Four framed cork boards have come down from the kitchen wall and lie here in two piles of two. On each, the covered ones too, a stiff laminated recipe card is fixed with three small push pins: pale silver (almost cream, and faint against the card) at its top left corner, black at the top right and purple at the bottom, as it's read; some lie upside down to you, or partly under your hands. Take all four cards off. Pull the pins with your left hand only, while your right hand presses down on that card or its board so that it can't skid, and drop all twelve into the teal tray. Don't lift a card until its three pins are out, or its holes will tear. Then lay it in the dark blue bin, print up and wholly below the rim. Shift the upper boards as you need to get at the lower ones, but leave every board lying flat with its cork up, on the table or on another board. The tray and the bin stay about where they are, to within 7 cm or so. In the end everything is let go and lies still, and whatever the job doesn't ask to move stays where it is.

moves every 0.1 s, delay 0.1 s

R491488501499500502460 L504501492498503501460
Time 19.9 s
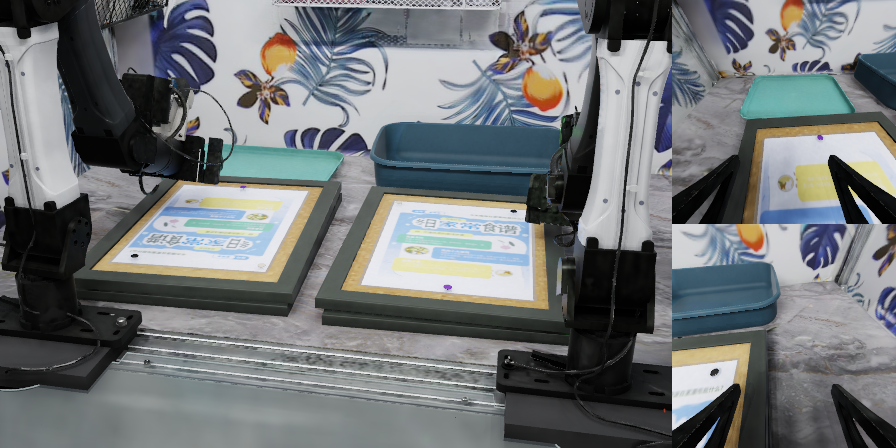C523 R585608523528546584595502468094 L441598553518538591598503480094

R483476503497500504460 L509502485496506502460
R472468505496500507460 L511503478495508502460
R468467507496502509460 L515503475494511503473
R464488503491503511460 L517505473493512503482
R462506498486504512473 L517507472492512504495
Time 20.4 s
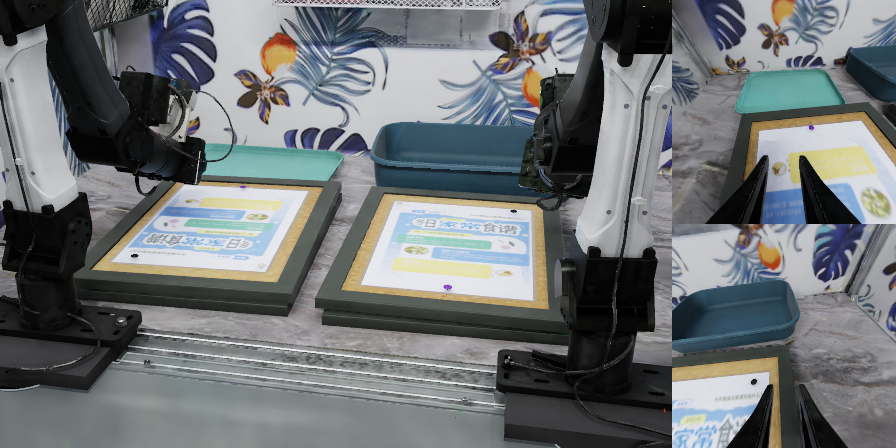C523 R575596527522545586596508472018 L443598547522542588597503474031

R462513497485505512490 L517508471492512504500
R462510498487505512500 L516509471492512504500
R462508500488506512500 L515510471491512504500
R462510500488506512500 L515511471491512504500
R462511500488506512500 L515511470491512504500
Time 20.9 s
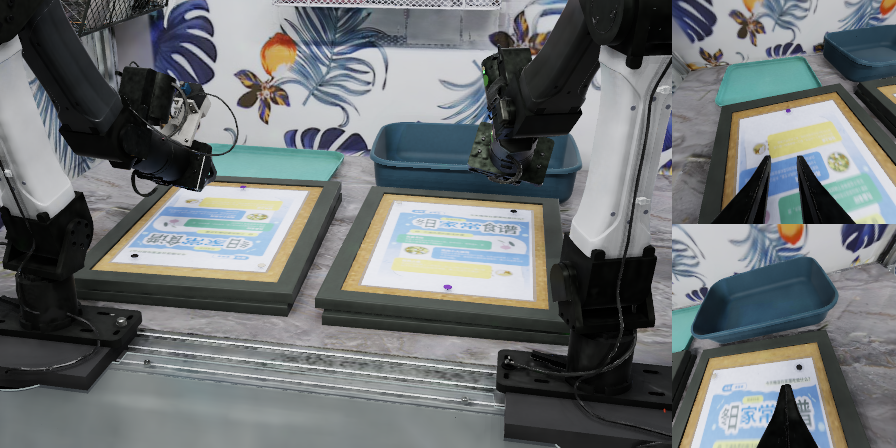C523 R556595529513558580594519471000 L448598538532549581592504462028

R463510500488506511500 L515511470491512505500
R462509501488506511500 L515511469491512505500
R461508502489505511500 L514510470491512504500
R461508502489505511500 L514510470491512504500
R461508501489505511500 L513510470492512504500
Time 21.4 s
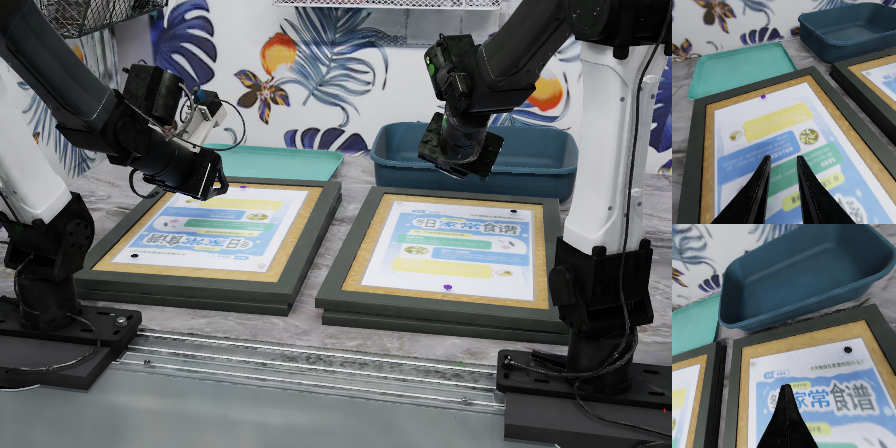C523 R538596532504568573590530468000 L454600529540556572586503450028

R460508501489504511500 L514509469492512504500
R458507501489503511500 L513508470492512504500
R457508500488503512500 L513508470492512504500
R456508500488503512500 L513508471492511504500
R456509500488502512500 L514506471492511504500
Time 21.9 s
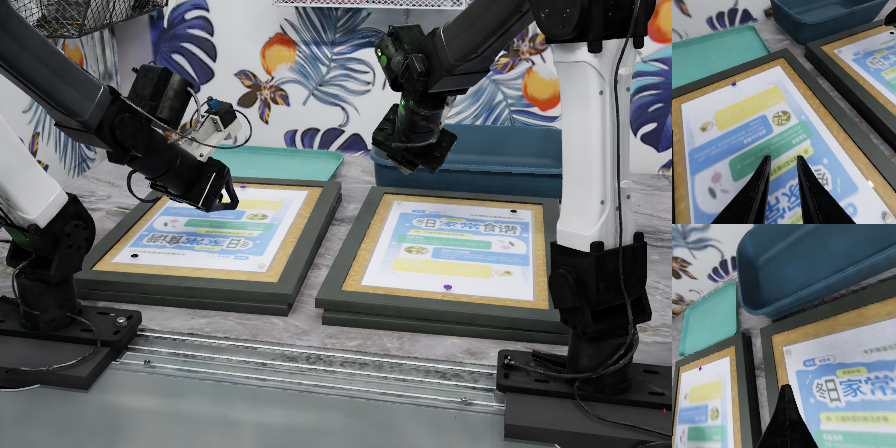C523 R521596535495574567584539463000 L459603519547564561579502438028

R456509500488502511500 L514504472492511504500
R456509500488502511500 L514501473493511503500
R456508499488502511500 L514498475493511502500
R456508499488502511500 L515497476494511501500
R456509499488502511500 L516496476494510501500
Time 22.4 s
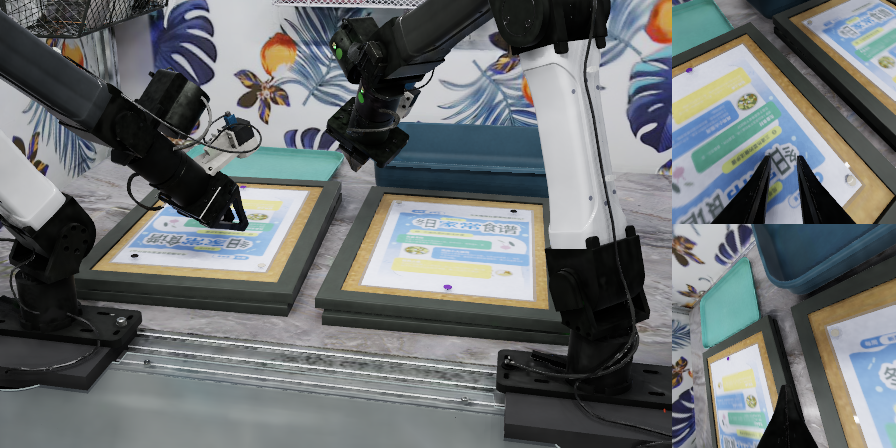C523 R502596538483579560577548458000 L464606508550572548569500428028

R455509499488501511500 L516497475493510501500
R455510499487501510500 L516496475493510501500
R470510496489501507500 L511495483495506500500
R474514495490501506500 L511496484495506500500
R478517494490501505500 L510496485495505500500
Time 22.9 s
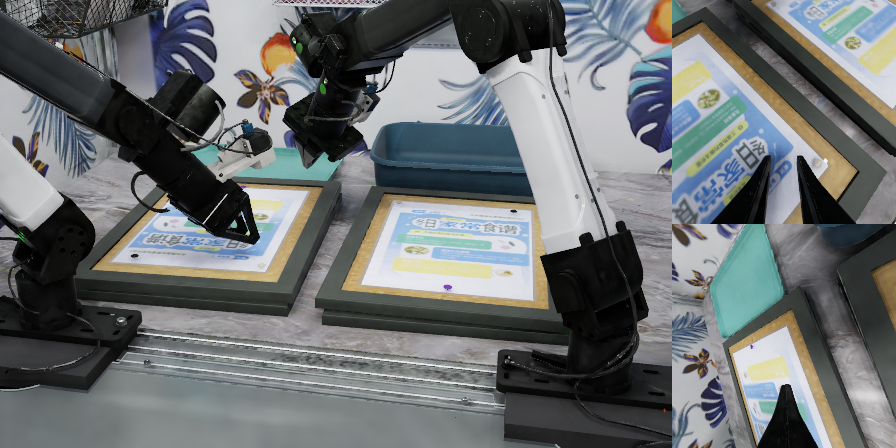C523 R485597541472580553570555454000 L468607499553576537560497420028

R476518497491501505500 L511495485495506500500
R481515496493501503500 L509495489496504500500
R485515495494500502500 L508495491496503500500
R488515496495500502500 L508496491496503500500
R489515498495500502500 L508495491496503499500
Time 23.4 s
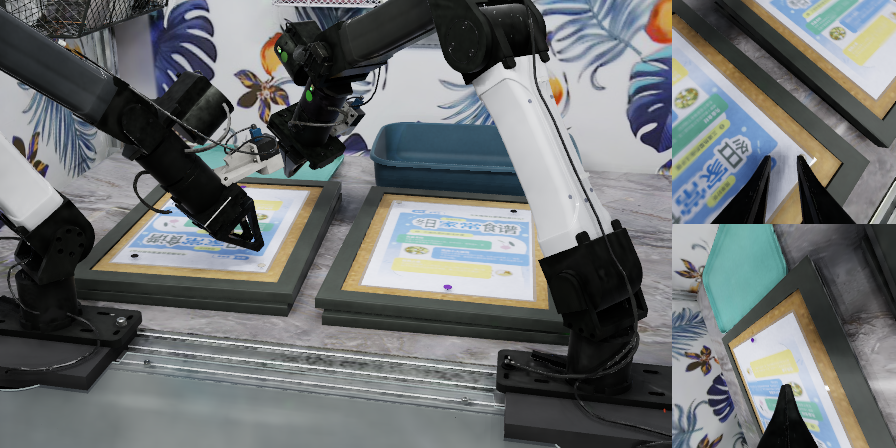C523 R479600541467582548566556450000 L470608495554579531555495417028

R489515498495500501500 L507495492497503499500
R489513498496500501500 L507495493497502499500
R489512498497500501500 L507495493497502499500
R490512497497500501500 L507494493497502499500
R489513499497500501500 L507494494497502499500
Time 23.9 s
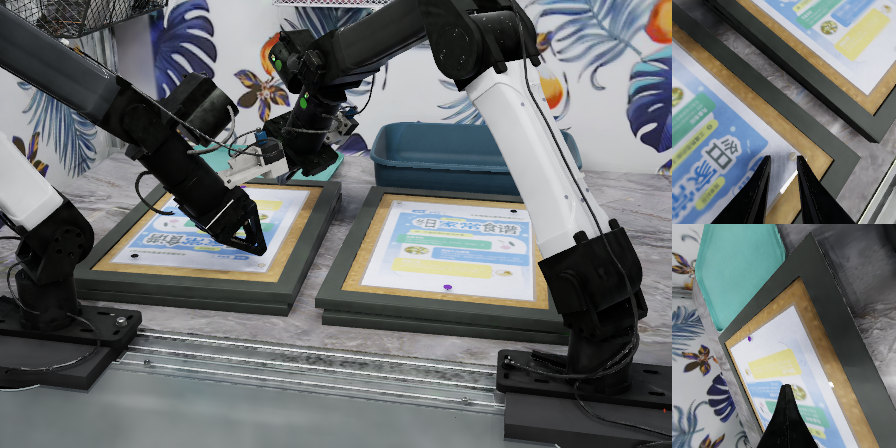C523 R476604541466582545565556448000 L472608493554580528553494415028

R491510499 L507494495498502499500
R493508499 L506494496
R495506498 L505494497
R496505498 L504494498
R496505498 L504494499
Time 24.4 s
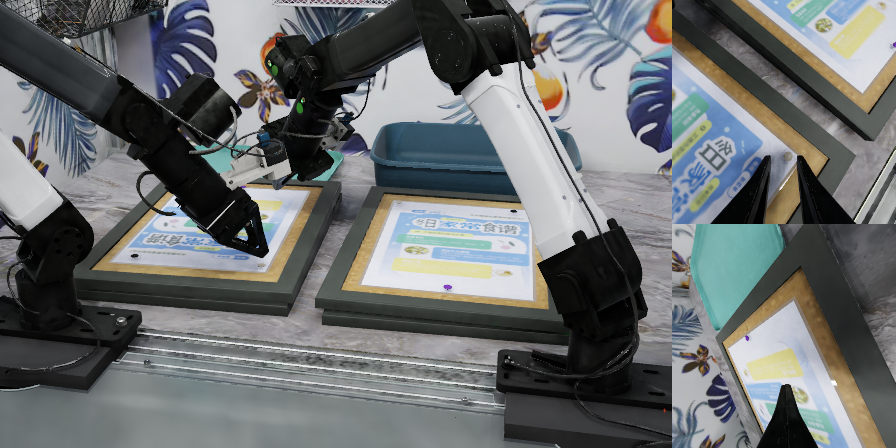C523 R474605541465582545564556447000 L472608492554580526551493414028

R496505498 L504494499
R497505498 L504494499
R499505498 L503496499
R501503498 L501499499
R502502499
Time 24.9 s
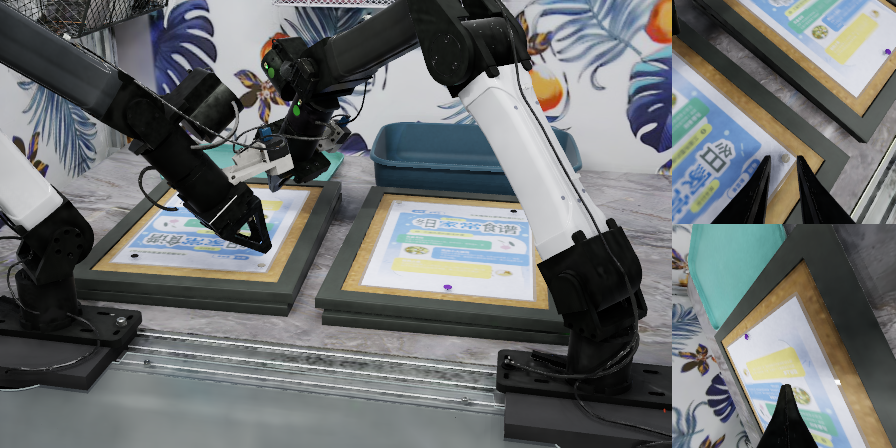C523 R473606541464582544564556447000 L473607492555580525551492414028

hold
hold
hold
R500509500
R498516499
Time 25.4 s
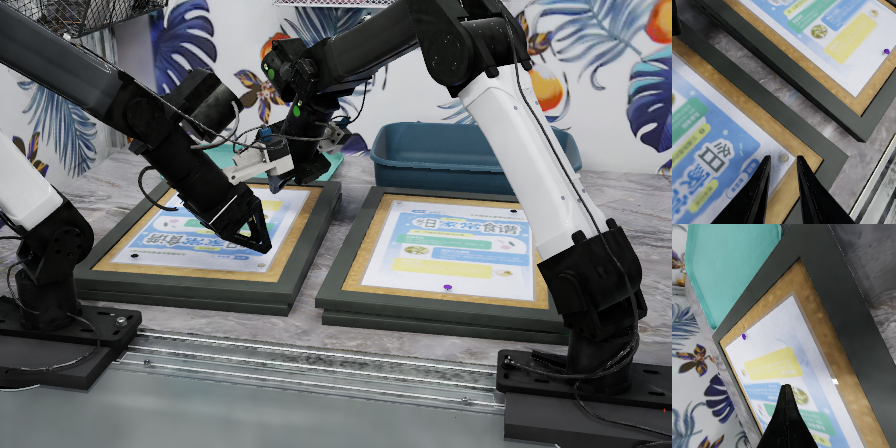C523 R473607540465583543564555447000 L473607491555580525551492414028

R498522499
R498524498
R499520497
R499516497
R500513498
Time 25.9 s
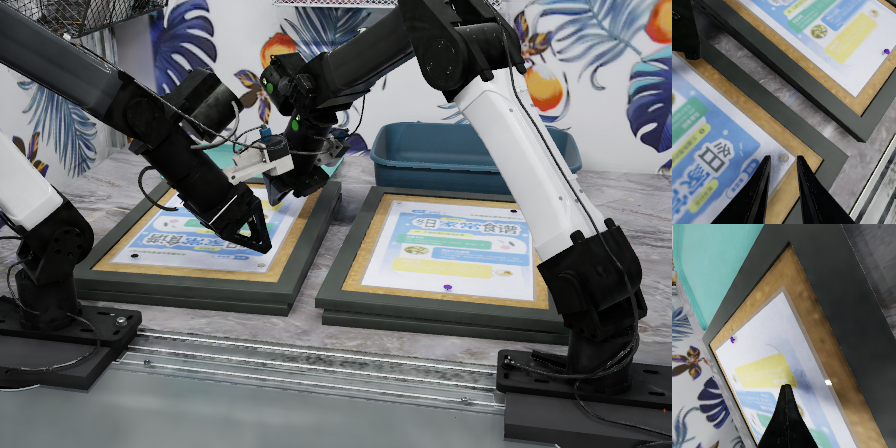C523 R473612541465583543564555447000 L473607491555580525551492414028

R501512498
R501514497
R502516497
R502518497
R502518497
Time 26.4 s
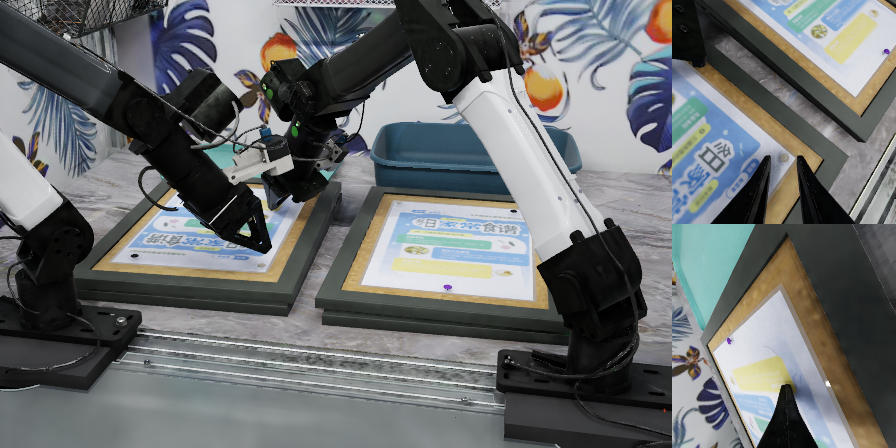C523 R472614541464582544564556447000 L473607491555580525551492414028

R503518496
R504518495
R504518494498500498500
R505518493497500498500
R505518493497500497500
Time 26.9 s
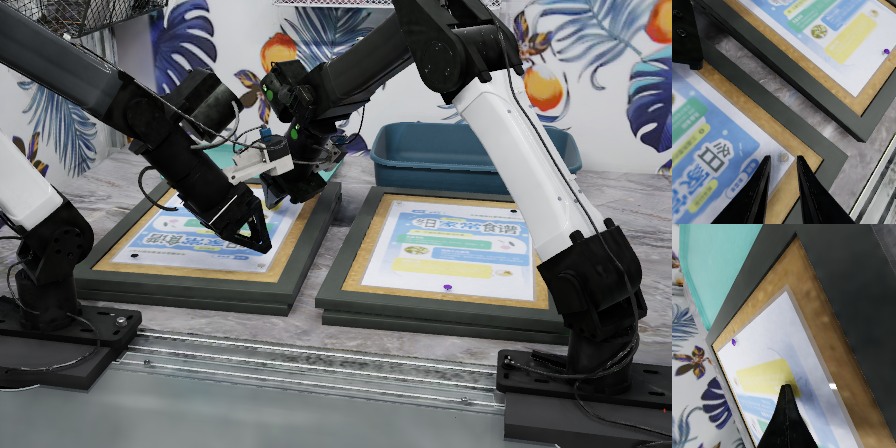C523 R471614542462580546562559449000 L473607491555580525551492414028

R506517491496500497500
R506517491496500496500
R506515491496500496500
R507515491495500496500
R507515491495500496500
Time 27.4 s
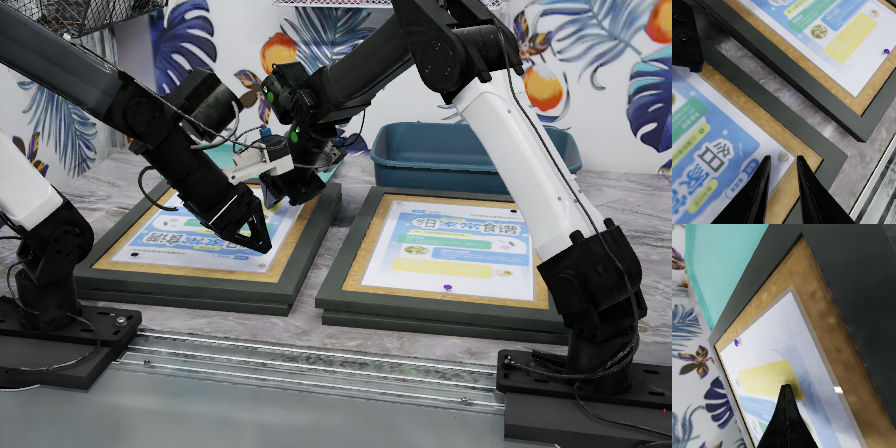C523 R471614543461579548561561449000 L473607491555580525551492414028

R507515491495500496500
R507515491495500496500
R507515491495500496500
R507515491495500496500
R507515491495500496500 L500505499
R507515491495500496500 L501509499
R507515491495500496500 L500512499
R507515491495500496500 L499513498
R507515491495500496500 L500511499
R507515491495500496500 L501510499
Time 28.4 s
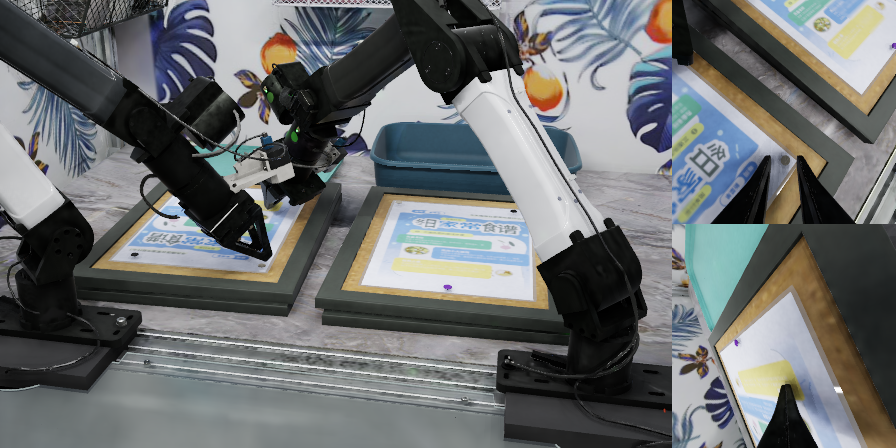C523 R471614543461579548561561449000 L473610491555580525551492414028

R507515491495500496500 L501510499
R507515491495500496500 L500508499
R507515491495500496500 L500505499
R507515491495500496500 L500503499
R507515491495500496500 L499503499
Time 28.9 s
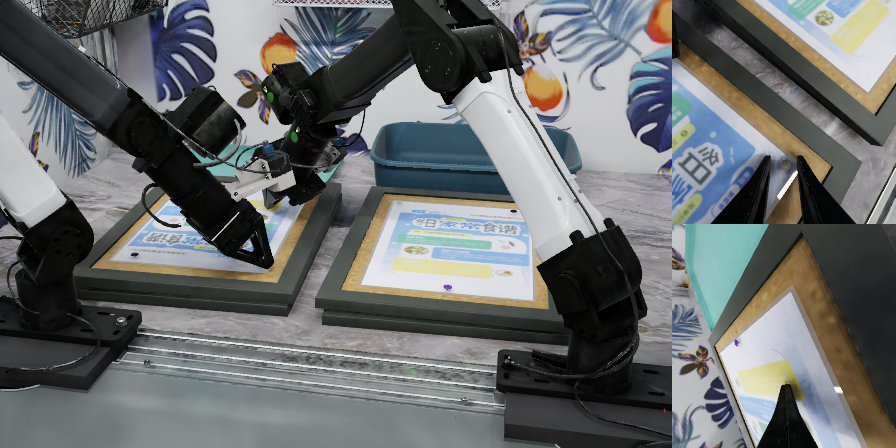C523 R471614543461579548561561449000 L474612491555580525550492414028

R507515491495500496500 L498503498
R507515491495500496500 L498504498
R507515491495500496500 L498503498
R507515491495500496500 L498502499
R507515491495500496500 L499501500
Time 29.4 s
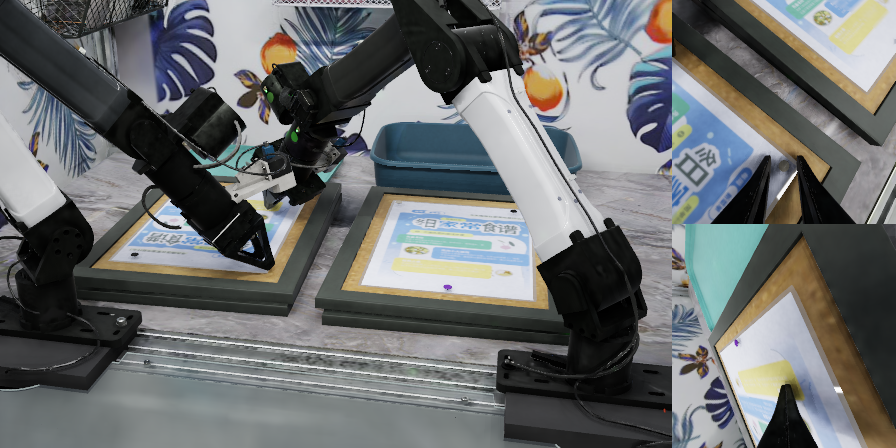C523 R471614543461579548561561449000 L474612491556579524550491414028

R507515491495500496500 L498501500
R507515491495500496500 L499501500
R507515491495500496500 L499501500
R507515491495500496500 L499501500
R507515491495500496500 L498501500
R507515491495500496500 L499501500
R507515491495500496500
R507515491495500496500
R507515491495500496500 L498501500499500500472
R507515491495500496500 L498501500499500500472
R507515491495500496500 L499501500499500500489
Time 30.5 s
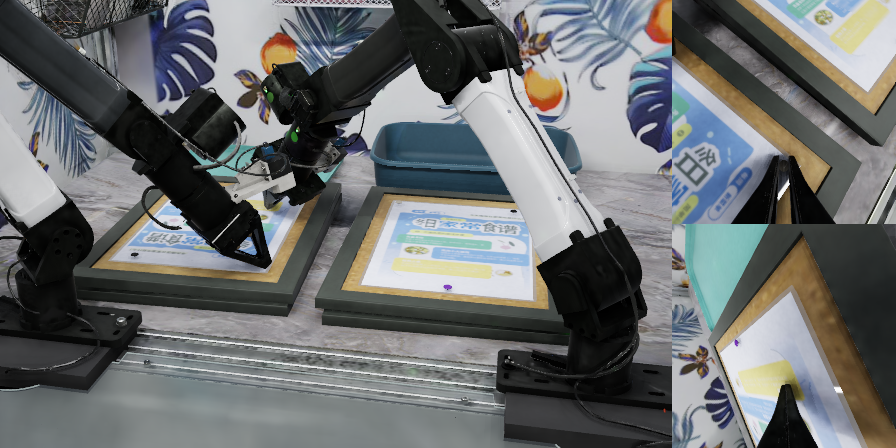C523 R471614543461579548561561449000 L474612491556579525551491414011

R507515491495500496500 L499501499500500500491
R507515491495500496500 L499491499500500500491
R507515491495500496500 L499482499500500500491
R507515491495500496500 L499474499
R508515491495500495500 L502467501
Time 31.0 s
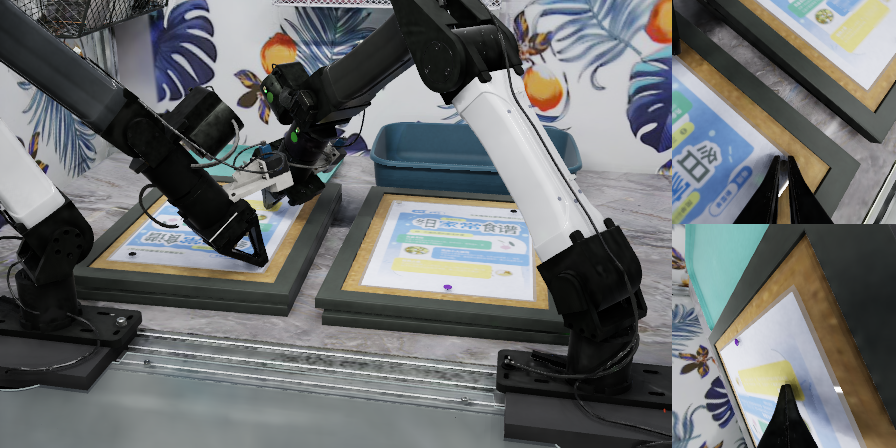C523 R470614543461579548561561449000 L473611491555580525551492414010

R508515491495500495500 L503474501
R508515491495500495500 L502483501
R508515492495500495500 L502491500
R508515492495500495500 L503491501
R508515491495500495500 L506489503
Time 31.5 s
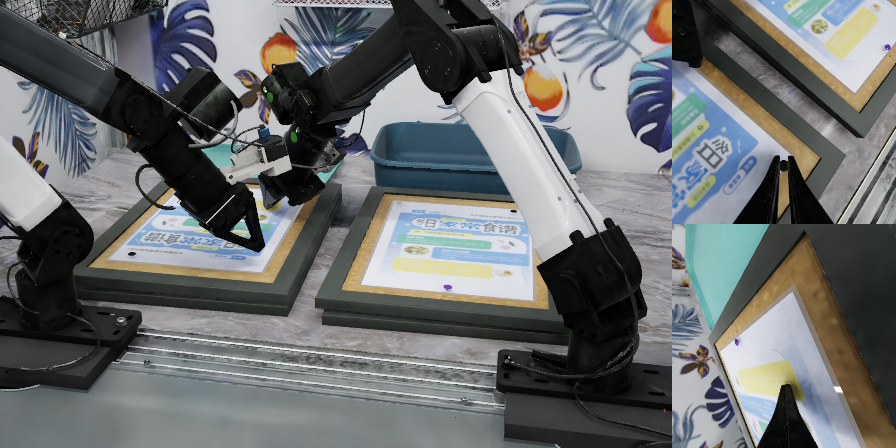C523 R470614543461579548561561449000 L472607490553581524551492415010

R508515491495500495500 L507488504501500497491
R508515491495500495500 L507488504501500497491
R508515492495500495500 L506491502
R508515492495500495500 L503496500
R508515491495500495500
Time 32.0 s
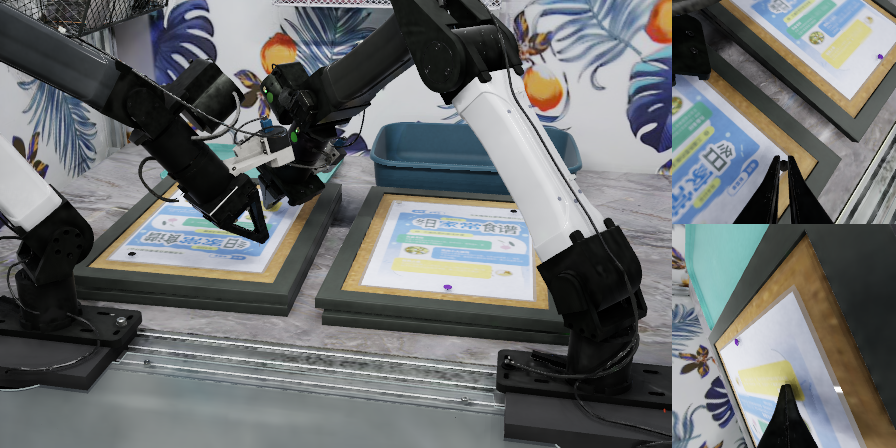C523 R470614543461579548561561449000 L474604491555580525551492414010

R508515491495500495500
R508515492495500495500
R508515492495500495500
R508515491495500495500 L490500509
R508515491495500495500 L479500518
R508515492495500495500 L470500526
R508515492495500495500 L469502524501505501491
R508515491495500495500 L471503520501508501491
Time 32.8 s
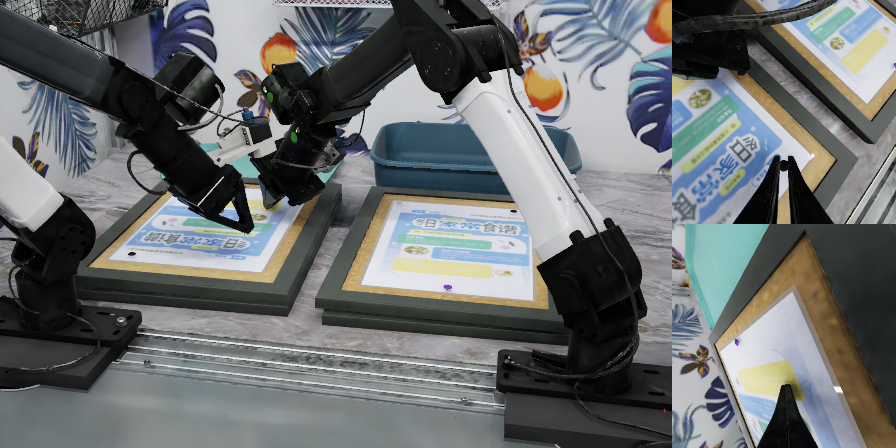C523 R470614543461579548561561449000 L467603499554579528557490418010

R508515491495500495500 L473502518501510501491
R508515491495500495500 L485502509500510501491
R508515492495500495500 L487502507500510500491
R508515492495500495500 L488502506500510500491
R508515492495500495500 L484502510500507500491
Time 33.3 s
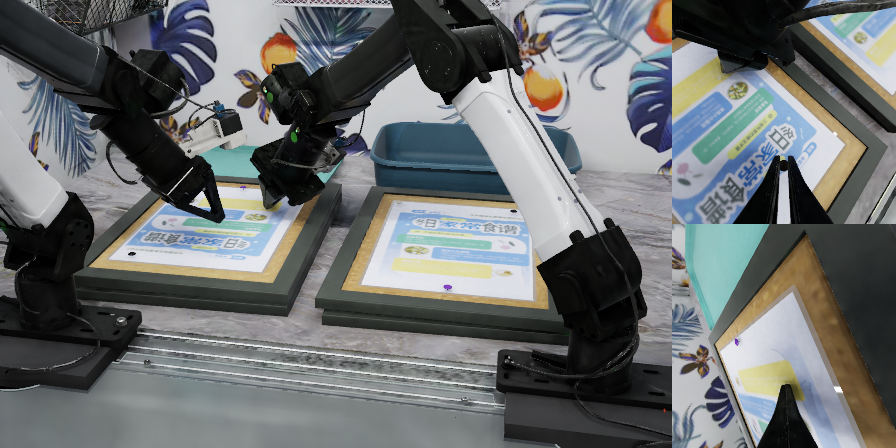C523 R470614543461579548561561449000 L457603507554580527555490417010

R508515491495500495500 L490502506500506500491
R508515491495500495500 L494502503500507500491
R508515491495500495500 L495503502500507500491
R508515492495500495500 L493503503499505500491
R508515492495500495500 L493503503499504500491
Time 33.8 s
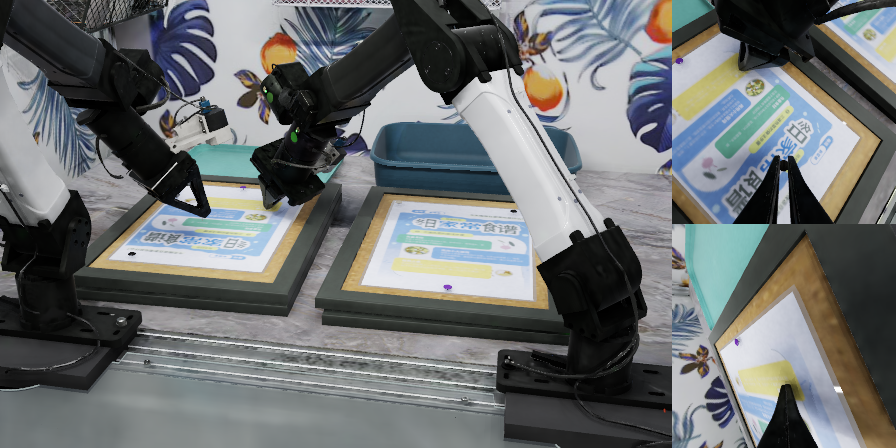C523 R470614543461579548561561449000 L452603511555580526554491416010

R508515491495500495500 L495502502499505499491
R508515491495500495500 L496503502499505499491
R508515491495500495500 L496503501499504499491
R508515491495500495500 L496503500499504500491
R508515491495500495500 L498502499499504500491
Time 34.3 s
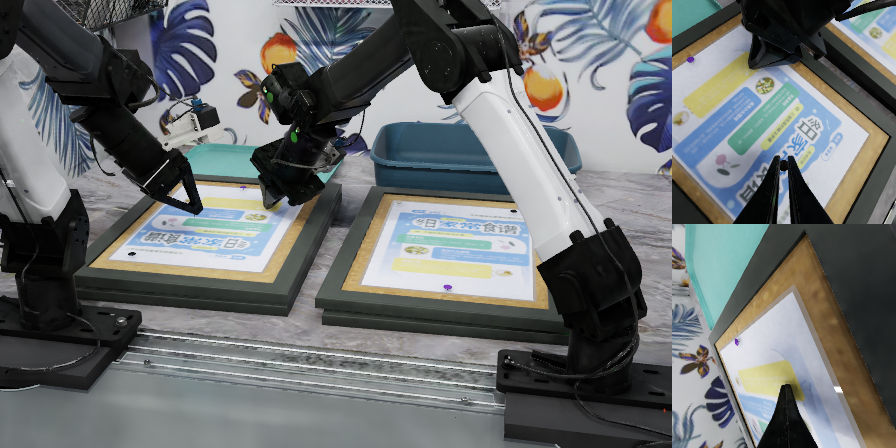C523 R470614543461579548561561449000 L449603514555579526553491416010

R508515492495500495500 L500503498499504499491
R508515492495500495500 L501503496498503499491
R508515491495500495500 L501504496498503499491
R508515491495500495500 L501504496498503499491
R508515492495500495500 L501504496498503499491
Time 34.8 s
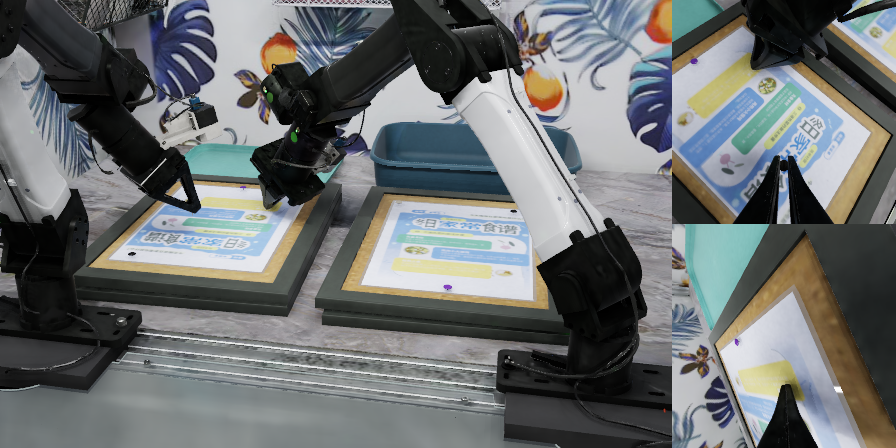C523 R470614543461579548561561449000 L448603515555579526552491415010

R508515492495500495500 L501503496
R508515491495500495500 L501501497
R508515492495500495500 L501501498
R508515492495500495500
R508515492495500495500
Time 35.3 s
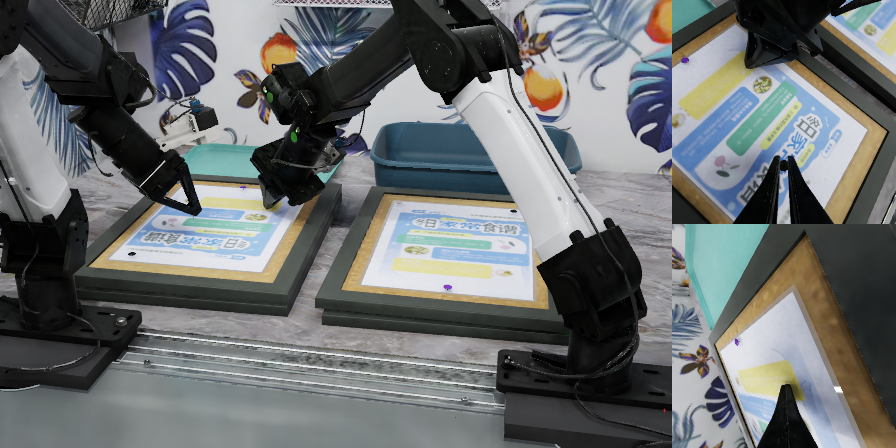C523 R470614543461579548561561449000 L448603514557579523550490414010

R508515491495500495500
R508515491495500495500
R508515492495500495500 L500500503500499501491
R508515492495500495500 L500498512500497502491
R508515491495500495500 L500495526500493503491
R508515491495500495500 L499491544501489504491
R508515491495500495500 L499489561502484505491
R508515491495500495500 L499490574503481506491
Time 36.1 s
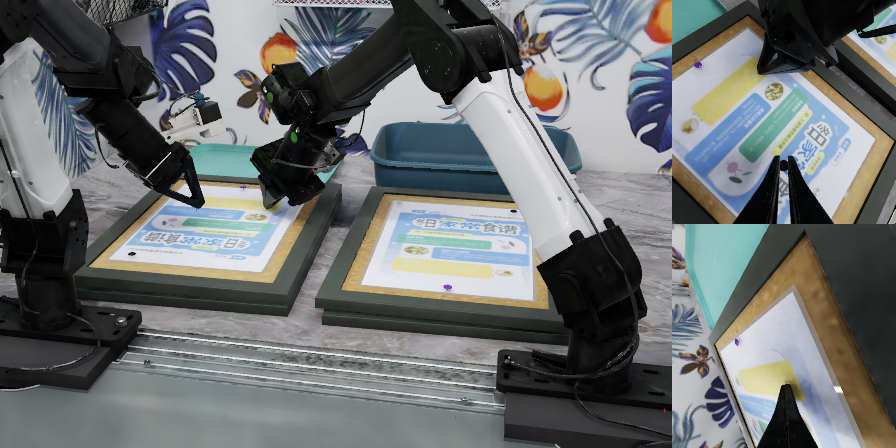C523 R470614543461579548561561449000 L449602521555580524554488417010

R508515491495500495500 L500492584504478506491
R508515492495500495500 L501496591505475506491
R508515491495500495500 L501500596505472505491
R508515492495500495500 L502504598506471504491
R508515491495500495500 L502508598507469503491
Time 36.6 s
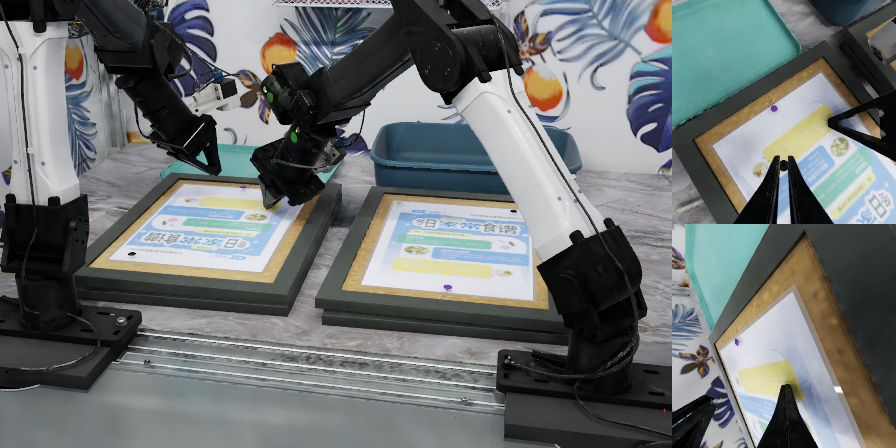C523 R470614543461579548561561449000 L450602554543583537572493431010

R508515491495500495500 L502511593508469502491
R508515491495500495500 L502514586509470501491
R508515491495500495500 L501516577509471500491
R508515492495500495500 L501515568509474499491
R508515492495500495500 L500513557509477499491
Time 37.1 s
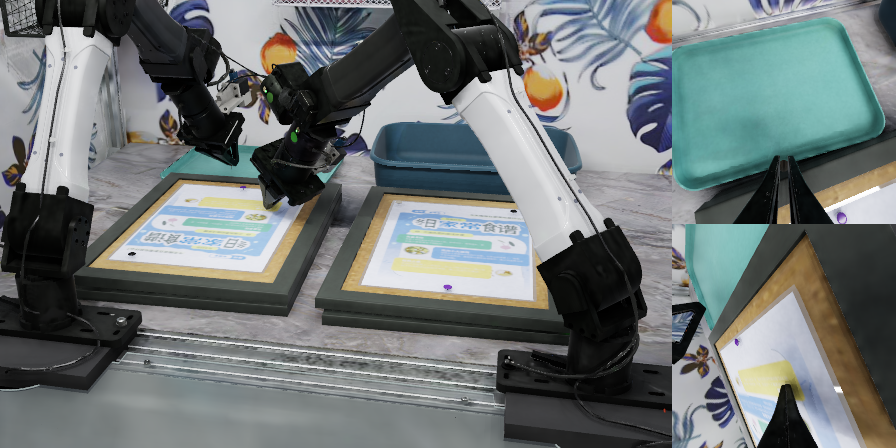C523 R470614543461579548561561449000 L453610586528581552590498456010

R508515491495500495500 L500509545508480499491
R508515491495500495500 L499504532507485500491
R508515491495500495500 L499499520506489500491
R508515491495500495500 L499496513505492500491
R508515491495500495500 L499496510505494501491
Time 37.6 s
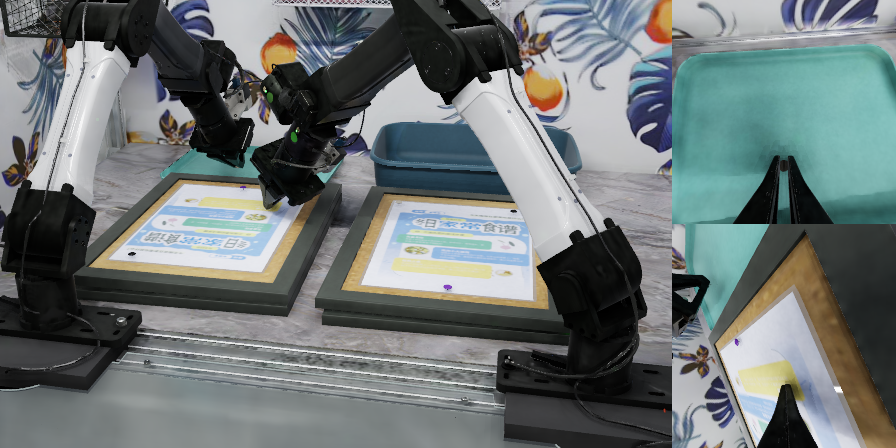C523 R470614543461579548561561449000 L453614598520578559595498470010

R508515491495500495500 L499497509505495501491
R508515492495500495500 L500497509504495501491
R508515491495500495500 L500497508504496501491
R508515491495500495500 L500498506503496501491
R508515491495500495500 L500500504502498501491
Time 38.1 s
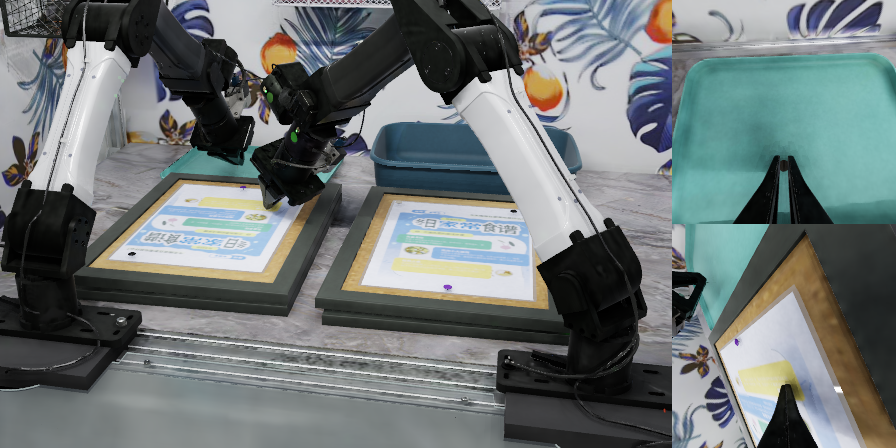C523 R470614543461579548561561449000 L453613599518577561596499473010

R508515491495500495500 L499501503
R508515491495500495500 L499501502
R508515491495500495500
R508515491495500495500
R508515492495500495500
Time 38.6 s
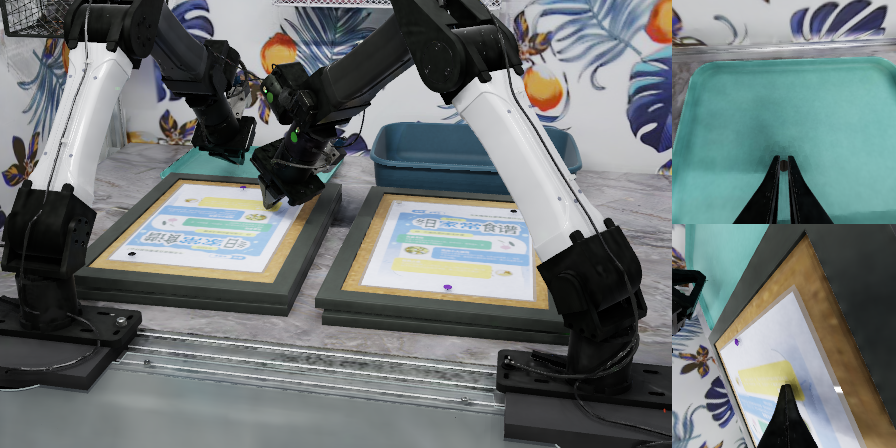C523 R470614543461579548561561449000 L453614600516576563597500475010

R508515492495500495500
R508515491495500495500
R508515491495500495500 L500488499500500500519
R508515491495500495500 L500476499500500500519
R508515492495500495500 L500477499500500500516
R508515491495500495500 L499480498
R508515491495500495500 L499485496
R508515491495500495500 L499486496
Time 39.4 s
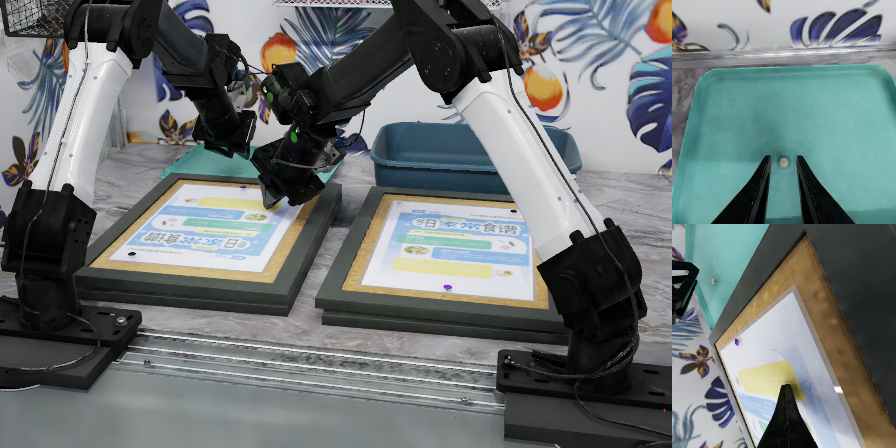C523 R470614543461579548561561449000 L453611601516576563597500475028

R508515492495500495500 L499485497
R508515492495500495500 L499484497
R508515491495500495500 L499484498
R508515491495500495500 L500485499
R508515491495500495500 L500492499
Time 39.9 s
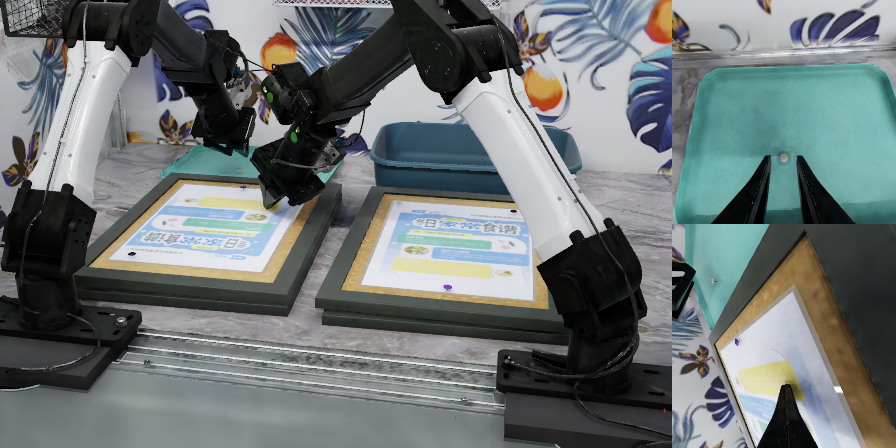C523 R470614543461579548561561449000 L453609601516576563597500475028

R508515491495500495500
R508515491495500495500 L500506498
R508515492495500495500 L499508498
R508515492495500495500 L499507498
R508515492495500495500 L500507498
R508515491495500495500 L500507498
R508515491495500495500 L500506499
R508515491495500495500 L500505499
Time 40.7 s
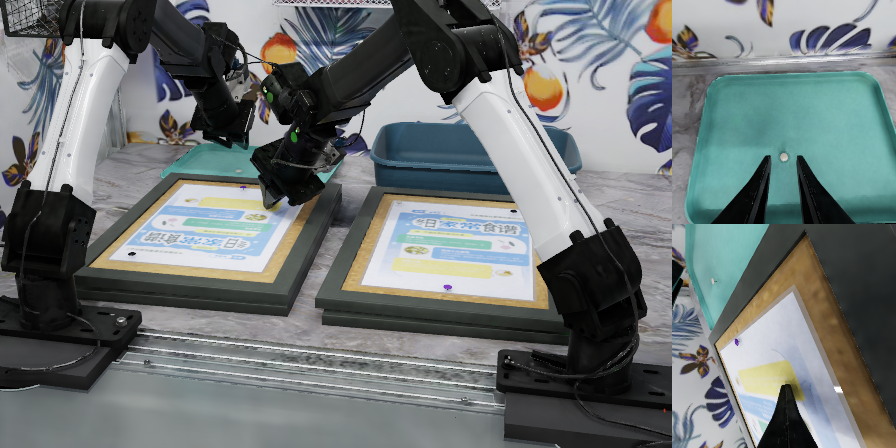C523 R470614543461579548561561449000 L453606601516576563597500475028

R508515491495500495500 L500504500
R508515491495500495500 L500504500
R508515491495500495500 L499503497
R508515491495500495500 L498500488497500501500
R508515492495500495500 L496494474494501501500
R508515491495500495500 L494483459493501502500
R508515491495500495500 L492469445492502502500
R508515491495500495500 L491461432492502502500
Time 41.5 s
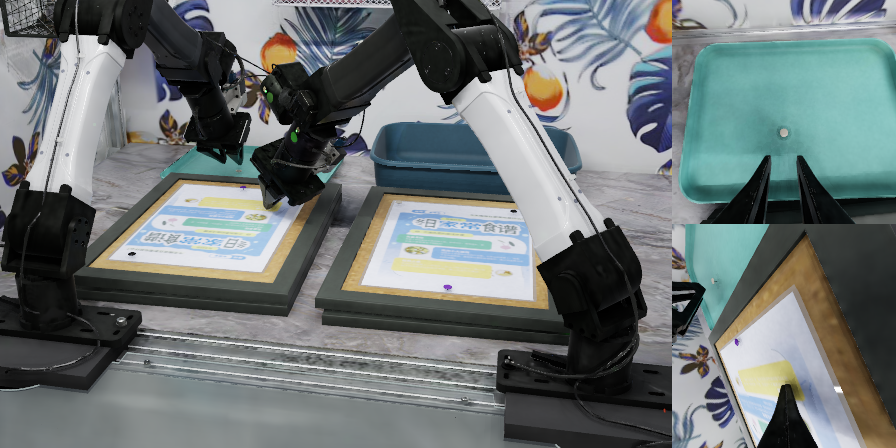C523 R470614543461579548561561449000 L451610591514582556597500475028

R508515491495500495500 L488465420490503503500
R508515492495500495500 L484476407486503504500
R508515491495500495500 L480487397483503505500
R508515491495500495500 L476496391481503505500
R508515491495500495500 L473502388481503506500
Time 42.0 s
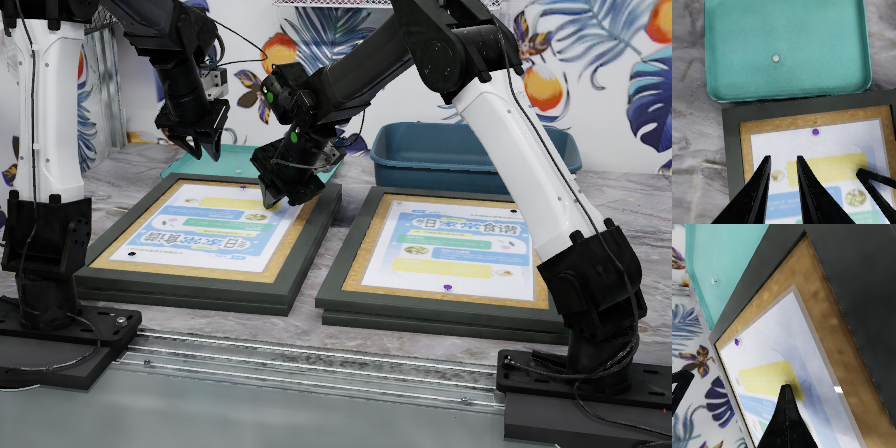C523 R470614543461579548561561449000 L445599557512589543596500472028

R508515492495500495500 L473507390481503506500
R508515492495500495500 L473512394481503505500
R508515491495500495500 L474517402482503505500
R508515491495500495500 L476519413483502505500
R508515491495500495500 L480518426485502505500
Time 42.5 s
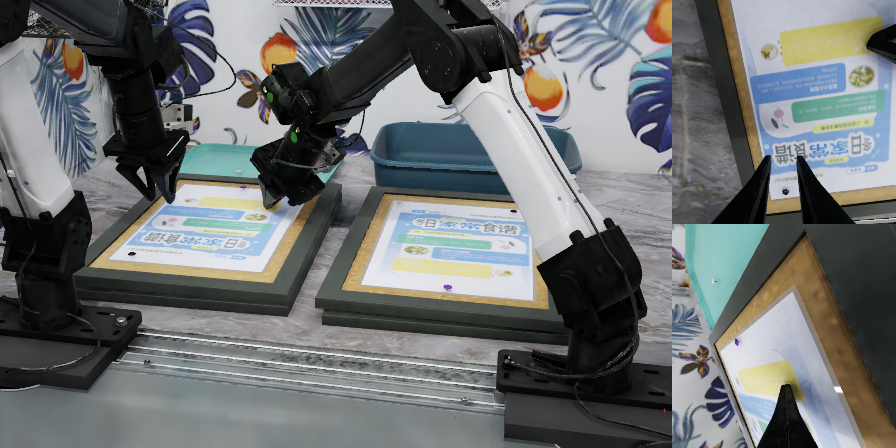C523 R470614543461579548561561449000 L434602517507597524595501469028

R508515492495500495500 L484514442488502504500
R508515492495500495500 L489510460490501502500
R508515491495500495500 L493505477493501501500
R508515491495500495500 L497502487495501501500
R508515492495500495500 L498501492497501500500
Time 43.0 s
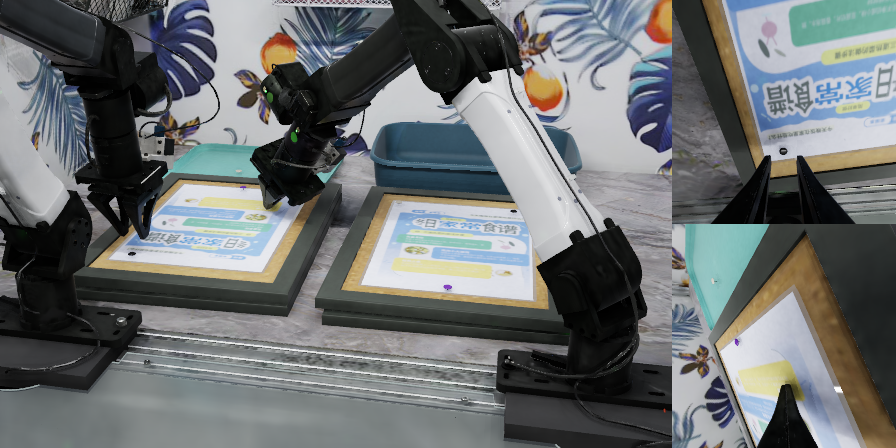C523 R470614543461579548561561449000 L430606500504599514595501468028

R508515492495500495500 L499500493
R508515491495500495500 L499500494
R508515491495500495500 L499500494
R508515491495500495500 L500500494
R508515491495500495500 L500500495
R508515492495500495500 L501500497
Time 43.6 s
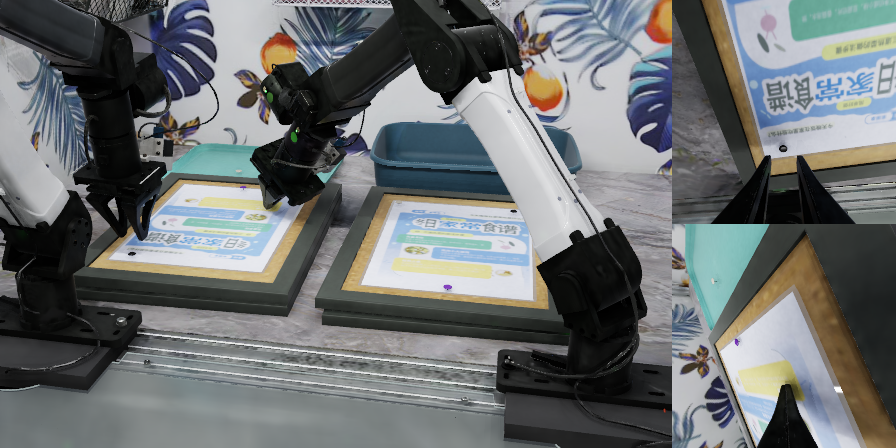C523 R470614543461579548561561449000 L429606499504599513595501468028

R508515492495500495500
R508515491495500495500
R508515491495500495500
R508515491495500495500
R508515491495500495500
R508515492495500495500 L499506501
R508515491495500495500 L499510501
R508515491495500495500 L499513501
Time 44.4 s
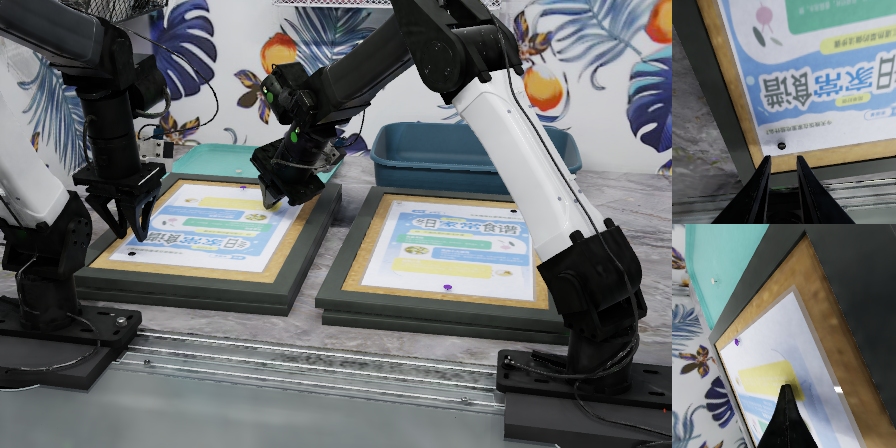C523 R470614543461579548561561449000 L429607498504599512594500467028

R508515492495500495500 L499512503
R508515492495500495500 L500510505
R508515491495500495500 L500509506
R508515491495500495500 L501510506
R508515491495500495500 L500509506
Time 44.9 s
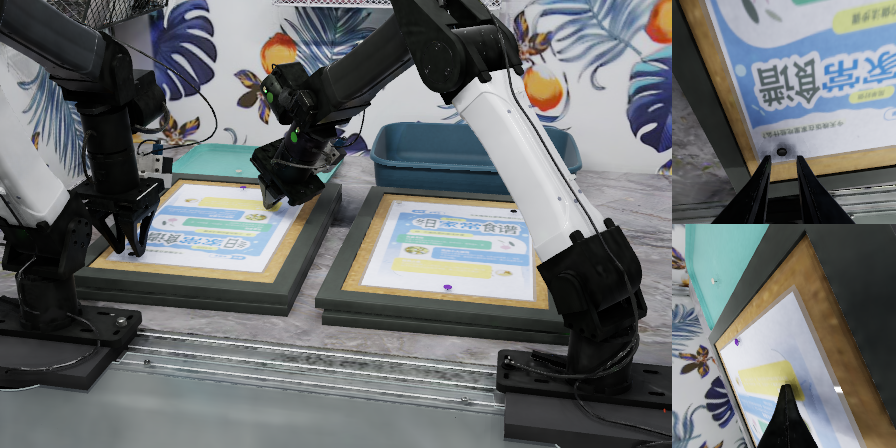C523 R470614543461579548561561449000 L429612497504599510594500466028

R508515491495500495500 L501506505
R508515491495500495500 L501503506
R508515492495500495500 L501501505
R508515491495500495500 L501501505
R508515491495500495500 L500501504
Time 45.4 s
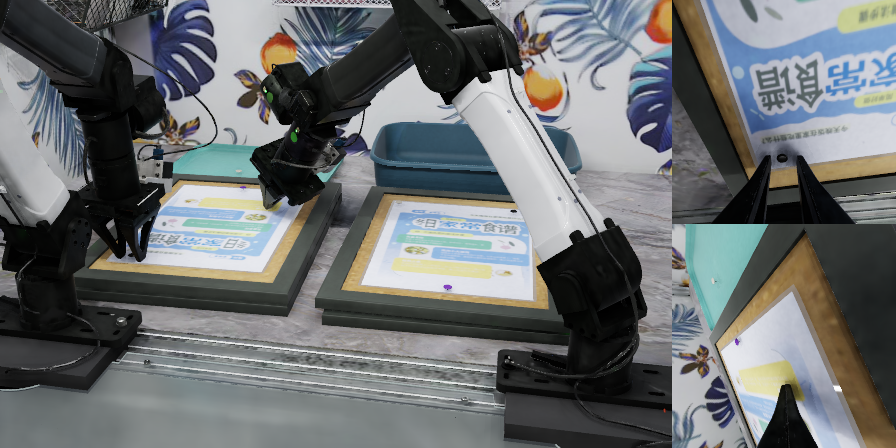C523 R470614543461579548561561449000 L429613497504599511594500466028

R508515491495500495500 L500502503
R508515492495500495500 L500501503
R508515491495500495500 L500501502
R508515491495500495500 L500501502
R508515492495500495500 L500501502
R508515491495500495500 L500501502
R508515491495500495500
R508515491495500495500
R508515491495500495500
R508515491495500495500
R508515492495500495500 L500501502500500501472
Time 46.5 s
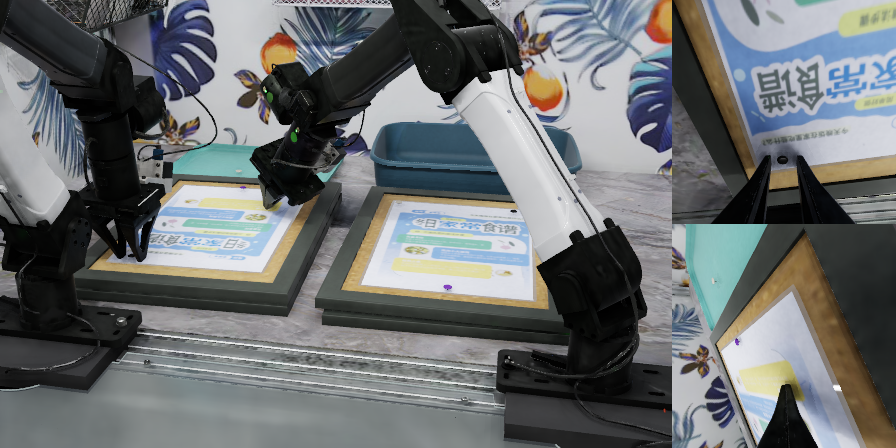C523 R470614543461579548561561450000 L429614498504599511594500467028

R508515491495500495500 L500502503500500501472
R508515491495500495500 L500502501499500501488
R508515491495500495500 L500501500500500500490
R508515491495500495500 L500491501500500500490
R508515491495500495500 L500482500500500500490
R508515491495500495500 L500474500
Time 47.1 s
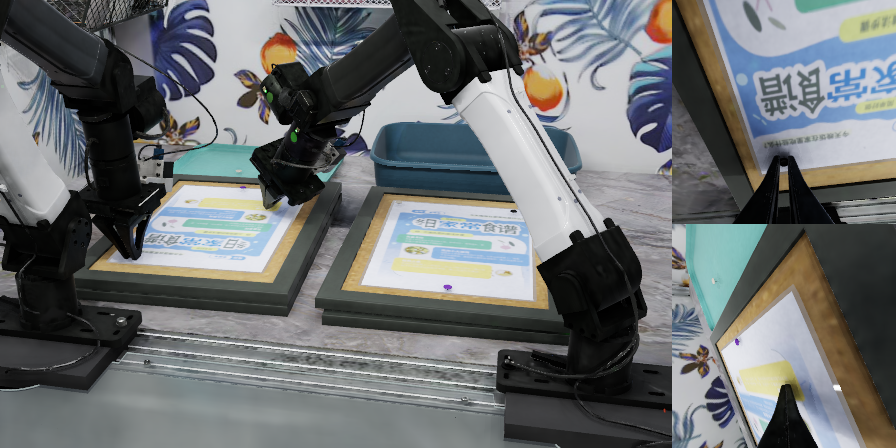C523 R470614543461579548561561450000 L429613498504599512594500467010

R508515492495500495500 L500466500
R508515491495500495500 L500470501
R508515491495500495500 L499480497
R508515491495500495500 L497490492497500501490
R508515492495500496500 L497492492497500501490
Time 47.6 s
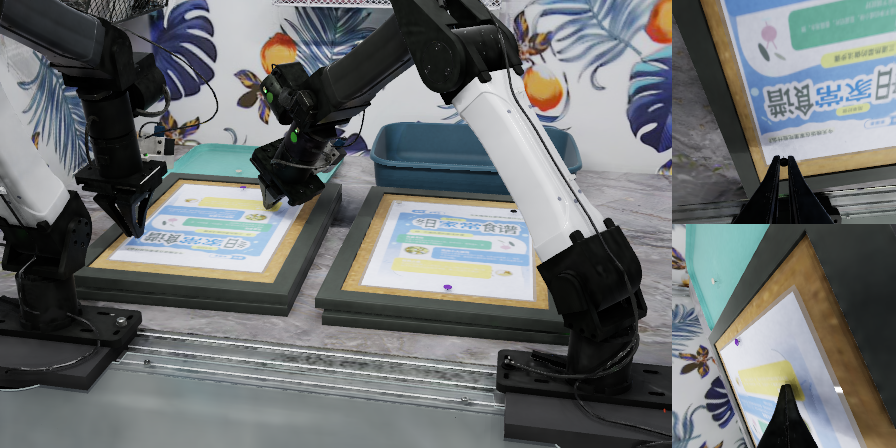C523 R470614543461579548561561449000 L430607501505599514594500467010

R507514492495500496500 L498492494
R508514492495500496500 L498492495
R508514492495500496500 L499492496
R507514492495500496500 L500494498
R507514492495500496500 L500497499
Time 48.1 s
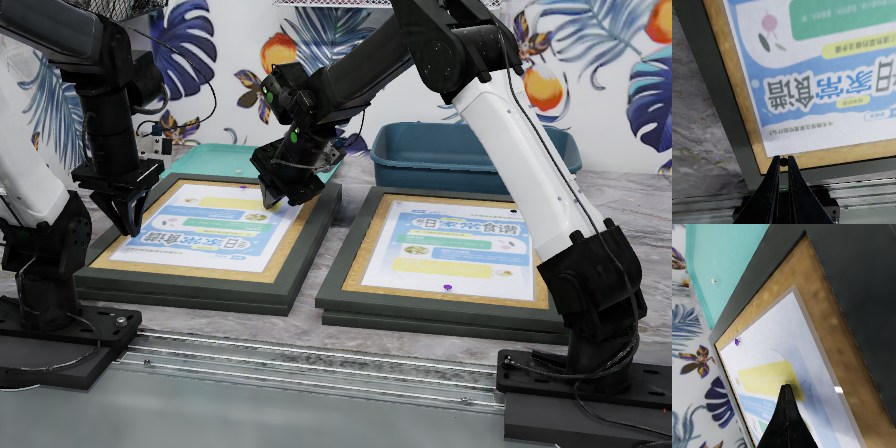C523 R470614543461579548561561449000 L429605499504599513594500467010

R508514492495500496500
R507514492495500496500
R507514492495500496500
R508514492495500496500
R508514492495500496500
R507514492495500496500 L502499504
R507514492495500496500 L505496514502500500490
R508514492495500496500 L509493528504499499490
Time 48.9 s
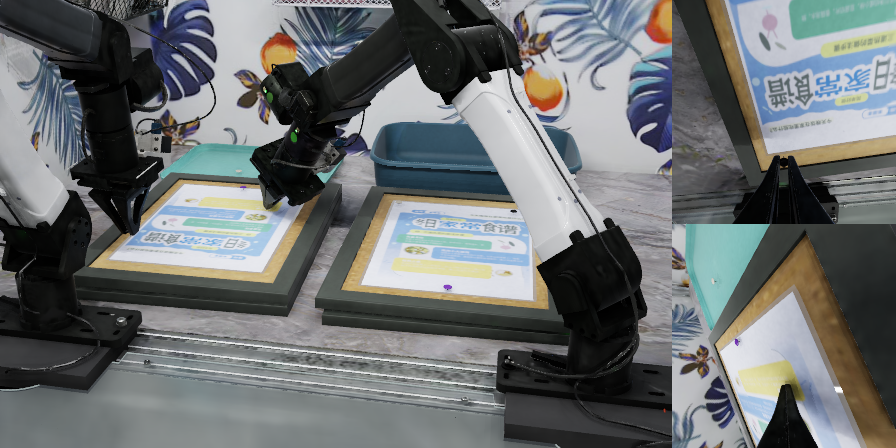C523 R470614543461579548561561449000 L429605499504599512594500467010

R508514492495500496500 L514490544507499498490
R508514492495500496500 L519488560510499497490
R507514492495500496500 L524487575513499496490
R507514492495500496500 L528489588516499495490
R508514492495500496500 L531492597518498494490
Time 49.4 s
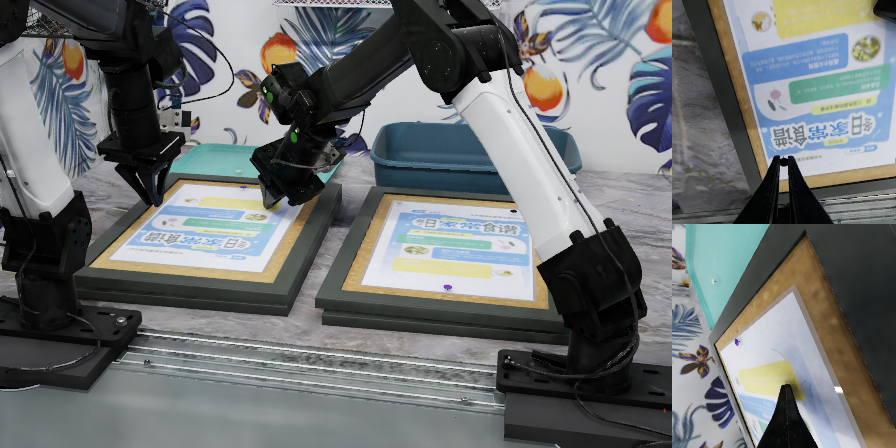C523 R470614543461579548561561449000 L435600518507598519594500467010

R508514492495500496500 L533495604519498494490
R507514492495500496500 L534499608520498494490
R507514492495500496500 L534504609521498493490
R507514492495500496500 L533509605521497493490
R508514492495500496500 L531514600520497493490
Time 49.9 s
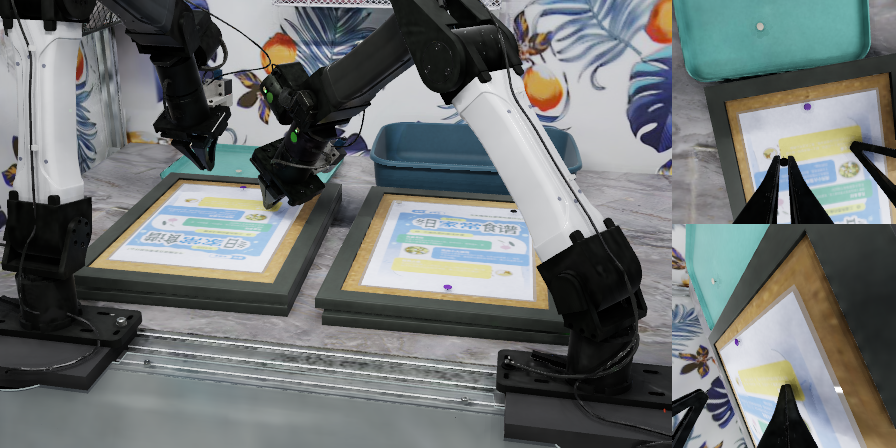C523 R470614543461579548561561449000 L448601557513592537594500467010

R507514492495500496500 L528516593520497493490
R508514492495500496500 L525518584519497493490
R508514492495500496500 L521518572517497494490
R507514492495500496500 L517516560515497494490
R507514492495500496500 L513512547513497495490
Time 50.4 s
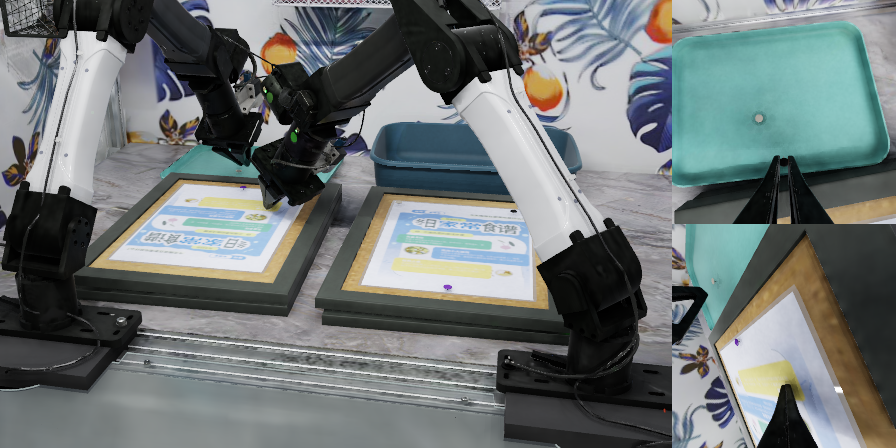C523 R470614543461579548561561449000 L458610588518583553595500467010

R507514492495500496500 L508507533510497496490
R507514492495500496500 L504502522507497497490
R508514492495500496500 L502500515505497498490
R507514492495500496500 L501501511504497498490
R507514492495500496500 L500504508503498499490
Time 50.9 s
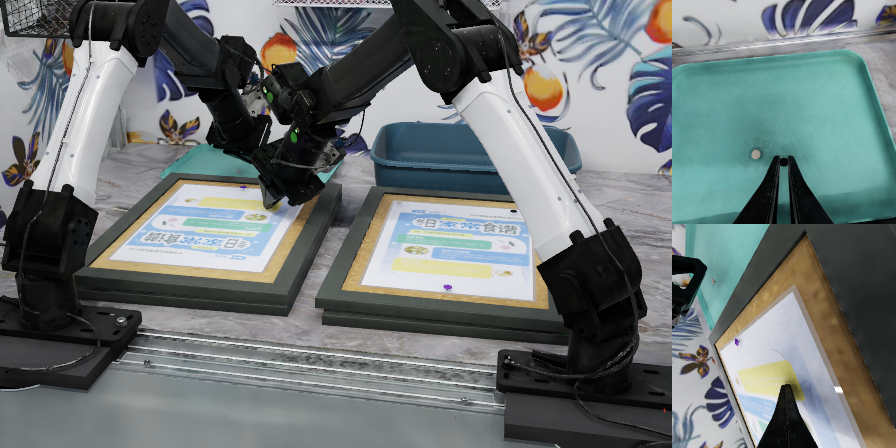C523 R470614543461579548561561449000 L461612597520578560595500468010

R507514492495500496500 L499506507502498499490
R508514492495500496500 L499506506502498499490
R507514492495500496500 L499506505502498499490
R507514492495500496500 L498503504
R507514492495500496500 L498501502
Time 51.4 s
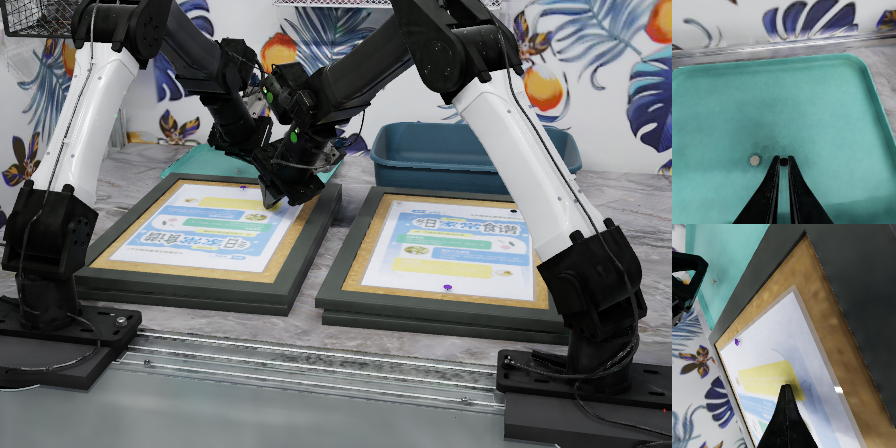C523 R470614543461579548561561449000 L461613598521576561595500469010

R507514492495500496500 L498501501
R508514492495500496500 L498503499
R508514492495500496500 L498503498
R508514492495500496500 L499504497
R508514492495500496500 L499504497
R507514492495500496500 L499504497
R507514492495500496500 L500503497
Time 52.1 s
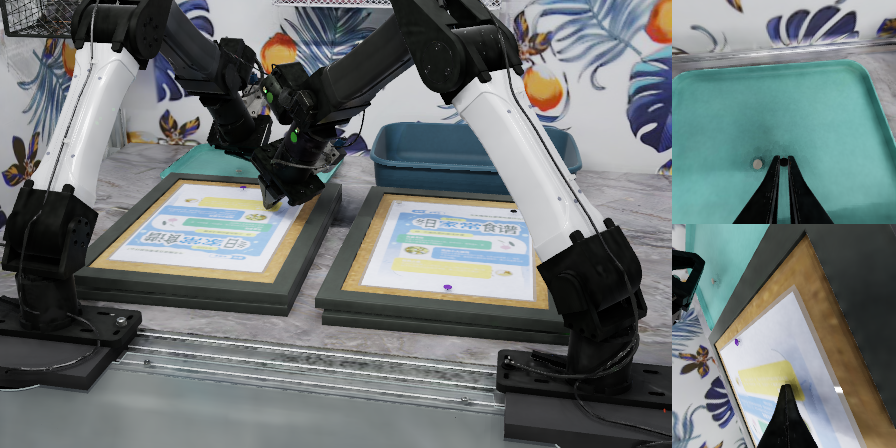C523 R470614543461579548561561449000 L461613599520575563595500470010

R508514492495500496500 L500502498
R508514492495500496500
R508514492495500496500
R507514492495500496500
R507514492495500496500 L500491491496499501519
R507514492495500496500 L499481483492498502519
R507514492495500496500 L499474473487496503516
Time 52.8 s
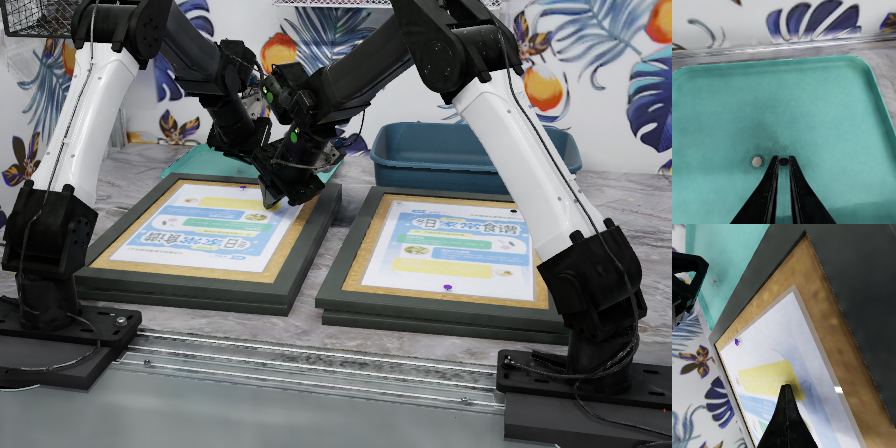C523 R470614543461579548561561449000 L460614597519577560595500470020

R508514492495500496500 L499462470486495503500
R508514492495500496500 L502454467487495503500
R507514492495500496500 L503455462486495503500
R507514492495500496500 L502466456483494504500
R507514492495500496500 L499476452481493504500
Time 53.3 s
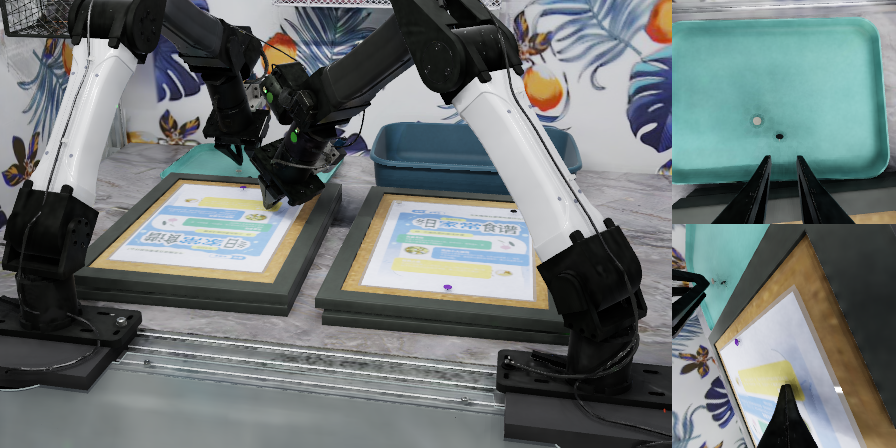C523 R470614543461579548561561449000 L459610587512589544597499476028

R508514492495500496500 L498483453481493504500
R508514492495500496500 L497483457483494504500
R508514492495500496500 L498480465487495503500
R507514492495500496500 L500477477492496502500
R507514492495500496500 L501479481494497501500
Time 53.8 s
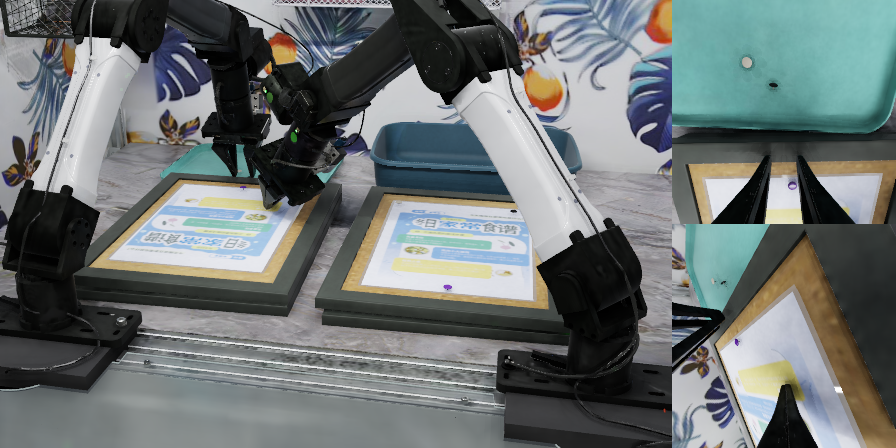C523 R470614543461579548561561449000 L458610572504597523599500483028

R507514492495500496500 L502481483495498501500
R508514492495500496500 L502483484496498501500
R507514492495500496500 L503484485496499501500
R507514492495500496500 L503484487496499500500
R508514492495500496500 L503484487497499500500
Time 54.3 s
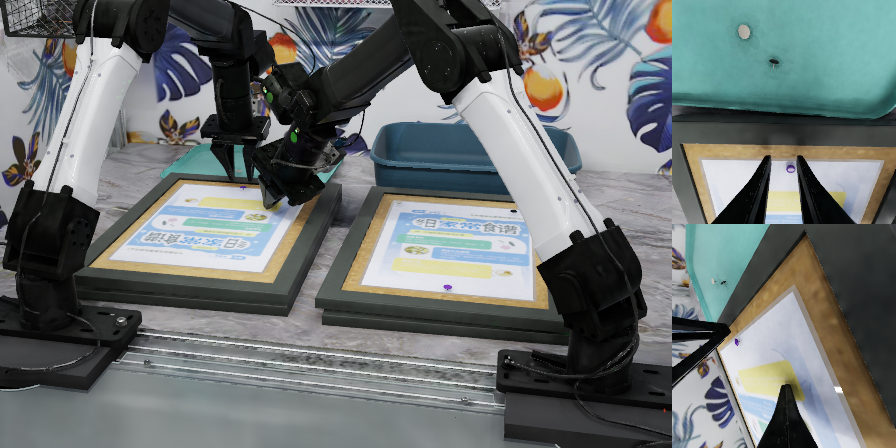C523 R470614543461579548561561449000 L458610568502599516599500486028

R508514492495500496500 L503485488497499500500
R508514492495500496500 L504486489497499500500
R507514492495500496500 L504485490
R507514492495500496500 L505485493
R507514492495500496500 L505484495
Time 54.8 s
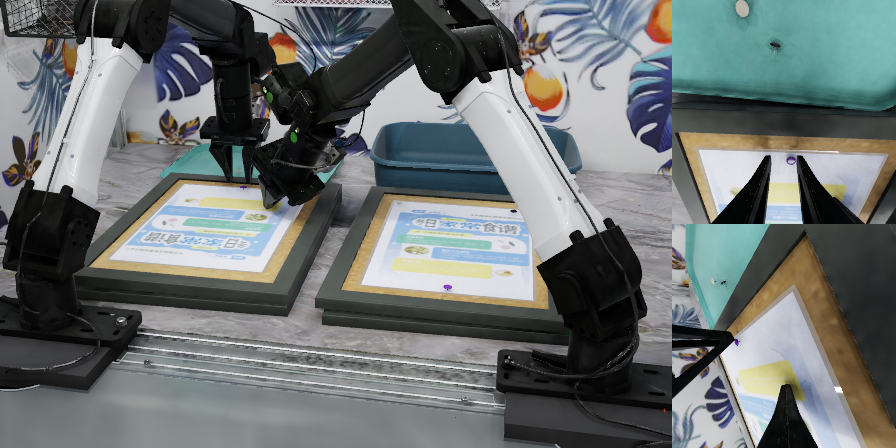C523 R470614543461579548561561449000 L457611565500599512599501488028

R507514492495500496500 L505484496
R507514492495500496500 L505485496
R507514492495500496500 L504486497
R507514492495500496500 L503489497
R508514492495500496500 L501490499
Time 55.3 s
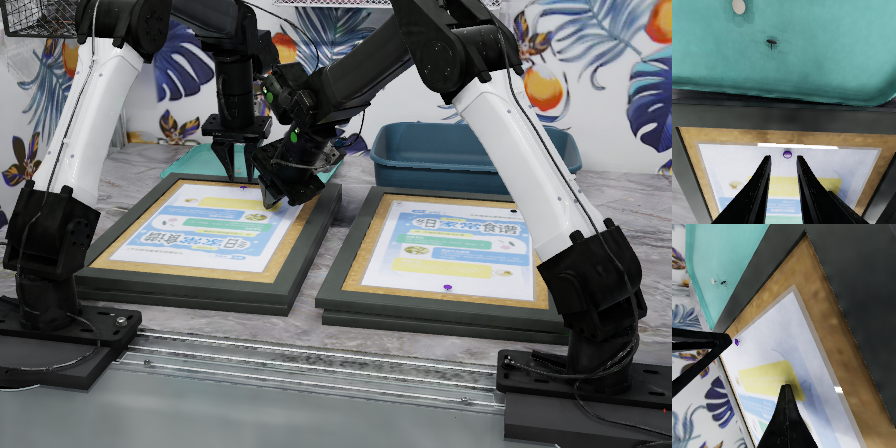C523 R470614543461579548561561449000 L458609564500599511599501488028

R508514492495500496500 L501491500
R507514492495500496500 L501494501
R507514492495500496500 L501498501
R507514492495500496500
R507514492495500496500
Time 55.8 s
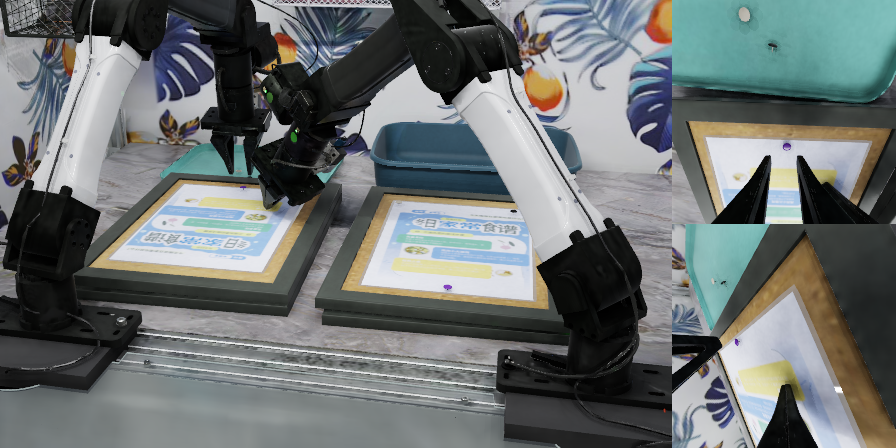C523 R470614543461579548561561449000 L458606564501599512599501488028

R507514492495500496500
R508514492495500496500 L500502501
R507514492495500496500 L500502501
R507514492495500496500
R507514492495500496500
R508514492495500496500
R508514492495500496500
R507514492495500496500 L501507500
R507514492495500496500 L502512499
R508514492495500496500 L503515498
R508514492495500496500 L502517496
R508514492495500496500 L501518495
R507514492495500496500 L499519495
R507514492495500496500 L498520495
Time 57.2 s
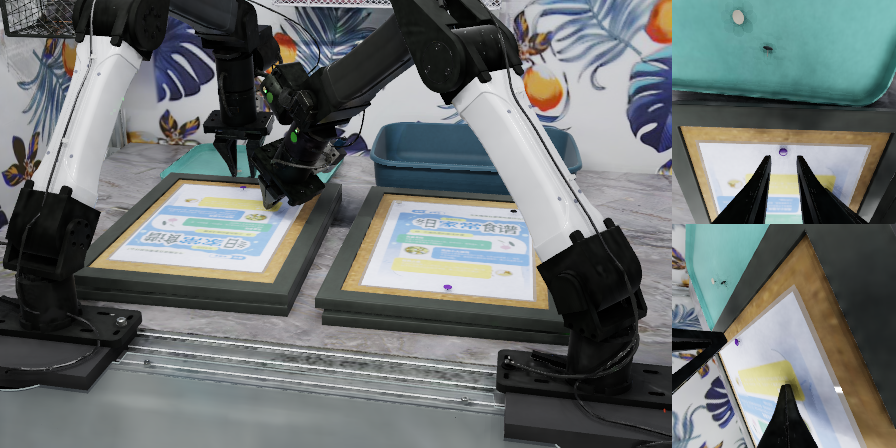C523 R470614543461579548561561449000 L460608564502599514599500487028

R508514492495500496500 L498521495
R507514492495500496500 L499519495
R507514492495500496500 L498518495497500501500
R508514492495500496500 L498516495497500501500
R508514492495500496500 L498515494497500502500
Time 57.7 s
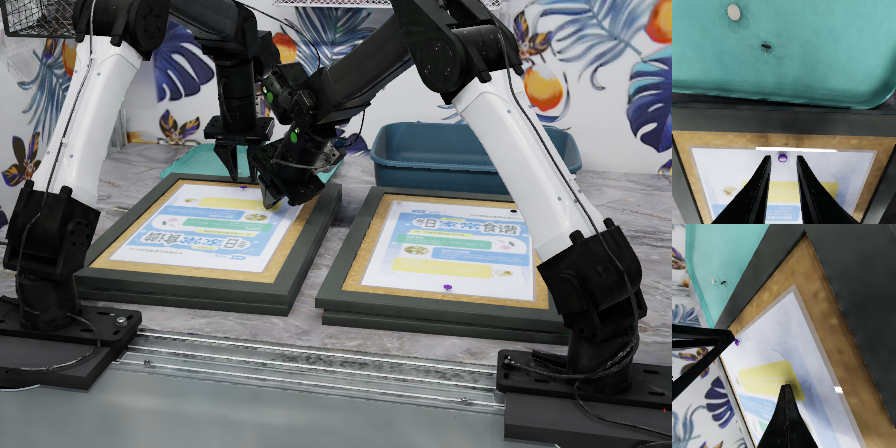C523 R470614543461579548561561449000 L460610565502599515599500487028

R508514492495500496500 L497515494496500502500
R508514492495500496500 L497515494496500502500
R508514492495500496500 L498514494496500502500
R508514492495500496500 L498512495497500502500
R507514492495500496500 L498509496
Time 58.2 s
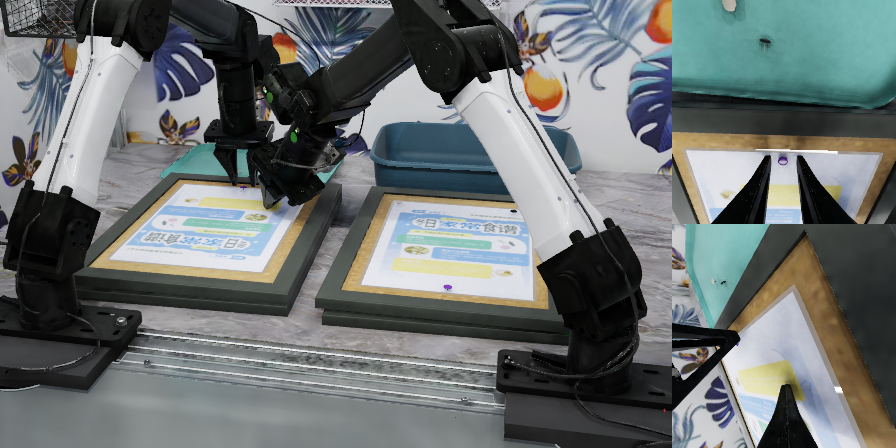C523 R470614543461579548561561449000 L459612564501599513599500487028

R507514492495500496500 L499504498
R508514492495500496500
R508514492495500496500
R508514492495500496500
R507514492495500496500
R508514492495500496500
R507514492495500496500
R507514492495500496500 L500502499500500500472
R507514492495500496500 L500503500499500500472
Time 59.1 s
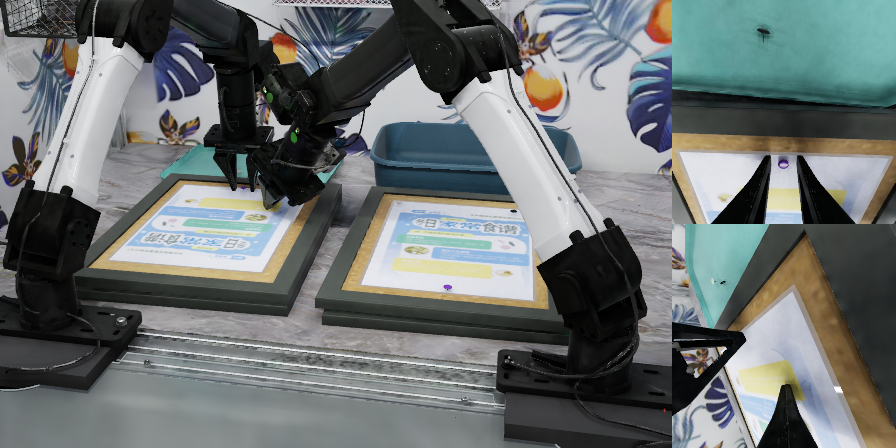C523 R470614543461579548561561449000 L459613563501599512599501487020

R507514492495500496500 L500503499499500500488
R507514492495500496500 L500502499499500500490
R507514492495500496500 L500493500499500500490
R507514492495500496500 L500483500499500500490
R507513492496500496500 L501474501
R507514492496500496500 L501466500
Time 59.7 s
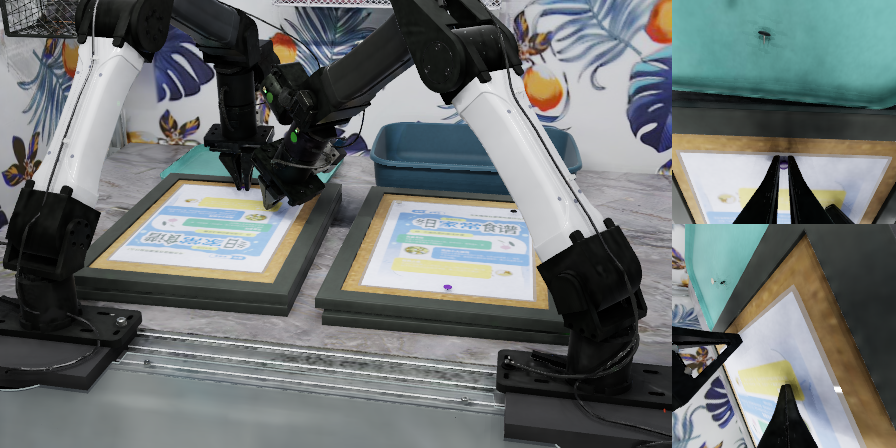C523 R470614543461579548561561449000 L459613564501599512599501488010

R507514492495500496500 L501469500
R507514492495500496500 L500476501
R507514492496500496500 L500482501
R507514492496500496500 L500483503
R507514492495500496500 L501483505503500498490
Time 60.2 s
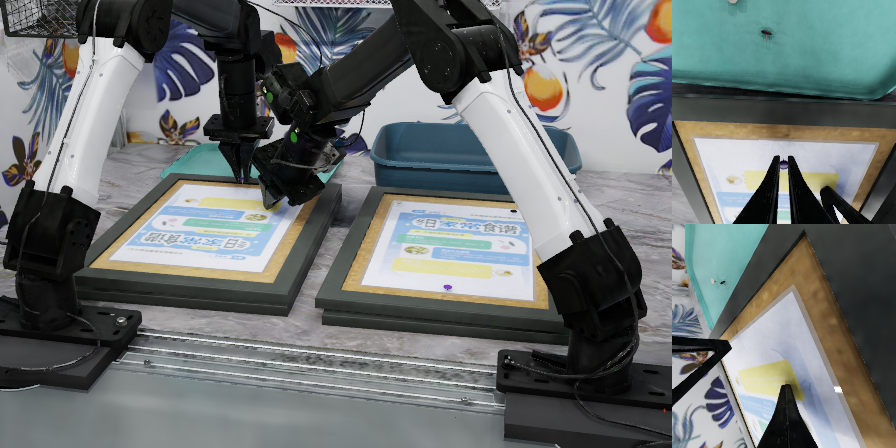C523 R470614543461579548561561449000 L459609562499600510599502487010

R507514492495500496500 L502483506503500498490
R507514492495500496500 L501484506503500498490
R507514492496500496500 L501486505503500498490
R507514492496500496500 L499491502
R507514492496500496500 L499493501
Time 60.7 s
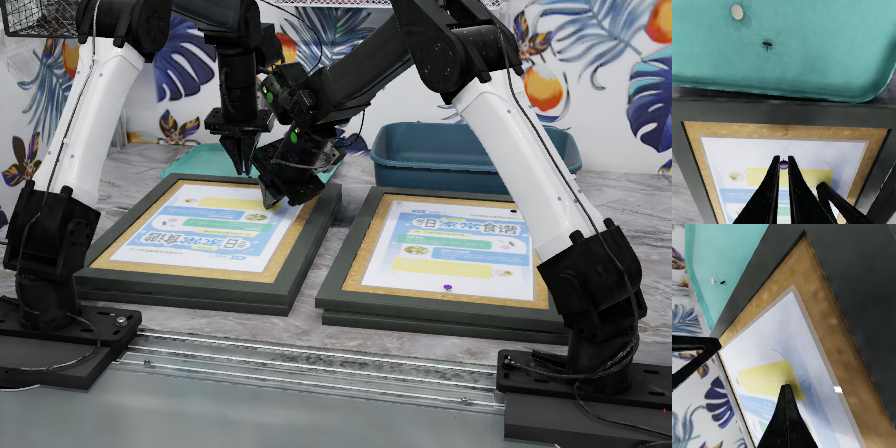C523 R470614543461579548561561449000 L460607563500599511599501487010

R508514492495500496500 L499494501
R507514492495500496500 L500494501
R507514492496500496500 L500496501
R508514492496500496500
R507514492495500496500
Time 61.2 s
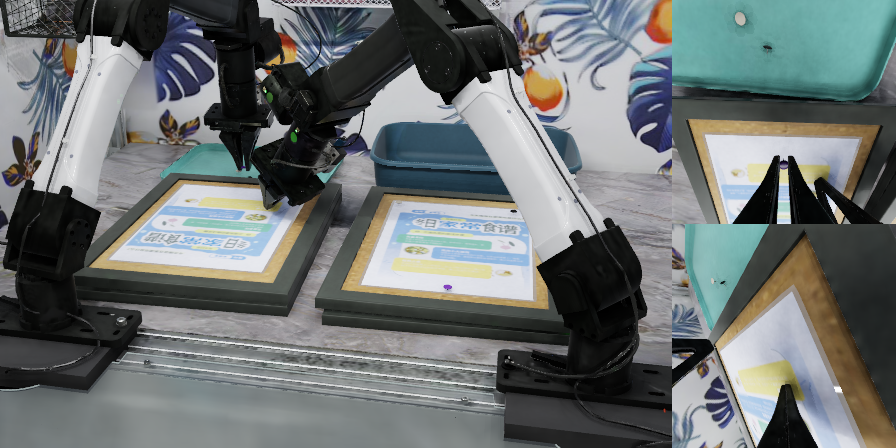C523 R470614543461579548561561449000 L460604564501599512599500487010

R507514492496500496500 L500502500
R507514492495500496500 L500502500
R507514492495500496500 L500502500
R508514492496500496500 L500502500
R508514492495500496500
R507514492495500496500 L500502500
R507514492495500496500 L500502500
R507514492496500496500
R507505492496500496500 L503497512506502499490
R507496492495500496500 L506493524512505498490
R507487492495500496500 L509492535518507496490
R507479492496500496500 L510491542521508495490
R506480494497500497500 L509492545523508495490
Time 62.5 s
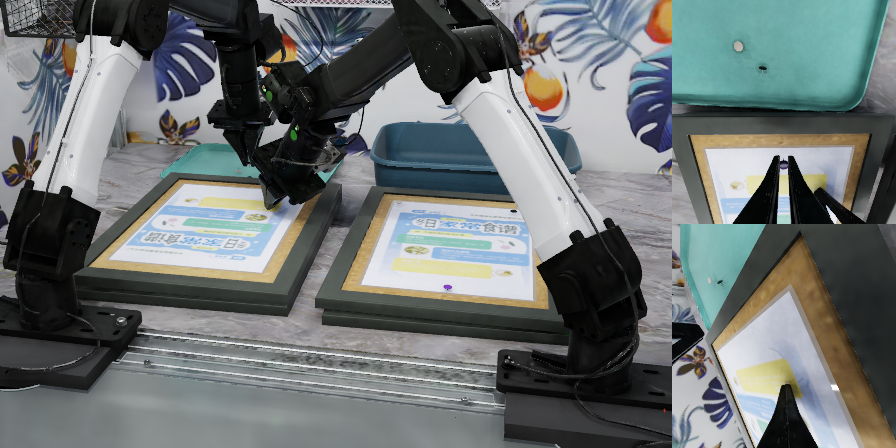C523 R471614542463581546562558448000 L462604568505598521598499483010

R504480496 L509491549524507495490
R503480498 L510493551525507494490
R501480499 L511496552526508494490
R501480500 L510505547524507495490
R501479500 L509511540520506496490
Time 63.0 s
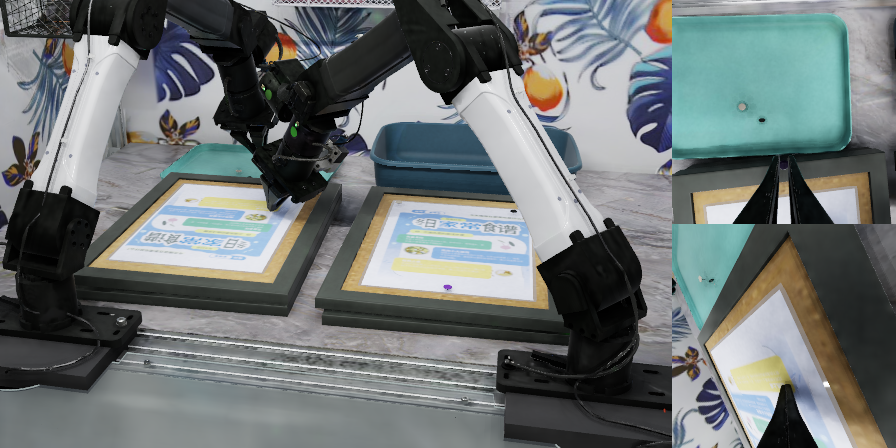C523 R472614540465583543564555446000 L465604583514589543596498473010

R500480501 L509515534517505496490
R498481504503500502500 L508514526512504497490
R495481507505500503500 L506520520508503498490
R493481509506500504500 L504522516506502499490
R492482510506500505500 L503523514505502499490
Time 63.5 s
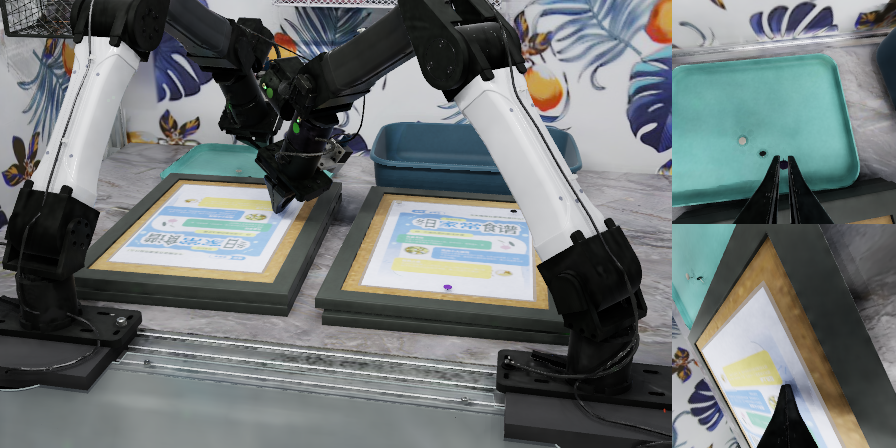C523 R474614538468586539566550444000 L467605592519580557595499468010

R492482511506500505500 L502524511504502499490
R492483510506500504500 L502523511503501499490
R493483510506500504500 L502522511503501499490
R493484510506500504500 L502521511503501499490
R493484510506500504500 L501521509503501499490
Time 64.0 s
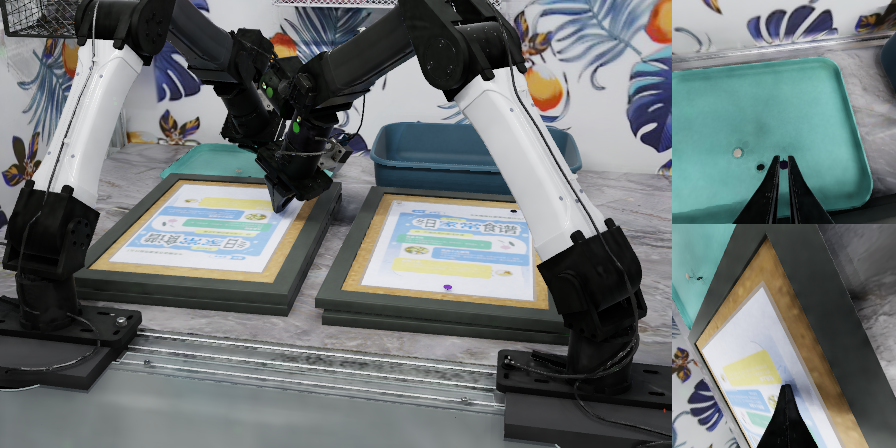C523 R474613538468586540566550444000 L468609594521577560594500467010

R494487508505500504500 L500519507
R496492505503500502500 L500517505
R498498502 L500515505
L500515504
R500504499 L500516503
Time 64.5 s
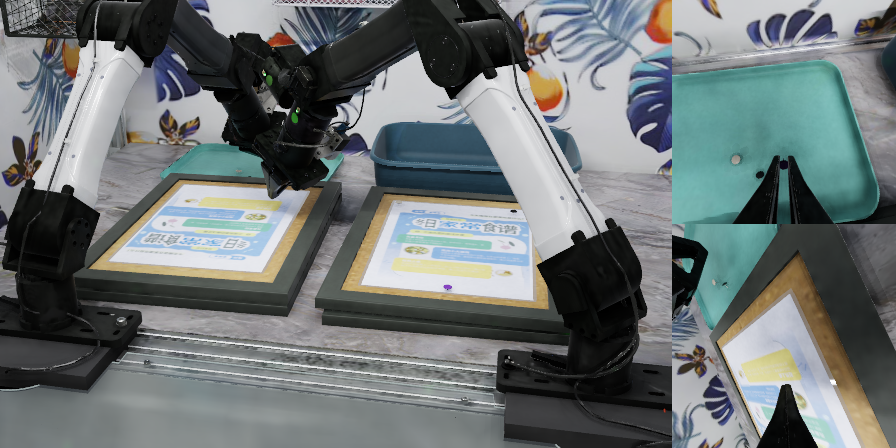C523 R472609540465582544564556447000 L468610595522576562594500466010

R501504498 L500516503
R501504498 L500515502
R501504499 L499510501
R501504499 L500503501
R501504499 L501497501
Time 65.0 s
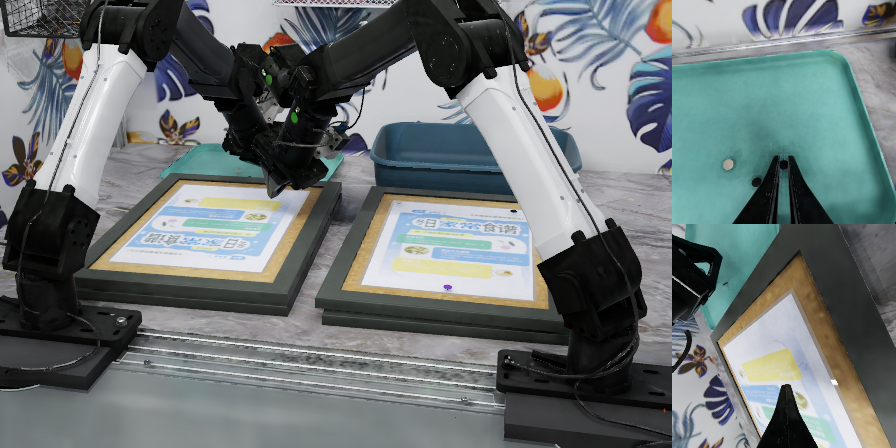C523 R472608540465582544564556447000 L468615596522576561594500466010

R501504499 L501497501
R501504499 L500498500
R501504499
R501504499
R501504499
R501503499
R500503499
R500503499
R500503500
R500503500
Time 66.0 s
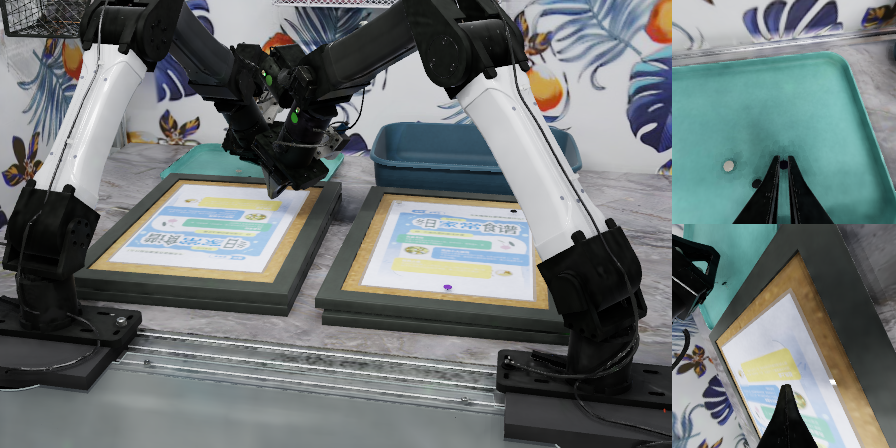C523 R472609540465583544564555447000 L468615596522576561594500466010

R500503500
R500503500
R500502500 L500498500
R500502500 L500498500
R500503500
R500503500
R501503500
R499503494498497498540 L496488492498500501519
R498502489497494496540 L491477484496499501519
R497501485496492495540 L485471474494498502516
R496501482495490494540 L481464469494498501500
R497502480494490494540 L478471465493497501500
R498503479494489494529 L476484462491496502500
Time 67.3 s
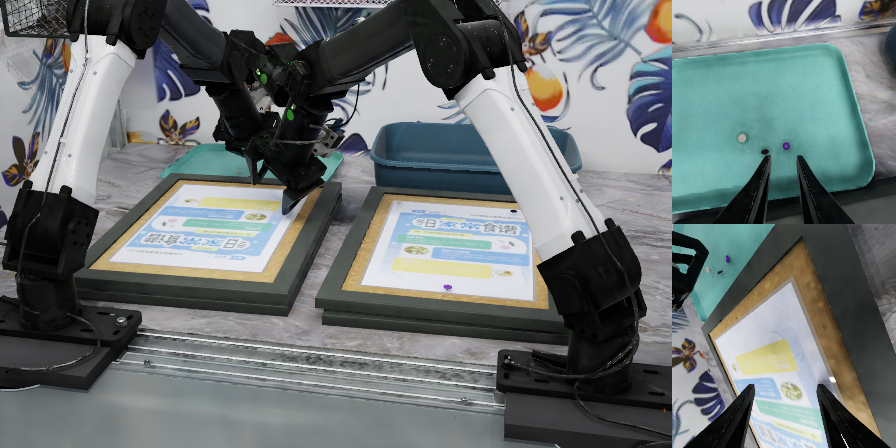C523 R472608537467585540570551450073 L464608589520580557594500467028

R498504478493489494513 L476496459489496502500
R498504478493489494505 L476501457488496503500
R498503477493489493500 L476500457489496502500
R498504476492489493500 L476496458490495502500
R498504476492489493500 L477494459490495501500
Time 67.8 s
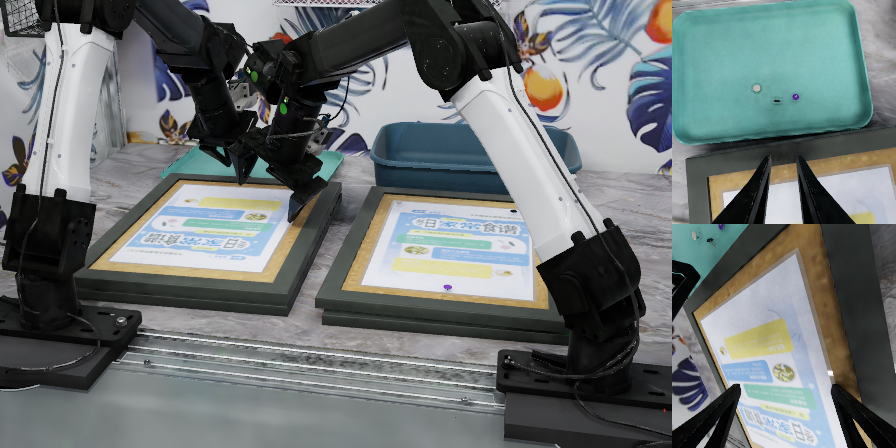C523 R470608531469590532579543456094 L455607573515587547595500469028

R499504477492489494500 L477494460490495501500
R500504476492489493500 L477496459490495502500
R500504476492489493500 L476498457489495502500
R499504476492489493500 L476499456489495502500
R499504476492489493500 L476499457489495502500
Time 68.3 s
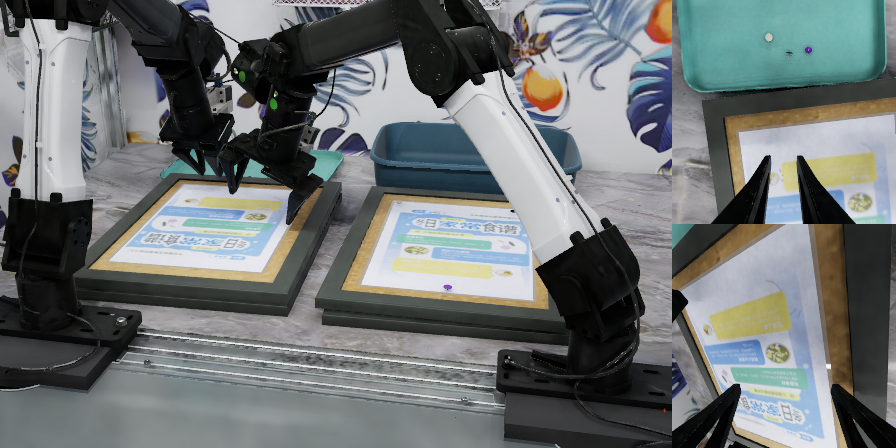C523 R469607525473593523587534465094 L446605558511592538596500473028

R500504476492490493500 L476499456488494502500
R501504476492490493500 L477499456488495502500
R501503476492490493500 L477499455488495502500
R501503476492490493500 L476500454488495503500
R501503476492490493500 L476500453488495503500
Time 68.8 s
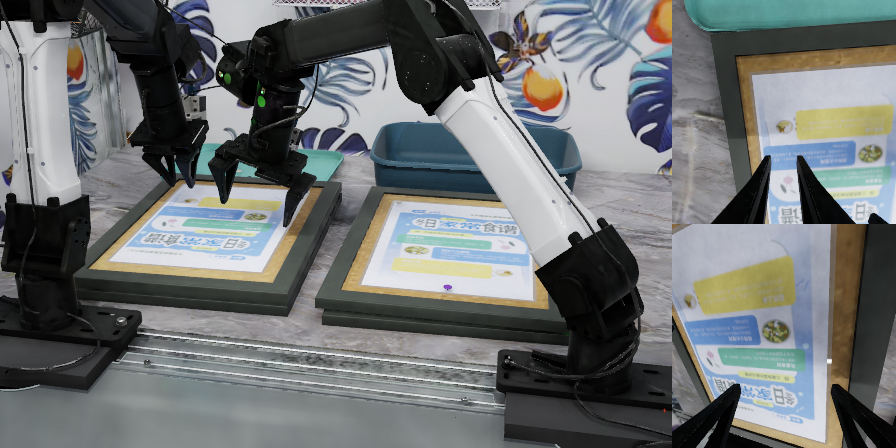C523 R467607519478596516593525474094 L437604543507596528597499477028

R502503475491490493500 L476501453487496503500
R503504480492492494500 L483501465490497502500
R504504481492493494500 L484501468490497502500
R504503482493494495500 L486502470491498502500
R503503482493494495500 L485503468491498502500
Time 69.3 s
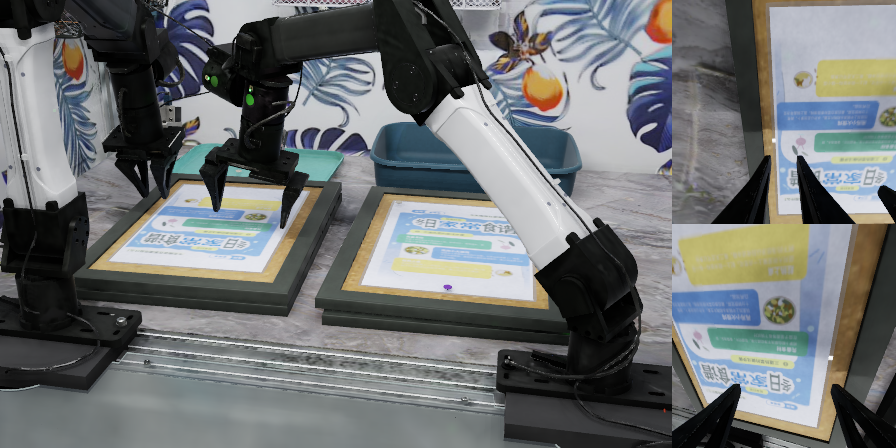C523 R466607514483598510597518483094 L430604531504598519598499482028

R503503484494495496500 L489502475493499502500
R502503485494496497500 L491502478494499502500
R504503486494496497500 L493503481494500501500
R503502488495497497500 L492504481494499501500
R502502489495497497500 L492503483494499501500
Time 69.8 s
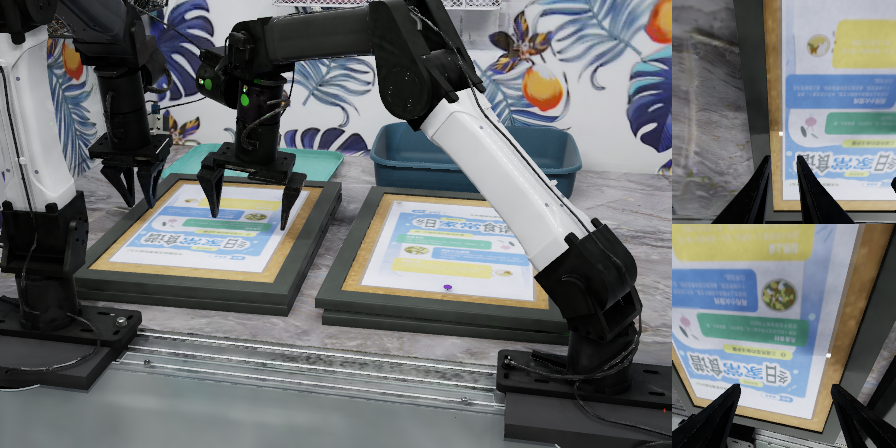C523 R466607511487599506598514488094 L426605524503599514599500484028

R502502488495497498500 L493503484495499501500
R502503488495497497500 L494503484495500501500
R503503488495498497500 L494503484495500501500
R503503489495498498500 L495502485495500501500
R503503490495499498500 L496501487496500501500
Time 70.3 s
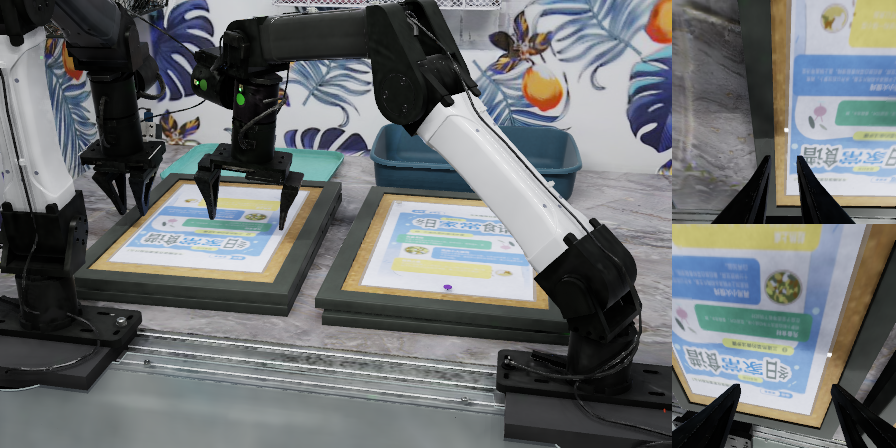C523 R466607510488599504599512491094 L424607521502599511599500485028

R504503491496499498500 L497500489496500501500
R503503492496499499500 L498500491497500501500
R503503493496500499500 L498500492497499501500
R503503493496500499500 L498500492497499501500
R503503493496500499500 L498499492497499501500
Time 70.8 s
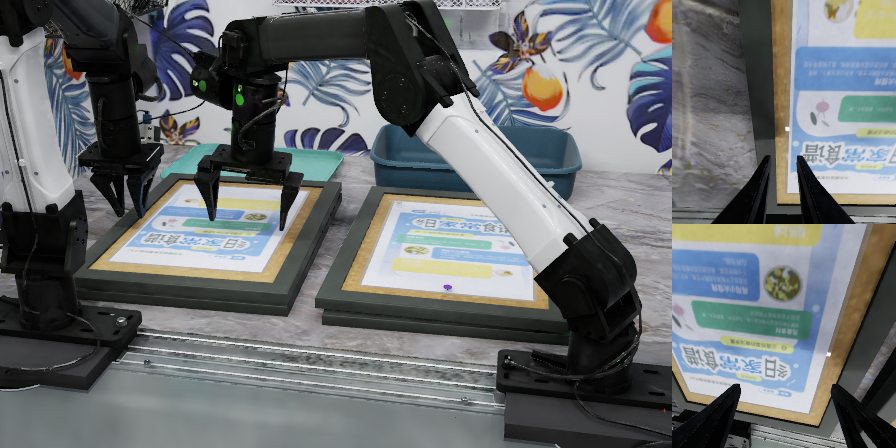C523 R466607509489599504599511491094 L424607520502600510599500484028

R502503495 L498499493
R502502496 L498500495
R501502498 L499500497
hold
hold
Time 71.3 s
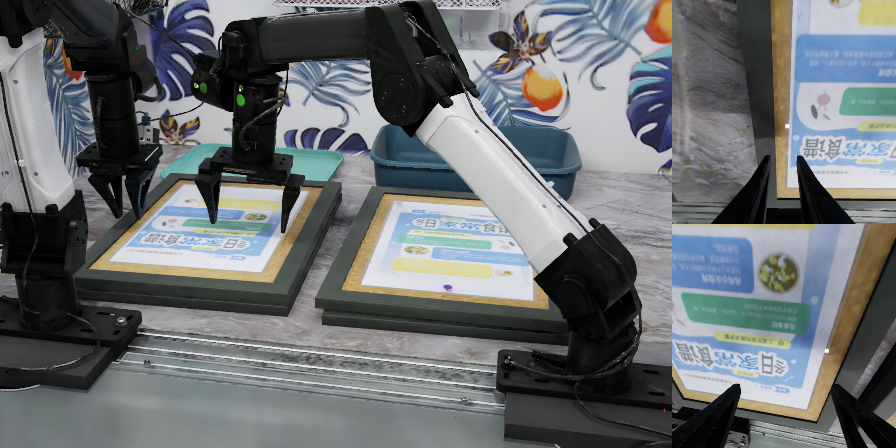C523 R467607507490599501599510491094 L424607518501600507599500484028

hold
hold
hold
hold
R499503501 L499503503503500500472
R498507502501501501500 L499506506505501499472
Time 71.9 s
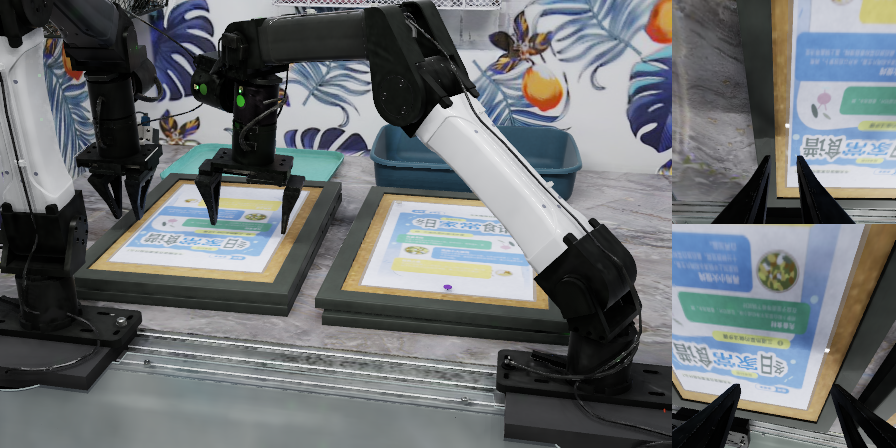C523 R467607507490600500599510491094 L424607518501600507599500485020

R498510501 L499509506506501499488
R498512501 L499509507507501499500
R497508502 L499510508506501499500
R495503503503501503500 L500509509505501499500
R495500503503501503500 L500508509504501499500
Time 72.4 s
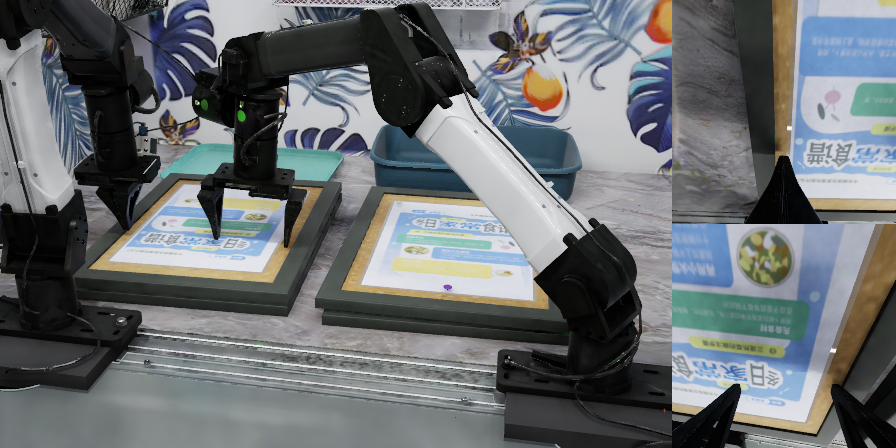C523 R467613506492600499599508491094 L423611516502600510599500486000

R496499503502501503500 L500508508503502500500
R496499502502500502500 L500510505
R497501501 L500511503
R498502501 L500512501499502500500
R498501501 L500509502
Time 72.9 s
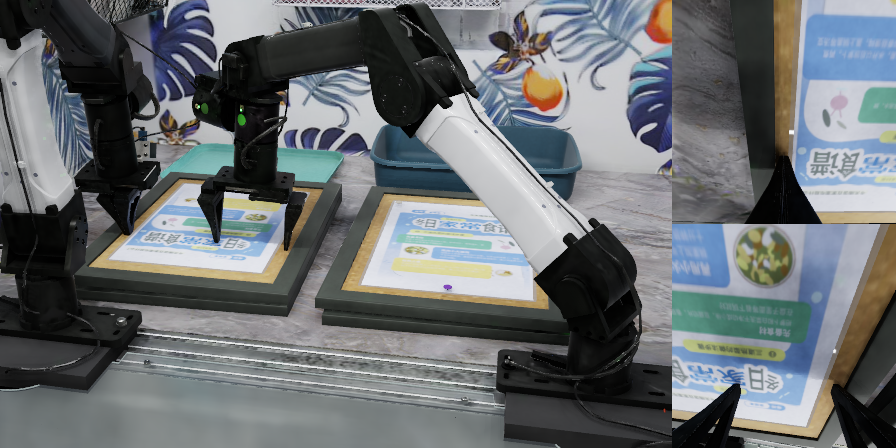C523 R467614507492600499599508491094 L423613517502599512599500486000

R497502501 L500507502
R497502502 L500506502
R497502501 L500506502
R497502501 L500506502
R497502501 L500505502
R497502501 L500505502
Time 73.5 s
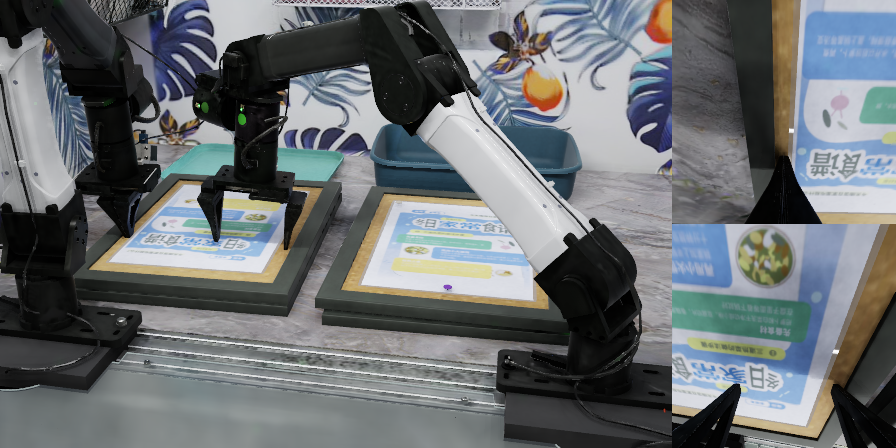C523 R467613507491600500599509491094 L423614517502599512599500485000

R497503501 L500505502
R498503501 L500505502
R498503501 L500505502
R498503501 L500505502
R498503501 L500505502
R498503501 L500505502
R498503501 L500505502
R498503501 L500505502
R497503502501501502460 L499505502
R496504503501501503460 L499505502
R494504504502501504460 L500505502
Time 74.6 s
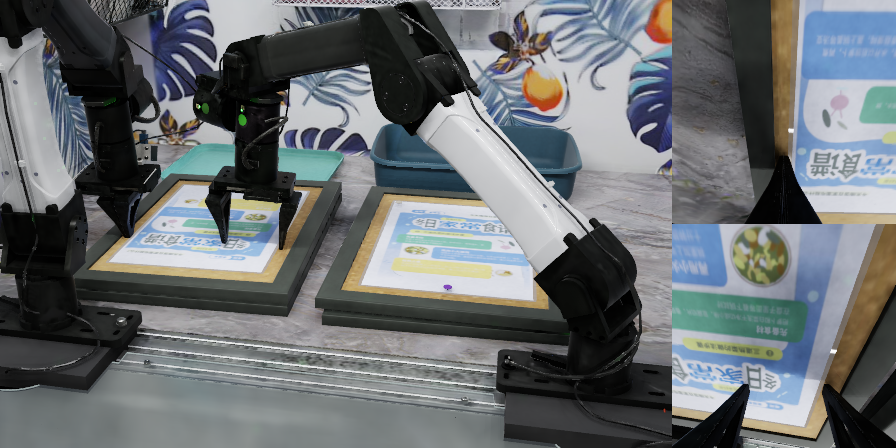C523 R468614506493600499599507491066 L423614517502599512599500485000

R490502505502500507475 L500505502
R486502506502500509484 L500505502
R483502506503500510500 L500504502
R482502505502500509500 L500504502
R482502505502500509500 L500504502
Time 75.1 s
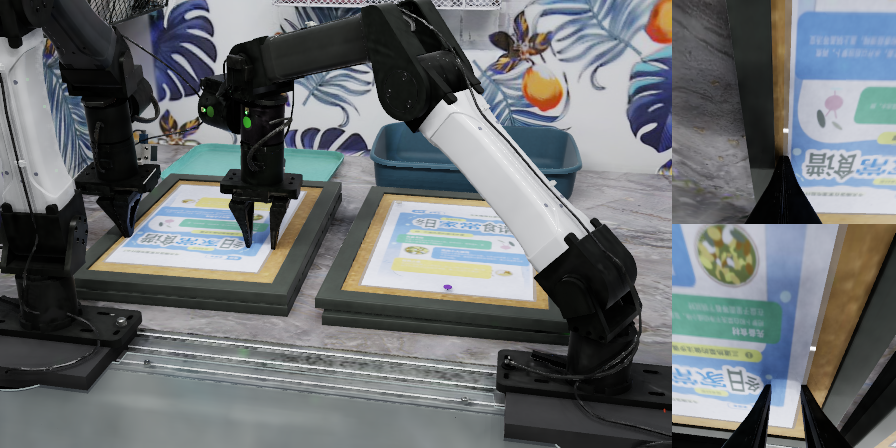C523 R471614506495600499599505490031 L423614517502599512599500485000

R483499505502500509500 L500504502
R483497504501500508500 L500504502
R483493505502500508500 L500504502
R483490505502500508500 L500504502
R481487508504500509500 L500504502
R479484510506501510500 L500504502
R478483512512501511500 L500504502
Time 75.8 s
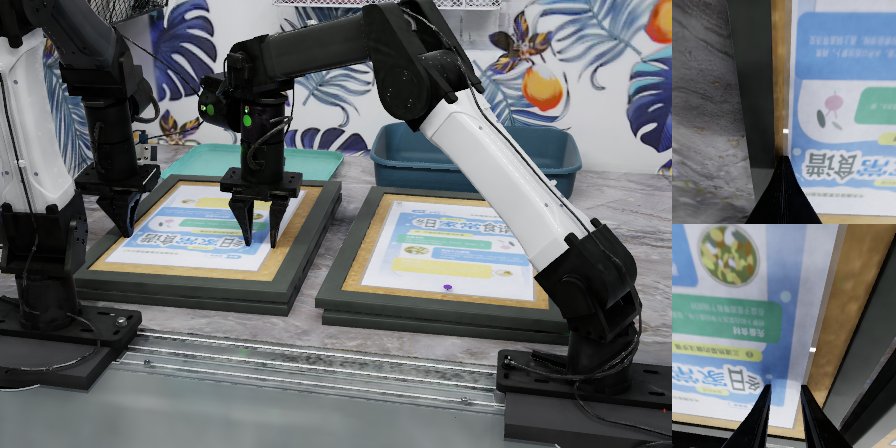C523 R471614506495600499599505490031 L423614517502599512599500485000

R476481515517502512500 L500504502
R476478515522503512500 L500504502
R476476515524503512500 L500504502
R476475514525504513500 L500504502
R477474514525504513500 L500504502
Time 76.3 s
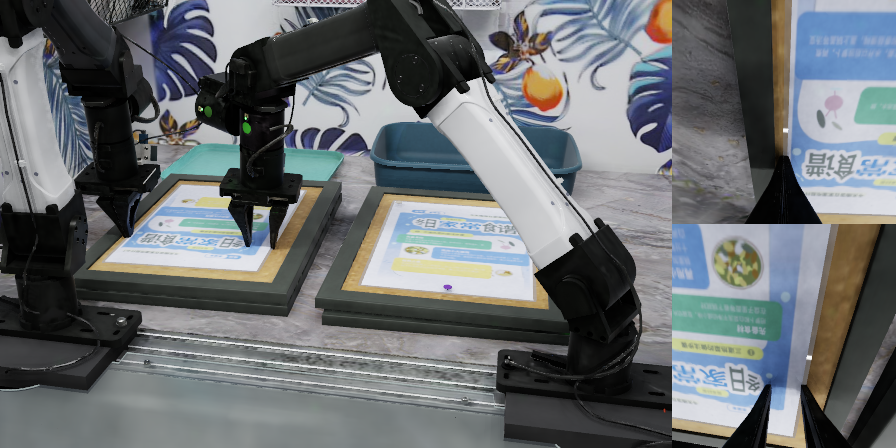C523 R471614506494599512599507490031 L423614517502599512599500485000

R477473513523507515500 L500504502
R476472512521510516500 L500504502
R475470512517514520500 L500504502
R474469512514516524500 L500504502
R472465512511515529500 L500504502
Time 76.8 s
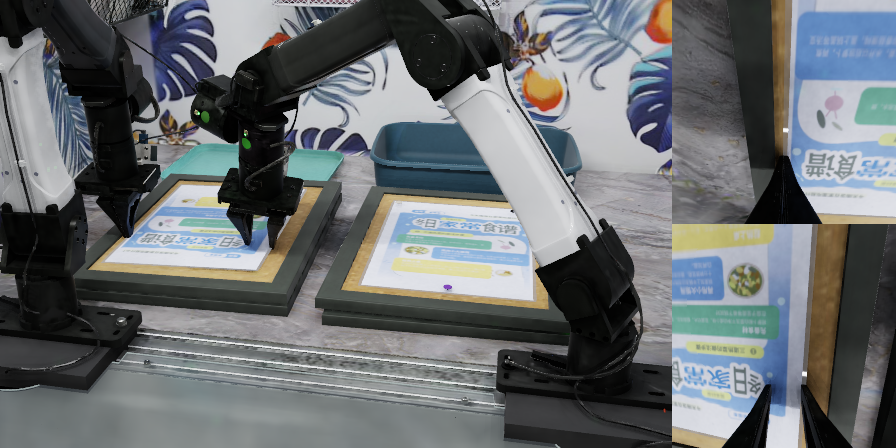C523 R471613506492595530598513484031 L423614517502599512599500485000

R470462512510512533500 L500504501
R469459512510507536500 L500504501
R468455513511503539500 L501504501
R468453513511500541500 L501504501
R468450513512498541500 L502504501
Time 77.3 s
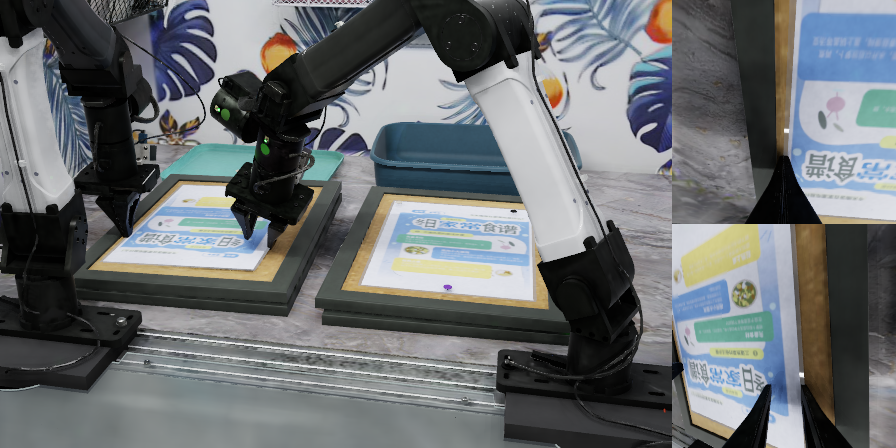C523 R470612506476590536590535474031 L422614517501599512599501485000

R468448513513496541500 L502504501
R468445513513495542500 L502504501
R468442513515494542500 L501504501
R468439513517493543500 L501504501
R468437513518494543500 L502504501
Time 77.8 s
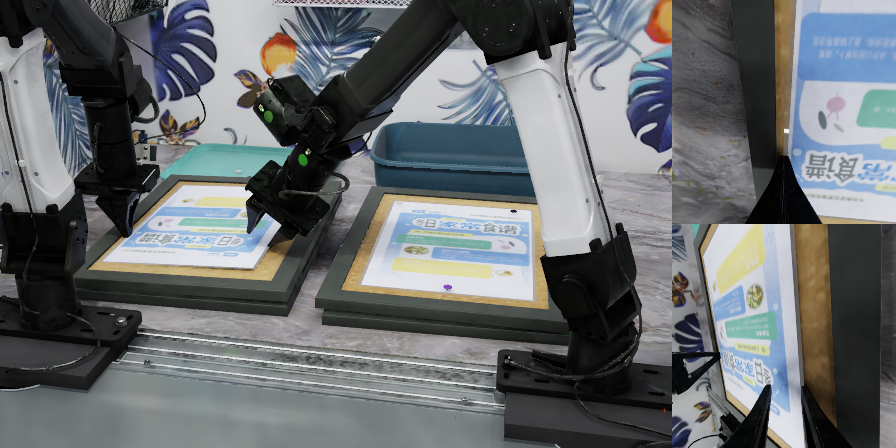C523 R471611506451578539577560476031 L422614517501599512599501485000

R469434512519495543500 L502504500
R471432511519495543500 L502504500
R479435511518497540500 L502504500
R486446509514498532500 L503504500
R492456510511500525500 L503504500
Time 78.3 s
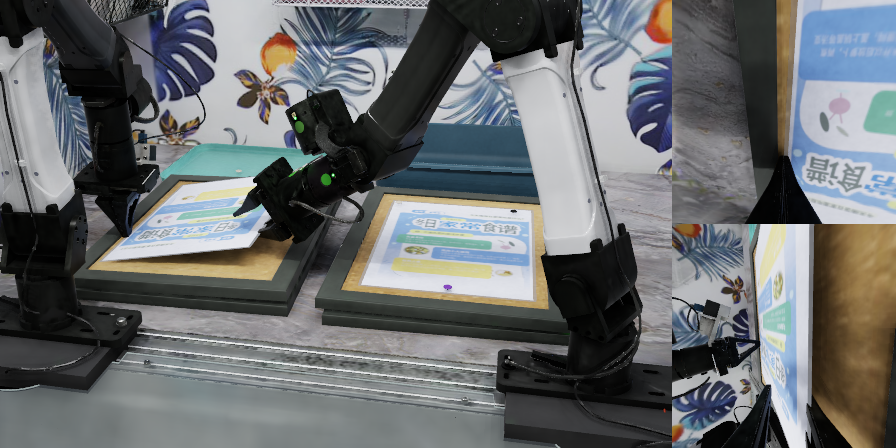C523 R465604506426552543552585487031 L422614518501599512599501485000

R495466508509500519500 L503504500
R498477506506501514500 L502504500
R501485504504501512500 L502504500
R501486505504501510500 L503504500
R500484505504501509500 L503504500
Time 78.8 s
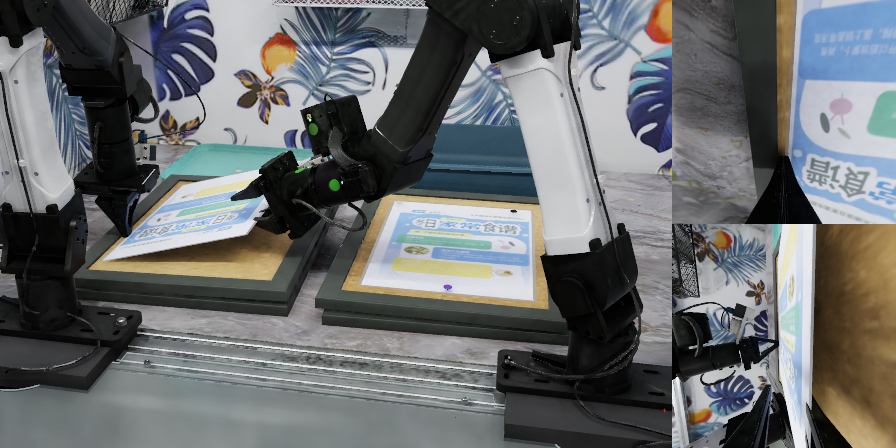C523 R464601506420539545539591490031 L422614518501599512599501485000

R499481506505501508500 L503504500
R499480505505500507500 L502504500
R499482505505500506500 L502504500
R500483505504500506500 L503504500
R500484505504501505500 L503504500
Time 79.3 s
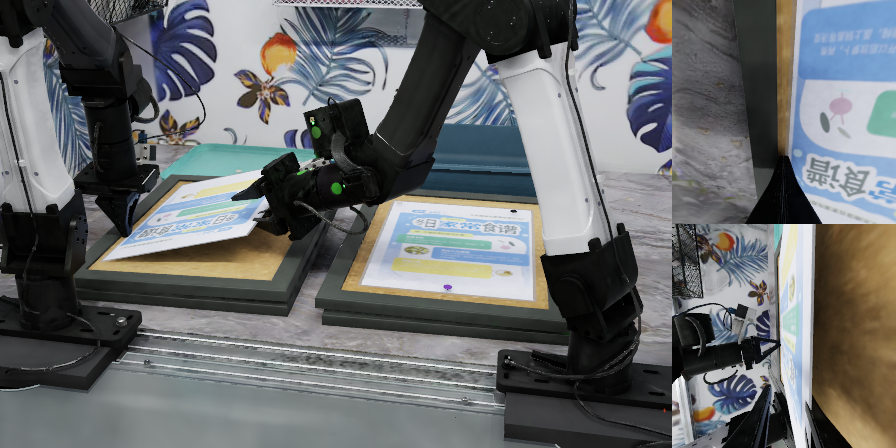C523 R464600507419537545537593491031 L422614518501599512599501485000

R500486503503501504500 L503504500
R499489501502500503500 L502504500
R499491501 L502504500
R500493501 L503504500
R500494501 L503504500
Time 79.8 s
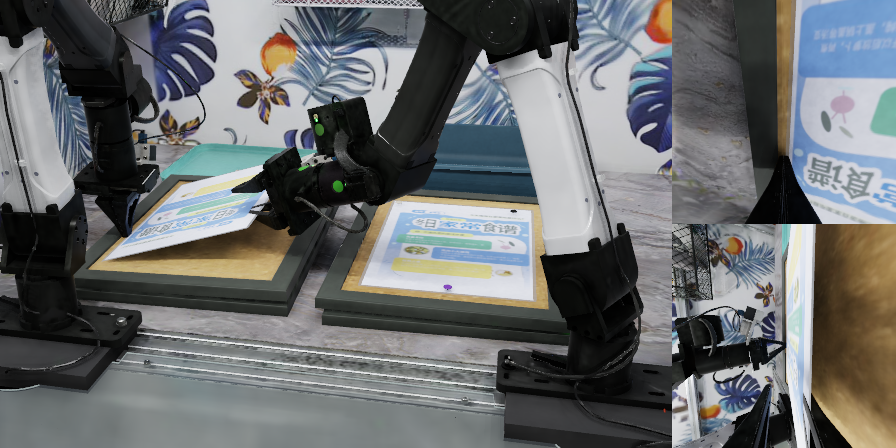C523 R464598507418533547534594493031 L422614518501599512599501485000

R500495500 L503504500
R500495500 L502504500
R500496500 L502504500
L503504500
L503504500
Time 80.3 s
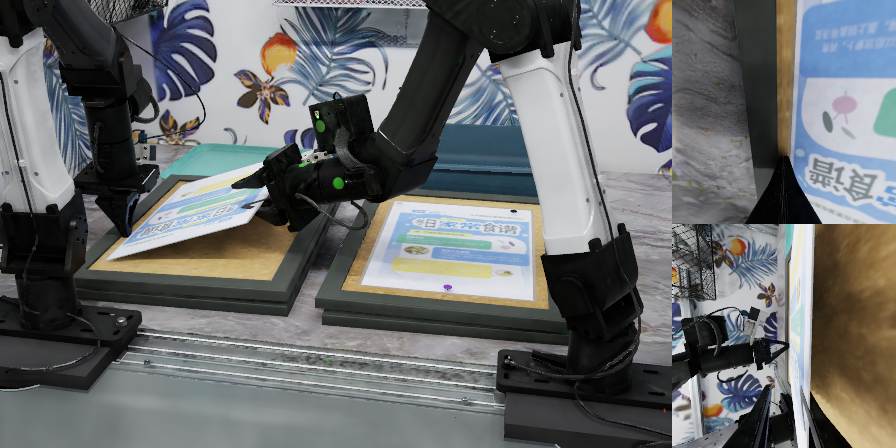C523 R464596508418532547533594493031 L422614518501599512599501485000

L503504500
L502504500
R500501500500500497469 L502494500
R500502500499500495469 L503484500
R500502500499500493488 L503474500
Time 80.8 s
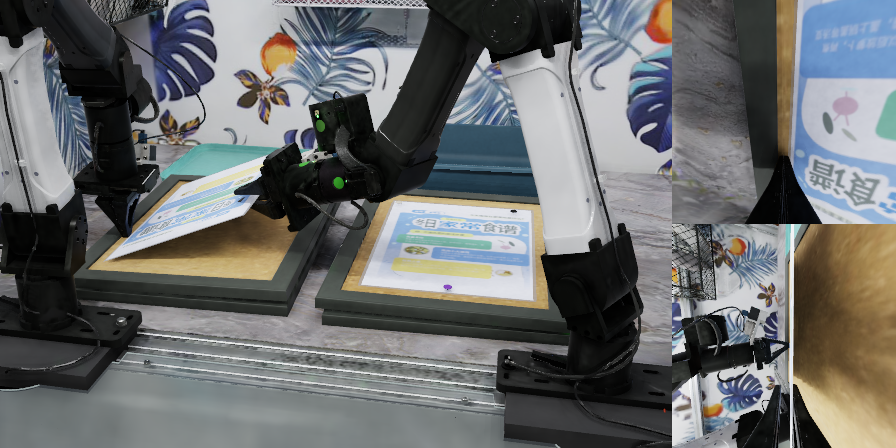C523 R464597507418533547533594493007 L422614518501599512599501485000

R499500501500500492500 L503466501
R498500501500500493500 L503463501
R499502502500500495500 L502464499
R500492504501506497499 L495464489
R500482507502512499499 L488464479
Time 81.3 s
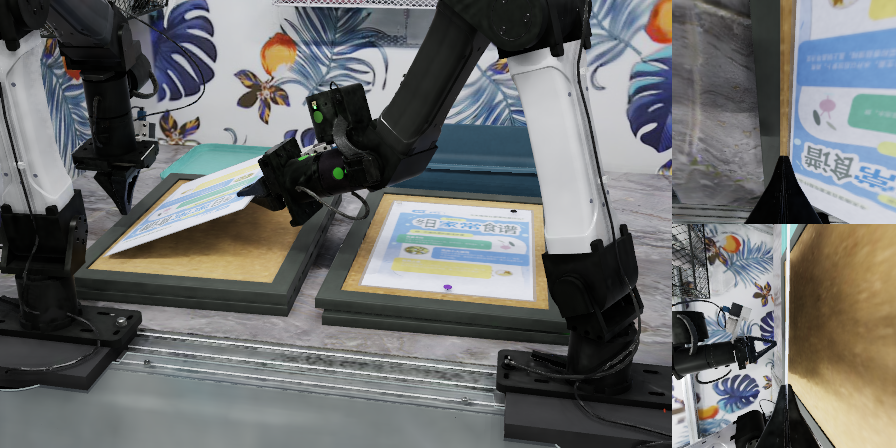C523 R465596507419537546537592492001 L422605519501599512599501485000

R501476509502517500499 L483463472
R500475511502519502499 L483464472
R500480512502517503499 L489471478
R502483514502520503499 L496480485499503499500
R503482514502522503499 L501487492499503499500
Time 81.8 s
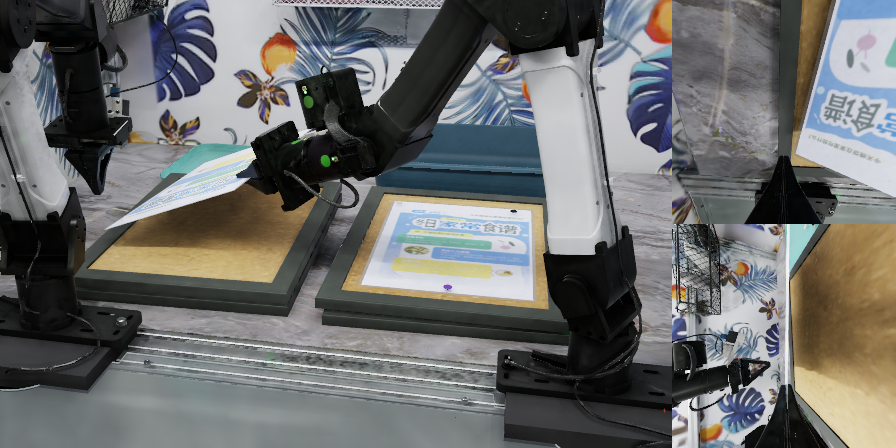C523 R465589509427535558535593488001 L416595511500599512599501486000

R502483511502517503499 L502490496
R502480512503517504499 L502489499
R503481513503517504499 L502489501503501498500
R502481511503517504499 L502489502503501498500
R500484508502513503499 L502491502503500499500
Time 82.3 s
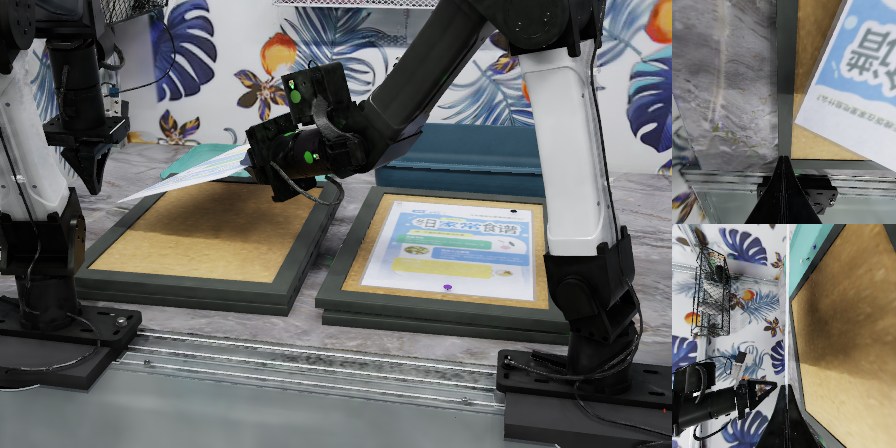C523 R466585512438532572529594483001 L416594509501600510599501484000

R501487507502512502499 L501494501
R502488508501512502499 L501498499
R501487507502513502499
R501486507502513502499
R501490506501511501499
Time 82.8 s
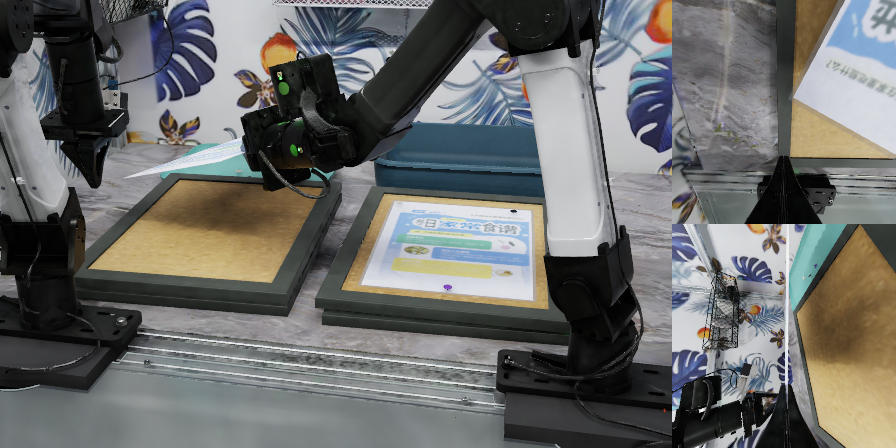C523 R466581514447529579524595482001 L416592509502599512599500484000

R501494505501508500499
R501498503500506500499
R500499502500504499499
R498499501500503499499
R497499500
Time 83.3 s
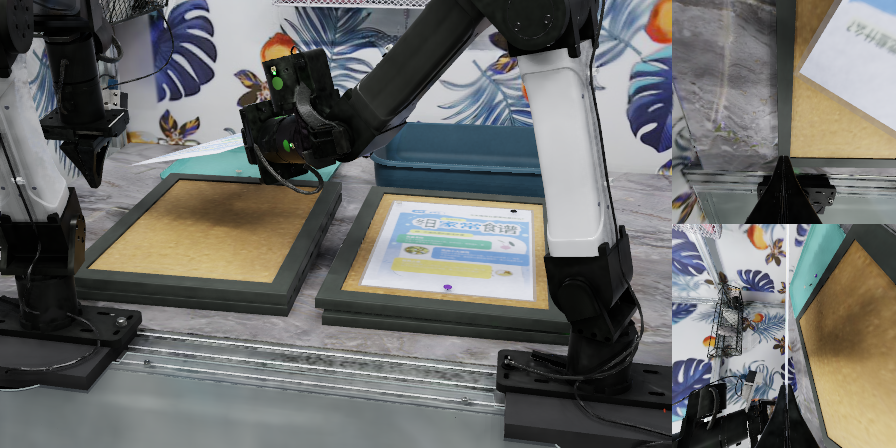C523 R467579515452528583522596481001 L416592509502599512599500484000

R497499500
hold
R500504501
R500504501
R500504501
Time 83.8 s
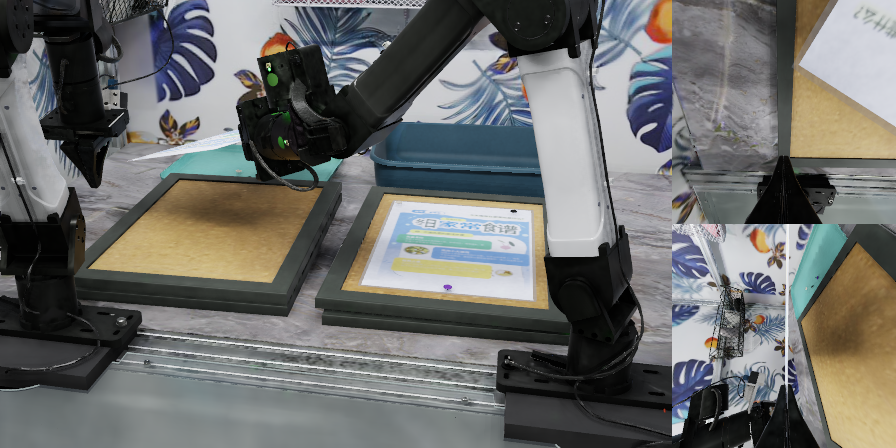C523 R467578515453527584522596481001 L416592509502599512599500485000

R499504500
R499504500
R500504500
R500503500
hold
R506501511500504500499
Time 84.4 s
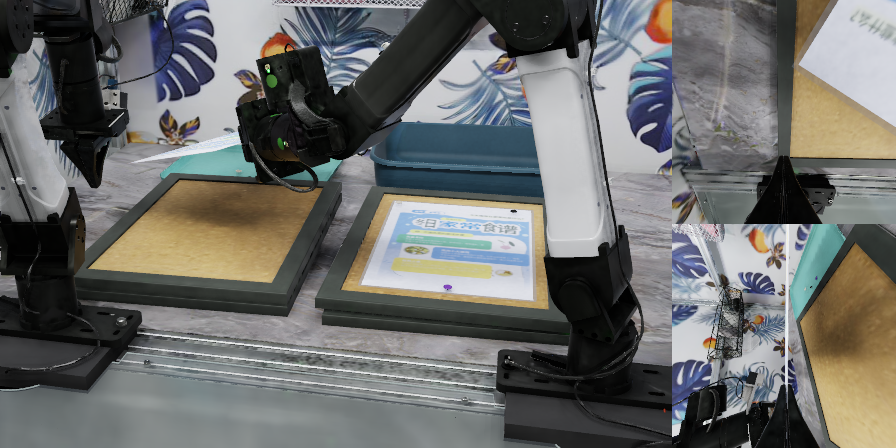C523 R466579515454528584522596481001 L416592509502599512599500485000

R523503540499515500499
R550504578499530500499
R588505612498546500499
R576505585499537500499
R596509582498542499499
R612513575498546498499
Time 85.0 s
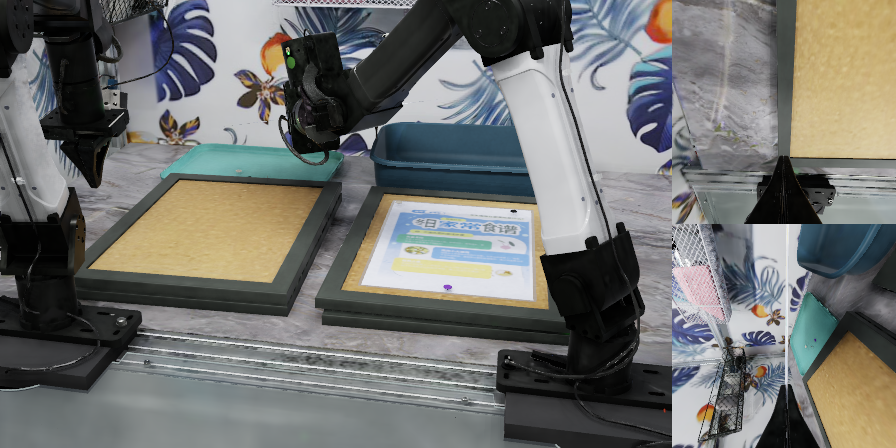C523 R488579547490527596511596474001 L416592509502599512599500485000

R586510557498536499499
R606512552499539498499
R603512537498537497499
R580509528499530498499
R552509513498519498499
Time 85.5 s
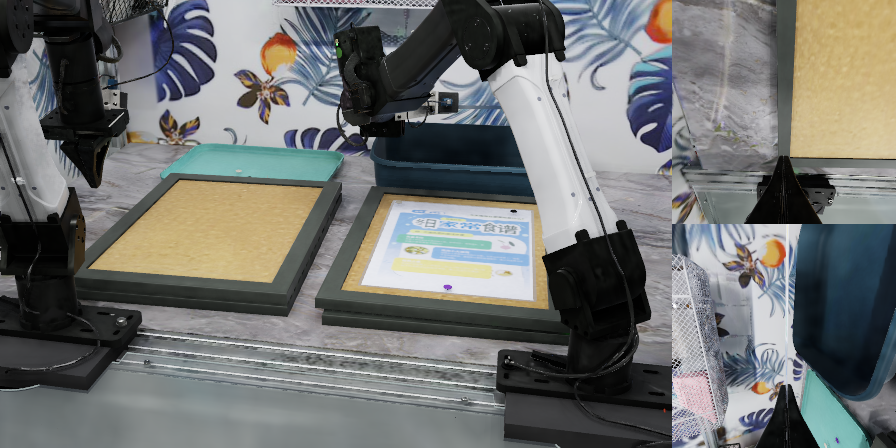C523 R525581572536527589498596472001 L416592509502599512599500485000

R525507499498510498499
R505505495498504498499
R499504496
R500505497
R502504497
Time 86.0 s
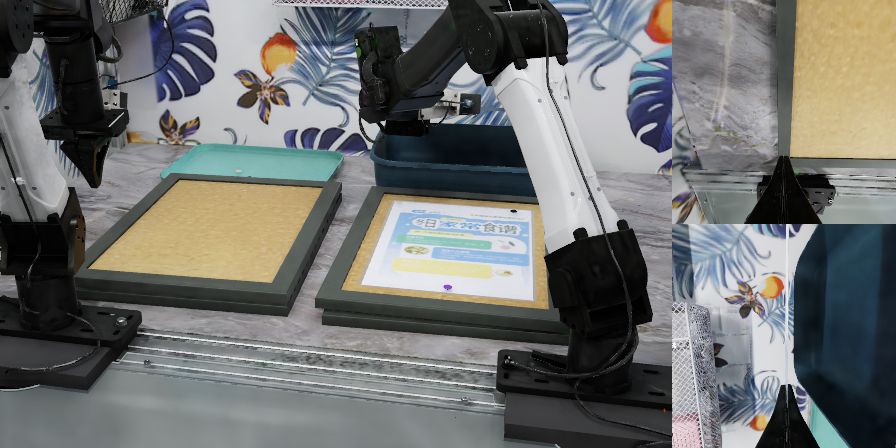C523 R535582575547526584495596473001 L416592509502599512599500485000

R501504498
R501504498
R500503499
R500502499
R500502500
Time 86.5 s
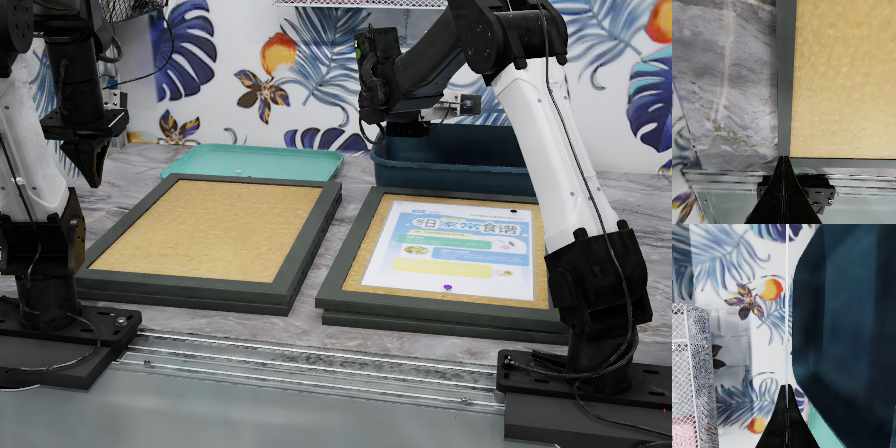C523 R535583574548527583496596472001 L416592509502599512599500485000

hold
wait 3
R500510502499499500499
R501520504498499501499
R501529505496499501499
R501530506496499501499
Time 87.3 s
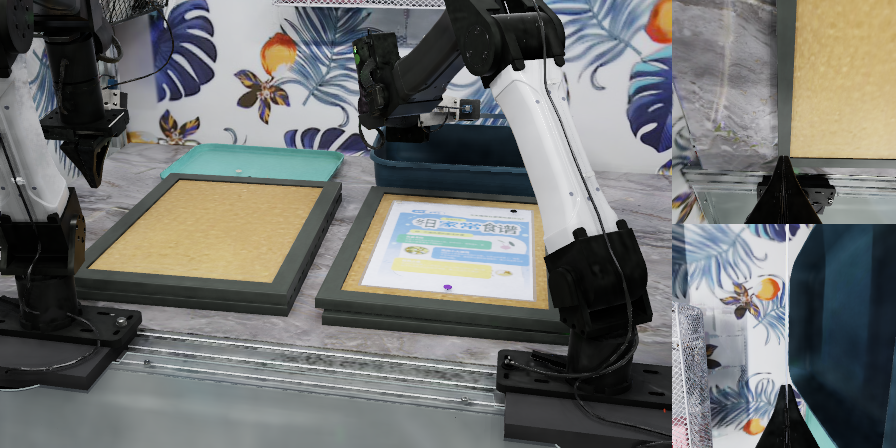C523 R535587574549528583496595470001 L416592509502599512599500485000

R501521507497499502499
R501513508498499503499
R500507509499499503499
R502506508499499503499
R503508507498499503499
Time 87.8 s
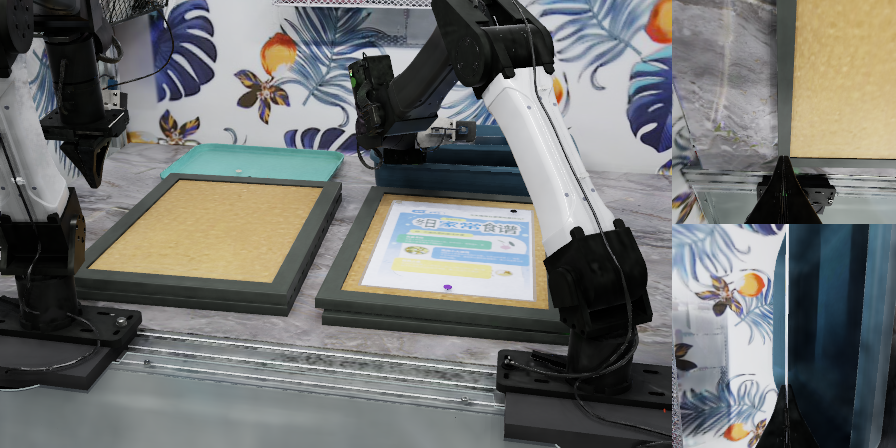C523 R534596575548532581496594465001 L416592509502599512599500485000

R504510506497499502499
R503507506498499502499
R503505508
R503504510499499502499
R504502510
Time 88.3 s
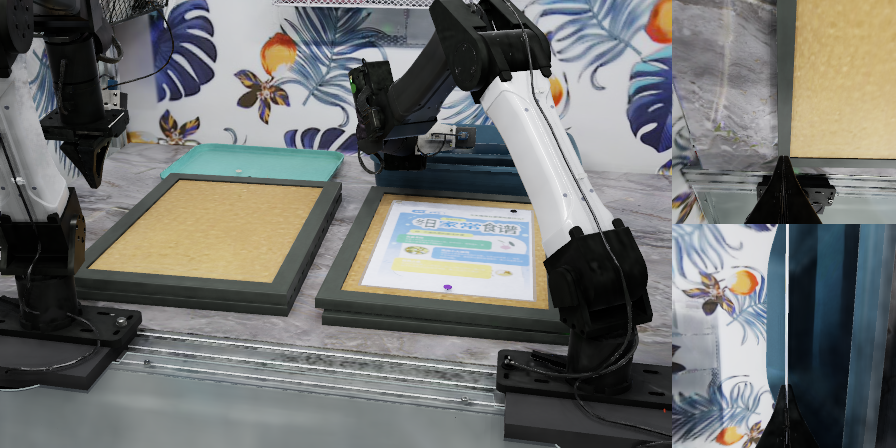C523 R534599576548535580496593462001 L416592509502599512599500485000

R504501507
R504500505
R502499504
R502499504
R502498504
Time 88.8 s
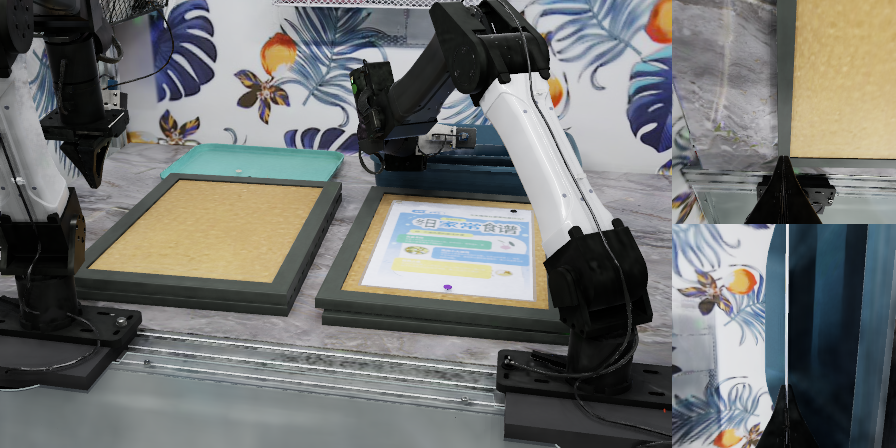C523 R535600577548536580496592462001 L416592509502599512599500485000

R503498504
R502499503
hold
hold
hold
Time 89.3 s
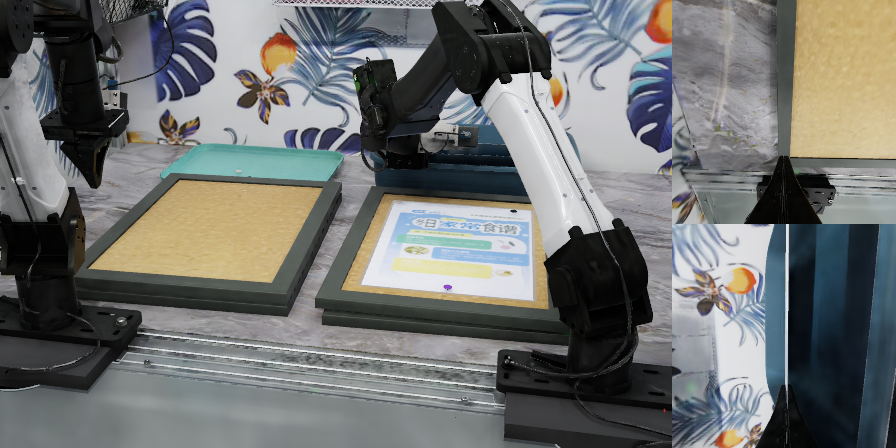C523 R536600578547536581495592462001 L416592509502599512599500485000

hold
R500494499493499502531
R499488498486497504531
R499492494481496506521
R500499488477496506500
R501507482474495506500
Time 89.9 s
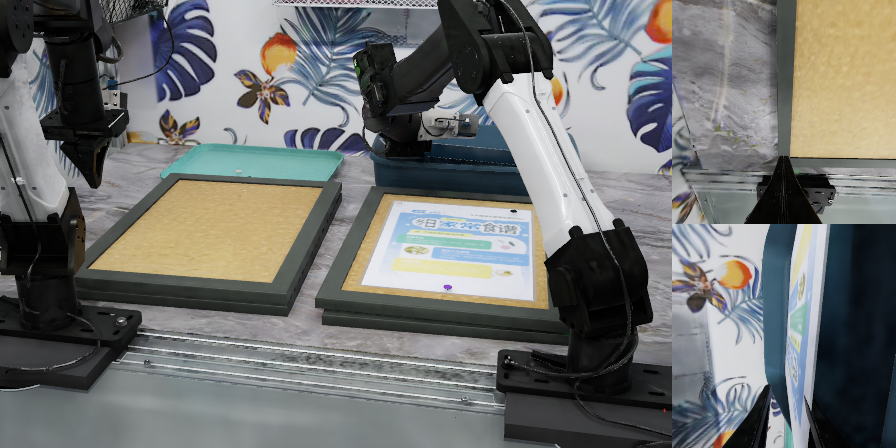C523 R535598580543546577492588453031 L416592509502599512599500485000

R500509480474495507500
R499511480474495507500
R499516479474495507500
R499520479476495506500
R500524478477495505500
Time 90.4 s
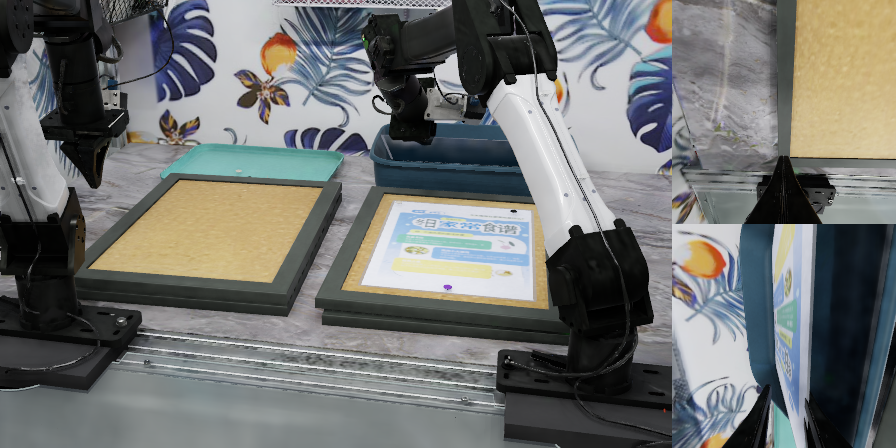C523 R535596578533567566487573433031 L416592509502599512599500485000

R500523479480495504500
R499517481484496504500
R499511483488497503500
R499506485491498502500
R499501487493499501500
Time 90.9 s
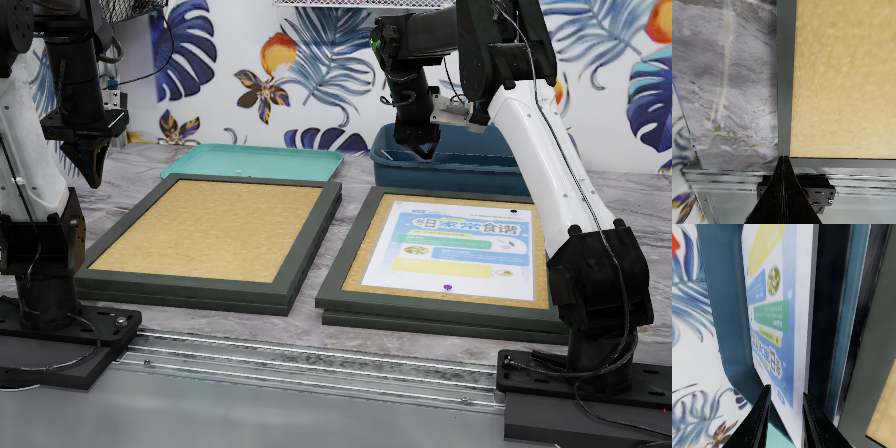C523 R534601573526580554486559420031 L416592509502599512599500485000

R499497488495499500500
R499488488497500499500
R499482486
R498472479500500499500
R498462475
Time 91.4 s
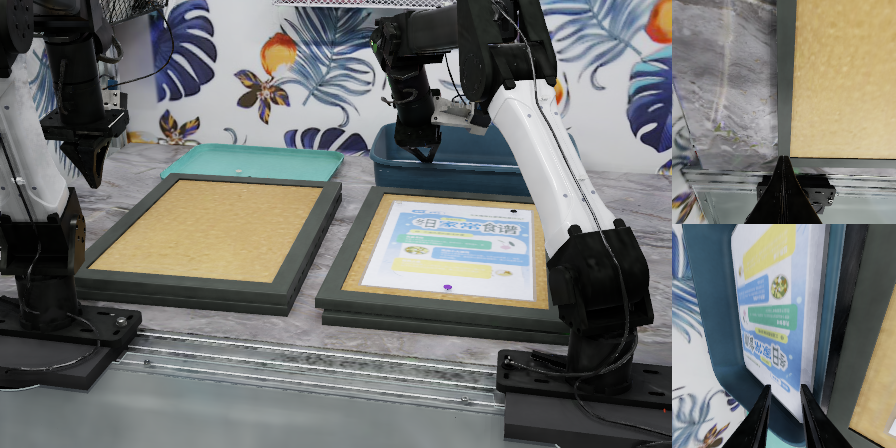C523 R535602571525583550486554417031 L416592509502599512599500485000

R497462478503500499500
R496466484504500499500
R498477490503500499500
R501486491
R502488492
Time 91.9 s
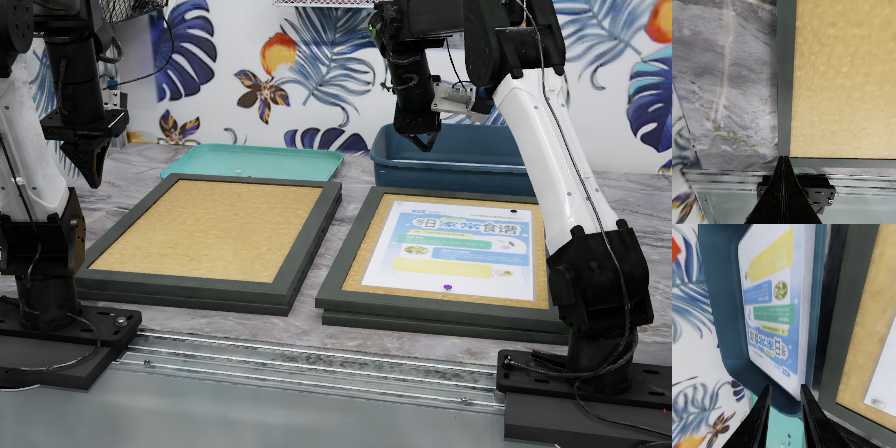C523 R533595566524583551486555418031 L416592509502599512599500485000

R502487493
R501486494
R500486497
R500490498
R501498498
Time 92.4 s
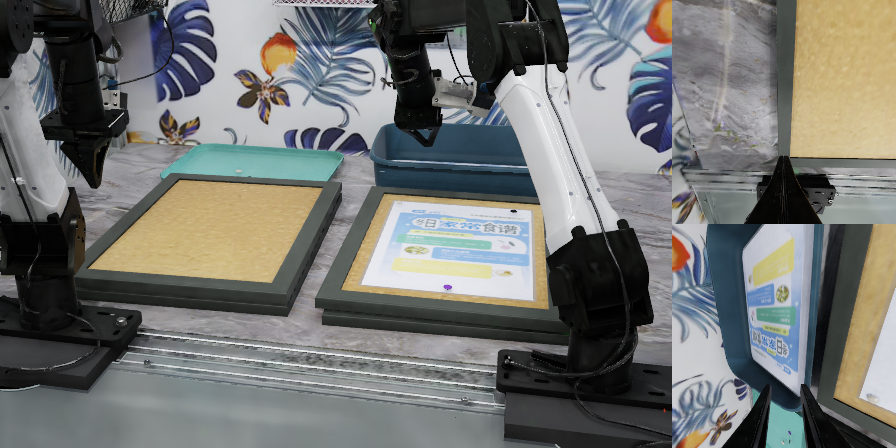C523 R534592565525581552486556419031 L416592509502599512599500485000

R501504498
R501505499
R500504500
R500502501
R500502501
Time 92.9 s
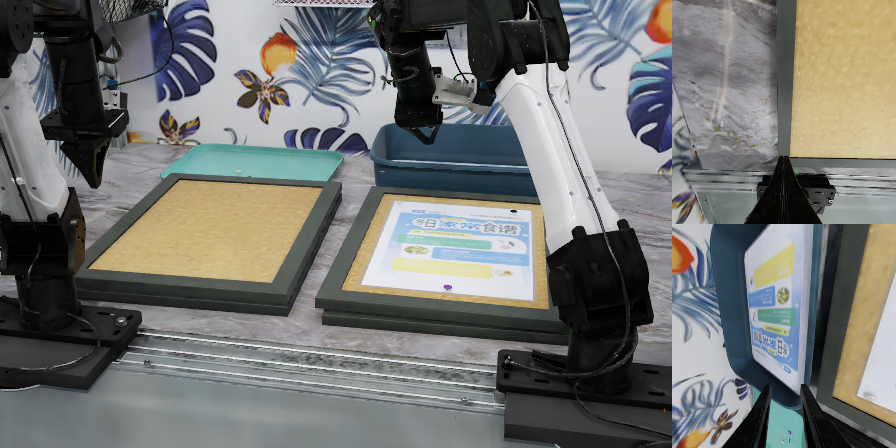C523 R534592564526582552486556418031 L416592509502599512599500485000

R500502501
R500502501
R500502501
R500502501
hold
R500502501
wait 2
R502504493498498501469 L513501496501505498528
R504506485496496501469 L527503491503509496528
R506507477494494501488 L538504487504512494520
R505498476495492502500 L543504487505512492500
R505490479497491504500 L543504488504511491500
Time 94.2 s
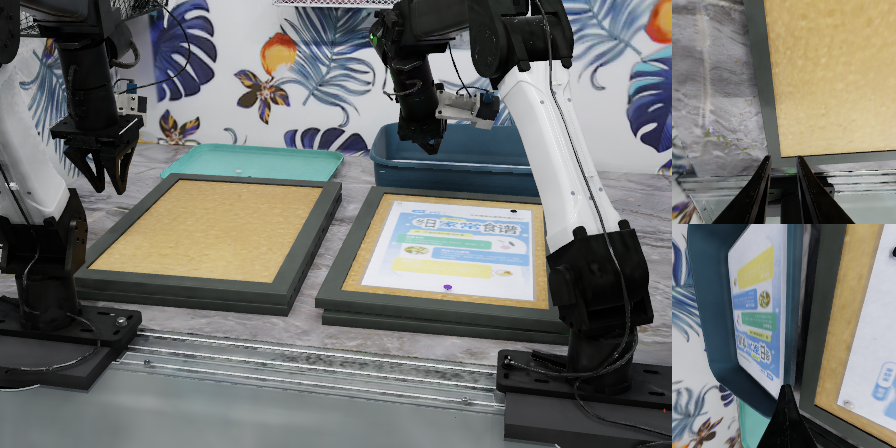C523 R535598559526585546489550414000 L423593506505599514596499474028

R505488480498491504500 L544505489504510491500
R505493478497491504500 L544505489504510491500
R503497477496491504500 L545504489505510490500
R503499476495490504500 L545504490505509490500
R503499477495490504500 L545503490505509490500
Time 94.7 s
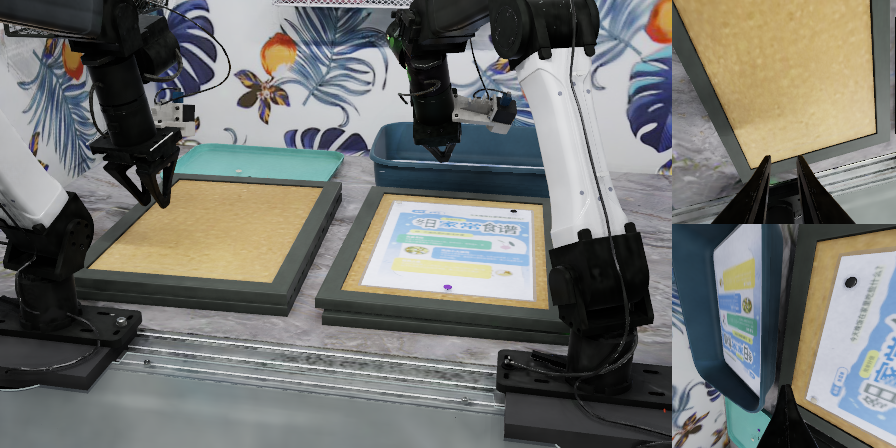C523 R538598549521588542494544411000 L439596500516597517589493455028

R504498477495490503500 L545503491505509490500
R504497477495490503500 L545503491505509490500
R504498476495490503500 L546502492505509490500
R504499475495491504500 L547502492506509490500
R505500475495491504500 L547502493506510490500
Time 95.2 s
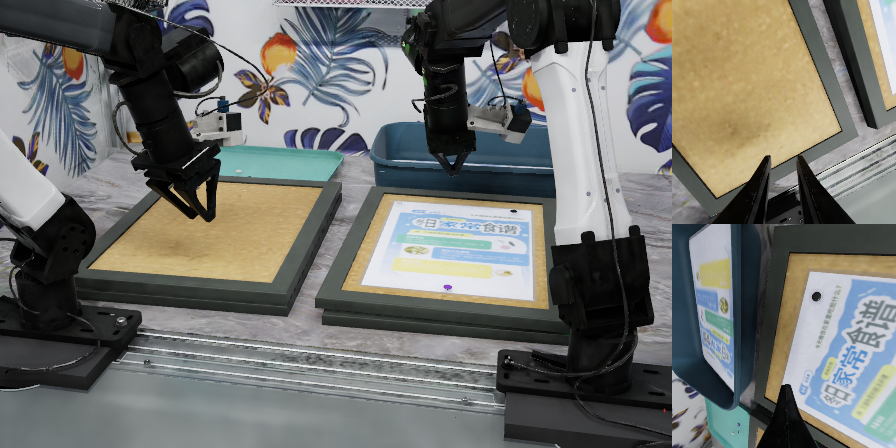C523 R541600540516592536501537407000 L456597493528594518578488439028

R504500475495491504500 L546504493505510491500
R504500475495490504500 L546503494506509491500
R504500475495490504500 L547503494506509491500
R504500474494490504500 L548503493507510490500
R504501474494490503500 L548502494507510490500
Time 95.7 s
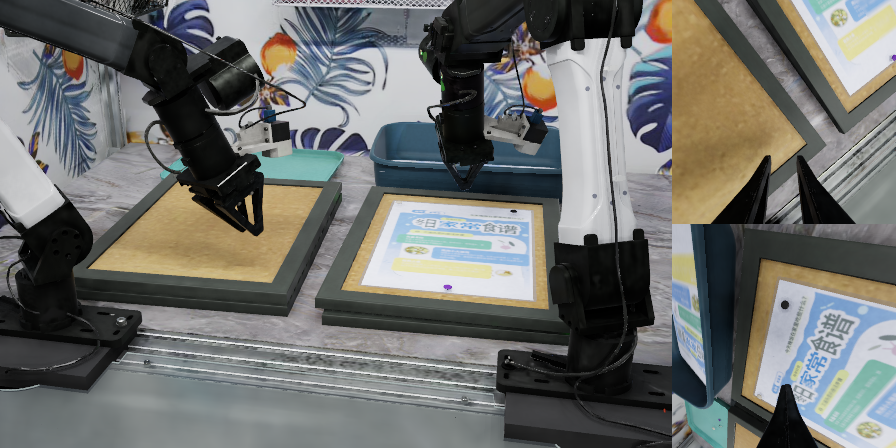C523 R544602530511595531507530405000 L472600487539591516565485425028

R504502473494490503500 L549502493507510490500
R504503471493490503500 L550501493507511489500
R505503470493490503500 L551500493507511489500
R505502470493490504500 L552498493507512488500
R505503470493490504500 L553497492508512488500
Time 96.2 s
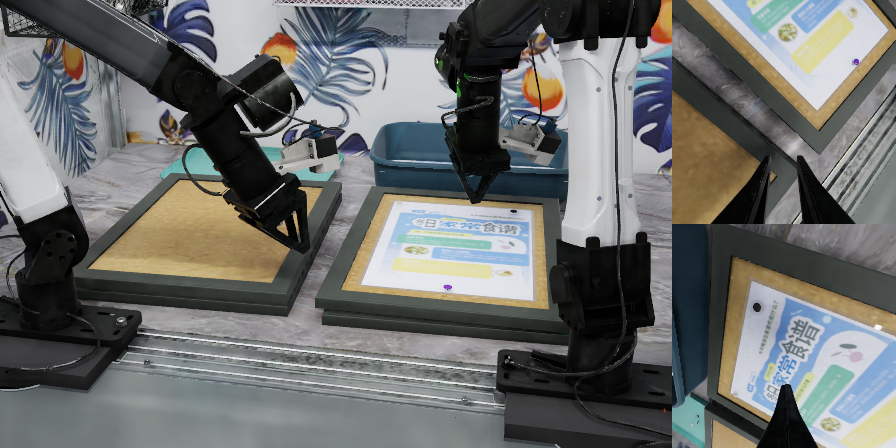C523 R547604521507597525515523404000 L487604482548587513551485415028

R504503470492491504500 L555494492508513487500
R504504470492491503500 L558490492508514486500
R504504469492490503500 L560488492508514486500
R504504469492491503500 L558488491508514486500
R504502472493491503500 L552489491507513487500
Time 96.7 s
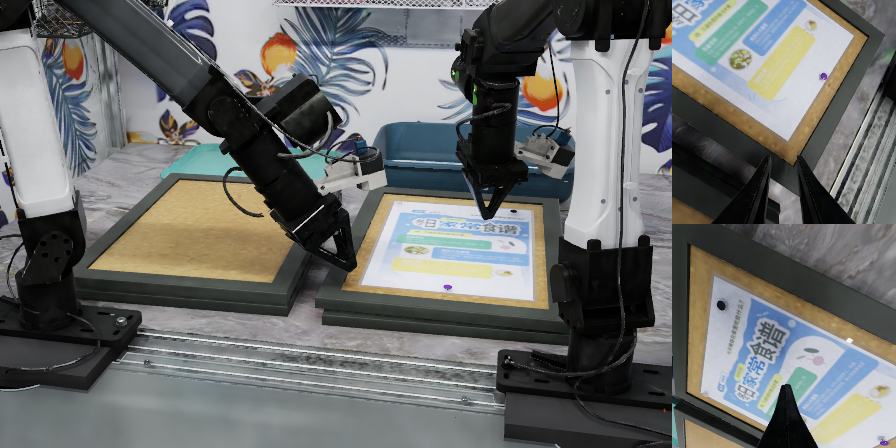C523 R550606512503599517522516404000 L503607477556582510536487408028

R502501476494492503500 L544490492506512488500
R501500482496494503500 L534489495505509490500
R500500484496495503500 L530489495504508491500
R500501485496495503500 L529490494503507492500
R500501485496496503500 L528492494503507492500
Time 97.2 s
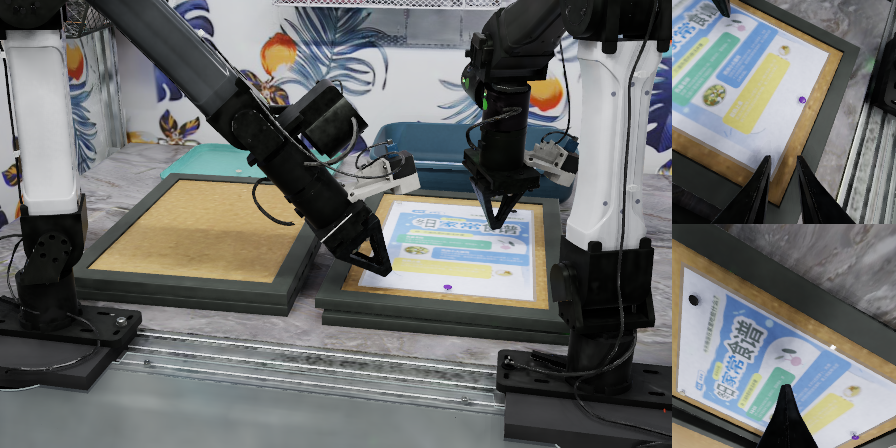C523 R551607506501599513528512405000 L513607475563578508525490404028

R501500485496496503500 L526493493502507493500
R500500486497496503500 L524493494502507493500
R500499486497496503500 L524492494502506493500
R500500486497496502500 L524491494502506493500
R500499487497497502500 L523492493502506494500
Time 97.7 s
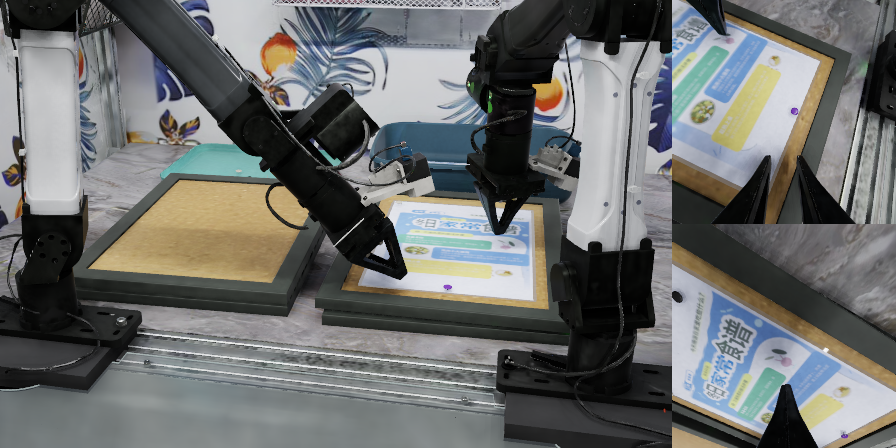C523 R552608504500599511530510405000 L517607474565576507521491403028

R500499489497497502500 L520492495501505494500
R499499490497498502500 L517492496501504495500
R499499491498498502500 L514493497501504495500
R499499491498498502500 L514493497501503495500
R499499492498498502500 L513493497500503496500
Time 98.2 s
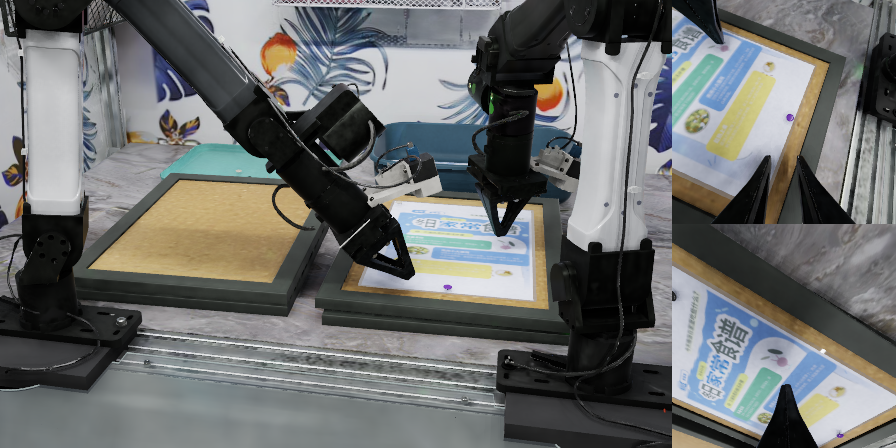C523 R552608503500600510531509405000 L519607474566575506518492402028

R499499493498498502500 L513494497500503496500
R499499496 L511495497500503496500
R499500497 L507496497500502497500
L504498498
L502499499
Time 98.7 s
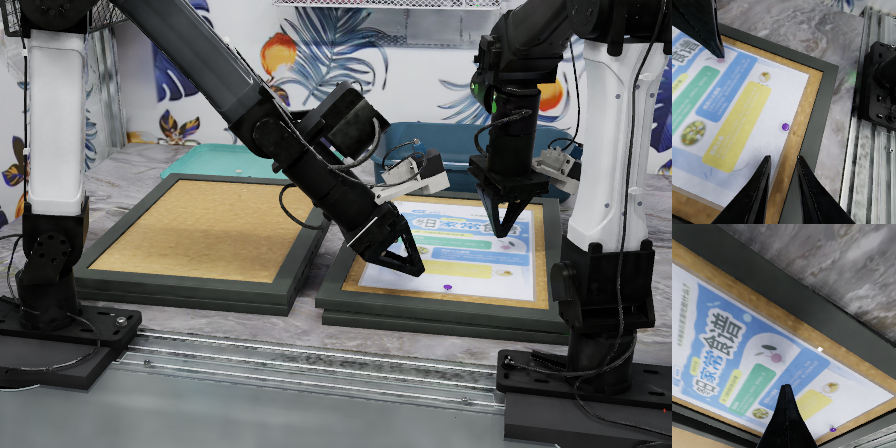C523 R552608501498600508533508406000 L522606473569572504515491402028

hold
hold
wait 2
R500507500
R501513500
R501517501
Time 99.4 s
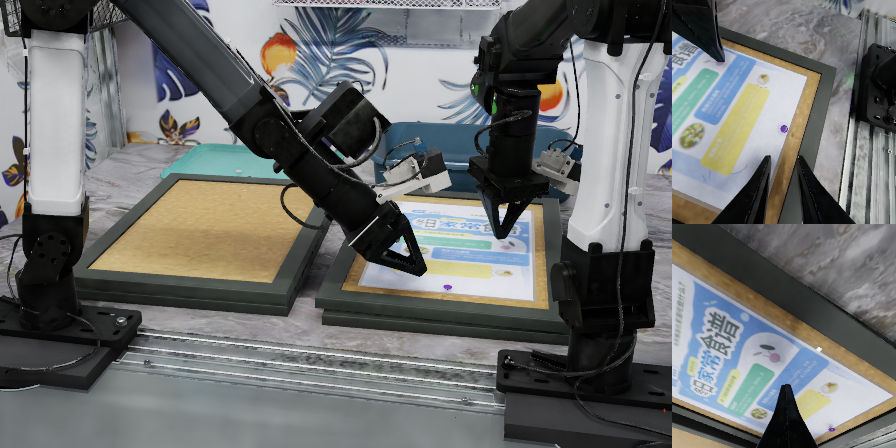C523 R552608500498600507533507406000 L523605473569572504515491402028

R500515504
R500514507
R499514506
R499513505
R500515503
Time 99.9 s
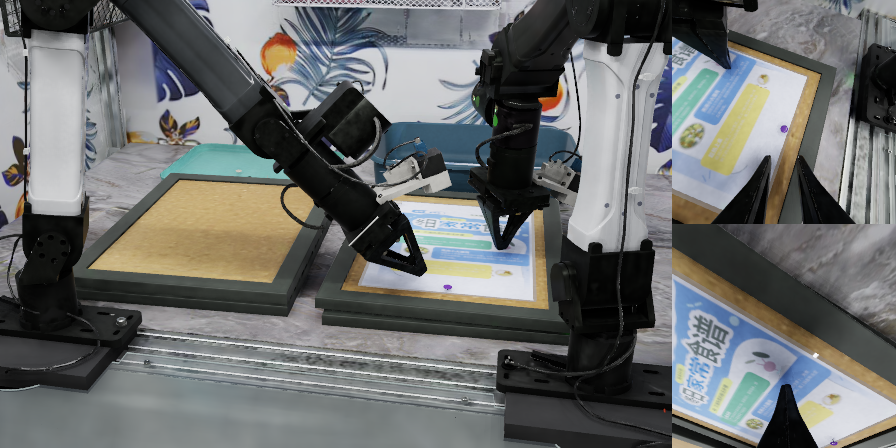C523 R552612500498600508533509406000 L523605473569572504515491402028

R500515503
R500517503
R500514503
R500511503
R499511503
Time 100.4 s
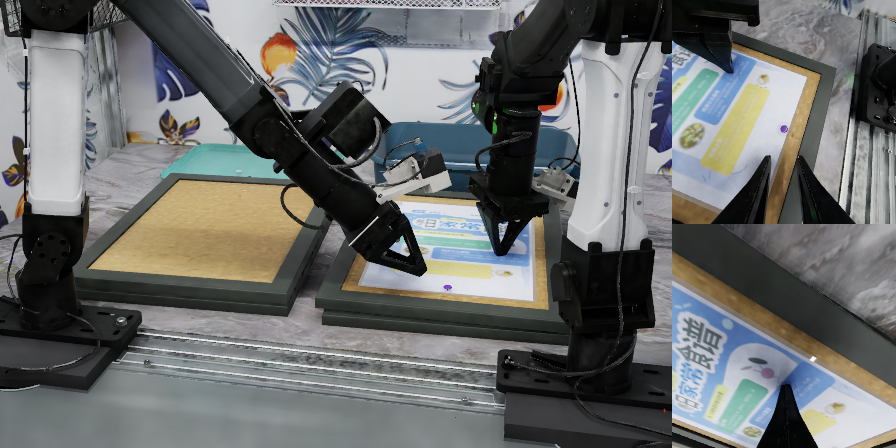C523 R552614500498600508533509406000 L523605473569572504515491402028

R499511503
R500511503
R500511502
R500510502
R500510502
R500510502
R500510502
R500510502
R500510502
R500510502
R500510502
R500510502
R500510502 L510504501
R500510502 L519507502
R500510502 L524509502
R500510502 L522507501
R500510502 L519503501
R500510502 L516501501
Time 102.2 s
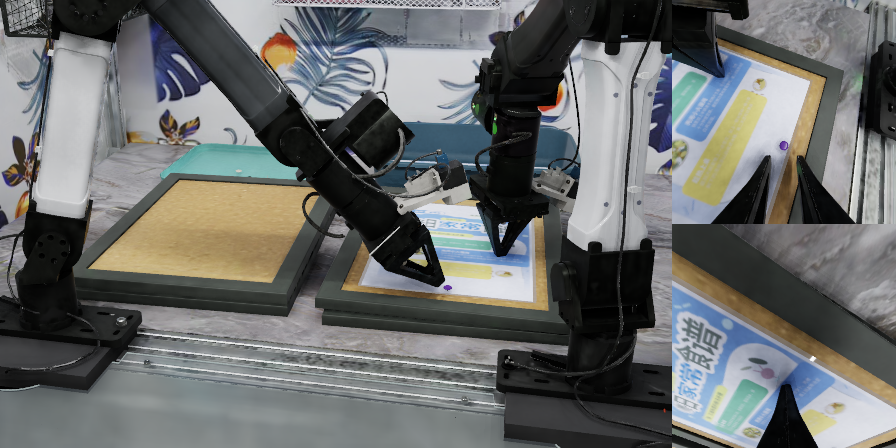C523 R552614500498600508533509406000 L529609473568574503515491402028

R500510502 L514499501
R500510502 L509502500
R500510502 L506504500
R500510502 L504506500
R500510502 L503507501
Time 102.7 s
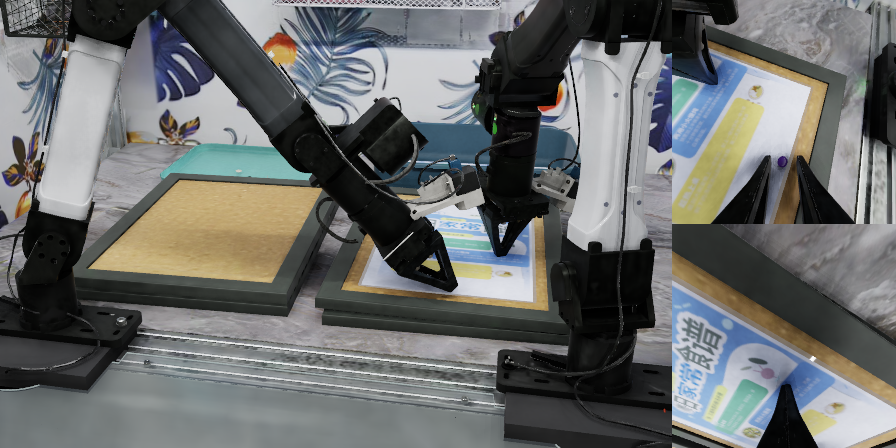C523 R552614500498600508533509406000 L532611473568573503514491401028

R500510502 L502506501
R500510502 L501504500
R500510502 L499503500
R500510502 L498503500
R500510502 L498503500
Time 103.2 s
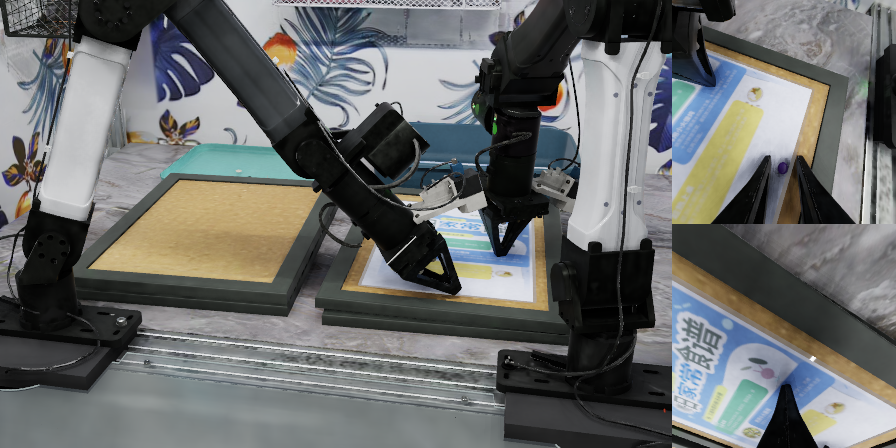C523 R552614500498600508533509406000 L534612473569572503514491401028

R500510502 L498504500
R500510502 L497504500
R500510502 L497504500
R500510502 L498503500
R500510502 L498503500
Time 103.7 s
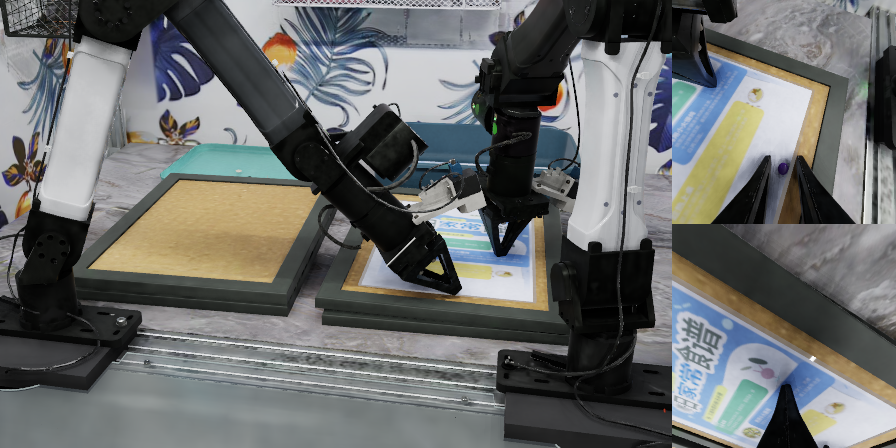C523 R552614500498600508533509406000 L534612473570571504514491401028

R500510502 L498503500
R500510502 L498503500
R500510502 L498503500
R500510502 L498503500
R500510502 L497503500500500501472
R500510502 L497502500500500501472
R500510502 L498502500500500501488
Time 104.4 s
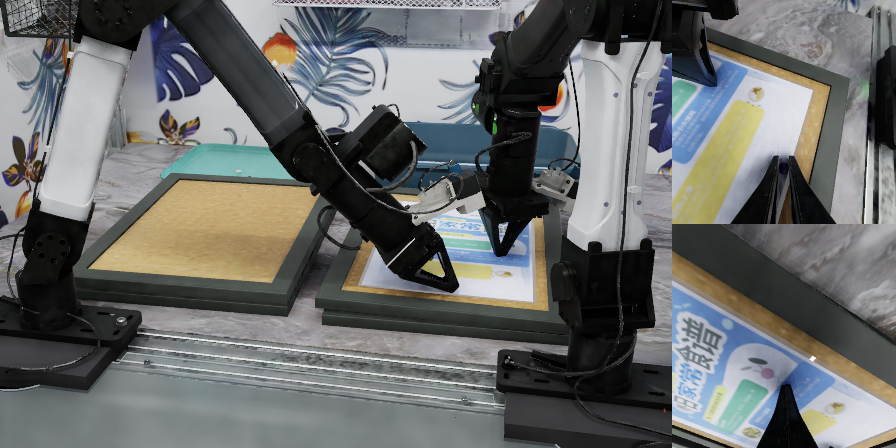C523 R552614500498600508533509406000 L534612474570571504515491402011

R500510502 L498501500500500501491
R500510502 L498492500500500501491
R500510502 L498483500500500501491
R500510502 L498474500
R500510502 L498465500
R500510501 L499466500
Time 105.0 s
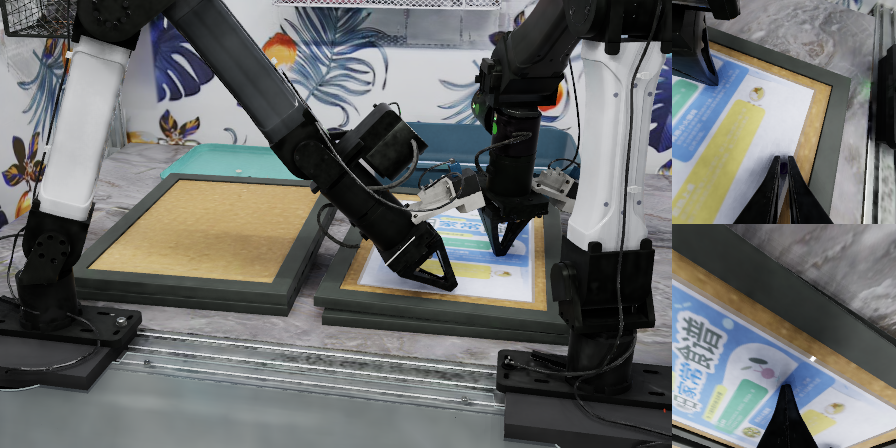C523 R552614500497600508533509406000 L533612474569573505516492402010

R501510501 L501471499
R501510501 L505476500500501497491
R501510501 L508477500500501496491
R501510501 L511474500500501494491
R501510501 L512473501501501493491
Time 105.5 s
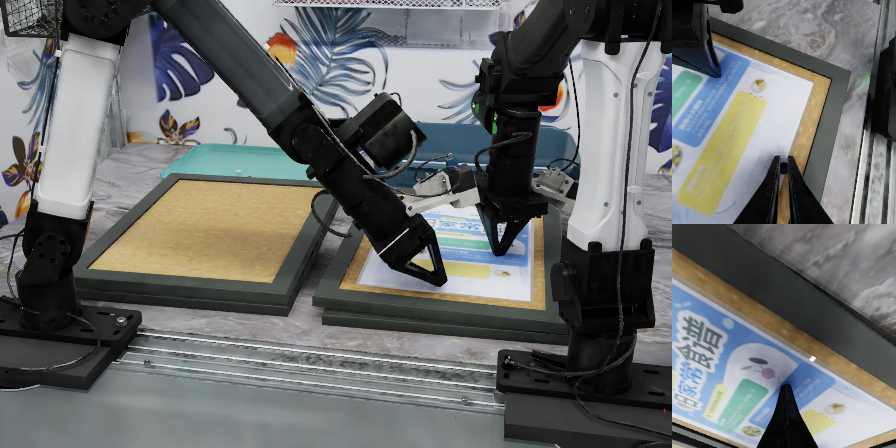C523 R552614500497600509533509406000 L530610474564577504516492402010

R501510501 L511475501501501493491
R501510501 L508481500500501494491
R501510501 L505490499500501497491
R501510501 L502498499
R502510501
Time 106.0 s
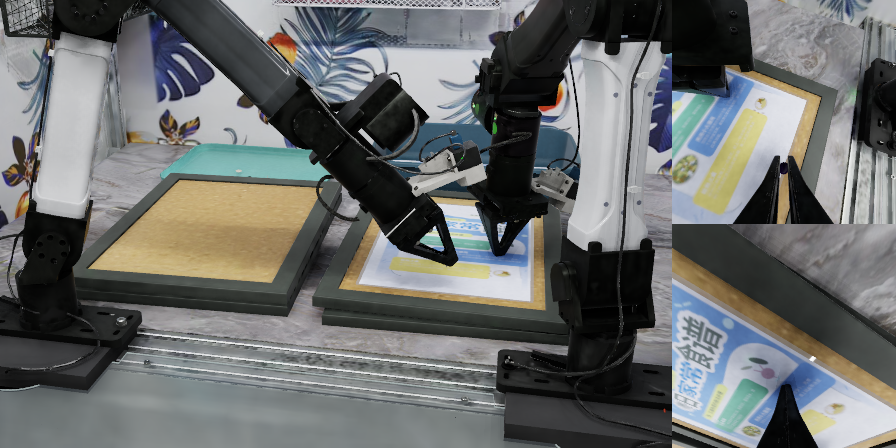C523 R552614500497600509533509406000 L533604474569573504515491402010

R502510501
R501510501
R501510501 L493497507
R501510501 L487494512
R501510501 L483491515
R502510501 L482496513
R501510501 L481503509
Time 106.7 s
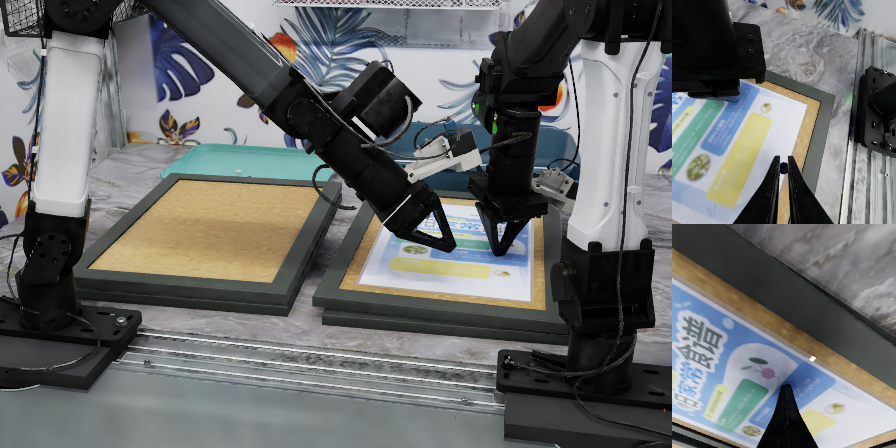C523 R552614500497600509533509406000 L532599477571570504515490402010

R501510501 L481509506500501504491
R501510501 L480510506500501505491
R502510501 L482508507500501504491
R501510501 L484505506500501504491
R501510501 L484506505500501504491
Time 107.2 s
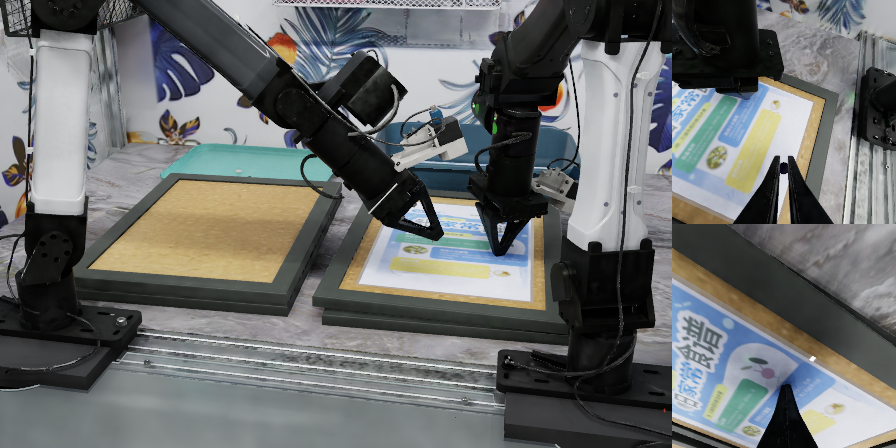C523 R552614500497600509533509406000 L529597480571570504515491402010

R502510501 L483507504500501504491
R502510501 L484508504500501504491
R501510501 L486509502500500504491
R501510501 L488510501499500504491
R501510501 L489511500499500504491
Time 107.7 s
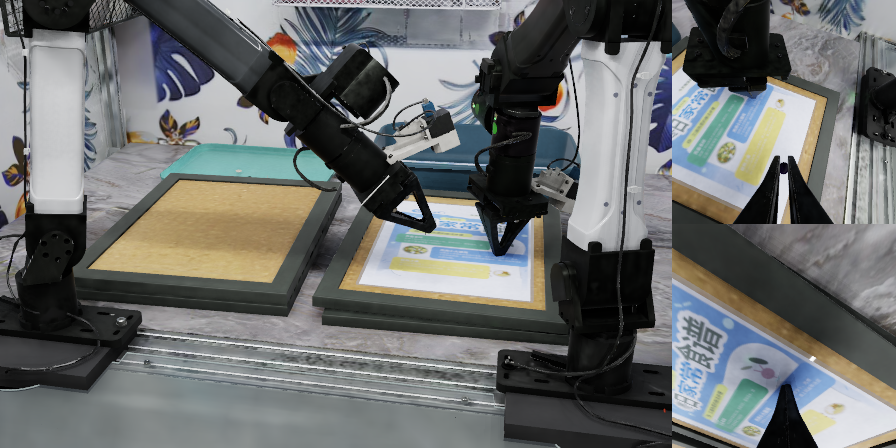C523 R552614500497600509533509406000 L527596481572570504515491402010

R501510501 L489511500499501504491
R501510501 L490511500500500504491
R501510501 L490511500500500504491
R501510501 L492509500500500503491
R501510501 L495505500
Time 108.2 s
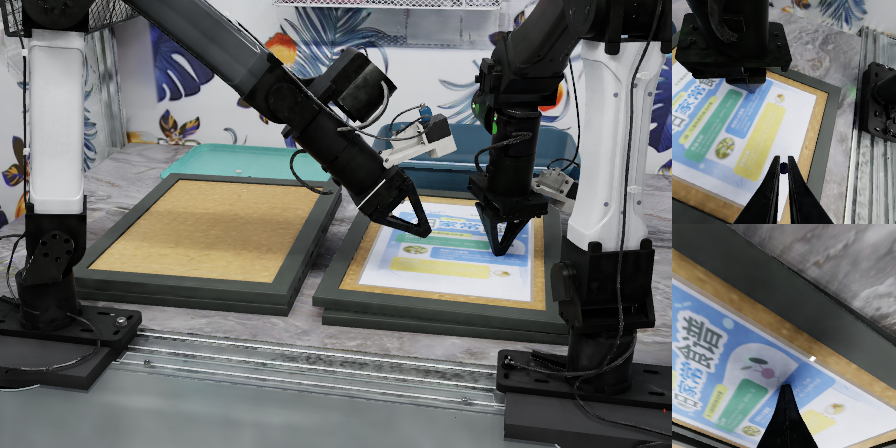C523 R552614500497600509533509406000 L525598481570571503515490402010

R502510501 L498501501
R501510501
R501510501
R501510501
R501510501
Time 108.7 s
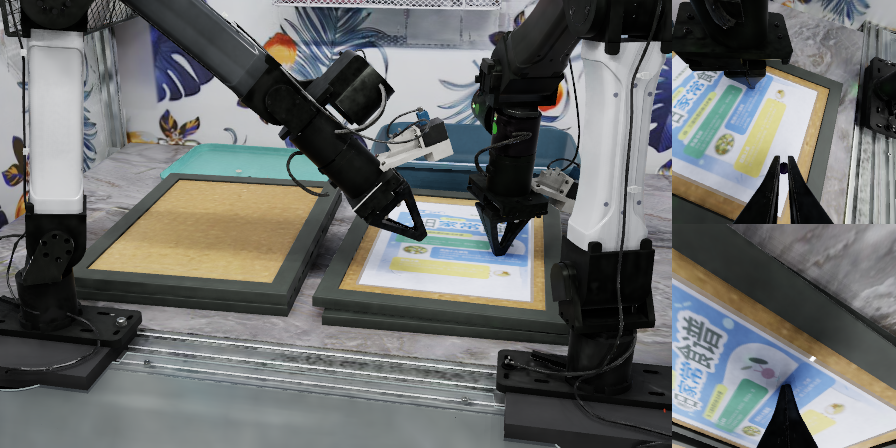C523 R552614500497600509533509406000 L524598481569572503515491402010

R501510501 L501500507500498500491
R502510501 L504500525500494501491
R501510501 L508501552501487501491
R501510501 L511501583501480501491
R501510501 L508506611502474502491
R502510501 L494513632501469504491
R501510501 L476518646501465505491
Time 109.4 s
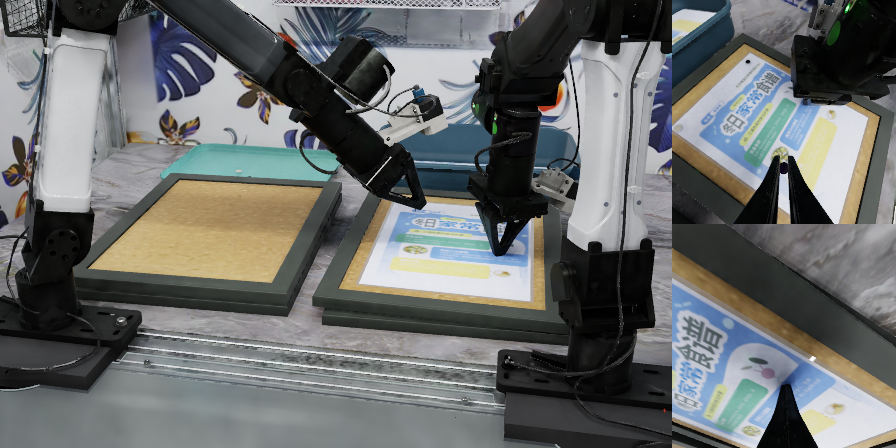C523 R552614500497600509533509406000 L525597509567571520536492407010

R501510501 L479516600500475505491
R501510501 L465520601500474505491
R501510501 L450524607499472505491
R501510501 L430529629499467504491
R501510501 L437527598498473504491
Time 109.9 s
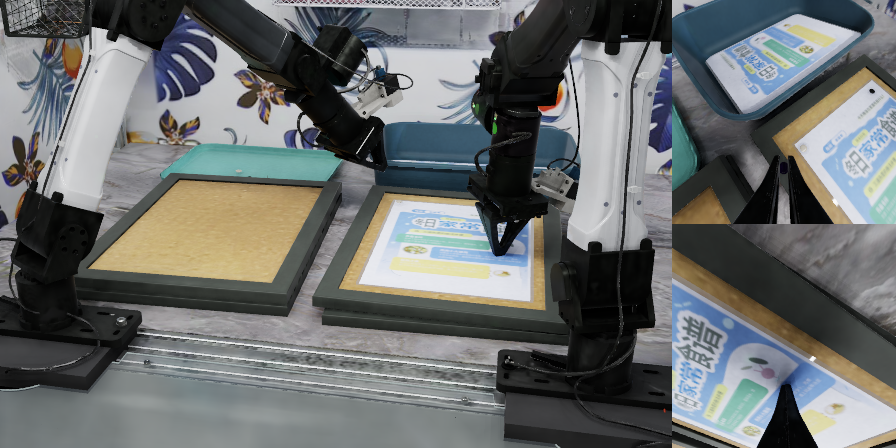C523 R552614500497600509533509406000 L512601558552572545568496427010

R502510501 L427530587497473505491
R501510501 L430529572497476504491
R501510501 L431529572498477503491
R502510501 L427531562497478503491
R502510501 L440528542496482503491
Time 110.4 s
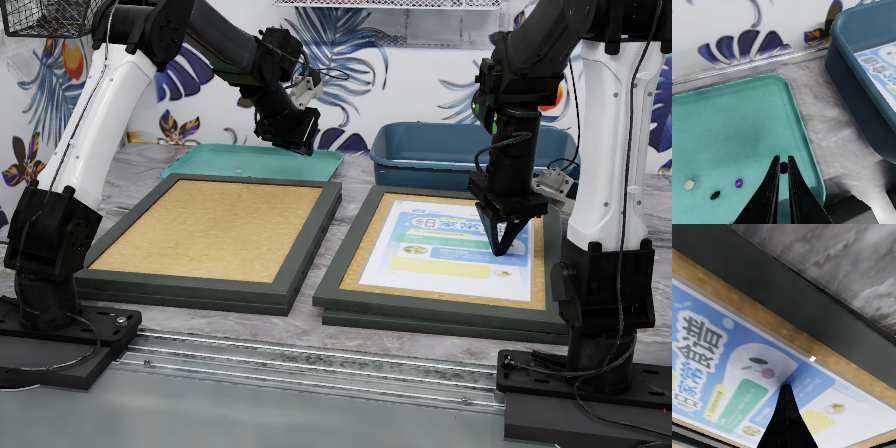C523 R552614500497600509533509406000 L481608595531574560589499455010

R502510501 L472521518497490502491
R501510501 L498515504498496501491
R501510501 L512512499
R501510501 L511512499
R502510501 L506512501
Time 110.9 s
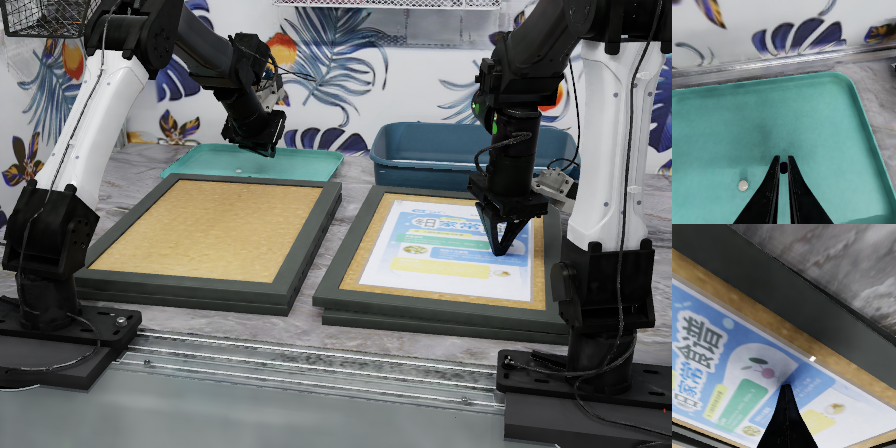C523 R552614500497600509533509406000 L467611603522575562594501466010

R502510501 L504512502
R502510501 L504511501
R501510501 L503509500
R501510501 L502504500
R501510501
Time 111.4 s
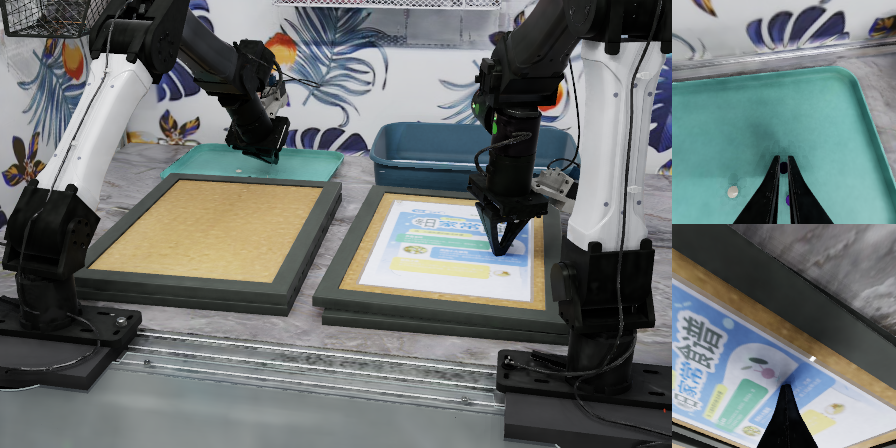C523 R552614500497600509533509406000 L469614603522576561594500467010

R502510501 L500498502
R501510501
R501510501
R502510501
R502510501
R501510501 L499489499499501500519
R501510501 L499477499499501500519
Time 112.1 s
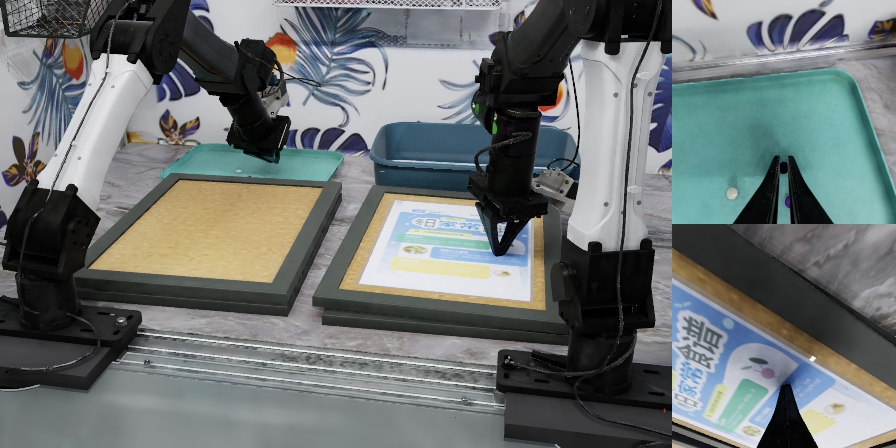C523 R552614500497600509533509406000 L469614603521576562594500467011

R502510501 L499478500500501500516
R501510501 L499482499
R501510501 L499487498
R501510501 L499488498
R502510501 L499487499
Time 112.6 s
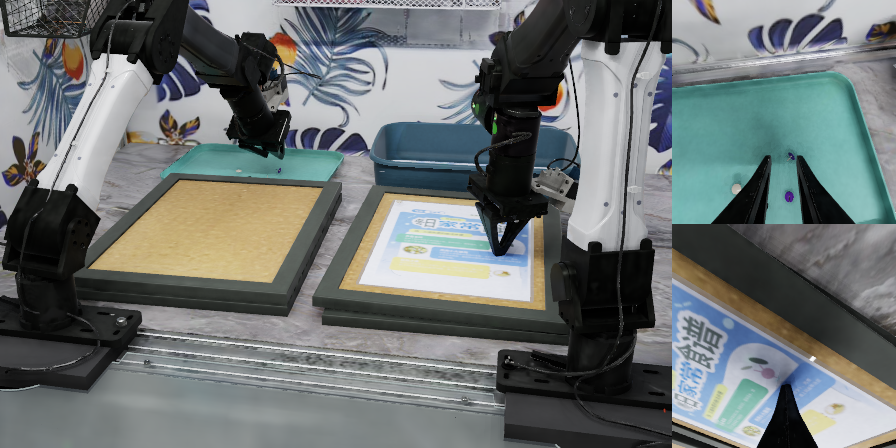C523 R552614500497600509533509406000 L469612603521577560594500467028

R501510501 L500486500
R501510501 L500486500
R501510501 L500486500
R501510501 L500486501
R501510501 L500489501
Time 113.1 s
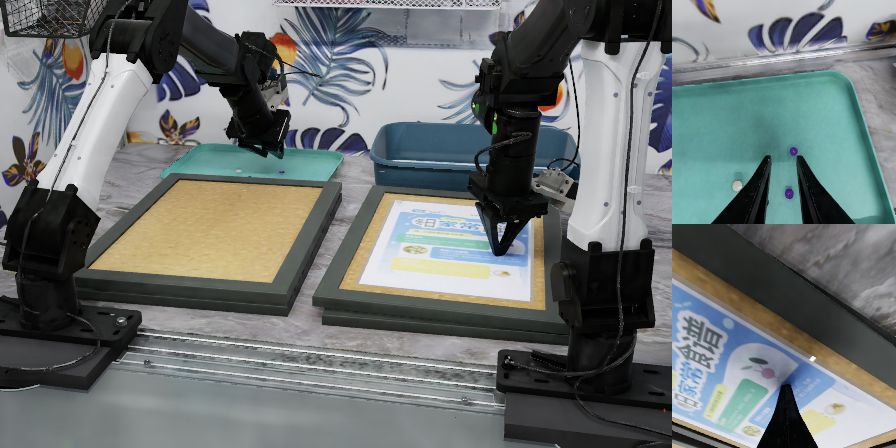C523 R552614500497600509533509406000 L469611603521577560594500467028

R502510501 L500495500
R501510501
R502510501 L500505499
R501510501 L500505499
R501510501 L500505499
R501510501 L500505499
R501510501 L500505499
R502510501 L500504499
R502510501 L500504499
R501510501 L500503499
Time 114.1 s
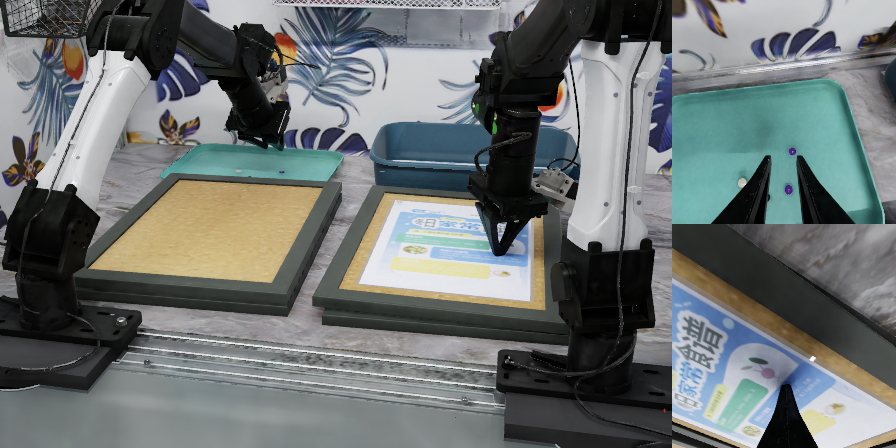C523 R552614500497600509533509406000 L469608603522576562594500466028

R501510501 L500503500
R502510501
R502510501
R502510501 L510501494499501501500
R501510501 L534501475496507503500
R501510501 L564502445491514506500
R501510501 L592501410487522510500
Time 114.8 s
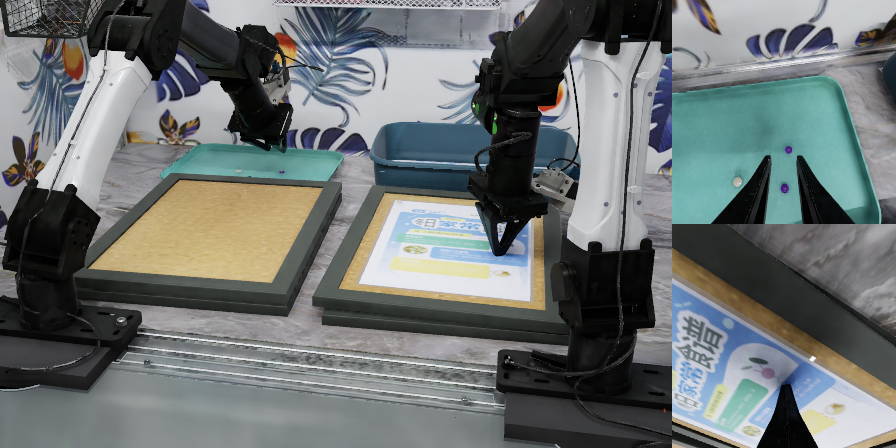C523 R552614500497600509533509406000 L473609601523577559593500464028

R501510501 L571497424489518509500
R502510501 L566491411490519512500
R502510501 L553489403490519515500
R501510501 L543490392490520518500
R501510501 L537491393491520518500
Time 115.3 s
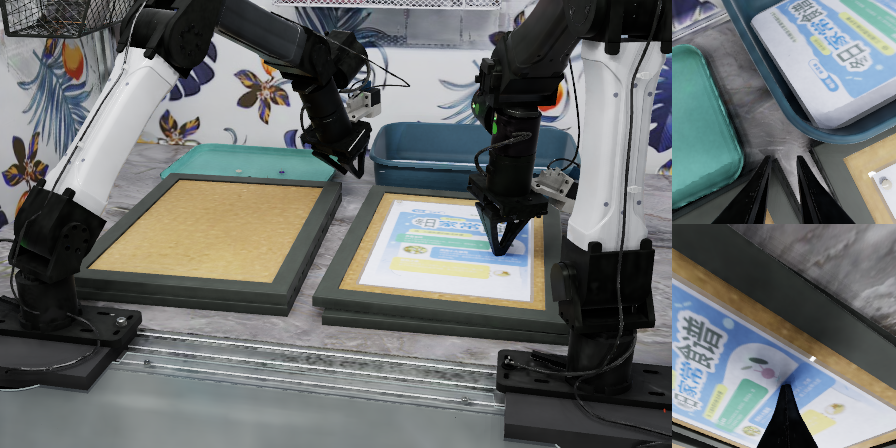C523 R552614500497600509533509406000 L507609566529587540577503437028

R501510501 L521493417493516515500
R501510501 L498496459496507511500
R501510501 L483499490498499509500
R502510501 L479499504500496507500
R502510501 L484497503501497505500
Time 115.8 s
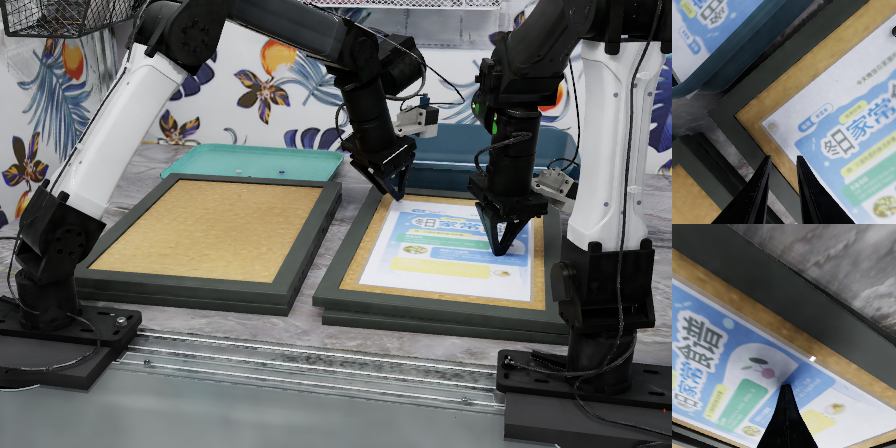C523 R552614500497600509533509406000 L518607540526593527563506422028

R502510501 L489496501501498504500
R501510501 L491496500501498503500
R501510500 L494494500
R501510501 L496494500
R501510501 L497496500
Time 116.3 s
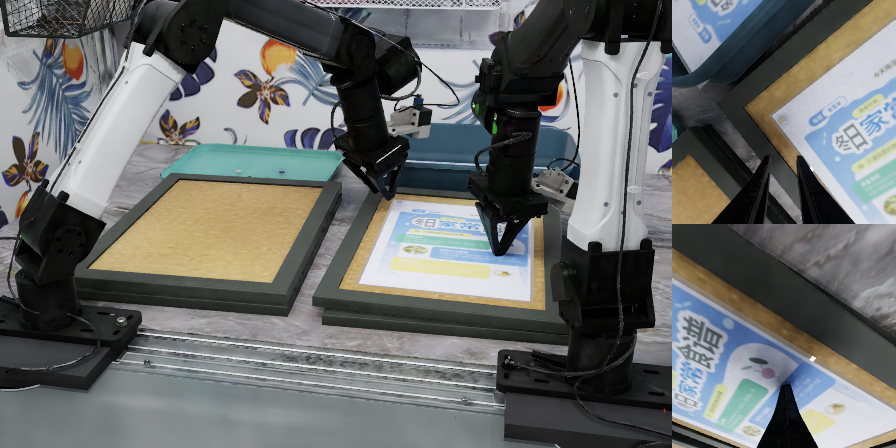C523 R552614500497600509533509406000 L515607541522593529564508423028

R501510501
R502510501 L500502499
R502510501 L500503499
R502510501 L501502500
R502510501 L501502500
R501510501
R501510501
R502510501
R502510501
R502510501
R501510500 L509505508
R501510500 L516508514
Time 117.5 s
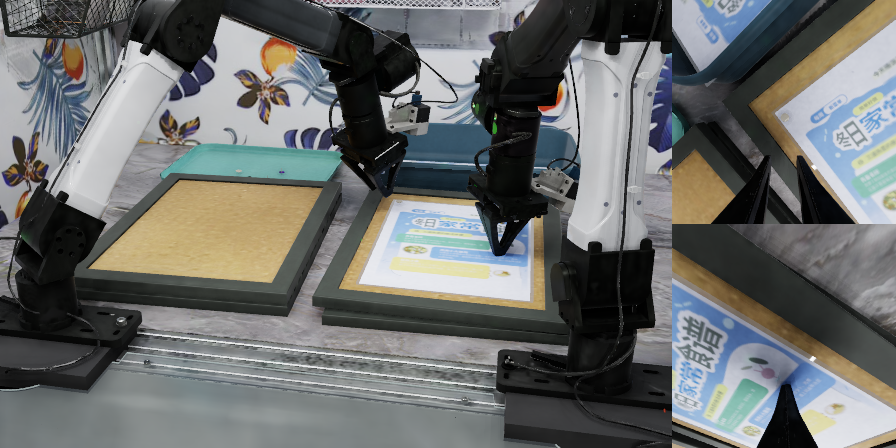C523 R552614500497600509533509406000 L515606541522593529564509424028

R502510501 L521511518
R502510501 L518517515
R501510500 L511520510497500503500
R501510500 L507518507497500503500
R502510501 L505515506497501503500
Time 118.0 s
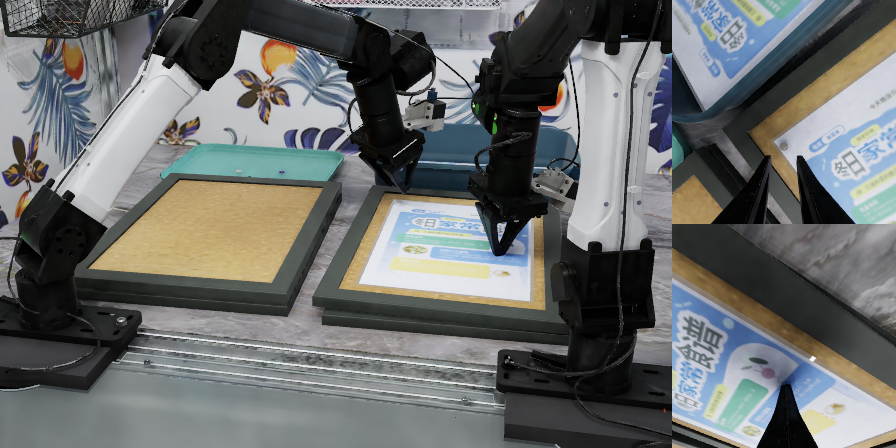C523 R552614500497600509533509406000 L522607546524592531564509424028

R502510500 L502515503498501502500
R501510501 L500518502498501502500
R501510500 L499521500498501502500
R502510500 L499523500498501502500
R502510501 L499524500498501502500
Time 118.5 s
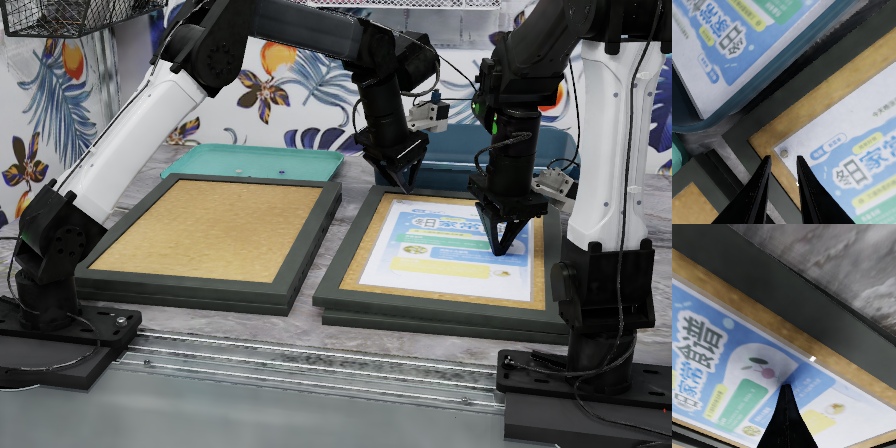C523 R552614500497600509533509406000 L523607548523592531564509424028

R501510500 L499522500498501502500
R501510501 L500520500
R502510500 L500519500498501502500
R502510501 L499519500498501502500
R501510500 L499517499498501502500
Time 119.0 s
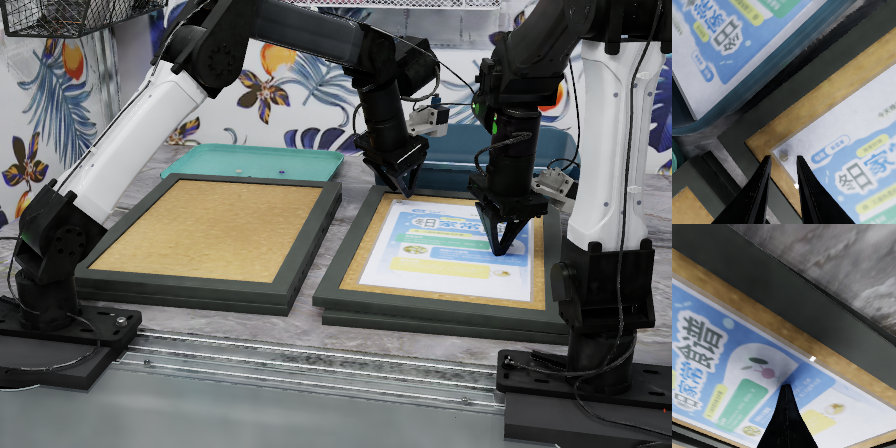C523 R552614500497600509533509406000 L523610548523592530564509424028

R502510500 L499510499
R502510500 L500502500
R502510500
R502510500 L500502500
R501510500 L500502500
R501510500 L500502500
R502510500 L500502499
R502510500 L500502499
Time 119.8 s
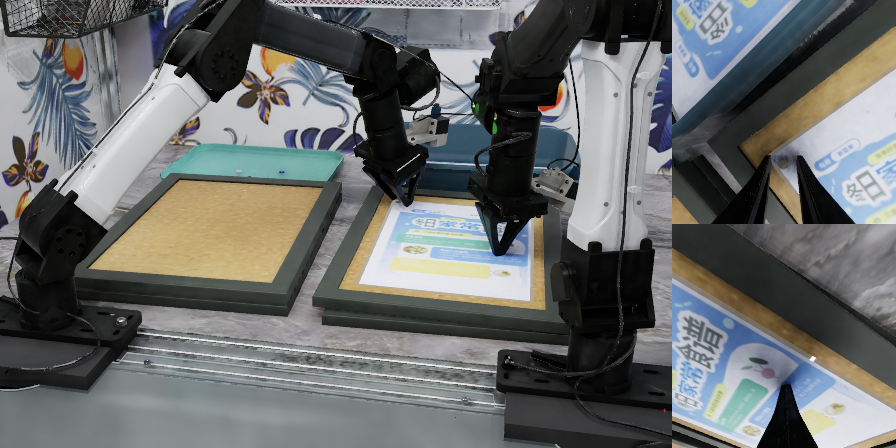C523 R552614500497600509533509406000 L523613548522593529564509424028

R501510500
R502510500
R502510500
R502510500 L499501500500500501472
R502510500 L498501499499500500472
R502510500 L497501500500499501488
R501510500 L499501498499500500491
R502510500 L499488498499500500491
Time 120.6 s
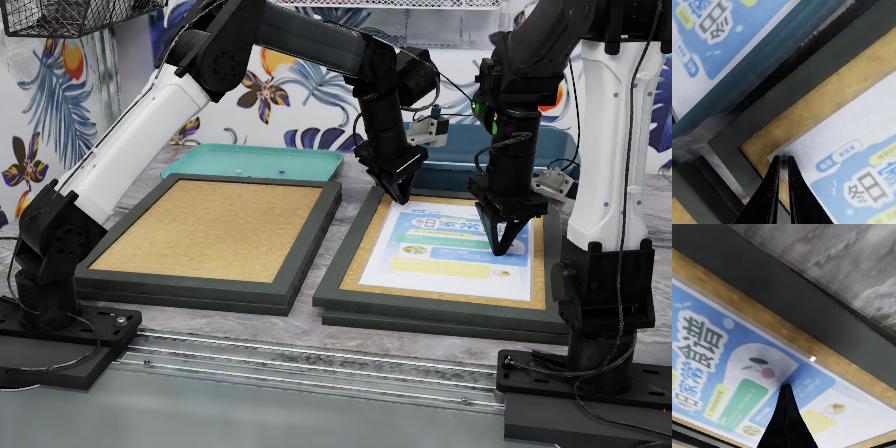C523 R552614500497600509533509406000 L523613548522593529564509424010

R502510500 L499475499499500500491
R502510500 L499463498
R501510500 L498453498
R501510500 L498446498
R502510500 L498446498
R502510500 L496461497
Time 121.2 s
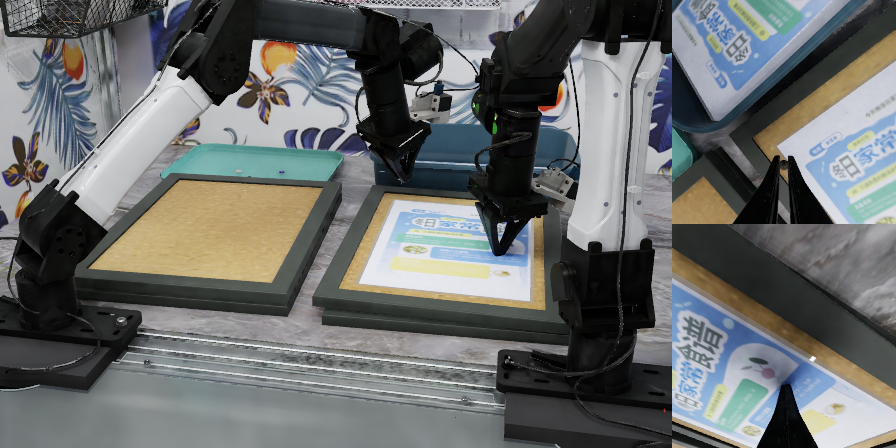C523 R552614500497600509533509406000 L524601549522593529564509424010

R502510500 L494479495
R501510500 L492494493498500503491
R501510500 L494496495
R502510500 L497493497
R502510500 L499491498
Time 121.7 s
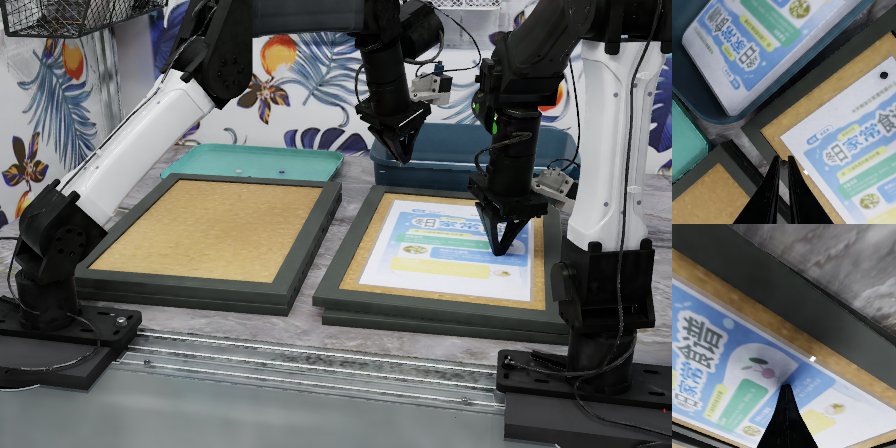C523 R552614500497600509533509406000 L523596548521594528564509424010

R501510500 L499491498
R502510500 L500491499
R502510500 L500491499
R502510500 L500490499
R501510500 L500491500
R501510500 L500490500
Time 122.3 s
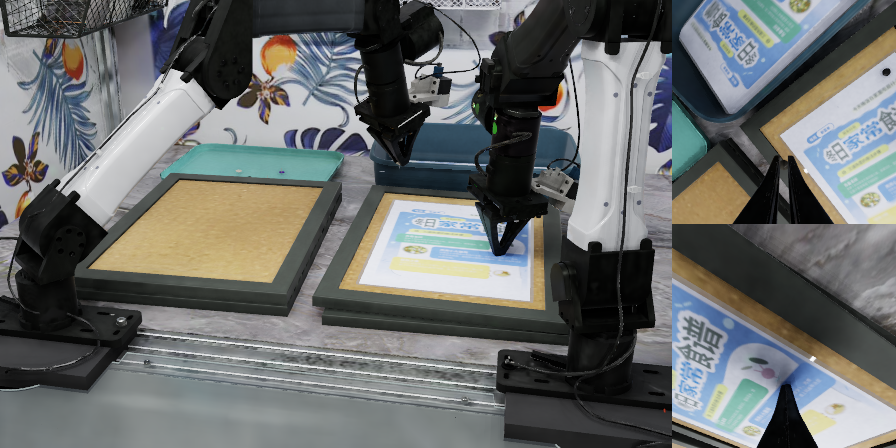C523 R552614500497600509533509406000 L523597548520594528564509424010

R501510500 L501489501
R502510500 L501490501
R502510500 L501494501
R502510500 L501498500
R501510500
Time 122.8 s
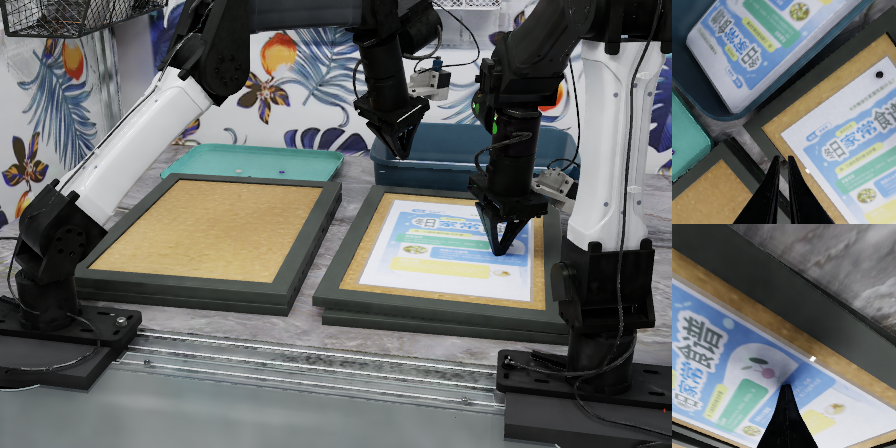C523 R552614500497600509533509406000 L523594548521593529564509424010

R501510500
R502510500 L495502511500497499491
R502510500 L480509536501491497491
R502510500 L457517571502483494491
R501510500 L427528605504475491491
R502510500 L440525584503480493491
R501510500 L427532587504478492491
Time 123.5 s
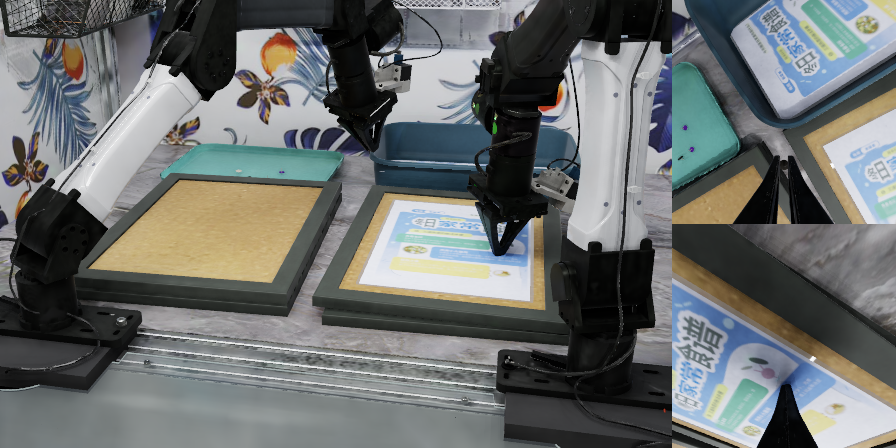C523 R552614500497600509533509406000 L506597568520592534577507437010

R502510500 L420535584506478491491
R502510500 L408544582506477490491
R502510500 L402545575506477491491
R501510500 L423538557505482493491
R502510500 L467531530503491495491
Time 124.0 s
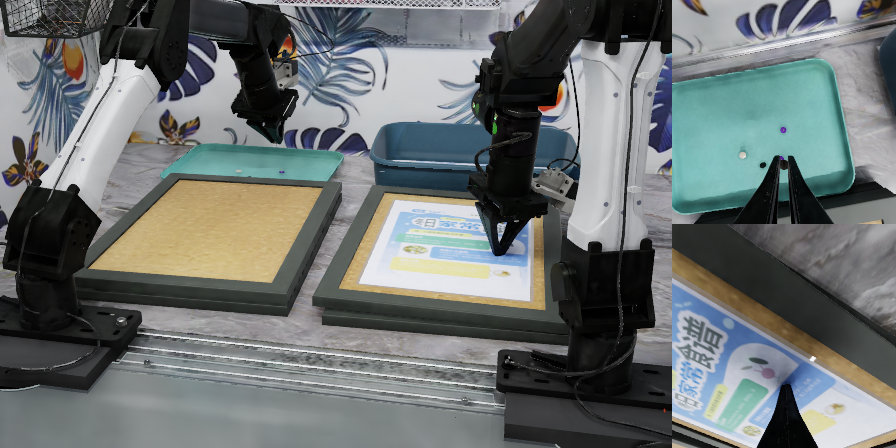C523 R552614500497600509533509406000 L465604600514587548594503467010

R502510500 L505527510501499497491
R501510500 L523526499499503497491
R502510500 L519527497497503498491
R502510500 L509528499497501499491
R502510500 L504527500497500499491
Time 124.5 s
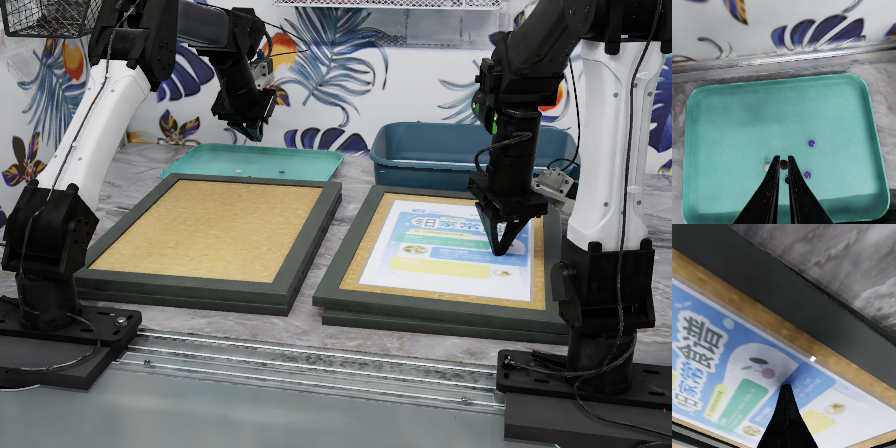C523 R552614500497600509533509406000 L461604605515584552595502470010

R502510500 L502525500497499499491
R502510500 L501519499497499500491
R502510500 L501509500
R501510500 L500499501
R502510500 L501494502
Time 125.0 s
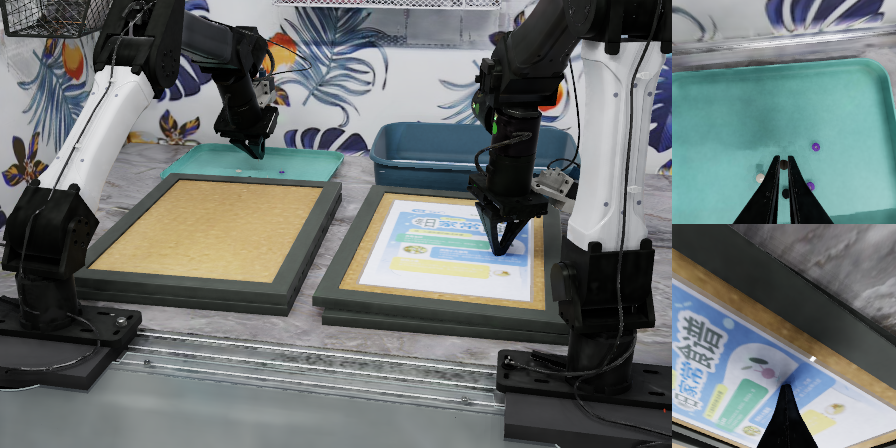C523 R552614500497600509533509406000 L462613604515586549596500471010

R502510500 L501494502
R501510500 L500494501
R501510500 L500494501
R502510500 L500494501
R502510500 L500494501
R502510500 L500494501
R501510500 L500494501
R501510500 L500494501
R502510500 L511494492502505498519
R502510500 L523493482504509497519
R502510500 L533492473505514496516
R501510500 L541487471507517494500
R501510500 L544482475509518493500
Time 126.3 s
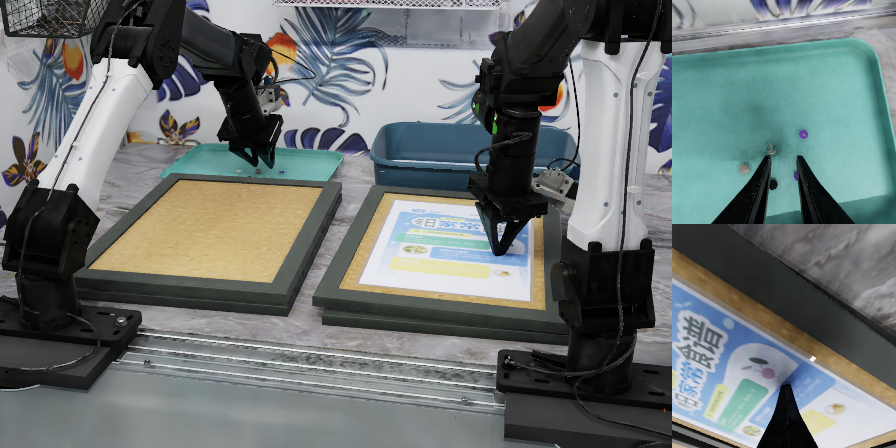C523 R552614500497600509533509406000 L466615598519586548594499465028

R502510500 L542482476509518493500
R502510500 L540484476509518493500
R502510500 L539486474508518494500
R502510500 L539487472508518494500
R502510500 L540487472508518493500
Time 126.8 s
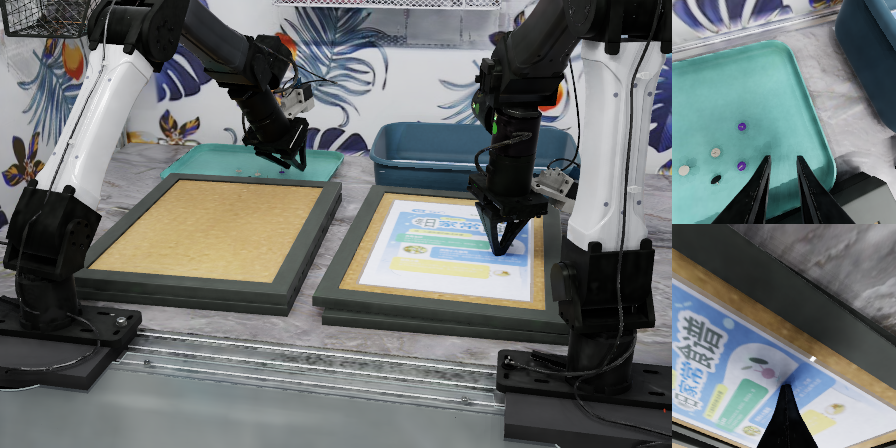C523 R552614500497600509533509406000 L481612587534581548585495447028

R502510500 L540487471508519493500
R501510500 L539487471508519493500
R501510500 L539487471508518493500
R502510500 L539487470508518493500
R502510500 L539487470508518493500
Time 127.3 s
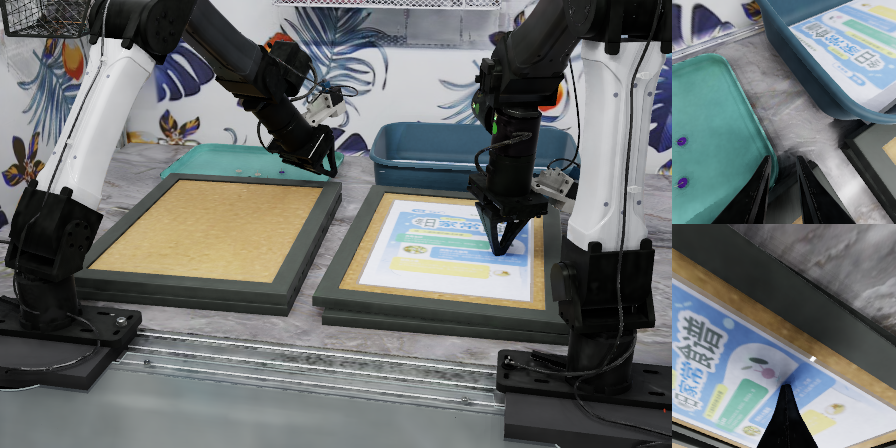C523 R552614500497600509533509406000 L495611576549575544572494431028

R502510500 L539487469508519493500
R501510500 L538487469508519493500
R502510500 L537487468508519493500
R502510500 L537487467508518493500
R501510500 L537487467507518493500
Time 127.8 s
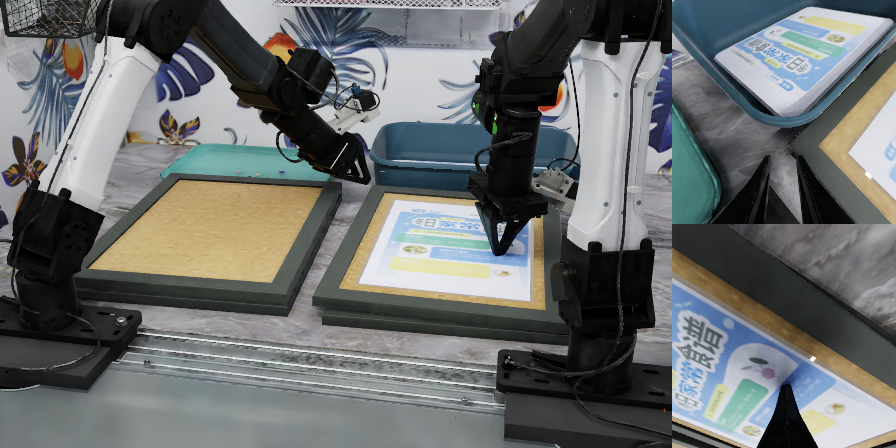C523 R552614500497600509533509406000 L509610565562569538557494418028

R502510500 L538487467507518493500
R502510500 L537487467507519493500
R502510500 L536490466507519493500
R502510500 L535493465507519494500
R501510500 L535496464506519494500
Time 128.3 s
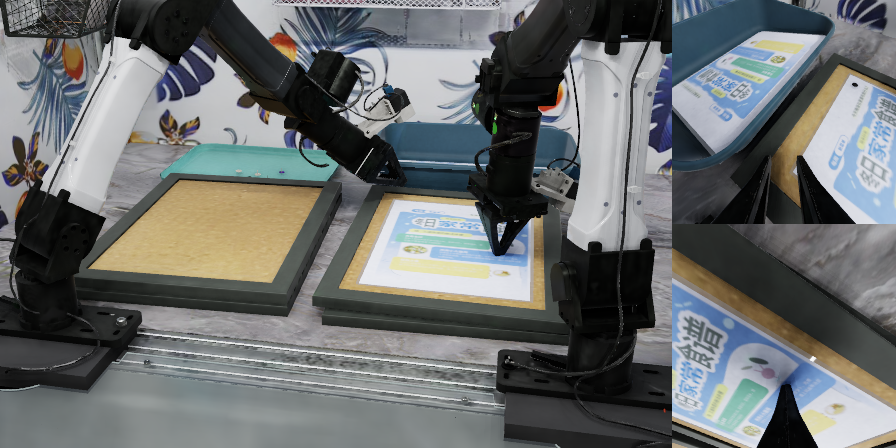C523 R552614500497600509533509406000 L524606554573562529539497408028

R502510500 L534499463506519495500
R502510500 L534502464505518495500
R502510500 L535505465505518495500
R501510500 L534507468505517495500
R502510500 L531508472504516496500
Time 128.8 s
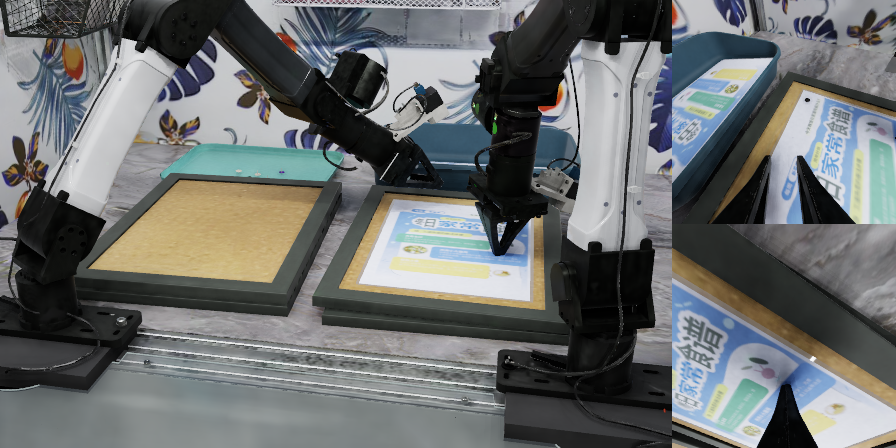C523 R552614500497600509533509406000 L537603541582555517520501402028

R502510500 L525506477504514496500
R502510500 L517505484503510497500
R501510500 L514506487503509498500
R502510500 L513507487502508498500
R502510500 L513508487502508498500
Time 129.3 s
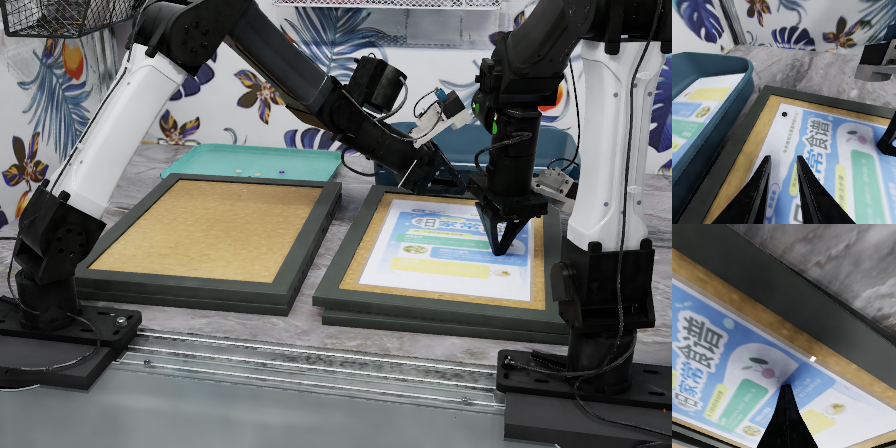C523 R552614500497600509533509406000 L545602535586551509508504400028

R502510500 L512510486501508499500
R502510500 L511510487501508499500
R501510500 L511510488501507499500
R501510500 L510510488501507499500
R502510500 L510510488501507499500
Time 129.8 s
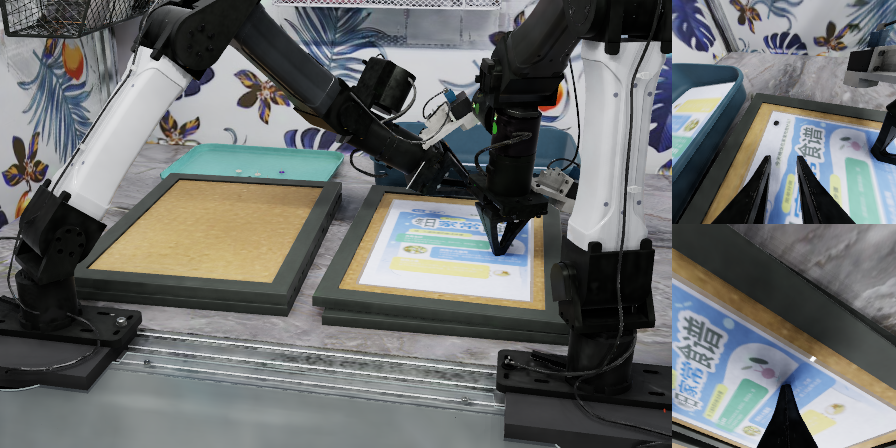C523 R552614500497600509533509406000 L548602532587549506503506400028

R502510500 L508510490501506500500
R502510500 L505510493501505500500
R502510500 L503510494500504500500
R502510500 L502511495500504500500
R502510500 L502512494500504500500
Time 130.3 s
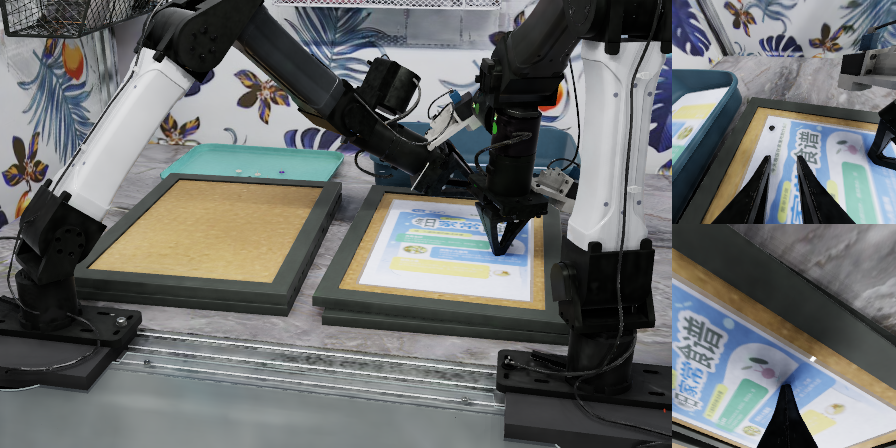C523 R552614500497600509533509406000 L550601530587548504501507400028

R501510500 L502512495500504500500
R502510500 L502510496500503501500
R502510500 L502506497
R502510500 L502500498
R502510500 L501498498
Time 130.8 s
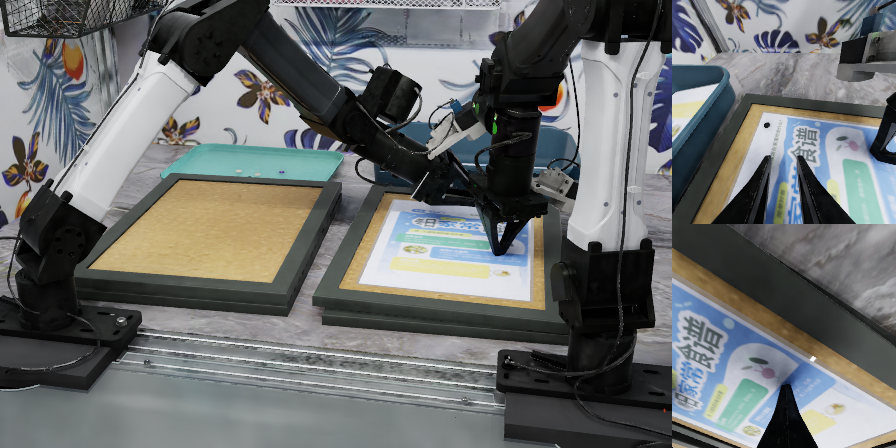C523 R552614500497600509533509406000 L550605529587549501498507400028

R502510500
R502510500
R501510500
R502510500
R502510500 L512504507
R502510500 L525508512
R502510500 L529510514
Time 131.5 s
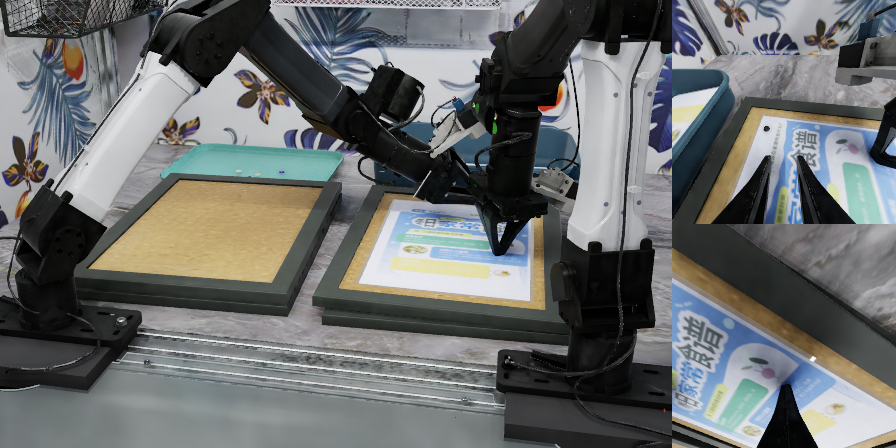C523 R552614500497600509533510406000 L553604530588548501497508400028

R502510500 L524517511498499502500
R502510500 L518520508497499504500
R502510500 L516517509497498504500
R502510500 L513515509497498504500
R502510500 L510514507497498503500
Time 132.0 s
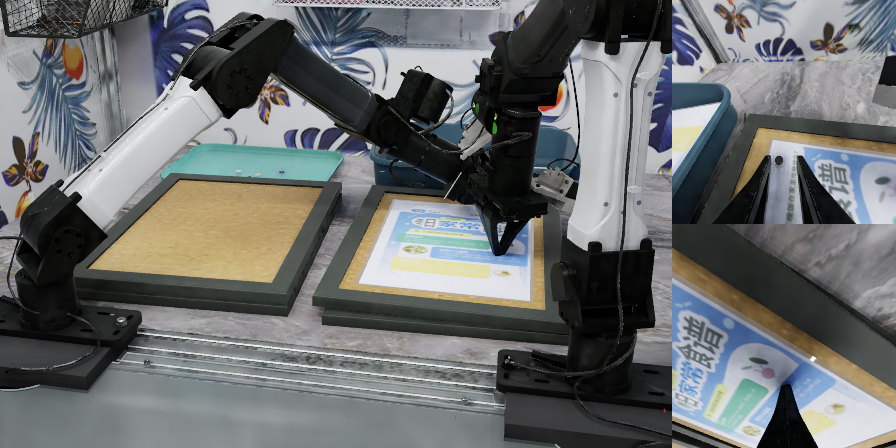C523 R552614500497600509533510406000 L564606535589546500495509401028

R502510500 L507514506497498503500
R502510500 L503516504497497504500
R502510500 L500518502497497504500
R502510500 L498519501498497503500
R502510500 L498519502498497503500
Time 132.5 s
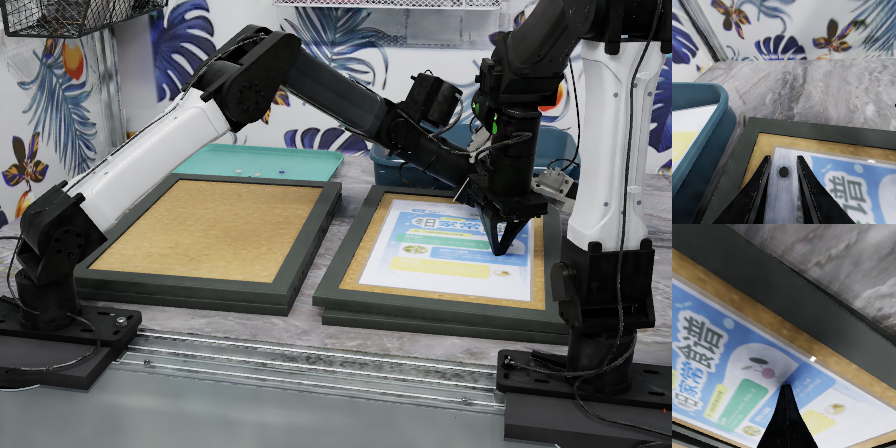C523 R552614500497600509533510406000 L567608536588547500495509401028

R502510500 L498518503498497502500
R502510500 L498516503498497502500
R501510500 L498513503499497502500
R502510500 L498510503499497501500
R502510500 L498509503499497501500
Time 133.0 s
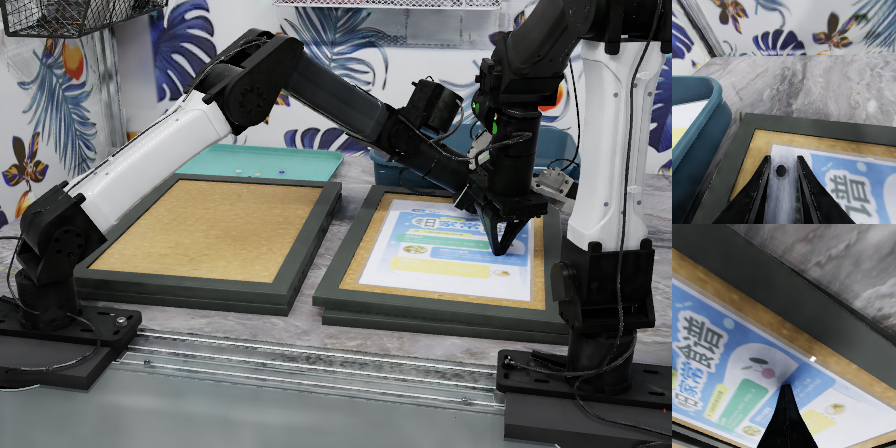C523 R552614500497600509533510406000 L566610536588548499495508400028

R502510500 L498509503499497501500
R502510500 L498510503499497502500
R502510500 L498510502498498502500
R502510500 L498509501
R502510500 L498505500
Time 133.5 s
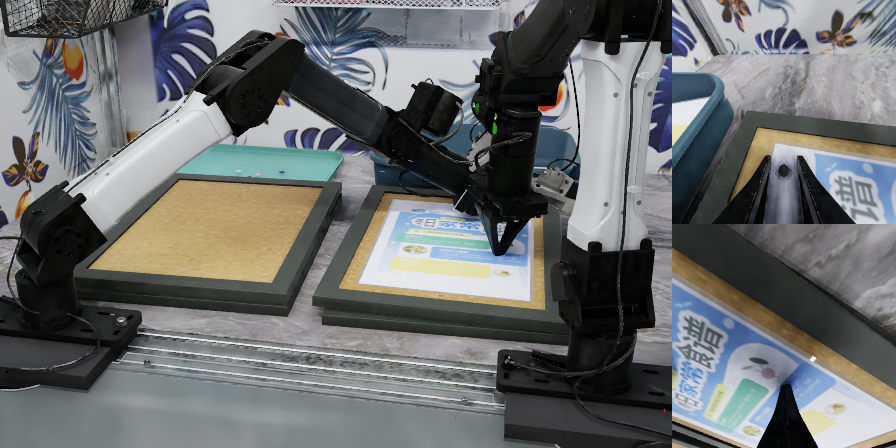C523 R552614500497600509533510406000 L567612537588548501497508400028

R501510500 L498503500
R502510500 L498503500
R502510500 L498503500
R502510500 L498503500
R502510500 L498503500
R502510500 L498503500
R502510500 L498503500
R502510500 L499503500
R501510500 L499503500
R502510500 L499503500
R502510500 L498503500500500501472
R502510500 L497503500500500501472
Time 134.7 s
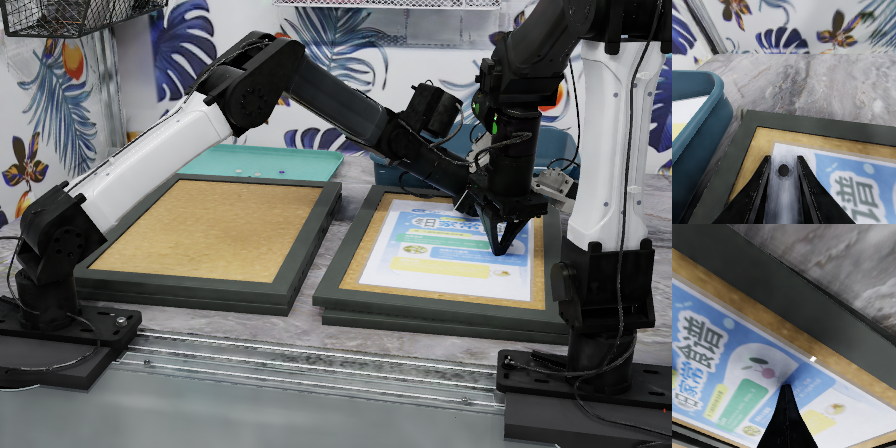C523 R552614500497600509533510406000 L566612537588548501497507400020

R501510500 L498502500500500501488
R502510500 L498502499500500501491
R502510500 L498492499500500501491
R502510500 L498483499500500501491
R502510500 L498474499
R502510500 L498465499
R502510500 L498465499
R502510499 L499465500
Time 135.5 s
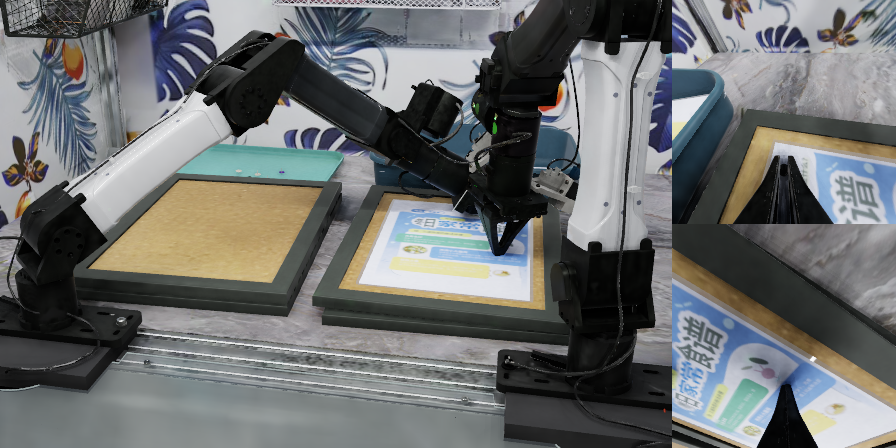C523 R552614500496600509533510406000 L566612537587549502498507400010

R503510499 L500467498
R503510499498501497500 L501466498501502498491
R503510498498501497500 L501466498501502497491
R503510498498501497500 L501466498501502497491
R504510498498501497500 L502467498501502497491
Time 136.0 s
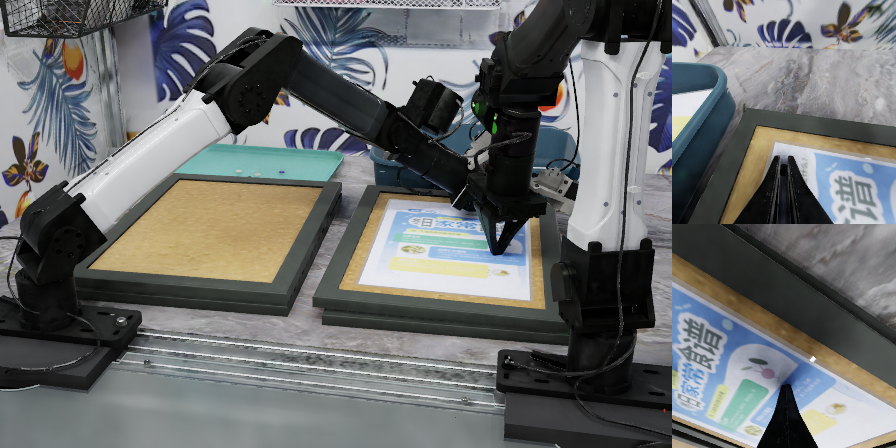C523 R551614501495599510533511406000 L565612538585552502499505400010

R505510498497501497500 L504470497502503496491
R505510497497501497500 L506476498502503495491
R505510497497501497500 L507484500503502495491
R505510498498501497500 L506494501503501496491
R505510498498501497500 L504498501503500497491
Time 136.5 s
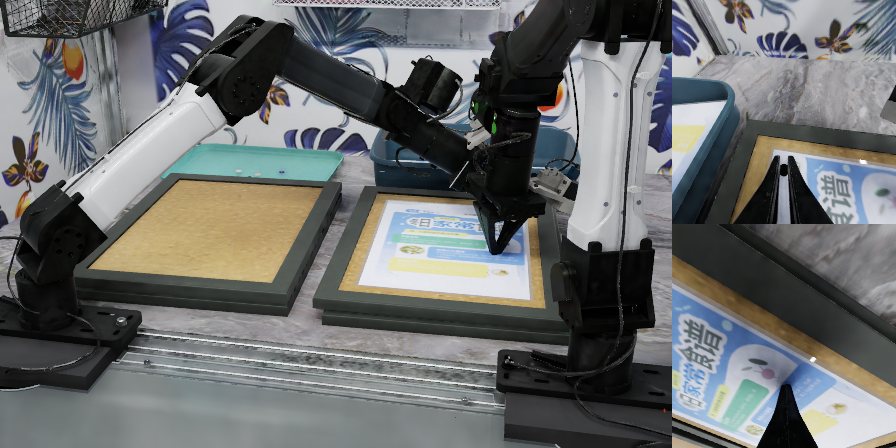C523 R551614501495599510533511406000 L565604537586551500497504400010

R505510497497501497500 L504498502503500497491
R505510497497501497500 L503500502
R505510497497501497500 L501502502
R505510497497501497500 L500504501
R505510497498501497500 L499506501
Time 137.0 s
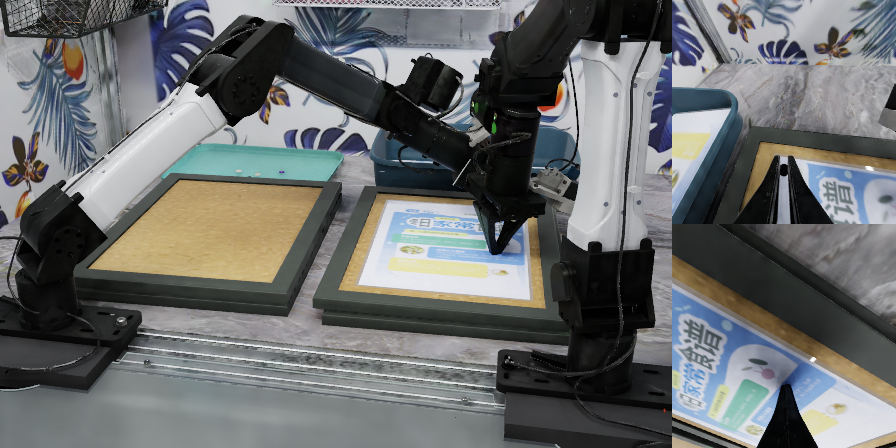C523 R551614501495599510533511406000 L566602537588548501497507400010

R505510498498501497500 L499507500
R505510497497501497500 L498507500
R505510497497501497500 L498508500
R505501497497501497500 L484507505498495503491
R505492497497501497500 L471505511497490504491
R505483498498501497500 L459500517496486504491
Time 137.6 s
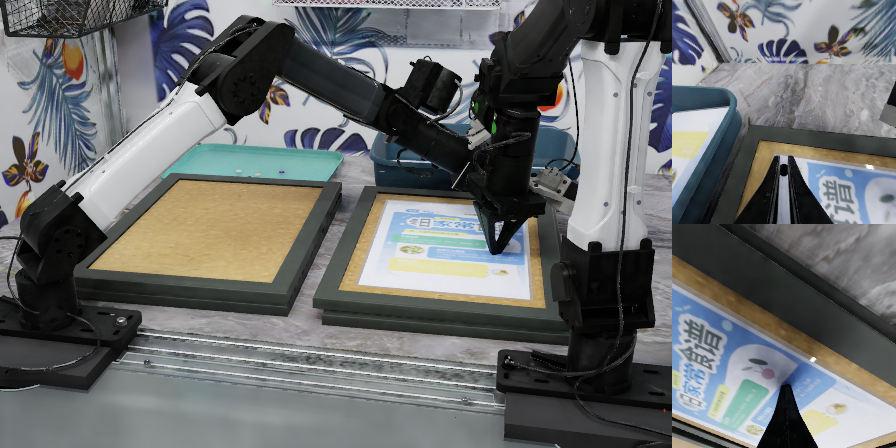C523 R551614501495599510533511406000 L564605536587550501497506400010

R505475498498501497500 L459482525498483501491
R504477500499501497500 L459471533500482498491
R504481501 L459471534500481498491
R504486500 L458478530499481499491
R504487501 L458485526498482501491
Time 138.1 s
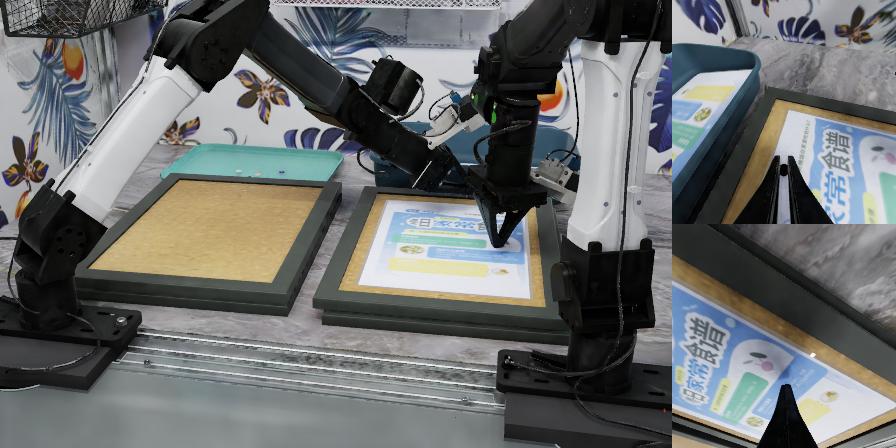C523 R551611500496600506533507406000 L547605541583555513513503401010

R503487502502501498500 L457488525497482501491
R503487504503501498500 L457488526497482501491
R502488504503501499500 L455487527497481501491
R502492503 L455487528497481501491
R501497501 L456489528497481502491
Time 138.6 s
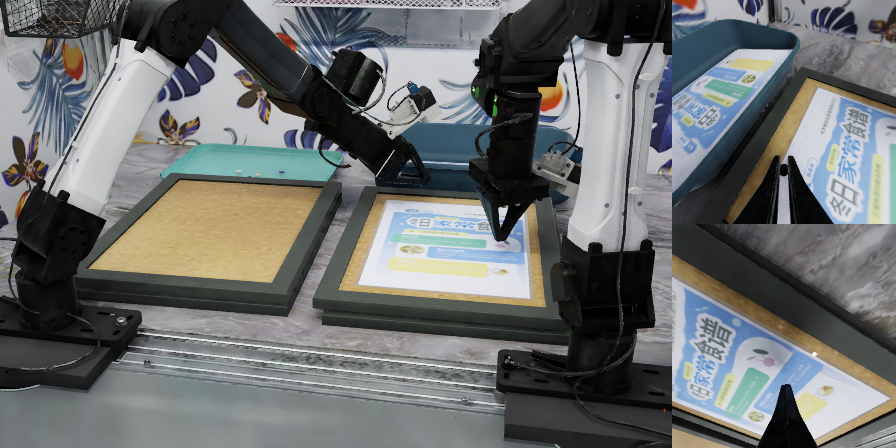C523 R552608500498600508533508406000 L531604548577559526532500405010

L456491529497481502491
L456495529497481503491
L455500528496481503491
L456503529495481504491
L456505530494481504491
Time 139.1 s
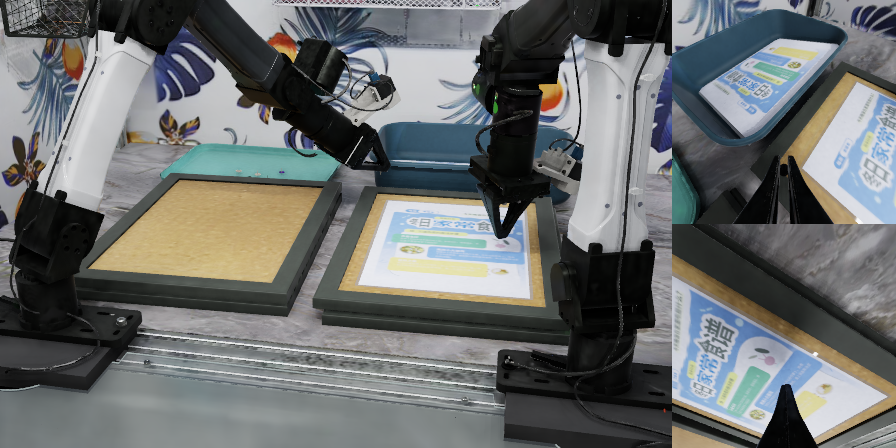C523 R552608500498600508533508406000 L515602558568561540550499414010

L457505531494480504491
L458506532494480504491
L460507534495480504491
L462508536495481504491
L463509538495481503491
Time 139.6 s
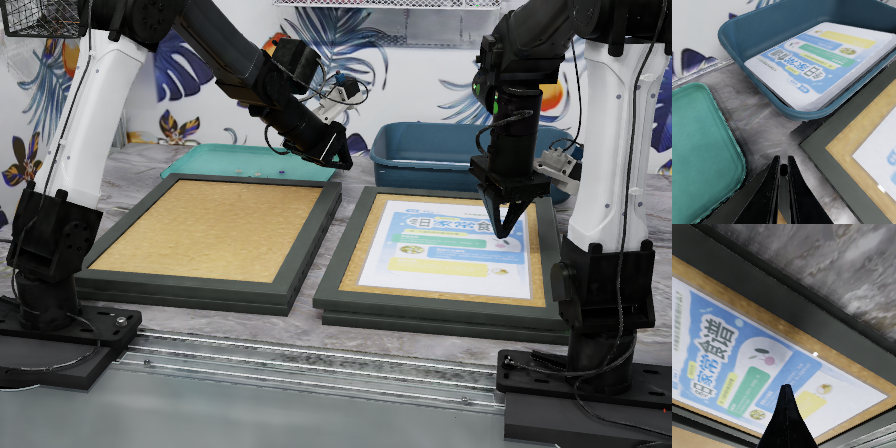C523 R552608500498600508533508406000 L501604569556566549567498426010

L463516538494481504491
L462525536492480505491
L461529534491480506491
L471523523493485505491
L473520521494486504491
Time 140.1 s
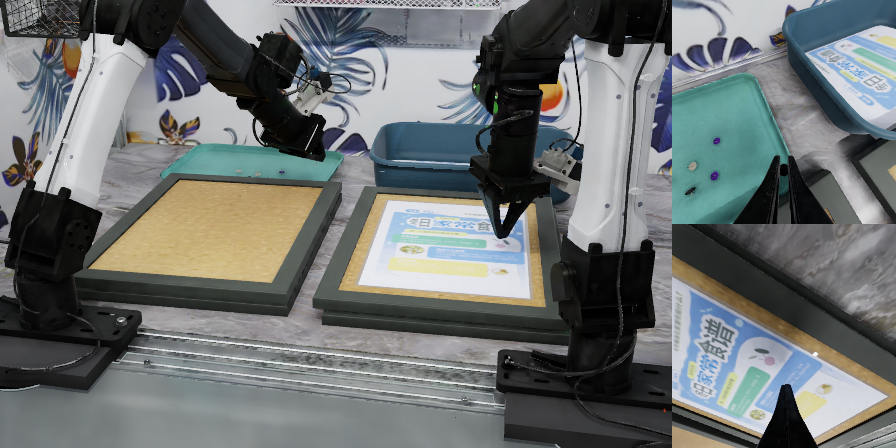C523 R552608500498600508532508406000 L489606583544569557580499441010

L474518520494487503491
L474518523494487503491
L478517517494489503491
L478518514494490503491
L482517511495491503491
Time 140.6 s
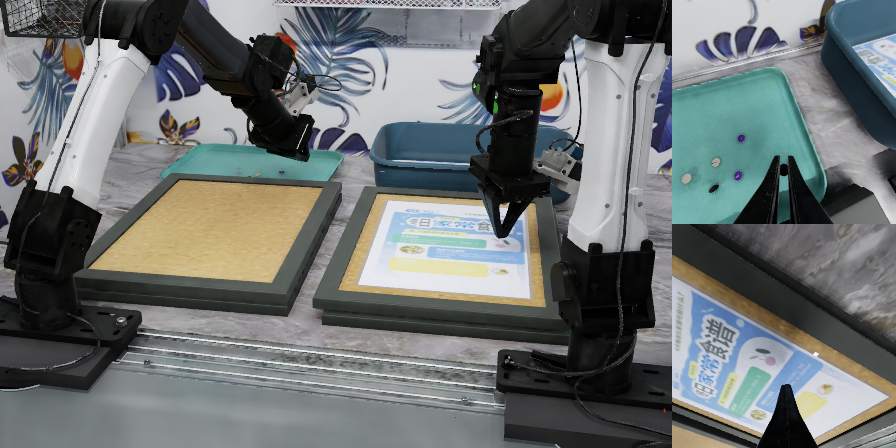C523 R552608501498600508532509406000 L482609589536572560586499450010

L483517511495491503491
L483517511495491503491
L483516510495492503491
L483515510496492502491
L483515510496492502491
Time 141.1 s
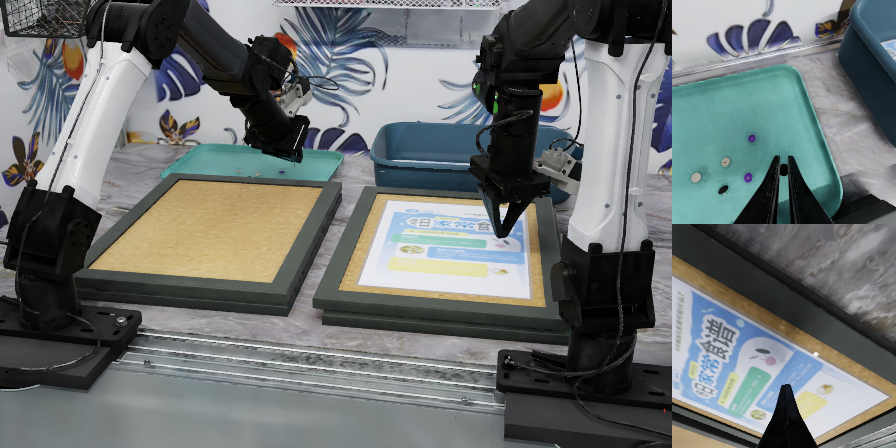C523 R552608501498600508532509406000 L479610592532573561589499454010

L484515510496492502491
L486514508496493502491
L488514505496494502491
L490513503496495502491
L491513503496495502491
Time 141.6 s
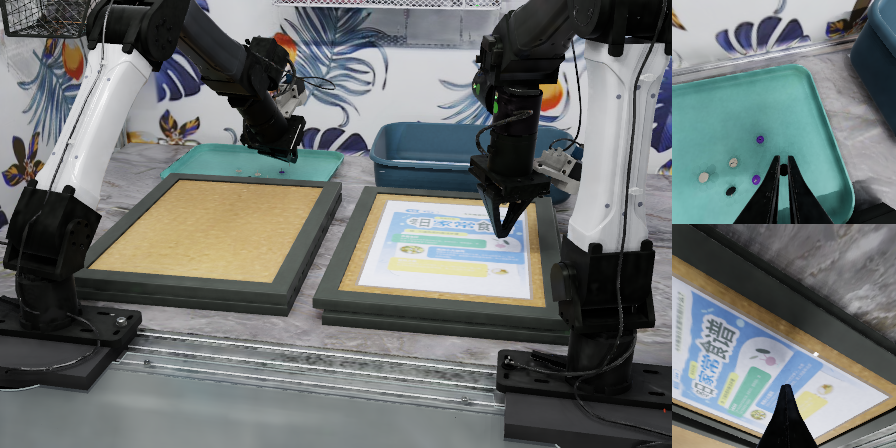C523 R552608501498600508532509406000 L477611594529574561590500457010

L491513504496495502491
L492512503497496501491
L493508500498497501491
L496503500
hold
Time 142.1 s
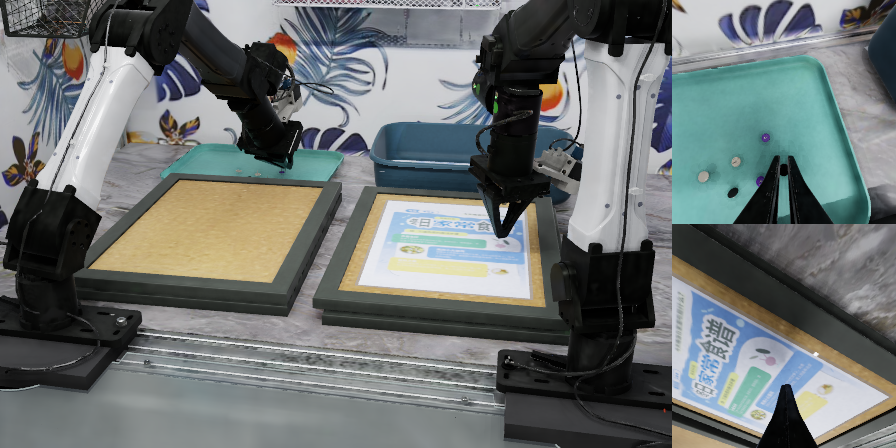C523 R552608501498600508532509406000 L475614595525576560592500461010

hold
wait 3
R500500500500495500540 L505489491498500501519
R500500501500490500540 L508478483496500501519
R500500501500485500540 L511471474494498502516
R500500502500482500540 L516460468495498501500
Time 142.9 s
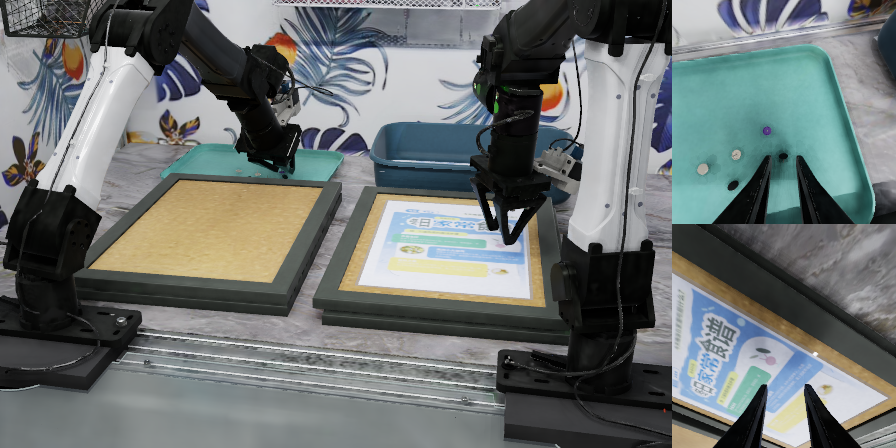C523 R552608501497600508536509407042 L474616593523579556593500463027

R499499502500481500540 L521456464496498500500
R499499503500480500529 L520460462496497500500
R499498503501479500513 L517472459494496501500
R499497504501479500505 L513485456491495503500
R499497503501479500500 L511493453490494504500
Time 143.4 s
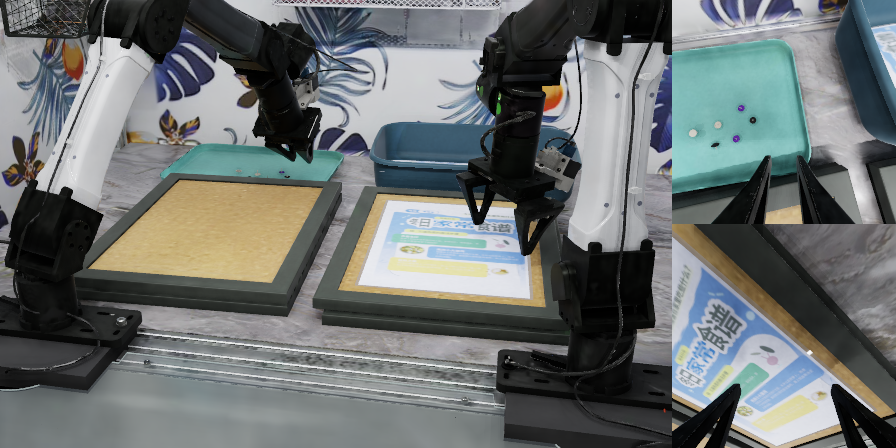C523 R552608501496600507553508416094 L483606580521583551593499464028

R499496504501479500500 L511493452490494504500
R499497503500479500500 L510491452490494503500
R499497503500479501500 L511487453491494503500
R499497502500479501500 L510486453491494503500
R499497502500479501500 L510487453491494503500
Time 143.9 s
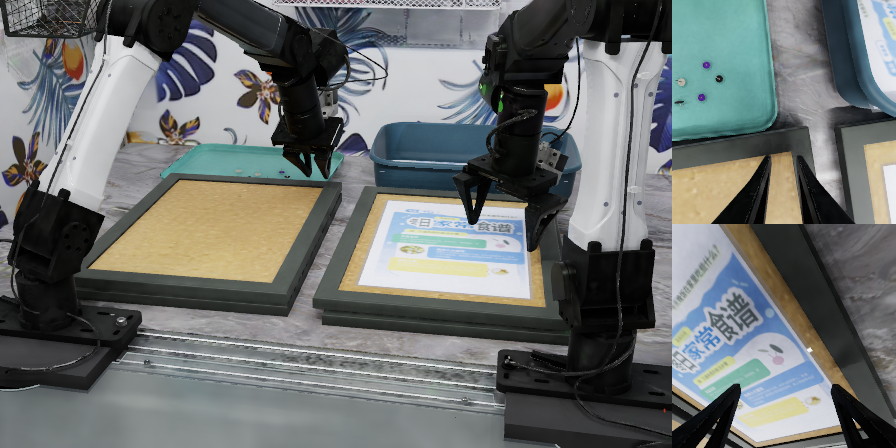C523 R553608502494600507570509429094 L490608563515591540595499469028

R498497502500479500500 L510486454491494503500
R498497502500479500500 L510485455492494503500
R499497502500479501500 L511482456492494502500
R499497502500479501500 L513480457493494502500
R499497502500479501500 L513479457493494502500
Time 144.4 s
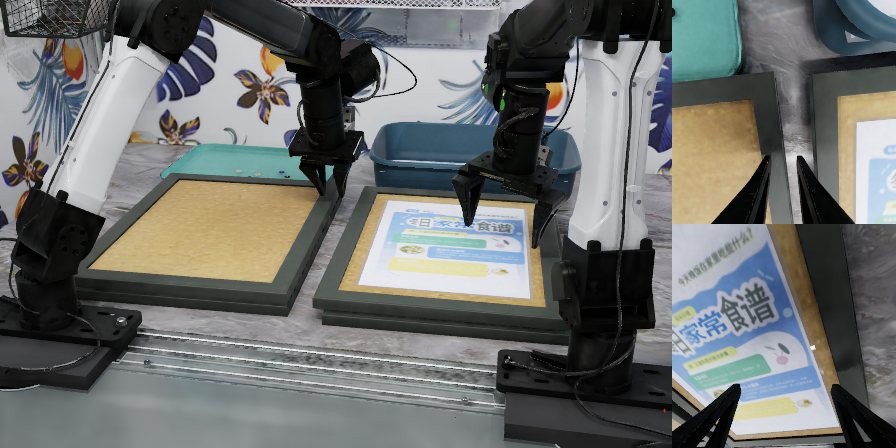C523 R553608502493600505584509446094 L497609546508596528596500473028

R498497502500479501500 L513481457492494502500
R498497502500479501500 L512484456491494502500
R498497502500479501500 L511487455491494503500
R498497501500484501500 L505491466492496502500
R498497501500485501500 L504495467492496503500
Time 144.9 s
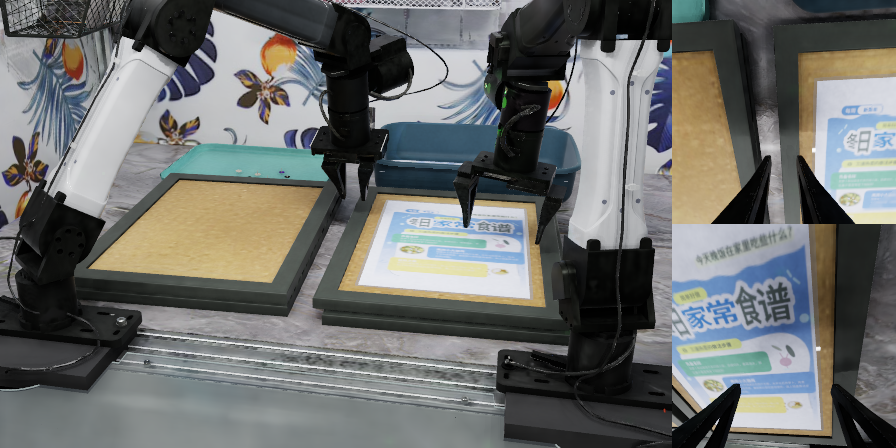C523 R553608503491600503593509466094 L505605532505598522597499478028

R498497501500486501500 L503498470491496503500
R498498501500487501500 L505498470491496503500
R498498501500490501500 L504501475493498503500
R498498501500491501500 L501505476493498503500
R498497501500491501500 L499507478493498503500
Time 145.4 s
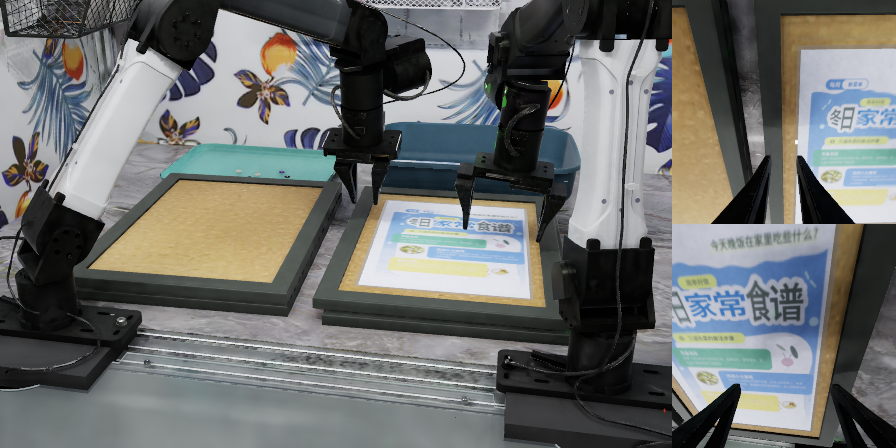C523 R553608503491600502597509478094 L508604524504599516598499481028

R498497501500492501500 L499507480493498503500
R498497501500492502500 L499507480494499504500
R498497501500493502500 L499507481494500504500
R498497501500493502500 L500505482494500503500
R498497501500494501500 L500504483495500503500
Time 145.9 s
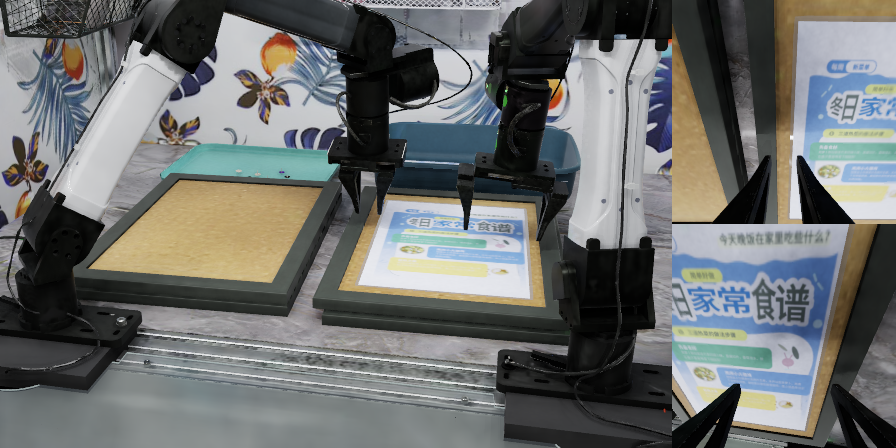C523 R553608503491600501598509484094 L509606519503599512599500483028

R498497501500494501500 L500503484495499503500
R498498501500495501500 L499502486496500503500
R498498501500496501500 L498501489496500502500
R498498501500497501500 L496501491496500502500
R498499500 L496501492497500502500
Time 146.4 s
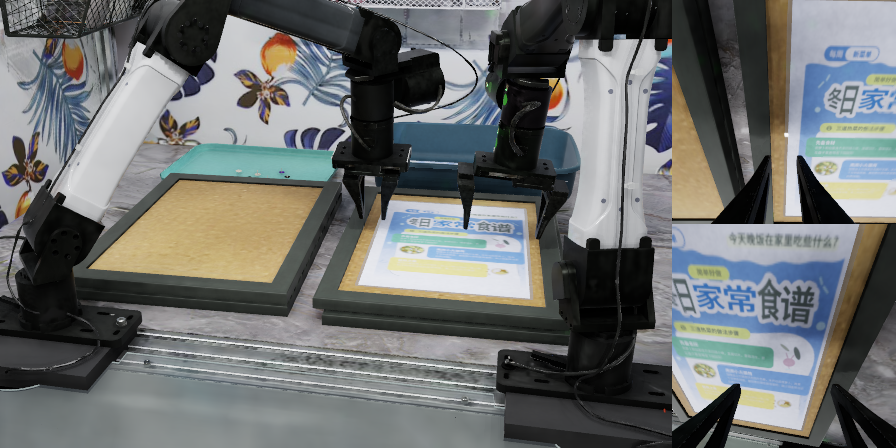C523 R553607504490600501599510489094 L510607517502599511599500484028

L496501492497500503500
L496501493497500503500
L496500493497500502500
L498500494
L499500496
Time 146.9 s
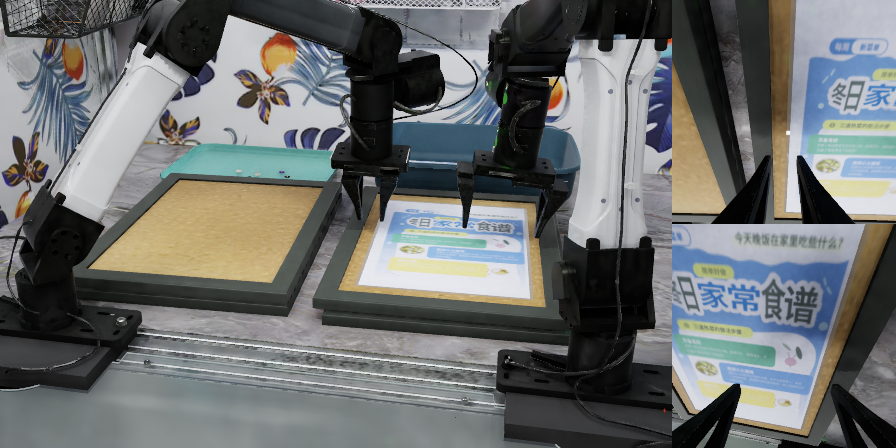C523 R552607504490599501599510490094 L510607516501600509599501484028

L499500498
hold
hold
hold
L502503502502501498472
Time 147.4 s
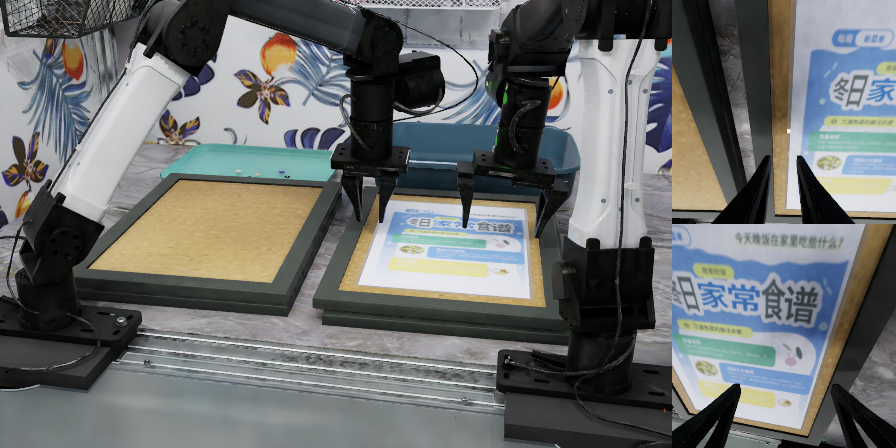C523 R552607504490599501599510490094 L510607515500600507599501484028

L503507503503501497472
R499507501 L502511502504502497489
R497512502501501499500 L501510501504502496500
R497513503 L502504502504502496500
R498513501 L504500504504502496500
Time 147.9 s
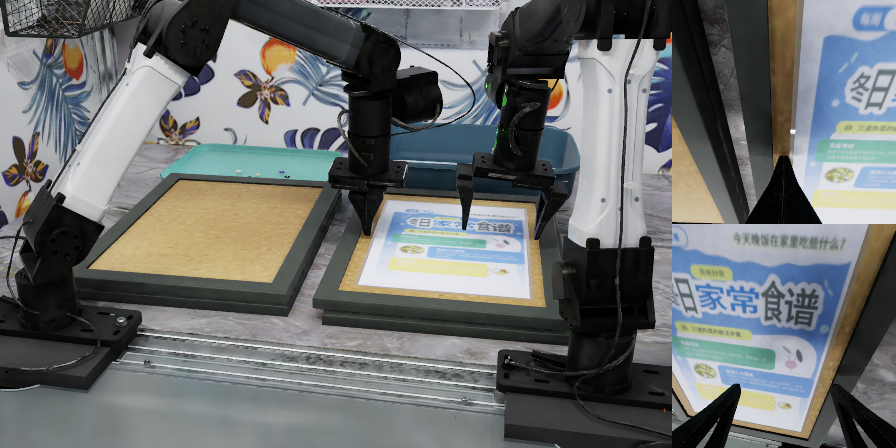C523 R552608504490599501599510490094 L508613514500600507599502484000

R499511500 L506496505505502495500
R500510499 L505497505504501496500
R500510498499501499500 L503500504504501497500
R500510497 L502502503503501497500
R500510496 L501505503503502498500
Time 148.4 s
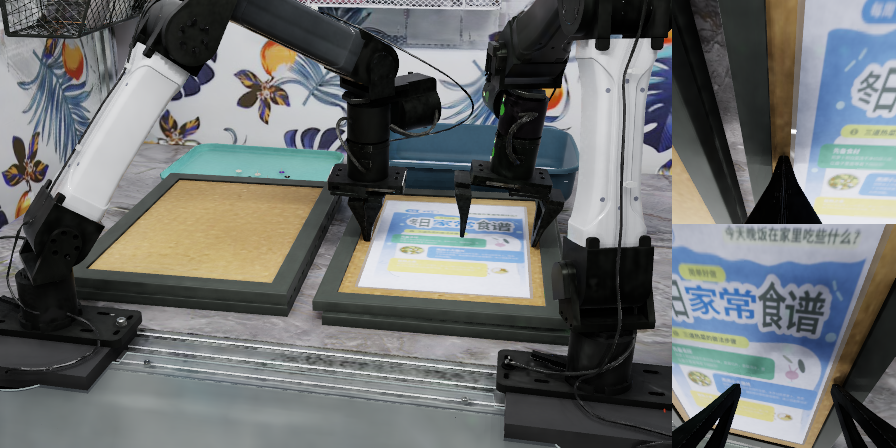C523 R552611504490599501599511490094 L509614514501600508599501484000

R500508496 L500506502503502499500
R500506496 L500506502502501499500
R500505497 L500506502
R500505497 L500506502
R500505497 L500506502
R500505497 L500506502
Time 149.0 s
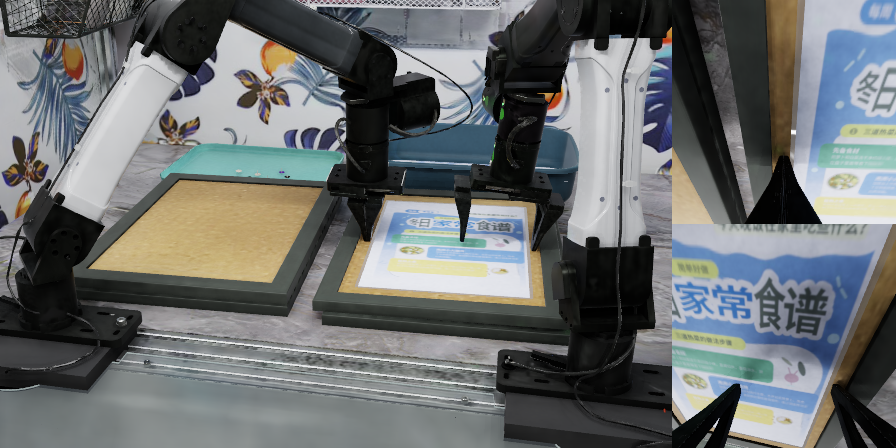C523 R552612504490599501599510490094 L509614514502600508599500484000

R500504497 L500506502
R500503497 L500506502
R500502497 L499506502
R500502497 L500506502
R500502497 L500506502
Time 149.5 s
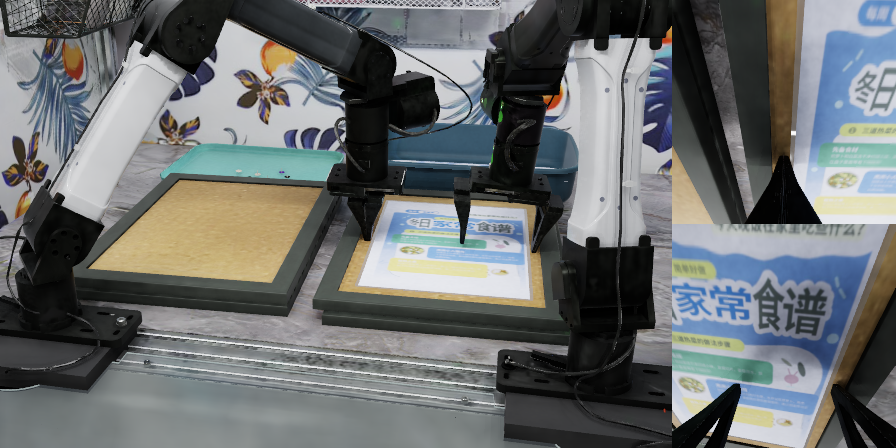C523 R552613504491600501599509489094 L509614514502600508599499484000

R500502497 L500506502
R500502497 L500507502
R500502497 L500506502
R500502497 L500506502
R500502497 L500506502
R500502497 L499506502
R500503498499500501460 L500506502
R499504499499500502460 L500506502
R497503500499500504460 L500506502
R494502501500499506475 L500506502
R491502501500499507483 L500506502
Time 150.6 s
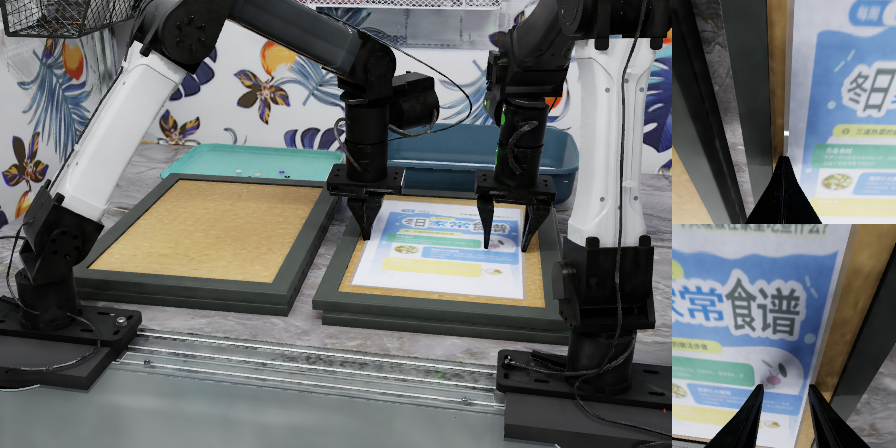C523 R555614504495600501599505487041 L508614514502600509599500484000

R485502502500497509495 L500506502
R483502501500497509500 L501506502
R483502501500497509500 L501506502
R483499500500497509500 L501506502
R483496499499497509500 L501506502
R483492500499497509500 L501506502
R483489501500497509500 L501506501
R483486503502498509500 L501506501
R482484506504498509500 L501506502
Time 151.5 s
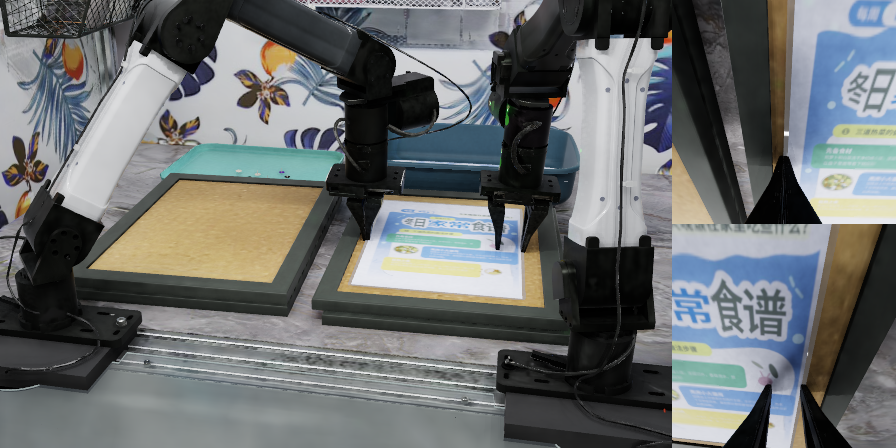C523 R556614504495600501599505486030 L508614514502600509599500484000

R482482508509498510500 L501506502
R482480510514498510500 L501506502
R482480510519499510500 L501505502
R482478514523500510500 L501505501
R483477517524500510500 L501505501
R483477520525500509500 L501505501
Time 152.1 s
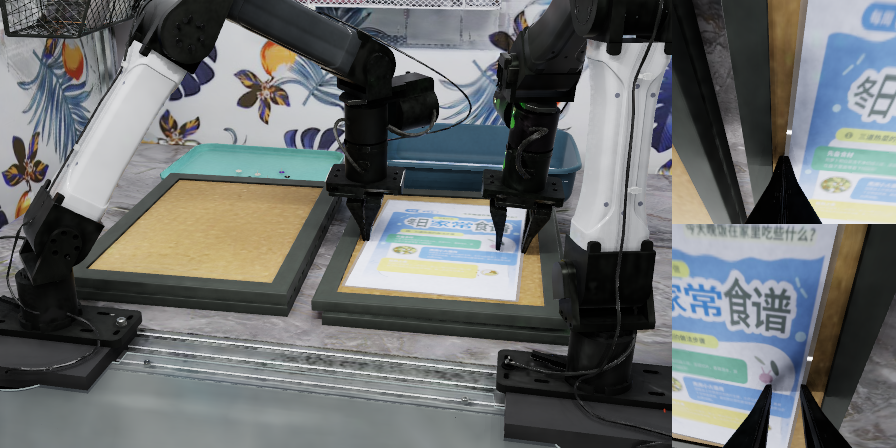C523 R556613500493599511599509486030 L508614514502600509599500484000

R483477521524503510500 L501505501
R482478519522505512500 L501505502
R481476520519509515500 L501505501
R480475520516511518500 L501505501
R479473521513509523500 L501505501
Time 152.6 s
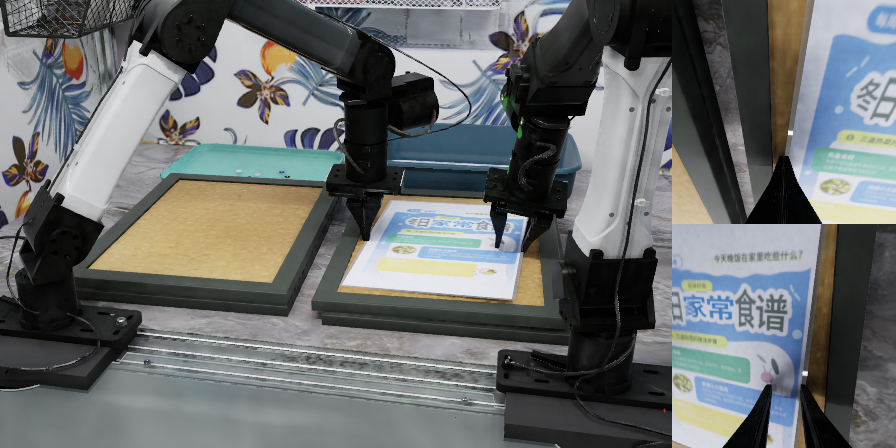C523 R555611499491596527596515478030 L508614514502600509599500484000

R477472520512507528500 L501505501
R477469521513502532500 L501505501
R476467520515498533500 L501505501
R476465519517494534500 L501505501
R475463518518492533500 L502505501
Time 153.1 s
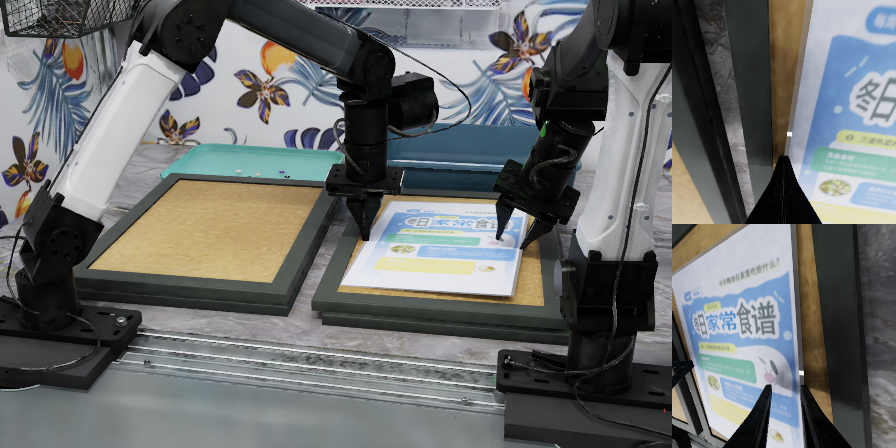C523 R555610500475591533586537466030 L508614514501600509599500484000

R475461518519489533500 L502506501
R475460517519487533500 L502505501
R476460516521486533500 L503505500
R476463514521486532500 L504505499
R479467511520488531500 L504505499
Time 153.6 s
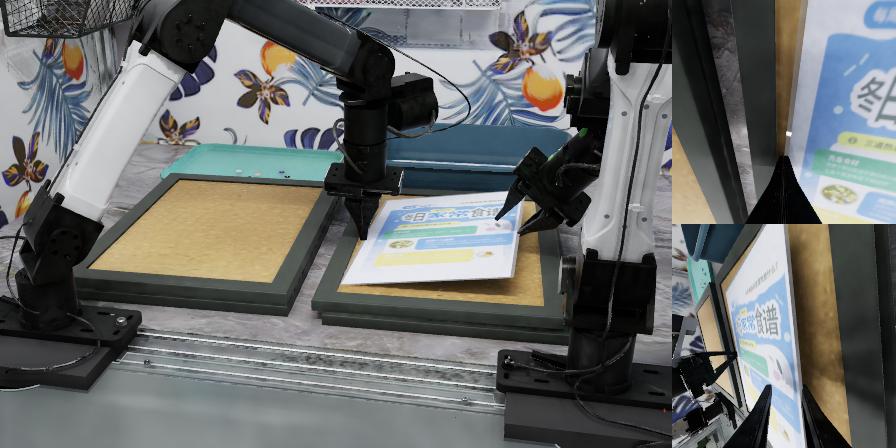C523 R554604503448574542570565471030 L507614515500599511599502484000

R486470509519490529500 L505505499
R494472509518494526500 L504505499
R497473509517495524500 L505505499
R499478507514496521500 L505505499
R501483506511498518500 L504505499
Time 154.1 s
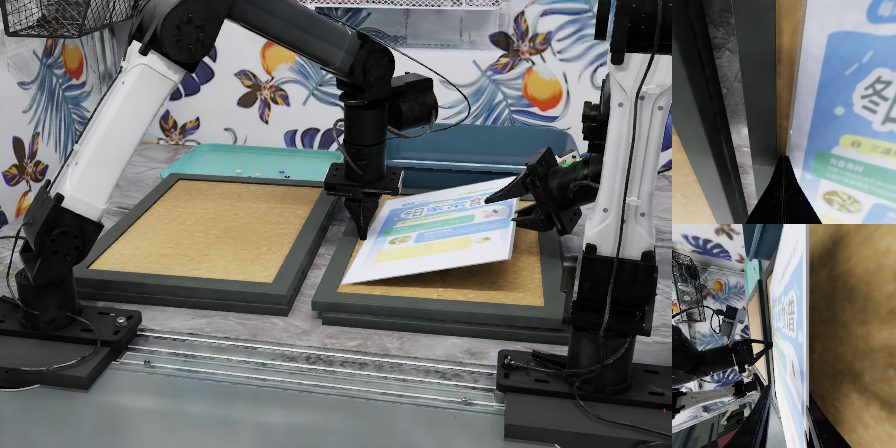C523 R549600503424547546545588484030 L507614515500599511599502484000

R502485505508499513500 L504505499
R502486505507499508500 L504505499
R502485507508499504500 L505505499
R502487507507499502500 L504505499
R503489506506499502500 L505505499
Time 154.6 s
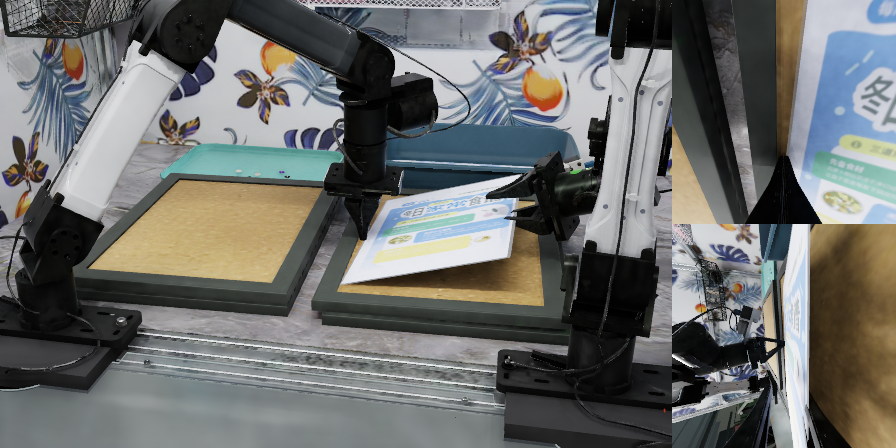C523 R549598503419535547534593488030 L507614515500599511599502484000

R503490505505499501500 L505505499
R503491505505500501500 L504505499
R502492505504500500500 L504505499
R502494505504500499500 L504505499
R502495503 L505505499
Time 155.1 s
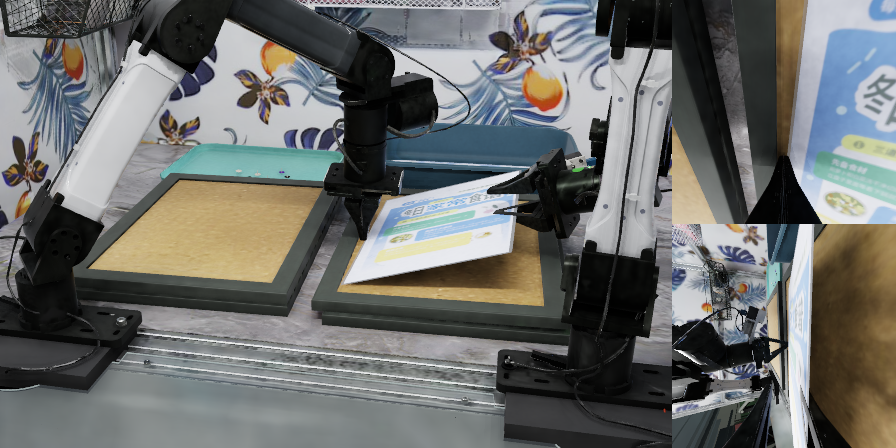C523 R549597504418532548532594491030 L507614515500599511599502484000

R502497503 L504505499
R501497502 L504505499
L505505499
L505505498
L505505499
R500499500500500497470 L505495499
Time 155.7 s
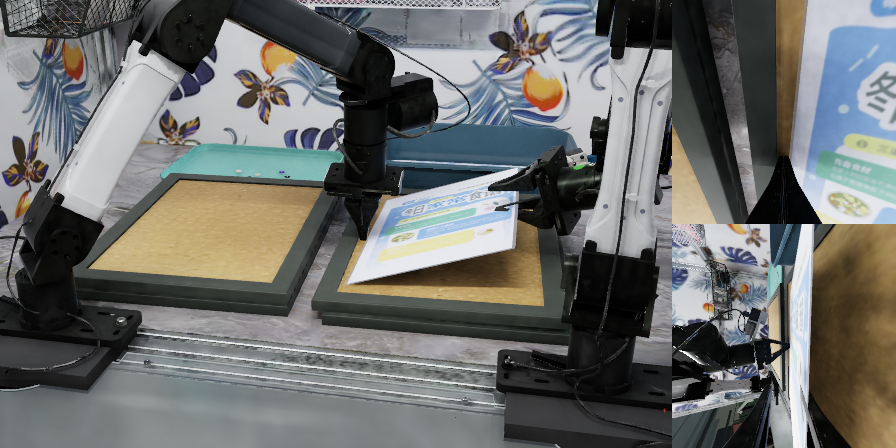C523 R550596504419532549532594492030 L507614515500599511599502484000

R500500500499500495470 L505485499
R500501500498500493488 L505475499
R500501499498500493500 L505466499
R499503498498499494500 L504462499
R498506497498499496500 L501462498
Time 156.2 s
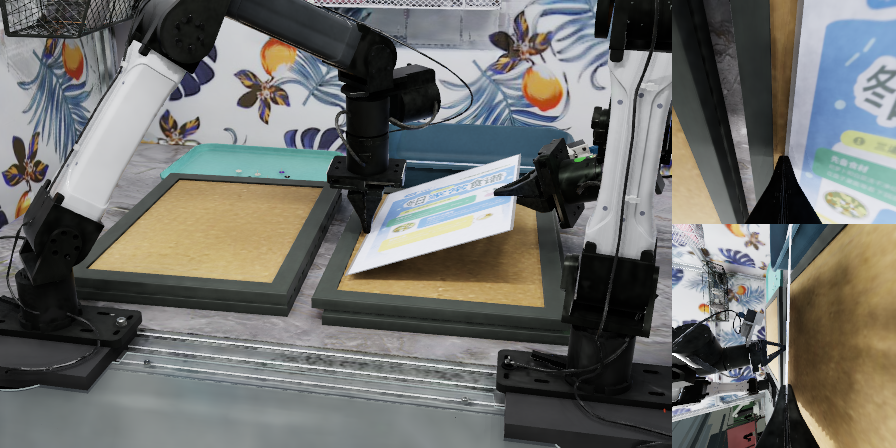C523 R551594505421535550536593492001 L509611515502599511599500483000

R497500499498503497499 L486467489
R496492501499506498499 L472470481
R495488502499510500499 L462471474
R496491502498512501499 L462469473
R497497504497515502499 L467469476502501496500
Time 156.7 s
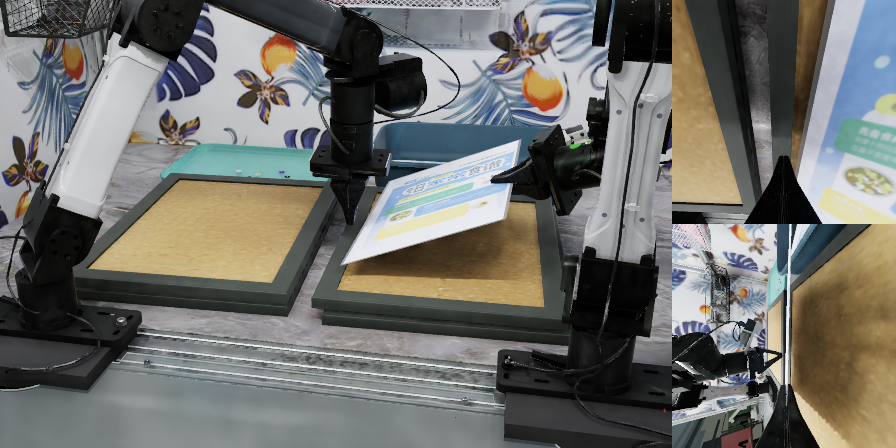C523 R549590505423535554538592493001 L501606510499600509599502483000

R497498506497516503499 L468473477502501496500
R498496509498519503499 L468475478502500496500
R499494511499519503499 L471477480502500497500
R502495511500517502499 L479479485501499497500
R503494512500520502499 L489482492501499497500
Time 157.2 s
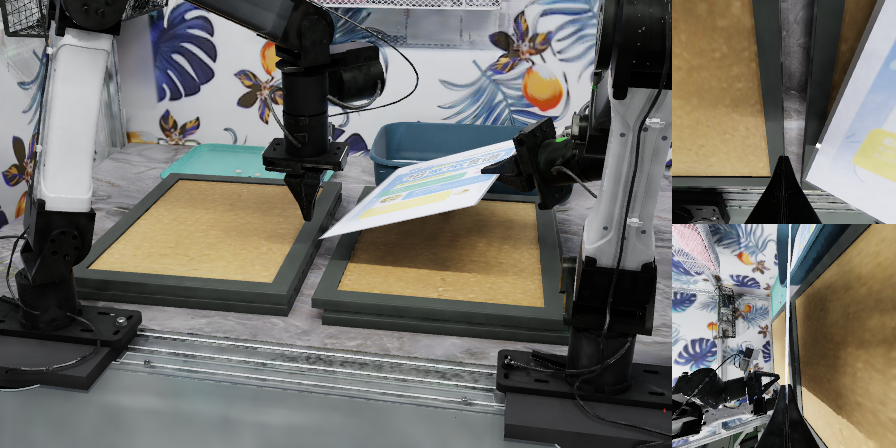C523 R546586506431533564533594486001 L488600500500600509598501481000

R502494512500522503499 L495486496
R500492511501524503499 L497488498
R503491513501525503499 L497487498
R507494512501521502499 L498487498
R510496512501521502499 L498487498
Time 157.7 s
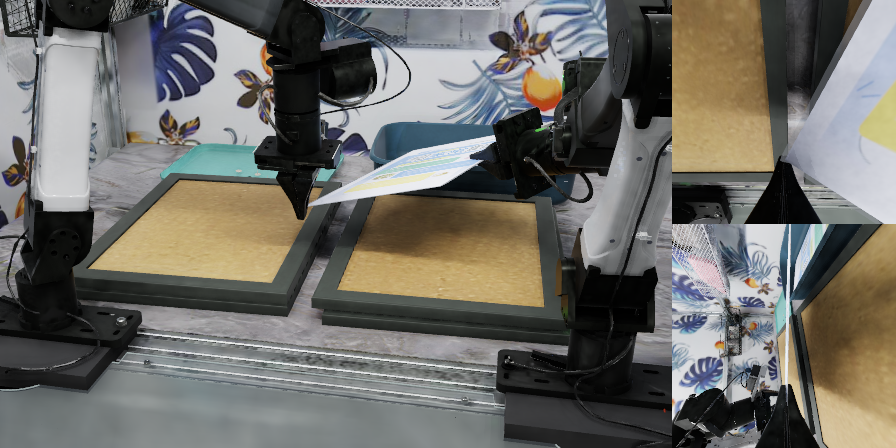C523 R543582508443530576527595482001 L486600499501600510598501481000

R510498510500520502499 L497488498
R507498508500518502499 L497491498
R507496508501518502499 L498495498
R507496508501518502499
R507496507502518502499
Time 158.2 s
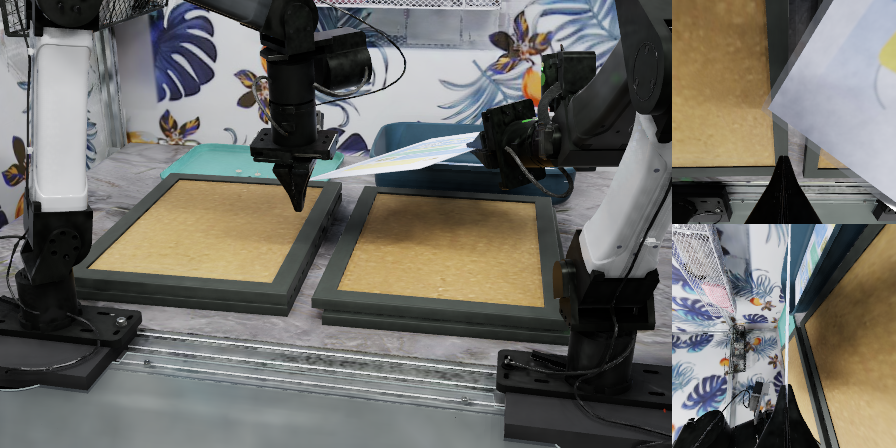C523 R542579511455529584521595478001 L485597499503599510598499482000

R509498506502515501499 L502499501
R511499505502512500499 L503499501
R511502504501510500499 L503499502
R508502502501507500499 L502500501
R506502501501505500499
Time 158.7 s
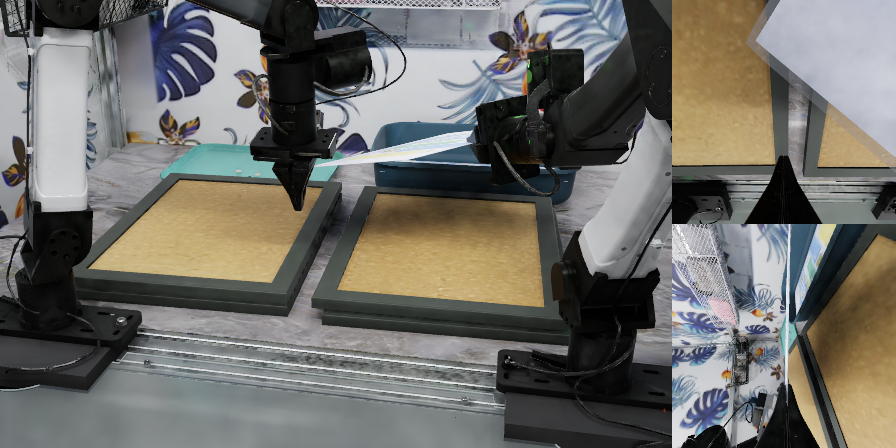C523 R542578512463528589518596477001 L485596499503599510598499482000

R506502501501505500499
R504502501501504500499
R503501501
R501500501
hold
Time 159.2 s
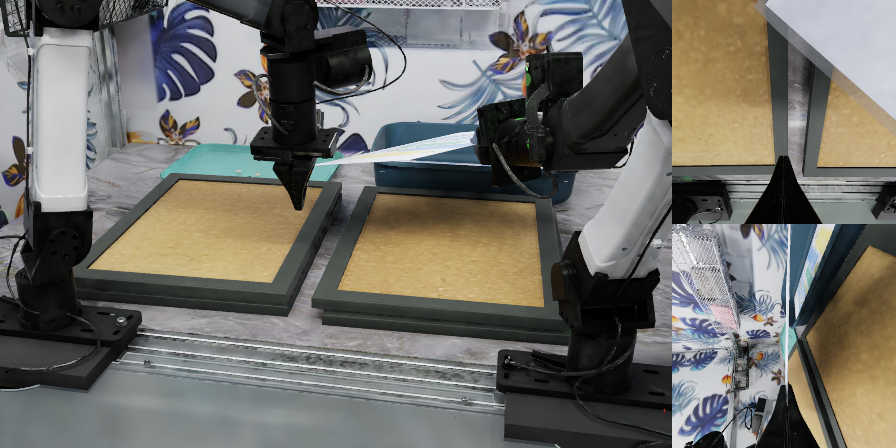C523 R544578512467527590516596477001 L485596499503599510598499482000

hold
R499503499
R499503499
R499502499
hold
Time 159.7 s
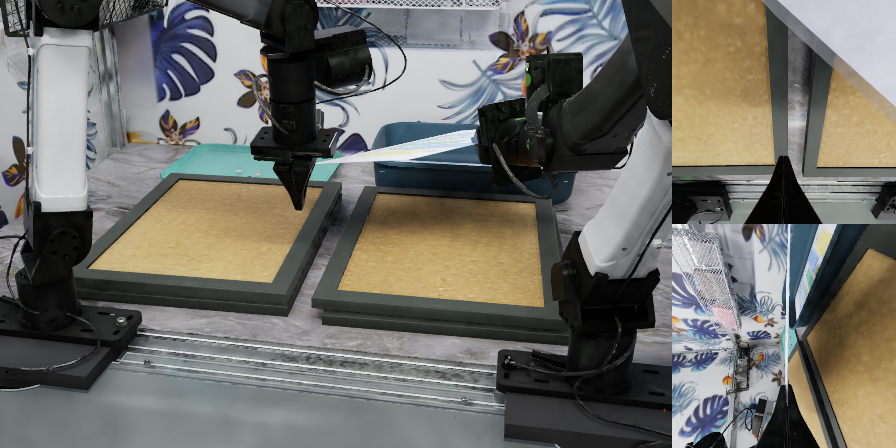C523 R544578512468527591516596477001 L486596499503599510598499482000

hold
R500500503
R503497511499503500499
R506493525498508500499
R510484541499514500499
R514476556500519500499
R518476564500524500499
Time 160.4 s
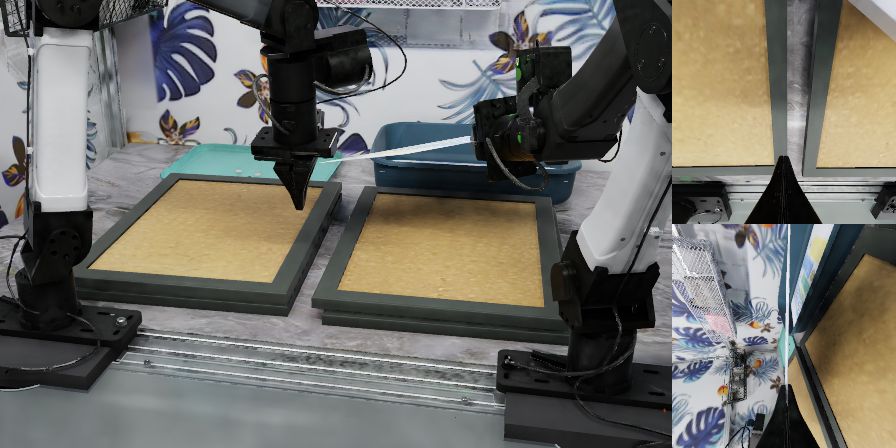C523 R545579520474531591515595472001 L486596499503599510598499482000

R520483569500529500499
R521491570499531500499
R521499569499533499499
R521504565500534499499
R519509558501534499499
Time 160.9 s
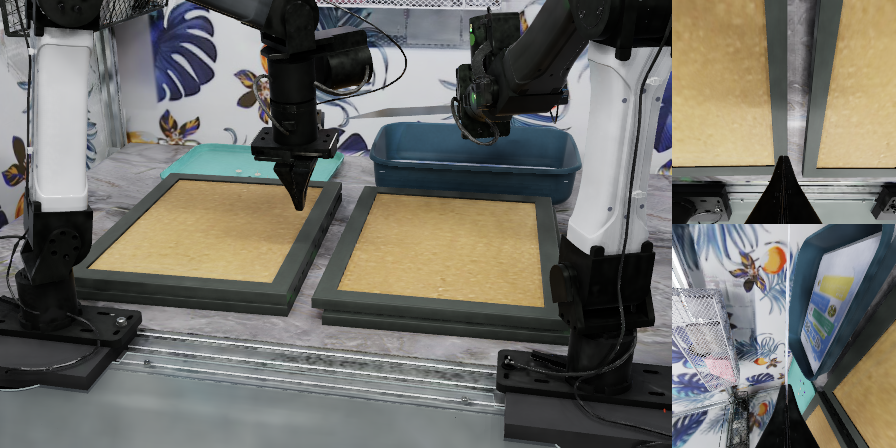C523 R548575548504532595506595468001 L486596499503599510598499482000

R516515549502532498499
R515518540502530498499
R514518530502527498499
R512514521502522498499
R511509512501517498499
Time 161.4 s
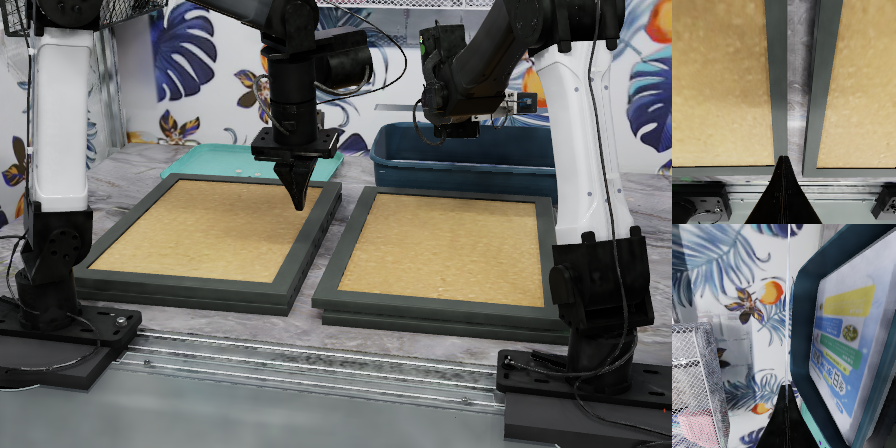C523 R549582568534529589497595470001 L486596499503599510598499482000

R510505505500511498499
R508503501499507498499
R506503500498505498499
R504504501498503499499
R503504501498502499499
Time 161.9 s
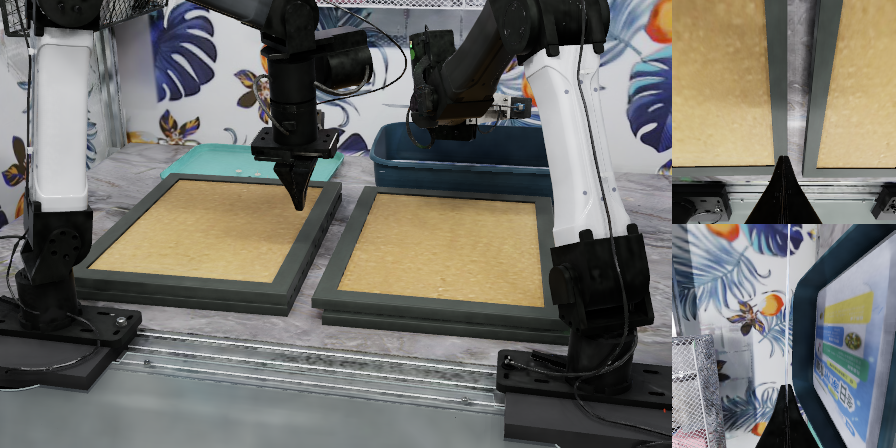C523 R551582569544526586495596473001 L486596499503599510598499482000

R503504502498502499499
R502504501
R502504501
R502503500
R501502500
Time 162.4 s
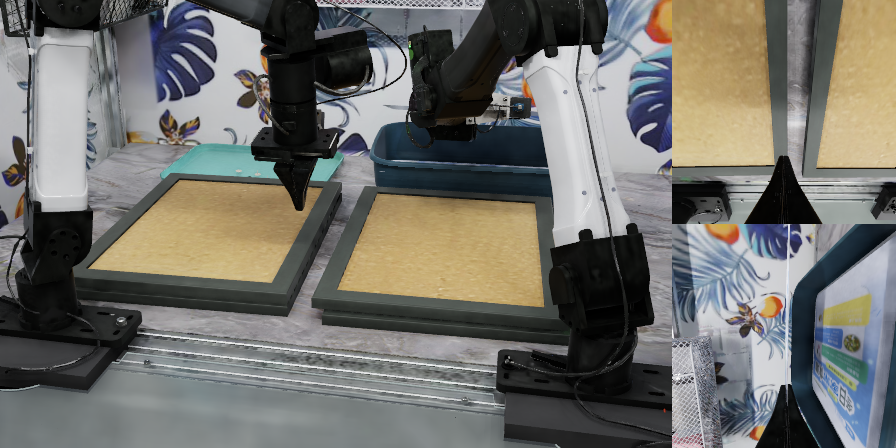C523 R552583570545527585496596472001 L486596499503599510598499482000

hold
hold
hold
R501509504499500500499
R501519507
R502527509497500501499
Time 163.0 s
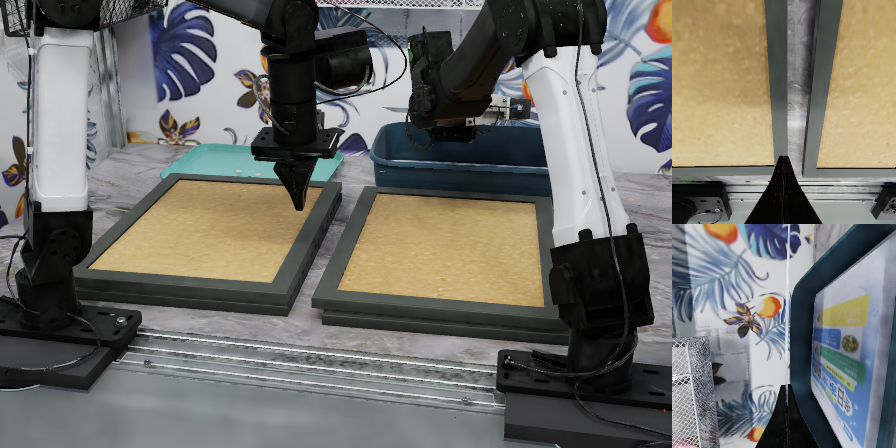C523 R551584570545528585496595471001 L486596499503599510598499482000

R501528509496500501499
R502518508
R502512507498499502499
R502510505498499502499
R501512505497499502499
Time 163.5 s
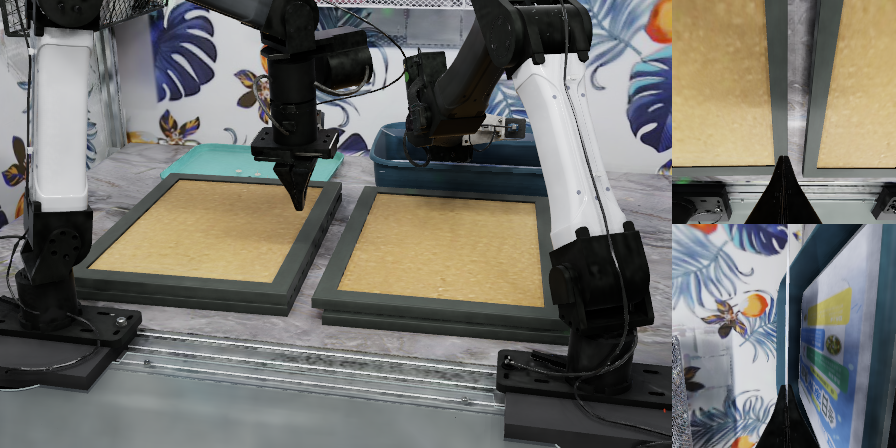C523 R552593573546532583496594466001 L486596499503599510598499482000

R501513504496498502499
R500514504496498502499
R501511503497498501499
R501510505497498501499
R501509506497498501499
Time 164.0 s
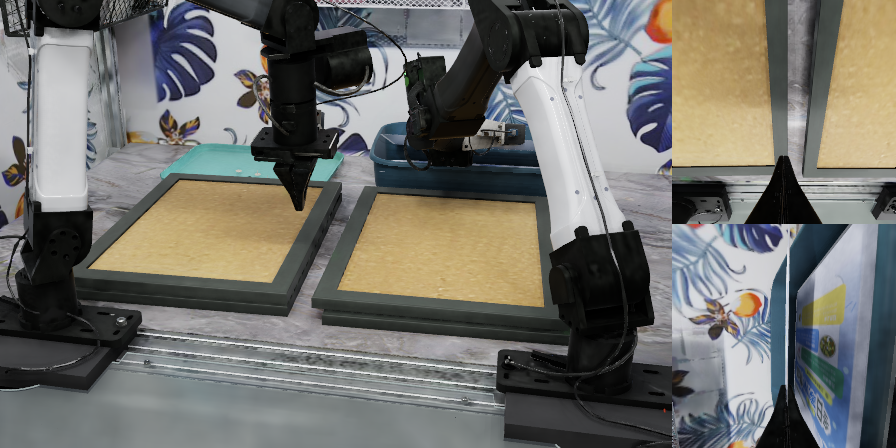C523 R552597574546535582495593464001 L486596499503599510598499482000

R501506506
R501505504
R500505502
R500505501
R500505501
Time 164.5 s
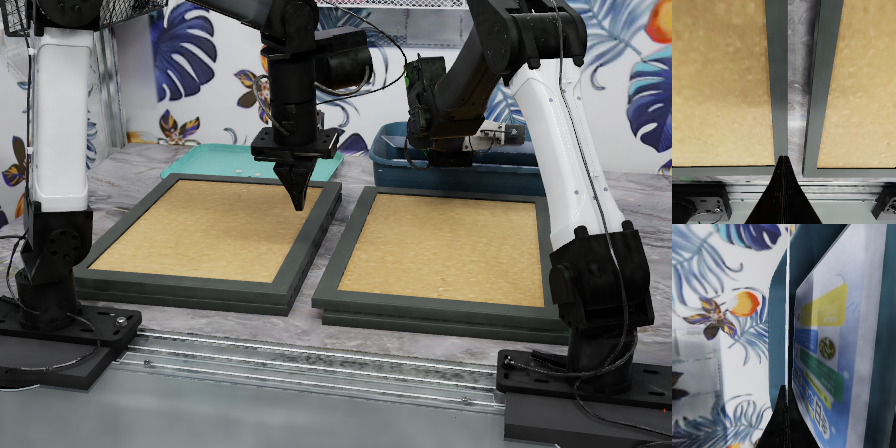C523 R552598575546536581495592462001 L486596499503599510598499482000

R500504501
R500503501
R500502500
hold
hold
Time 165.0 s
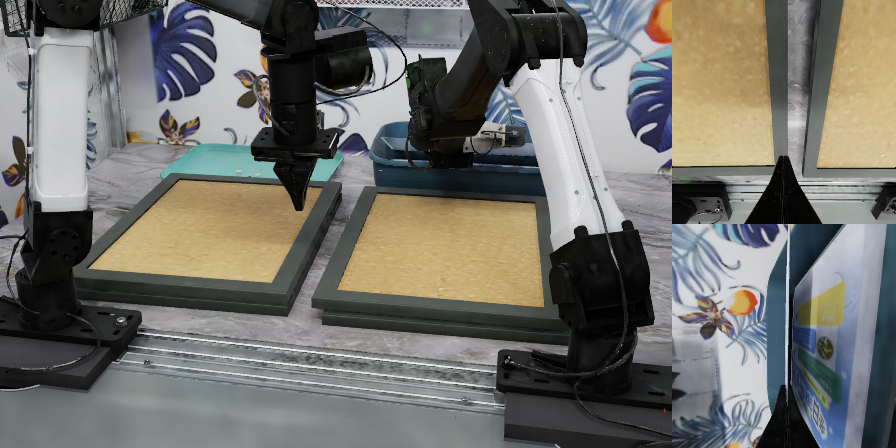C523 R552599576545537582495592461001 L486596499503599510598499482000

R500497500493500501531
R501492501486500502531
R500494497481501503521
R500500491478501504500
R500512483474500503500
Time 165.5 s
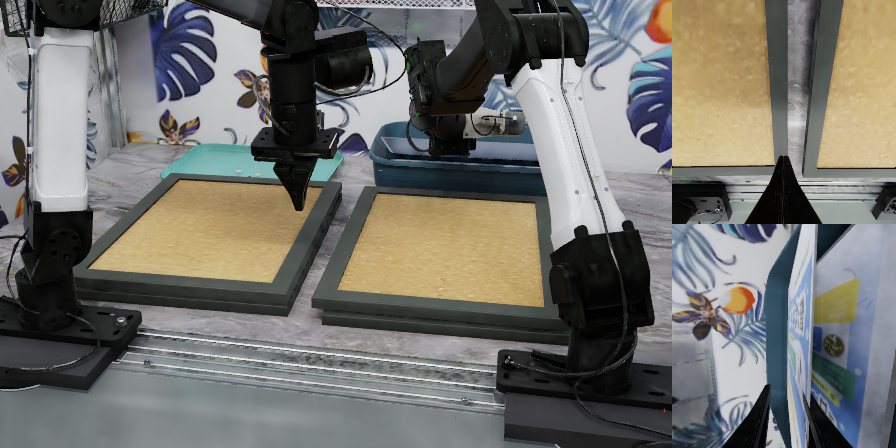C523 R552596578543545578492588453031 L486596499503599510598499482000

R500519479471500503500
R501521479472500502500
R501523479472500502500
R501524477474500501500
R501520479477500501500
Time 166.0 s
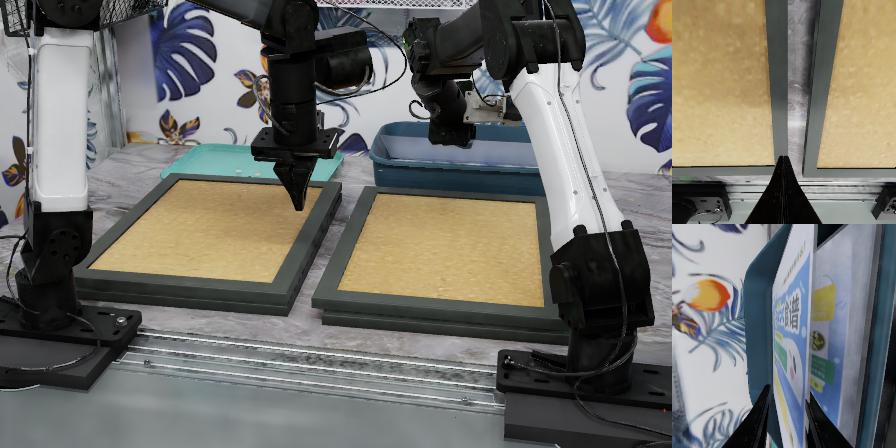C523 R551597576540566563488572432031 L486596499503599510598499482000

R501516479481500500500
R501512481484501500500
R501508482488501499500
R501505484490501499500
R502501485493501499500
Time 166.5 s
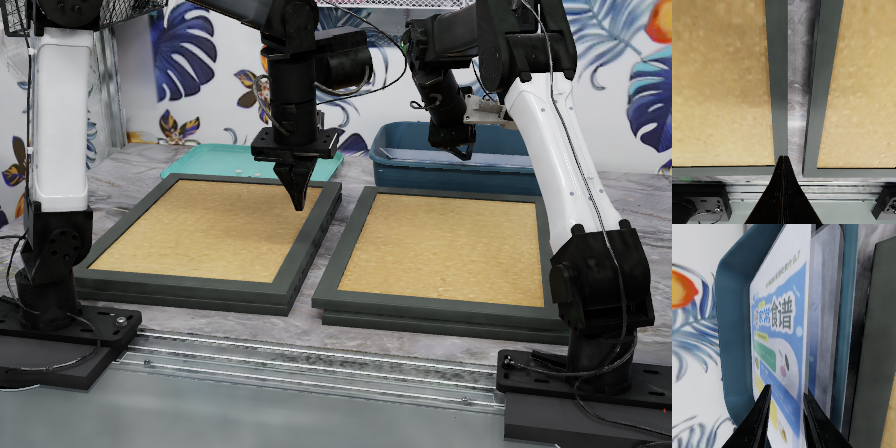C523 R551601572538577550487559420031 L486596499503599510598499482000

R501496488495500499500
R500488487497500499500
R500479486
R499470480500501498500
R498460474503501498500
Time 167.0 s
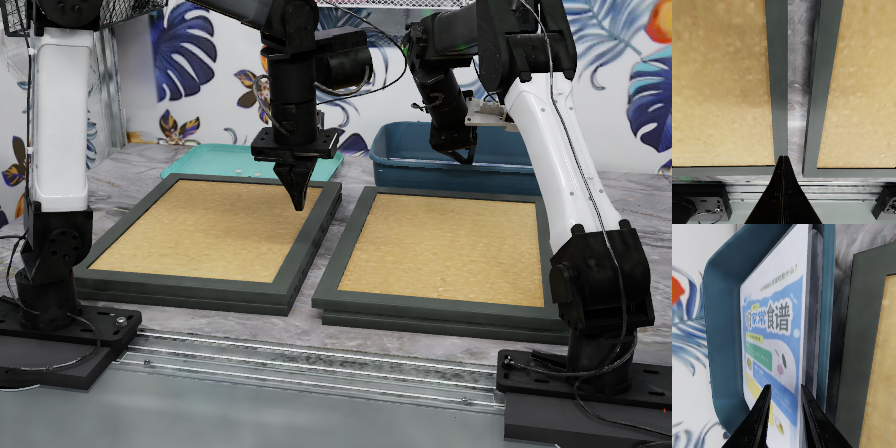C523 R551602569538580546487554417031 L486596499503599510598499482000

R499460478504501498500
R498464485504500498500
R498475493503500498500
R500485493502501497500
R501486493501501497500
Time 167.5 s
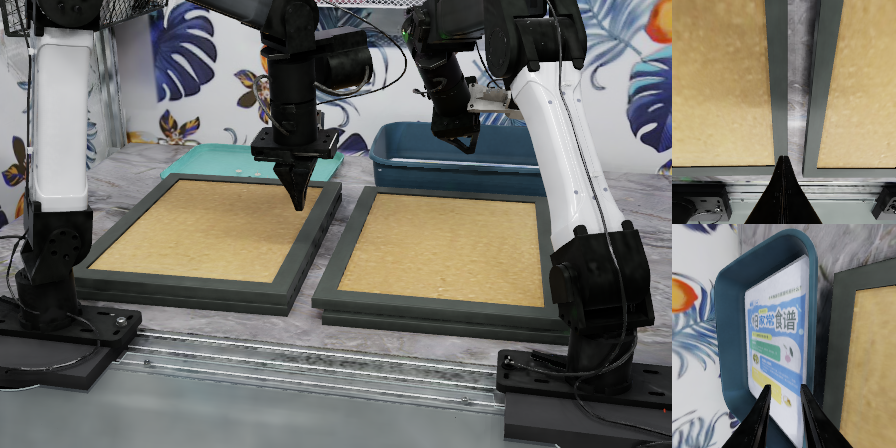C523 R551596565538580547486555417031 L486596499503599510598499482000

R501486493501501497500
R501486494
R501487495
R502491497
R502496498
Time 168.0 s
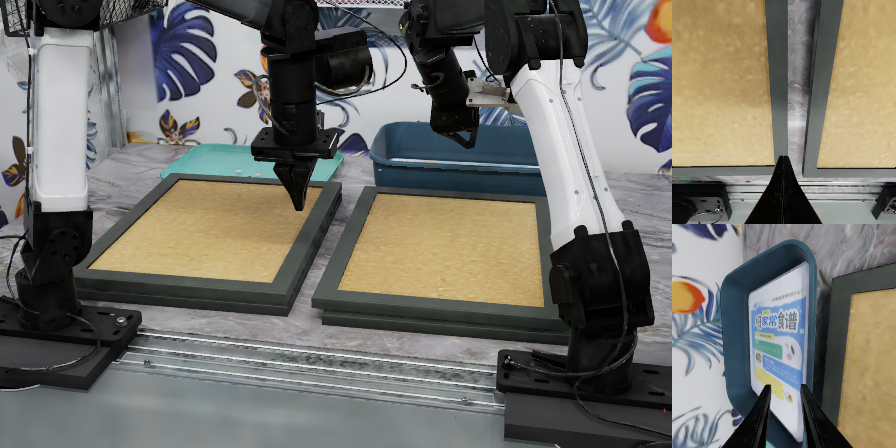C523 R550592563539579548487556418031 L486596499503599510598499482000

R501502499
R500504499
R500503500
R500503501
R500502501
R499502501
R499502501
R499502501
R499502501
R499502501
R502505492497492500511 L503501503500500500540
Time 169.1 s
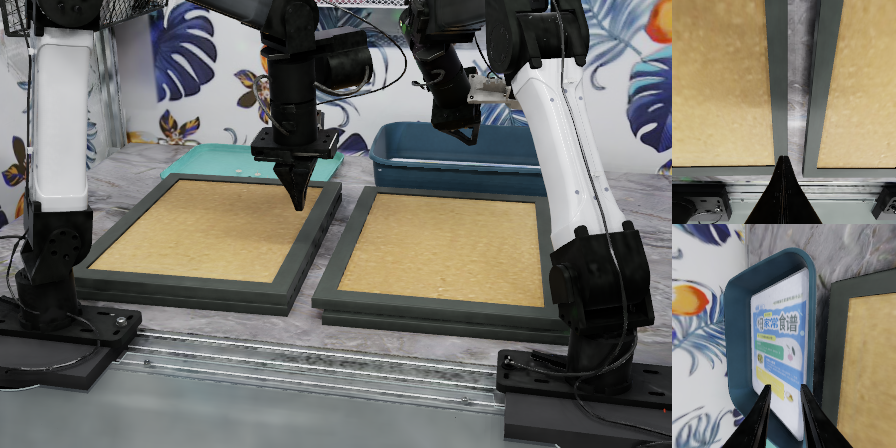C523 R551591563540578547487556418031 L486596499503599510598499482000

R505507483494486499511 L505503506500500500540
R507508475491479499506 L508504508500500500529
R507498478493476500500 L511502511
R507492483495474501500 L515499513500500498500
R506493483494473501500 L516497515
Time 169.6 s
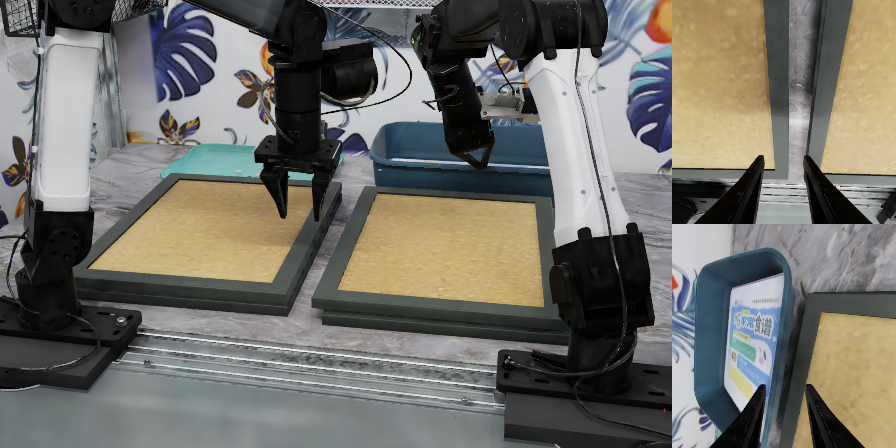C523 R553597552535583543502545411042 L486600499500600508598502482042

R504498482493472501500 L515498515
R503501480492472500500 L513499513
R503503478492472500500 L514499513
R503502478492471500500 L515498513500500497500
R504501478492471501500 L515498514
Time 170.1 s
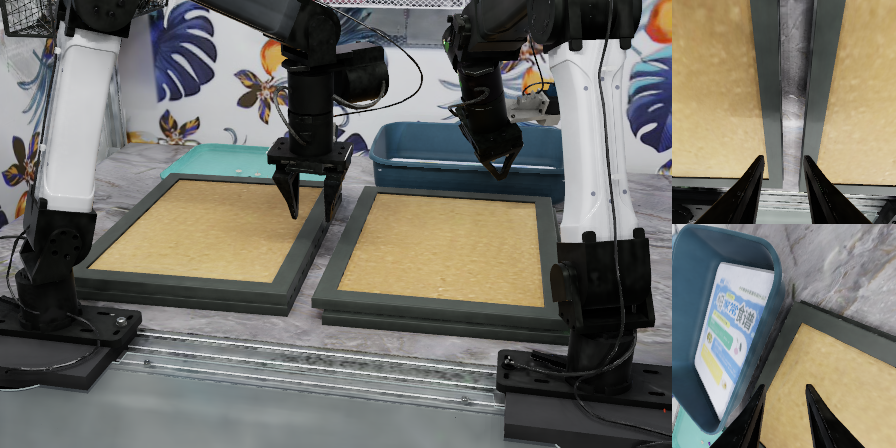C523 R557599542524588540528533410042 L490601503499600508598502482042

R504501479492471501500 L515499514
R504501478492471501500 L514499513499500498500
R503503475491471500500 L514500513
R503504473491471500500 L514499513
R504504472490471500500 L511500512
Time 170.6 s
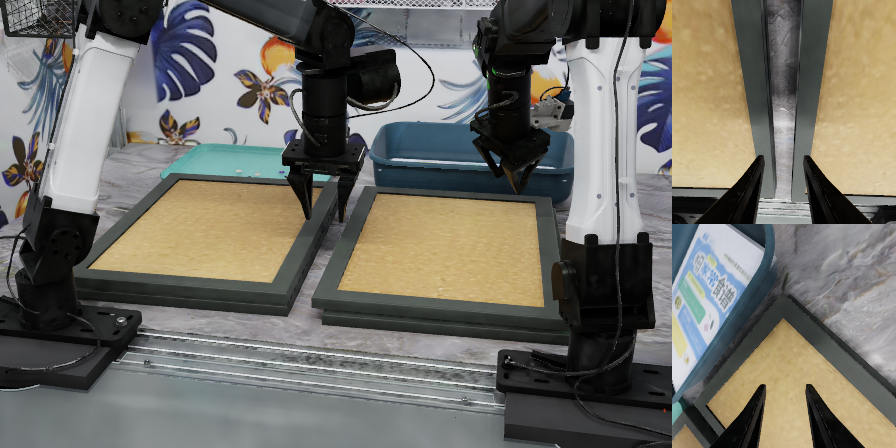C523 R561601533514593534555522419042 L494603507499600508598502483042

R504504471490471501500 L511499512
R505504471490471501500 L511500511498500499500
R504505470490471501500 L511500511
R504506469490472501500 L511500511
R504506469490472501500 L509500510
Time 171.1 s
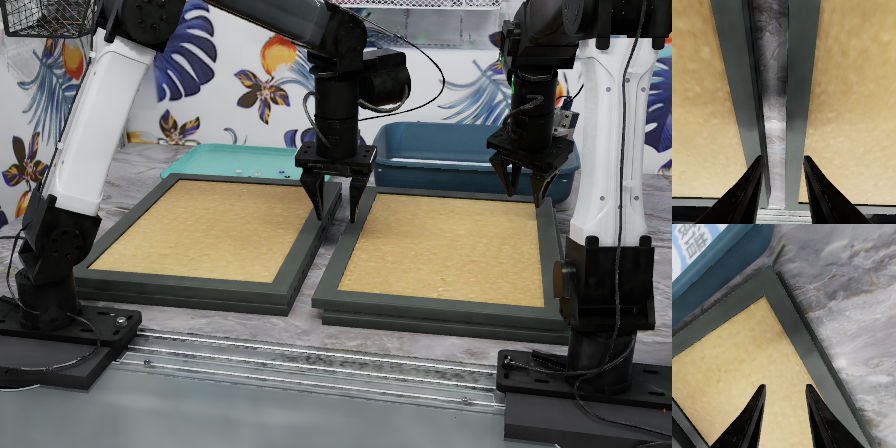C523 R565604522506597524577511437042 L498605511500600507598502483042

R504506469490472501500 L509500511
R504504471490473501500 L509500510
R503503474492475501500 L508500510498500499500
R502503477493478502500 L507499508
R499501483495484503500 L505498506
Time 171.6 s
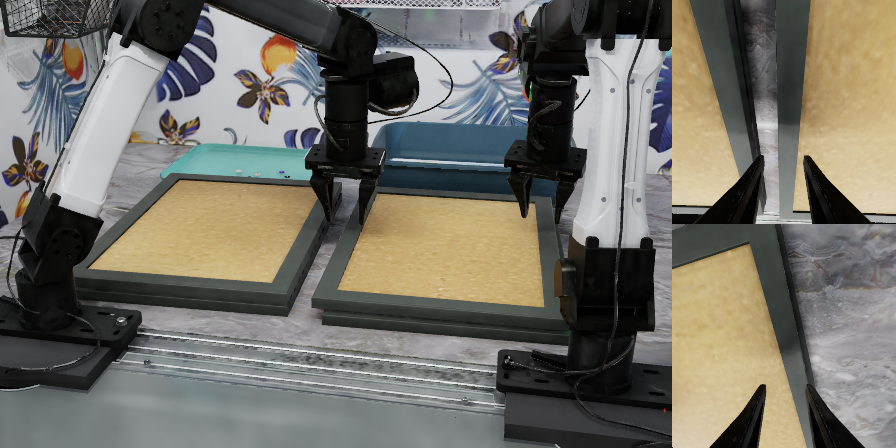C523 R568607512504599513592501461042 L501607514500600506598502483042

R499501486496487503500 L504497505
R498500488497489503500 L503497505
R499501487497490503500 L504497505
R499500487497490503500 L504498506
R500500488497490503500 L504498506
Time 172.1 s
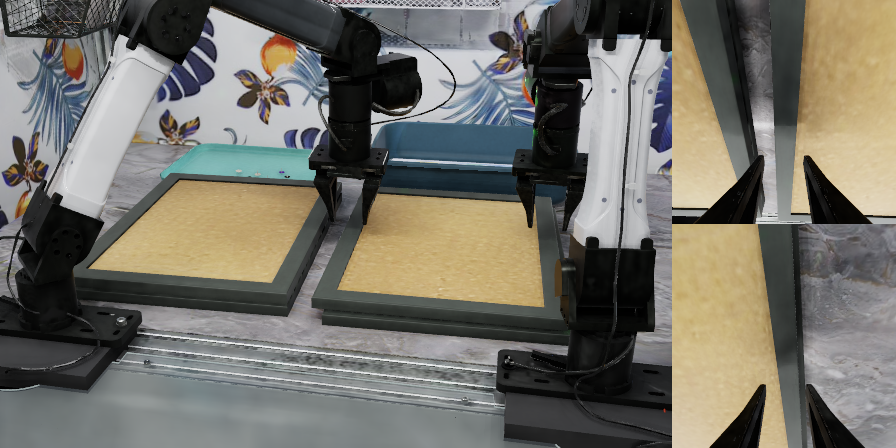C523 R570608508504600507596498473042 L502608515499600505598501483042

R500500488497490503500 L504498506
R499500490498493503500 L503498505
R498500492498495503500 L503497504
R497499494499497503500 L502496503
R497498495500498504500 L502496503
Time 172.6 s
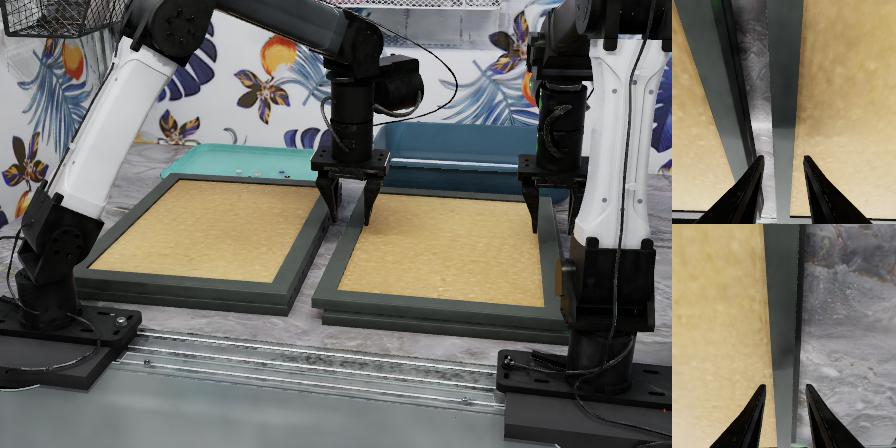C523 R570608505504600504598497481042 L503608516499600505598502483042

R497498496500498504500 L502496503
R497498496500498504500 L502496503
R497499497500499503500 L502497503
R497500498 L501499502
R497500499
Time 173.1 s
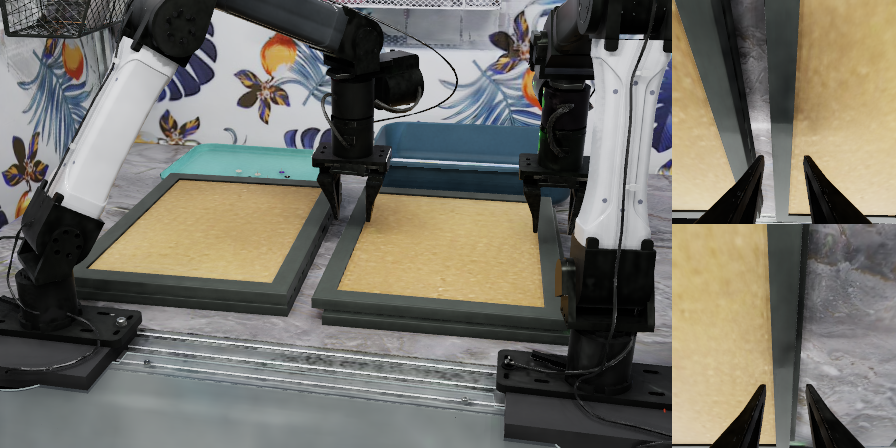C523 R570608504502600504598499482042 L503607517501600505598500483042

hold
hold
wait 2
R500505501 L501505502
R501510502501501499500 L502510503501501499500
R500514502 L502514503
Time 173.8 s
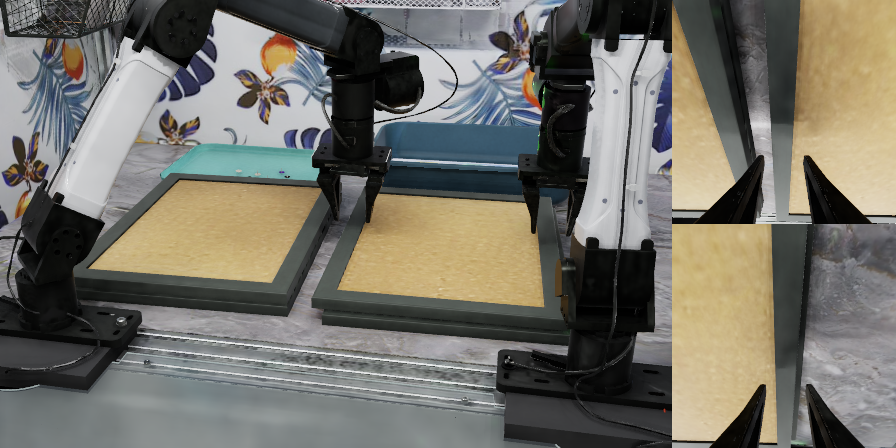C523 R570608504500600504598500483042 L503608517500600504598501482042

R500515502 L501516503
R501513504 L499516501
R501513504 L498516500
R501513503 L498515499500501501500
R500515501499501499500 L497515499
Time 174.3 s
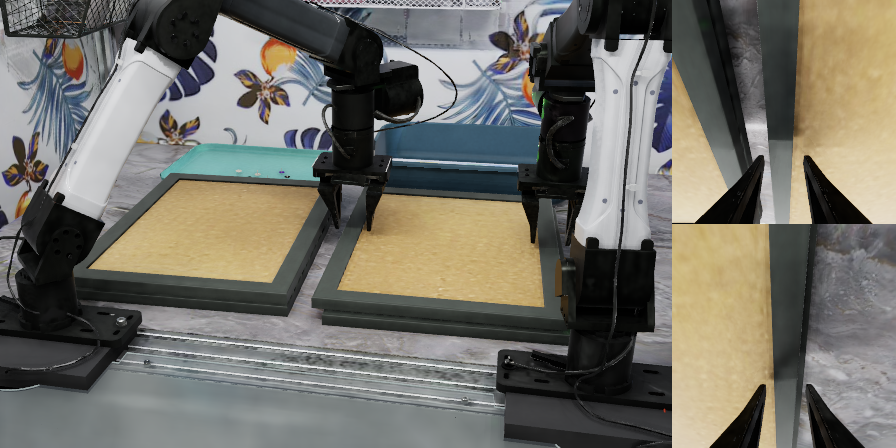C523 R569611503500600505598501483042 L504611517501600505598500482042

R501516500 L497515499
R501514501 L496513498
R501513501 L498510499
R501511501 L498508499
R501510502 L498507499
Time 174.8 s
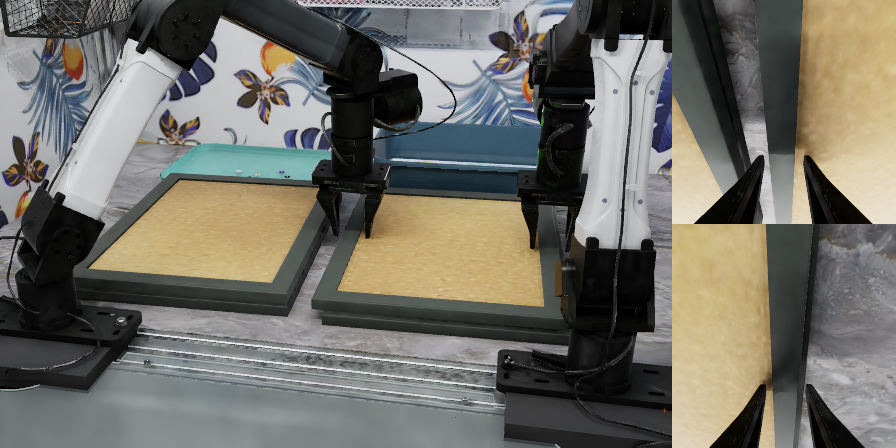C523 R569613503500600506598501483042 L503614517500600505598500481042

R501510501 L498507499
R501508500 L498507499
R501505500 L498507499
R501505500 L498507499
R501505500 L497507499
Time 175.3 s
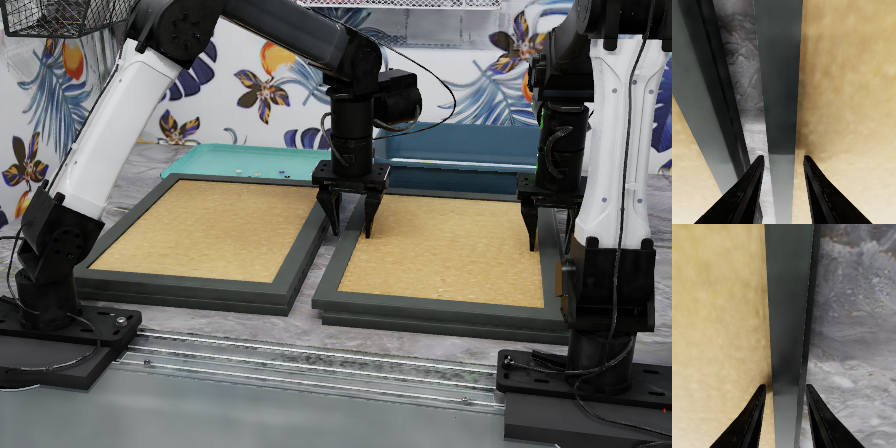C523 R570614503500600505598500482042 L503614517501600505598500481042

R500505500 L497507499
R500505500 L497507498
R500505500 L496507498
R501505500 L496507498
R501505500 L496507498
R501505500 L497507498
R500505500 L497507499
R500505500498500499460 L497507498500499502460
R500505500498500500460 L497507499500499502460
R500505499498500500475 L497507498499499502474
R500505499499500500474 L497507499499500502474
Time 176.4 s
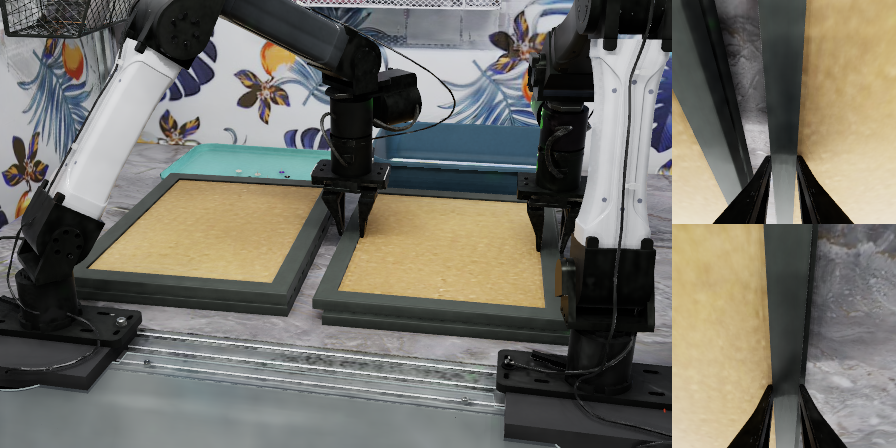C523 R570614503501600505598500482026 L503614517501600505598500481027

R500505499499500500474 L498507498499500501474
R500505499 L499507498
R500505499 L499507498
R500503499 L498504498
R499500499 L498500498
R499496499 L498496498
R500492499 L499492498
R500493500 L499493498
R500493500 L499493498
R500493499 L499493498
R500493500 L499493498
R499493499 L498493499
R500494499 L498493499
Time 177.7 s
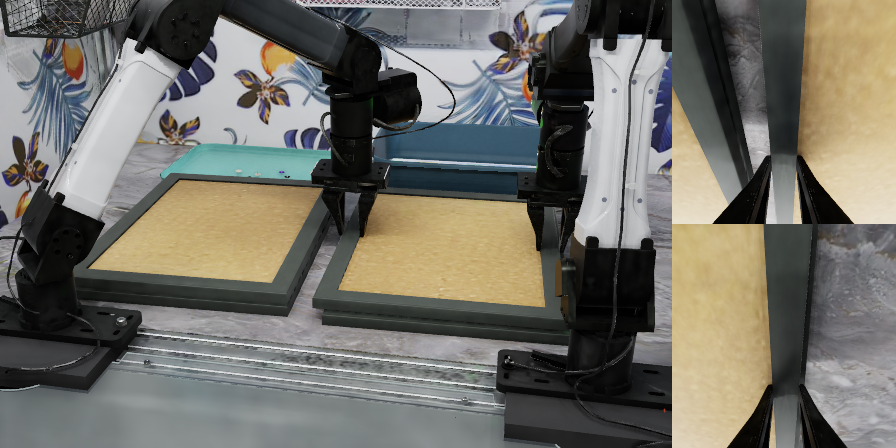C523 R570614503501600505598500482026 L503614517501600505598500481027

R500494499 L498494499
R500494500 L499494499
R500495501 L499495500
R500496502 L499496501
R501497503 L500497502
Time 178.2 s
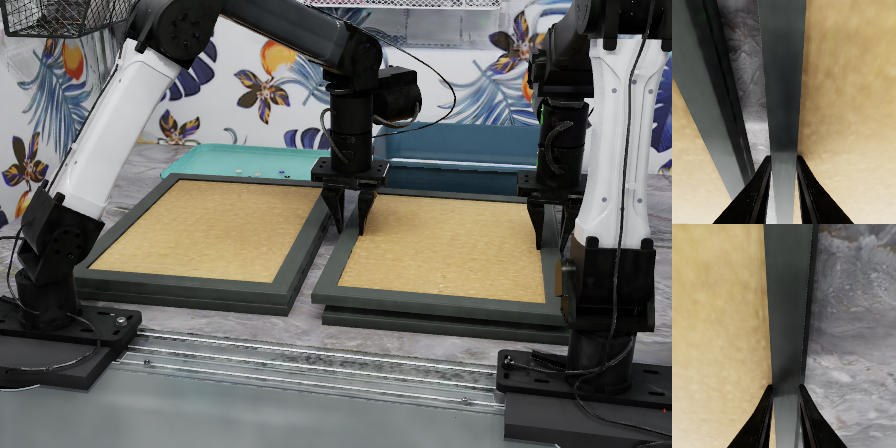C523 R569613503500600502598500481026 L503613516500600503598500481027

R501497503 L500498502
R501498503 L500498502
R501498503 L500498502
R501498503 L500498502
R501498503 L500498502
R501498503 L500498502
R501498503 L500498502
R501498503 L500498502
R501498503 L500499502
R494486499 L493487498
R487474494 L486475493
R474472495 L473472494
R463475496 L461476494
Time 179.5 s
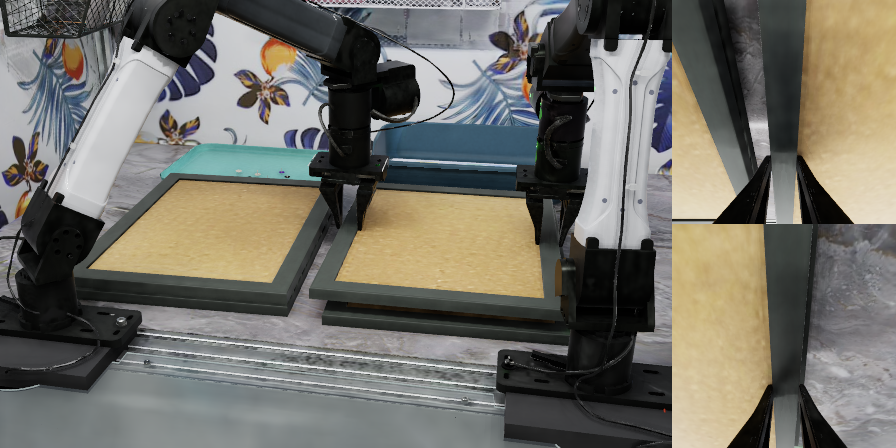C523 R568610502501600504598500481026 L501609516501600505598500481027

R456488499 L454488497
R455498500 L454498500498500501490
R457501502497501500490 L456503502
R457504503496501500490 L456505504
R457505504496501500490 L456506504
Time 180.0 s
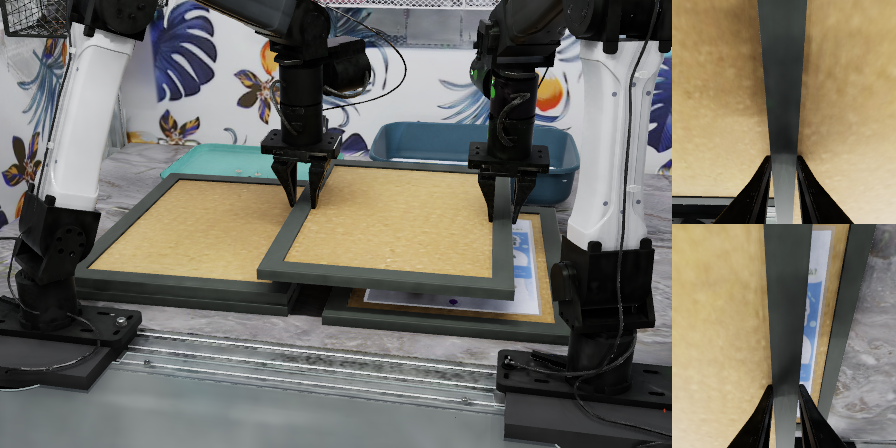C523 R551604505501600507599501483026 L484603517500600506598501483027

R456505503496501500490 L455506504498501500490
R457505502496501499490 L456506504
R457505501496501499490 L456506504
R457505501496501499490 L456506504
R458505501496501499490 L457506503499501499490
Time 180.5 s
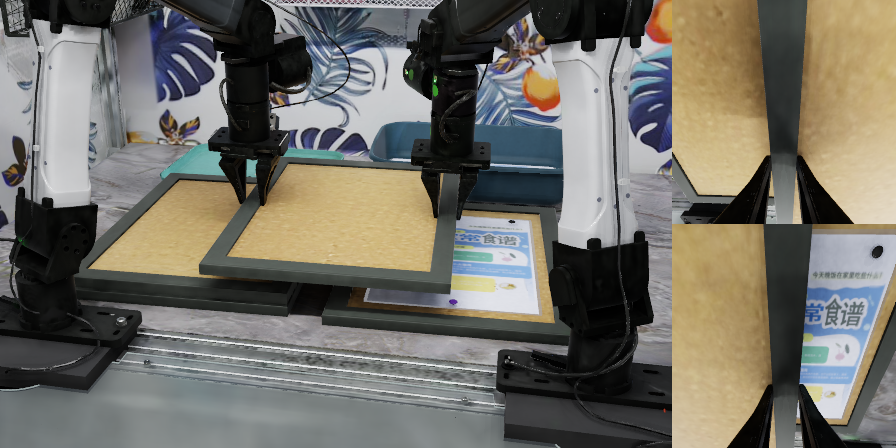C523 R533604508500600507599501484026 L466603521499600506599502484027

R458505501496501499490 L457506503
R458505501496501499490 L457506503
R459505501496501499490 L458506505
R459505502496501499490 L458507506
R461505505496501499490 L459507510499501499490
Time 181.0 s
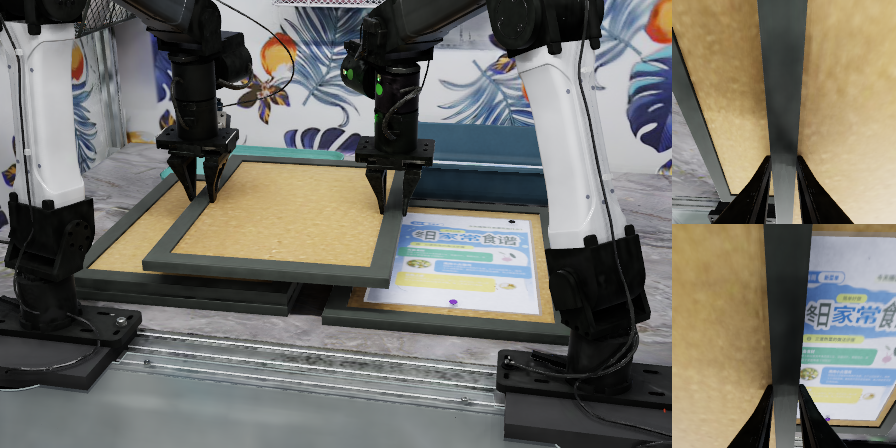C523 R515604512500600507599501485026 L448603523499600505599502485027

R462505508496501499490 L460507513
R462505510496501499490 L461506514
R463505510496501498490 L462506514
R476504504496502498490 L476506510
R480505502496503498490 L480506510500503498490
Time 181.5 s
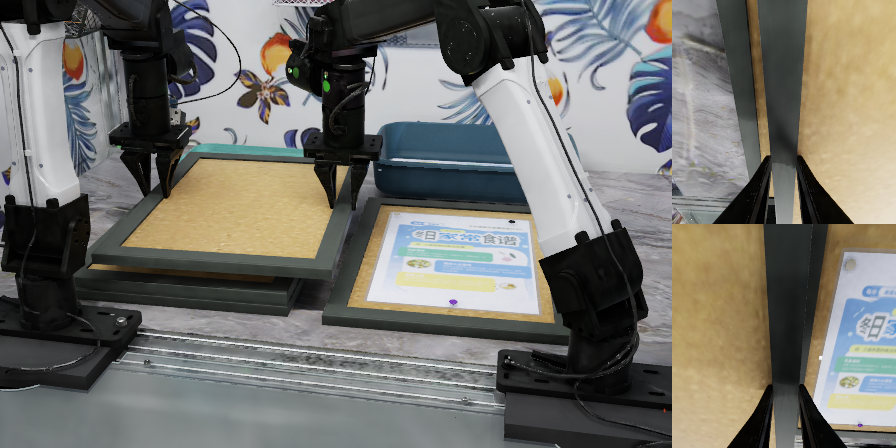C523 R498604518500600506599501487026 L430603528499600505599502487027

R483505501496503498490 L483506511500503498490
R481505503496502498490 L481506512500502498490
R485507502497503499490 L485506510
R492512498497503499490 L492512507500503498490
R496515497496503499490 L497515506500503498490
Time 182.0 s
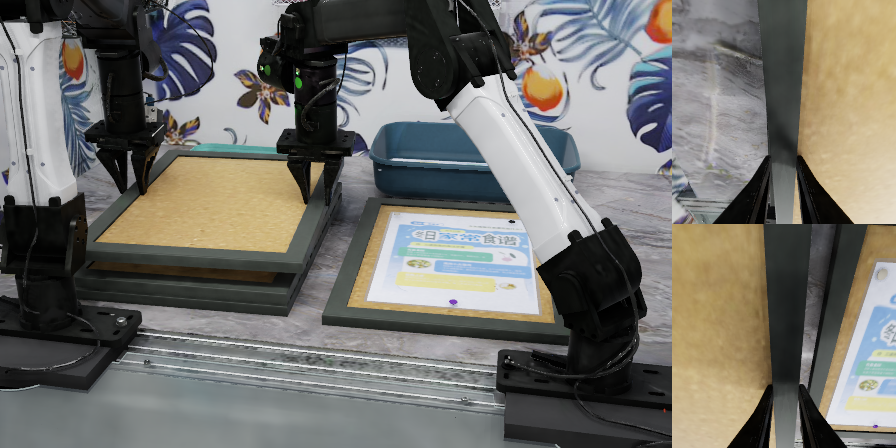C523 R490604520500600506599500487026 L422603531499600505599501487027

R497518498497502499490 L498518506
R497519499497502499490 L497519505
R497519498497501499490 L497519503
R497519498497501499490 L497519503
R497520498497501499490 L497519503
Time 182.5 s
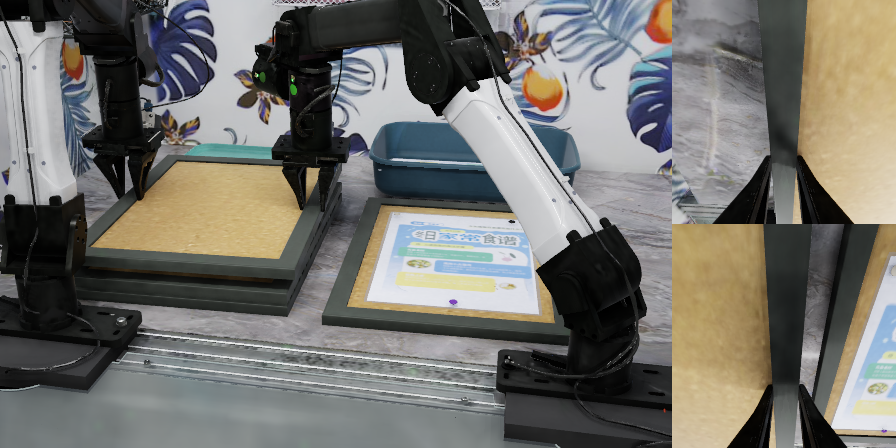C523 R488606521500600506599500486026 L421605532499600505599501486027

R498519498497501499490 L498518503
R500516497497501499490 L499516502
R501513497497501499490 L500513502
R501512496497501499490 L501512501
R501512496497501499490 L501512501
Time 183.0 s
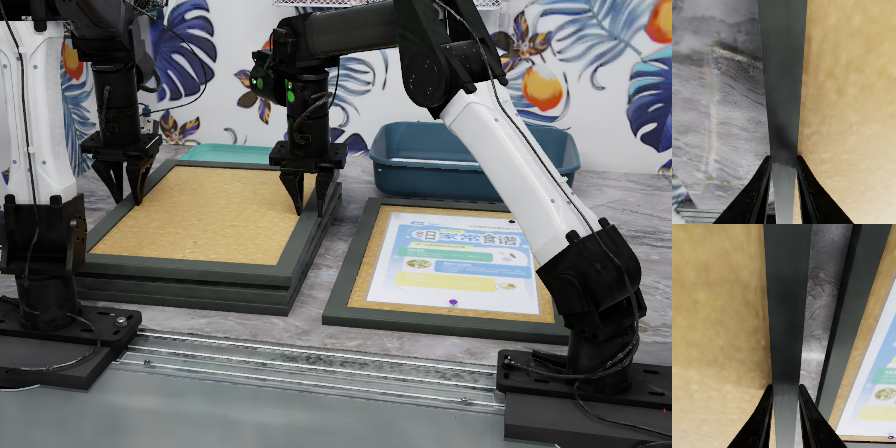C523 R487608521500600506599500486026 L420607532499600505599501485027

R501512496497501499490 L501512500
R501512497497501499490 L501512500
R501510496497501499490 L501510500
R501506496 L502505502
R501503497 L502501502
R501503497 L502501500
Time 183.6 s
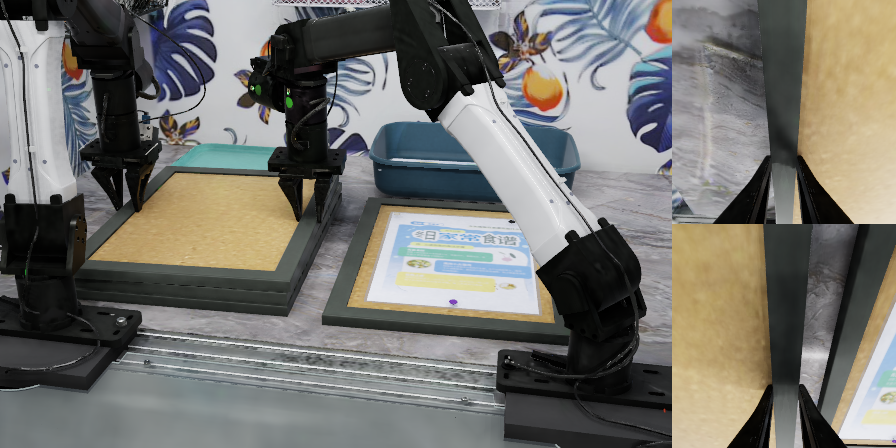C523 R487611521501600505599500485026 L420610532500600504599501485027

R501503497 L502501500
R502503497 L502501500
R502503497 L502501500
R502503497 L502501500
R502503498 L502501499
R502503497
R502503497
R502502498
R502502498498500499514 L501501499499500500514
R502502498498500499514 L501501499499500500513
R502502498498500499513 L501501499499500500512
L502500499
R499502500 L501500498
hold
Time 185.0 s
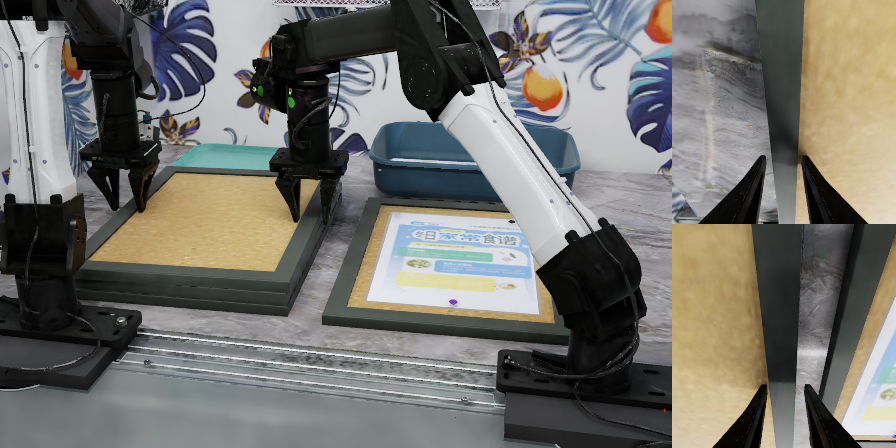C523 R488611520501600503599500483039 L420610533500600505599501483039

R499500501 L501498500
R500498501 L501496500
R500486501 L500484500
R500474501 L500472500
R499474502 L500473500
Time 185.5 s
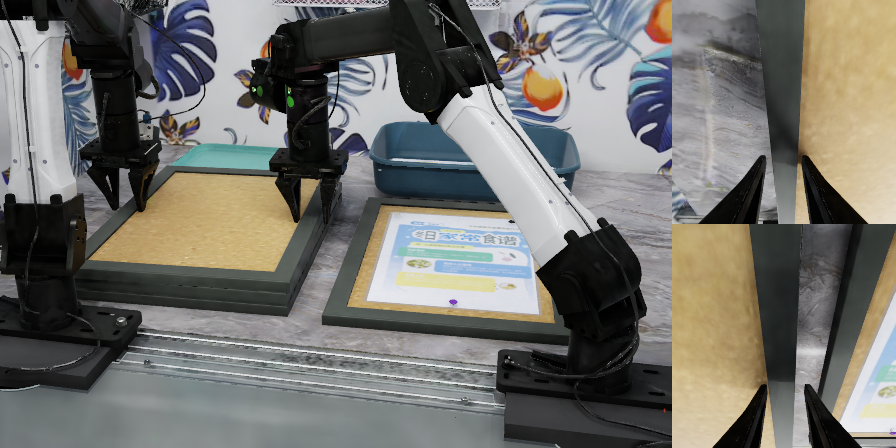C523 R488610520502600501599498483039 L420609533500600504599501483039

R499478503503499501500 L500478501
R500486502503499501500 L500485498
R499490502503499501500 L500487499
R498490503503499502500 L500486501502498499500
R498490504503499502500 L500486502503498499500
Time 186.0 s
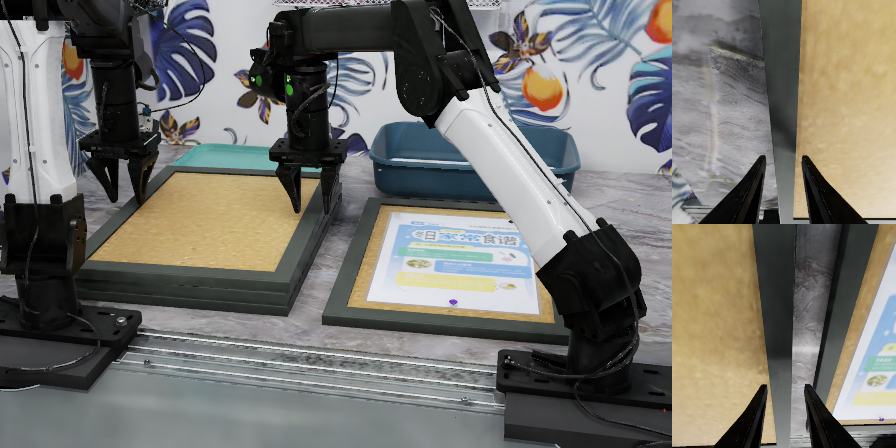C523 R488607519503600500599497483039 L420607532500600502599500483039

R498491504503499502500 L501487502503499499500
R498491503503499502500 L501489503504499500500
R498491503503499502500 L500492502
R498491503503499502500 L500497502
R498491503503499502500
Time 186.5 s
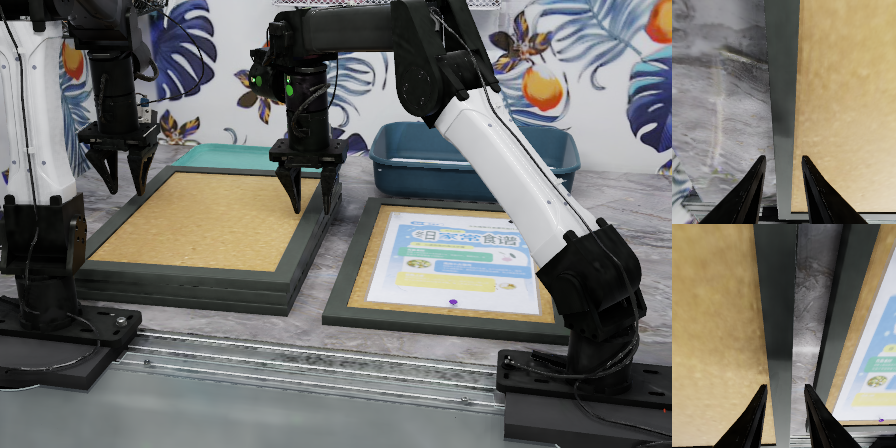C523 R488607520503600500599497484039 L420603532501600504599500485039

R498491503503500501500
R499493502
R500496501
hold
hold
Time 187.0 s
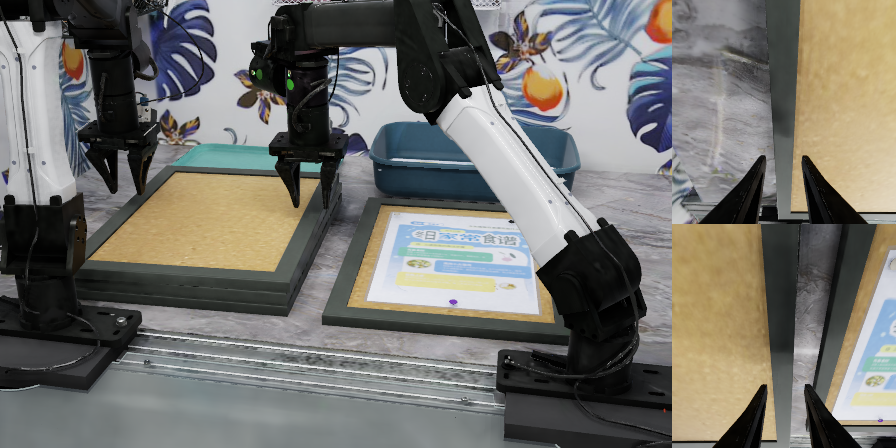C523 R488605520502600502599499485039 L420603533501600505599500485039

hold
R507500498501504501461 L511496493501504498489
R514501495501507501461 L524491486503508496489
R521502493500511501482 L535491479504512494494
R522503497501513502500 L541493473504514492500
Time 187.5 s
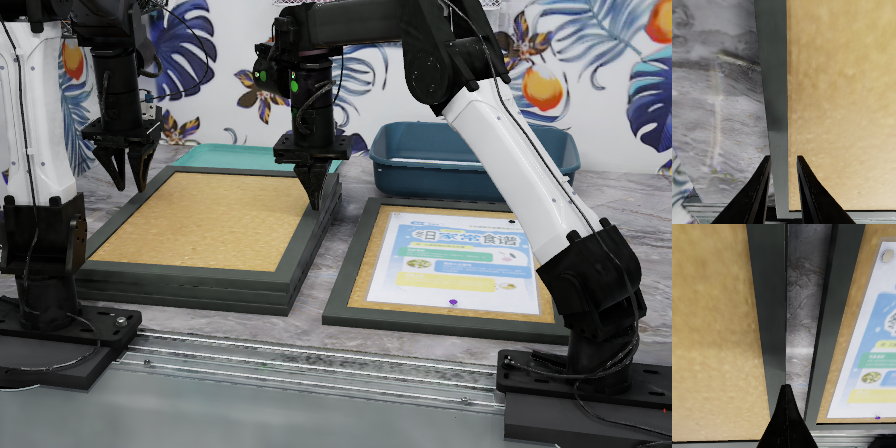C523 R490605518503600502599498483000 L423601531502600507598500481028

R523505500502515503500 L542500472504514492500
R524508499501515502500 L541504473503513492500
R523507499501515503500 L542505474504513491500
R521507499502515503500 L542503476504512491500
R522507498501515503500 L542503476505512490500
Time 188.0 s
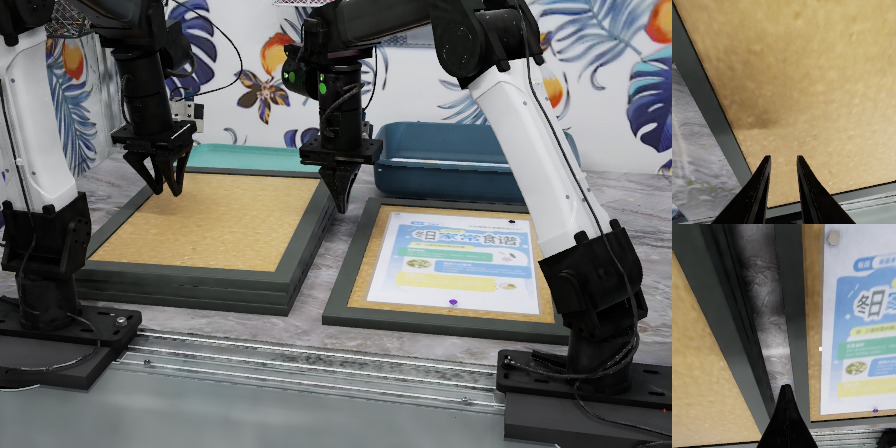C523 R500605515502600503595499469000 L439599521511599511592494462028

R522507497501516503500 L542502476505512490500
R522507497501516503500 L542503476505512490500
R523508496500515503500 L542503477505512491500
R523507496500515503500 L543503477505512491500
R523507496500515503500 L542503477505512491500
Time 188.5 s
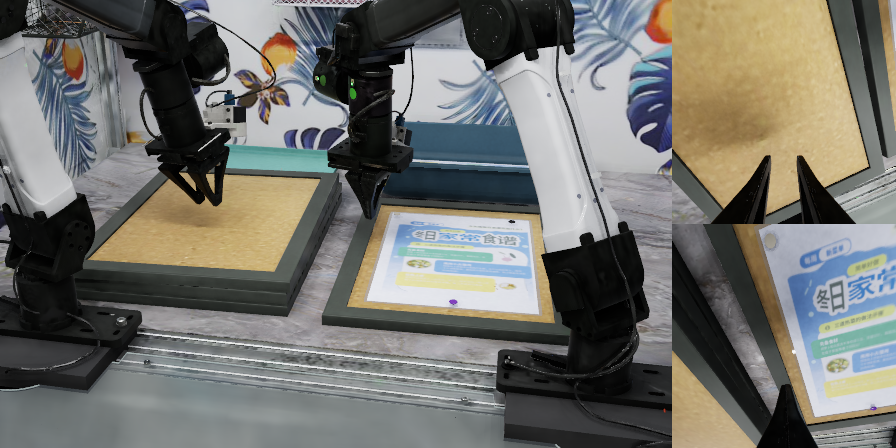C523 R510606513501600505588501453000 L455599511523596515583489445028

R522508495500515503500 L542503478505512490500
R522508494500515503500 L541502478505512490500
R522508494499515503500 L542502478505512490500
R522508494499515503500 L543501478505512490500
R522508494499515503500 L543501479505512490500
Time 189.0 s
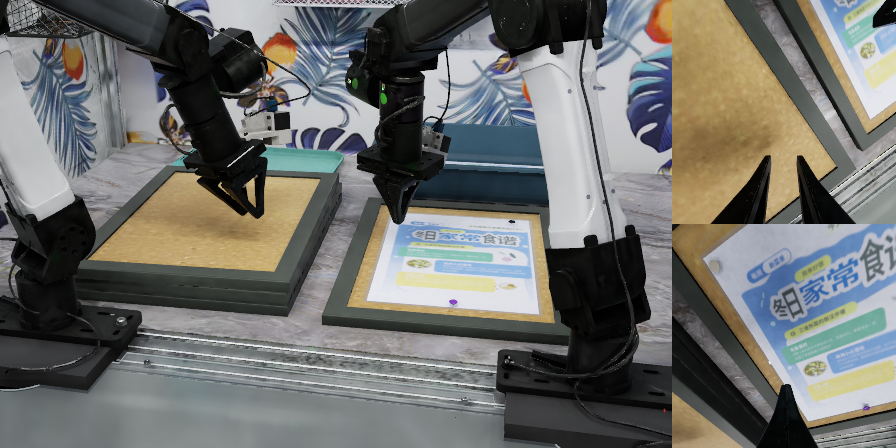C523 R519607510501600506580503440000 L471600502534593515570486430028

R522509492499515503500 L542502479505511490500
R522509492499514503500 L542504479505511491500
R522509492499514503500 L541506479505511492500
R522509493499514503500 L541506480506512492500
R522509492499515503500 L541505481506512492500
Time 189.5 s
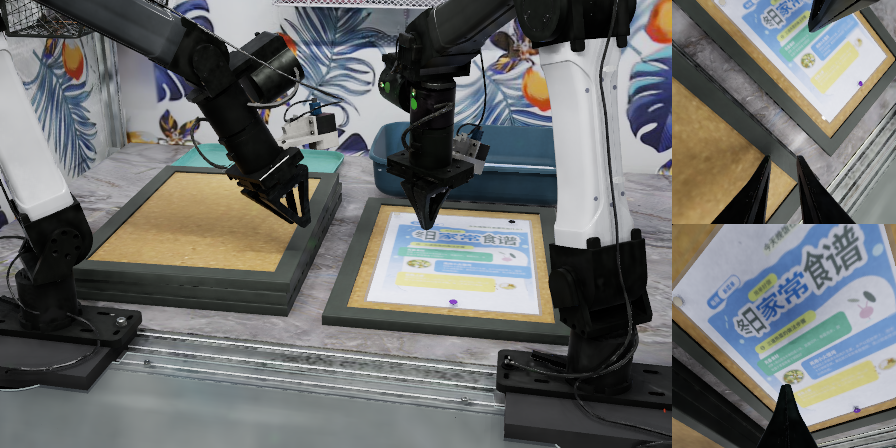C523 R529608508500600507569505428000 L487599492547587513554483418028

R522509492498515503500 L542505481507512491500
R522509491498515503500 L543504481507511491500
R522509492498514503500 L545501481507512490500
R522509491499514503500 L546499482508512490500
R522509491499514503500 L548496483508512489500
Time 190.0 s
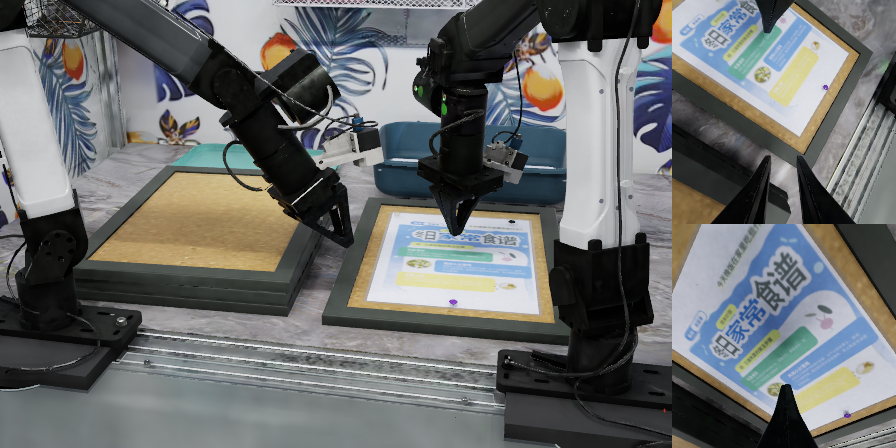C523 R539609505500600508556507417000 L501602482555583508538484409028

R522509490499514504500 L550494483509513488500
R514508493498510503500 L538494490507509490500
R513509494498509503500 L534500491507509490500
R511509494498509503500 L530504492507508491500
R513509492498509503500 L530507490507509492500
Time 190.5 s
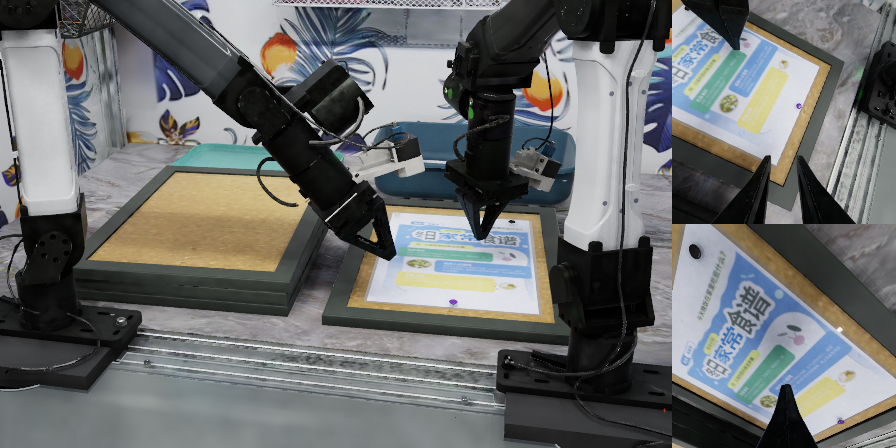C523 R546610503500600510545509411000 L514602475562578505526486404028

R510507493498508503500 L524504493506507493500
R507507495498506503500 L521502496505505493500
R505507495498505503500 L520502498505505493500
R506508494497506502500 L519505497504505494500
R506508493497506502500 L516506496504505495500
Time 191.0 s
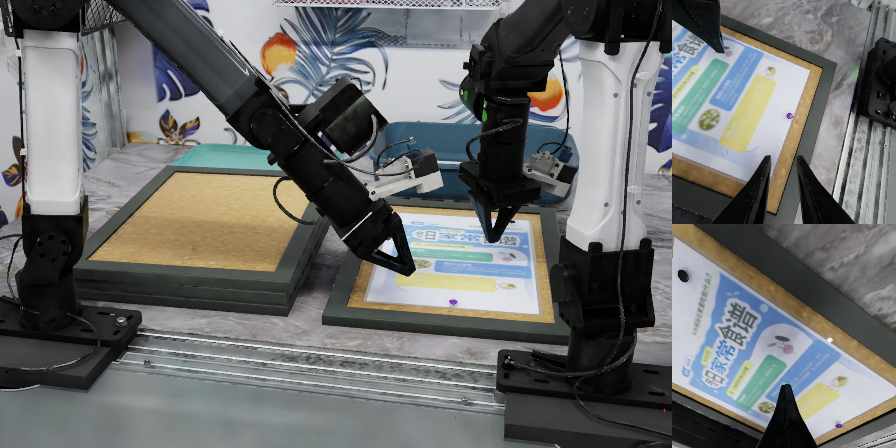C523 R550610502500599510538510408000 L520606473565576503519488403028

R505508494497505502500 L515504496504504495500
R505508494497505502500 L515503496504504494500
R505508494497505502500 L514504496504504495500
R505507494497505502500 L513506496504504495500
R504507494497504502500 L511504497503504496500
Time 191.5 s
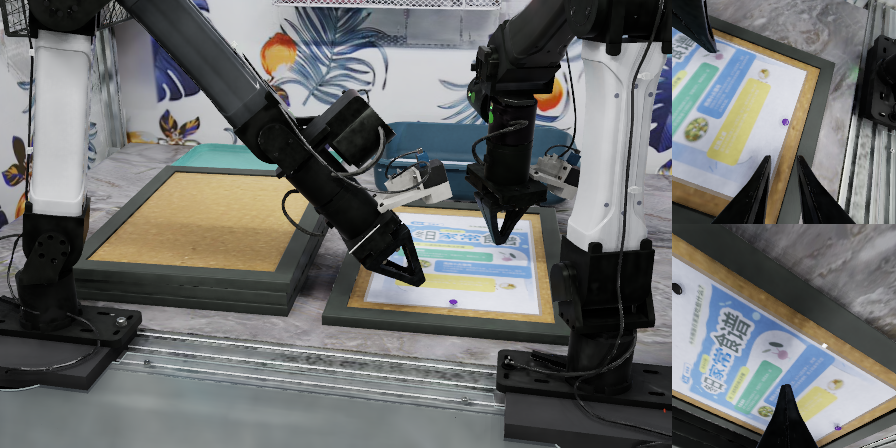C523 R552611502500599510535510407000 L522609472567574503516489402028

R502507495497503502500 L509502498503503496500
R501507495497502502500 L507501499503503497500
R500507495497502502500 L506501499503502497500
R500507495497502502500 L506501499503502497500
R500507495497502502500 L505501498502502498500
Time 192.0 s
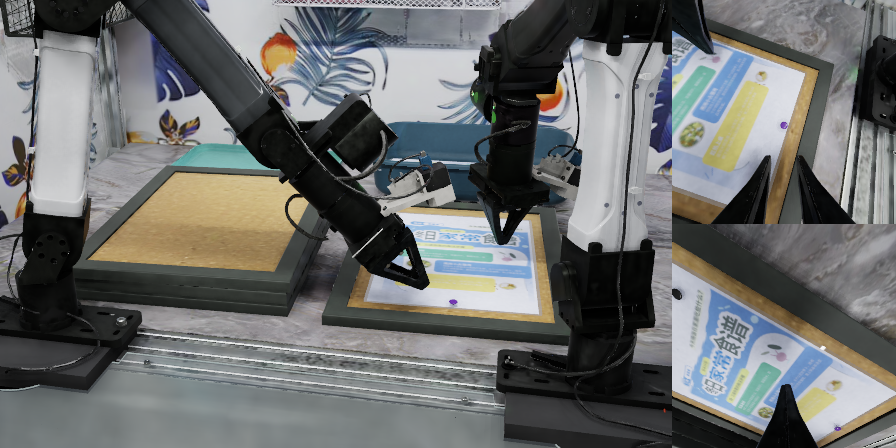C523 R553611501500599510533510406000 L524609471568573502515489402028

R500507495497502502500 L504502499502502498500
R500505497 L502502499
R500504498
R500504499
R500504499 L498503500
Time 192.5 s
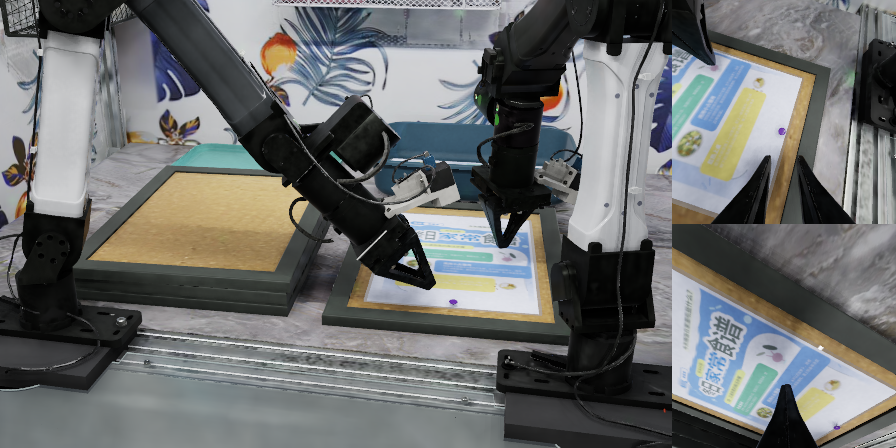C523 R553611500498600509532509406000 L526609471570571502513491401028

R500503499 L497503500
R500503499 L497503500
L497503500
L497503500
L498502500
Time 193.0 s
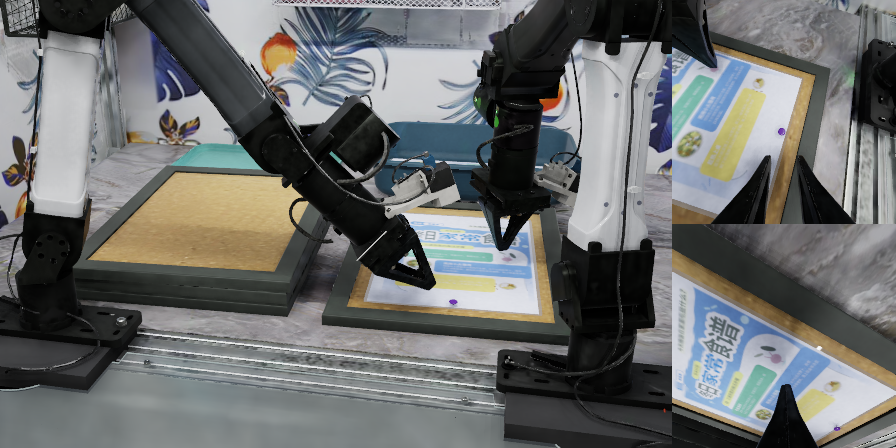C523 R553612500498600508531508405000 L525609471570571502513491401028

L498501500
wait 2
R500507499
R500513499
R500516499
R500513501
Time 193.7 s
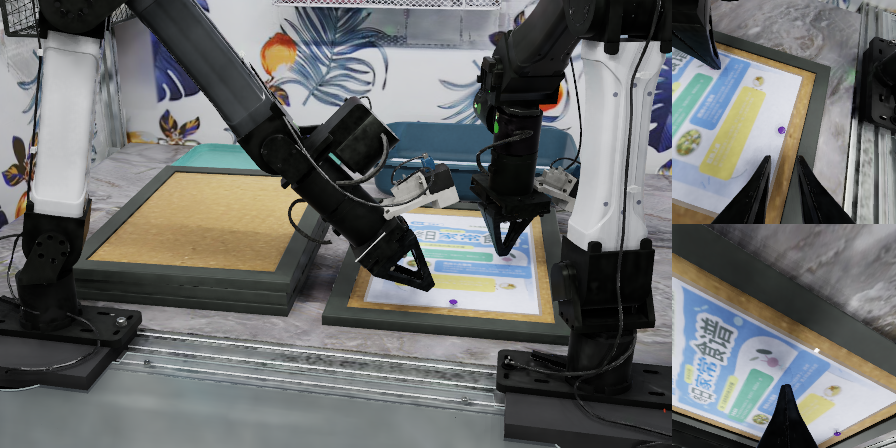C523 R553615499498600507531507405000 L525610471570572502513491401028

R500509504
R499508505
R500506504
R500507502
R500509502
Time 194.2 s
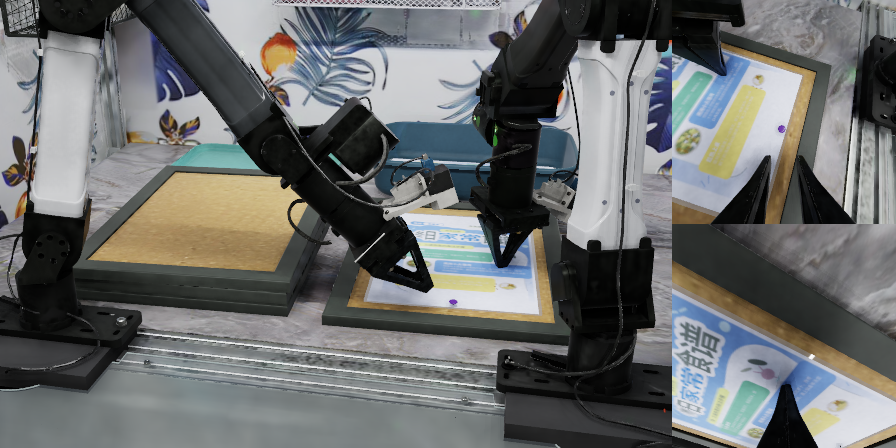C523 R553618499498600507531507405000 L525610471569572502513491401028

R500512502
R500512501
R500512501
R500512501
R500512501
R500512501
R500512501
R500512501
R500512501
R500512501
R500512501
R500512501
R500512501
R500512501
R500512501 L511504502
R500512501 L519507503
R500512501 L526509504
R500512501 L528508504
R500512501 L525505503
R500512501 L521503503
R500512501 L518503503
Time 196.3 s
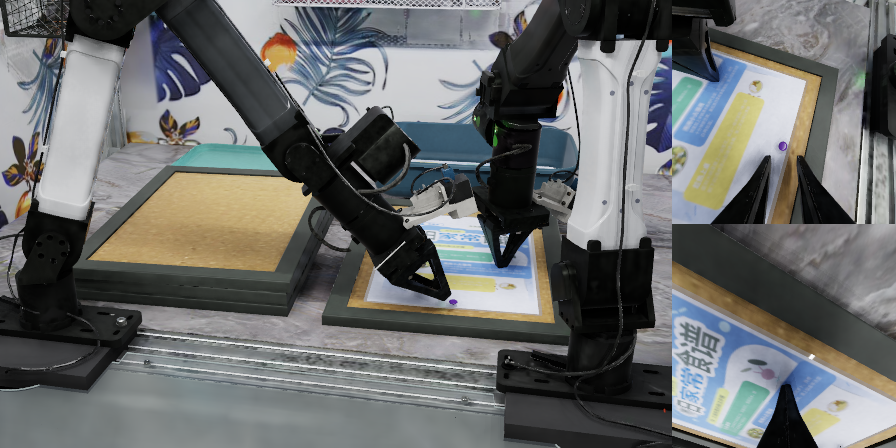C523 R553618499498600507531507405000 L531613472568573502513491401028

R500512501 L514505502
R500512501 L511507501
R500512501 L509508501
R500512501 L509509501
R500512501 L509508501
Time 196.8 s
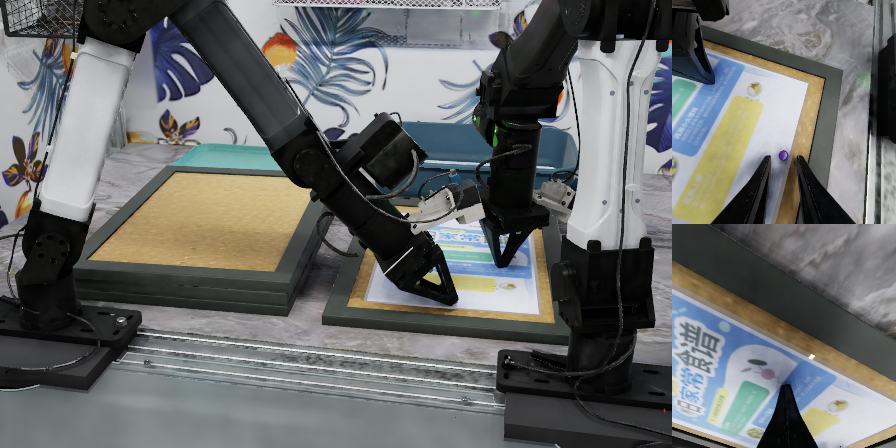C523 R553618499498600507531507405000 L533615472568573502513491401028

R500512501 L507507501
R500512501 L506505501
R500512501 L506504501
R500512501 L506504501
R500512501 L505504501
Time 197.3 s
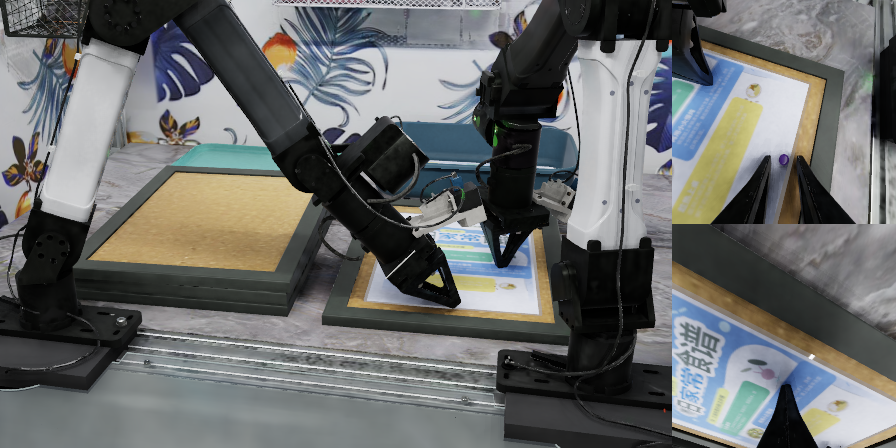C523 R553618499498600507531507405000 L534616472569572502513491401028

R500512501 L505504500
R500512501 L503503500
R500512501 L502502500
R500512501 L499503500
R500512501 L498503500
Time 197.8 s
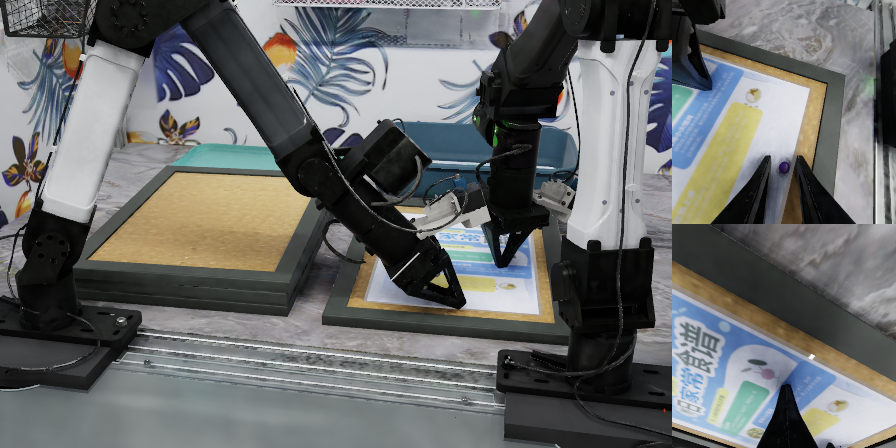C523 R553618499498600507531507405000 L535616472570571503513491401028

R500512501 L498503499
R500512501 L498502499
R500512501 L498503499
R500512501 L498502500
R500512501 L498502499
R500512501 L498502499
R500512501 L498502499
R500512501 L498502499500500502472
R500512501 L498502499500500501472
R500512501 L498502499500500501489
R500512501 L498502499500500501491
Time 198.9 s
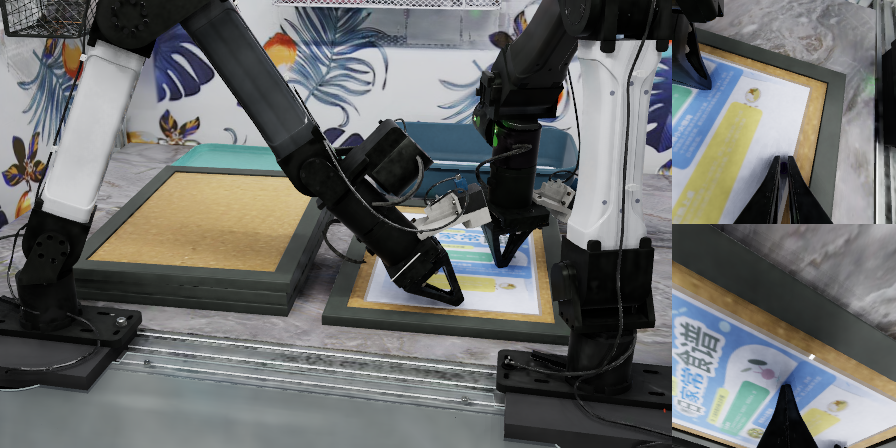C523 R553618499498600507531507405000 L535616472570572503513491401009

R500512500 L498492499500500501491
R500512500 L498483499500500501491
R500512501 L498474499
R500511501 L498466499
R500512501 L498467499
R500512500 L500473499
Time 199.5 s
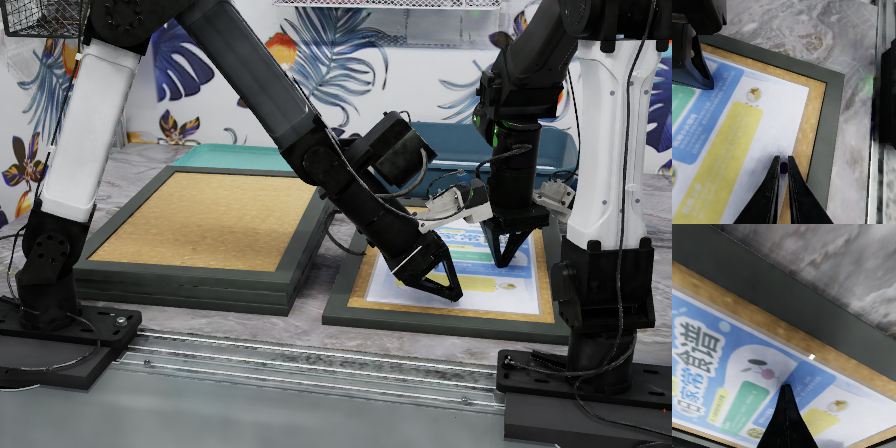C523 R553618499498600507531507405000 L534614472567575502513491401010

R500512500 L505476500500500495491
R500512500 L508477500500500493491
R500512500 L510475501501500492491
R500512501 L511474501501500492491
R500512500 L511475501501500492491
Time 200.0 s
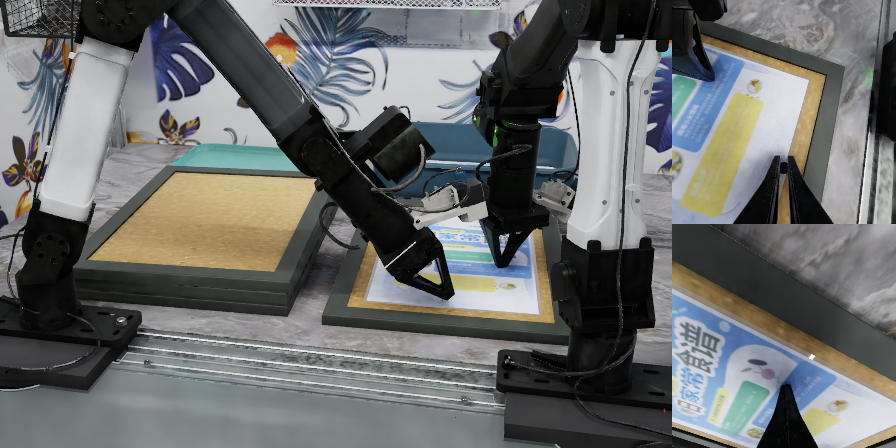C523 R553618499498600507531507405000 L532614472564577502514491401010

R500512501 L510480501501500493491
R500512501 L507488500500500495491
R500512500 L504496500
R500512501
R500512501
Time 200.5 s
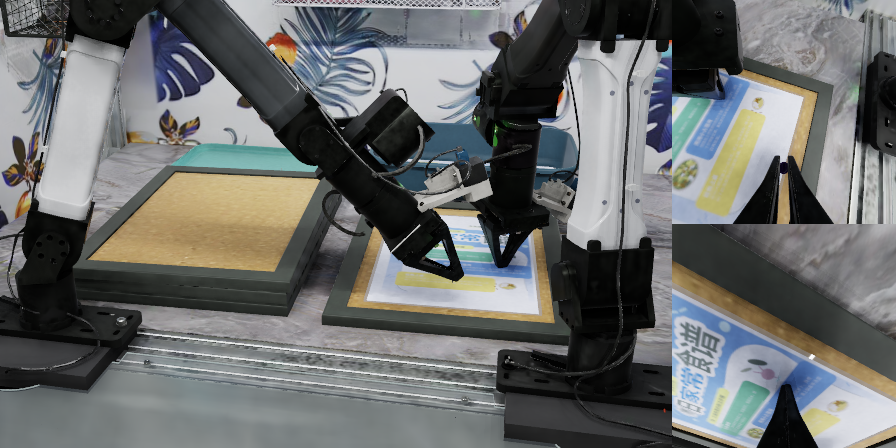C523 R553618499498600507531507405000 L535608472569572503513491401010

R500512500
R500512500
R500512501
R500512500 L499502500
R500512500 L499502500
R500512500 L499502500
R500512500 L499502500
R500512501 L499502500
R500512500 L489496509
R500512500 L479490518
R500512500 L469485525
R500512501 L462484529
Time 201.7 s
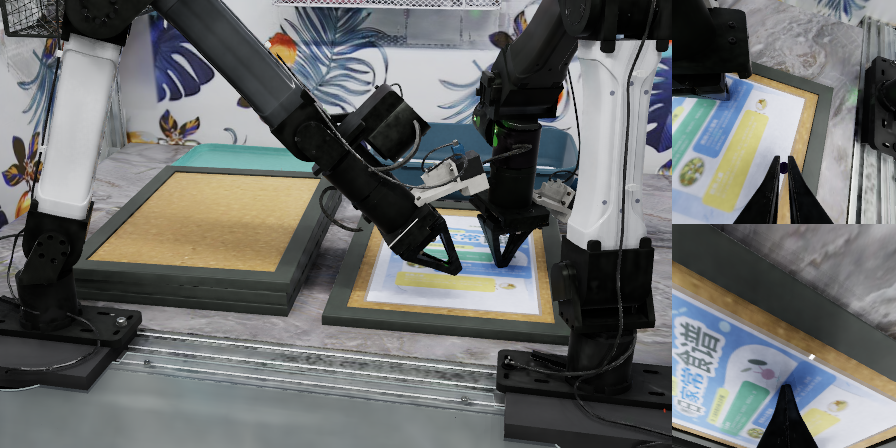C523 R553618499498600507531507405000 L533605475570571504514491402010

R500512501 L471492517500503503491
R500512500 L472499511500505504491
R500512500 L473503508499505505491
R500512501 L470503508499505505491
R500512501 L477501506499504504491
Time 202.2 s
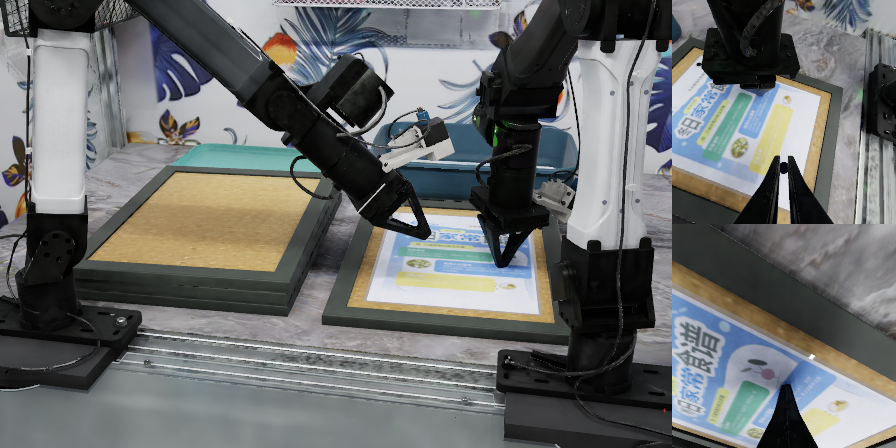C523 R553618499498600507531507405000 L525599484571570505516491402010

R500512500 L480501504500504504491
R500512500 L482503501499504504491
R500512500 L481504502499504504491
R500512500 L481504502499503503491
R500512500 L482504502499503503491
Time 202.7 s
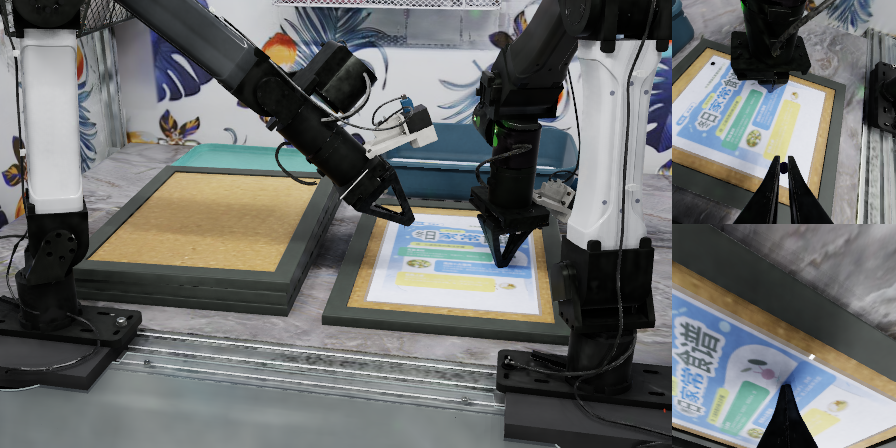C523 R553618499498600507531507405000 L520596488571570505515491402010

R500512501 L483505500499503504491
R500512500 L484504500499503504491
R500512500 L484504501499503503491
R500512500 L486505499499503503491
R500512500 L489506497498503503491
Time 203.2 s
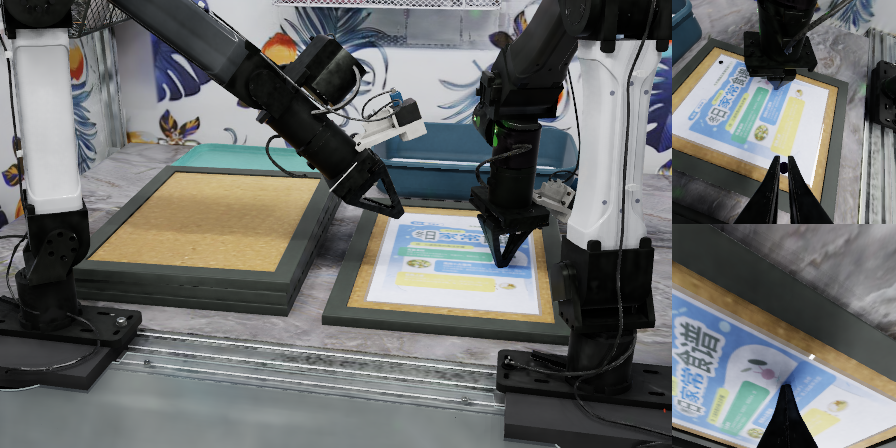C523 R553618499498600507531507405000 L517595491571570505516492402010

R500512500 L490508495498503503491
R500512501 L491508495498503503491
R500512500 L491508496499503503491
R500512500 L491508496499503503491
R500512500 L492507496499502503491
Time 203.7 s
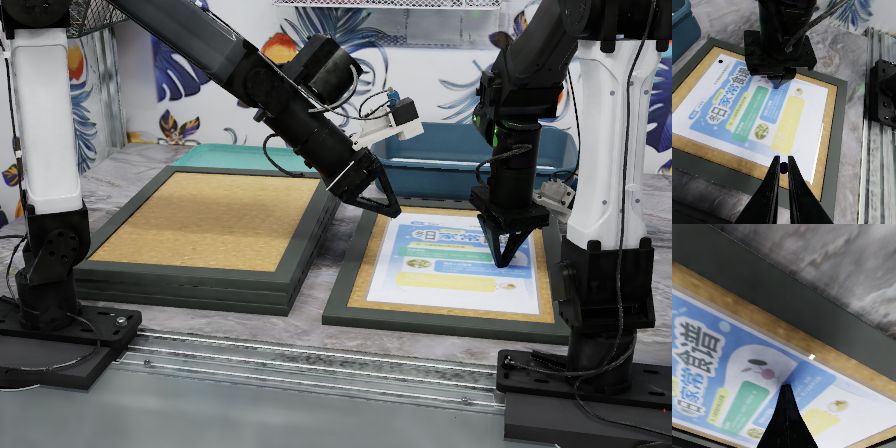C523 R553618499498600507531507405000 L516595490571571504514491401010

R500512500 L495504497
R500512501 L498501499
R500512500
R500512501
R500512500
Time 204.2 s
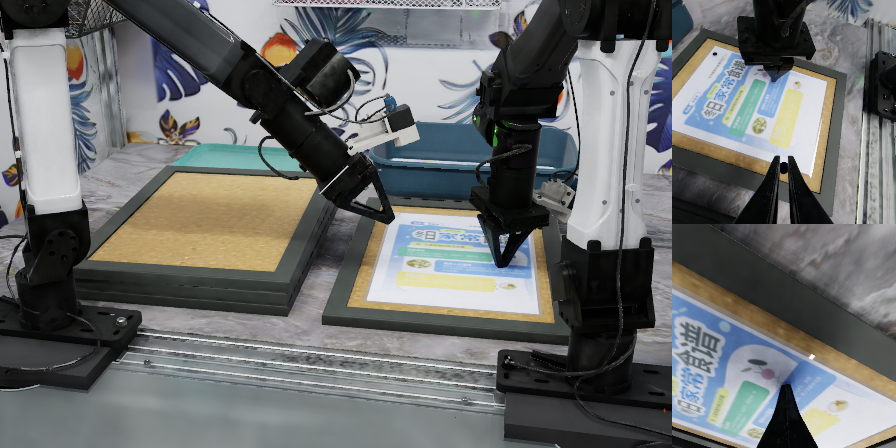C523 R553618499498600507531507405000 L515596490569572502513491401010

R500512500
R500512501
R500512500 L501499506500498500491
R500512500 L503499524500493500491
R500512500 L505500551501486501491
R500512500 L506500583501478502491
R500512500 L503504612502471503491
R500512500 L489510632501464504491
R500512500 L470517645501460505491
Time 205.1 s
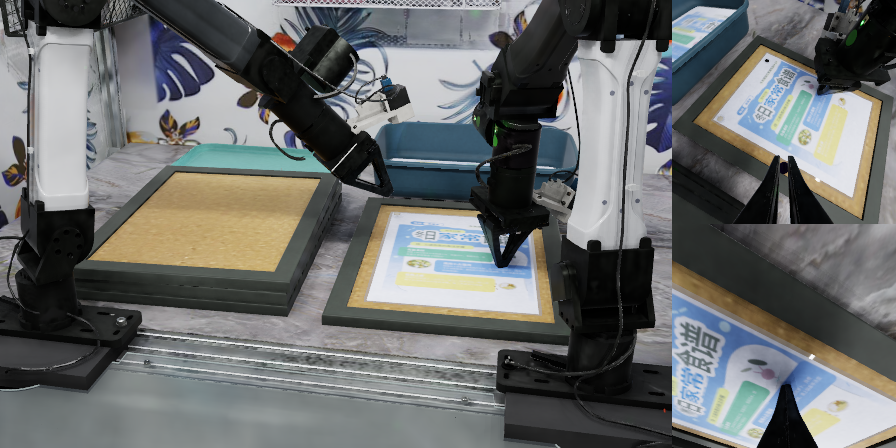C523 R553618499498600507531507405000 L515596517567572519535492407010

R500512500 L474516600500470504491
R500512500 L460519602500469505491
R500512500 L444523607499467505491
R500512500 L424527629500461504491
R500512500 L432526596499468504491
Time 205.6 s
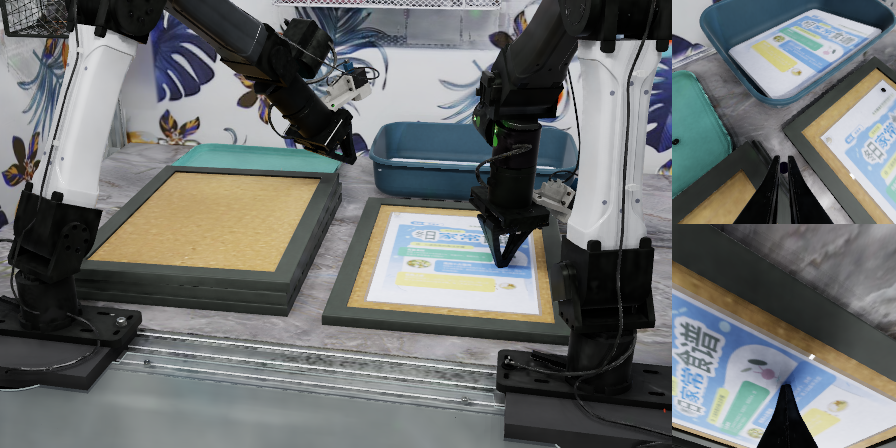C523 R553618499498600507531507405000 L500600564551574545570495429010

R500512500 L423531582498469505491
R500512500 L426530569498472504491
R500512500 L425529571500473503491
R500512500 L421531561499474503491
R500512500 L437527540498479503491
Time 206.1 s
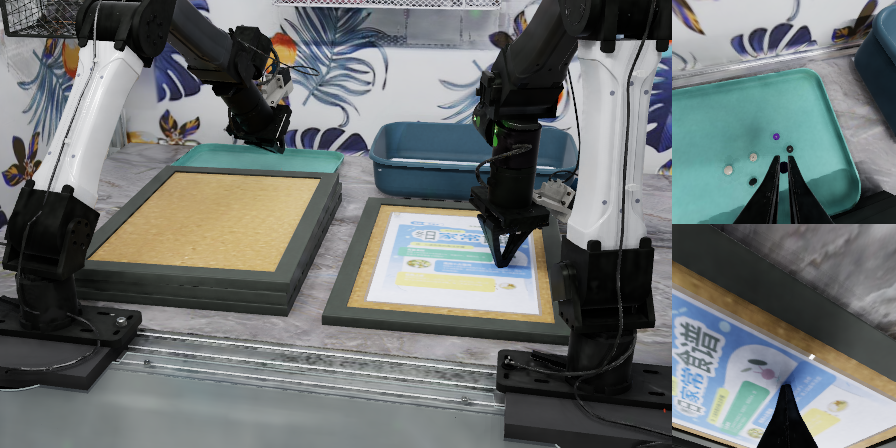C523 R553618499498600507531507405000 L468608598528574561592498461010

R500512500 L470519519498488503491
R500512500 L497512506499495502491
R500512500 L509509503
R500512500 L507510503
R500512500 L503510504499497501491
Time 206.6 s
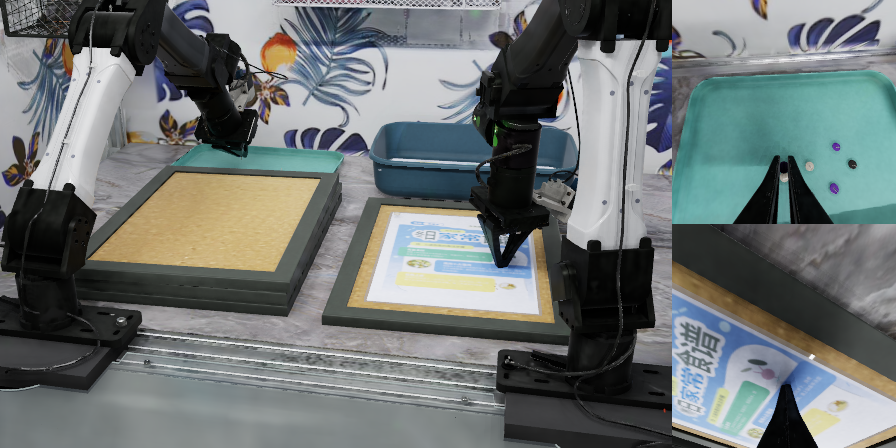C523 R553618499498600507531507405000 L454612605518576563596499472010

R500512500 L502510504499497501491
R500512500 L502510503
R500512500 L501509500
R500512500 L501505499
R500512500 L499500500
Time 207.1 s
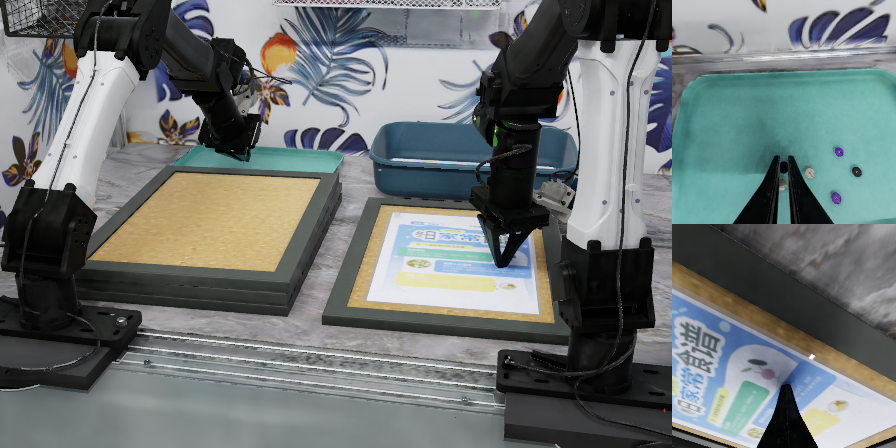C523 R553618499498600507531507405000 L455614606517576562597500474010

R500512500 L499498501
R500512500 L500498501
R500512500 L500498501
R500512500
R500512500
R500512500
R500512500 L500487500501500500519
R500511501 L500475500501500500519
R500512500 L500476500501500500516
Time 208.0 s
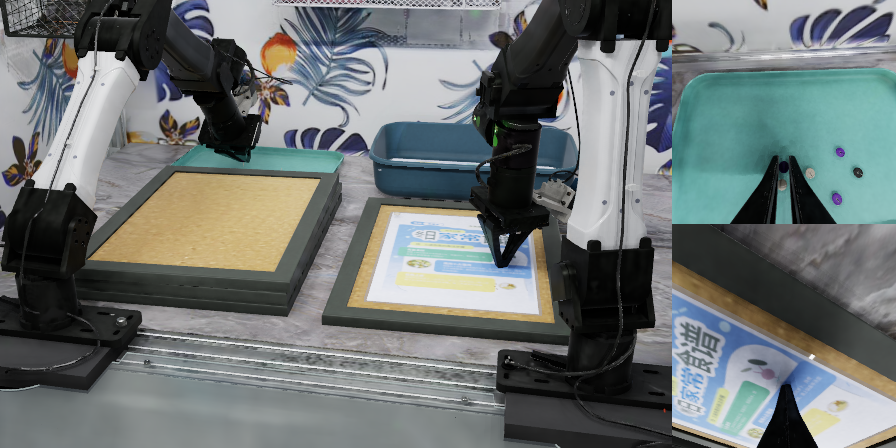C523 R553618499498600507531507405000 L455614606516577562597500475020

R500512500 L500477501
R500512500 L500481500
R500512500 L500482500
R500512500 L500482500
R500512500 L500481501
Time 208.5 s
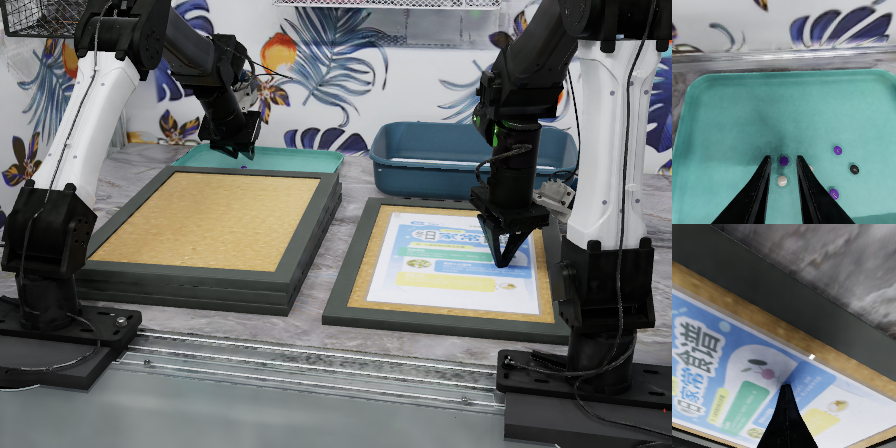C523 R553618499498600507531507405000 L455613606516578561597500475028

R500512500 L500481502503500499500
R500512500 L500483502503500499500
R500512500 L501488501
R500512500 L500496501
R500512500
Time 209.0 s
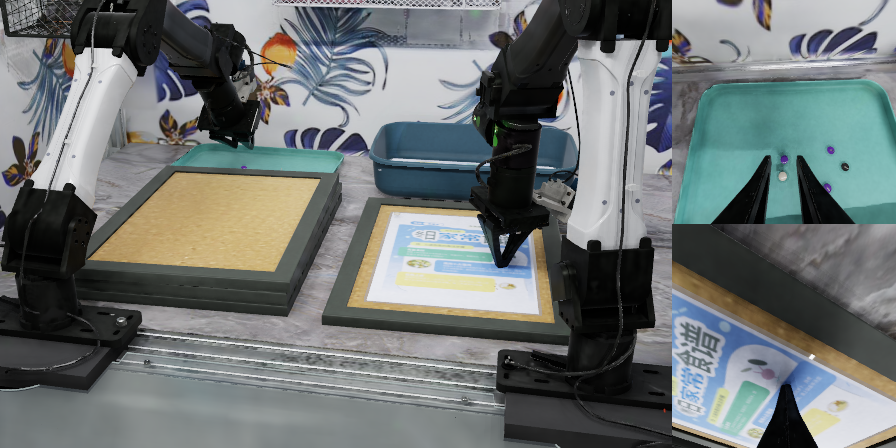C523 R553618499498600507531507405000 L455608606516576563597500475028

R500512500 L500504500
R500512500 L500504500
R500512500 L500504500
R500512500 L500504500
R500512500 L500503500
R500512500 L500503500
R500512500 L500503500
R500512500 L500503500
R500512500 L500503500
R500512500 L510503496498502500500
R500512500 L537503483496507502500
R500512500 L573502463492515504500
R500512500 L609503436488523508500
R500512500 L586505444489518507500
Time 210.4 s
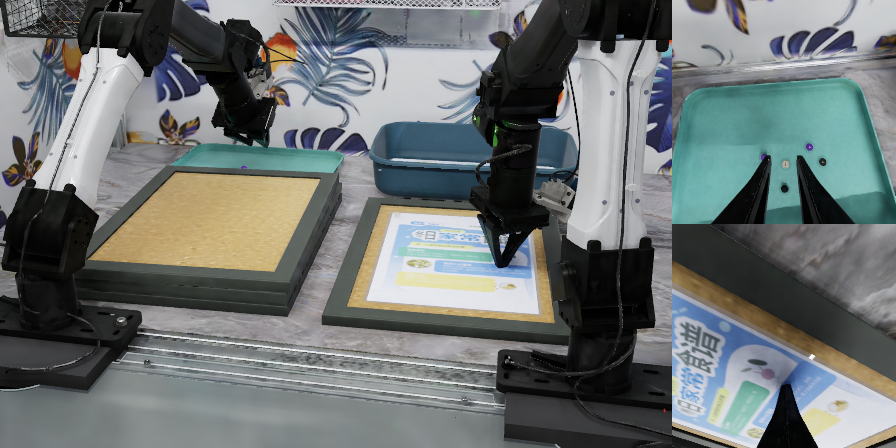C523 R553618499498600507531507405000 L467606602520577560595501467028

R500512500 L587507427487521510500
R500512500 L580510411485522515500
R500512500 L579506395485524518500
R500512500 L577505384486526519500
R500512500 L559511390487524519500
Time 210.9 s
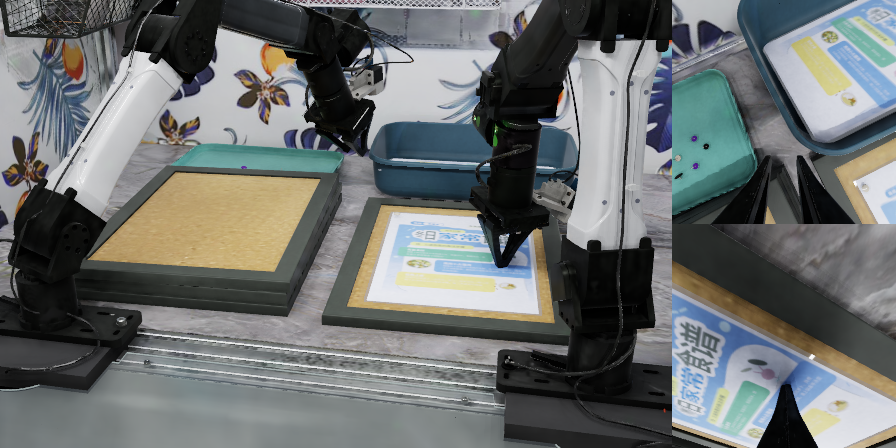C523 R553618499498600507531507405000 L510600570530585543578504437028

R500512500 L525516422489516517500
R500512500 L497518464493506514500
R500512500 L481518495496499511500
R500512500 L481517504497498509500
R500512500 L486515503498499507500
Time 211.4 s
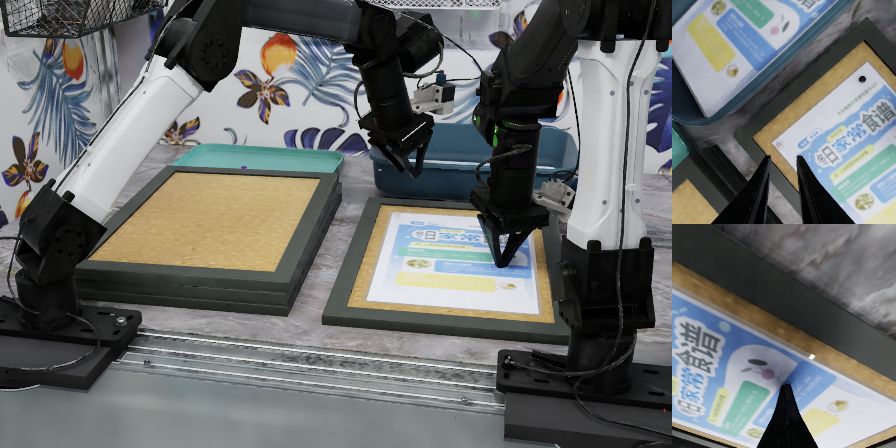C523 R553618499498600507531507405000 L525600545527591530564507423028

R500512500 L491515500498500506500
R500512500 L492516499498500505500
R500512500 L493515499498500504500
R500512500 L494510499498501503500
R500512500 L495506499
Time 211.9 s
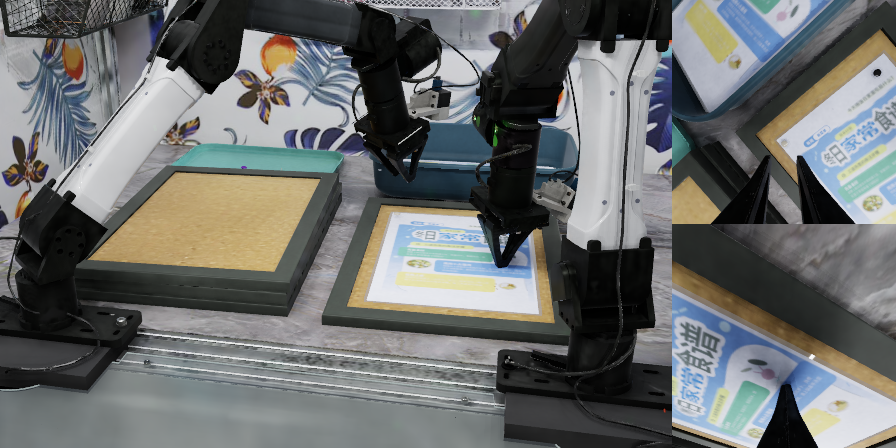C523 R553618499498600507531507405000 L523602545524593529564508424028

R500512500 L496505499
R500512500 L498505499
R500512500 L499504498
R500512500 L500503498
R500512500
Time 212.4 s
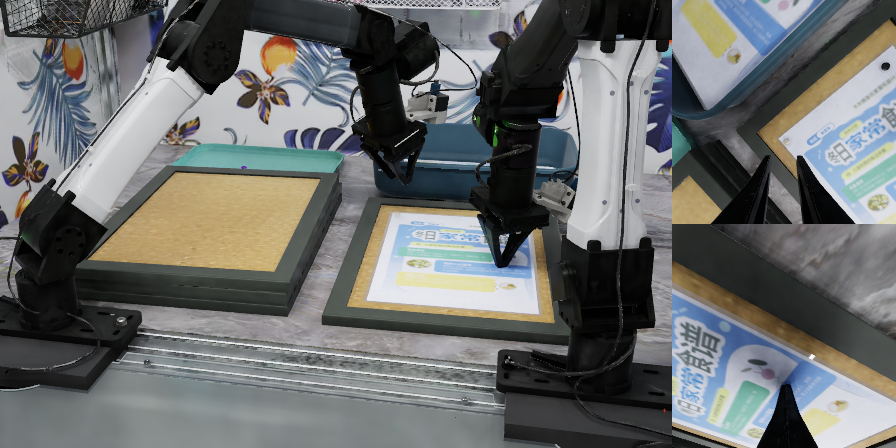C523 R553618499498600507531507405000 L522603545522593529563509423028

R500512500
R500512500
R500512500
R500512500 L501511500
R500512500 L501521500
R500512500 L502526501
R500512500 L504516503
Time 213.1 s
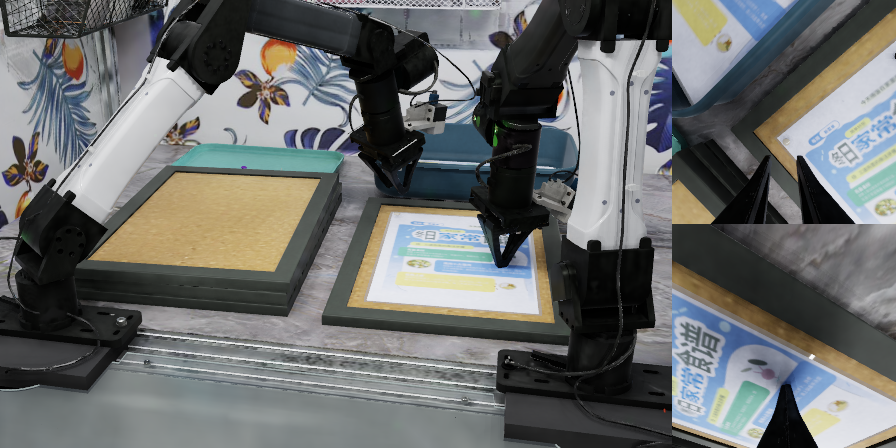C523 R553618499498600507531507405000 L521608544520594527563509423028

R500512500 L507510506502500497500
R500512500 L507506506503500496500
R500512500 L506507505503500497500
R500512500 L504509504
R500512500 L505506504502500497500
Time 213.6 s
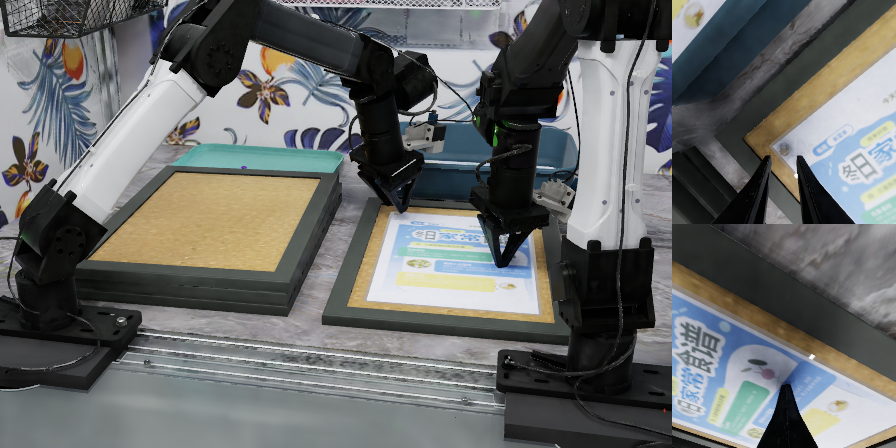C523 R553618499498600507531507405000 L521614544520594527563509423028

R500512500 L505506505502500497500
R500512500 L505506504
R500512500 L505506504
R500512500 L504504504
R500512500 L503504503
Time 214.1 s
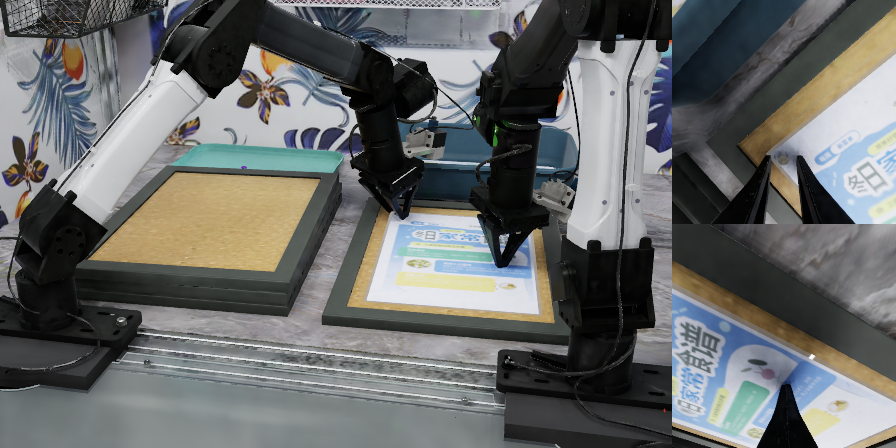C523 R553618499498600507531507405000 L522617545521594528563509423028

R500512500 L502504502
R500512500 L501504502
R500512500 L501504502
R500512500 L501504502
R500512500 L500504501
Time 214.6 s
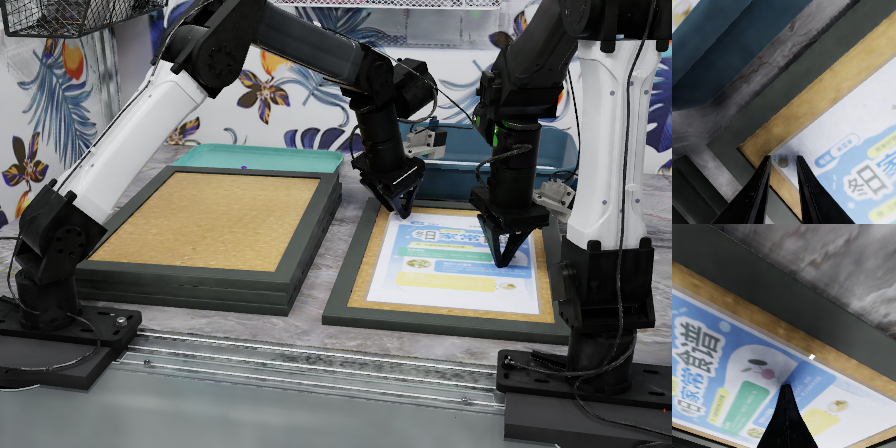C523 R553618499498600507531507405000 L522617545522593529563509423028

R500512500 L500504501
R500512500 L499504500
R500512500 L499504500
R500512500 L498504499
R500512500 L498503499
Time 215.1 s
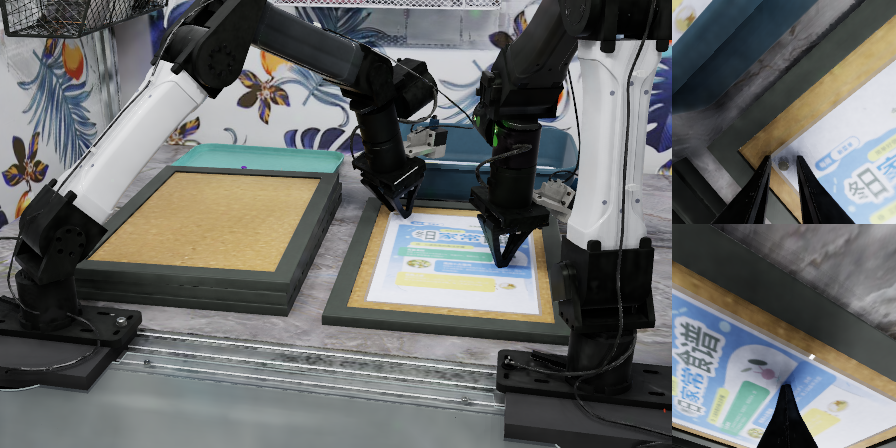C523 R553618499498600507531507405000 L522617546523593529563508423028

R500512500 L498503499
R500512500 L498503499499500501472
R500512500 L497503498499500501472
R500512500 L496503498499499502488
R500512500 L497502497499499501491
R500512500 L497493497499499501491
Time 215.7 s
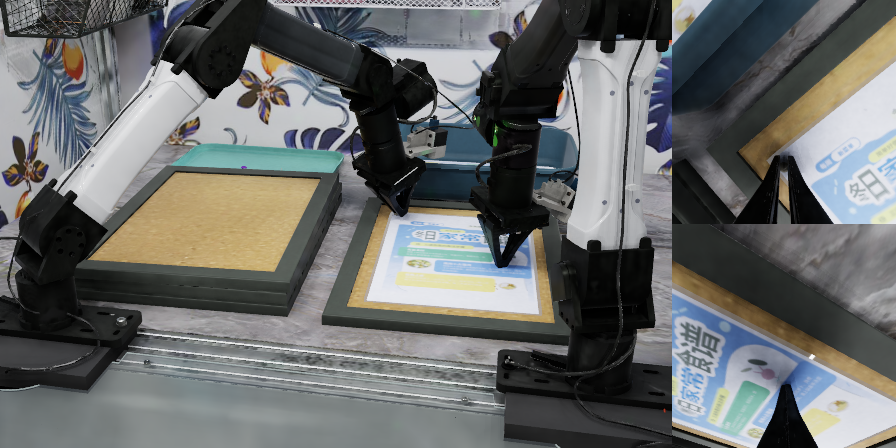C523 R553618499498600507531507405000 L523617546523593529563508423010

R500512500 L497483497499500501491
R500512500 L497473497
R500512500 L498464498
R500512500 L498455498
R500512500 L499450498
R500512500 L500447499
R500512500 L502444499
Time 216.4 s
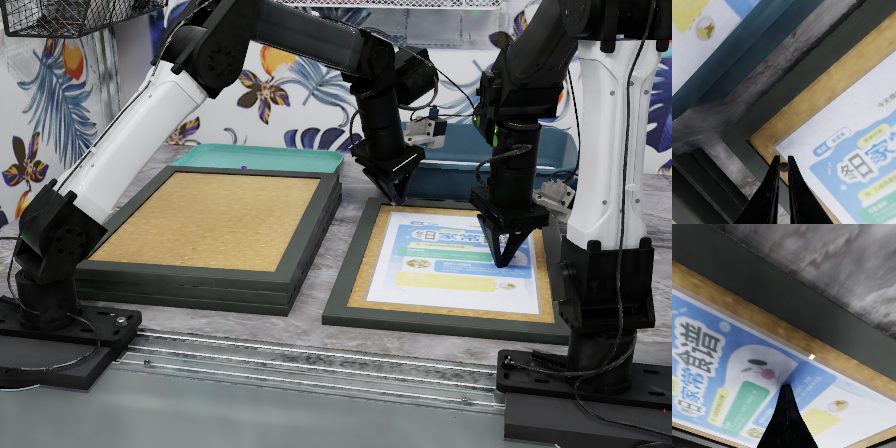C523 R553618499498600507531507405000 L521611545520594527563508423010

R500512500 L502454499
R500512500 L501465498
R500512500 L500474498
R500512500 L502474499502500498491
R500512500 L504473501503500497491
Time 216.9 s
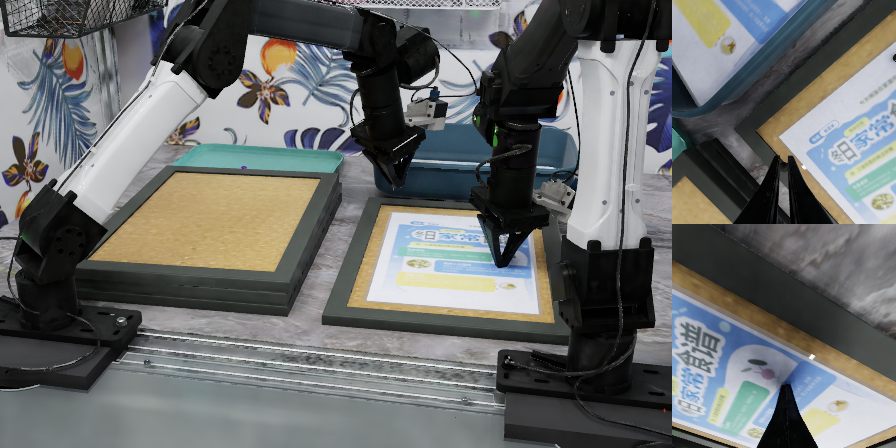C523 R553618499498600507531507405000 L521605545519595526563508423010

R500512500 L505475502503500496491
R500512500 L504481501503500497491
R500512500 L501486500
R500512500 L501487500502499498491
R500512500 L501487502502499498491
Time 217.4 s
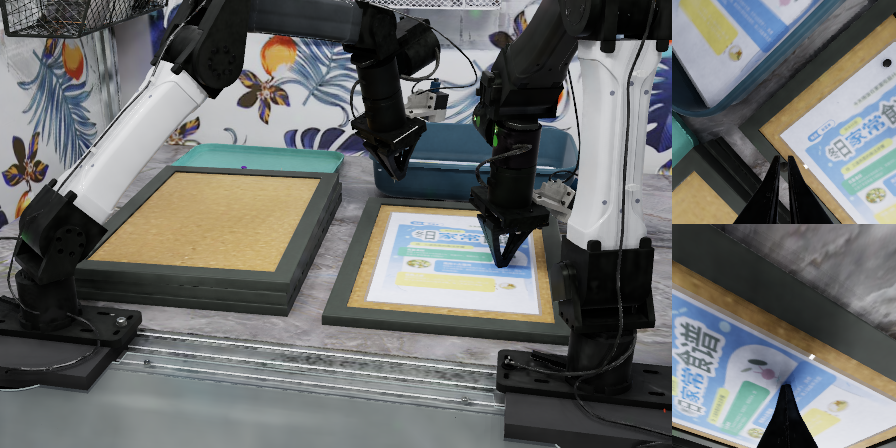C523 R553618499498600507531507405000 L521602545520594527563508423010

R500512500 L501488502502499498491
R500512500 L501491502
R500512500 L500496501
R500512500
R500512500 L500502500
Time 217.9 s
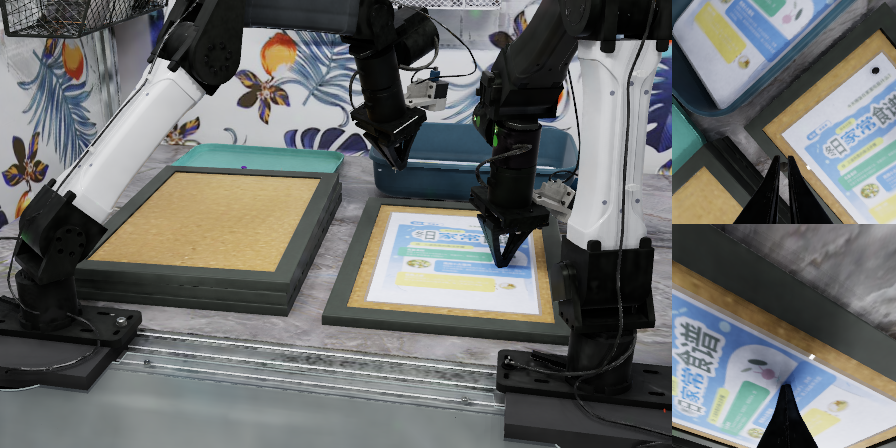C523 R553618499498600507531507405000 L522598546522593528563509423010

R500512500 L500502500
R500512500 L500502500
R500512500 L500502500
R500512500 L500502500
R500512500 L500502500
R500512500 L500502500
R500512500 L500502500
R500512500
R500512500 L495503509500498499491
R500512500 L481507533501493498491
R500512500 L458513566501485495491
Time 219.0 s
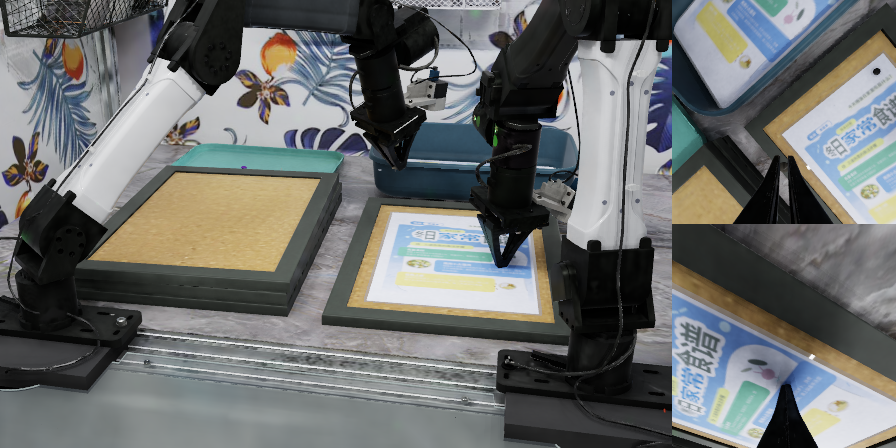C523 R553618499498600507531507405000 L521598547522593529564509424010

R500512500 L428520601503476492491
R500512500 L440521581502480494491
R500512500 L426530585502478493491
R500512500 L413541582502477493491
R500512500 L394548585502475492491
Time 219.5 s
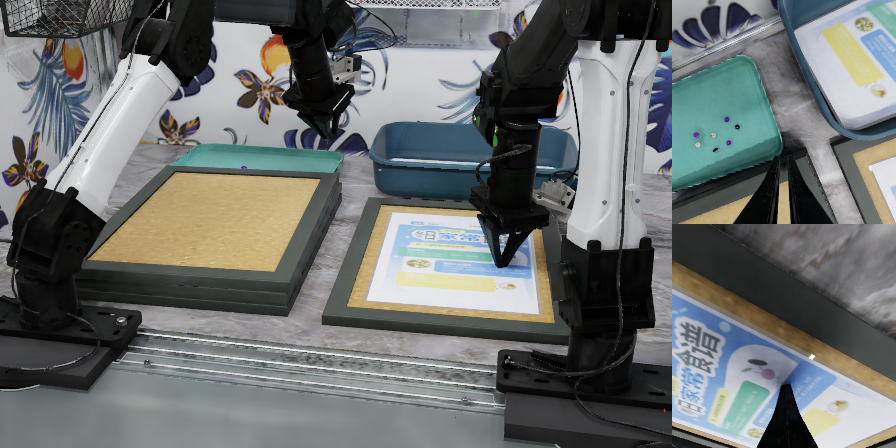C523 R553618499498600507531507405000 L492597581518589542585507448010

R500512500 L417543562501481494491
R500512500 L412539555502481494491
R500512500 L429533540502486494491
R500512500 L454530528502492495491
R500512500 L475530516500496496491
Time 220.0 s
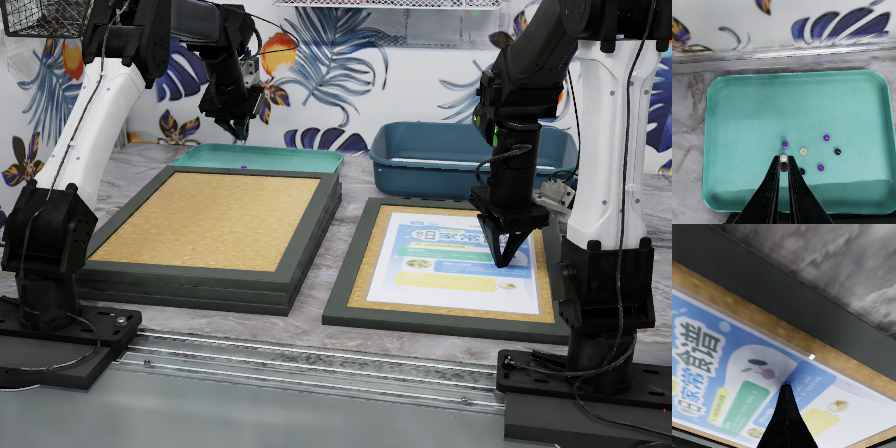C523 R553618499498600507531507405000 L453604605509585551597503477010

R500512500 L494527506499500497491
R500512500 L505525501498502498491
R500512500 L511525498497503498491
R500512500 L511525497497503498491
R500512500 L509525498497503498491
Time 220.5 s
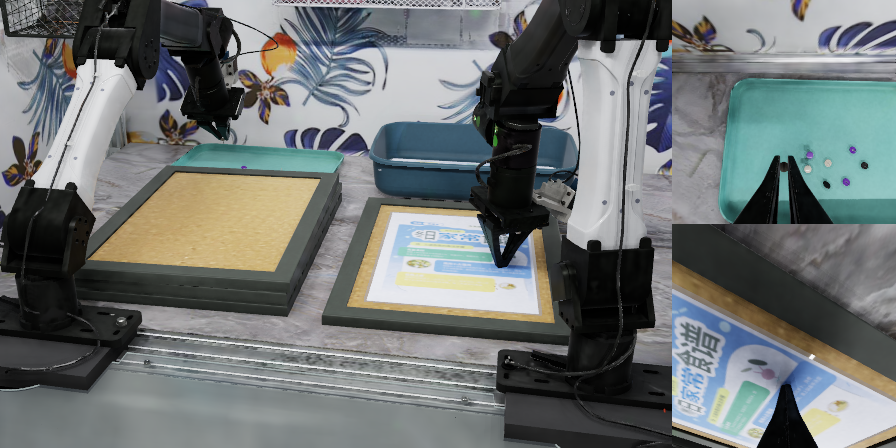C523 R553618499498600507531507405000 L446605609508584554598502482010

R500512500 L507524497496502499491
R500512500 L504518497497501499491
R500512500 L502508498
R500512500
R500512500 L500494502
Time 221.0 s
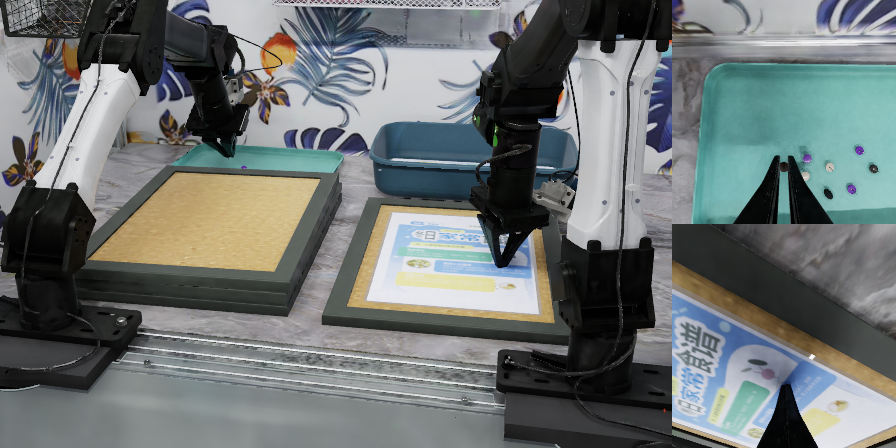C523 R553618499498600507531507405000 L448612607510586550598500480010

R500512500 L500494502
R500512500 L500494501
R500512500 L499495501
R500512500 L500495501
R500512500 L499495501
R500512500 L500495501
R500512500 L500495501
R500512500 L500495501
R500512500 L507484495501503500519
R500512500 L515473489502506499519
R500512500 L525467481503510498516
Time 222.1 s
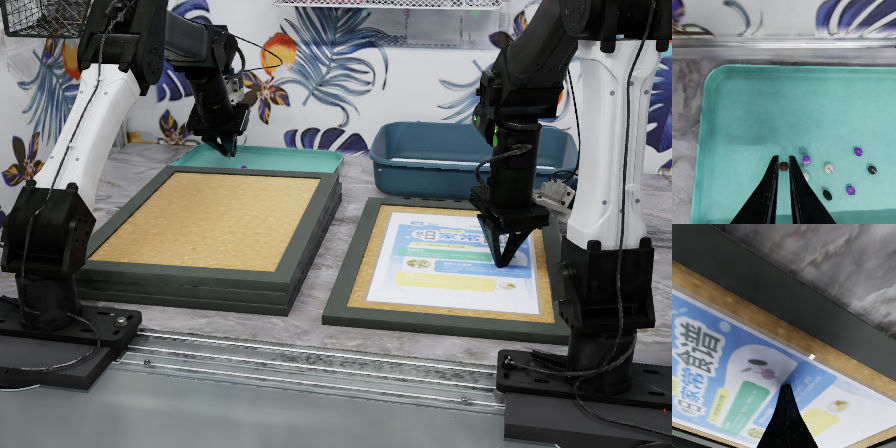C523 R553618499498600507531507405000 L449612607511586550598500480020

R500512500 L532462475504513497500
R500512500 L536470472505516497500
R500512500 L538480473507517497500
R500512500 L537490473506518497500
R500512500 L538494474507518496500
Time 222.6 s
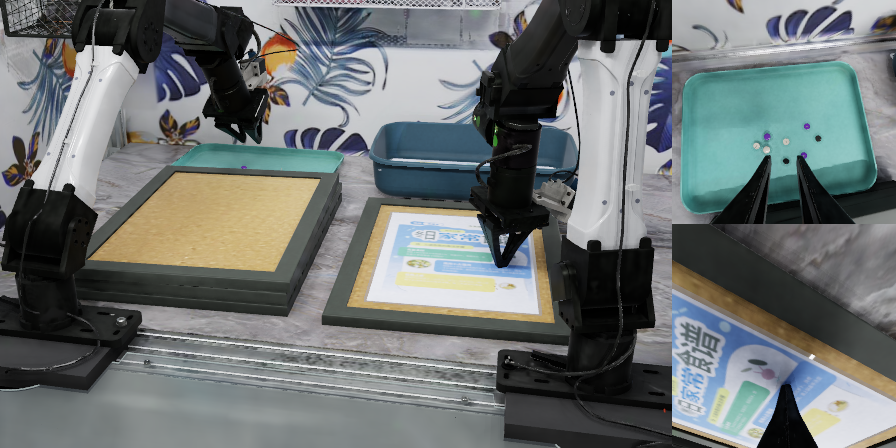C523 R553618499498600507531507405000 L461603597521584550594497466028

R500512500 L539491476508518495500
R500512500 L539488476509518495500
R500512500 L540485478509518495500
R500512500 L541484477510518495500
R500512500 L540486476509518494500
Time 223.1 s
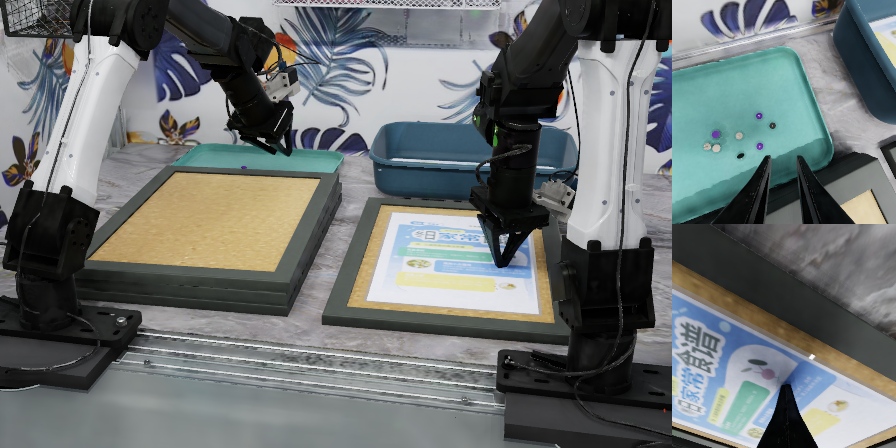C523 R553618499498600507531507405000 L475605585535581548585494448028

R500512500 L539488474508518495500
R500512500 L539488474508517494500
R500512500 L539488474509517495500
R500512500 L539488473509518494500
R500512500 L539488473509518494500
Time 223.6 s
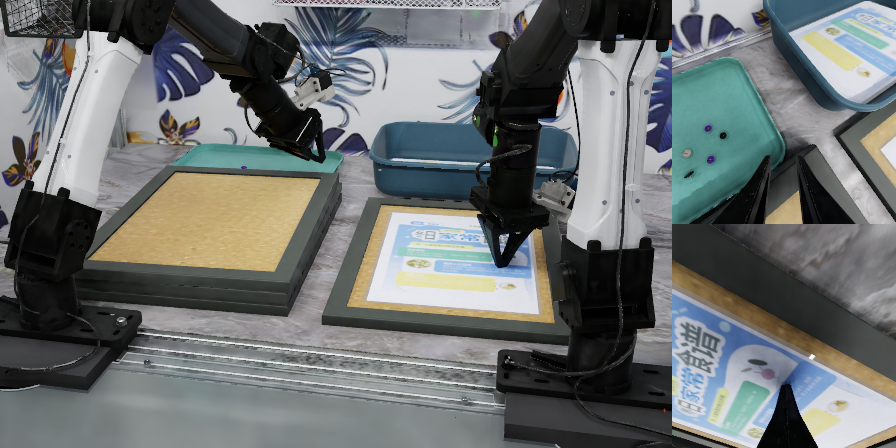C523 R553618499498600507531507405000 L490604574548576544573494432028

R500512500 L539488473508518494500
R500512500 L538488473508518494500
R500512500 L539488472508518494500
R500512500 L538489471508518494500
R500512500 L538489470508518494500
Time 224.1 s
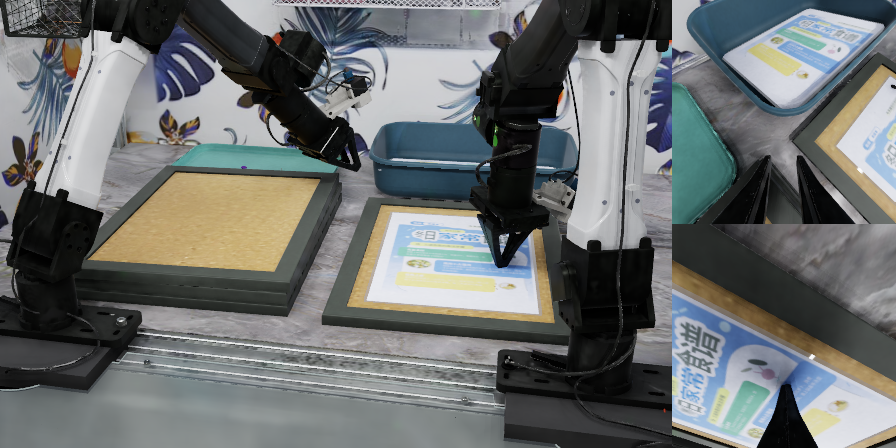C523 R553618499498600507531507405000 L505604563560571537557494418028

R500512500 L538489470508518494500
R500512500 L538490470508518494500
R500512500 L538491470508518494500
R500512500 L537494470507518495500
R500512500 L536498470506518495500
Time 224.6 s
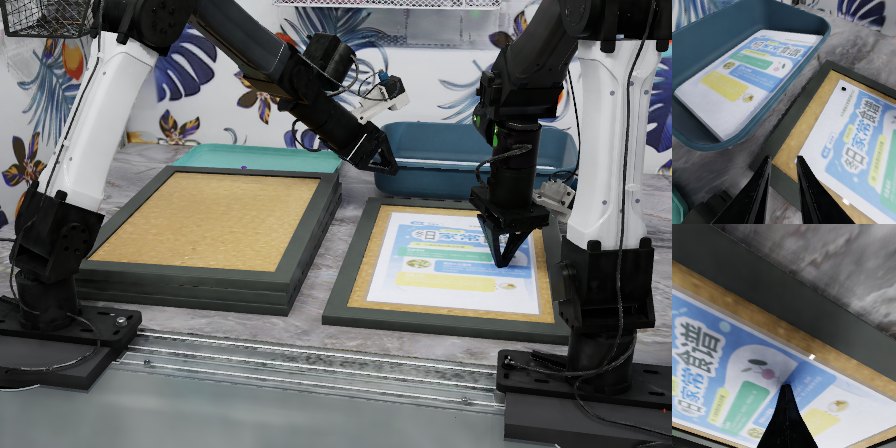C523 R553618499498600507531507405000 L520601552571565528539497408028

R500512500 L537501470506518495500
R500512500 L538502471506518495500
R500512500 L539505472506518496500
R500512500 L540505472506518496500
R500512500 L528504481505513496500
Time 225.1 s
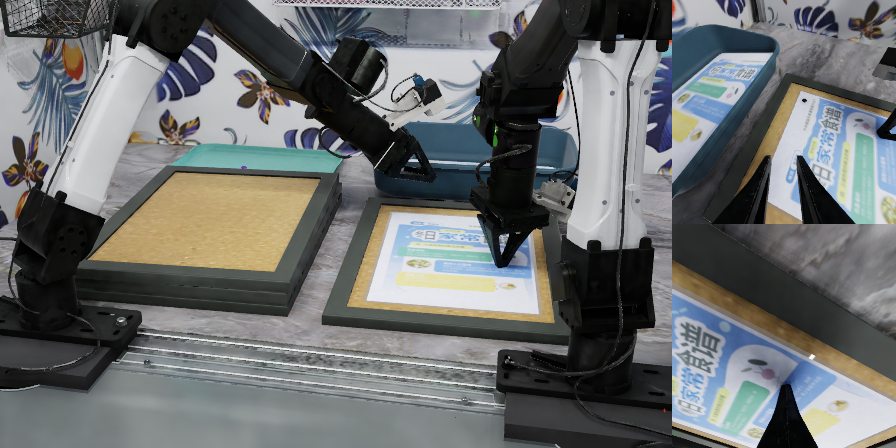C523 R553618499498600507531507405000 L534600540578560516520501402028

R500512500 L525508483504512496500
R500512500 L521511485504511497500
R500512500 L522514486504511497500
R500512500 L518513488503509498500
R500512500 L515513489503508498500
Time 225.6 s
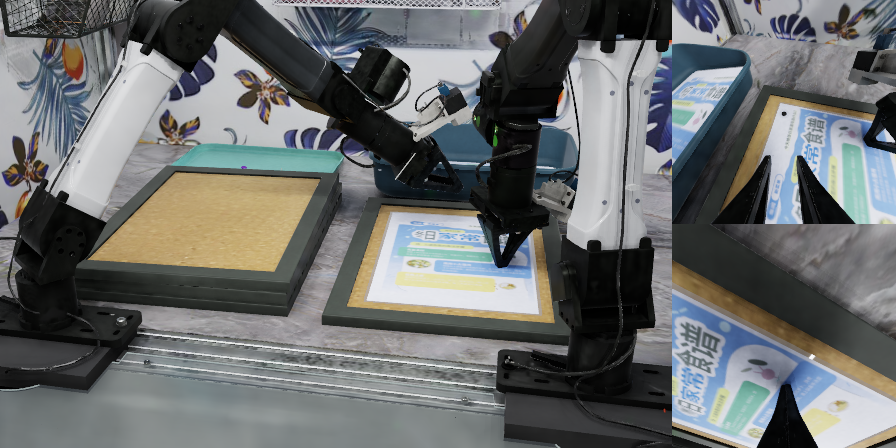C523 R553618499498600507531507405000 L543602533581557509508504400028

R500512500 L513512493503507498500
R500512500 L512513494503506497500
R500512500 L511513494502506498500
R500512500 L510513493502506498500
R500512500 L509512494502506498500
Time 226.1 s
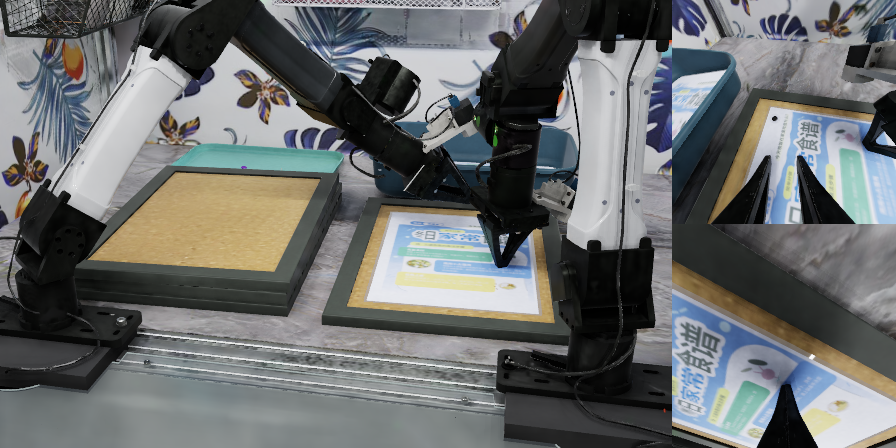C523 R553618499498600507531507405000 L546605531582557505503505400028

R500512500 L510511494502506498500
R500512500 L510512494502506498500
R500512500 L508510495502505498500
R500512500 L506509496502504498500
R500512500 L504507498502503499500
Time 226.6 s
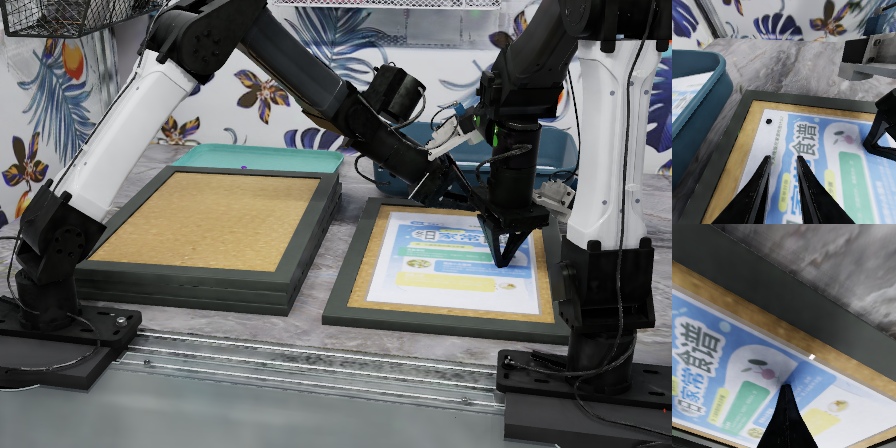C523 R553618499498600507531507405000 L549607529583556503500505400028

R500512500 L504508498502503499500
R500512500 L503508497501503499500
R500512500 L503508498501503499500
R500512500 L502508498
R500512500 L501505498
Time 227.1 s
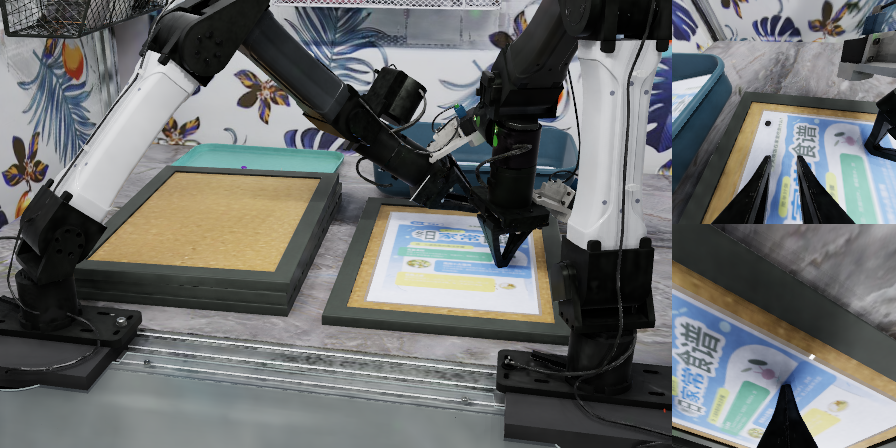C523 R553618499498600507531507405000 L549608529584555503499506400028

R500512500
R500512500 L501498500
R500512500
R500512500
R500512500
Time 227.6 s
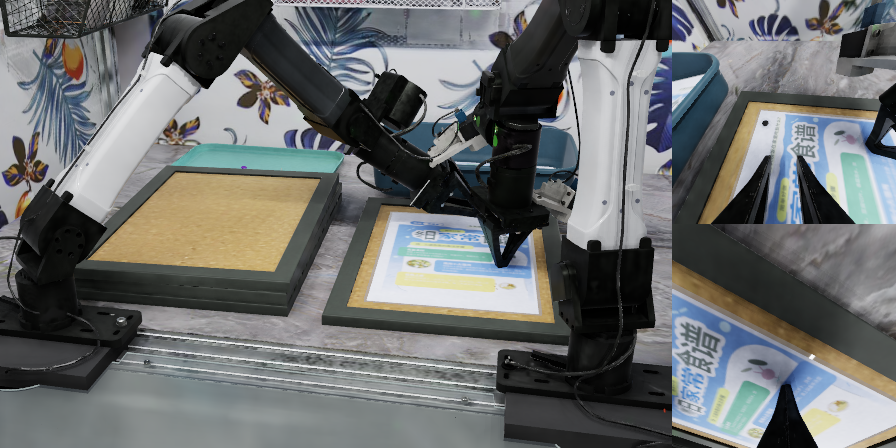C523 R553618499498600507531507405000 L549609528584554502497507400028

R500512500
R500512500 L513503506
R500512500 L526507512
R500512500 L529510514
R500512500 L524517510498500504500
R500512500 L516520507497499505500
R500512500 L514517508497499505500
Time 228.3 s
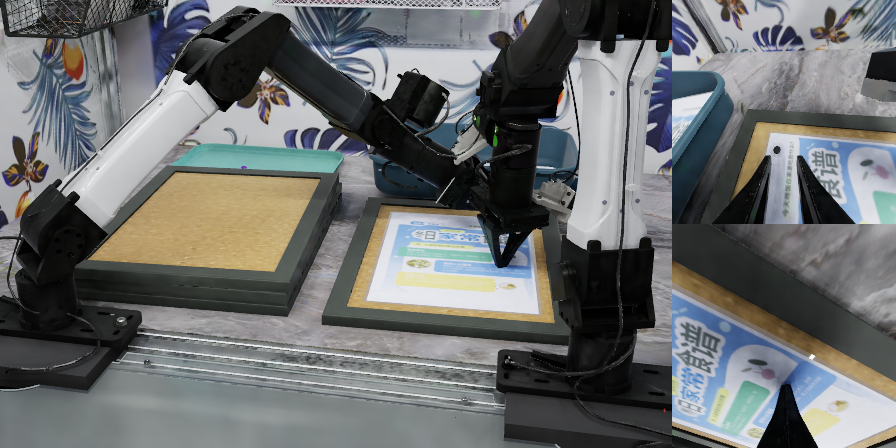C523 R553618499498600507531507405000 L561608534586551502496510401028

R500511500 L510516506497498505500
R500512500 L508515505497498505500
R500512500 L505514504497498505500
R500512500 L502513502497498505500
R500512500 L498516501497498505500
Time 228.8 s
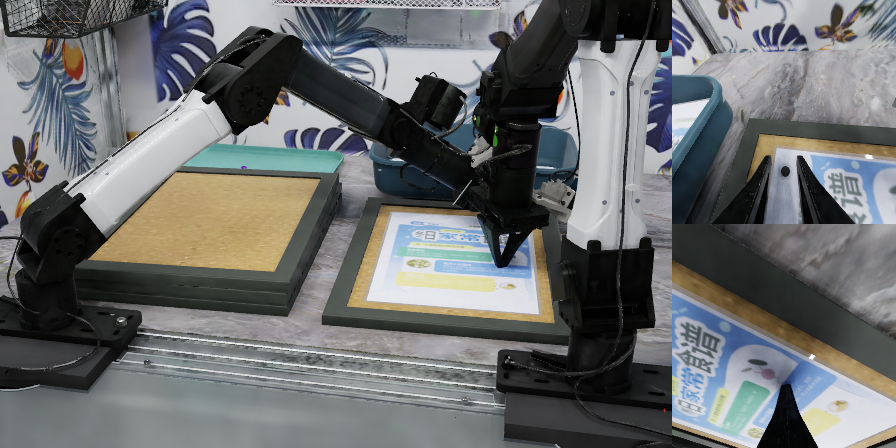C523 R553618500498600507531507405000 L567610536586551501496510401028

R500512500 L496518500497498505500
R500512500 L496519500498498504500
R500512500 L496520501498498504500
R500512500 L496517501498498503500
R500512500 L497514501499498503500
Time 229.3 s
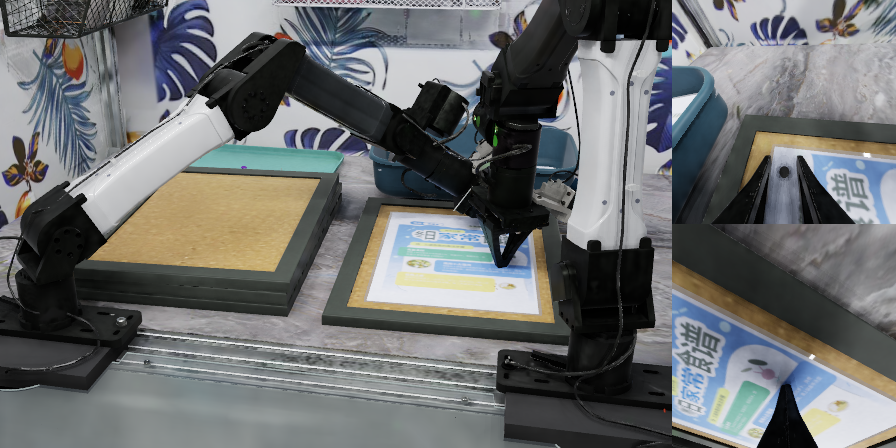C523 R553618500498600507531507405000 L566614536585553500495508400028

R500512500 L497511501499498502500
R500512500 L497509501499498502500
R500512500 L497509502499498502500
R500512500 L497509501499498502500
R500512500 L497509501499498502500
R500512500 L497508501499498502500
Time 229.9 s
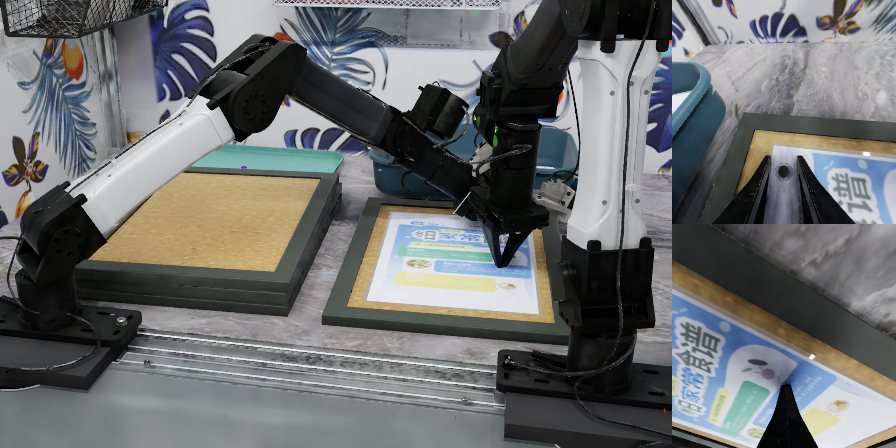C523 R553618500498600507531507405000 L566615536585553500495508400028

R500512500 L497508501499498502500
R500512500 L498507500
R500512500 L499504500
R500512500 L499503500
R500512500 L499502500
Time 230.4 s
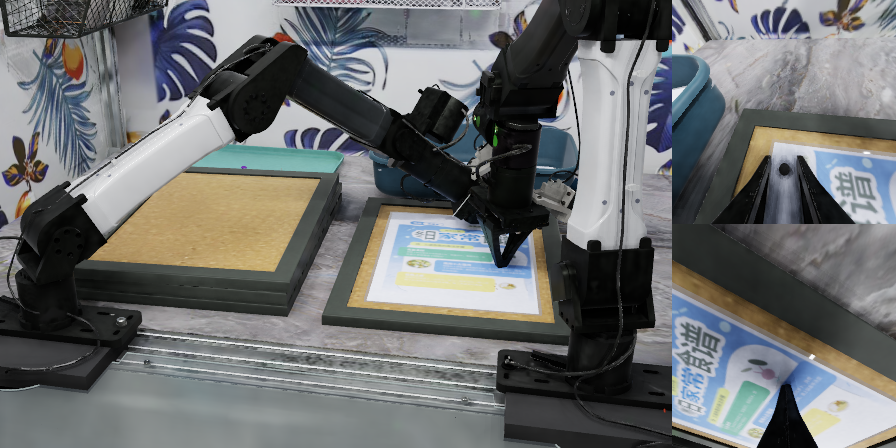C523 R553618500498600507531507405000 L566616536584554501497508400028

R500512500 L499503499
R500512500 L499502500
R500512500 L499502500
R500512500 L499502500
R500512500 L499502499
R500512500 L499502499
R500512500 L499502500
R500512500 L499502499
R500512500 L498502500500500501472
R500512500 L497502500500500501472
R500512500 L497502500500500501489
R500512500 L497501500500500501491
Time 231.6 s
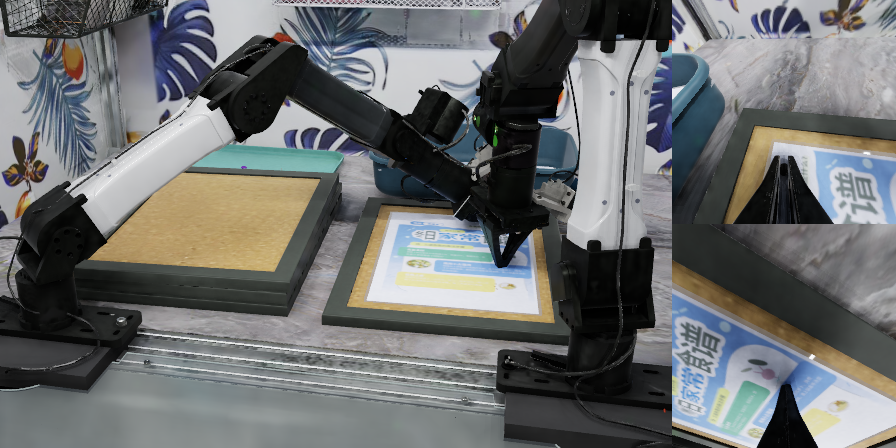C523 R553618500498600507531507405000 L566616536584554502497508400010

R500512500 L497492500500500501491
R500512500 L497483500499500501491
R500512500 L497474500
R500512500 L497465500
R500512500 L497465500
R500512500 L497466500
R501512500 L497467500
R501512500 L498466500
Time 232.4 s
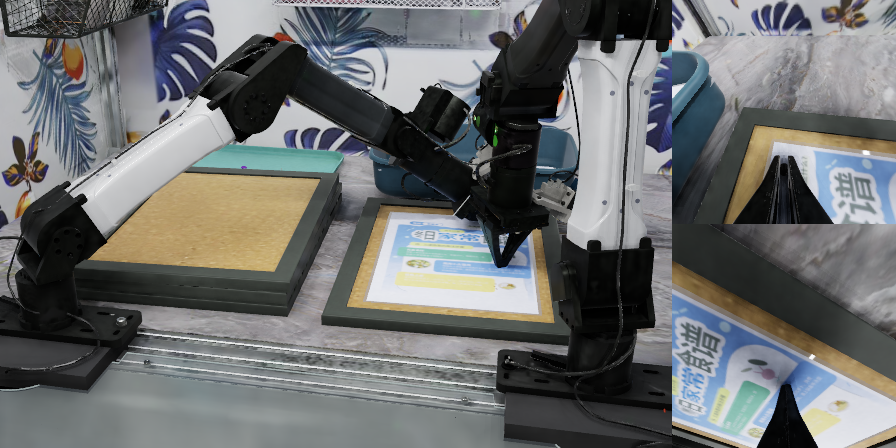C523 R553618500498600507531508405000 L566616536583556502498507400010

R501512500 L498465500
R501512500 L499465500
R501512500 L499467500
R502512500 L501472499501502497491
R502512500 L505478501502502495491
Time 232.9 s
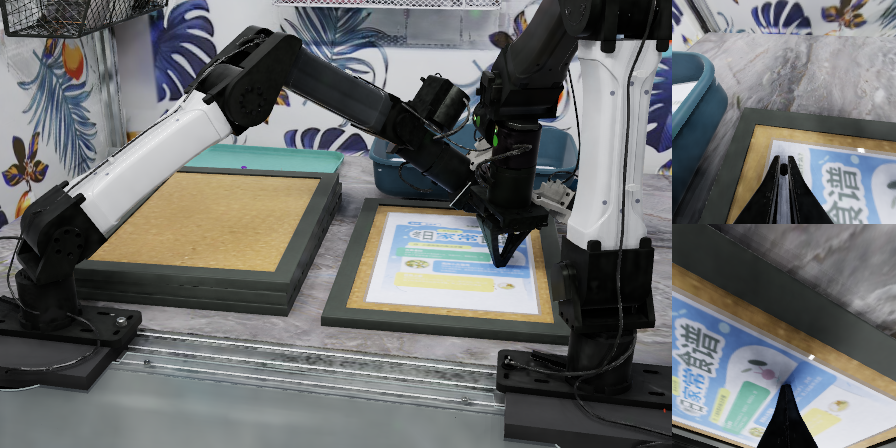C523 R552618500497600507531508405000 L564612536581559501498505400010

R502512500 L506487503503501495491
R502512500 L505494503503501496491
R502512500 L504497503502500497491
R502512500 L504497503502500497491
R502512500 L503498503502500497491
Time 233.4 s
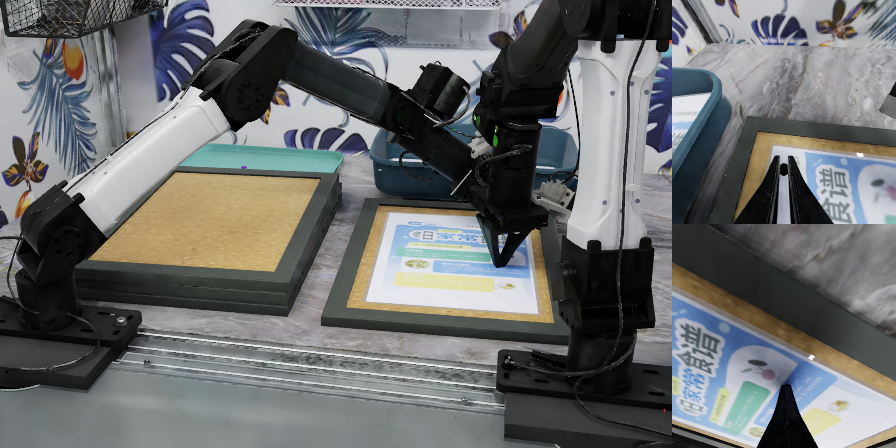C523 R552618500497600507531508405000 L565608535582557500497505400010

R502512500 L502500502
R502512500 L501502501
R502512500 L500504500
R502512500 L499506499
R502512500 L498506499
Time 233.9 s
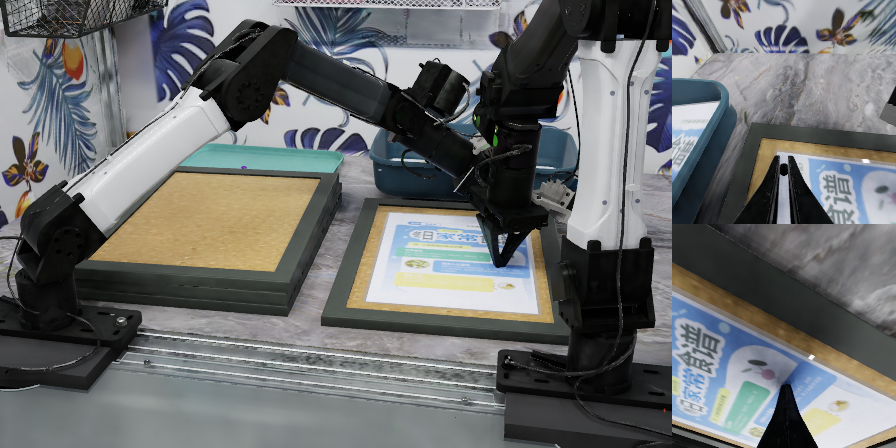C523 R552618500497600507531508405000 L566606536584554501497508400010

R502512500 L498506499
R502512500 L498506499
R502503500 L485503506498495502491
R502494500 L472499512497491503491
R502485500 L462492519497487504491
R502476501 L461475529499483501491
R502477501 L462465533501482499491
R502480503 L463467531501481499491
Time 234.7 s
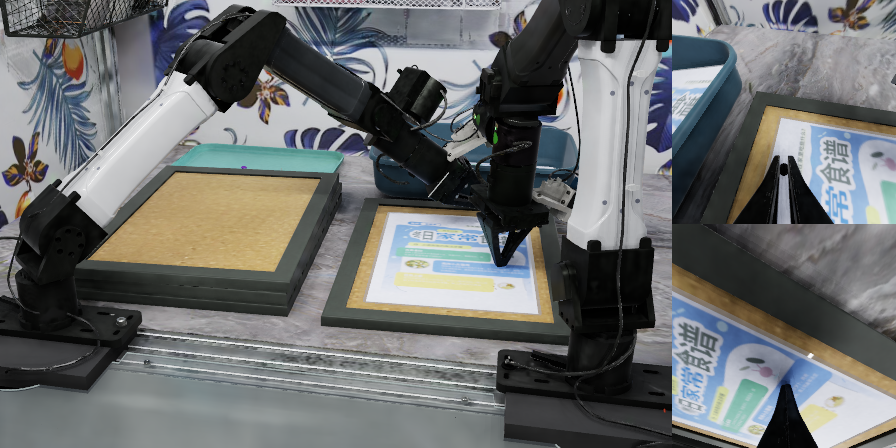C523 R553617499497600505531506405000 L554609539580560506506502400010

R502484503503500499500 L463474528500482500491
R502487503503500499500 L461481527499482501491
R501487505503500499500 L459485527498482502491
R501487505504500499500 L458484528498481502491
R501489505503500499500 L471486521500485501491
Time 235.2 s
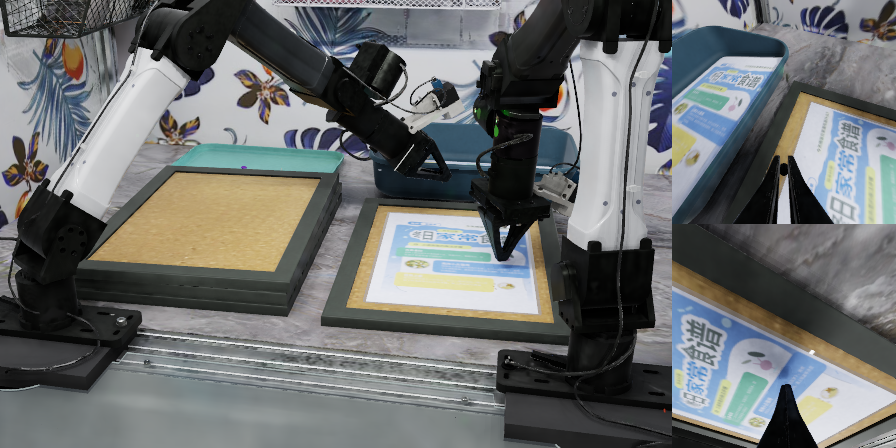C523 R553615499497600505531506405000 L539602548577561520525500403010

R501492504 L471486520500485502491
R501497502 L468488521499485502491
L462491525498483503491
L457491528497481503491
L454493532497480504491
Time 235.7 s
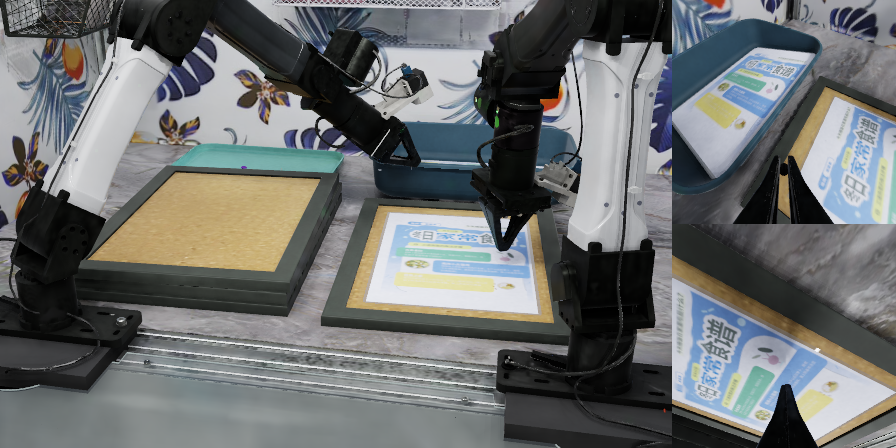C523 R553612500498600508531508405000 L527599556572562531540500408010

L453497530496480504491
L456501528496480505491
L456504526495481505491
L457506527495480505491
L456506528495480505491
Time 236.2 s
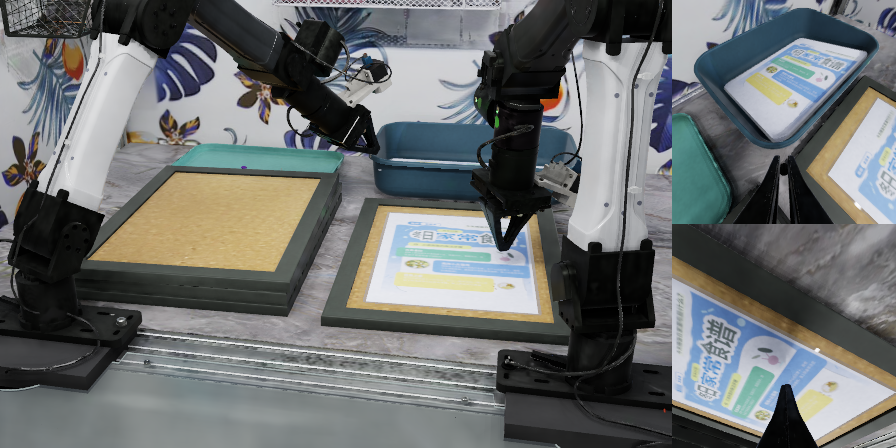C523 R553612500498600508531508405000 L511598568562566544559498419010

L457507529496480505491
L458508530496480505491
L459510530496481504491
L460513532496481504491
L461520532496481505491
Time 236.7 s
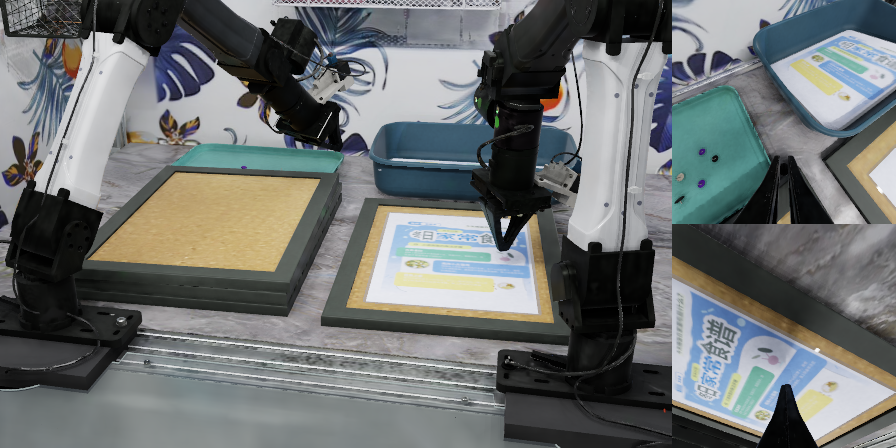C523 R553612500498600508531508405000 L496600578549569553575497433010

L461528531495481505491
L472528520495486505491
L474529517495487505491
L477524517495488505491
L477522519496488504491
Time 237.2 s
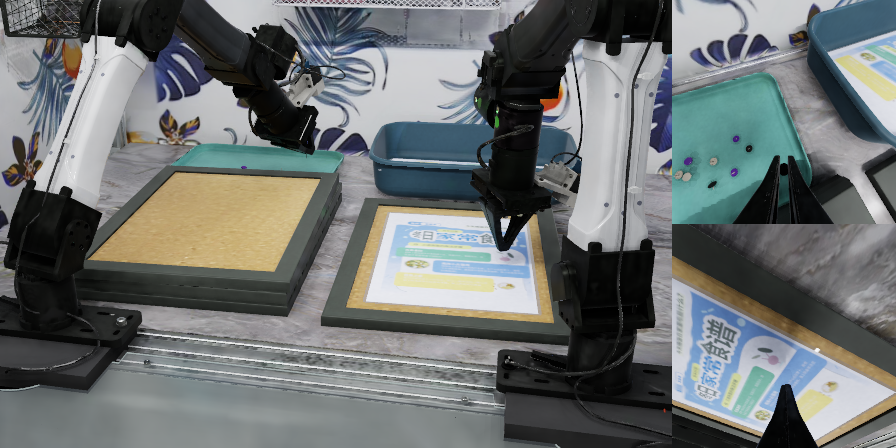C523 R553612500498600508531508405000 L485605587539572558584498447010

L482520514497490504491
L481521511496491504491
L483520510496492504491
L484519510497492504491
L484519509497492504491
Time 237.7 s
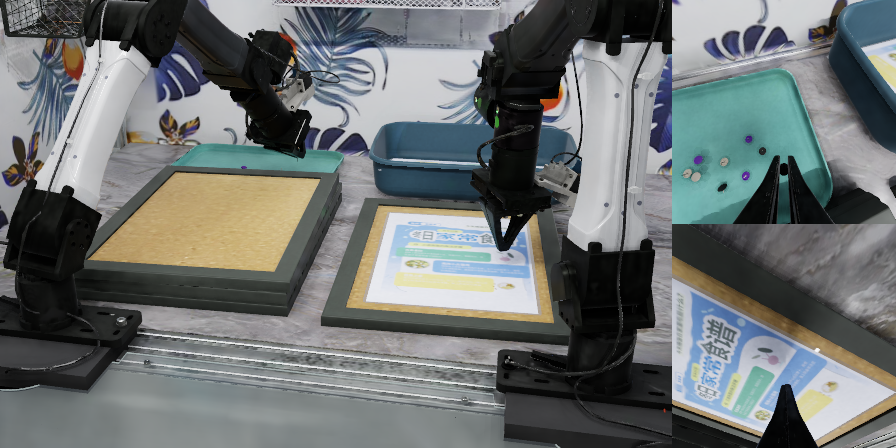C523 R553612500498600508531508405000 L481608592534573559588498453010

L485519508497492503491
L486518509497493503491
L487517509497493503491
L487516509497493503491
L488515507497494503491
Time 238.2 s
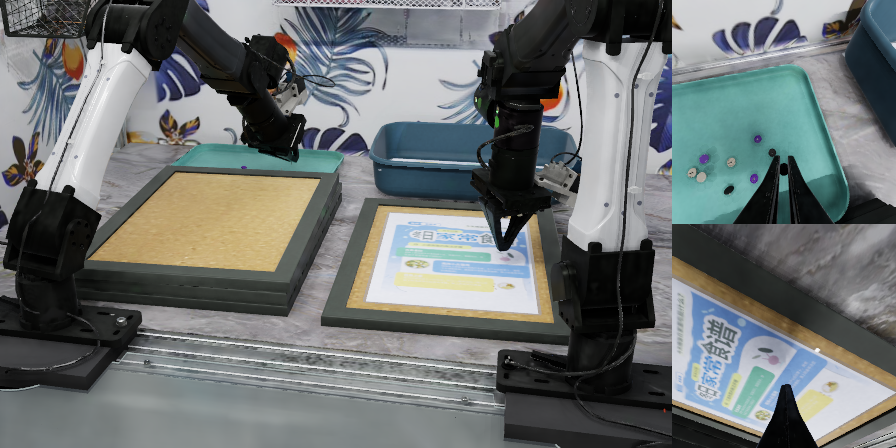C523 R553612500498600508531508405000 L478610594531574560590498457010

L490515504497495503491
L492514503497496504491
L493514502497496504491
L493514502497496503491
L493514501497496503491
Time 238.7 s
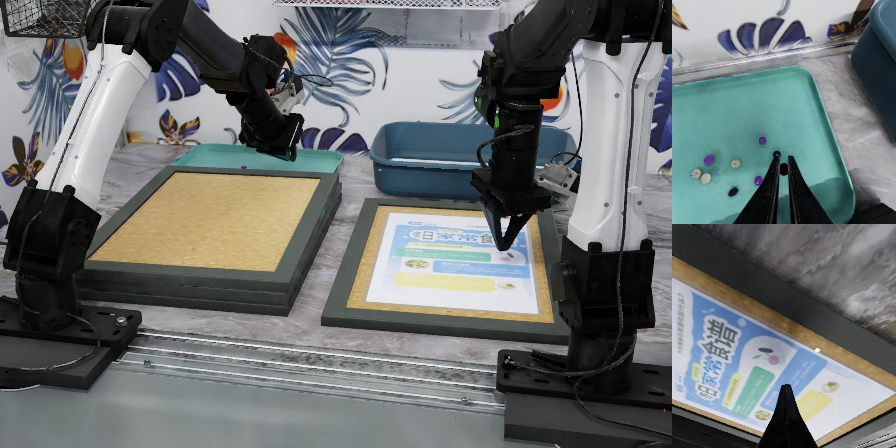C523 R553612500498600508531508405000 L477610595529574561591498458010

L493513500497497503491
L495509500498497502491
L497502501
L499498502
L500497502
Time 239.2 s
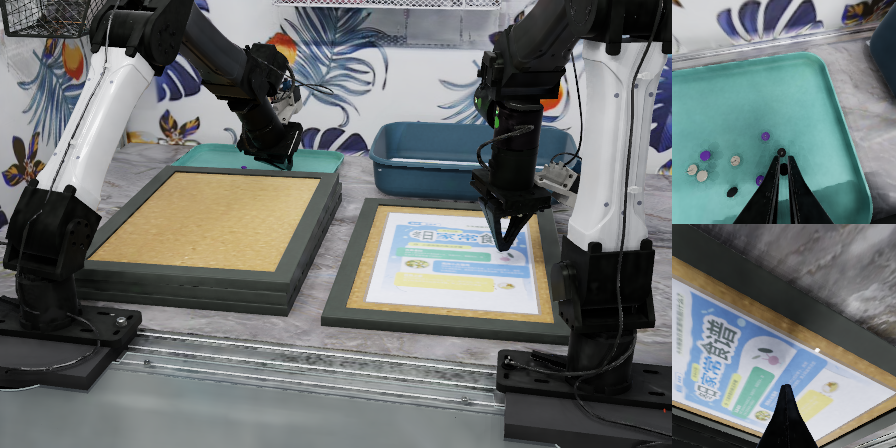C523 R553612500498600508531508405000 L475614595525577559592500461010

hold
hold
hold
R500500500500495500540 L504488491499500501519
R500500501500489500540 L508477482497499501519
R500500501500485500540 L513470471494498502516
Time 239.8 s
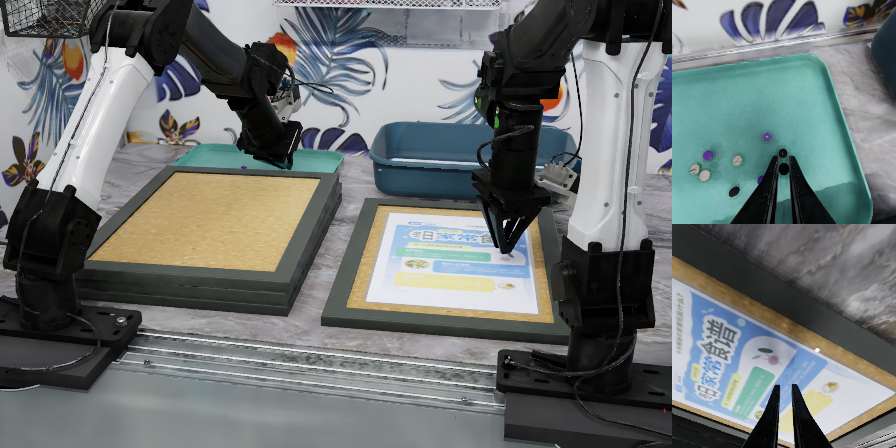C523 R553612500498600508532508406026 L474615595524577559593500462020

R500499501500482501540 L518461463494498501500
R500499502501481501540 L523460458495498501500
R500498502501480501529 L523466455494497501500
R499498502501479501513 L518479452492496502500
R499498503501479502505 L514491449490495503500
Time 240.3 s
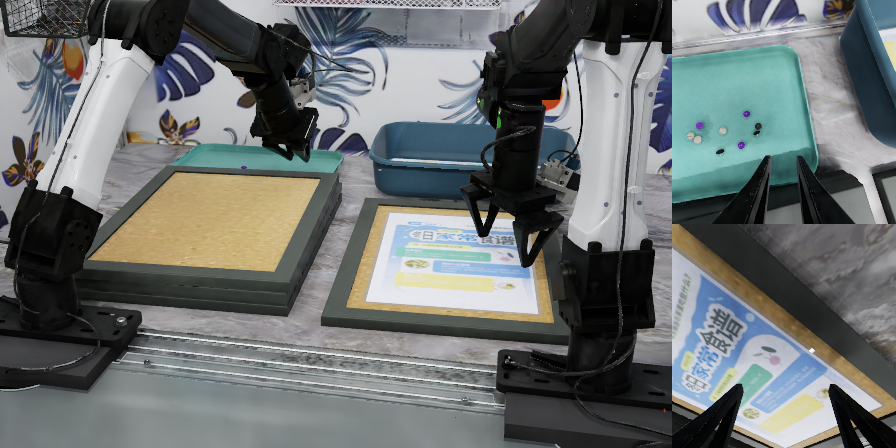C523 R553612500497600507549508413091 L482606583521582553593499464028

R499498503500479502500 L511497447489494504500
R499498503500479502500 L511496447489494504500
R498497503500479502500 L512492447490494504500
R498496502501479502500 L512490448490495503500
R498496502500479502500 L511490447490494503500
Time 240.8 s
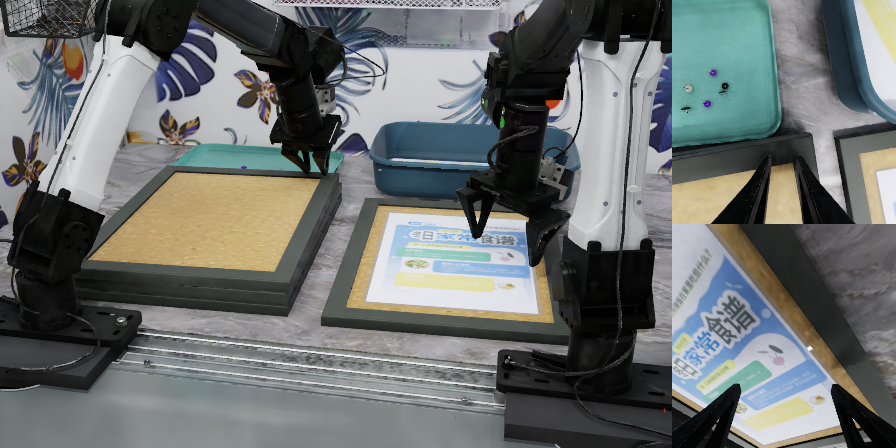C523 R554613500495600506567508427094 L490607566516589542595498469028

R498496502500479502500 L510491448490494504500
R498496502500479502500 L510491448490494504500
R498497502500479502500 L510490448490494504500
R499497501500479502500 L511487450491494503500
R499497501500479502500 L512485451491494503500
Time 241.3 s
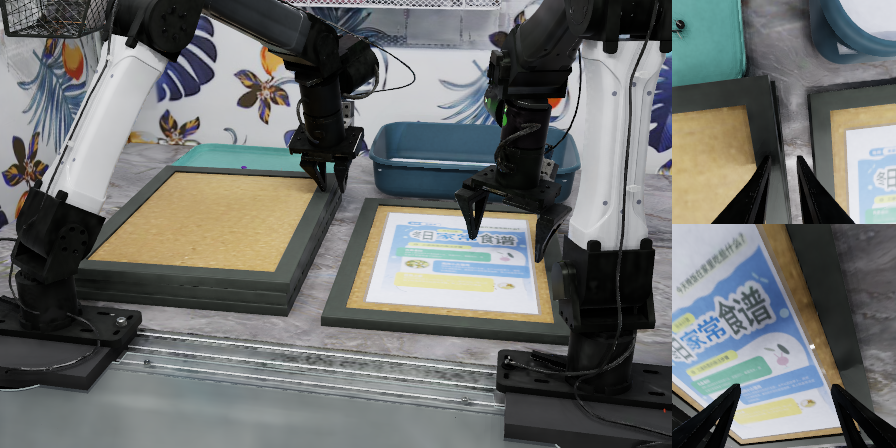C523 R554613501494600505582508443094 L497608548509595531597499474028

R498496501500479502500 L512485451491494503500
R498496502500478502500 L513486451491494503500
R498497502500478502500 L512490449490494504500
R498497502500479503500 L511494448488494504500
R498497501500484503500 L504498460490496504500
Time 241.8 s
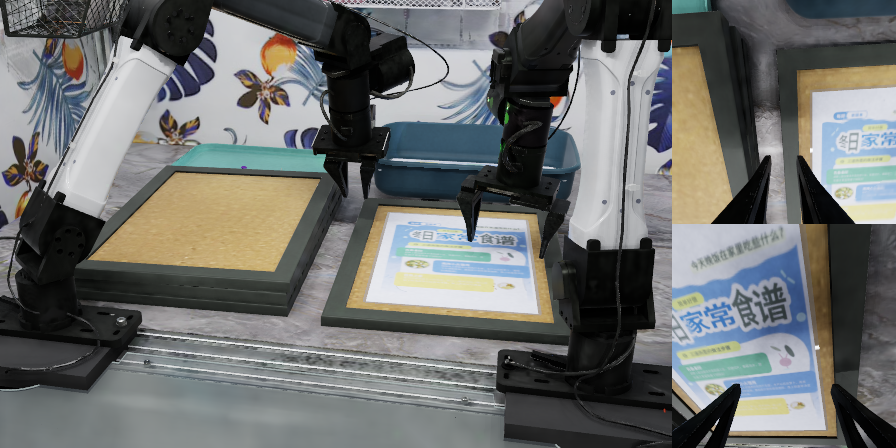C523 R554612501493600504593508464094 L506604532507597524598498479028

R497496501500485503500 L502506463490496505500
R497496501500486503500 L500512466490496506500
R497496501500487503500 L501514466490497505500
R497497501500490502500 L501510471492498504500
R497497500500491502500 L500510475493499504500
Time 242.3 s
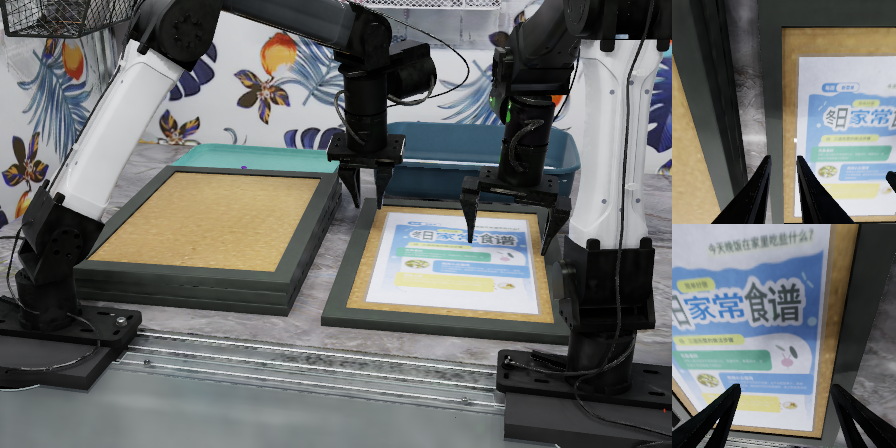C523 R555612502492600503597508478094 L510605522504599516599498484028

R497497501499491502500 L498512479493499504500
R497497501500492503500 L498514480494499504500
R497497501500493503500 L498513480494500504500
R498497500500493503500 L498511480495500504500
R498497500500494503500 L497512481495500504500
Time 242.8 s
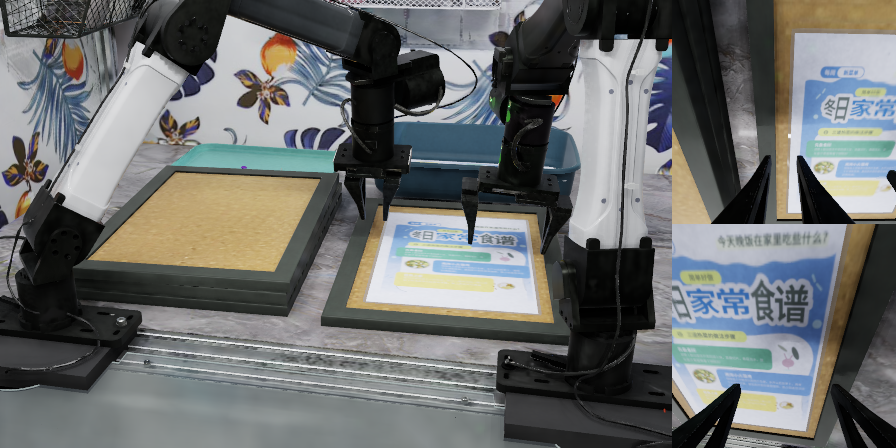C523 R555612502492600502599508485094 L511608518503599513599499486028

R497497500500494503500 L497513482495500504500
R497497501500494503500 L496513482494500504500
R497497501500495502500 L496512484495501504500
R497497501499496502500 L495510486495501503500
R497497501500497503500 L494508487496501503500
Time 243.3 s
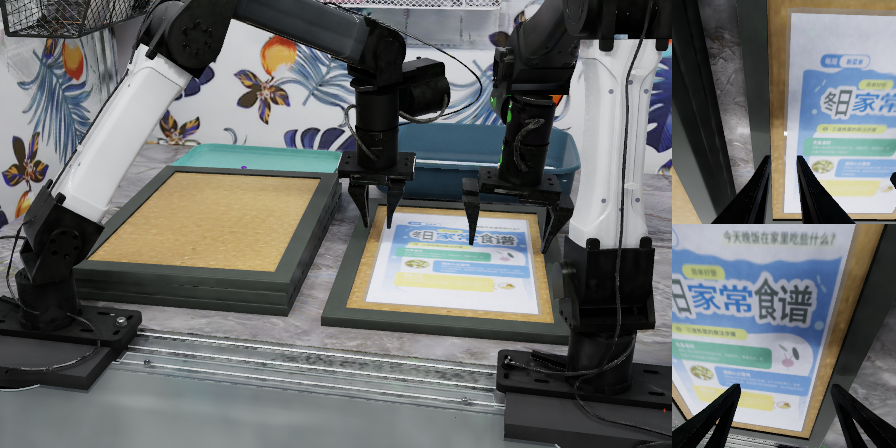C523 R555612502492600501599508490094 L512610515503599511599499487028

R497497500500498503500 L494507488496501503500
R497497500 L493507488496501504500
R498498500 L493507488496501504500
R499498500 L493507489497501504500
R499498501 L493506491497501504500
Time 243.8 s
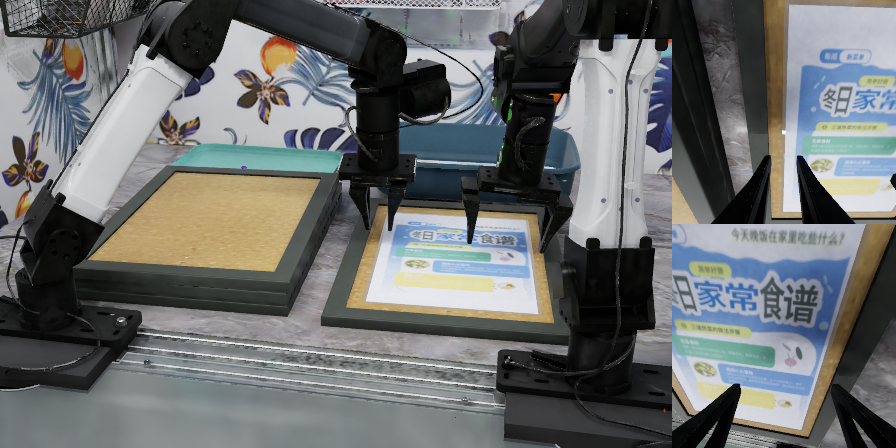C523 R554612502489599501599511492094 L512610514503599510599499486028

L495504495498500503500
L497501498
hold
hold
hold
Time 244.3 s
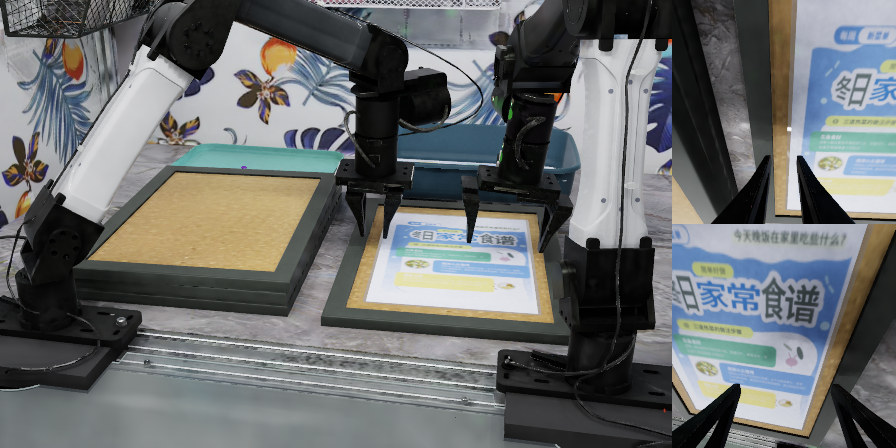C523 R554612502489599501599511492094 L511612512499600507599502486028

hold
L501499502
L501499501
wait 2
L501499501
hold
L503502503502501498472
L504506504504501496472
R499506501500500499500 L503509503505502496489
R498511503501501498500 L501510502505502496500
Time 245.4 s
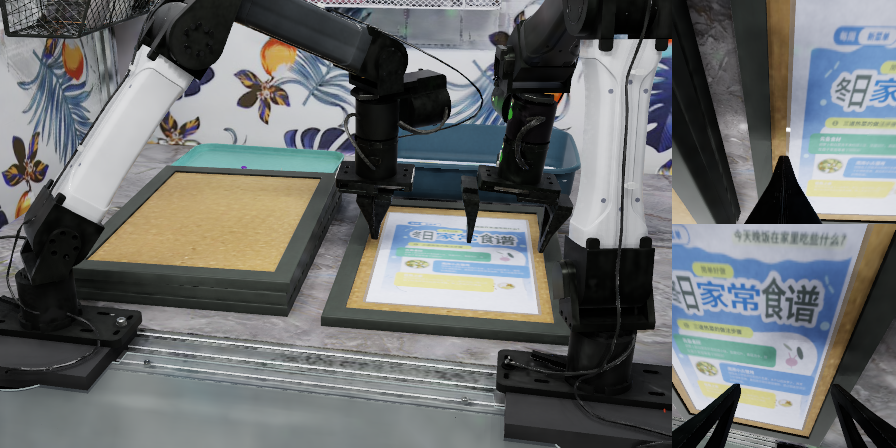C523 R554612502489599501599511492094 L511614512500600508599501486000

R499513503 L503501503505502496500
R500515501 L505498505505502495500
R500517496 L506496505505502496500
R501518493497500499500 L505498505504502496500
R501519492496500499500 L503500504504501497500
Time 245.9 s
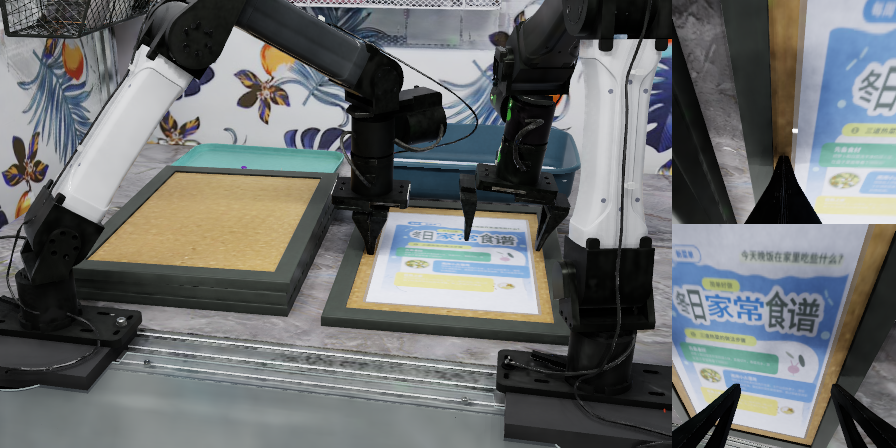C523 R553612504489599505599512491094 L510618511500600508599501486000

R501519493496500498500 L502503503503501498500
R501519492495500498500 L501506503503501498500
R501519491495500498500 L501508503503502499500
R501517491495500498500 L501507503503502499500
R501515491496500498500 L501507503503502499500
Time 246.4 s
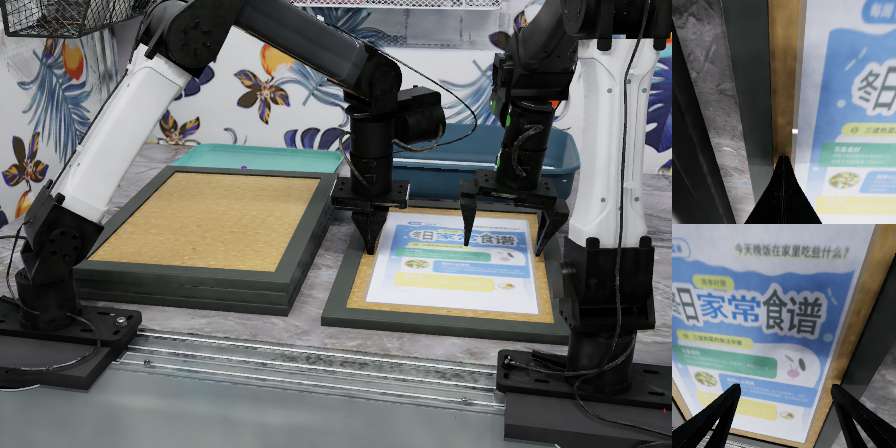C523 R553614504489599504599512491094 L510618511501600508599500486000

R501514492496500498500 L501507503503501499500
R501514492496500498500 L501507503503501499500
R501514492496500498500 L501507503503501499500
R501512493496500499500 L501507503503502499500
R501507496 L501507503
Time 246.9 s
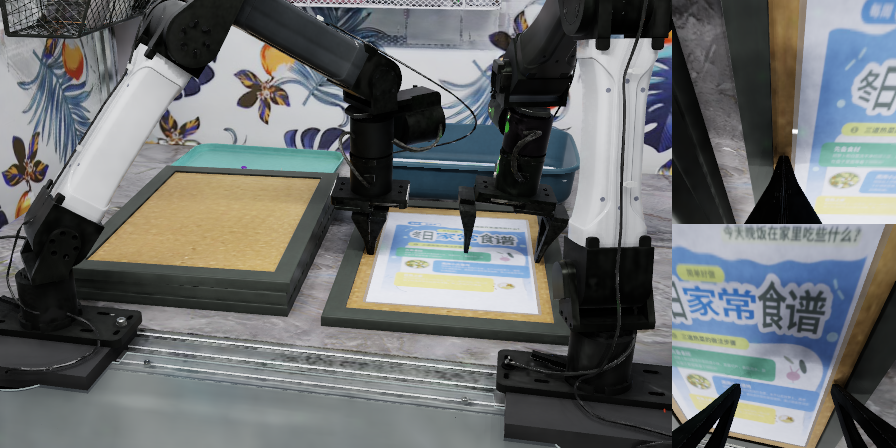C523 R553617502489599502599511491094 L510618511501600508599500486000

R501503499 L501507503
R501503499 L501507503
R501503499 L501507503
R501503499 L501507503
R501503499 L501507503
R501503499 L501507503
R501503499 L501507503
R501503499 L501507503
R500503499 L501507503
R500503499 L501507503
R500503499500500500460 L501507503
R500504500500500501460 L501507503
R498503501500500503460 L501507503
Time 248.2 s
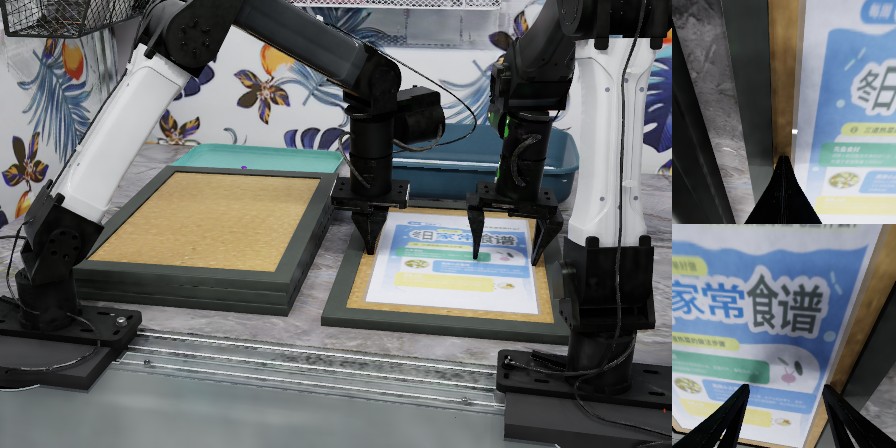C523 R555618502492600501599508491065 L510618511501600508599500486000

R494502501500499505475 L501507503
R491502501500499506484 L501507503
R485501501501497508500 L501507503
R483501500500497509500 L501507503
R483501500500497509500 L501507503
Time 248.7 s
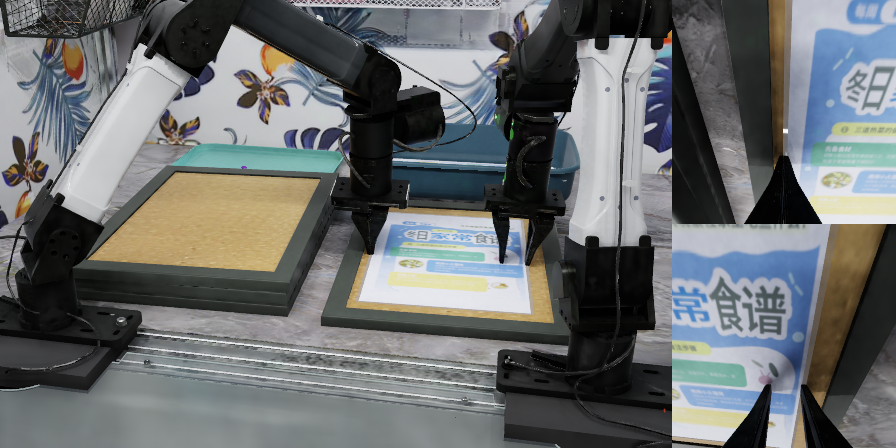C523 R558618502495600500599505488031 L510618511501600508599500486000

R483499499500497509500 L501507503
R483496499500497509500 L501507503
R483493499500497509500 L501507503
R483489501500497509500 L501507503
R482486503503498509500 L501507503
R482483505505498509500 L501507503
R482481508510498509500 L501507503
R481479510515498510500 L501507503
R481478510520499510500 L501507503
R481476511522499511500 L501507503
R481476512523500511500 L501507503
R481476513523500511500 L501507503
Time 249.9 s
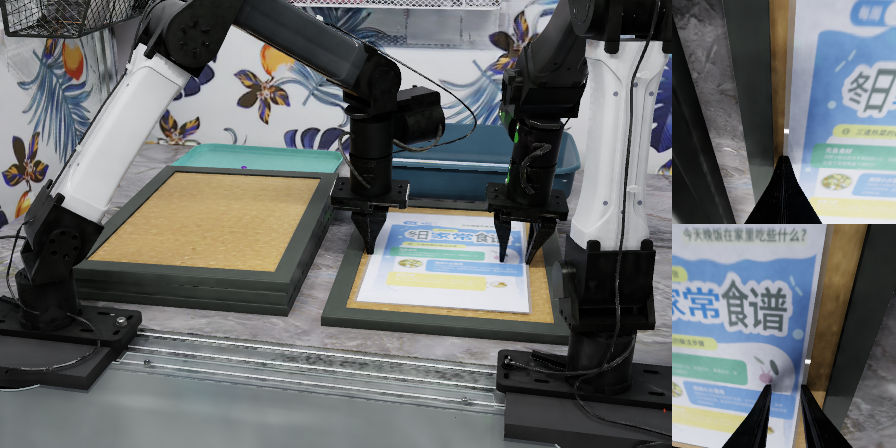C523 R557617501493599513599508488031 L510618511501600509599500486000

R481476513522503512500 L501507503
R481476512520505513500 L501507503
R480476512517509516500 L502507503
R478476511514511520500 L502507503
R477474511511509525500 L502507502
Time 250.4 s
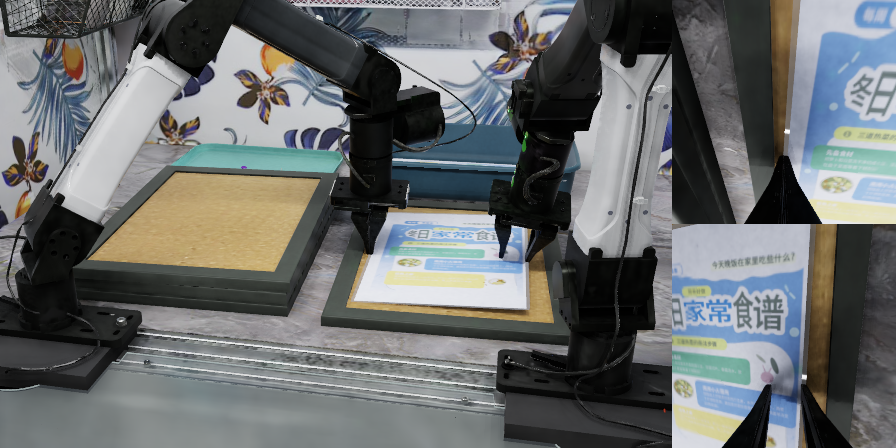C523 R557615500491595529597515481031 L509618511501600509599501486000

R476473511509506529500 L502507502
R476470512510501531500 L503508502
R475467512512497533500 L503507502
R475465512514494534500 L503507502
R474464511515492534500 L503507502
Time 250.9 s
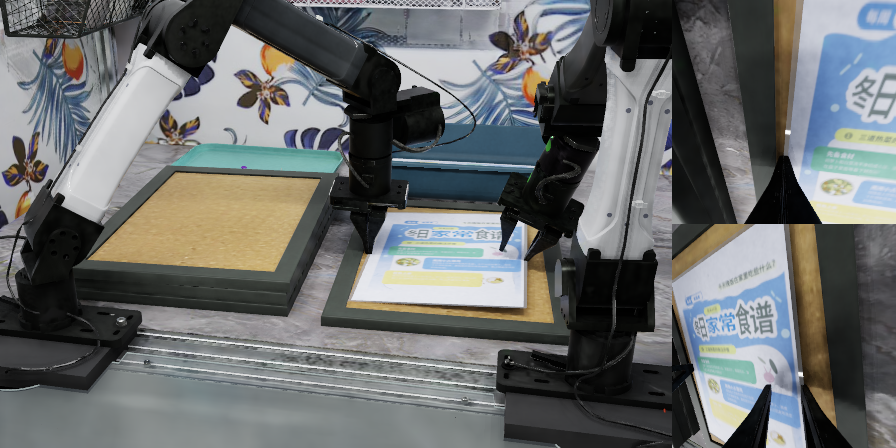C523 R557614500474590534587537468031 L509618511500600509599501486000

R474463511516489534500 L503507502
R474462511517487533500 L503507502
R474462511519486533500 L504507501
R475464509520486532500 L505507501
R476465507520487532500 L506508500500501497500
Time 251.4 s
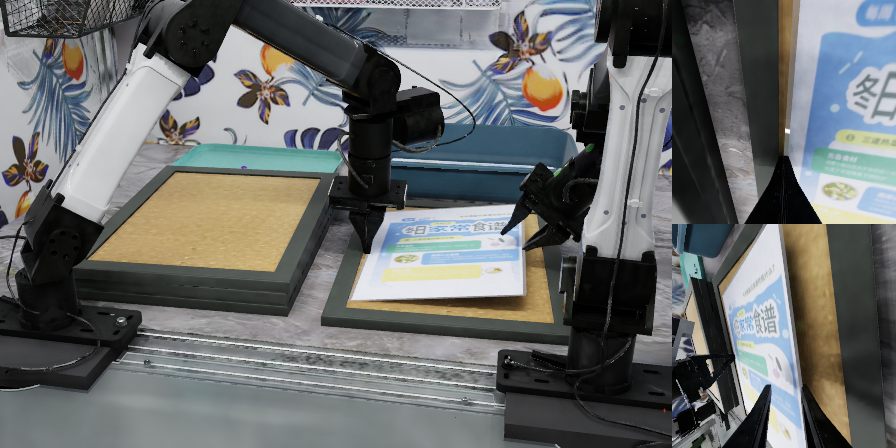C523 R556609502447574541571565473031 L508618512499599511599502486000

R483467505518490529500 L506507500500501497500
R491470505517493527500 L506507500500502497500
R493471505517494525500 L506507500500502497500
R495476504514496522500 L506507500500502497500
R498481503511498519500 L505507501
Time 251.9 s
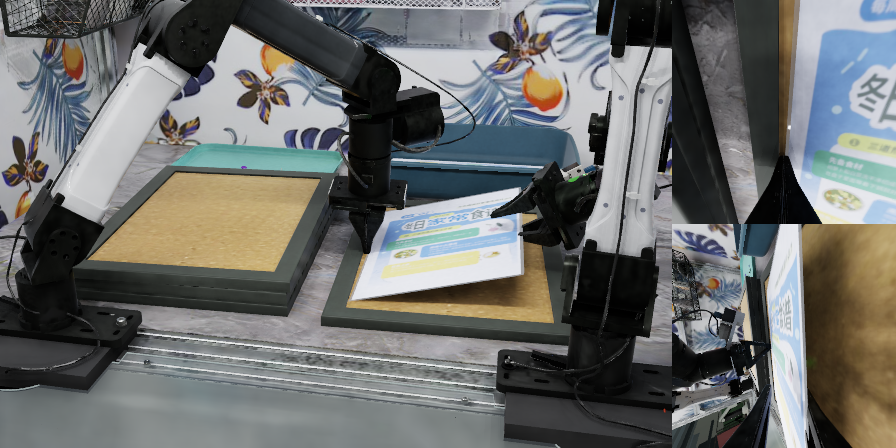C523 R552605502424547544545588484031 L508618512499599511599503486000

R499482503510498513500 L505507501
R499483504508498508500 L505507501
R499483504508498505500 L505507501
R500484504507499503500 L506507501
R500486504506499502500 L506507501
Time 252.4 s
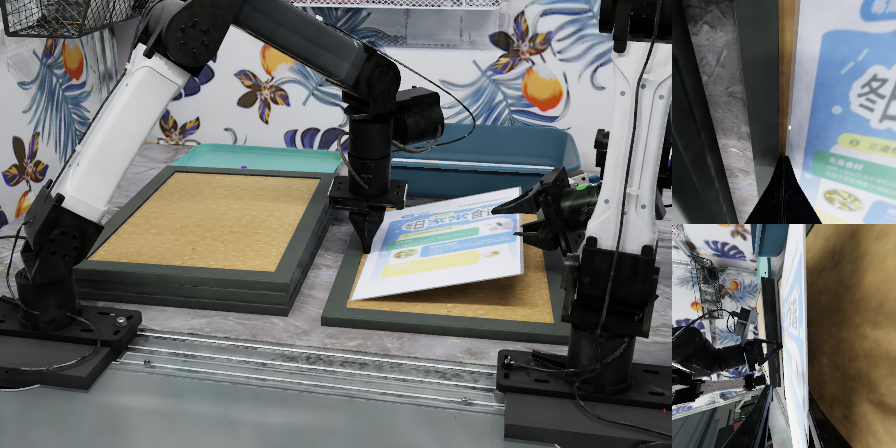C523 R551603502419536546534593488031 L508618512499599511599502486000

R501487503506499502500 L506507501
R501488503505499502500 L505507501
R501490503504499501500 L505507501
R501492503504499499500 L505507501
R501494503503500499500 L506507501
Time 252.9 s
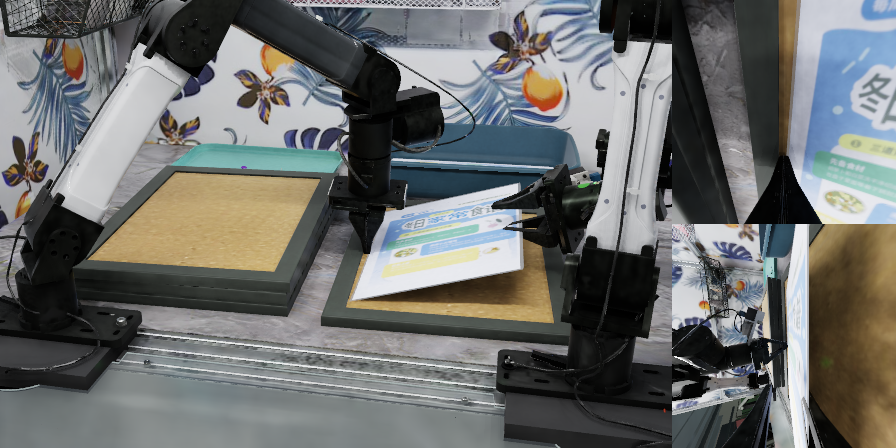C523 R551602502417532546531595490031 L508618512499599511599502486000

R501495503503500498500 L506507501
R501497502 L505507501
L506507501
L505507501
L505507501
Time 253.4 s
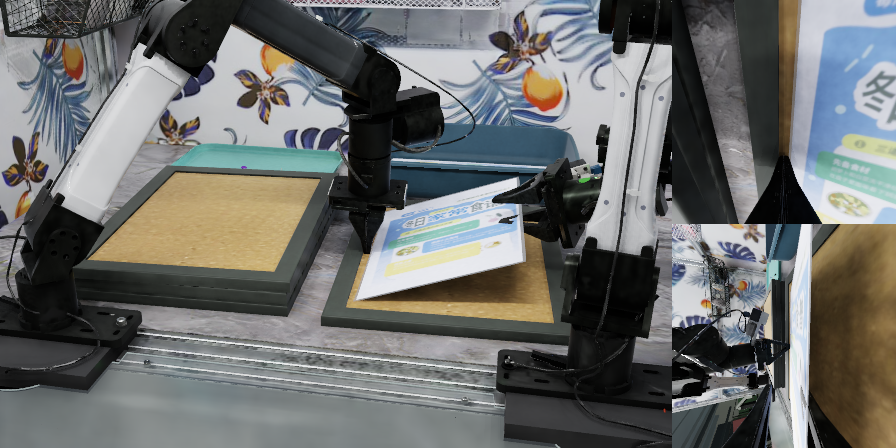C523 R551600503417531547532595493031 L508618512499599511599502486000

L505507501
L506507501
R500502500499500497469 L505497501
R500502500499500495469 L505487501
R500502500499500493488 L505478501
R500501500499500493500 L506468501500501497500
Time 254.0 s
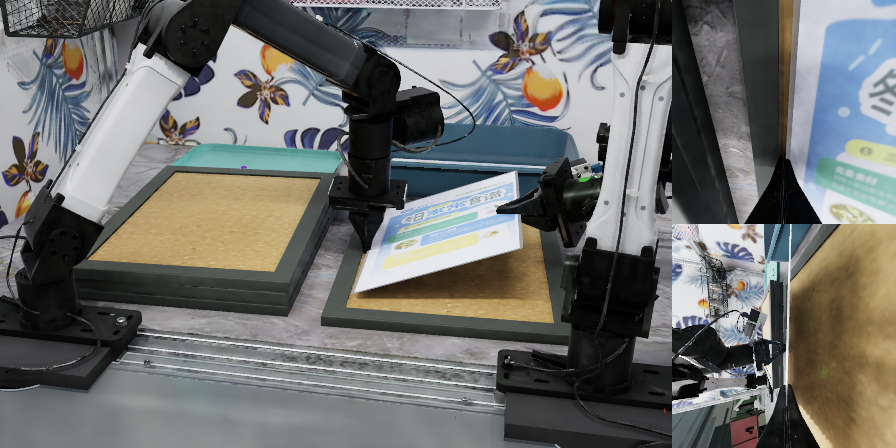C523 R552600503418533547534594493001 L509618512499599510599502486000

R499502499498500494500 L506462502501501497500
R499504499498500496500 L504460501
R498497500498503498499 L493457498
R498489502499506499499 L485452497
R496485503499509500499 L479446496
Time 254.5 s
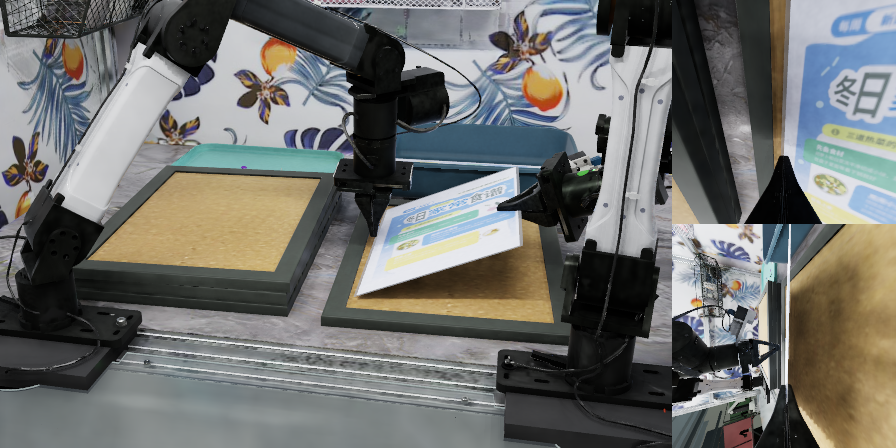C523 R552598503421537548539592493001 L510611512500600510599501486000

R496487503498511502499 L477442498
R496493504496513503499 L470452497
R498495505496514504499 L463464497
R498493507497515503499 L455478496
R499491509499517503499 L454485495
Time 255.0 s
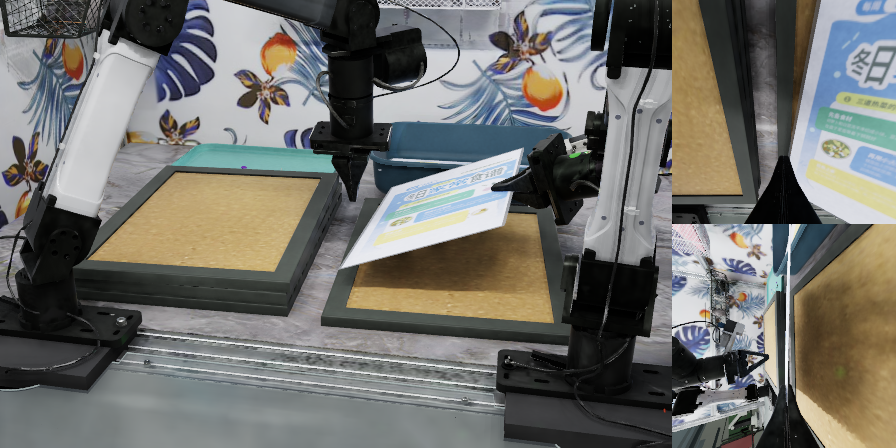C523 R549592503426535557537593490001 L501597510502599511599500486000

R499488511500519503499 L457489496
R500487512500521504499 L461489498502502497500
R501485514500523504499 L465493499502502496500
R503485514501523504499 L470495500503502496500
R505488513500520504499 L479496501503503496500
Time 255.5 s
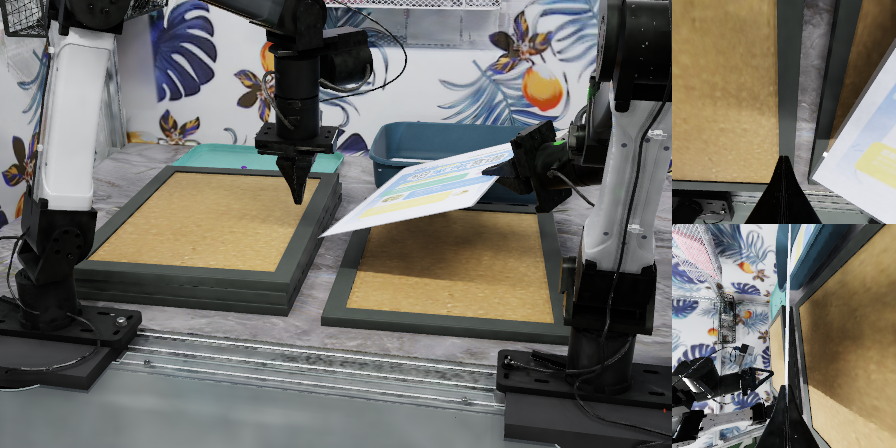C523 R546586505436533569532594485001 L483598507499600508599502486000

R506489513500521504499 L490494502503503496500
R505490512500522505499 L498491503503502496500
R505493509501518504499 L501490504503502496500
R507493509501518504499 L500490503502501496500
R508493510501518503499 L499490502502501497500
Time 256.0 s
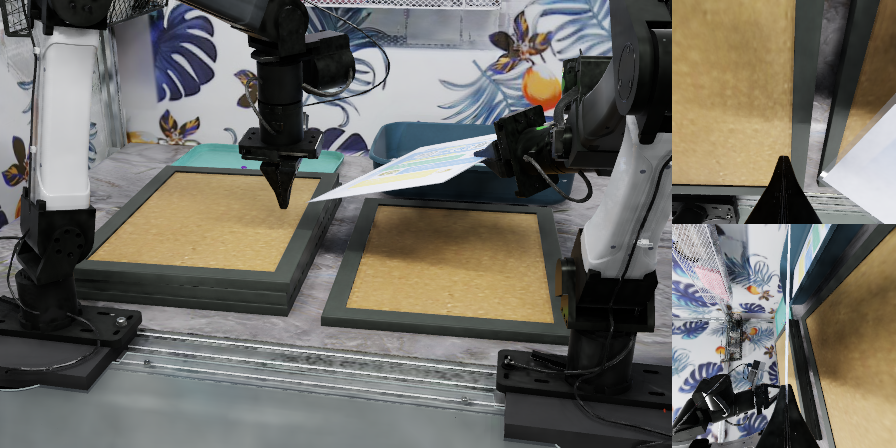C523 R544581507447531579526595481001 L480599507500600509599502485000

R505492508501517503499 L498490502502501497500
R507494507502514503499 L498491501
R509495507501514503499 L498494501
R508496507501514503499
R504493506502514503499
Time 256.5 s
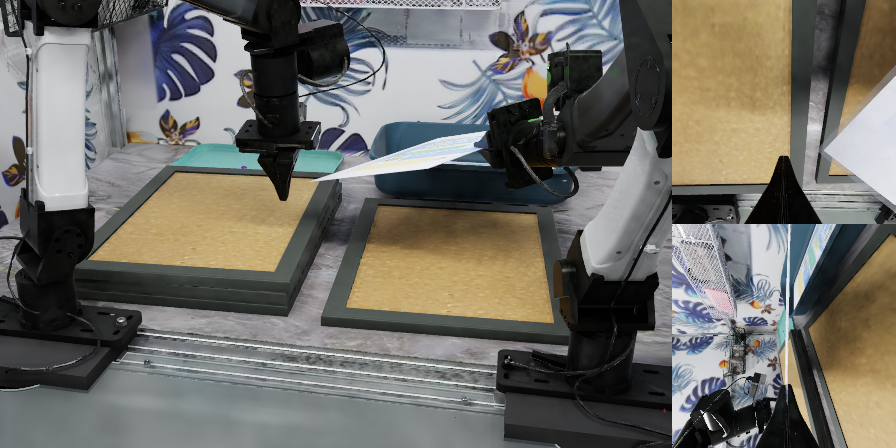C523 R544579509457530585522595478001 L480596508503599511599499484000

R505492506502513502499
R508494506502511502499
R509496506501509502499
R508497505501507502499
R506497504501506502499
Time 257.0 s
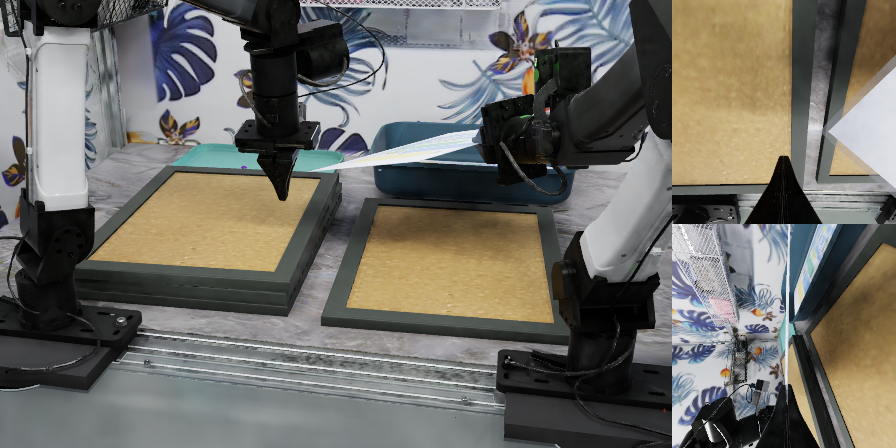C523 R544578510463529588520595477001 L480596508503599511599499484000

R505496504502505501499
R504496504502504501499
R503496503502503501499
R502496503502502501499
R501497502
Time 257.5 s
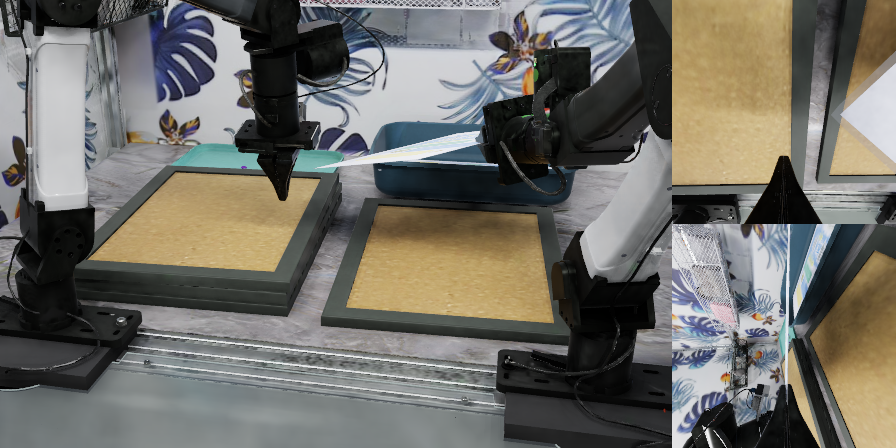C523 R545577510467529590518595476001 L480596508503599511599499484000

R500498501
hold
hold
R500502500
R500502500
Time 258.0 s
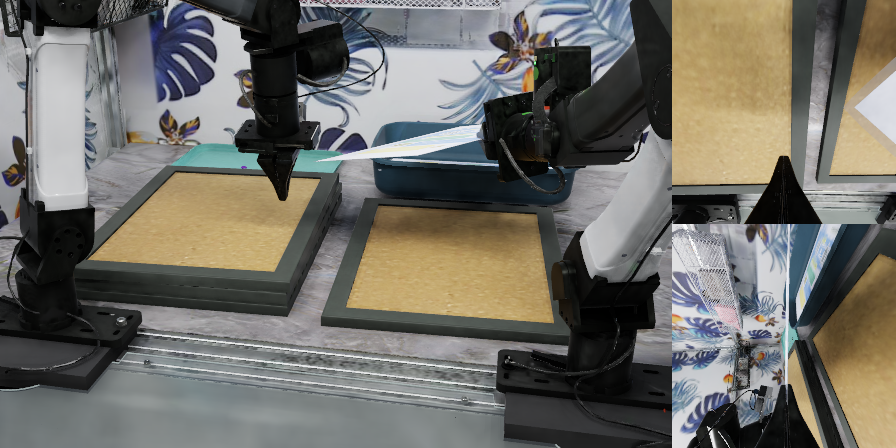C523 R545576511467527591517596478001 L480596508503599511599499484000

R500502500
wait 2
R501500502500501500499
R503497509499504500499
R506493520499507500499
R508486533499512500499
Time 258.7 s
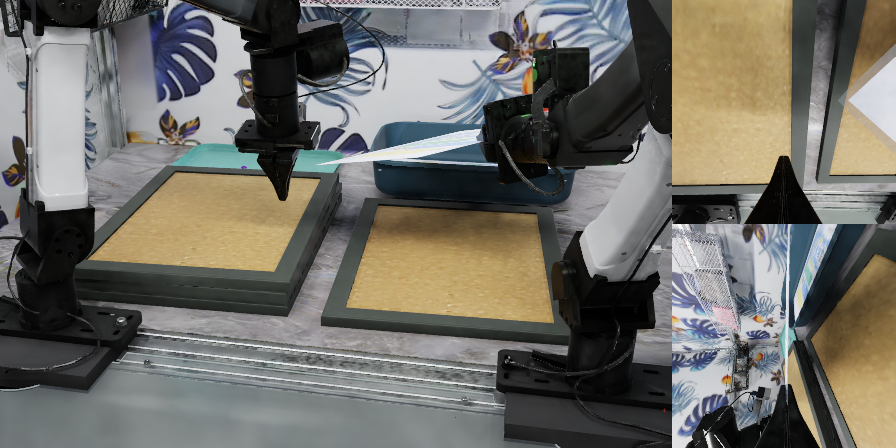C523 R546577512469529590517595476001 L480596508503599511599499484000

R512480545499517501499
R514479553500521501499
R517482559500525501499
R518488563499528500499
R518493564500530500499
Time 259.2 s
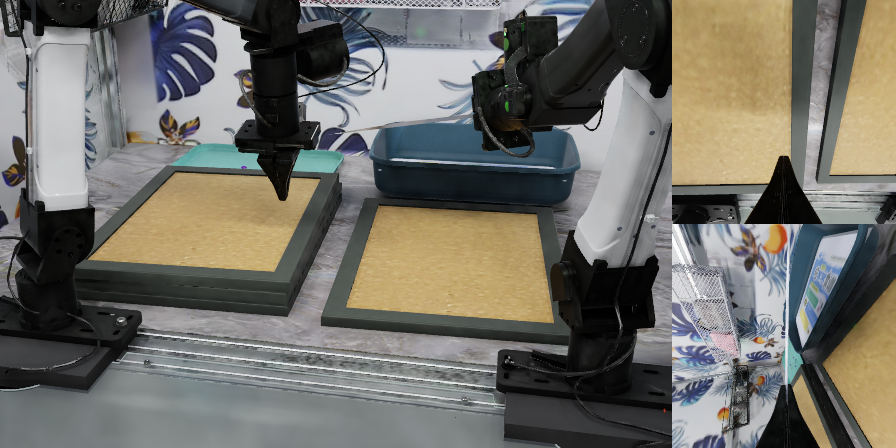C523 R548573531486532594512594469001 L480596508503599511599499484000

R517498563501531500499
R516505558501532499499
R514511553502532499499
R512514546502531499499
R510517538503529498499
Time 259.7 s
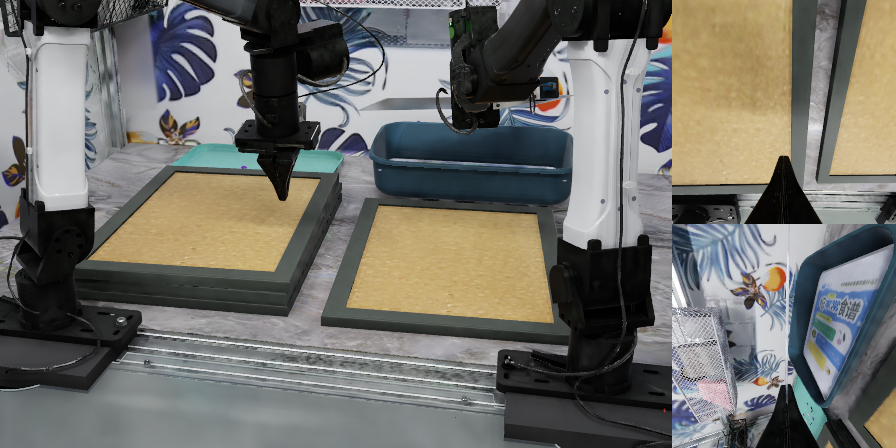C523 R549575558518532593503594467001 L480596508503599511599499484000

R509518530503526498499
R508518521503523498499
R507516514502519498499
R506511507502514498499
R506505502501510499499
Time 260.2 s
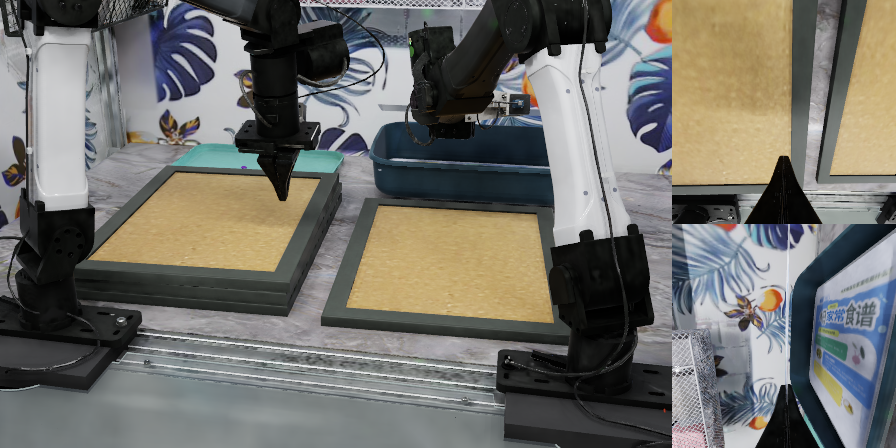C523 R550583570542528586497595470001 L480596508503599511599499484000

R505502499500506499499
R504502499500504499499
R502503499499503499499
R502504499499503499499
R501504499
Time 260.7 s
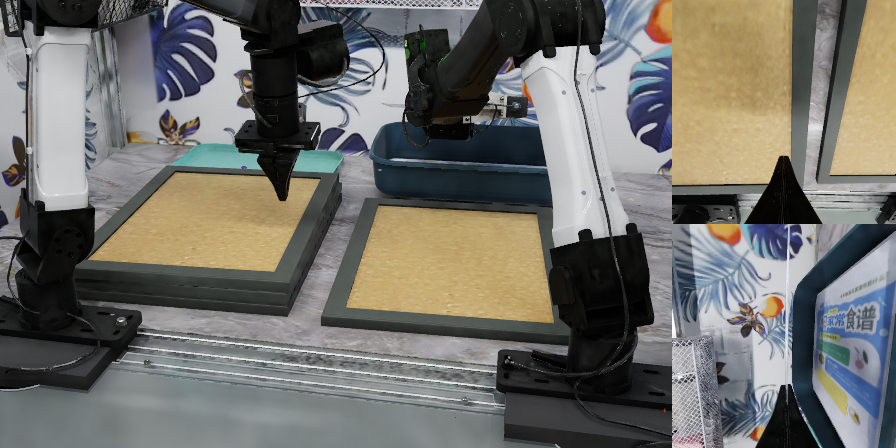C523 R551582570547526585495596473001 L480596508503599511599499484000

R500505499
R499505499
R500504499
R500502500
hold
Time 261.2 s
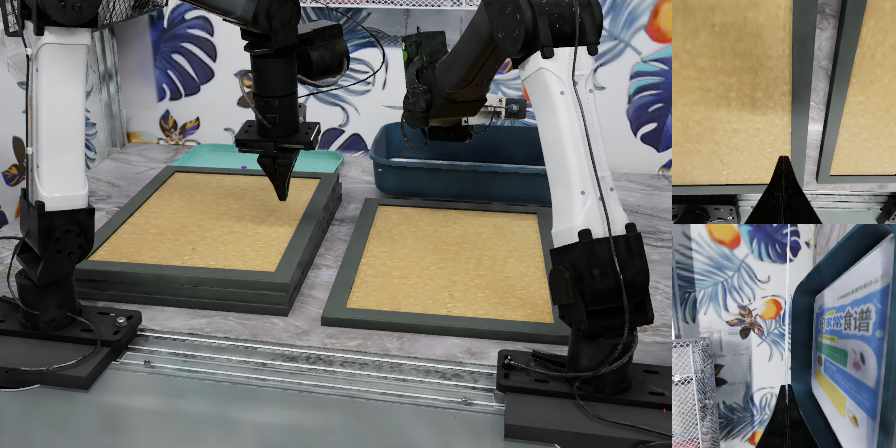C523 R551583570548527583496596472001 L480596508503599511599499484000

hold
hold
hold
R501509504499500500499
R501519507498500500499
R502527510496500501499
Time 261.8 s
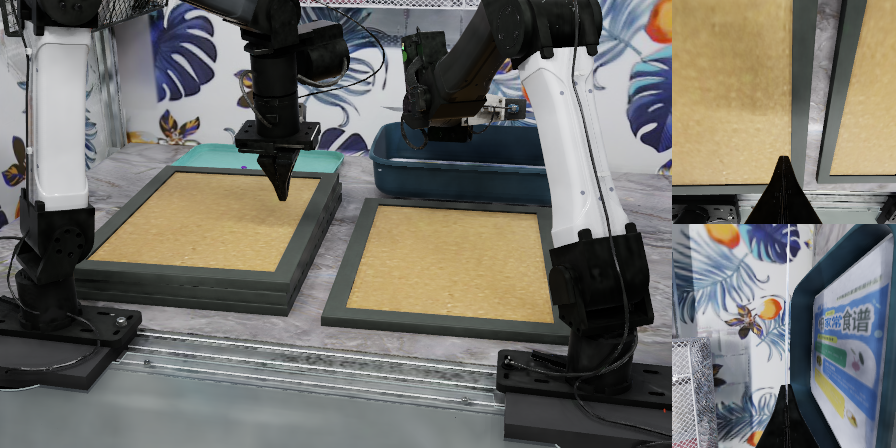C523 R551584570548527583496596471001 L480596508503599511599499484000

R503528509496500501499
R503519508497499501499
R503513507497499502499
R503511506497499502499
R503511506497499502499
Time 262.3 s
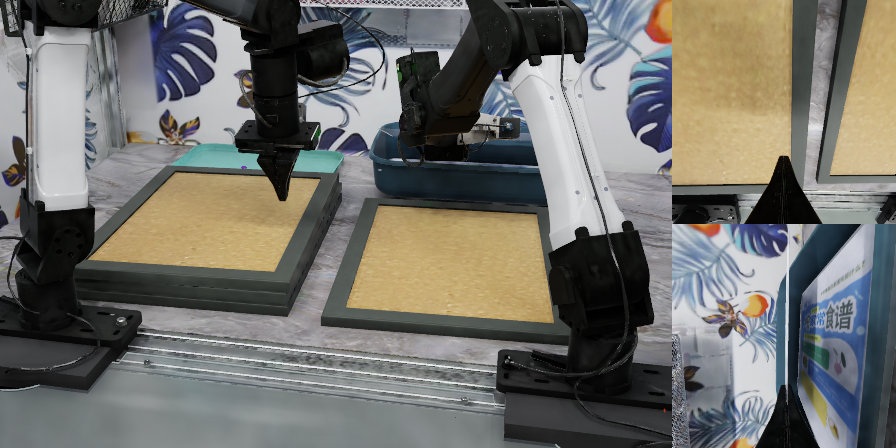C523 R550593573548531582496594466001 L480596508503599511599499484000

R503513504497499502499
R503515504496499502499
R504512503497499501499
R504509505497499501499
R504507507
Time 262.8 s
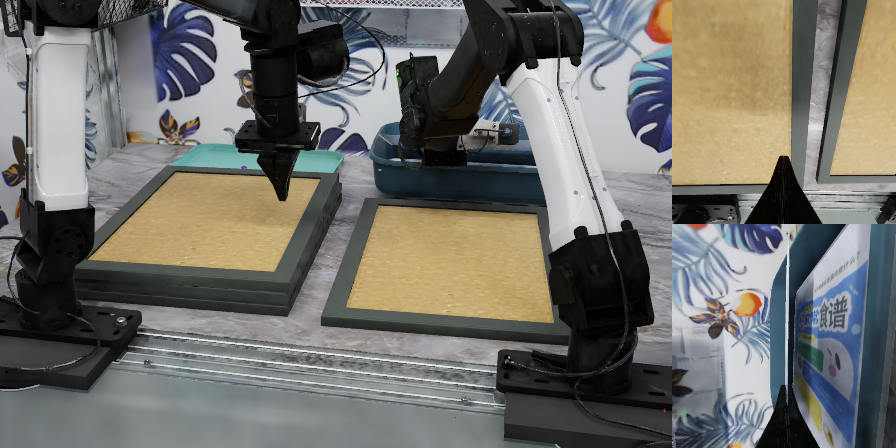C523 R550597574548535581495593463001 L480596508503599511599499484000

R504505507
R503505504
R503505502
R503504501
R503504501
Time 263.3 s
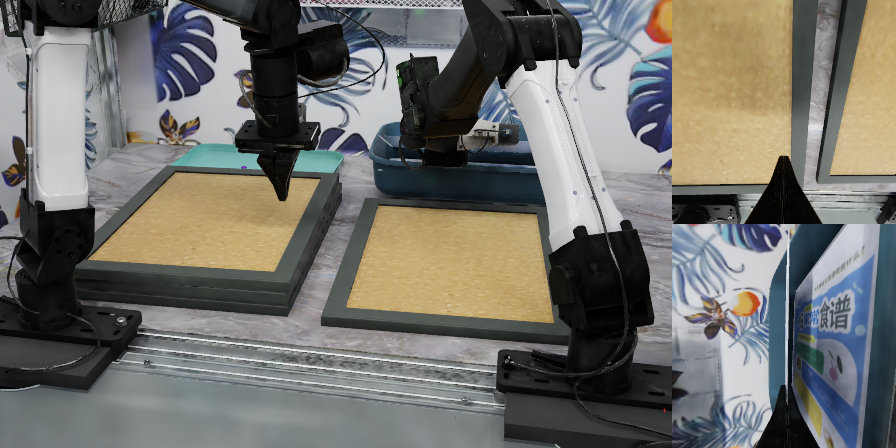C523 R551598576548535580495593462001 L480596508503599511599499484000

R503503501
R503503501
R502502501
R501502500
hold
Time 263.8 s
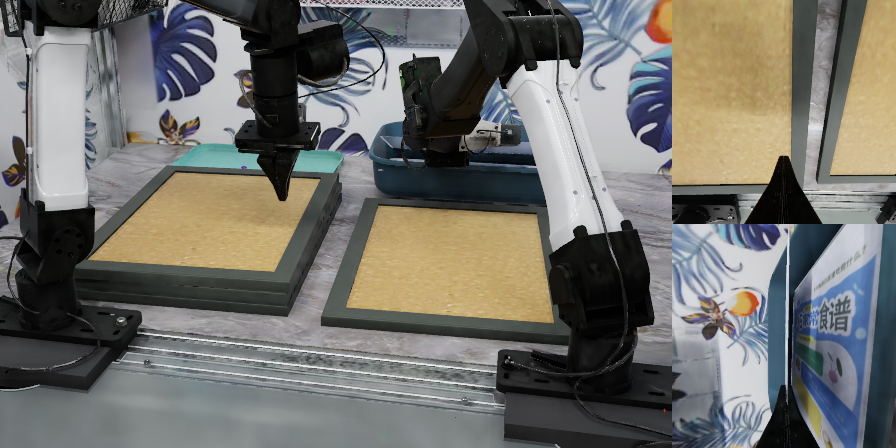C523 R551598576547536580495592462001 L480596508503599511599499484000

hold
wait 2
R500498500493500501531
R500493501486500503531
R500495498481500504521
R499501492477500504500
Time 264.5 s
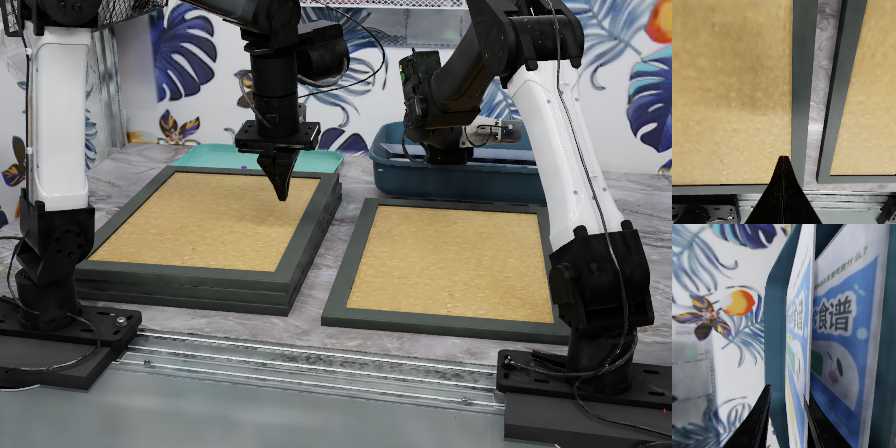C523 R551597577547542578493590456031 L480596508503599511599499484000

R499513484473500503500
R498520480471500503500
R498522479472500502500
R499524478472500502500
R500521478475500502500
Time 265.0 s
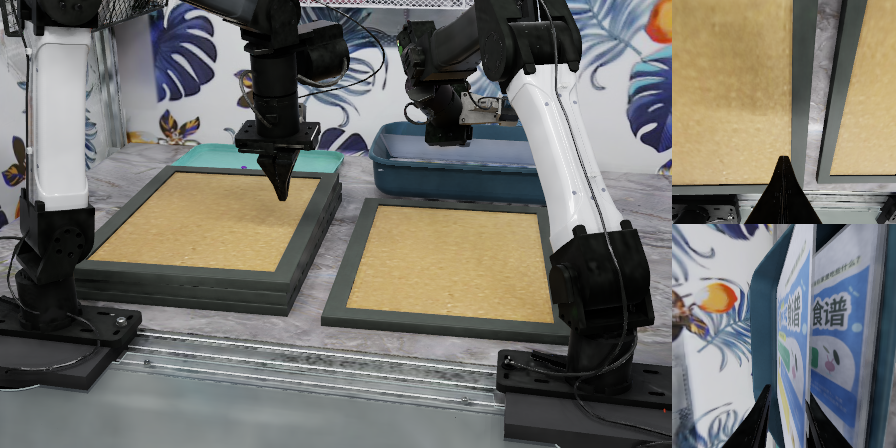C523 R550597577543562565489576436031 L480596508503599511599499484000

R501517480477500502500
R501513480481500501500
R501510481485500500500
R500507481488500499500
R500504483491500499500
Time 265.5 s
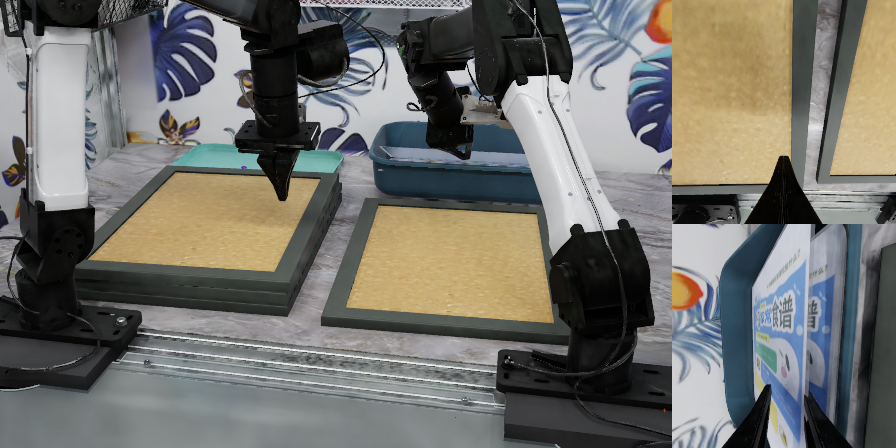C523 R550601573541576551487560421031 L480596508503599511599499484000

R499498487494501499500
R499494489496501499500
R498485489
R497478487
R496470481500500499500
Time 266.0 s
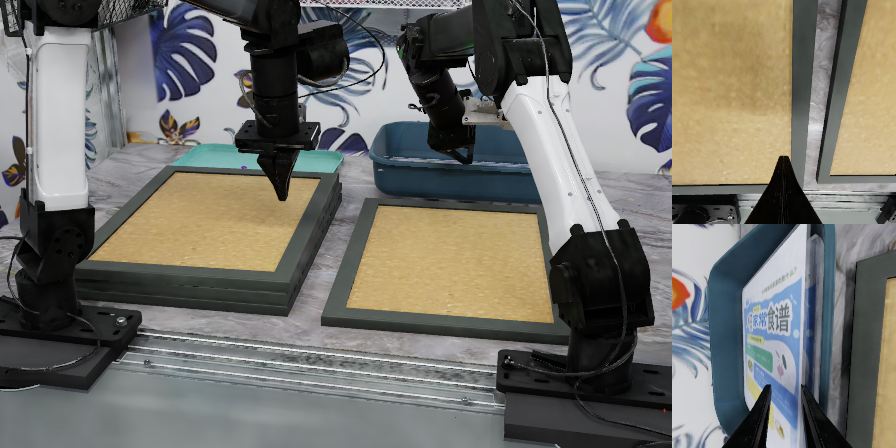C523 R551602570542579545486555417031 L480596508503599511599499484000

R496460476503500499500
R495460479504500499500
R495464485504500499500
R495474493504500499500
R498483494
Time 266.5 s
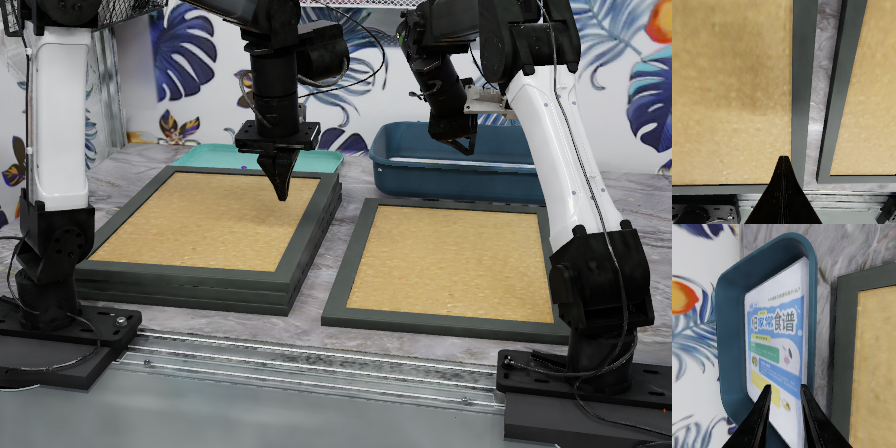C523 R550596565541579546486555418031 L480596508503599511599499484000

R499484494
R499484493
R499484494
R500484496
R501489498
R502497499
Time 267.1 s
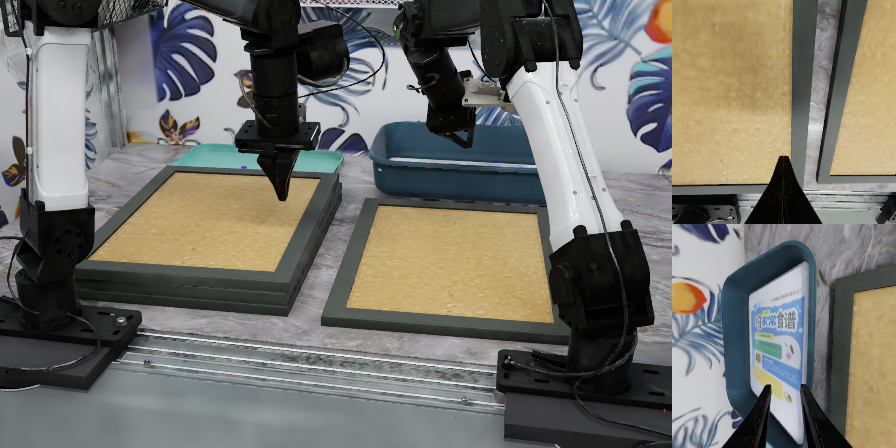C523 R549592564541578547486557419031 L480596508503599511599499484000

R502503499
R501504499
R500504500
R500504500
R500503500
R500503501
R500503501
R500503501
R500503501
R491505495496493500511 L492501503499500500540
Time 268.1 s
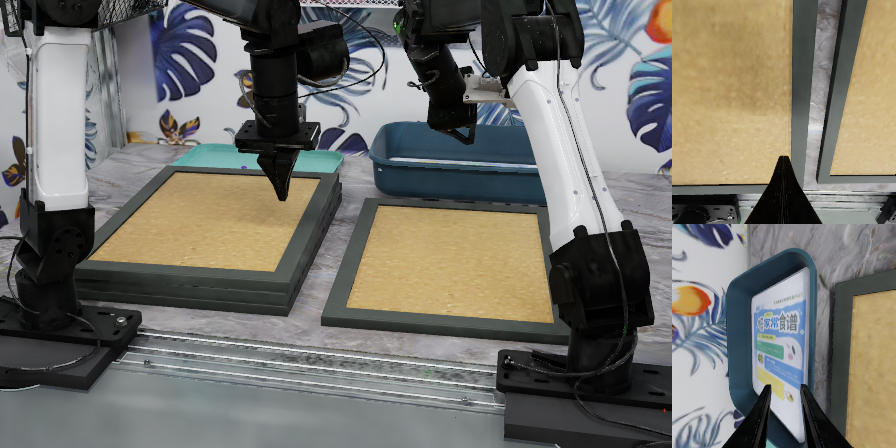C523 R550591563542577547487557419031 L480596508503599511599499484000

R482507489493487499511 L483502507499500500540
R473508484490480498506 L476503510499500500528
R466502483491476500500 L474501510
R464493484492474501500 L478496511501502498500
R465489485493474502500 L480493512502503496500
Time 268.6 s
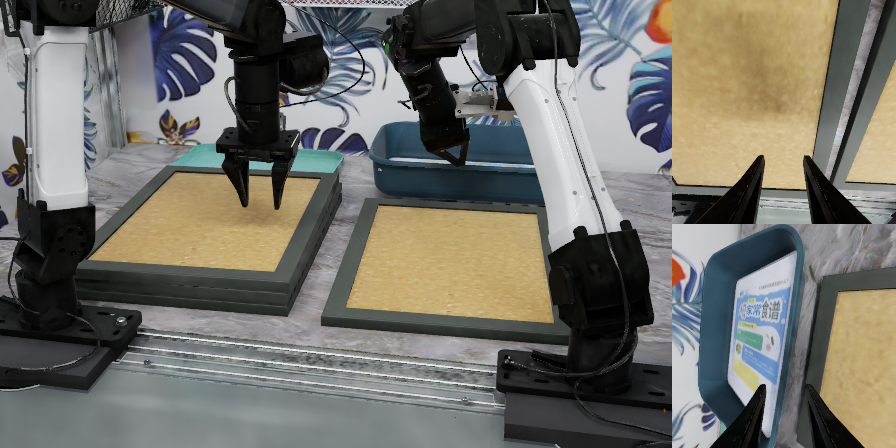C523 R544598557539581543501546411042 L471600510499600507599502487042

R465491486493474502500 L480493513503503496500
R465495485492474501500 L478495511502503497500
R464498483491474501500 L479496512502503497500
R464499483490474501500 L480496513502503497500
R465498482490474501500 L479497513503503497500
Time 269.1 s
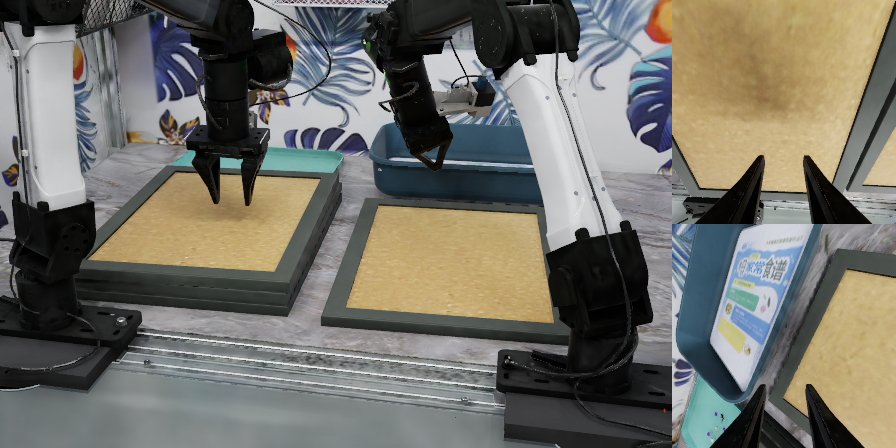C523 R532598551527586543527536411042 L460600515499600506599502488042

R466497480490474501500 L479496512503503497500
R467497479490474501500 L479495512503504497500
R467497478489473501500 L480495513503504497500
R467497478489473501500 L480496514503504497500
R466497478489474501500 L479497513503503497500
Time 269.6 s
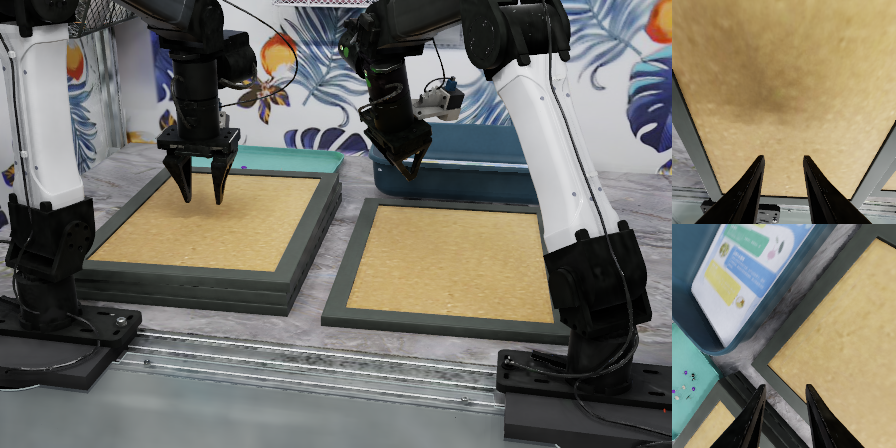C523 R521600544517591538552524418042 L449601519499600504599502489042

R465496479489474501500 L479497513503503497500
R464496480490474502500 L479496514503504498500
R465500480489474502500 L479496514503504498500
R466506479488474501500 L479496514503504498500
R466508478487474500500 L479497514503504498500
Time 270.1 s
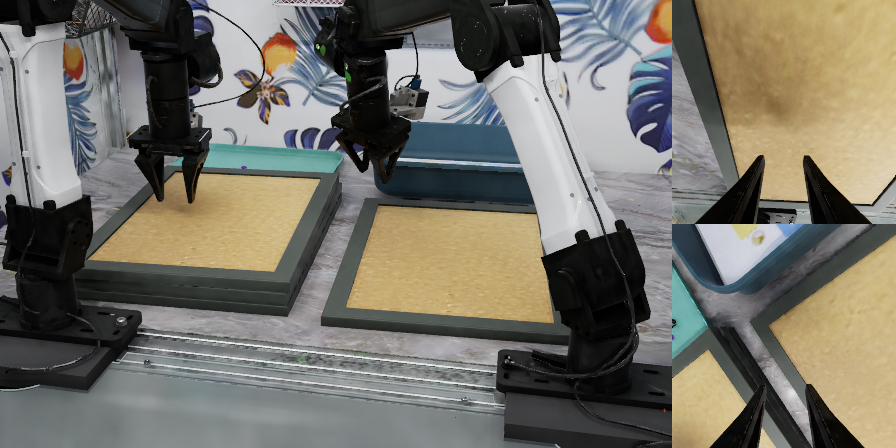C523 R510599536508595531574515434042 L439602523499600503599502489042

R466512478486474500500 L479498515503504498500
R466514476485474499500 L480499515503504498500
R467514475485474499500 L479500516502503498500
R477512481488480500500 L488500513502503499500
R479511481489482500500 L490499514502504499500
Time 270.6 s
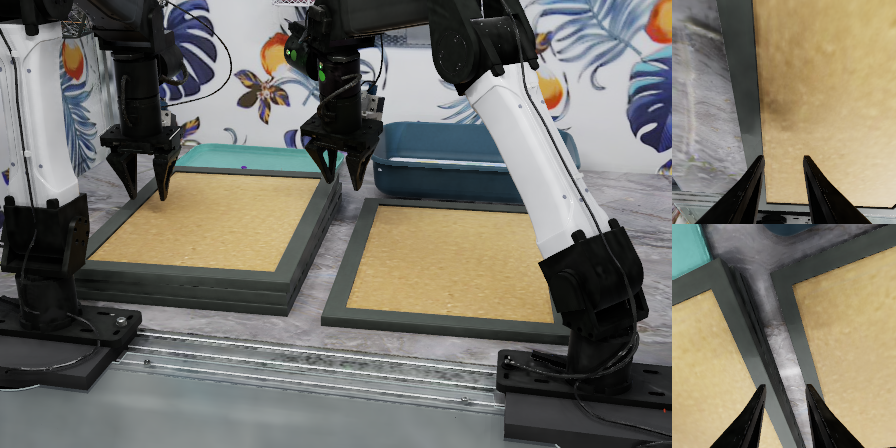C523 R498601530503598521590506456042 L428603526499600502599501490042

R481510483489483500500 L491497515504504499500
R479509485490484500500 L490496517504503498500
R482509487492487500500 L492496515504502498500
R485509486492488500500 L495495515504502498500
R488509487492490500500 L497495514504502499500
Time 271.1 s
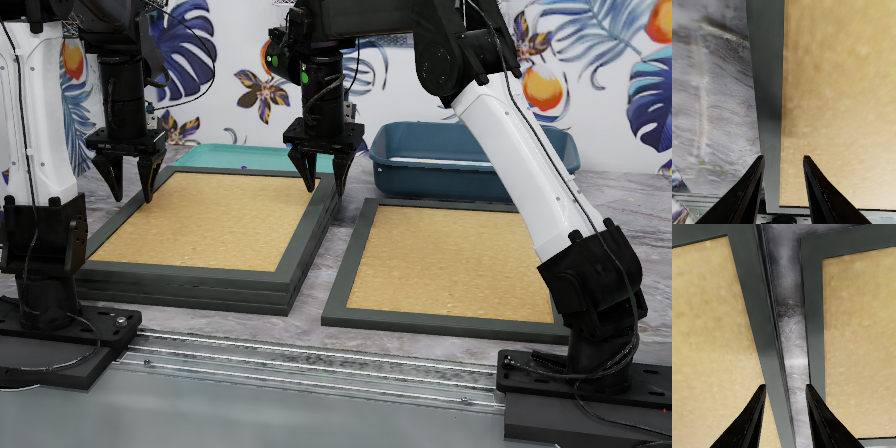C523 R493602526502599514596502471042 L423604528499600501599501489042

R487509489492490501500 L496495514504502499500
R487509489492490501500 L495496513504502499500
R487509488492490501500 L495496513504502499500
R487509488493491501500 L495496514504501499500
R488508488493492501500 L496495514504501499500
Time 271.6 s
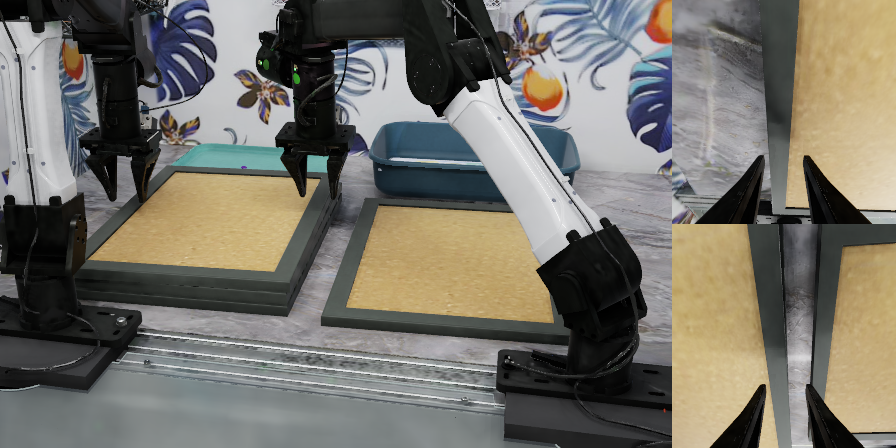C523 R490602524502600510598500480042 L421605529499600501599501488042

R490508490494494501500 L498495513504501499500
R492508493495495501500 L500495512504502499500
R494508494495496501500 L502495511504502499500
R494507495496497502500 L502495510504501499500
R494507495496497502500 L502494510504501499500
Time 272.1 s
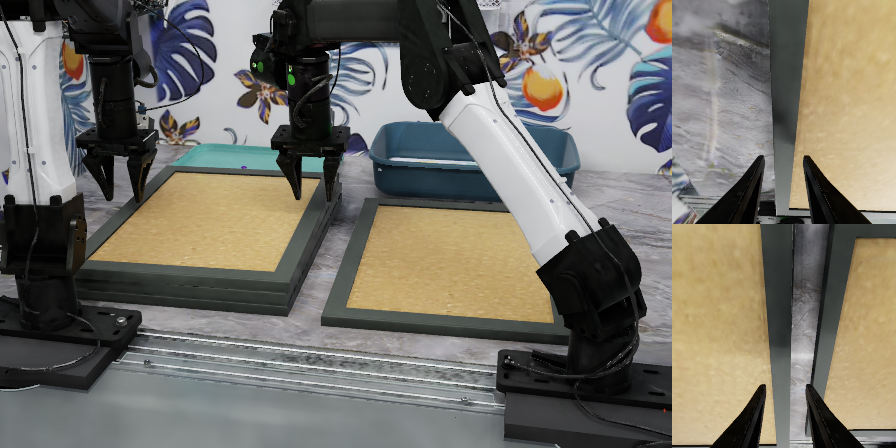C523 R489603522503600508599499484042 L419605529499600500599501488042

R494507495496497502500 L502494510504501499500
R495507496497498502500 L502495509504501499500
R496506497497499501500 L502497506
R497502498 L501499503
hold
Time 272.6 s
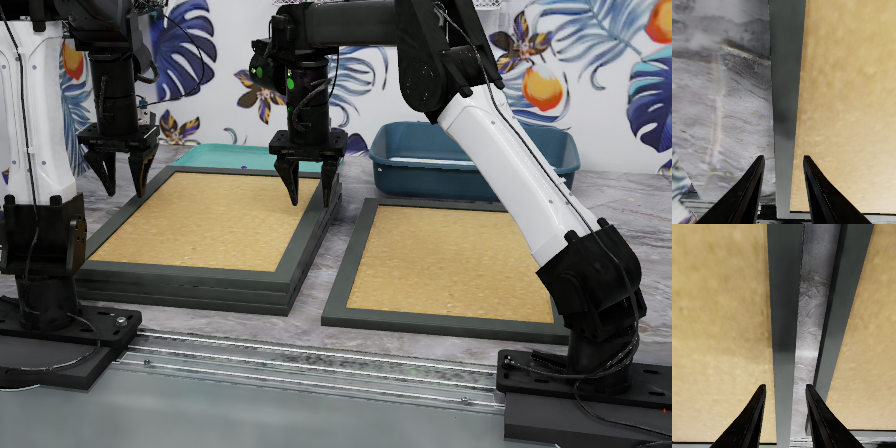C523 R487605521501600504599500486042 L420604532500600504599501487042

hold
hold
R501498501
R501498501
R501498501
hold
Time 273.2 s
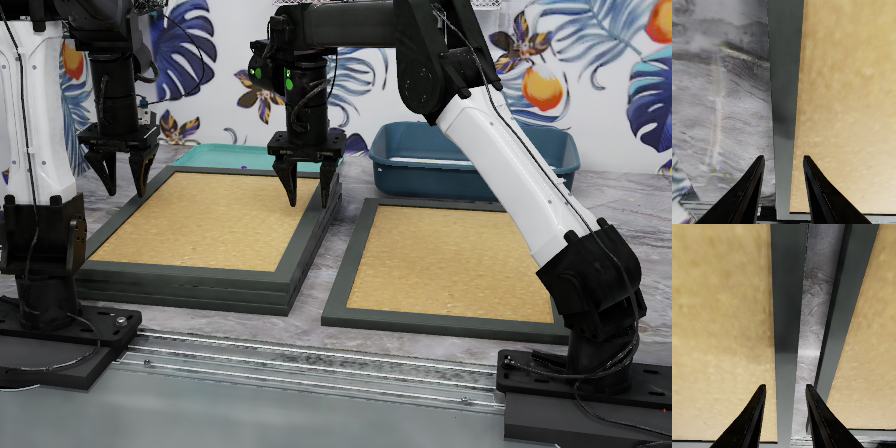C523 R487605521501600503599500486042 L420604532500600504599500487042

hold
R500504502 L500504502
R498509503502501501500 L500509504502501500500
R498513503 L500513503
R498516502 L499517501500502500500
R498510502 L499518496
R498507502 L499518494497501500500
R499507501502501500500 L500518492497501500500
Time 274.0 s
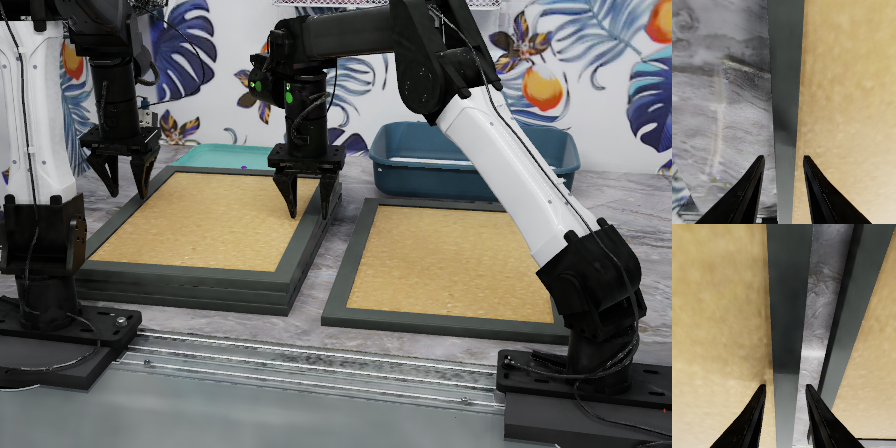C523 R487610521501600503599499486042 L420606535500600508599501485042

R500506500 L500518491496501500500
R500506500 L499518490496500500500
R500507499501501500500 L500516491496500500500
R500506499 L499513491496500500500
R500506499 L500511492496500500500
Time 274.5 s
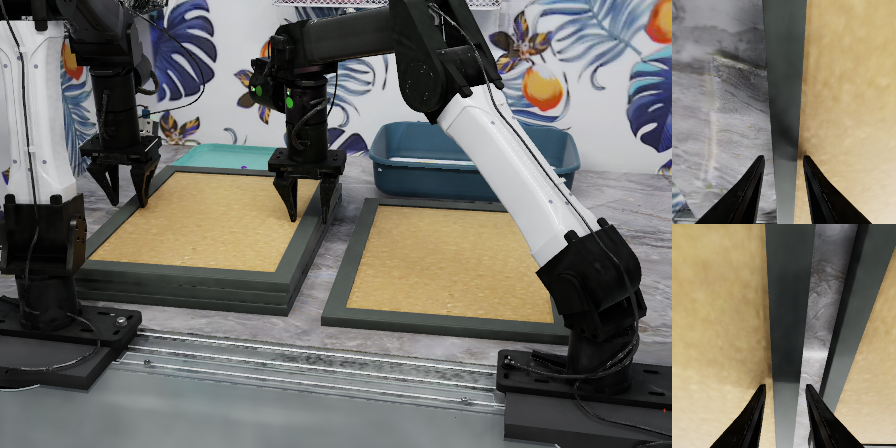C523 R487611521501600503599500486042 L420609534501600507599501485042

R500506499 L500510492496500500500
R500506499 L500510492496500500500
R500506499 L500509492496500500500
R500506500 L500508492497500500500
R500506500 L500506493
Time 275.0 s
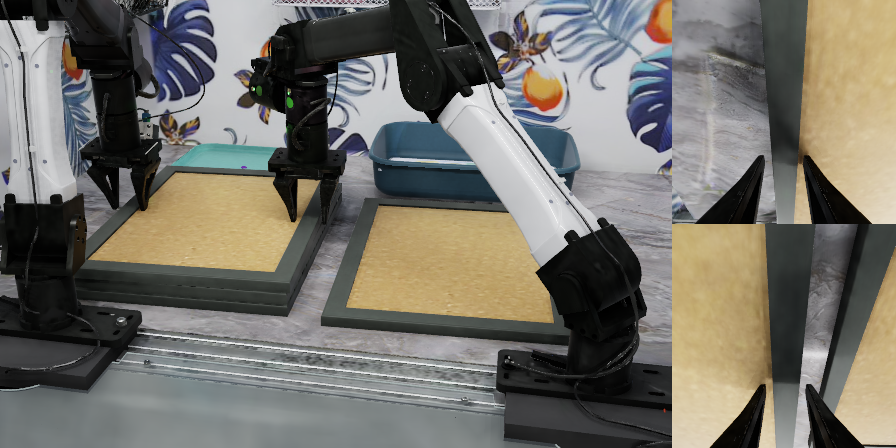C523 R487611521500600504599500486042 L420610534501600506599500485042

R500506500 L500506493
R501506500 L500505493
R501506499 L500505493
R501506499 L500505493
R500506500 L500505493
R500506499 L500505493
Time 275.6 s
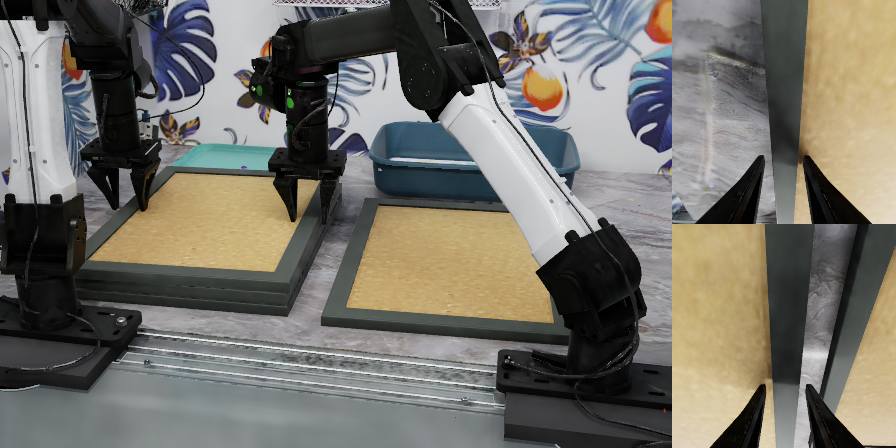C523 R487611521500600504599501486042 L420610534501600506599500485042

R501506499 L500505493
R501506499 L500505493
R500506499 L500505493
R501506499500500499460 L500505493497500500460
R500506500500500499460 L500505493497500500460
R502506498498500499475 L500505494497500501475
R501506499498500499474 L499505494497500501474
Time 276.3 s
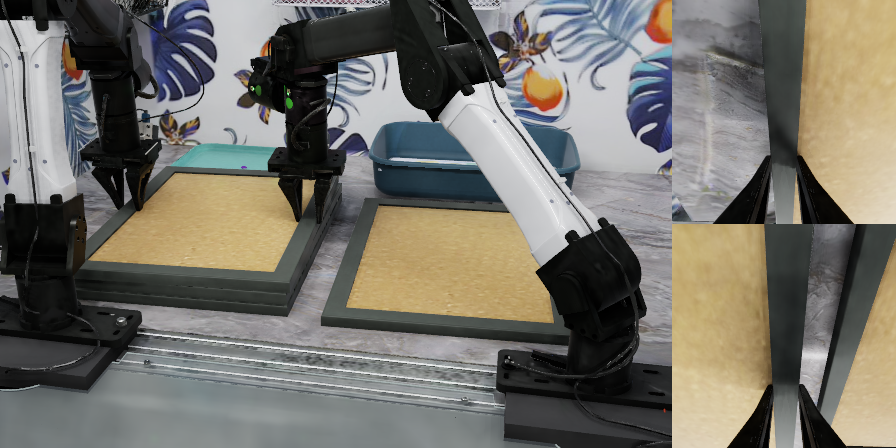C523 R487611521501600505599500486026 L420610534501600506599500485027

R501506499498500499474 L499505494497500501474
R501506499 L499505494497500501474
R501506499 L499505494
R501506499 L499505494
R500503499 L499502494
R500500499 L499500494
R501496499 L499496494
R501493499 L499492494
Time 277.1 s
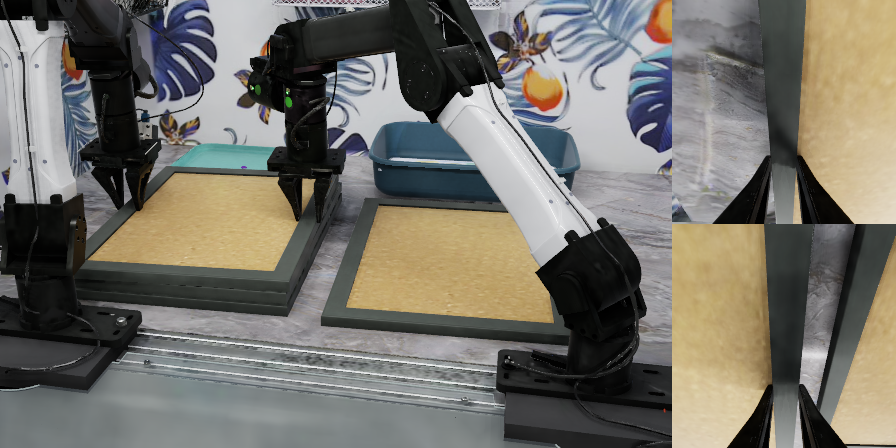C523 R487610521501600505599500486026 L420610534502600506599499485027

R501493499 L499492494
R501494499 L498492494
R501494499 L498492494
R501494499 L498492494
R501494499 L498492494
R501494499 L498492494
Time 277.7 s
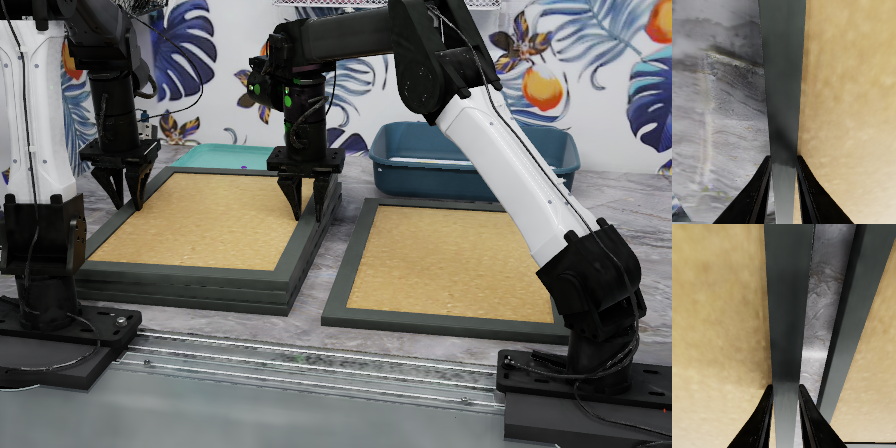C523 R487610521501600504599499486026 L420610534502600506599499485027

R501494499 L498493494
R502495499 L499494495
R502496500 L500495496
R503496501 L500496497
R503496502 L500497498
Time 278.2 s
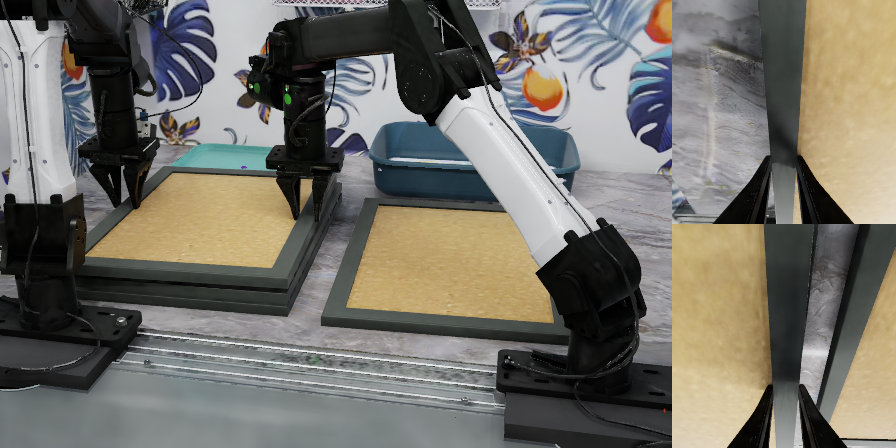C523 R486610520500600502599500486026 L419609533501600504599500485027

R503497502 L501497499
R503497502 L501498499
R503497503 L501498500
R503498503 L501498500
R503498503 L501498500
R503498502 L501498500
R502498502 L501498500
R502498502 L501498500
R502498502
R503498502
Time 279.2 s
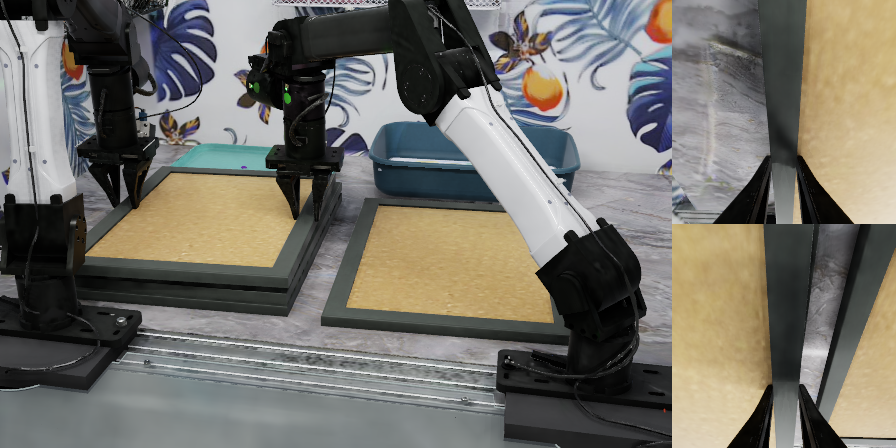C523 R486609520500600502599500487026 L419609532500600503599500486027

R502498502
R502499502
R502499502 L501501502
R502499502 L501501502
R502499501 L501501502
R501499501 L501501502
R501499501 L501501502
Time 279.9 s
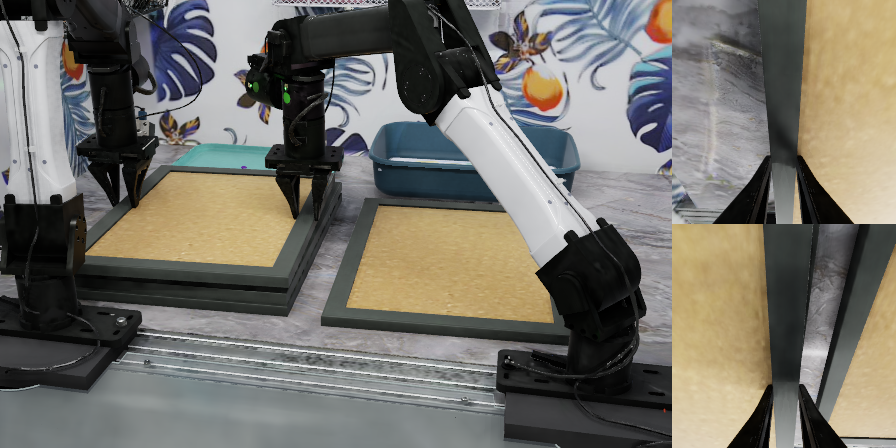C523 R486609520501600502599500487026 L419608532500600503599500486027

hold
hold
R513495497 L513496497
R525490492 L525491492
R536490487 L535491486
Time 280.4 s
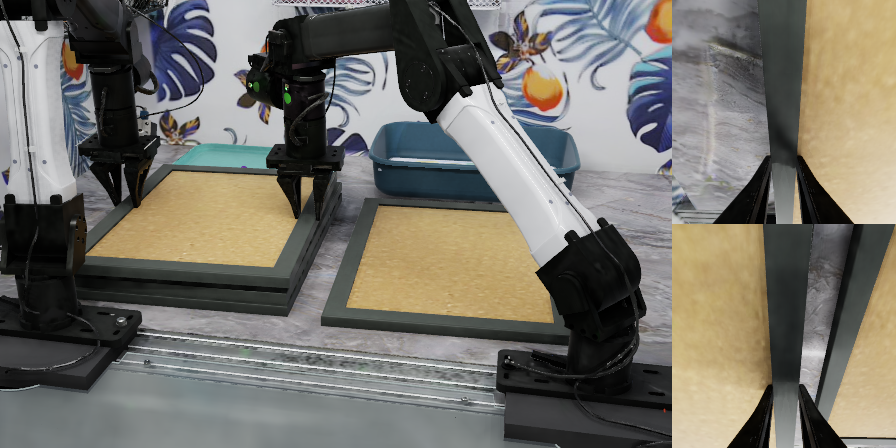C523 R488609519501600503599499486026 L421608532501600503599500485027

R539493486 L538493482
R537499487 L536497480
R536503487500497502490 L534501478499497502490
R535505488500497503490 L533502479499497502490
R535505489500496503490 L533502479499496502490
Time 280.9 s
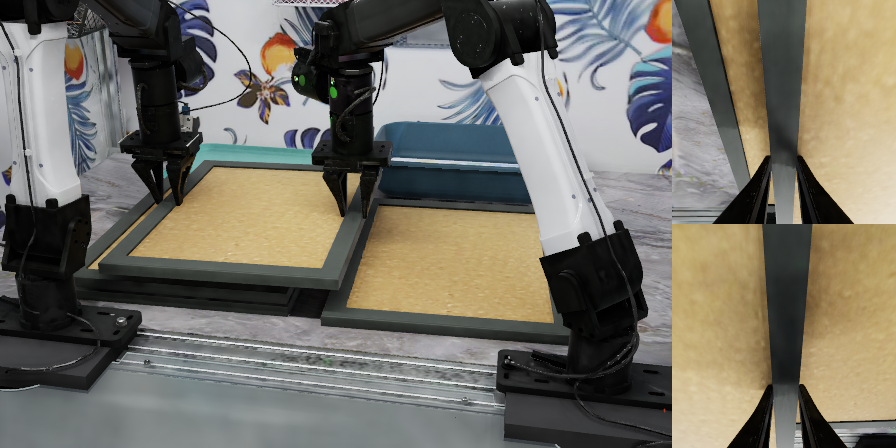C523 R505605511503600504598497482026 L438605526502600505598499482027

R535505492500496503490 L533502482499496502490
R536505495500496503490 L534502484499496502490
R537505497500496503490 L535502487499497502490
R539504498499497503490 L538502490499497502490
R541504499499498503490 L540502493499498502490
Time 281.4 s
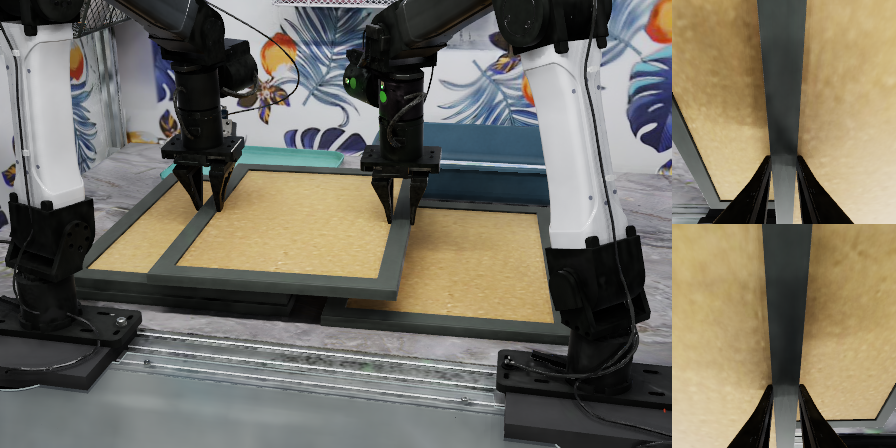C523 R521605506503600505599498484026 L454605520502600506599499484027

R541505498499498503490 L540503492498498502490
R540505497499498503490 L539503491498499502490
R539505497499498503490 L539503491497498502490
R539504498500498503490 L539503491497498502490
R540504498500498504490 L539503492497498502490
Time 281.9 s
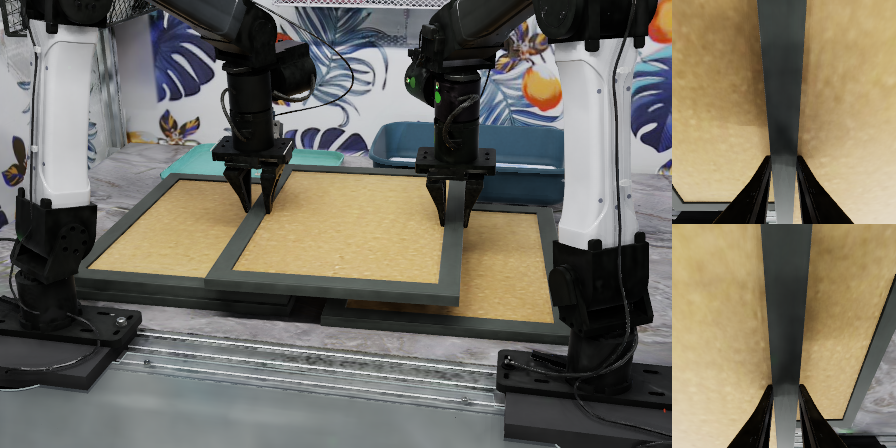C523 R538605504504600504599497483026 L472605517502600507599499483027

R540504498500497504490 L539503491498498502490
R540504499501497504490 L539503491498498502490
R539503499501497504490 L538503491498498503490
R539503500501497504490 L538503492498498503490
R539503501502497503490 L538503492498498503490
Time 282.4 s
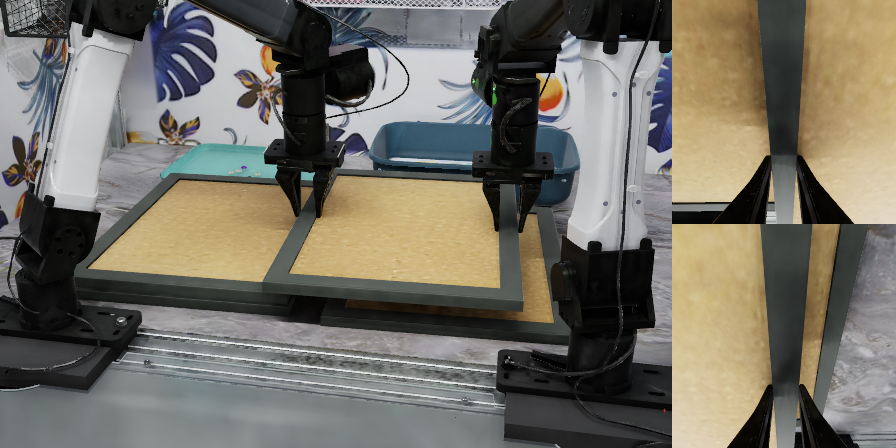C523 R556605500503600502598497483026 L490605514502600506598499483027

R538503501502497503490 L537503492499498503490
R524502503503497503490 L524503494499498503490
R521504505503496503490 L521506495499497502490
R519507506503496503490 L518508496499497503490
R521508507503497503490 L521510498499498502490
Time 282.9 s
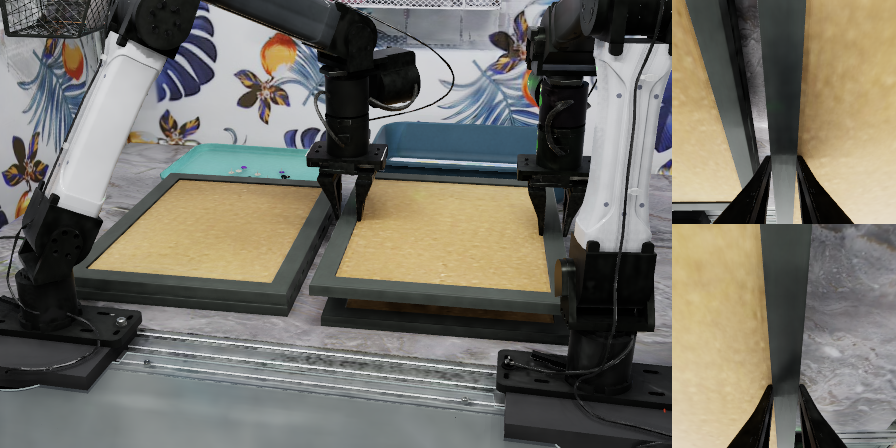C523 R569606498503600501598497482026 L503605512502600505598499482027

R515512509504497503490 L515514500500498502490
R506515512504497503490 L506517502500498502490
R501516513504497503490 L501518504500497502490
R500516515504497503490 L500519506500497502490
R500517516504496503490 L500520506500497502490
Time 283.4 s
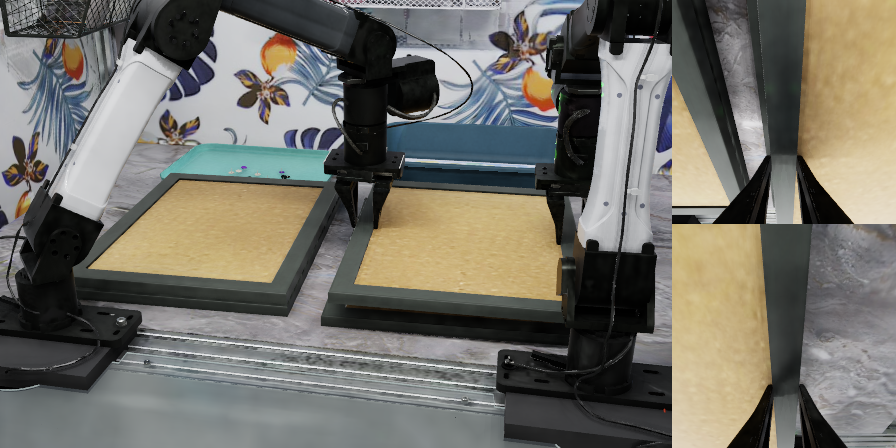C523 R574609496502600500598498482026 L508608511501600505598500482027

R500517516504496503490 L500520507500497502490
R500517516504497502490 L500521507
R499516516505497502490 L499520507
R499513515505497502490 L499517506
R499510515505497502490 L499515506
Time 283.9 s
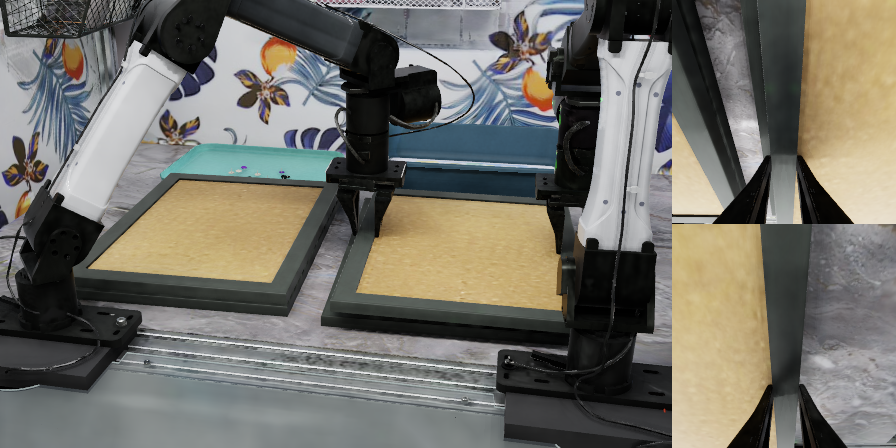C523 R575612497502600500598498482026 L508611511500600504598501482027

R499508515504497502490 L499513506
R499507515504497502490 L499512506
R499507514504497502490 L499512506
R499505513504497502490 L499511505
R499502511504498502490 L499509504
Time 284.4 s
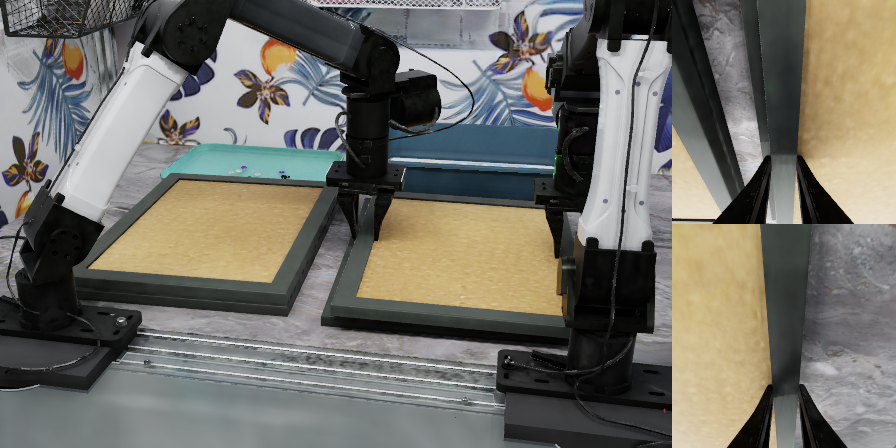C523 R575614498502600501599499483026 L508613512500600505599501483027

R499500508503498502490 L499507502
R498500507503498502490 L499507501
R498500507503498502490 L499506501
R498500506502499502490 L499506500
R497500505502499502490 L498505500
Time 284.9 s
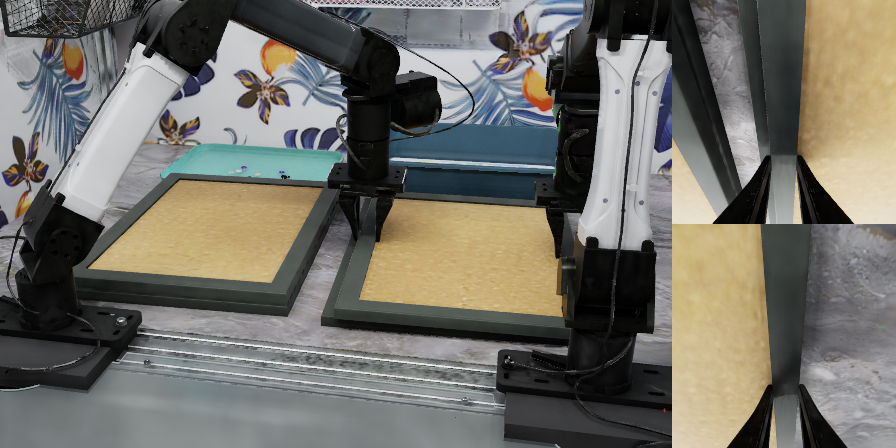C523 R575615499502600502599498484026 L508613512500600505599501484027

R496500505502499503490 L497504500
R496500504501499503490 L497504500
R496500504501499503490 L497503499
R495500503501500503490 L497503498
R495500503501500503490 L497502499
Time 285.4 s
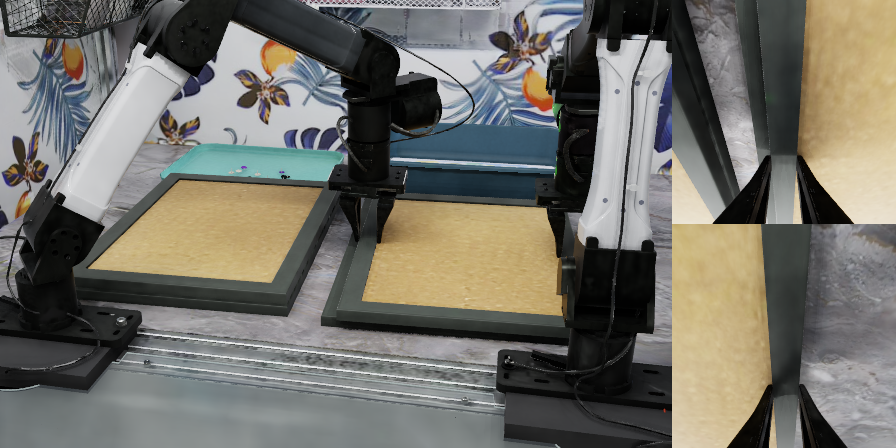C523 R576615500503600503599497485026 L509614512501600505599500484027

R495500503501500503490 L496502499
R495500503501500503490 L496502499
R496500502 L497502498
R496500502 L497502498
R496500502 L497502499
R496500502 L496502499
R496500502501500503514 L497502499500501501514
R496500502501500503514 L497502499500501501513
R496500502501500503513 L497502499500501501512
R492500497499500503500
R492500492497500503500
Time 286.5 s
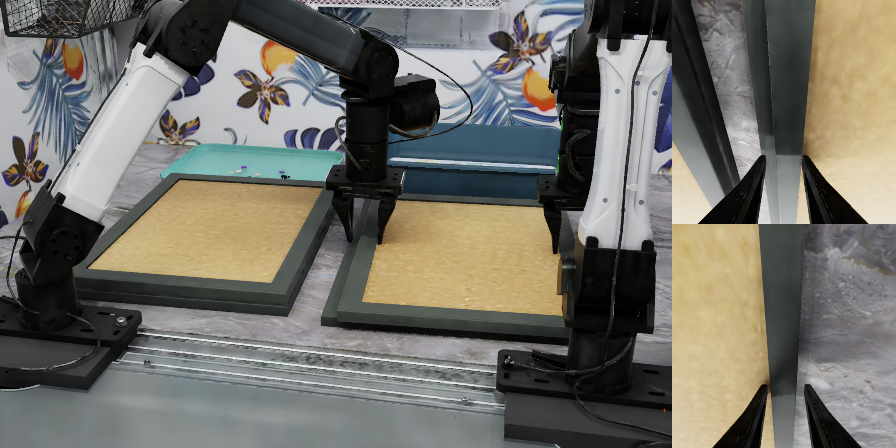C523 R577615503503600507599498485039 L508614512499600504599501484039

R494500490496501502500
R495498489496501502500 L501499500
R496496489496501501500 L501497500
R497484491496501501500 L501485500
R498472493497501500500 L501473500
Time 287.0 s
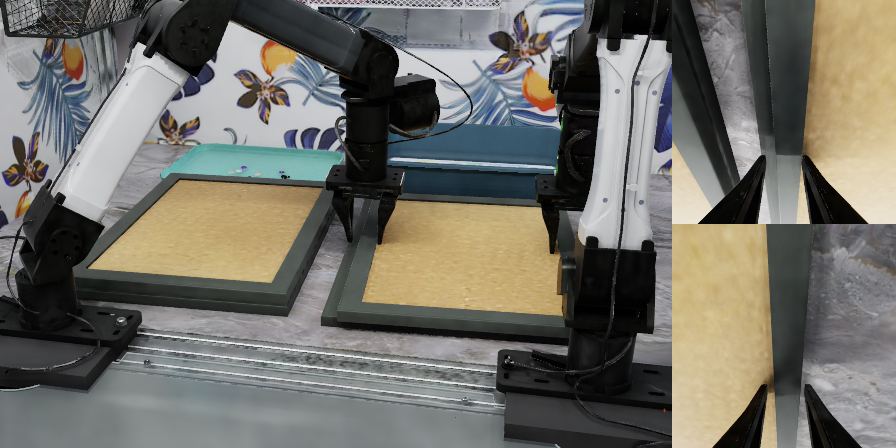C523 R576615502501600506599500485039 L508614512499600504599501484039

R498473495 L502474500
R499478496 L506475503502500497500
R499485493 L511479505503499495500
R499489494 L515481508504499493500
R499489496 L518481509505499491500
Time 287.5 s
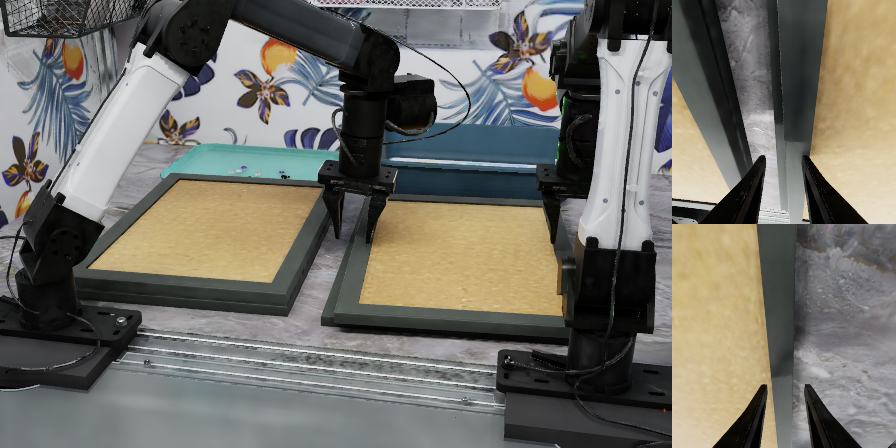C523 R575611501500600504599500485039 L503612510492600500598508483039

R499489498 L519483510505499491500
R500490499 L517485509505499492500
R501493500 L514487507504500493500
R501497500 L510491505503500494500
L506493502502500496500
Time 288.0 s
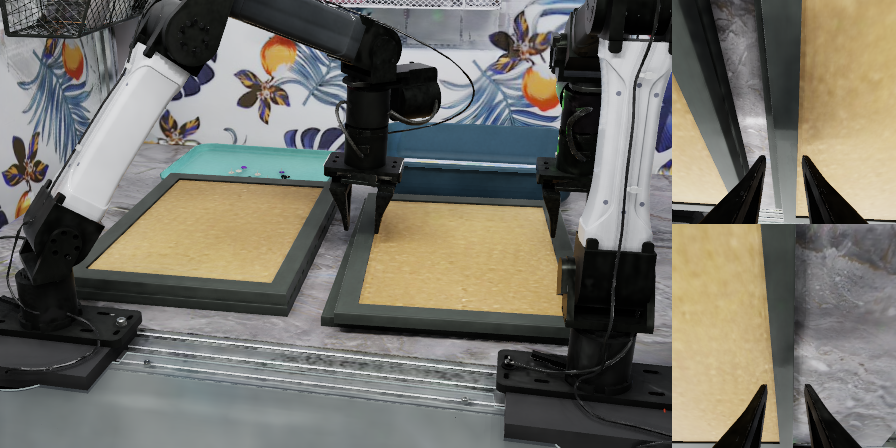C523 R575608501500600504599500484039 L507609512497600503599504483039

L503493501502500497500
L501494500
L500496499
L498500499
L497503498
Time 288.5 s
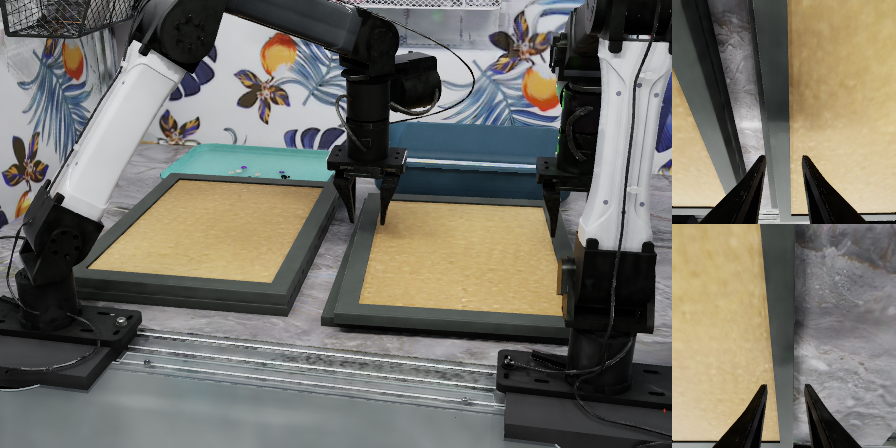C523 R575608501500600504599500484039 L509607513501600505599500483039

L497504498
L497504499
L498503499
L499502500
hold
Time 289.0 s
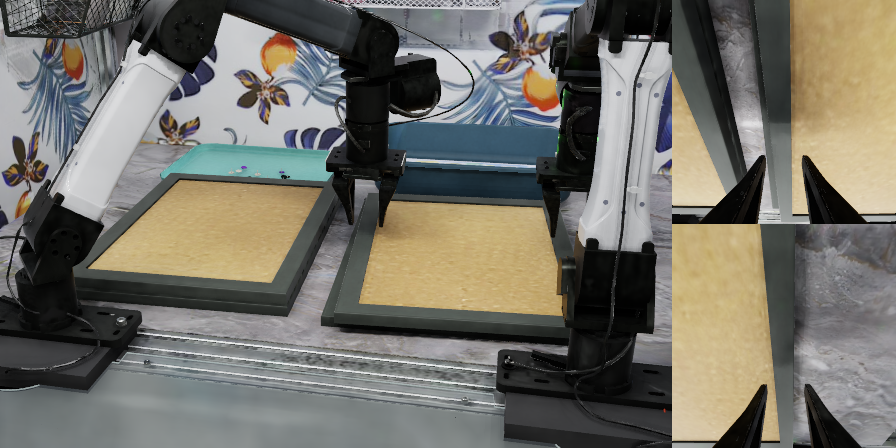C523 R575608501500600504599500484039 L508607512500600505599500483039

hold
R487500504 L486501503
R473500507 L472501507
R462500509 L461499511
R460500511 L460494517
R462502511499503501500 L463493519502500497500
R463504510498504500500 L464495517502502497500
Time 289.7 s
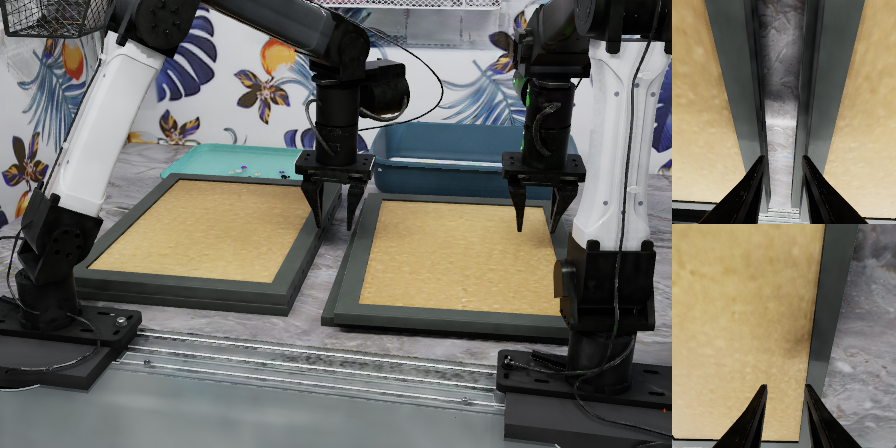C523 R562606504500600507599501488039 L495609513497600503599503486039

R463508507497504500500 L464497515501503498500
R462509505496505500500 L463498515501503498500
R463509505496505499500 L463498515501503498500
R463508507496505499500 L463498514501503498500
R464508507496505499500 L463498514501504498500
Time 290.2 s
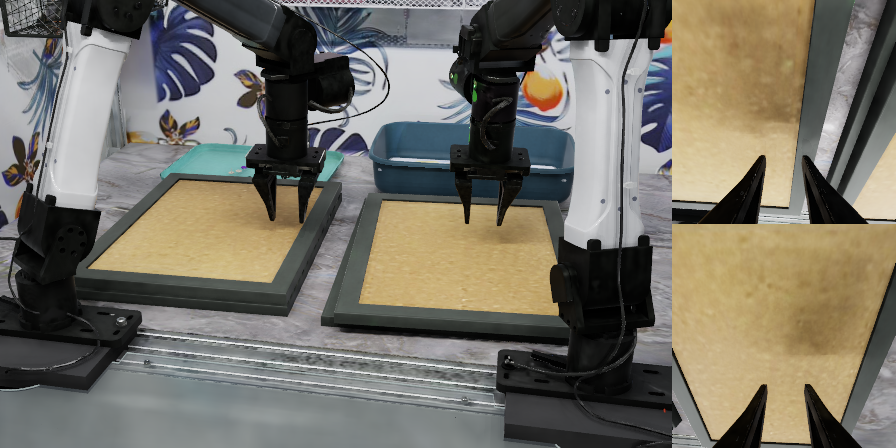C523 R545606508499600508599502488039 L478608518498600503599503488039

R464509506496505499500 L463498514501504498500
R464510506496504498500 L462498514501504498500
R464510506495504498500 L462498513501504498500
R464510506495504498500 L462499513500505498500
R465510506495504498500 L463499512500505498500
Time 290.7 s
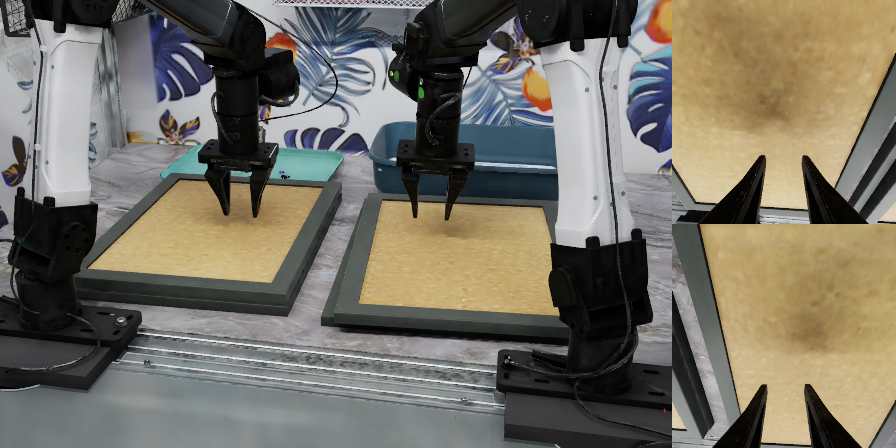C523 R528605512498600508599503488039 L461607522498600504599503488039

R466511504495504497500 L463499512500505498500
R466512504495503497500 L463499511500505498500
R466512504495503497500 L463499512500505497500
R466513504496503497500 L463499512500505497500
R467513504496503496500 L463500512500505497500
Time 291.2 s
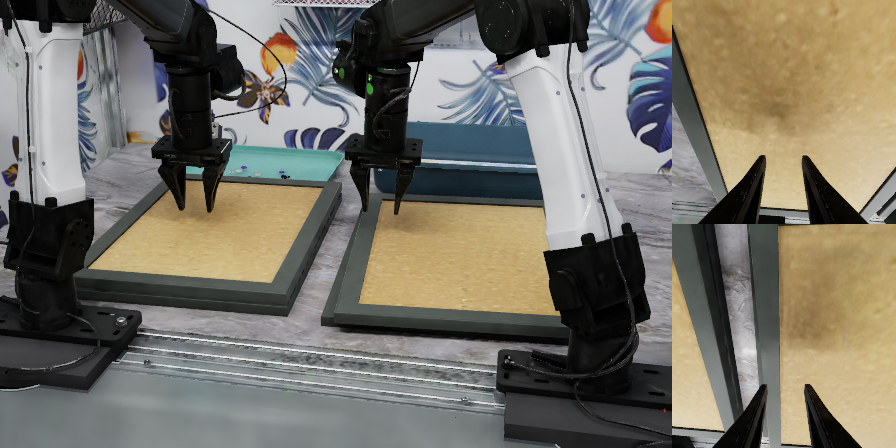C523 R511605516497600508599504487039 L444607527498600504599503489039

R467514504495503496500 L463500511500505498500
R469514503495503496500 L466500510501506498500
R475515502495503495500 L471500509501506498500
R482515499495503495500 L477499508501506497500
R493516498495503495500 L487499506501505497500
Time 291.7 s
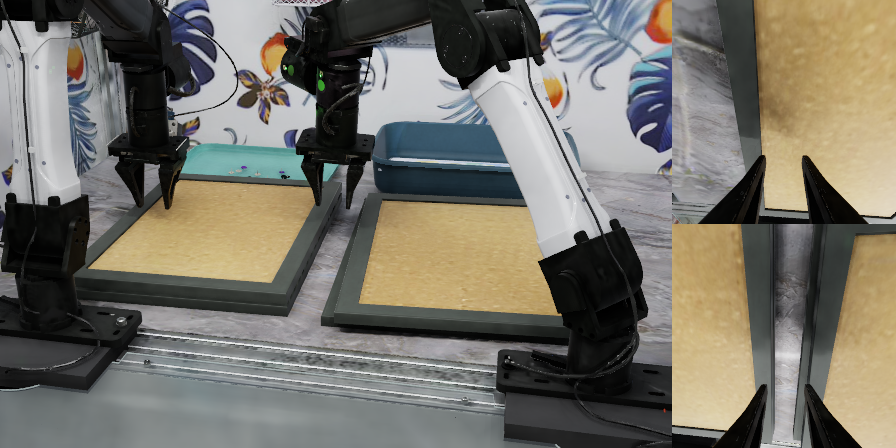C523 R495604520496600509599505486039 L429608530498600503599503489039

R496516497495502495500 L490499506501505497500
R497517498495502495500 L491499506501504497500
R494517500495501495500 L490499506501503497500
R494517499496501495500 L490499506501502497500
R496517497495501495500 L492499506501502498500
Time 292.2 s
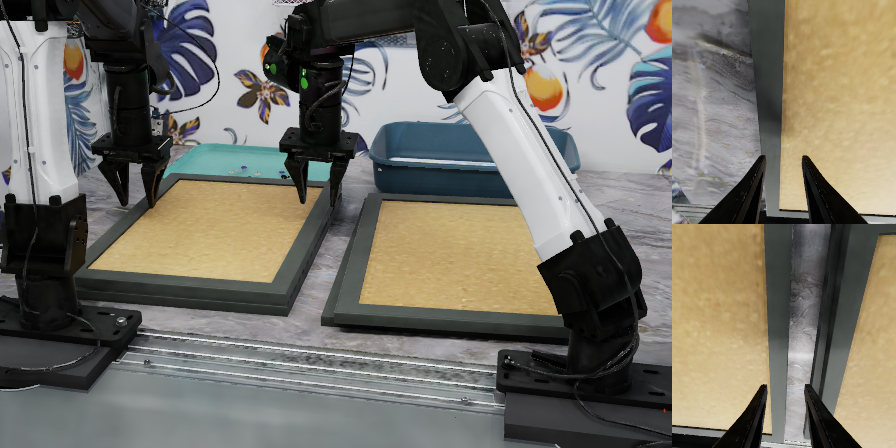C523 R490604521496600508599505485039 L423608531498600503599502487039

R498517497495501495500 L494499507501503497500
R497517498496501495500 L493499507501503497500
R498518498496501495500 L493499507501502497500
R500519497496501495500 L496499507501502498500
R503519497496501495500 L500499507501502498500
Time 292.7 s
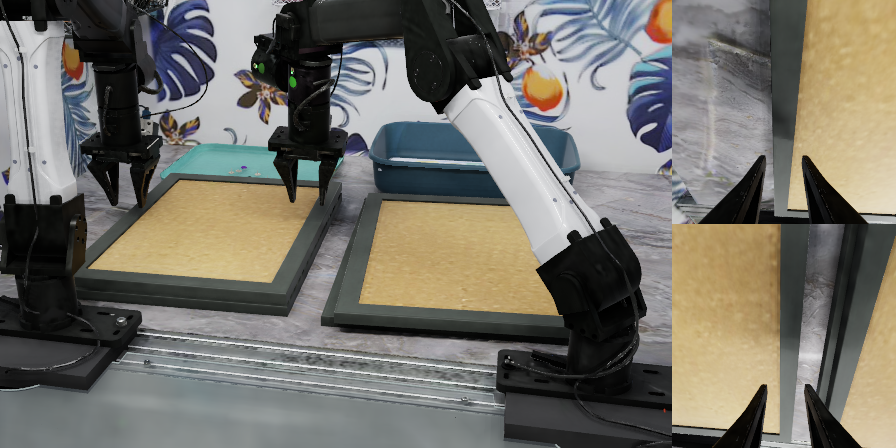C523 R486604521497600508599504485039 L420608531498600503599502486039

R505518497496501495500 L502499507501502498500
R505518498496501496500 L502499507501502498500
R505518498496500496500 L501499507501502498500
R504518498497500496500 L501499507501502498500
R505516498497500496500 L502499506
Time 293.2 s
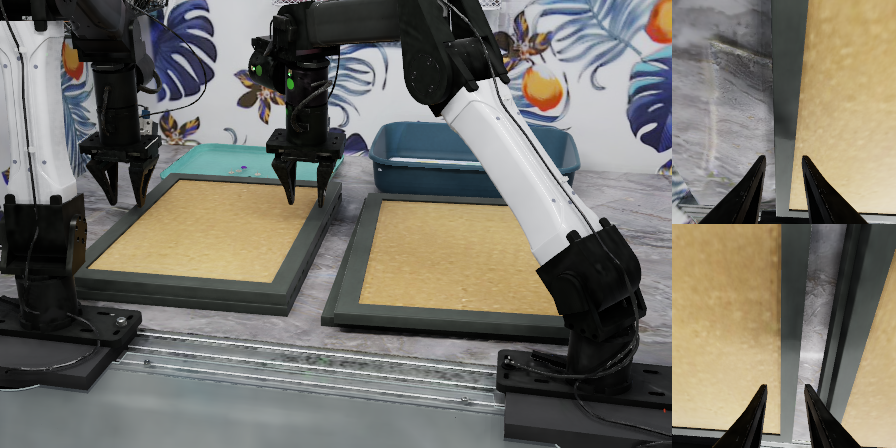C523 R486605521498600506599503484039 L420607532498600503599502485039

R504510499498500497500 L501501504
R503504499 L500502502
L500502500
hold
hold
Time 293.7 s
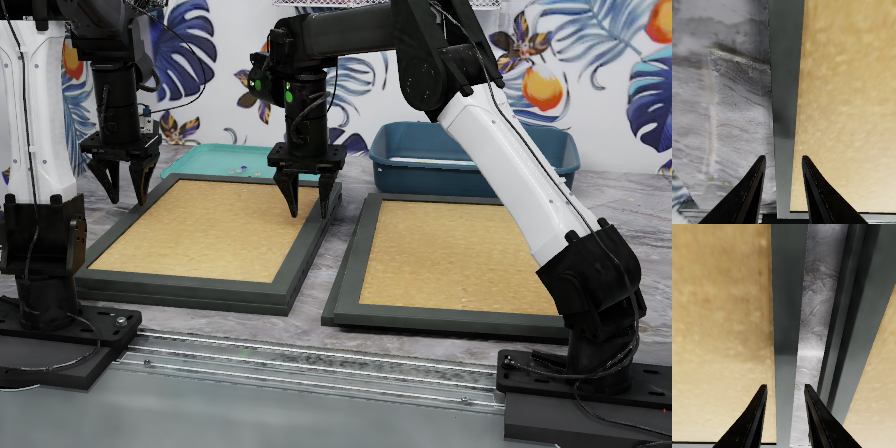C523 R487609520501600504599499484039 L420607533500600504599500484039

hold
hold
R500498501
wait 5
R498506501501501501500 L500506502501501500500
R498511502 L500511504
R497516503 L500515504502502500500
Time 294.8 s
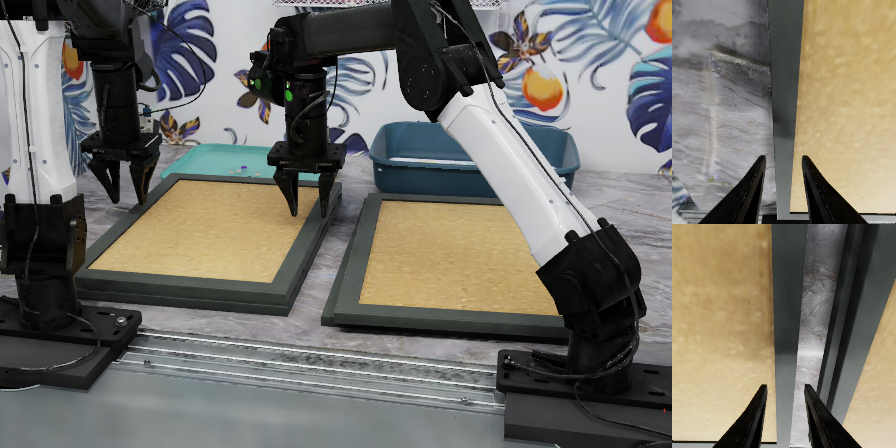C523 R487609520501600504599500484039 L420607534500600505599500484039

R497516503501502501500 L500518501
R497514502 L500516498
R500516499 L499514496
R502516498 L499514494
R502516497499501499500 L499515491497501500500
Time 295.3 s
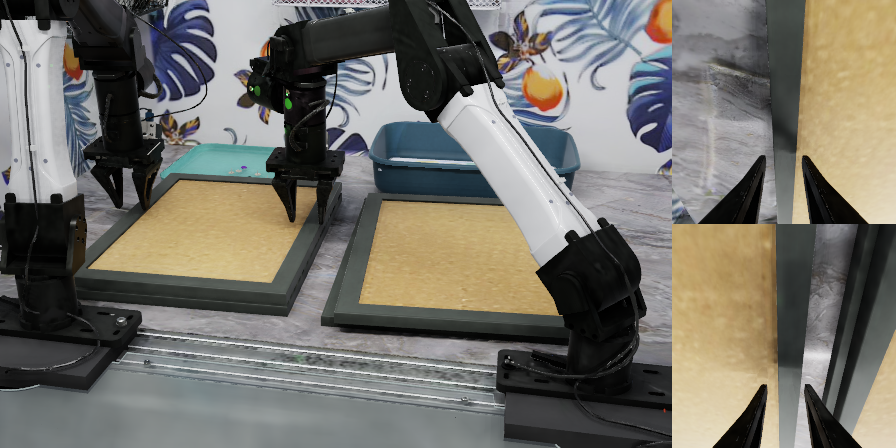C523 R486612521500600505599501484039 L420611536501600508599501483039

R501513498 L499515490496501500500
R501510499499501500500 L499514491496501500500
R502510498 L499512491496500500500
R501507499 L499510491497500500500
R500507498 L499508492497500500500
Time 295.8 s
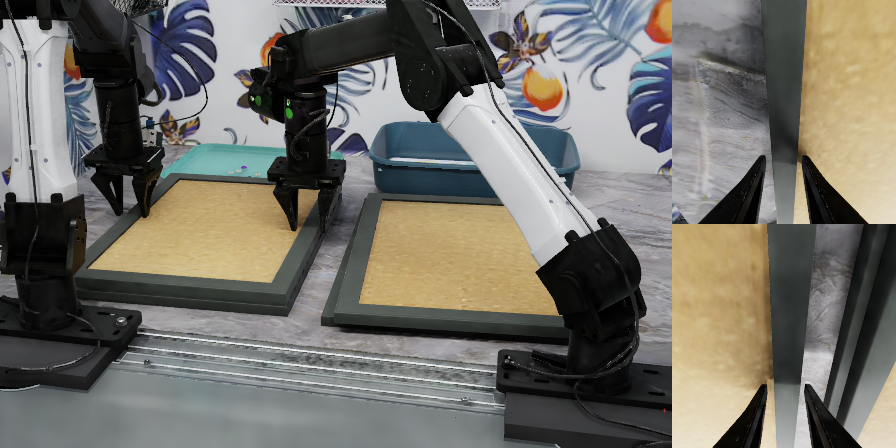C523 R487614520501600505599500484039 L420613535500600507598501483039

R500507498 L499507492497500500500
R500507498 L499507492
R500507498 L499507492
R500507498 L499506493
R500506498 L499506493
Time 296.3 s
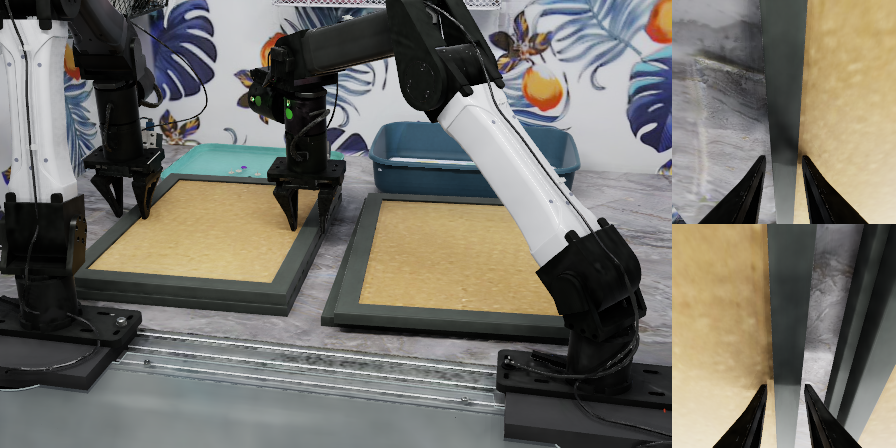C523 R487614521501600505599500483039 L420614535501600507598500483039

R501506498 L499505493
R501506498 L499505493
R501506498 L499505493
R500505498 L499505493
R500505498 L499505493
R500505498 L499505493
R500505498 L499505493
R500505498 L499505493
R500505498 L499505493
R501505498 L499505493
R501505498 L499505493
R501505498499500499461 L499505493497501501461
R500505498499500499461 L499505493497501501461
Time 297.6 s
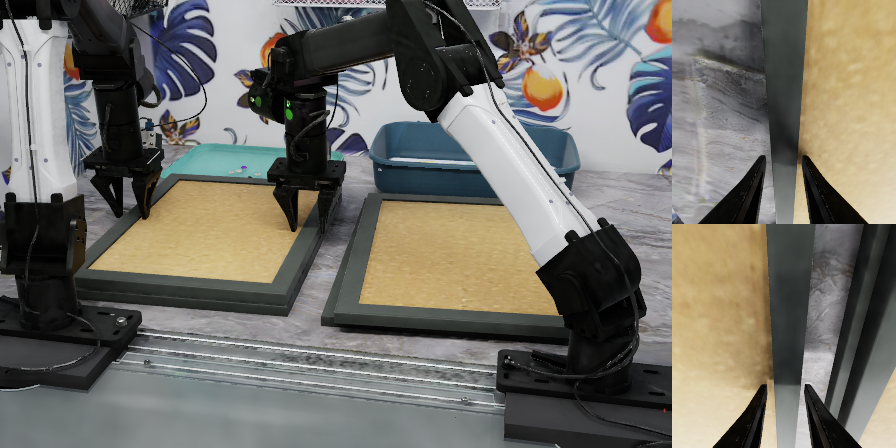C523 R487615521501600505599500483033 L420614535501600507599500483033

R502505497499500499475 L499505494497501501474
R501505498499500499474 L500505494497501501474
R501505498499500499474 L499505493497501501474
R501505498 L500505493
R501505498 L500505493
R501502498 L500502493
R501500498 L499500494
R501496498 L499496494
R501492498 L499492493
R501492498 L500492493
R501492498 L500493493
R501493498 L499493494
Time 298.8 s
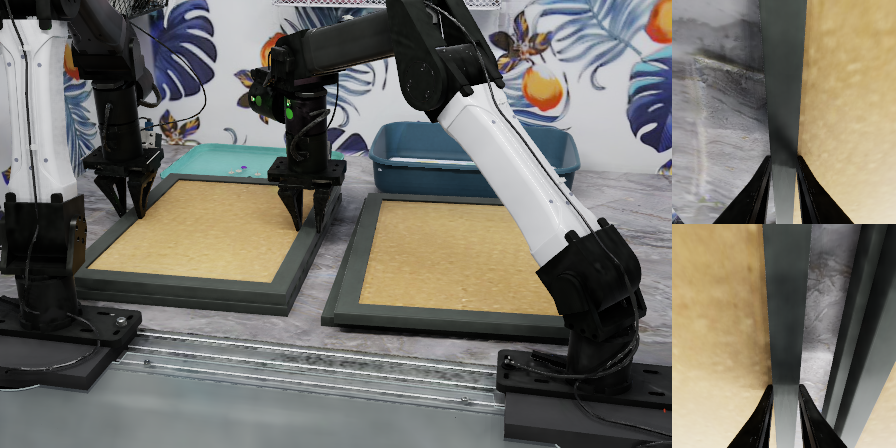C523 R487614521501600505599500483026 L420614535501600506599500483027

R501493498 L499493494
R501493498 L499493494
R501493498 L500493494
R501494498 L499493494
R501494499 L499494495
R502496501 L499495496
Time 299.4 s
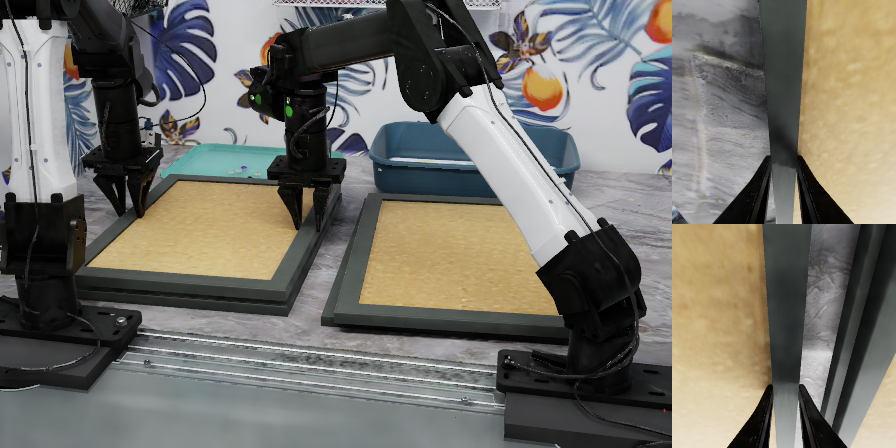C523 R487613520501600503599500483026 L420613534501600505599499483027

R502497502 L499496498
R501498503 L499497499
R502498504 L499497499
R502498503 L500497499
R502498504 L500497500
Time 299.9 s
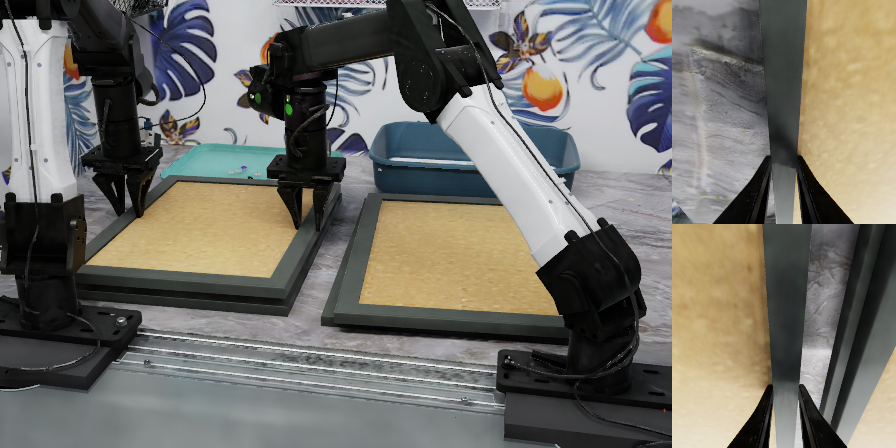C523 R487613519501600502599500483026 L420613533501600503599499483027

R501498504 L500497500
R502498504 L500498500
R501499503 L500498501
R501500503
R501500503
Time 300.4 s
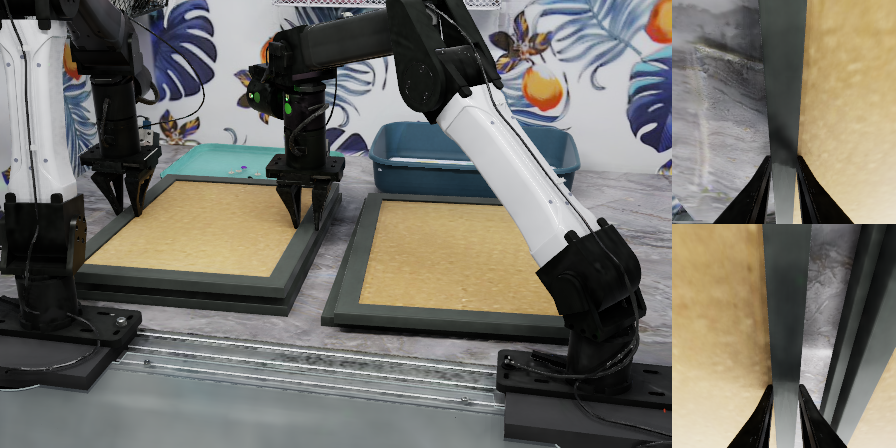C523 R486613519501600502599500483026 L419612533501600503599500483027

R502499503
R502499503
R502500503
R501500502
R501500502
R502500502
R502500502
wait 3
R508488498 L508488497
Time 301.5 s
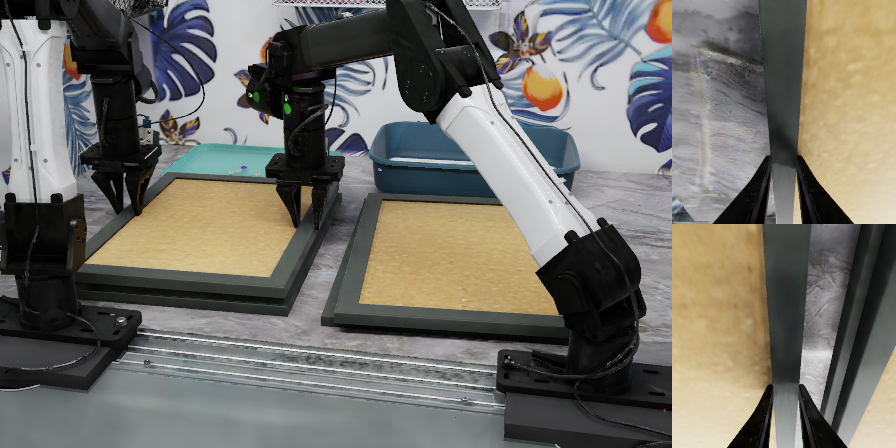C523 R486613520501600503599500483026 L419612533501600504599500483027

R515476496 L515476495
R528474490 L527475489
R538476486 L537479484
R544486482 L542491478
R543494483 L541498477497498499490
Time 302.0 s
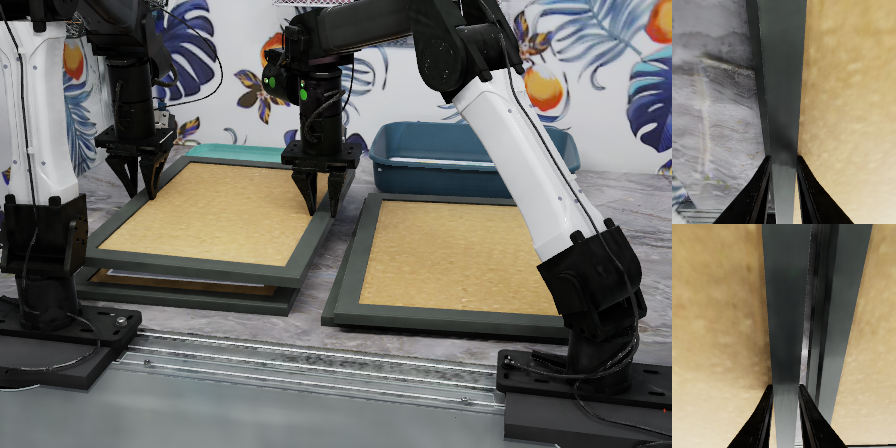C523 R494607517501600504598499481026 L427605532500600506598502481027

R541498485499497501490 L539502476497497499490
R541500485499496501490 L538504475497496499490
R541500487499496501490 L538504475497496499490
R541500488499496501490 L538503477497496499490
R542500491499496501490 L539503480497496500490
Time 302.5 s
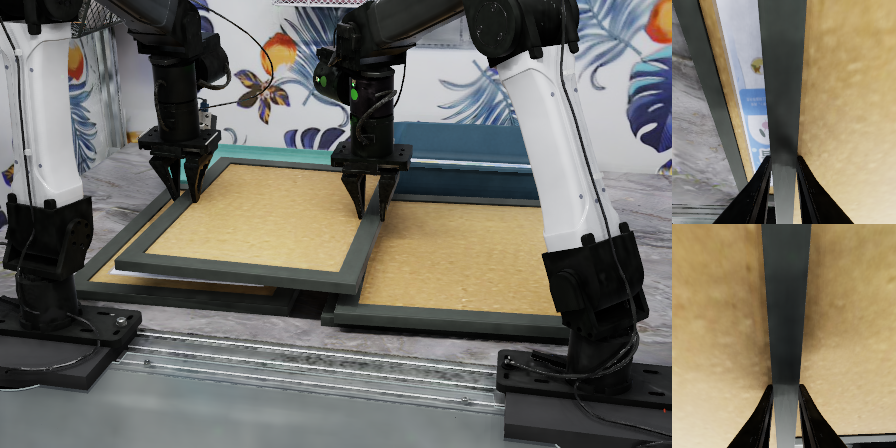C523 R511605510502600505598499480026 L444604525500600507598501481027

R543500492499496501490 L540503483497497500490
R544500493499497501490 L542503486497497500490
R545501493498498501490 L544505488497498500490
R545501492498498501490 L544506487496498500490
R545501492498498502490 L544506487496498500490
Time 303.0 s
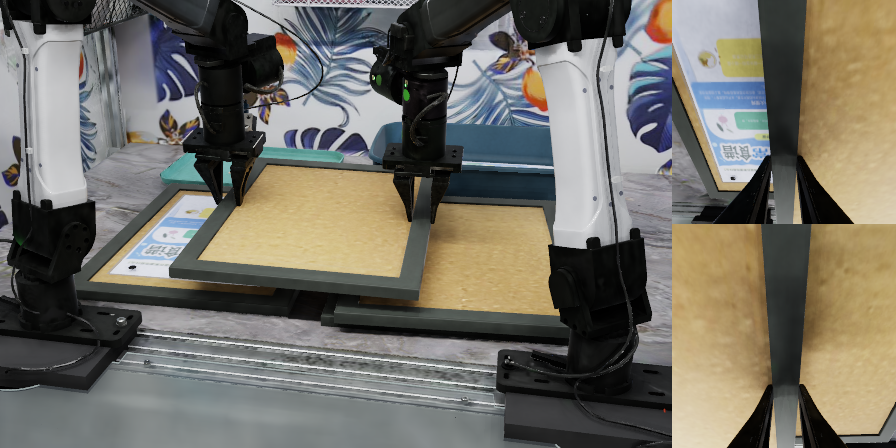C523 R528605507502600506598499483026 L461603521500600508599501483027

R544501491498498502490 L544505486496499500490
R544501492498498502490 L543505487496499500490
R543501492 L542505487496498500490
R543500493 L542505487496498501490
R543500493 L543505487496498501490
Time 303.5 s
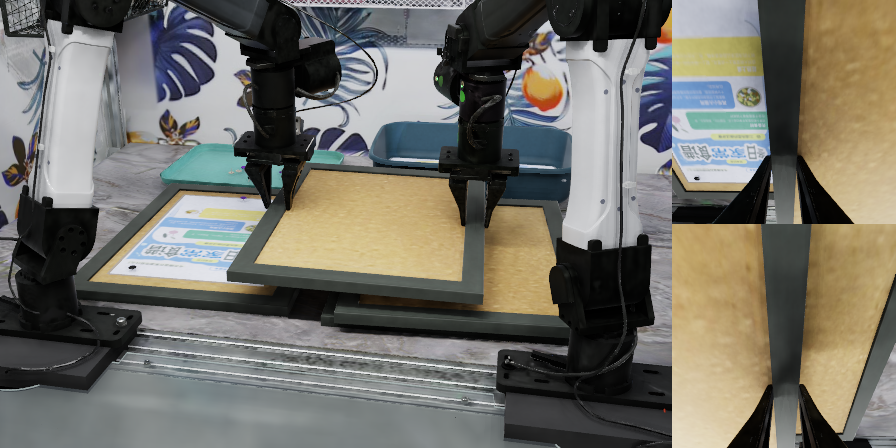C523 R546605504501600504598499483026 L479603517500600508598501483027

R544499494 L543505487497498501490
R543500494 L542505487497498501490
R542500495 L541505487497498501490
R528499498501498501490 L527505490497498501490
R525498499502497501490 L524505491497497501490
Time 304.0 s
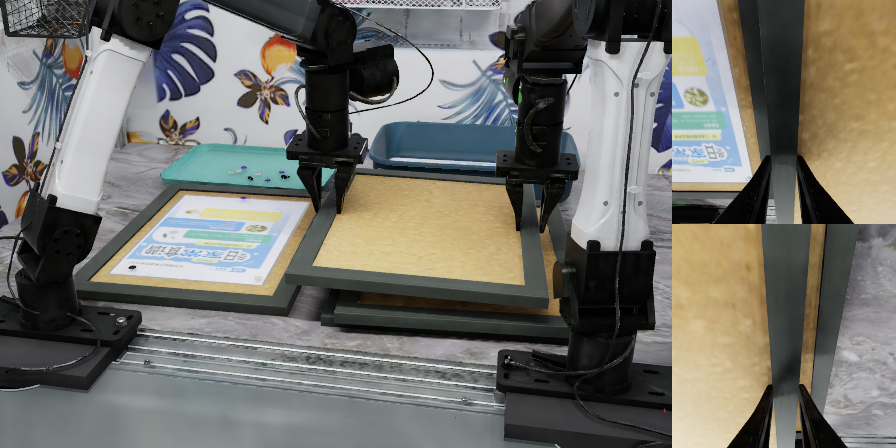C523 R563606500501600502598500482026 L496604514501600507598501482027

R522498500502497501490 L522505491497497501490
R525498500503498501490 L525506492497498501490
R520498501503498500490 L520507493498497501490
R513502504503497500490 L513511496498497501490
R508506506503497501490 L508514498498497501490
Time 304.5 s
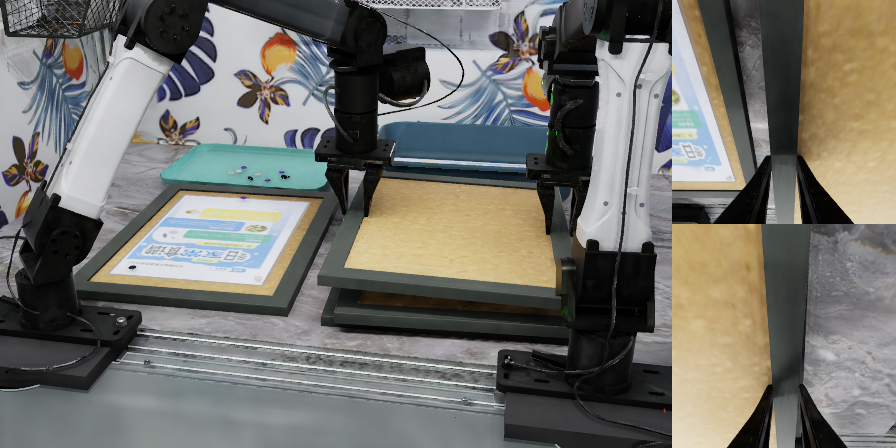C523 R571606498500600501598500482026 L505604512500600507598501482027

R507508508503498501490 L507516500498498501490
R506509509503498500490 L507518501498497501490
R506510511504497500490 L506519502498497500490
R506510511504497500490 L506519502498497500490
R506511512504497500490 L506519502498497500490
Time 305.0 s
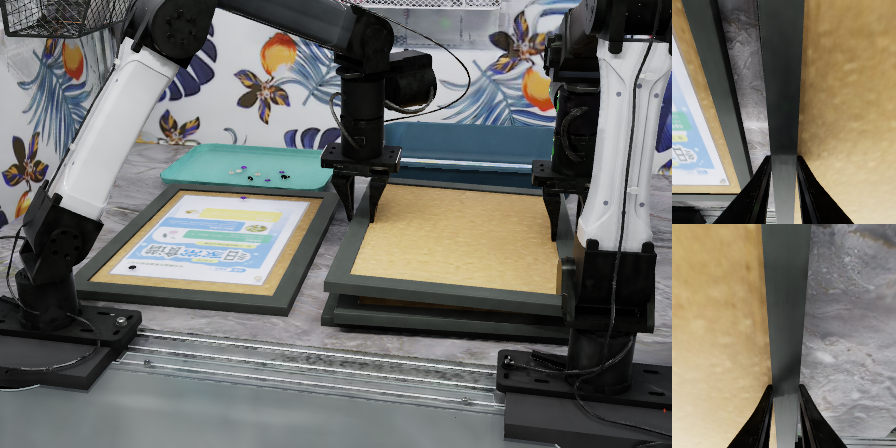C523 R573608498500600501598500482026 L506606512500600506598501482027

R506509512504497500490 L506518502498497500490
R505507511504497500490 L505516502499497500490
R504505510503498501490 L503513502499497501490
R503504509503498501490 L503512501498497501490
R503503509503497501490 L503512501498497501490
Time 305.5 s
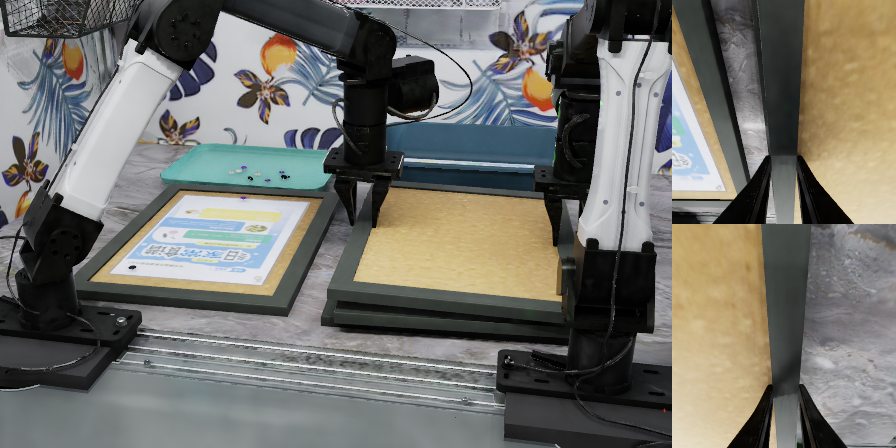C523 R574610498500600502598500482026 L507608512500600507598501482027

R503503509503498501490 L502512500498497500490
R501502508502498501490 L501511500498497501490
R499501506 L499509499498498501490
R498500505 L499507498
R498500505 L498506499
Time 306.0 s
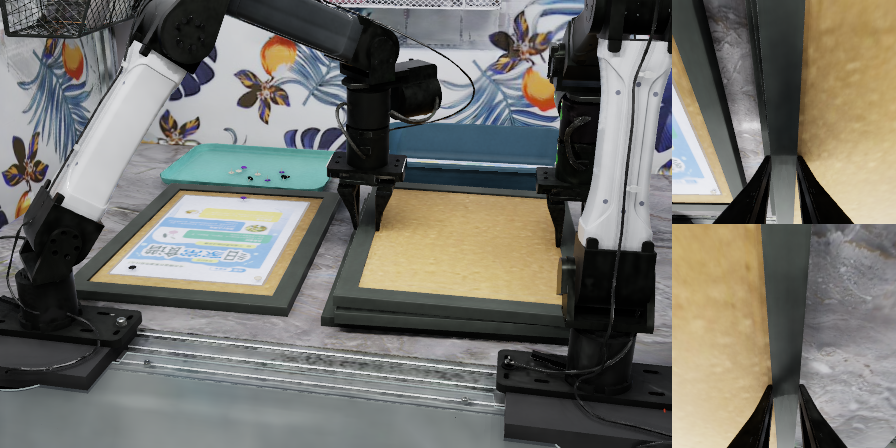C523 R575611500502600502599499483026 L508609513500600506599501483027

R497500505 L498505500
R497500504 L498505500
R497500505 L498505500
R497500504502499503490 L497504500
R495500504502500503490 L497502501
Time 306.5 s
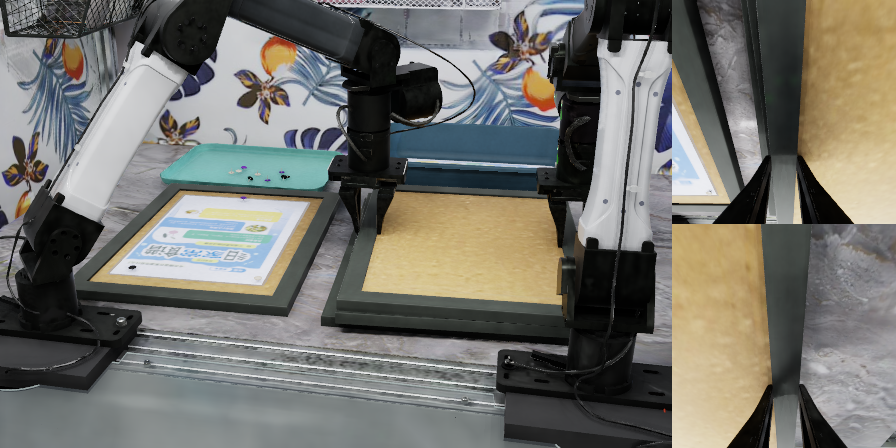C523 R576611500503600502599498484026 L509610512501600504599500484027

R495500504502500503490 L497502501
R495500504502500503490 L497501501
R495500504501500503490 L497501501
R496500504501500503490 L497501501
R496500504501500503490 L497501501
R496500504501500503490 L497501501
R496500504501500503490 L497501500
R496500504501500503490 L497501500
R496500504501500503490 L497501500
R496500504502500503514 L497501500500500501514
R496500504502500503514 L497501500500500501513
R496500504501500503513 L498501500500500501512
R491500501500499504500 L503502500
R491500498499499504500 L503502501
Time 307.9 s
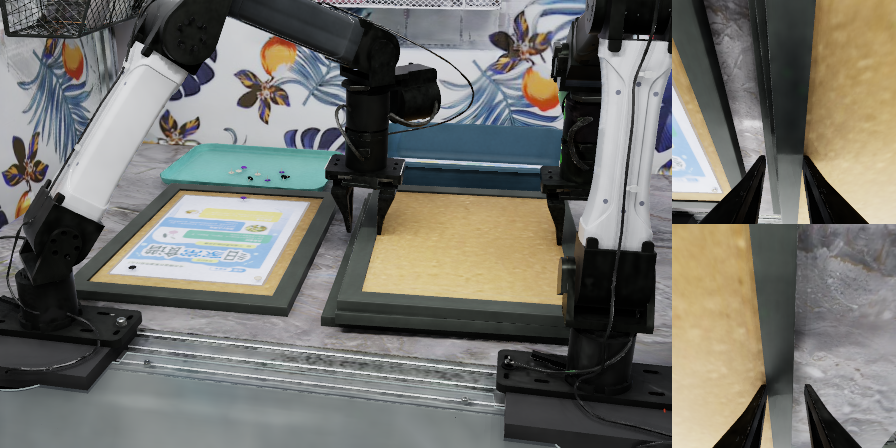C523 R578611501504600505599497484039 L507610512499600504599502483039

R492500497499500504500 L503502501
R492498496498500503500 L503500501
R493496495498500502500 L503497501
R495484495 L503486501
R496472494 L503474500
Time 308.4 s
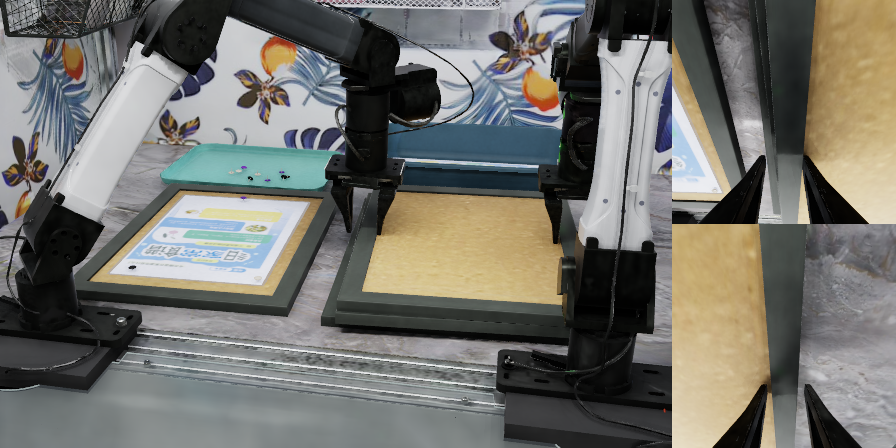C523 R576611502502600506599499484039 L507610512499600504599502483039

R498473494 L503474501
R498479493 L506477502501499497500
R498486489 L508483504502499495500
R498487489 L511486505503499494500
R499487491 L513486507504499493500
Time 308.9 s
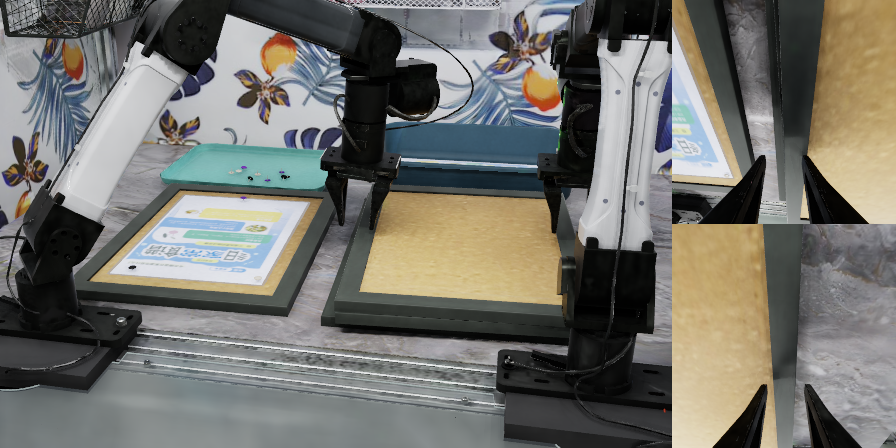C523 R576607503501600505599500485039 L505607510493600501598507483039

R499487492 L514486507504499493500
R499488494 L514486507504499493500
R500491497 L512487506503499493500
R500496499 L509491504502499495500
L505493502502499496500
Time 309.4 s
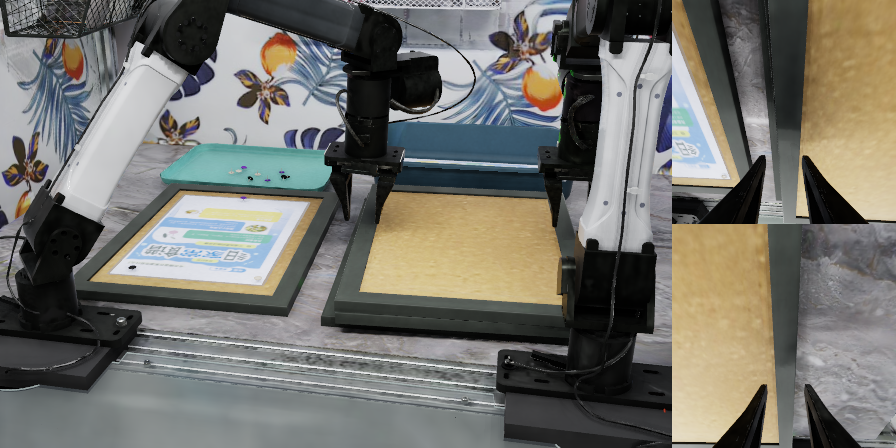C523 R575604501500600505599500484039 L507606512497600503599504483039

L504493501501500497500
L503494501
L501496500
L500498500
hold
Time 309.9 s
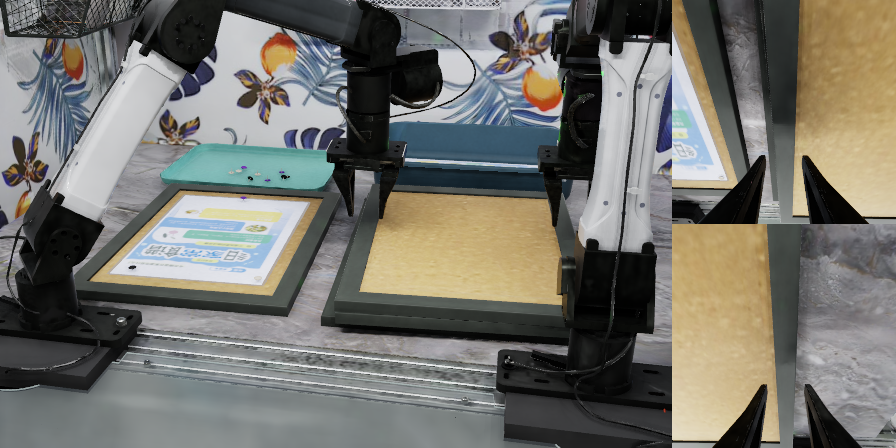C523 R575604501500600504599500484039 L508604512499600505599501484039

hold
hold
hold
hold
R488496505501502502461 L496501496501503499489
R475491510502504504461 L491502493503506497489
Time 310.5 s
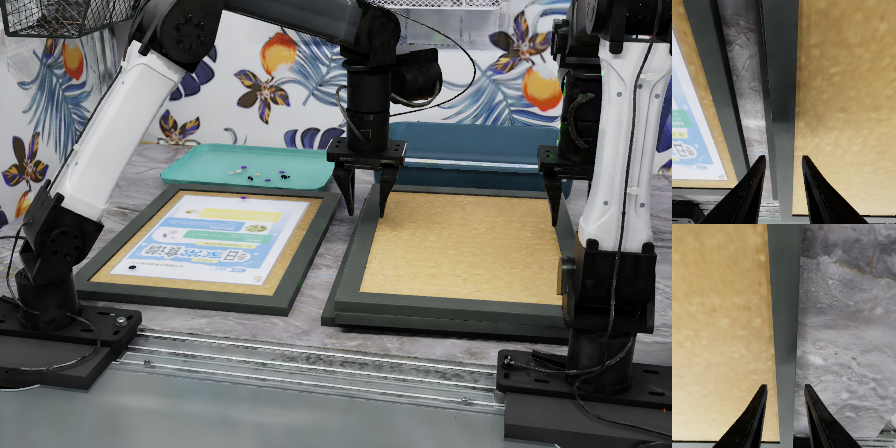C523 R575604501500600504599500484028 L508604512500600505599501484037

R464490514503505506482 L486504491505509496494
R459492515503507507500 L486506491506510496500
R458497513502509509500 L491507494507511495500
R457501513502510509500 L492509495507512495500
R457503516502510509500 L491509495508513495500
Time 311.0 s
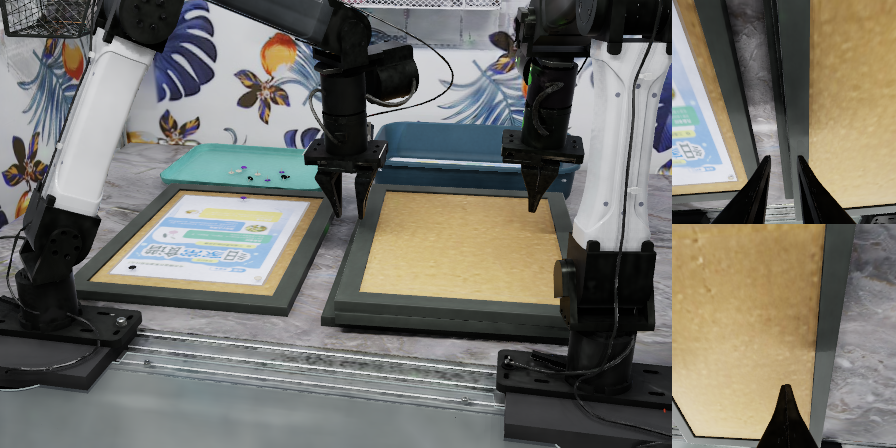C523 R561600506496599510598506481000 L502603508506599508597496476029

R457505518502510509500 L491509495508513495500
R457505519502510509500 L491507495509512495500
R457504519503511510500 L492507496509512495500
R457504519503511510500 L491508496509512495500
R457503520503510509500 L491508496509512495500
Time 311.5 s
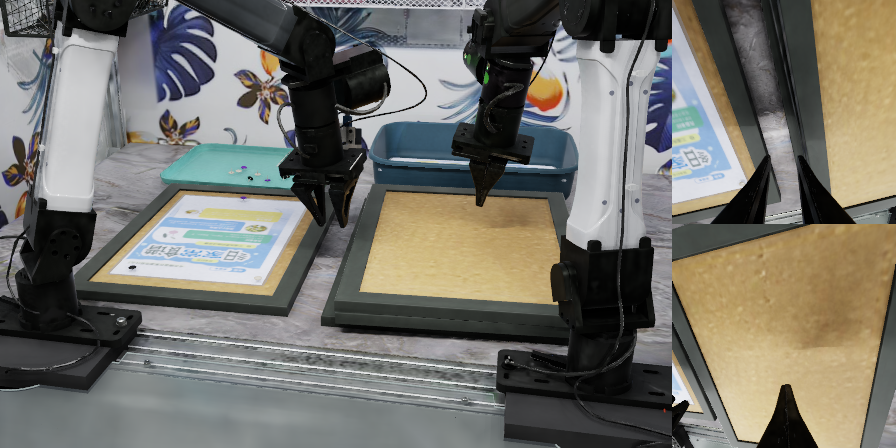C523 R544600511489598514595515473000 L496605505514598513593492463029

R457504521503510509500 L491508496509512495500
R456504522503510509500 L491508496509512495500
R457504521503510509500 L492508496509513495500
R457504521503510509500 L491508495509513496500
R456504521504510509500 L492508495508512495500
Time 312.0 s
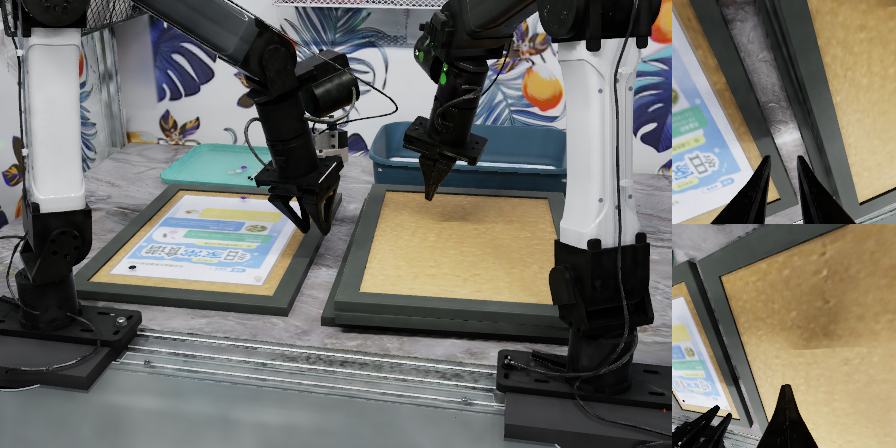C523 R528600517482596520591524465000 L490606501523596518586489451029

R456504521504509509500 L491508494508512495500
R456504522504509509500 L491507494508512495500
R457504523504509509500 L491507494508512495500
R457504523504509508500 L492507494508512494500
R457504522503509508500 L492508493507512494500
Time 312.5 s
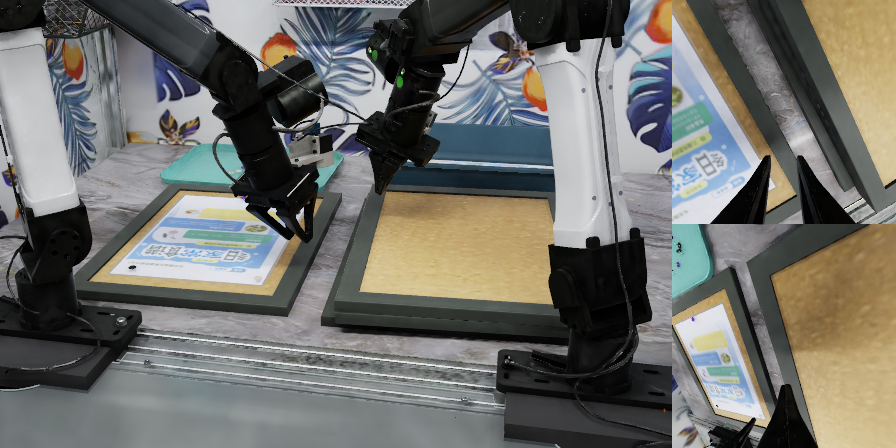C523 R511600523475593526585535459000 L485607498531592523579488439029

R457504522503509508500 L492508493507513494500
R458505523504510508500 L493507493507513494500
R460506523504510507500 L493507493507513494500
R460506523504510506500 L492507494506512494500
R460508524505510506500 L491506494506512494500
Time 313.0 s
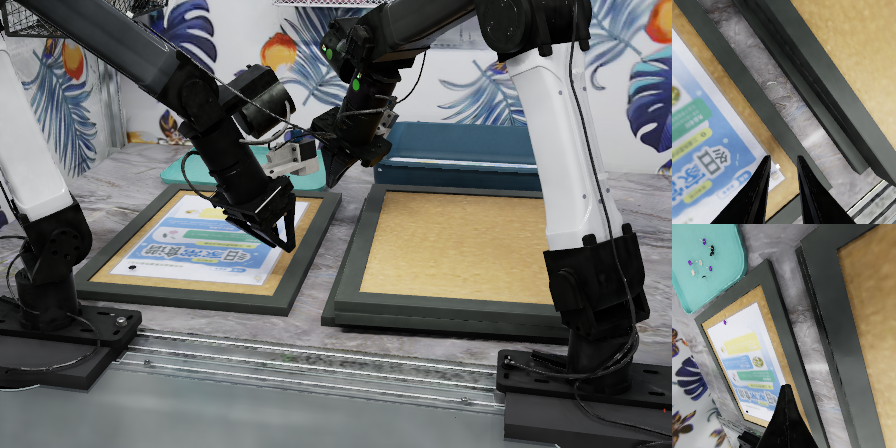C523 R493600529468589532577544454000 L479608494540588525569489428029

R460509523505509506500 L491506493506512494500
R474510518504507504500 L496506495505510496500
R479516517503507504500 L497506495505509496500
R483519516503507503500 L497506496504509496500
R481522517503506503500 L494507495504508496500
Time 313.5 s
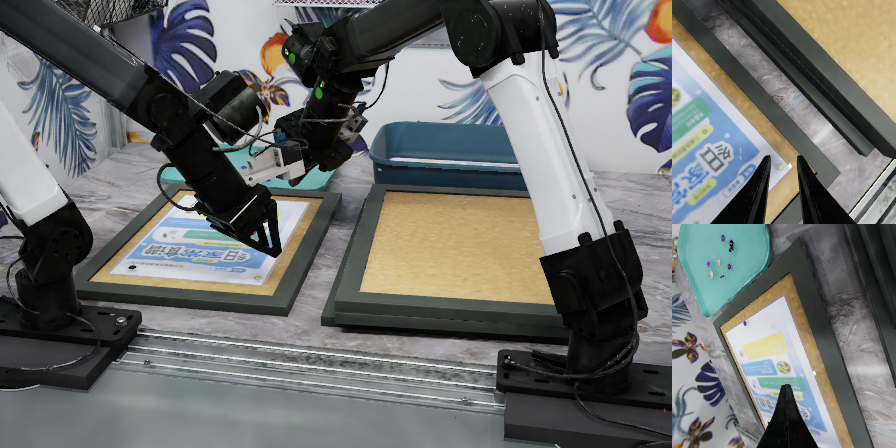C523 R480602534465586538570551450000 L476609492548584525560489421029

R485518513503504502500 L497505496503506497500
R488516511503503502500 L499505496503506497500
R491514511503503502500 L500506497502506498500
R492516512503503501500 L498507497502506498500
R492519510502502500500 L498506497502505498500
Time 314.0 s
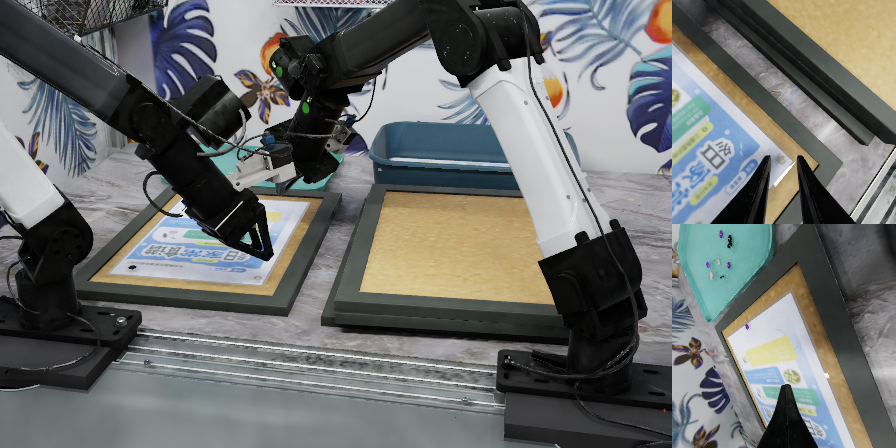C523 R476606536464584540567554448000 L474609491552582525555490417029

R492518509 L499506497502504498500
R493516509502502501500 L499506497502504498500
R493514509503502501500 L499506497501504498500
R494515509503502501500 L499506497501504499500
R495515507 L500505498501503499500
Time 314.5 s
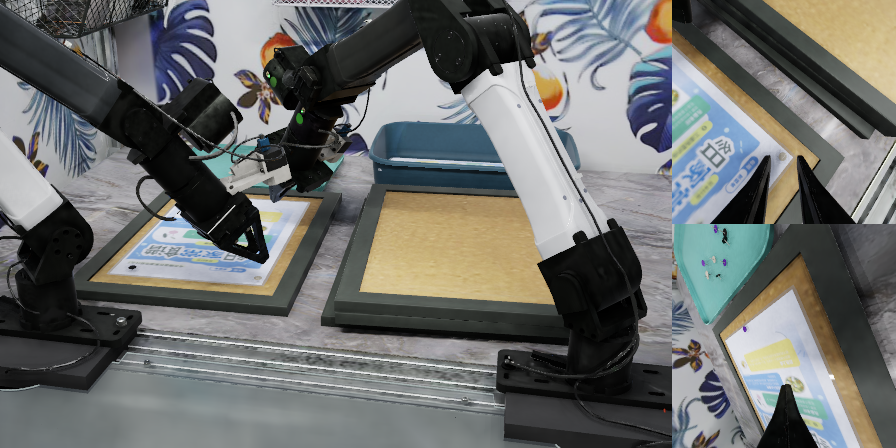C523 R473609537463583541565555448000 L472610490554580525552491415029

R497514505 L501505498501503499500
R499513505 L500506498
R500512505 L500507498
R500512504 L501506499
R500512504 L501505499
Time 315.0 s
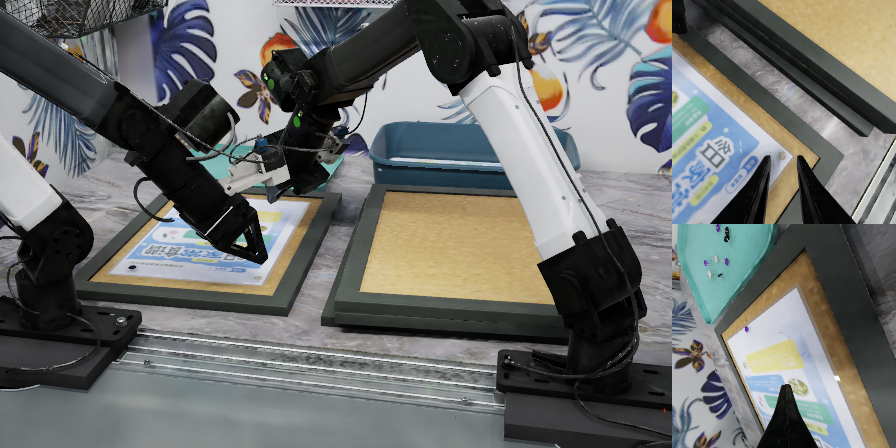C523 R472610538463582543564556448000 L472610489555580524551491414029

R501511503 L501503500
R501507502 L501502500
R500502502
hold
hold
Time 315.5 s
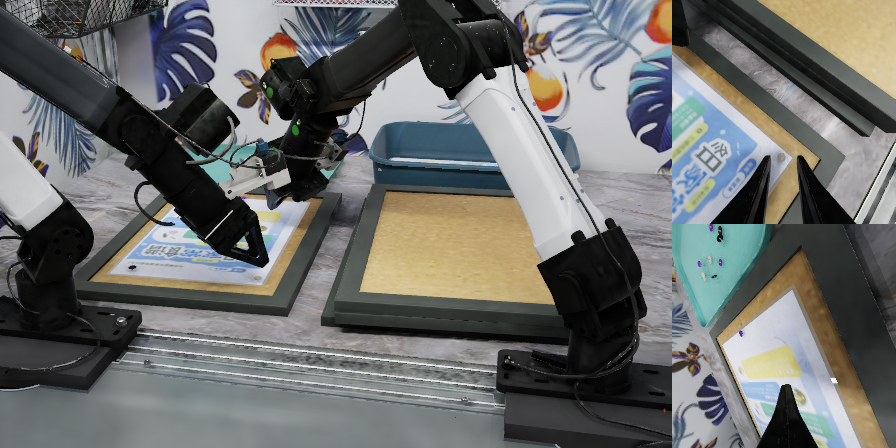C523 R472612539464583543565556448000 L473611489556579524549491414029

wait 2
R500508501
R499514502
R499518502
R500515501
R501511501
R501509500
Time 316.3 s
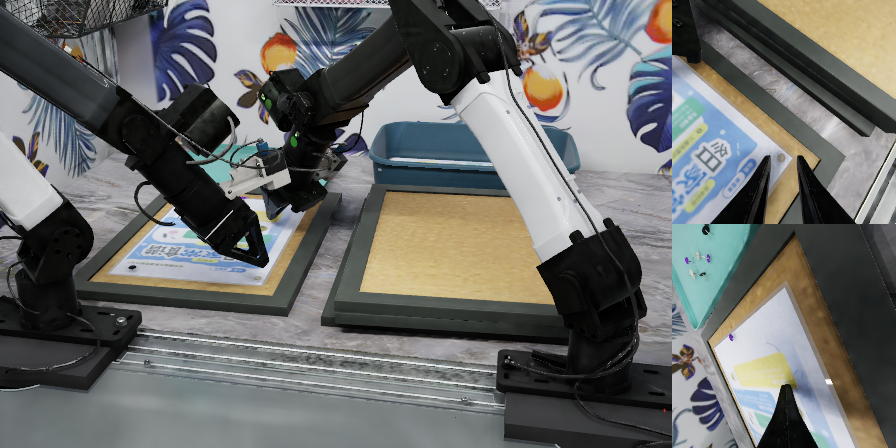C523 R472617539464583543565555448000 L473611489556579524549491414029

R502508500
R503512498
R504515497
R504516496
R504516496
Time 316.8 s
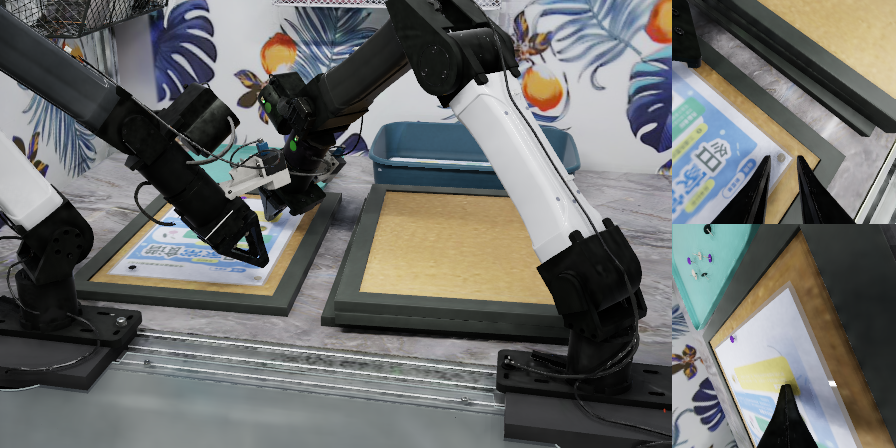C523 R471618541463581545564557449000 L473611489556579524549491414029

R505516495497500498500
R506515495497500498500
R506515494496500497500
R507516493496500497500
R507515493496500497500
R507515493496500497500
R507515493496500497500
R506515493496500497500
R506515493496500497500
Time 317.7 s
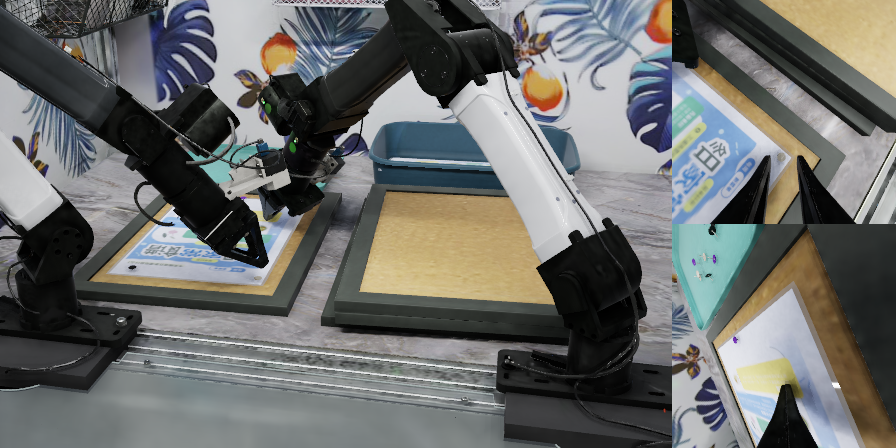C523 R470618541462580546563559450000 L472611489556580524549491414029

R506514493496500497500
R506514493496500497500
R505513493496500497500
R505513493496500497500
R505513493496500497500
R505513493496500497500
R505513493496500497500
R505514493496500497500
R506513493496500497500
R505513493496500497500
R505513493496500497500
R505513493496500497500
R506513493496500497500 L500505501
R505513493496500497500 L500509502
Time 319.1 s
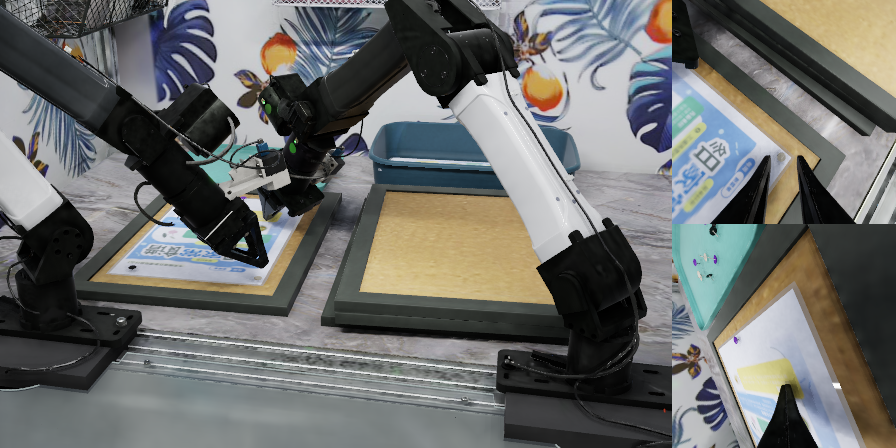C523 R470618541462580546563559450000 L472611489555580524549491414029

R505513493496500497500 L501510503
R505513493496500497500 L501510503
R505513494496500497500 L501509502
R506513493496500497500 L501509501
R505513493496500497500 L501510500
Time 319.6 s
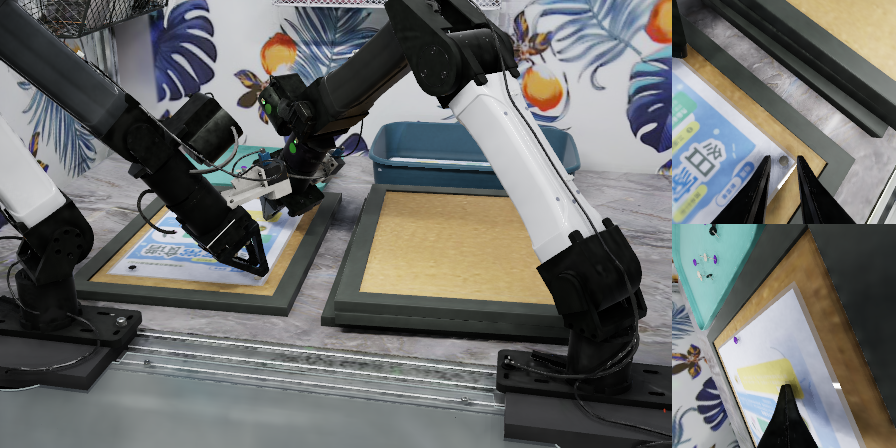C523 R470618541462580546563559450000 L472615490554581523550491414029

R505513493496500497500 L501508500
R505513493496500497500 L501504501
R505513493496500497500
R505513493496500497500
R505513493496500497500 L499502499
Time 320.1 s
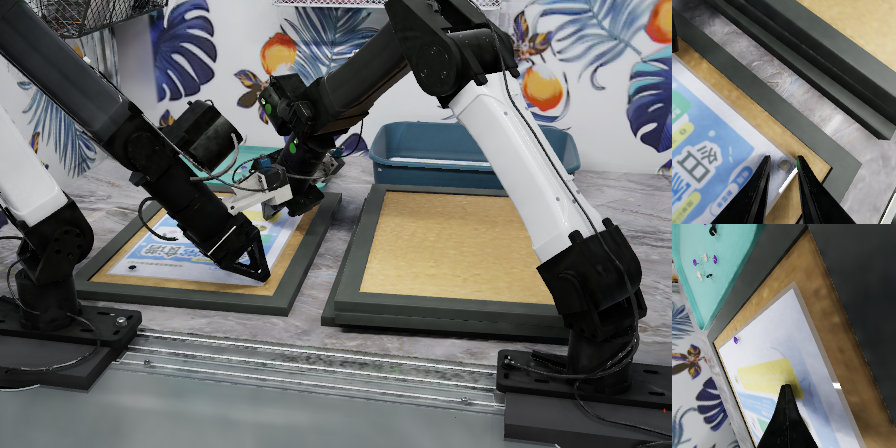C523 R470618541462580546563559450000 L473616490555580524550491414029

R505513493496500497500 L499503499
R505513493496500497500 L499502499
R505513493496499497500
R505513494496500497500 L499501499
R505513493496499497500 L499501499
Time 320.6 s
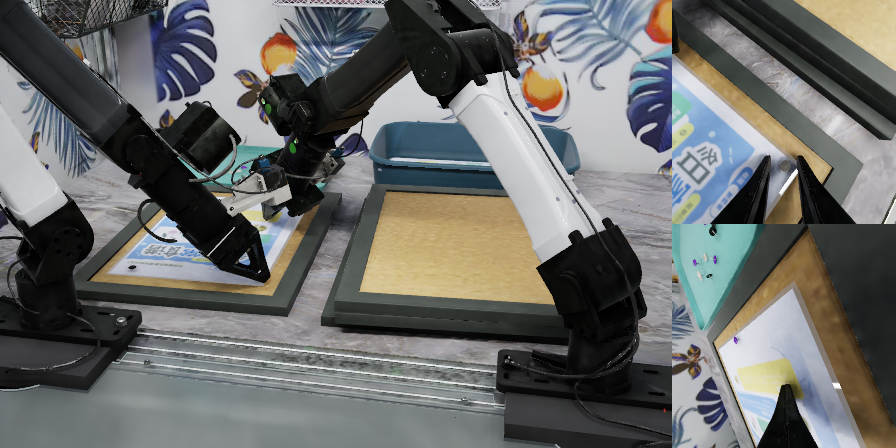C523 R470618541462580546563559450000 L473616490556579524550491414029

R505513493496499497500 L499501499
R505513493496499497500 L499501499
R505513493496499497500 L499501499
R504513492496499497500 L499502499
R504513492496499497500 L499501499499500501471
R504513492496499497500 L499501499499500501471
R505513493496499497500 L498501499499500501488
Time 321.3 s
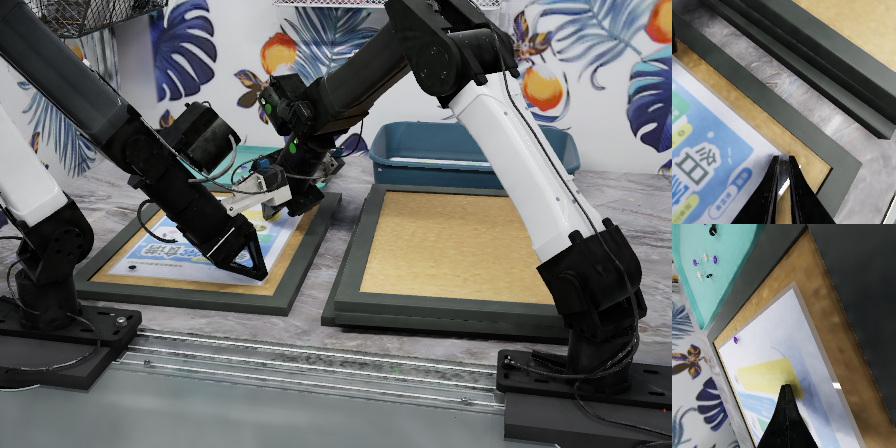C523 R470618541461580546563559450000 L473617490556579524549491413011

R505513493496499497500 L498501500500499501491
R505513493496499497500 L498492500500499501491
R504513492496499497500 L498483500500499501491
R504513492496499497500 L498475500
R505513493496499497500 L499470500
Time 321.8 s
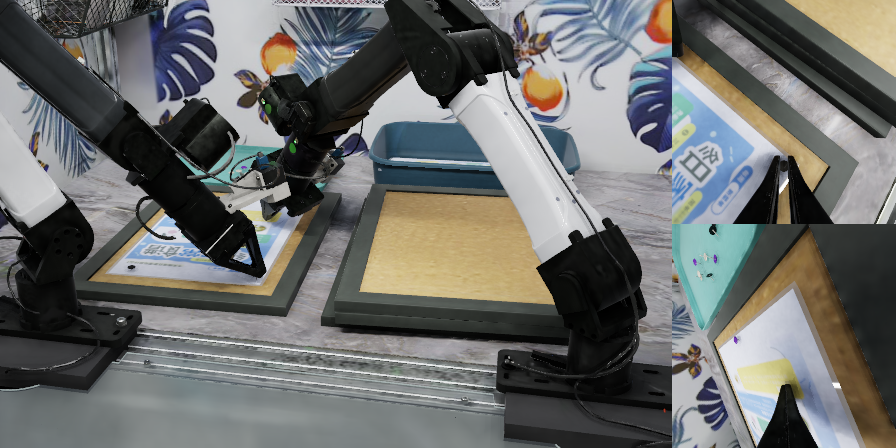C523 R470618541461580546563560450000 L472614490556579524549491413010

R506513493496500497500 L501477500
R505513493496499497500 L501485501
R505513492496499497500 L501492501
R505513492496499497500 L502493502
R505513492496499497500 L505490503
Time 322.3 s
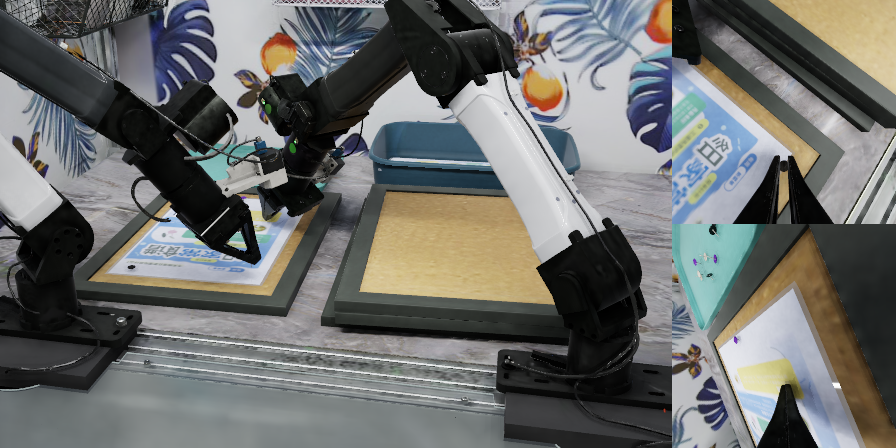C523 R470618541461580546563560450000 L471610489554581522550491414010

R505513492496499497500 L507489505502500497491
R505513492496499497500 L507489505502500497491
R505513492496499497500 L506491505502500497491
R505513492496499497500 L503495502
R505513492496499497500 L501498501
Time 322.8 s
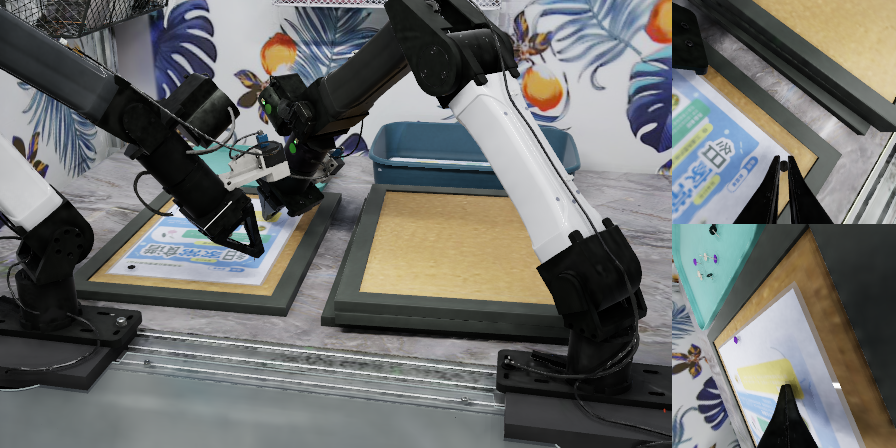C523 R470618541461580546563560450000 L472608490555580523550491414010

R505513492496499497500
R505513492496499497500
R505513492496499497500
R505513492496499497500 L490498509
R505513492496499497500 L480496519
R505513492496499497500 L472495525
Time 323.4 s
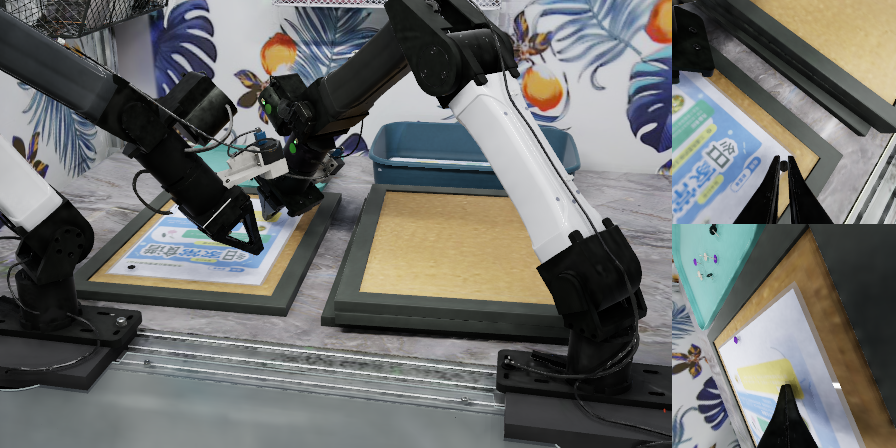C523 R470618541461580546563560450000 L471607492555579525551491415010

R505513492496499497500 L470496521499504501491
R505513492496499497500 L472496517499507501491
R505513492496499497500 L472496515498509501491
R505513492496499497500 L475498512497510501491
R505513492496499497500 L480499508497510501491
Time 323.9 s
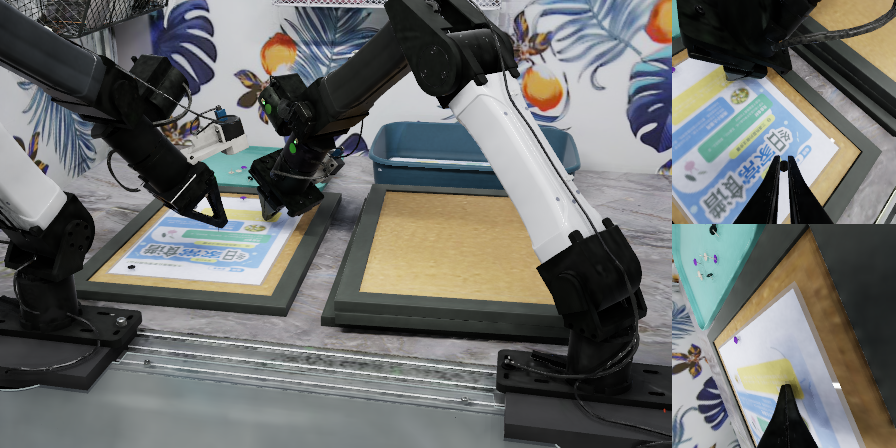C523 R470618541461580546563560450000 L457604506554579530557492418010

R505513492496499497500 L485500503497510500491
R505513492496499497500 L493501496497509499491
R505513492496499497500 L494502496497508499491
R505513492496499497500 L495501496496507499491
R505513492496499497500 L494501499496505499491
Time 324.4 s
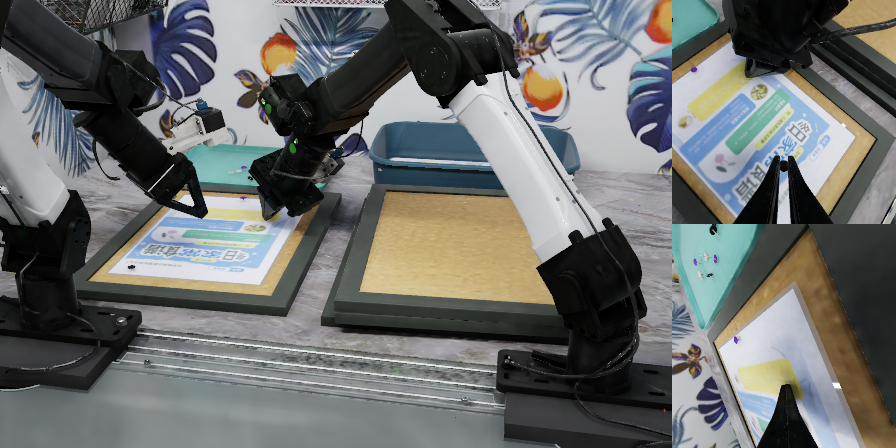C523 R470618541461580546563560450000 L451603511554579528553493415010

R505513492496499497500 L495501499497504499491
R505513492496499497500 L497501497497504499491
R505513492496499497500 L497502496496504499491
R505513492496499497500 L496501498496503498491
R505513492496499497500 L497501498496503498491
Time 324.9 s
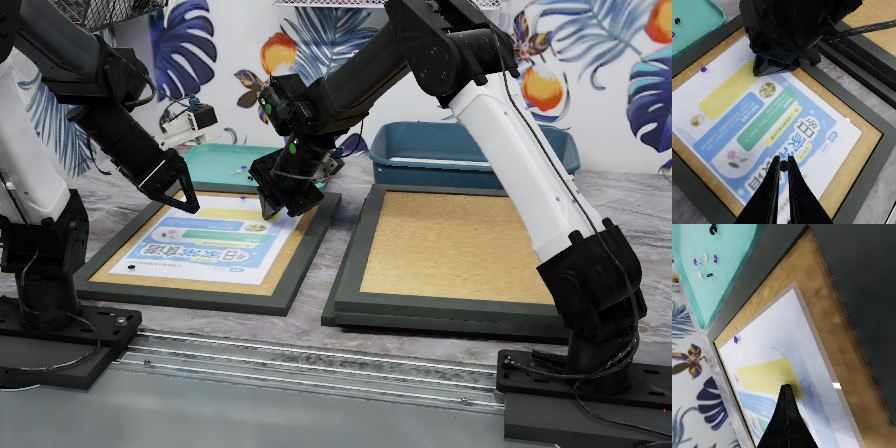C523 R470618541461580546563560450000 L447602514554579527552494415010

R505513492496499497500 L499502495496503498491
R505513492496499497500 L502502493496504498491
R505513492496499497500 L503502492496503498491
R505513492496499496500 L503502492496503498491
R505513492496499497500 L503502492496502498491
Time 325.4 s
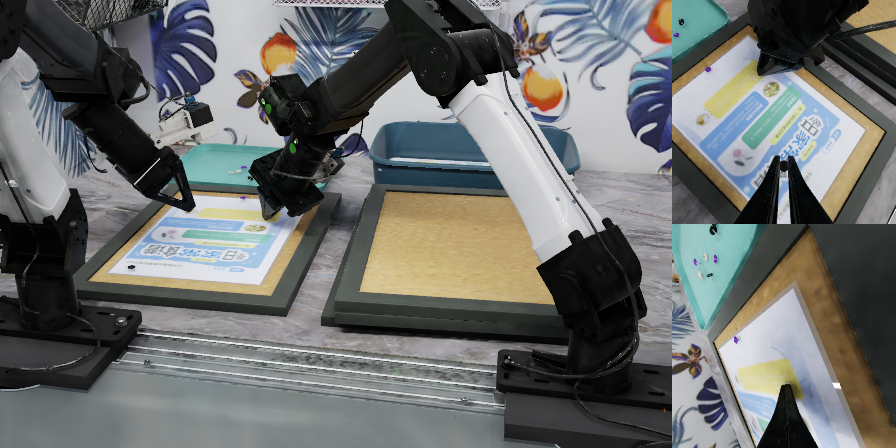C523 R470618541461580546563560450000 L446602515555579527551494414010

R505513492496499497500 L503502493496502498491
R506513493496500497500 L503502494496502499491
R505513492496499496500 L502502496497501499491
R505513492496499497500 L501501497
R505513492496499497500
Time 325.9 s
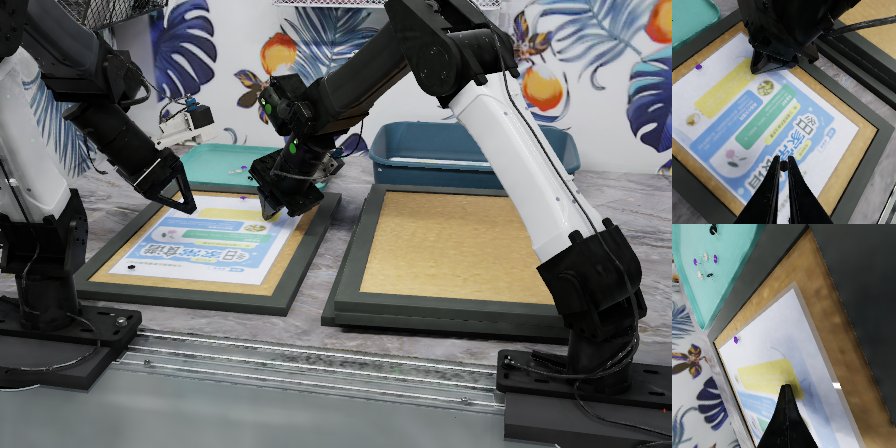C523 R470618541461580546563560450000 L447603513556579523550490414010

R506513493496500497500
R505513492496499496500
R505513492496499497500
R505513492496499497500 L500500503
R506513493496500496500 L499498512500497501491
R505513492496499497500 L499495527500494502491
R505513493496499497500 L498492545500489504491
R506513493496500497500 L497491562501484505491
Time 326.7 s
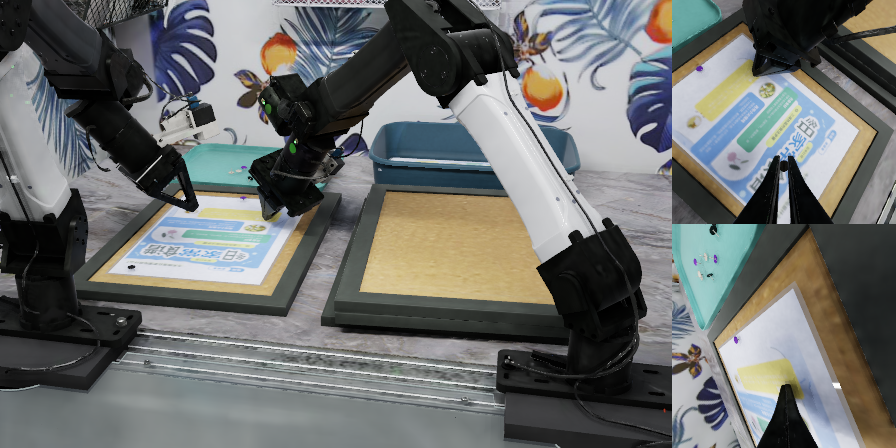C523 R470618541461580546563560450000 L447602516556580523551488415010

R505513492496499496500 L495493576502479507491
R505513492496499496500 L495496586503476507491
R505513492496499497500 L496499594504473507491
R506513493496500497500 L496503599505471506491
R506513493496500497500 L496507601506469505491
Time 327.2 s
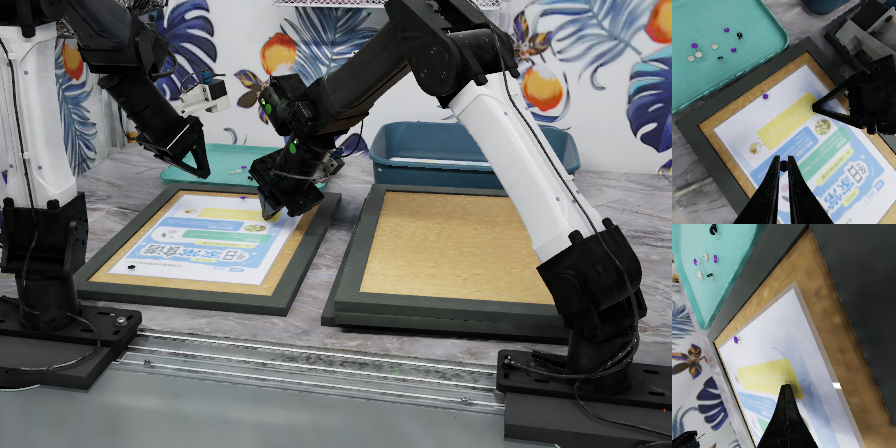C523 R470618541461580546563560450000 L447600546545583534569492428010

R505513492496499496500 L496512600507467504491
R505513492496499497500 L496516596508467502491
R505513492496499497500 L496518589509468501491
R505513493496500496500 L495519581509469500491
R505513492496499497500 L495518571509472499491
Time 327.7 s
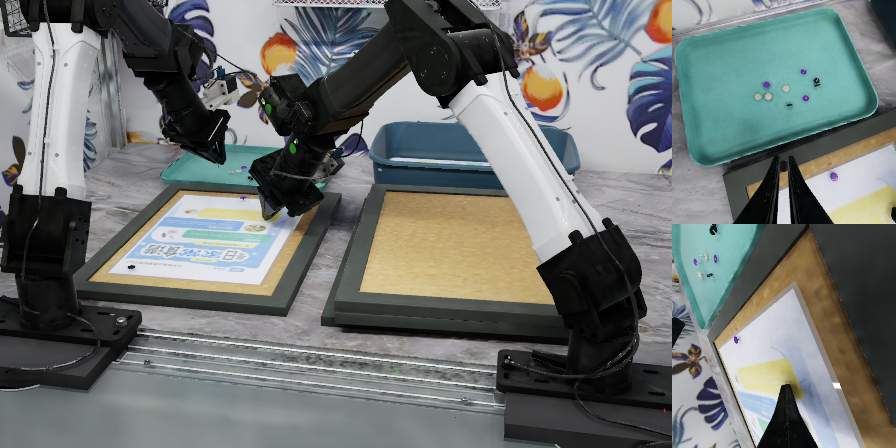C523 R470618541461580546563560450000 L448607581529582550589497454010

R505513493496500497500 L496516559509475499491
R506513493496500496500 L496513546508479499491
R505513492496499496500 L496508532507484500491
R506513493496500497500 L497503521506488500491
R506513493496500497500 L497500514505492501491
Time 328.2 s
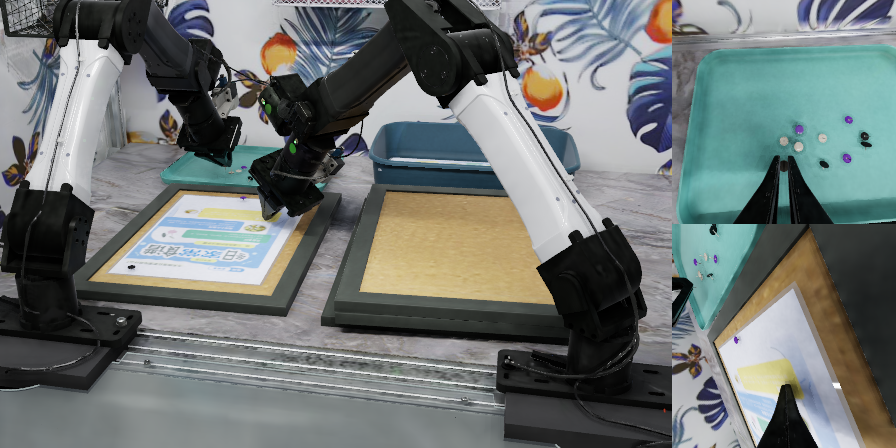C523 R470618541461580546563560450000 L447614598518579559596498473010

R506513493496500497500 L498499511505494501491
R505513492496499496500 L498500510504495501491
R506513493496500496500 L499501509504495502491
R506513493496500497500 L498502508503495502491
R506513493496500497500 L499502507503496501491
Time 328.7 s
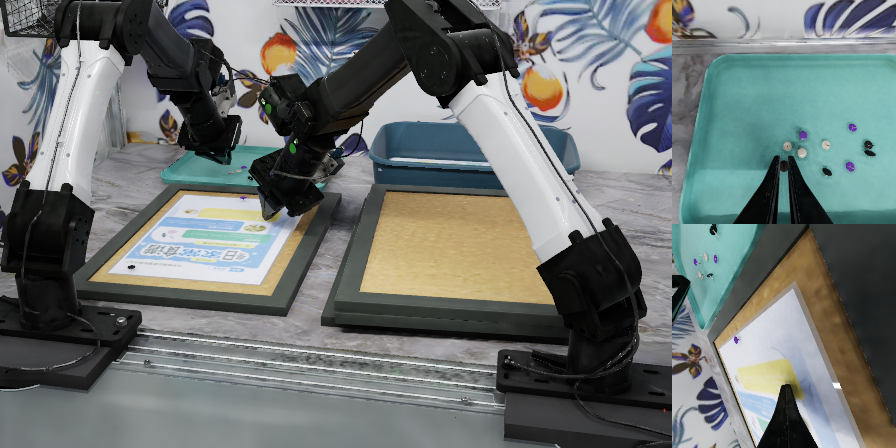C523 R470618541461580546563560450000 L447613600516577561597498477010

R506513493496500496500 L499501505502497501491
R505513492496499496500 L498500503
R505513493496499497500 L499499502
R506513493496500496500
R506513493496500496500
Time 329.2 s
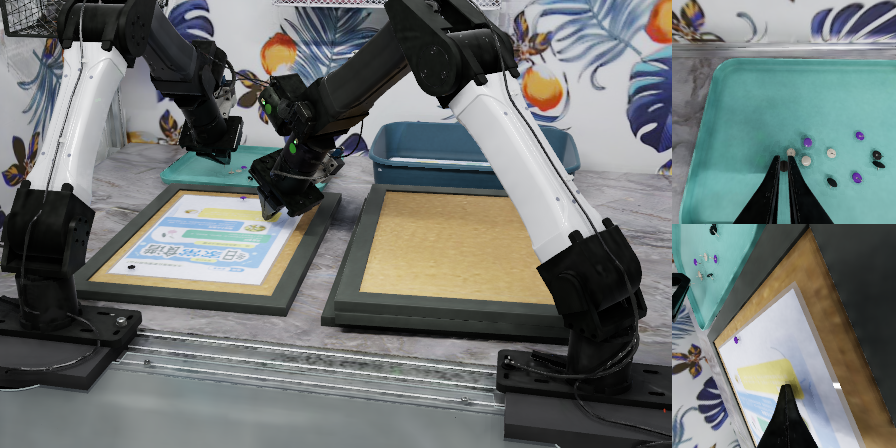C523 R470618541461580546563560450000 L447614602513576564598500480010

R505513492496499497500 L501501499
R506513493496500497500 L501502498
R506513493496500496500 L501502498
R505513492496499496500 L501502498
R506513493496500496500 L500501499
R506513493496500496500 L500502499
R506513493496500497500 L500502499
R506513493496500497500 L500490499499501500519
R506513493496500496500 L500477499499501500519
R506513493496500496500 L499477499500501500516
R506513493496500496500 L499480499
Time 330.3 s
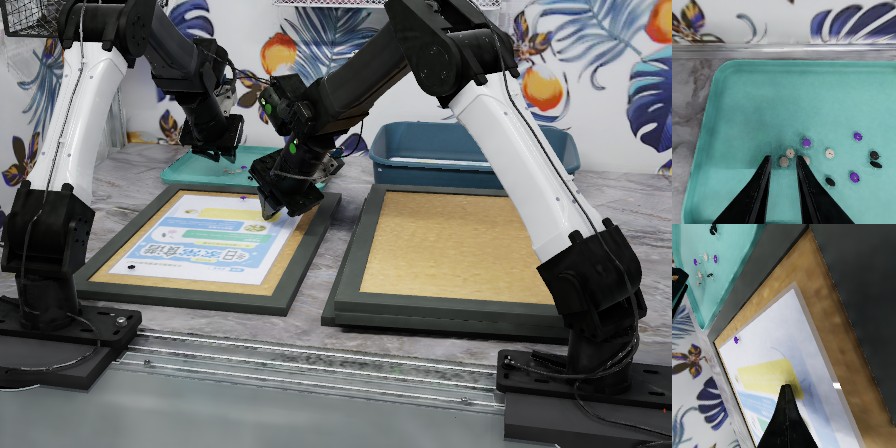C523 R470618541461580546562560450000 L447613602513576563598500480028

R506513493496500497500 L499484498
R506513493496500497500 L499484498
R506513493496500496500 L499483499
R506513493496500496500 L499483499
R506513493496500496500 L499483500
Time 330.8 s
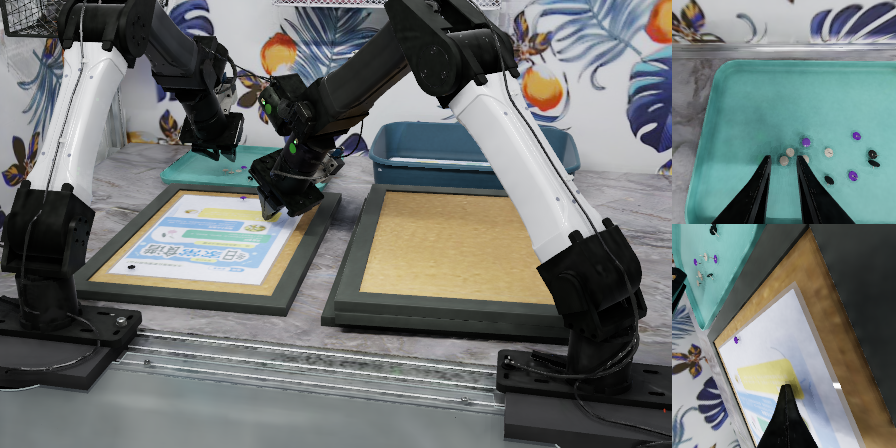C523 R470618541461580546562560450000 L447612602512577562598500480028

R506513493496500497500 L499483501
R506513493496500496500 L500488501
R506513493496500497500 L500495500
R506513493496500496500
R506513493496500496500 L500503499
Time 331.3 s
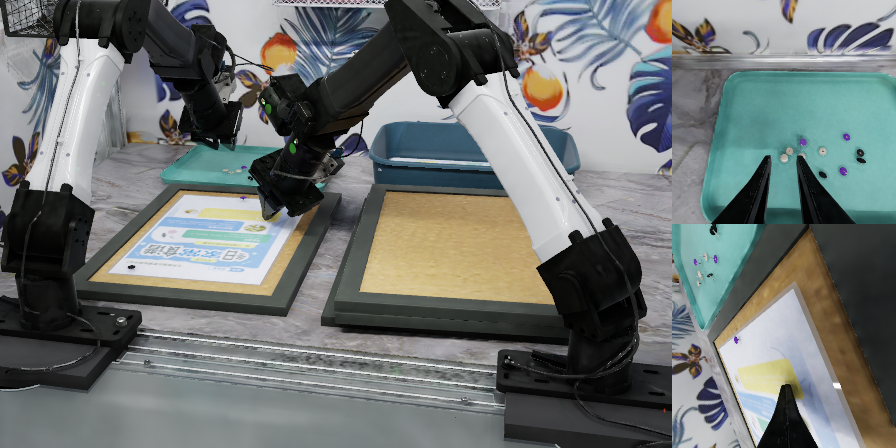C523 R470618541461580546562560450000 L447607602513576564598500480028

R506513493496500497500 L500503500
R506513493496500497500 L500503500
R506513493496500496500 L500503500
R506513493496500496500 L500503500
R506513493496500496500 L500503500
R506513493496500496500 L500503500
R506513493496500496500 L500503500
R506513493496500496500 L500503500
R507513493496500497500 L500502497499500500500
R507513493496500496500 L499499488497500500500
R506513493496500496500 L497495474494500501500
R506513493496500496500 L495491455491501502500
R506513493496500496500 L493484438489501502500
R506513493496500496500 L493480424488502503500
R506513493496500496500 L492483412486503503500
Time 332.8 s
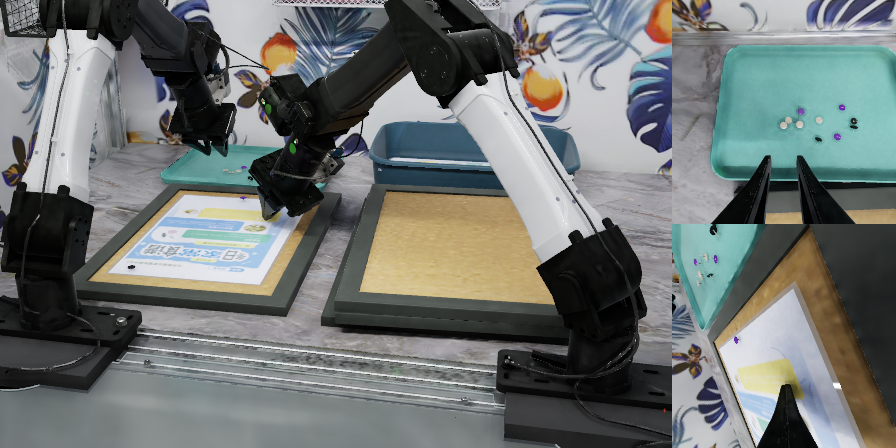C523 R470618541461580546562560450000 L444605588512581557598500479028

R507513493496500496500 L490491400483503504500
R507513494496500496500 L485501391481503505500
R506513493496500496500 L481509385479503506500
R506513493496500496500 L478516383478503506500
R506513493496500496500 L477521384478503506500
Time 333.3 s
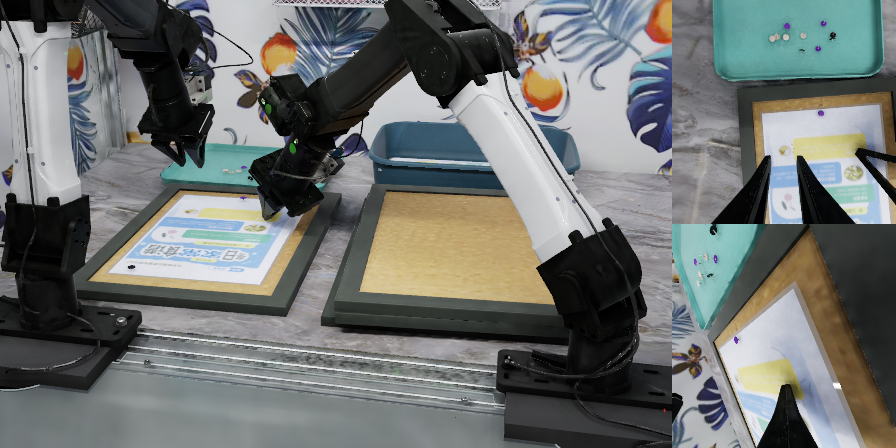C523 R470618541461580546562560450000 L440600550510590542597500475028

R507513493496500496500 L476525389479503506500
R507513493496500496500 L476528396480503506500
R506513493496500496500 L478528407481503506500
R506513493496500496500 L480527421483503505500
R506513493496500496500 L484523437486502504500
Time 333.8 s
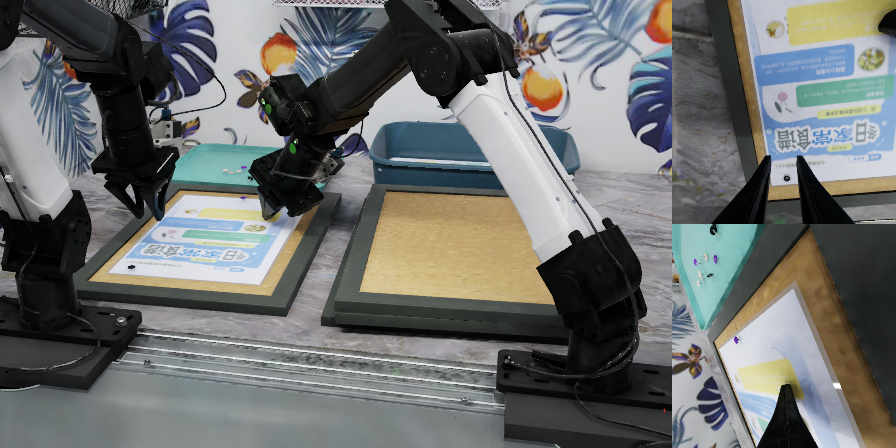C523 R470618541461580546562560450000 L431606512506597523596500472028

R507513493496500496500 L488518455488501503500
R507513493496500496500 L493512472491501503500
R507513493496500496500 L496508482493501502500
R506513493496500496500 L497507486494501502500
R506513493496500496500 L497507487495501502500
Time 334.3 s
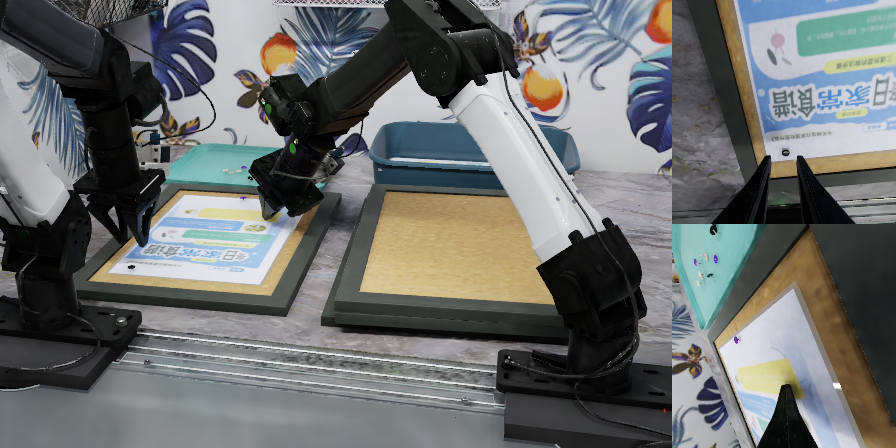C523 R470618541461580546562560450000 L429610501505599516596500471028

R507513493496500496500 L497507488495501502500
R507513493496500496500 L497507488495501502500
R507513493496500496500 L497506490496500502500
R506513493496500496500 L498504493497500501500
R506513493496500496500 L498502496
R506513493496500496500 L499501498
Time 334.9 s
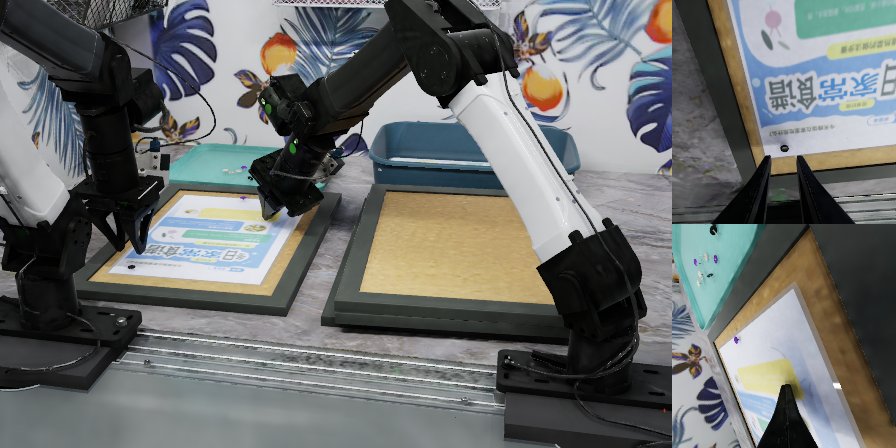C523 R470618541461580546562560450000 L428611499504599513595500470028

R507513493496500496500
R507513493496500496500
R506513493496500496500
R506513493496500496500
R506513493496500496500 L500505501
R507513493496500496500 L500509501
R507513493496500496500 L500512501
R506513493496500496500 L501511503
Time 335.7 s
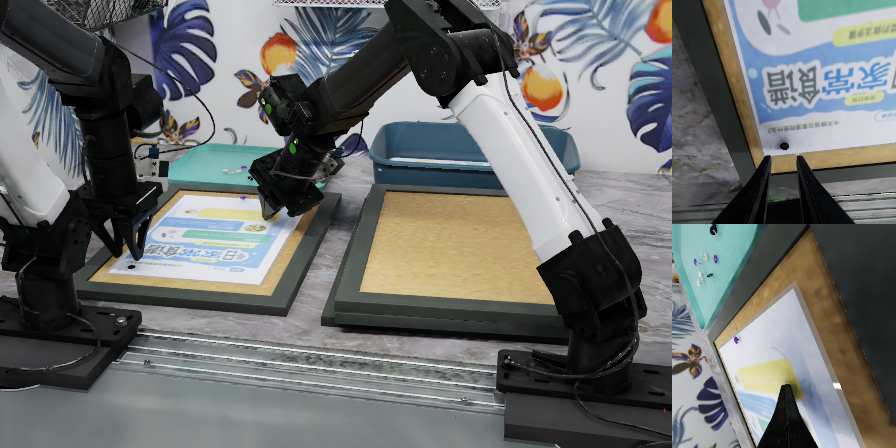C523 R470618541461580546562560450000 L428613497503599510595500470028

R506513493496500496500 L502509506
R507513493496500496500 L502508507
R507513493496500496500 L503508507
R507513493496500496500 L502507506
R506513493496500496500 L502504506
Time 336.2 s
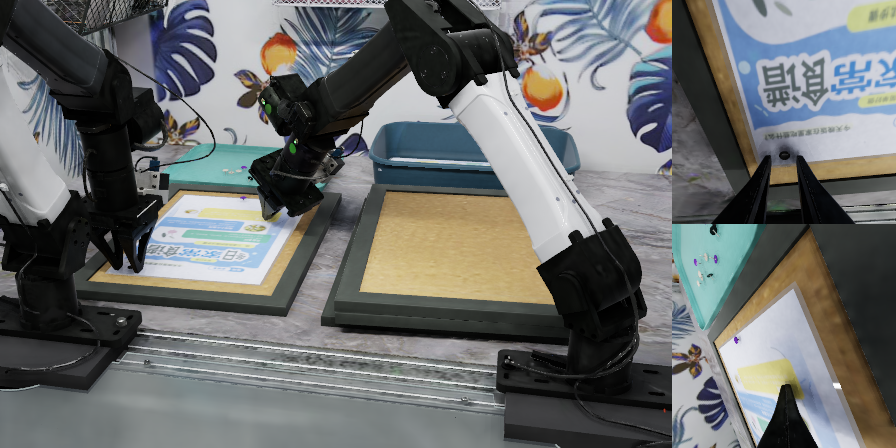C523 R470618541461580546562560450000 L428617496503599510595500470028

R506513493496500496500 L502502505
R506513493496500496500 L502502506
R507513493496500496500 L502502506
R507513493496500496500 L502502505
R507513493496500496500 L502502506
R506513493496500496500 L502502506
R506513493496500496500 L502502505
R506513493496500496500 L502502505
R507513493496500496500 L502502505
R507513493496500496500 L502502505
R507513493496500496500 L502502505
R506513493496500496500 L502502505
R506513493496500496500 L502493505
R506513493496500496500 L502484505
R507513493496500496500 L502484506
R507513493496500496500 L502485506
R507513493496500496500 L502489504
R506513493496500496500 L501491502
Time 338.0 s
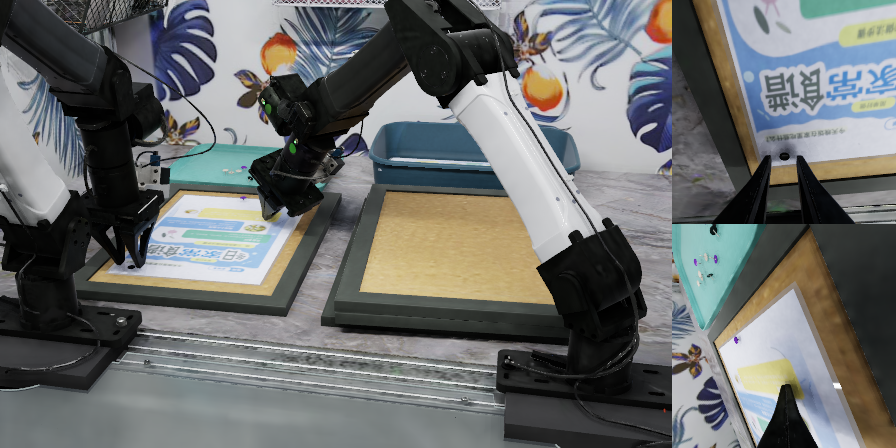C523 R470618541461580546562560450000 L428616498504599512595500470028

R506513493496500496500 L501491502
R506513493496500496500 L501491503
R507513493496500496500 L501493503
R507513493496500496500 L501496502
R507513493496500496500
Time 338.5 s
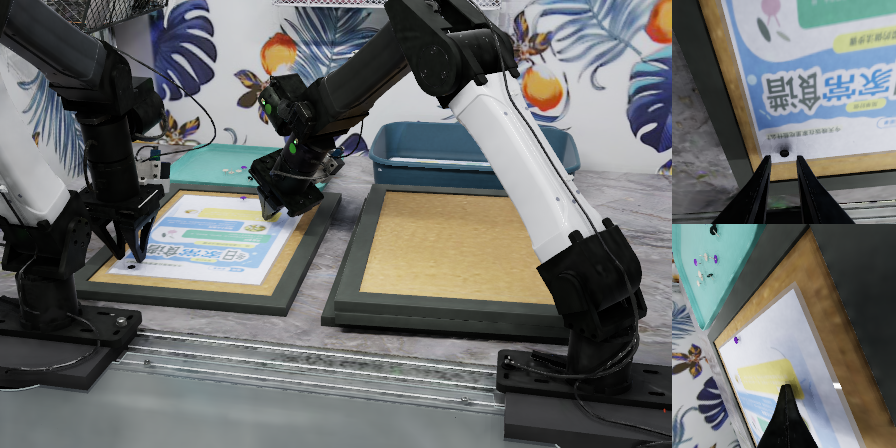C523 R470618541461580546562560450000 L428614498504599512595500470028

R506513493496500496500
R506513493496500496500
R506513493496500496500
R507513493496500496500
R507513493496500496500 L500502501
R507513493496500496500 L501504502
R506513493496500496500 L501507502
R506513493496500496500 L500510501
R506513493496500496500 L500513500
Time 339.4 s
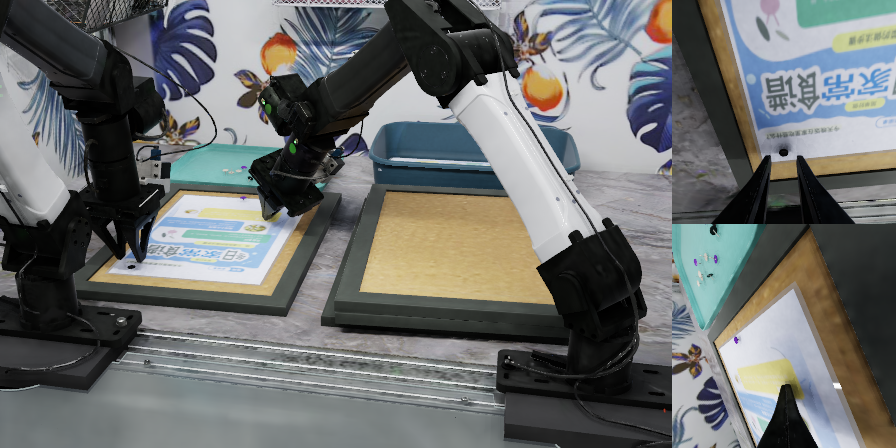C523 R470618541461580546562560450000 L428614498504599512595500470028

R507513493496500496500 L499515498
R507513493496500496500 L498515496
R507513493496500496500 L498512496
R506513493496500496500 L499509497
R506513493496500496500 L499508497
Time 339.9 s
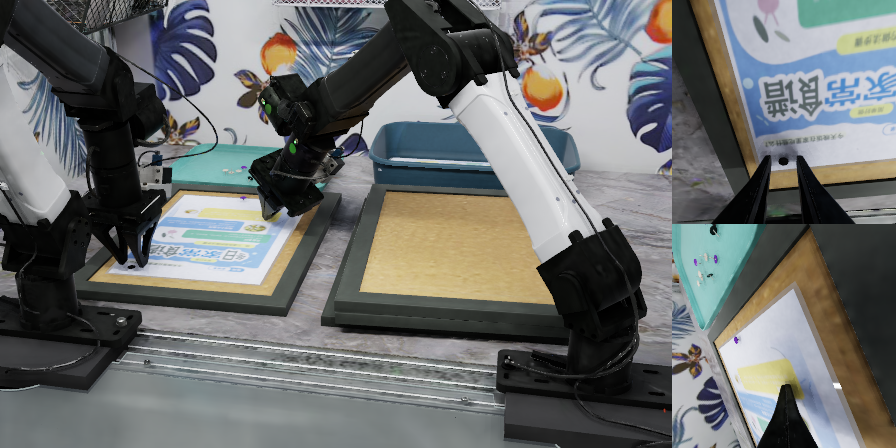C523 R470618541461580546562560450000 L429616499504599513595500470028

R506513493496500496500 L498508496
R507513493496500496500 L498507496
R507513493496500496500 L499504497
R507513493496500496500 L499502498
R506513493496500496500 L499502498
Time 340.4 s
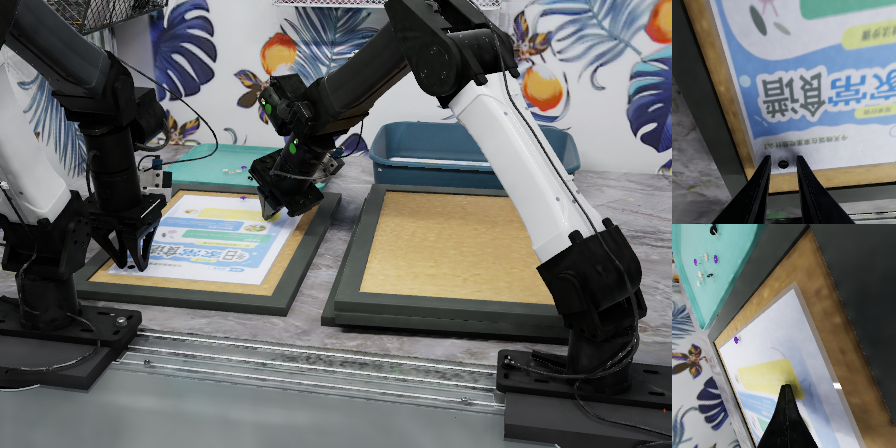C523 R470618541461580546562560450000 L429618498504599512595500470028

R506513493496500496500 L499502498
R506513493496500496500 L499502498
R507513493496500496500 L499502498
R507513493496500496500 L499502498
R507513493496500496500 L499502498
R506513493496500496500 L499502498
R506513493496500496500 L499502498
R506513493496500496500 L499502498
R507513493496500496500 L499502498499500500472
R507513493496500496500 L499502498499500501472
R507513493496500496500 L499502497499500501488
R506513493496500496500 L499502497499500501491
R506513493496500496500 L499493497499500500491
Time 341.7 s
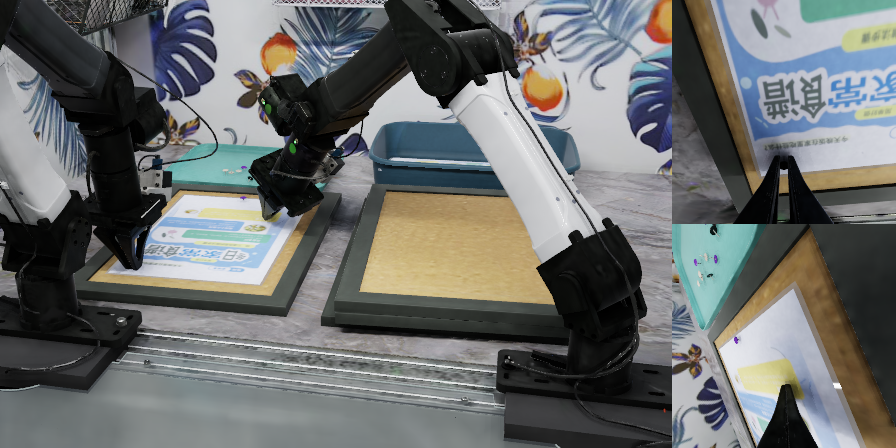C523 R470618541461580546562560450000 L429618499504599513595500470010

R506513493496500496500 L499483497499500500491
R507513493496500496500 L499474498
R507513493496500496500 L500466499
R507513493496500496500 L500472499
R506513493496500496500 L500481499
R506513493496500496500 L499488498
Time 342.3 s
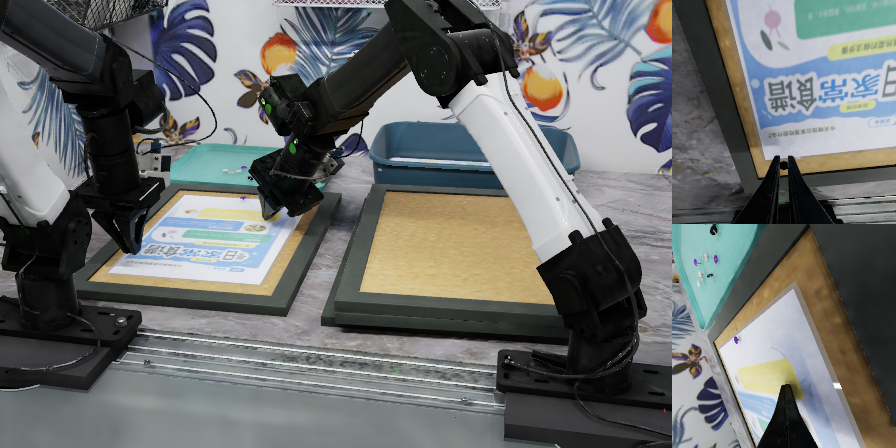C523 R470618541461580546562560450000 L428612499504599513595500470010

R506513493496500496500 L500489501
R507513493496500496500 L501489503
R507513493496500496500 L501490505
R507513493496500496500 L501493504
R506513493496500496500 L501497502
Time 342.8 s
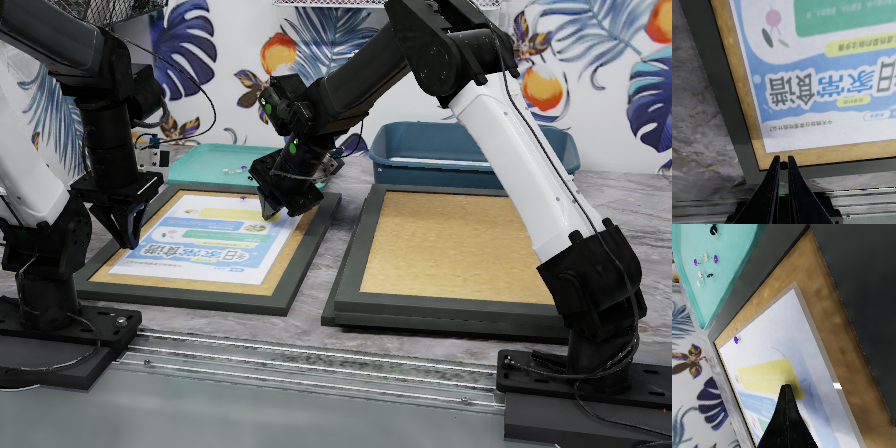C523 R470618541461580546562560450000 L428609498504599512595500470010

R506513493496500496500
R506513493496500496500
R506513493496500496500
R507513493496500496500
R507513493496500496500
R507513493496500496500 L501499504
R506513493496500496500 L503496514502500499491
R506513493496500496500 L507492528504499499491
R506513493496500496500 L511489545507499498491
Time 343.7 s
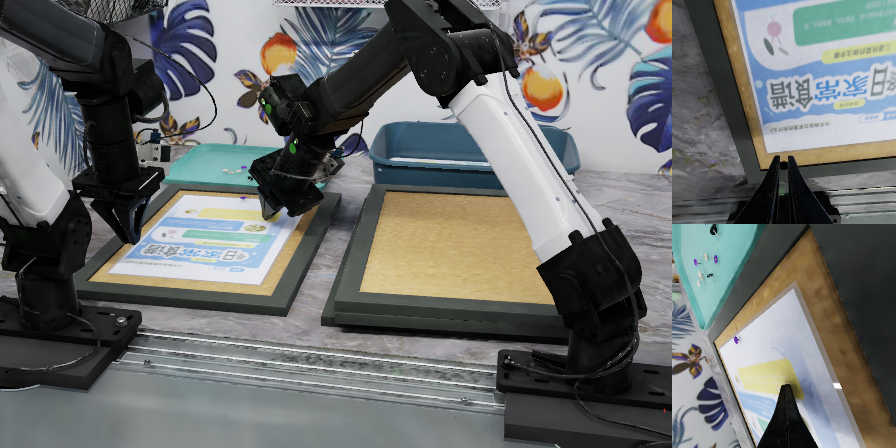C523 R470618541461580546562560450000 L429608500504599513595500470010

R507513493496500496500 L515487561510498497491
R507513493496500496500 L517486577513497496491
R507513493496500496500 L518487590515496496491
R506513493496500496500 L518489601517496495491
R506513493496500496500 L517493607519496495491
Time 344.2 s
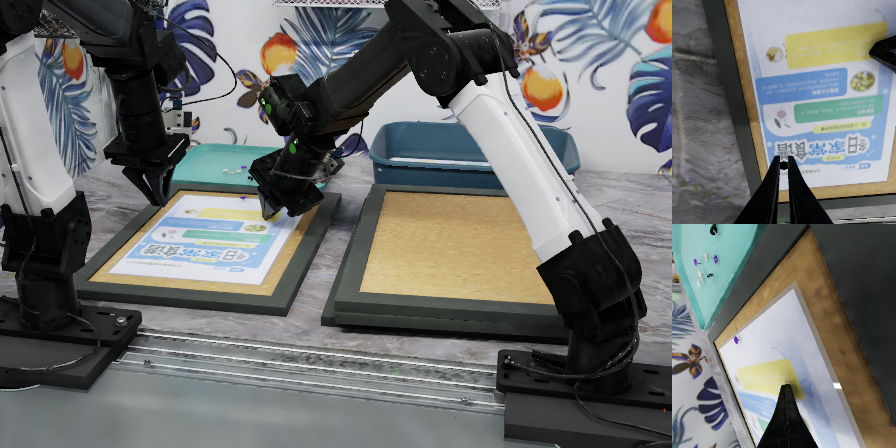C523 R470618541461580546562560450000 L435603525507597523596500472010

R506513493496500496500 L515497611520495495491
R507513493496500496500 L513502612521495495491
R507513493496500496500 L510507611521495495491
R507513493496500496500 L506512605521495495491
R506513493496500496500 L503515598520495496491
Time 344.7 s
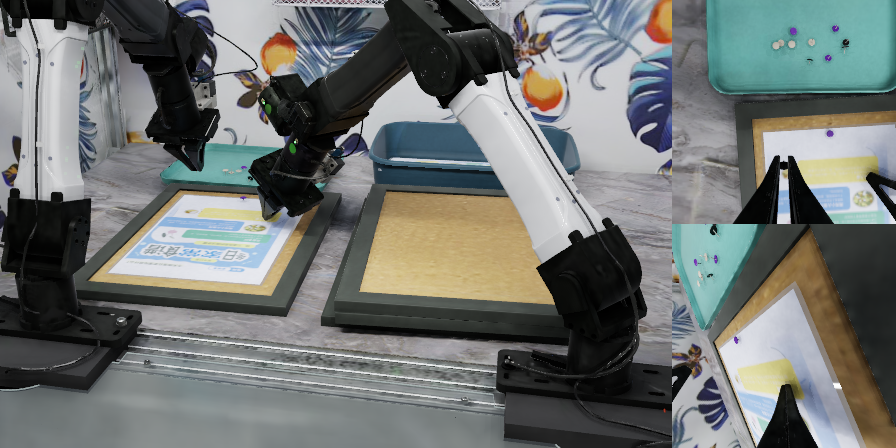C523 R470618541461580546562560450000 L441605567510590543597500478010

R506513493496500496500 L501516588519496496491
R506513493496500496500 L499516577517496497491
R507513493496500496500 L497514564515496497491
R507513493496500496500 L496512550513497498491
R507513493496500496500 L496508535510497499491
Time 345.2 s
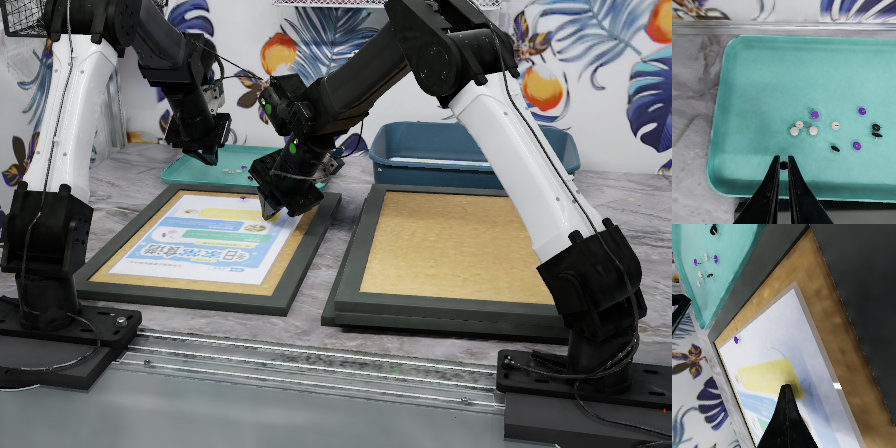C523 R470618541461580546562560450000 L442612596511581558598499482010

R506513493496500496500 L497505522507498499491
R506513493496500496500 L497502514505498500491
R506513493496500496500 L497502510504499500491
R506513493496500496500 L496504508504499500491
R507513493496500496500 L496505507503499500491
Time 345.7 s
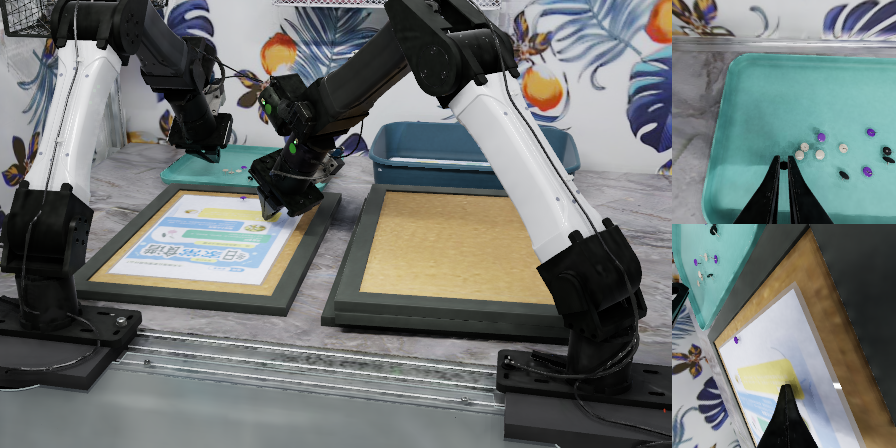C523 R470618541461580546562560450000 L442613601512578562598499482010

R507513493496500496500 L496505507503499500491
R507513493496500496500 L496507505
R506513493496500496500 L497507502
R506513493496500496500 L498504501
R506513493496500496500
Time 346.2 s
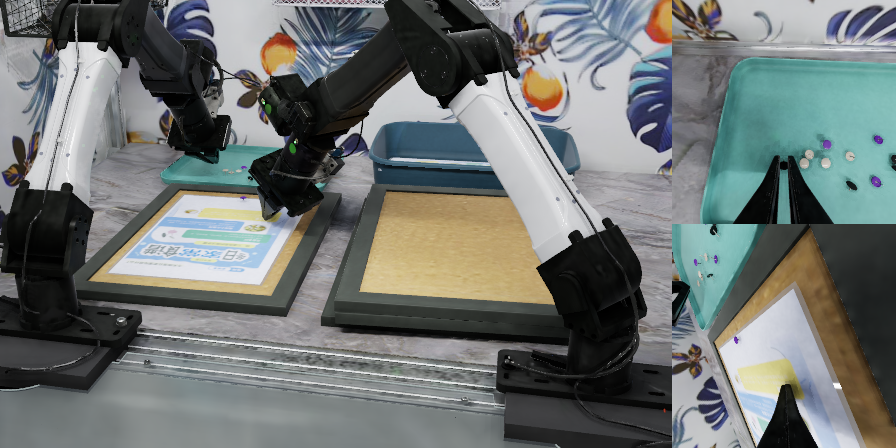C523 R470618541461580546562560450000 L441614603511576564599500483010

R507513493496500496500
R507513493496500496500 L500502498
R507513493496500496500 L500502498
R506513493496500496500 L500502498
R506513493496500496500 L500502498
R506513493496500496500 L500502498
R507513493496500496500 L500502498
R507513493496500496500 L500501498
R507513493496500496500
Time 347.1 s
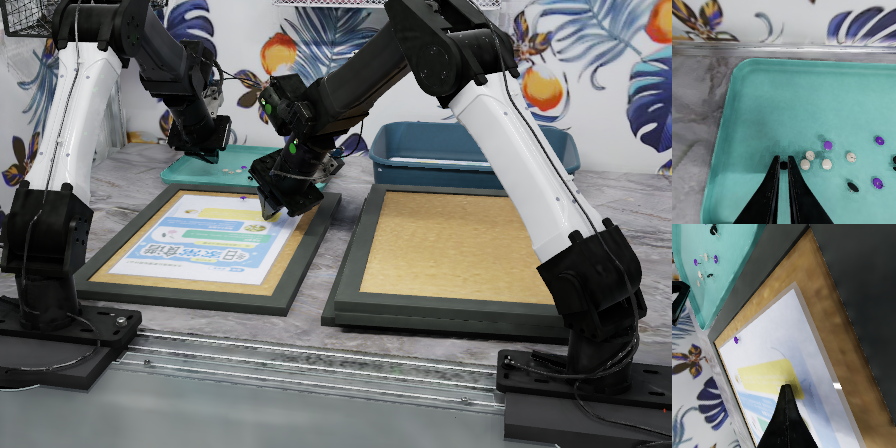C523 R470618541461579546562560450000 L441614603511576564599500483010

R506513493496500496500
R506513493496500496500
R506513493496500496500
R507513493496500496500 L505493489495499501519
R507513493496500496500 L509486479491499501519
R507513493496500496500 L514482469487499502516
R506513493496500496500 L519473466487499501500
R506513493496500496500 L523467465488499501500
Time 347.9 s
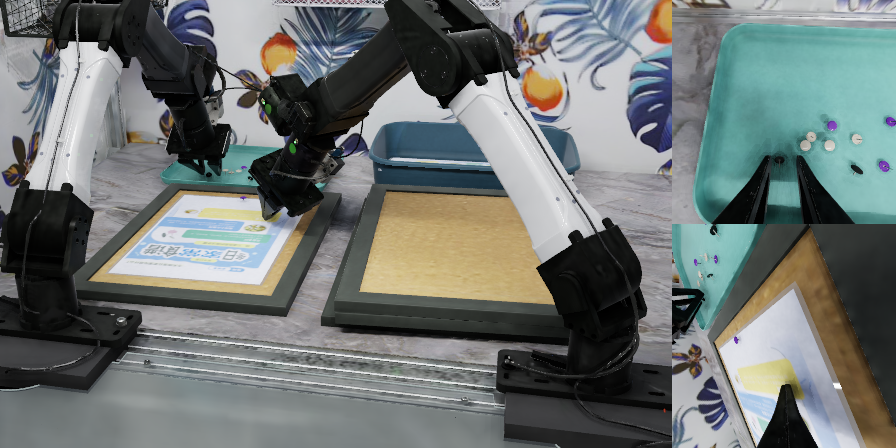C523 R470618541461579546562560450000 L441618596508584554599501484028

R506513493496500496500 L522467466488498501500
R507513493496500496500 L519472464487498501500
R507513493496500496500 L517478462486497502500
R507513493496500496500 L517480459485497502500
R506513493496500496500 L518479459485497502500
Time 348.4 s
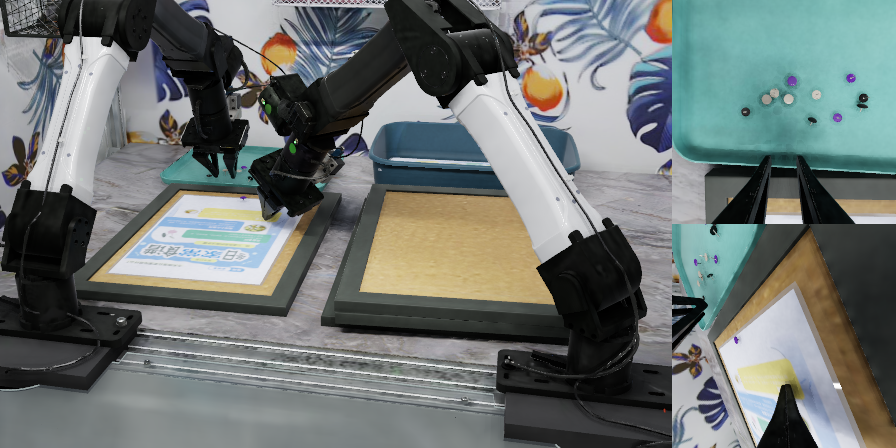C523 R470618541461579546562560450000 L449615583506593537599500484028

R506513493496500496500 L513477472491497501500
R506513493496500496500 L511477475492497501500
R507513493496500496500 L509479477493497501500
R507513493496500496500 L510480477493497500500
R506513493496500496500 L509480483495498500500
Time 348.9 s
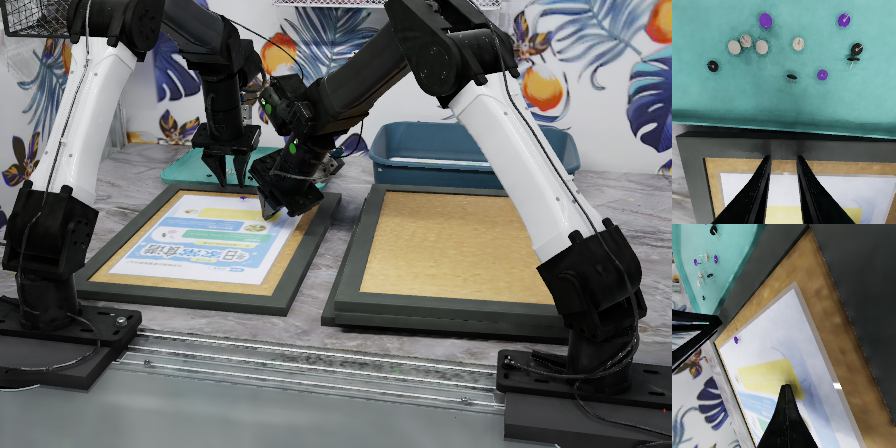C523 R470618541461579546562560450000 L454615572502597522599501485028

R506513493496500496500 L509481485496498500500
R506513493496500496500 L508482488497498499500
R507513493496500496500 L508484488497499499500
R507513493496500496500 L509485488497499499500
R507513493496500496500 L509486489497499499500
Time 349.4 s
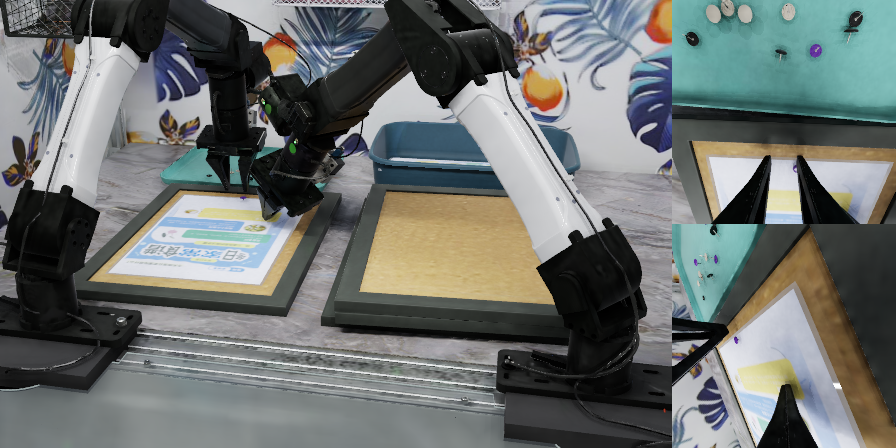C523 R470618541461579546562560450000 L456615567501599516599502486028

R506513493496500496500 L509486489497499499500
R506513493496500496500 L509487490497499499500
R507513493496500496500 L509488491497499498500
R507513493496500496500 L507488493
R507513493496500496500 L506488495
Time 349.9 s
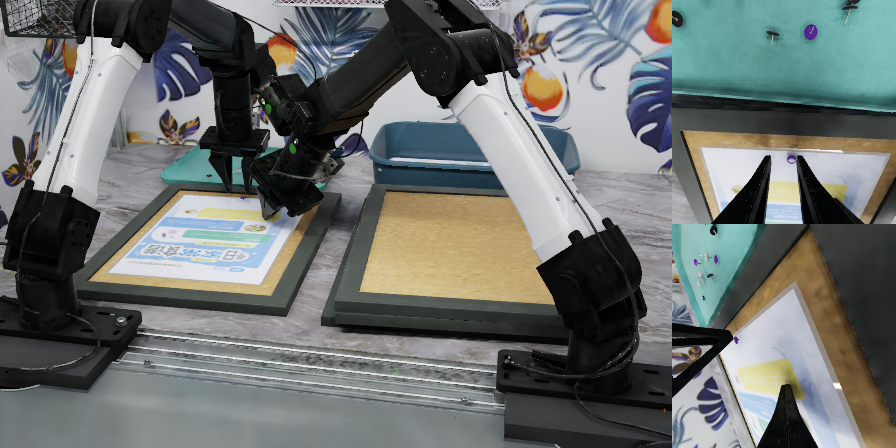C523 R470618541461579546562560450000 L457615564500599513599502487028

R506513493496500496500 L506488496
R506513493496500496500 L506488497
R506513493496500496500 L506488497
R507513493496500496500 L505490498
R507513493496500496500 L504492497
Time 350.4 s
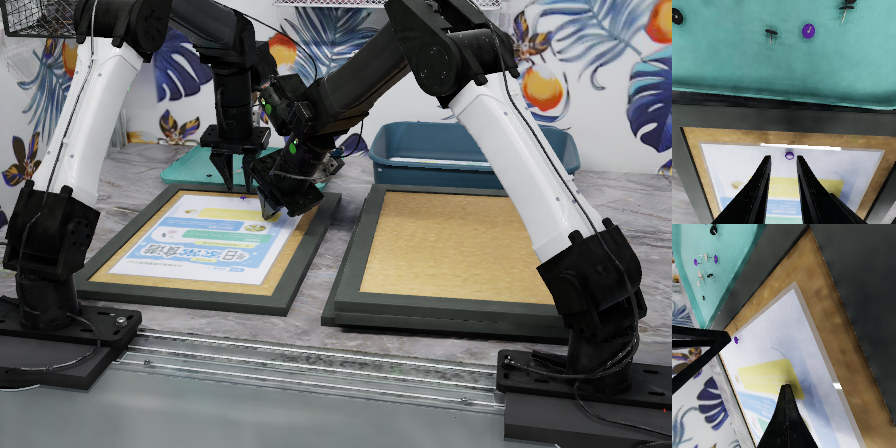C523 R470618541461579546562560450000 L458613564500599512599501487028

R507513493496500496500 L502494498
R506513493496500496500 L501494500
R506513493496500496500 L501494502
R506513493496500496500 L500494502
R507513493496500496500 L500496502
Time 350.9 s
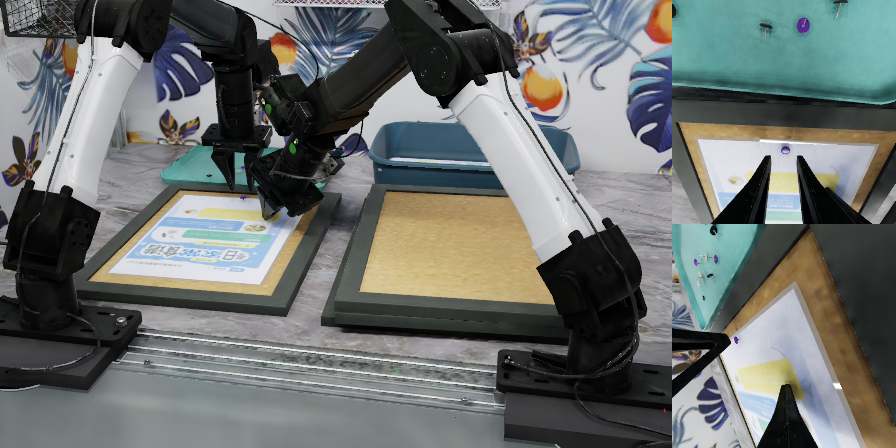C523 R470618541461579546562560450000 L459613563501599511599500487028

R507513493496500496500 L500498501
R507513493496500496500
R506513493496500496500 L500502501
R506513493496500496500 L500502500
R506513493496500496500 L500502500
R507513493496500496500 L500502500
R507513493496500496500 L500502500
R507513493496500496500 L500502500
R507513493496500496500 L500502500
R506513493496500496500
R506513493496500496500 L500507500
R506513493496500496500 L500511500
R507513493496500496500 L500514499
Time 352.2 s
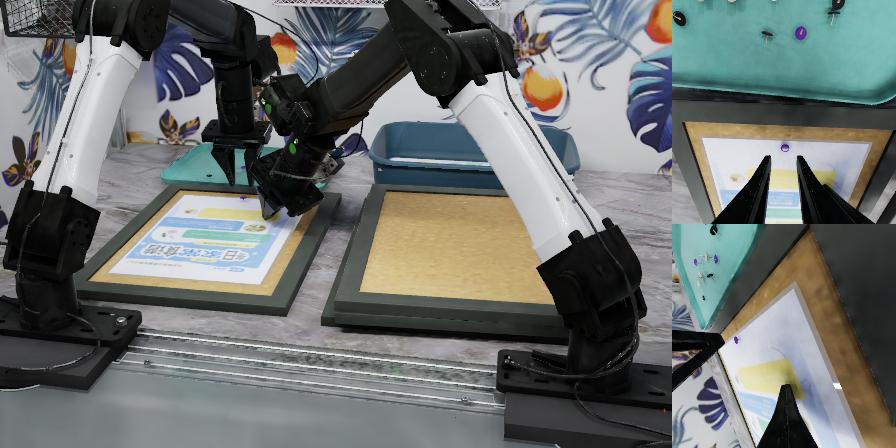C523 R470618541461579546562560450000 L459611563502599512599500487028

R507513493496500496500 L500517497
R507513493496500496500 L499519496
R506513493496500496500 L499520496
R506513493496500496500 L499521496
R506513493496500496500 L499520496
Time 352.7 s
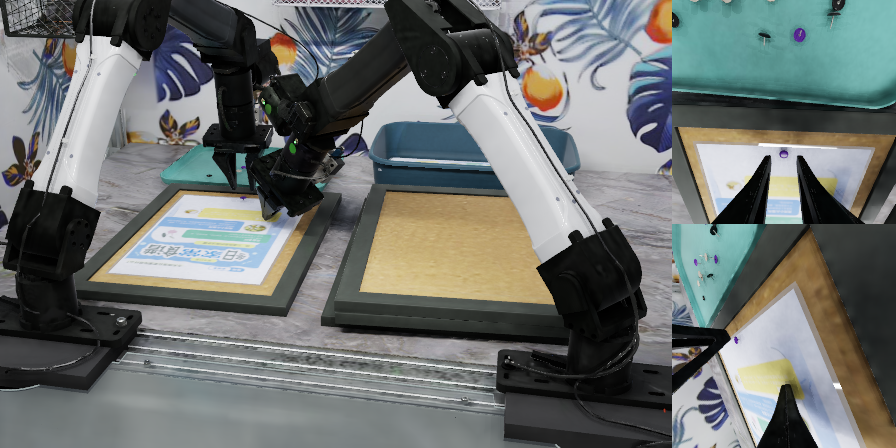C523 R470618541461579546562560450000 L459613564502599514599499487028

R507513493496500496500 L499518496
R507513493496500496500 L499517495497500502500
R507513493496500496500 L498517494497500502500
R506513493496500496500 L498517494496500502500
R506513493496500496500 L497516494496500502500
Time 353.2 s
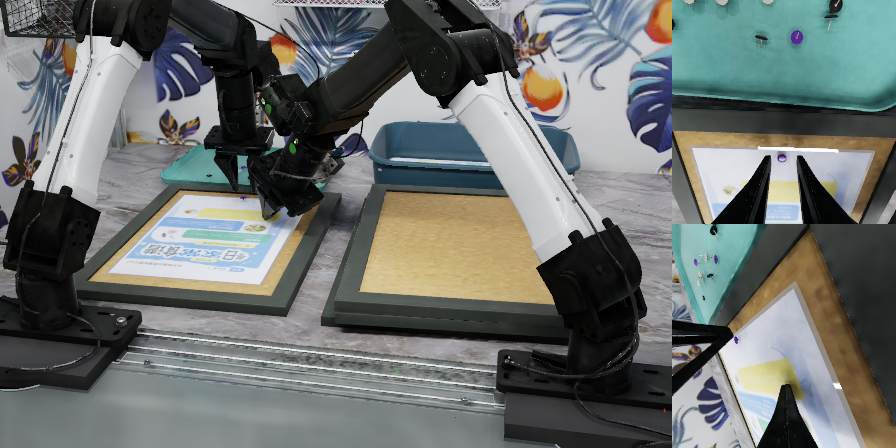C523 R470618541461579546562560450000 L460614564503599515599499487028

R506513493496500496500 L497514495497500502500
R507513493496500496500 L497511496497500502500
R507513493496500496500 L498507497
R507513493496500496500 L499503500
R506513493496500496500
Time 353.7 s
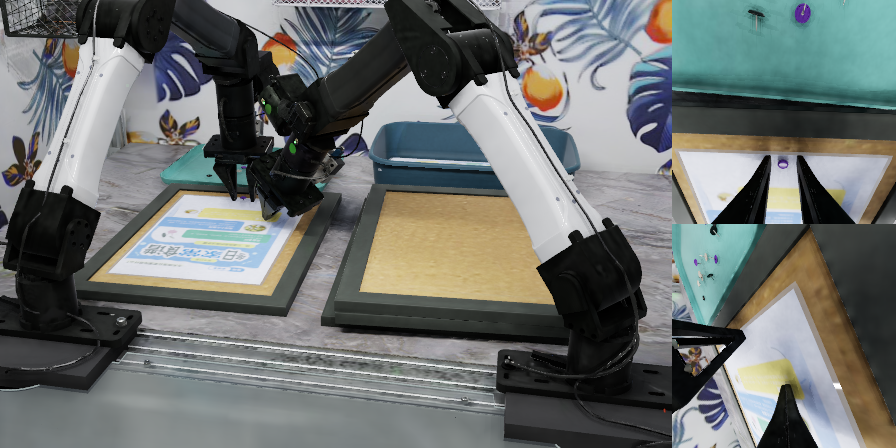C523 R470618542461579547562560450000 L459617563502599512599500487028

R506513493496500496500
R506513493496500496500
R507513493496500496500
R507513493496500496500
R507513493496500496500
R506513493496500496500
R506513493496500496500
R506513493496500496500 L499501500500500500472
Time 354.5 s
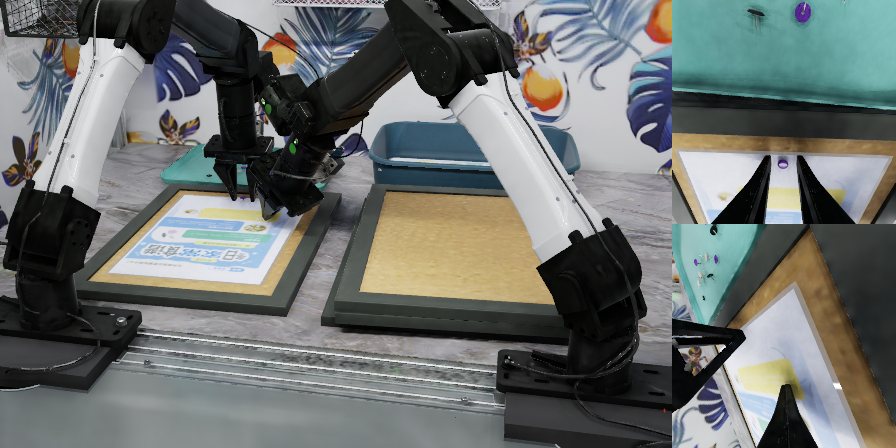C523 R470618542461579547562560450000 L459617563501599511599500487028

R507513493496500496500 L499501500500500500472
R507513493496500496500 L499501500500500500488
R507513493496500496500 L500501498500500500491
R506513493496500496500 L500492498500500500490
R506513493496500496500 L500483498500500500490
R506513493496500496500 L500474499
R507513493496500496500 L500465500
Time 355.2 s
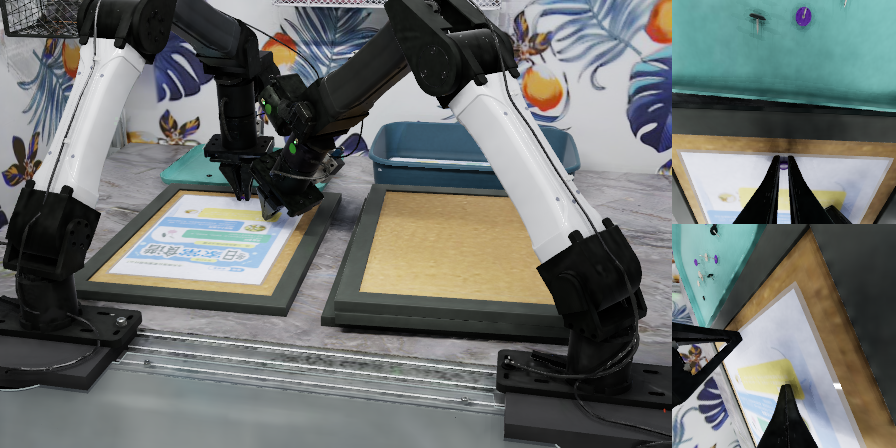C523 R470618542461579547562560450000 L459617563501599512599501487010

R507513493496500496500 L500468500
R507513493496500496500 L500474499
R506513493496500496500 L500479498
R506513493496500496500 L500480500
R506513493496500496500 L501480502
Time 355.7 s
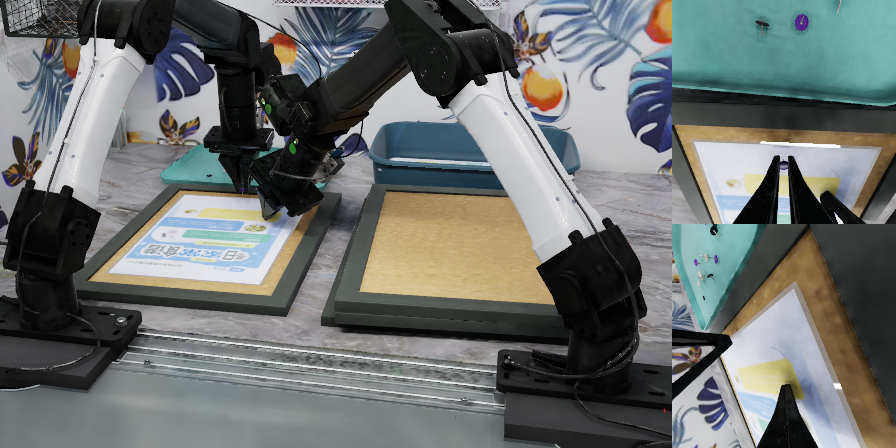C523 R470618542461579547562560450000 L459614562500600510599502487010

R506513493496500496500 L501480503503500498490
R507513493496500496500 L502480503503500498490
R507513493496500496500 L502482503503500498490
R507513493496500496500 L501485502503500498490
R506513493496500496500 L501489502
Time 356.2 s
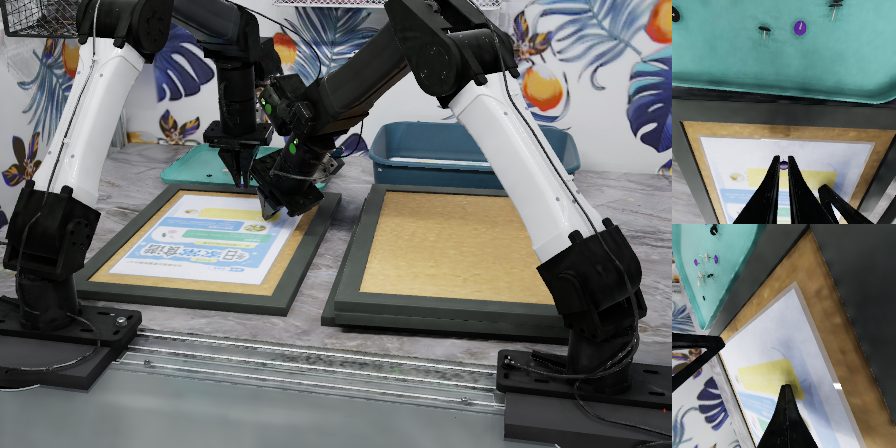C523 R470618542461579547562560450000 L459611563500599511599501487010

R506513493496500496500 L501495501
R506513493496500496500
R507513493496500496500 L500503499
R507513493496500496500 L500503499
R506513493496500496500 L500503500
R506513493496500496500 L500503500
R506513493496500496500 L500503499
R507513493496500496500 L500503500
R507513493496500496500 L500503500
R507513493496500496500 L500503500
R506513493496500496500 L500503500
R506504493496500496500 L506498513505502499490
R506495493496500496500 L512493526511505497490
R507486493496500496500 L517492538516507496490
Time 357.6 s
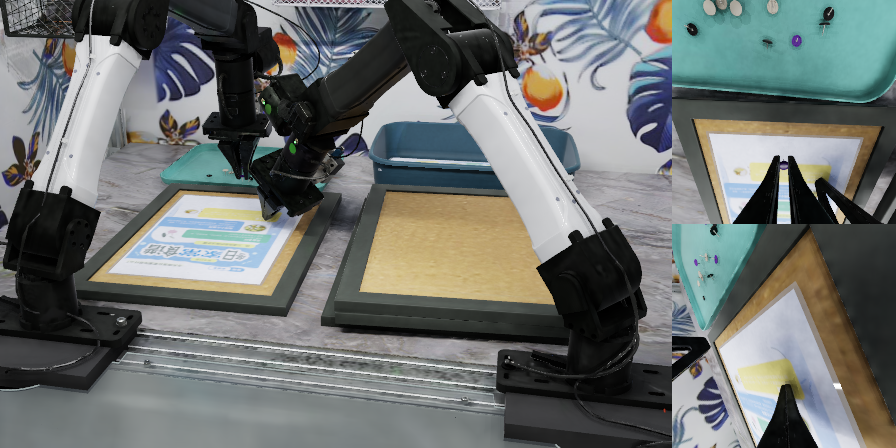C523 R470618542461580546562560450000 L459608564501599514599500487010

R507478493496500497500 L520493547519509495490
R506478494497500497500 L522498550520510495490
R504479496 L522503552521510495490
R503479497 L522506552521510495490
R502479498 L523505554522510495490
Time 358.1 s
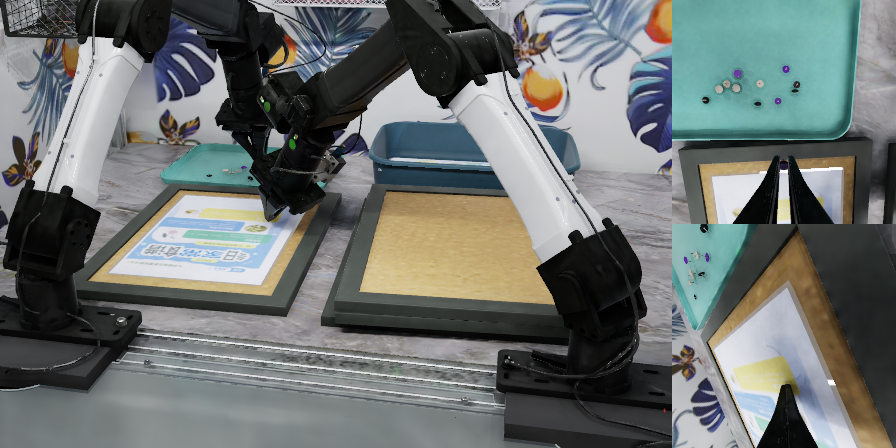C523 R471618540464583543564556447000 L466605578510594534597497478010

R502479499 L518503541517508497490
R502478499 L517504539516507497490
R501479500 L516505536515507497490
R499479502503500502500 L516507537515506496490
R495479507505500503500 L513507528512505497490
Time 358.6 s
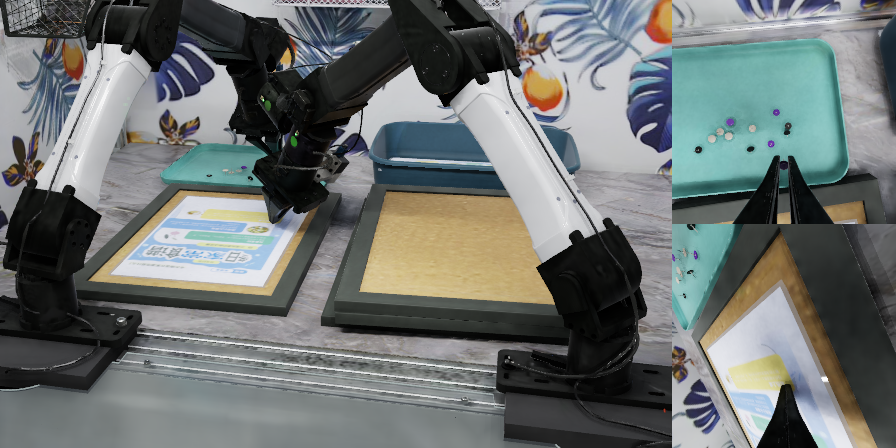C523 R473618538467586540566551445000 L471607590517586549595499469010

R493480509506500504500 L511508524510504497490
R492481511506500505500 L509508521509504497490
R491481511506499505500 L508510520508504498490
R491482511506499505500 L507514517507503498490
R491485510506499505500 L505514515506503499490
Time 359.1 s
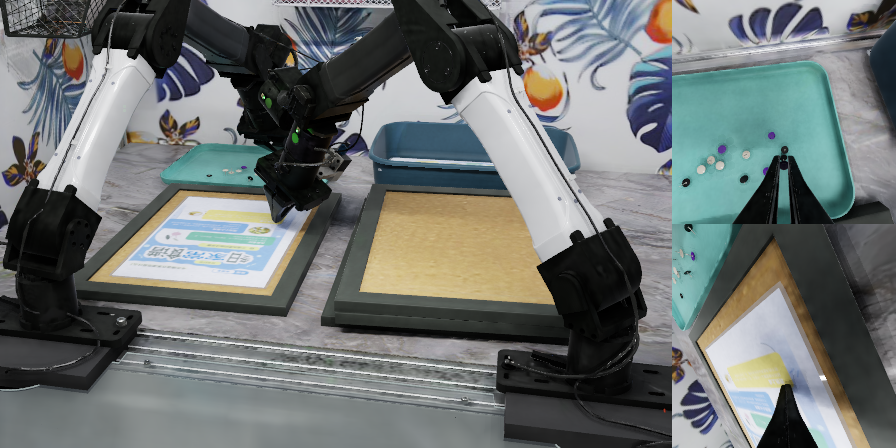C523 R474617537468586539567550445000 L474609596522580555594499465010

R493489508504499504500 L505513514506502499490
R495494504503499502500 L504513513505502499490
R498498501 L504515512505502499490
L502515510503502499490
L501513508503502500490
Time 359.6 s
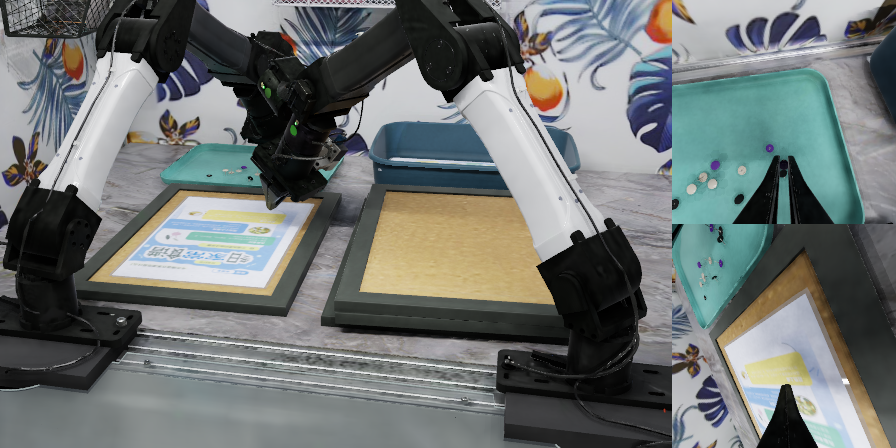C523 R472613540464583543565555448000 L476611599523577559593499464010

R501502499 L500511506
R501502499 L500510506
R501502498 L500511504
R500502498 L500511504
R500502498 L500511503
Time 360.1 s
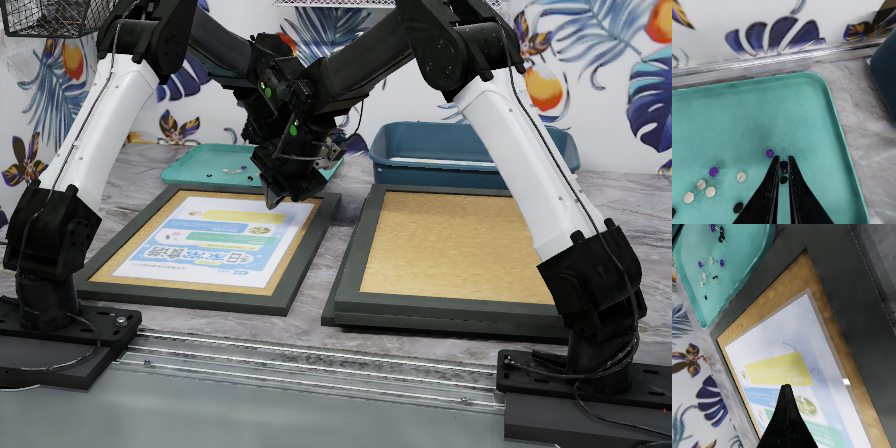C523 R472613540464583544565556448000 L476612601524576560593500463010

R501502499 L500509501
R501502499 L500504500
R501502499
R500502498
R501502499
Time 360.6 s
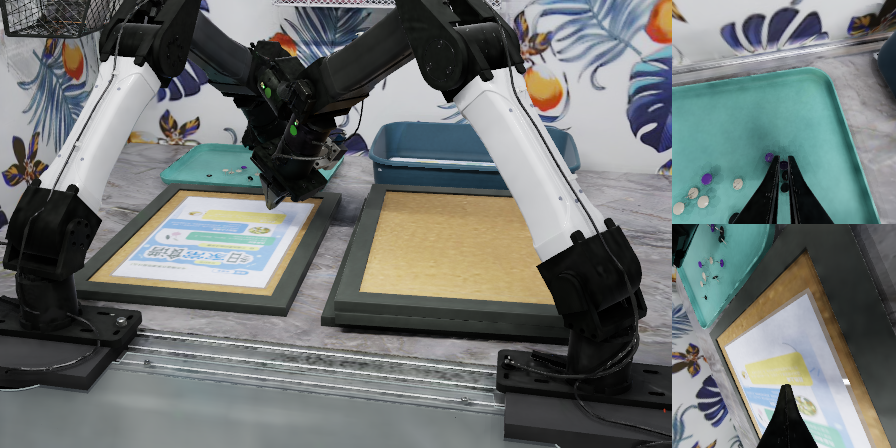C523 R472613540464583544565556448000 L476614601524576560593500462010

R501501499
hold
R500502494498497498540 L493493488497499500519
R499501489496495496540 L485487477495498501519
R499501486495493495540 L478483466492497502516
R497498484495491494540 L476469466494496501500
R495496484496490494540 L475467465494496501500
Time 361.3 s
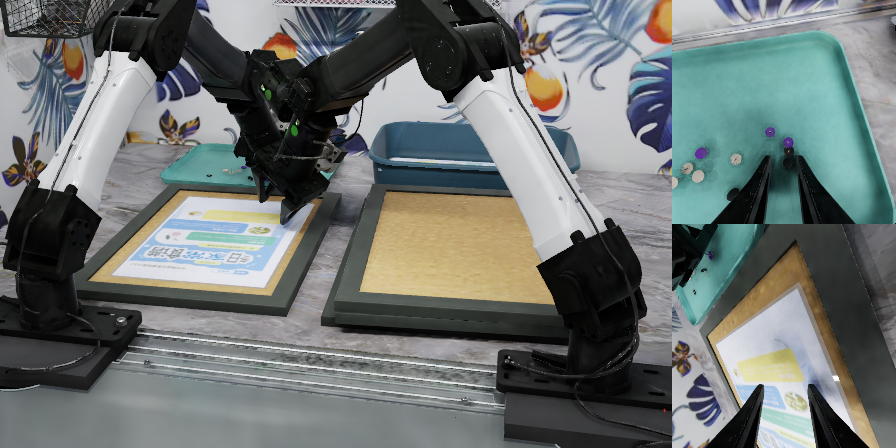C523 R473614537466585539569551448055 L472618593522581554593500463028

R494497482496489494529 L475473463494495501500
R496501479495489493513 L475481461492495501500
R497502479494489492505 L474485459492495501500
R498502479494489492500 L474485460492495501500
R497502480494489492500 L474484460492494501500
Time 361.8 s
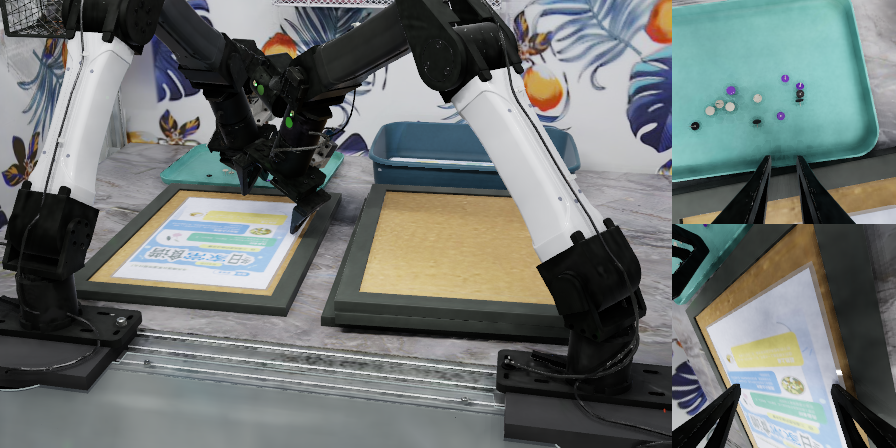C523 R471612532467589532577545455094 L462614579517587546594500466028

R497504480494490492500 L475483461492494501500
R497505480494490492500 L475485460492494501500
R498508479493490492500 L474486458491495501500
R499511479493489491500 L474488458491495502500
R499513479492489491500 L474488457491495502500
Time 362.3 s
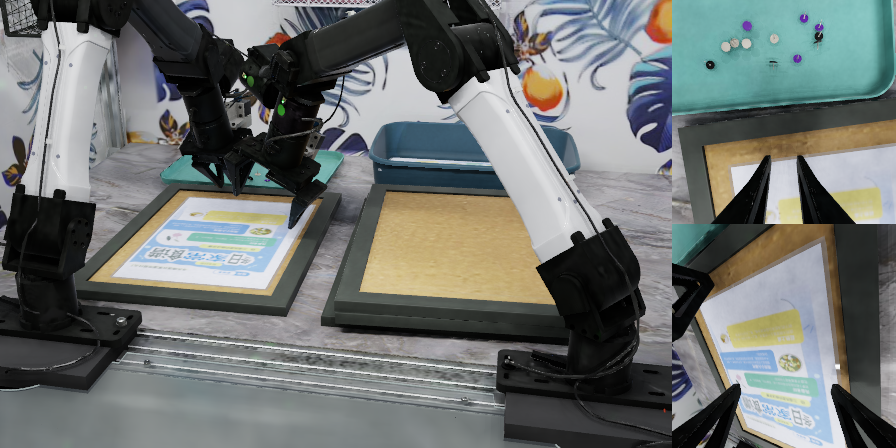C523 R470609527470592525585538463094 L452612564512592537595499470028

R499515479492489490500 L474489457491495502500
R499519478492489490500 L474490455490494502500
R501524476491490489500 L473490456490494502500
R502526475490490488500 L474491455490495502500
R501525477490490488500 L473491454490495502500
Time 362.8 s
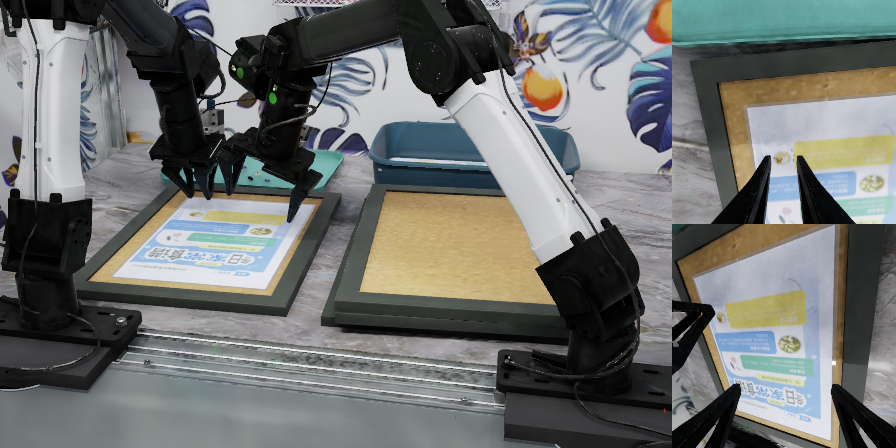C523 R469606521474595519591531472094 L443611549508596528597499475028

R501523478491490489500 L474492453489495503500
R502522477491489489500 L474492453489496503500
R503523477491490489500 L476494455490496503500
R503523479491491489500 L478495459490497503500
R503523481491492490500 L481496464492498502500
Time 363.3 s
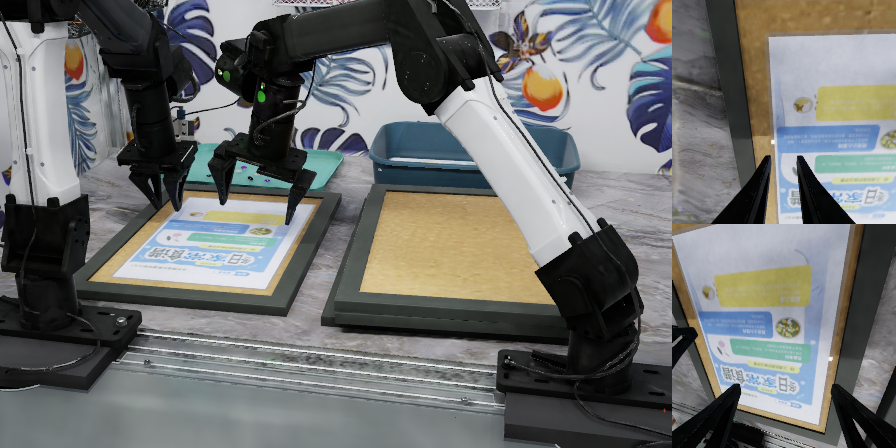C523 R468606516479597512596522481094 L433611534504598518598499481028

R504523484492495491500 L487495474494499502500
R504522486493495492500 L489497477495499501500
R504522487493496493500 L491497480495499501500
R502522488494496493500 L491498480495499501500
R501522488494496493500 L492497481496499501500
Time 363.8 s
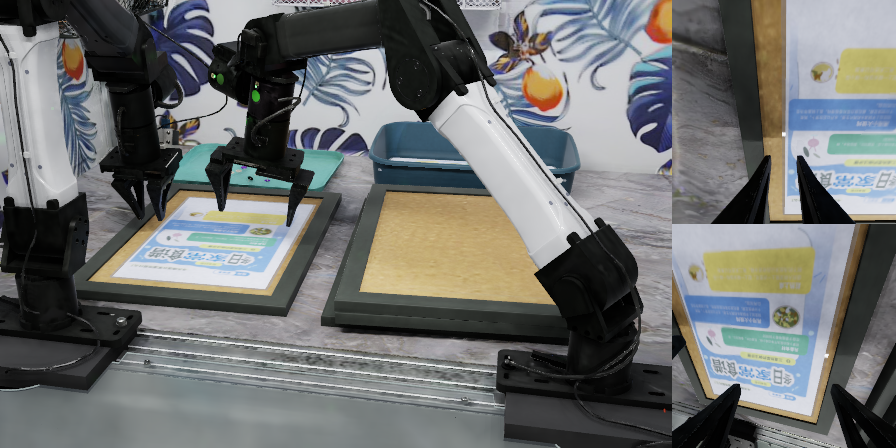C523 R468606513483598507597517486094 L429612527503599512599500483028

R501522488494497493500 L493497482496500501500
R502522488494497494500 L493496483497500501500
R503522489494497494500 L493497484496500501500
R503522489494497494500 L493497484496499501500
R502522490495498494500 L495496486497499501500
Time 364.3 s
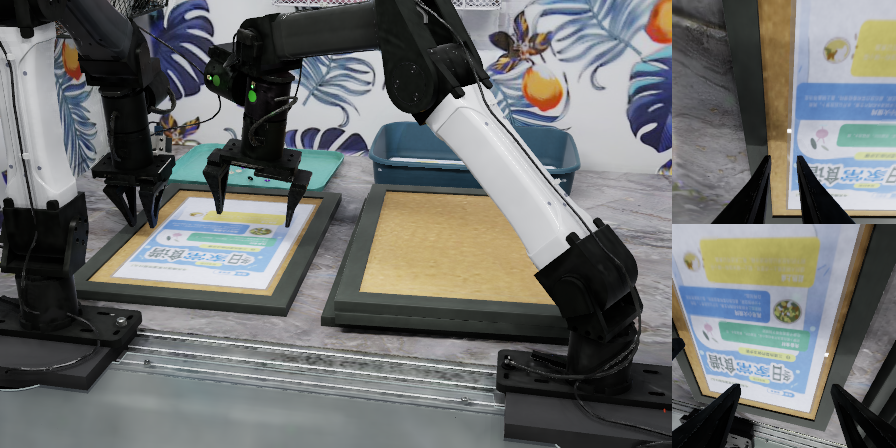C523 R468606512485599506598516489094 L426613524502599510599500484028

R502522491495498494500 L497495488
R501522492495498495500 L498494489
R502521493495499495500 L498493491
R502521493495499495500 L498494491
R502519494496499495500 L498494491
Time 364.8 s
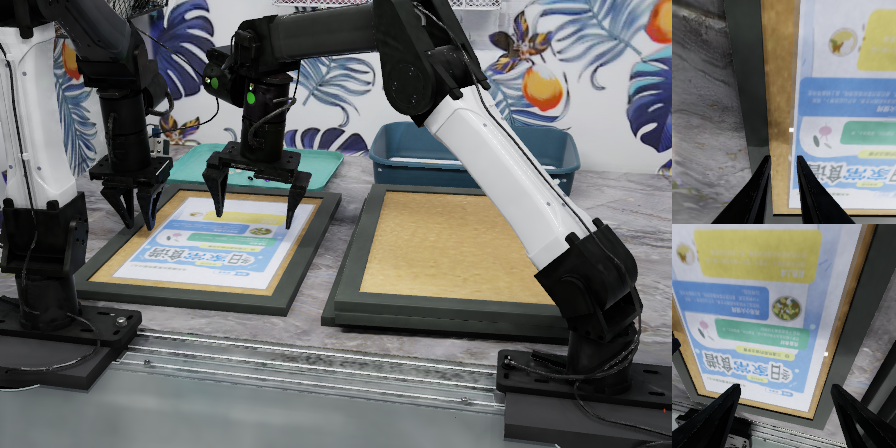C523 R468608511487599504599514490094 L426613523502600509599500484028

R502512495497499497500 L498495492
R501503497 L498497494
R500497500 L499500496
R500497501 L499500498
R500497501
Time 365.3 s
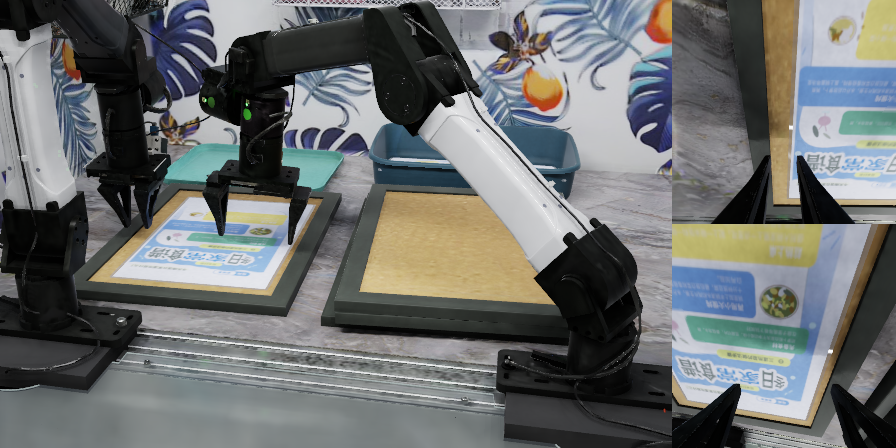C523 R469612509491600500599509490094 L426612521501600507599500484028

R500497501
R500497501
R500497501
R500497501
R500497501
R500497501
R500497501
R498498505503493500460 L499500504500500500472
R496498508505486500460 L497500508500500500472
R494498512507480500460 L496500511500500500488
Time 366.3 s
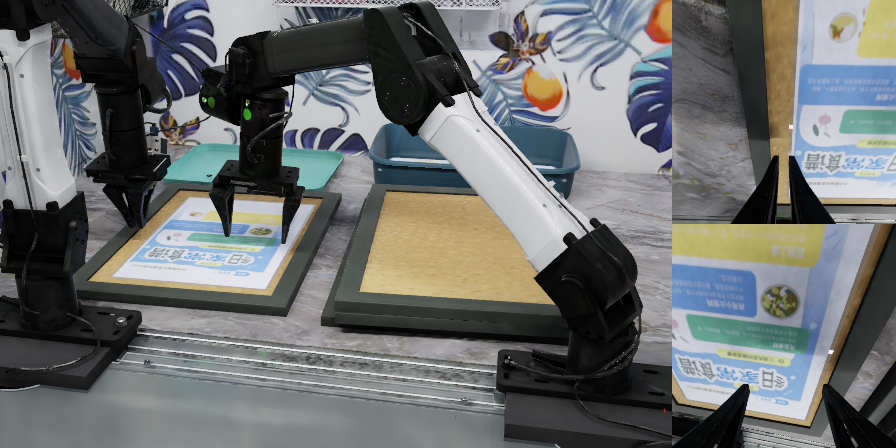C523 R469612509490600500599510493065 L425612520501600507599500484006

R493500514508477500460 L495499514
R494504514509475499460 L495499516
R495510515509474498473 L495499516
R495512516509474497491 L495500515
R494512517510474497500 L496500515
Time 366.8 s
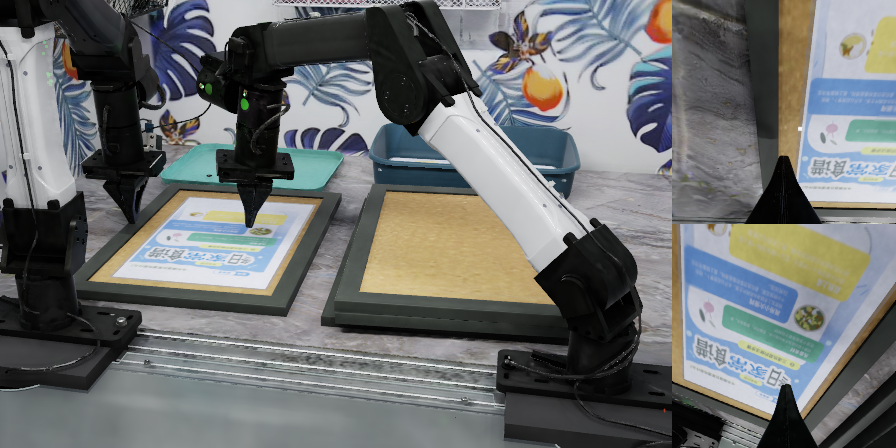C523 R466609513486599506597512522000 L423611524501600508599500485000

R493513517510474497500 L496500515
R494514517510474497500 L496500515
R496514514507481497500 L497500511
R495514514507482498500 L497501509
R495514513506483498500 L497501509
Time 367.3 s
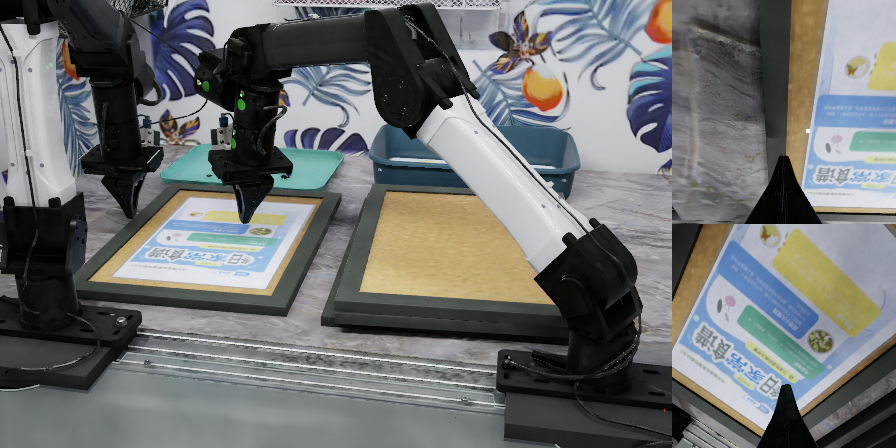C523 R464609516484598511586508550000 L422611528501600508599500485000

R495514513506484498500 L497501510
R495514514506483498500 L497501511
R496514515507483498500 L497501511
R496514515507484498500 L497501510
R498513513505489498500 L498501508
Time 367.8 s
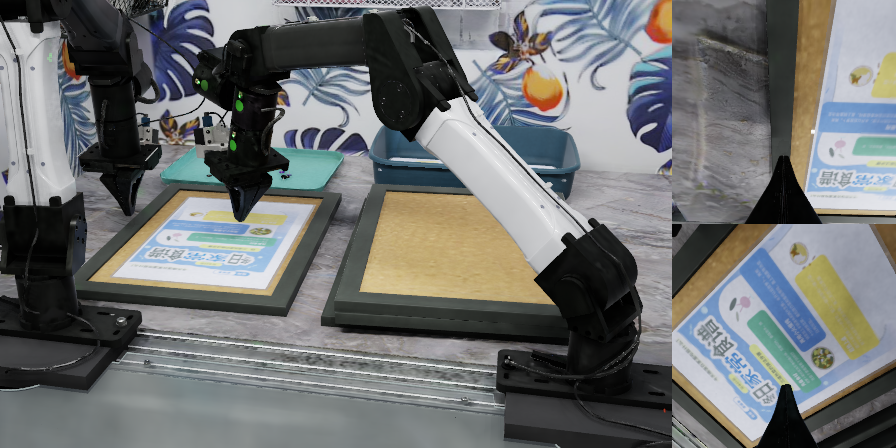C523 R462609518482597514574504568000 L420611531501600508599500485000

R499514510503493498500 L499501506
R500515508501497498500 L500501505
R500514507 L500502504
R500514506 L500502504
R501514505 L500502504
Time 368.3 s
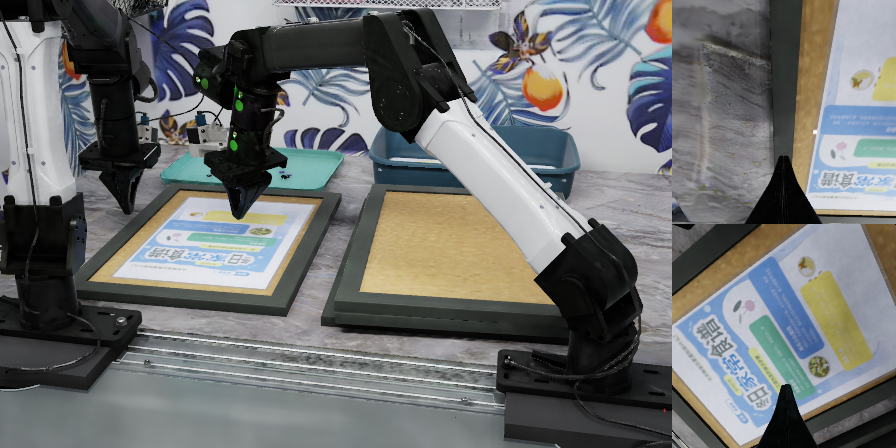C523 R461609520481597516568502574000 L420611531501600508599501485000

R502513504 L500502504
R501508504 L501500502
R499502503
R498497502
R498497501
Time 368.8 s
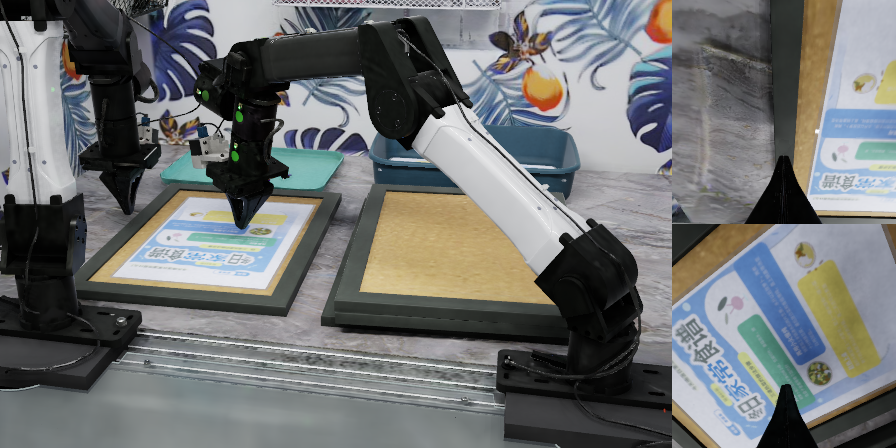C523 R462613521483597515568501573000 L420611532501600507599500484000

R499498500
R499498499
R499498499
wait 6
R501506502 L500508502503501499500
R502514504 L500515504505502499500
R502517503 L500519503504502499500
R503520501 L500519501
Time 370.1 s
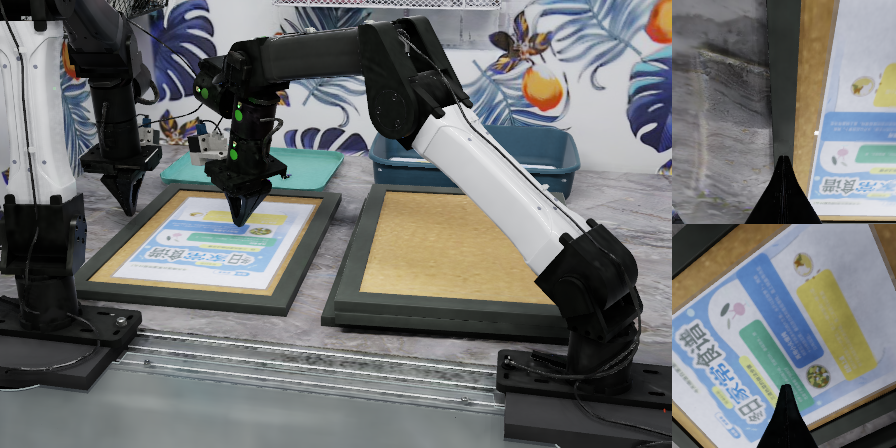C523 R461613522481597516568501573000 L420613533502600509599500483000

R504523500 L499518502
R503522500 L499518501
R503522500 L499518499
R503519499 L499514498
R501516499 L499510497
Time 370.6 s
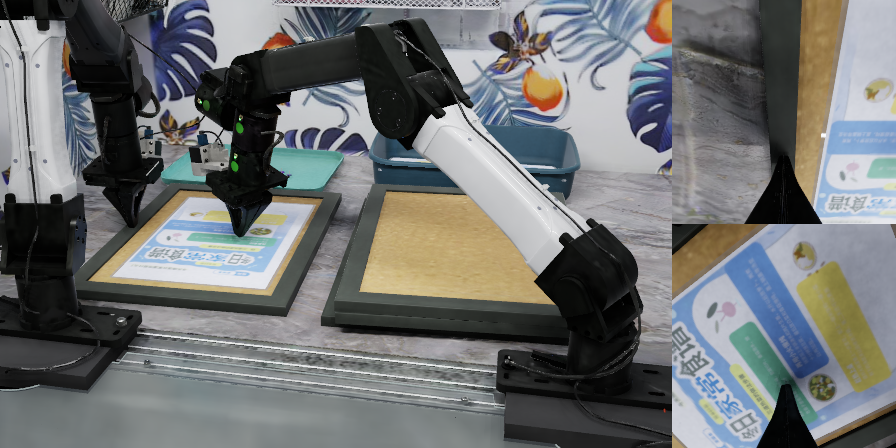C523 R461617522481597517568501573000 L420617533502599510598500482000

R499513500 L499510497
R497513499 L499510497
R496512499 L499510497
R496511498 L499510497
R497512498 L499510497
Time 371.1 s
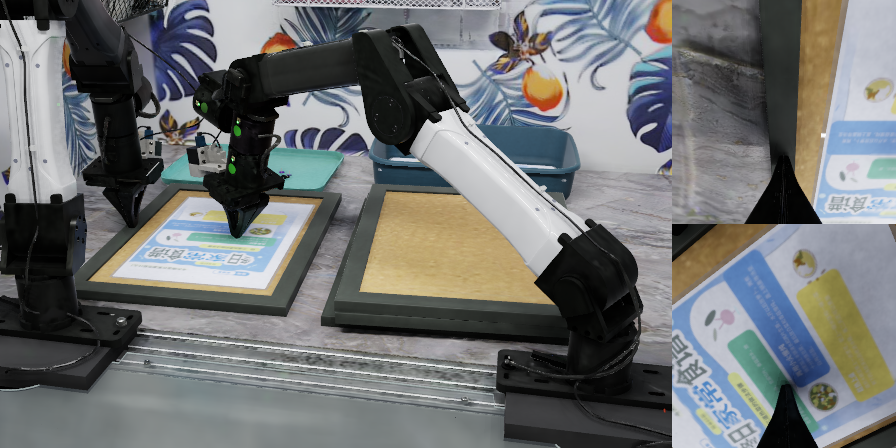C523 R460618524480596518568501573000 L420617533502599510598500482000

R499512496498500498500 L499510497
R501512494498500498500 L499510497
R503512493497500497500 L499510497
R503512493497500497500 L499510497
R503512493497500497500 L499510497
R502512493498500497500 L499510497
R502511494498500498500 L499510497
R502511494498500498500 L499510497
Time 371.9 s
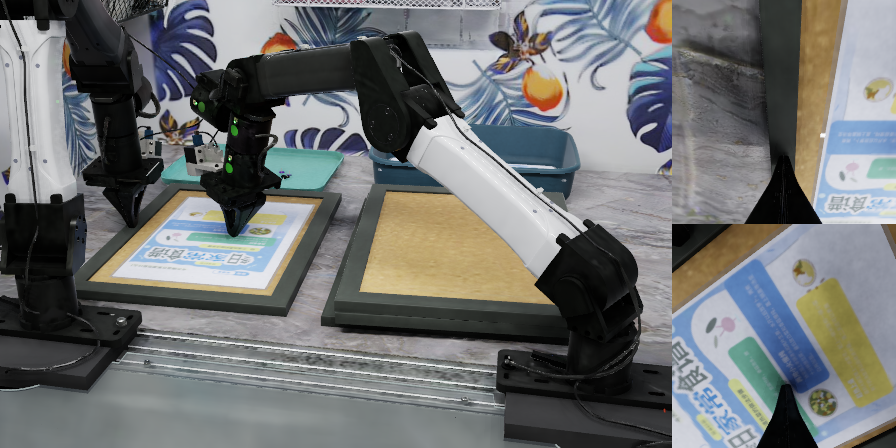C523 R458618525480596519568500573000 L420617533502599510598500482000

R503511493497500498500 L499510497
R503511494497500498500 L499510497
R503511494497500498500 L499510497
R503511494497500498500 L499510497
R503511494497500498500 L499510497
R503511494497500498500 L499510497
R503511494497500498500 L499510497
R503511494497500498500 L499510497
R502510495497500498500 L499510497
R502510495497500498500 L499510497
R502510495497500498500 L499510497
R502510495 L499510497
R502510495 L499510497
R502510495 L499510497
R502510495 L499509497
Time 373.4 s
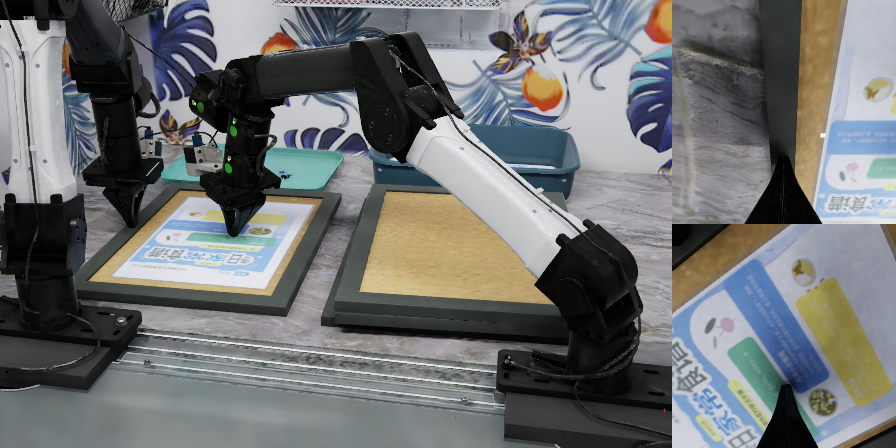C523 R458618525480596519569500573000 L420617533502599510598500482000

R502509495 L499510497
R502509495 L499510497
R502509495 L499510497
R502509495 L499510497
R502509495 L499510497
R502503495 L499504497
R502497495 L499498497
R502486495 L499486497
R502474495 L499474497
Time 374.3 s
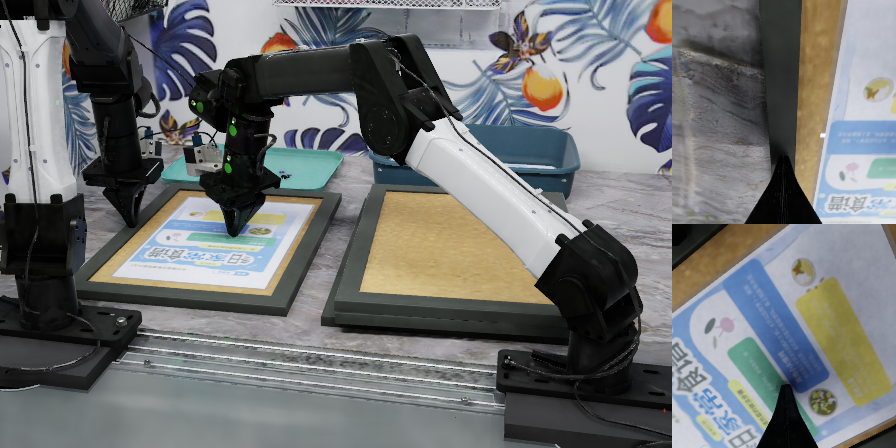C523 R458618525481596518569500572000 L420617533502599510598500482000

R502474495 L499475499
R502475497 L499478501
R501476501502500503500 L499487499
R498476505504500504500 L499492497
R496475507504500505500 L499492499
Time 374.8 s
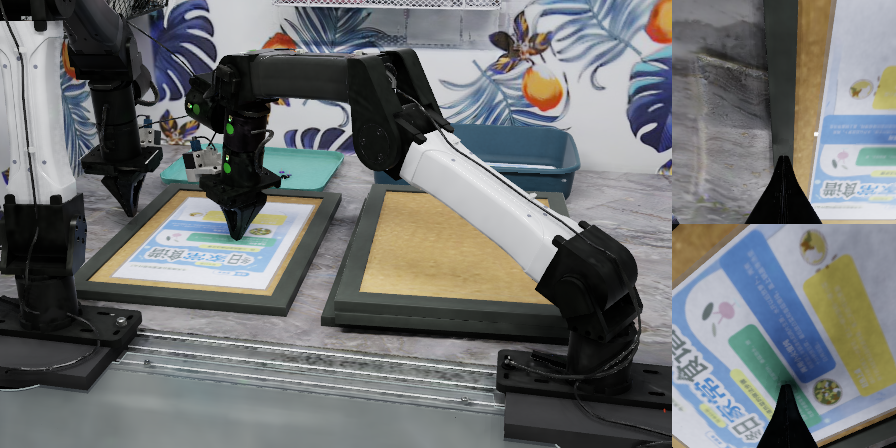C523 R460618522486598513568500573000 L420613533502599510598500482000

R496475507504500505500 L499492500
R496475507504500505500 L499492501
R495476507504500505500 L499493502
R495476507504500505500 L500496502
R496477507504500505500
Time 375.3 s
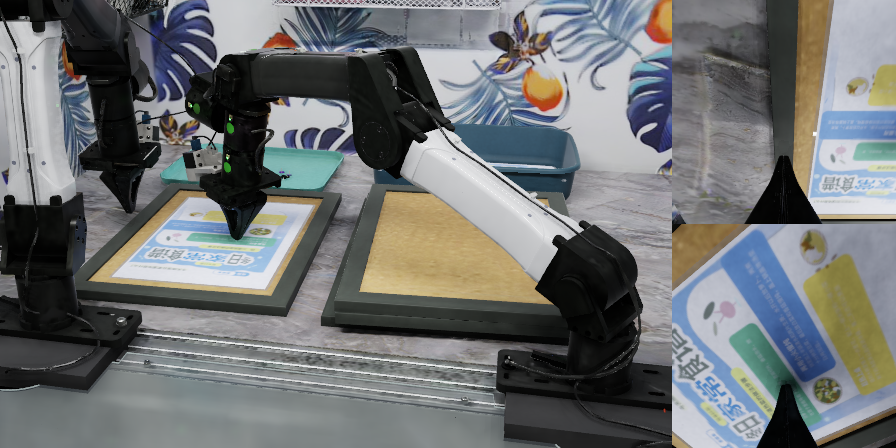C523 R460617522486598513568500573000 L420611533502599511598500482000

R496481506504500504500
R497488504503500503500
R499500501
R501509500
R502512498
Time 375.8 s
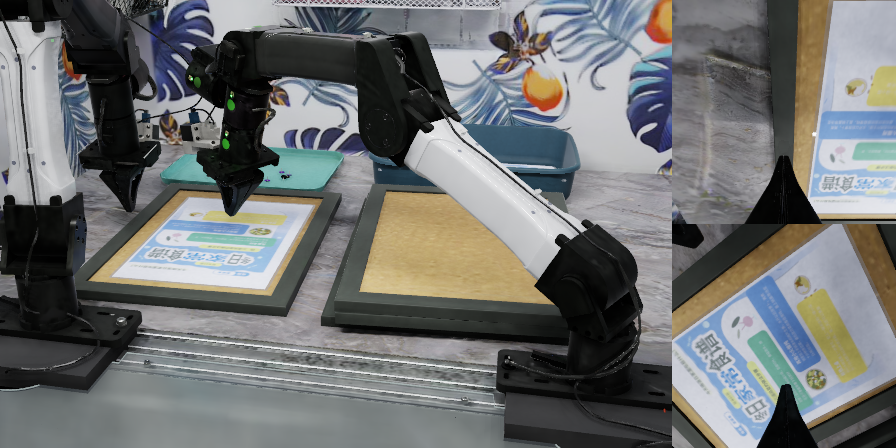C523 R458610523481597517568501573000 L420610533502599511598500482000

R501508499
R501508499
R501506499
R501503500
hold
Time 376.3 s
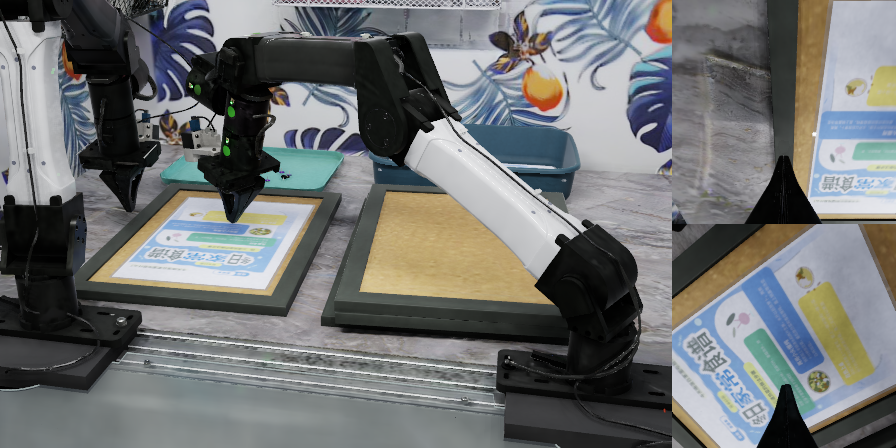C523 R459612523481597517568500573000 L420610533502599511598500482000

hold
R500502500
R503502497497506499540 L502501497
R506502493495513499540 L503501494
R508502490494518499540 L504502492
R510502489493522499540 L504502489499499500500
R511499488492524500540 L506503487
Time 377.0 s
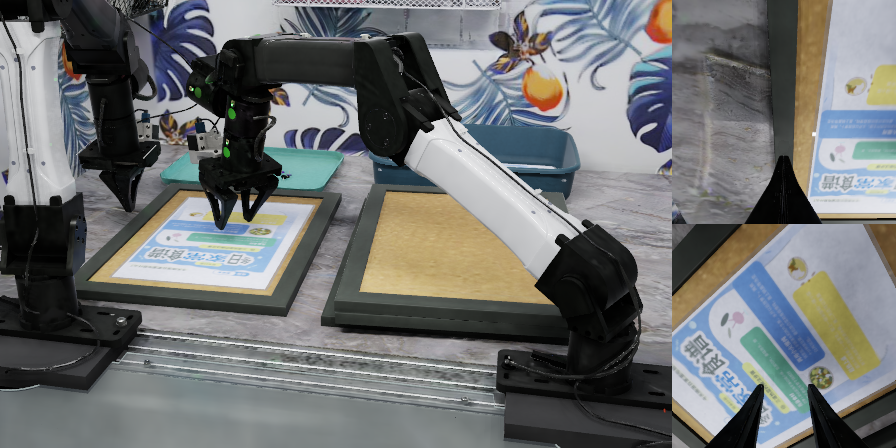C523 R460614522484598514575503566056 L420610533502599511598500482000

R509489490494524501529 L507503487
R508485490495525502513 L506503486
R508484490495525502505 L506503487498498501500
R509486488494525502500 L506503487
R508487488494525502500 L506503487498498501500
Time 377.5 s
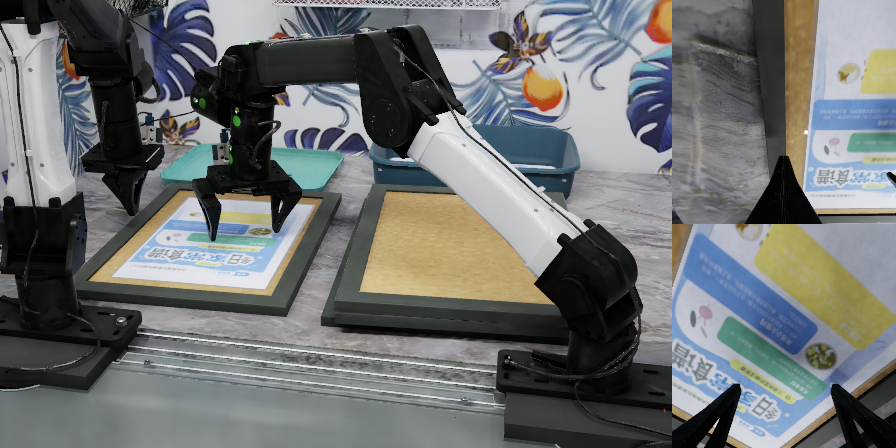C523 R464615518488599510591506542094 L422611530503599510598499481000

R508489487493525501500 L504503485498498501500
R508489488494525501500 L503503485498497501500
R506489491495518501500 L502503487498497501500
R507489491496517501500 L502504487498498502500
R505488492496516501500 L502504487498498502500
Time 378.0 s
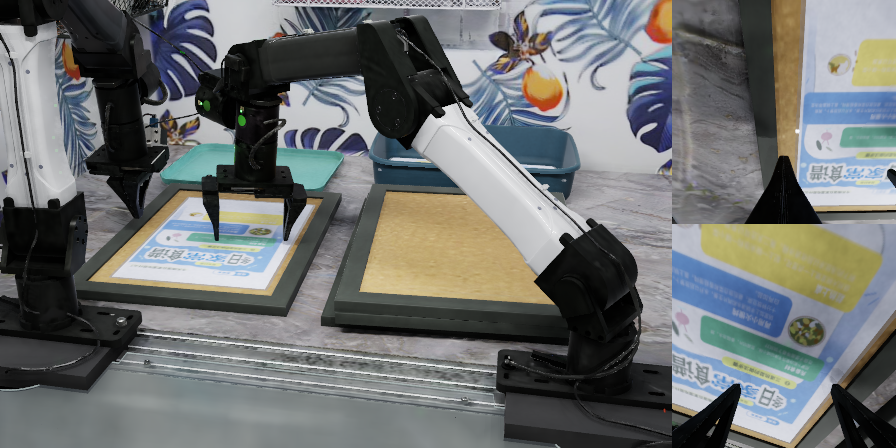C523 R467615514490599505598509517094 L424611527503599510598499482000

R506488492496516501500 L502504487498498502500
R506488492496516501500 L501503487498498502500
R508489491496517501500 L501503487498498502500
R507489491496516501500 L501504487498498502500
R504489495498512501500 L500504488498498502500
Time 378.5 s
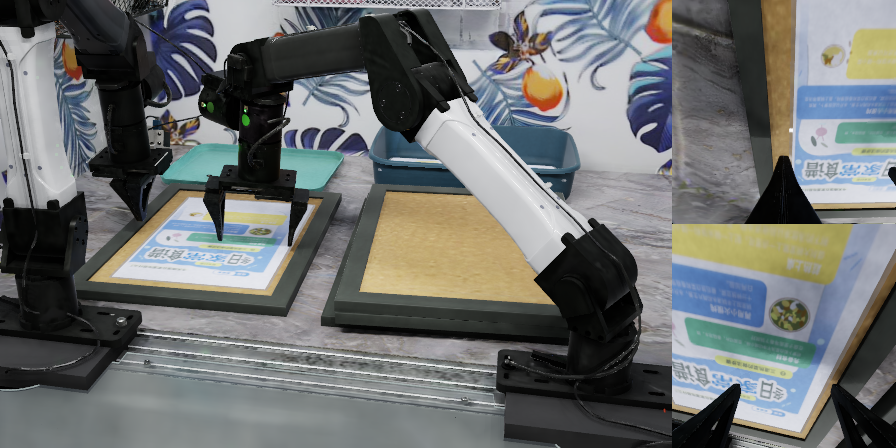C523 R469615511491600501600509499094 L426611525503600509598499482000

R501488498499508501500 L498503490498498502500
R501489499500504501500 L497503492498498502500
R501490500 L497503493498498502500
R501490500 L497503492498498502500
R501490500 L498503493498498502500
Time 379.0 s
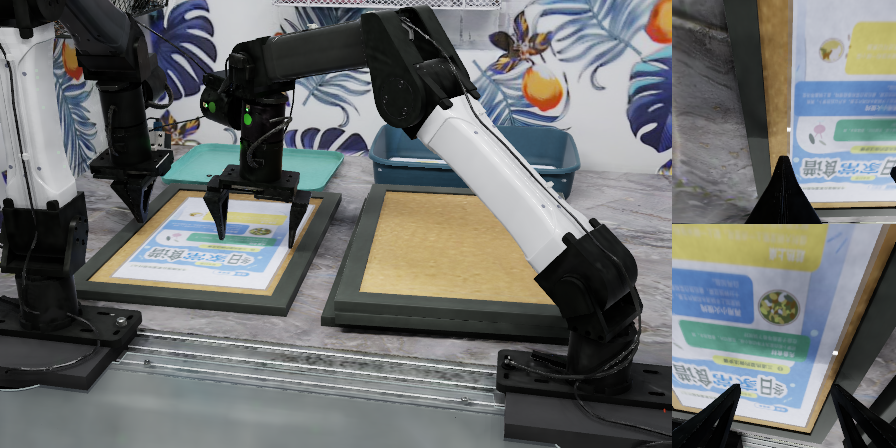C523 R469614510491600500599509492094 L426611524503600509598499482000

R501490500 L498502495
R501491500 L499501498
R501494500
R501498500
hold
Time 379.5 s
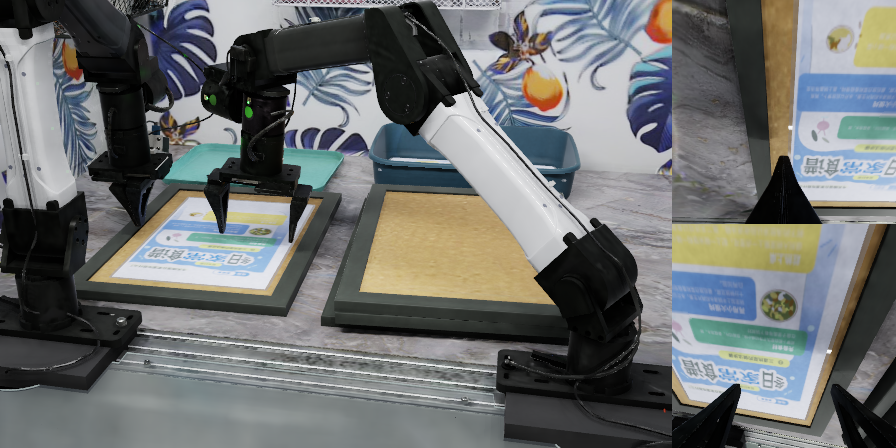C523 R469612510490600500599510490094 L426612522501600507599500484000

hold
hold
R498500504503493500460 L498500503
R497500507505486500460 L497499506
R495500510507479500460 L495499509
R494501513509475500460 L494499512
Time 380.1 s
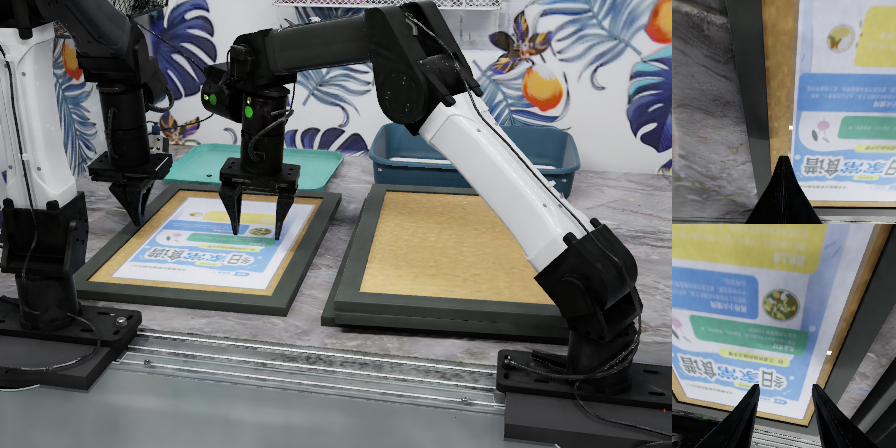C523 R469611510490599501599510496050 L426612522501600507599500484000

R493502515510473500460 L493499515
R493505516510472499473 L493499516
R493505517511471499491 L494499516
R493507517511471499500 L494499516
R495511516510471498500 L494500516
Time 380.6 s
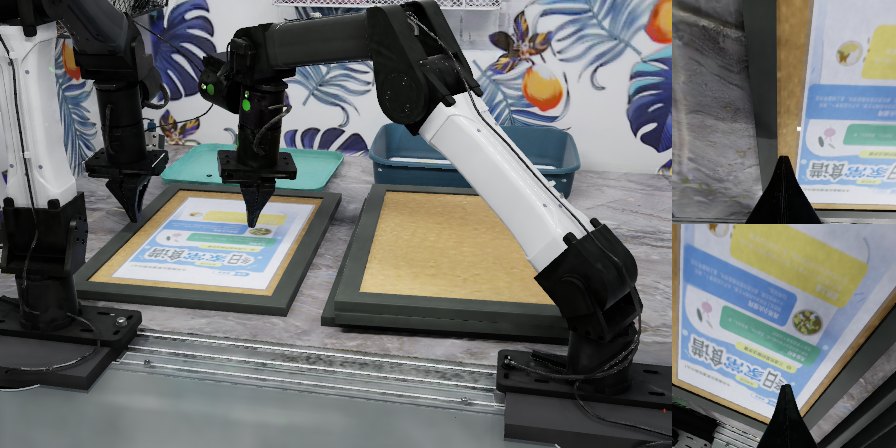C523 R467609514487599507596511526000 L424611525501600507599500485000

R495512516510471498500 L493500515
R497513512508479497500 L495500512
R497513512507480497500 L495500512
R497514511507479497500 L496500512
R497515510506481498500 L496500512
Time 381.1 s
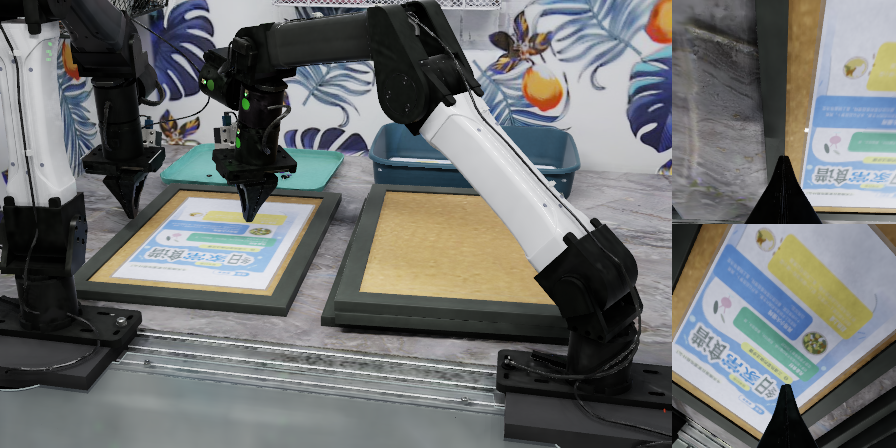C523 R465609517484598512585507552000 L422611528501600507599500485000

R496515511507481498500 L496500512500501499500
R496516512507479498500 L495500513
R497516509506482497500 L495501512
R498516507504487497500 L497501510
R500516505502492498500 L498501508
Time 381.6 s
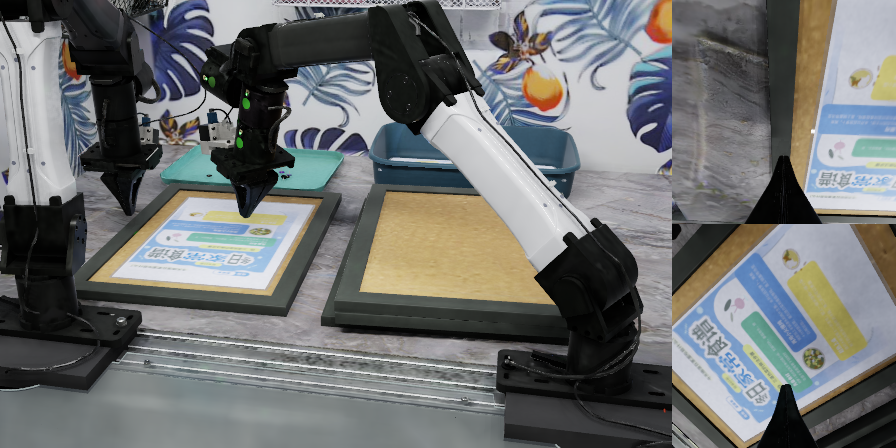C523 R464608520481597516573503568000 L420611531500600507599501485000

R500517504501495498500 L499501507
R500517503501496498500 L499501507
R500517502500497498500 L499501507
R501517501500498498500 L499501506
R501515500 L500500503
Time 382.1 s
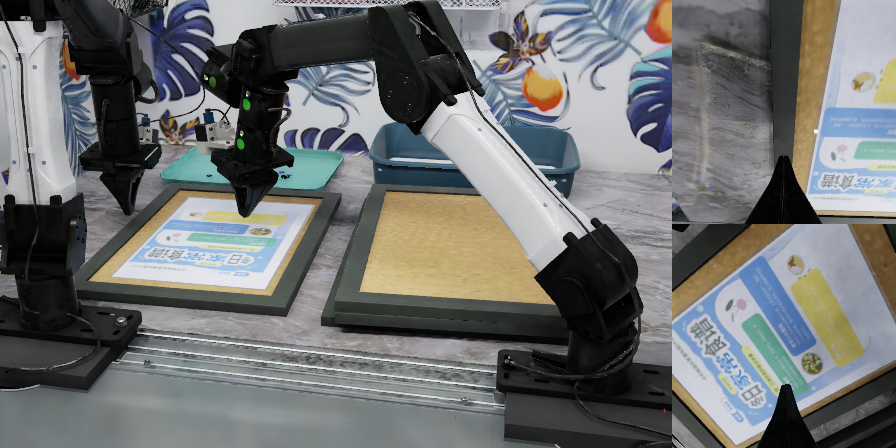C523 R463609521480597517569502572000 L420611532500600507599501485000

R502514500
R501510500
R501506500
R500502499
hold
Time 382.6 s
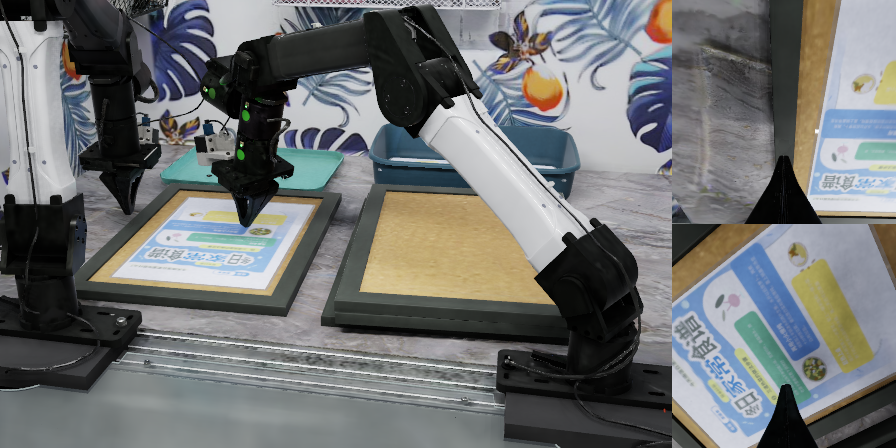C523 R464612521481597516569501573000 L420611532501600507599500484000

hold
hold
R501507501 L501508502502500499500
R502515503 L501516503504501498500
R502517502 L501519502504501498500
R501514503 L500520499
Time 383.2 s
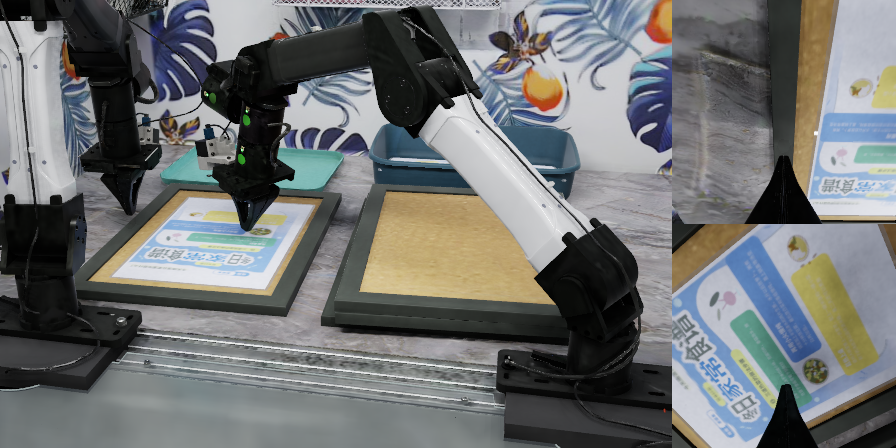C523 R464615521482597516569501573000 L420613533502600509599499484000

R499515502 L500519500
R498516502 L501519501
R498514501 L500516499
R495511501 L500511497
R493511501 L500510497
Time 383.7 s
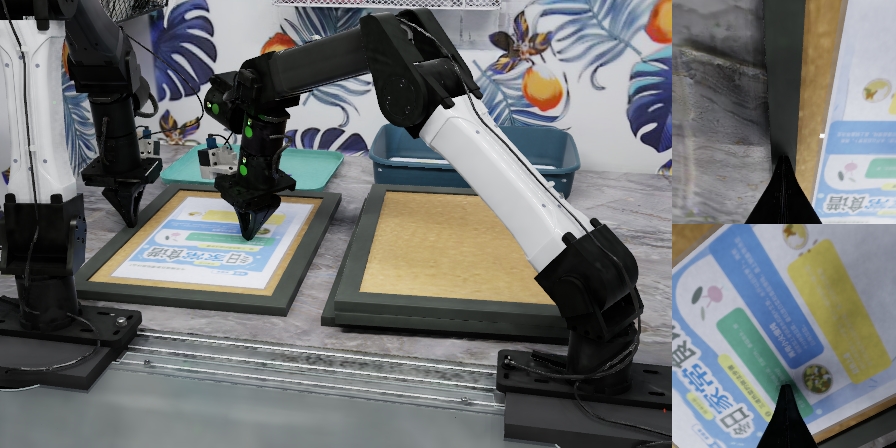C523 R464618522481597517569501572000 L420617534503599510599499483000

R494511499 L500510497
R493511500 L500510497
R494511498498500498500 L500510497
R494511498498500498500 L500510497
R493512496497500497500 L500510497
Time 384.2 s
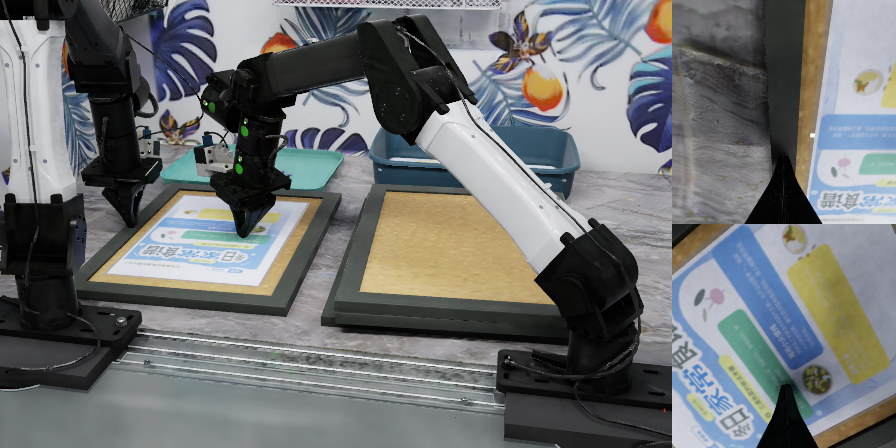C523 R462618524480596519569501572000 L420617534503599510599499483000

R493512494497500497500 L500510497
R493512494497500497500 L500510497
R496512491497500497500 L500510497
R498512490497500498500 L500510497
R498512490496500498500 L500510497
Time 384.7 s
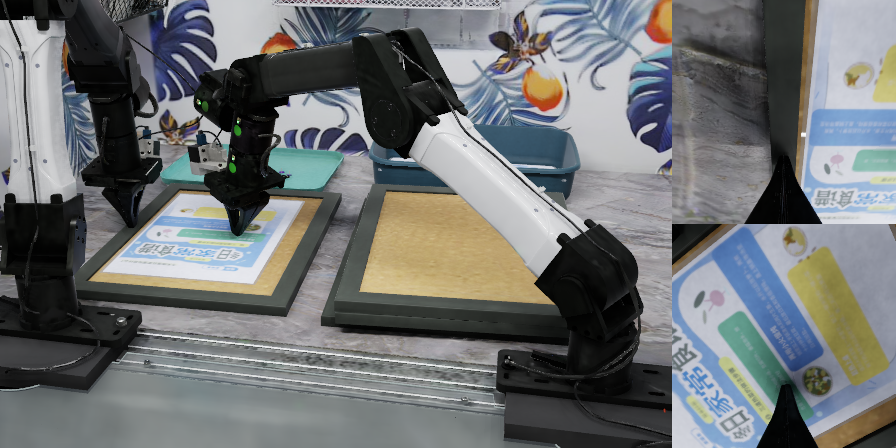C523 R460618526480596519569500572000 L420617534503599510599499483000

R498512490496500498500 L500510497
R499512490496500498500 L500510497
R499511491497500498500 L500510497
R498511491497500498500 L500510497
R498511492497499499500 L500510497
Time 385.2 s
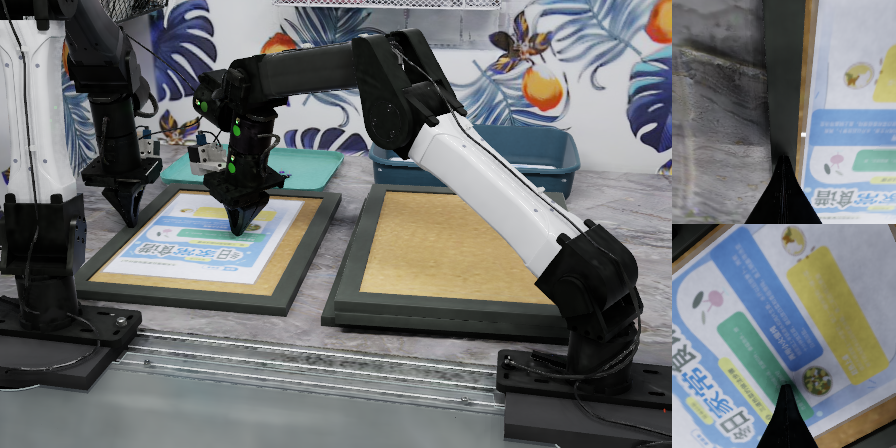C523 R460618526481596520570499572000 L420617534503599510599499483000

R498511492497499499500 L500510497
R500510493497499499500 L500510497
R500510493497499499500 L500510497
R500510493496499499500 L500510497
R500510493497499499500 L500510497
R500510493497499499500 L500510497
R500510493497499499500 L500510497
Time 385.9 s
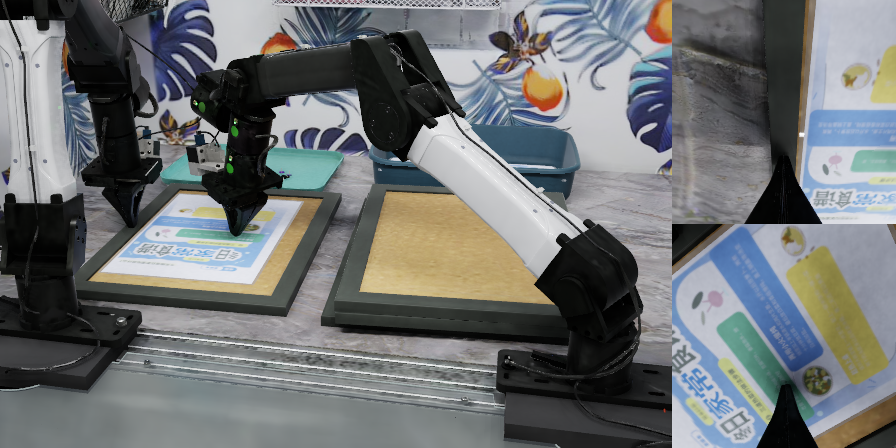C523 R459618526481596520570499571000 L420617534503599510599499483000

R500510493497498499500 L500510497
R500510493497498499500 L500510497
R500510493497499499500 L500510497
R500504493497499499500 L500504497
R500497493497499499500 L500498497
R500485493497498499500 L500486497
R501474493497498499500 L500474497
R502474494 L500475499
R503475497 L500477500
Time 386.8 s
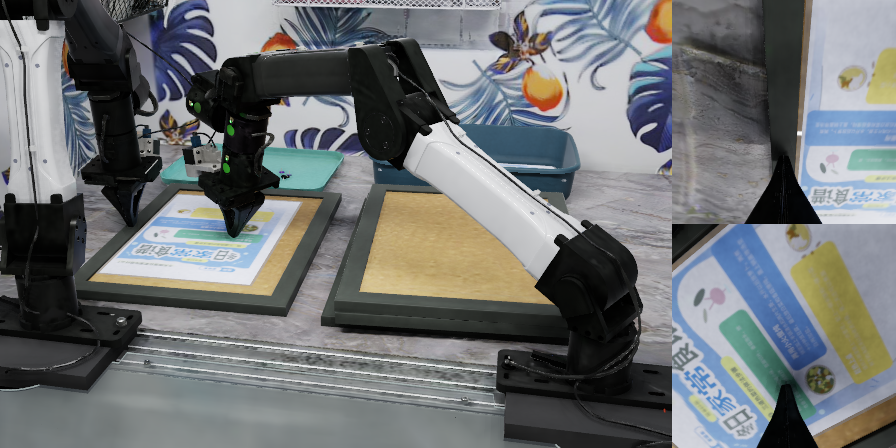C523 R459618524483597517569499572000 L420615534503599510599499483000

R503476502 L500485498
R502476507502501503500 L500490496
R500475509504501504500 L500490498
R498475510504501505500 L500490499
R499477510504501505500 L500491500
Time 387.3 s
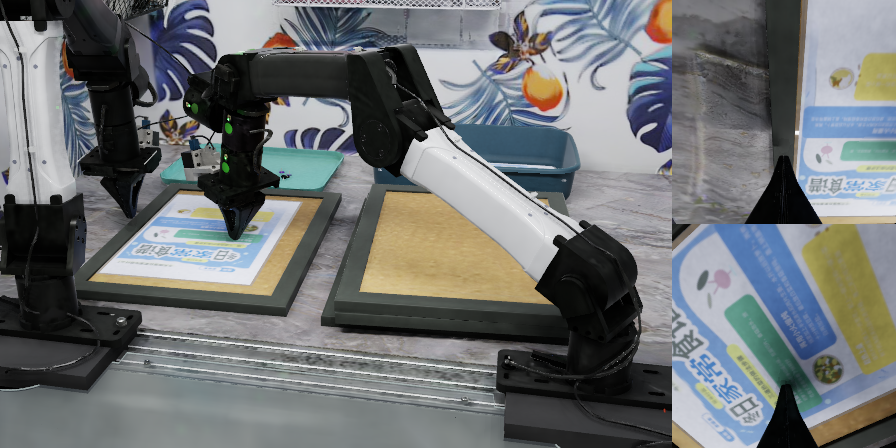C523 R459618521486598513568500573000 L420613533503599510599499483000

R499477508504500504500 L500493501
R498478507504500504500 L500497501
R499479507503500504500
R499482506503500503500
R499490504
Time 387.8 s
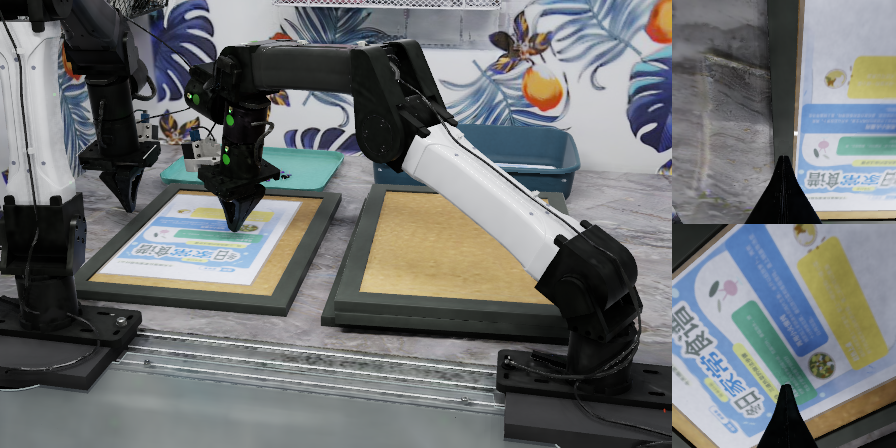C523 R459614522483597515569501573000 L420611533503599511599499483000

R499497501
R499502499
R499502499
R499502499
R500502499
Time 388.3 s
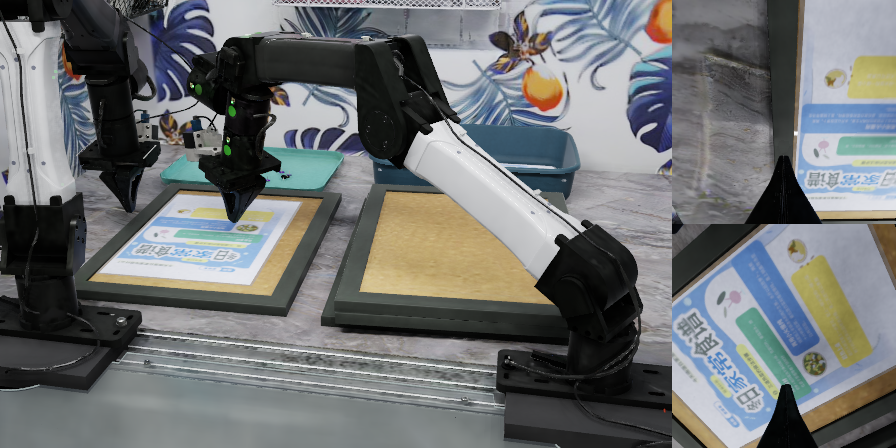C523 R459612523482597516569501572000 L420611533503599511599499483000

R500502499
R501502500
R501502500
R501502500
R500502500
R500502500
R502502495497508500540 L500501496
R504505489495515499540 L499501491499500501500
R506506484492521499540 L499501486
R506503481491525499540 L499502482
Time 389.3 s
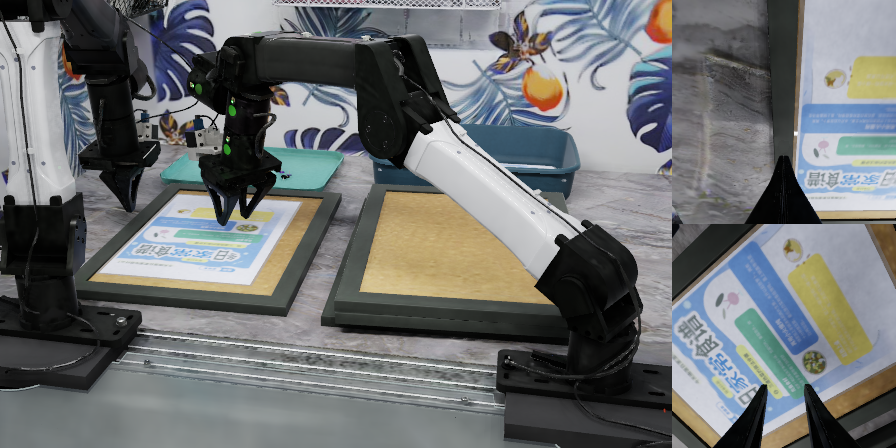C523 R460612523483597516573502568042 L420610533503599511599499483000

R503496481492527500540 L498504479
R503493480492528501529 L498505479497499501500
R504493479492528501513 L498505479497499501500
R505494479492528500505 L498504480497499501500
R504495480492528500500 L497505478497499502500
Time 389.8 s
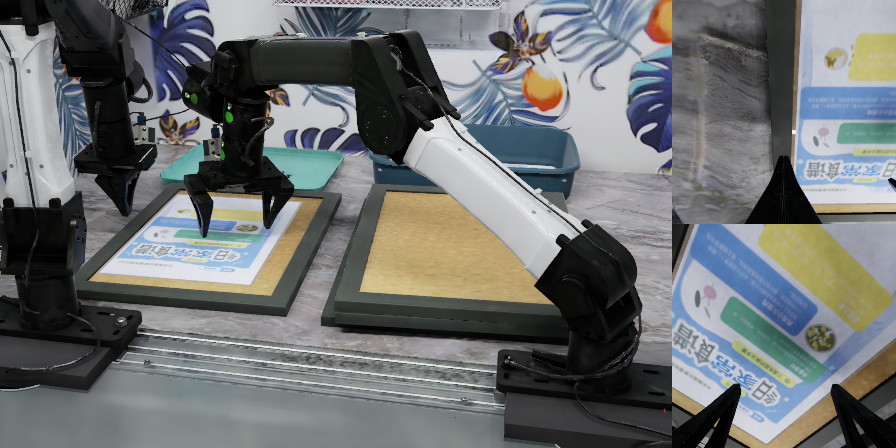C523 R461613517487599511590507544094 L420610528503599511599499483000

R504497479491528500500 L497505477497499502500
R504498482492521500500 L497505481497499502500
R505498483493520500500 L497505482497499502500
R504497484494519500500 L497505483497499502500
R503496484494518500500 L497505482497499502500
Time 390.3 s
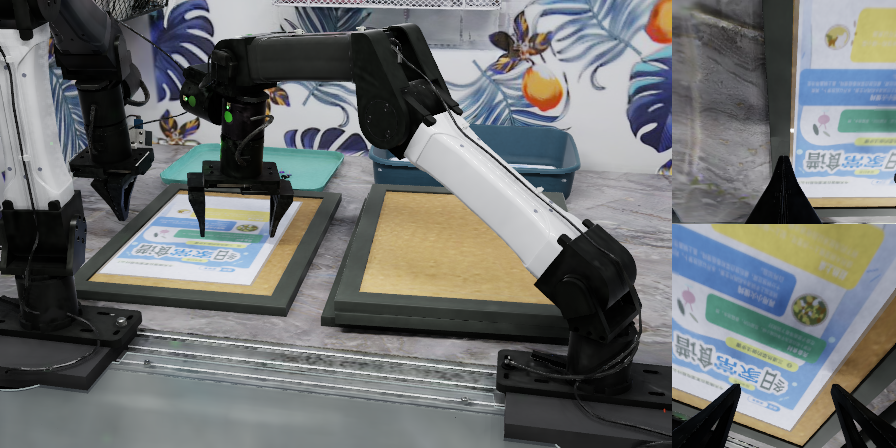C523 R462613513490599506598509518094 L420610524503599511599499483000

R501496485494518501500 L497505482497499502500
R501496484494518501500 L497504482497499502500
R503497483493518500500 L497505481496499502500
R502497486495515500500 L497505483496499502500
R501497489496510500500 L497505486496499502500
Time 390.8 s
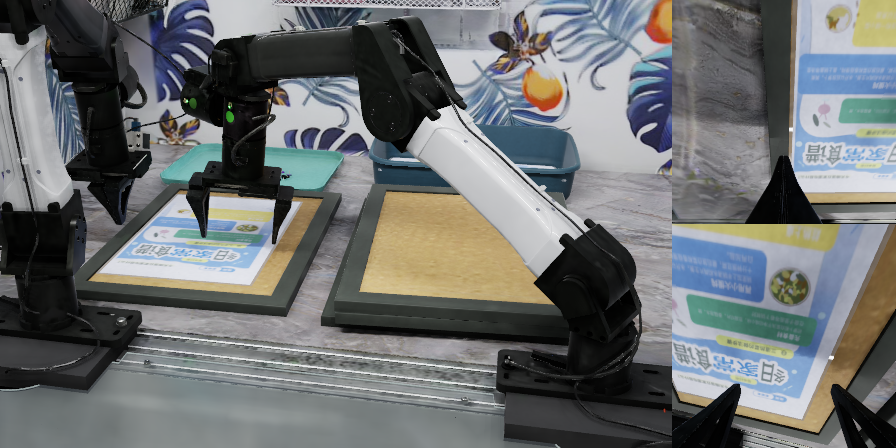C523 R463612509490599503599510498094 L419610521503599511599499483000

R501498490497506499500 L498505488496499502500
R501497492498504499500 L498505488497499502500
R501498493498503499500 L498505489497499502500
R501497493 L497505489497498502500
R501497493 L497504492497498502500
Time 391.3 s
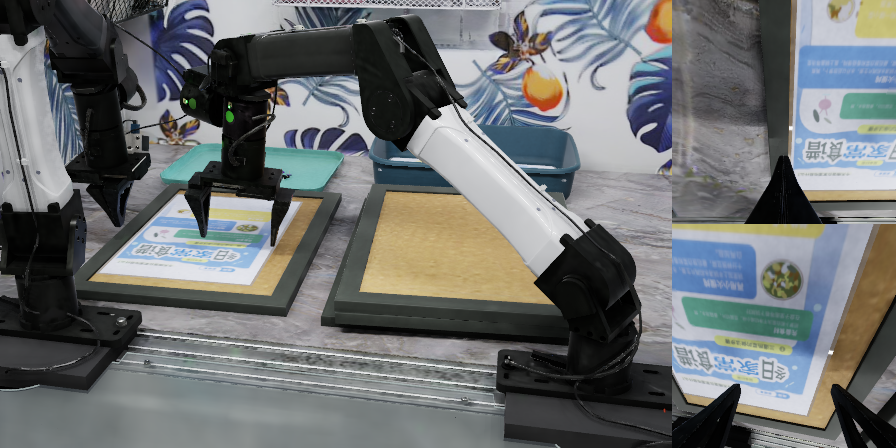C523 R463612508490599502599510492094 L419611519503600509599499483000

R501497494 L498503495
R501497496 L499501497
R501498498 L499501498
hold
R502501500
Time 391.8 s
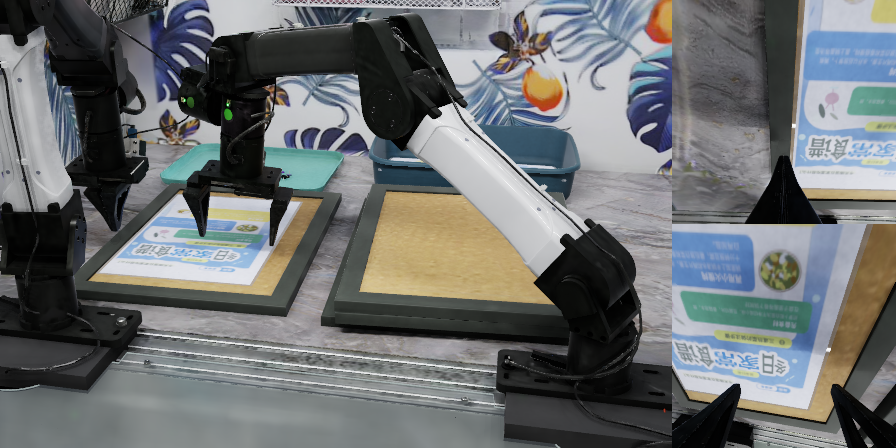C523 R463611507490600501599510490094 L418612517501600507599500485000

R502503500
R501503500
hold
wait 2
R499504501501500501500 L500502502503501499500
R497507501 L501505504505502499500
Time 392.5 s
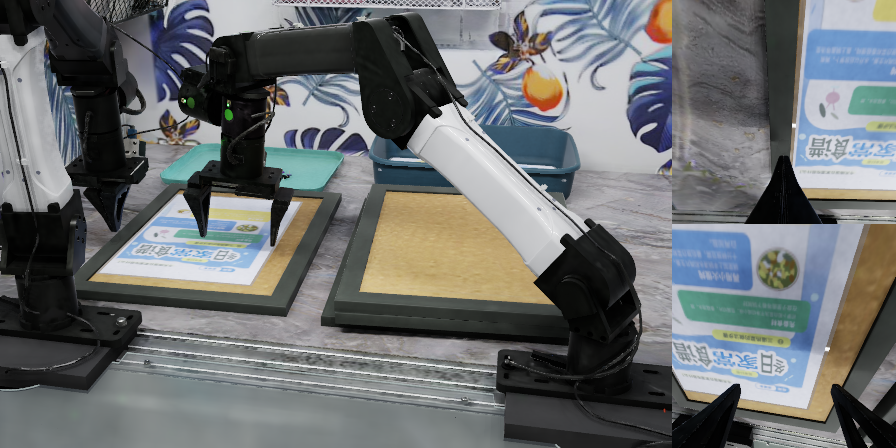C523 R463612506491600500599509490094 L418612517501600507599500485000

R497509500501501502500 L500506505507503499500
R494508501501501503500 L501506508508503499500
R495508501501501503500 L501507510507502499500
R494506503502500503500 L501508511506502499500
R494503503502500503500 L501506510505502499500
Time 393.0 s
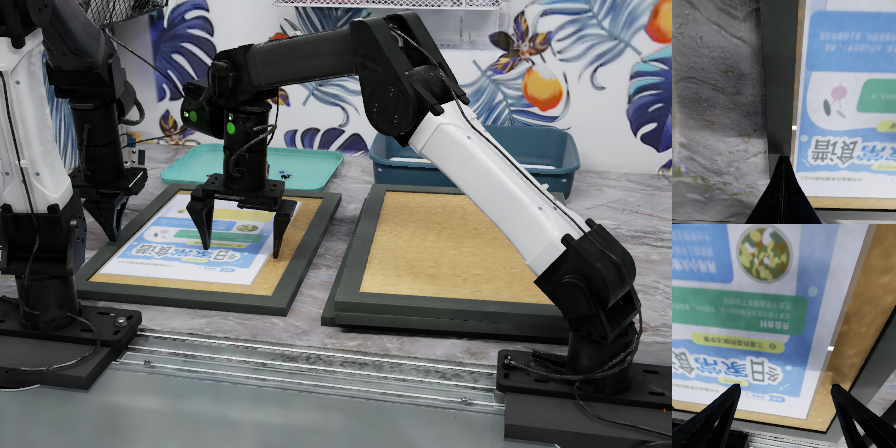C523 R464616505492600499599508489094 L418615516501600510599500485000

R494500503502500503500 L501507508503502499500
R495499503 L501508506
R496501502 L501510504
R497502502501500501500 L501512502500502500500
R497503501 L500511502
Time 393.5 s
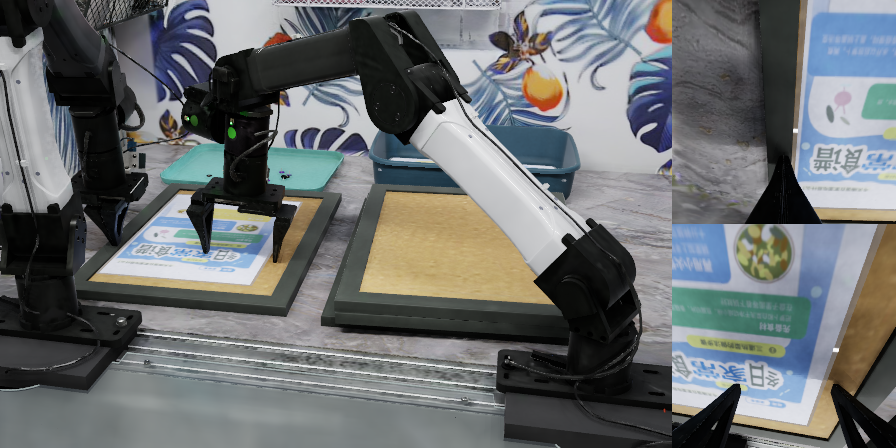C523 R464617505490600500599509489094 L418617516501599512599501485000

R497502501 L500509503
R497503501 L500509503
R497503501 L501509503
R497503501 L501509503
R497502501 L500509503
R497502501 L500509503
R497502501 L500509503
R497502501 L501509503
R497502501 L500509503
R498502501 L500509503
R500503501 L500509503
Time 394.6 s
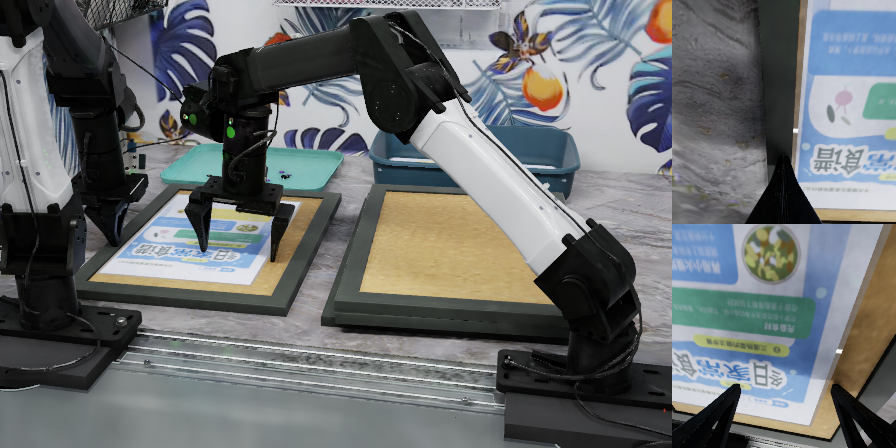C523 R463617505489599501599511490094 L418617516501599512599501485000

R501505500 L501509503
R502506499 L501509503
R502506499 L500509503
R502506499 L500509503
R502504499 L500509503
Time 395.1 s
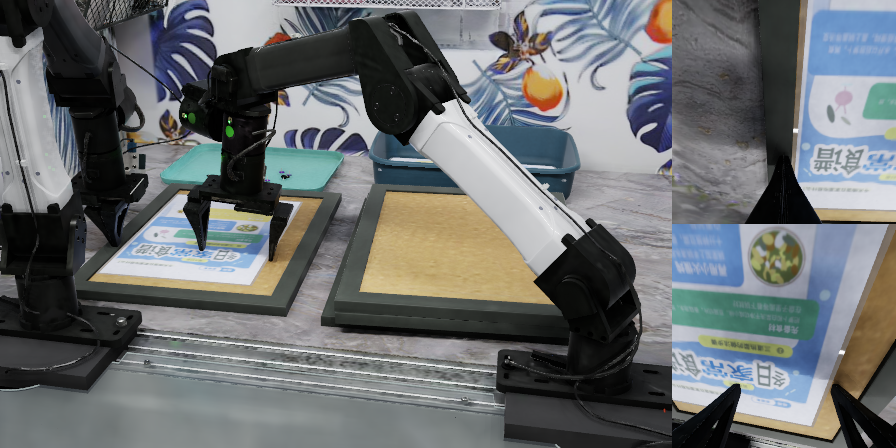C523 R462617506489599501599511490094 L418617516501599512599501485000

R502503500500500500460 L501509503
R501503501500500501460 L501509503
R501504502500500502460 L500509503
R502503501500500503481 L500509503
R502503501500500503490 L500509503
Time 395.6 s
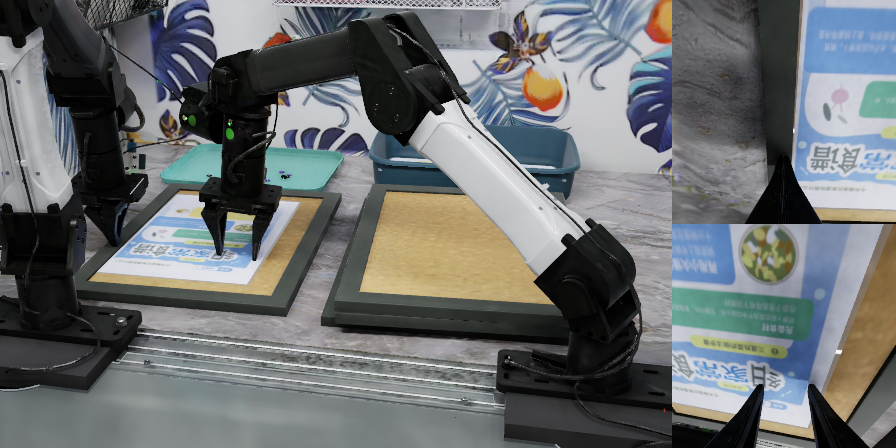C523 R463618506489599501599511489041 L418617516501599512599501485000

R499502501500500504500 L501509503
R500503500 L501509503
R500503499 L500509503
R501500498 L500509503
R501498498499499501500 L500509503
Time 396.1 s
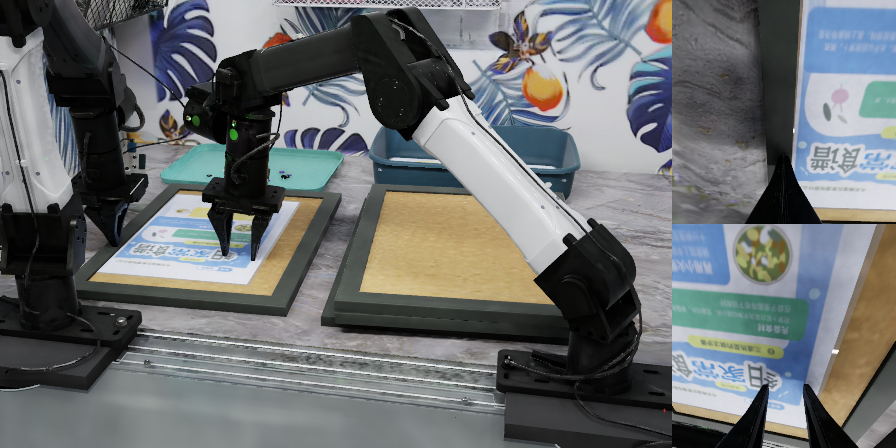C523 R463618506488599501599512489036 L418617516501599512599501485000

R501494499 L501509503
R501491500 L500509503
R499488503502500502500 L500509503
R497486506505501502500 L500509503
R496485508510502503500 L501509503
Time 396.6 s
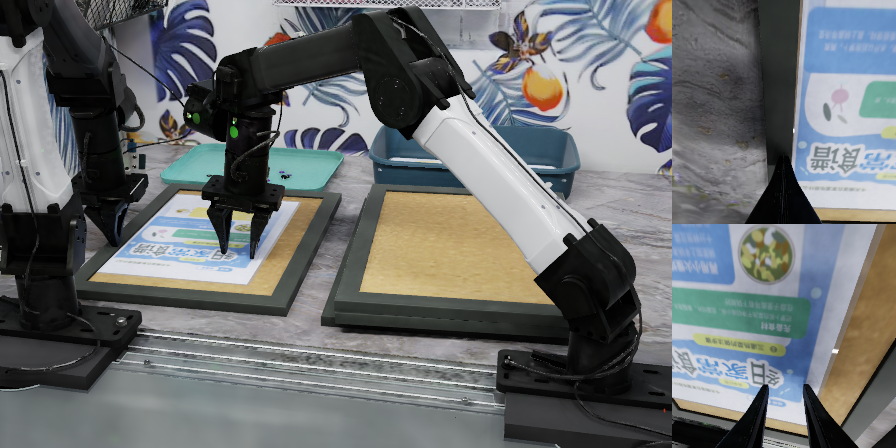C523 R463617506487599501599513489036 L418617516501599512599501485000

R495482510514503504500 L501509503
R497480508518503504500 L500509503
R497477508521503504500 L500509503
R496476508522504504500 L500509503
R496474509523505505500 L501509503
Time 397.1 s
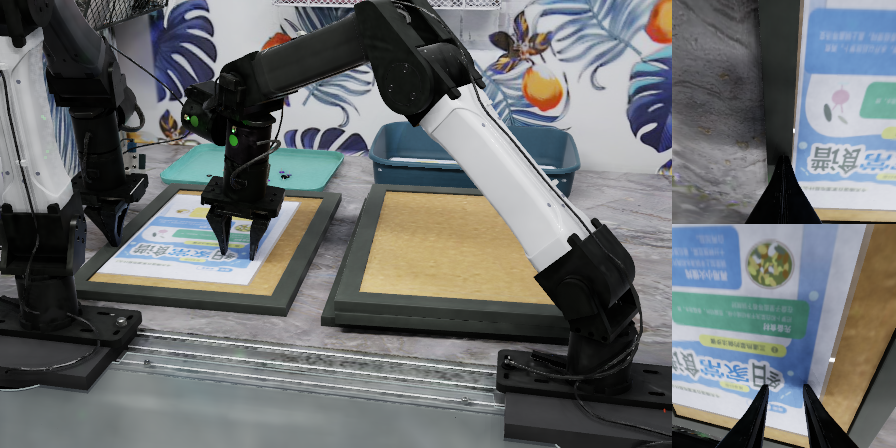C523 R463617506486598513598515489036 L418617516501599512599501485000

R495473510521508507500 L500509503
R495472509520511509500 L500509503
R493471511516514513500 L500509503
R492469512513517516500 L501509503
R490466513510516521500 L501509503
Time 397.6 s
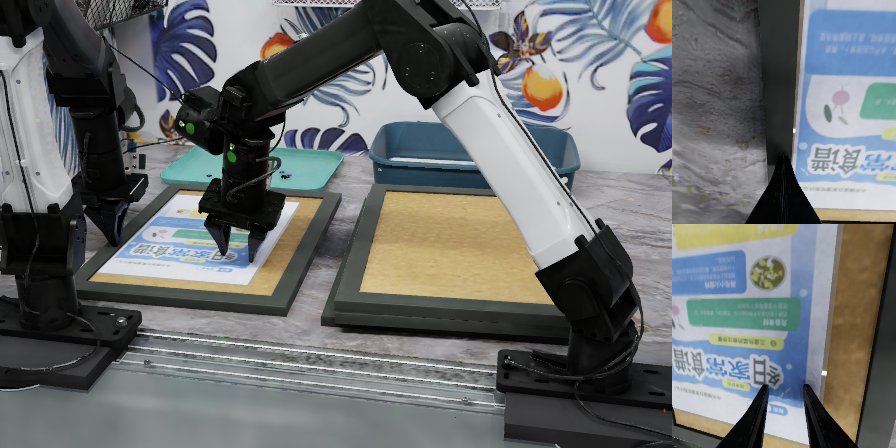C523 R463617504485594529596520483036 L418617516501599512599501485000

R490463513509513525500 L501509503
R490460512510508528500 L500509503
R489457512510504531500 L500509503
R488457512511501532500 L500509503
R488456513512499533500 L500509503
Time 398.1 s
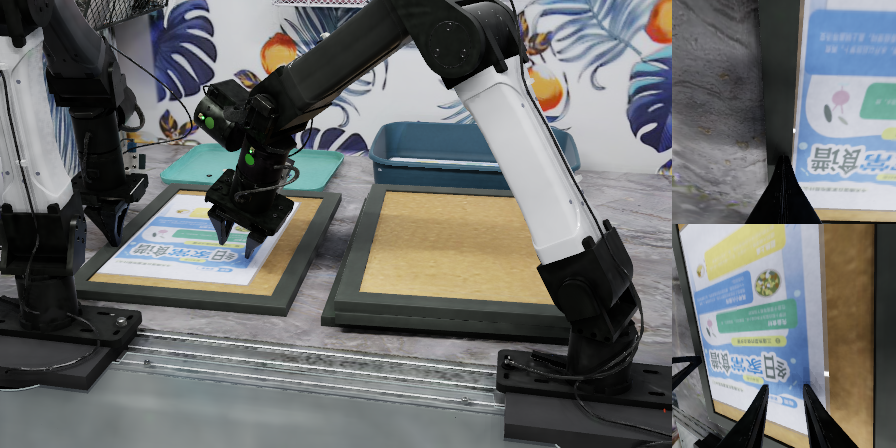C523 R462614504469588536587542474036 L418617516501599512599501485000

R487456512512498533500 L500509503
R486455511512496533500 L501509503
R486453511513496534500 L501509503
R487451510515496534500 L501509503
R488450509516497534500 L500509503
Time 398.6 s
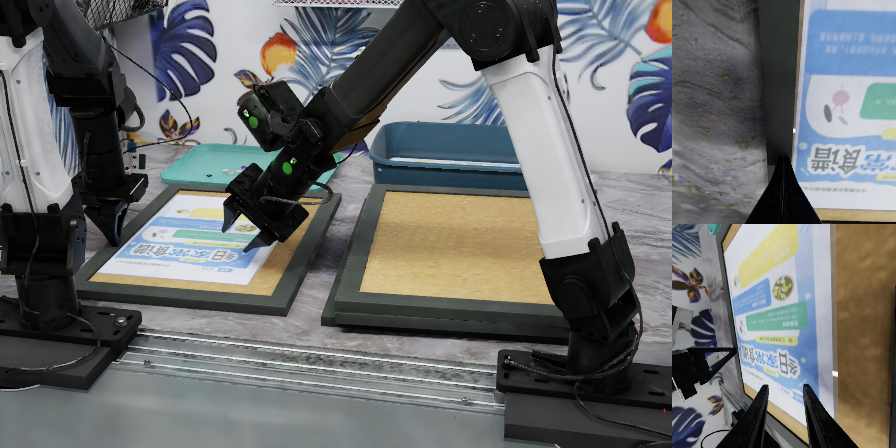C523 R463611505445573540571566478036 L418617516501599512599501485000

R489448509516497534500 L500509503
R490447509516498534500 L500509503
R492446509516498534500 L500509503
R494452508514499528500 L501509503
R496461506511499522500 L501509503
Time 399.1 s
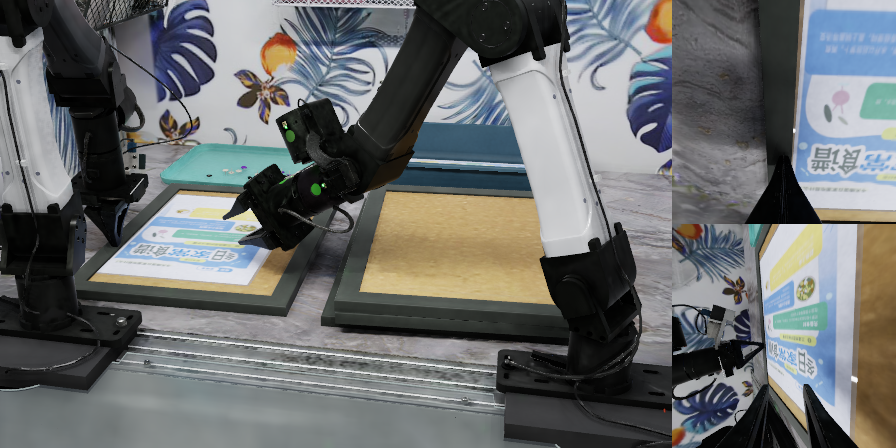C523 R462606505426550545549586486036 L418617516501599512599501485000

R498472504508500516500 L501509503
R501482502506500512500 L500509503
R504491501504500509500 L500509503
R504492502503500507500 L500509503
R504490503504501506500 L500509503
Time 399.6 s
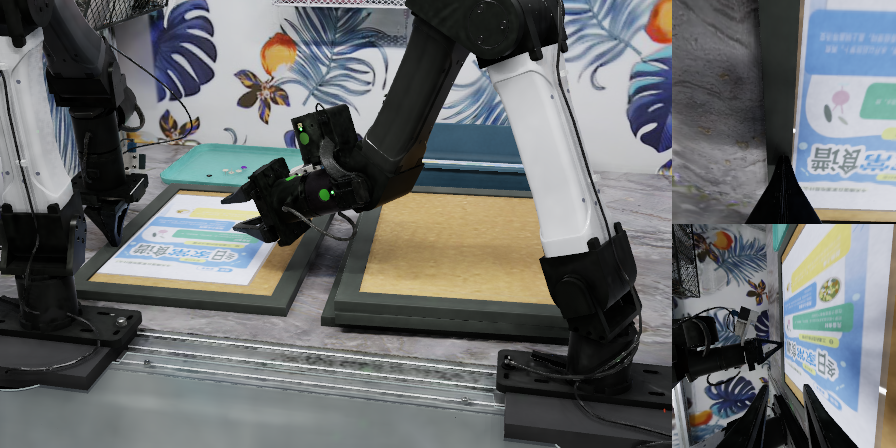C523 R461602505420538547537592490036 L418617516501599512599501485000

R502487503504501506500 L501509503
R502487502504500505500 L501509503
R502489502504500504500 L500509503
R503490501504500503500 L500509503
R502491502503500503500 L500509503
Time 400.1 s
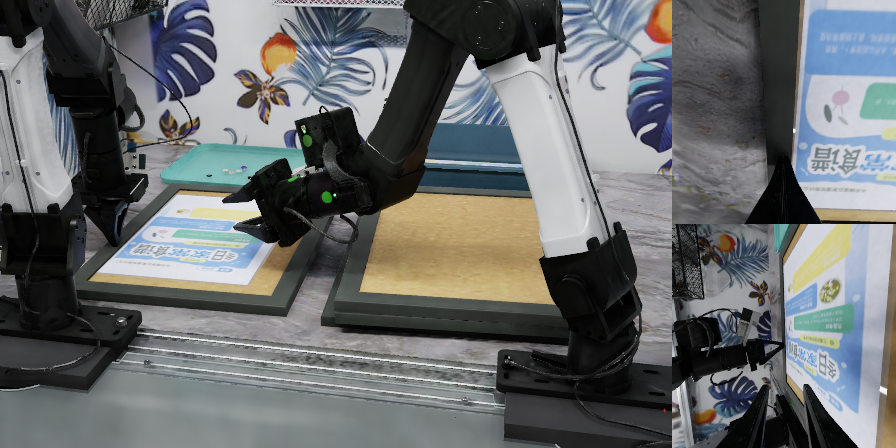C523 R462602506419535547535593490036 L418617516501599512599501485000

R501492501503500502500 L501509503
R500492501502500502500 L501509503
R500494500 L500509503
R500496500 L500509503
R500496500 L500509503
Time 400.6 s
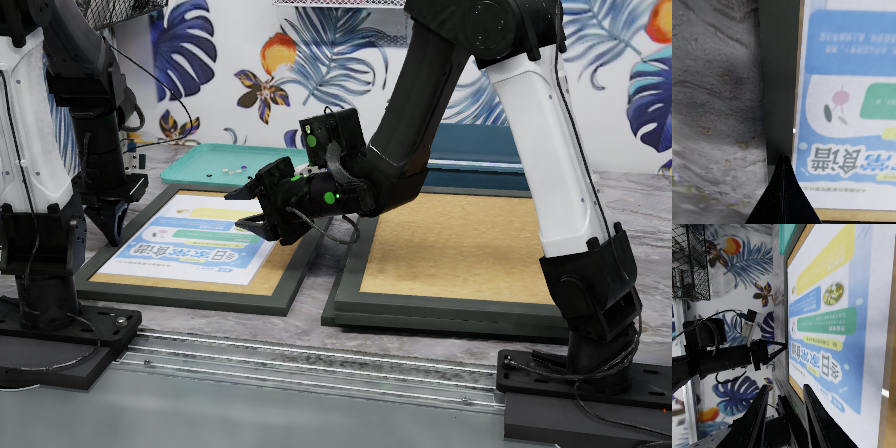C523 R462601506419533548533594491036 L418617516501599512599501485000

R500496500 L501509503
R500496500 L501509503
R500496500 L500509503
R500496500 L500509503
R500497500 L500509503
L501509503
L501509503
L500509503
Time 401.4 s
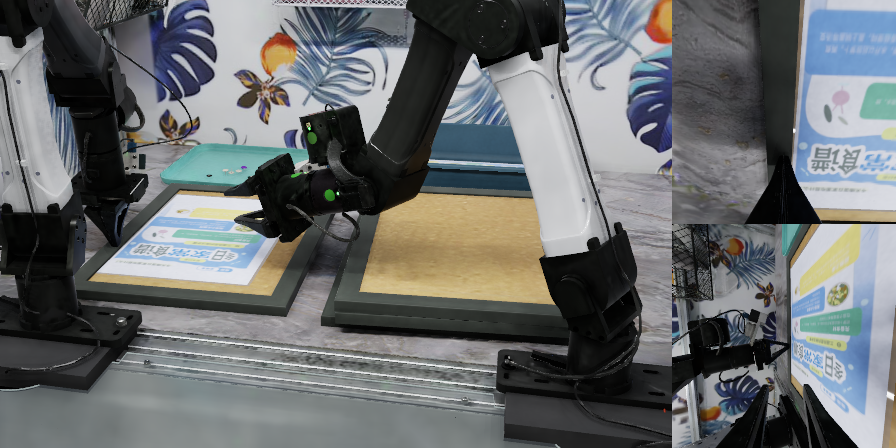C523 R462599506418532548532594492036 L418617516501599512599501485000

L500509503
R501502501498498493540 L500500503
R502502501496496487540 L501491503
R502501503495495482540 L501483503
R501499504494494480519 L501474505
R502504501493493478510 L503476507500502495500
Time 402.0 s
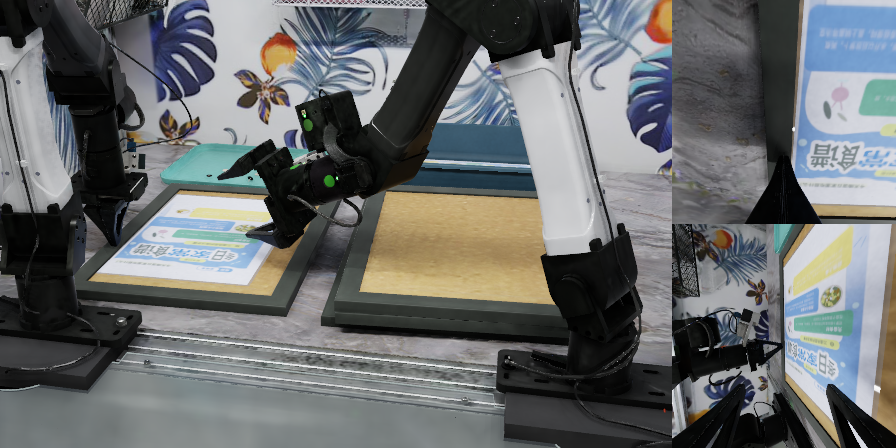C523 R463598507421541545542590491089 L418616516501599511599501485000

R505512498491493476500 L505484506498502491500
R508516496490493474500 L508494503496502487500
R509516496490493474500 L510499502495502485500
R509518495489493473500 L513500503495503484500
R509524495488493472500 L514499506496503483500
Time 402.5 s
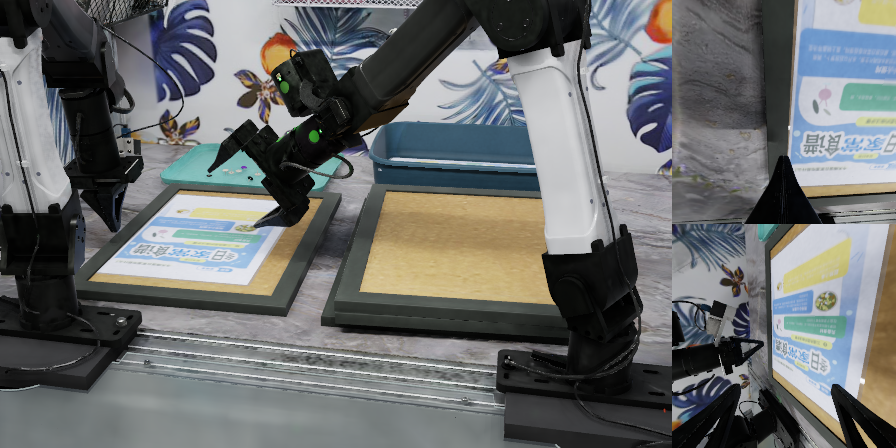C523 R462596508430562535563577489094 L419612516510599508599491486000

R509533494486493469500 L515497507497503483500
R511544491484493467500 L515497507497503482500
R514548489483494465500 L513497506498503486500
R516545487484494465500 L510497506499503490500
R515536487488495473500 L507496505501503493500
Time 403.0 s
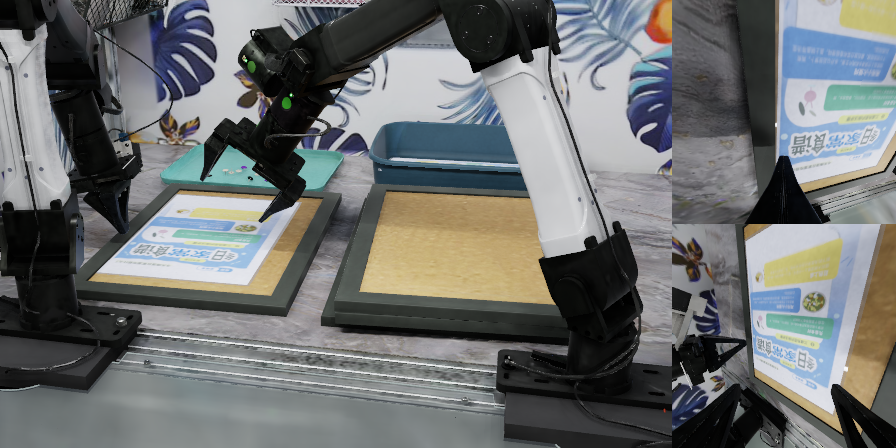C523 R461599510448583522583555487094 L422612517525597502596476487000

R515532485489495474500 L505496506501502495500
R515531485489496475500 L504496506501502496500
R511529490490496476500 L504497506501502496500
R511531489489495476500 L503497505501501497500
R514531488489495474500 L502499502
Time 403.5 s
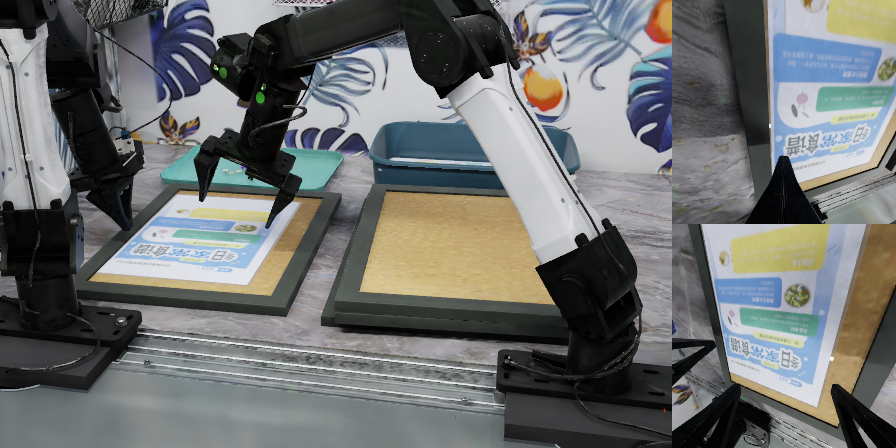C523 R462603510467594511593534488094 L423611518529596502595472485000

R514530488489495474500
R516527486491497479500
R518524484492498483500
R518521484493499486500
R513519490496499490500
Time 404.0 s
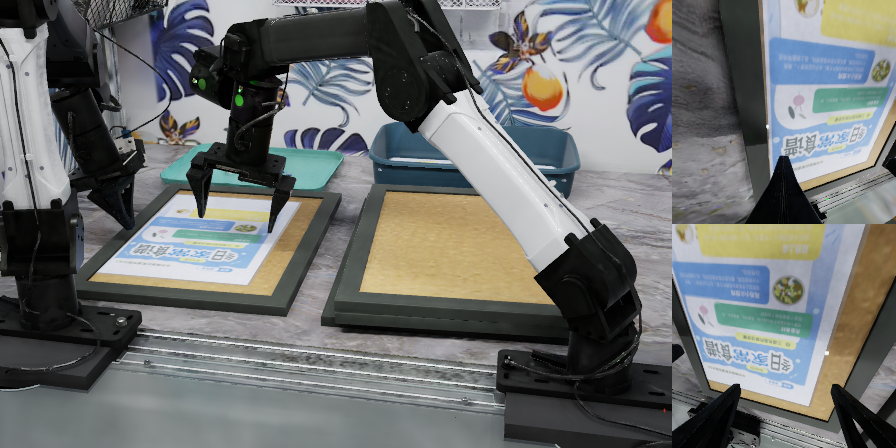C523 R463607509482598504598518490094 L424611518530595502594471485000

R509518493497499492500
R507518493497499492500
R506518493497500493500
R504514495498500495500
R502504498
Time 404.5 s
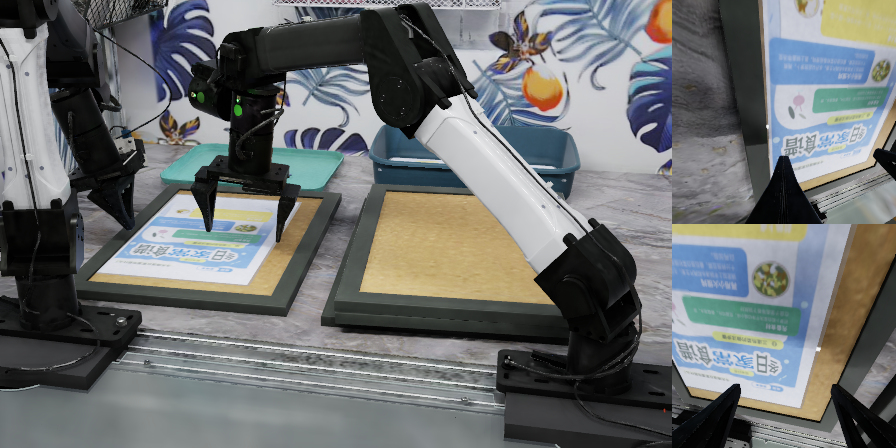C523 R465611507489599500599511491094 L424611518530595502594471485000

R501497501
R501497501
R500497501
R500497501
R500497501
R500497500
R500497500
R500497501
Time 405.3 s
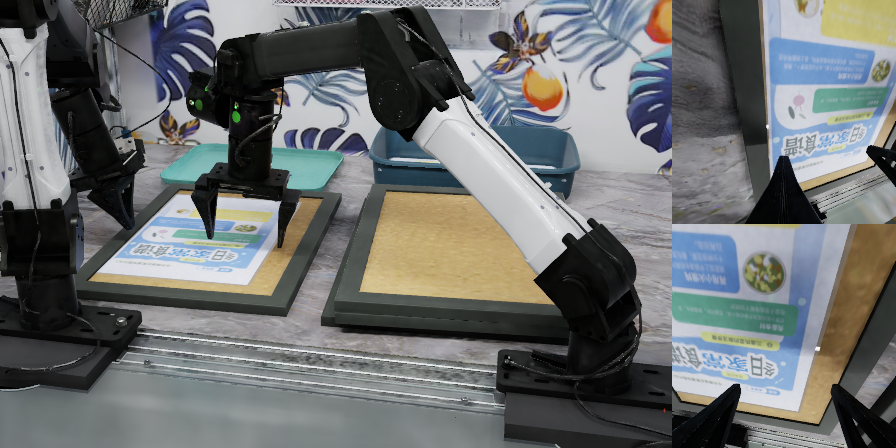C523 R465613507491600500599509491094 L424611518530595502594471485000

R499495502
R498494502
R498495502
R497501502 L499504503502501500500
R496508502501502503500 L498507505505501500500
R496511502501502502500 L498511504505501500500
R498512500 L498514501505502500500
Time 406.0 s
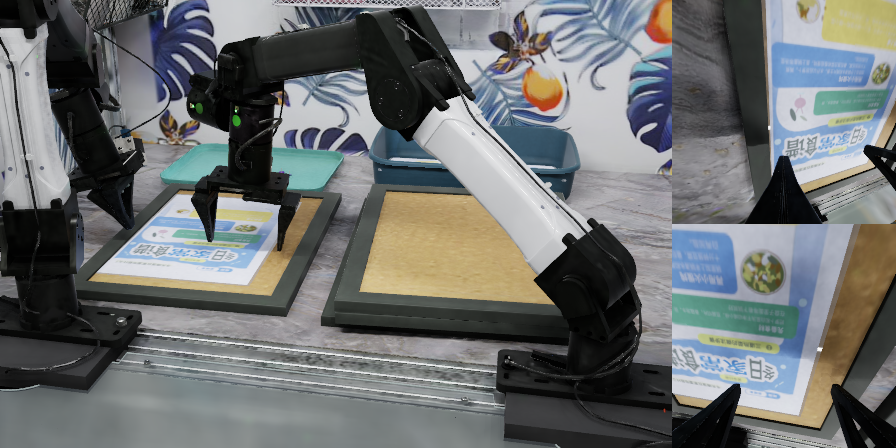C523 R465615507491600500599509490094 L423612519530595504594471485000

R497510501 L500515499503502500500
R499513500500500501500 L500515500503502499500
R499508500 L501516499501502499500
R499508500 L501516497
R499508500 L505513496
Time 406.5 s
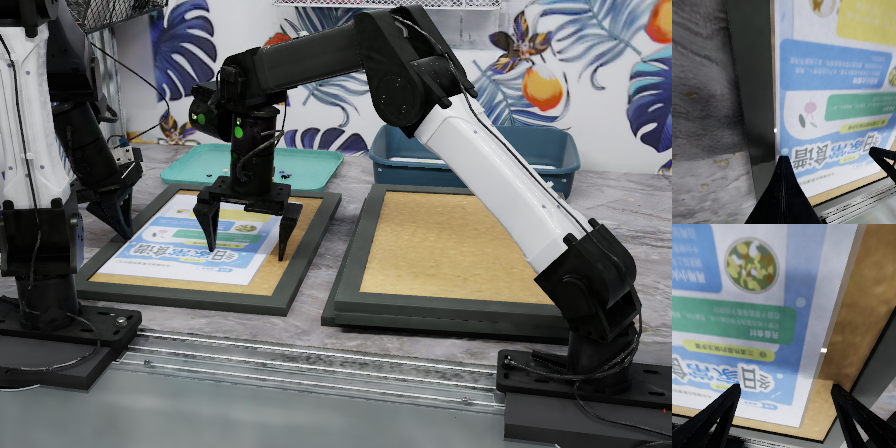C523 R466617506490599501599510490094 L422616519530595506594471484000

R499508499 L508509496
R499508499 L512506496
R499508499 L514505496
R499508499 L517505494
R499507499 L517504493
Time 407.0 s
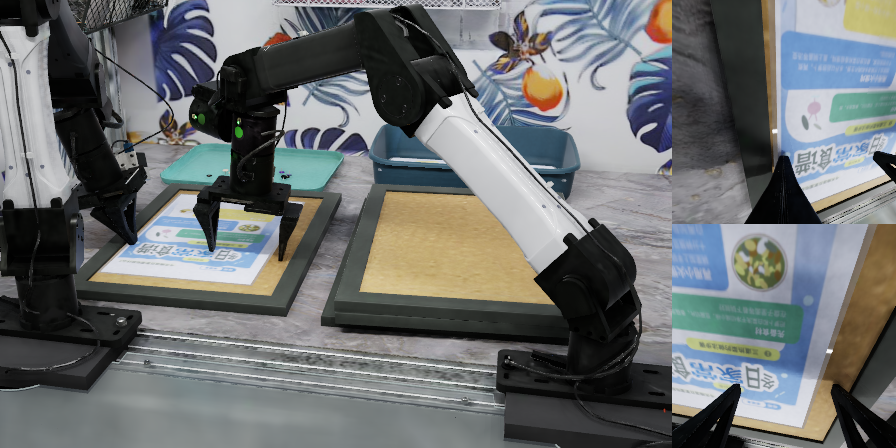C523 R466617506490599501599510490094 L424617519530595507594472483000

R499508499 L514503492
R500507499 L512503491
R500507500 L508500492
R500507500 L506498492
R500507499 L503493493
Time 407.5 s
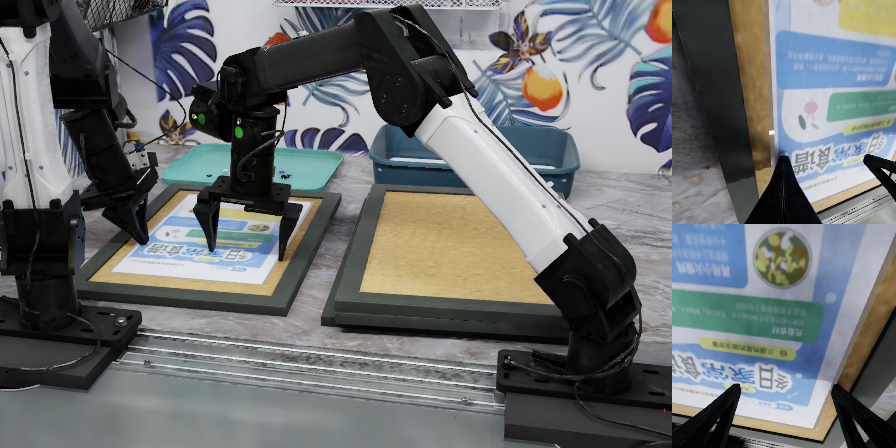C523 R466617506490599501599510490094 L428617519530595507594471482000

R500507499 L501488493
R500507499 L501488495
R500507500 L500487498
R500507500 L500487500
R500507499 L499487500
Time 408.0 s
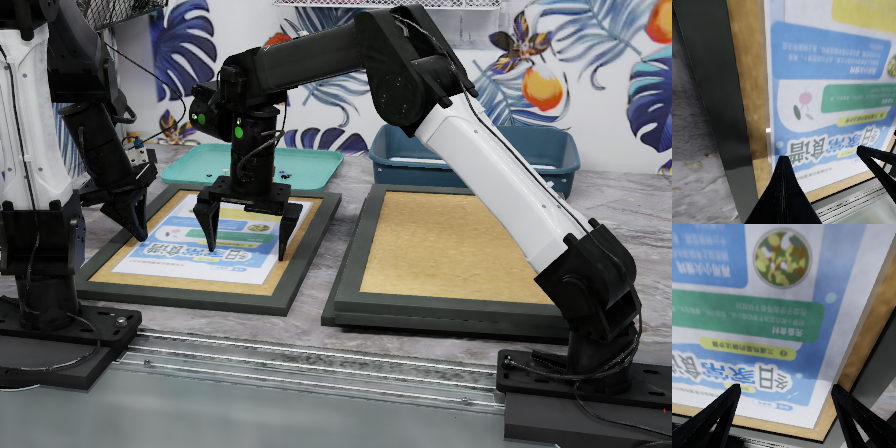C523 R466617506490599501599510490094 L428615517530595505594471483000

R500507499 L498487500
R500507499 L498487500
R500507500 L498488501
R500507500 L500490501
R500507500 L500493501
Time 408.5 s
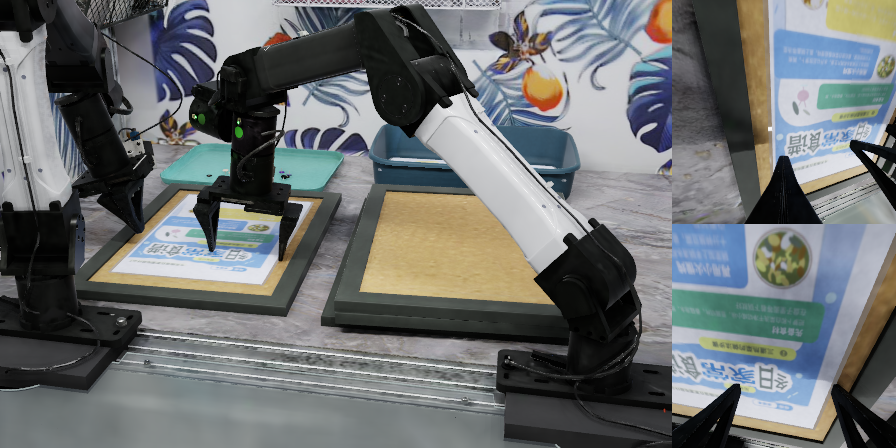C523 R466617506490599501599510490094 L427612517530595505594471484000

R500507499 L501494500
R499507499 L501495501
R499507499 L501495501
R500507500 L501495502503501500500
R500507500 L501495502
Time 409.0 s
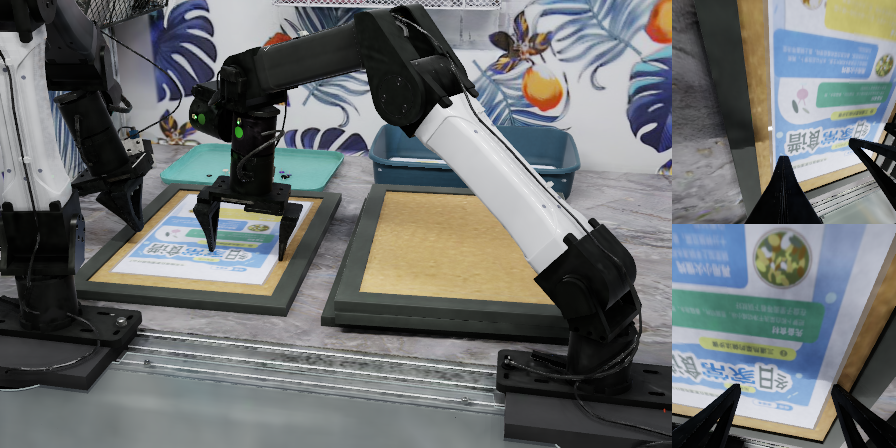C523 R466617506490599501599510490094 L427611517530595505594471484000

R500507500 L501497501
R500507499
R500507500
R500507499
R500507499
R500507499
R500507500 L496502502501499505500
R500507500 L492504504502498511500
R500507500 L490505505503498515500
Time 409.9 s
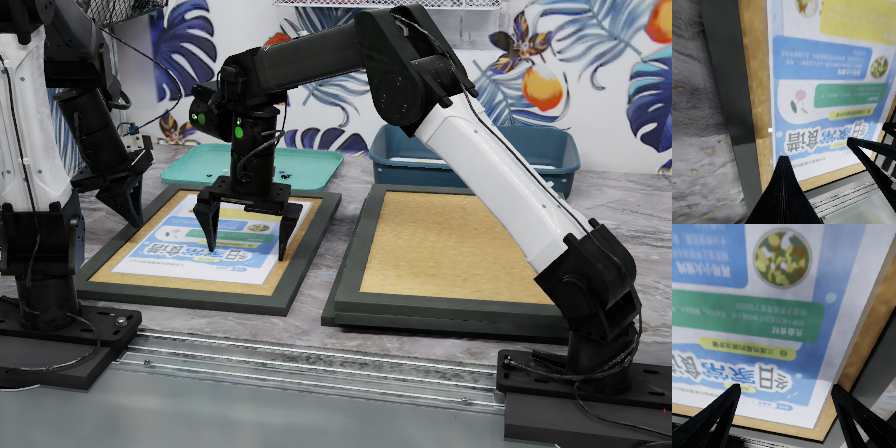C523 R466617506490599501599510490094 L427610517529596506595472483000

R500507499 L490505506503498516500
R500507499 L489506506504497517500
R500507499 L488506506504496517500
R500507499 L489506507504497516500
R500507500 L490507506504497515500
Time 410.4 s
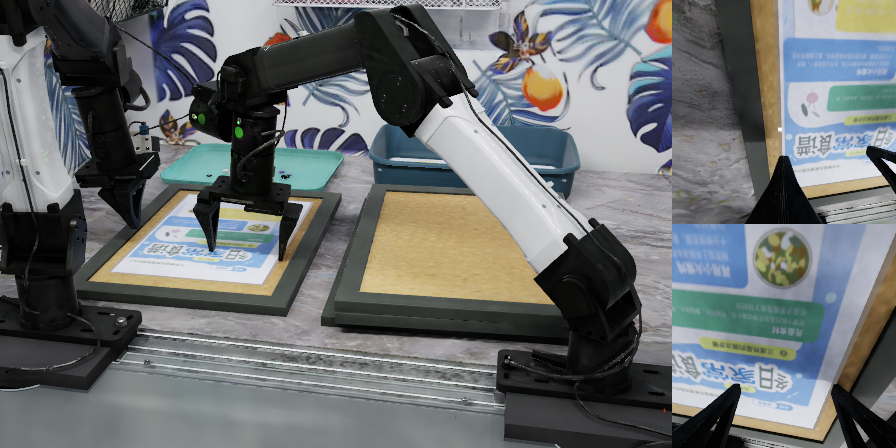C523 R466617506490599501599510490094 L425611518513599509597489480000

R500507500 L492511505503497511500
R500507499 L495515503502497507500
R500507499 L495519501501497504500
R500507499 L496521499499497503500
R500507500 L496519498499497503500
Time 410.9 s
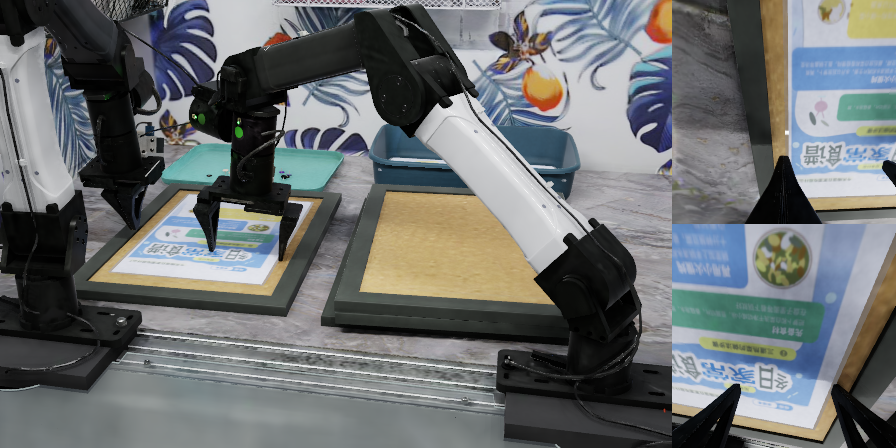C523 R466617506490599501599510490094 L425613520505599513598498480000

R500507500 L496517498499497503500
R500507500 L496517496498498503500
R500507499 L497518495497498503500
R499507499 L497519494497498503500
R499507499 L496516494497498502500
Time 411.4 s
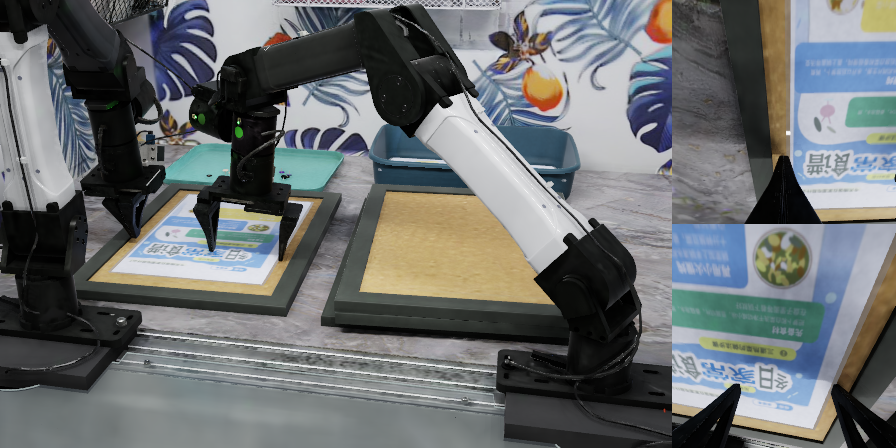C523 R466617506490599501599510490094 L424616520505599513598498480000

R500507500 L496513495498498502500
R500507500 L497511496498498502500
R500507500 L497510495498498502500
R500507499 L496511494498498502500
R500507500 L496511494497498502500
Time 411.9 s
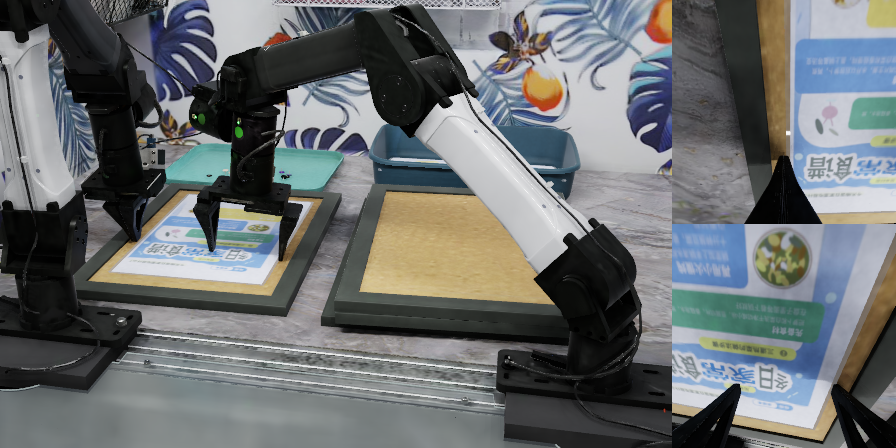C523 R466617506490599501599510490094 L424617520505599513598498480000

R500507499 L496509495498498502500
R500507499 L497506497499498502500
R500507499 L497506497498498502500
R500507500 L497506497498498502500
R500507500 L497506498
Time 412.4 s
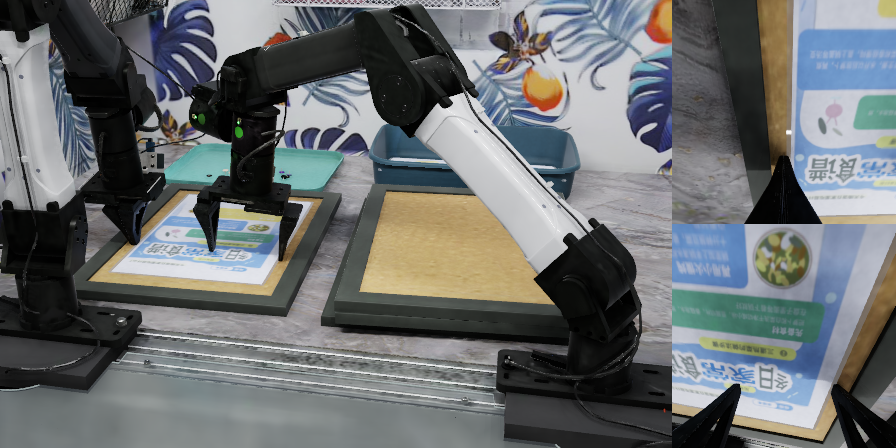C523 R466617506490599501599510490094 L424618519504599512598498481000

R500507499 L497506498
R500507499 L497506497
R500507499 L497506497
R500507500 L497506497
R500507500 L497506498
R500507500 L497506498
R500507502499501500460 L497506498
R499507505499501501460 L497506497
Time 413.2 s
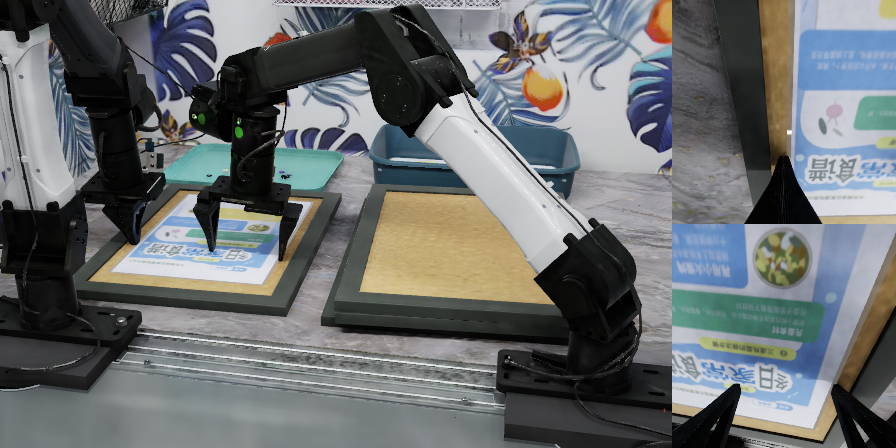C523 R466617506490599501599510490085 L424618520504599512598498482000

R498506505499501503465 L498506497
R491505507501500506485 L500506496
R489505507502500506492 L500506496
R486505507503499508500 L501506496
R487505507503500507500 L501506496
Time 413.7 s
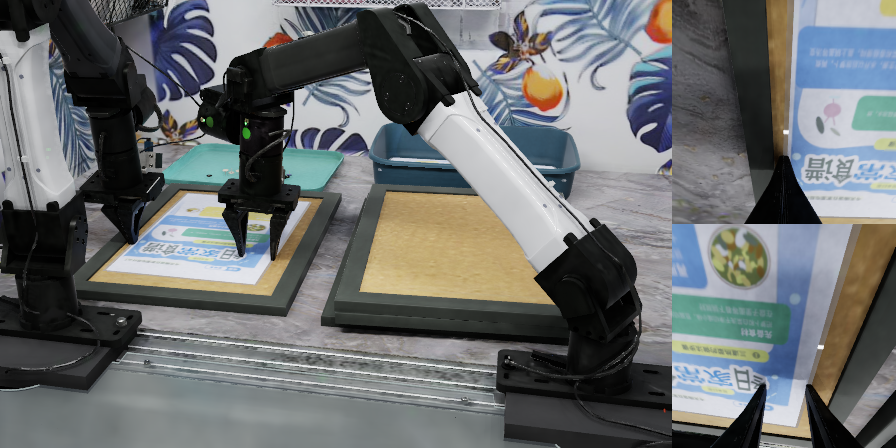C523 R469618506493600499599507488041 L423618520502599513598500482000

R488505506502500507500 L500506496
R488501505501499506500 L501506496
R488497505501499505500 L501505496
R488494505501499505500 L501505496
R487490506502499505500 L500506496
R486487508504500506500 L501505496
R484484511506500506500 L501506496
R483482514511501507500 L500506496
R482479516516502508500 L500505496
R481478515521503509500 L501506496
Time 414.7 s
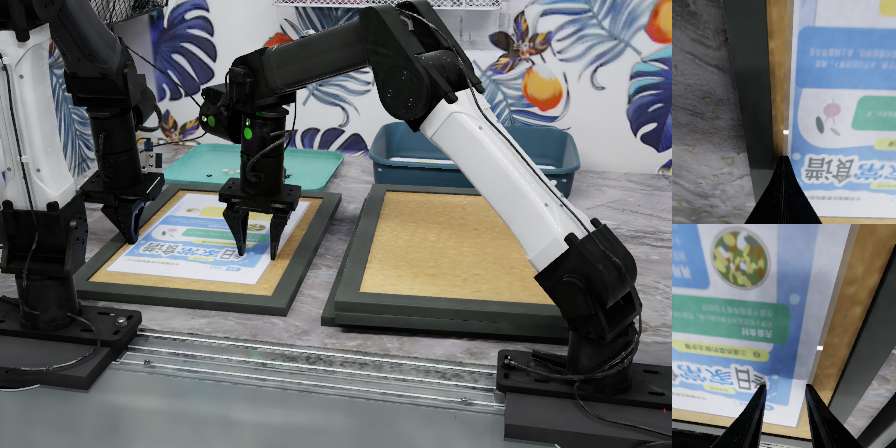C523 R469618506491600500599509487041 L423618520502599513598500482000

R481476515525503509500 L501506496
R482475515525504509500 L501506496
R482473514525504509500 L501505496
R481472514522507510500 L501505496
R481471513521509512500 L500506496
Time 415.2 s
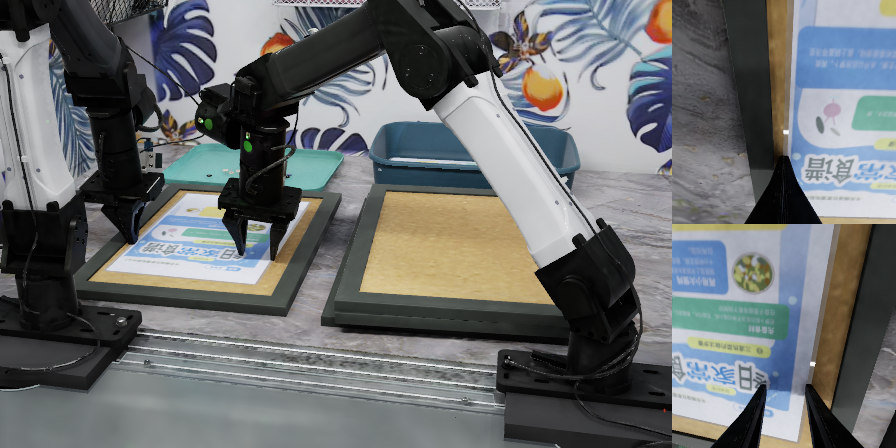C523 R469618506490597520598513487041 L423618520502599513598500482000

R480469513517513516500 L501506496
R478467513514516520500 L501506496
R476464513511515525500 L501506496
R474461513509512529500 L501505496
R472457513510507533500 L501506496
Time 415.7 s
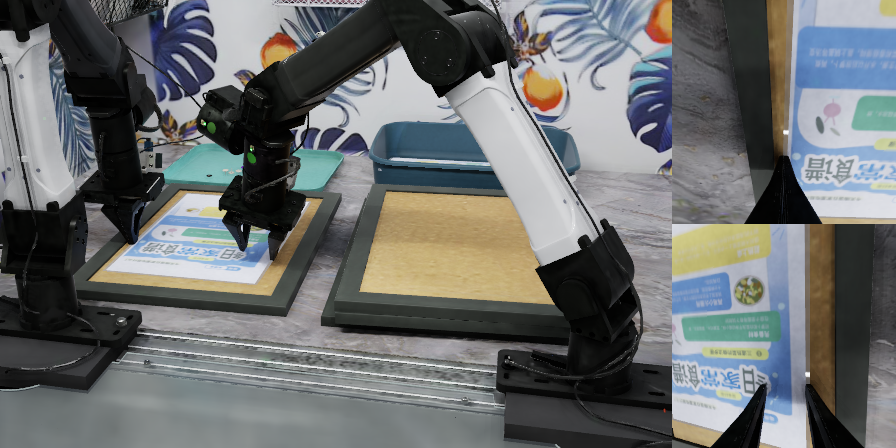C523 R470617507486593533594523475041 L423618520502599513598500482000

R472453514511503536500 L501506496
R471450513512500537500 L501505496
R470447513513498537500 L501506496
R470445513513496537500 L501506496
R470444513513494538500 L501505496
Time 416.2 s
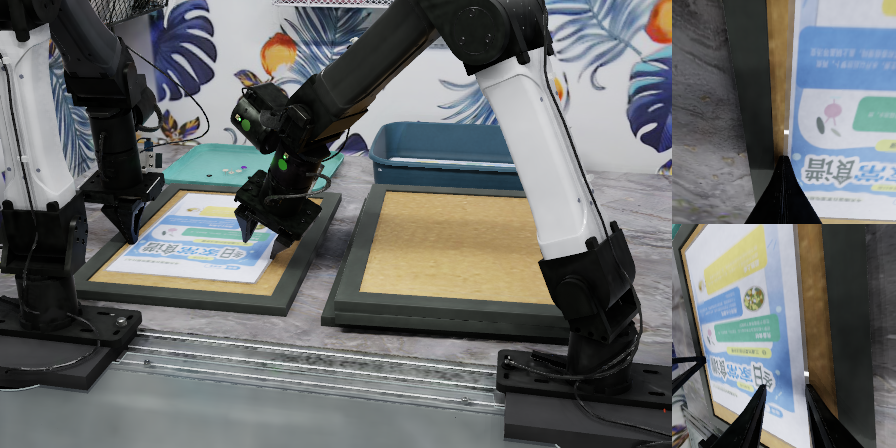C523 R470615507464585539583548472041 L423618520502599513598500482000

R470441513515493539500 L501505496
R469438513517493539500 L501505496
R469436513518494539500 L501505496
R470433513519495540500 L501506496
R469433513517495534500 L501506496
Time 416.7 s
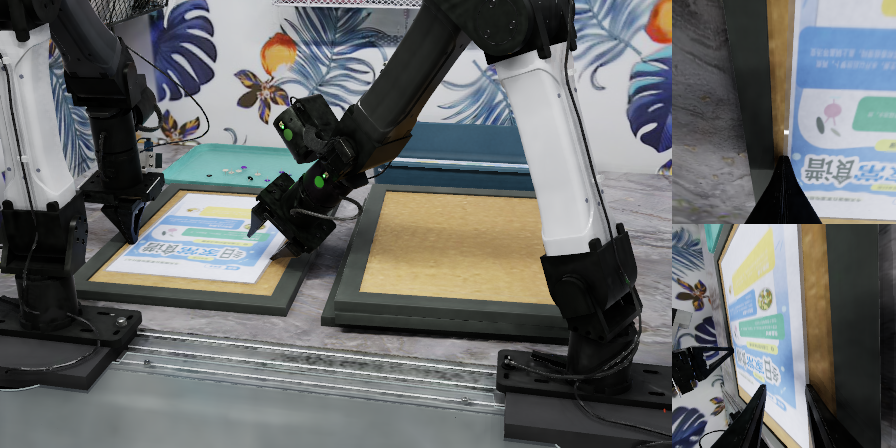C523 R471614506442570543568570477041 L423618520502599513598500483000

R469433513515495528500 L501505495
R469434513514496523500 L501505495
R471435510515495527500 L502506494
R473436507516495532500 L504506494497501498500
R475440505515494530500 L505506493497501497500
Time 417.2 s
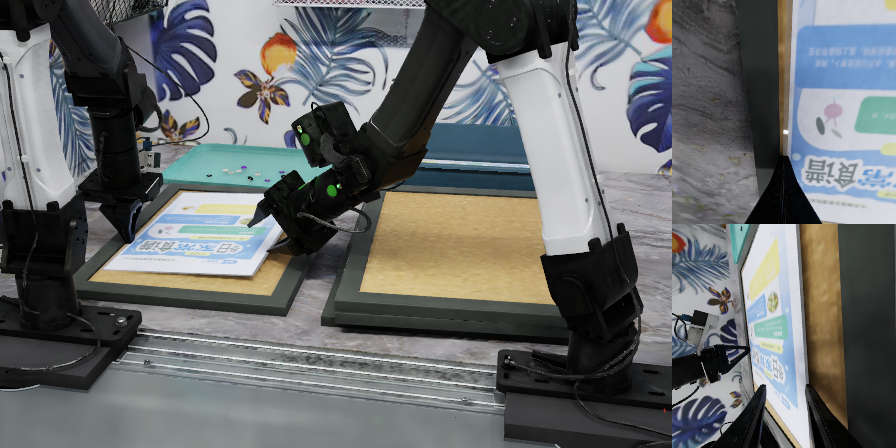C523 R471611508434558547556580481041 L422618521499599514599503483000

R475446505513494527500 L505505493497501497500
R476452505511494522500 L505505493497501497500
R477458504510495520500 L505506493497501497500
R478463503509495518500 L505506493497501497500
R478463503509495517500 L505506492497501497500
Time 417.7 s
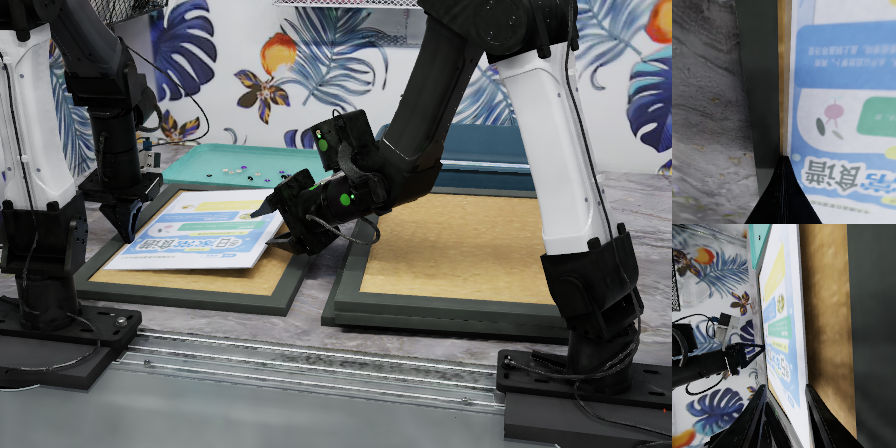C523 R471608508427547550545588483041 L422618521499599514599503483000

R478463503508494515500 L505506493497501497500
R478462503508494514500 L505506493497501497500
R477462503508494514500 L505505493497501497500
R477463503509494513500 L505506493497501497500
R478463503509494513500 L505506493497501497500
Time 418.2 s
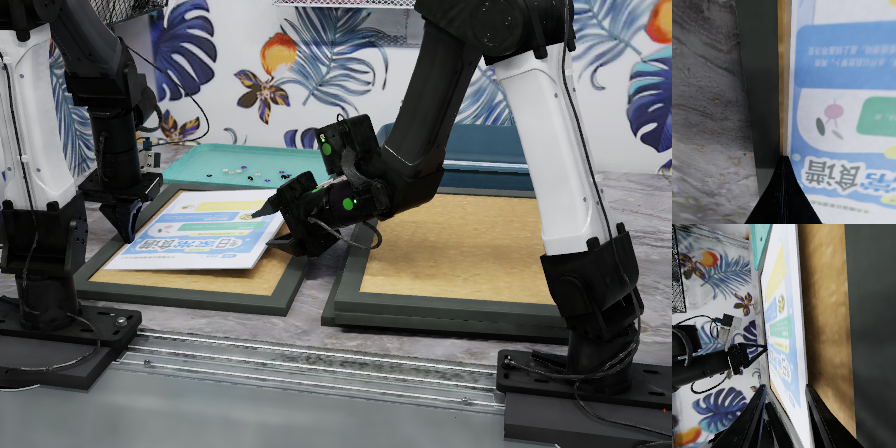C523 R471609508426544550542589483041 L422618521499599514599503483000

R478463503509494513500 L505506493497501497500
R478463503509494513500 L505506492497501497500
R478463503508494512500 L505506492497501497500
R478464503508494512500 L505505493497501497500
R478464503508494512500 L505506492497501497500
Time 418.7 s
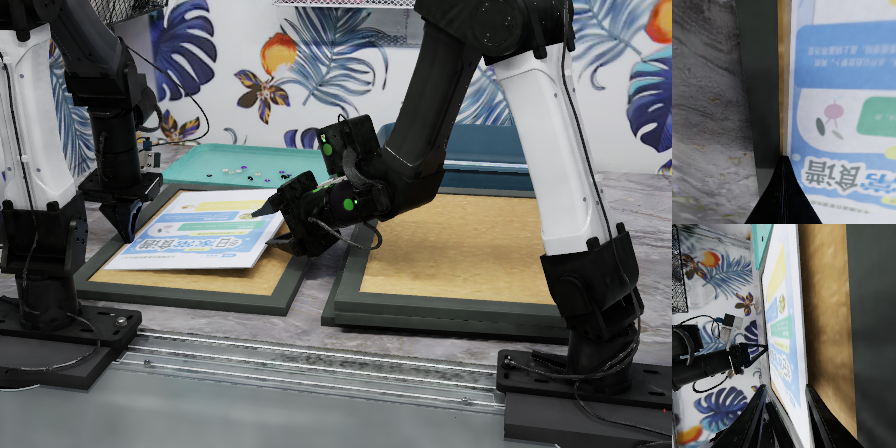C523 R471608508425544550541590484041 L422618521499599514599503483000

R478464503508495512500 L505506492497501497500
R478465503508495512500 L505506492497501497500
R478466503508495511500 L506506492497501497500
R479467502508495511500 L506506492497501497500
R479468502507495510500 L506506492496501496500
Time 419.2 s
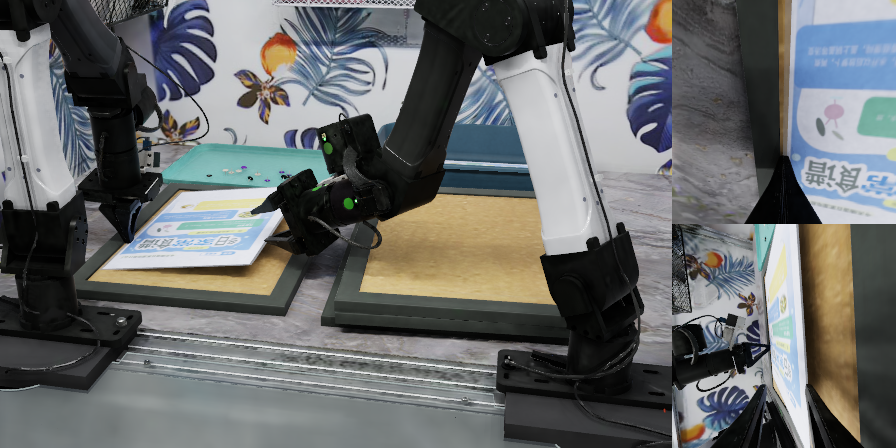C523 R471607508425542551540590484041 L422618521498599514599504483000

R479468502507495510500 L506506492496501496500
R479468502507495510500 L507506492496501496500
R480468502507495510500 L507506492496501496500
R480469502507495510500 L507506492496501496500
R479469502507495510500 L507506492496501496500
R479468502507495510500 L507506492497501496500
R480469502507495510500 L507505492497501496500
R480468502507495510500 L507506492496501496500
R480469502507495510500 L507506491496501496500
R500500500500500500500 L507506491496501496500
L507506492496501496500
L507505492496501496500
R499498500 L507505492497501496500
R499498500 L507505492497501496500
R497497500499497494540 L507505492497501496500
R495497501497493487540 L507506492496501496500
R493495501497491481535 L507505492496501496500
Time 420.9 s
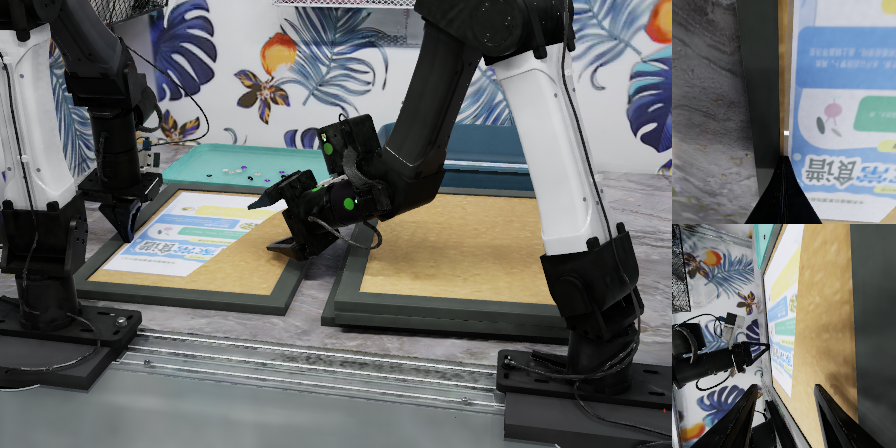C523 R471608508425544549542589483070 L422618521498599514599504483000

R494490502497489478514 L507506492496501496500
R498491499497489475508 L507505492497501496500
R501496495495488473500 L507505492497501496500
R503504492493489472500 L507505492497501496500
R505508491491490472500 L507506492496501496500
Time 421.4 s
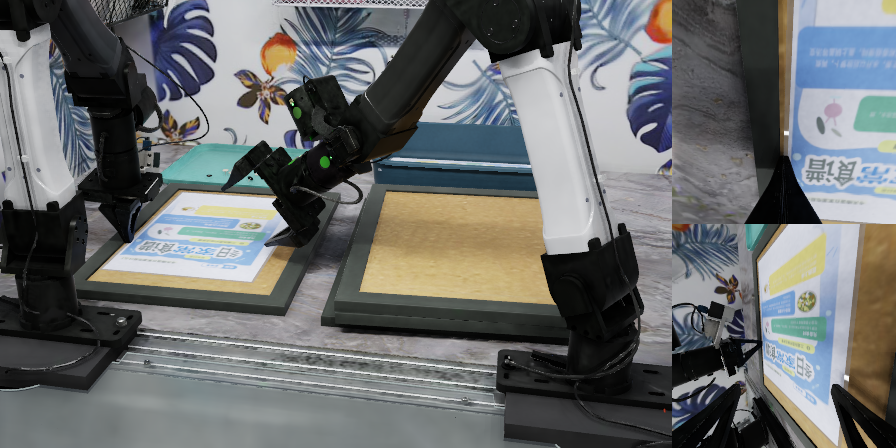C523 R465604511431561538561578487094 L422618521498599514599504483000

R507513491489492472500 L507506492496501496500
R509521491488493470500 L507506491496501496500
R512528489486494469500 L507505492497501496500
R514527488487494468500 L507505492497501496500
R515523488487494469500 L507505492496501496500
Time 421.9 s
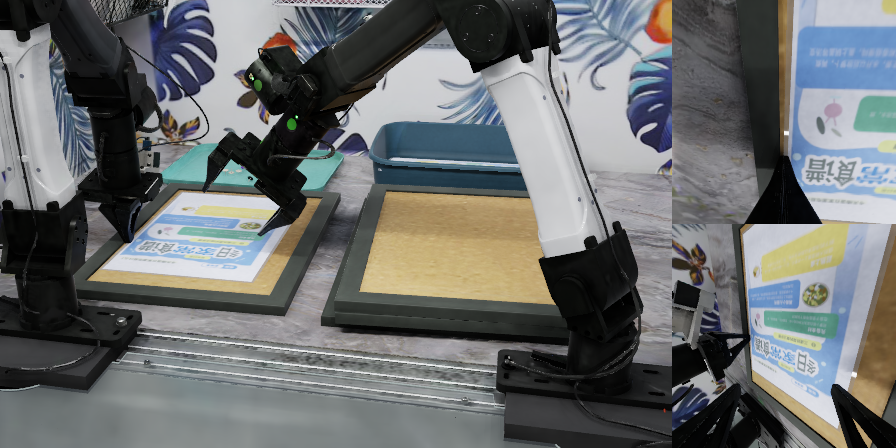C523 R461604511444579525579560487094 L422618521498599514599504483000

R516519489488494469500 L507506491496501496500
R517517489488494469500 L507506492496501496500
R519518489488494468500 L507505492497501496500
R521517487487493467500 L507505492497501496500
R523517486487493467500 L507505492497501496500
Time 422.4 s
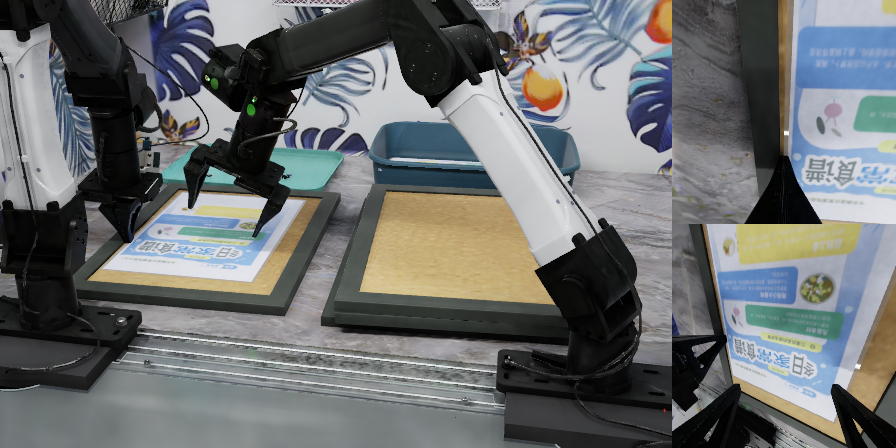C523 R457607512465593512592537488094 L422618521498599514599504483000

R527514484489494473500 L507506492496501496500
R532511482491496478500 L507506491496501496500
R534508481493498482500 L507506491496501496500
R526504488496498487500 L507505492496501496500
R519502494498498490500 L507505492496501496500
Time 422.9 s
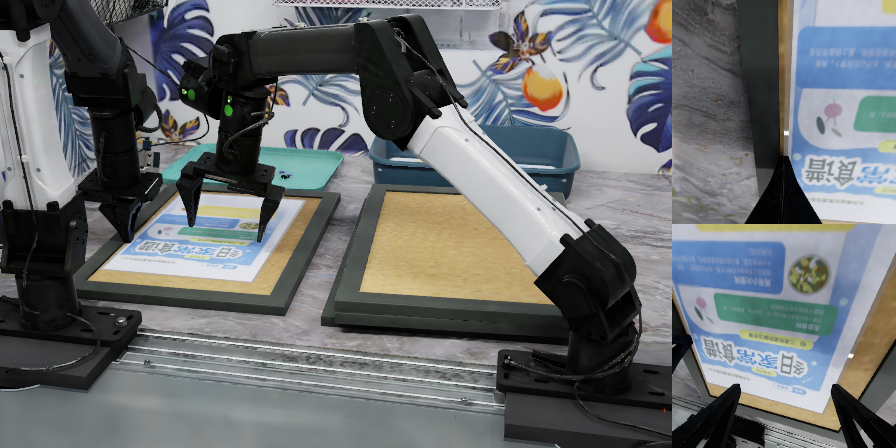C523 R459610510481598502598519490094 L422618521498599514599504483000

R517501495499498491500 L507505492497501496500
R514501496499499493500 L507505493497501496500
R510502497499499494500 L507505493497501496500
R507502497499500496500 L507505492497501496500
R503501498 L507505492497501496500
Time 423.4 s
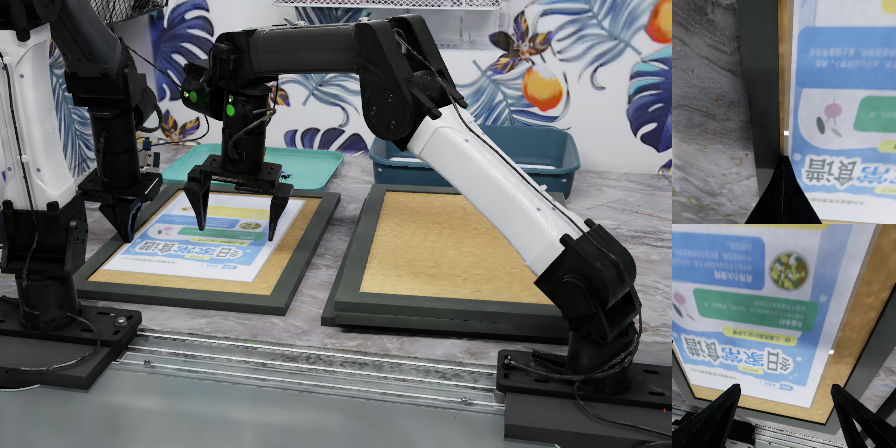C523 R462610509488599502599512491094 L422618521498599514599504483000

R501502498 L507506492496501496500
L507506491496501496500
R499502499 L507506491496501496500
R499501500 L507506492496501496500
R499501500 L507505492496501496500
L507505492497501496500
L507505492497501496500
L507505492497501496500
L507506492496501496500
L507506492496501496500
L507506492496501496500
L507505492497501496500
R498504501500501501500 L507505492497501496500
R497508503500502502500 L507506492496501496500
R498511502500503502500 L507506491496501496500
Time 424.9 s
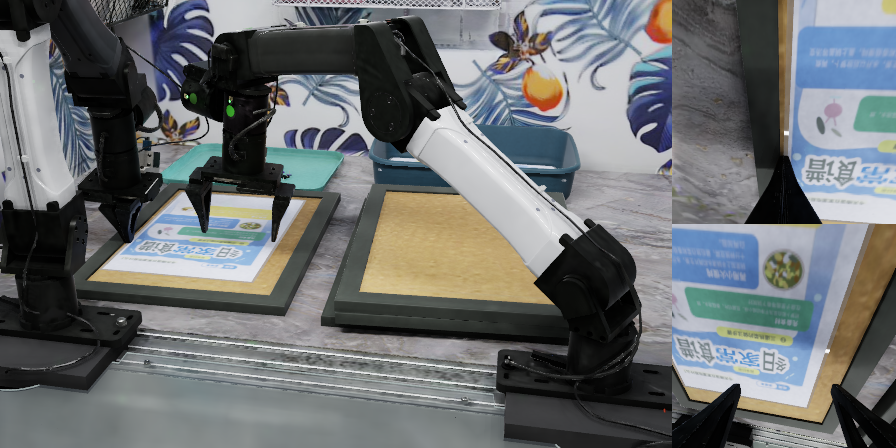C523 R463611509490599502599510491094 L422618521498599514599504483000

R500514501499503501500 L507505491496501496500
R500509501499503501500 L507505492496501496500
R499504502500502502500 L507506492497501496500
R499505502 L507505493497501496500
R501505501 L507505492497501496500
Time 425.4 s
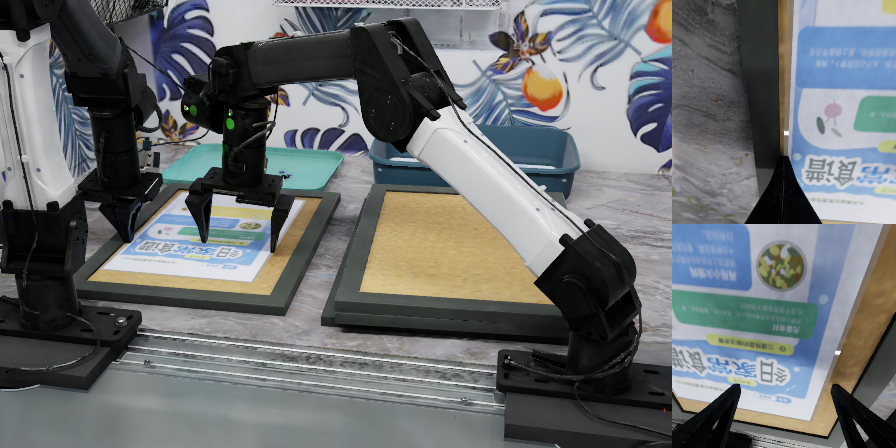C523 R463615509490599501599510490094 L422618521498599514599504483000

R501504501 L507506491496501496500
R502505500 L507506491496501496500
R502504499 L507506491496501496500
R502503500 L507505492496501496500
R502503500 L507505492497501496500
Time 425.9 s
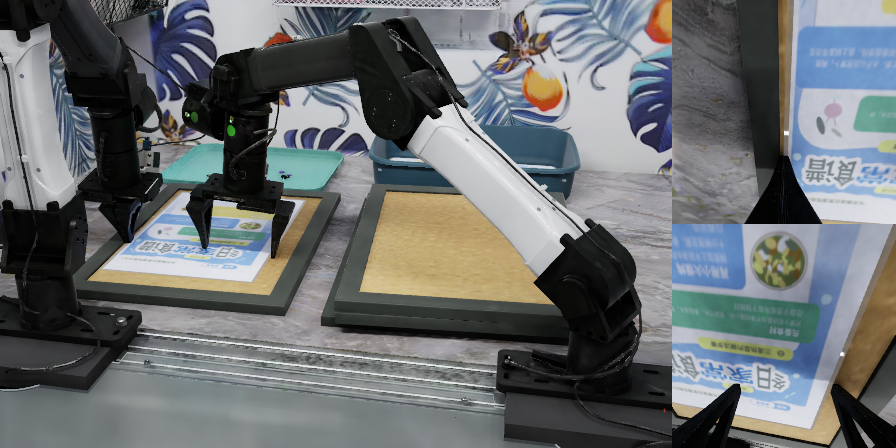C523 R463617509489599502599511490094 L422618521498599514599504483000

R502503500 L507505492497501496500
R503503499 L507505492497501496500
R502503499 L507506492496501496500
R502503500 L507506491496501496500
R502503500 L507505492496501496500
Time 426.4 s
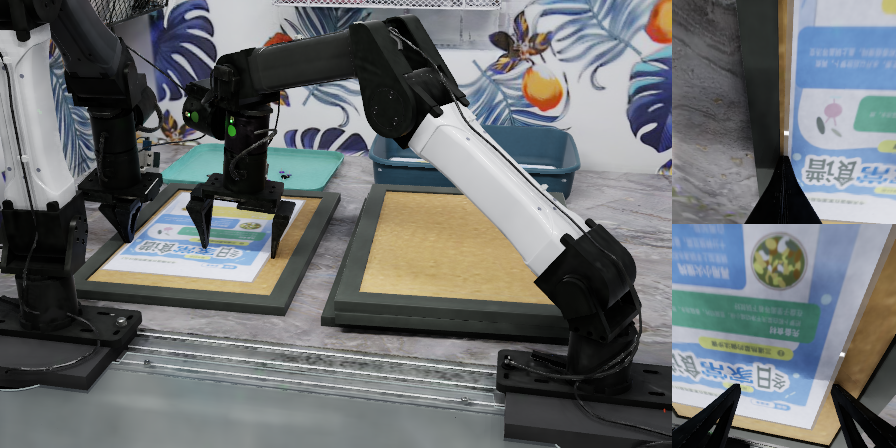C523 R463617509489599502599511490094 L422618521498599514599504483000

R502503500 L507505492497501496500
R502503499 L507505492497501496500
R501503499 L507505492497501496500
R501503499 L507506492496501496500
R501503498 L507506491496501496500
R501503498 L507505492496501496500
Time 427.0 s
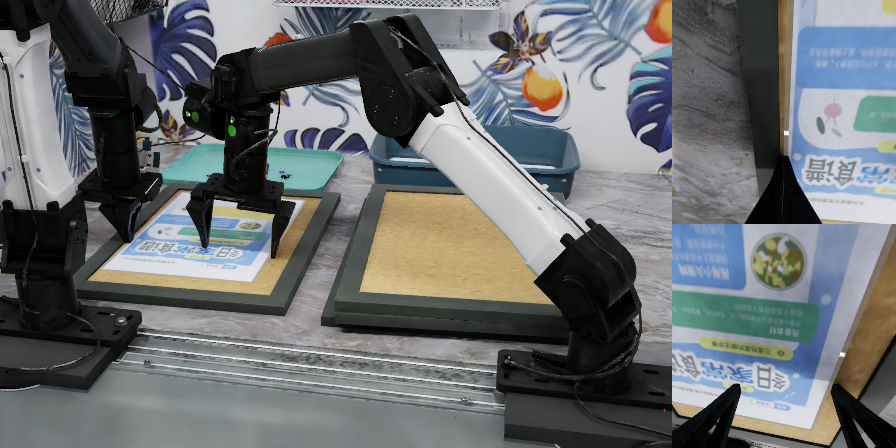C523 R463617509489599502599511489094 L422618521498599514599504483000

R500503499498501500460 L507505492496501496500
R499503501499501501460 L507505492497501496500
R498503502499500502463 L507505493497501496500
R489501504502499506484 L507505492497501496500
R487500505502498507491 L507506492497501496500
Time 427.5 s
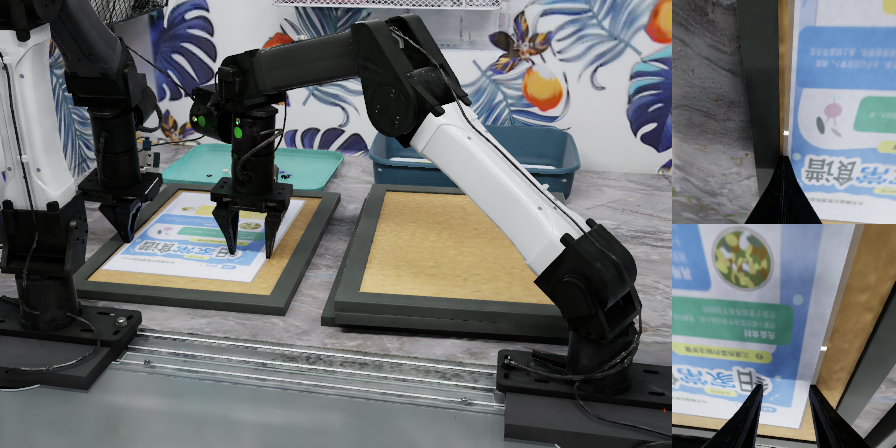C523 R467618508494600499599506487044 L422618521498599514599504483000

R483500505503498509500 L507506492497501496500
R484500504503498508500 L507506491496501496500
R484500504502498508500 L507506491496501496500
R485498503502498507500 L507506491496501496500
R486496503501498507500 L507505491496501496500
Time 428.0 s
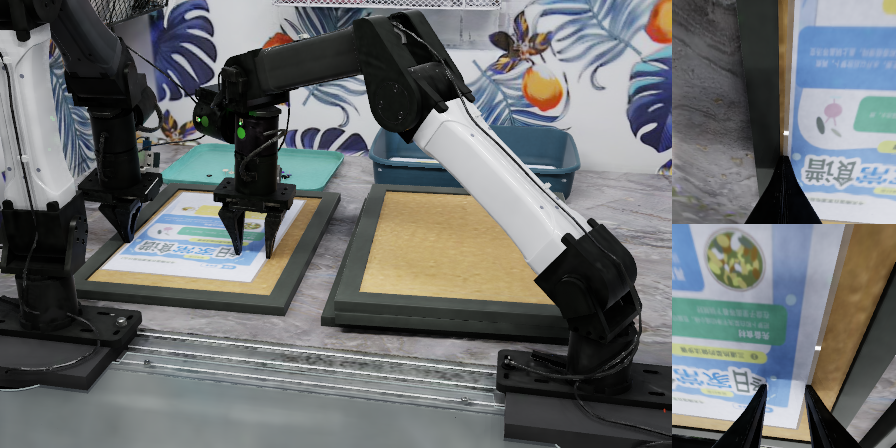C523 R468618508493600500599506486040 L422618521498599514599504483000

R486491503501498507500 L507506492496501496500
R486487503502498507500 L507505492497501496500
R483482506504499507500 L507505492497501496500
R481478509506499508500 L507505492497501496500
R479476511512500509500 L507506492496501496500
R477474514517501510500 L507506491496501496500
R478472513522501511500 L507505491496501496500
R477470513525501511500 L507505492496501496500
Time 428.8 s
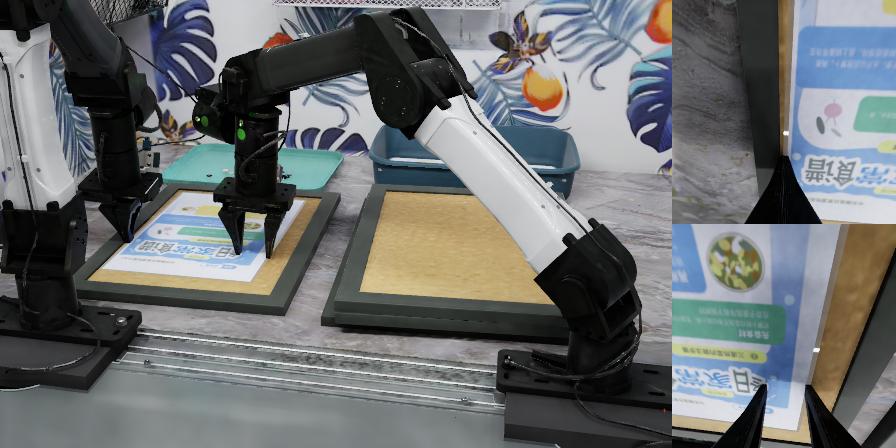C523 R468618508493600504599507486040 L422618521498599514599504483000

R478469513525502511500 L507505492497501496500
R478468513525503511500 L507505492497501496500
R478467512523505512500 L507505493497501496500
R478466511521508514500 L507506492497501496500
R476464511518512517500 L507506492496502496500
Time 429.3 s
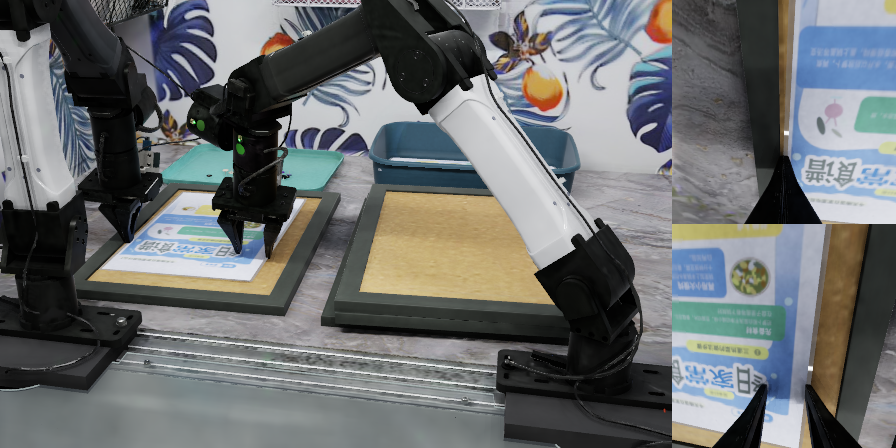C523 R468618508492597524598512485039 L422618521498599514599504483000

R474462511515514521500 L507506491496501496500
R472459512512513526500 L507506491496501496500
R470456512510510531500 L507506492496501496500
R469452513511506535500 L507506492496501496500
R469448514512502538500 L507505492497501496500
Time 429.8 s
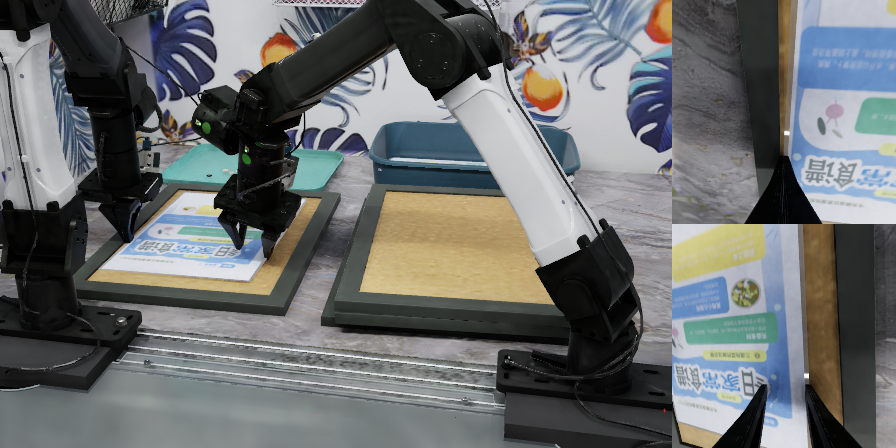C523 R468617508485593535592525472039 L422618521498599514599504483000

R468445514513499539500 L507505492497501496500
R468442515514497539500 L507505492497501496500
R468440516515495539500 L507506491496501496500
R468438516515494540500 L507506491496501496500
R468435516518493540500 L507506491496501496500
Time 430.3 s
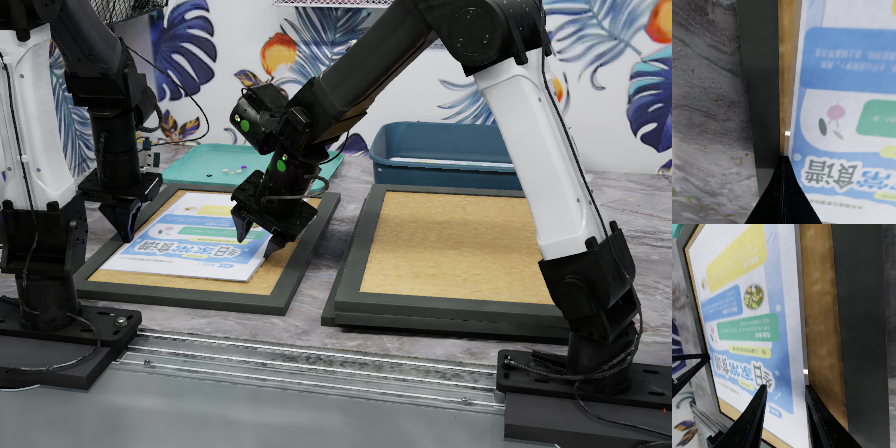C523 R468615507461583539581551471039 L422618521498599514599504483000

R468436516517494533500 L507505492496501496500
R467436516516495527500 L507505492496501496500
R467437517514496522500 L507505492497501496500
R468437516514497521500 L507505492497501496500
R468437516514497520500 L507505492497501496500
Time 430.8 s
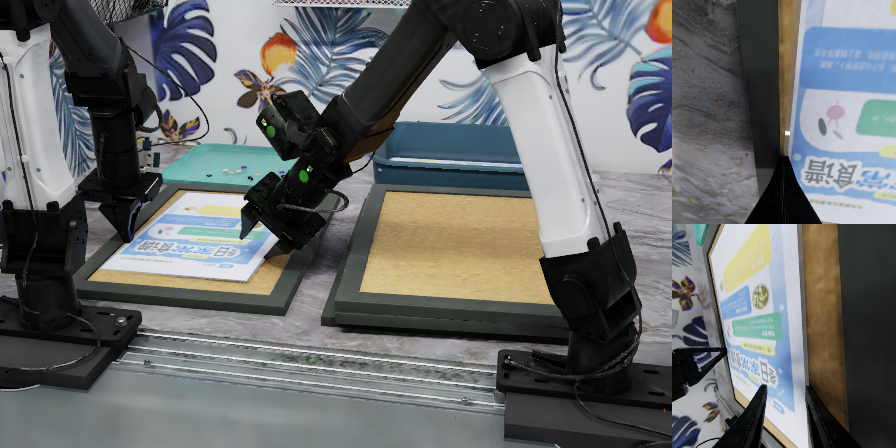C523 R469615507449576540573563474039 L422618521498599514599504483000

R468437516514497520500 L507506492497501496500
R469436515516496526500 L507506492497501496500
R470436514518495532500 L507506491496501496500
R478443510518496534500 L507506491496502496500
R491458506514498530500 L507506491496502496500
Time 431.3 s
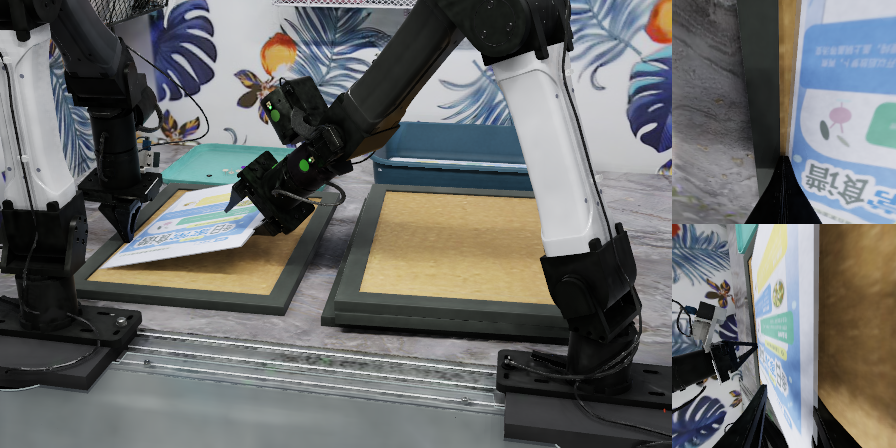C523 R462605508434561544560578483039 L421618521498599514599505483000

R495465506513499528500 L507506491496502496500
R497469509511500523500 L507505491496501496500
R498475509509501517500 L507505491496502496500
R499485508506501512500 L507506492496502496500
R502496506503502508500 L507505492497502496500
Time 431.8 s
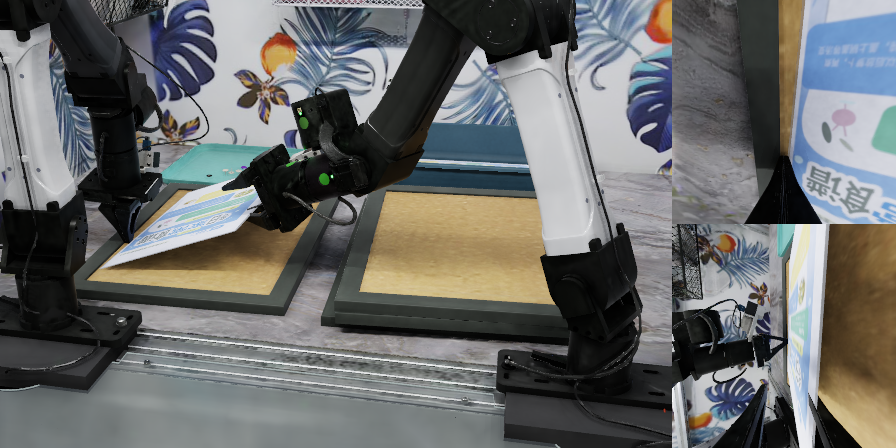C523 R461598508420537547538592492039 L421618521498599514599505483000

R504504505501502505500 L507505492497502496500
R504505504501502503500 L507505492497502496500
R503502505 L507505492496502496500
R502500505 L507506491496501496500
R502500506 L507505492496502496500
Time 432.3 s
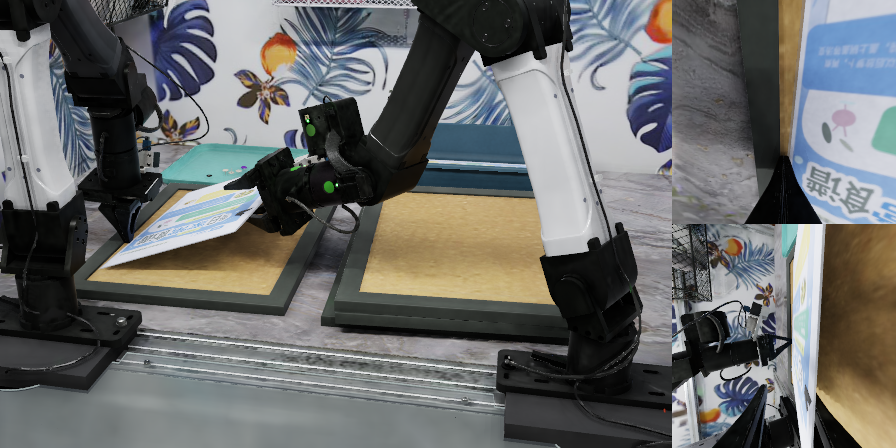C523 R462598508419533548533594492039 L421618521498599514599505483000

R502502505 L507505492497502496500
R502502505 L507505492497501496500
R502503505 L507505492497502496500
R502501504 L507505492497502496500
R501500503 L507505492496502496500
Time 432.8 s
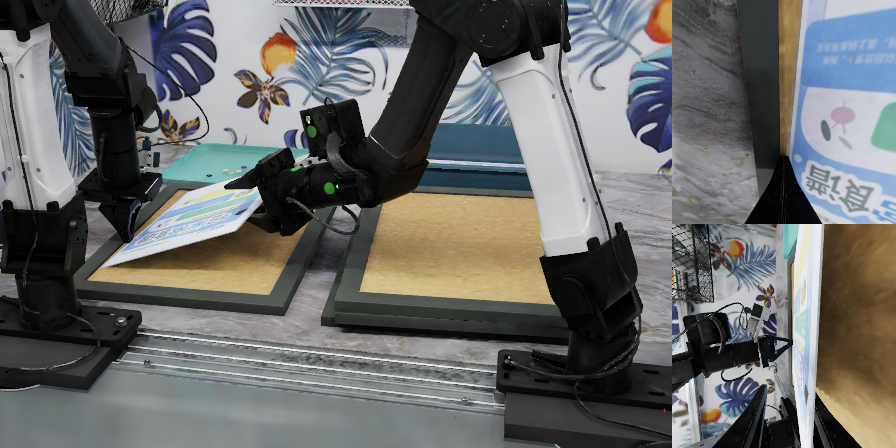C523 R462598508419532548532594492039 L421618521498599514599505483000

L507505492496501496500
L507505492496502496500
L507505492497502496500
L507505493497502496500
L507505493497501496500
R500501500500500497461 L502495495497502496500
R501502500500500495461 L496485498496501496500
R501503500499500493483 L497476499497502496500
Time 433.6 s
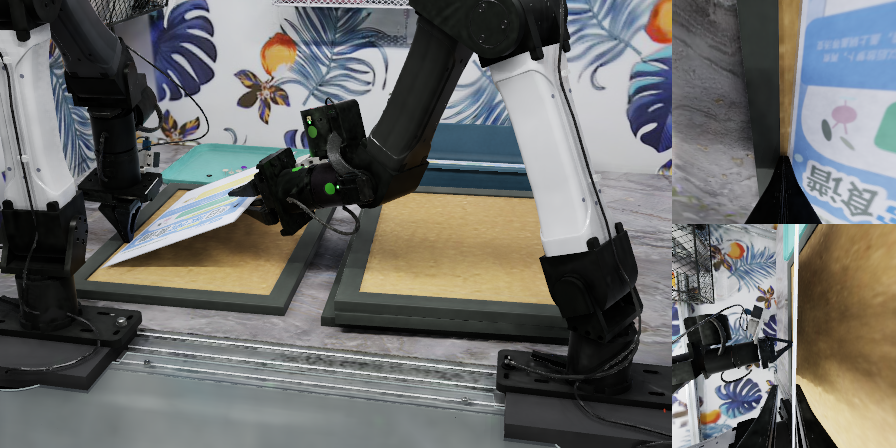C523 R463599509419533549534594492010 L421618521498599514599504483000

R499497501500500494500 L500467499498502496500
R499495501500500496500 L501463501500503498500
R500495500 L501461502502502498500
R501484500500505499499 L494465493503502499500
R502473500501510501499 L487471483503502499500
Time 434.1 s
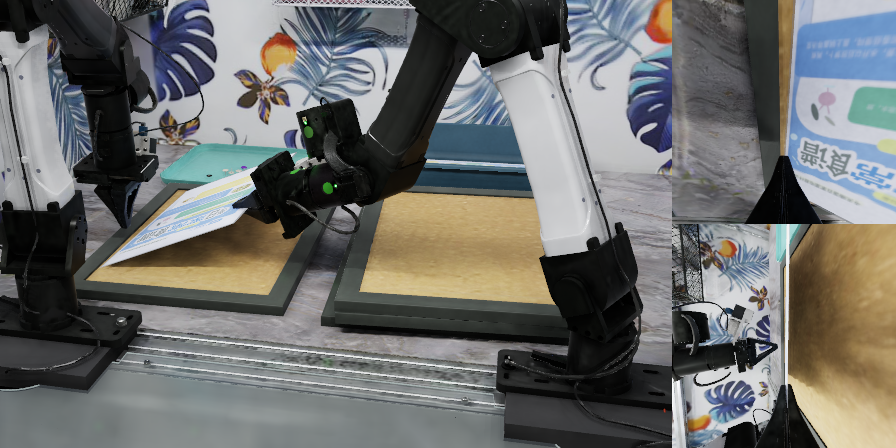C523 R463601509421537549538592491001 L421611520501600509599500483000

R502467501501516502499 L481476475503502500500
R501463501501519505499 L480481469
R502464502502521506499 L481484467
R503467504502521507499 L483485470500503500500
R504471506501518506499 L488487478501504499500
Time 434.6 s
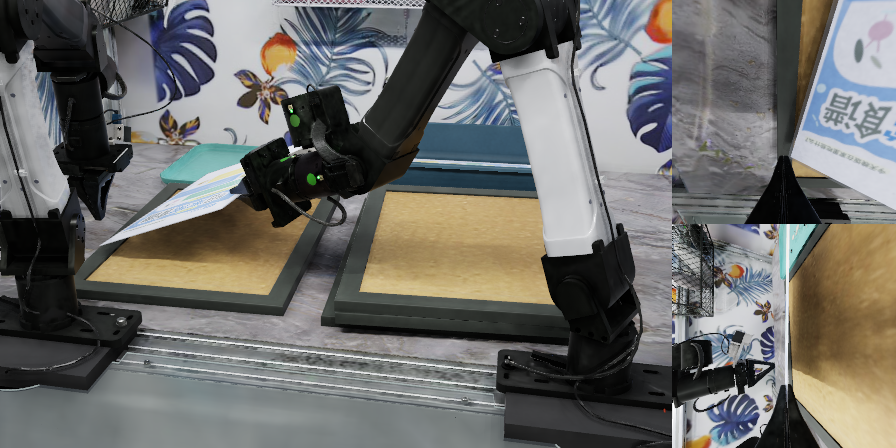C523 R462595508430536562537592487001 L414605511501599511599500485000

R504471507501516507499 L491488481501504499500
R503469506502514507499 L492489483501504499500
R502469504502513507499 L493489484502504500500
R500470502502511507499 L494490486502504500500
R500471502502509507499 L495491488502503500500
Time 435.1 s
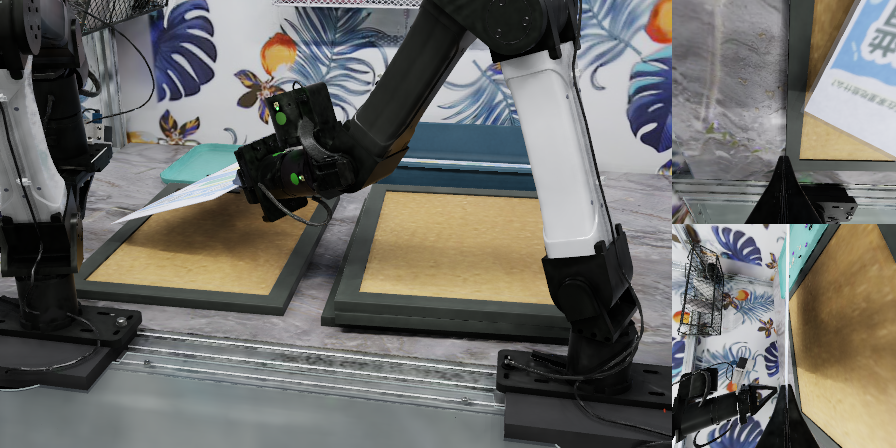C523 R463592510441534573532593483001 L410603505502600510599500484000

R501471502502510507499 L497492492502503500500
R501470501502510507499 L499492495502503499500
R500469501502511507499 L500493498502503499500
R500468501502512508499 L500493499503502500500
R501471501502509507499 L500492499503502500500
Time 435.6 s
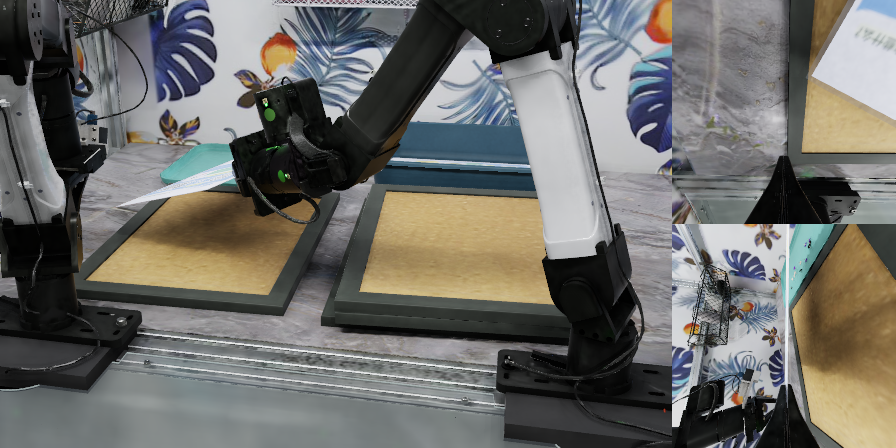C523 R463588510448531580528594481001 L409602502502600509599500483000

R502476501501506506499 L500493499503502500500
R502479501501504505499 L500493500
R501480500501503505499 L500495500
R500479499501502505499 L500497501
R499480499501501505499 L500498502
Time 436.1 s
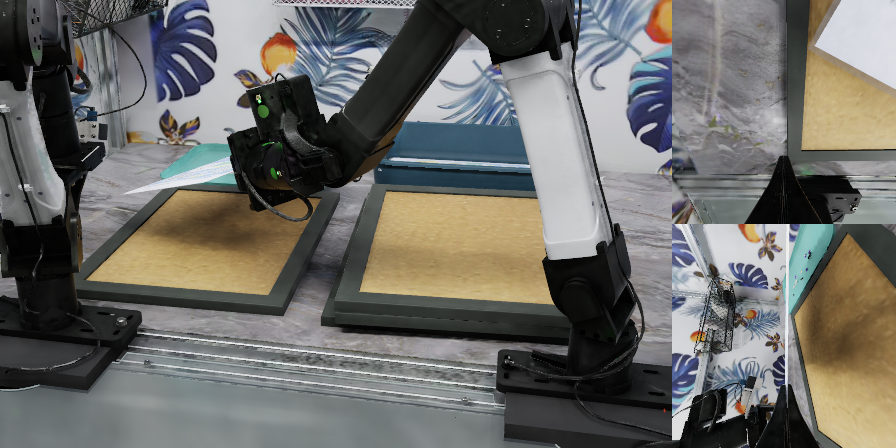C523 R464587511453530583526595481001 L409601502502599510598500481000

R498481499501501504499 L500498502
R498487499501500503499 L500498503
R499496499 L500498503
R500503499 L500498502
R501505499 L500498502
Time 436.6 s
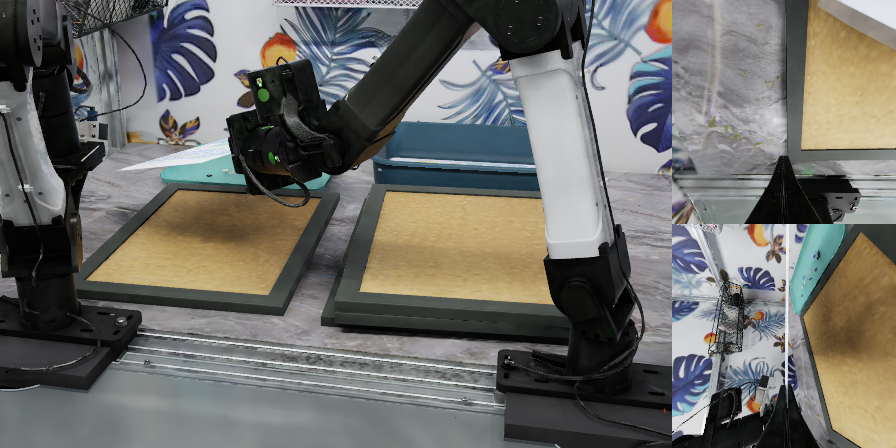C523 R464581511452526584521596482001 L409601502502599511598500481000

R500504499 L500498502
R500504499 L500499502
R500504499
R500504499
R500504500
R500504500
R500503499
R500503500
R505504509499503499499
R519504535499512499499
R541504570498525499499
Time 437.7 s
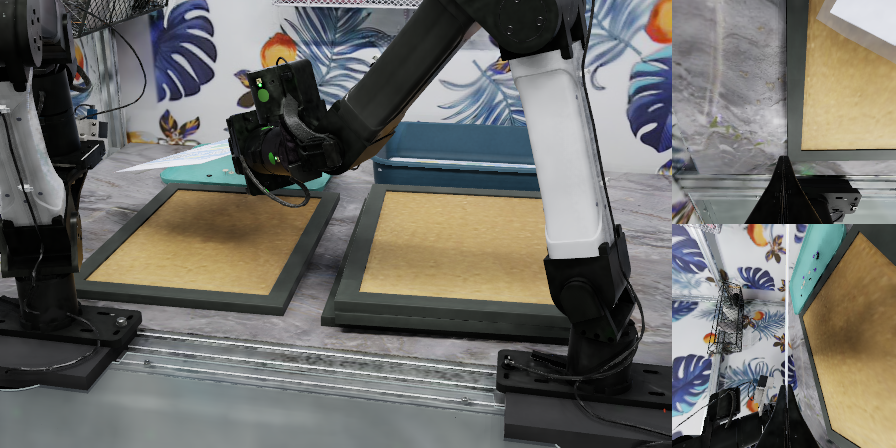C523 R464581511453527584521596481001 L409601502502599511598500481000

R570503607498539500499
R560504584498532499499
R580508586498537499499
R599512585497542498499
R577511567498533499499
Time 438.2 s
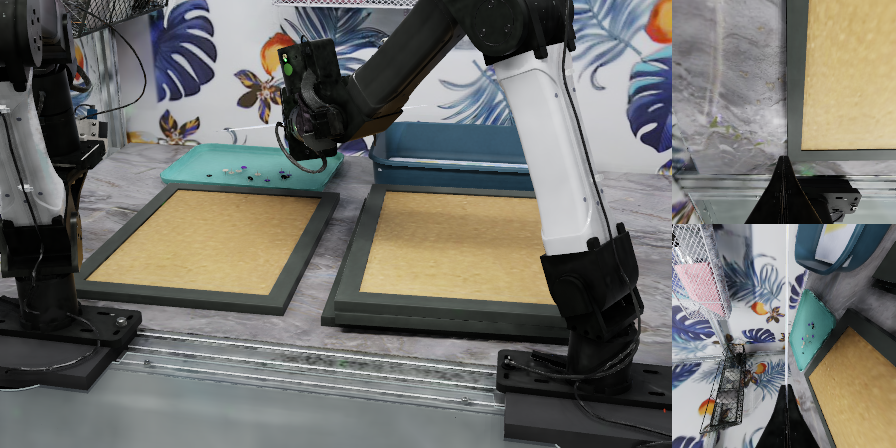C523 R487580544489527596511596475001 L409601502502599511598500481000

R602512568498539498499
R610512556498539497499
R605511551498537498499
R588511535498530498499
R553512515497519498499
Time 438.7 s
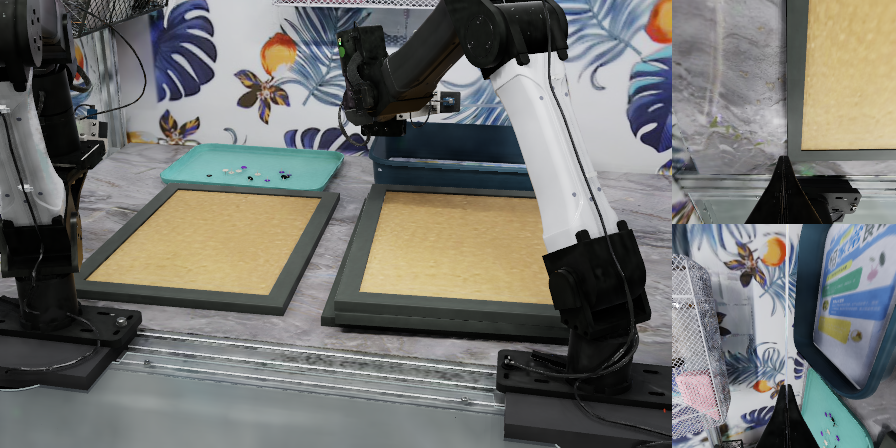C523 R526581572535526590497596473001 L409601502502599511598500481000

R519511502497509498499
R499510499498503499499
R498509500
R501508501
R502508501498502499499
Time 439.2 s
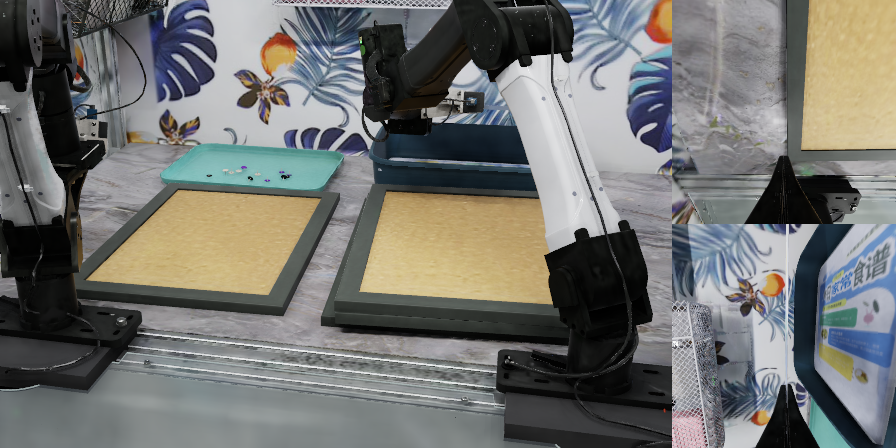C523 R535582574544527586495596472001 L409601502502599511598500481000

R502507501
R501504501
hold
hold
hold
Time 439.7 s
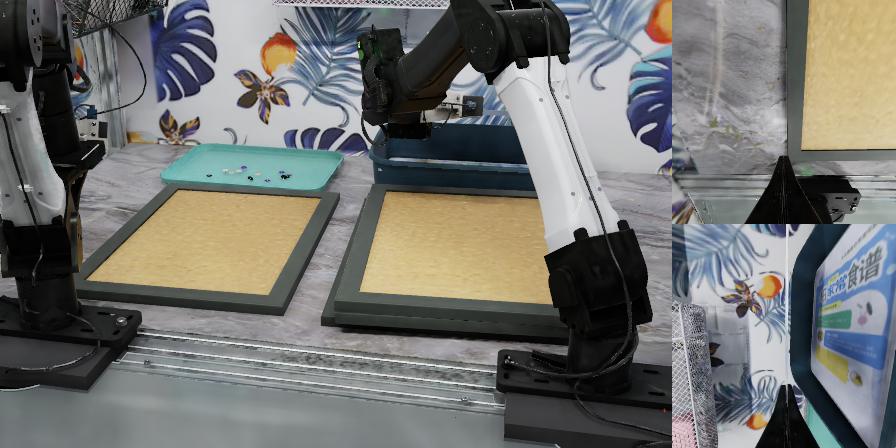C523 R535584574546528584496596471001 L409601502502599511598500481000

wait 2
R501512503499500500499
R501522505498500500499
R501526506497500500499
R501525506496500501499
R501517507497499502499
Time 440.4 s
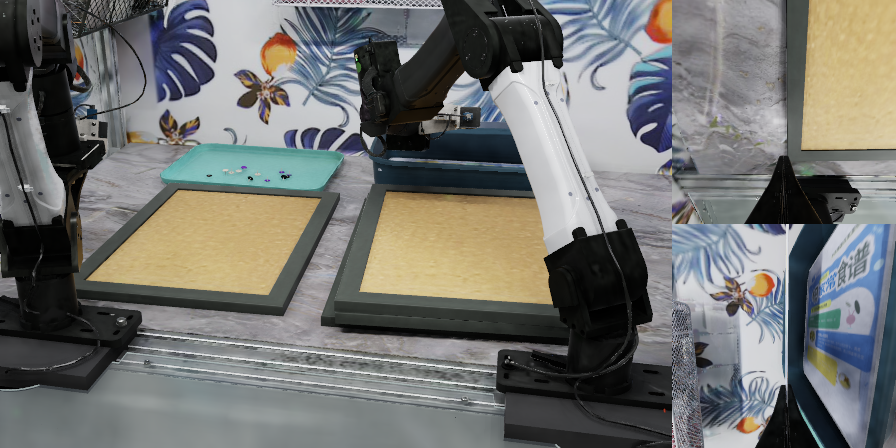C523 R535590575546530583497594467001 L409601502502599511598500481000

R501511507497499503499
R502511506497499502499
R501513505496499502499
R500515504496498501499
R500513503496498501499
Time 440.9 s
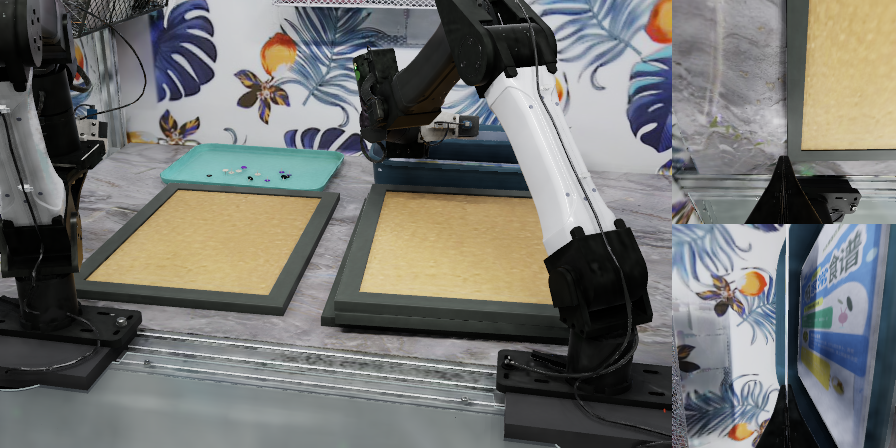C523 R535594577547533582495594465001 L409601502502599511598500481000

R501511505497498501499
R502508507498499502499
R502506507
R501505504
R500505502
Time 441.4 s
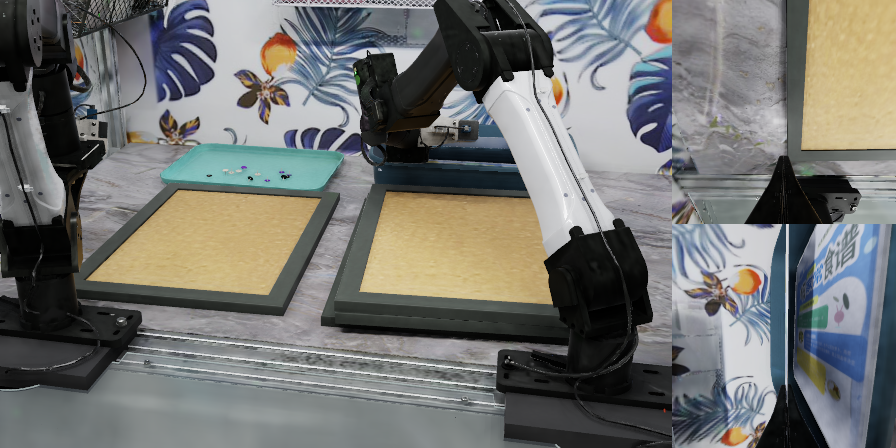C523 R535597578547535581495593463001 L409601502502599511598500481000

R500504502
R500504502
R500503502
R500503502
R500503501
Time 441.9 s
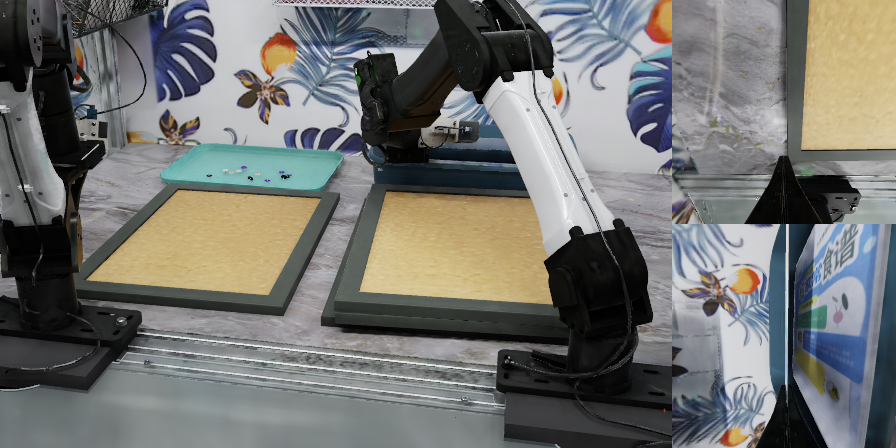C523 R536597579546536581494593462001 L409601502502599511598500481000

R499502501
hold
hold
hold
hold
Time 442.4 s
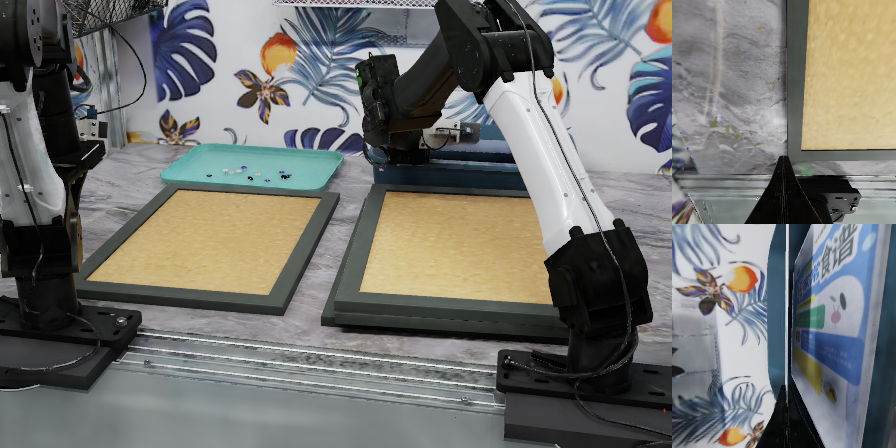C523 R536598579545537581494592462001 L409601502502599511598500481000

hold
R500496501493498502531
R500494503486497503531
R501497499481496505521
R502505492477496506500
R503520483473495505500
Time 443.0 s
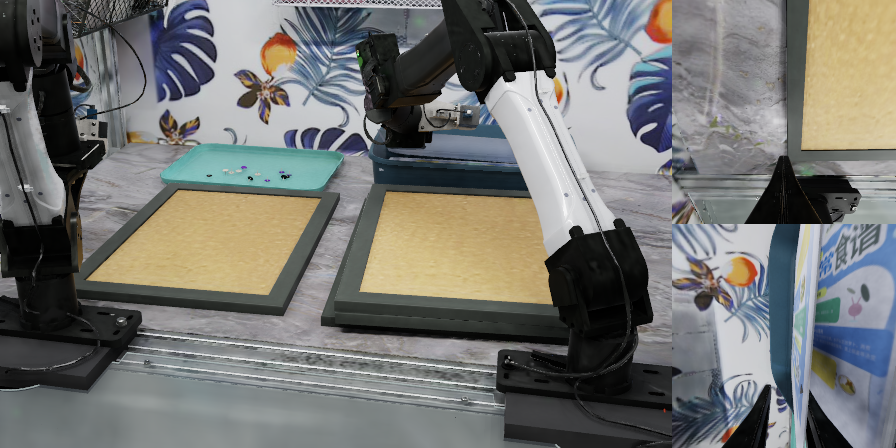C523 R535594582541545579491588454031 L409601502502599511598500481000

R501525480471495505500
R501525480472495506500
R501525480473495506500
R502524479475496506500
R502521480477496505500
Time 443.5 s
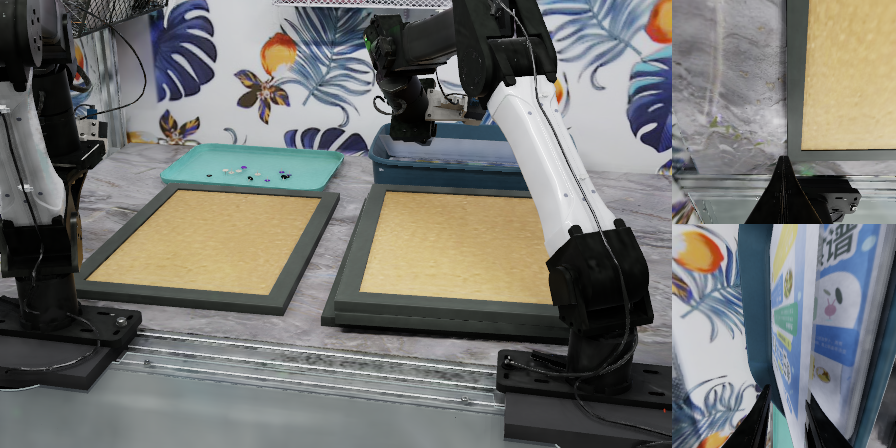C523 R534597579531568566488572432031 L409601502502599511598500481000

R502518481482496505500
R501515482485496504500
R501511482488497503500
R501505486491499502500
R501500488494499500500
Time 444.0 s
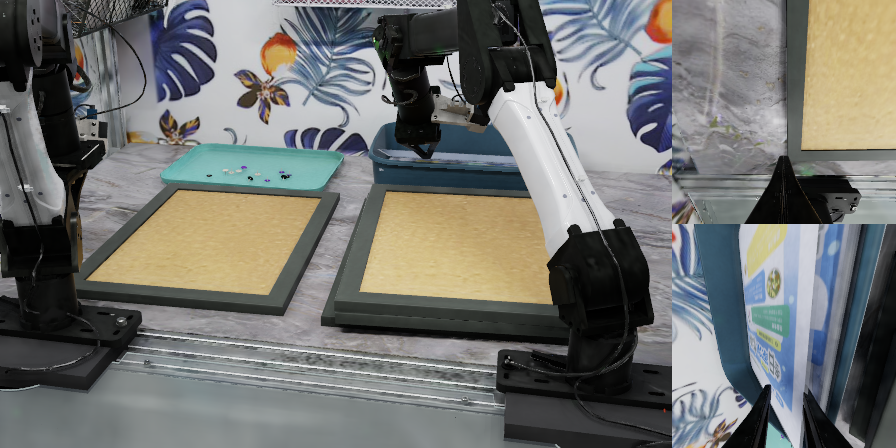C523 R534601575524581554487558420031 L409601502502599511598500481000

R501496490496500500500
R501490488497500499500
R501481486
R500471481500501499500
R500461476502501499500
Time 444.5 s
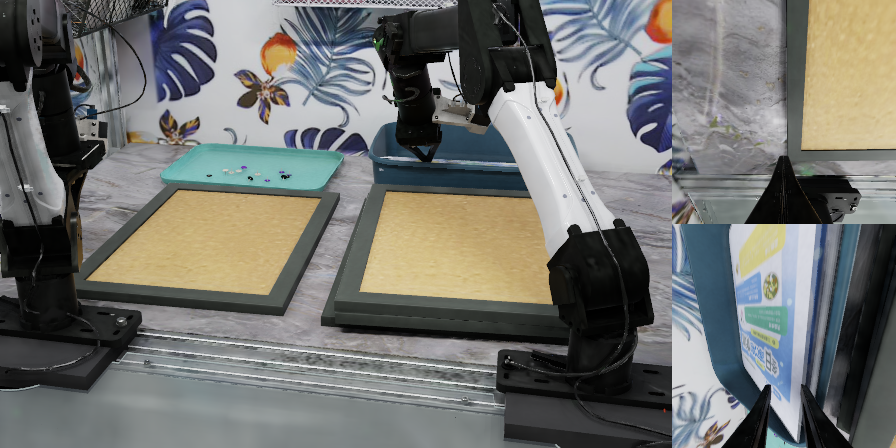C523 R534602572523583550487554417031 L409601502502599511598500481000

R499461478504501499500
R498464485504500499500
R499474493504501499500
R502483495503501498500
R503486495502501498500
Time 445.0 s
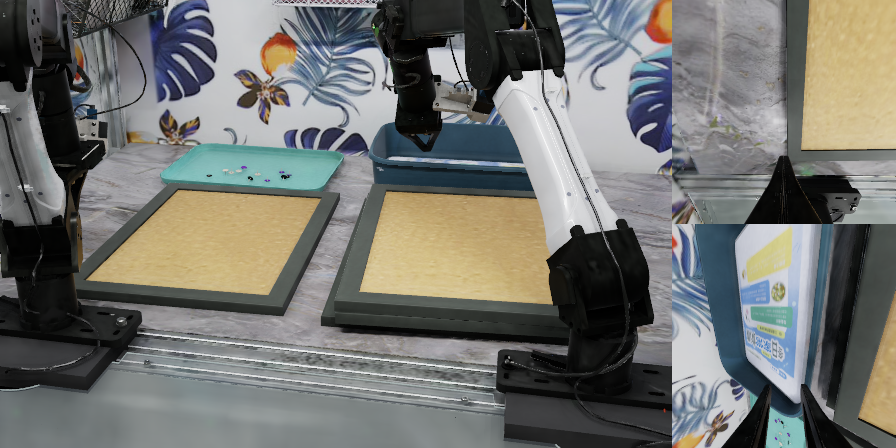C523 R534596568522583551487554417031 L409601502502599511598500481000

R503486495502501498500
R503485496
R502486497
R501490498
R501497498
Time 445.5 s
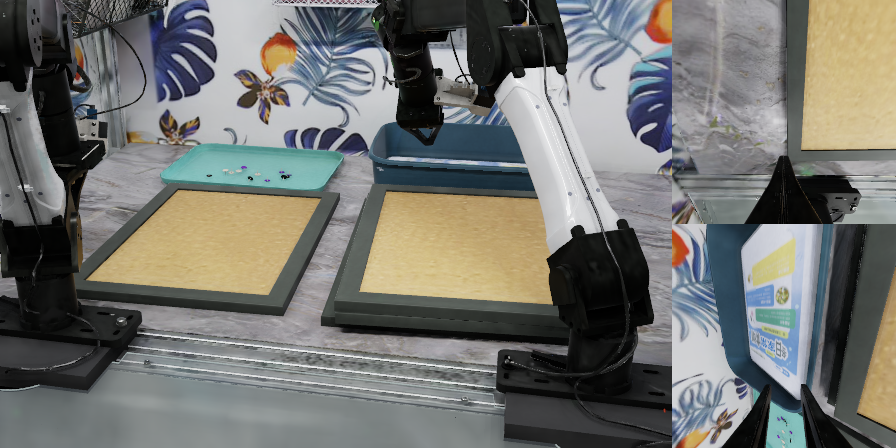C523 R534592567524582552487556418031 L409601502502599511598500481000

R501503498
R500506498
R500504499
R499503500
R499502500
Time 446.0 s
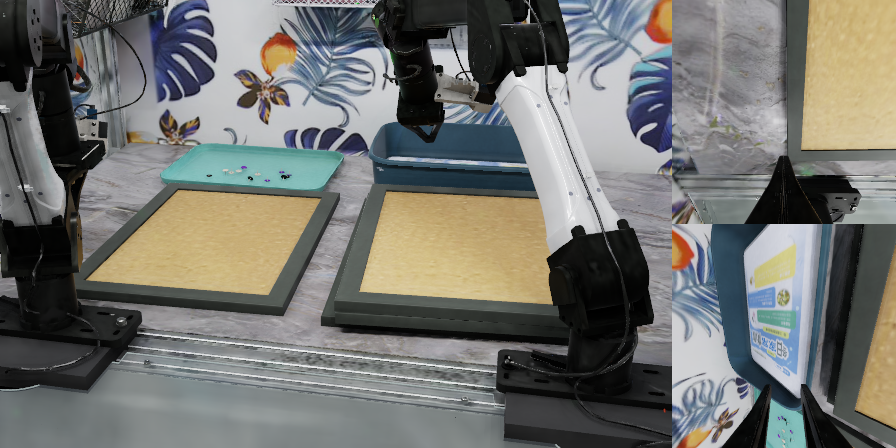C523 R534591566524582552487556418031 L409601502502599511598500481000

R499502501
R499502501
R500502501
R500502501
R500502501
R499502501
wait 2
R503496488500500500540 L500498500500500500540
R506491477500500500540 L500496500500500500540
R508486470500500501540 L500495500500500500540
R504476481504500502524 L499495501500500500540
R502471489506500503515 L500495501500500500540
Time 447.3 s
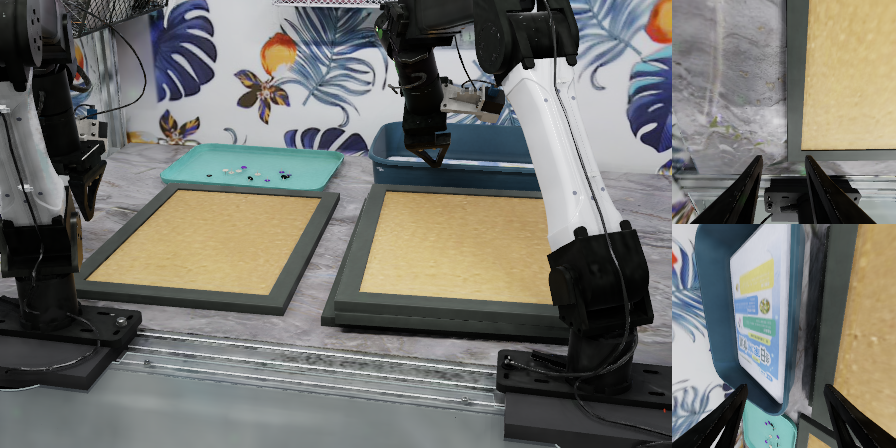C523 R537594559526584548488552415085 L409601502502599511598500481055

R501477490506500502500 L500495501501500500530
R502485486503500501500 L500494502501500500513
R502487487 L500494502501500500505
R502485490 L500495502
R502485492503500501500 L500497501
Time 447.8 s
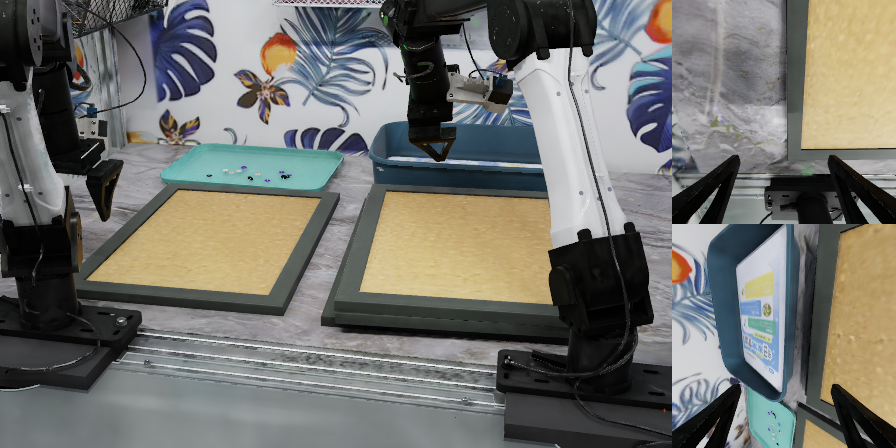C523 R538589554525583550488554417094 L409600502502599511598500481094

R502486491503500501500
R502486492
R502487491
R502488494
R501489496
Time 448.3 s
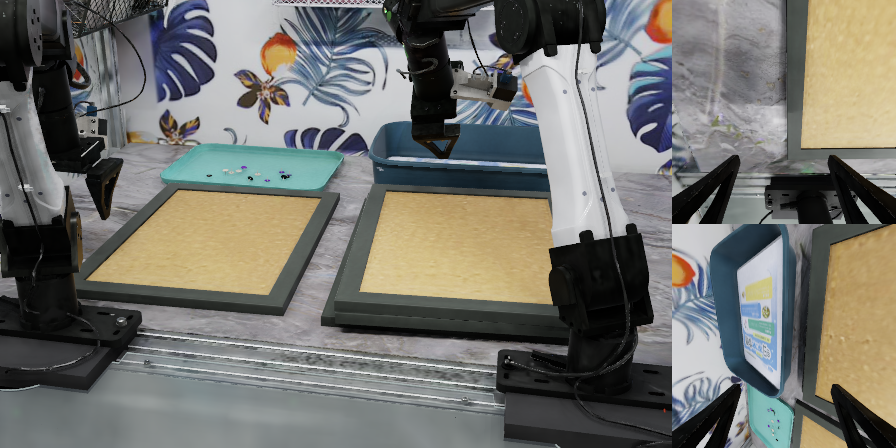C523 R538587551525583550488554417094 L409600502502599511598500481094

R500490499
R500491499
R500491499
R500491499
R500492499
R500494500
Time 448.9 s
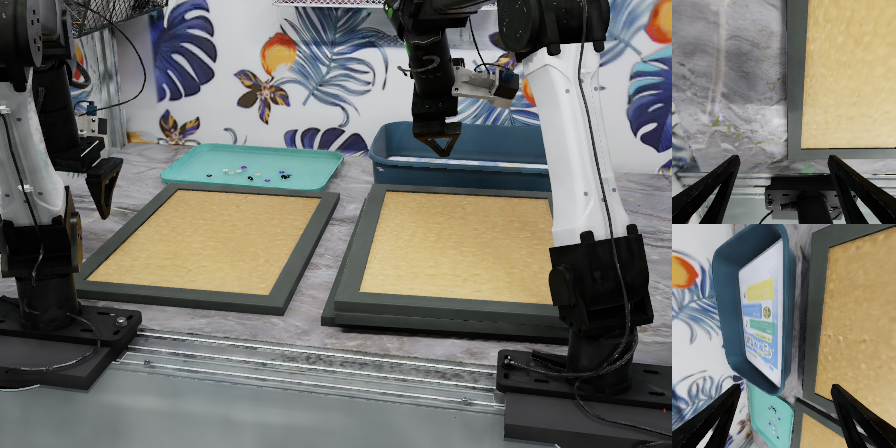C523 R539585550524582551487555418094 L409599502502599511598500481094

R500498500
hold
R501502500
hold
hold
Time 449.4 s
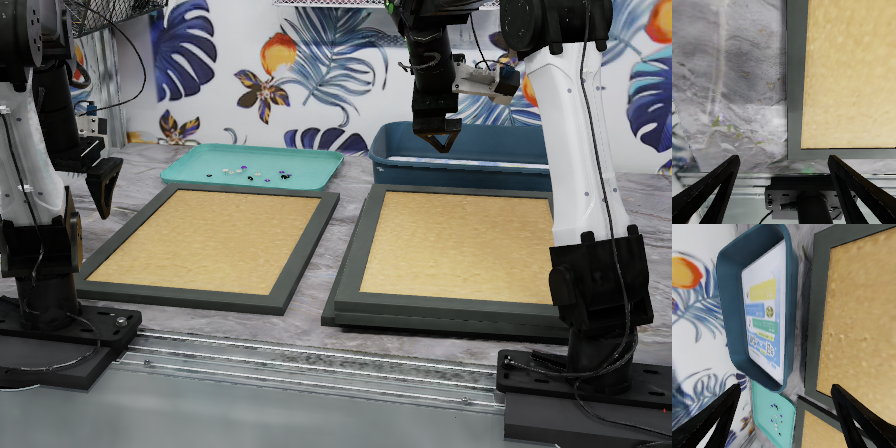C523 R538584550524582552487556418094 L409599502502599511598500481094

hold
hold
hold
hold
hold
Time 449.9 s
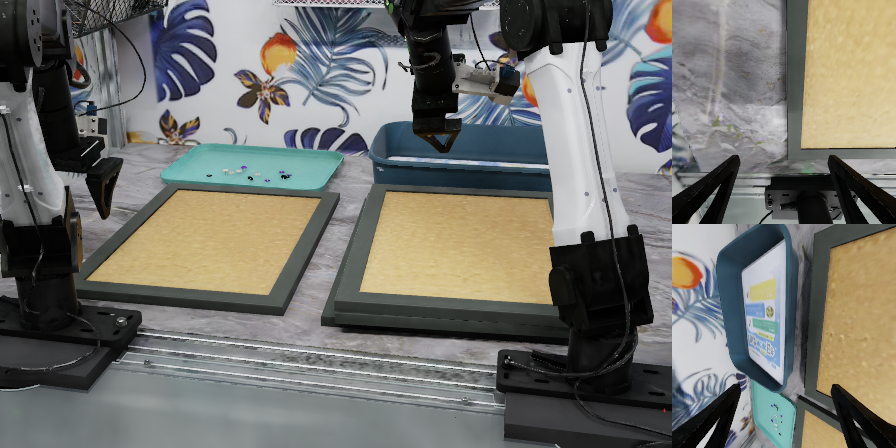C523 R538584550524582552487556418094 L409599502502599511598500481094

hold
hold
hold
hold
hold
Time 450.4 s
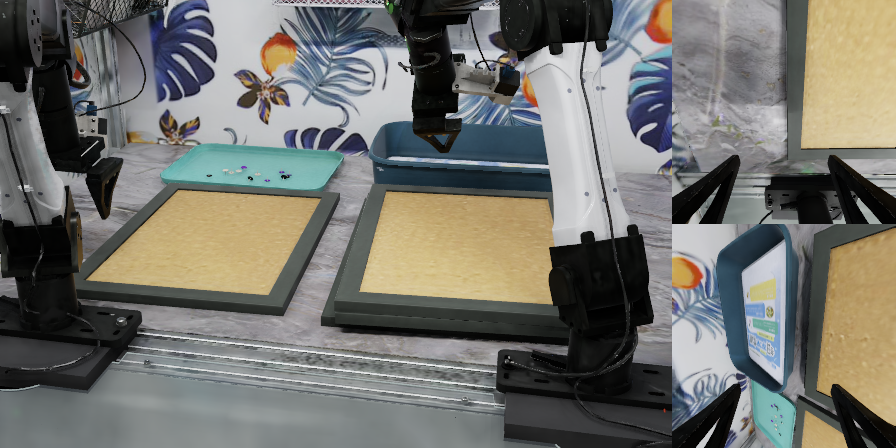C523 R538584550524582552487556418094 L409599502502599511598500481094

done
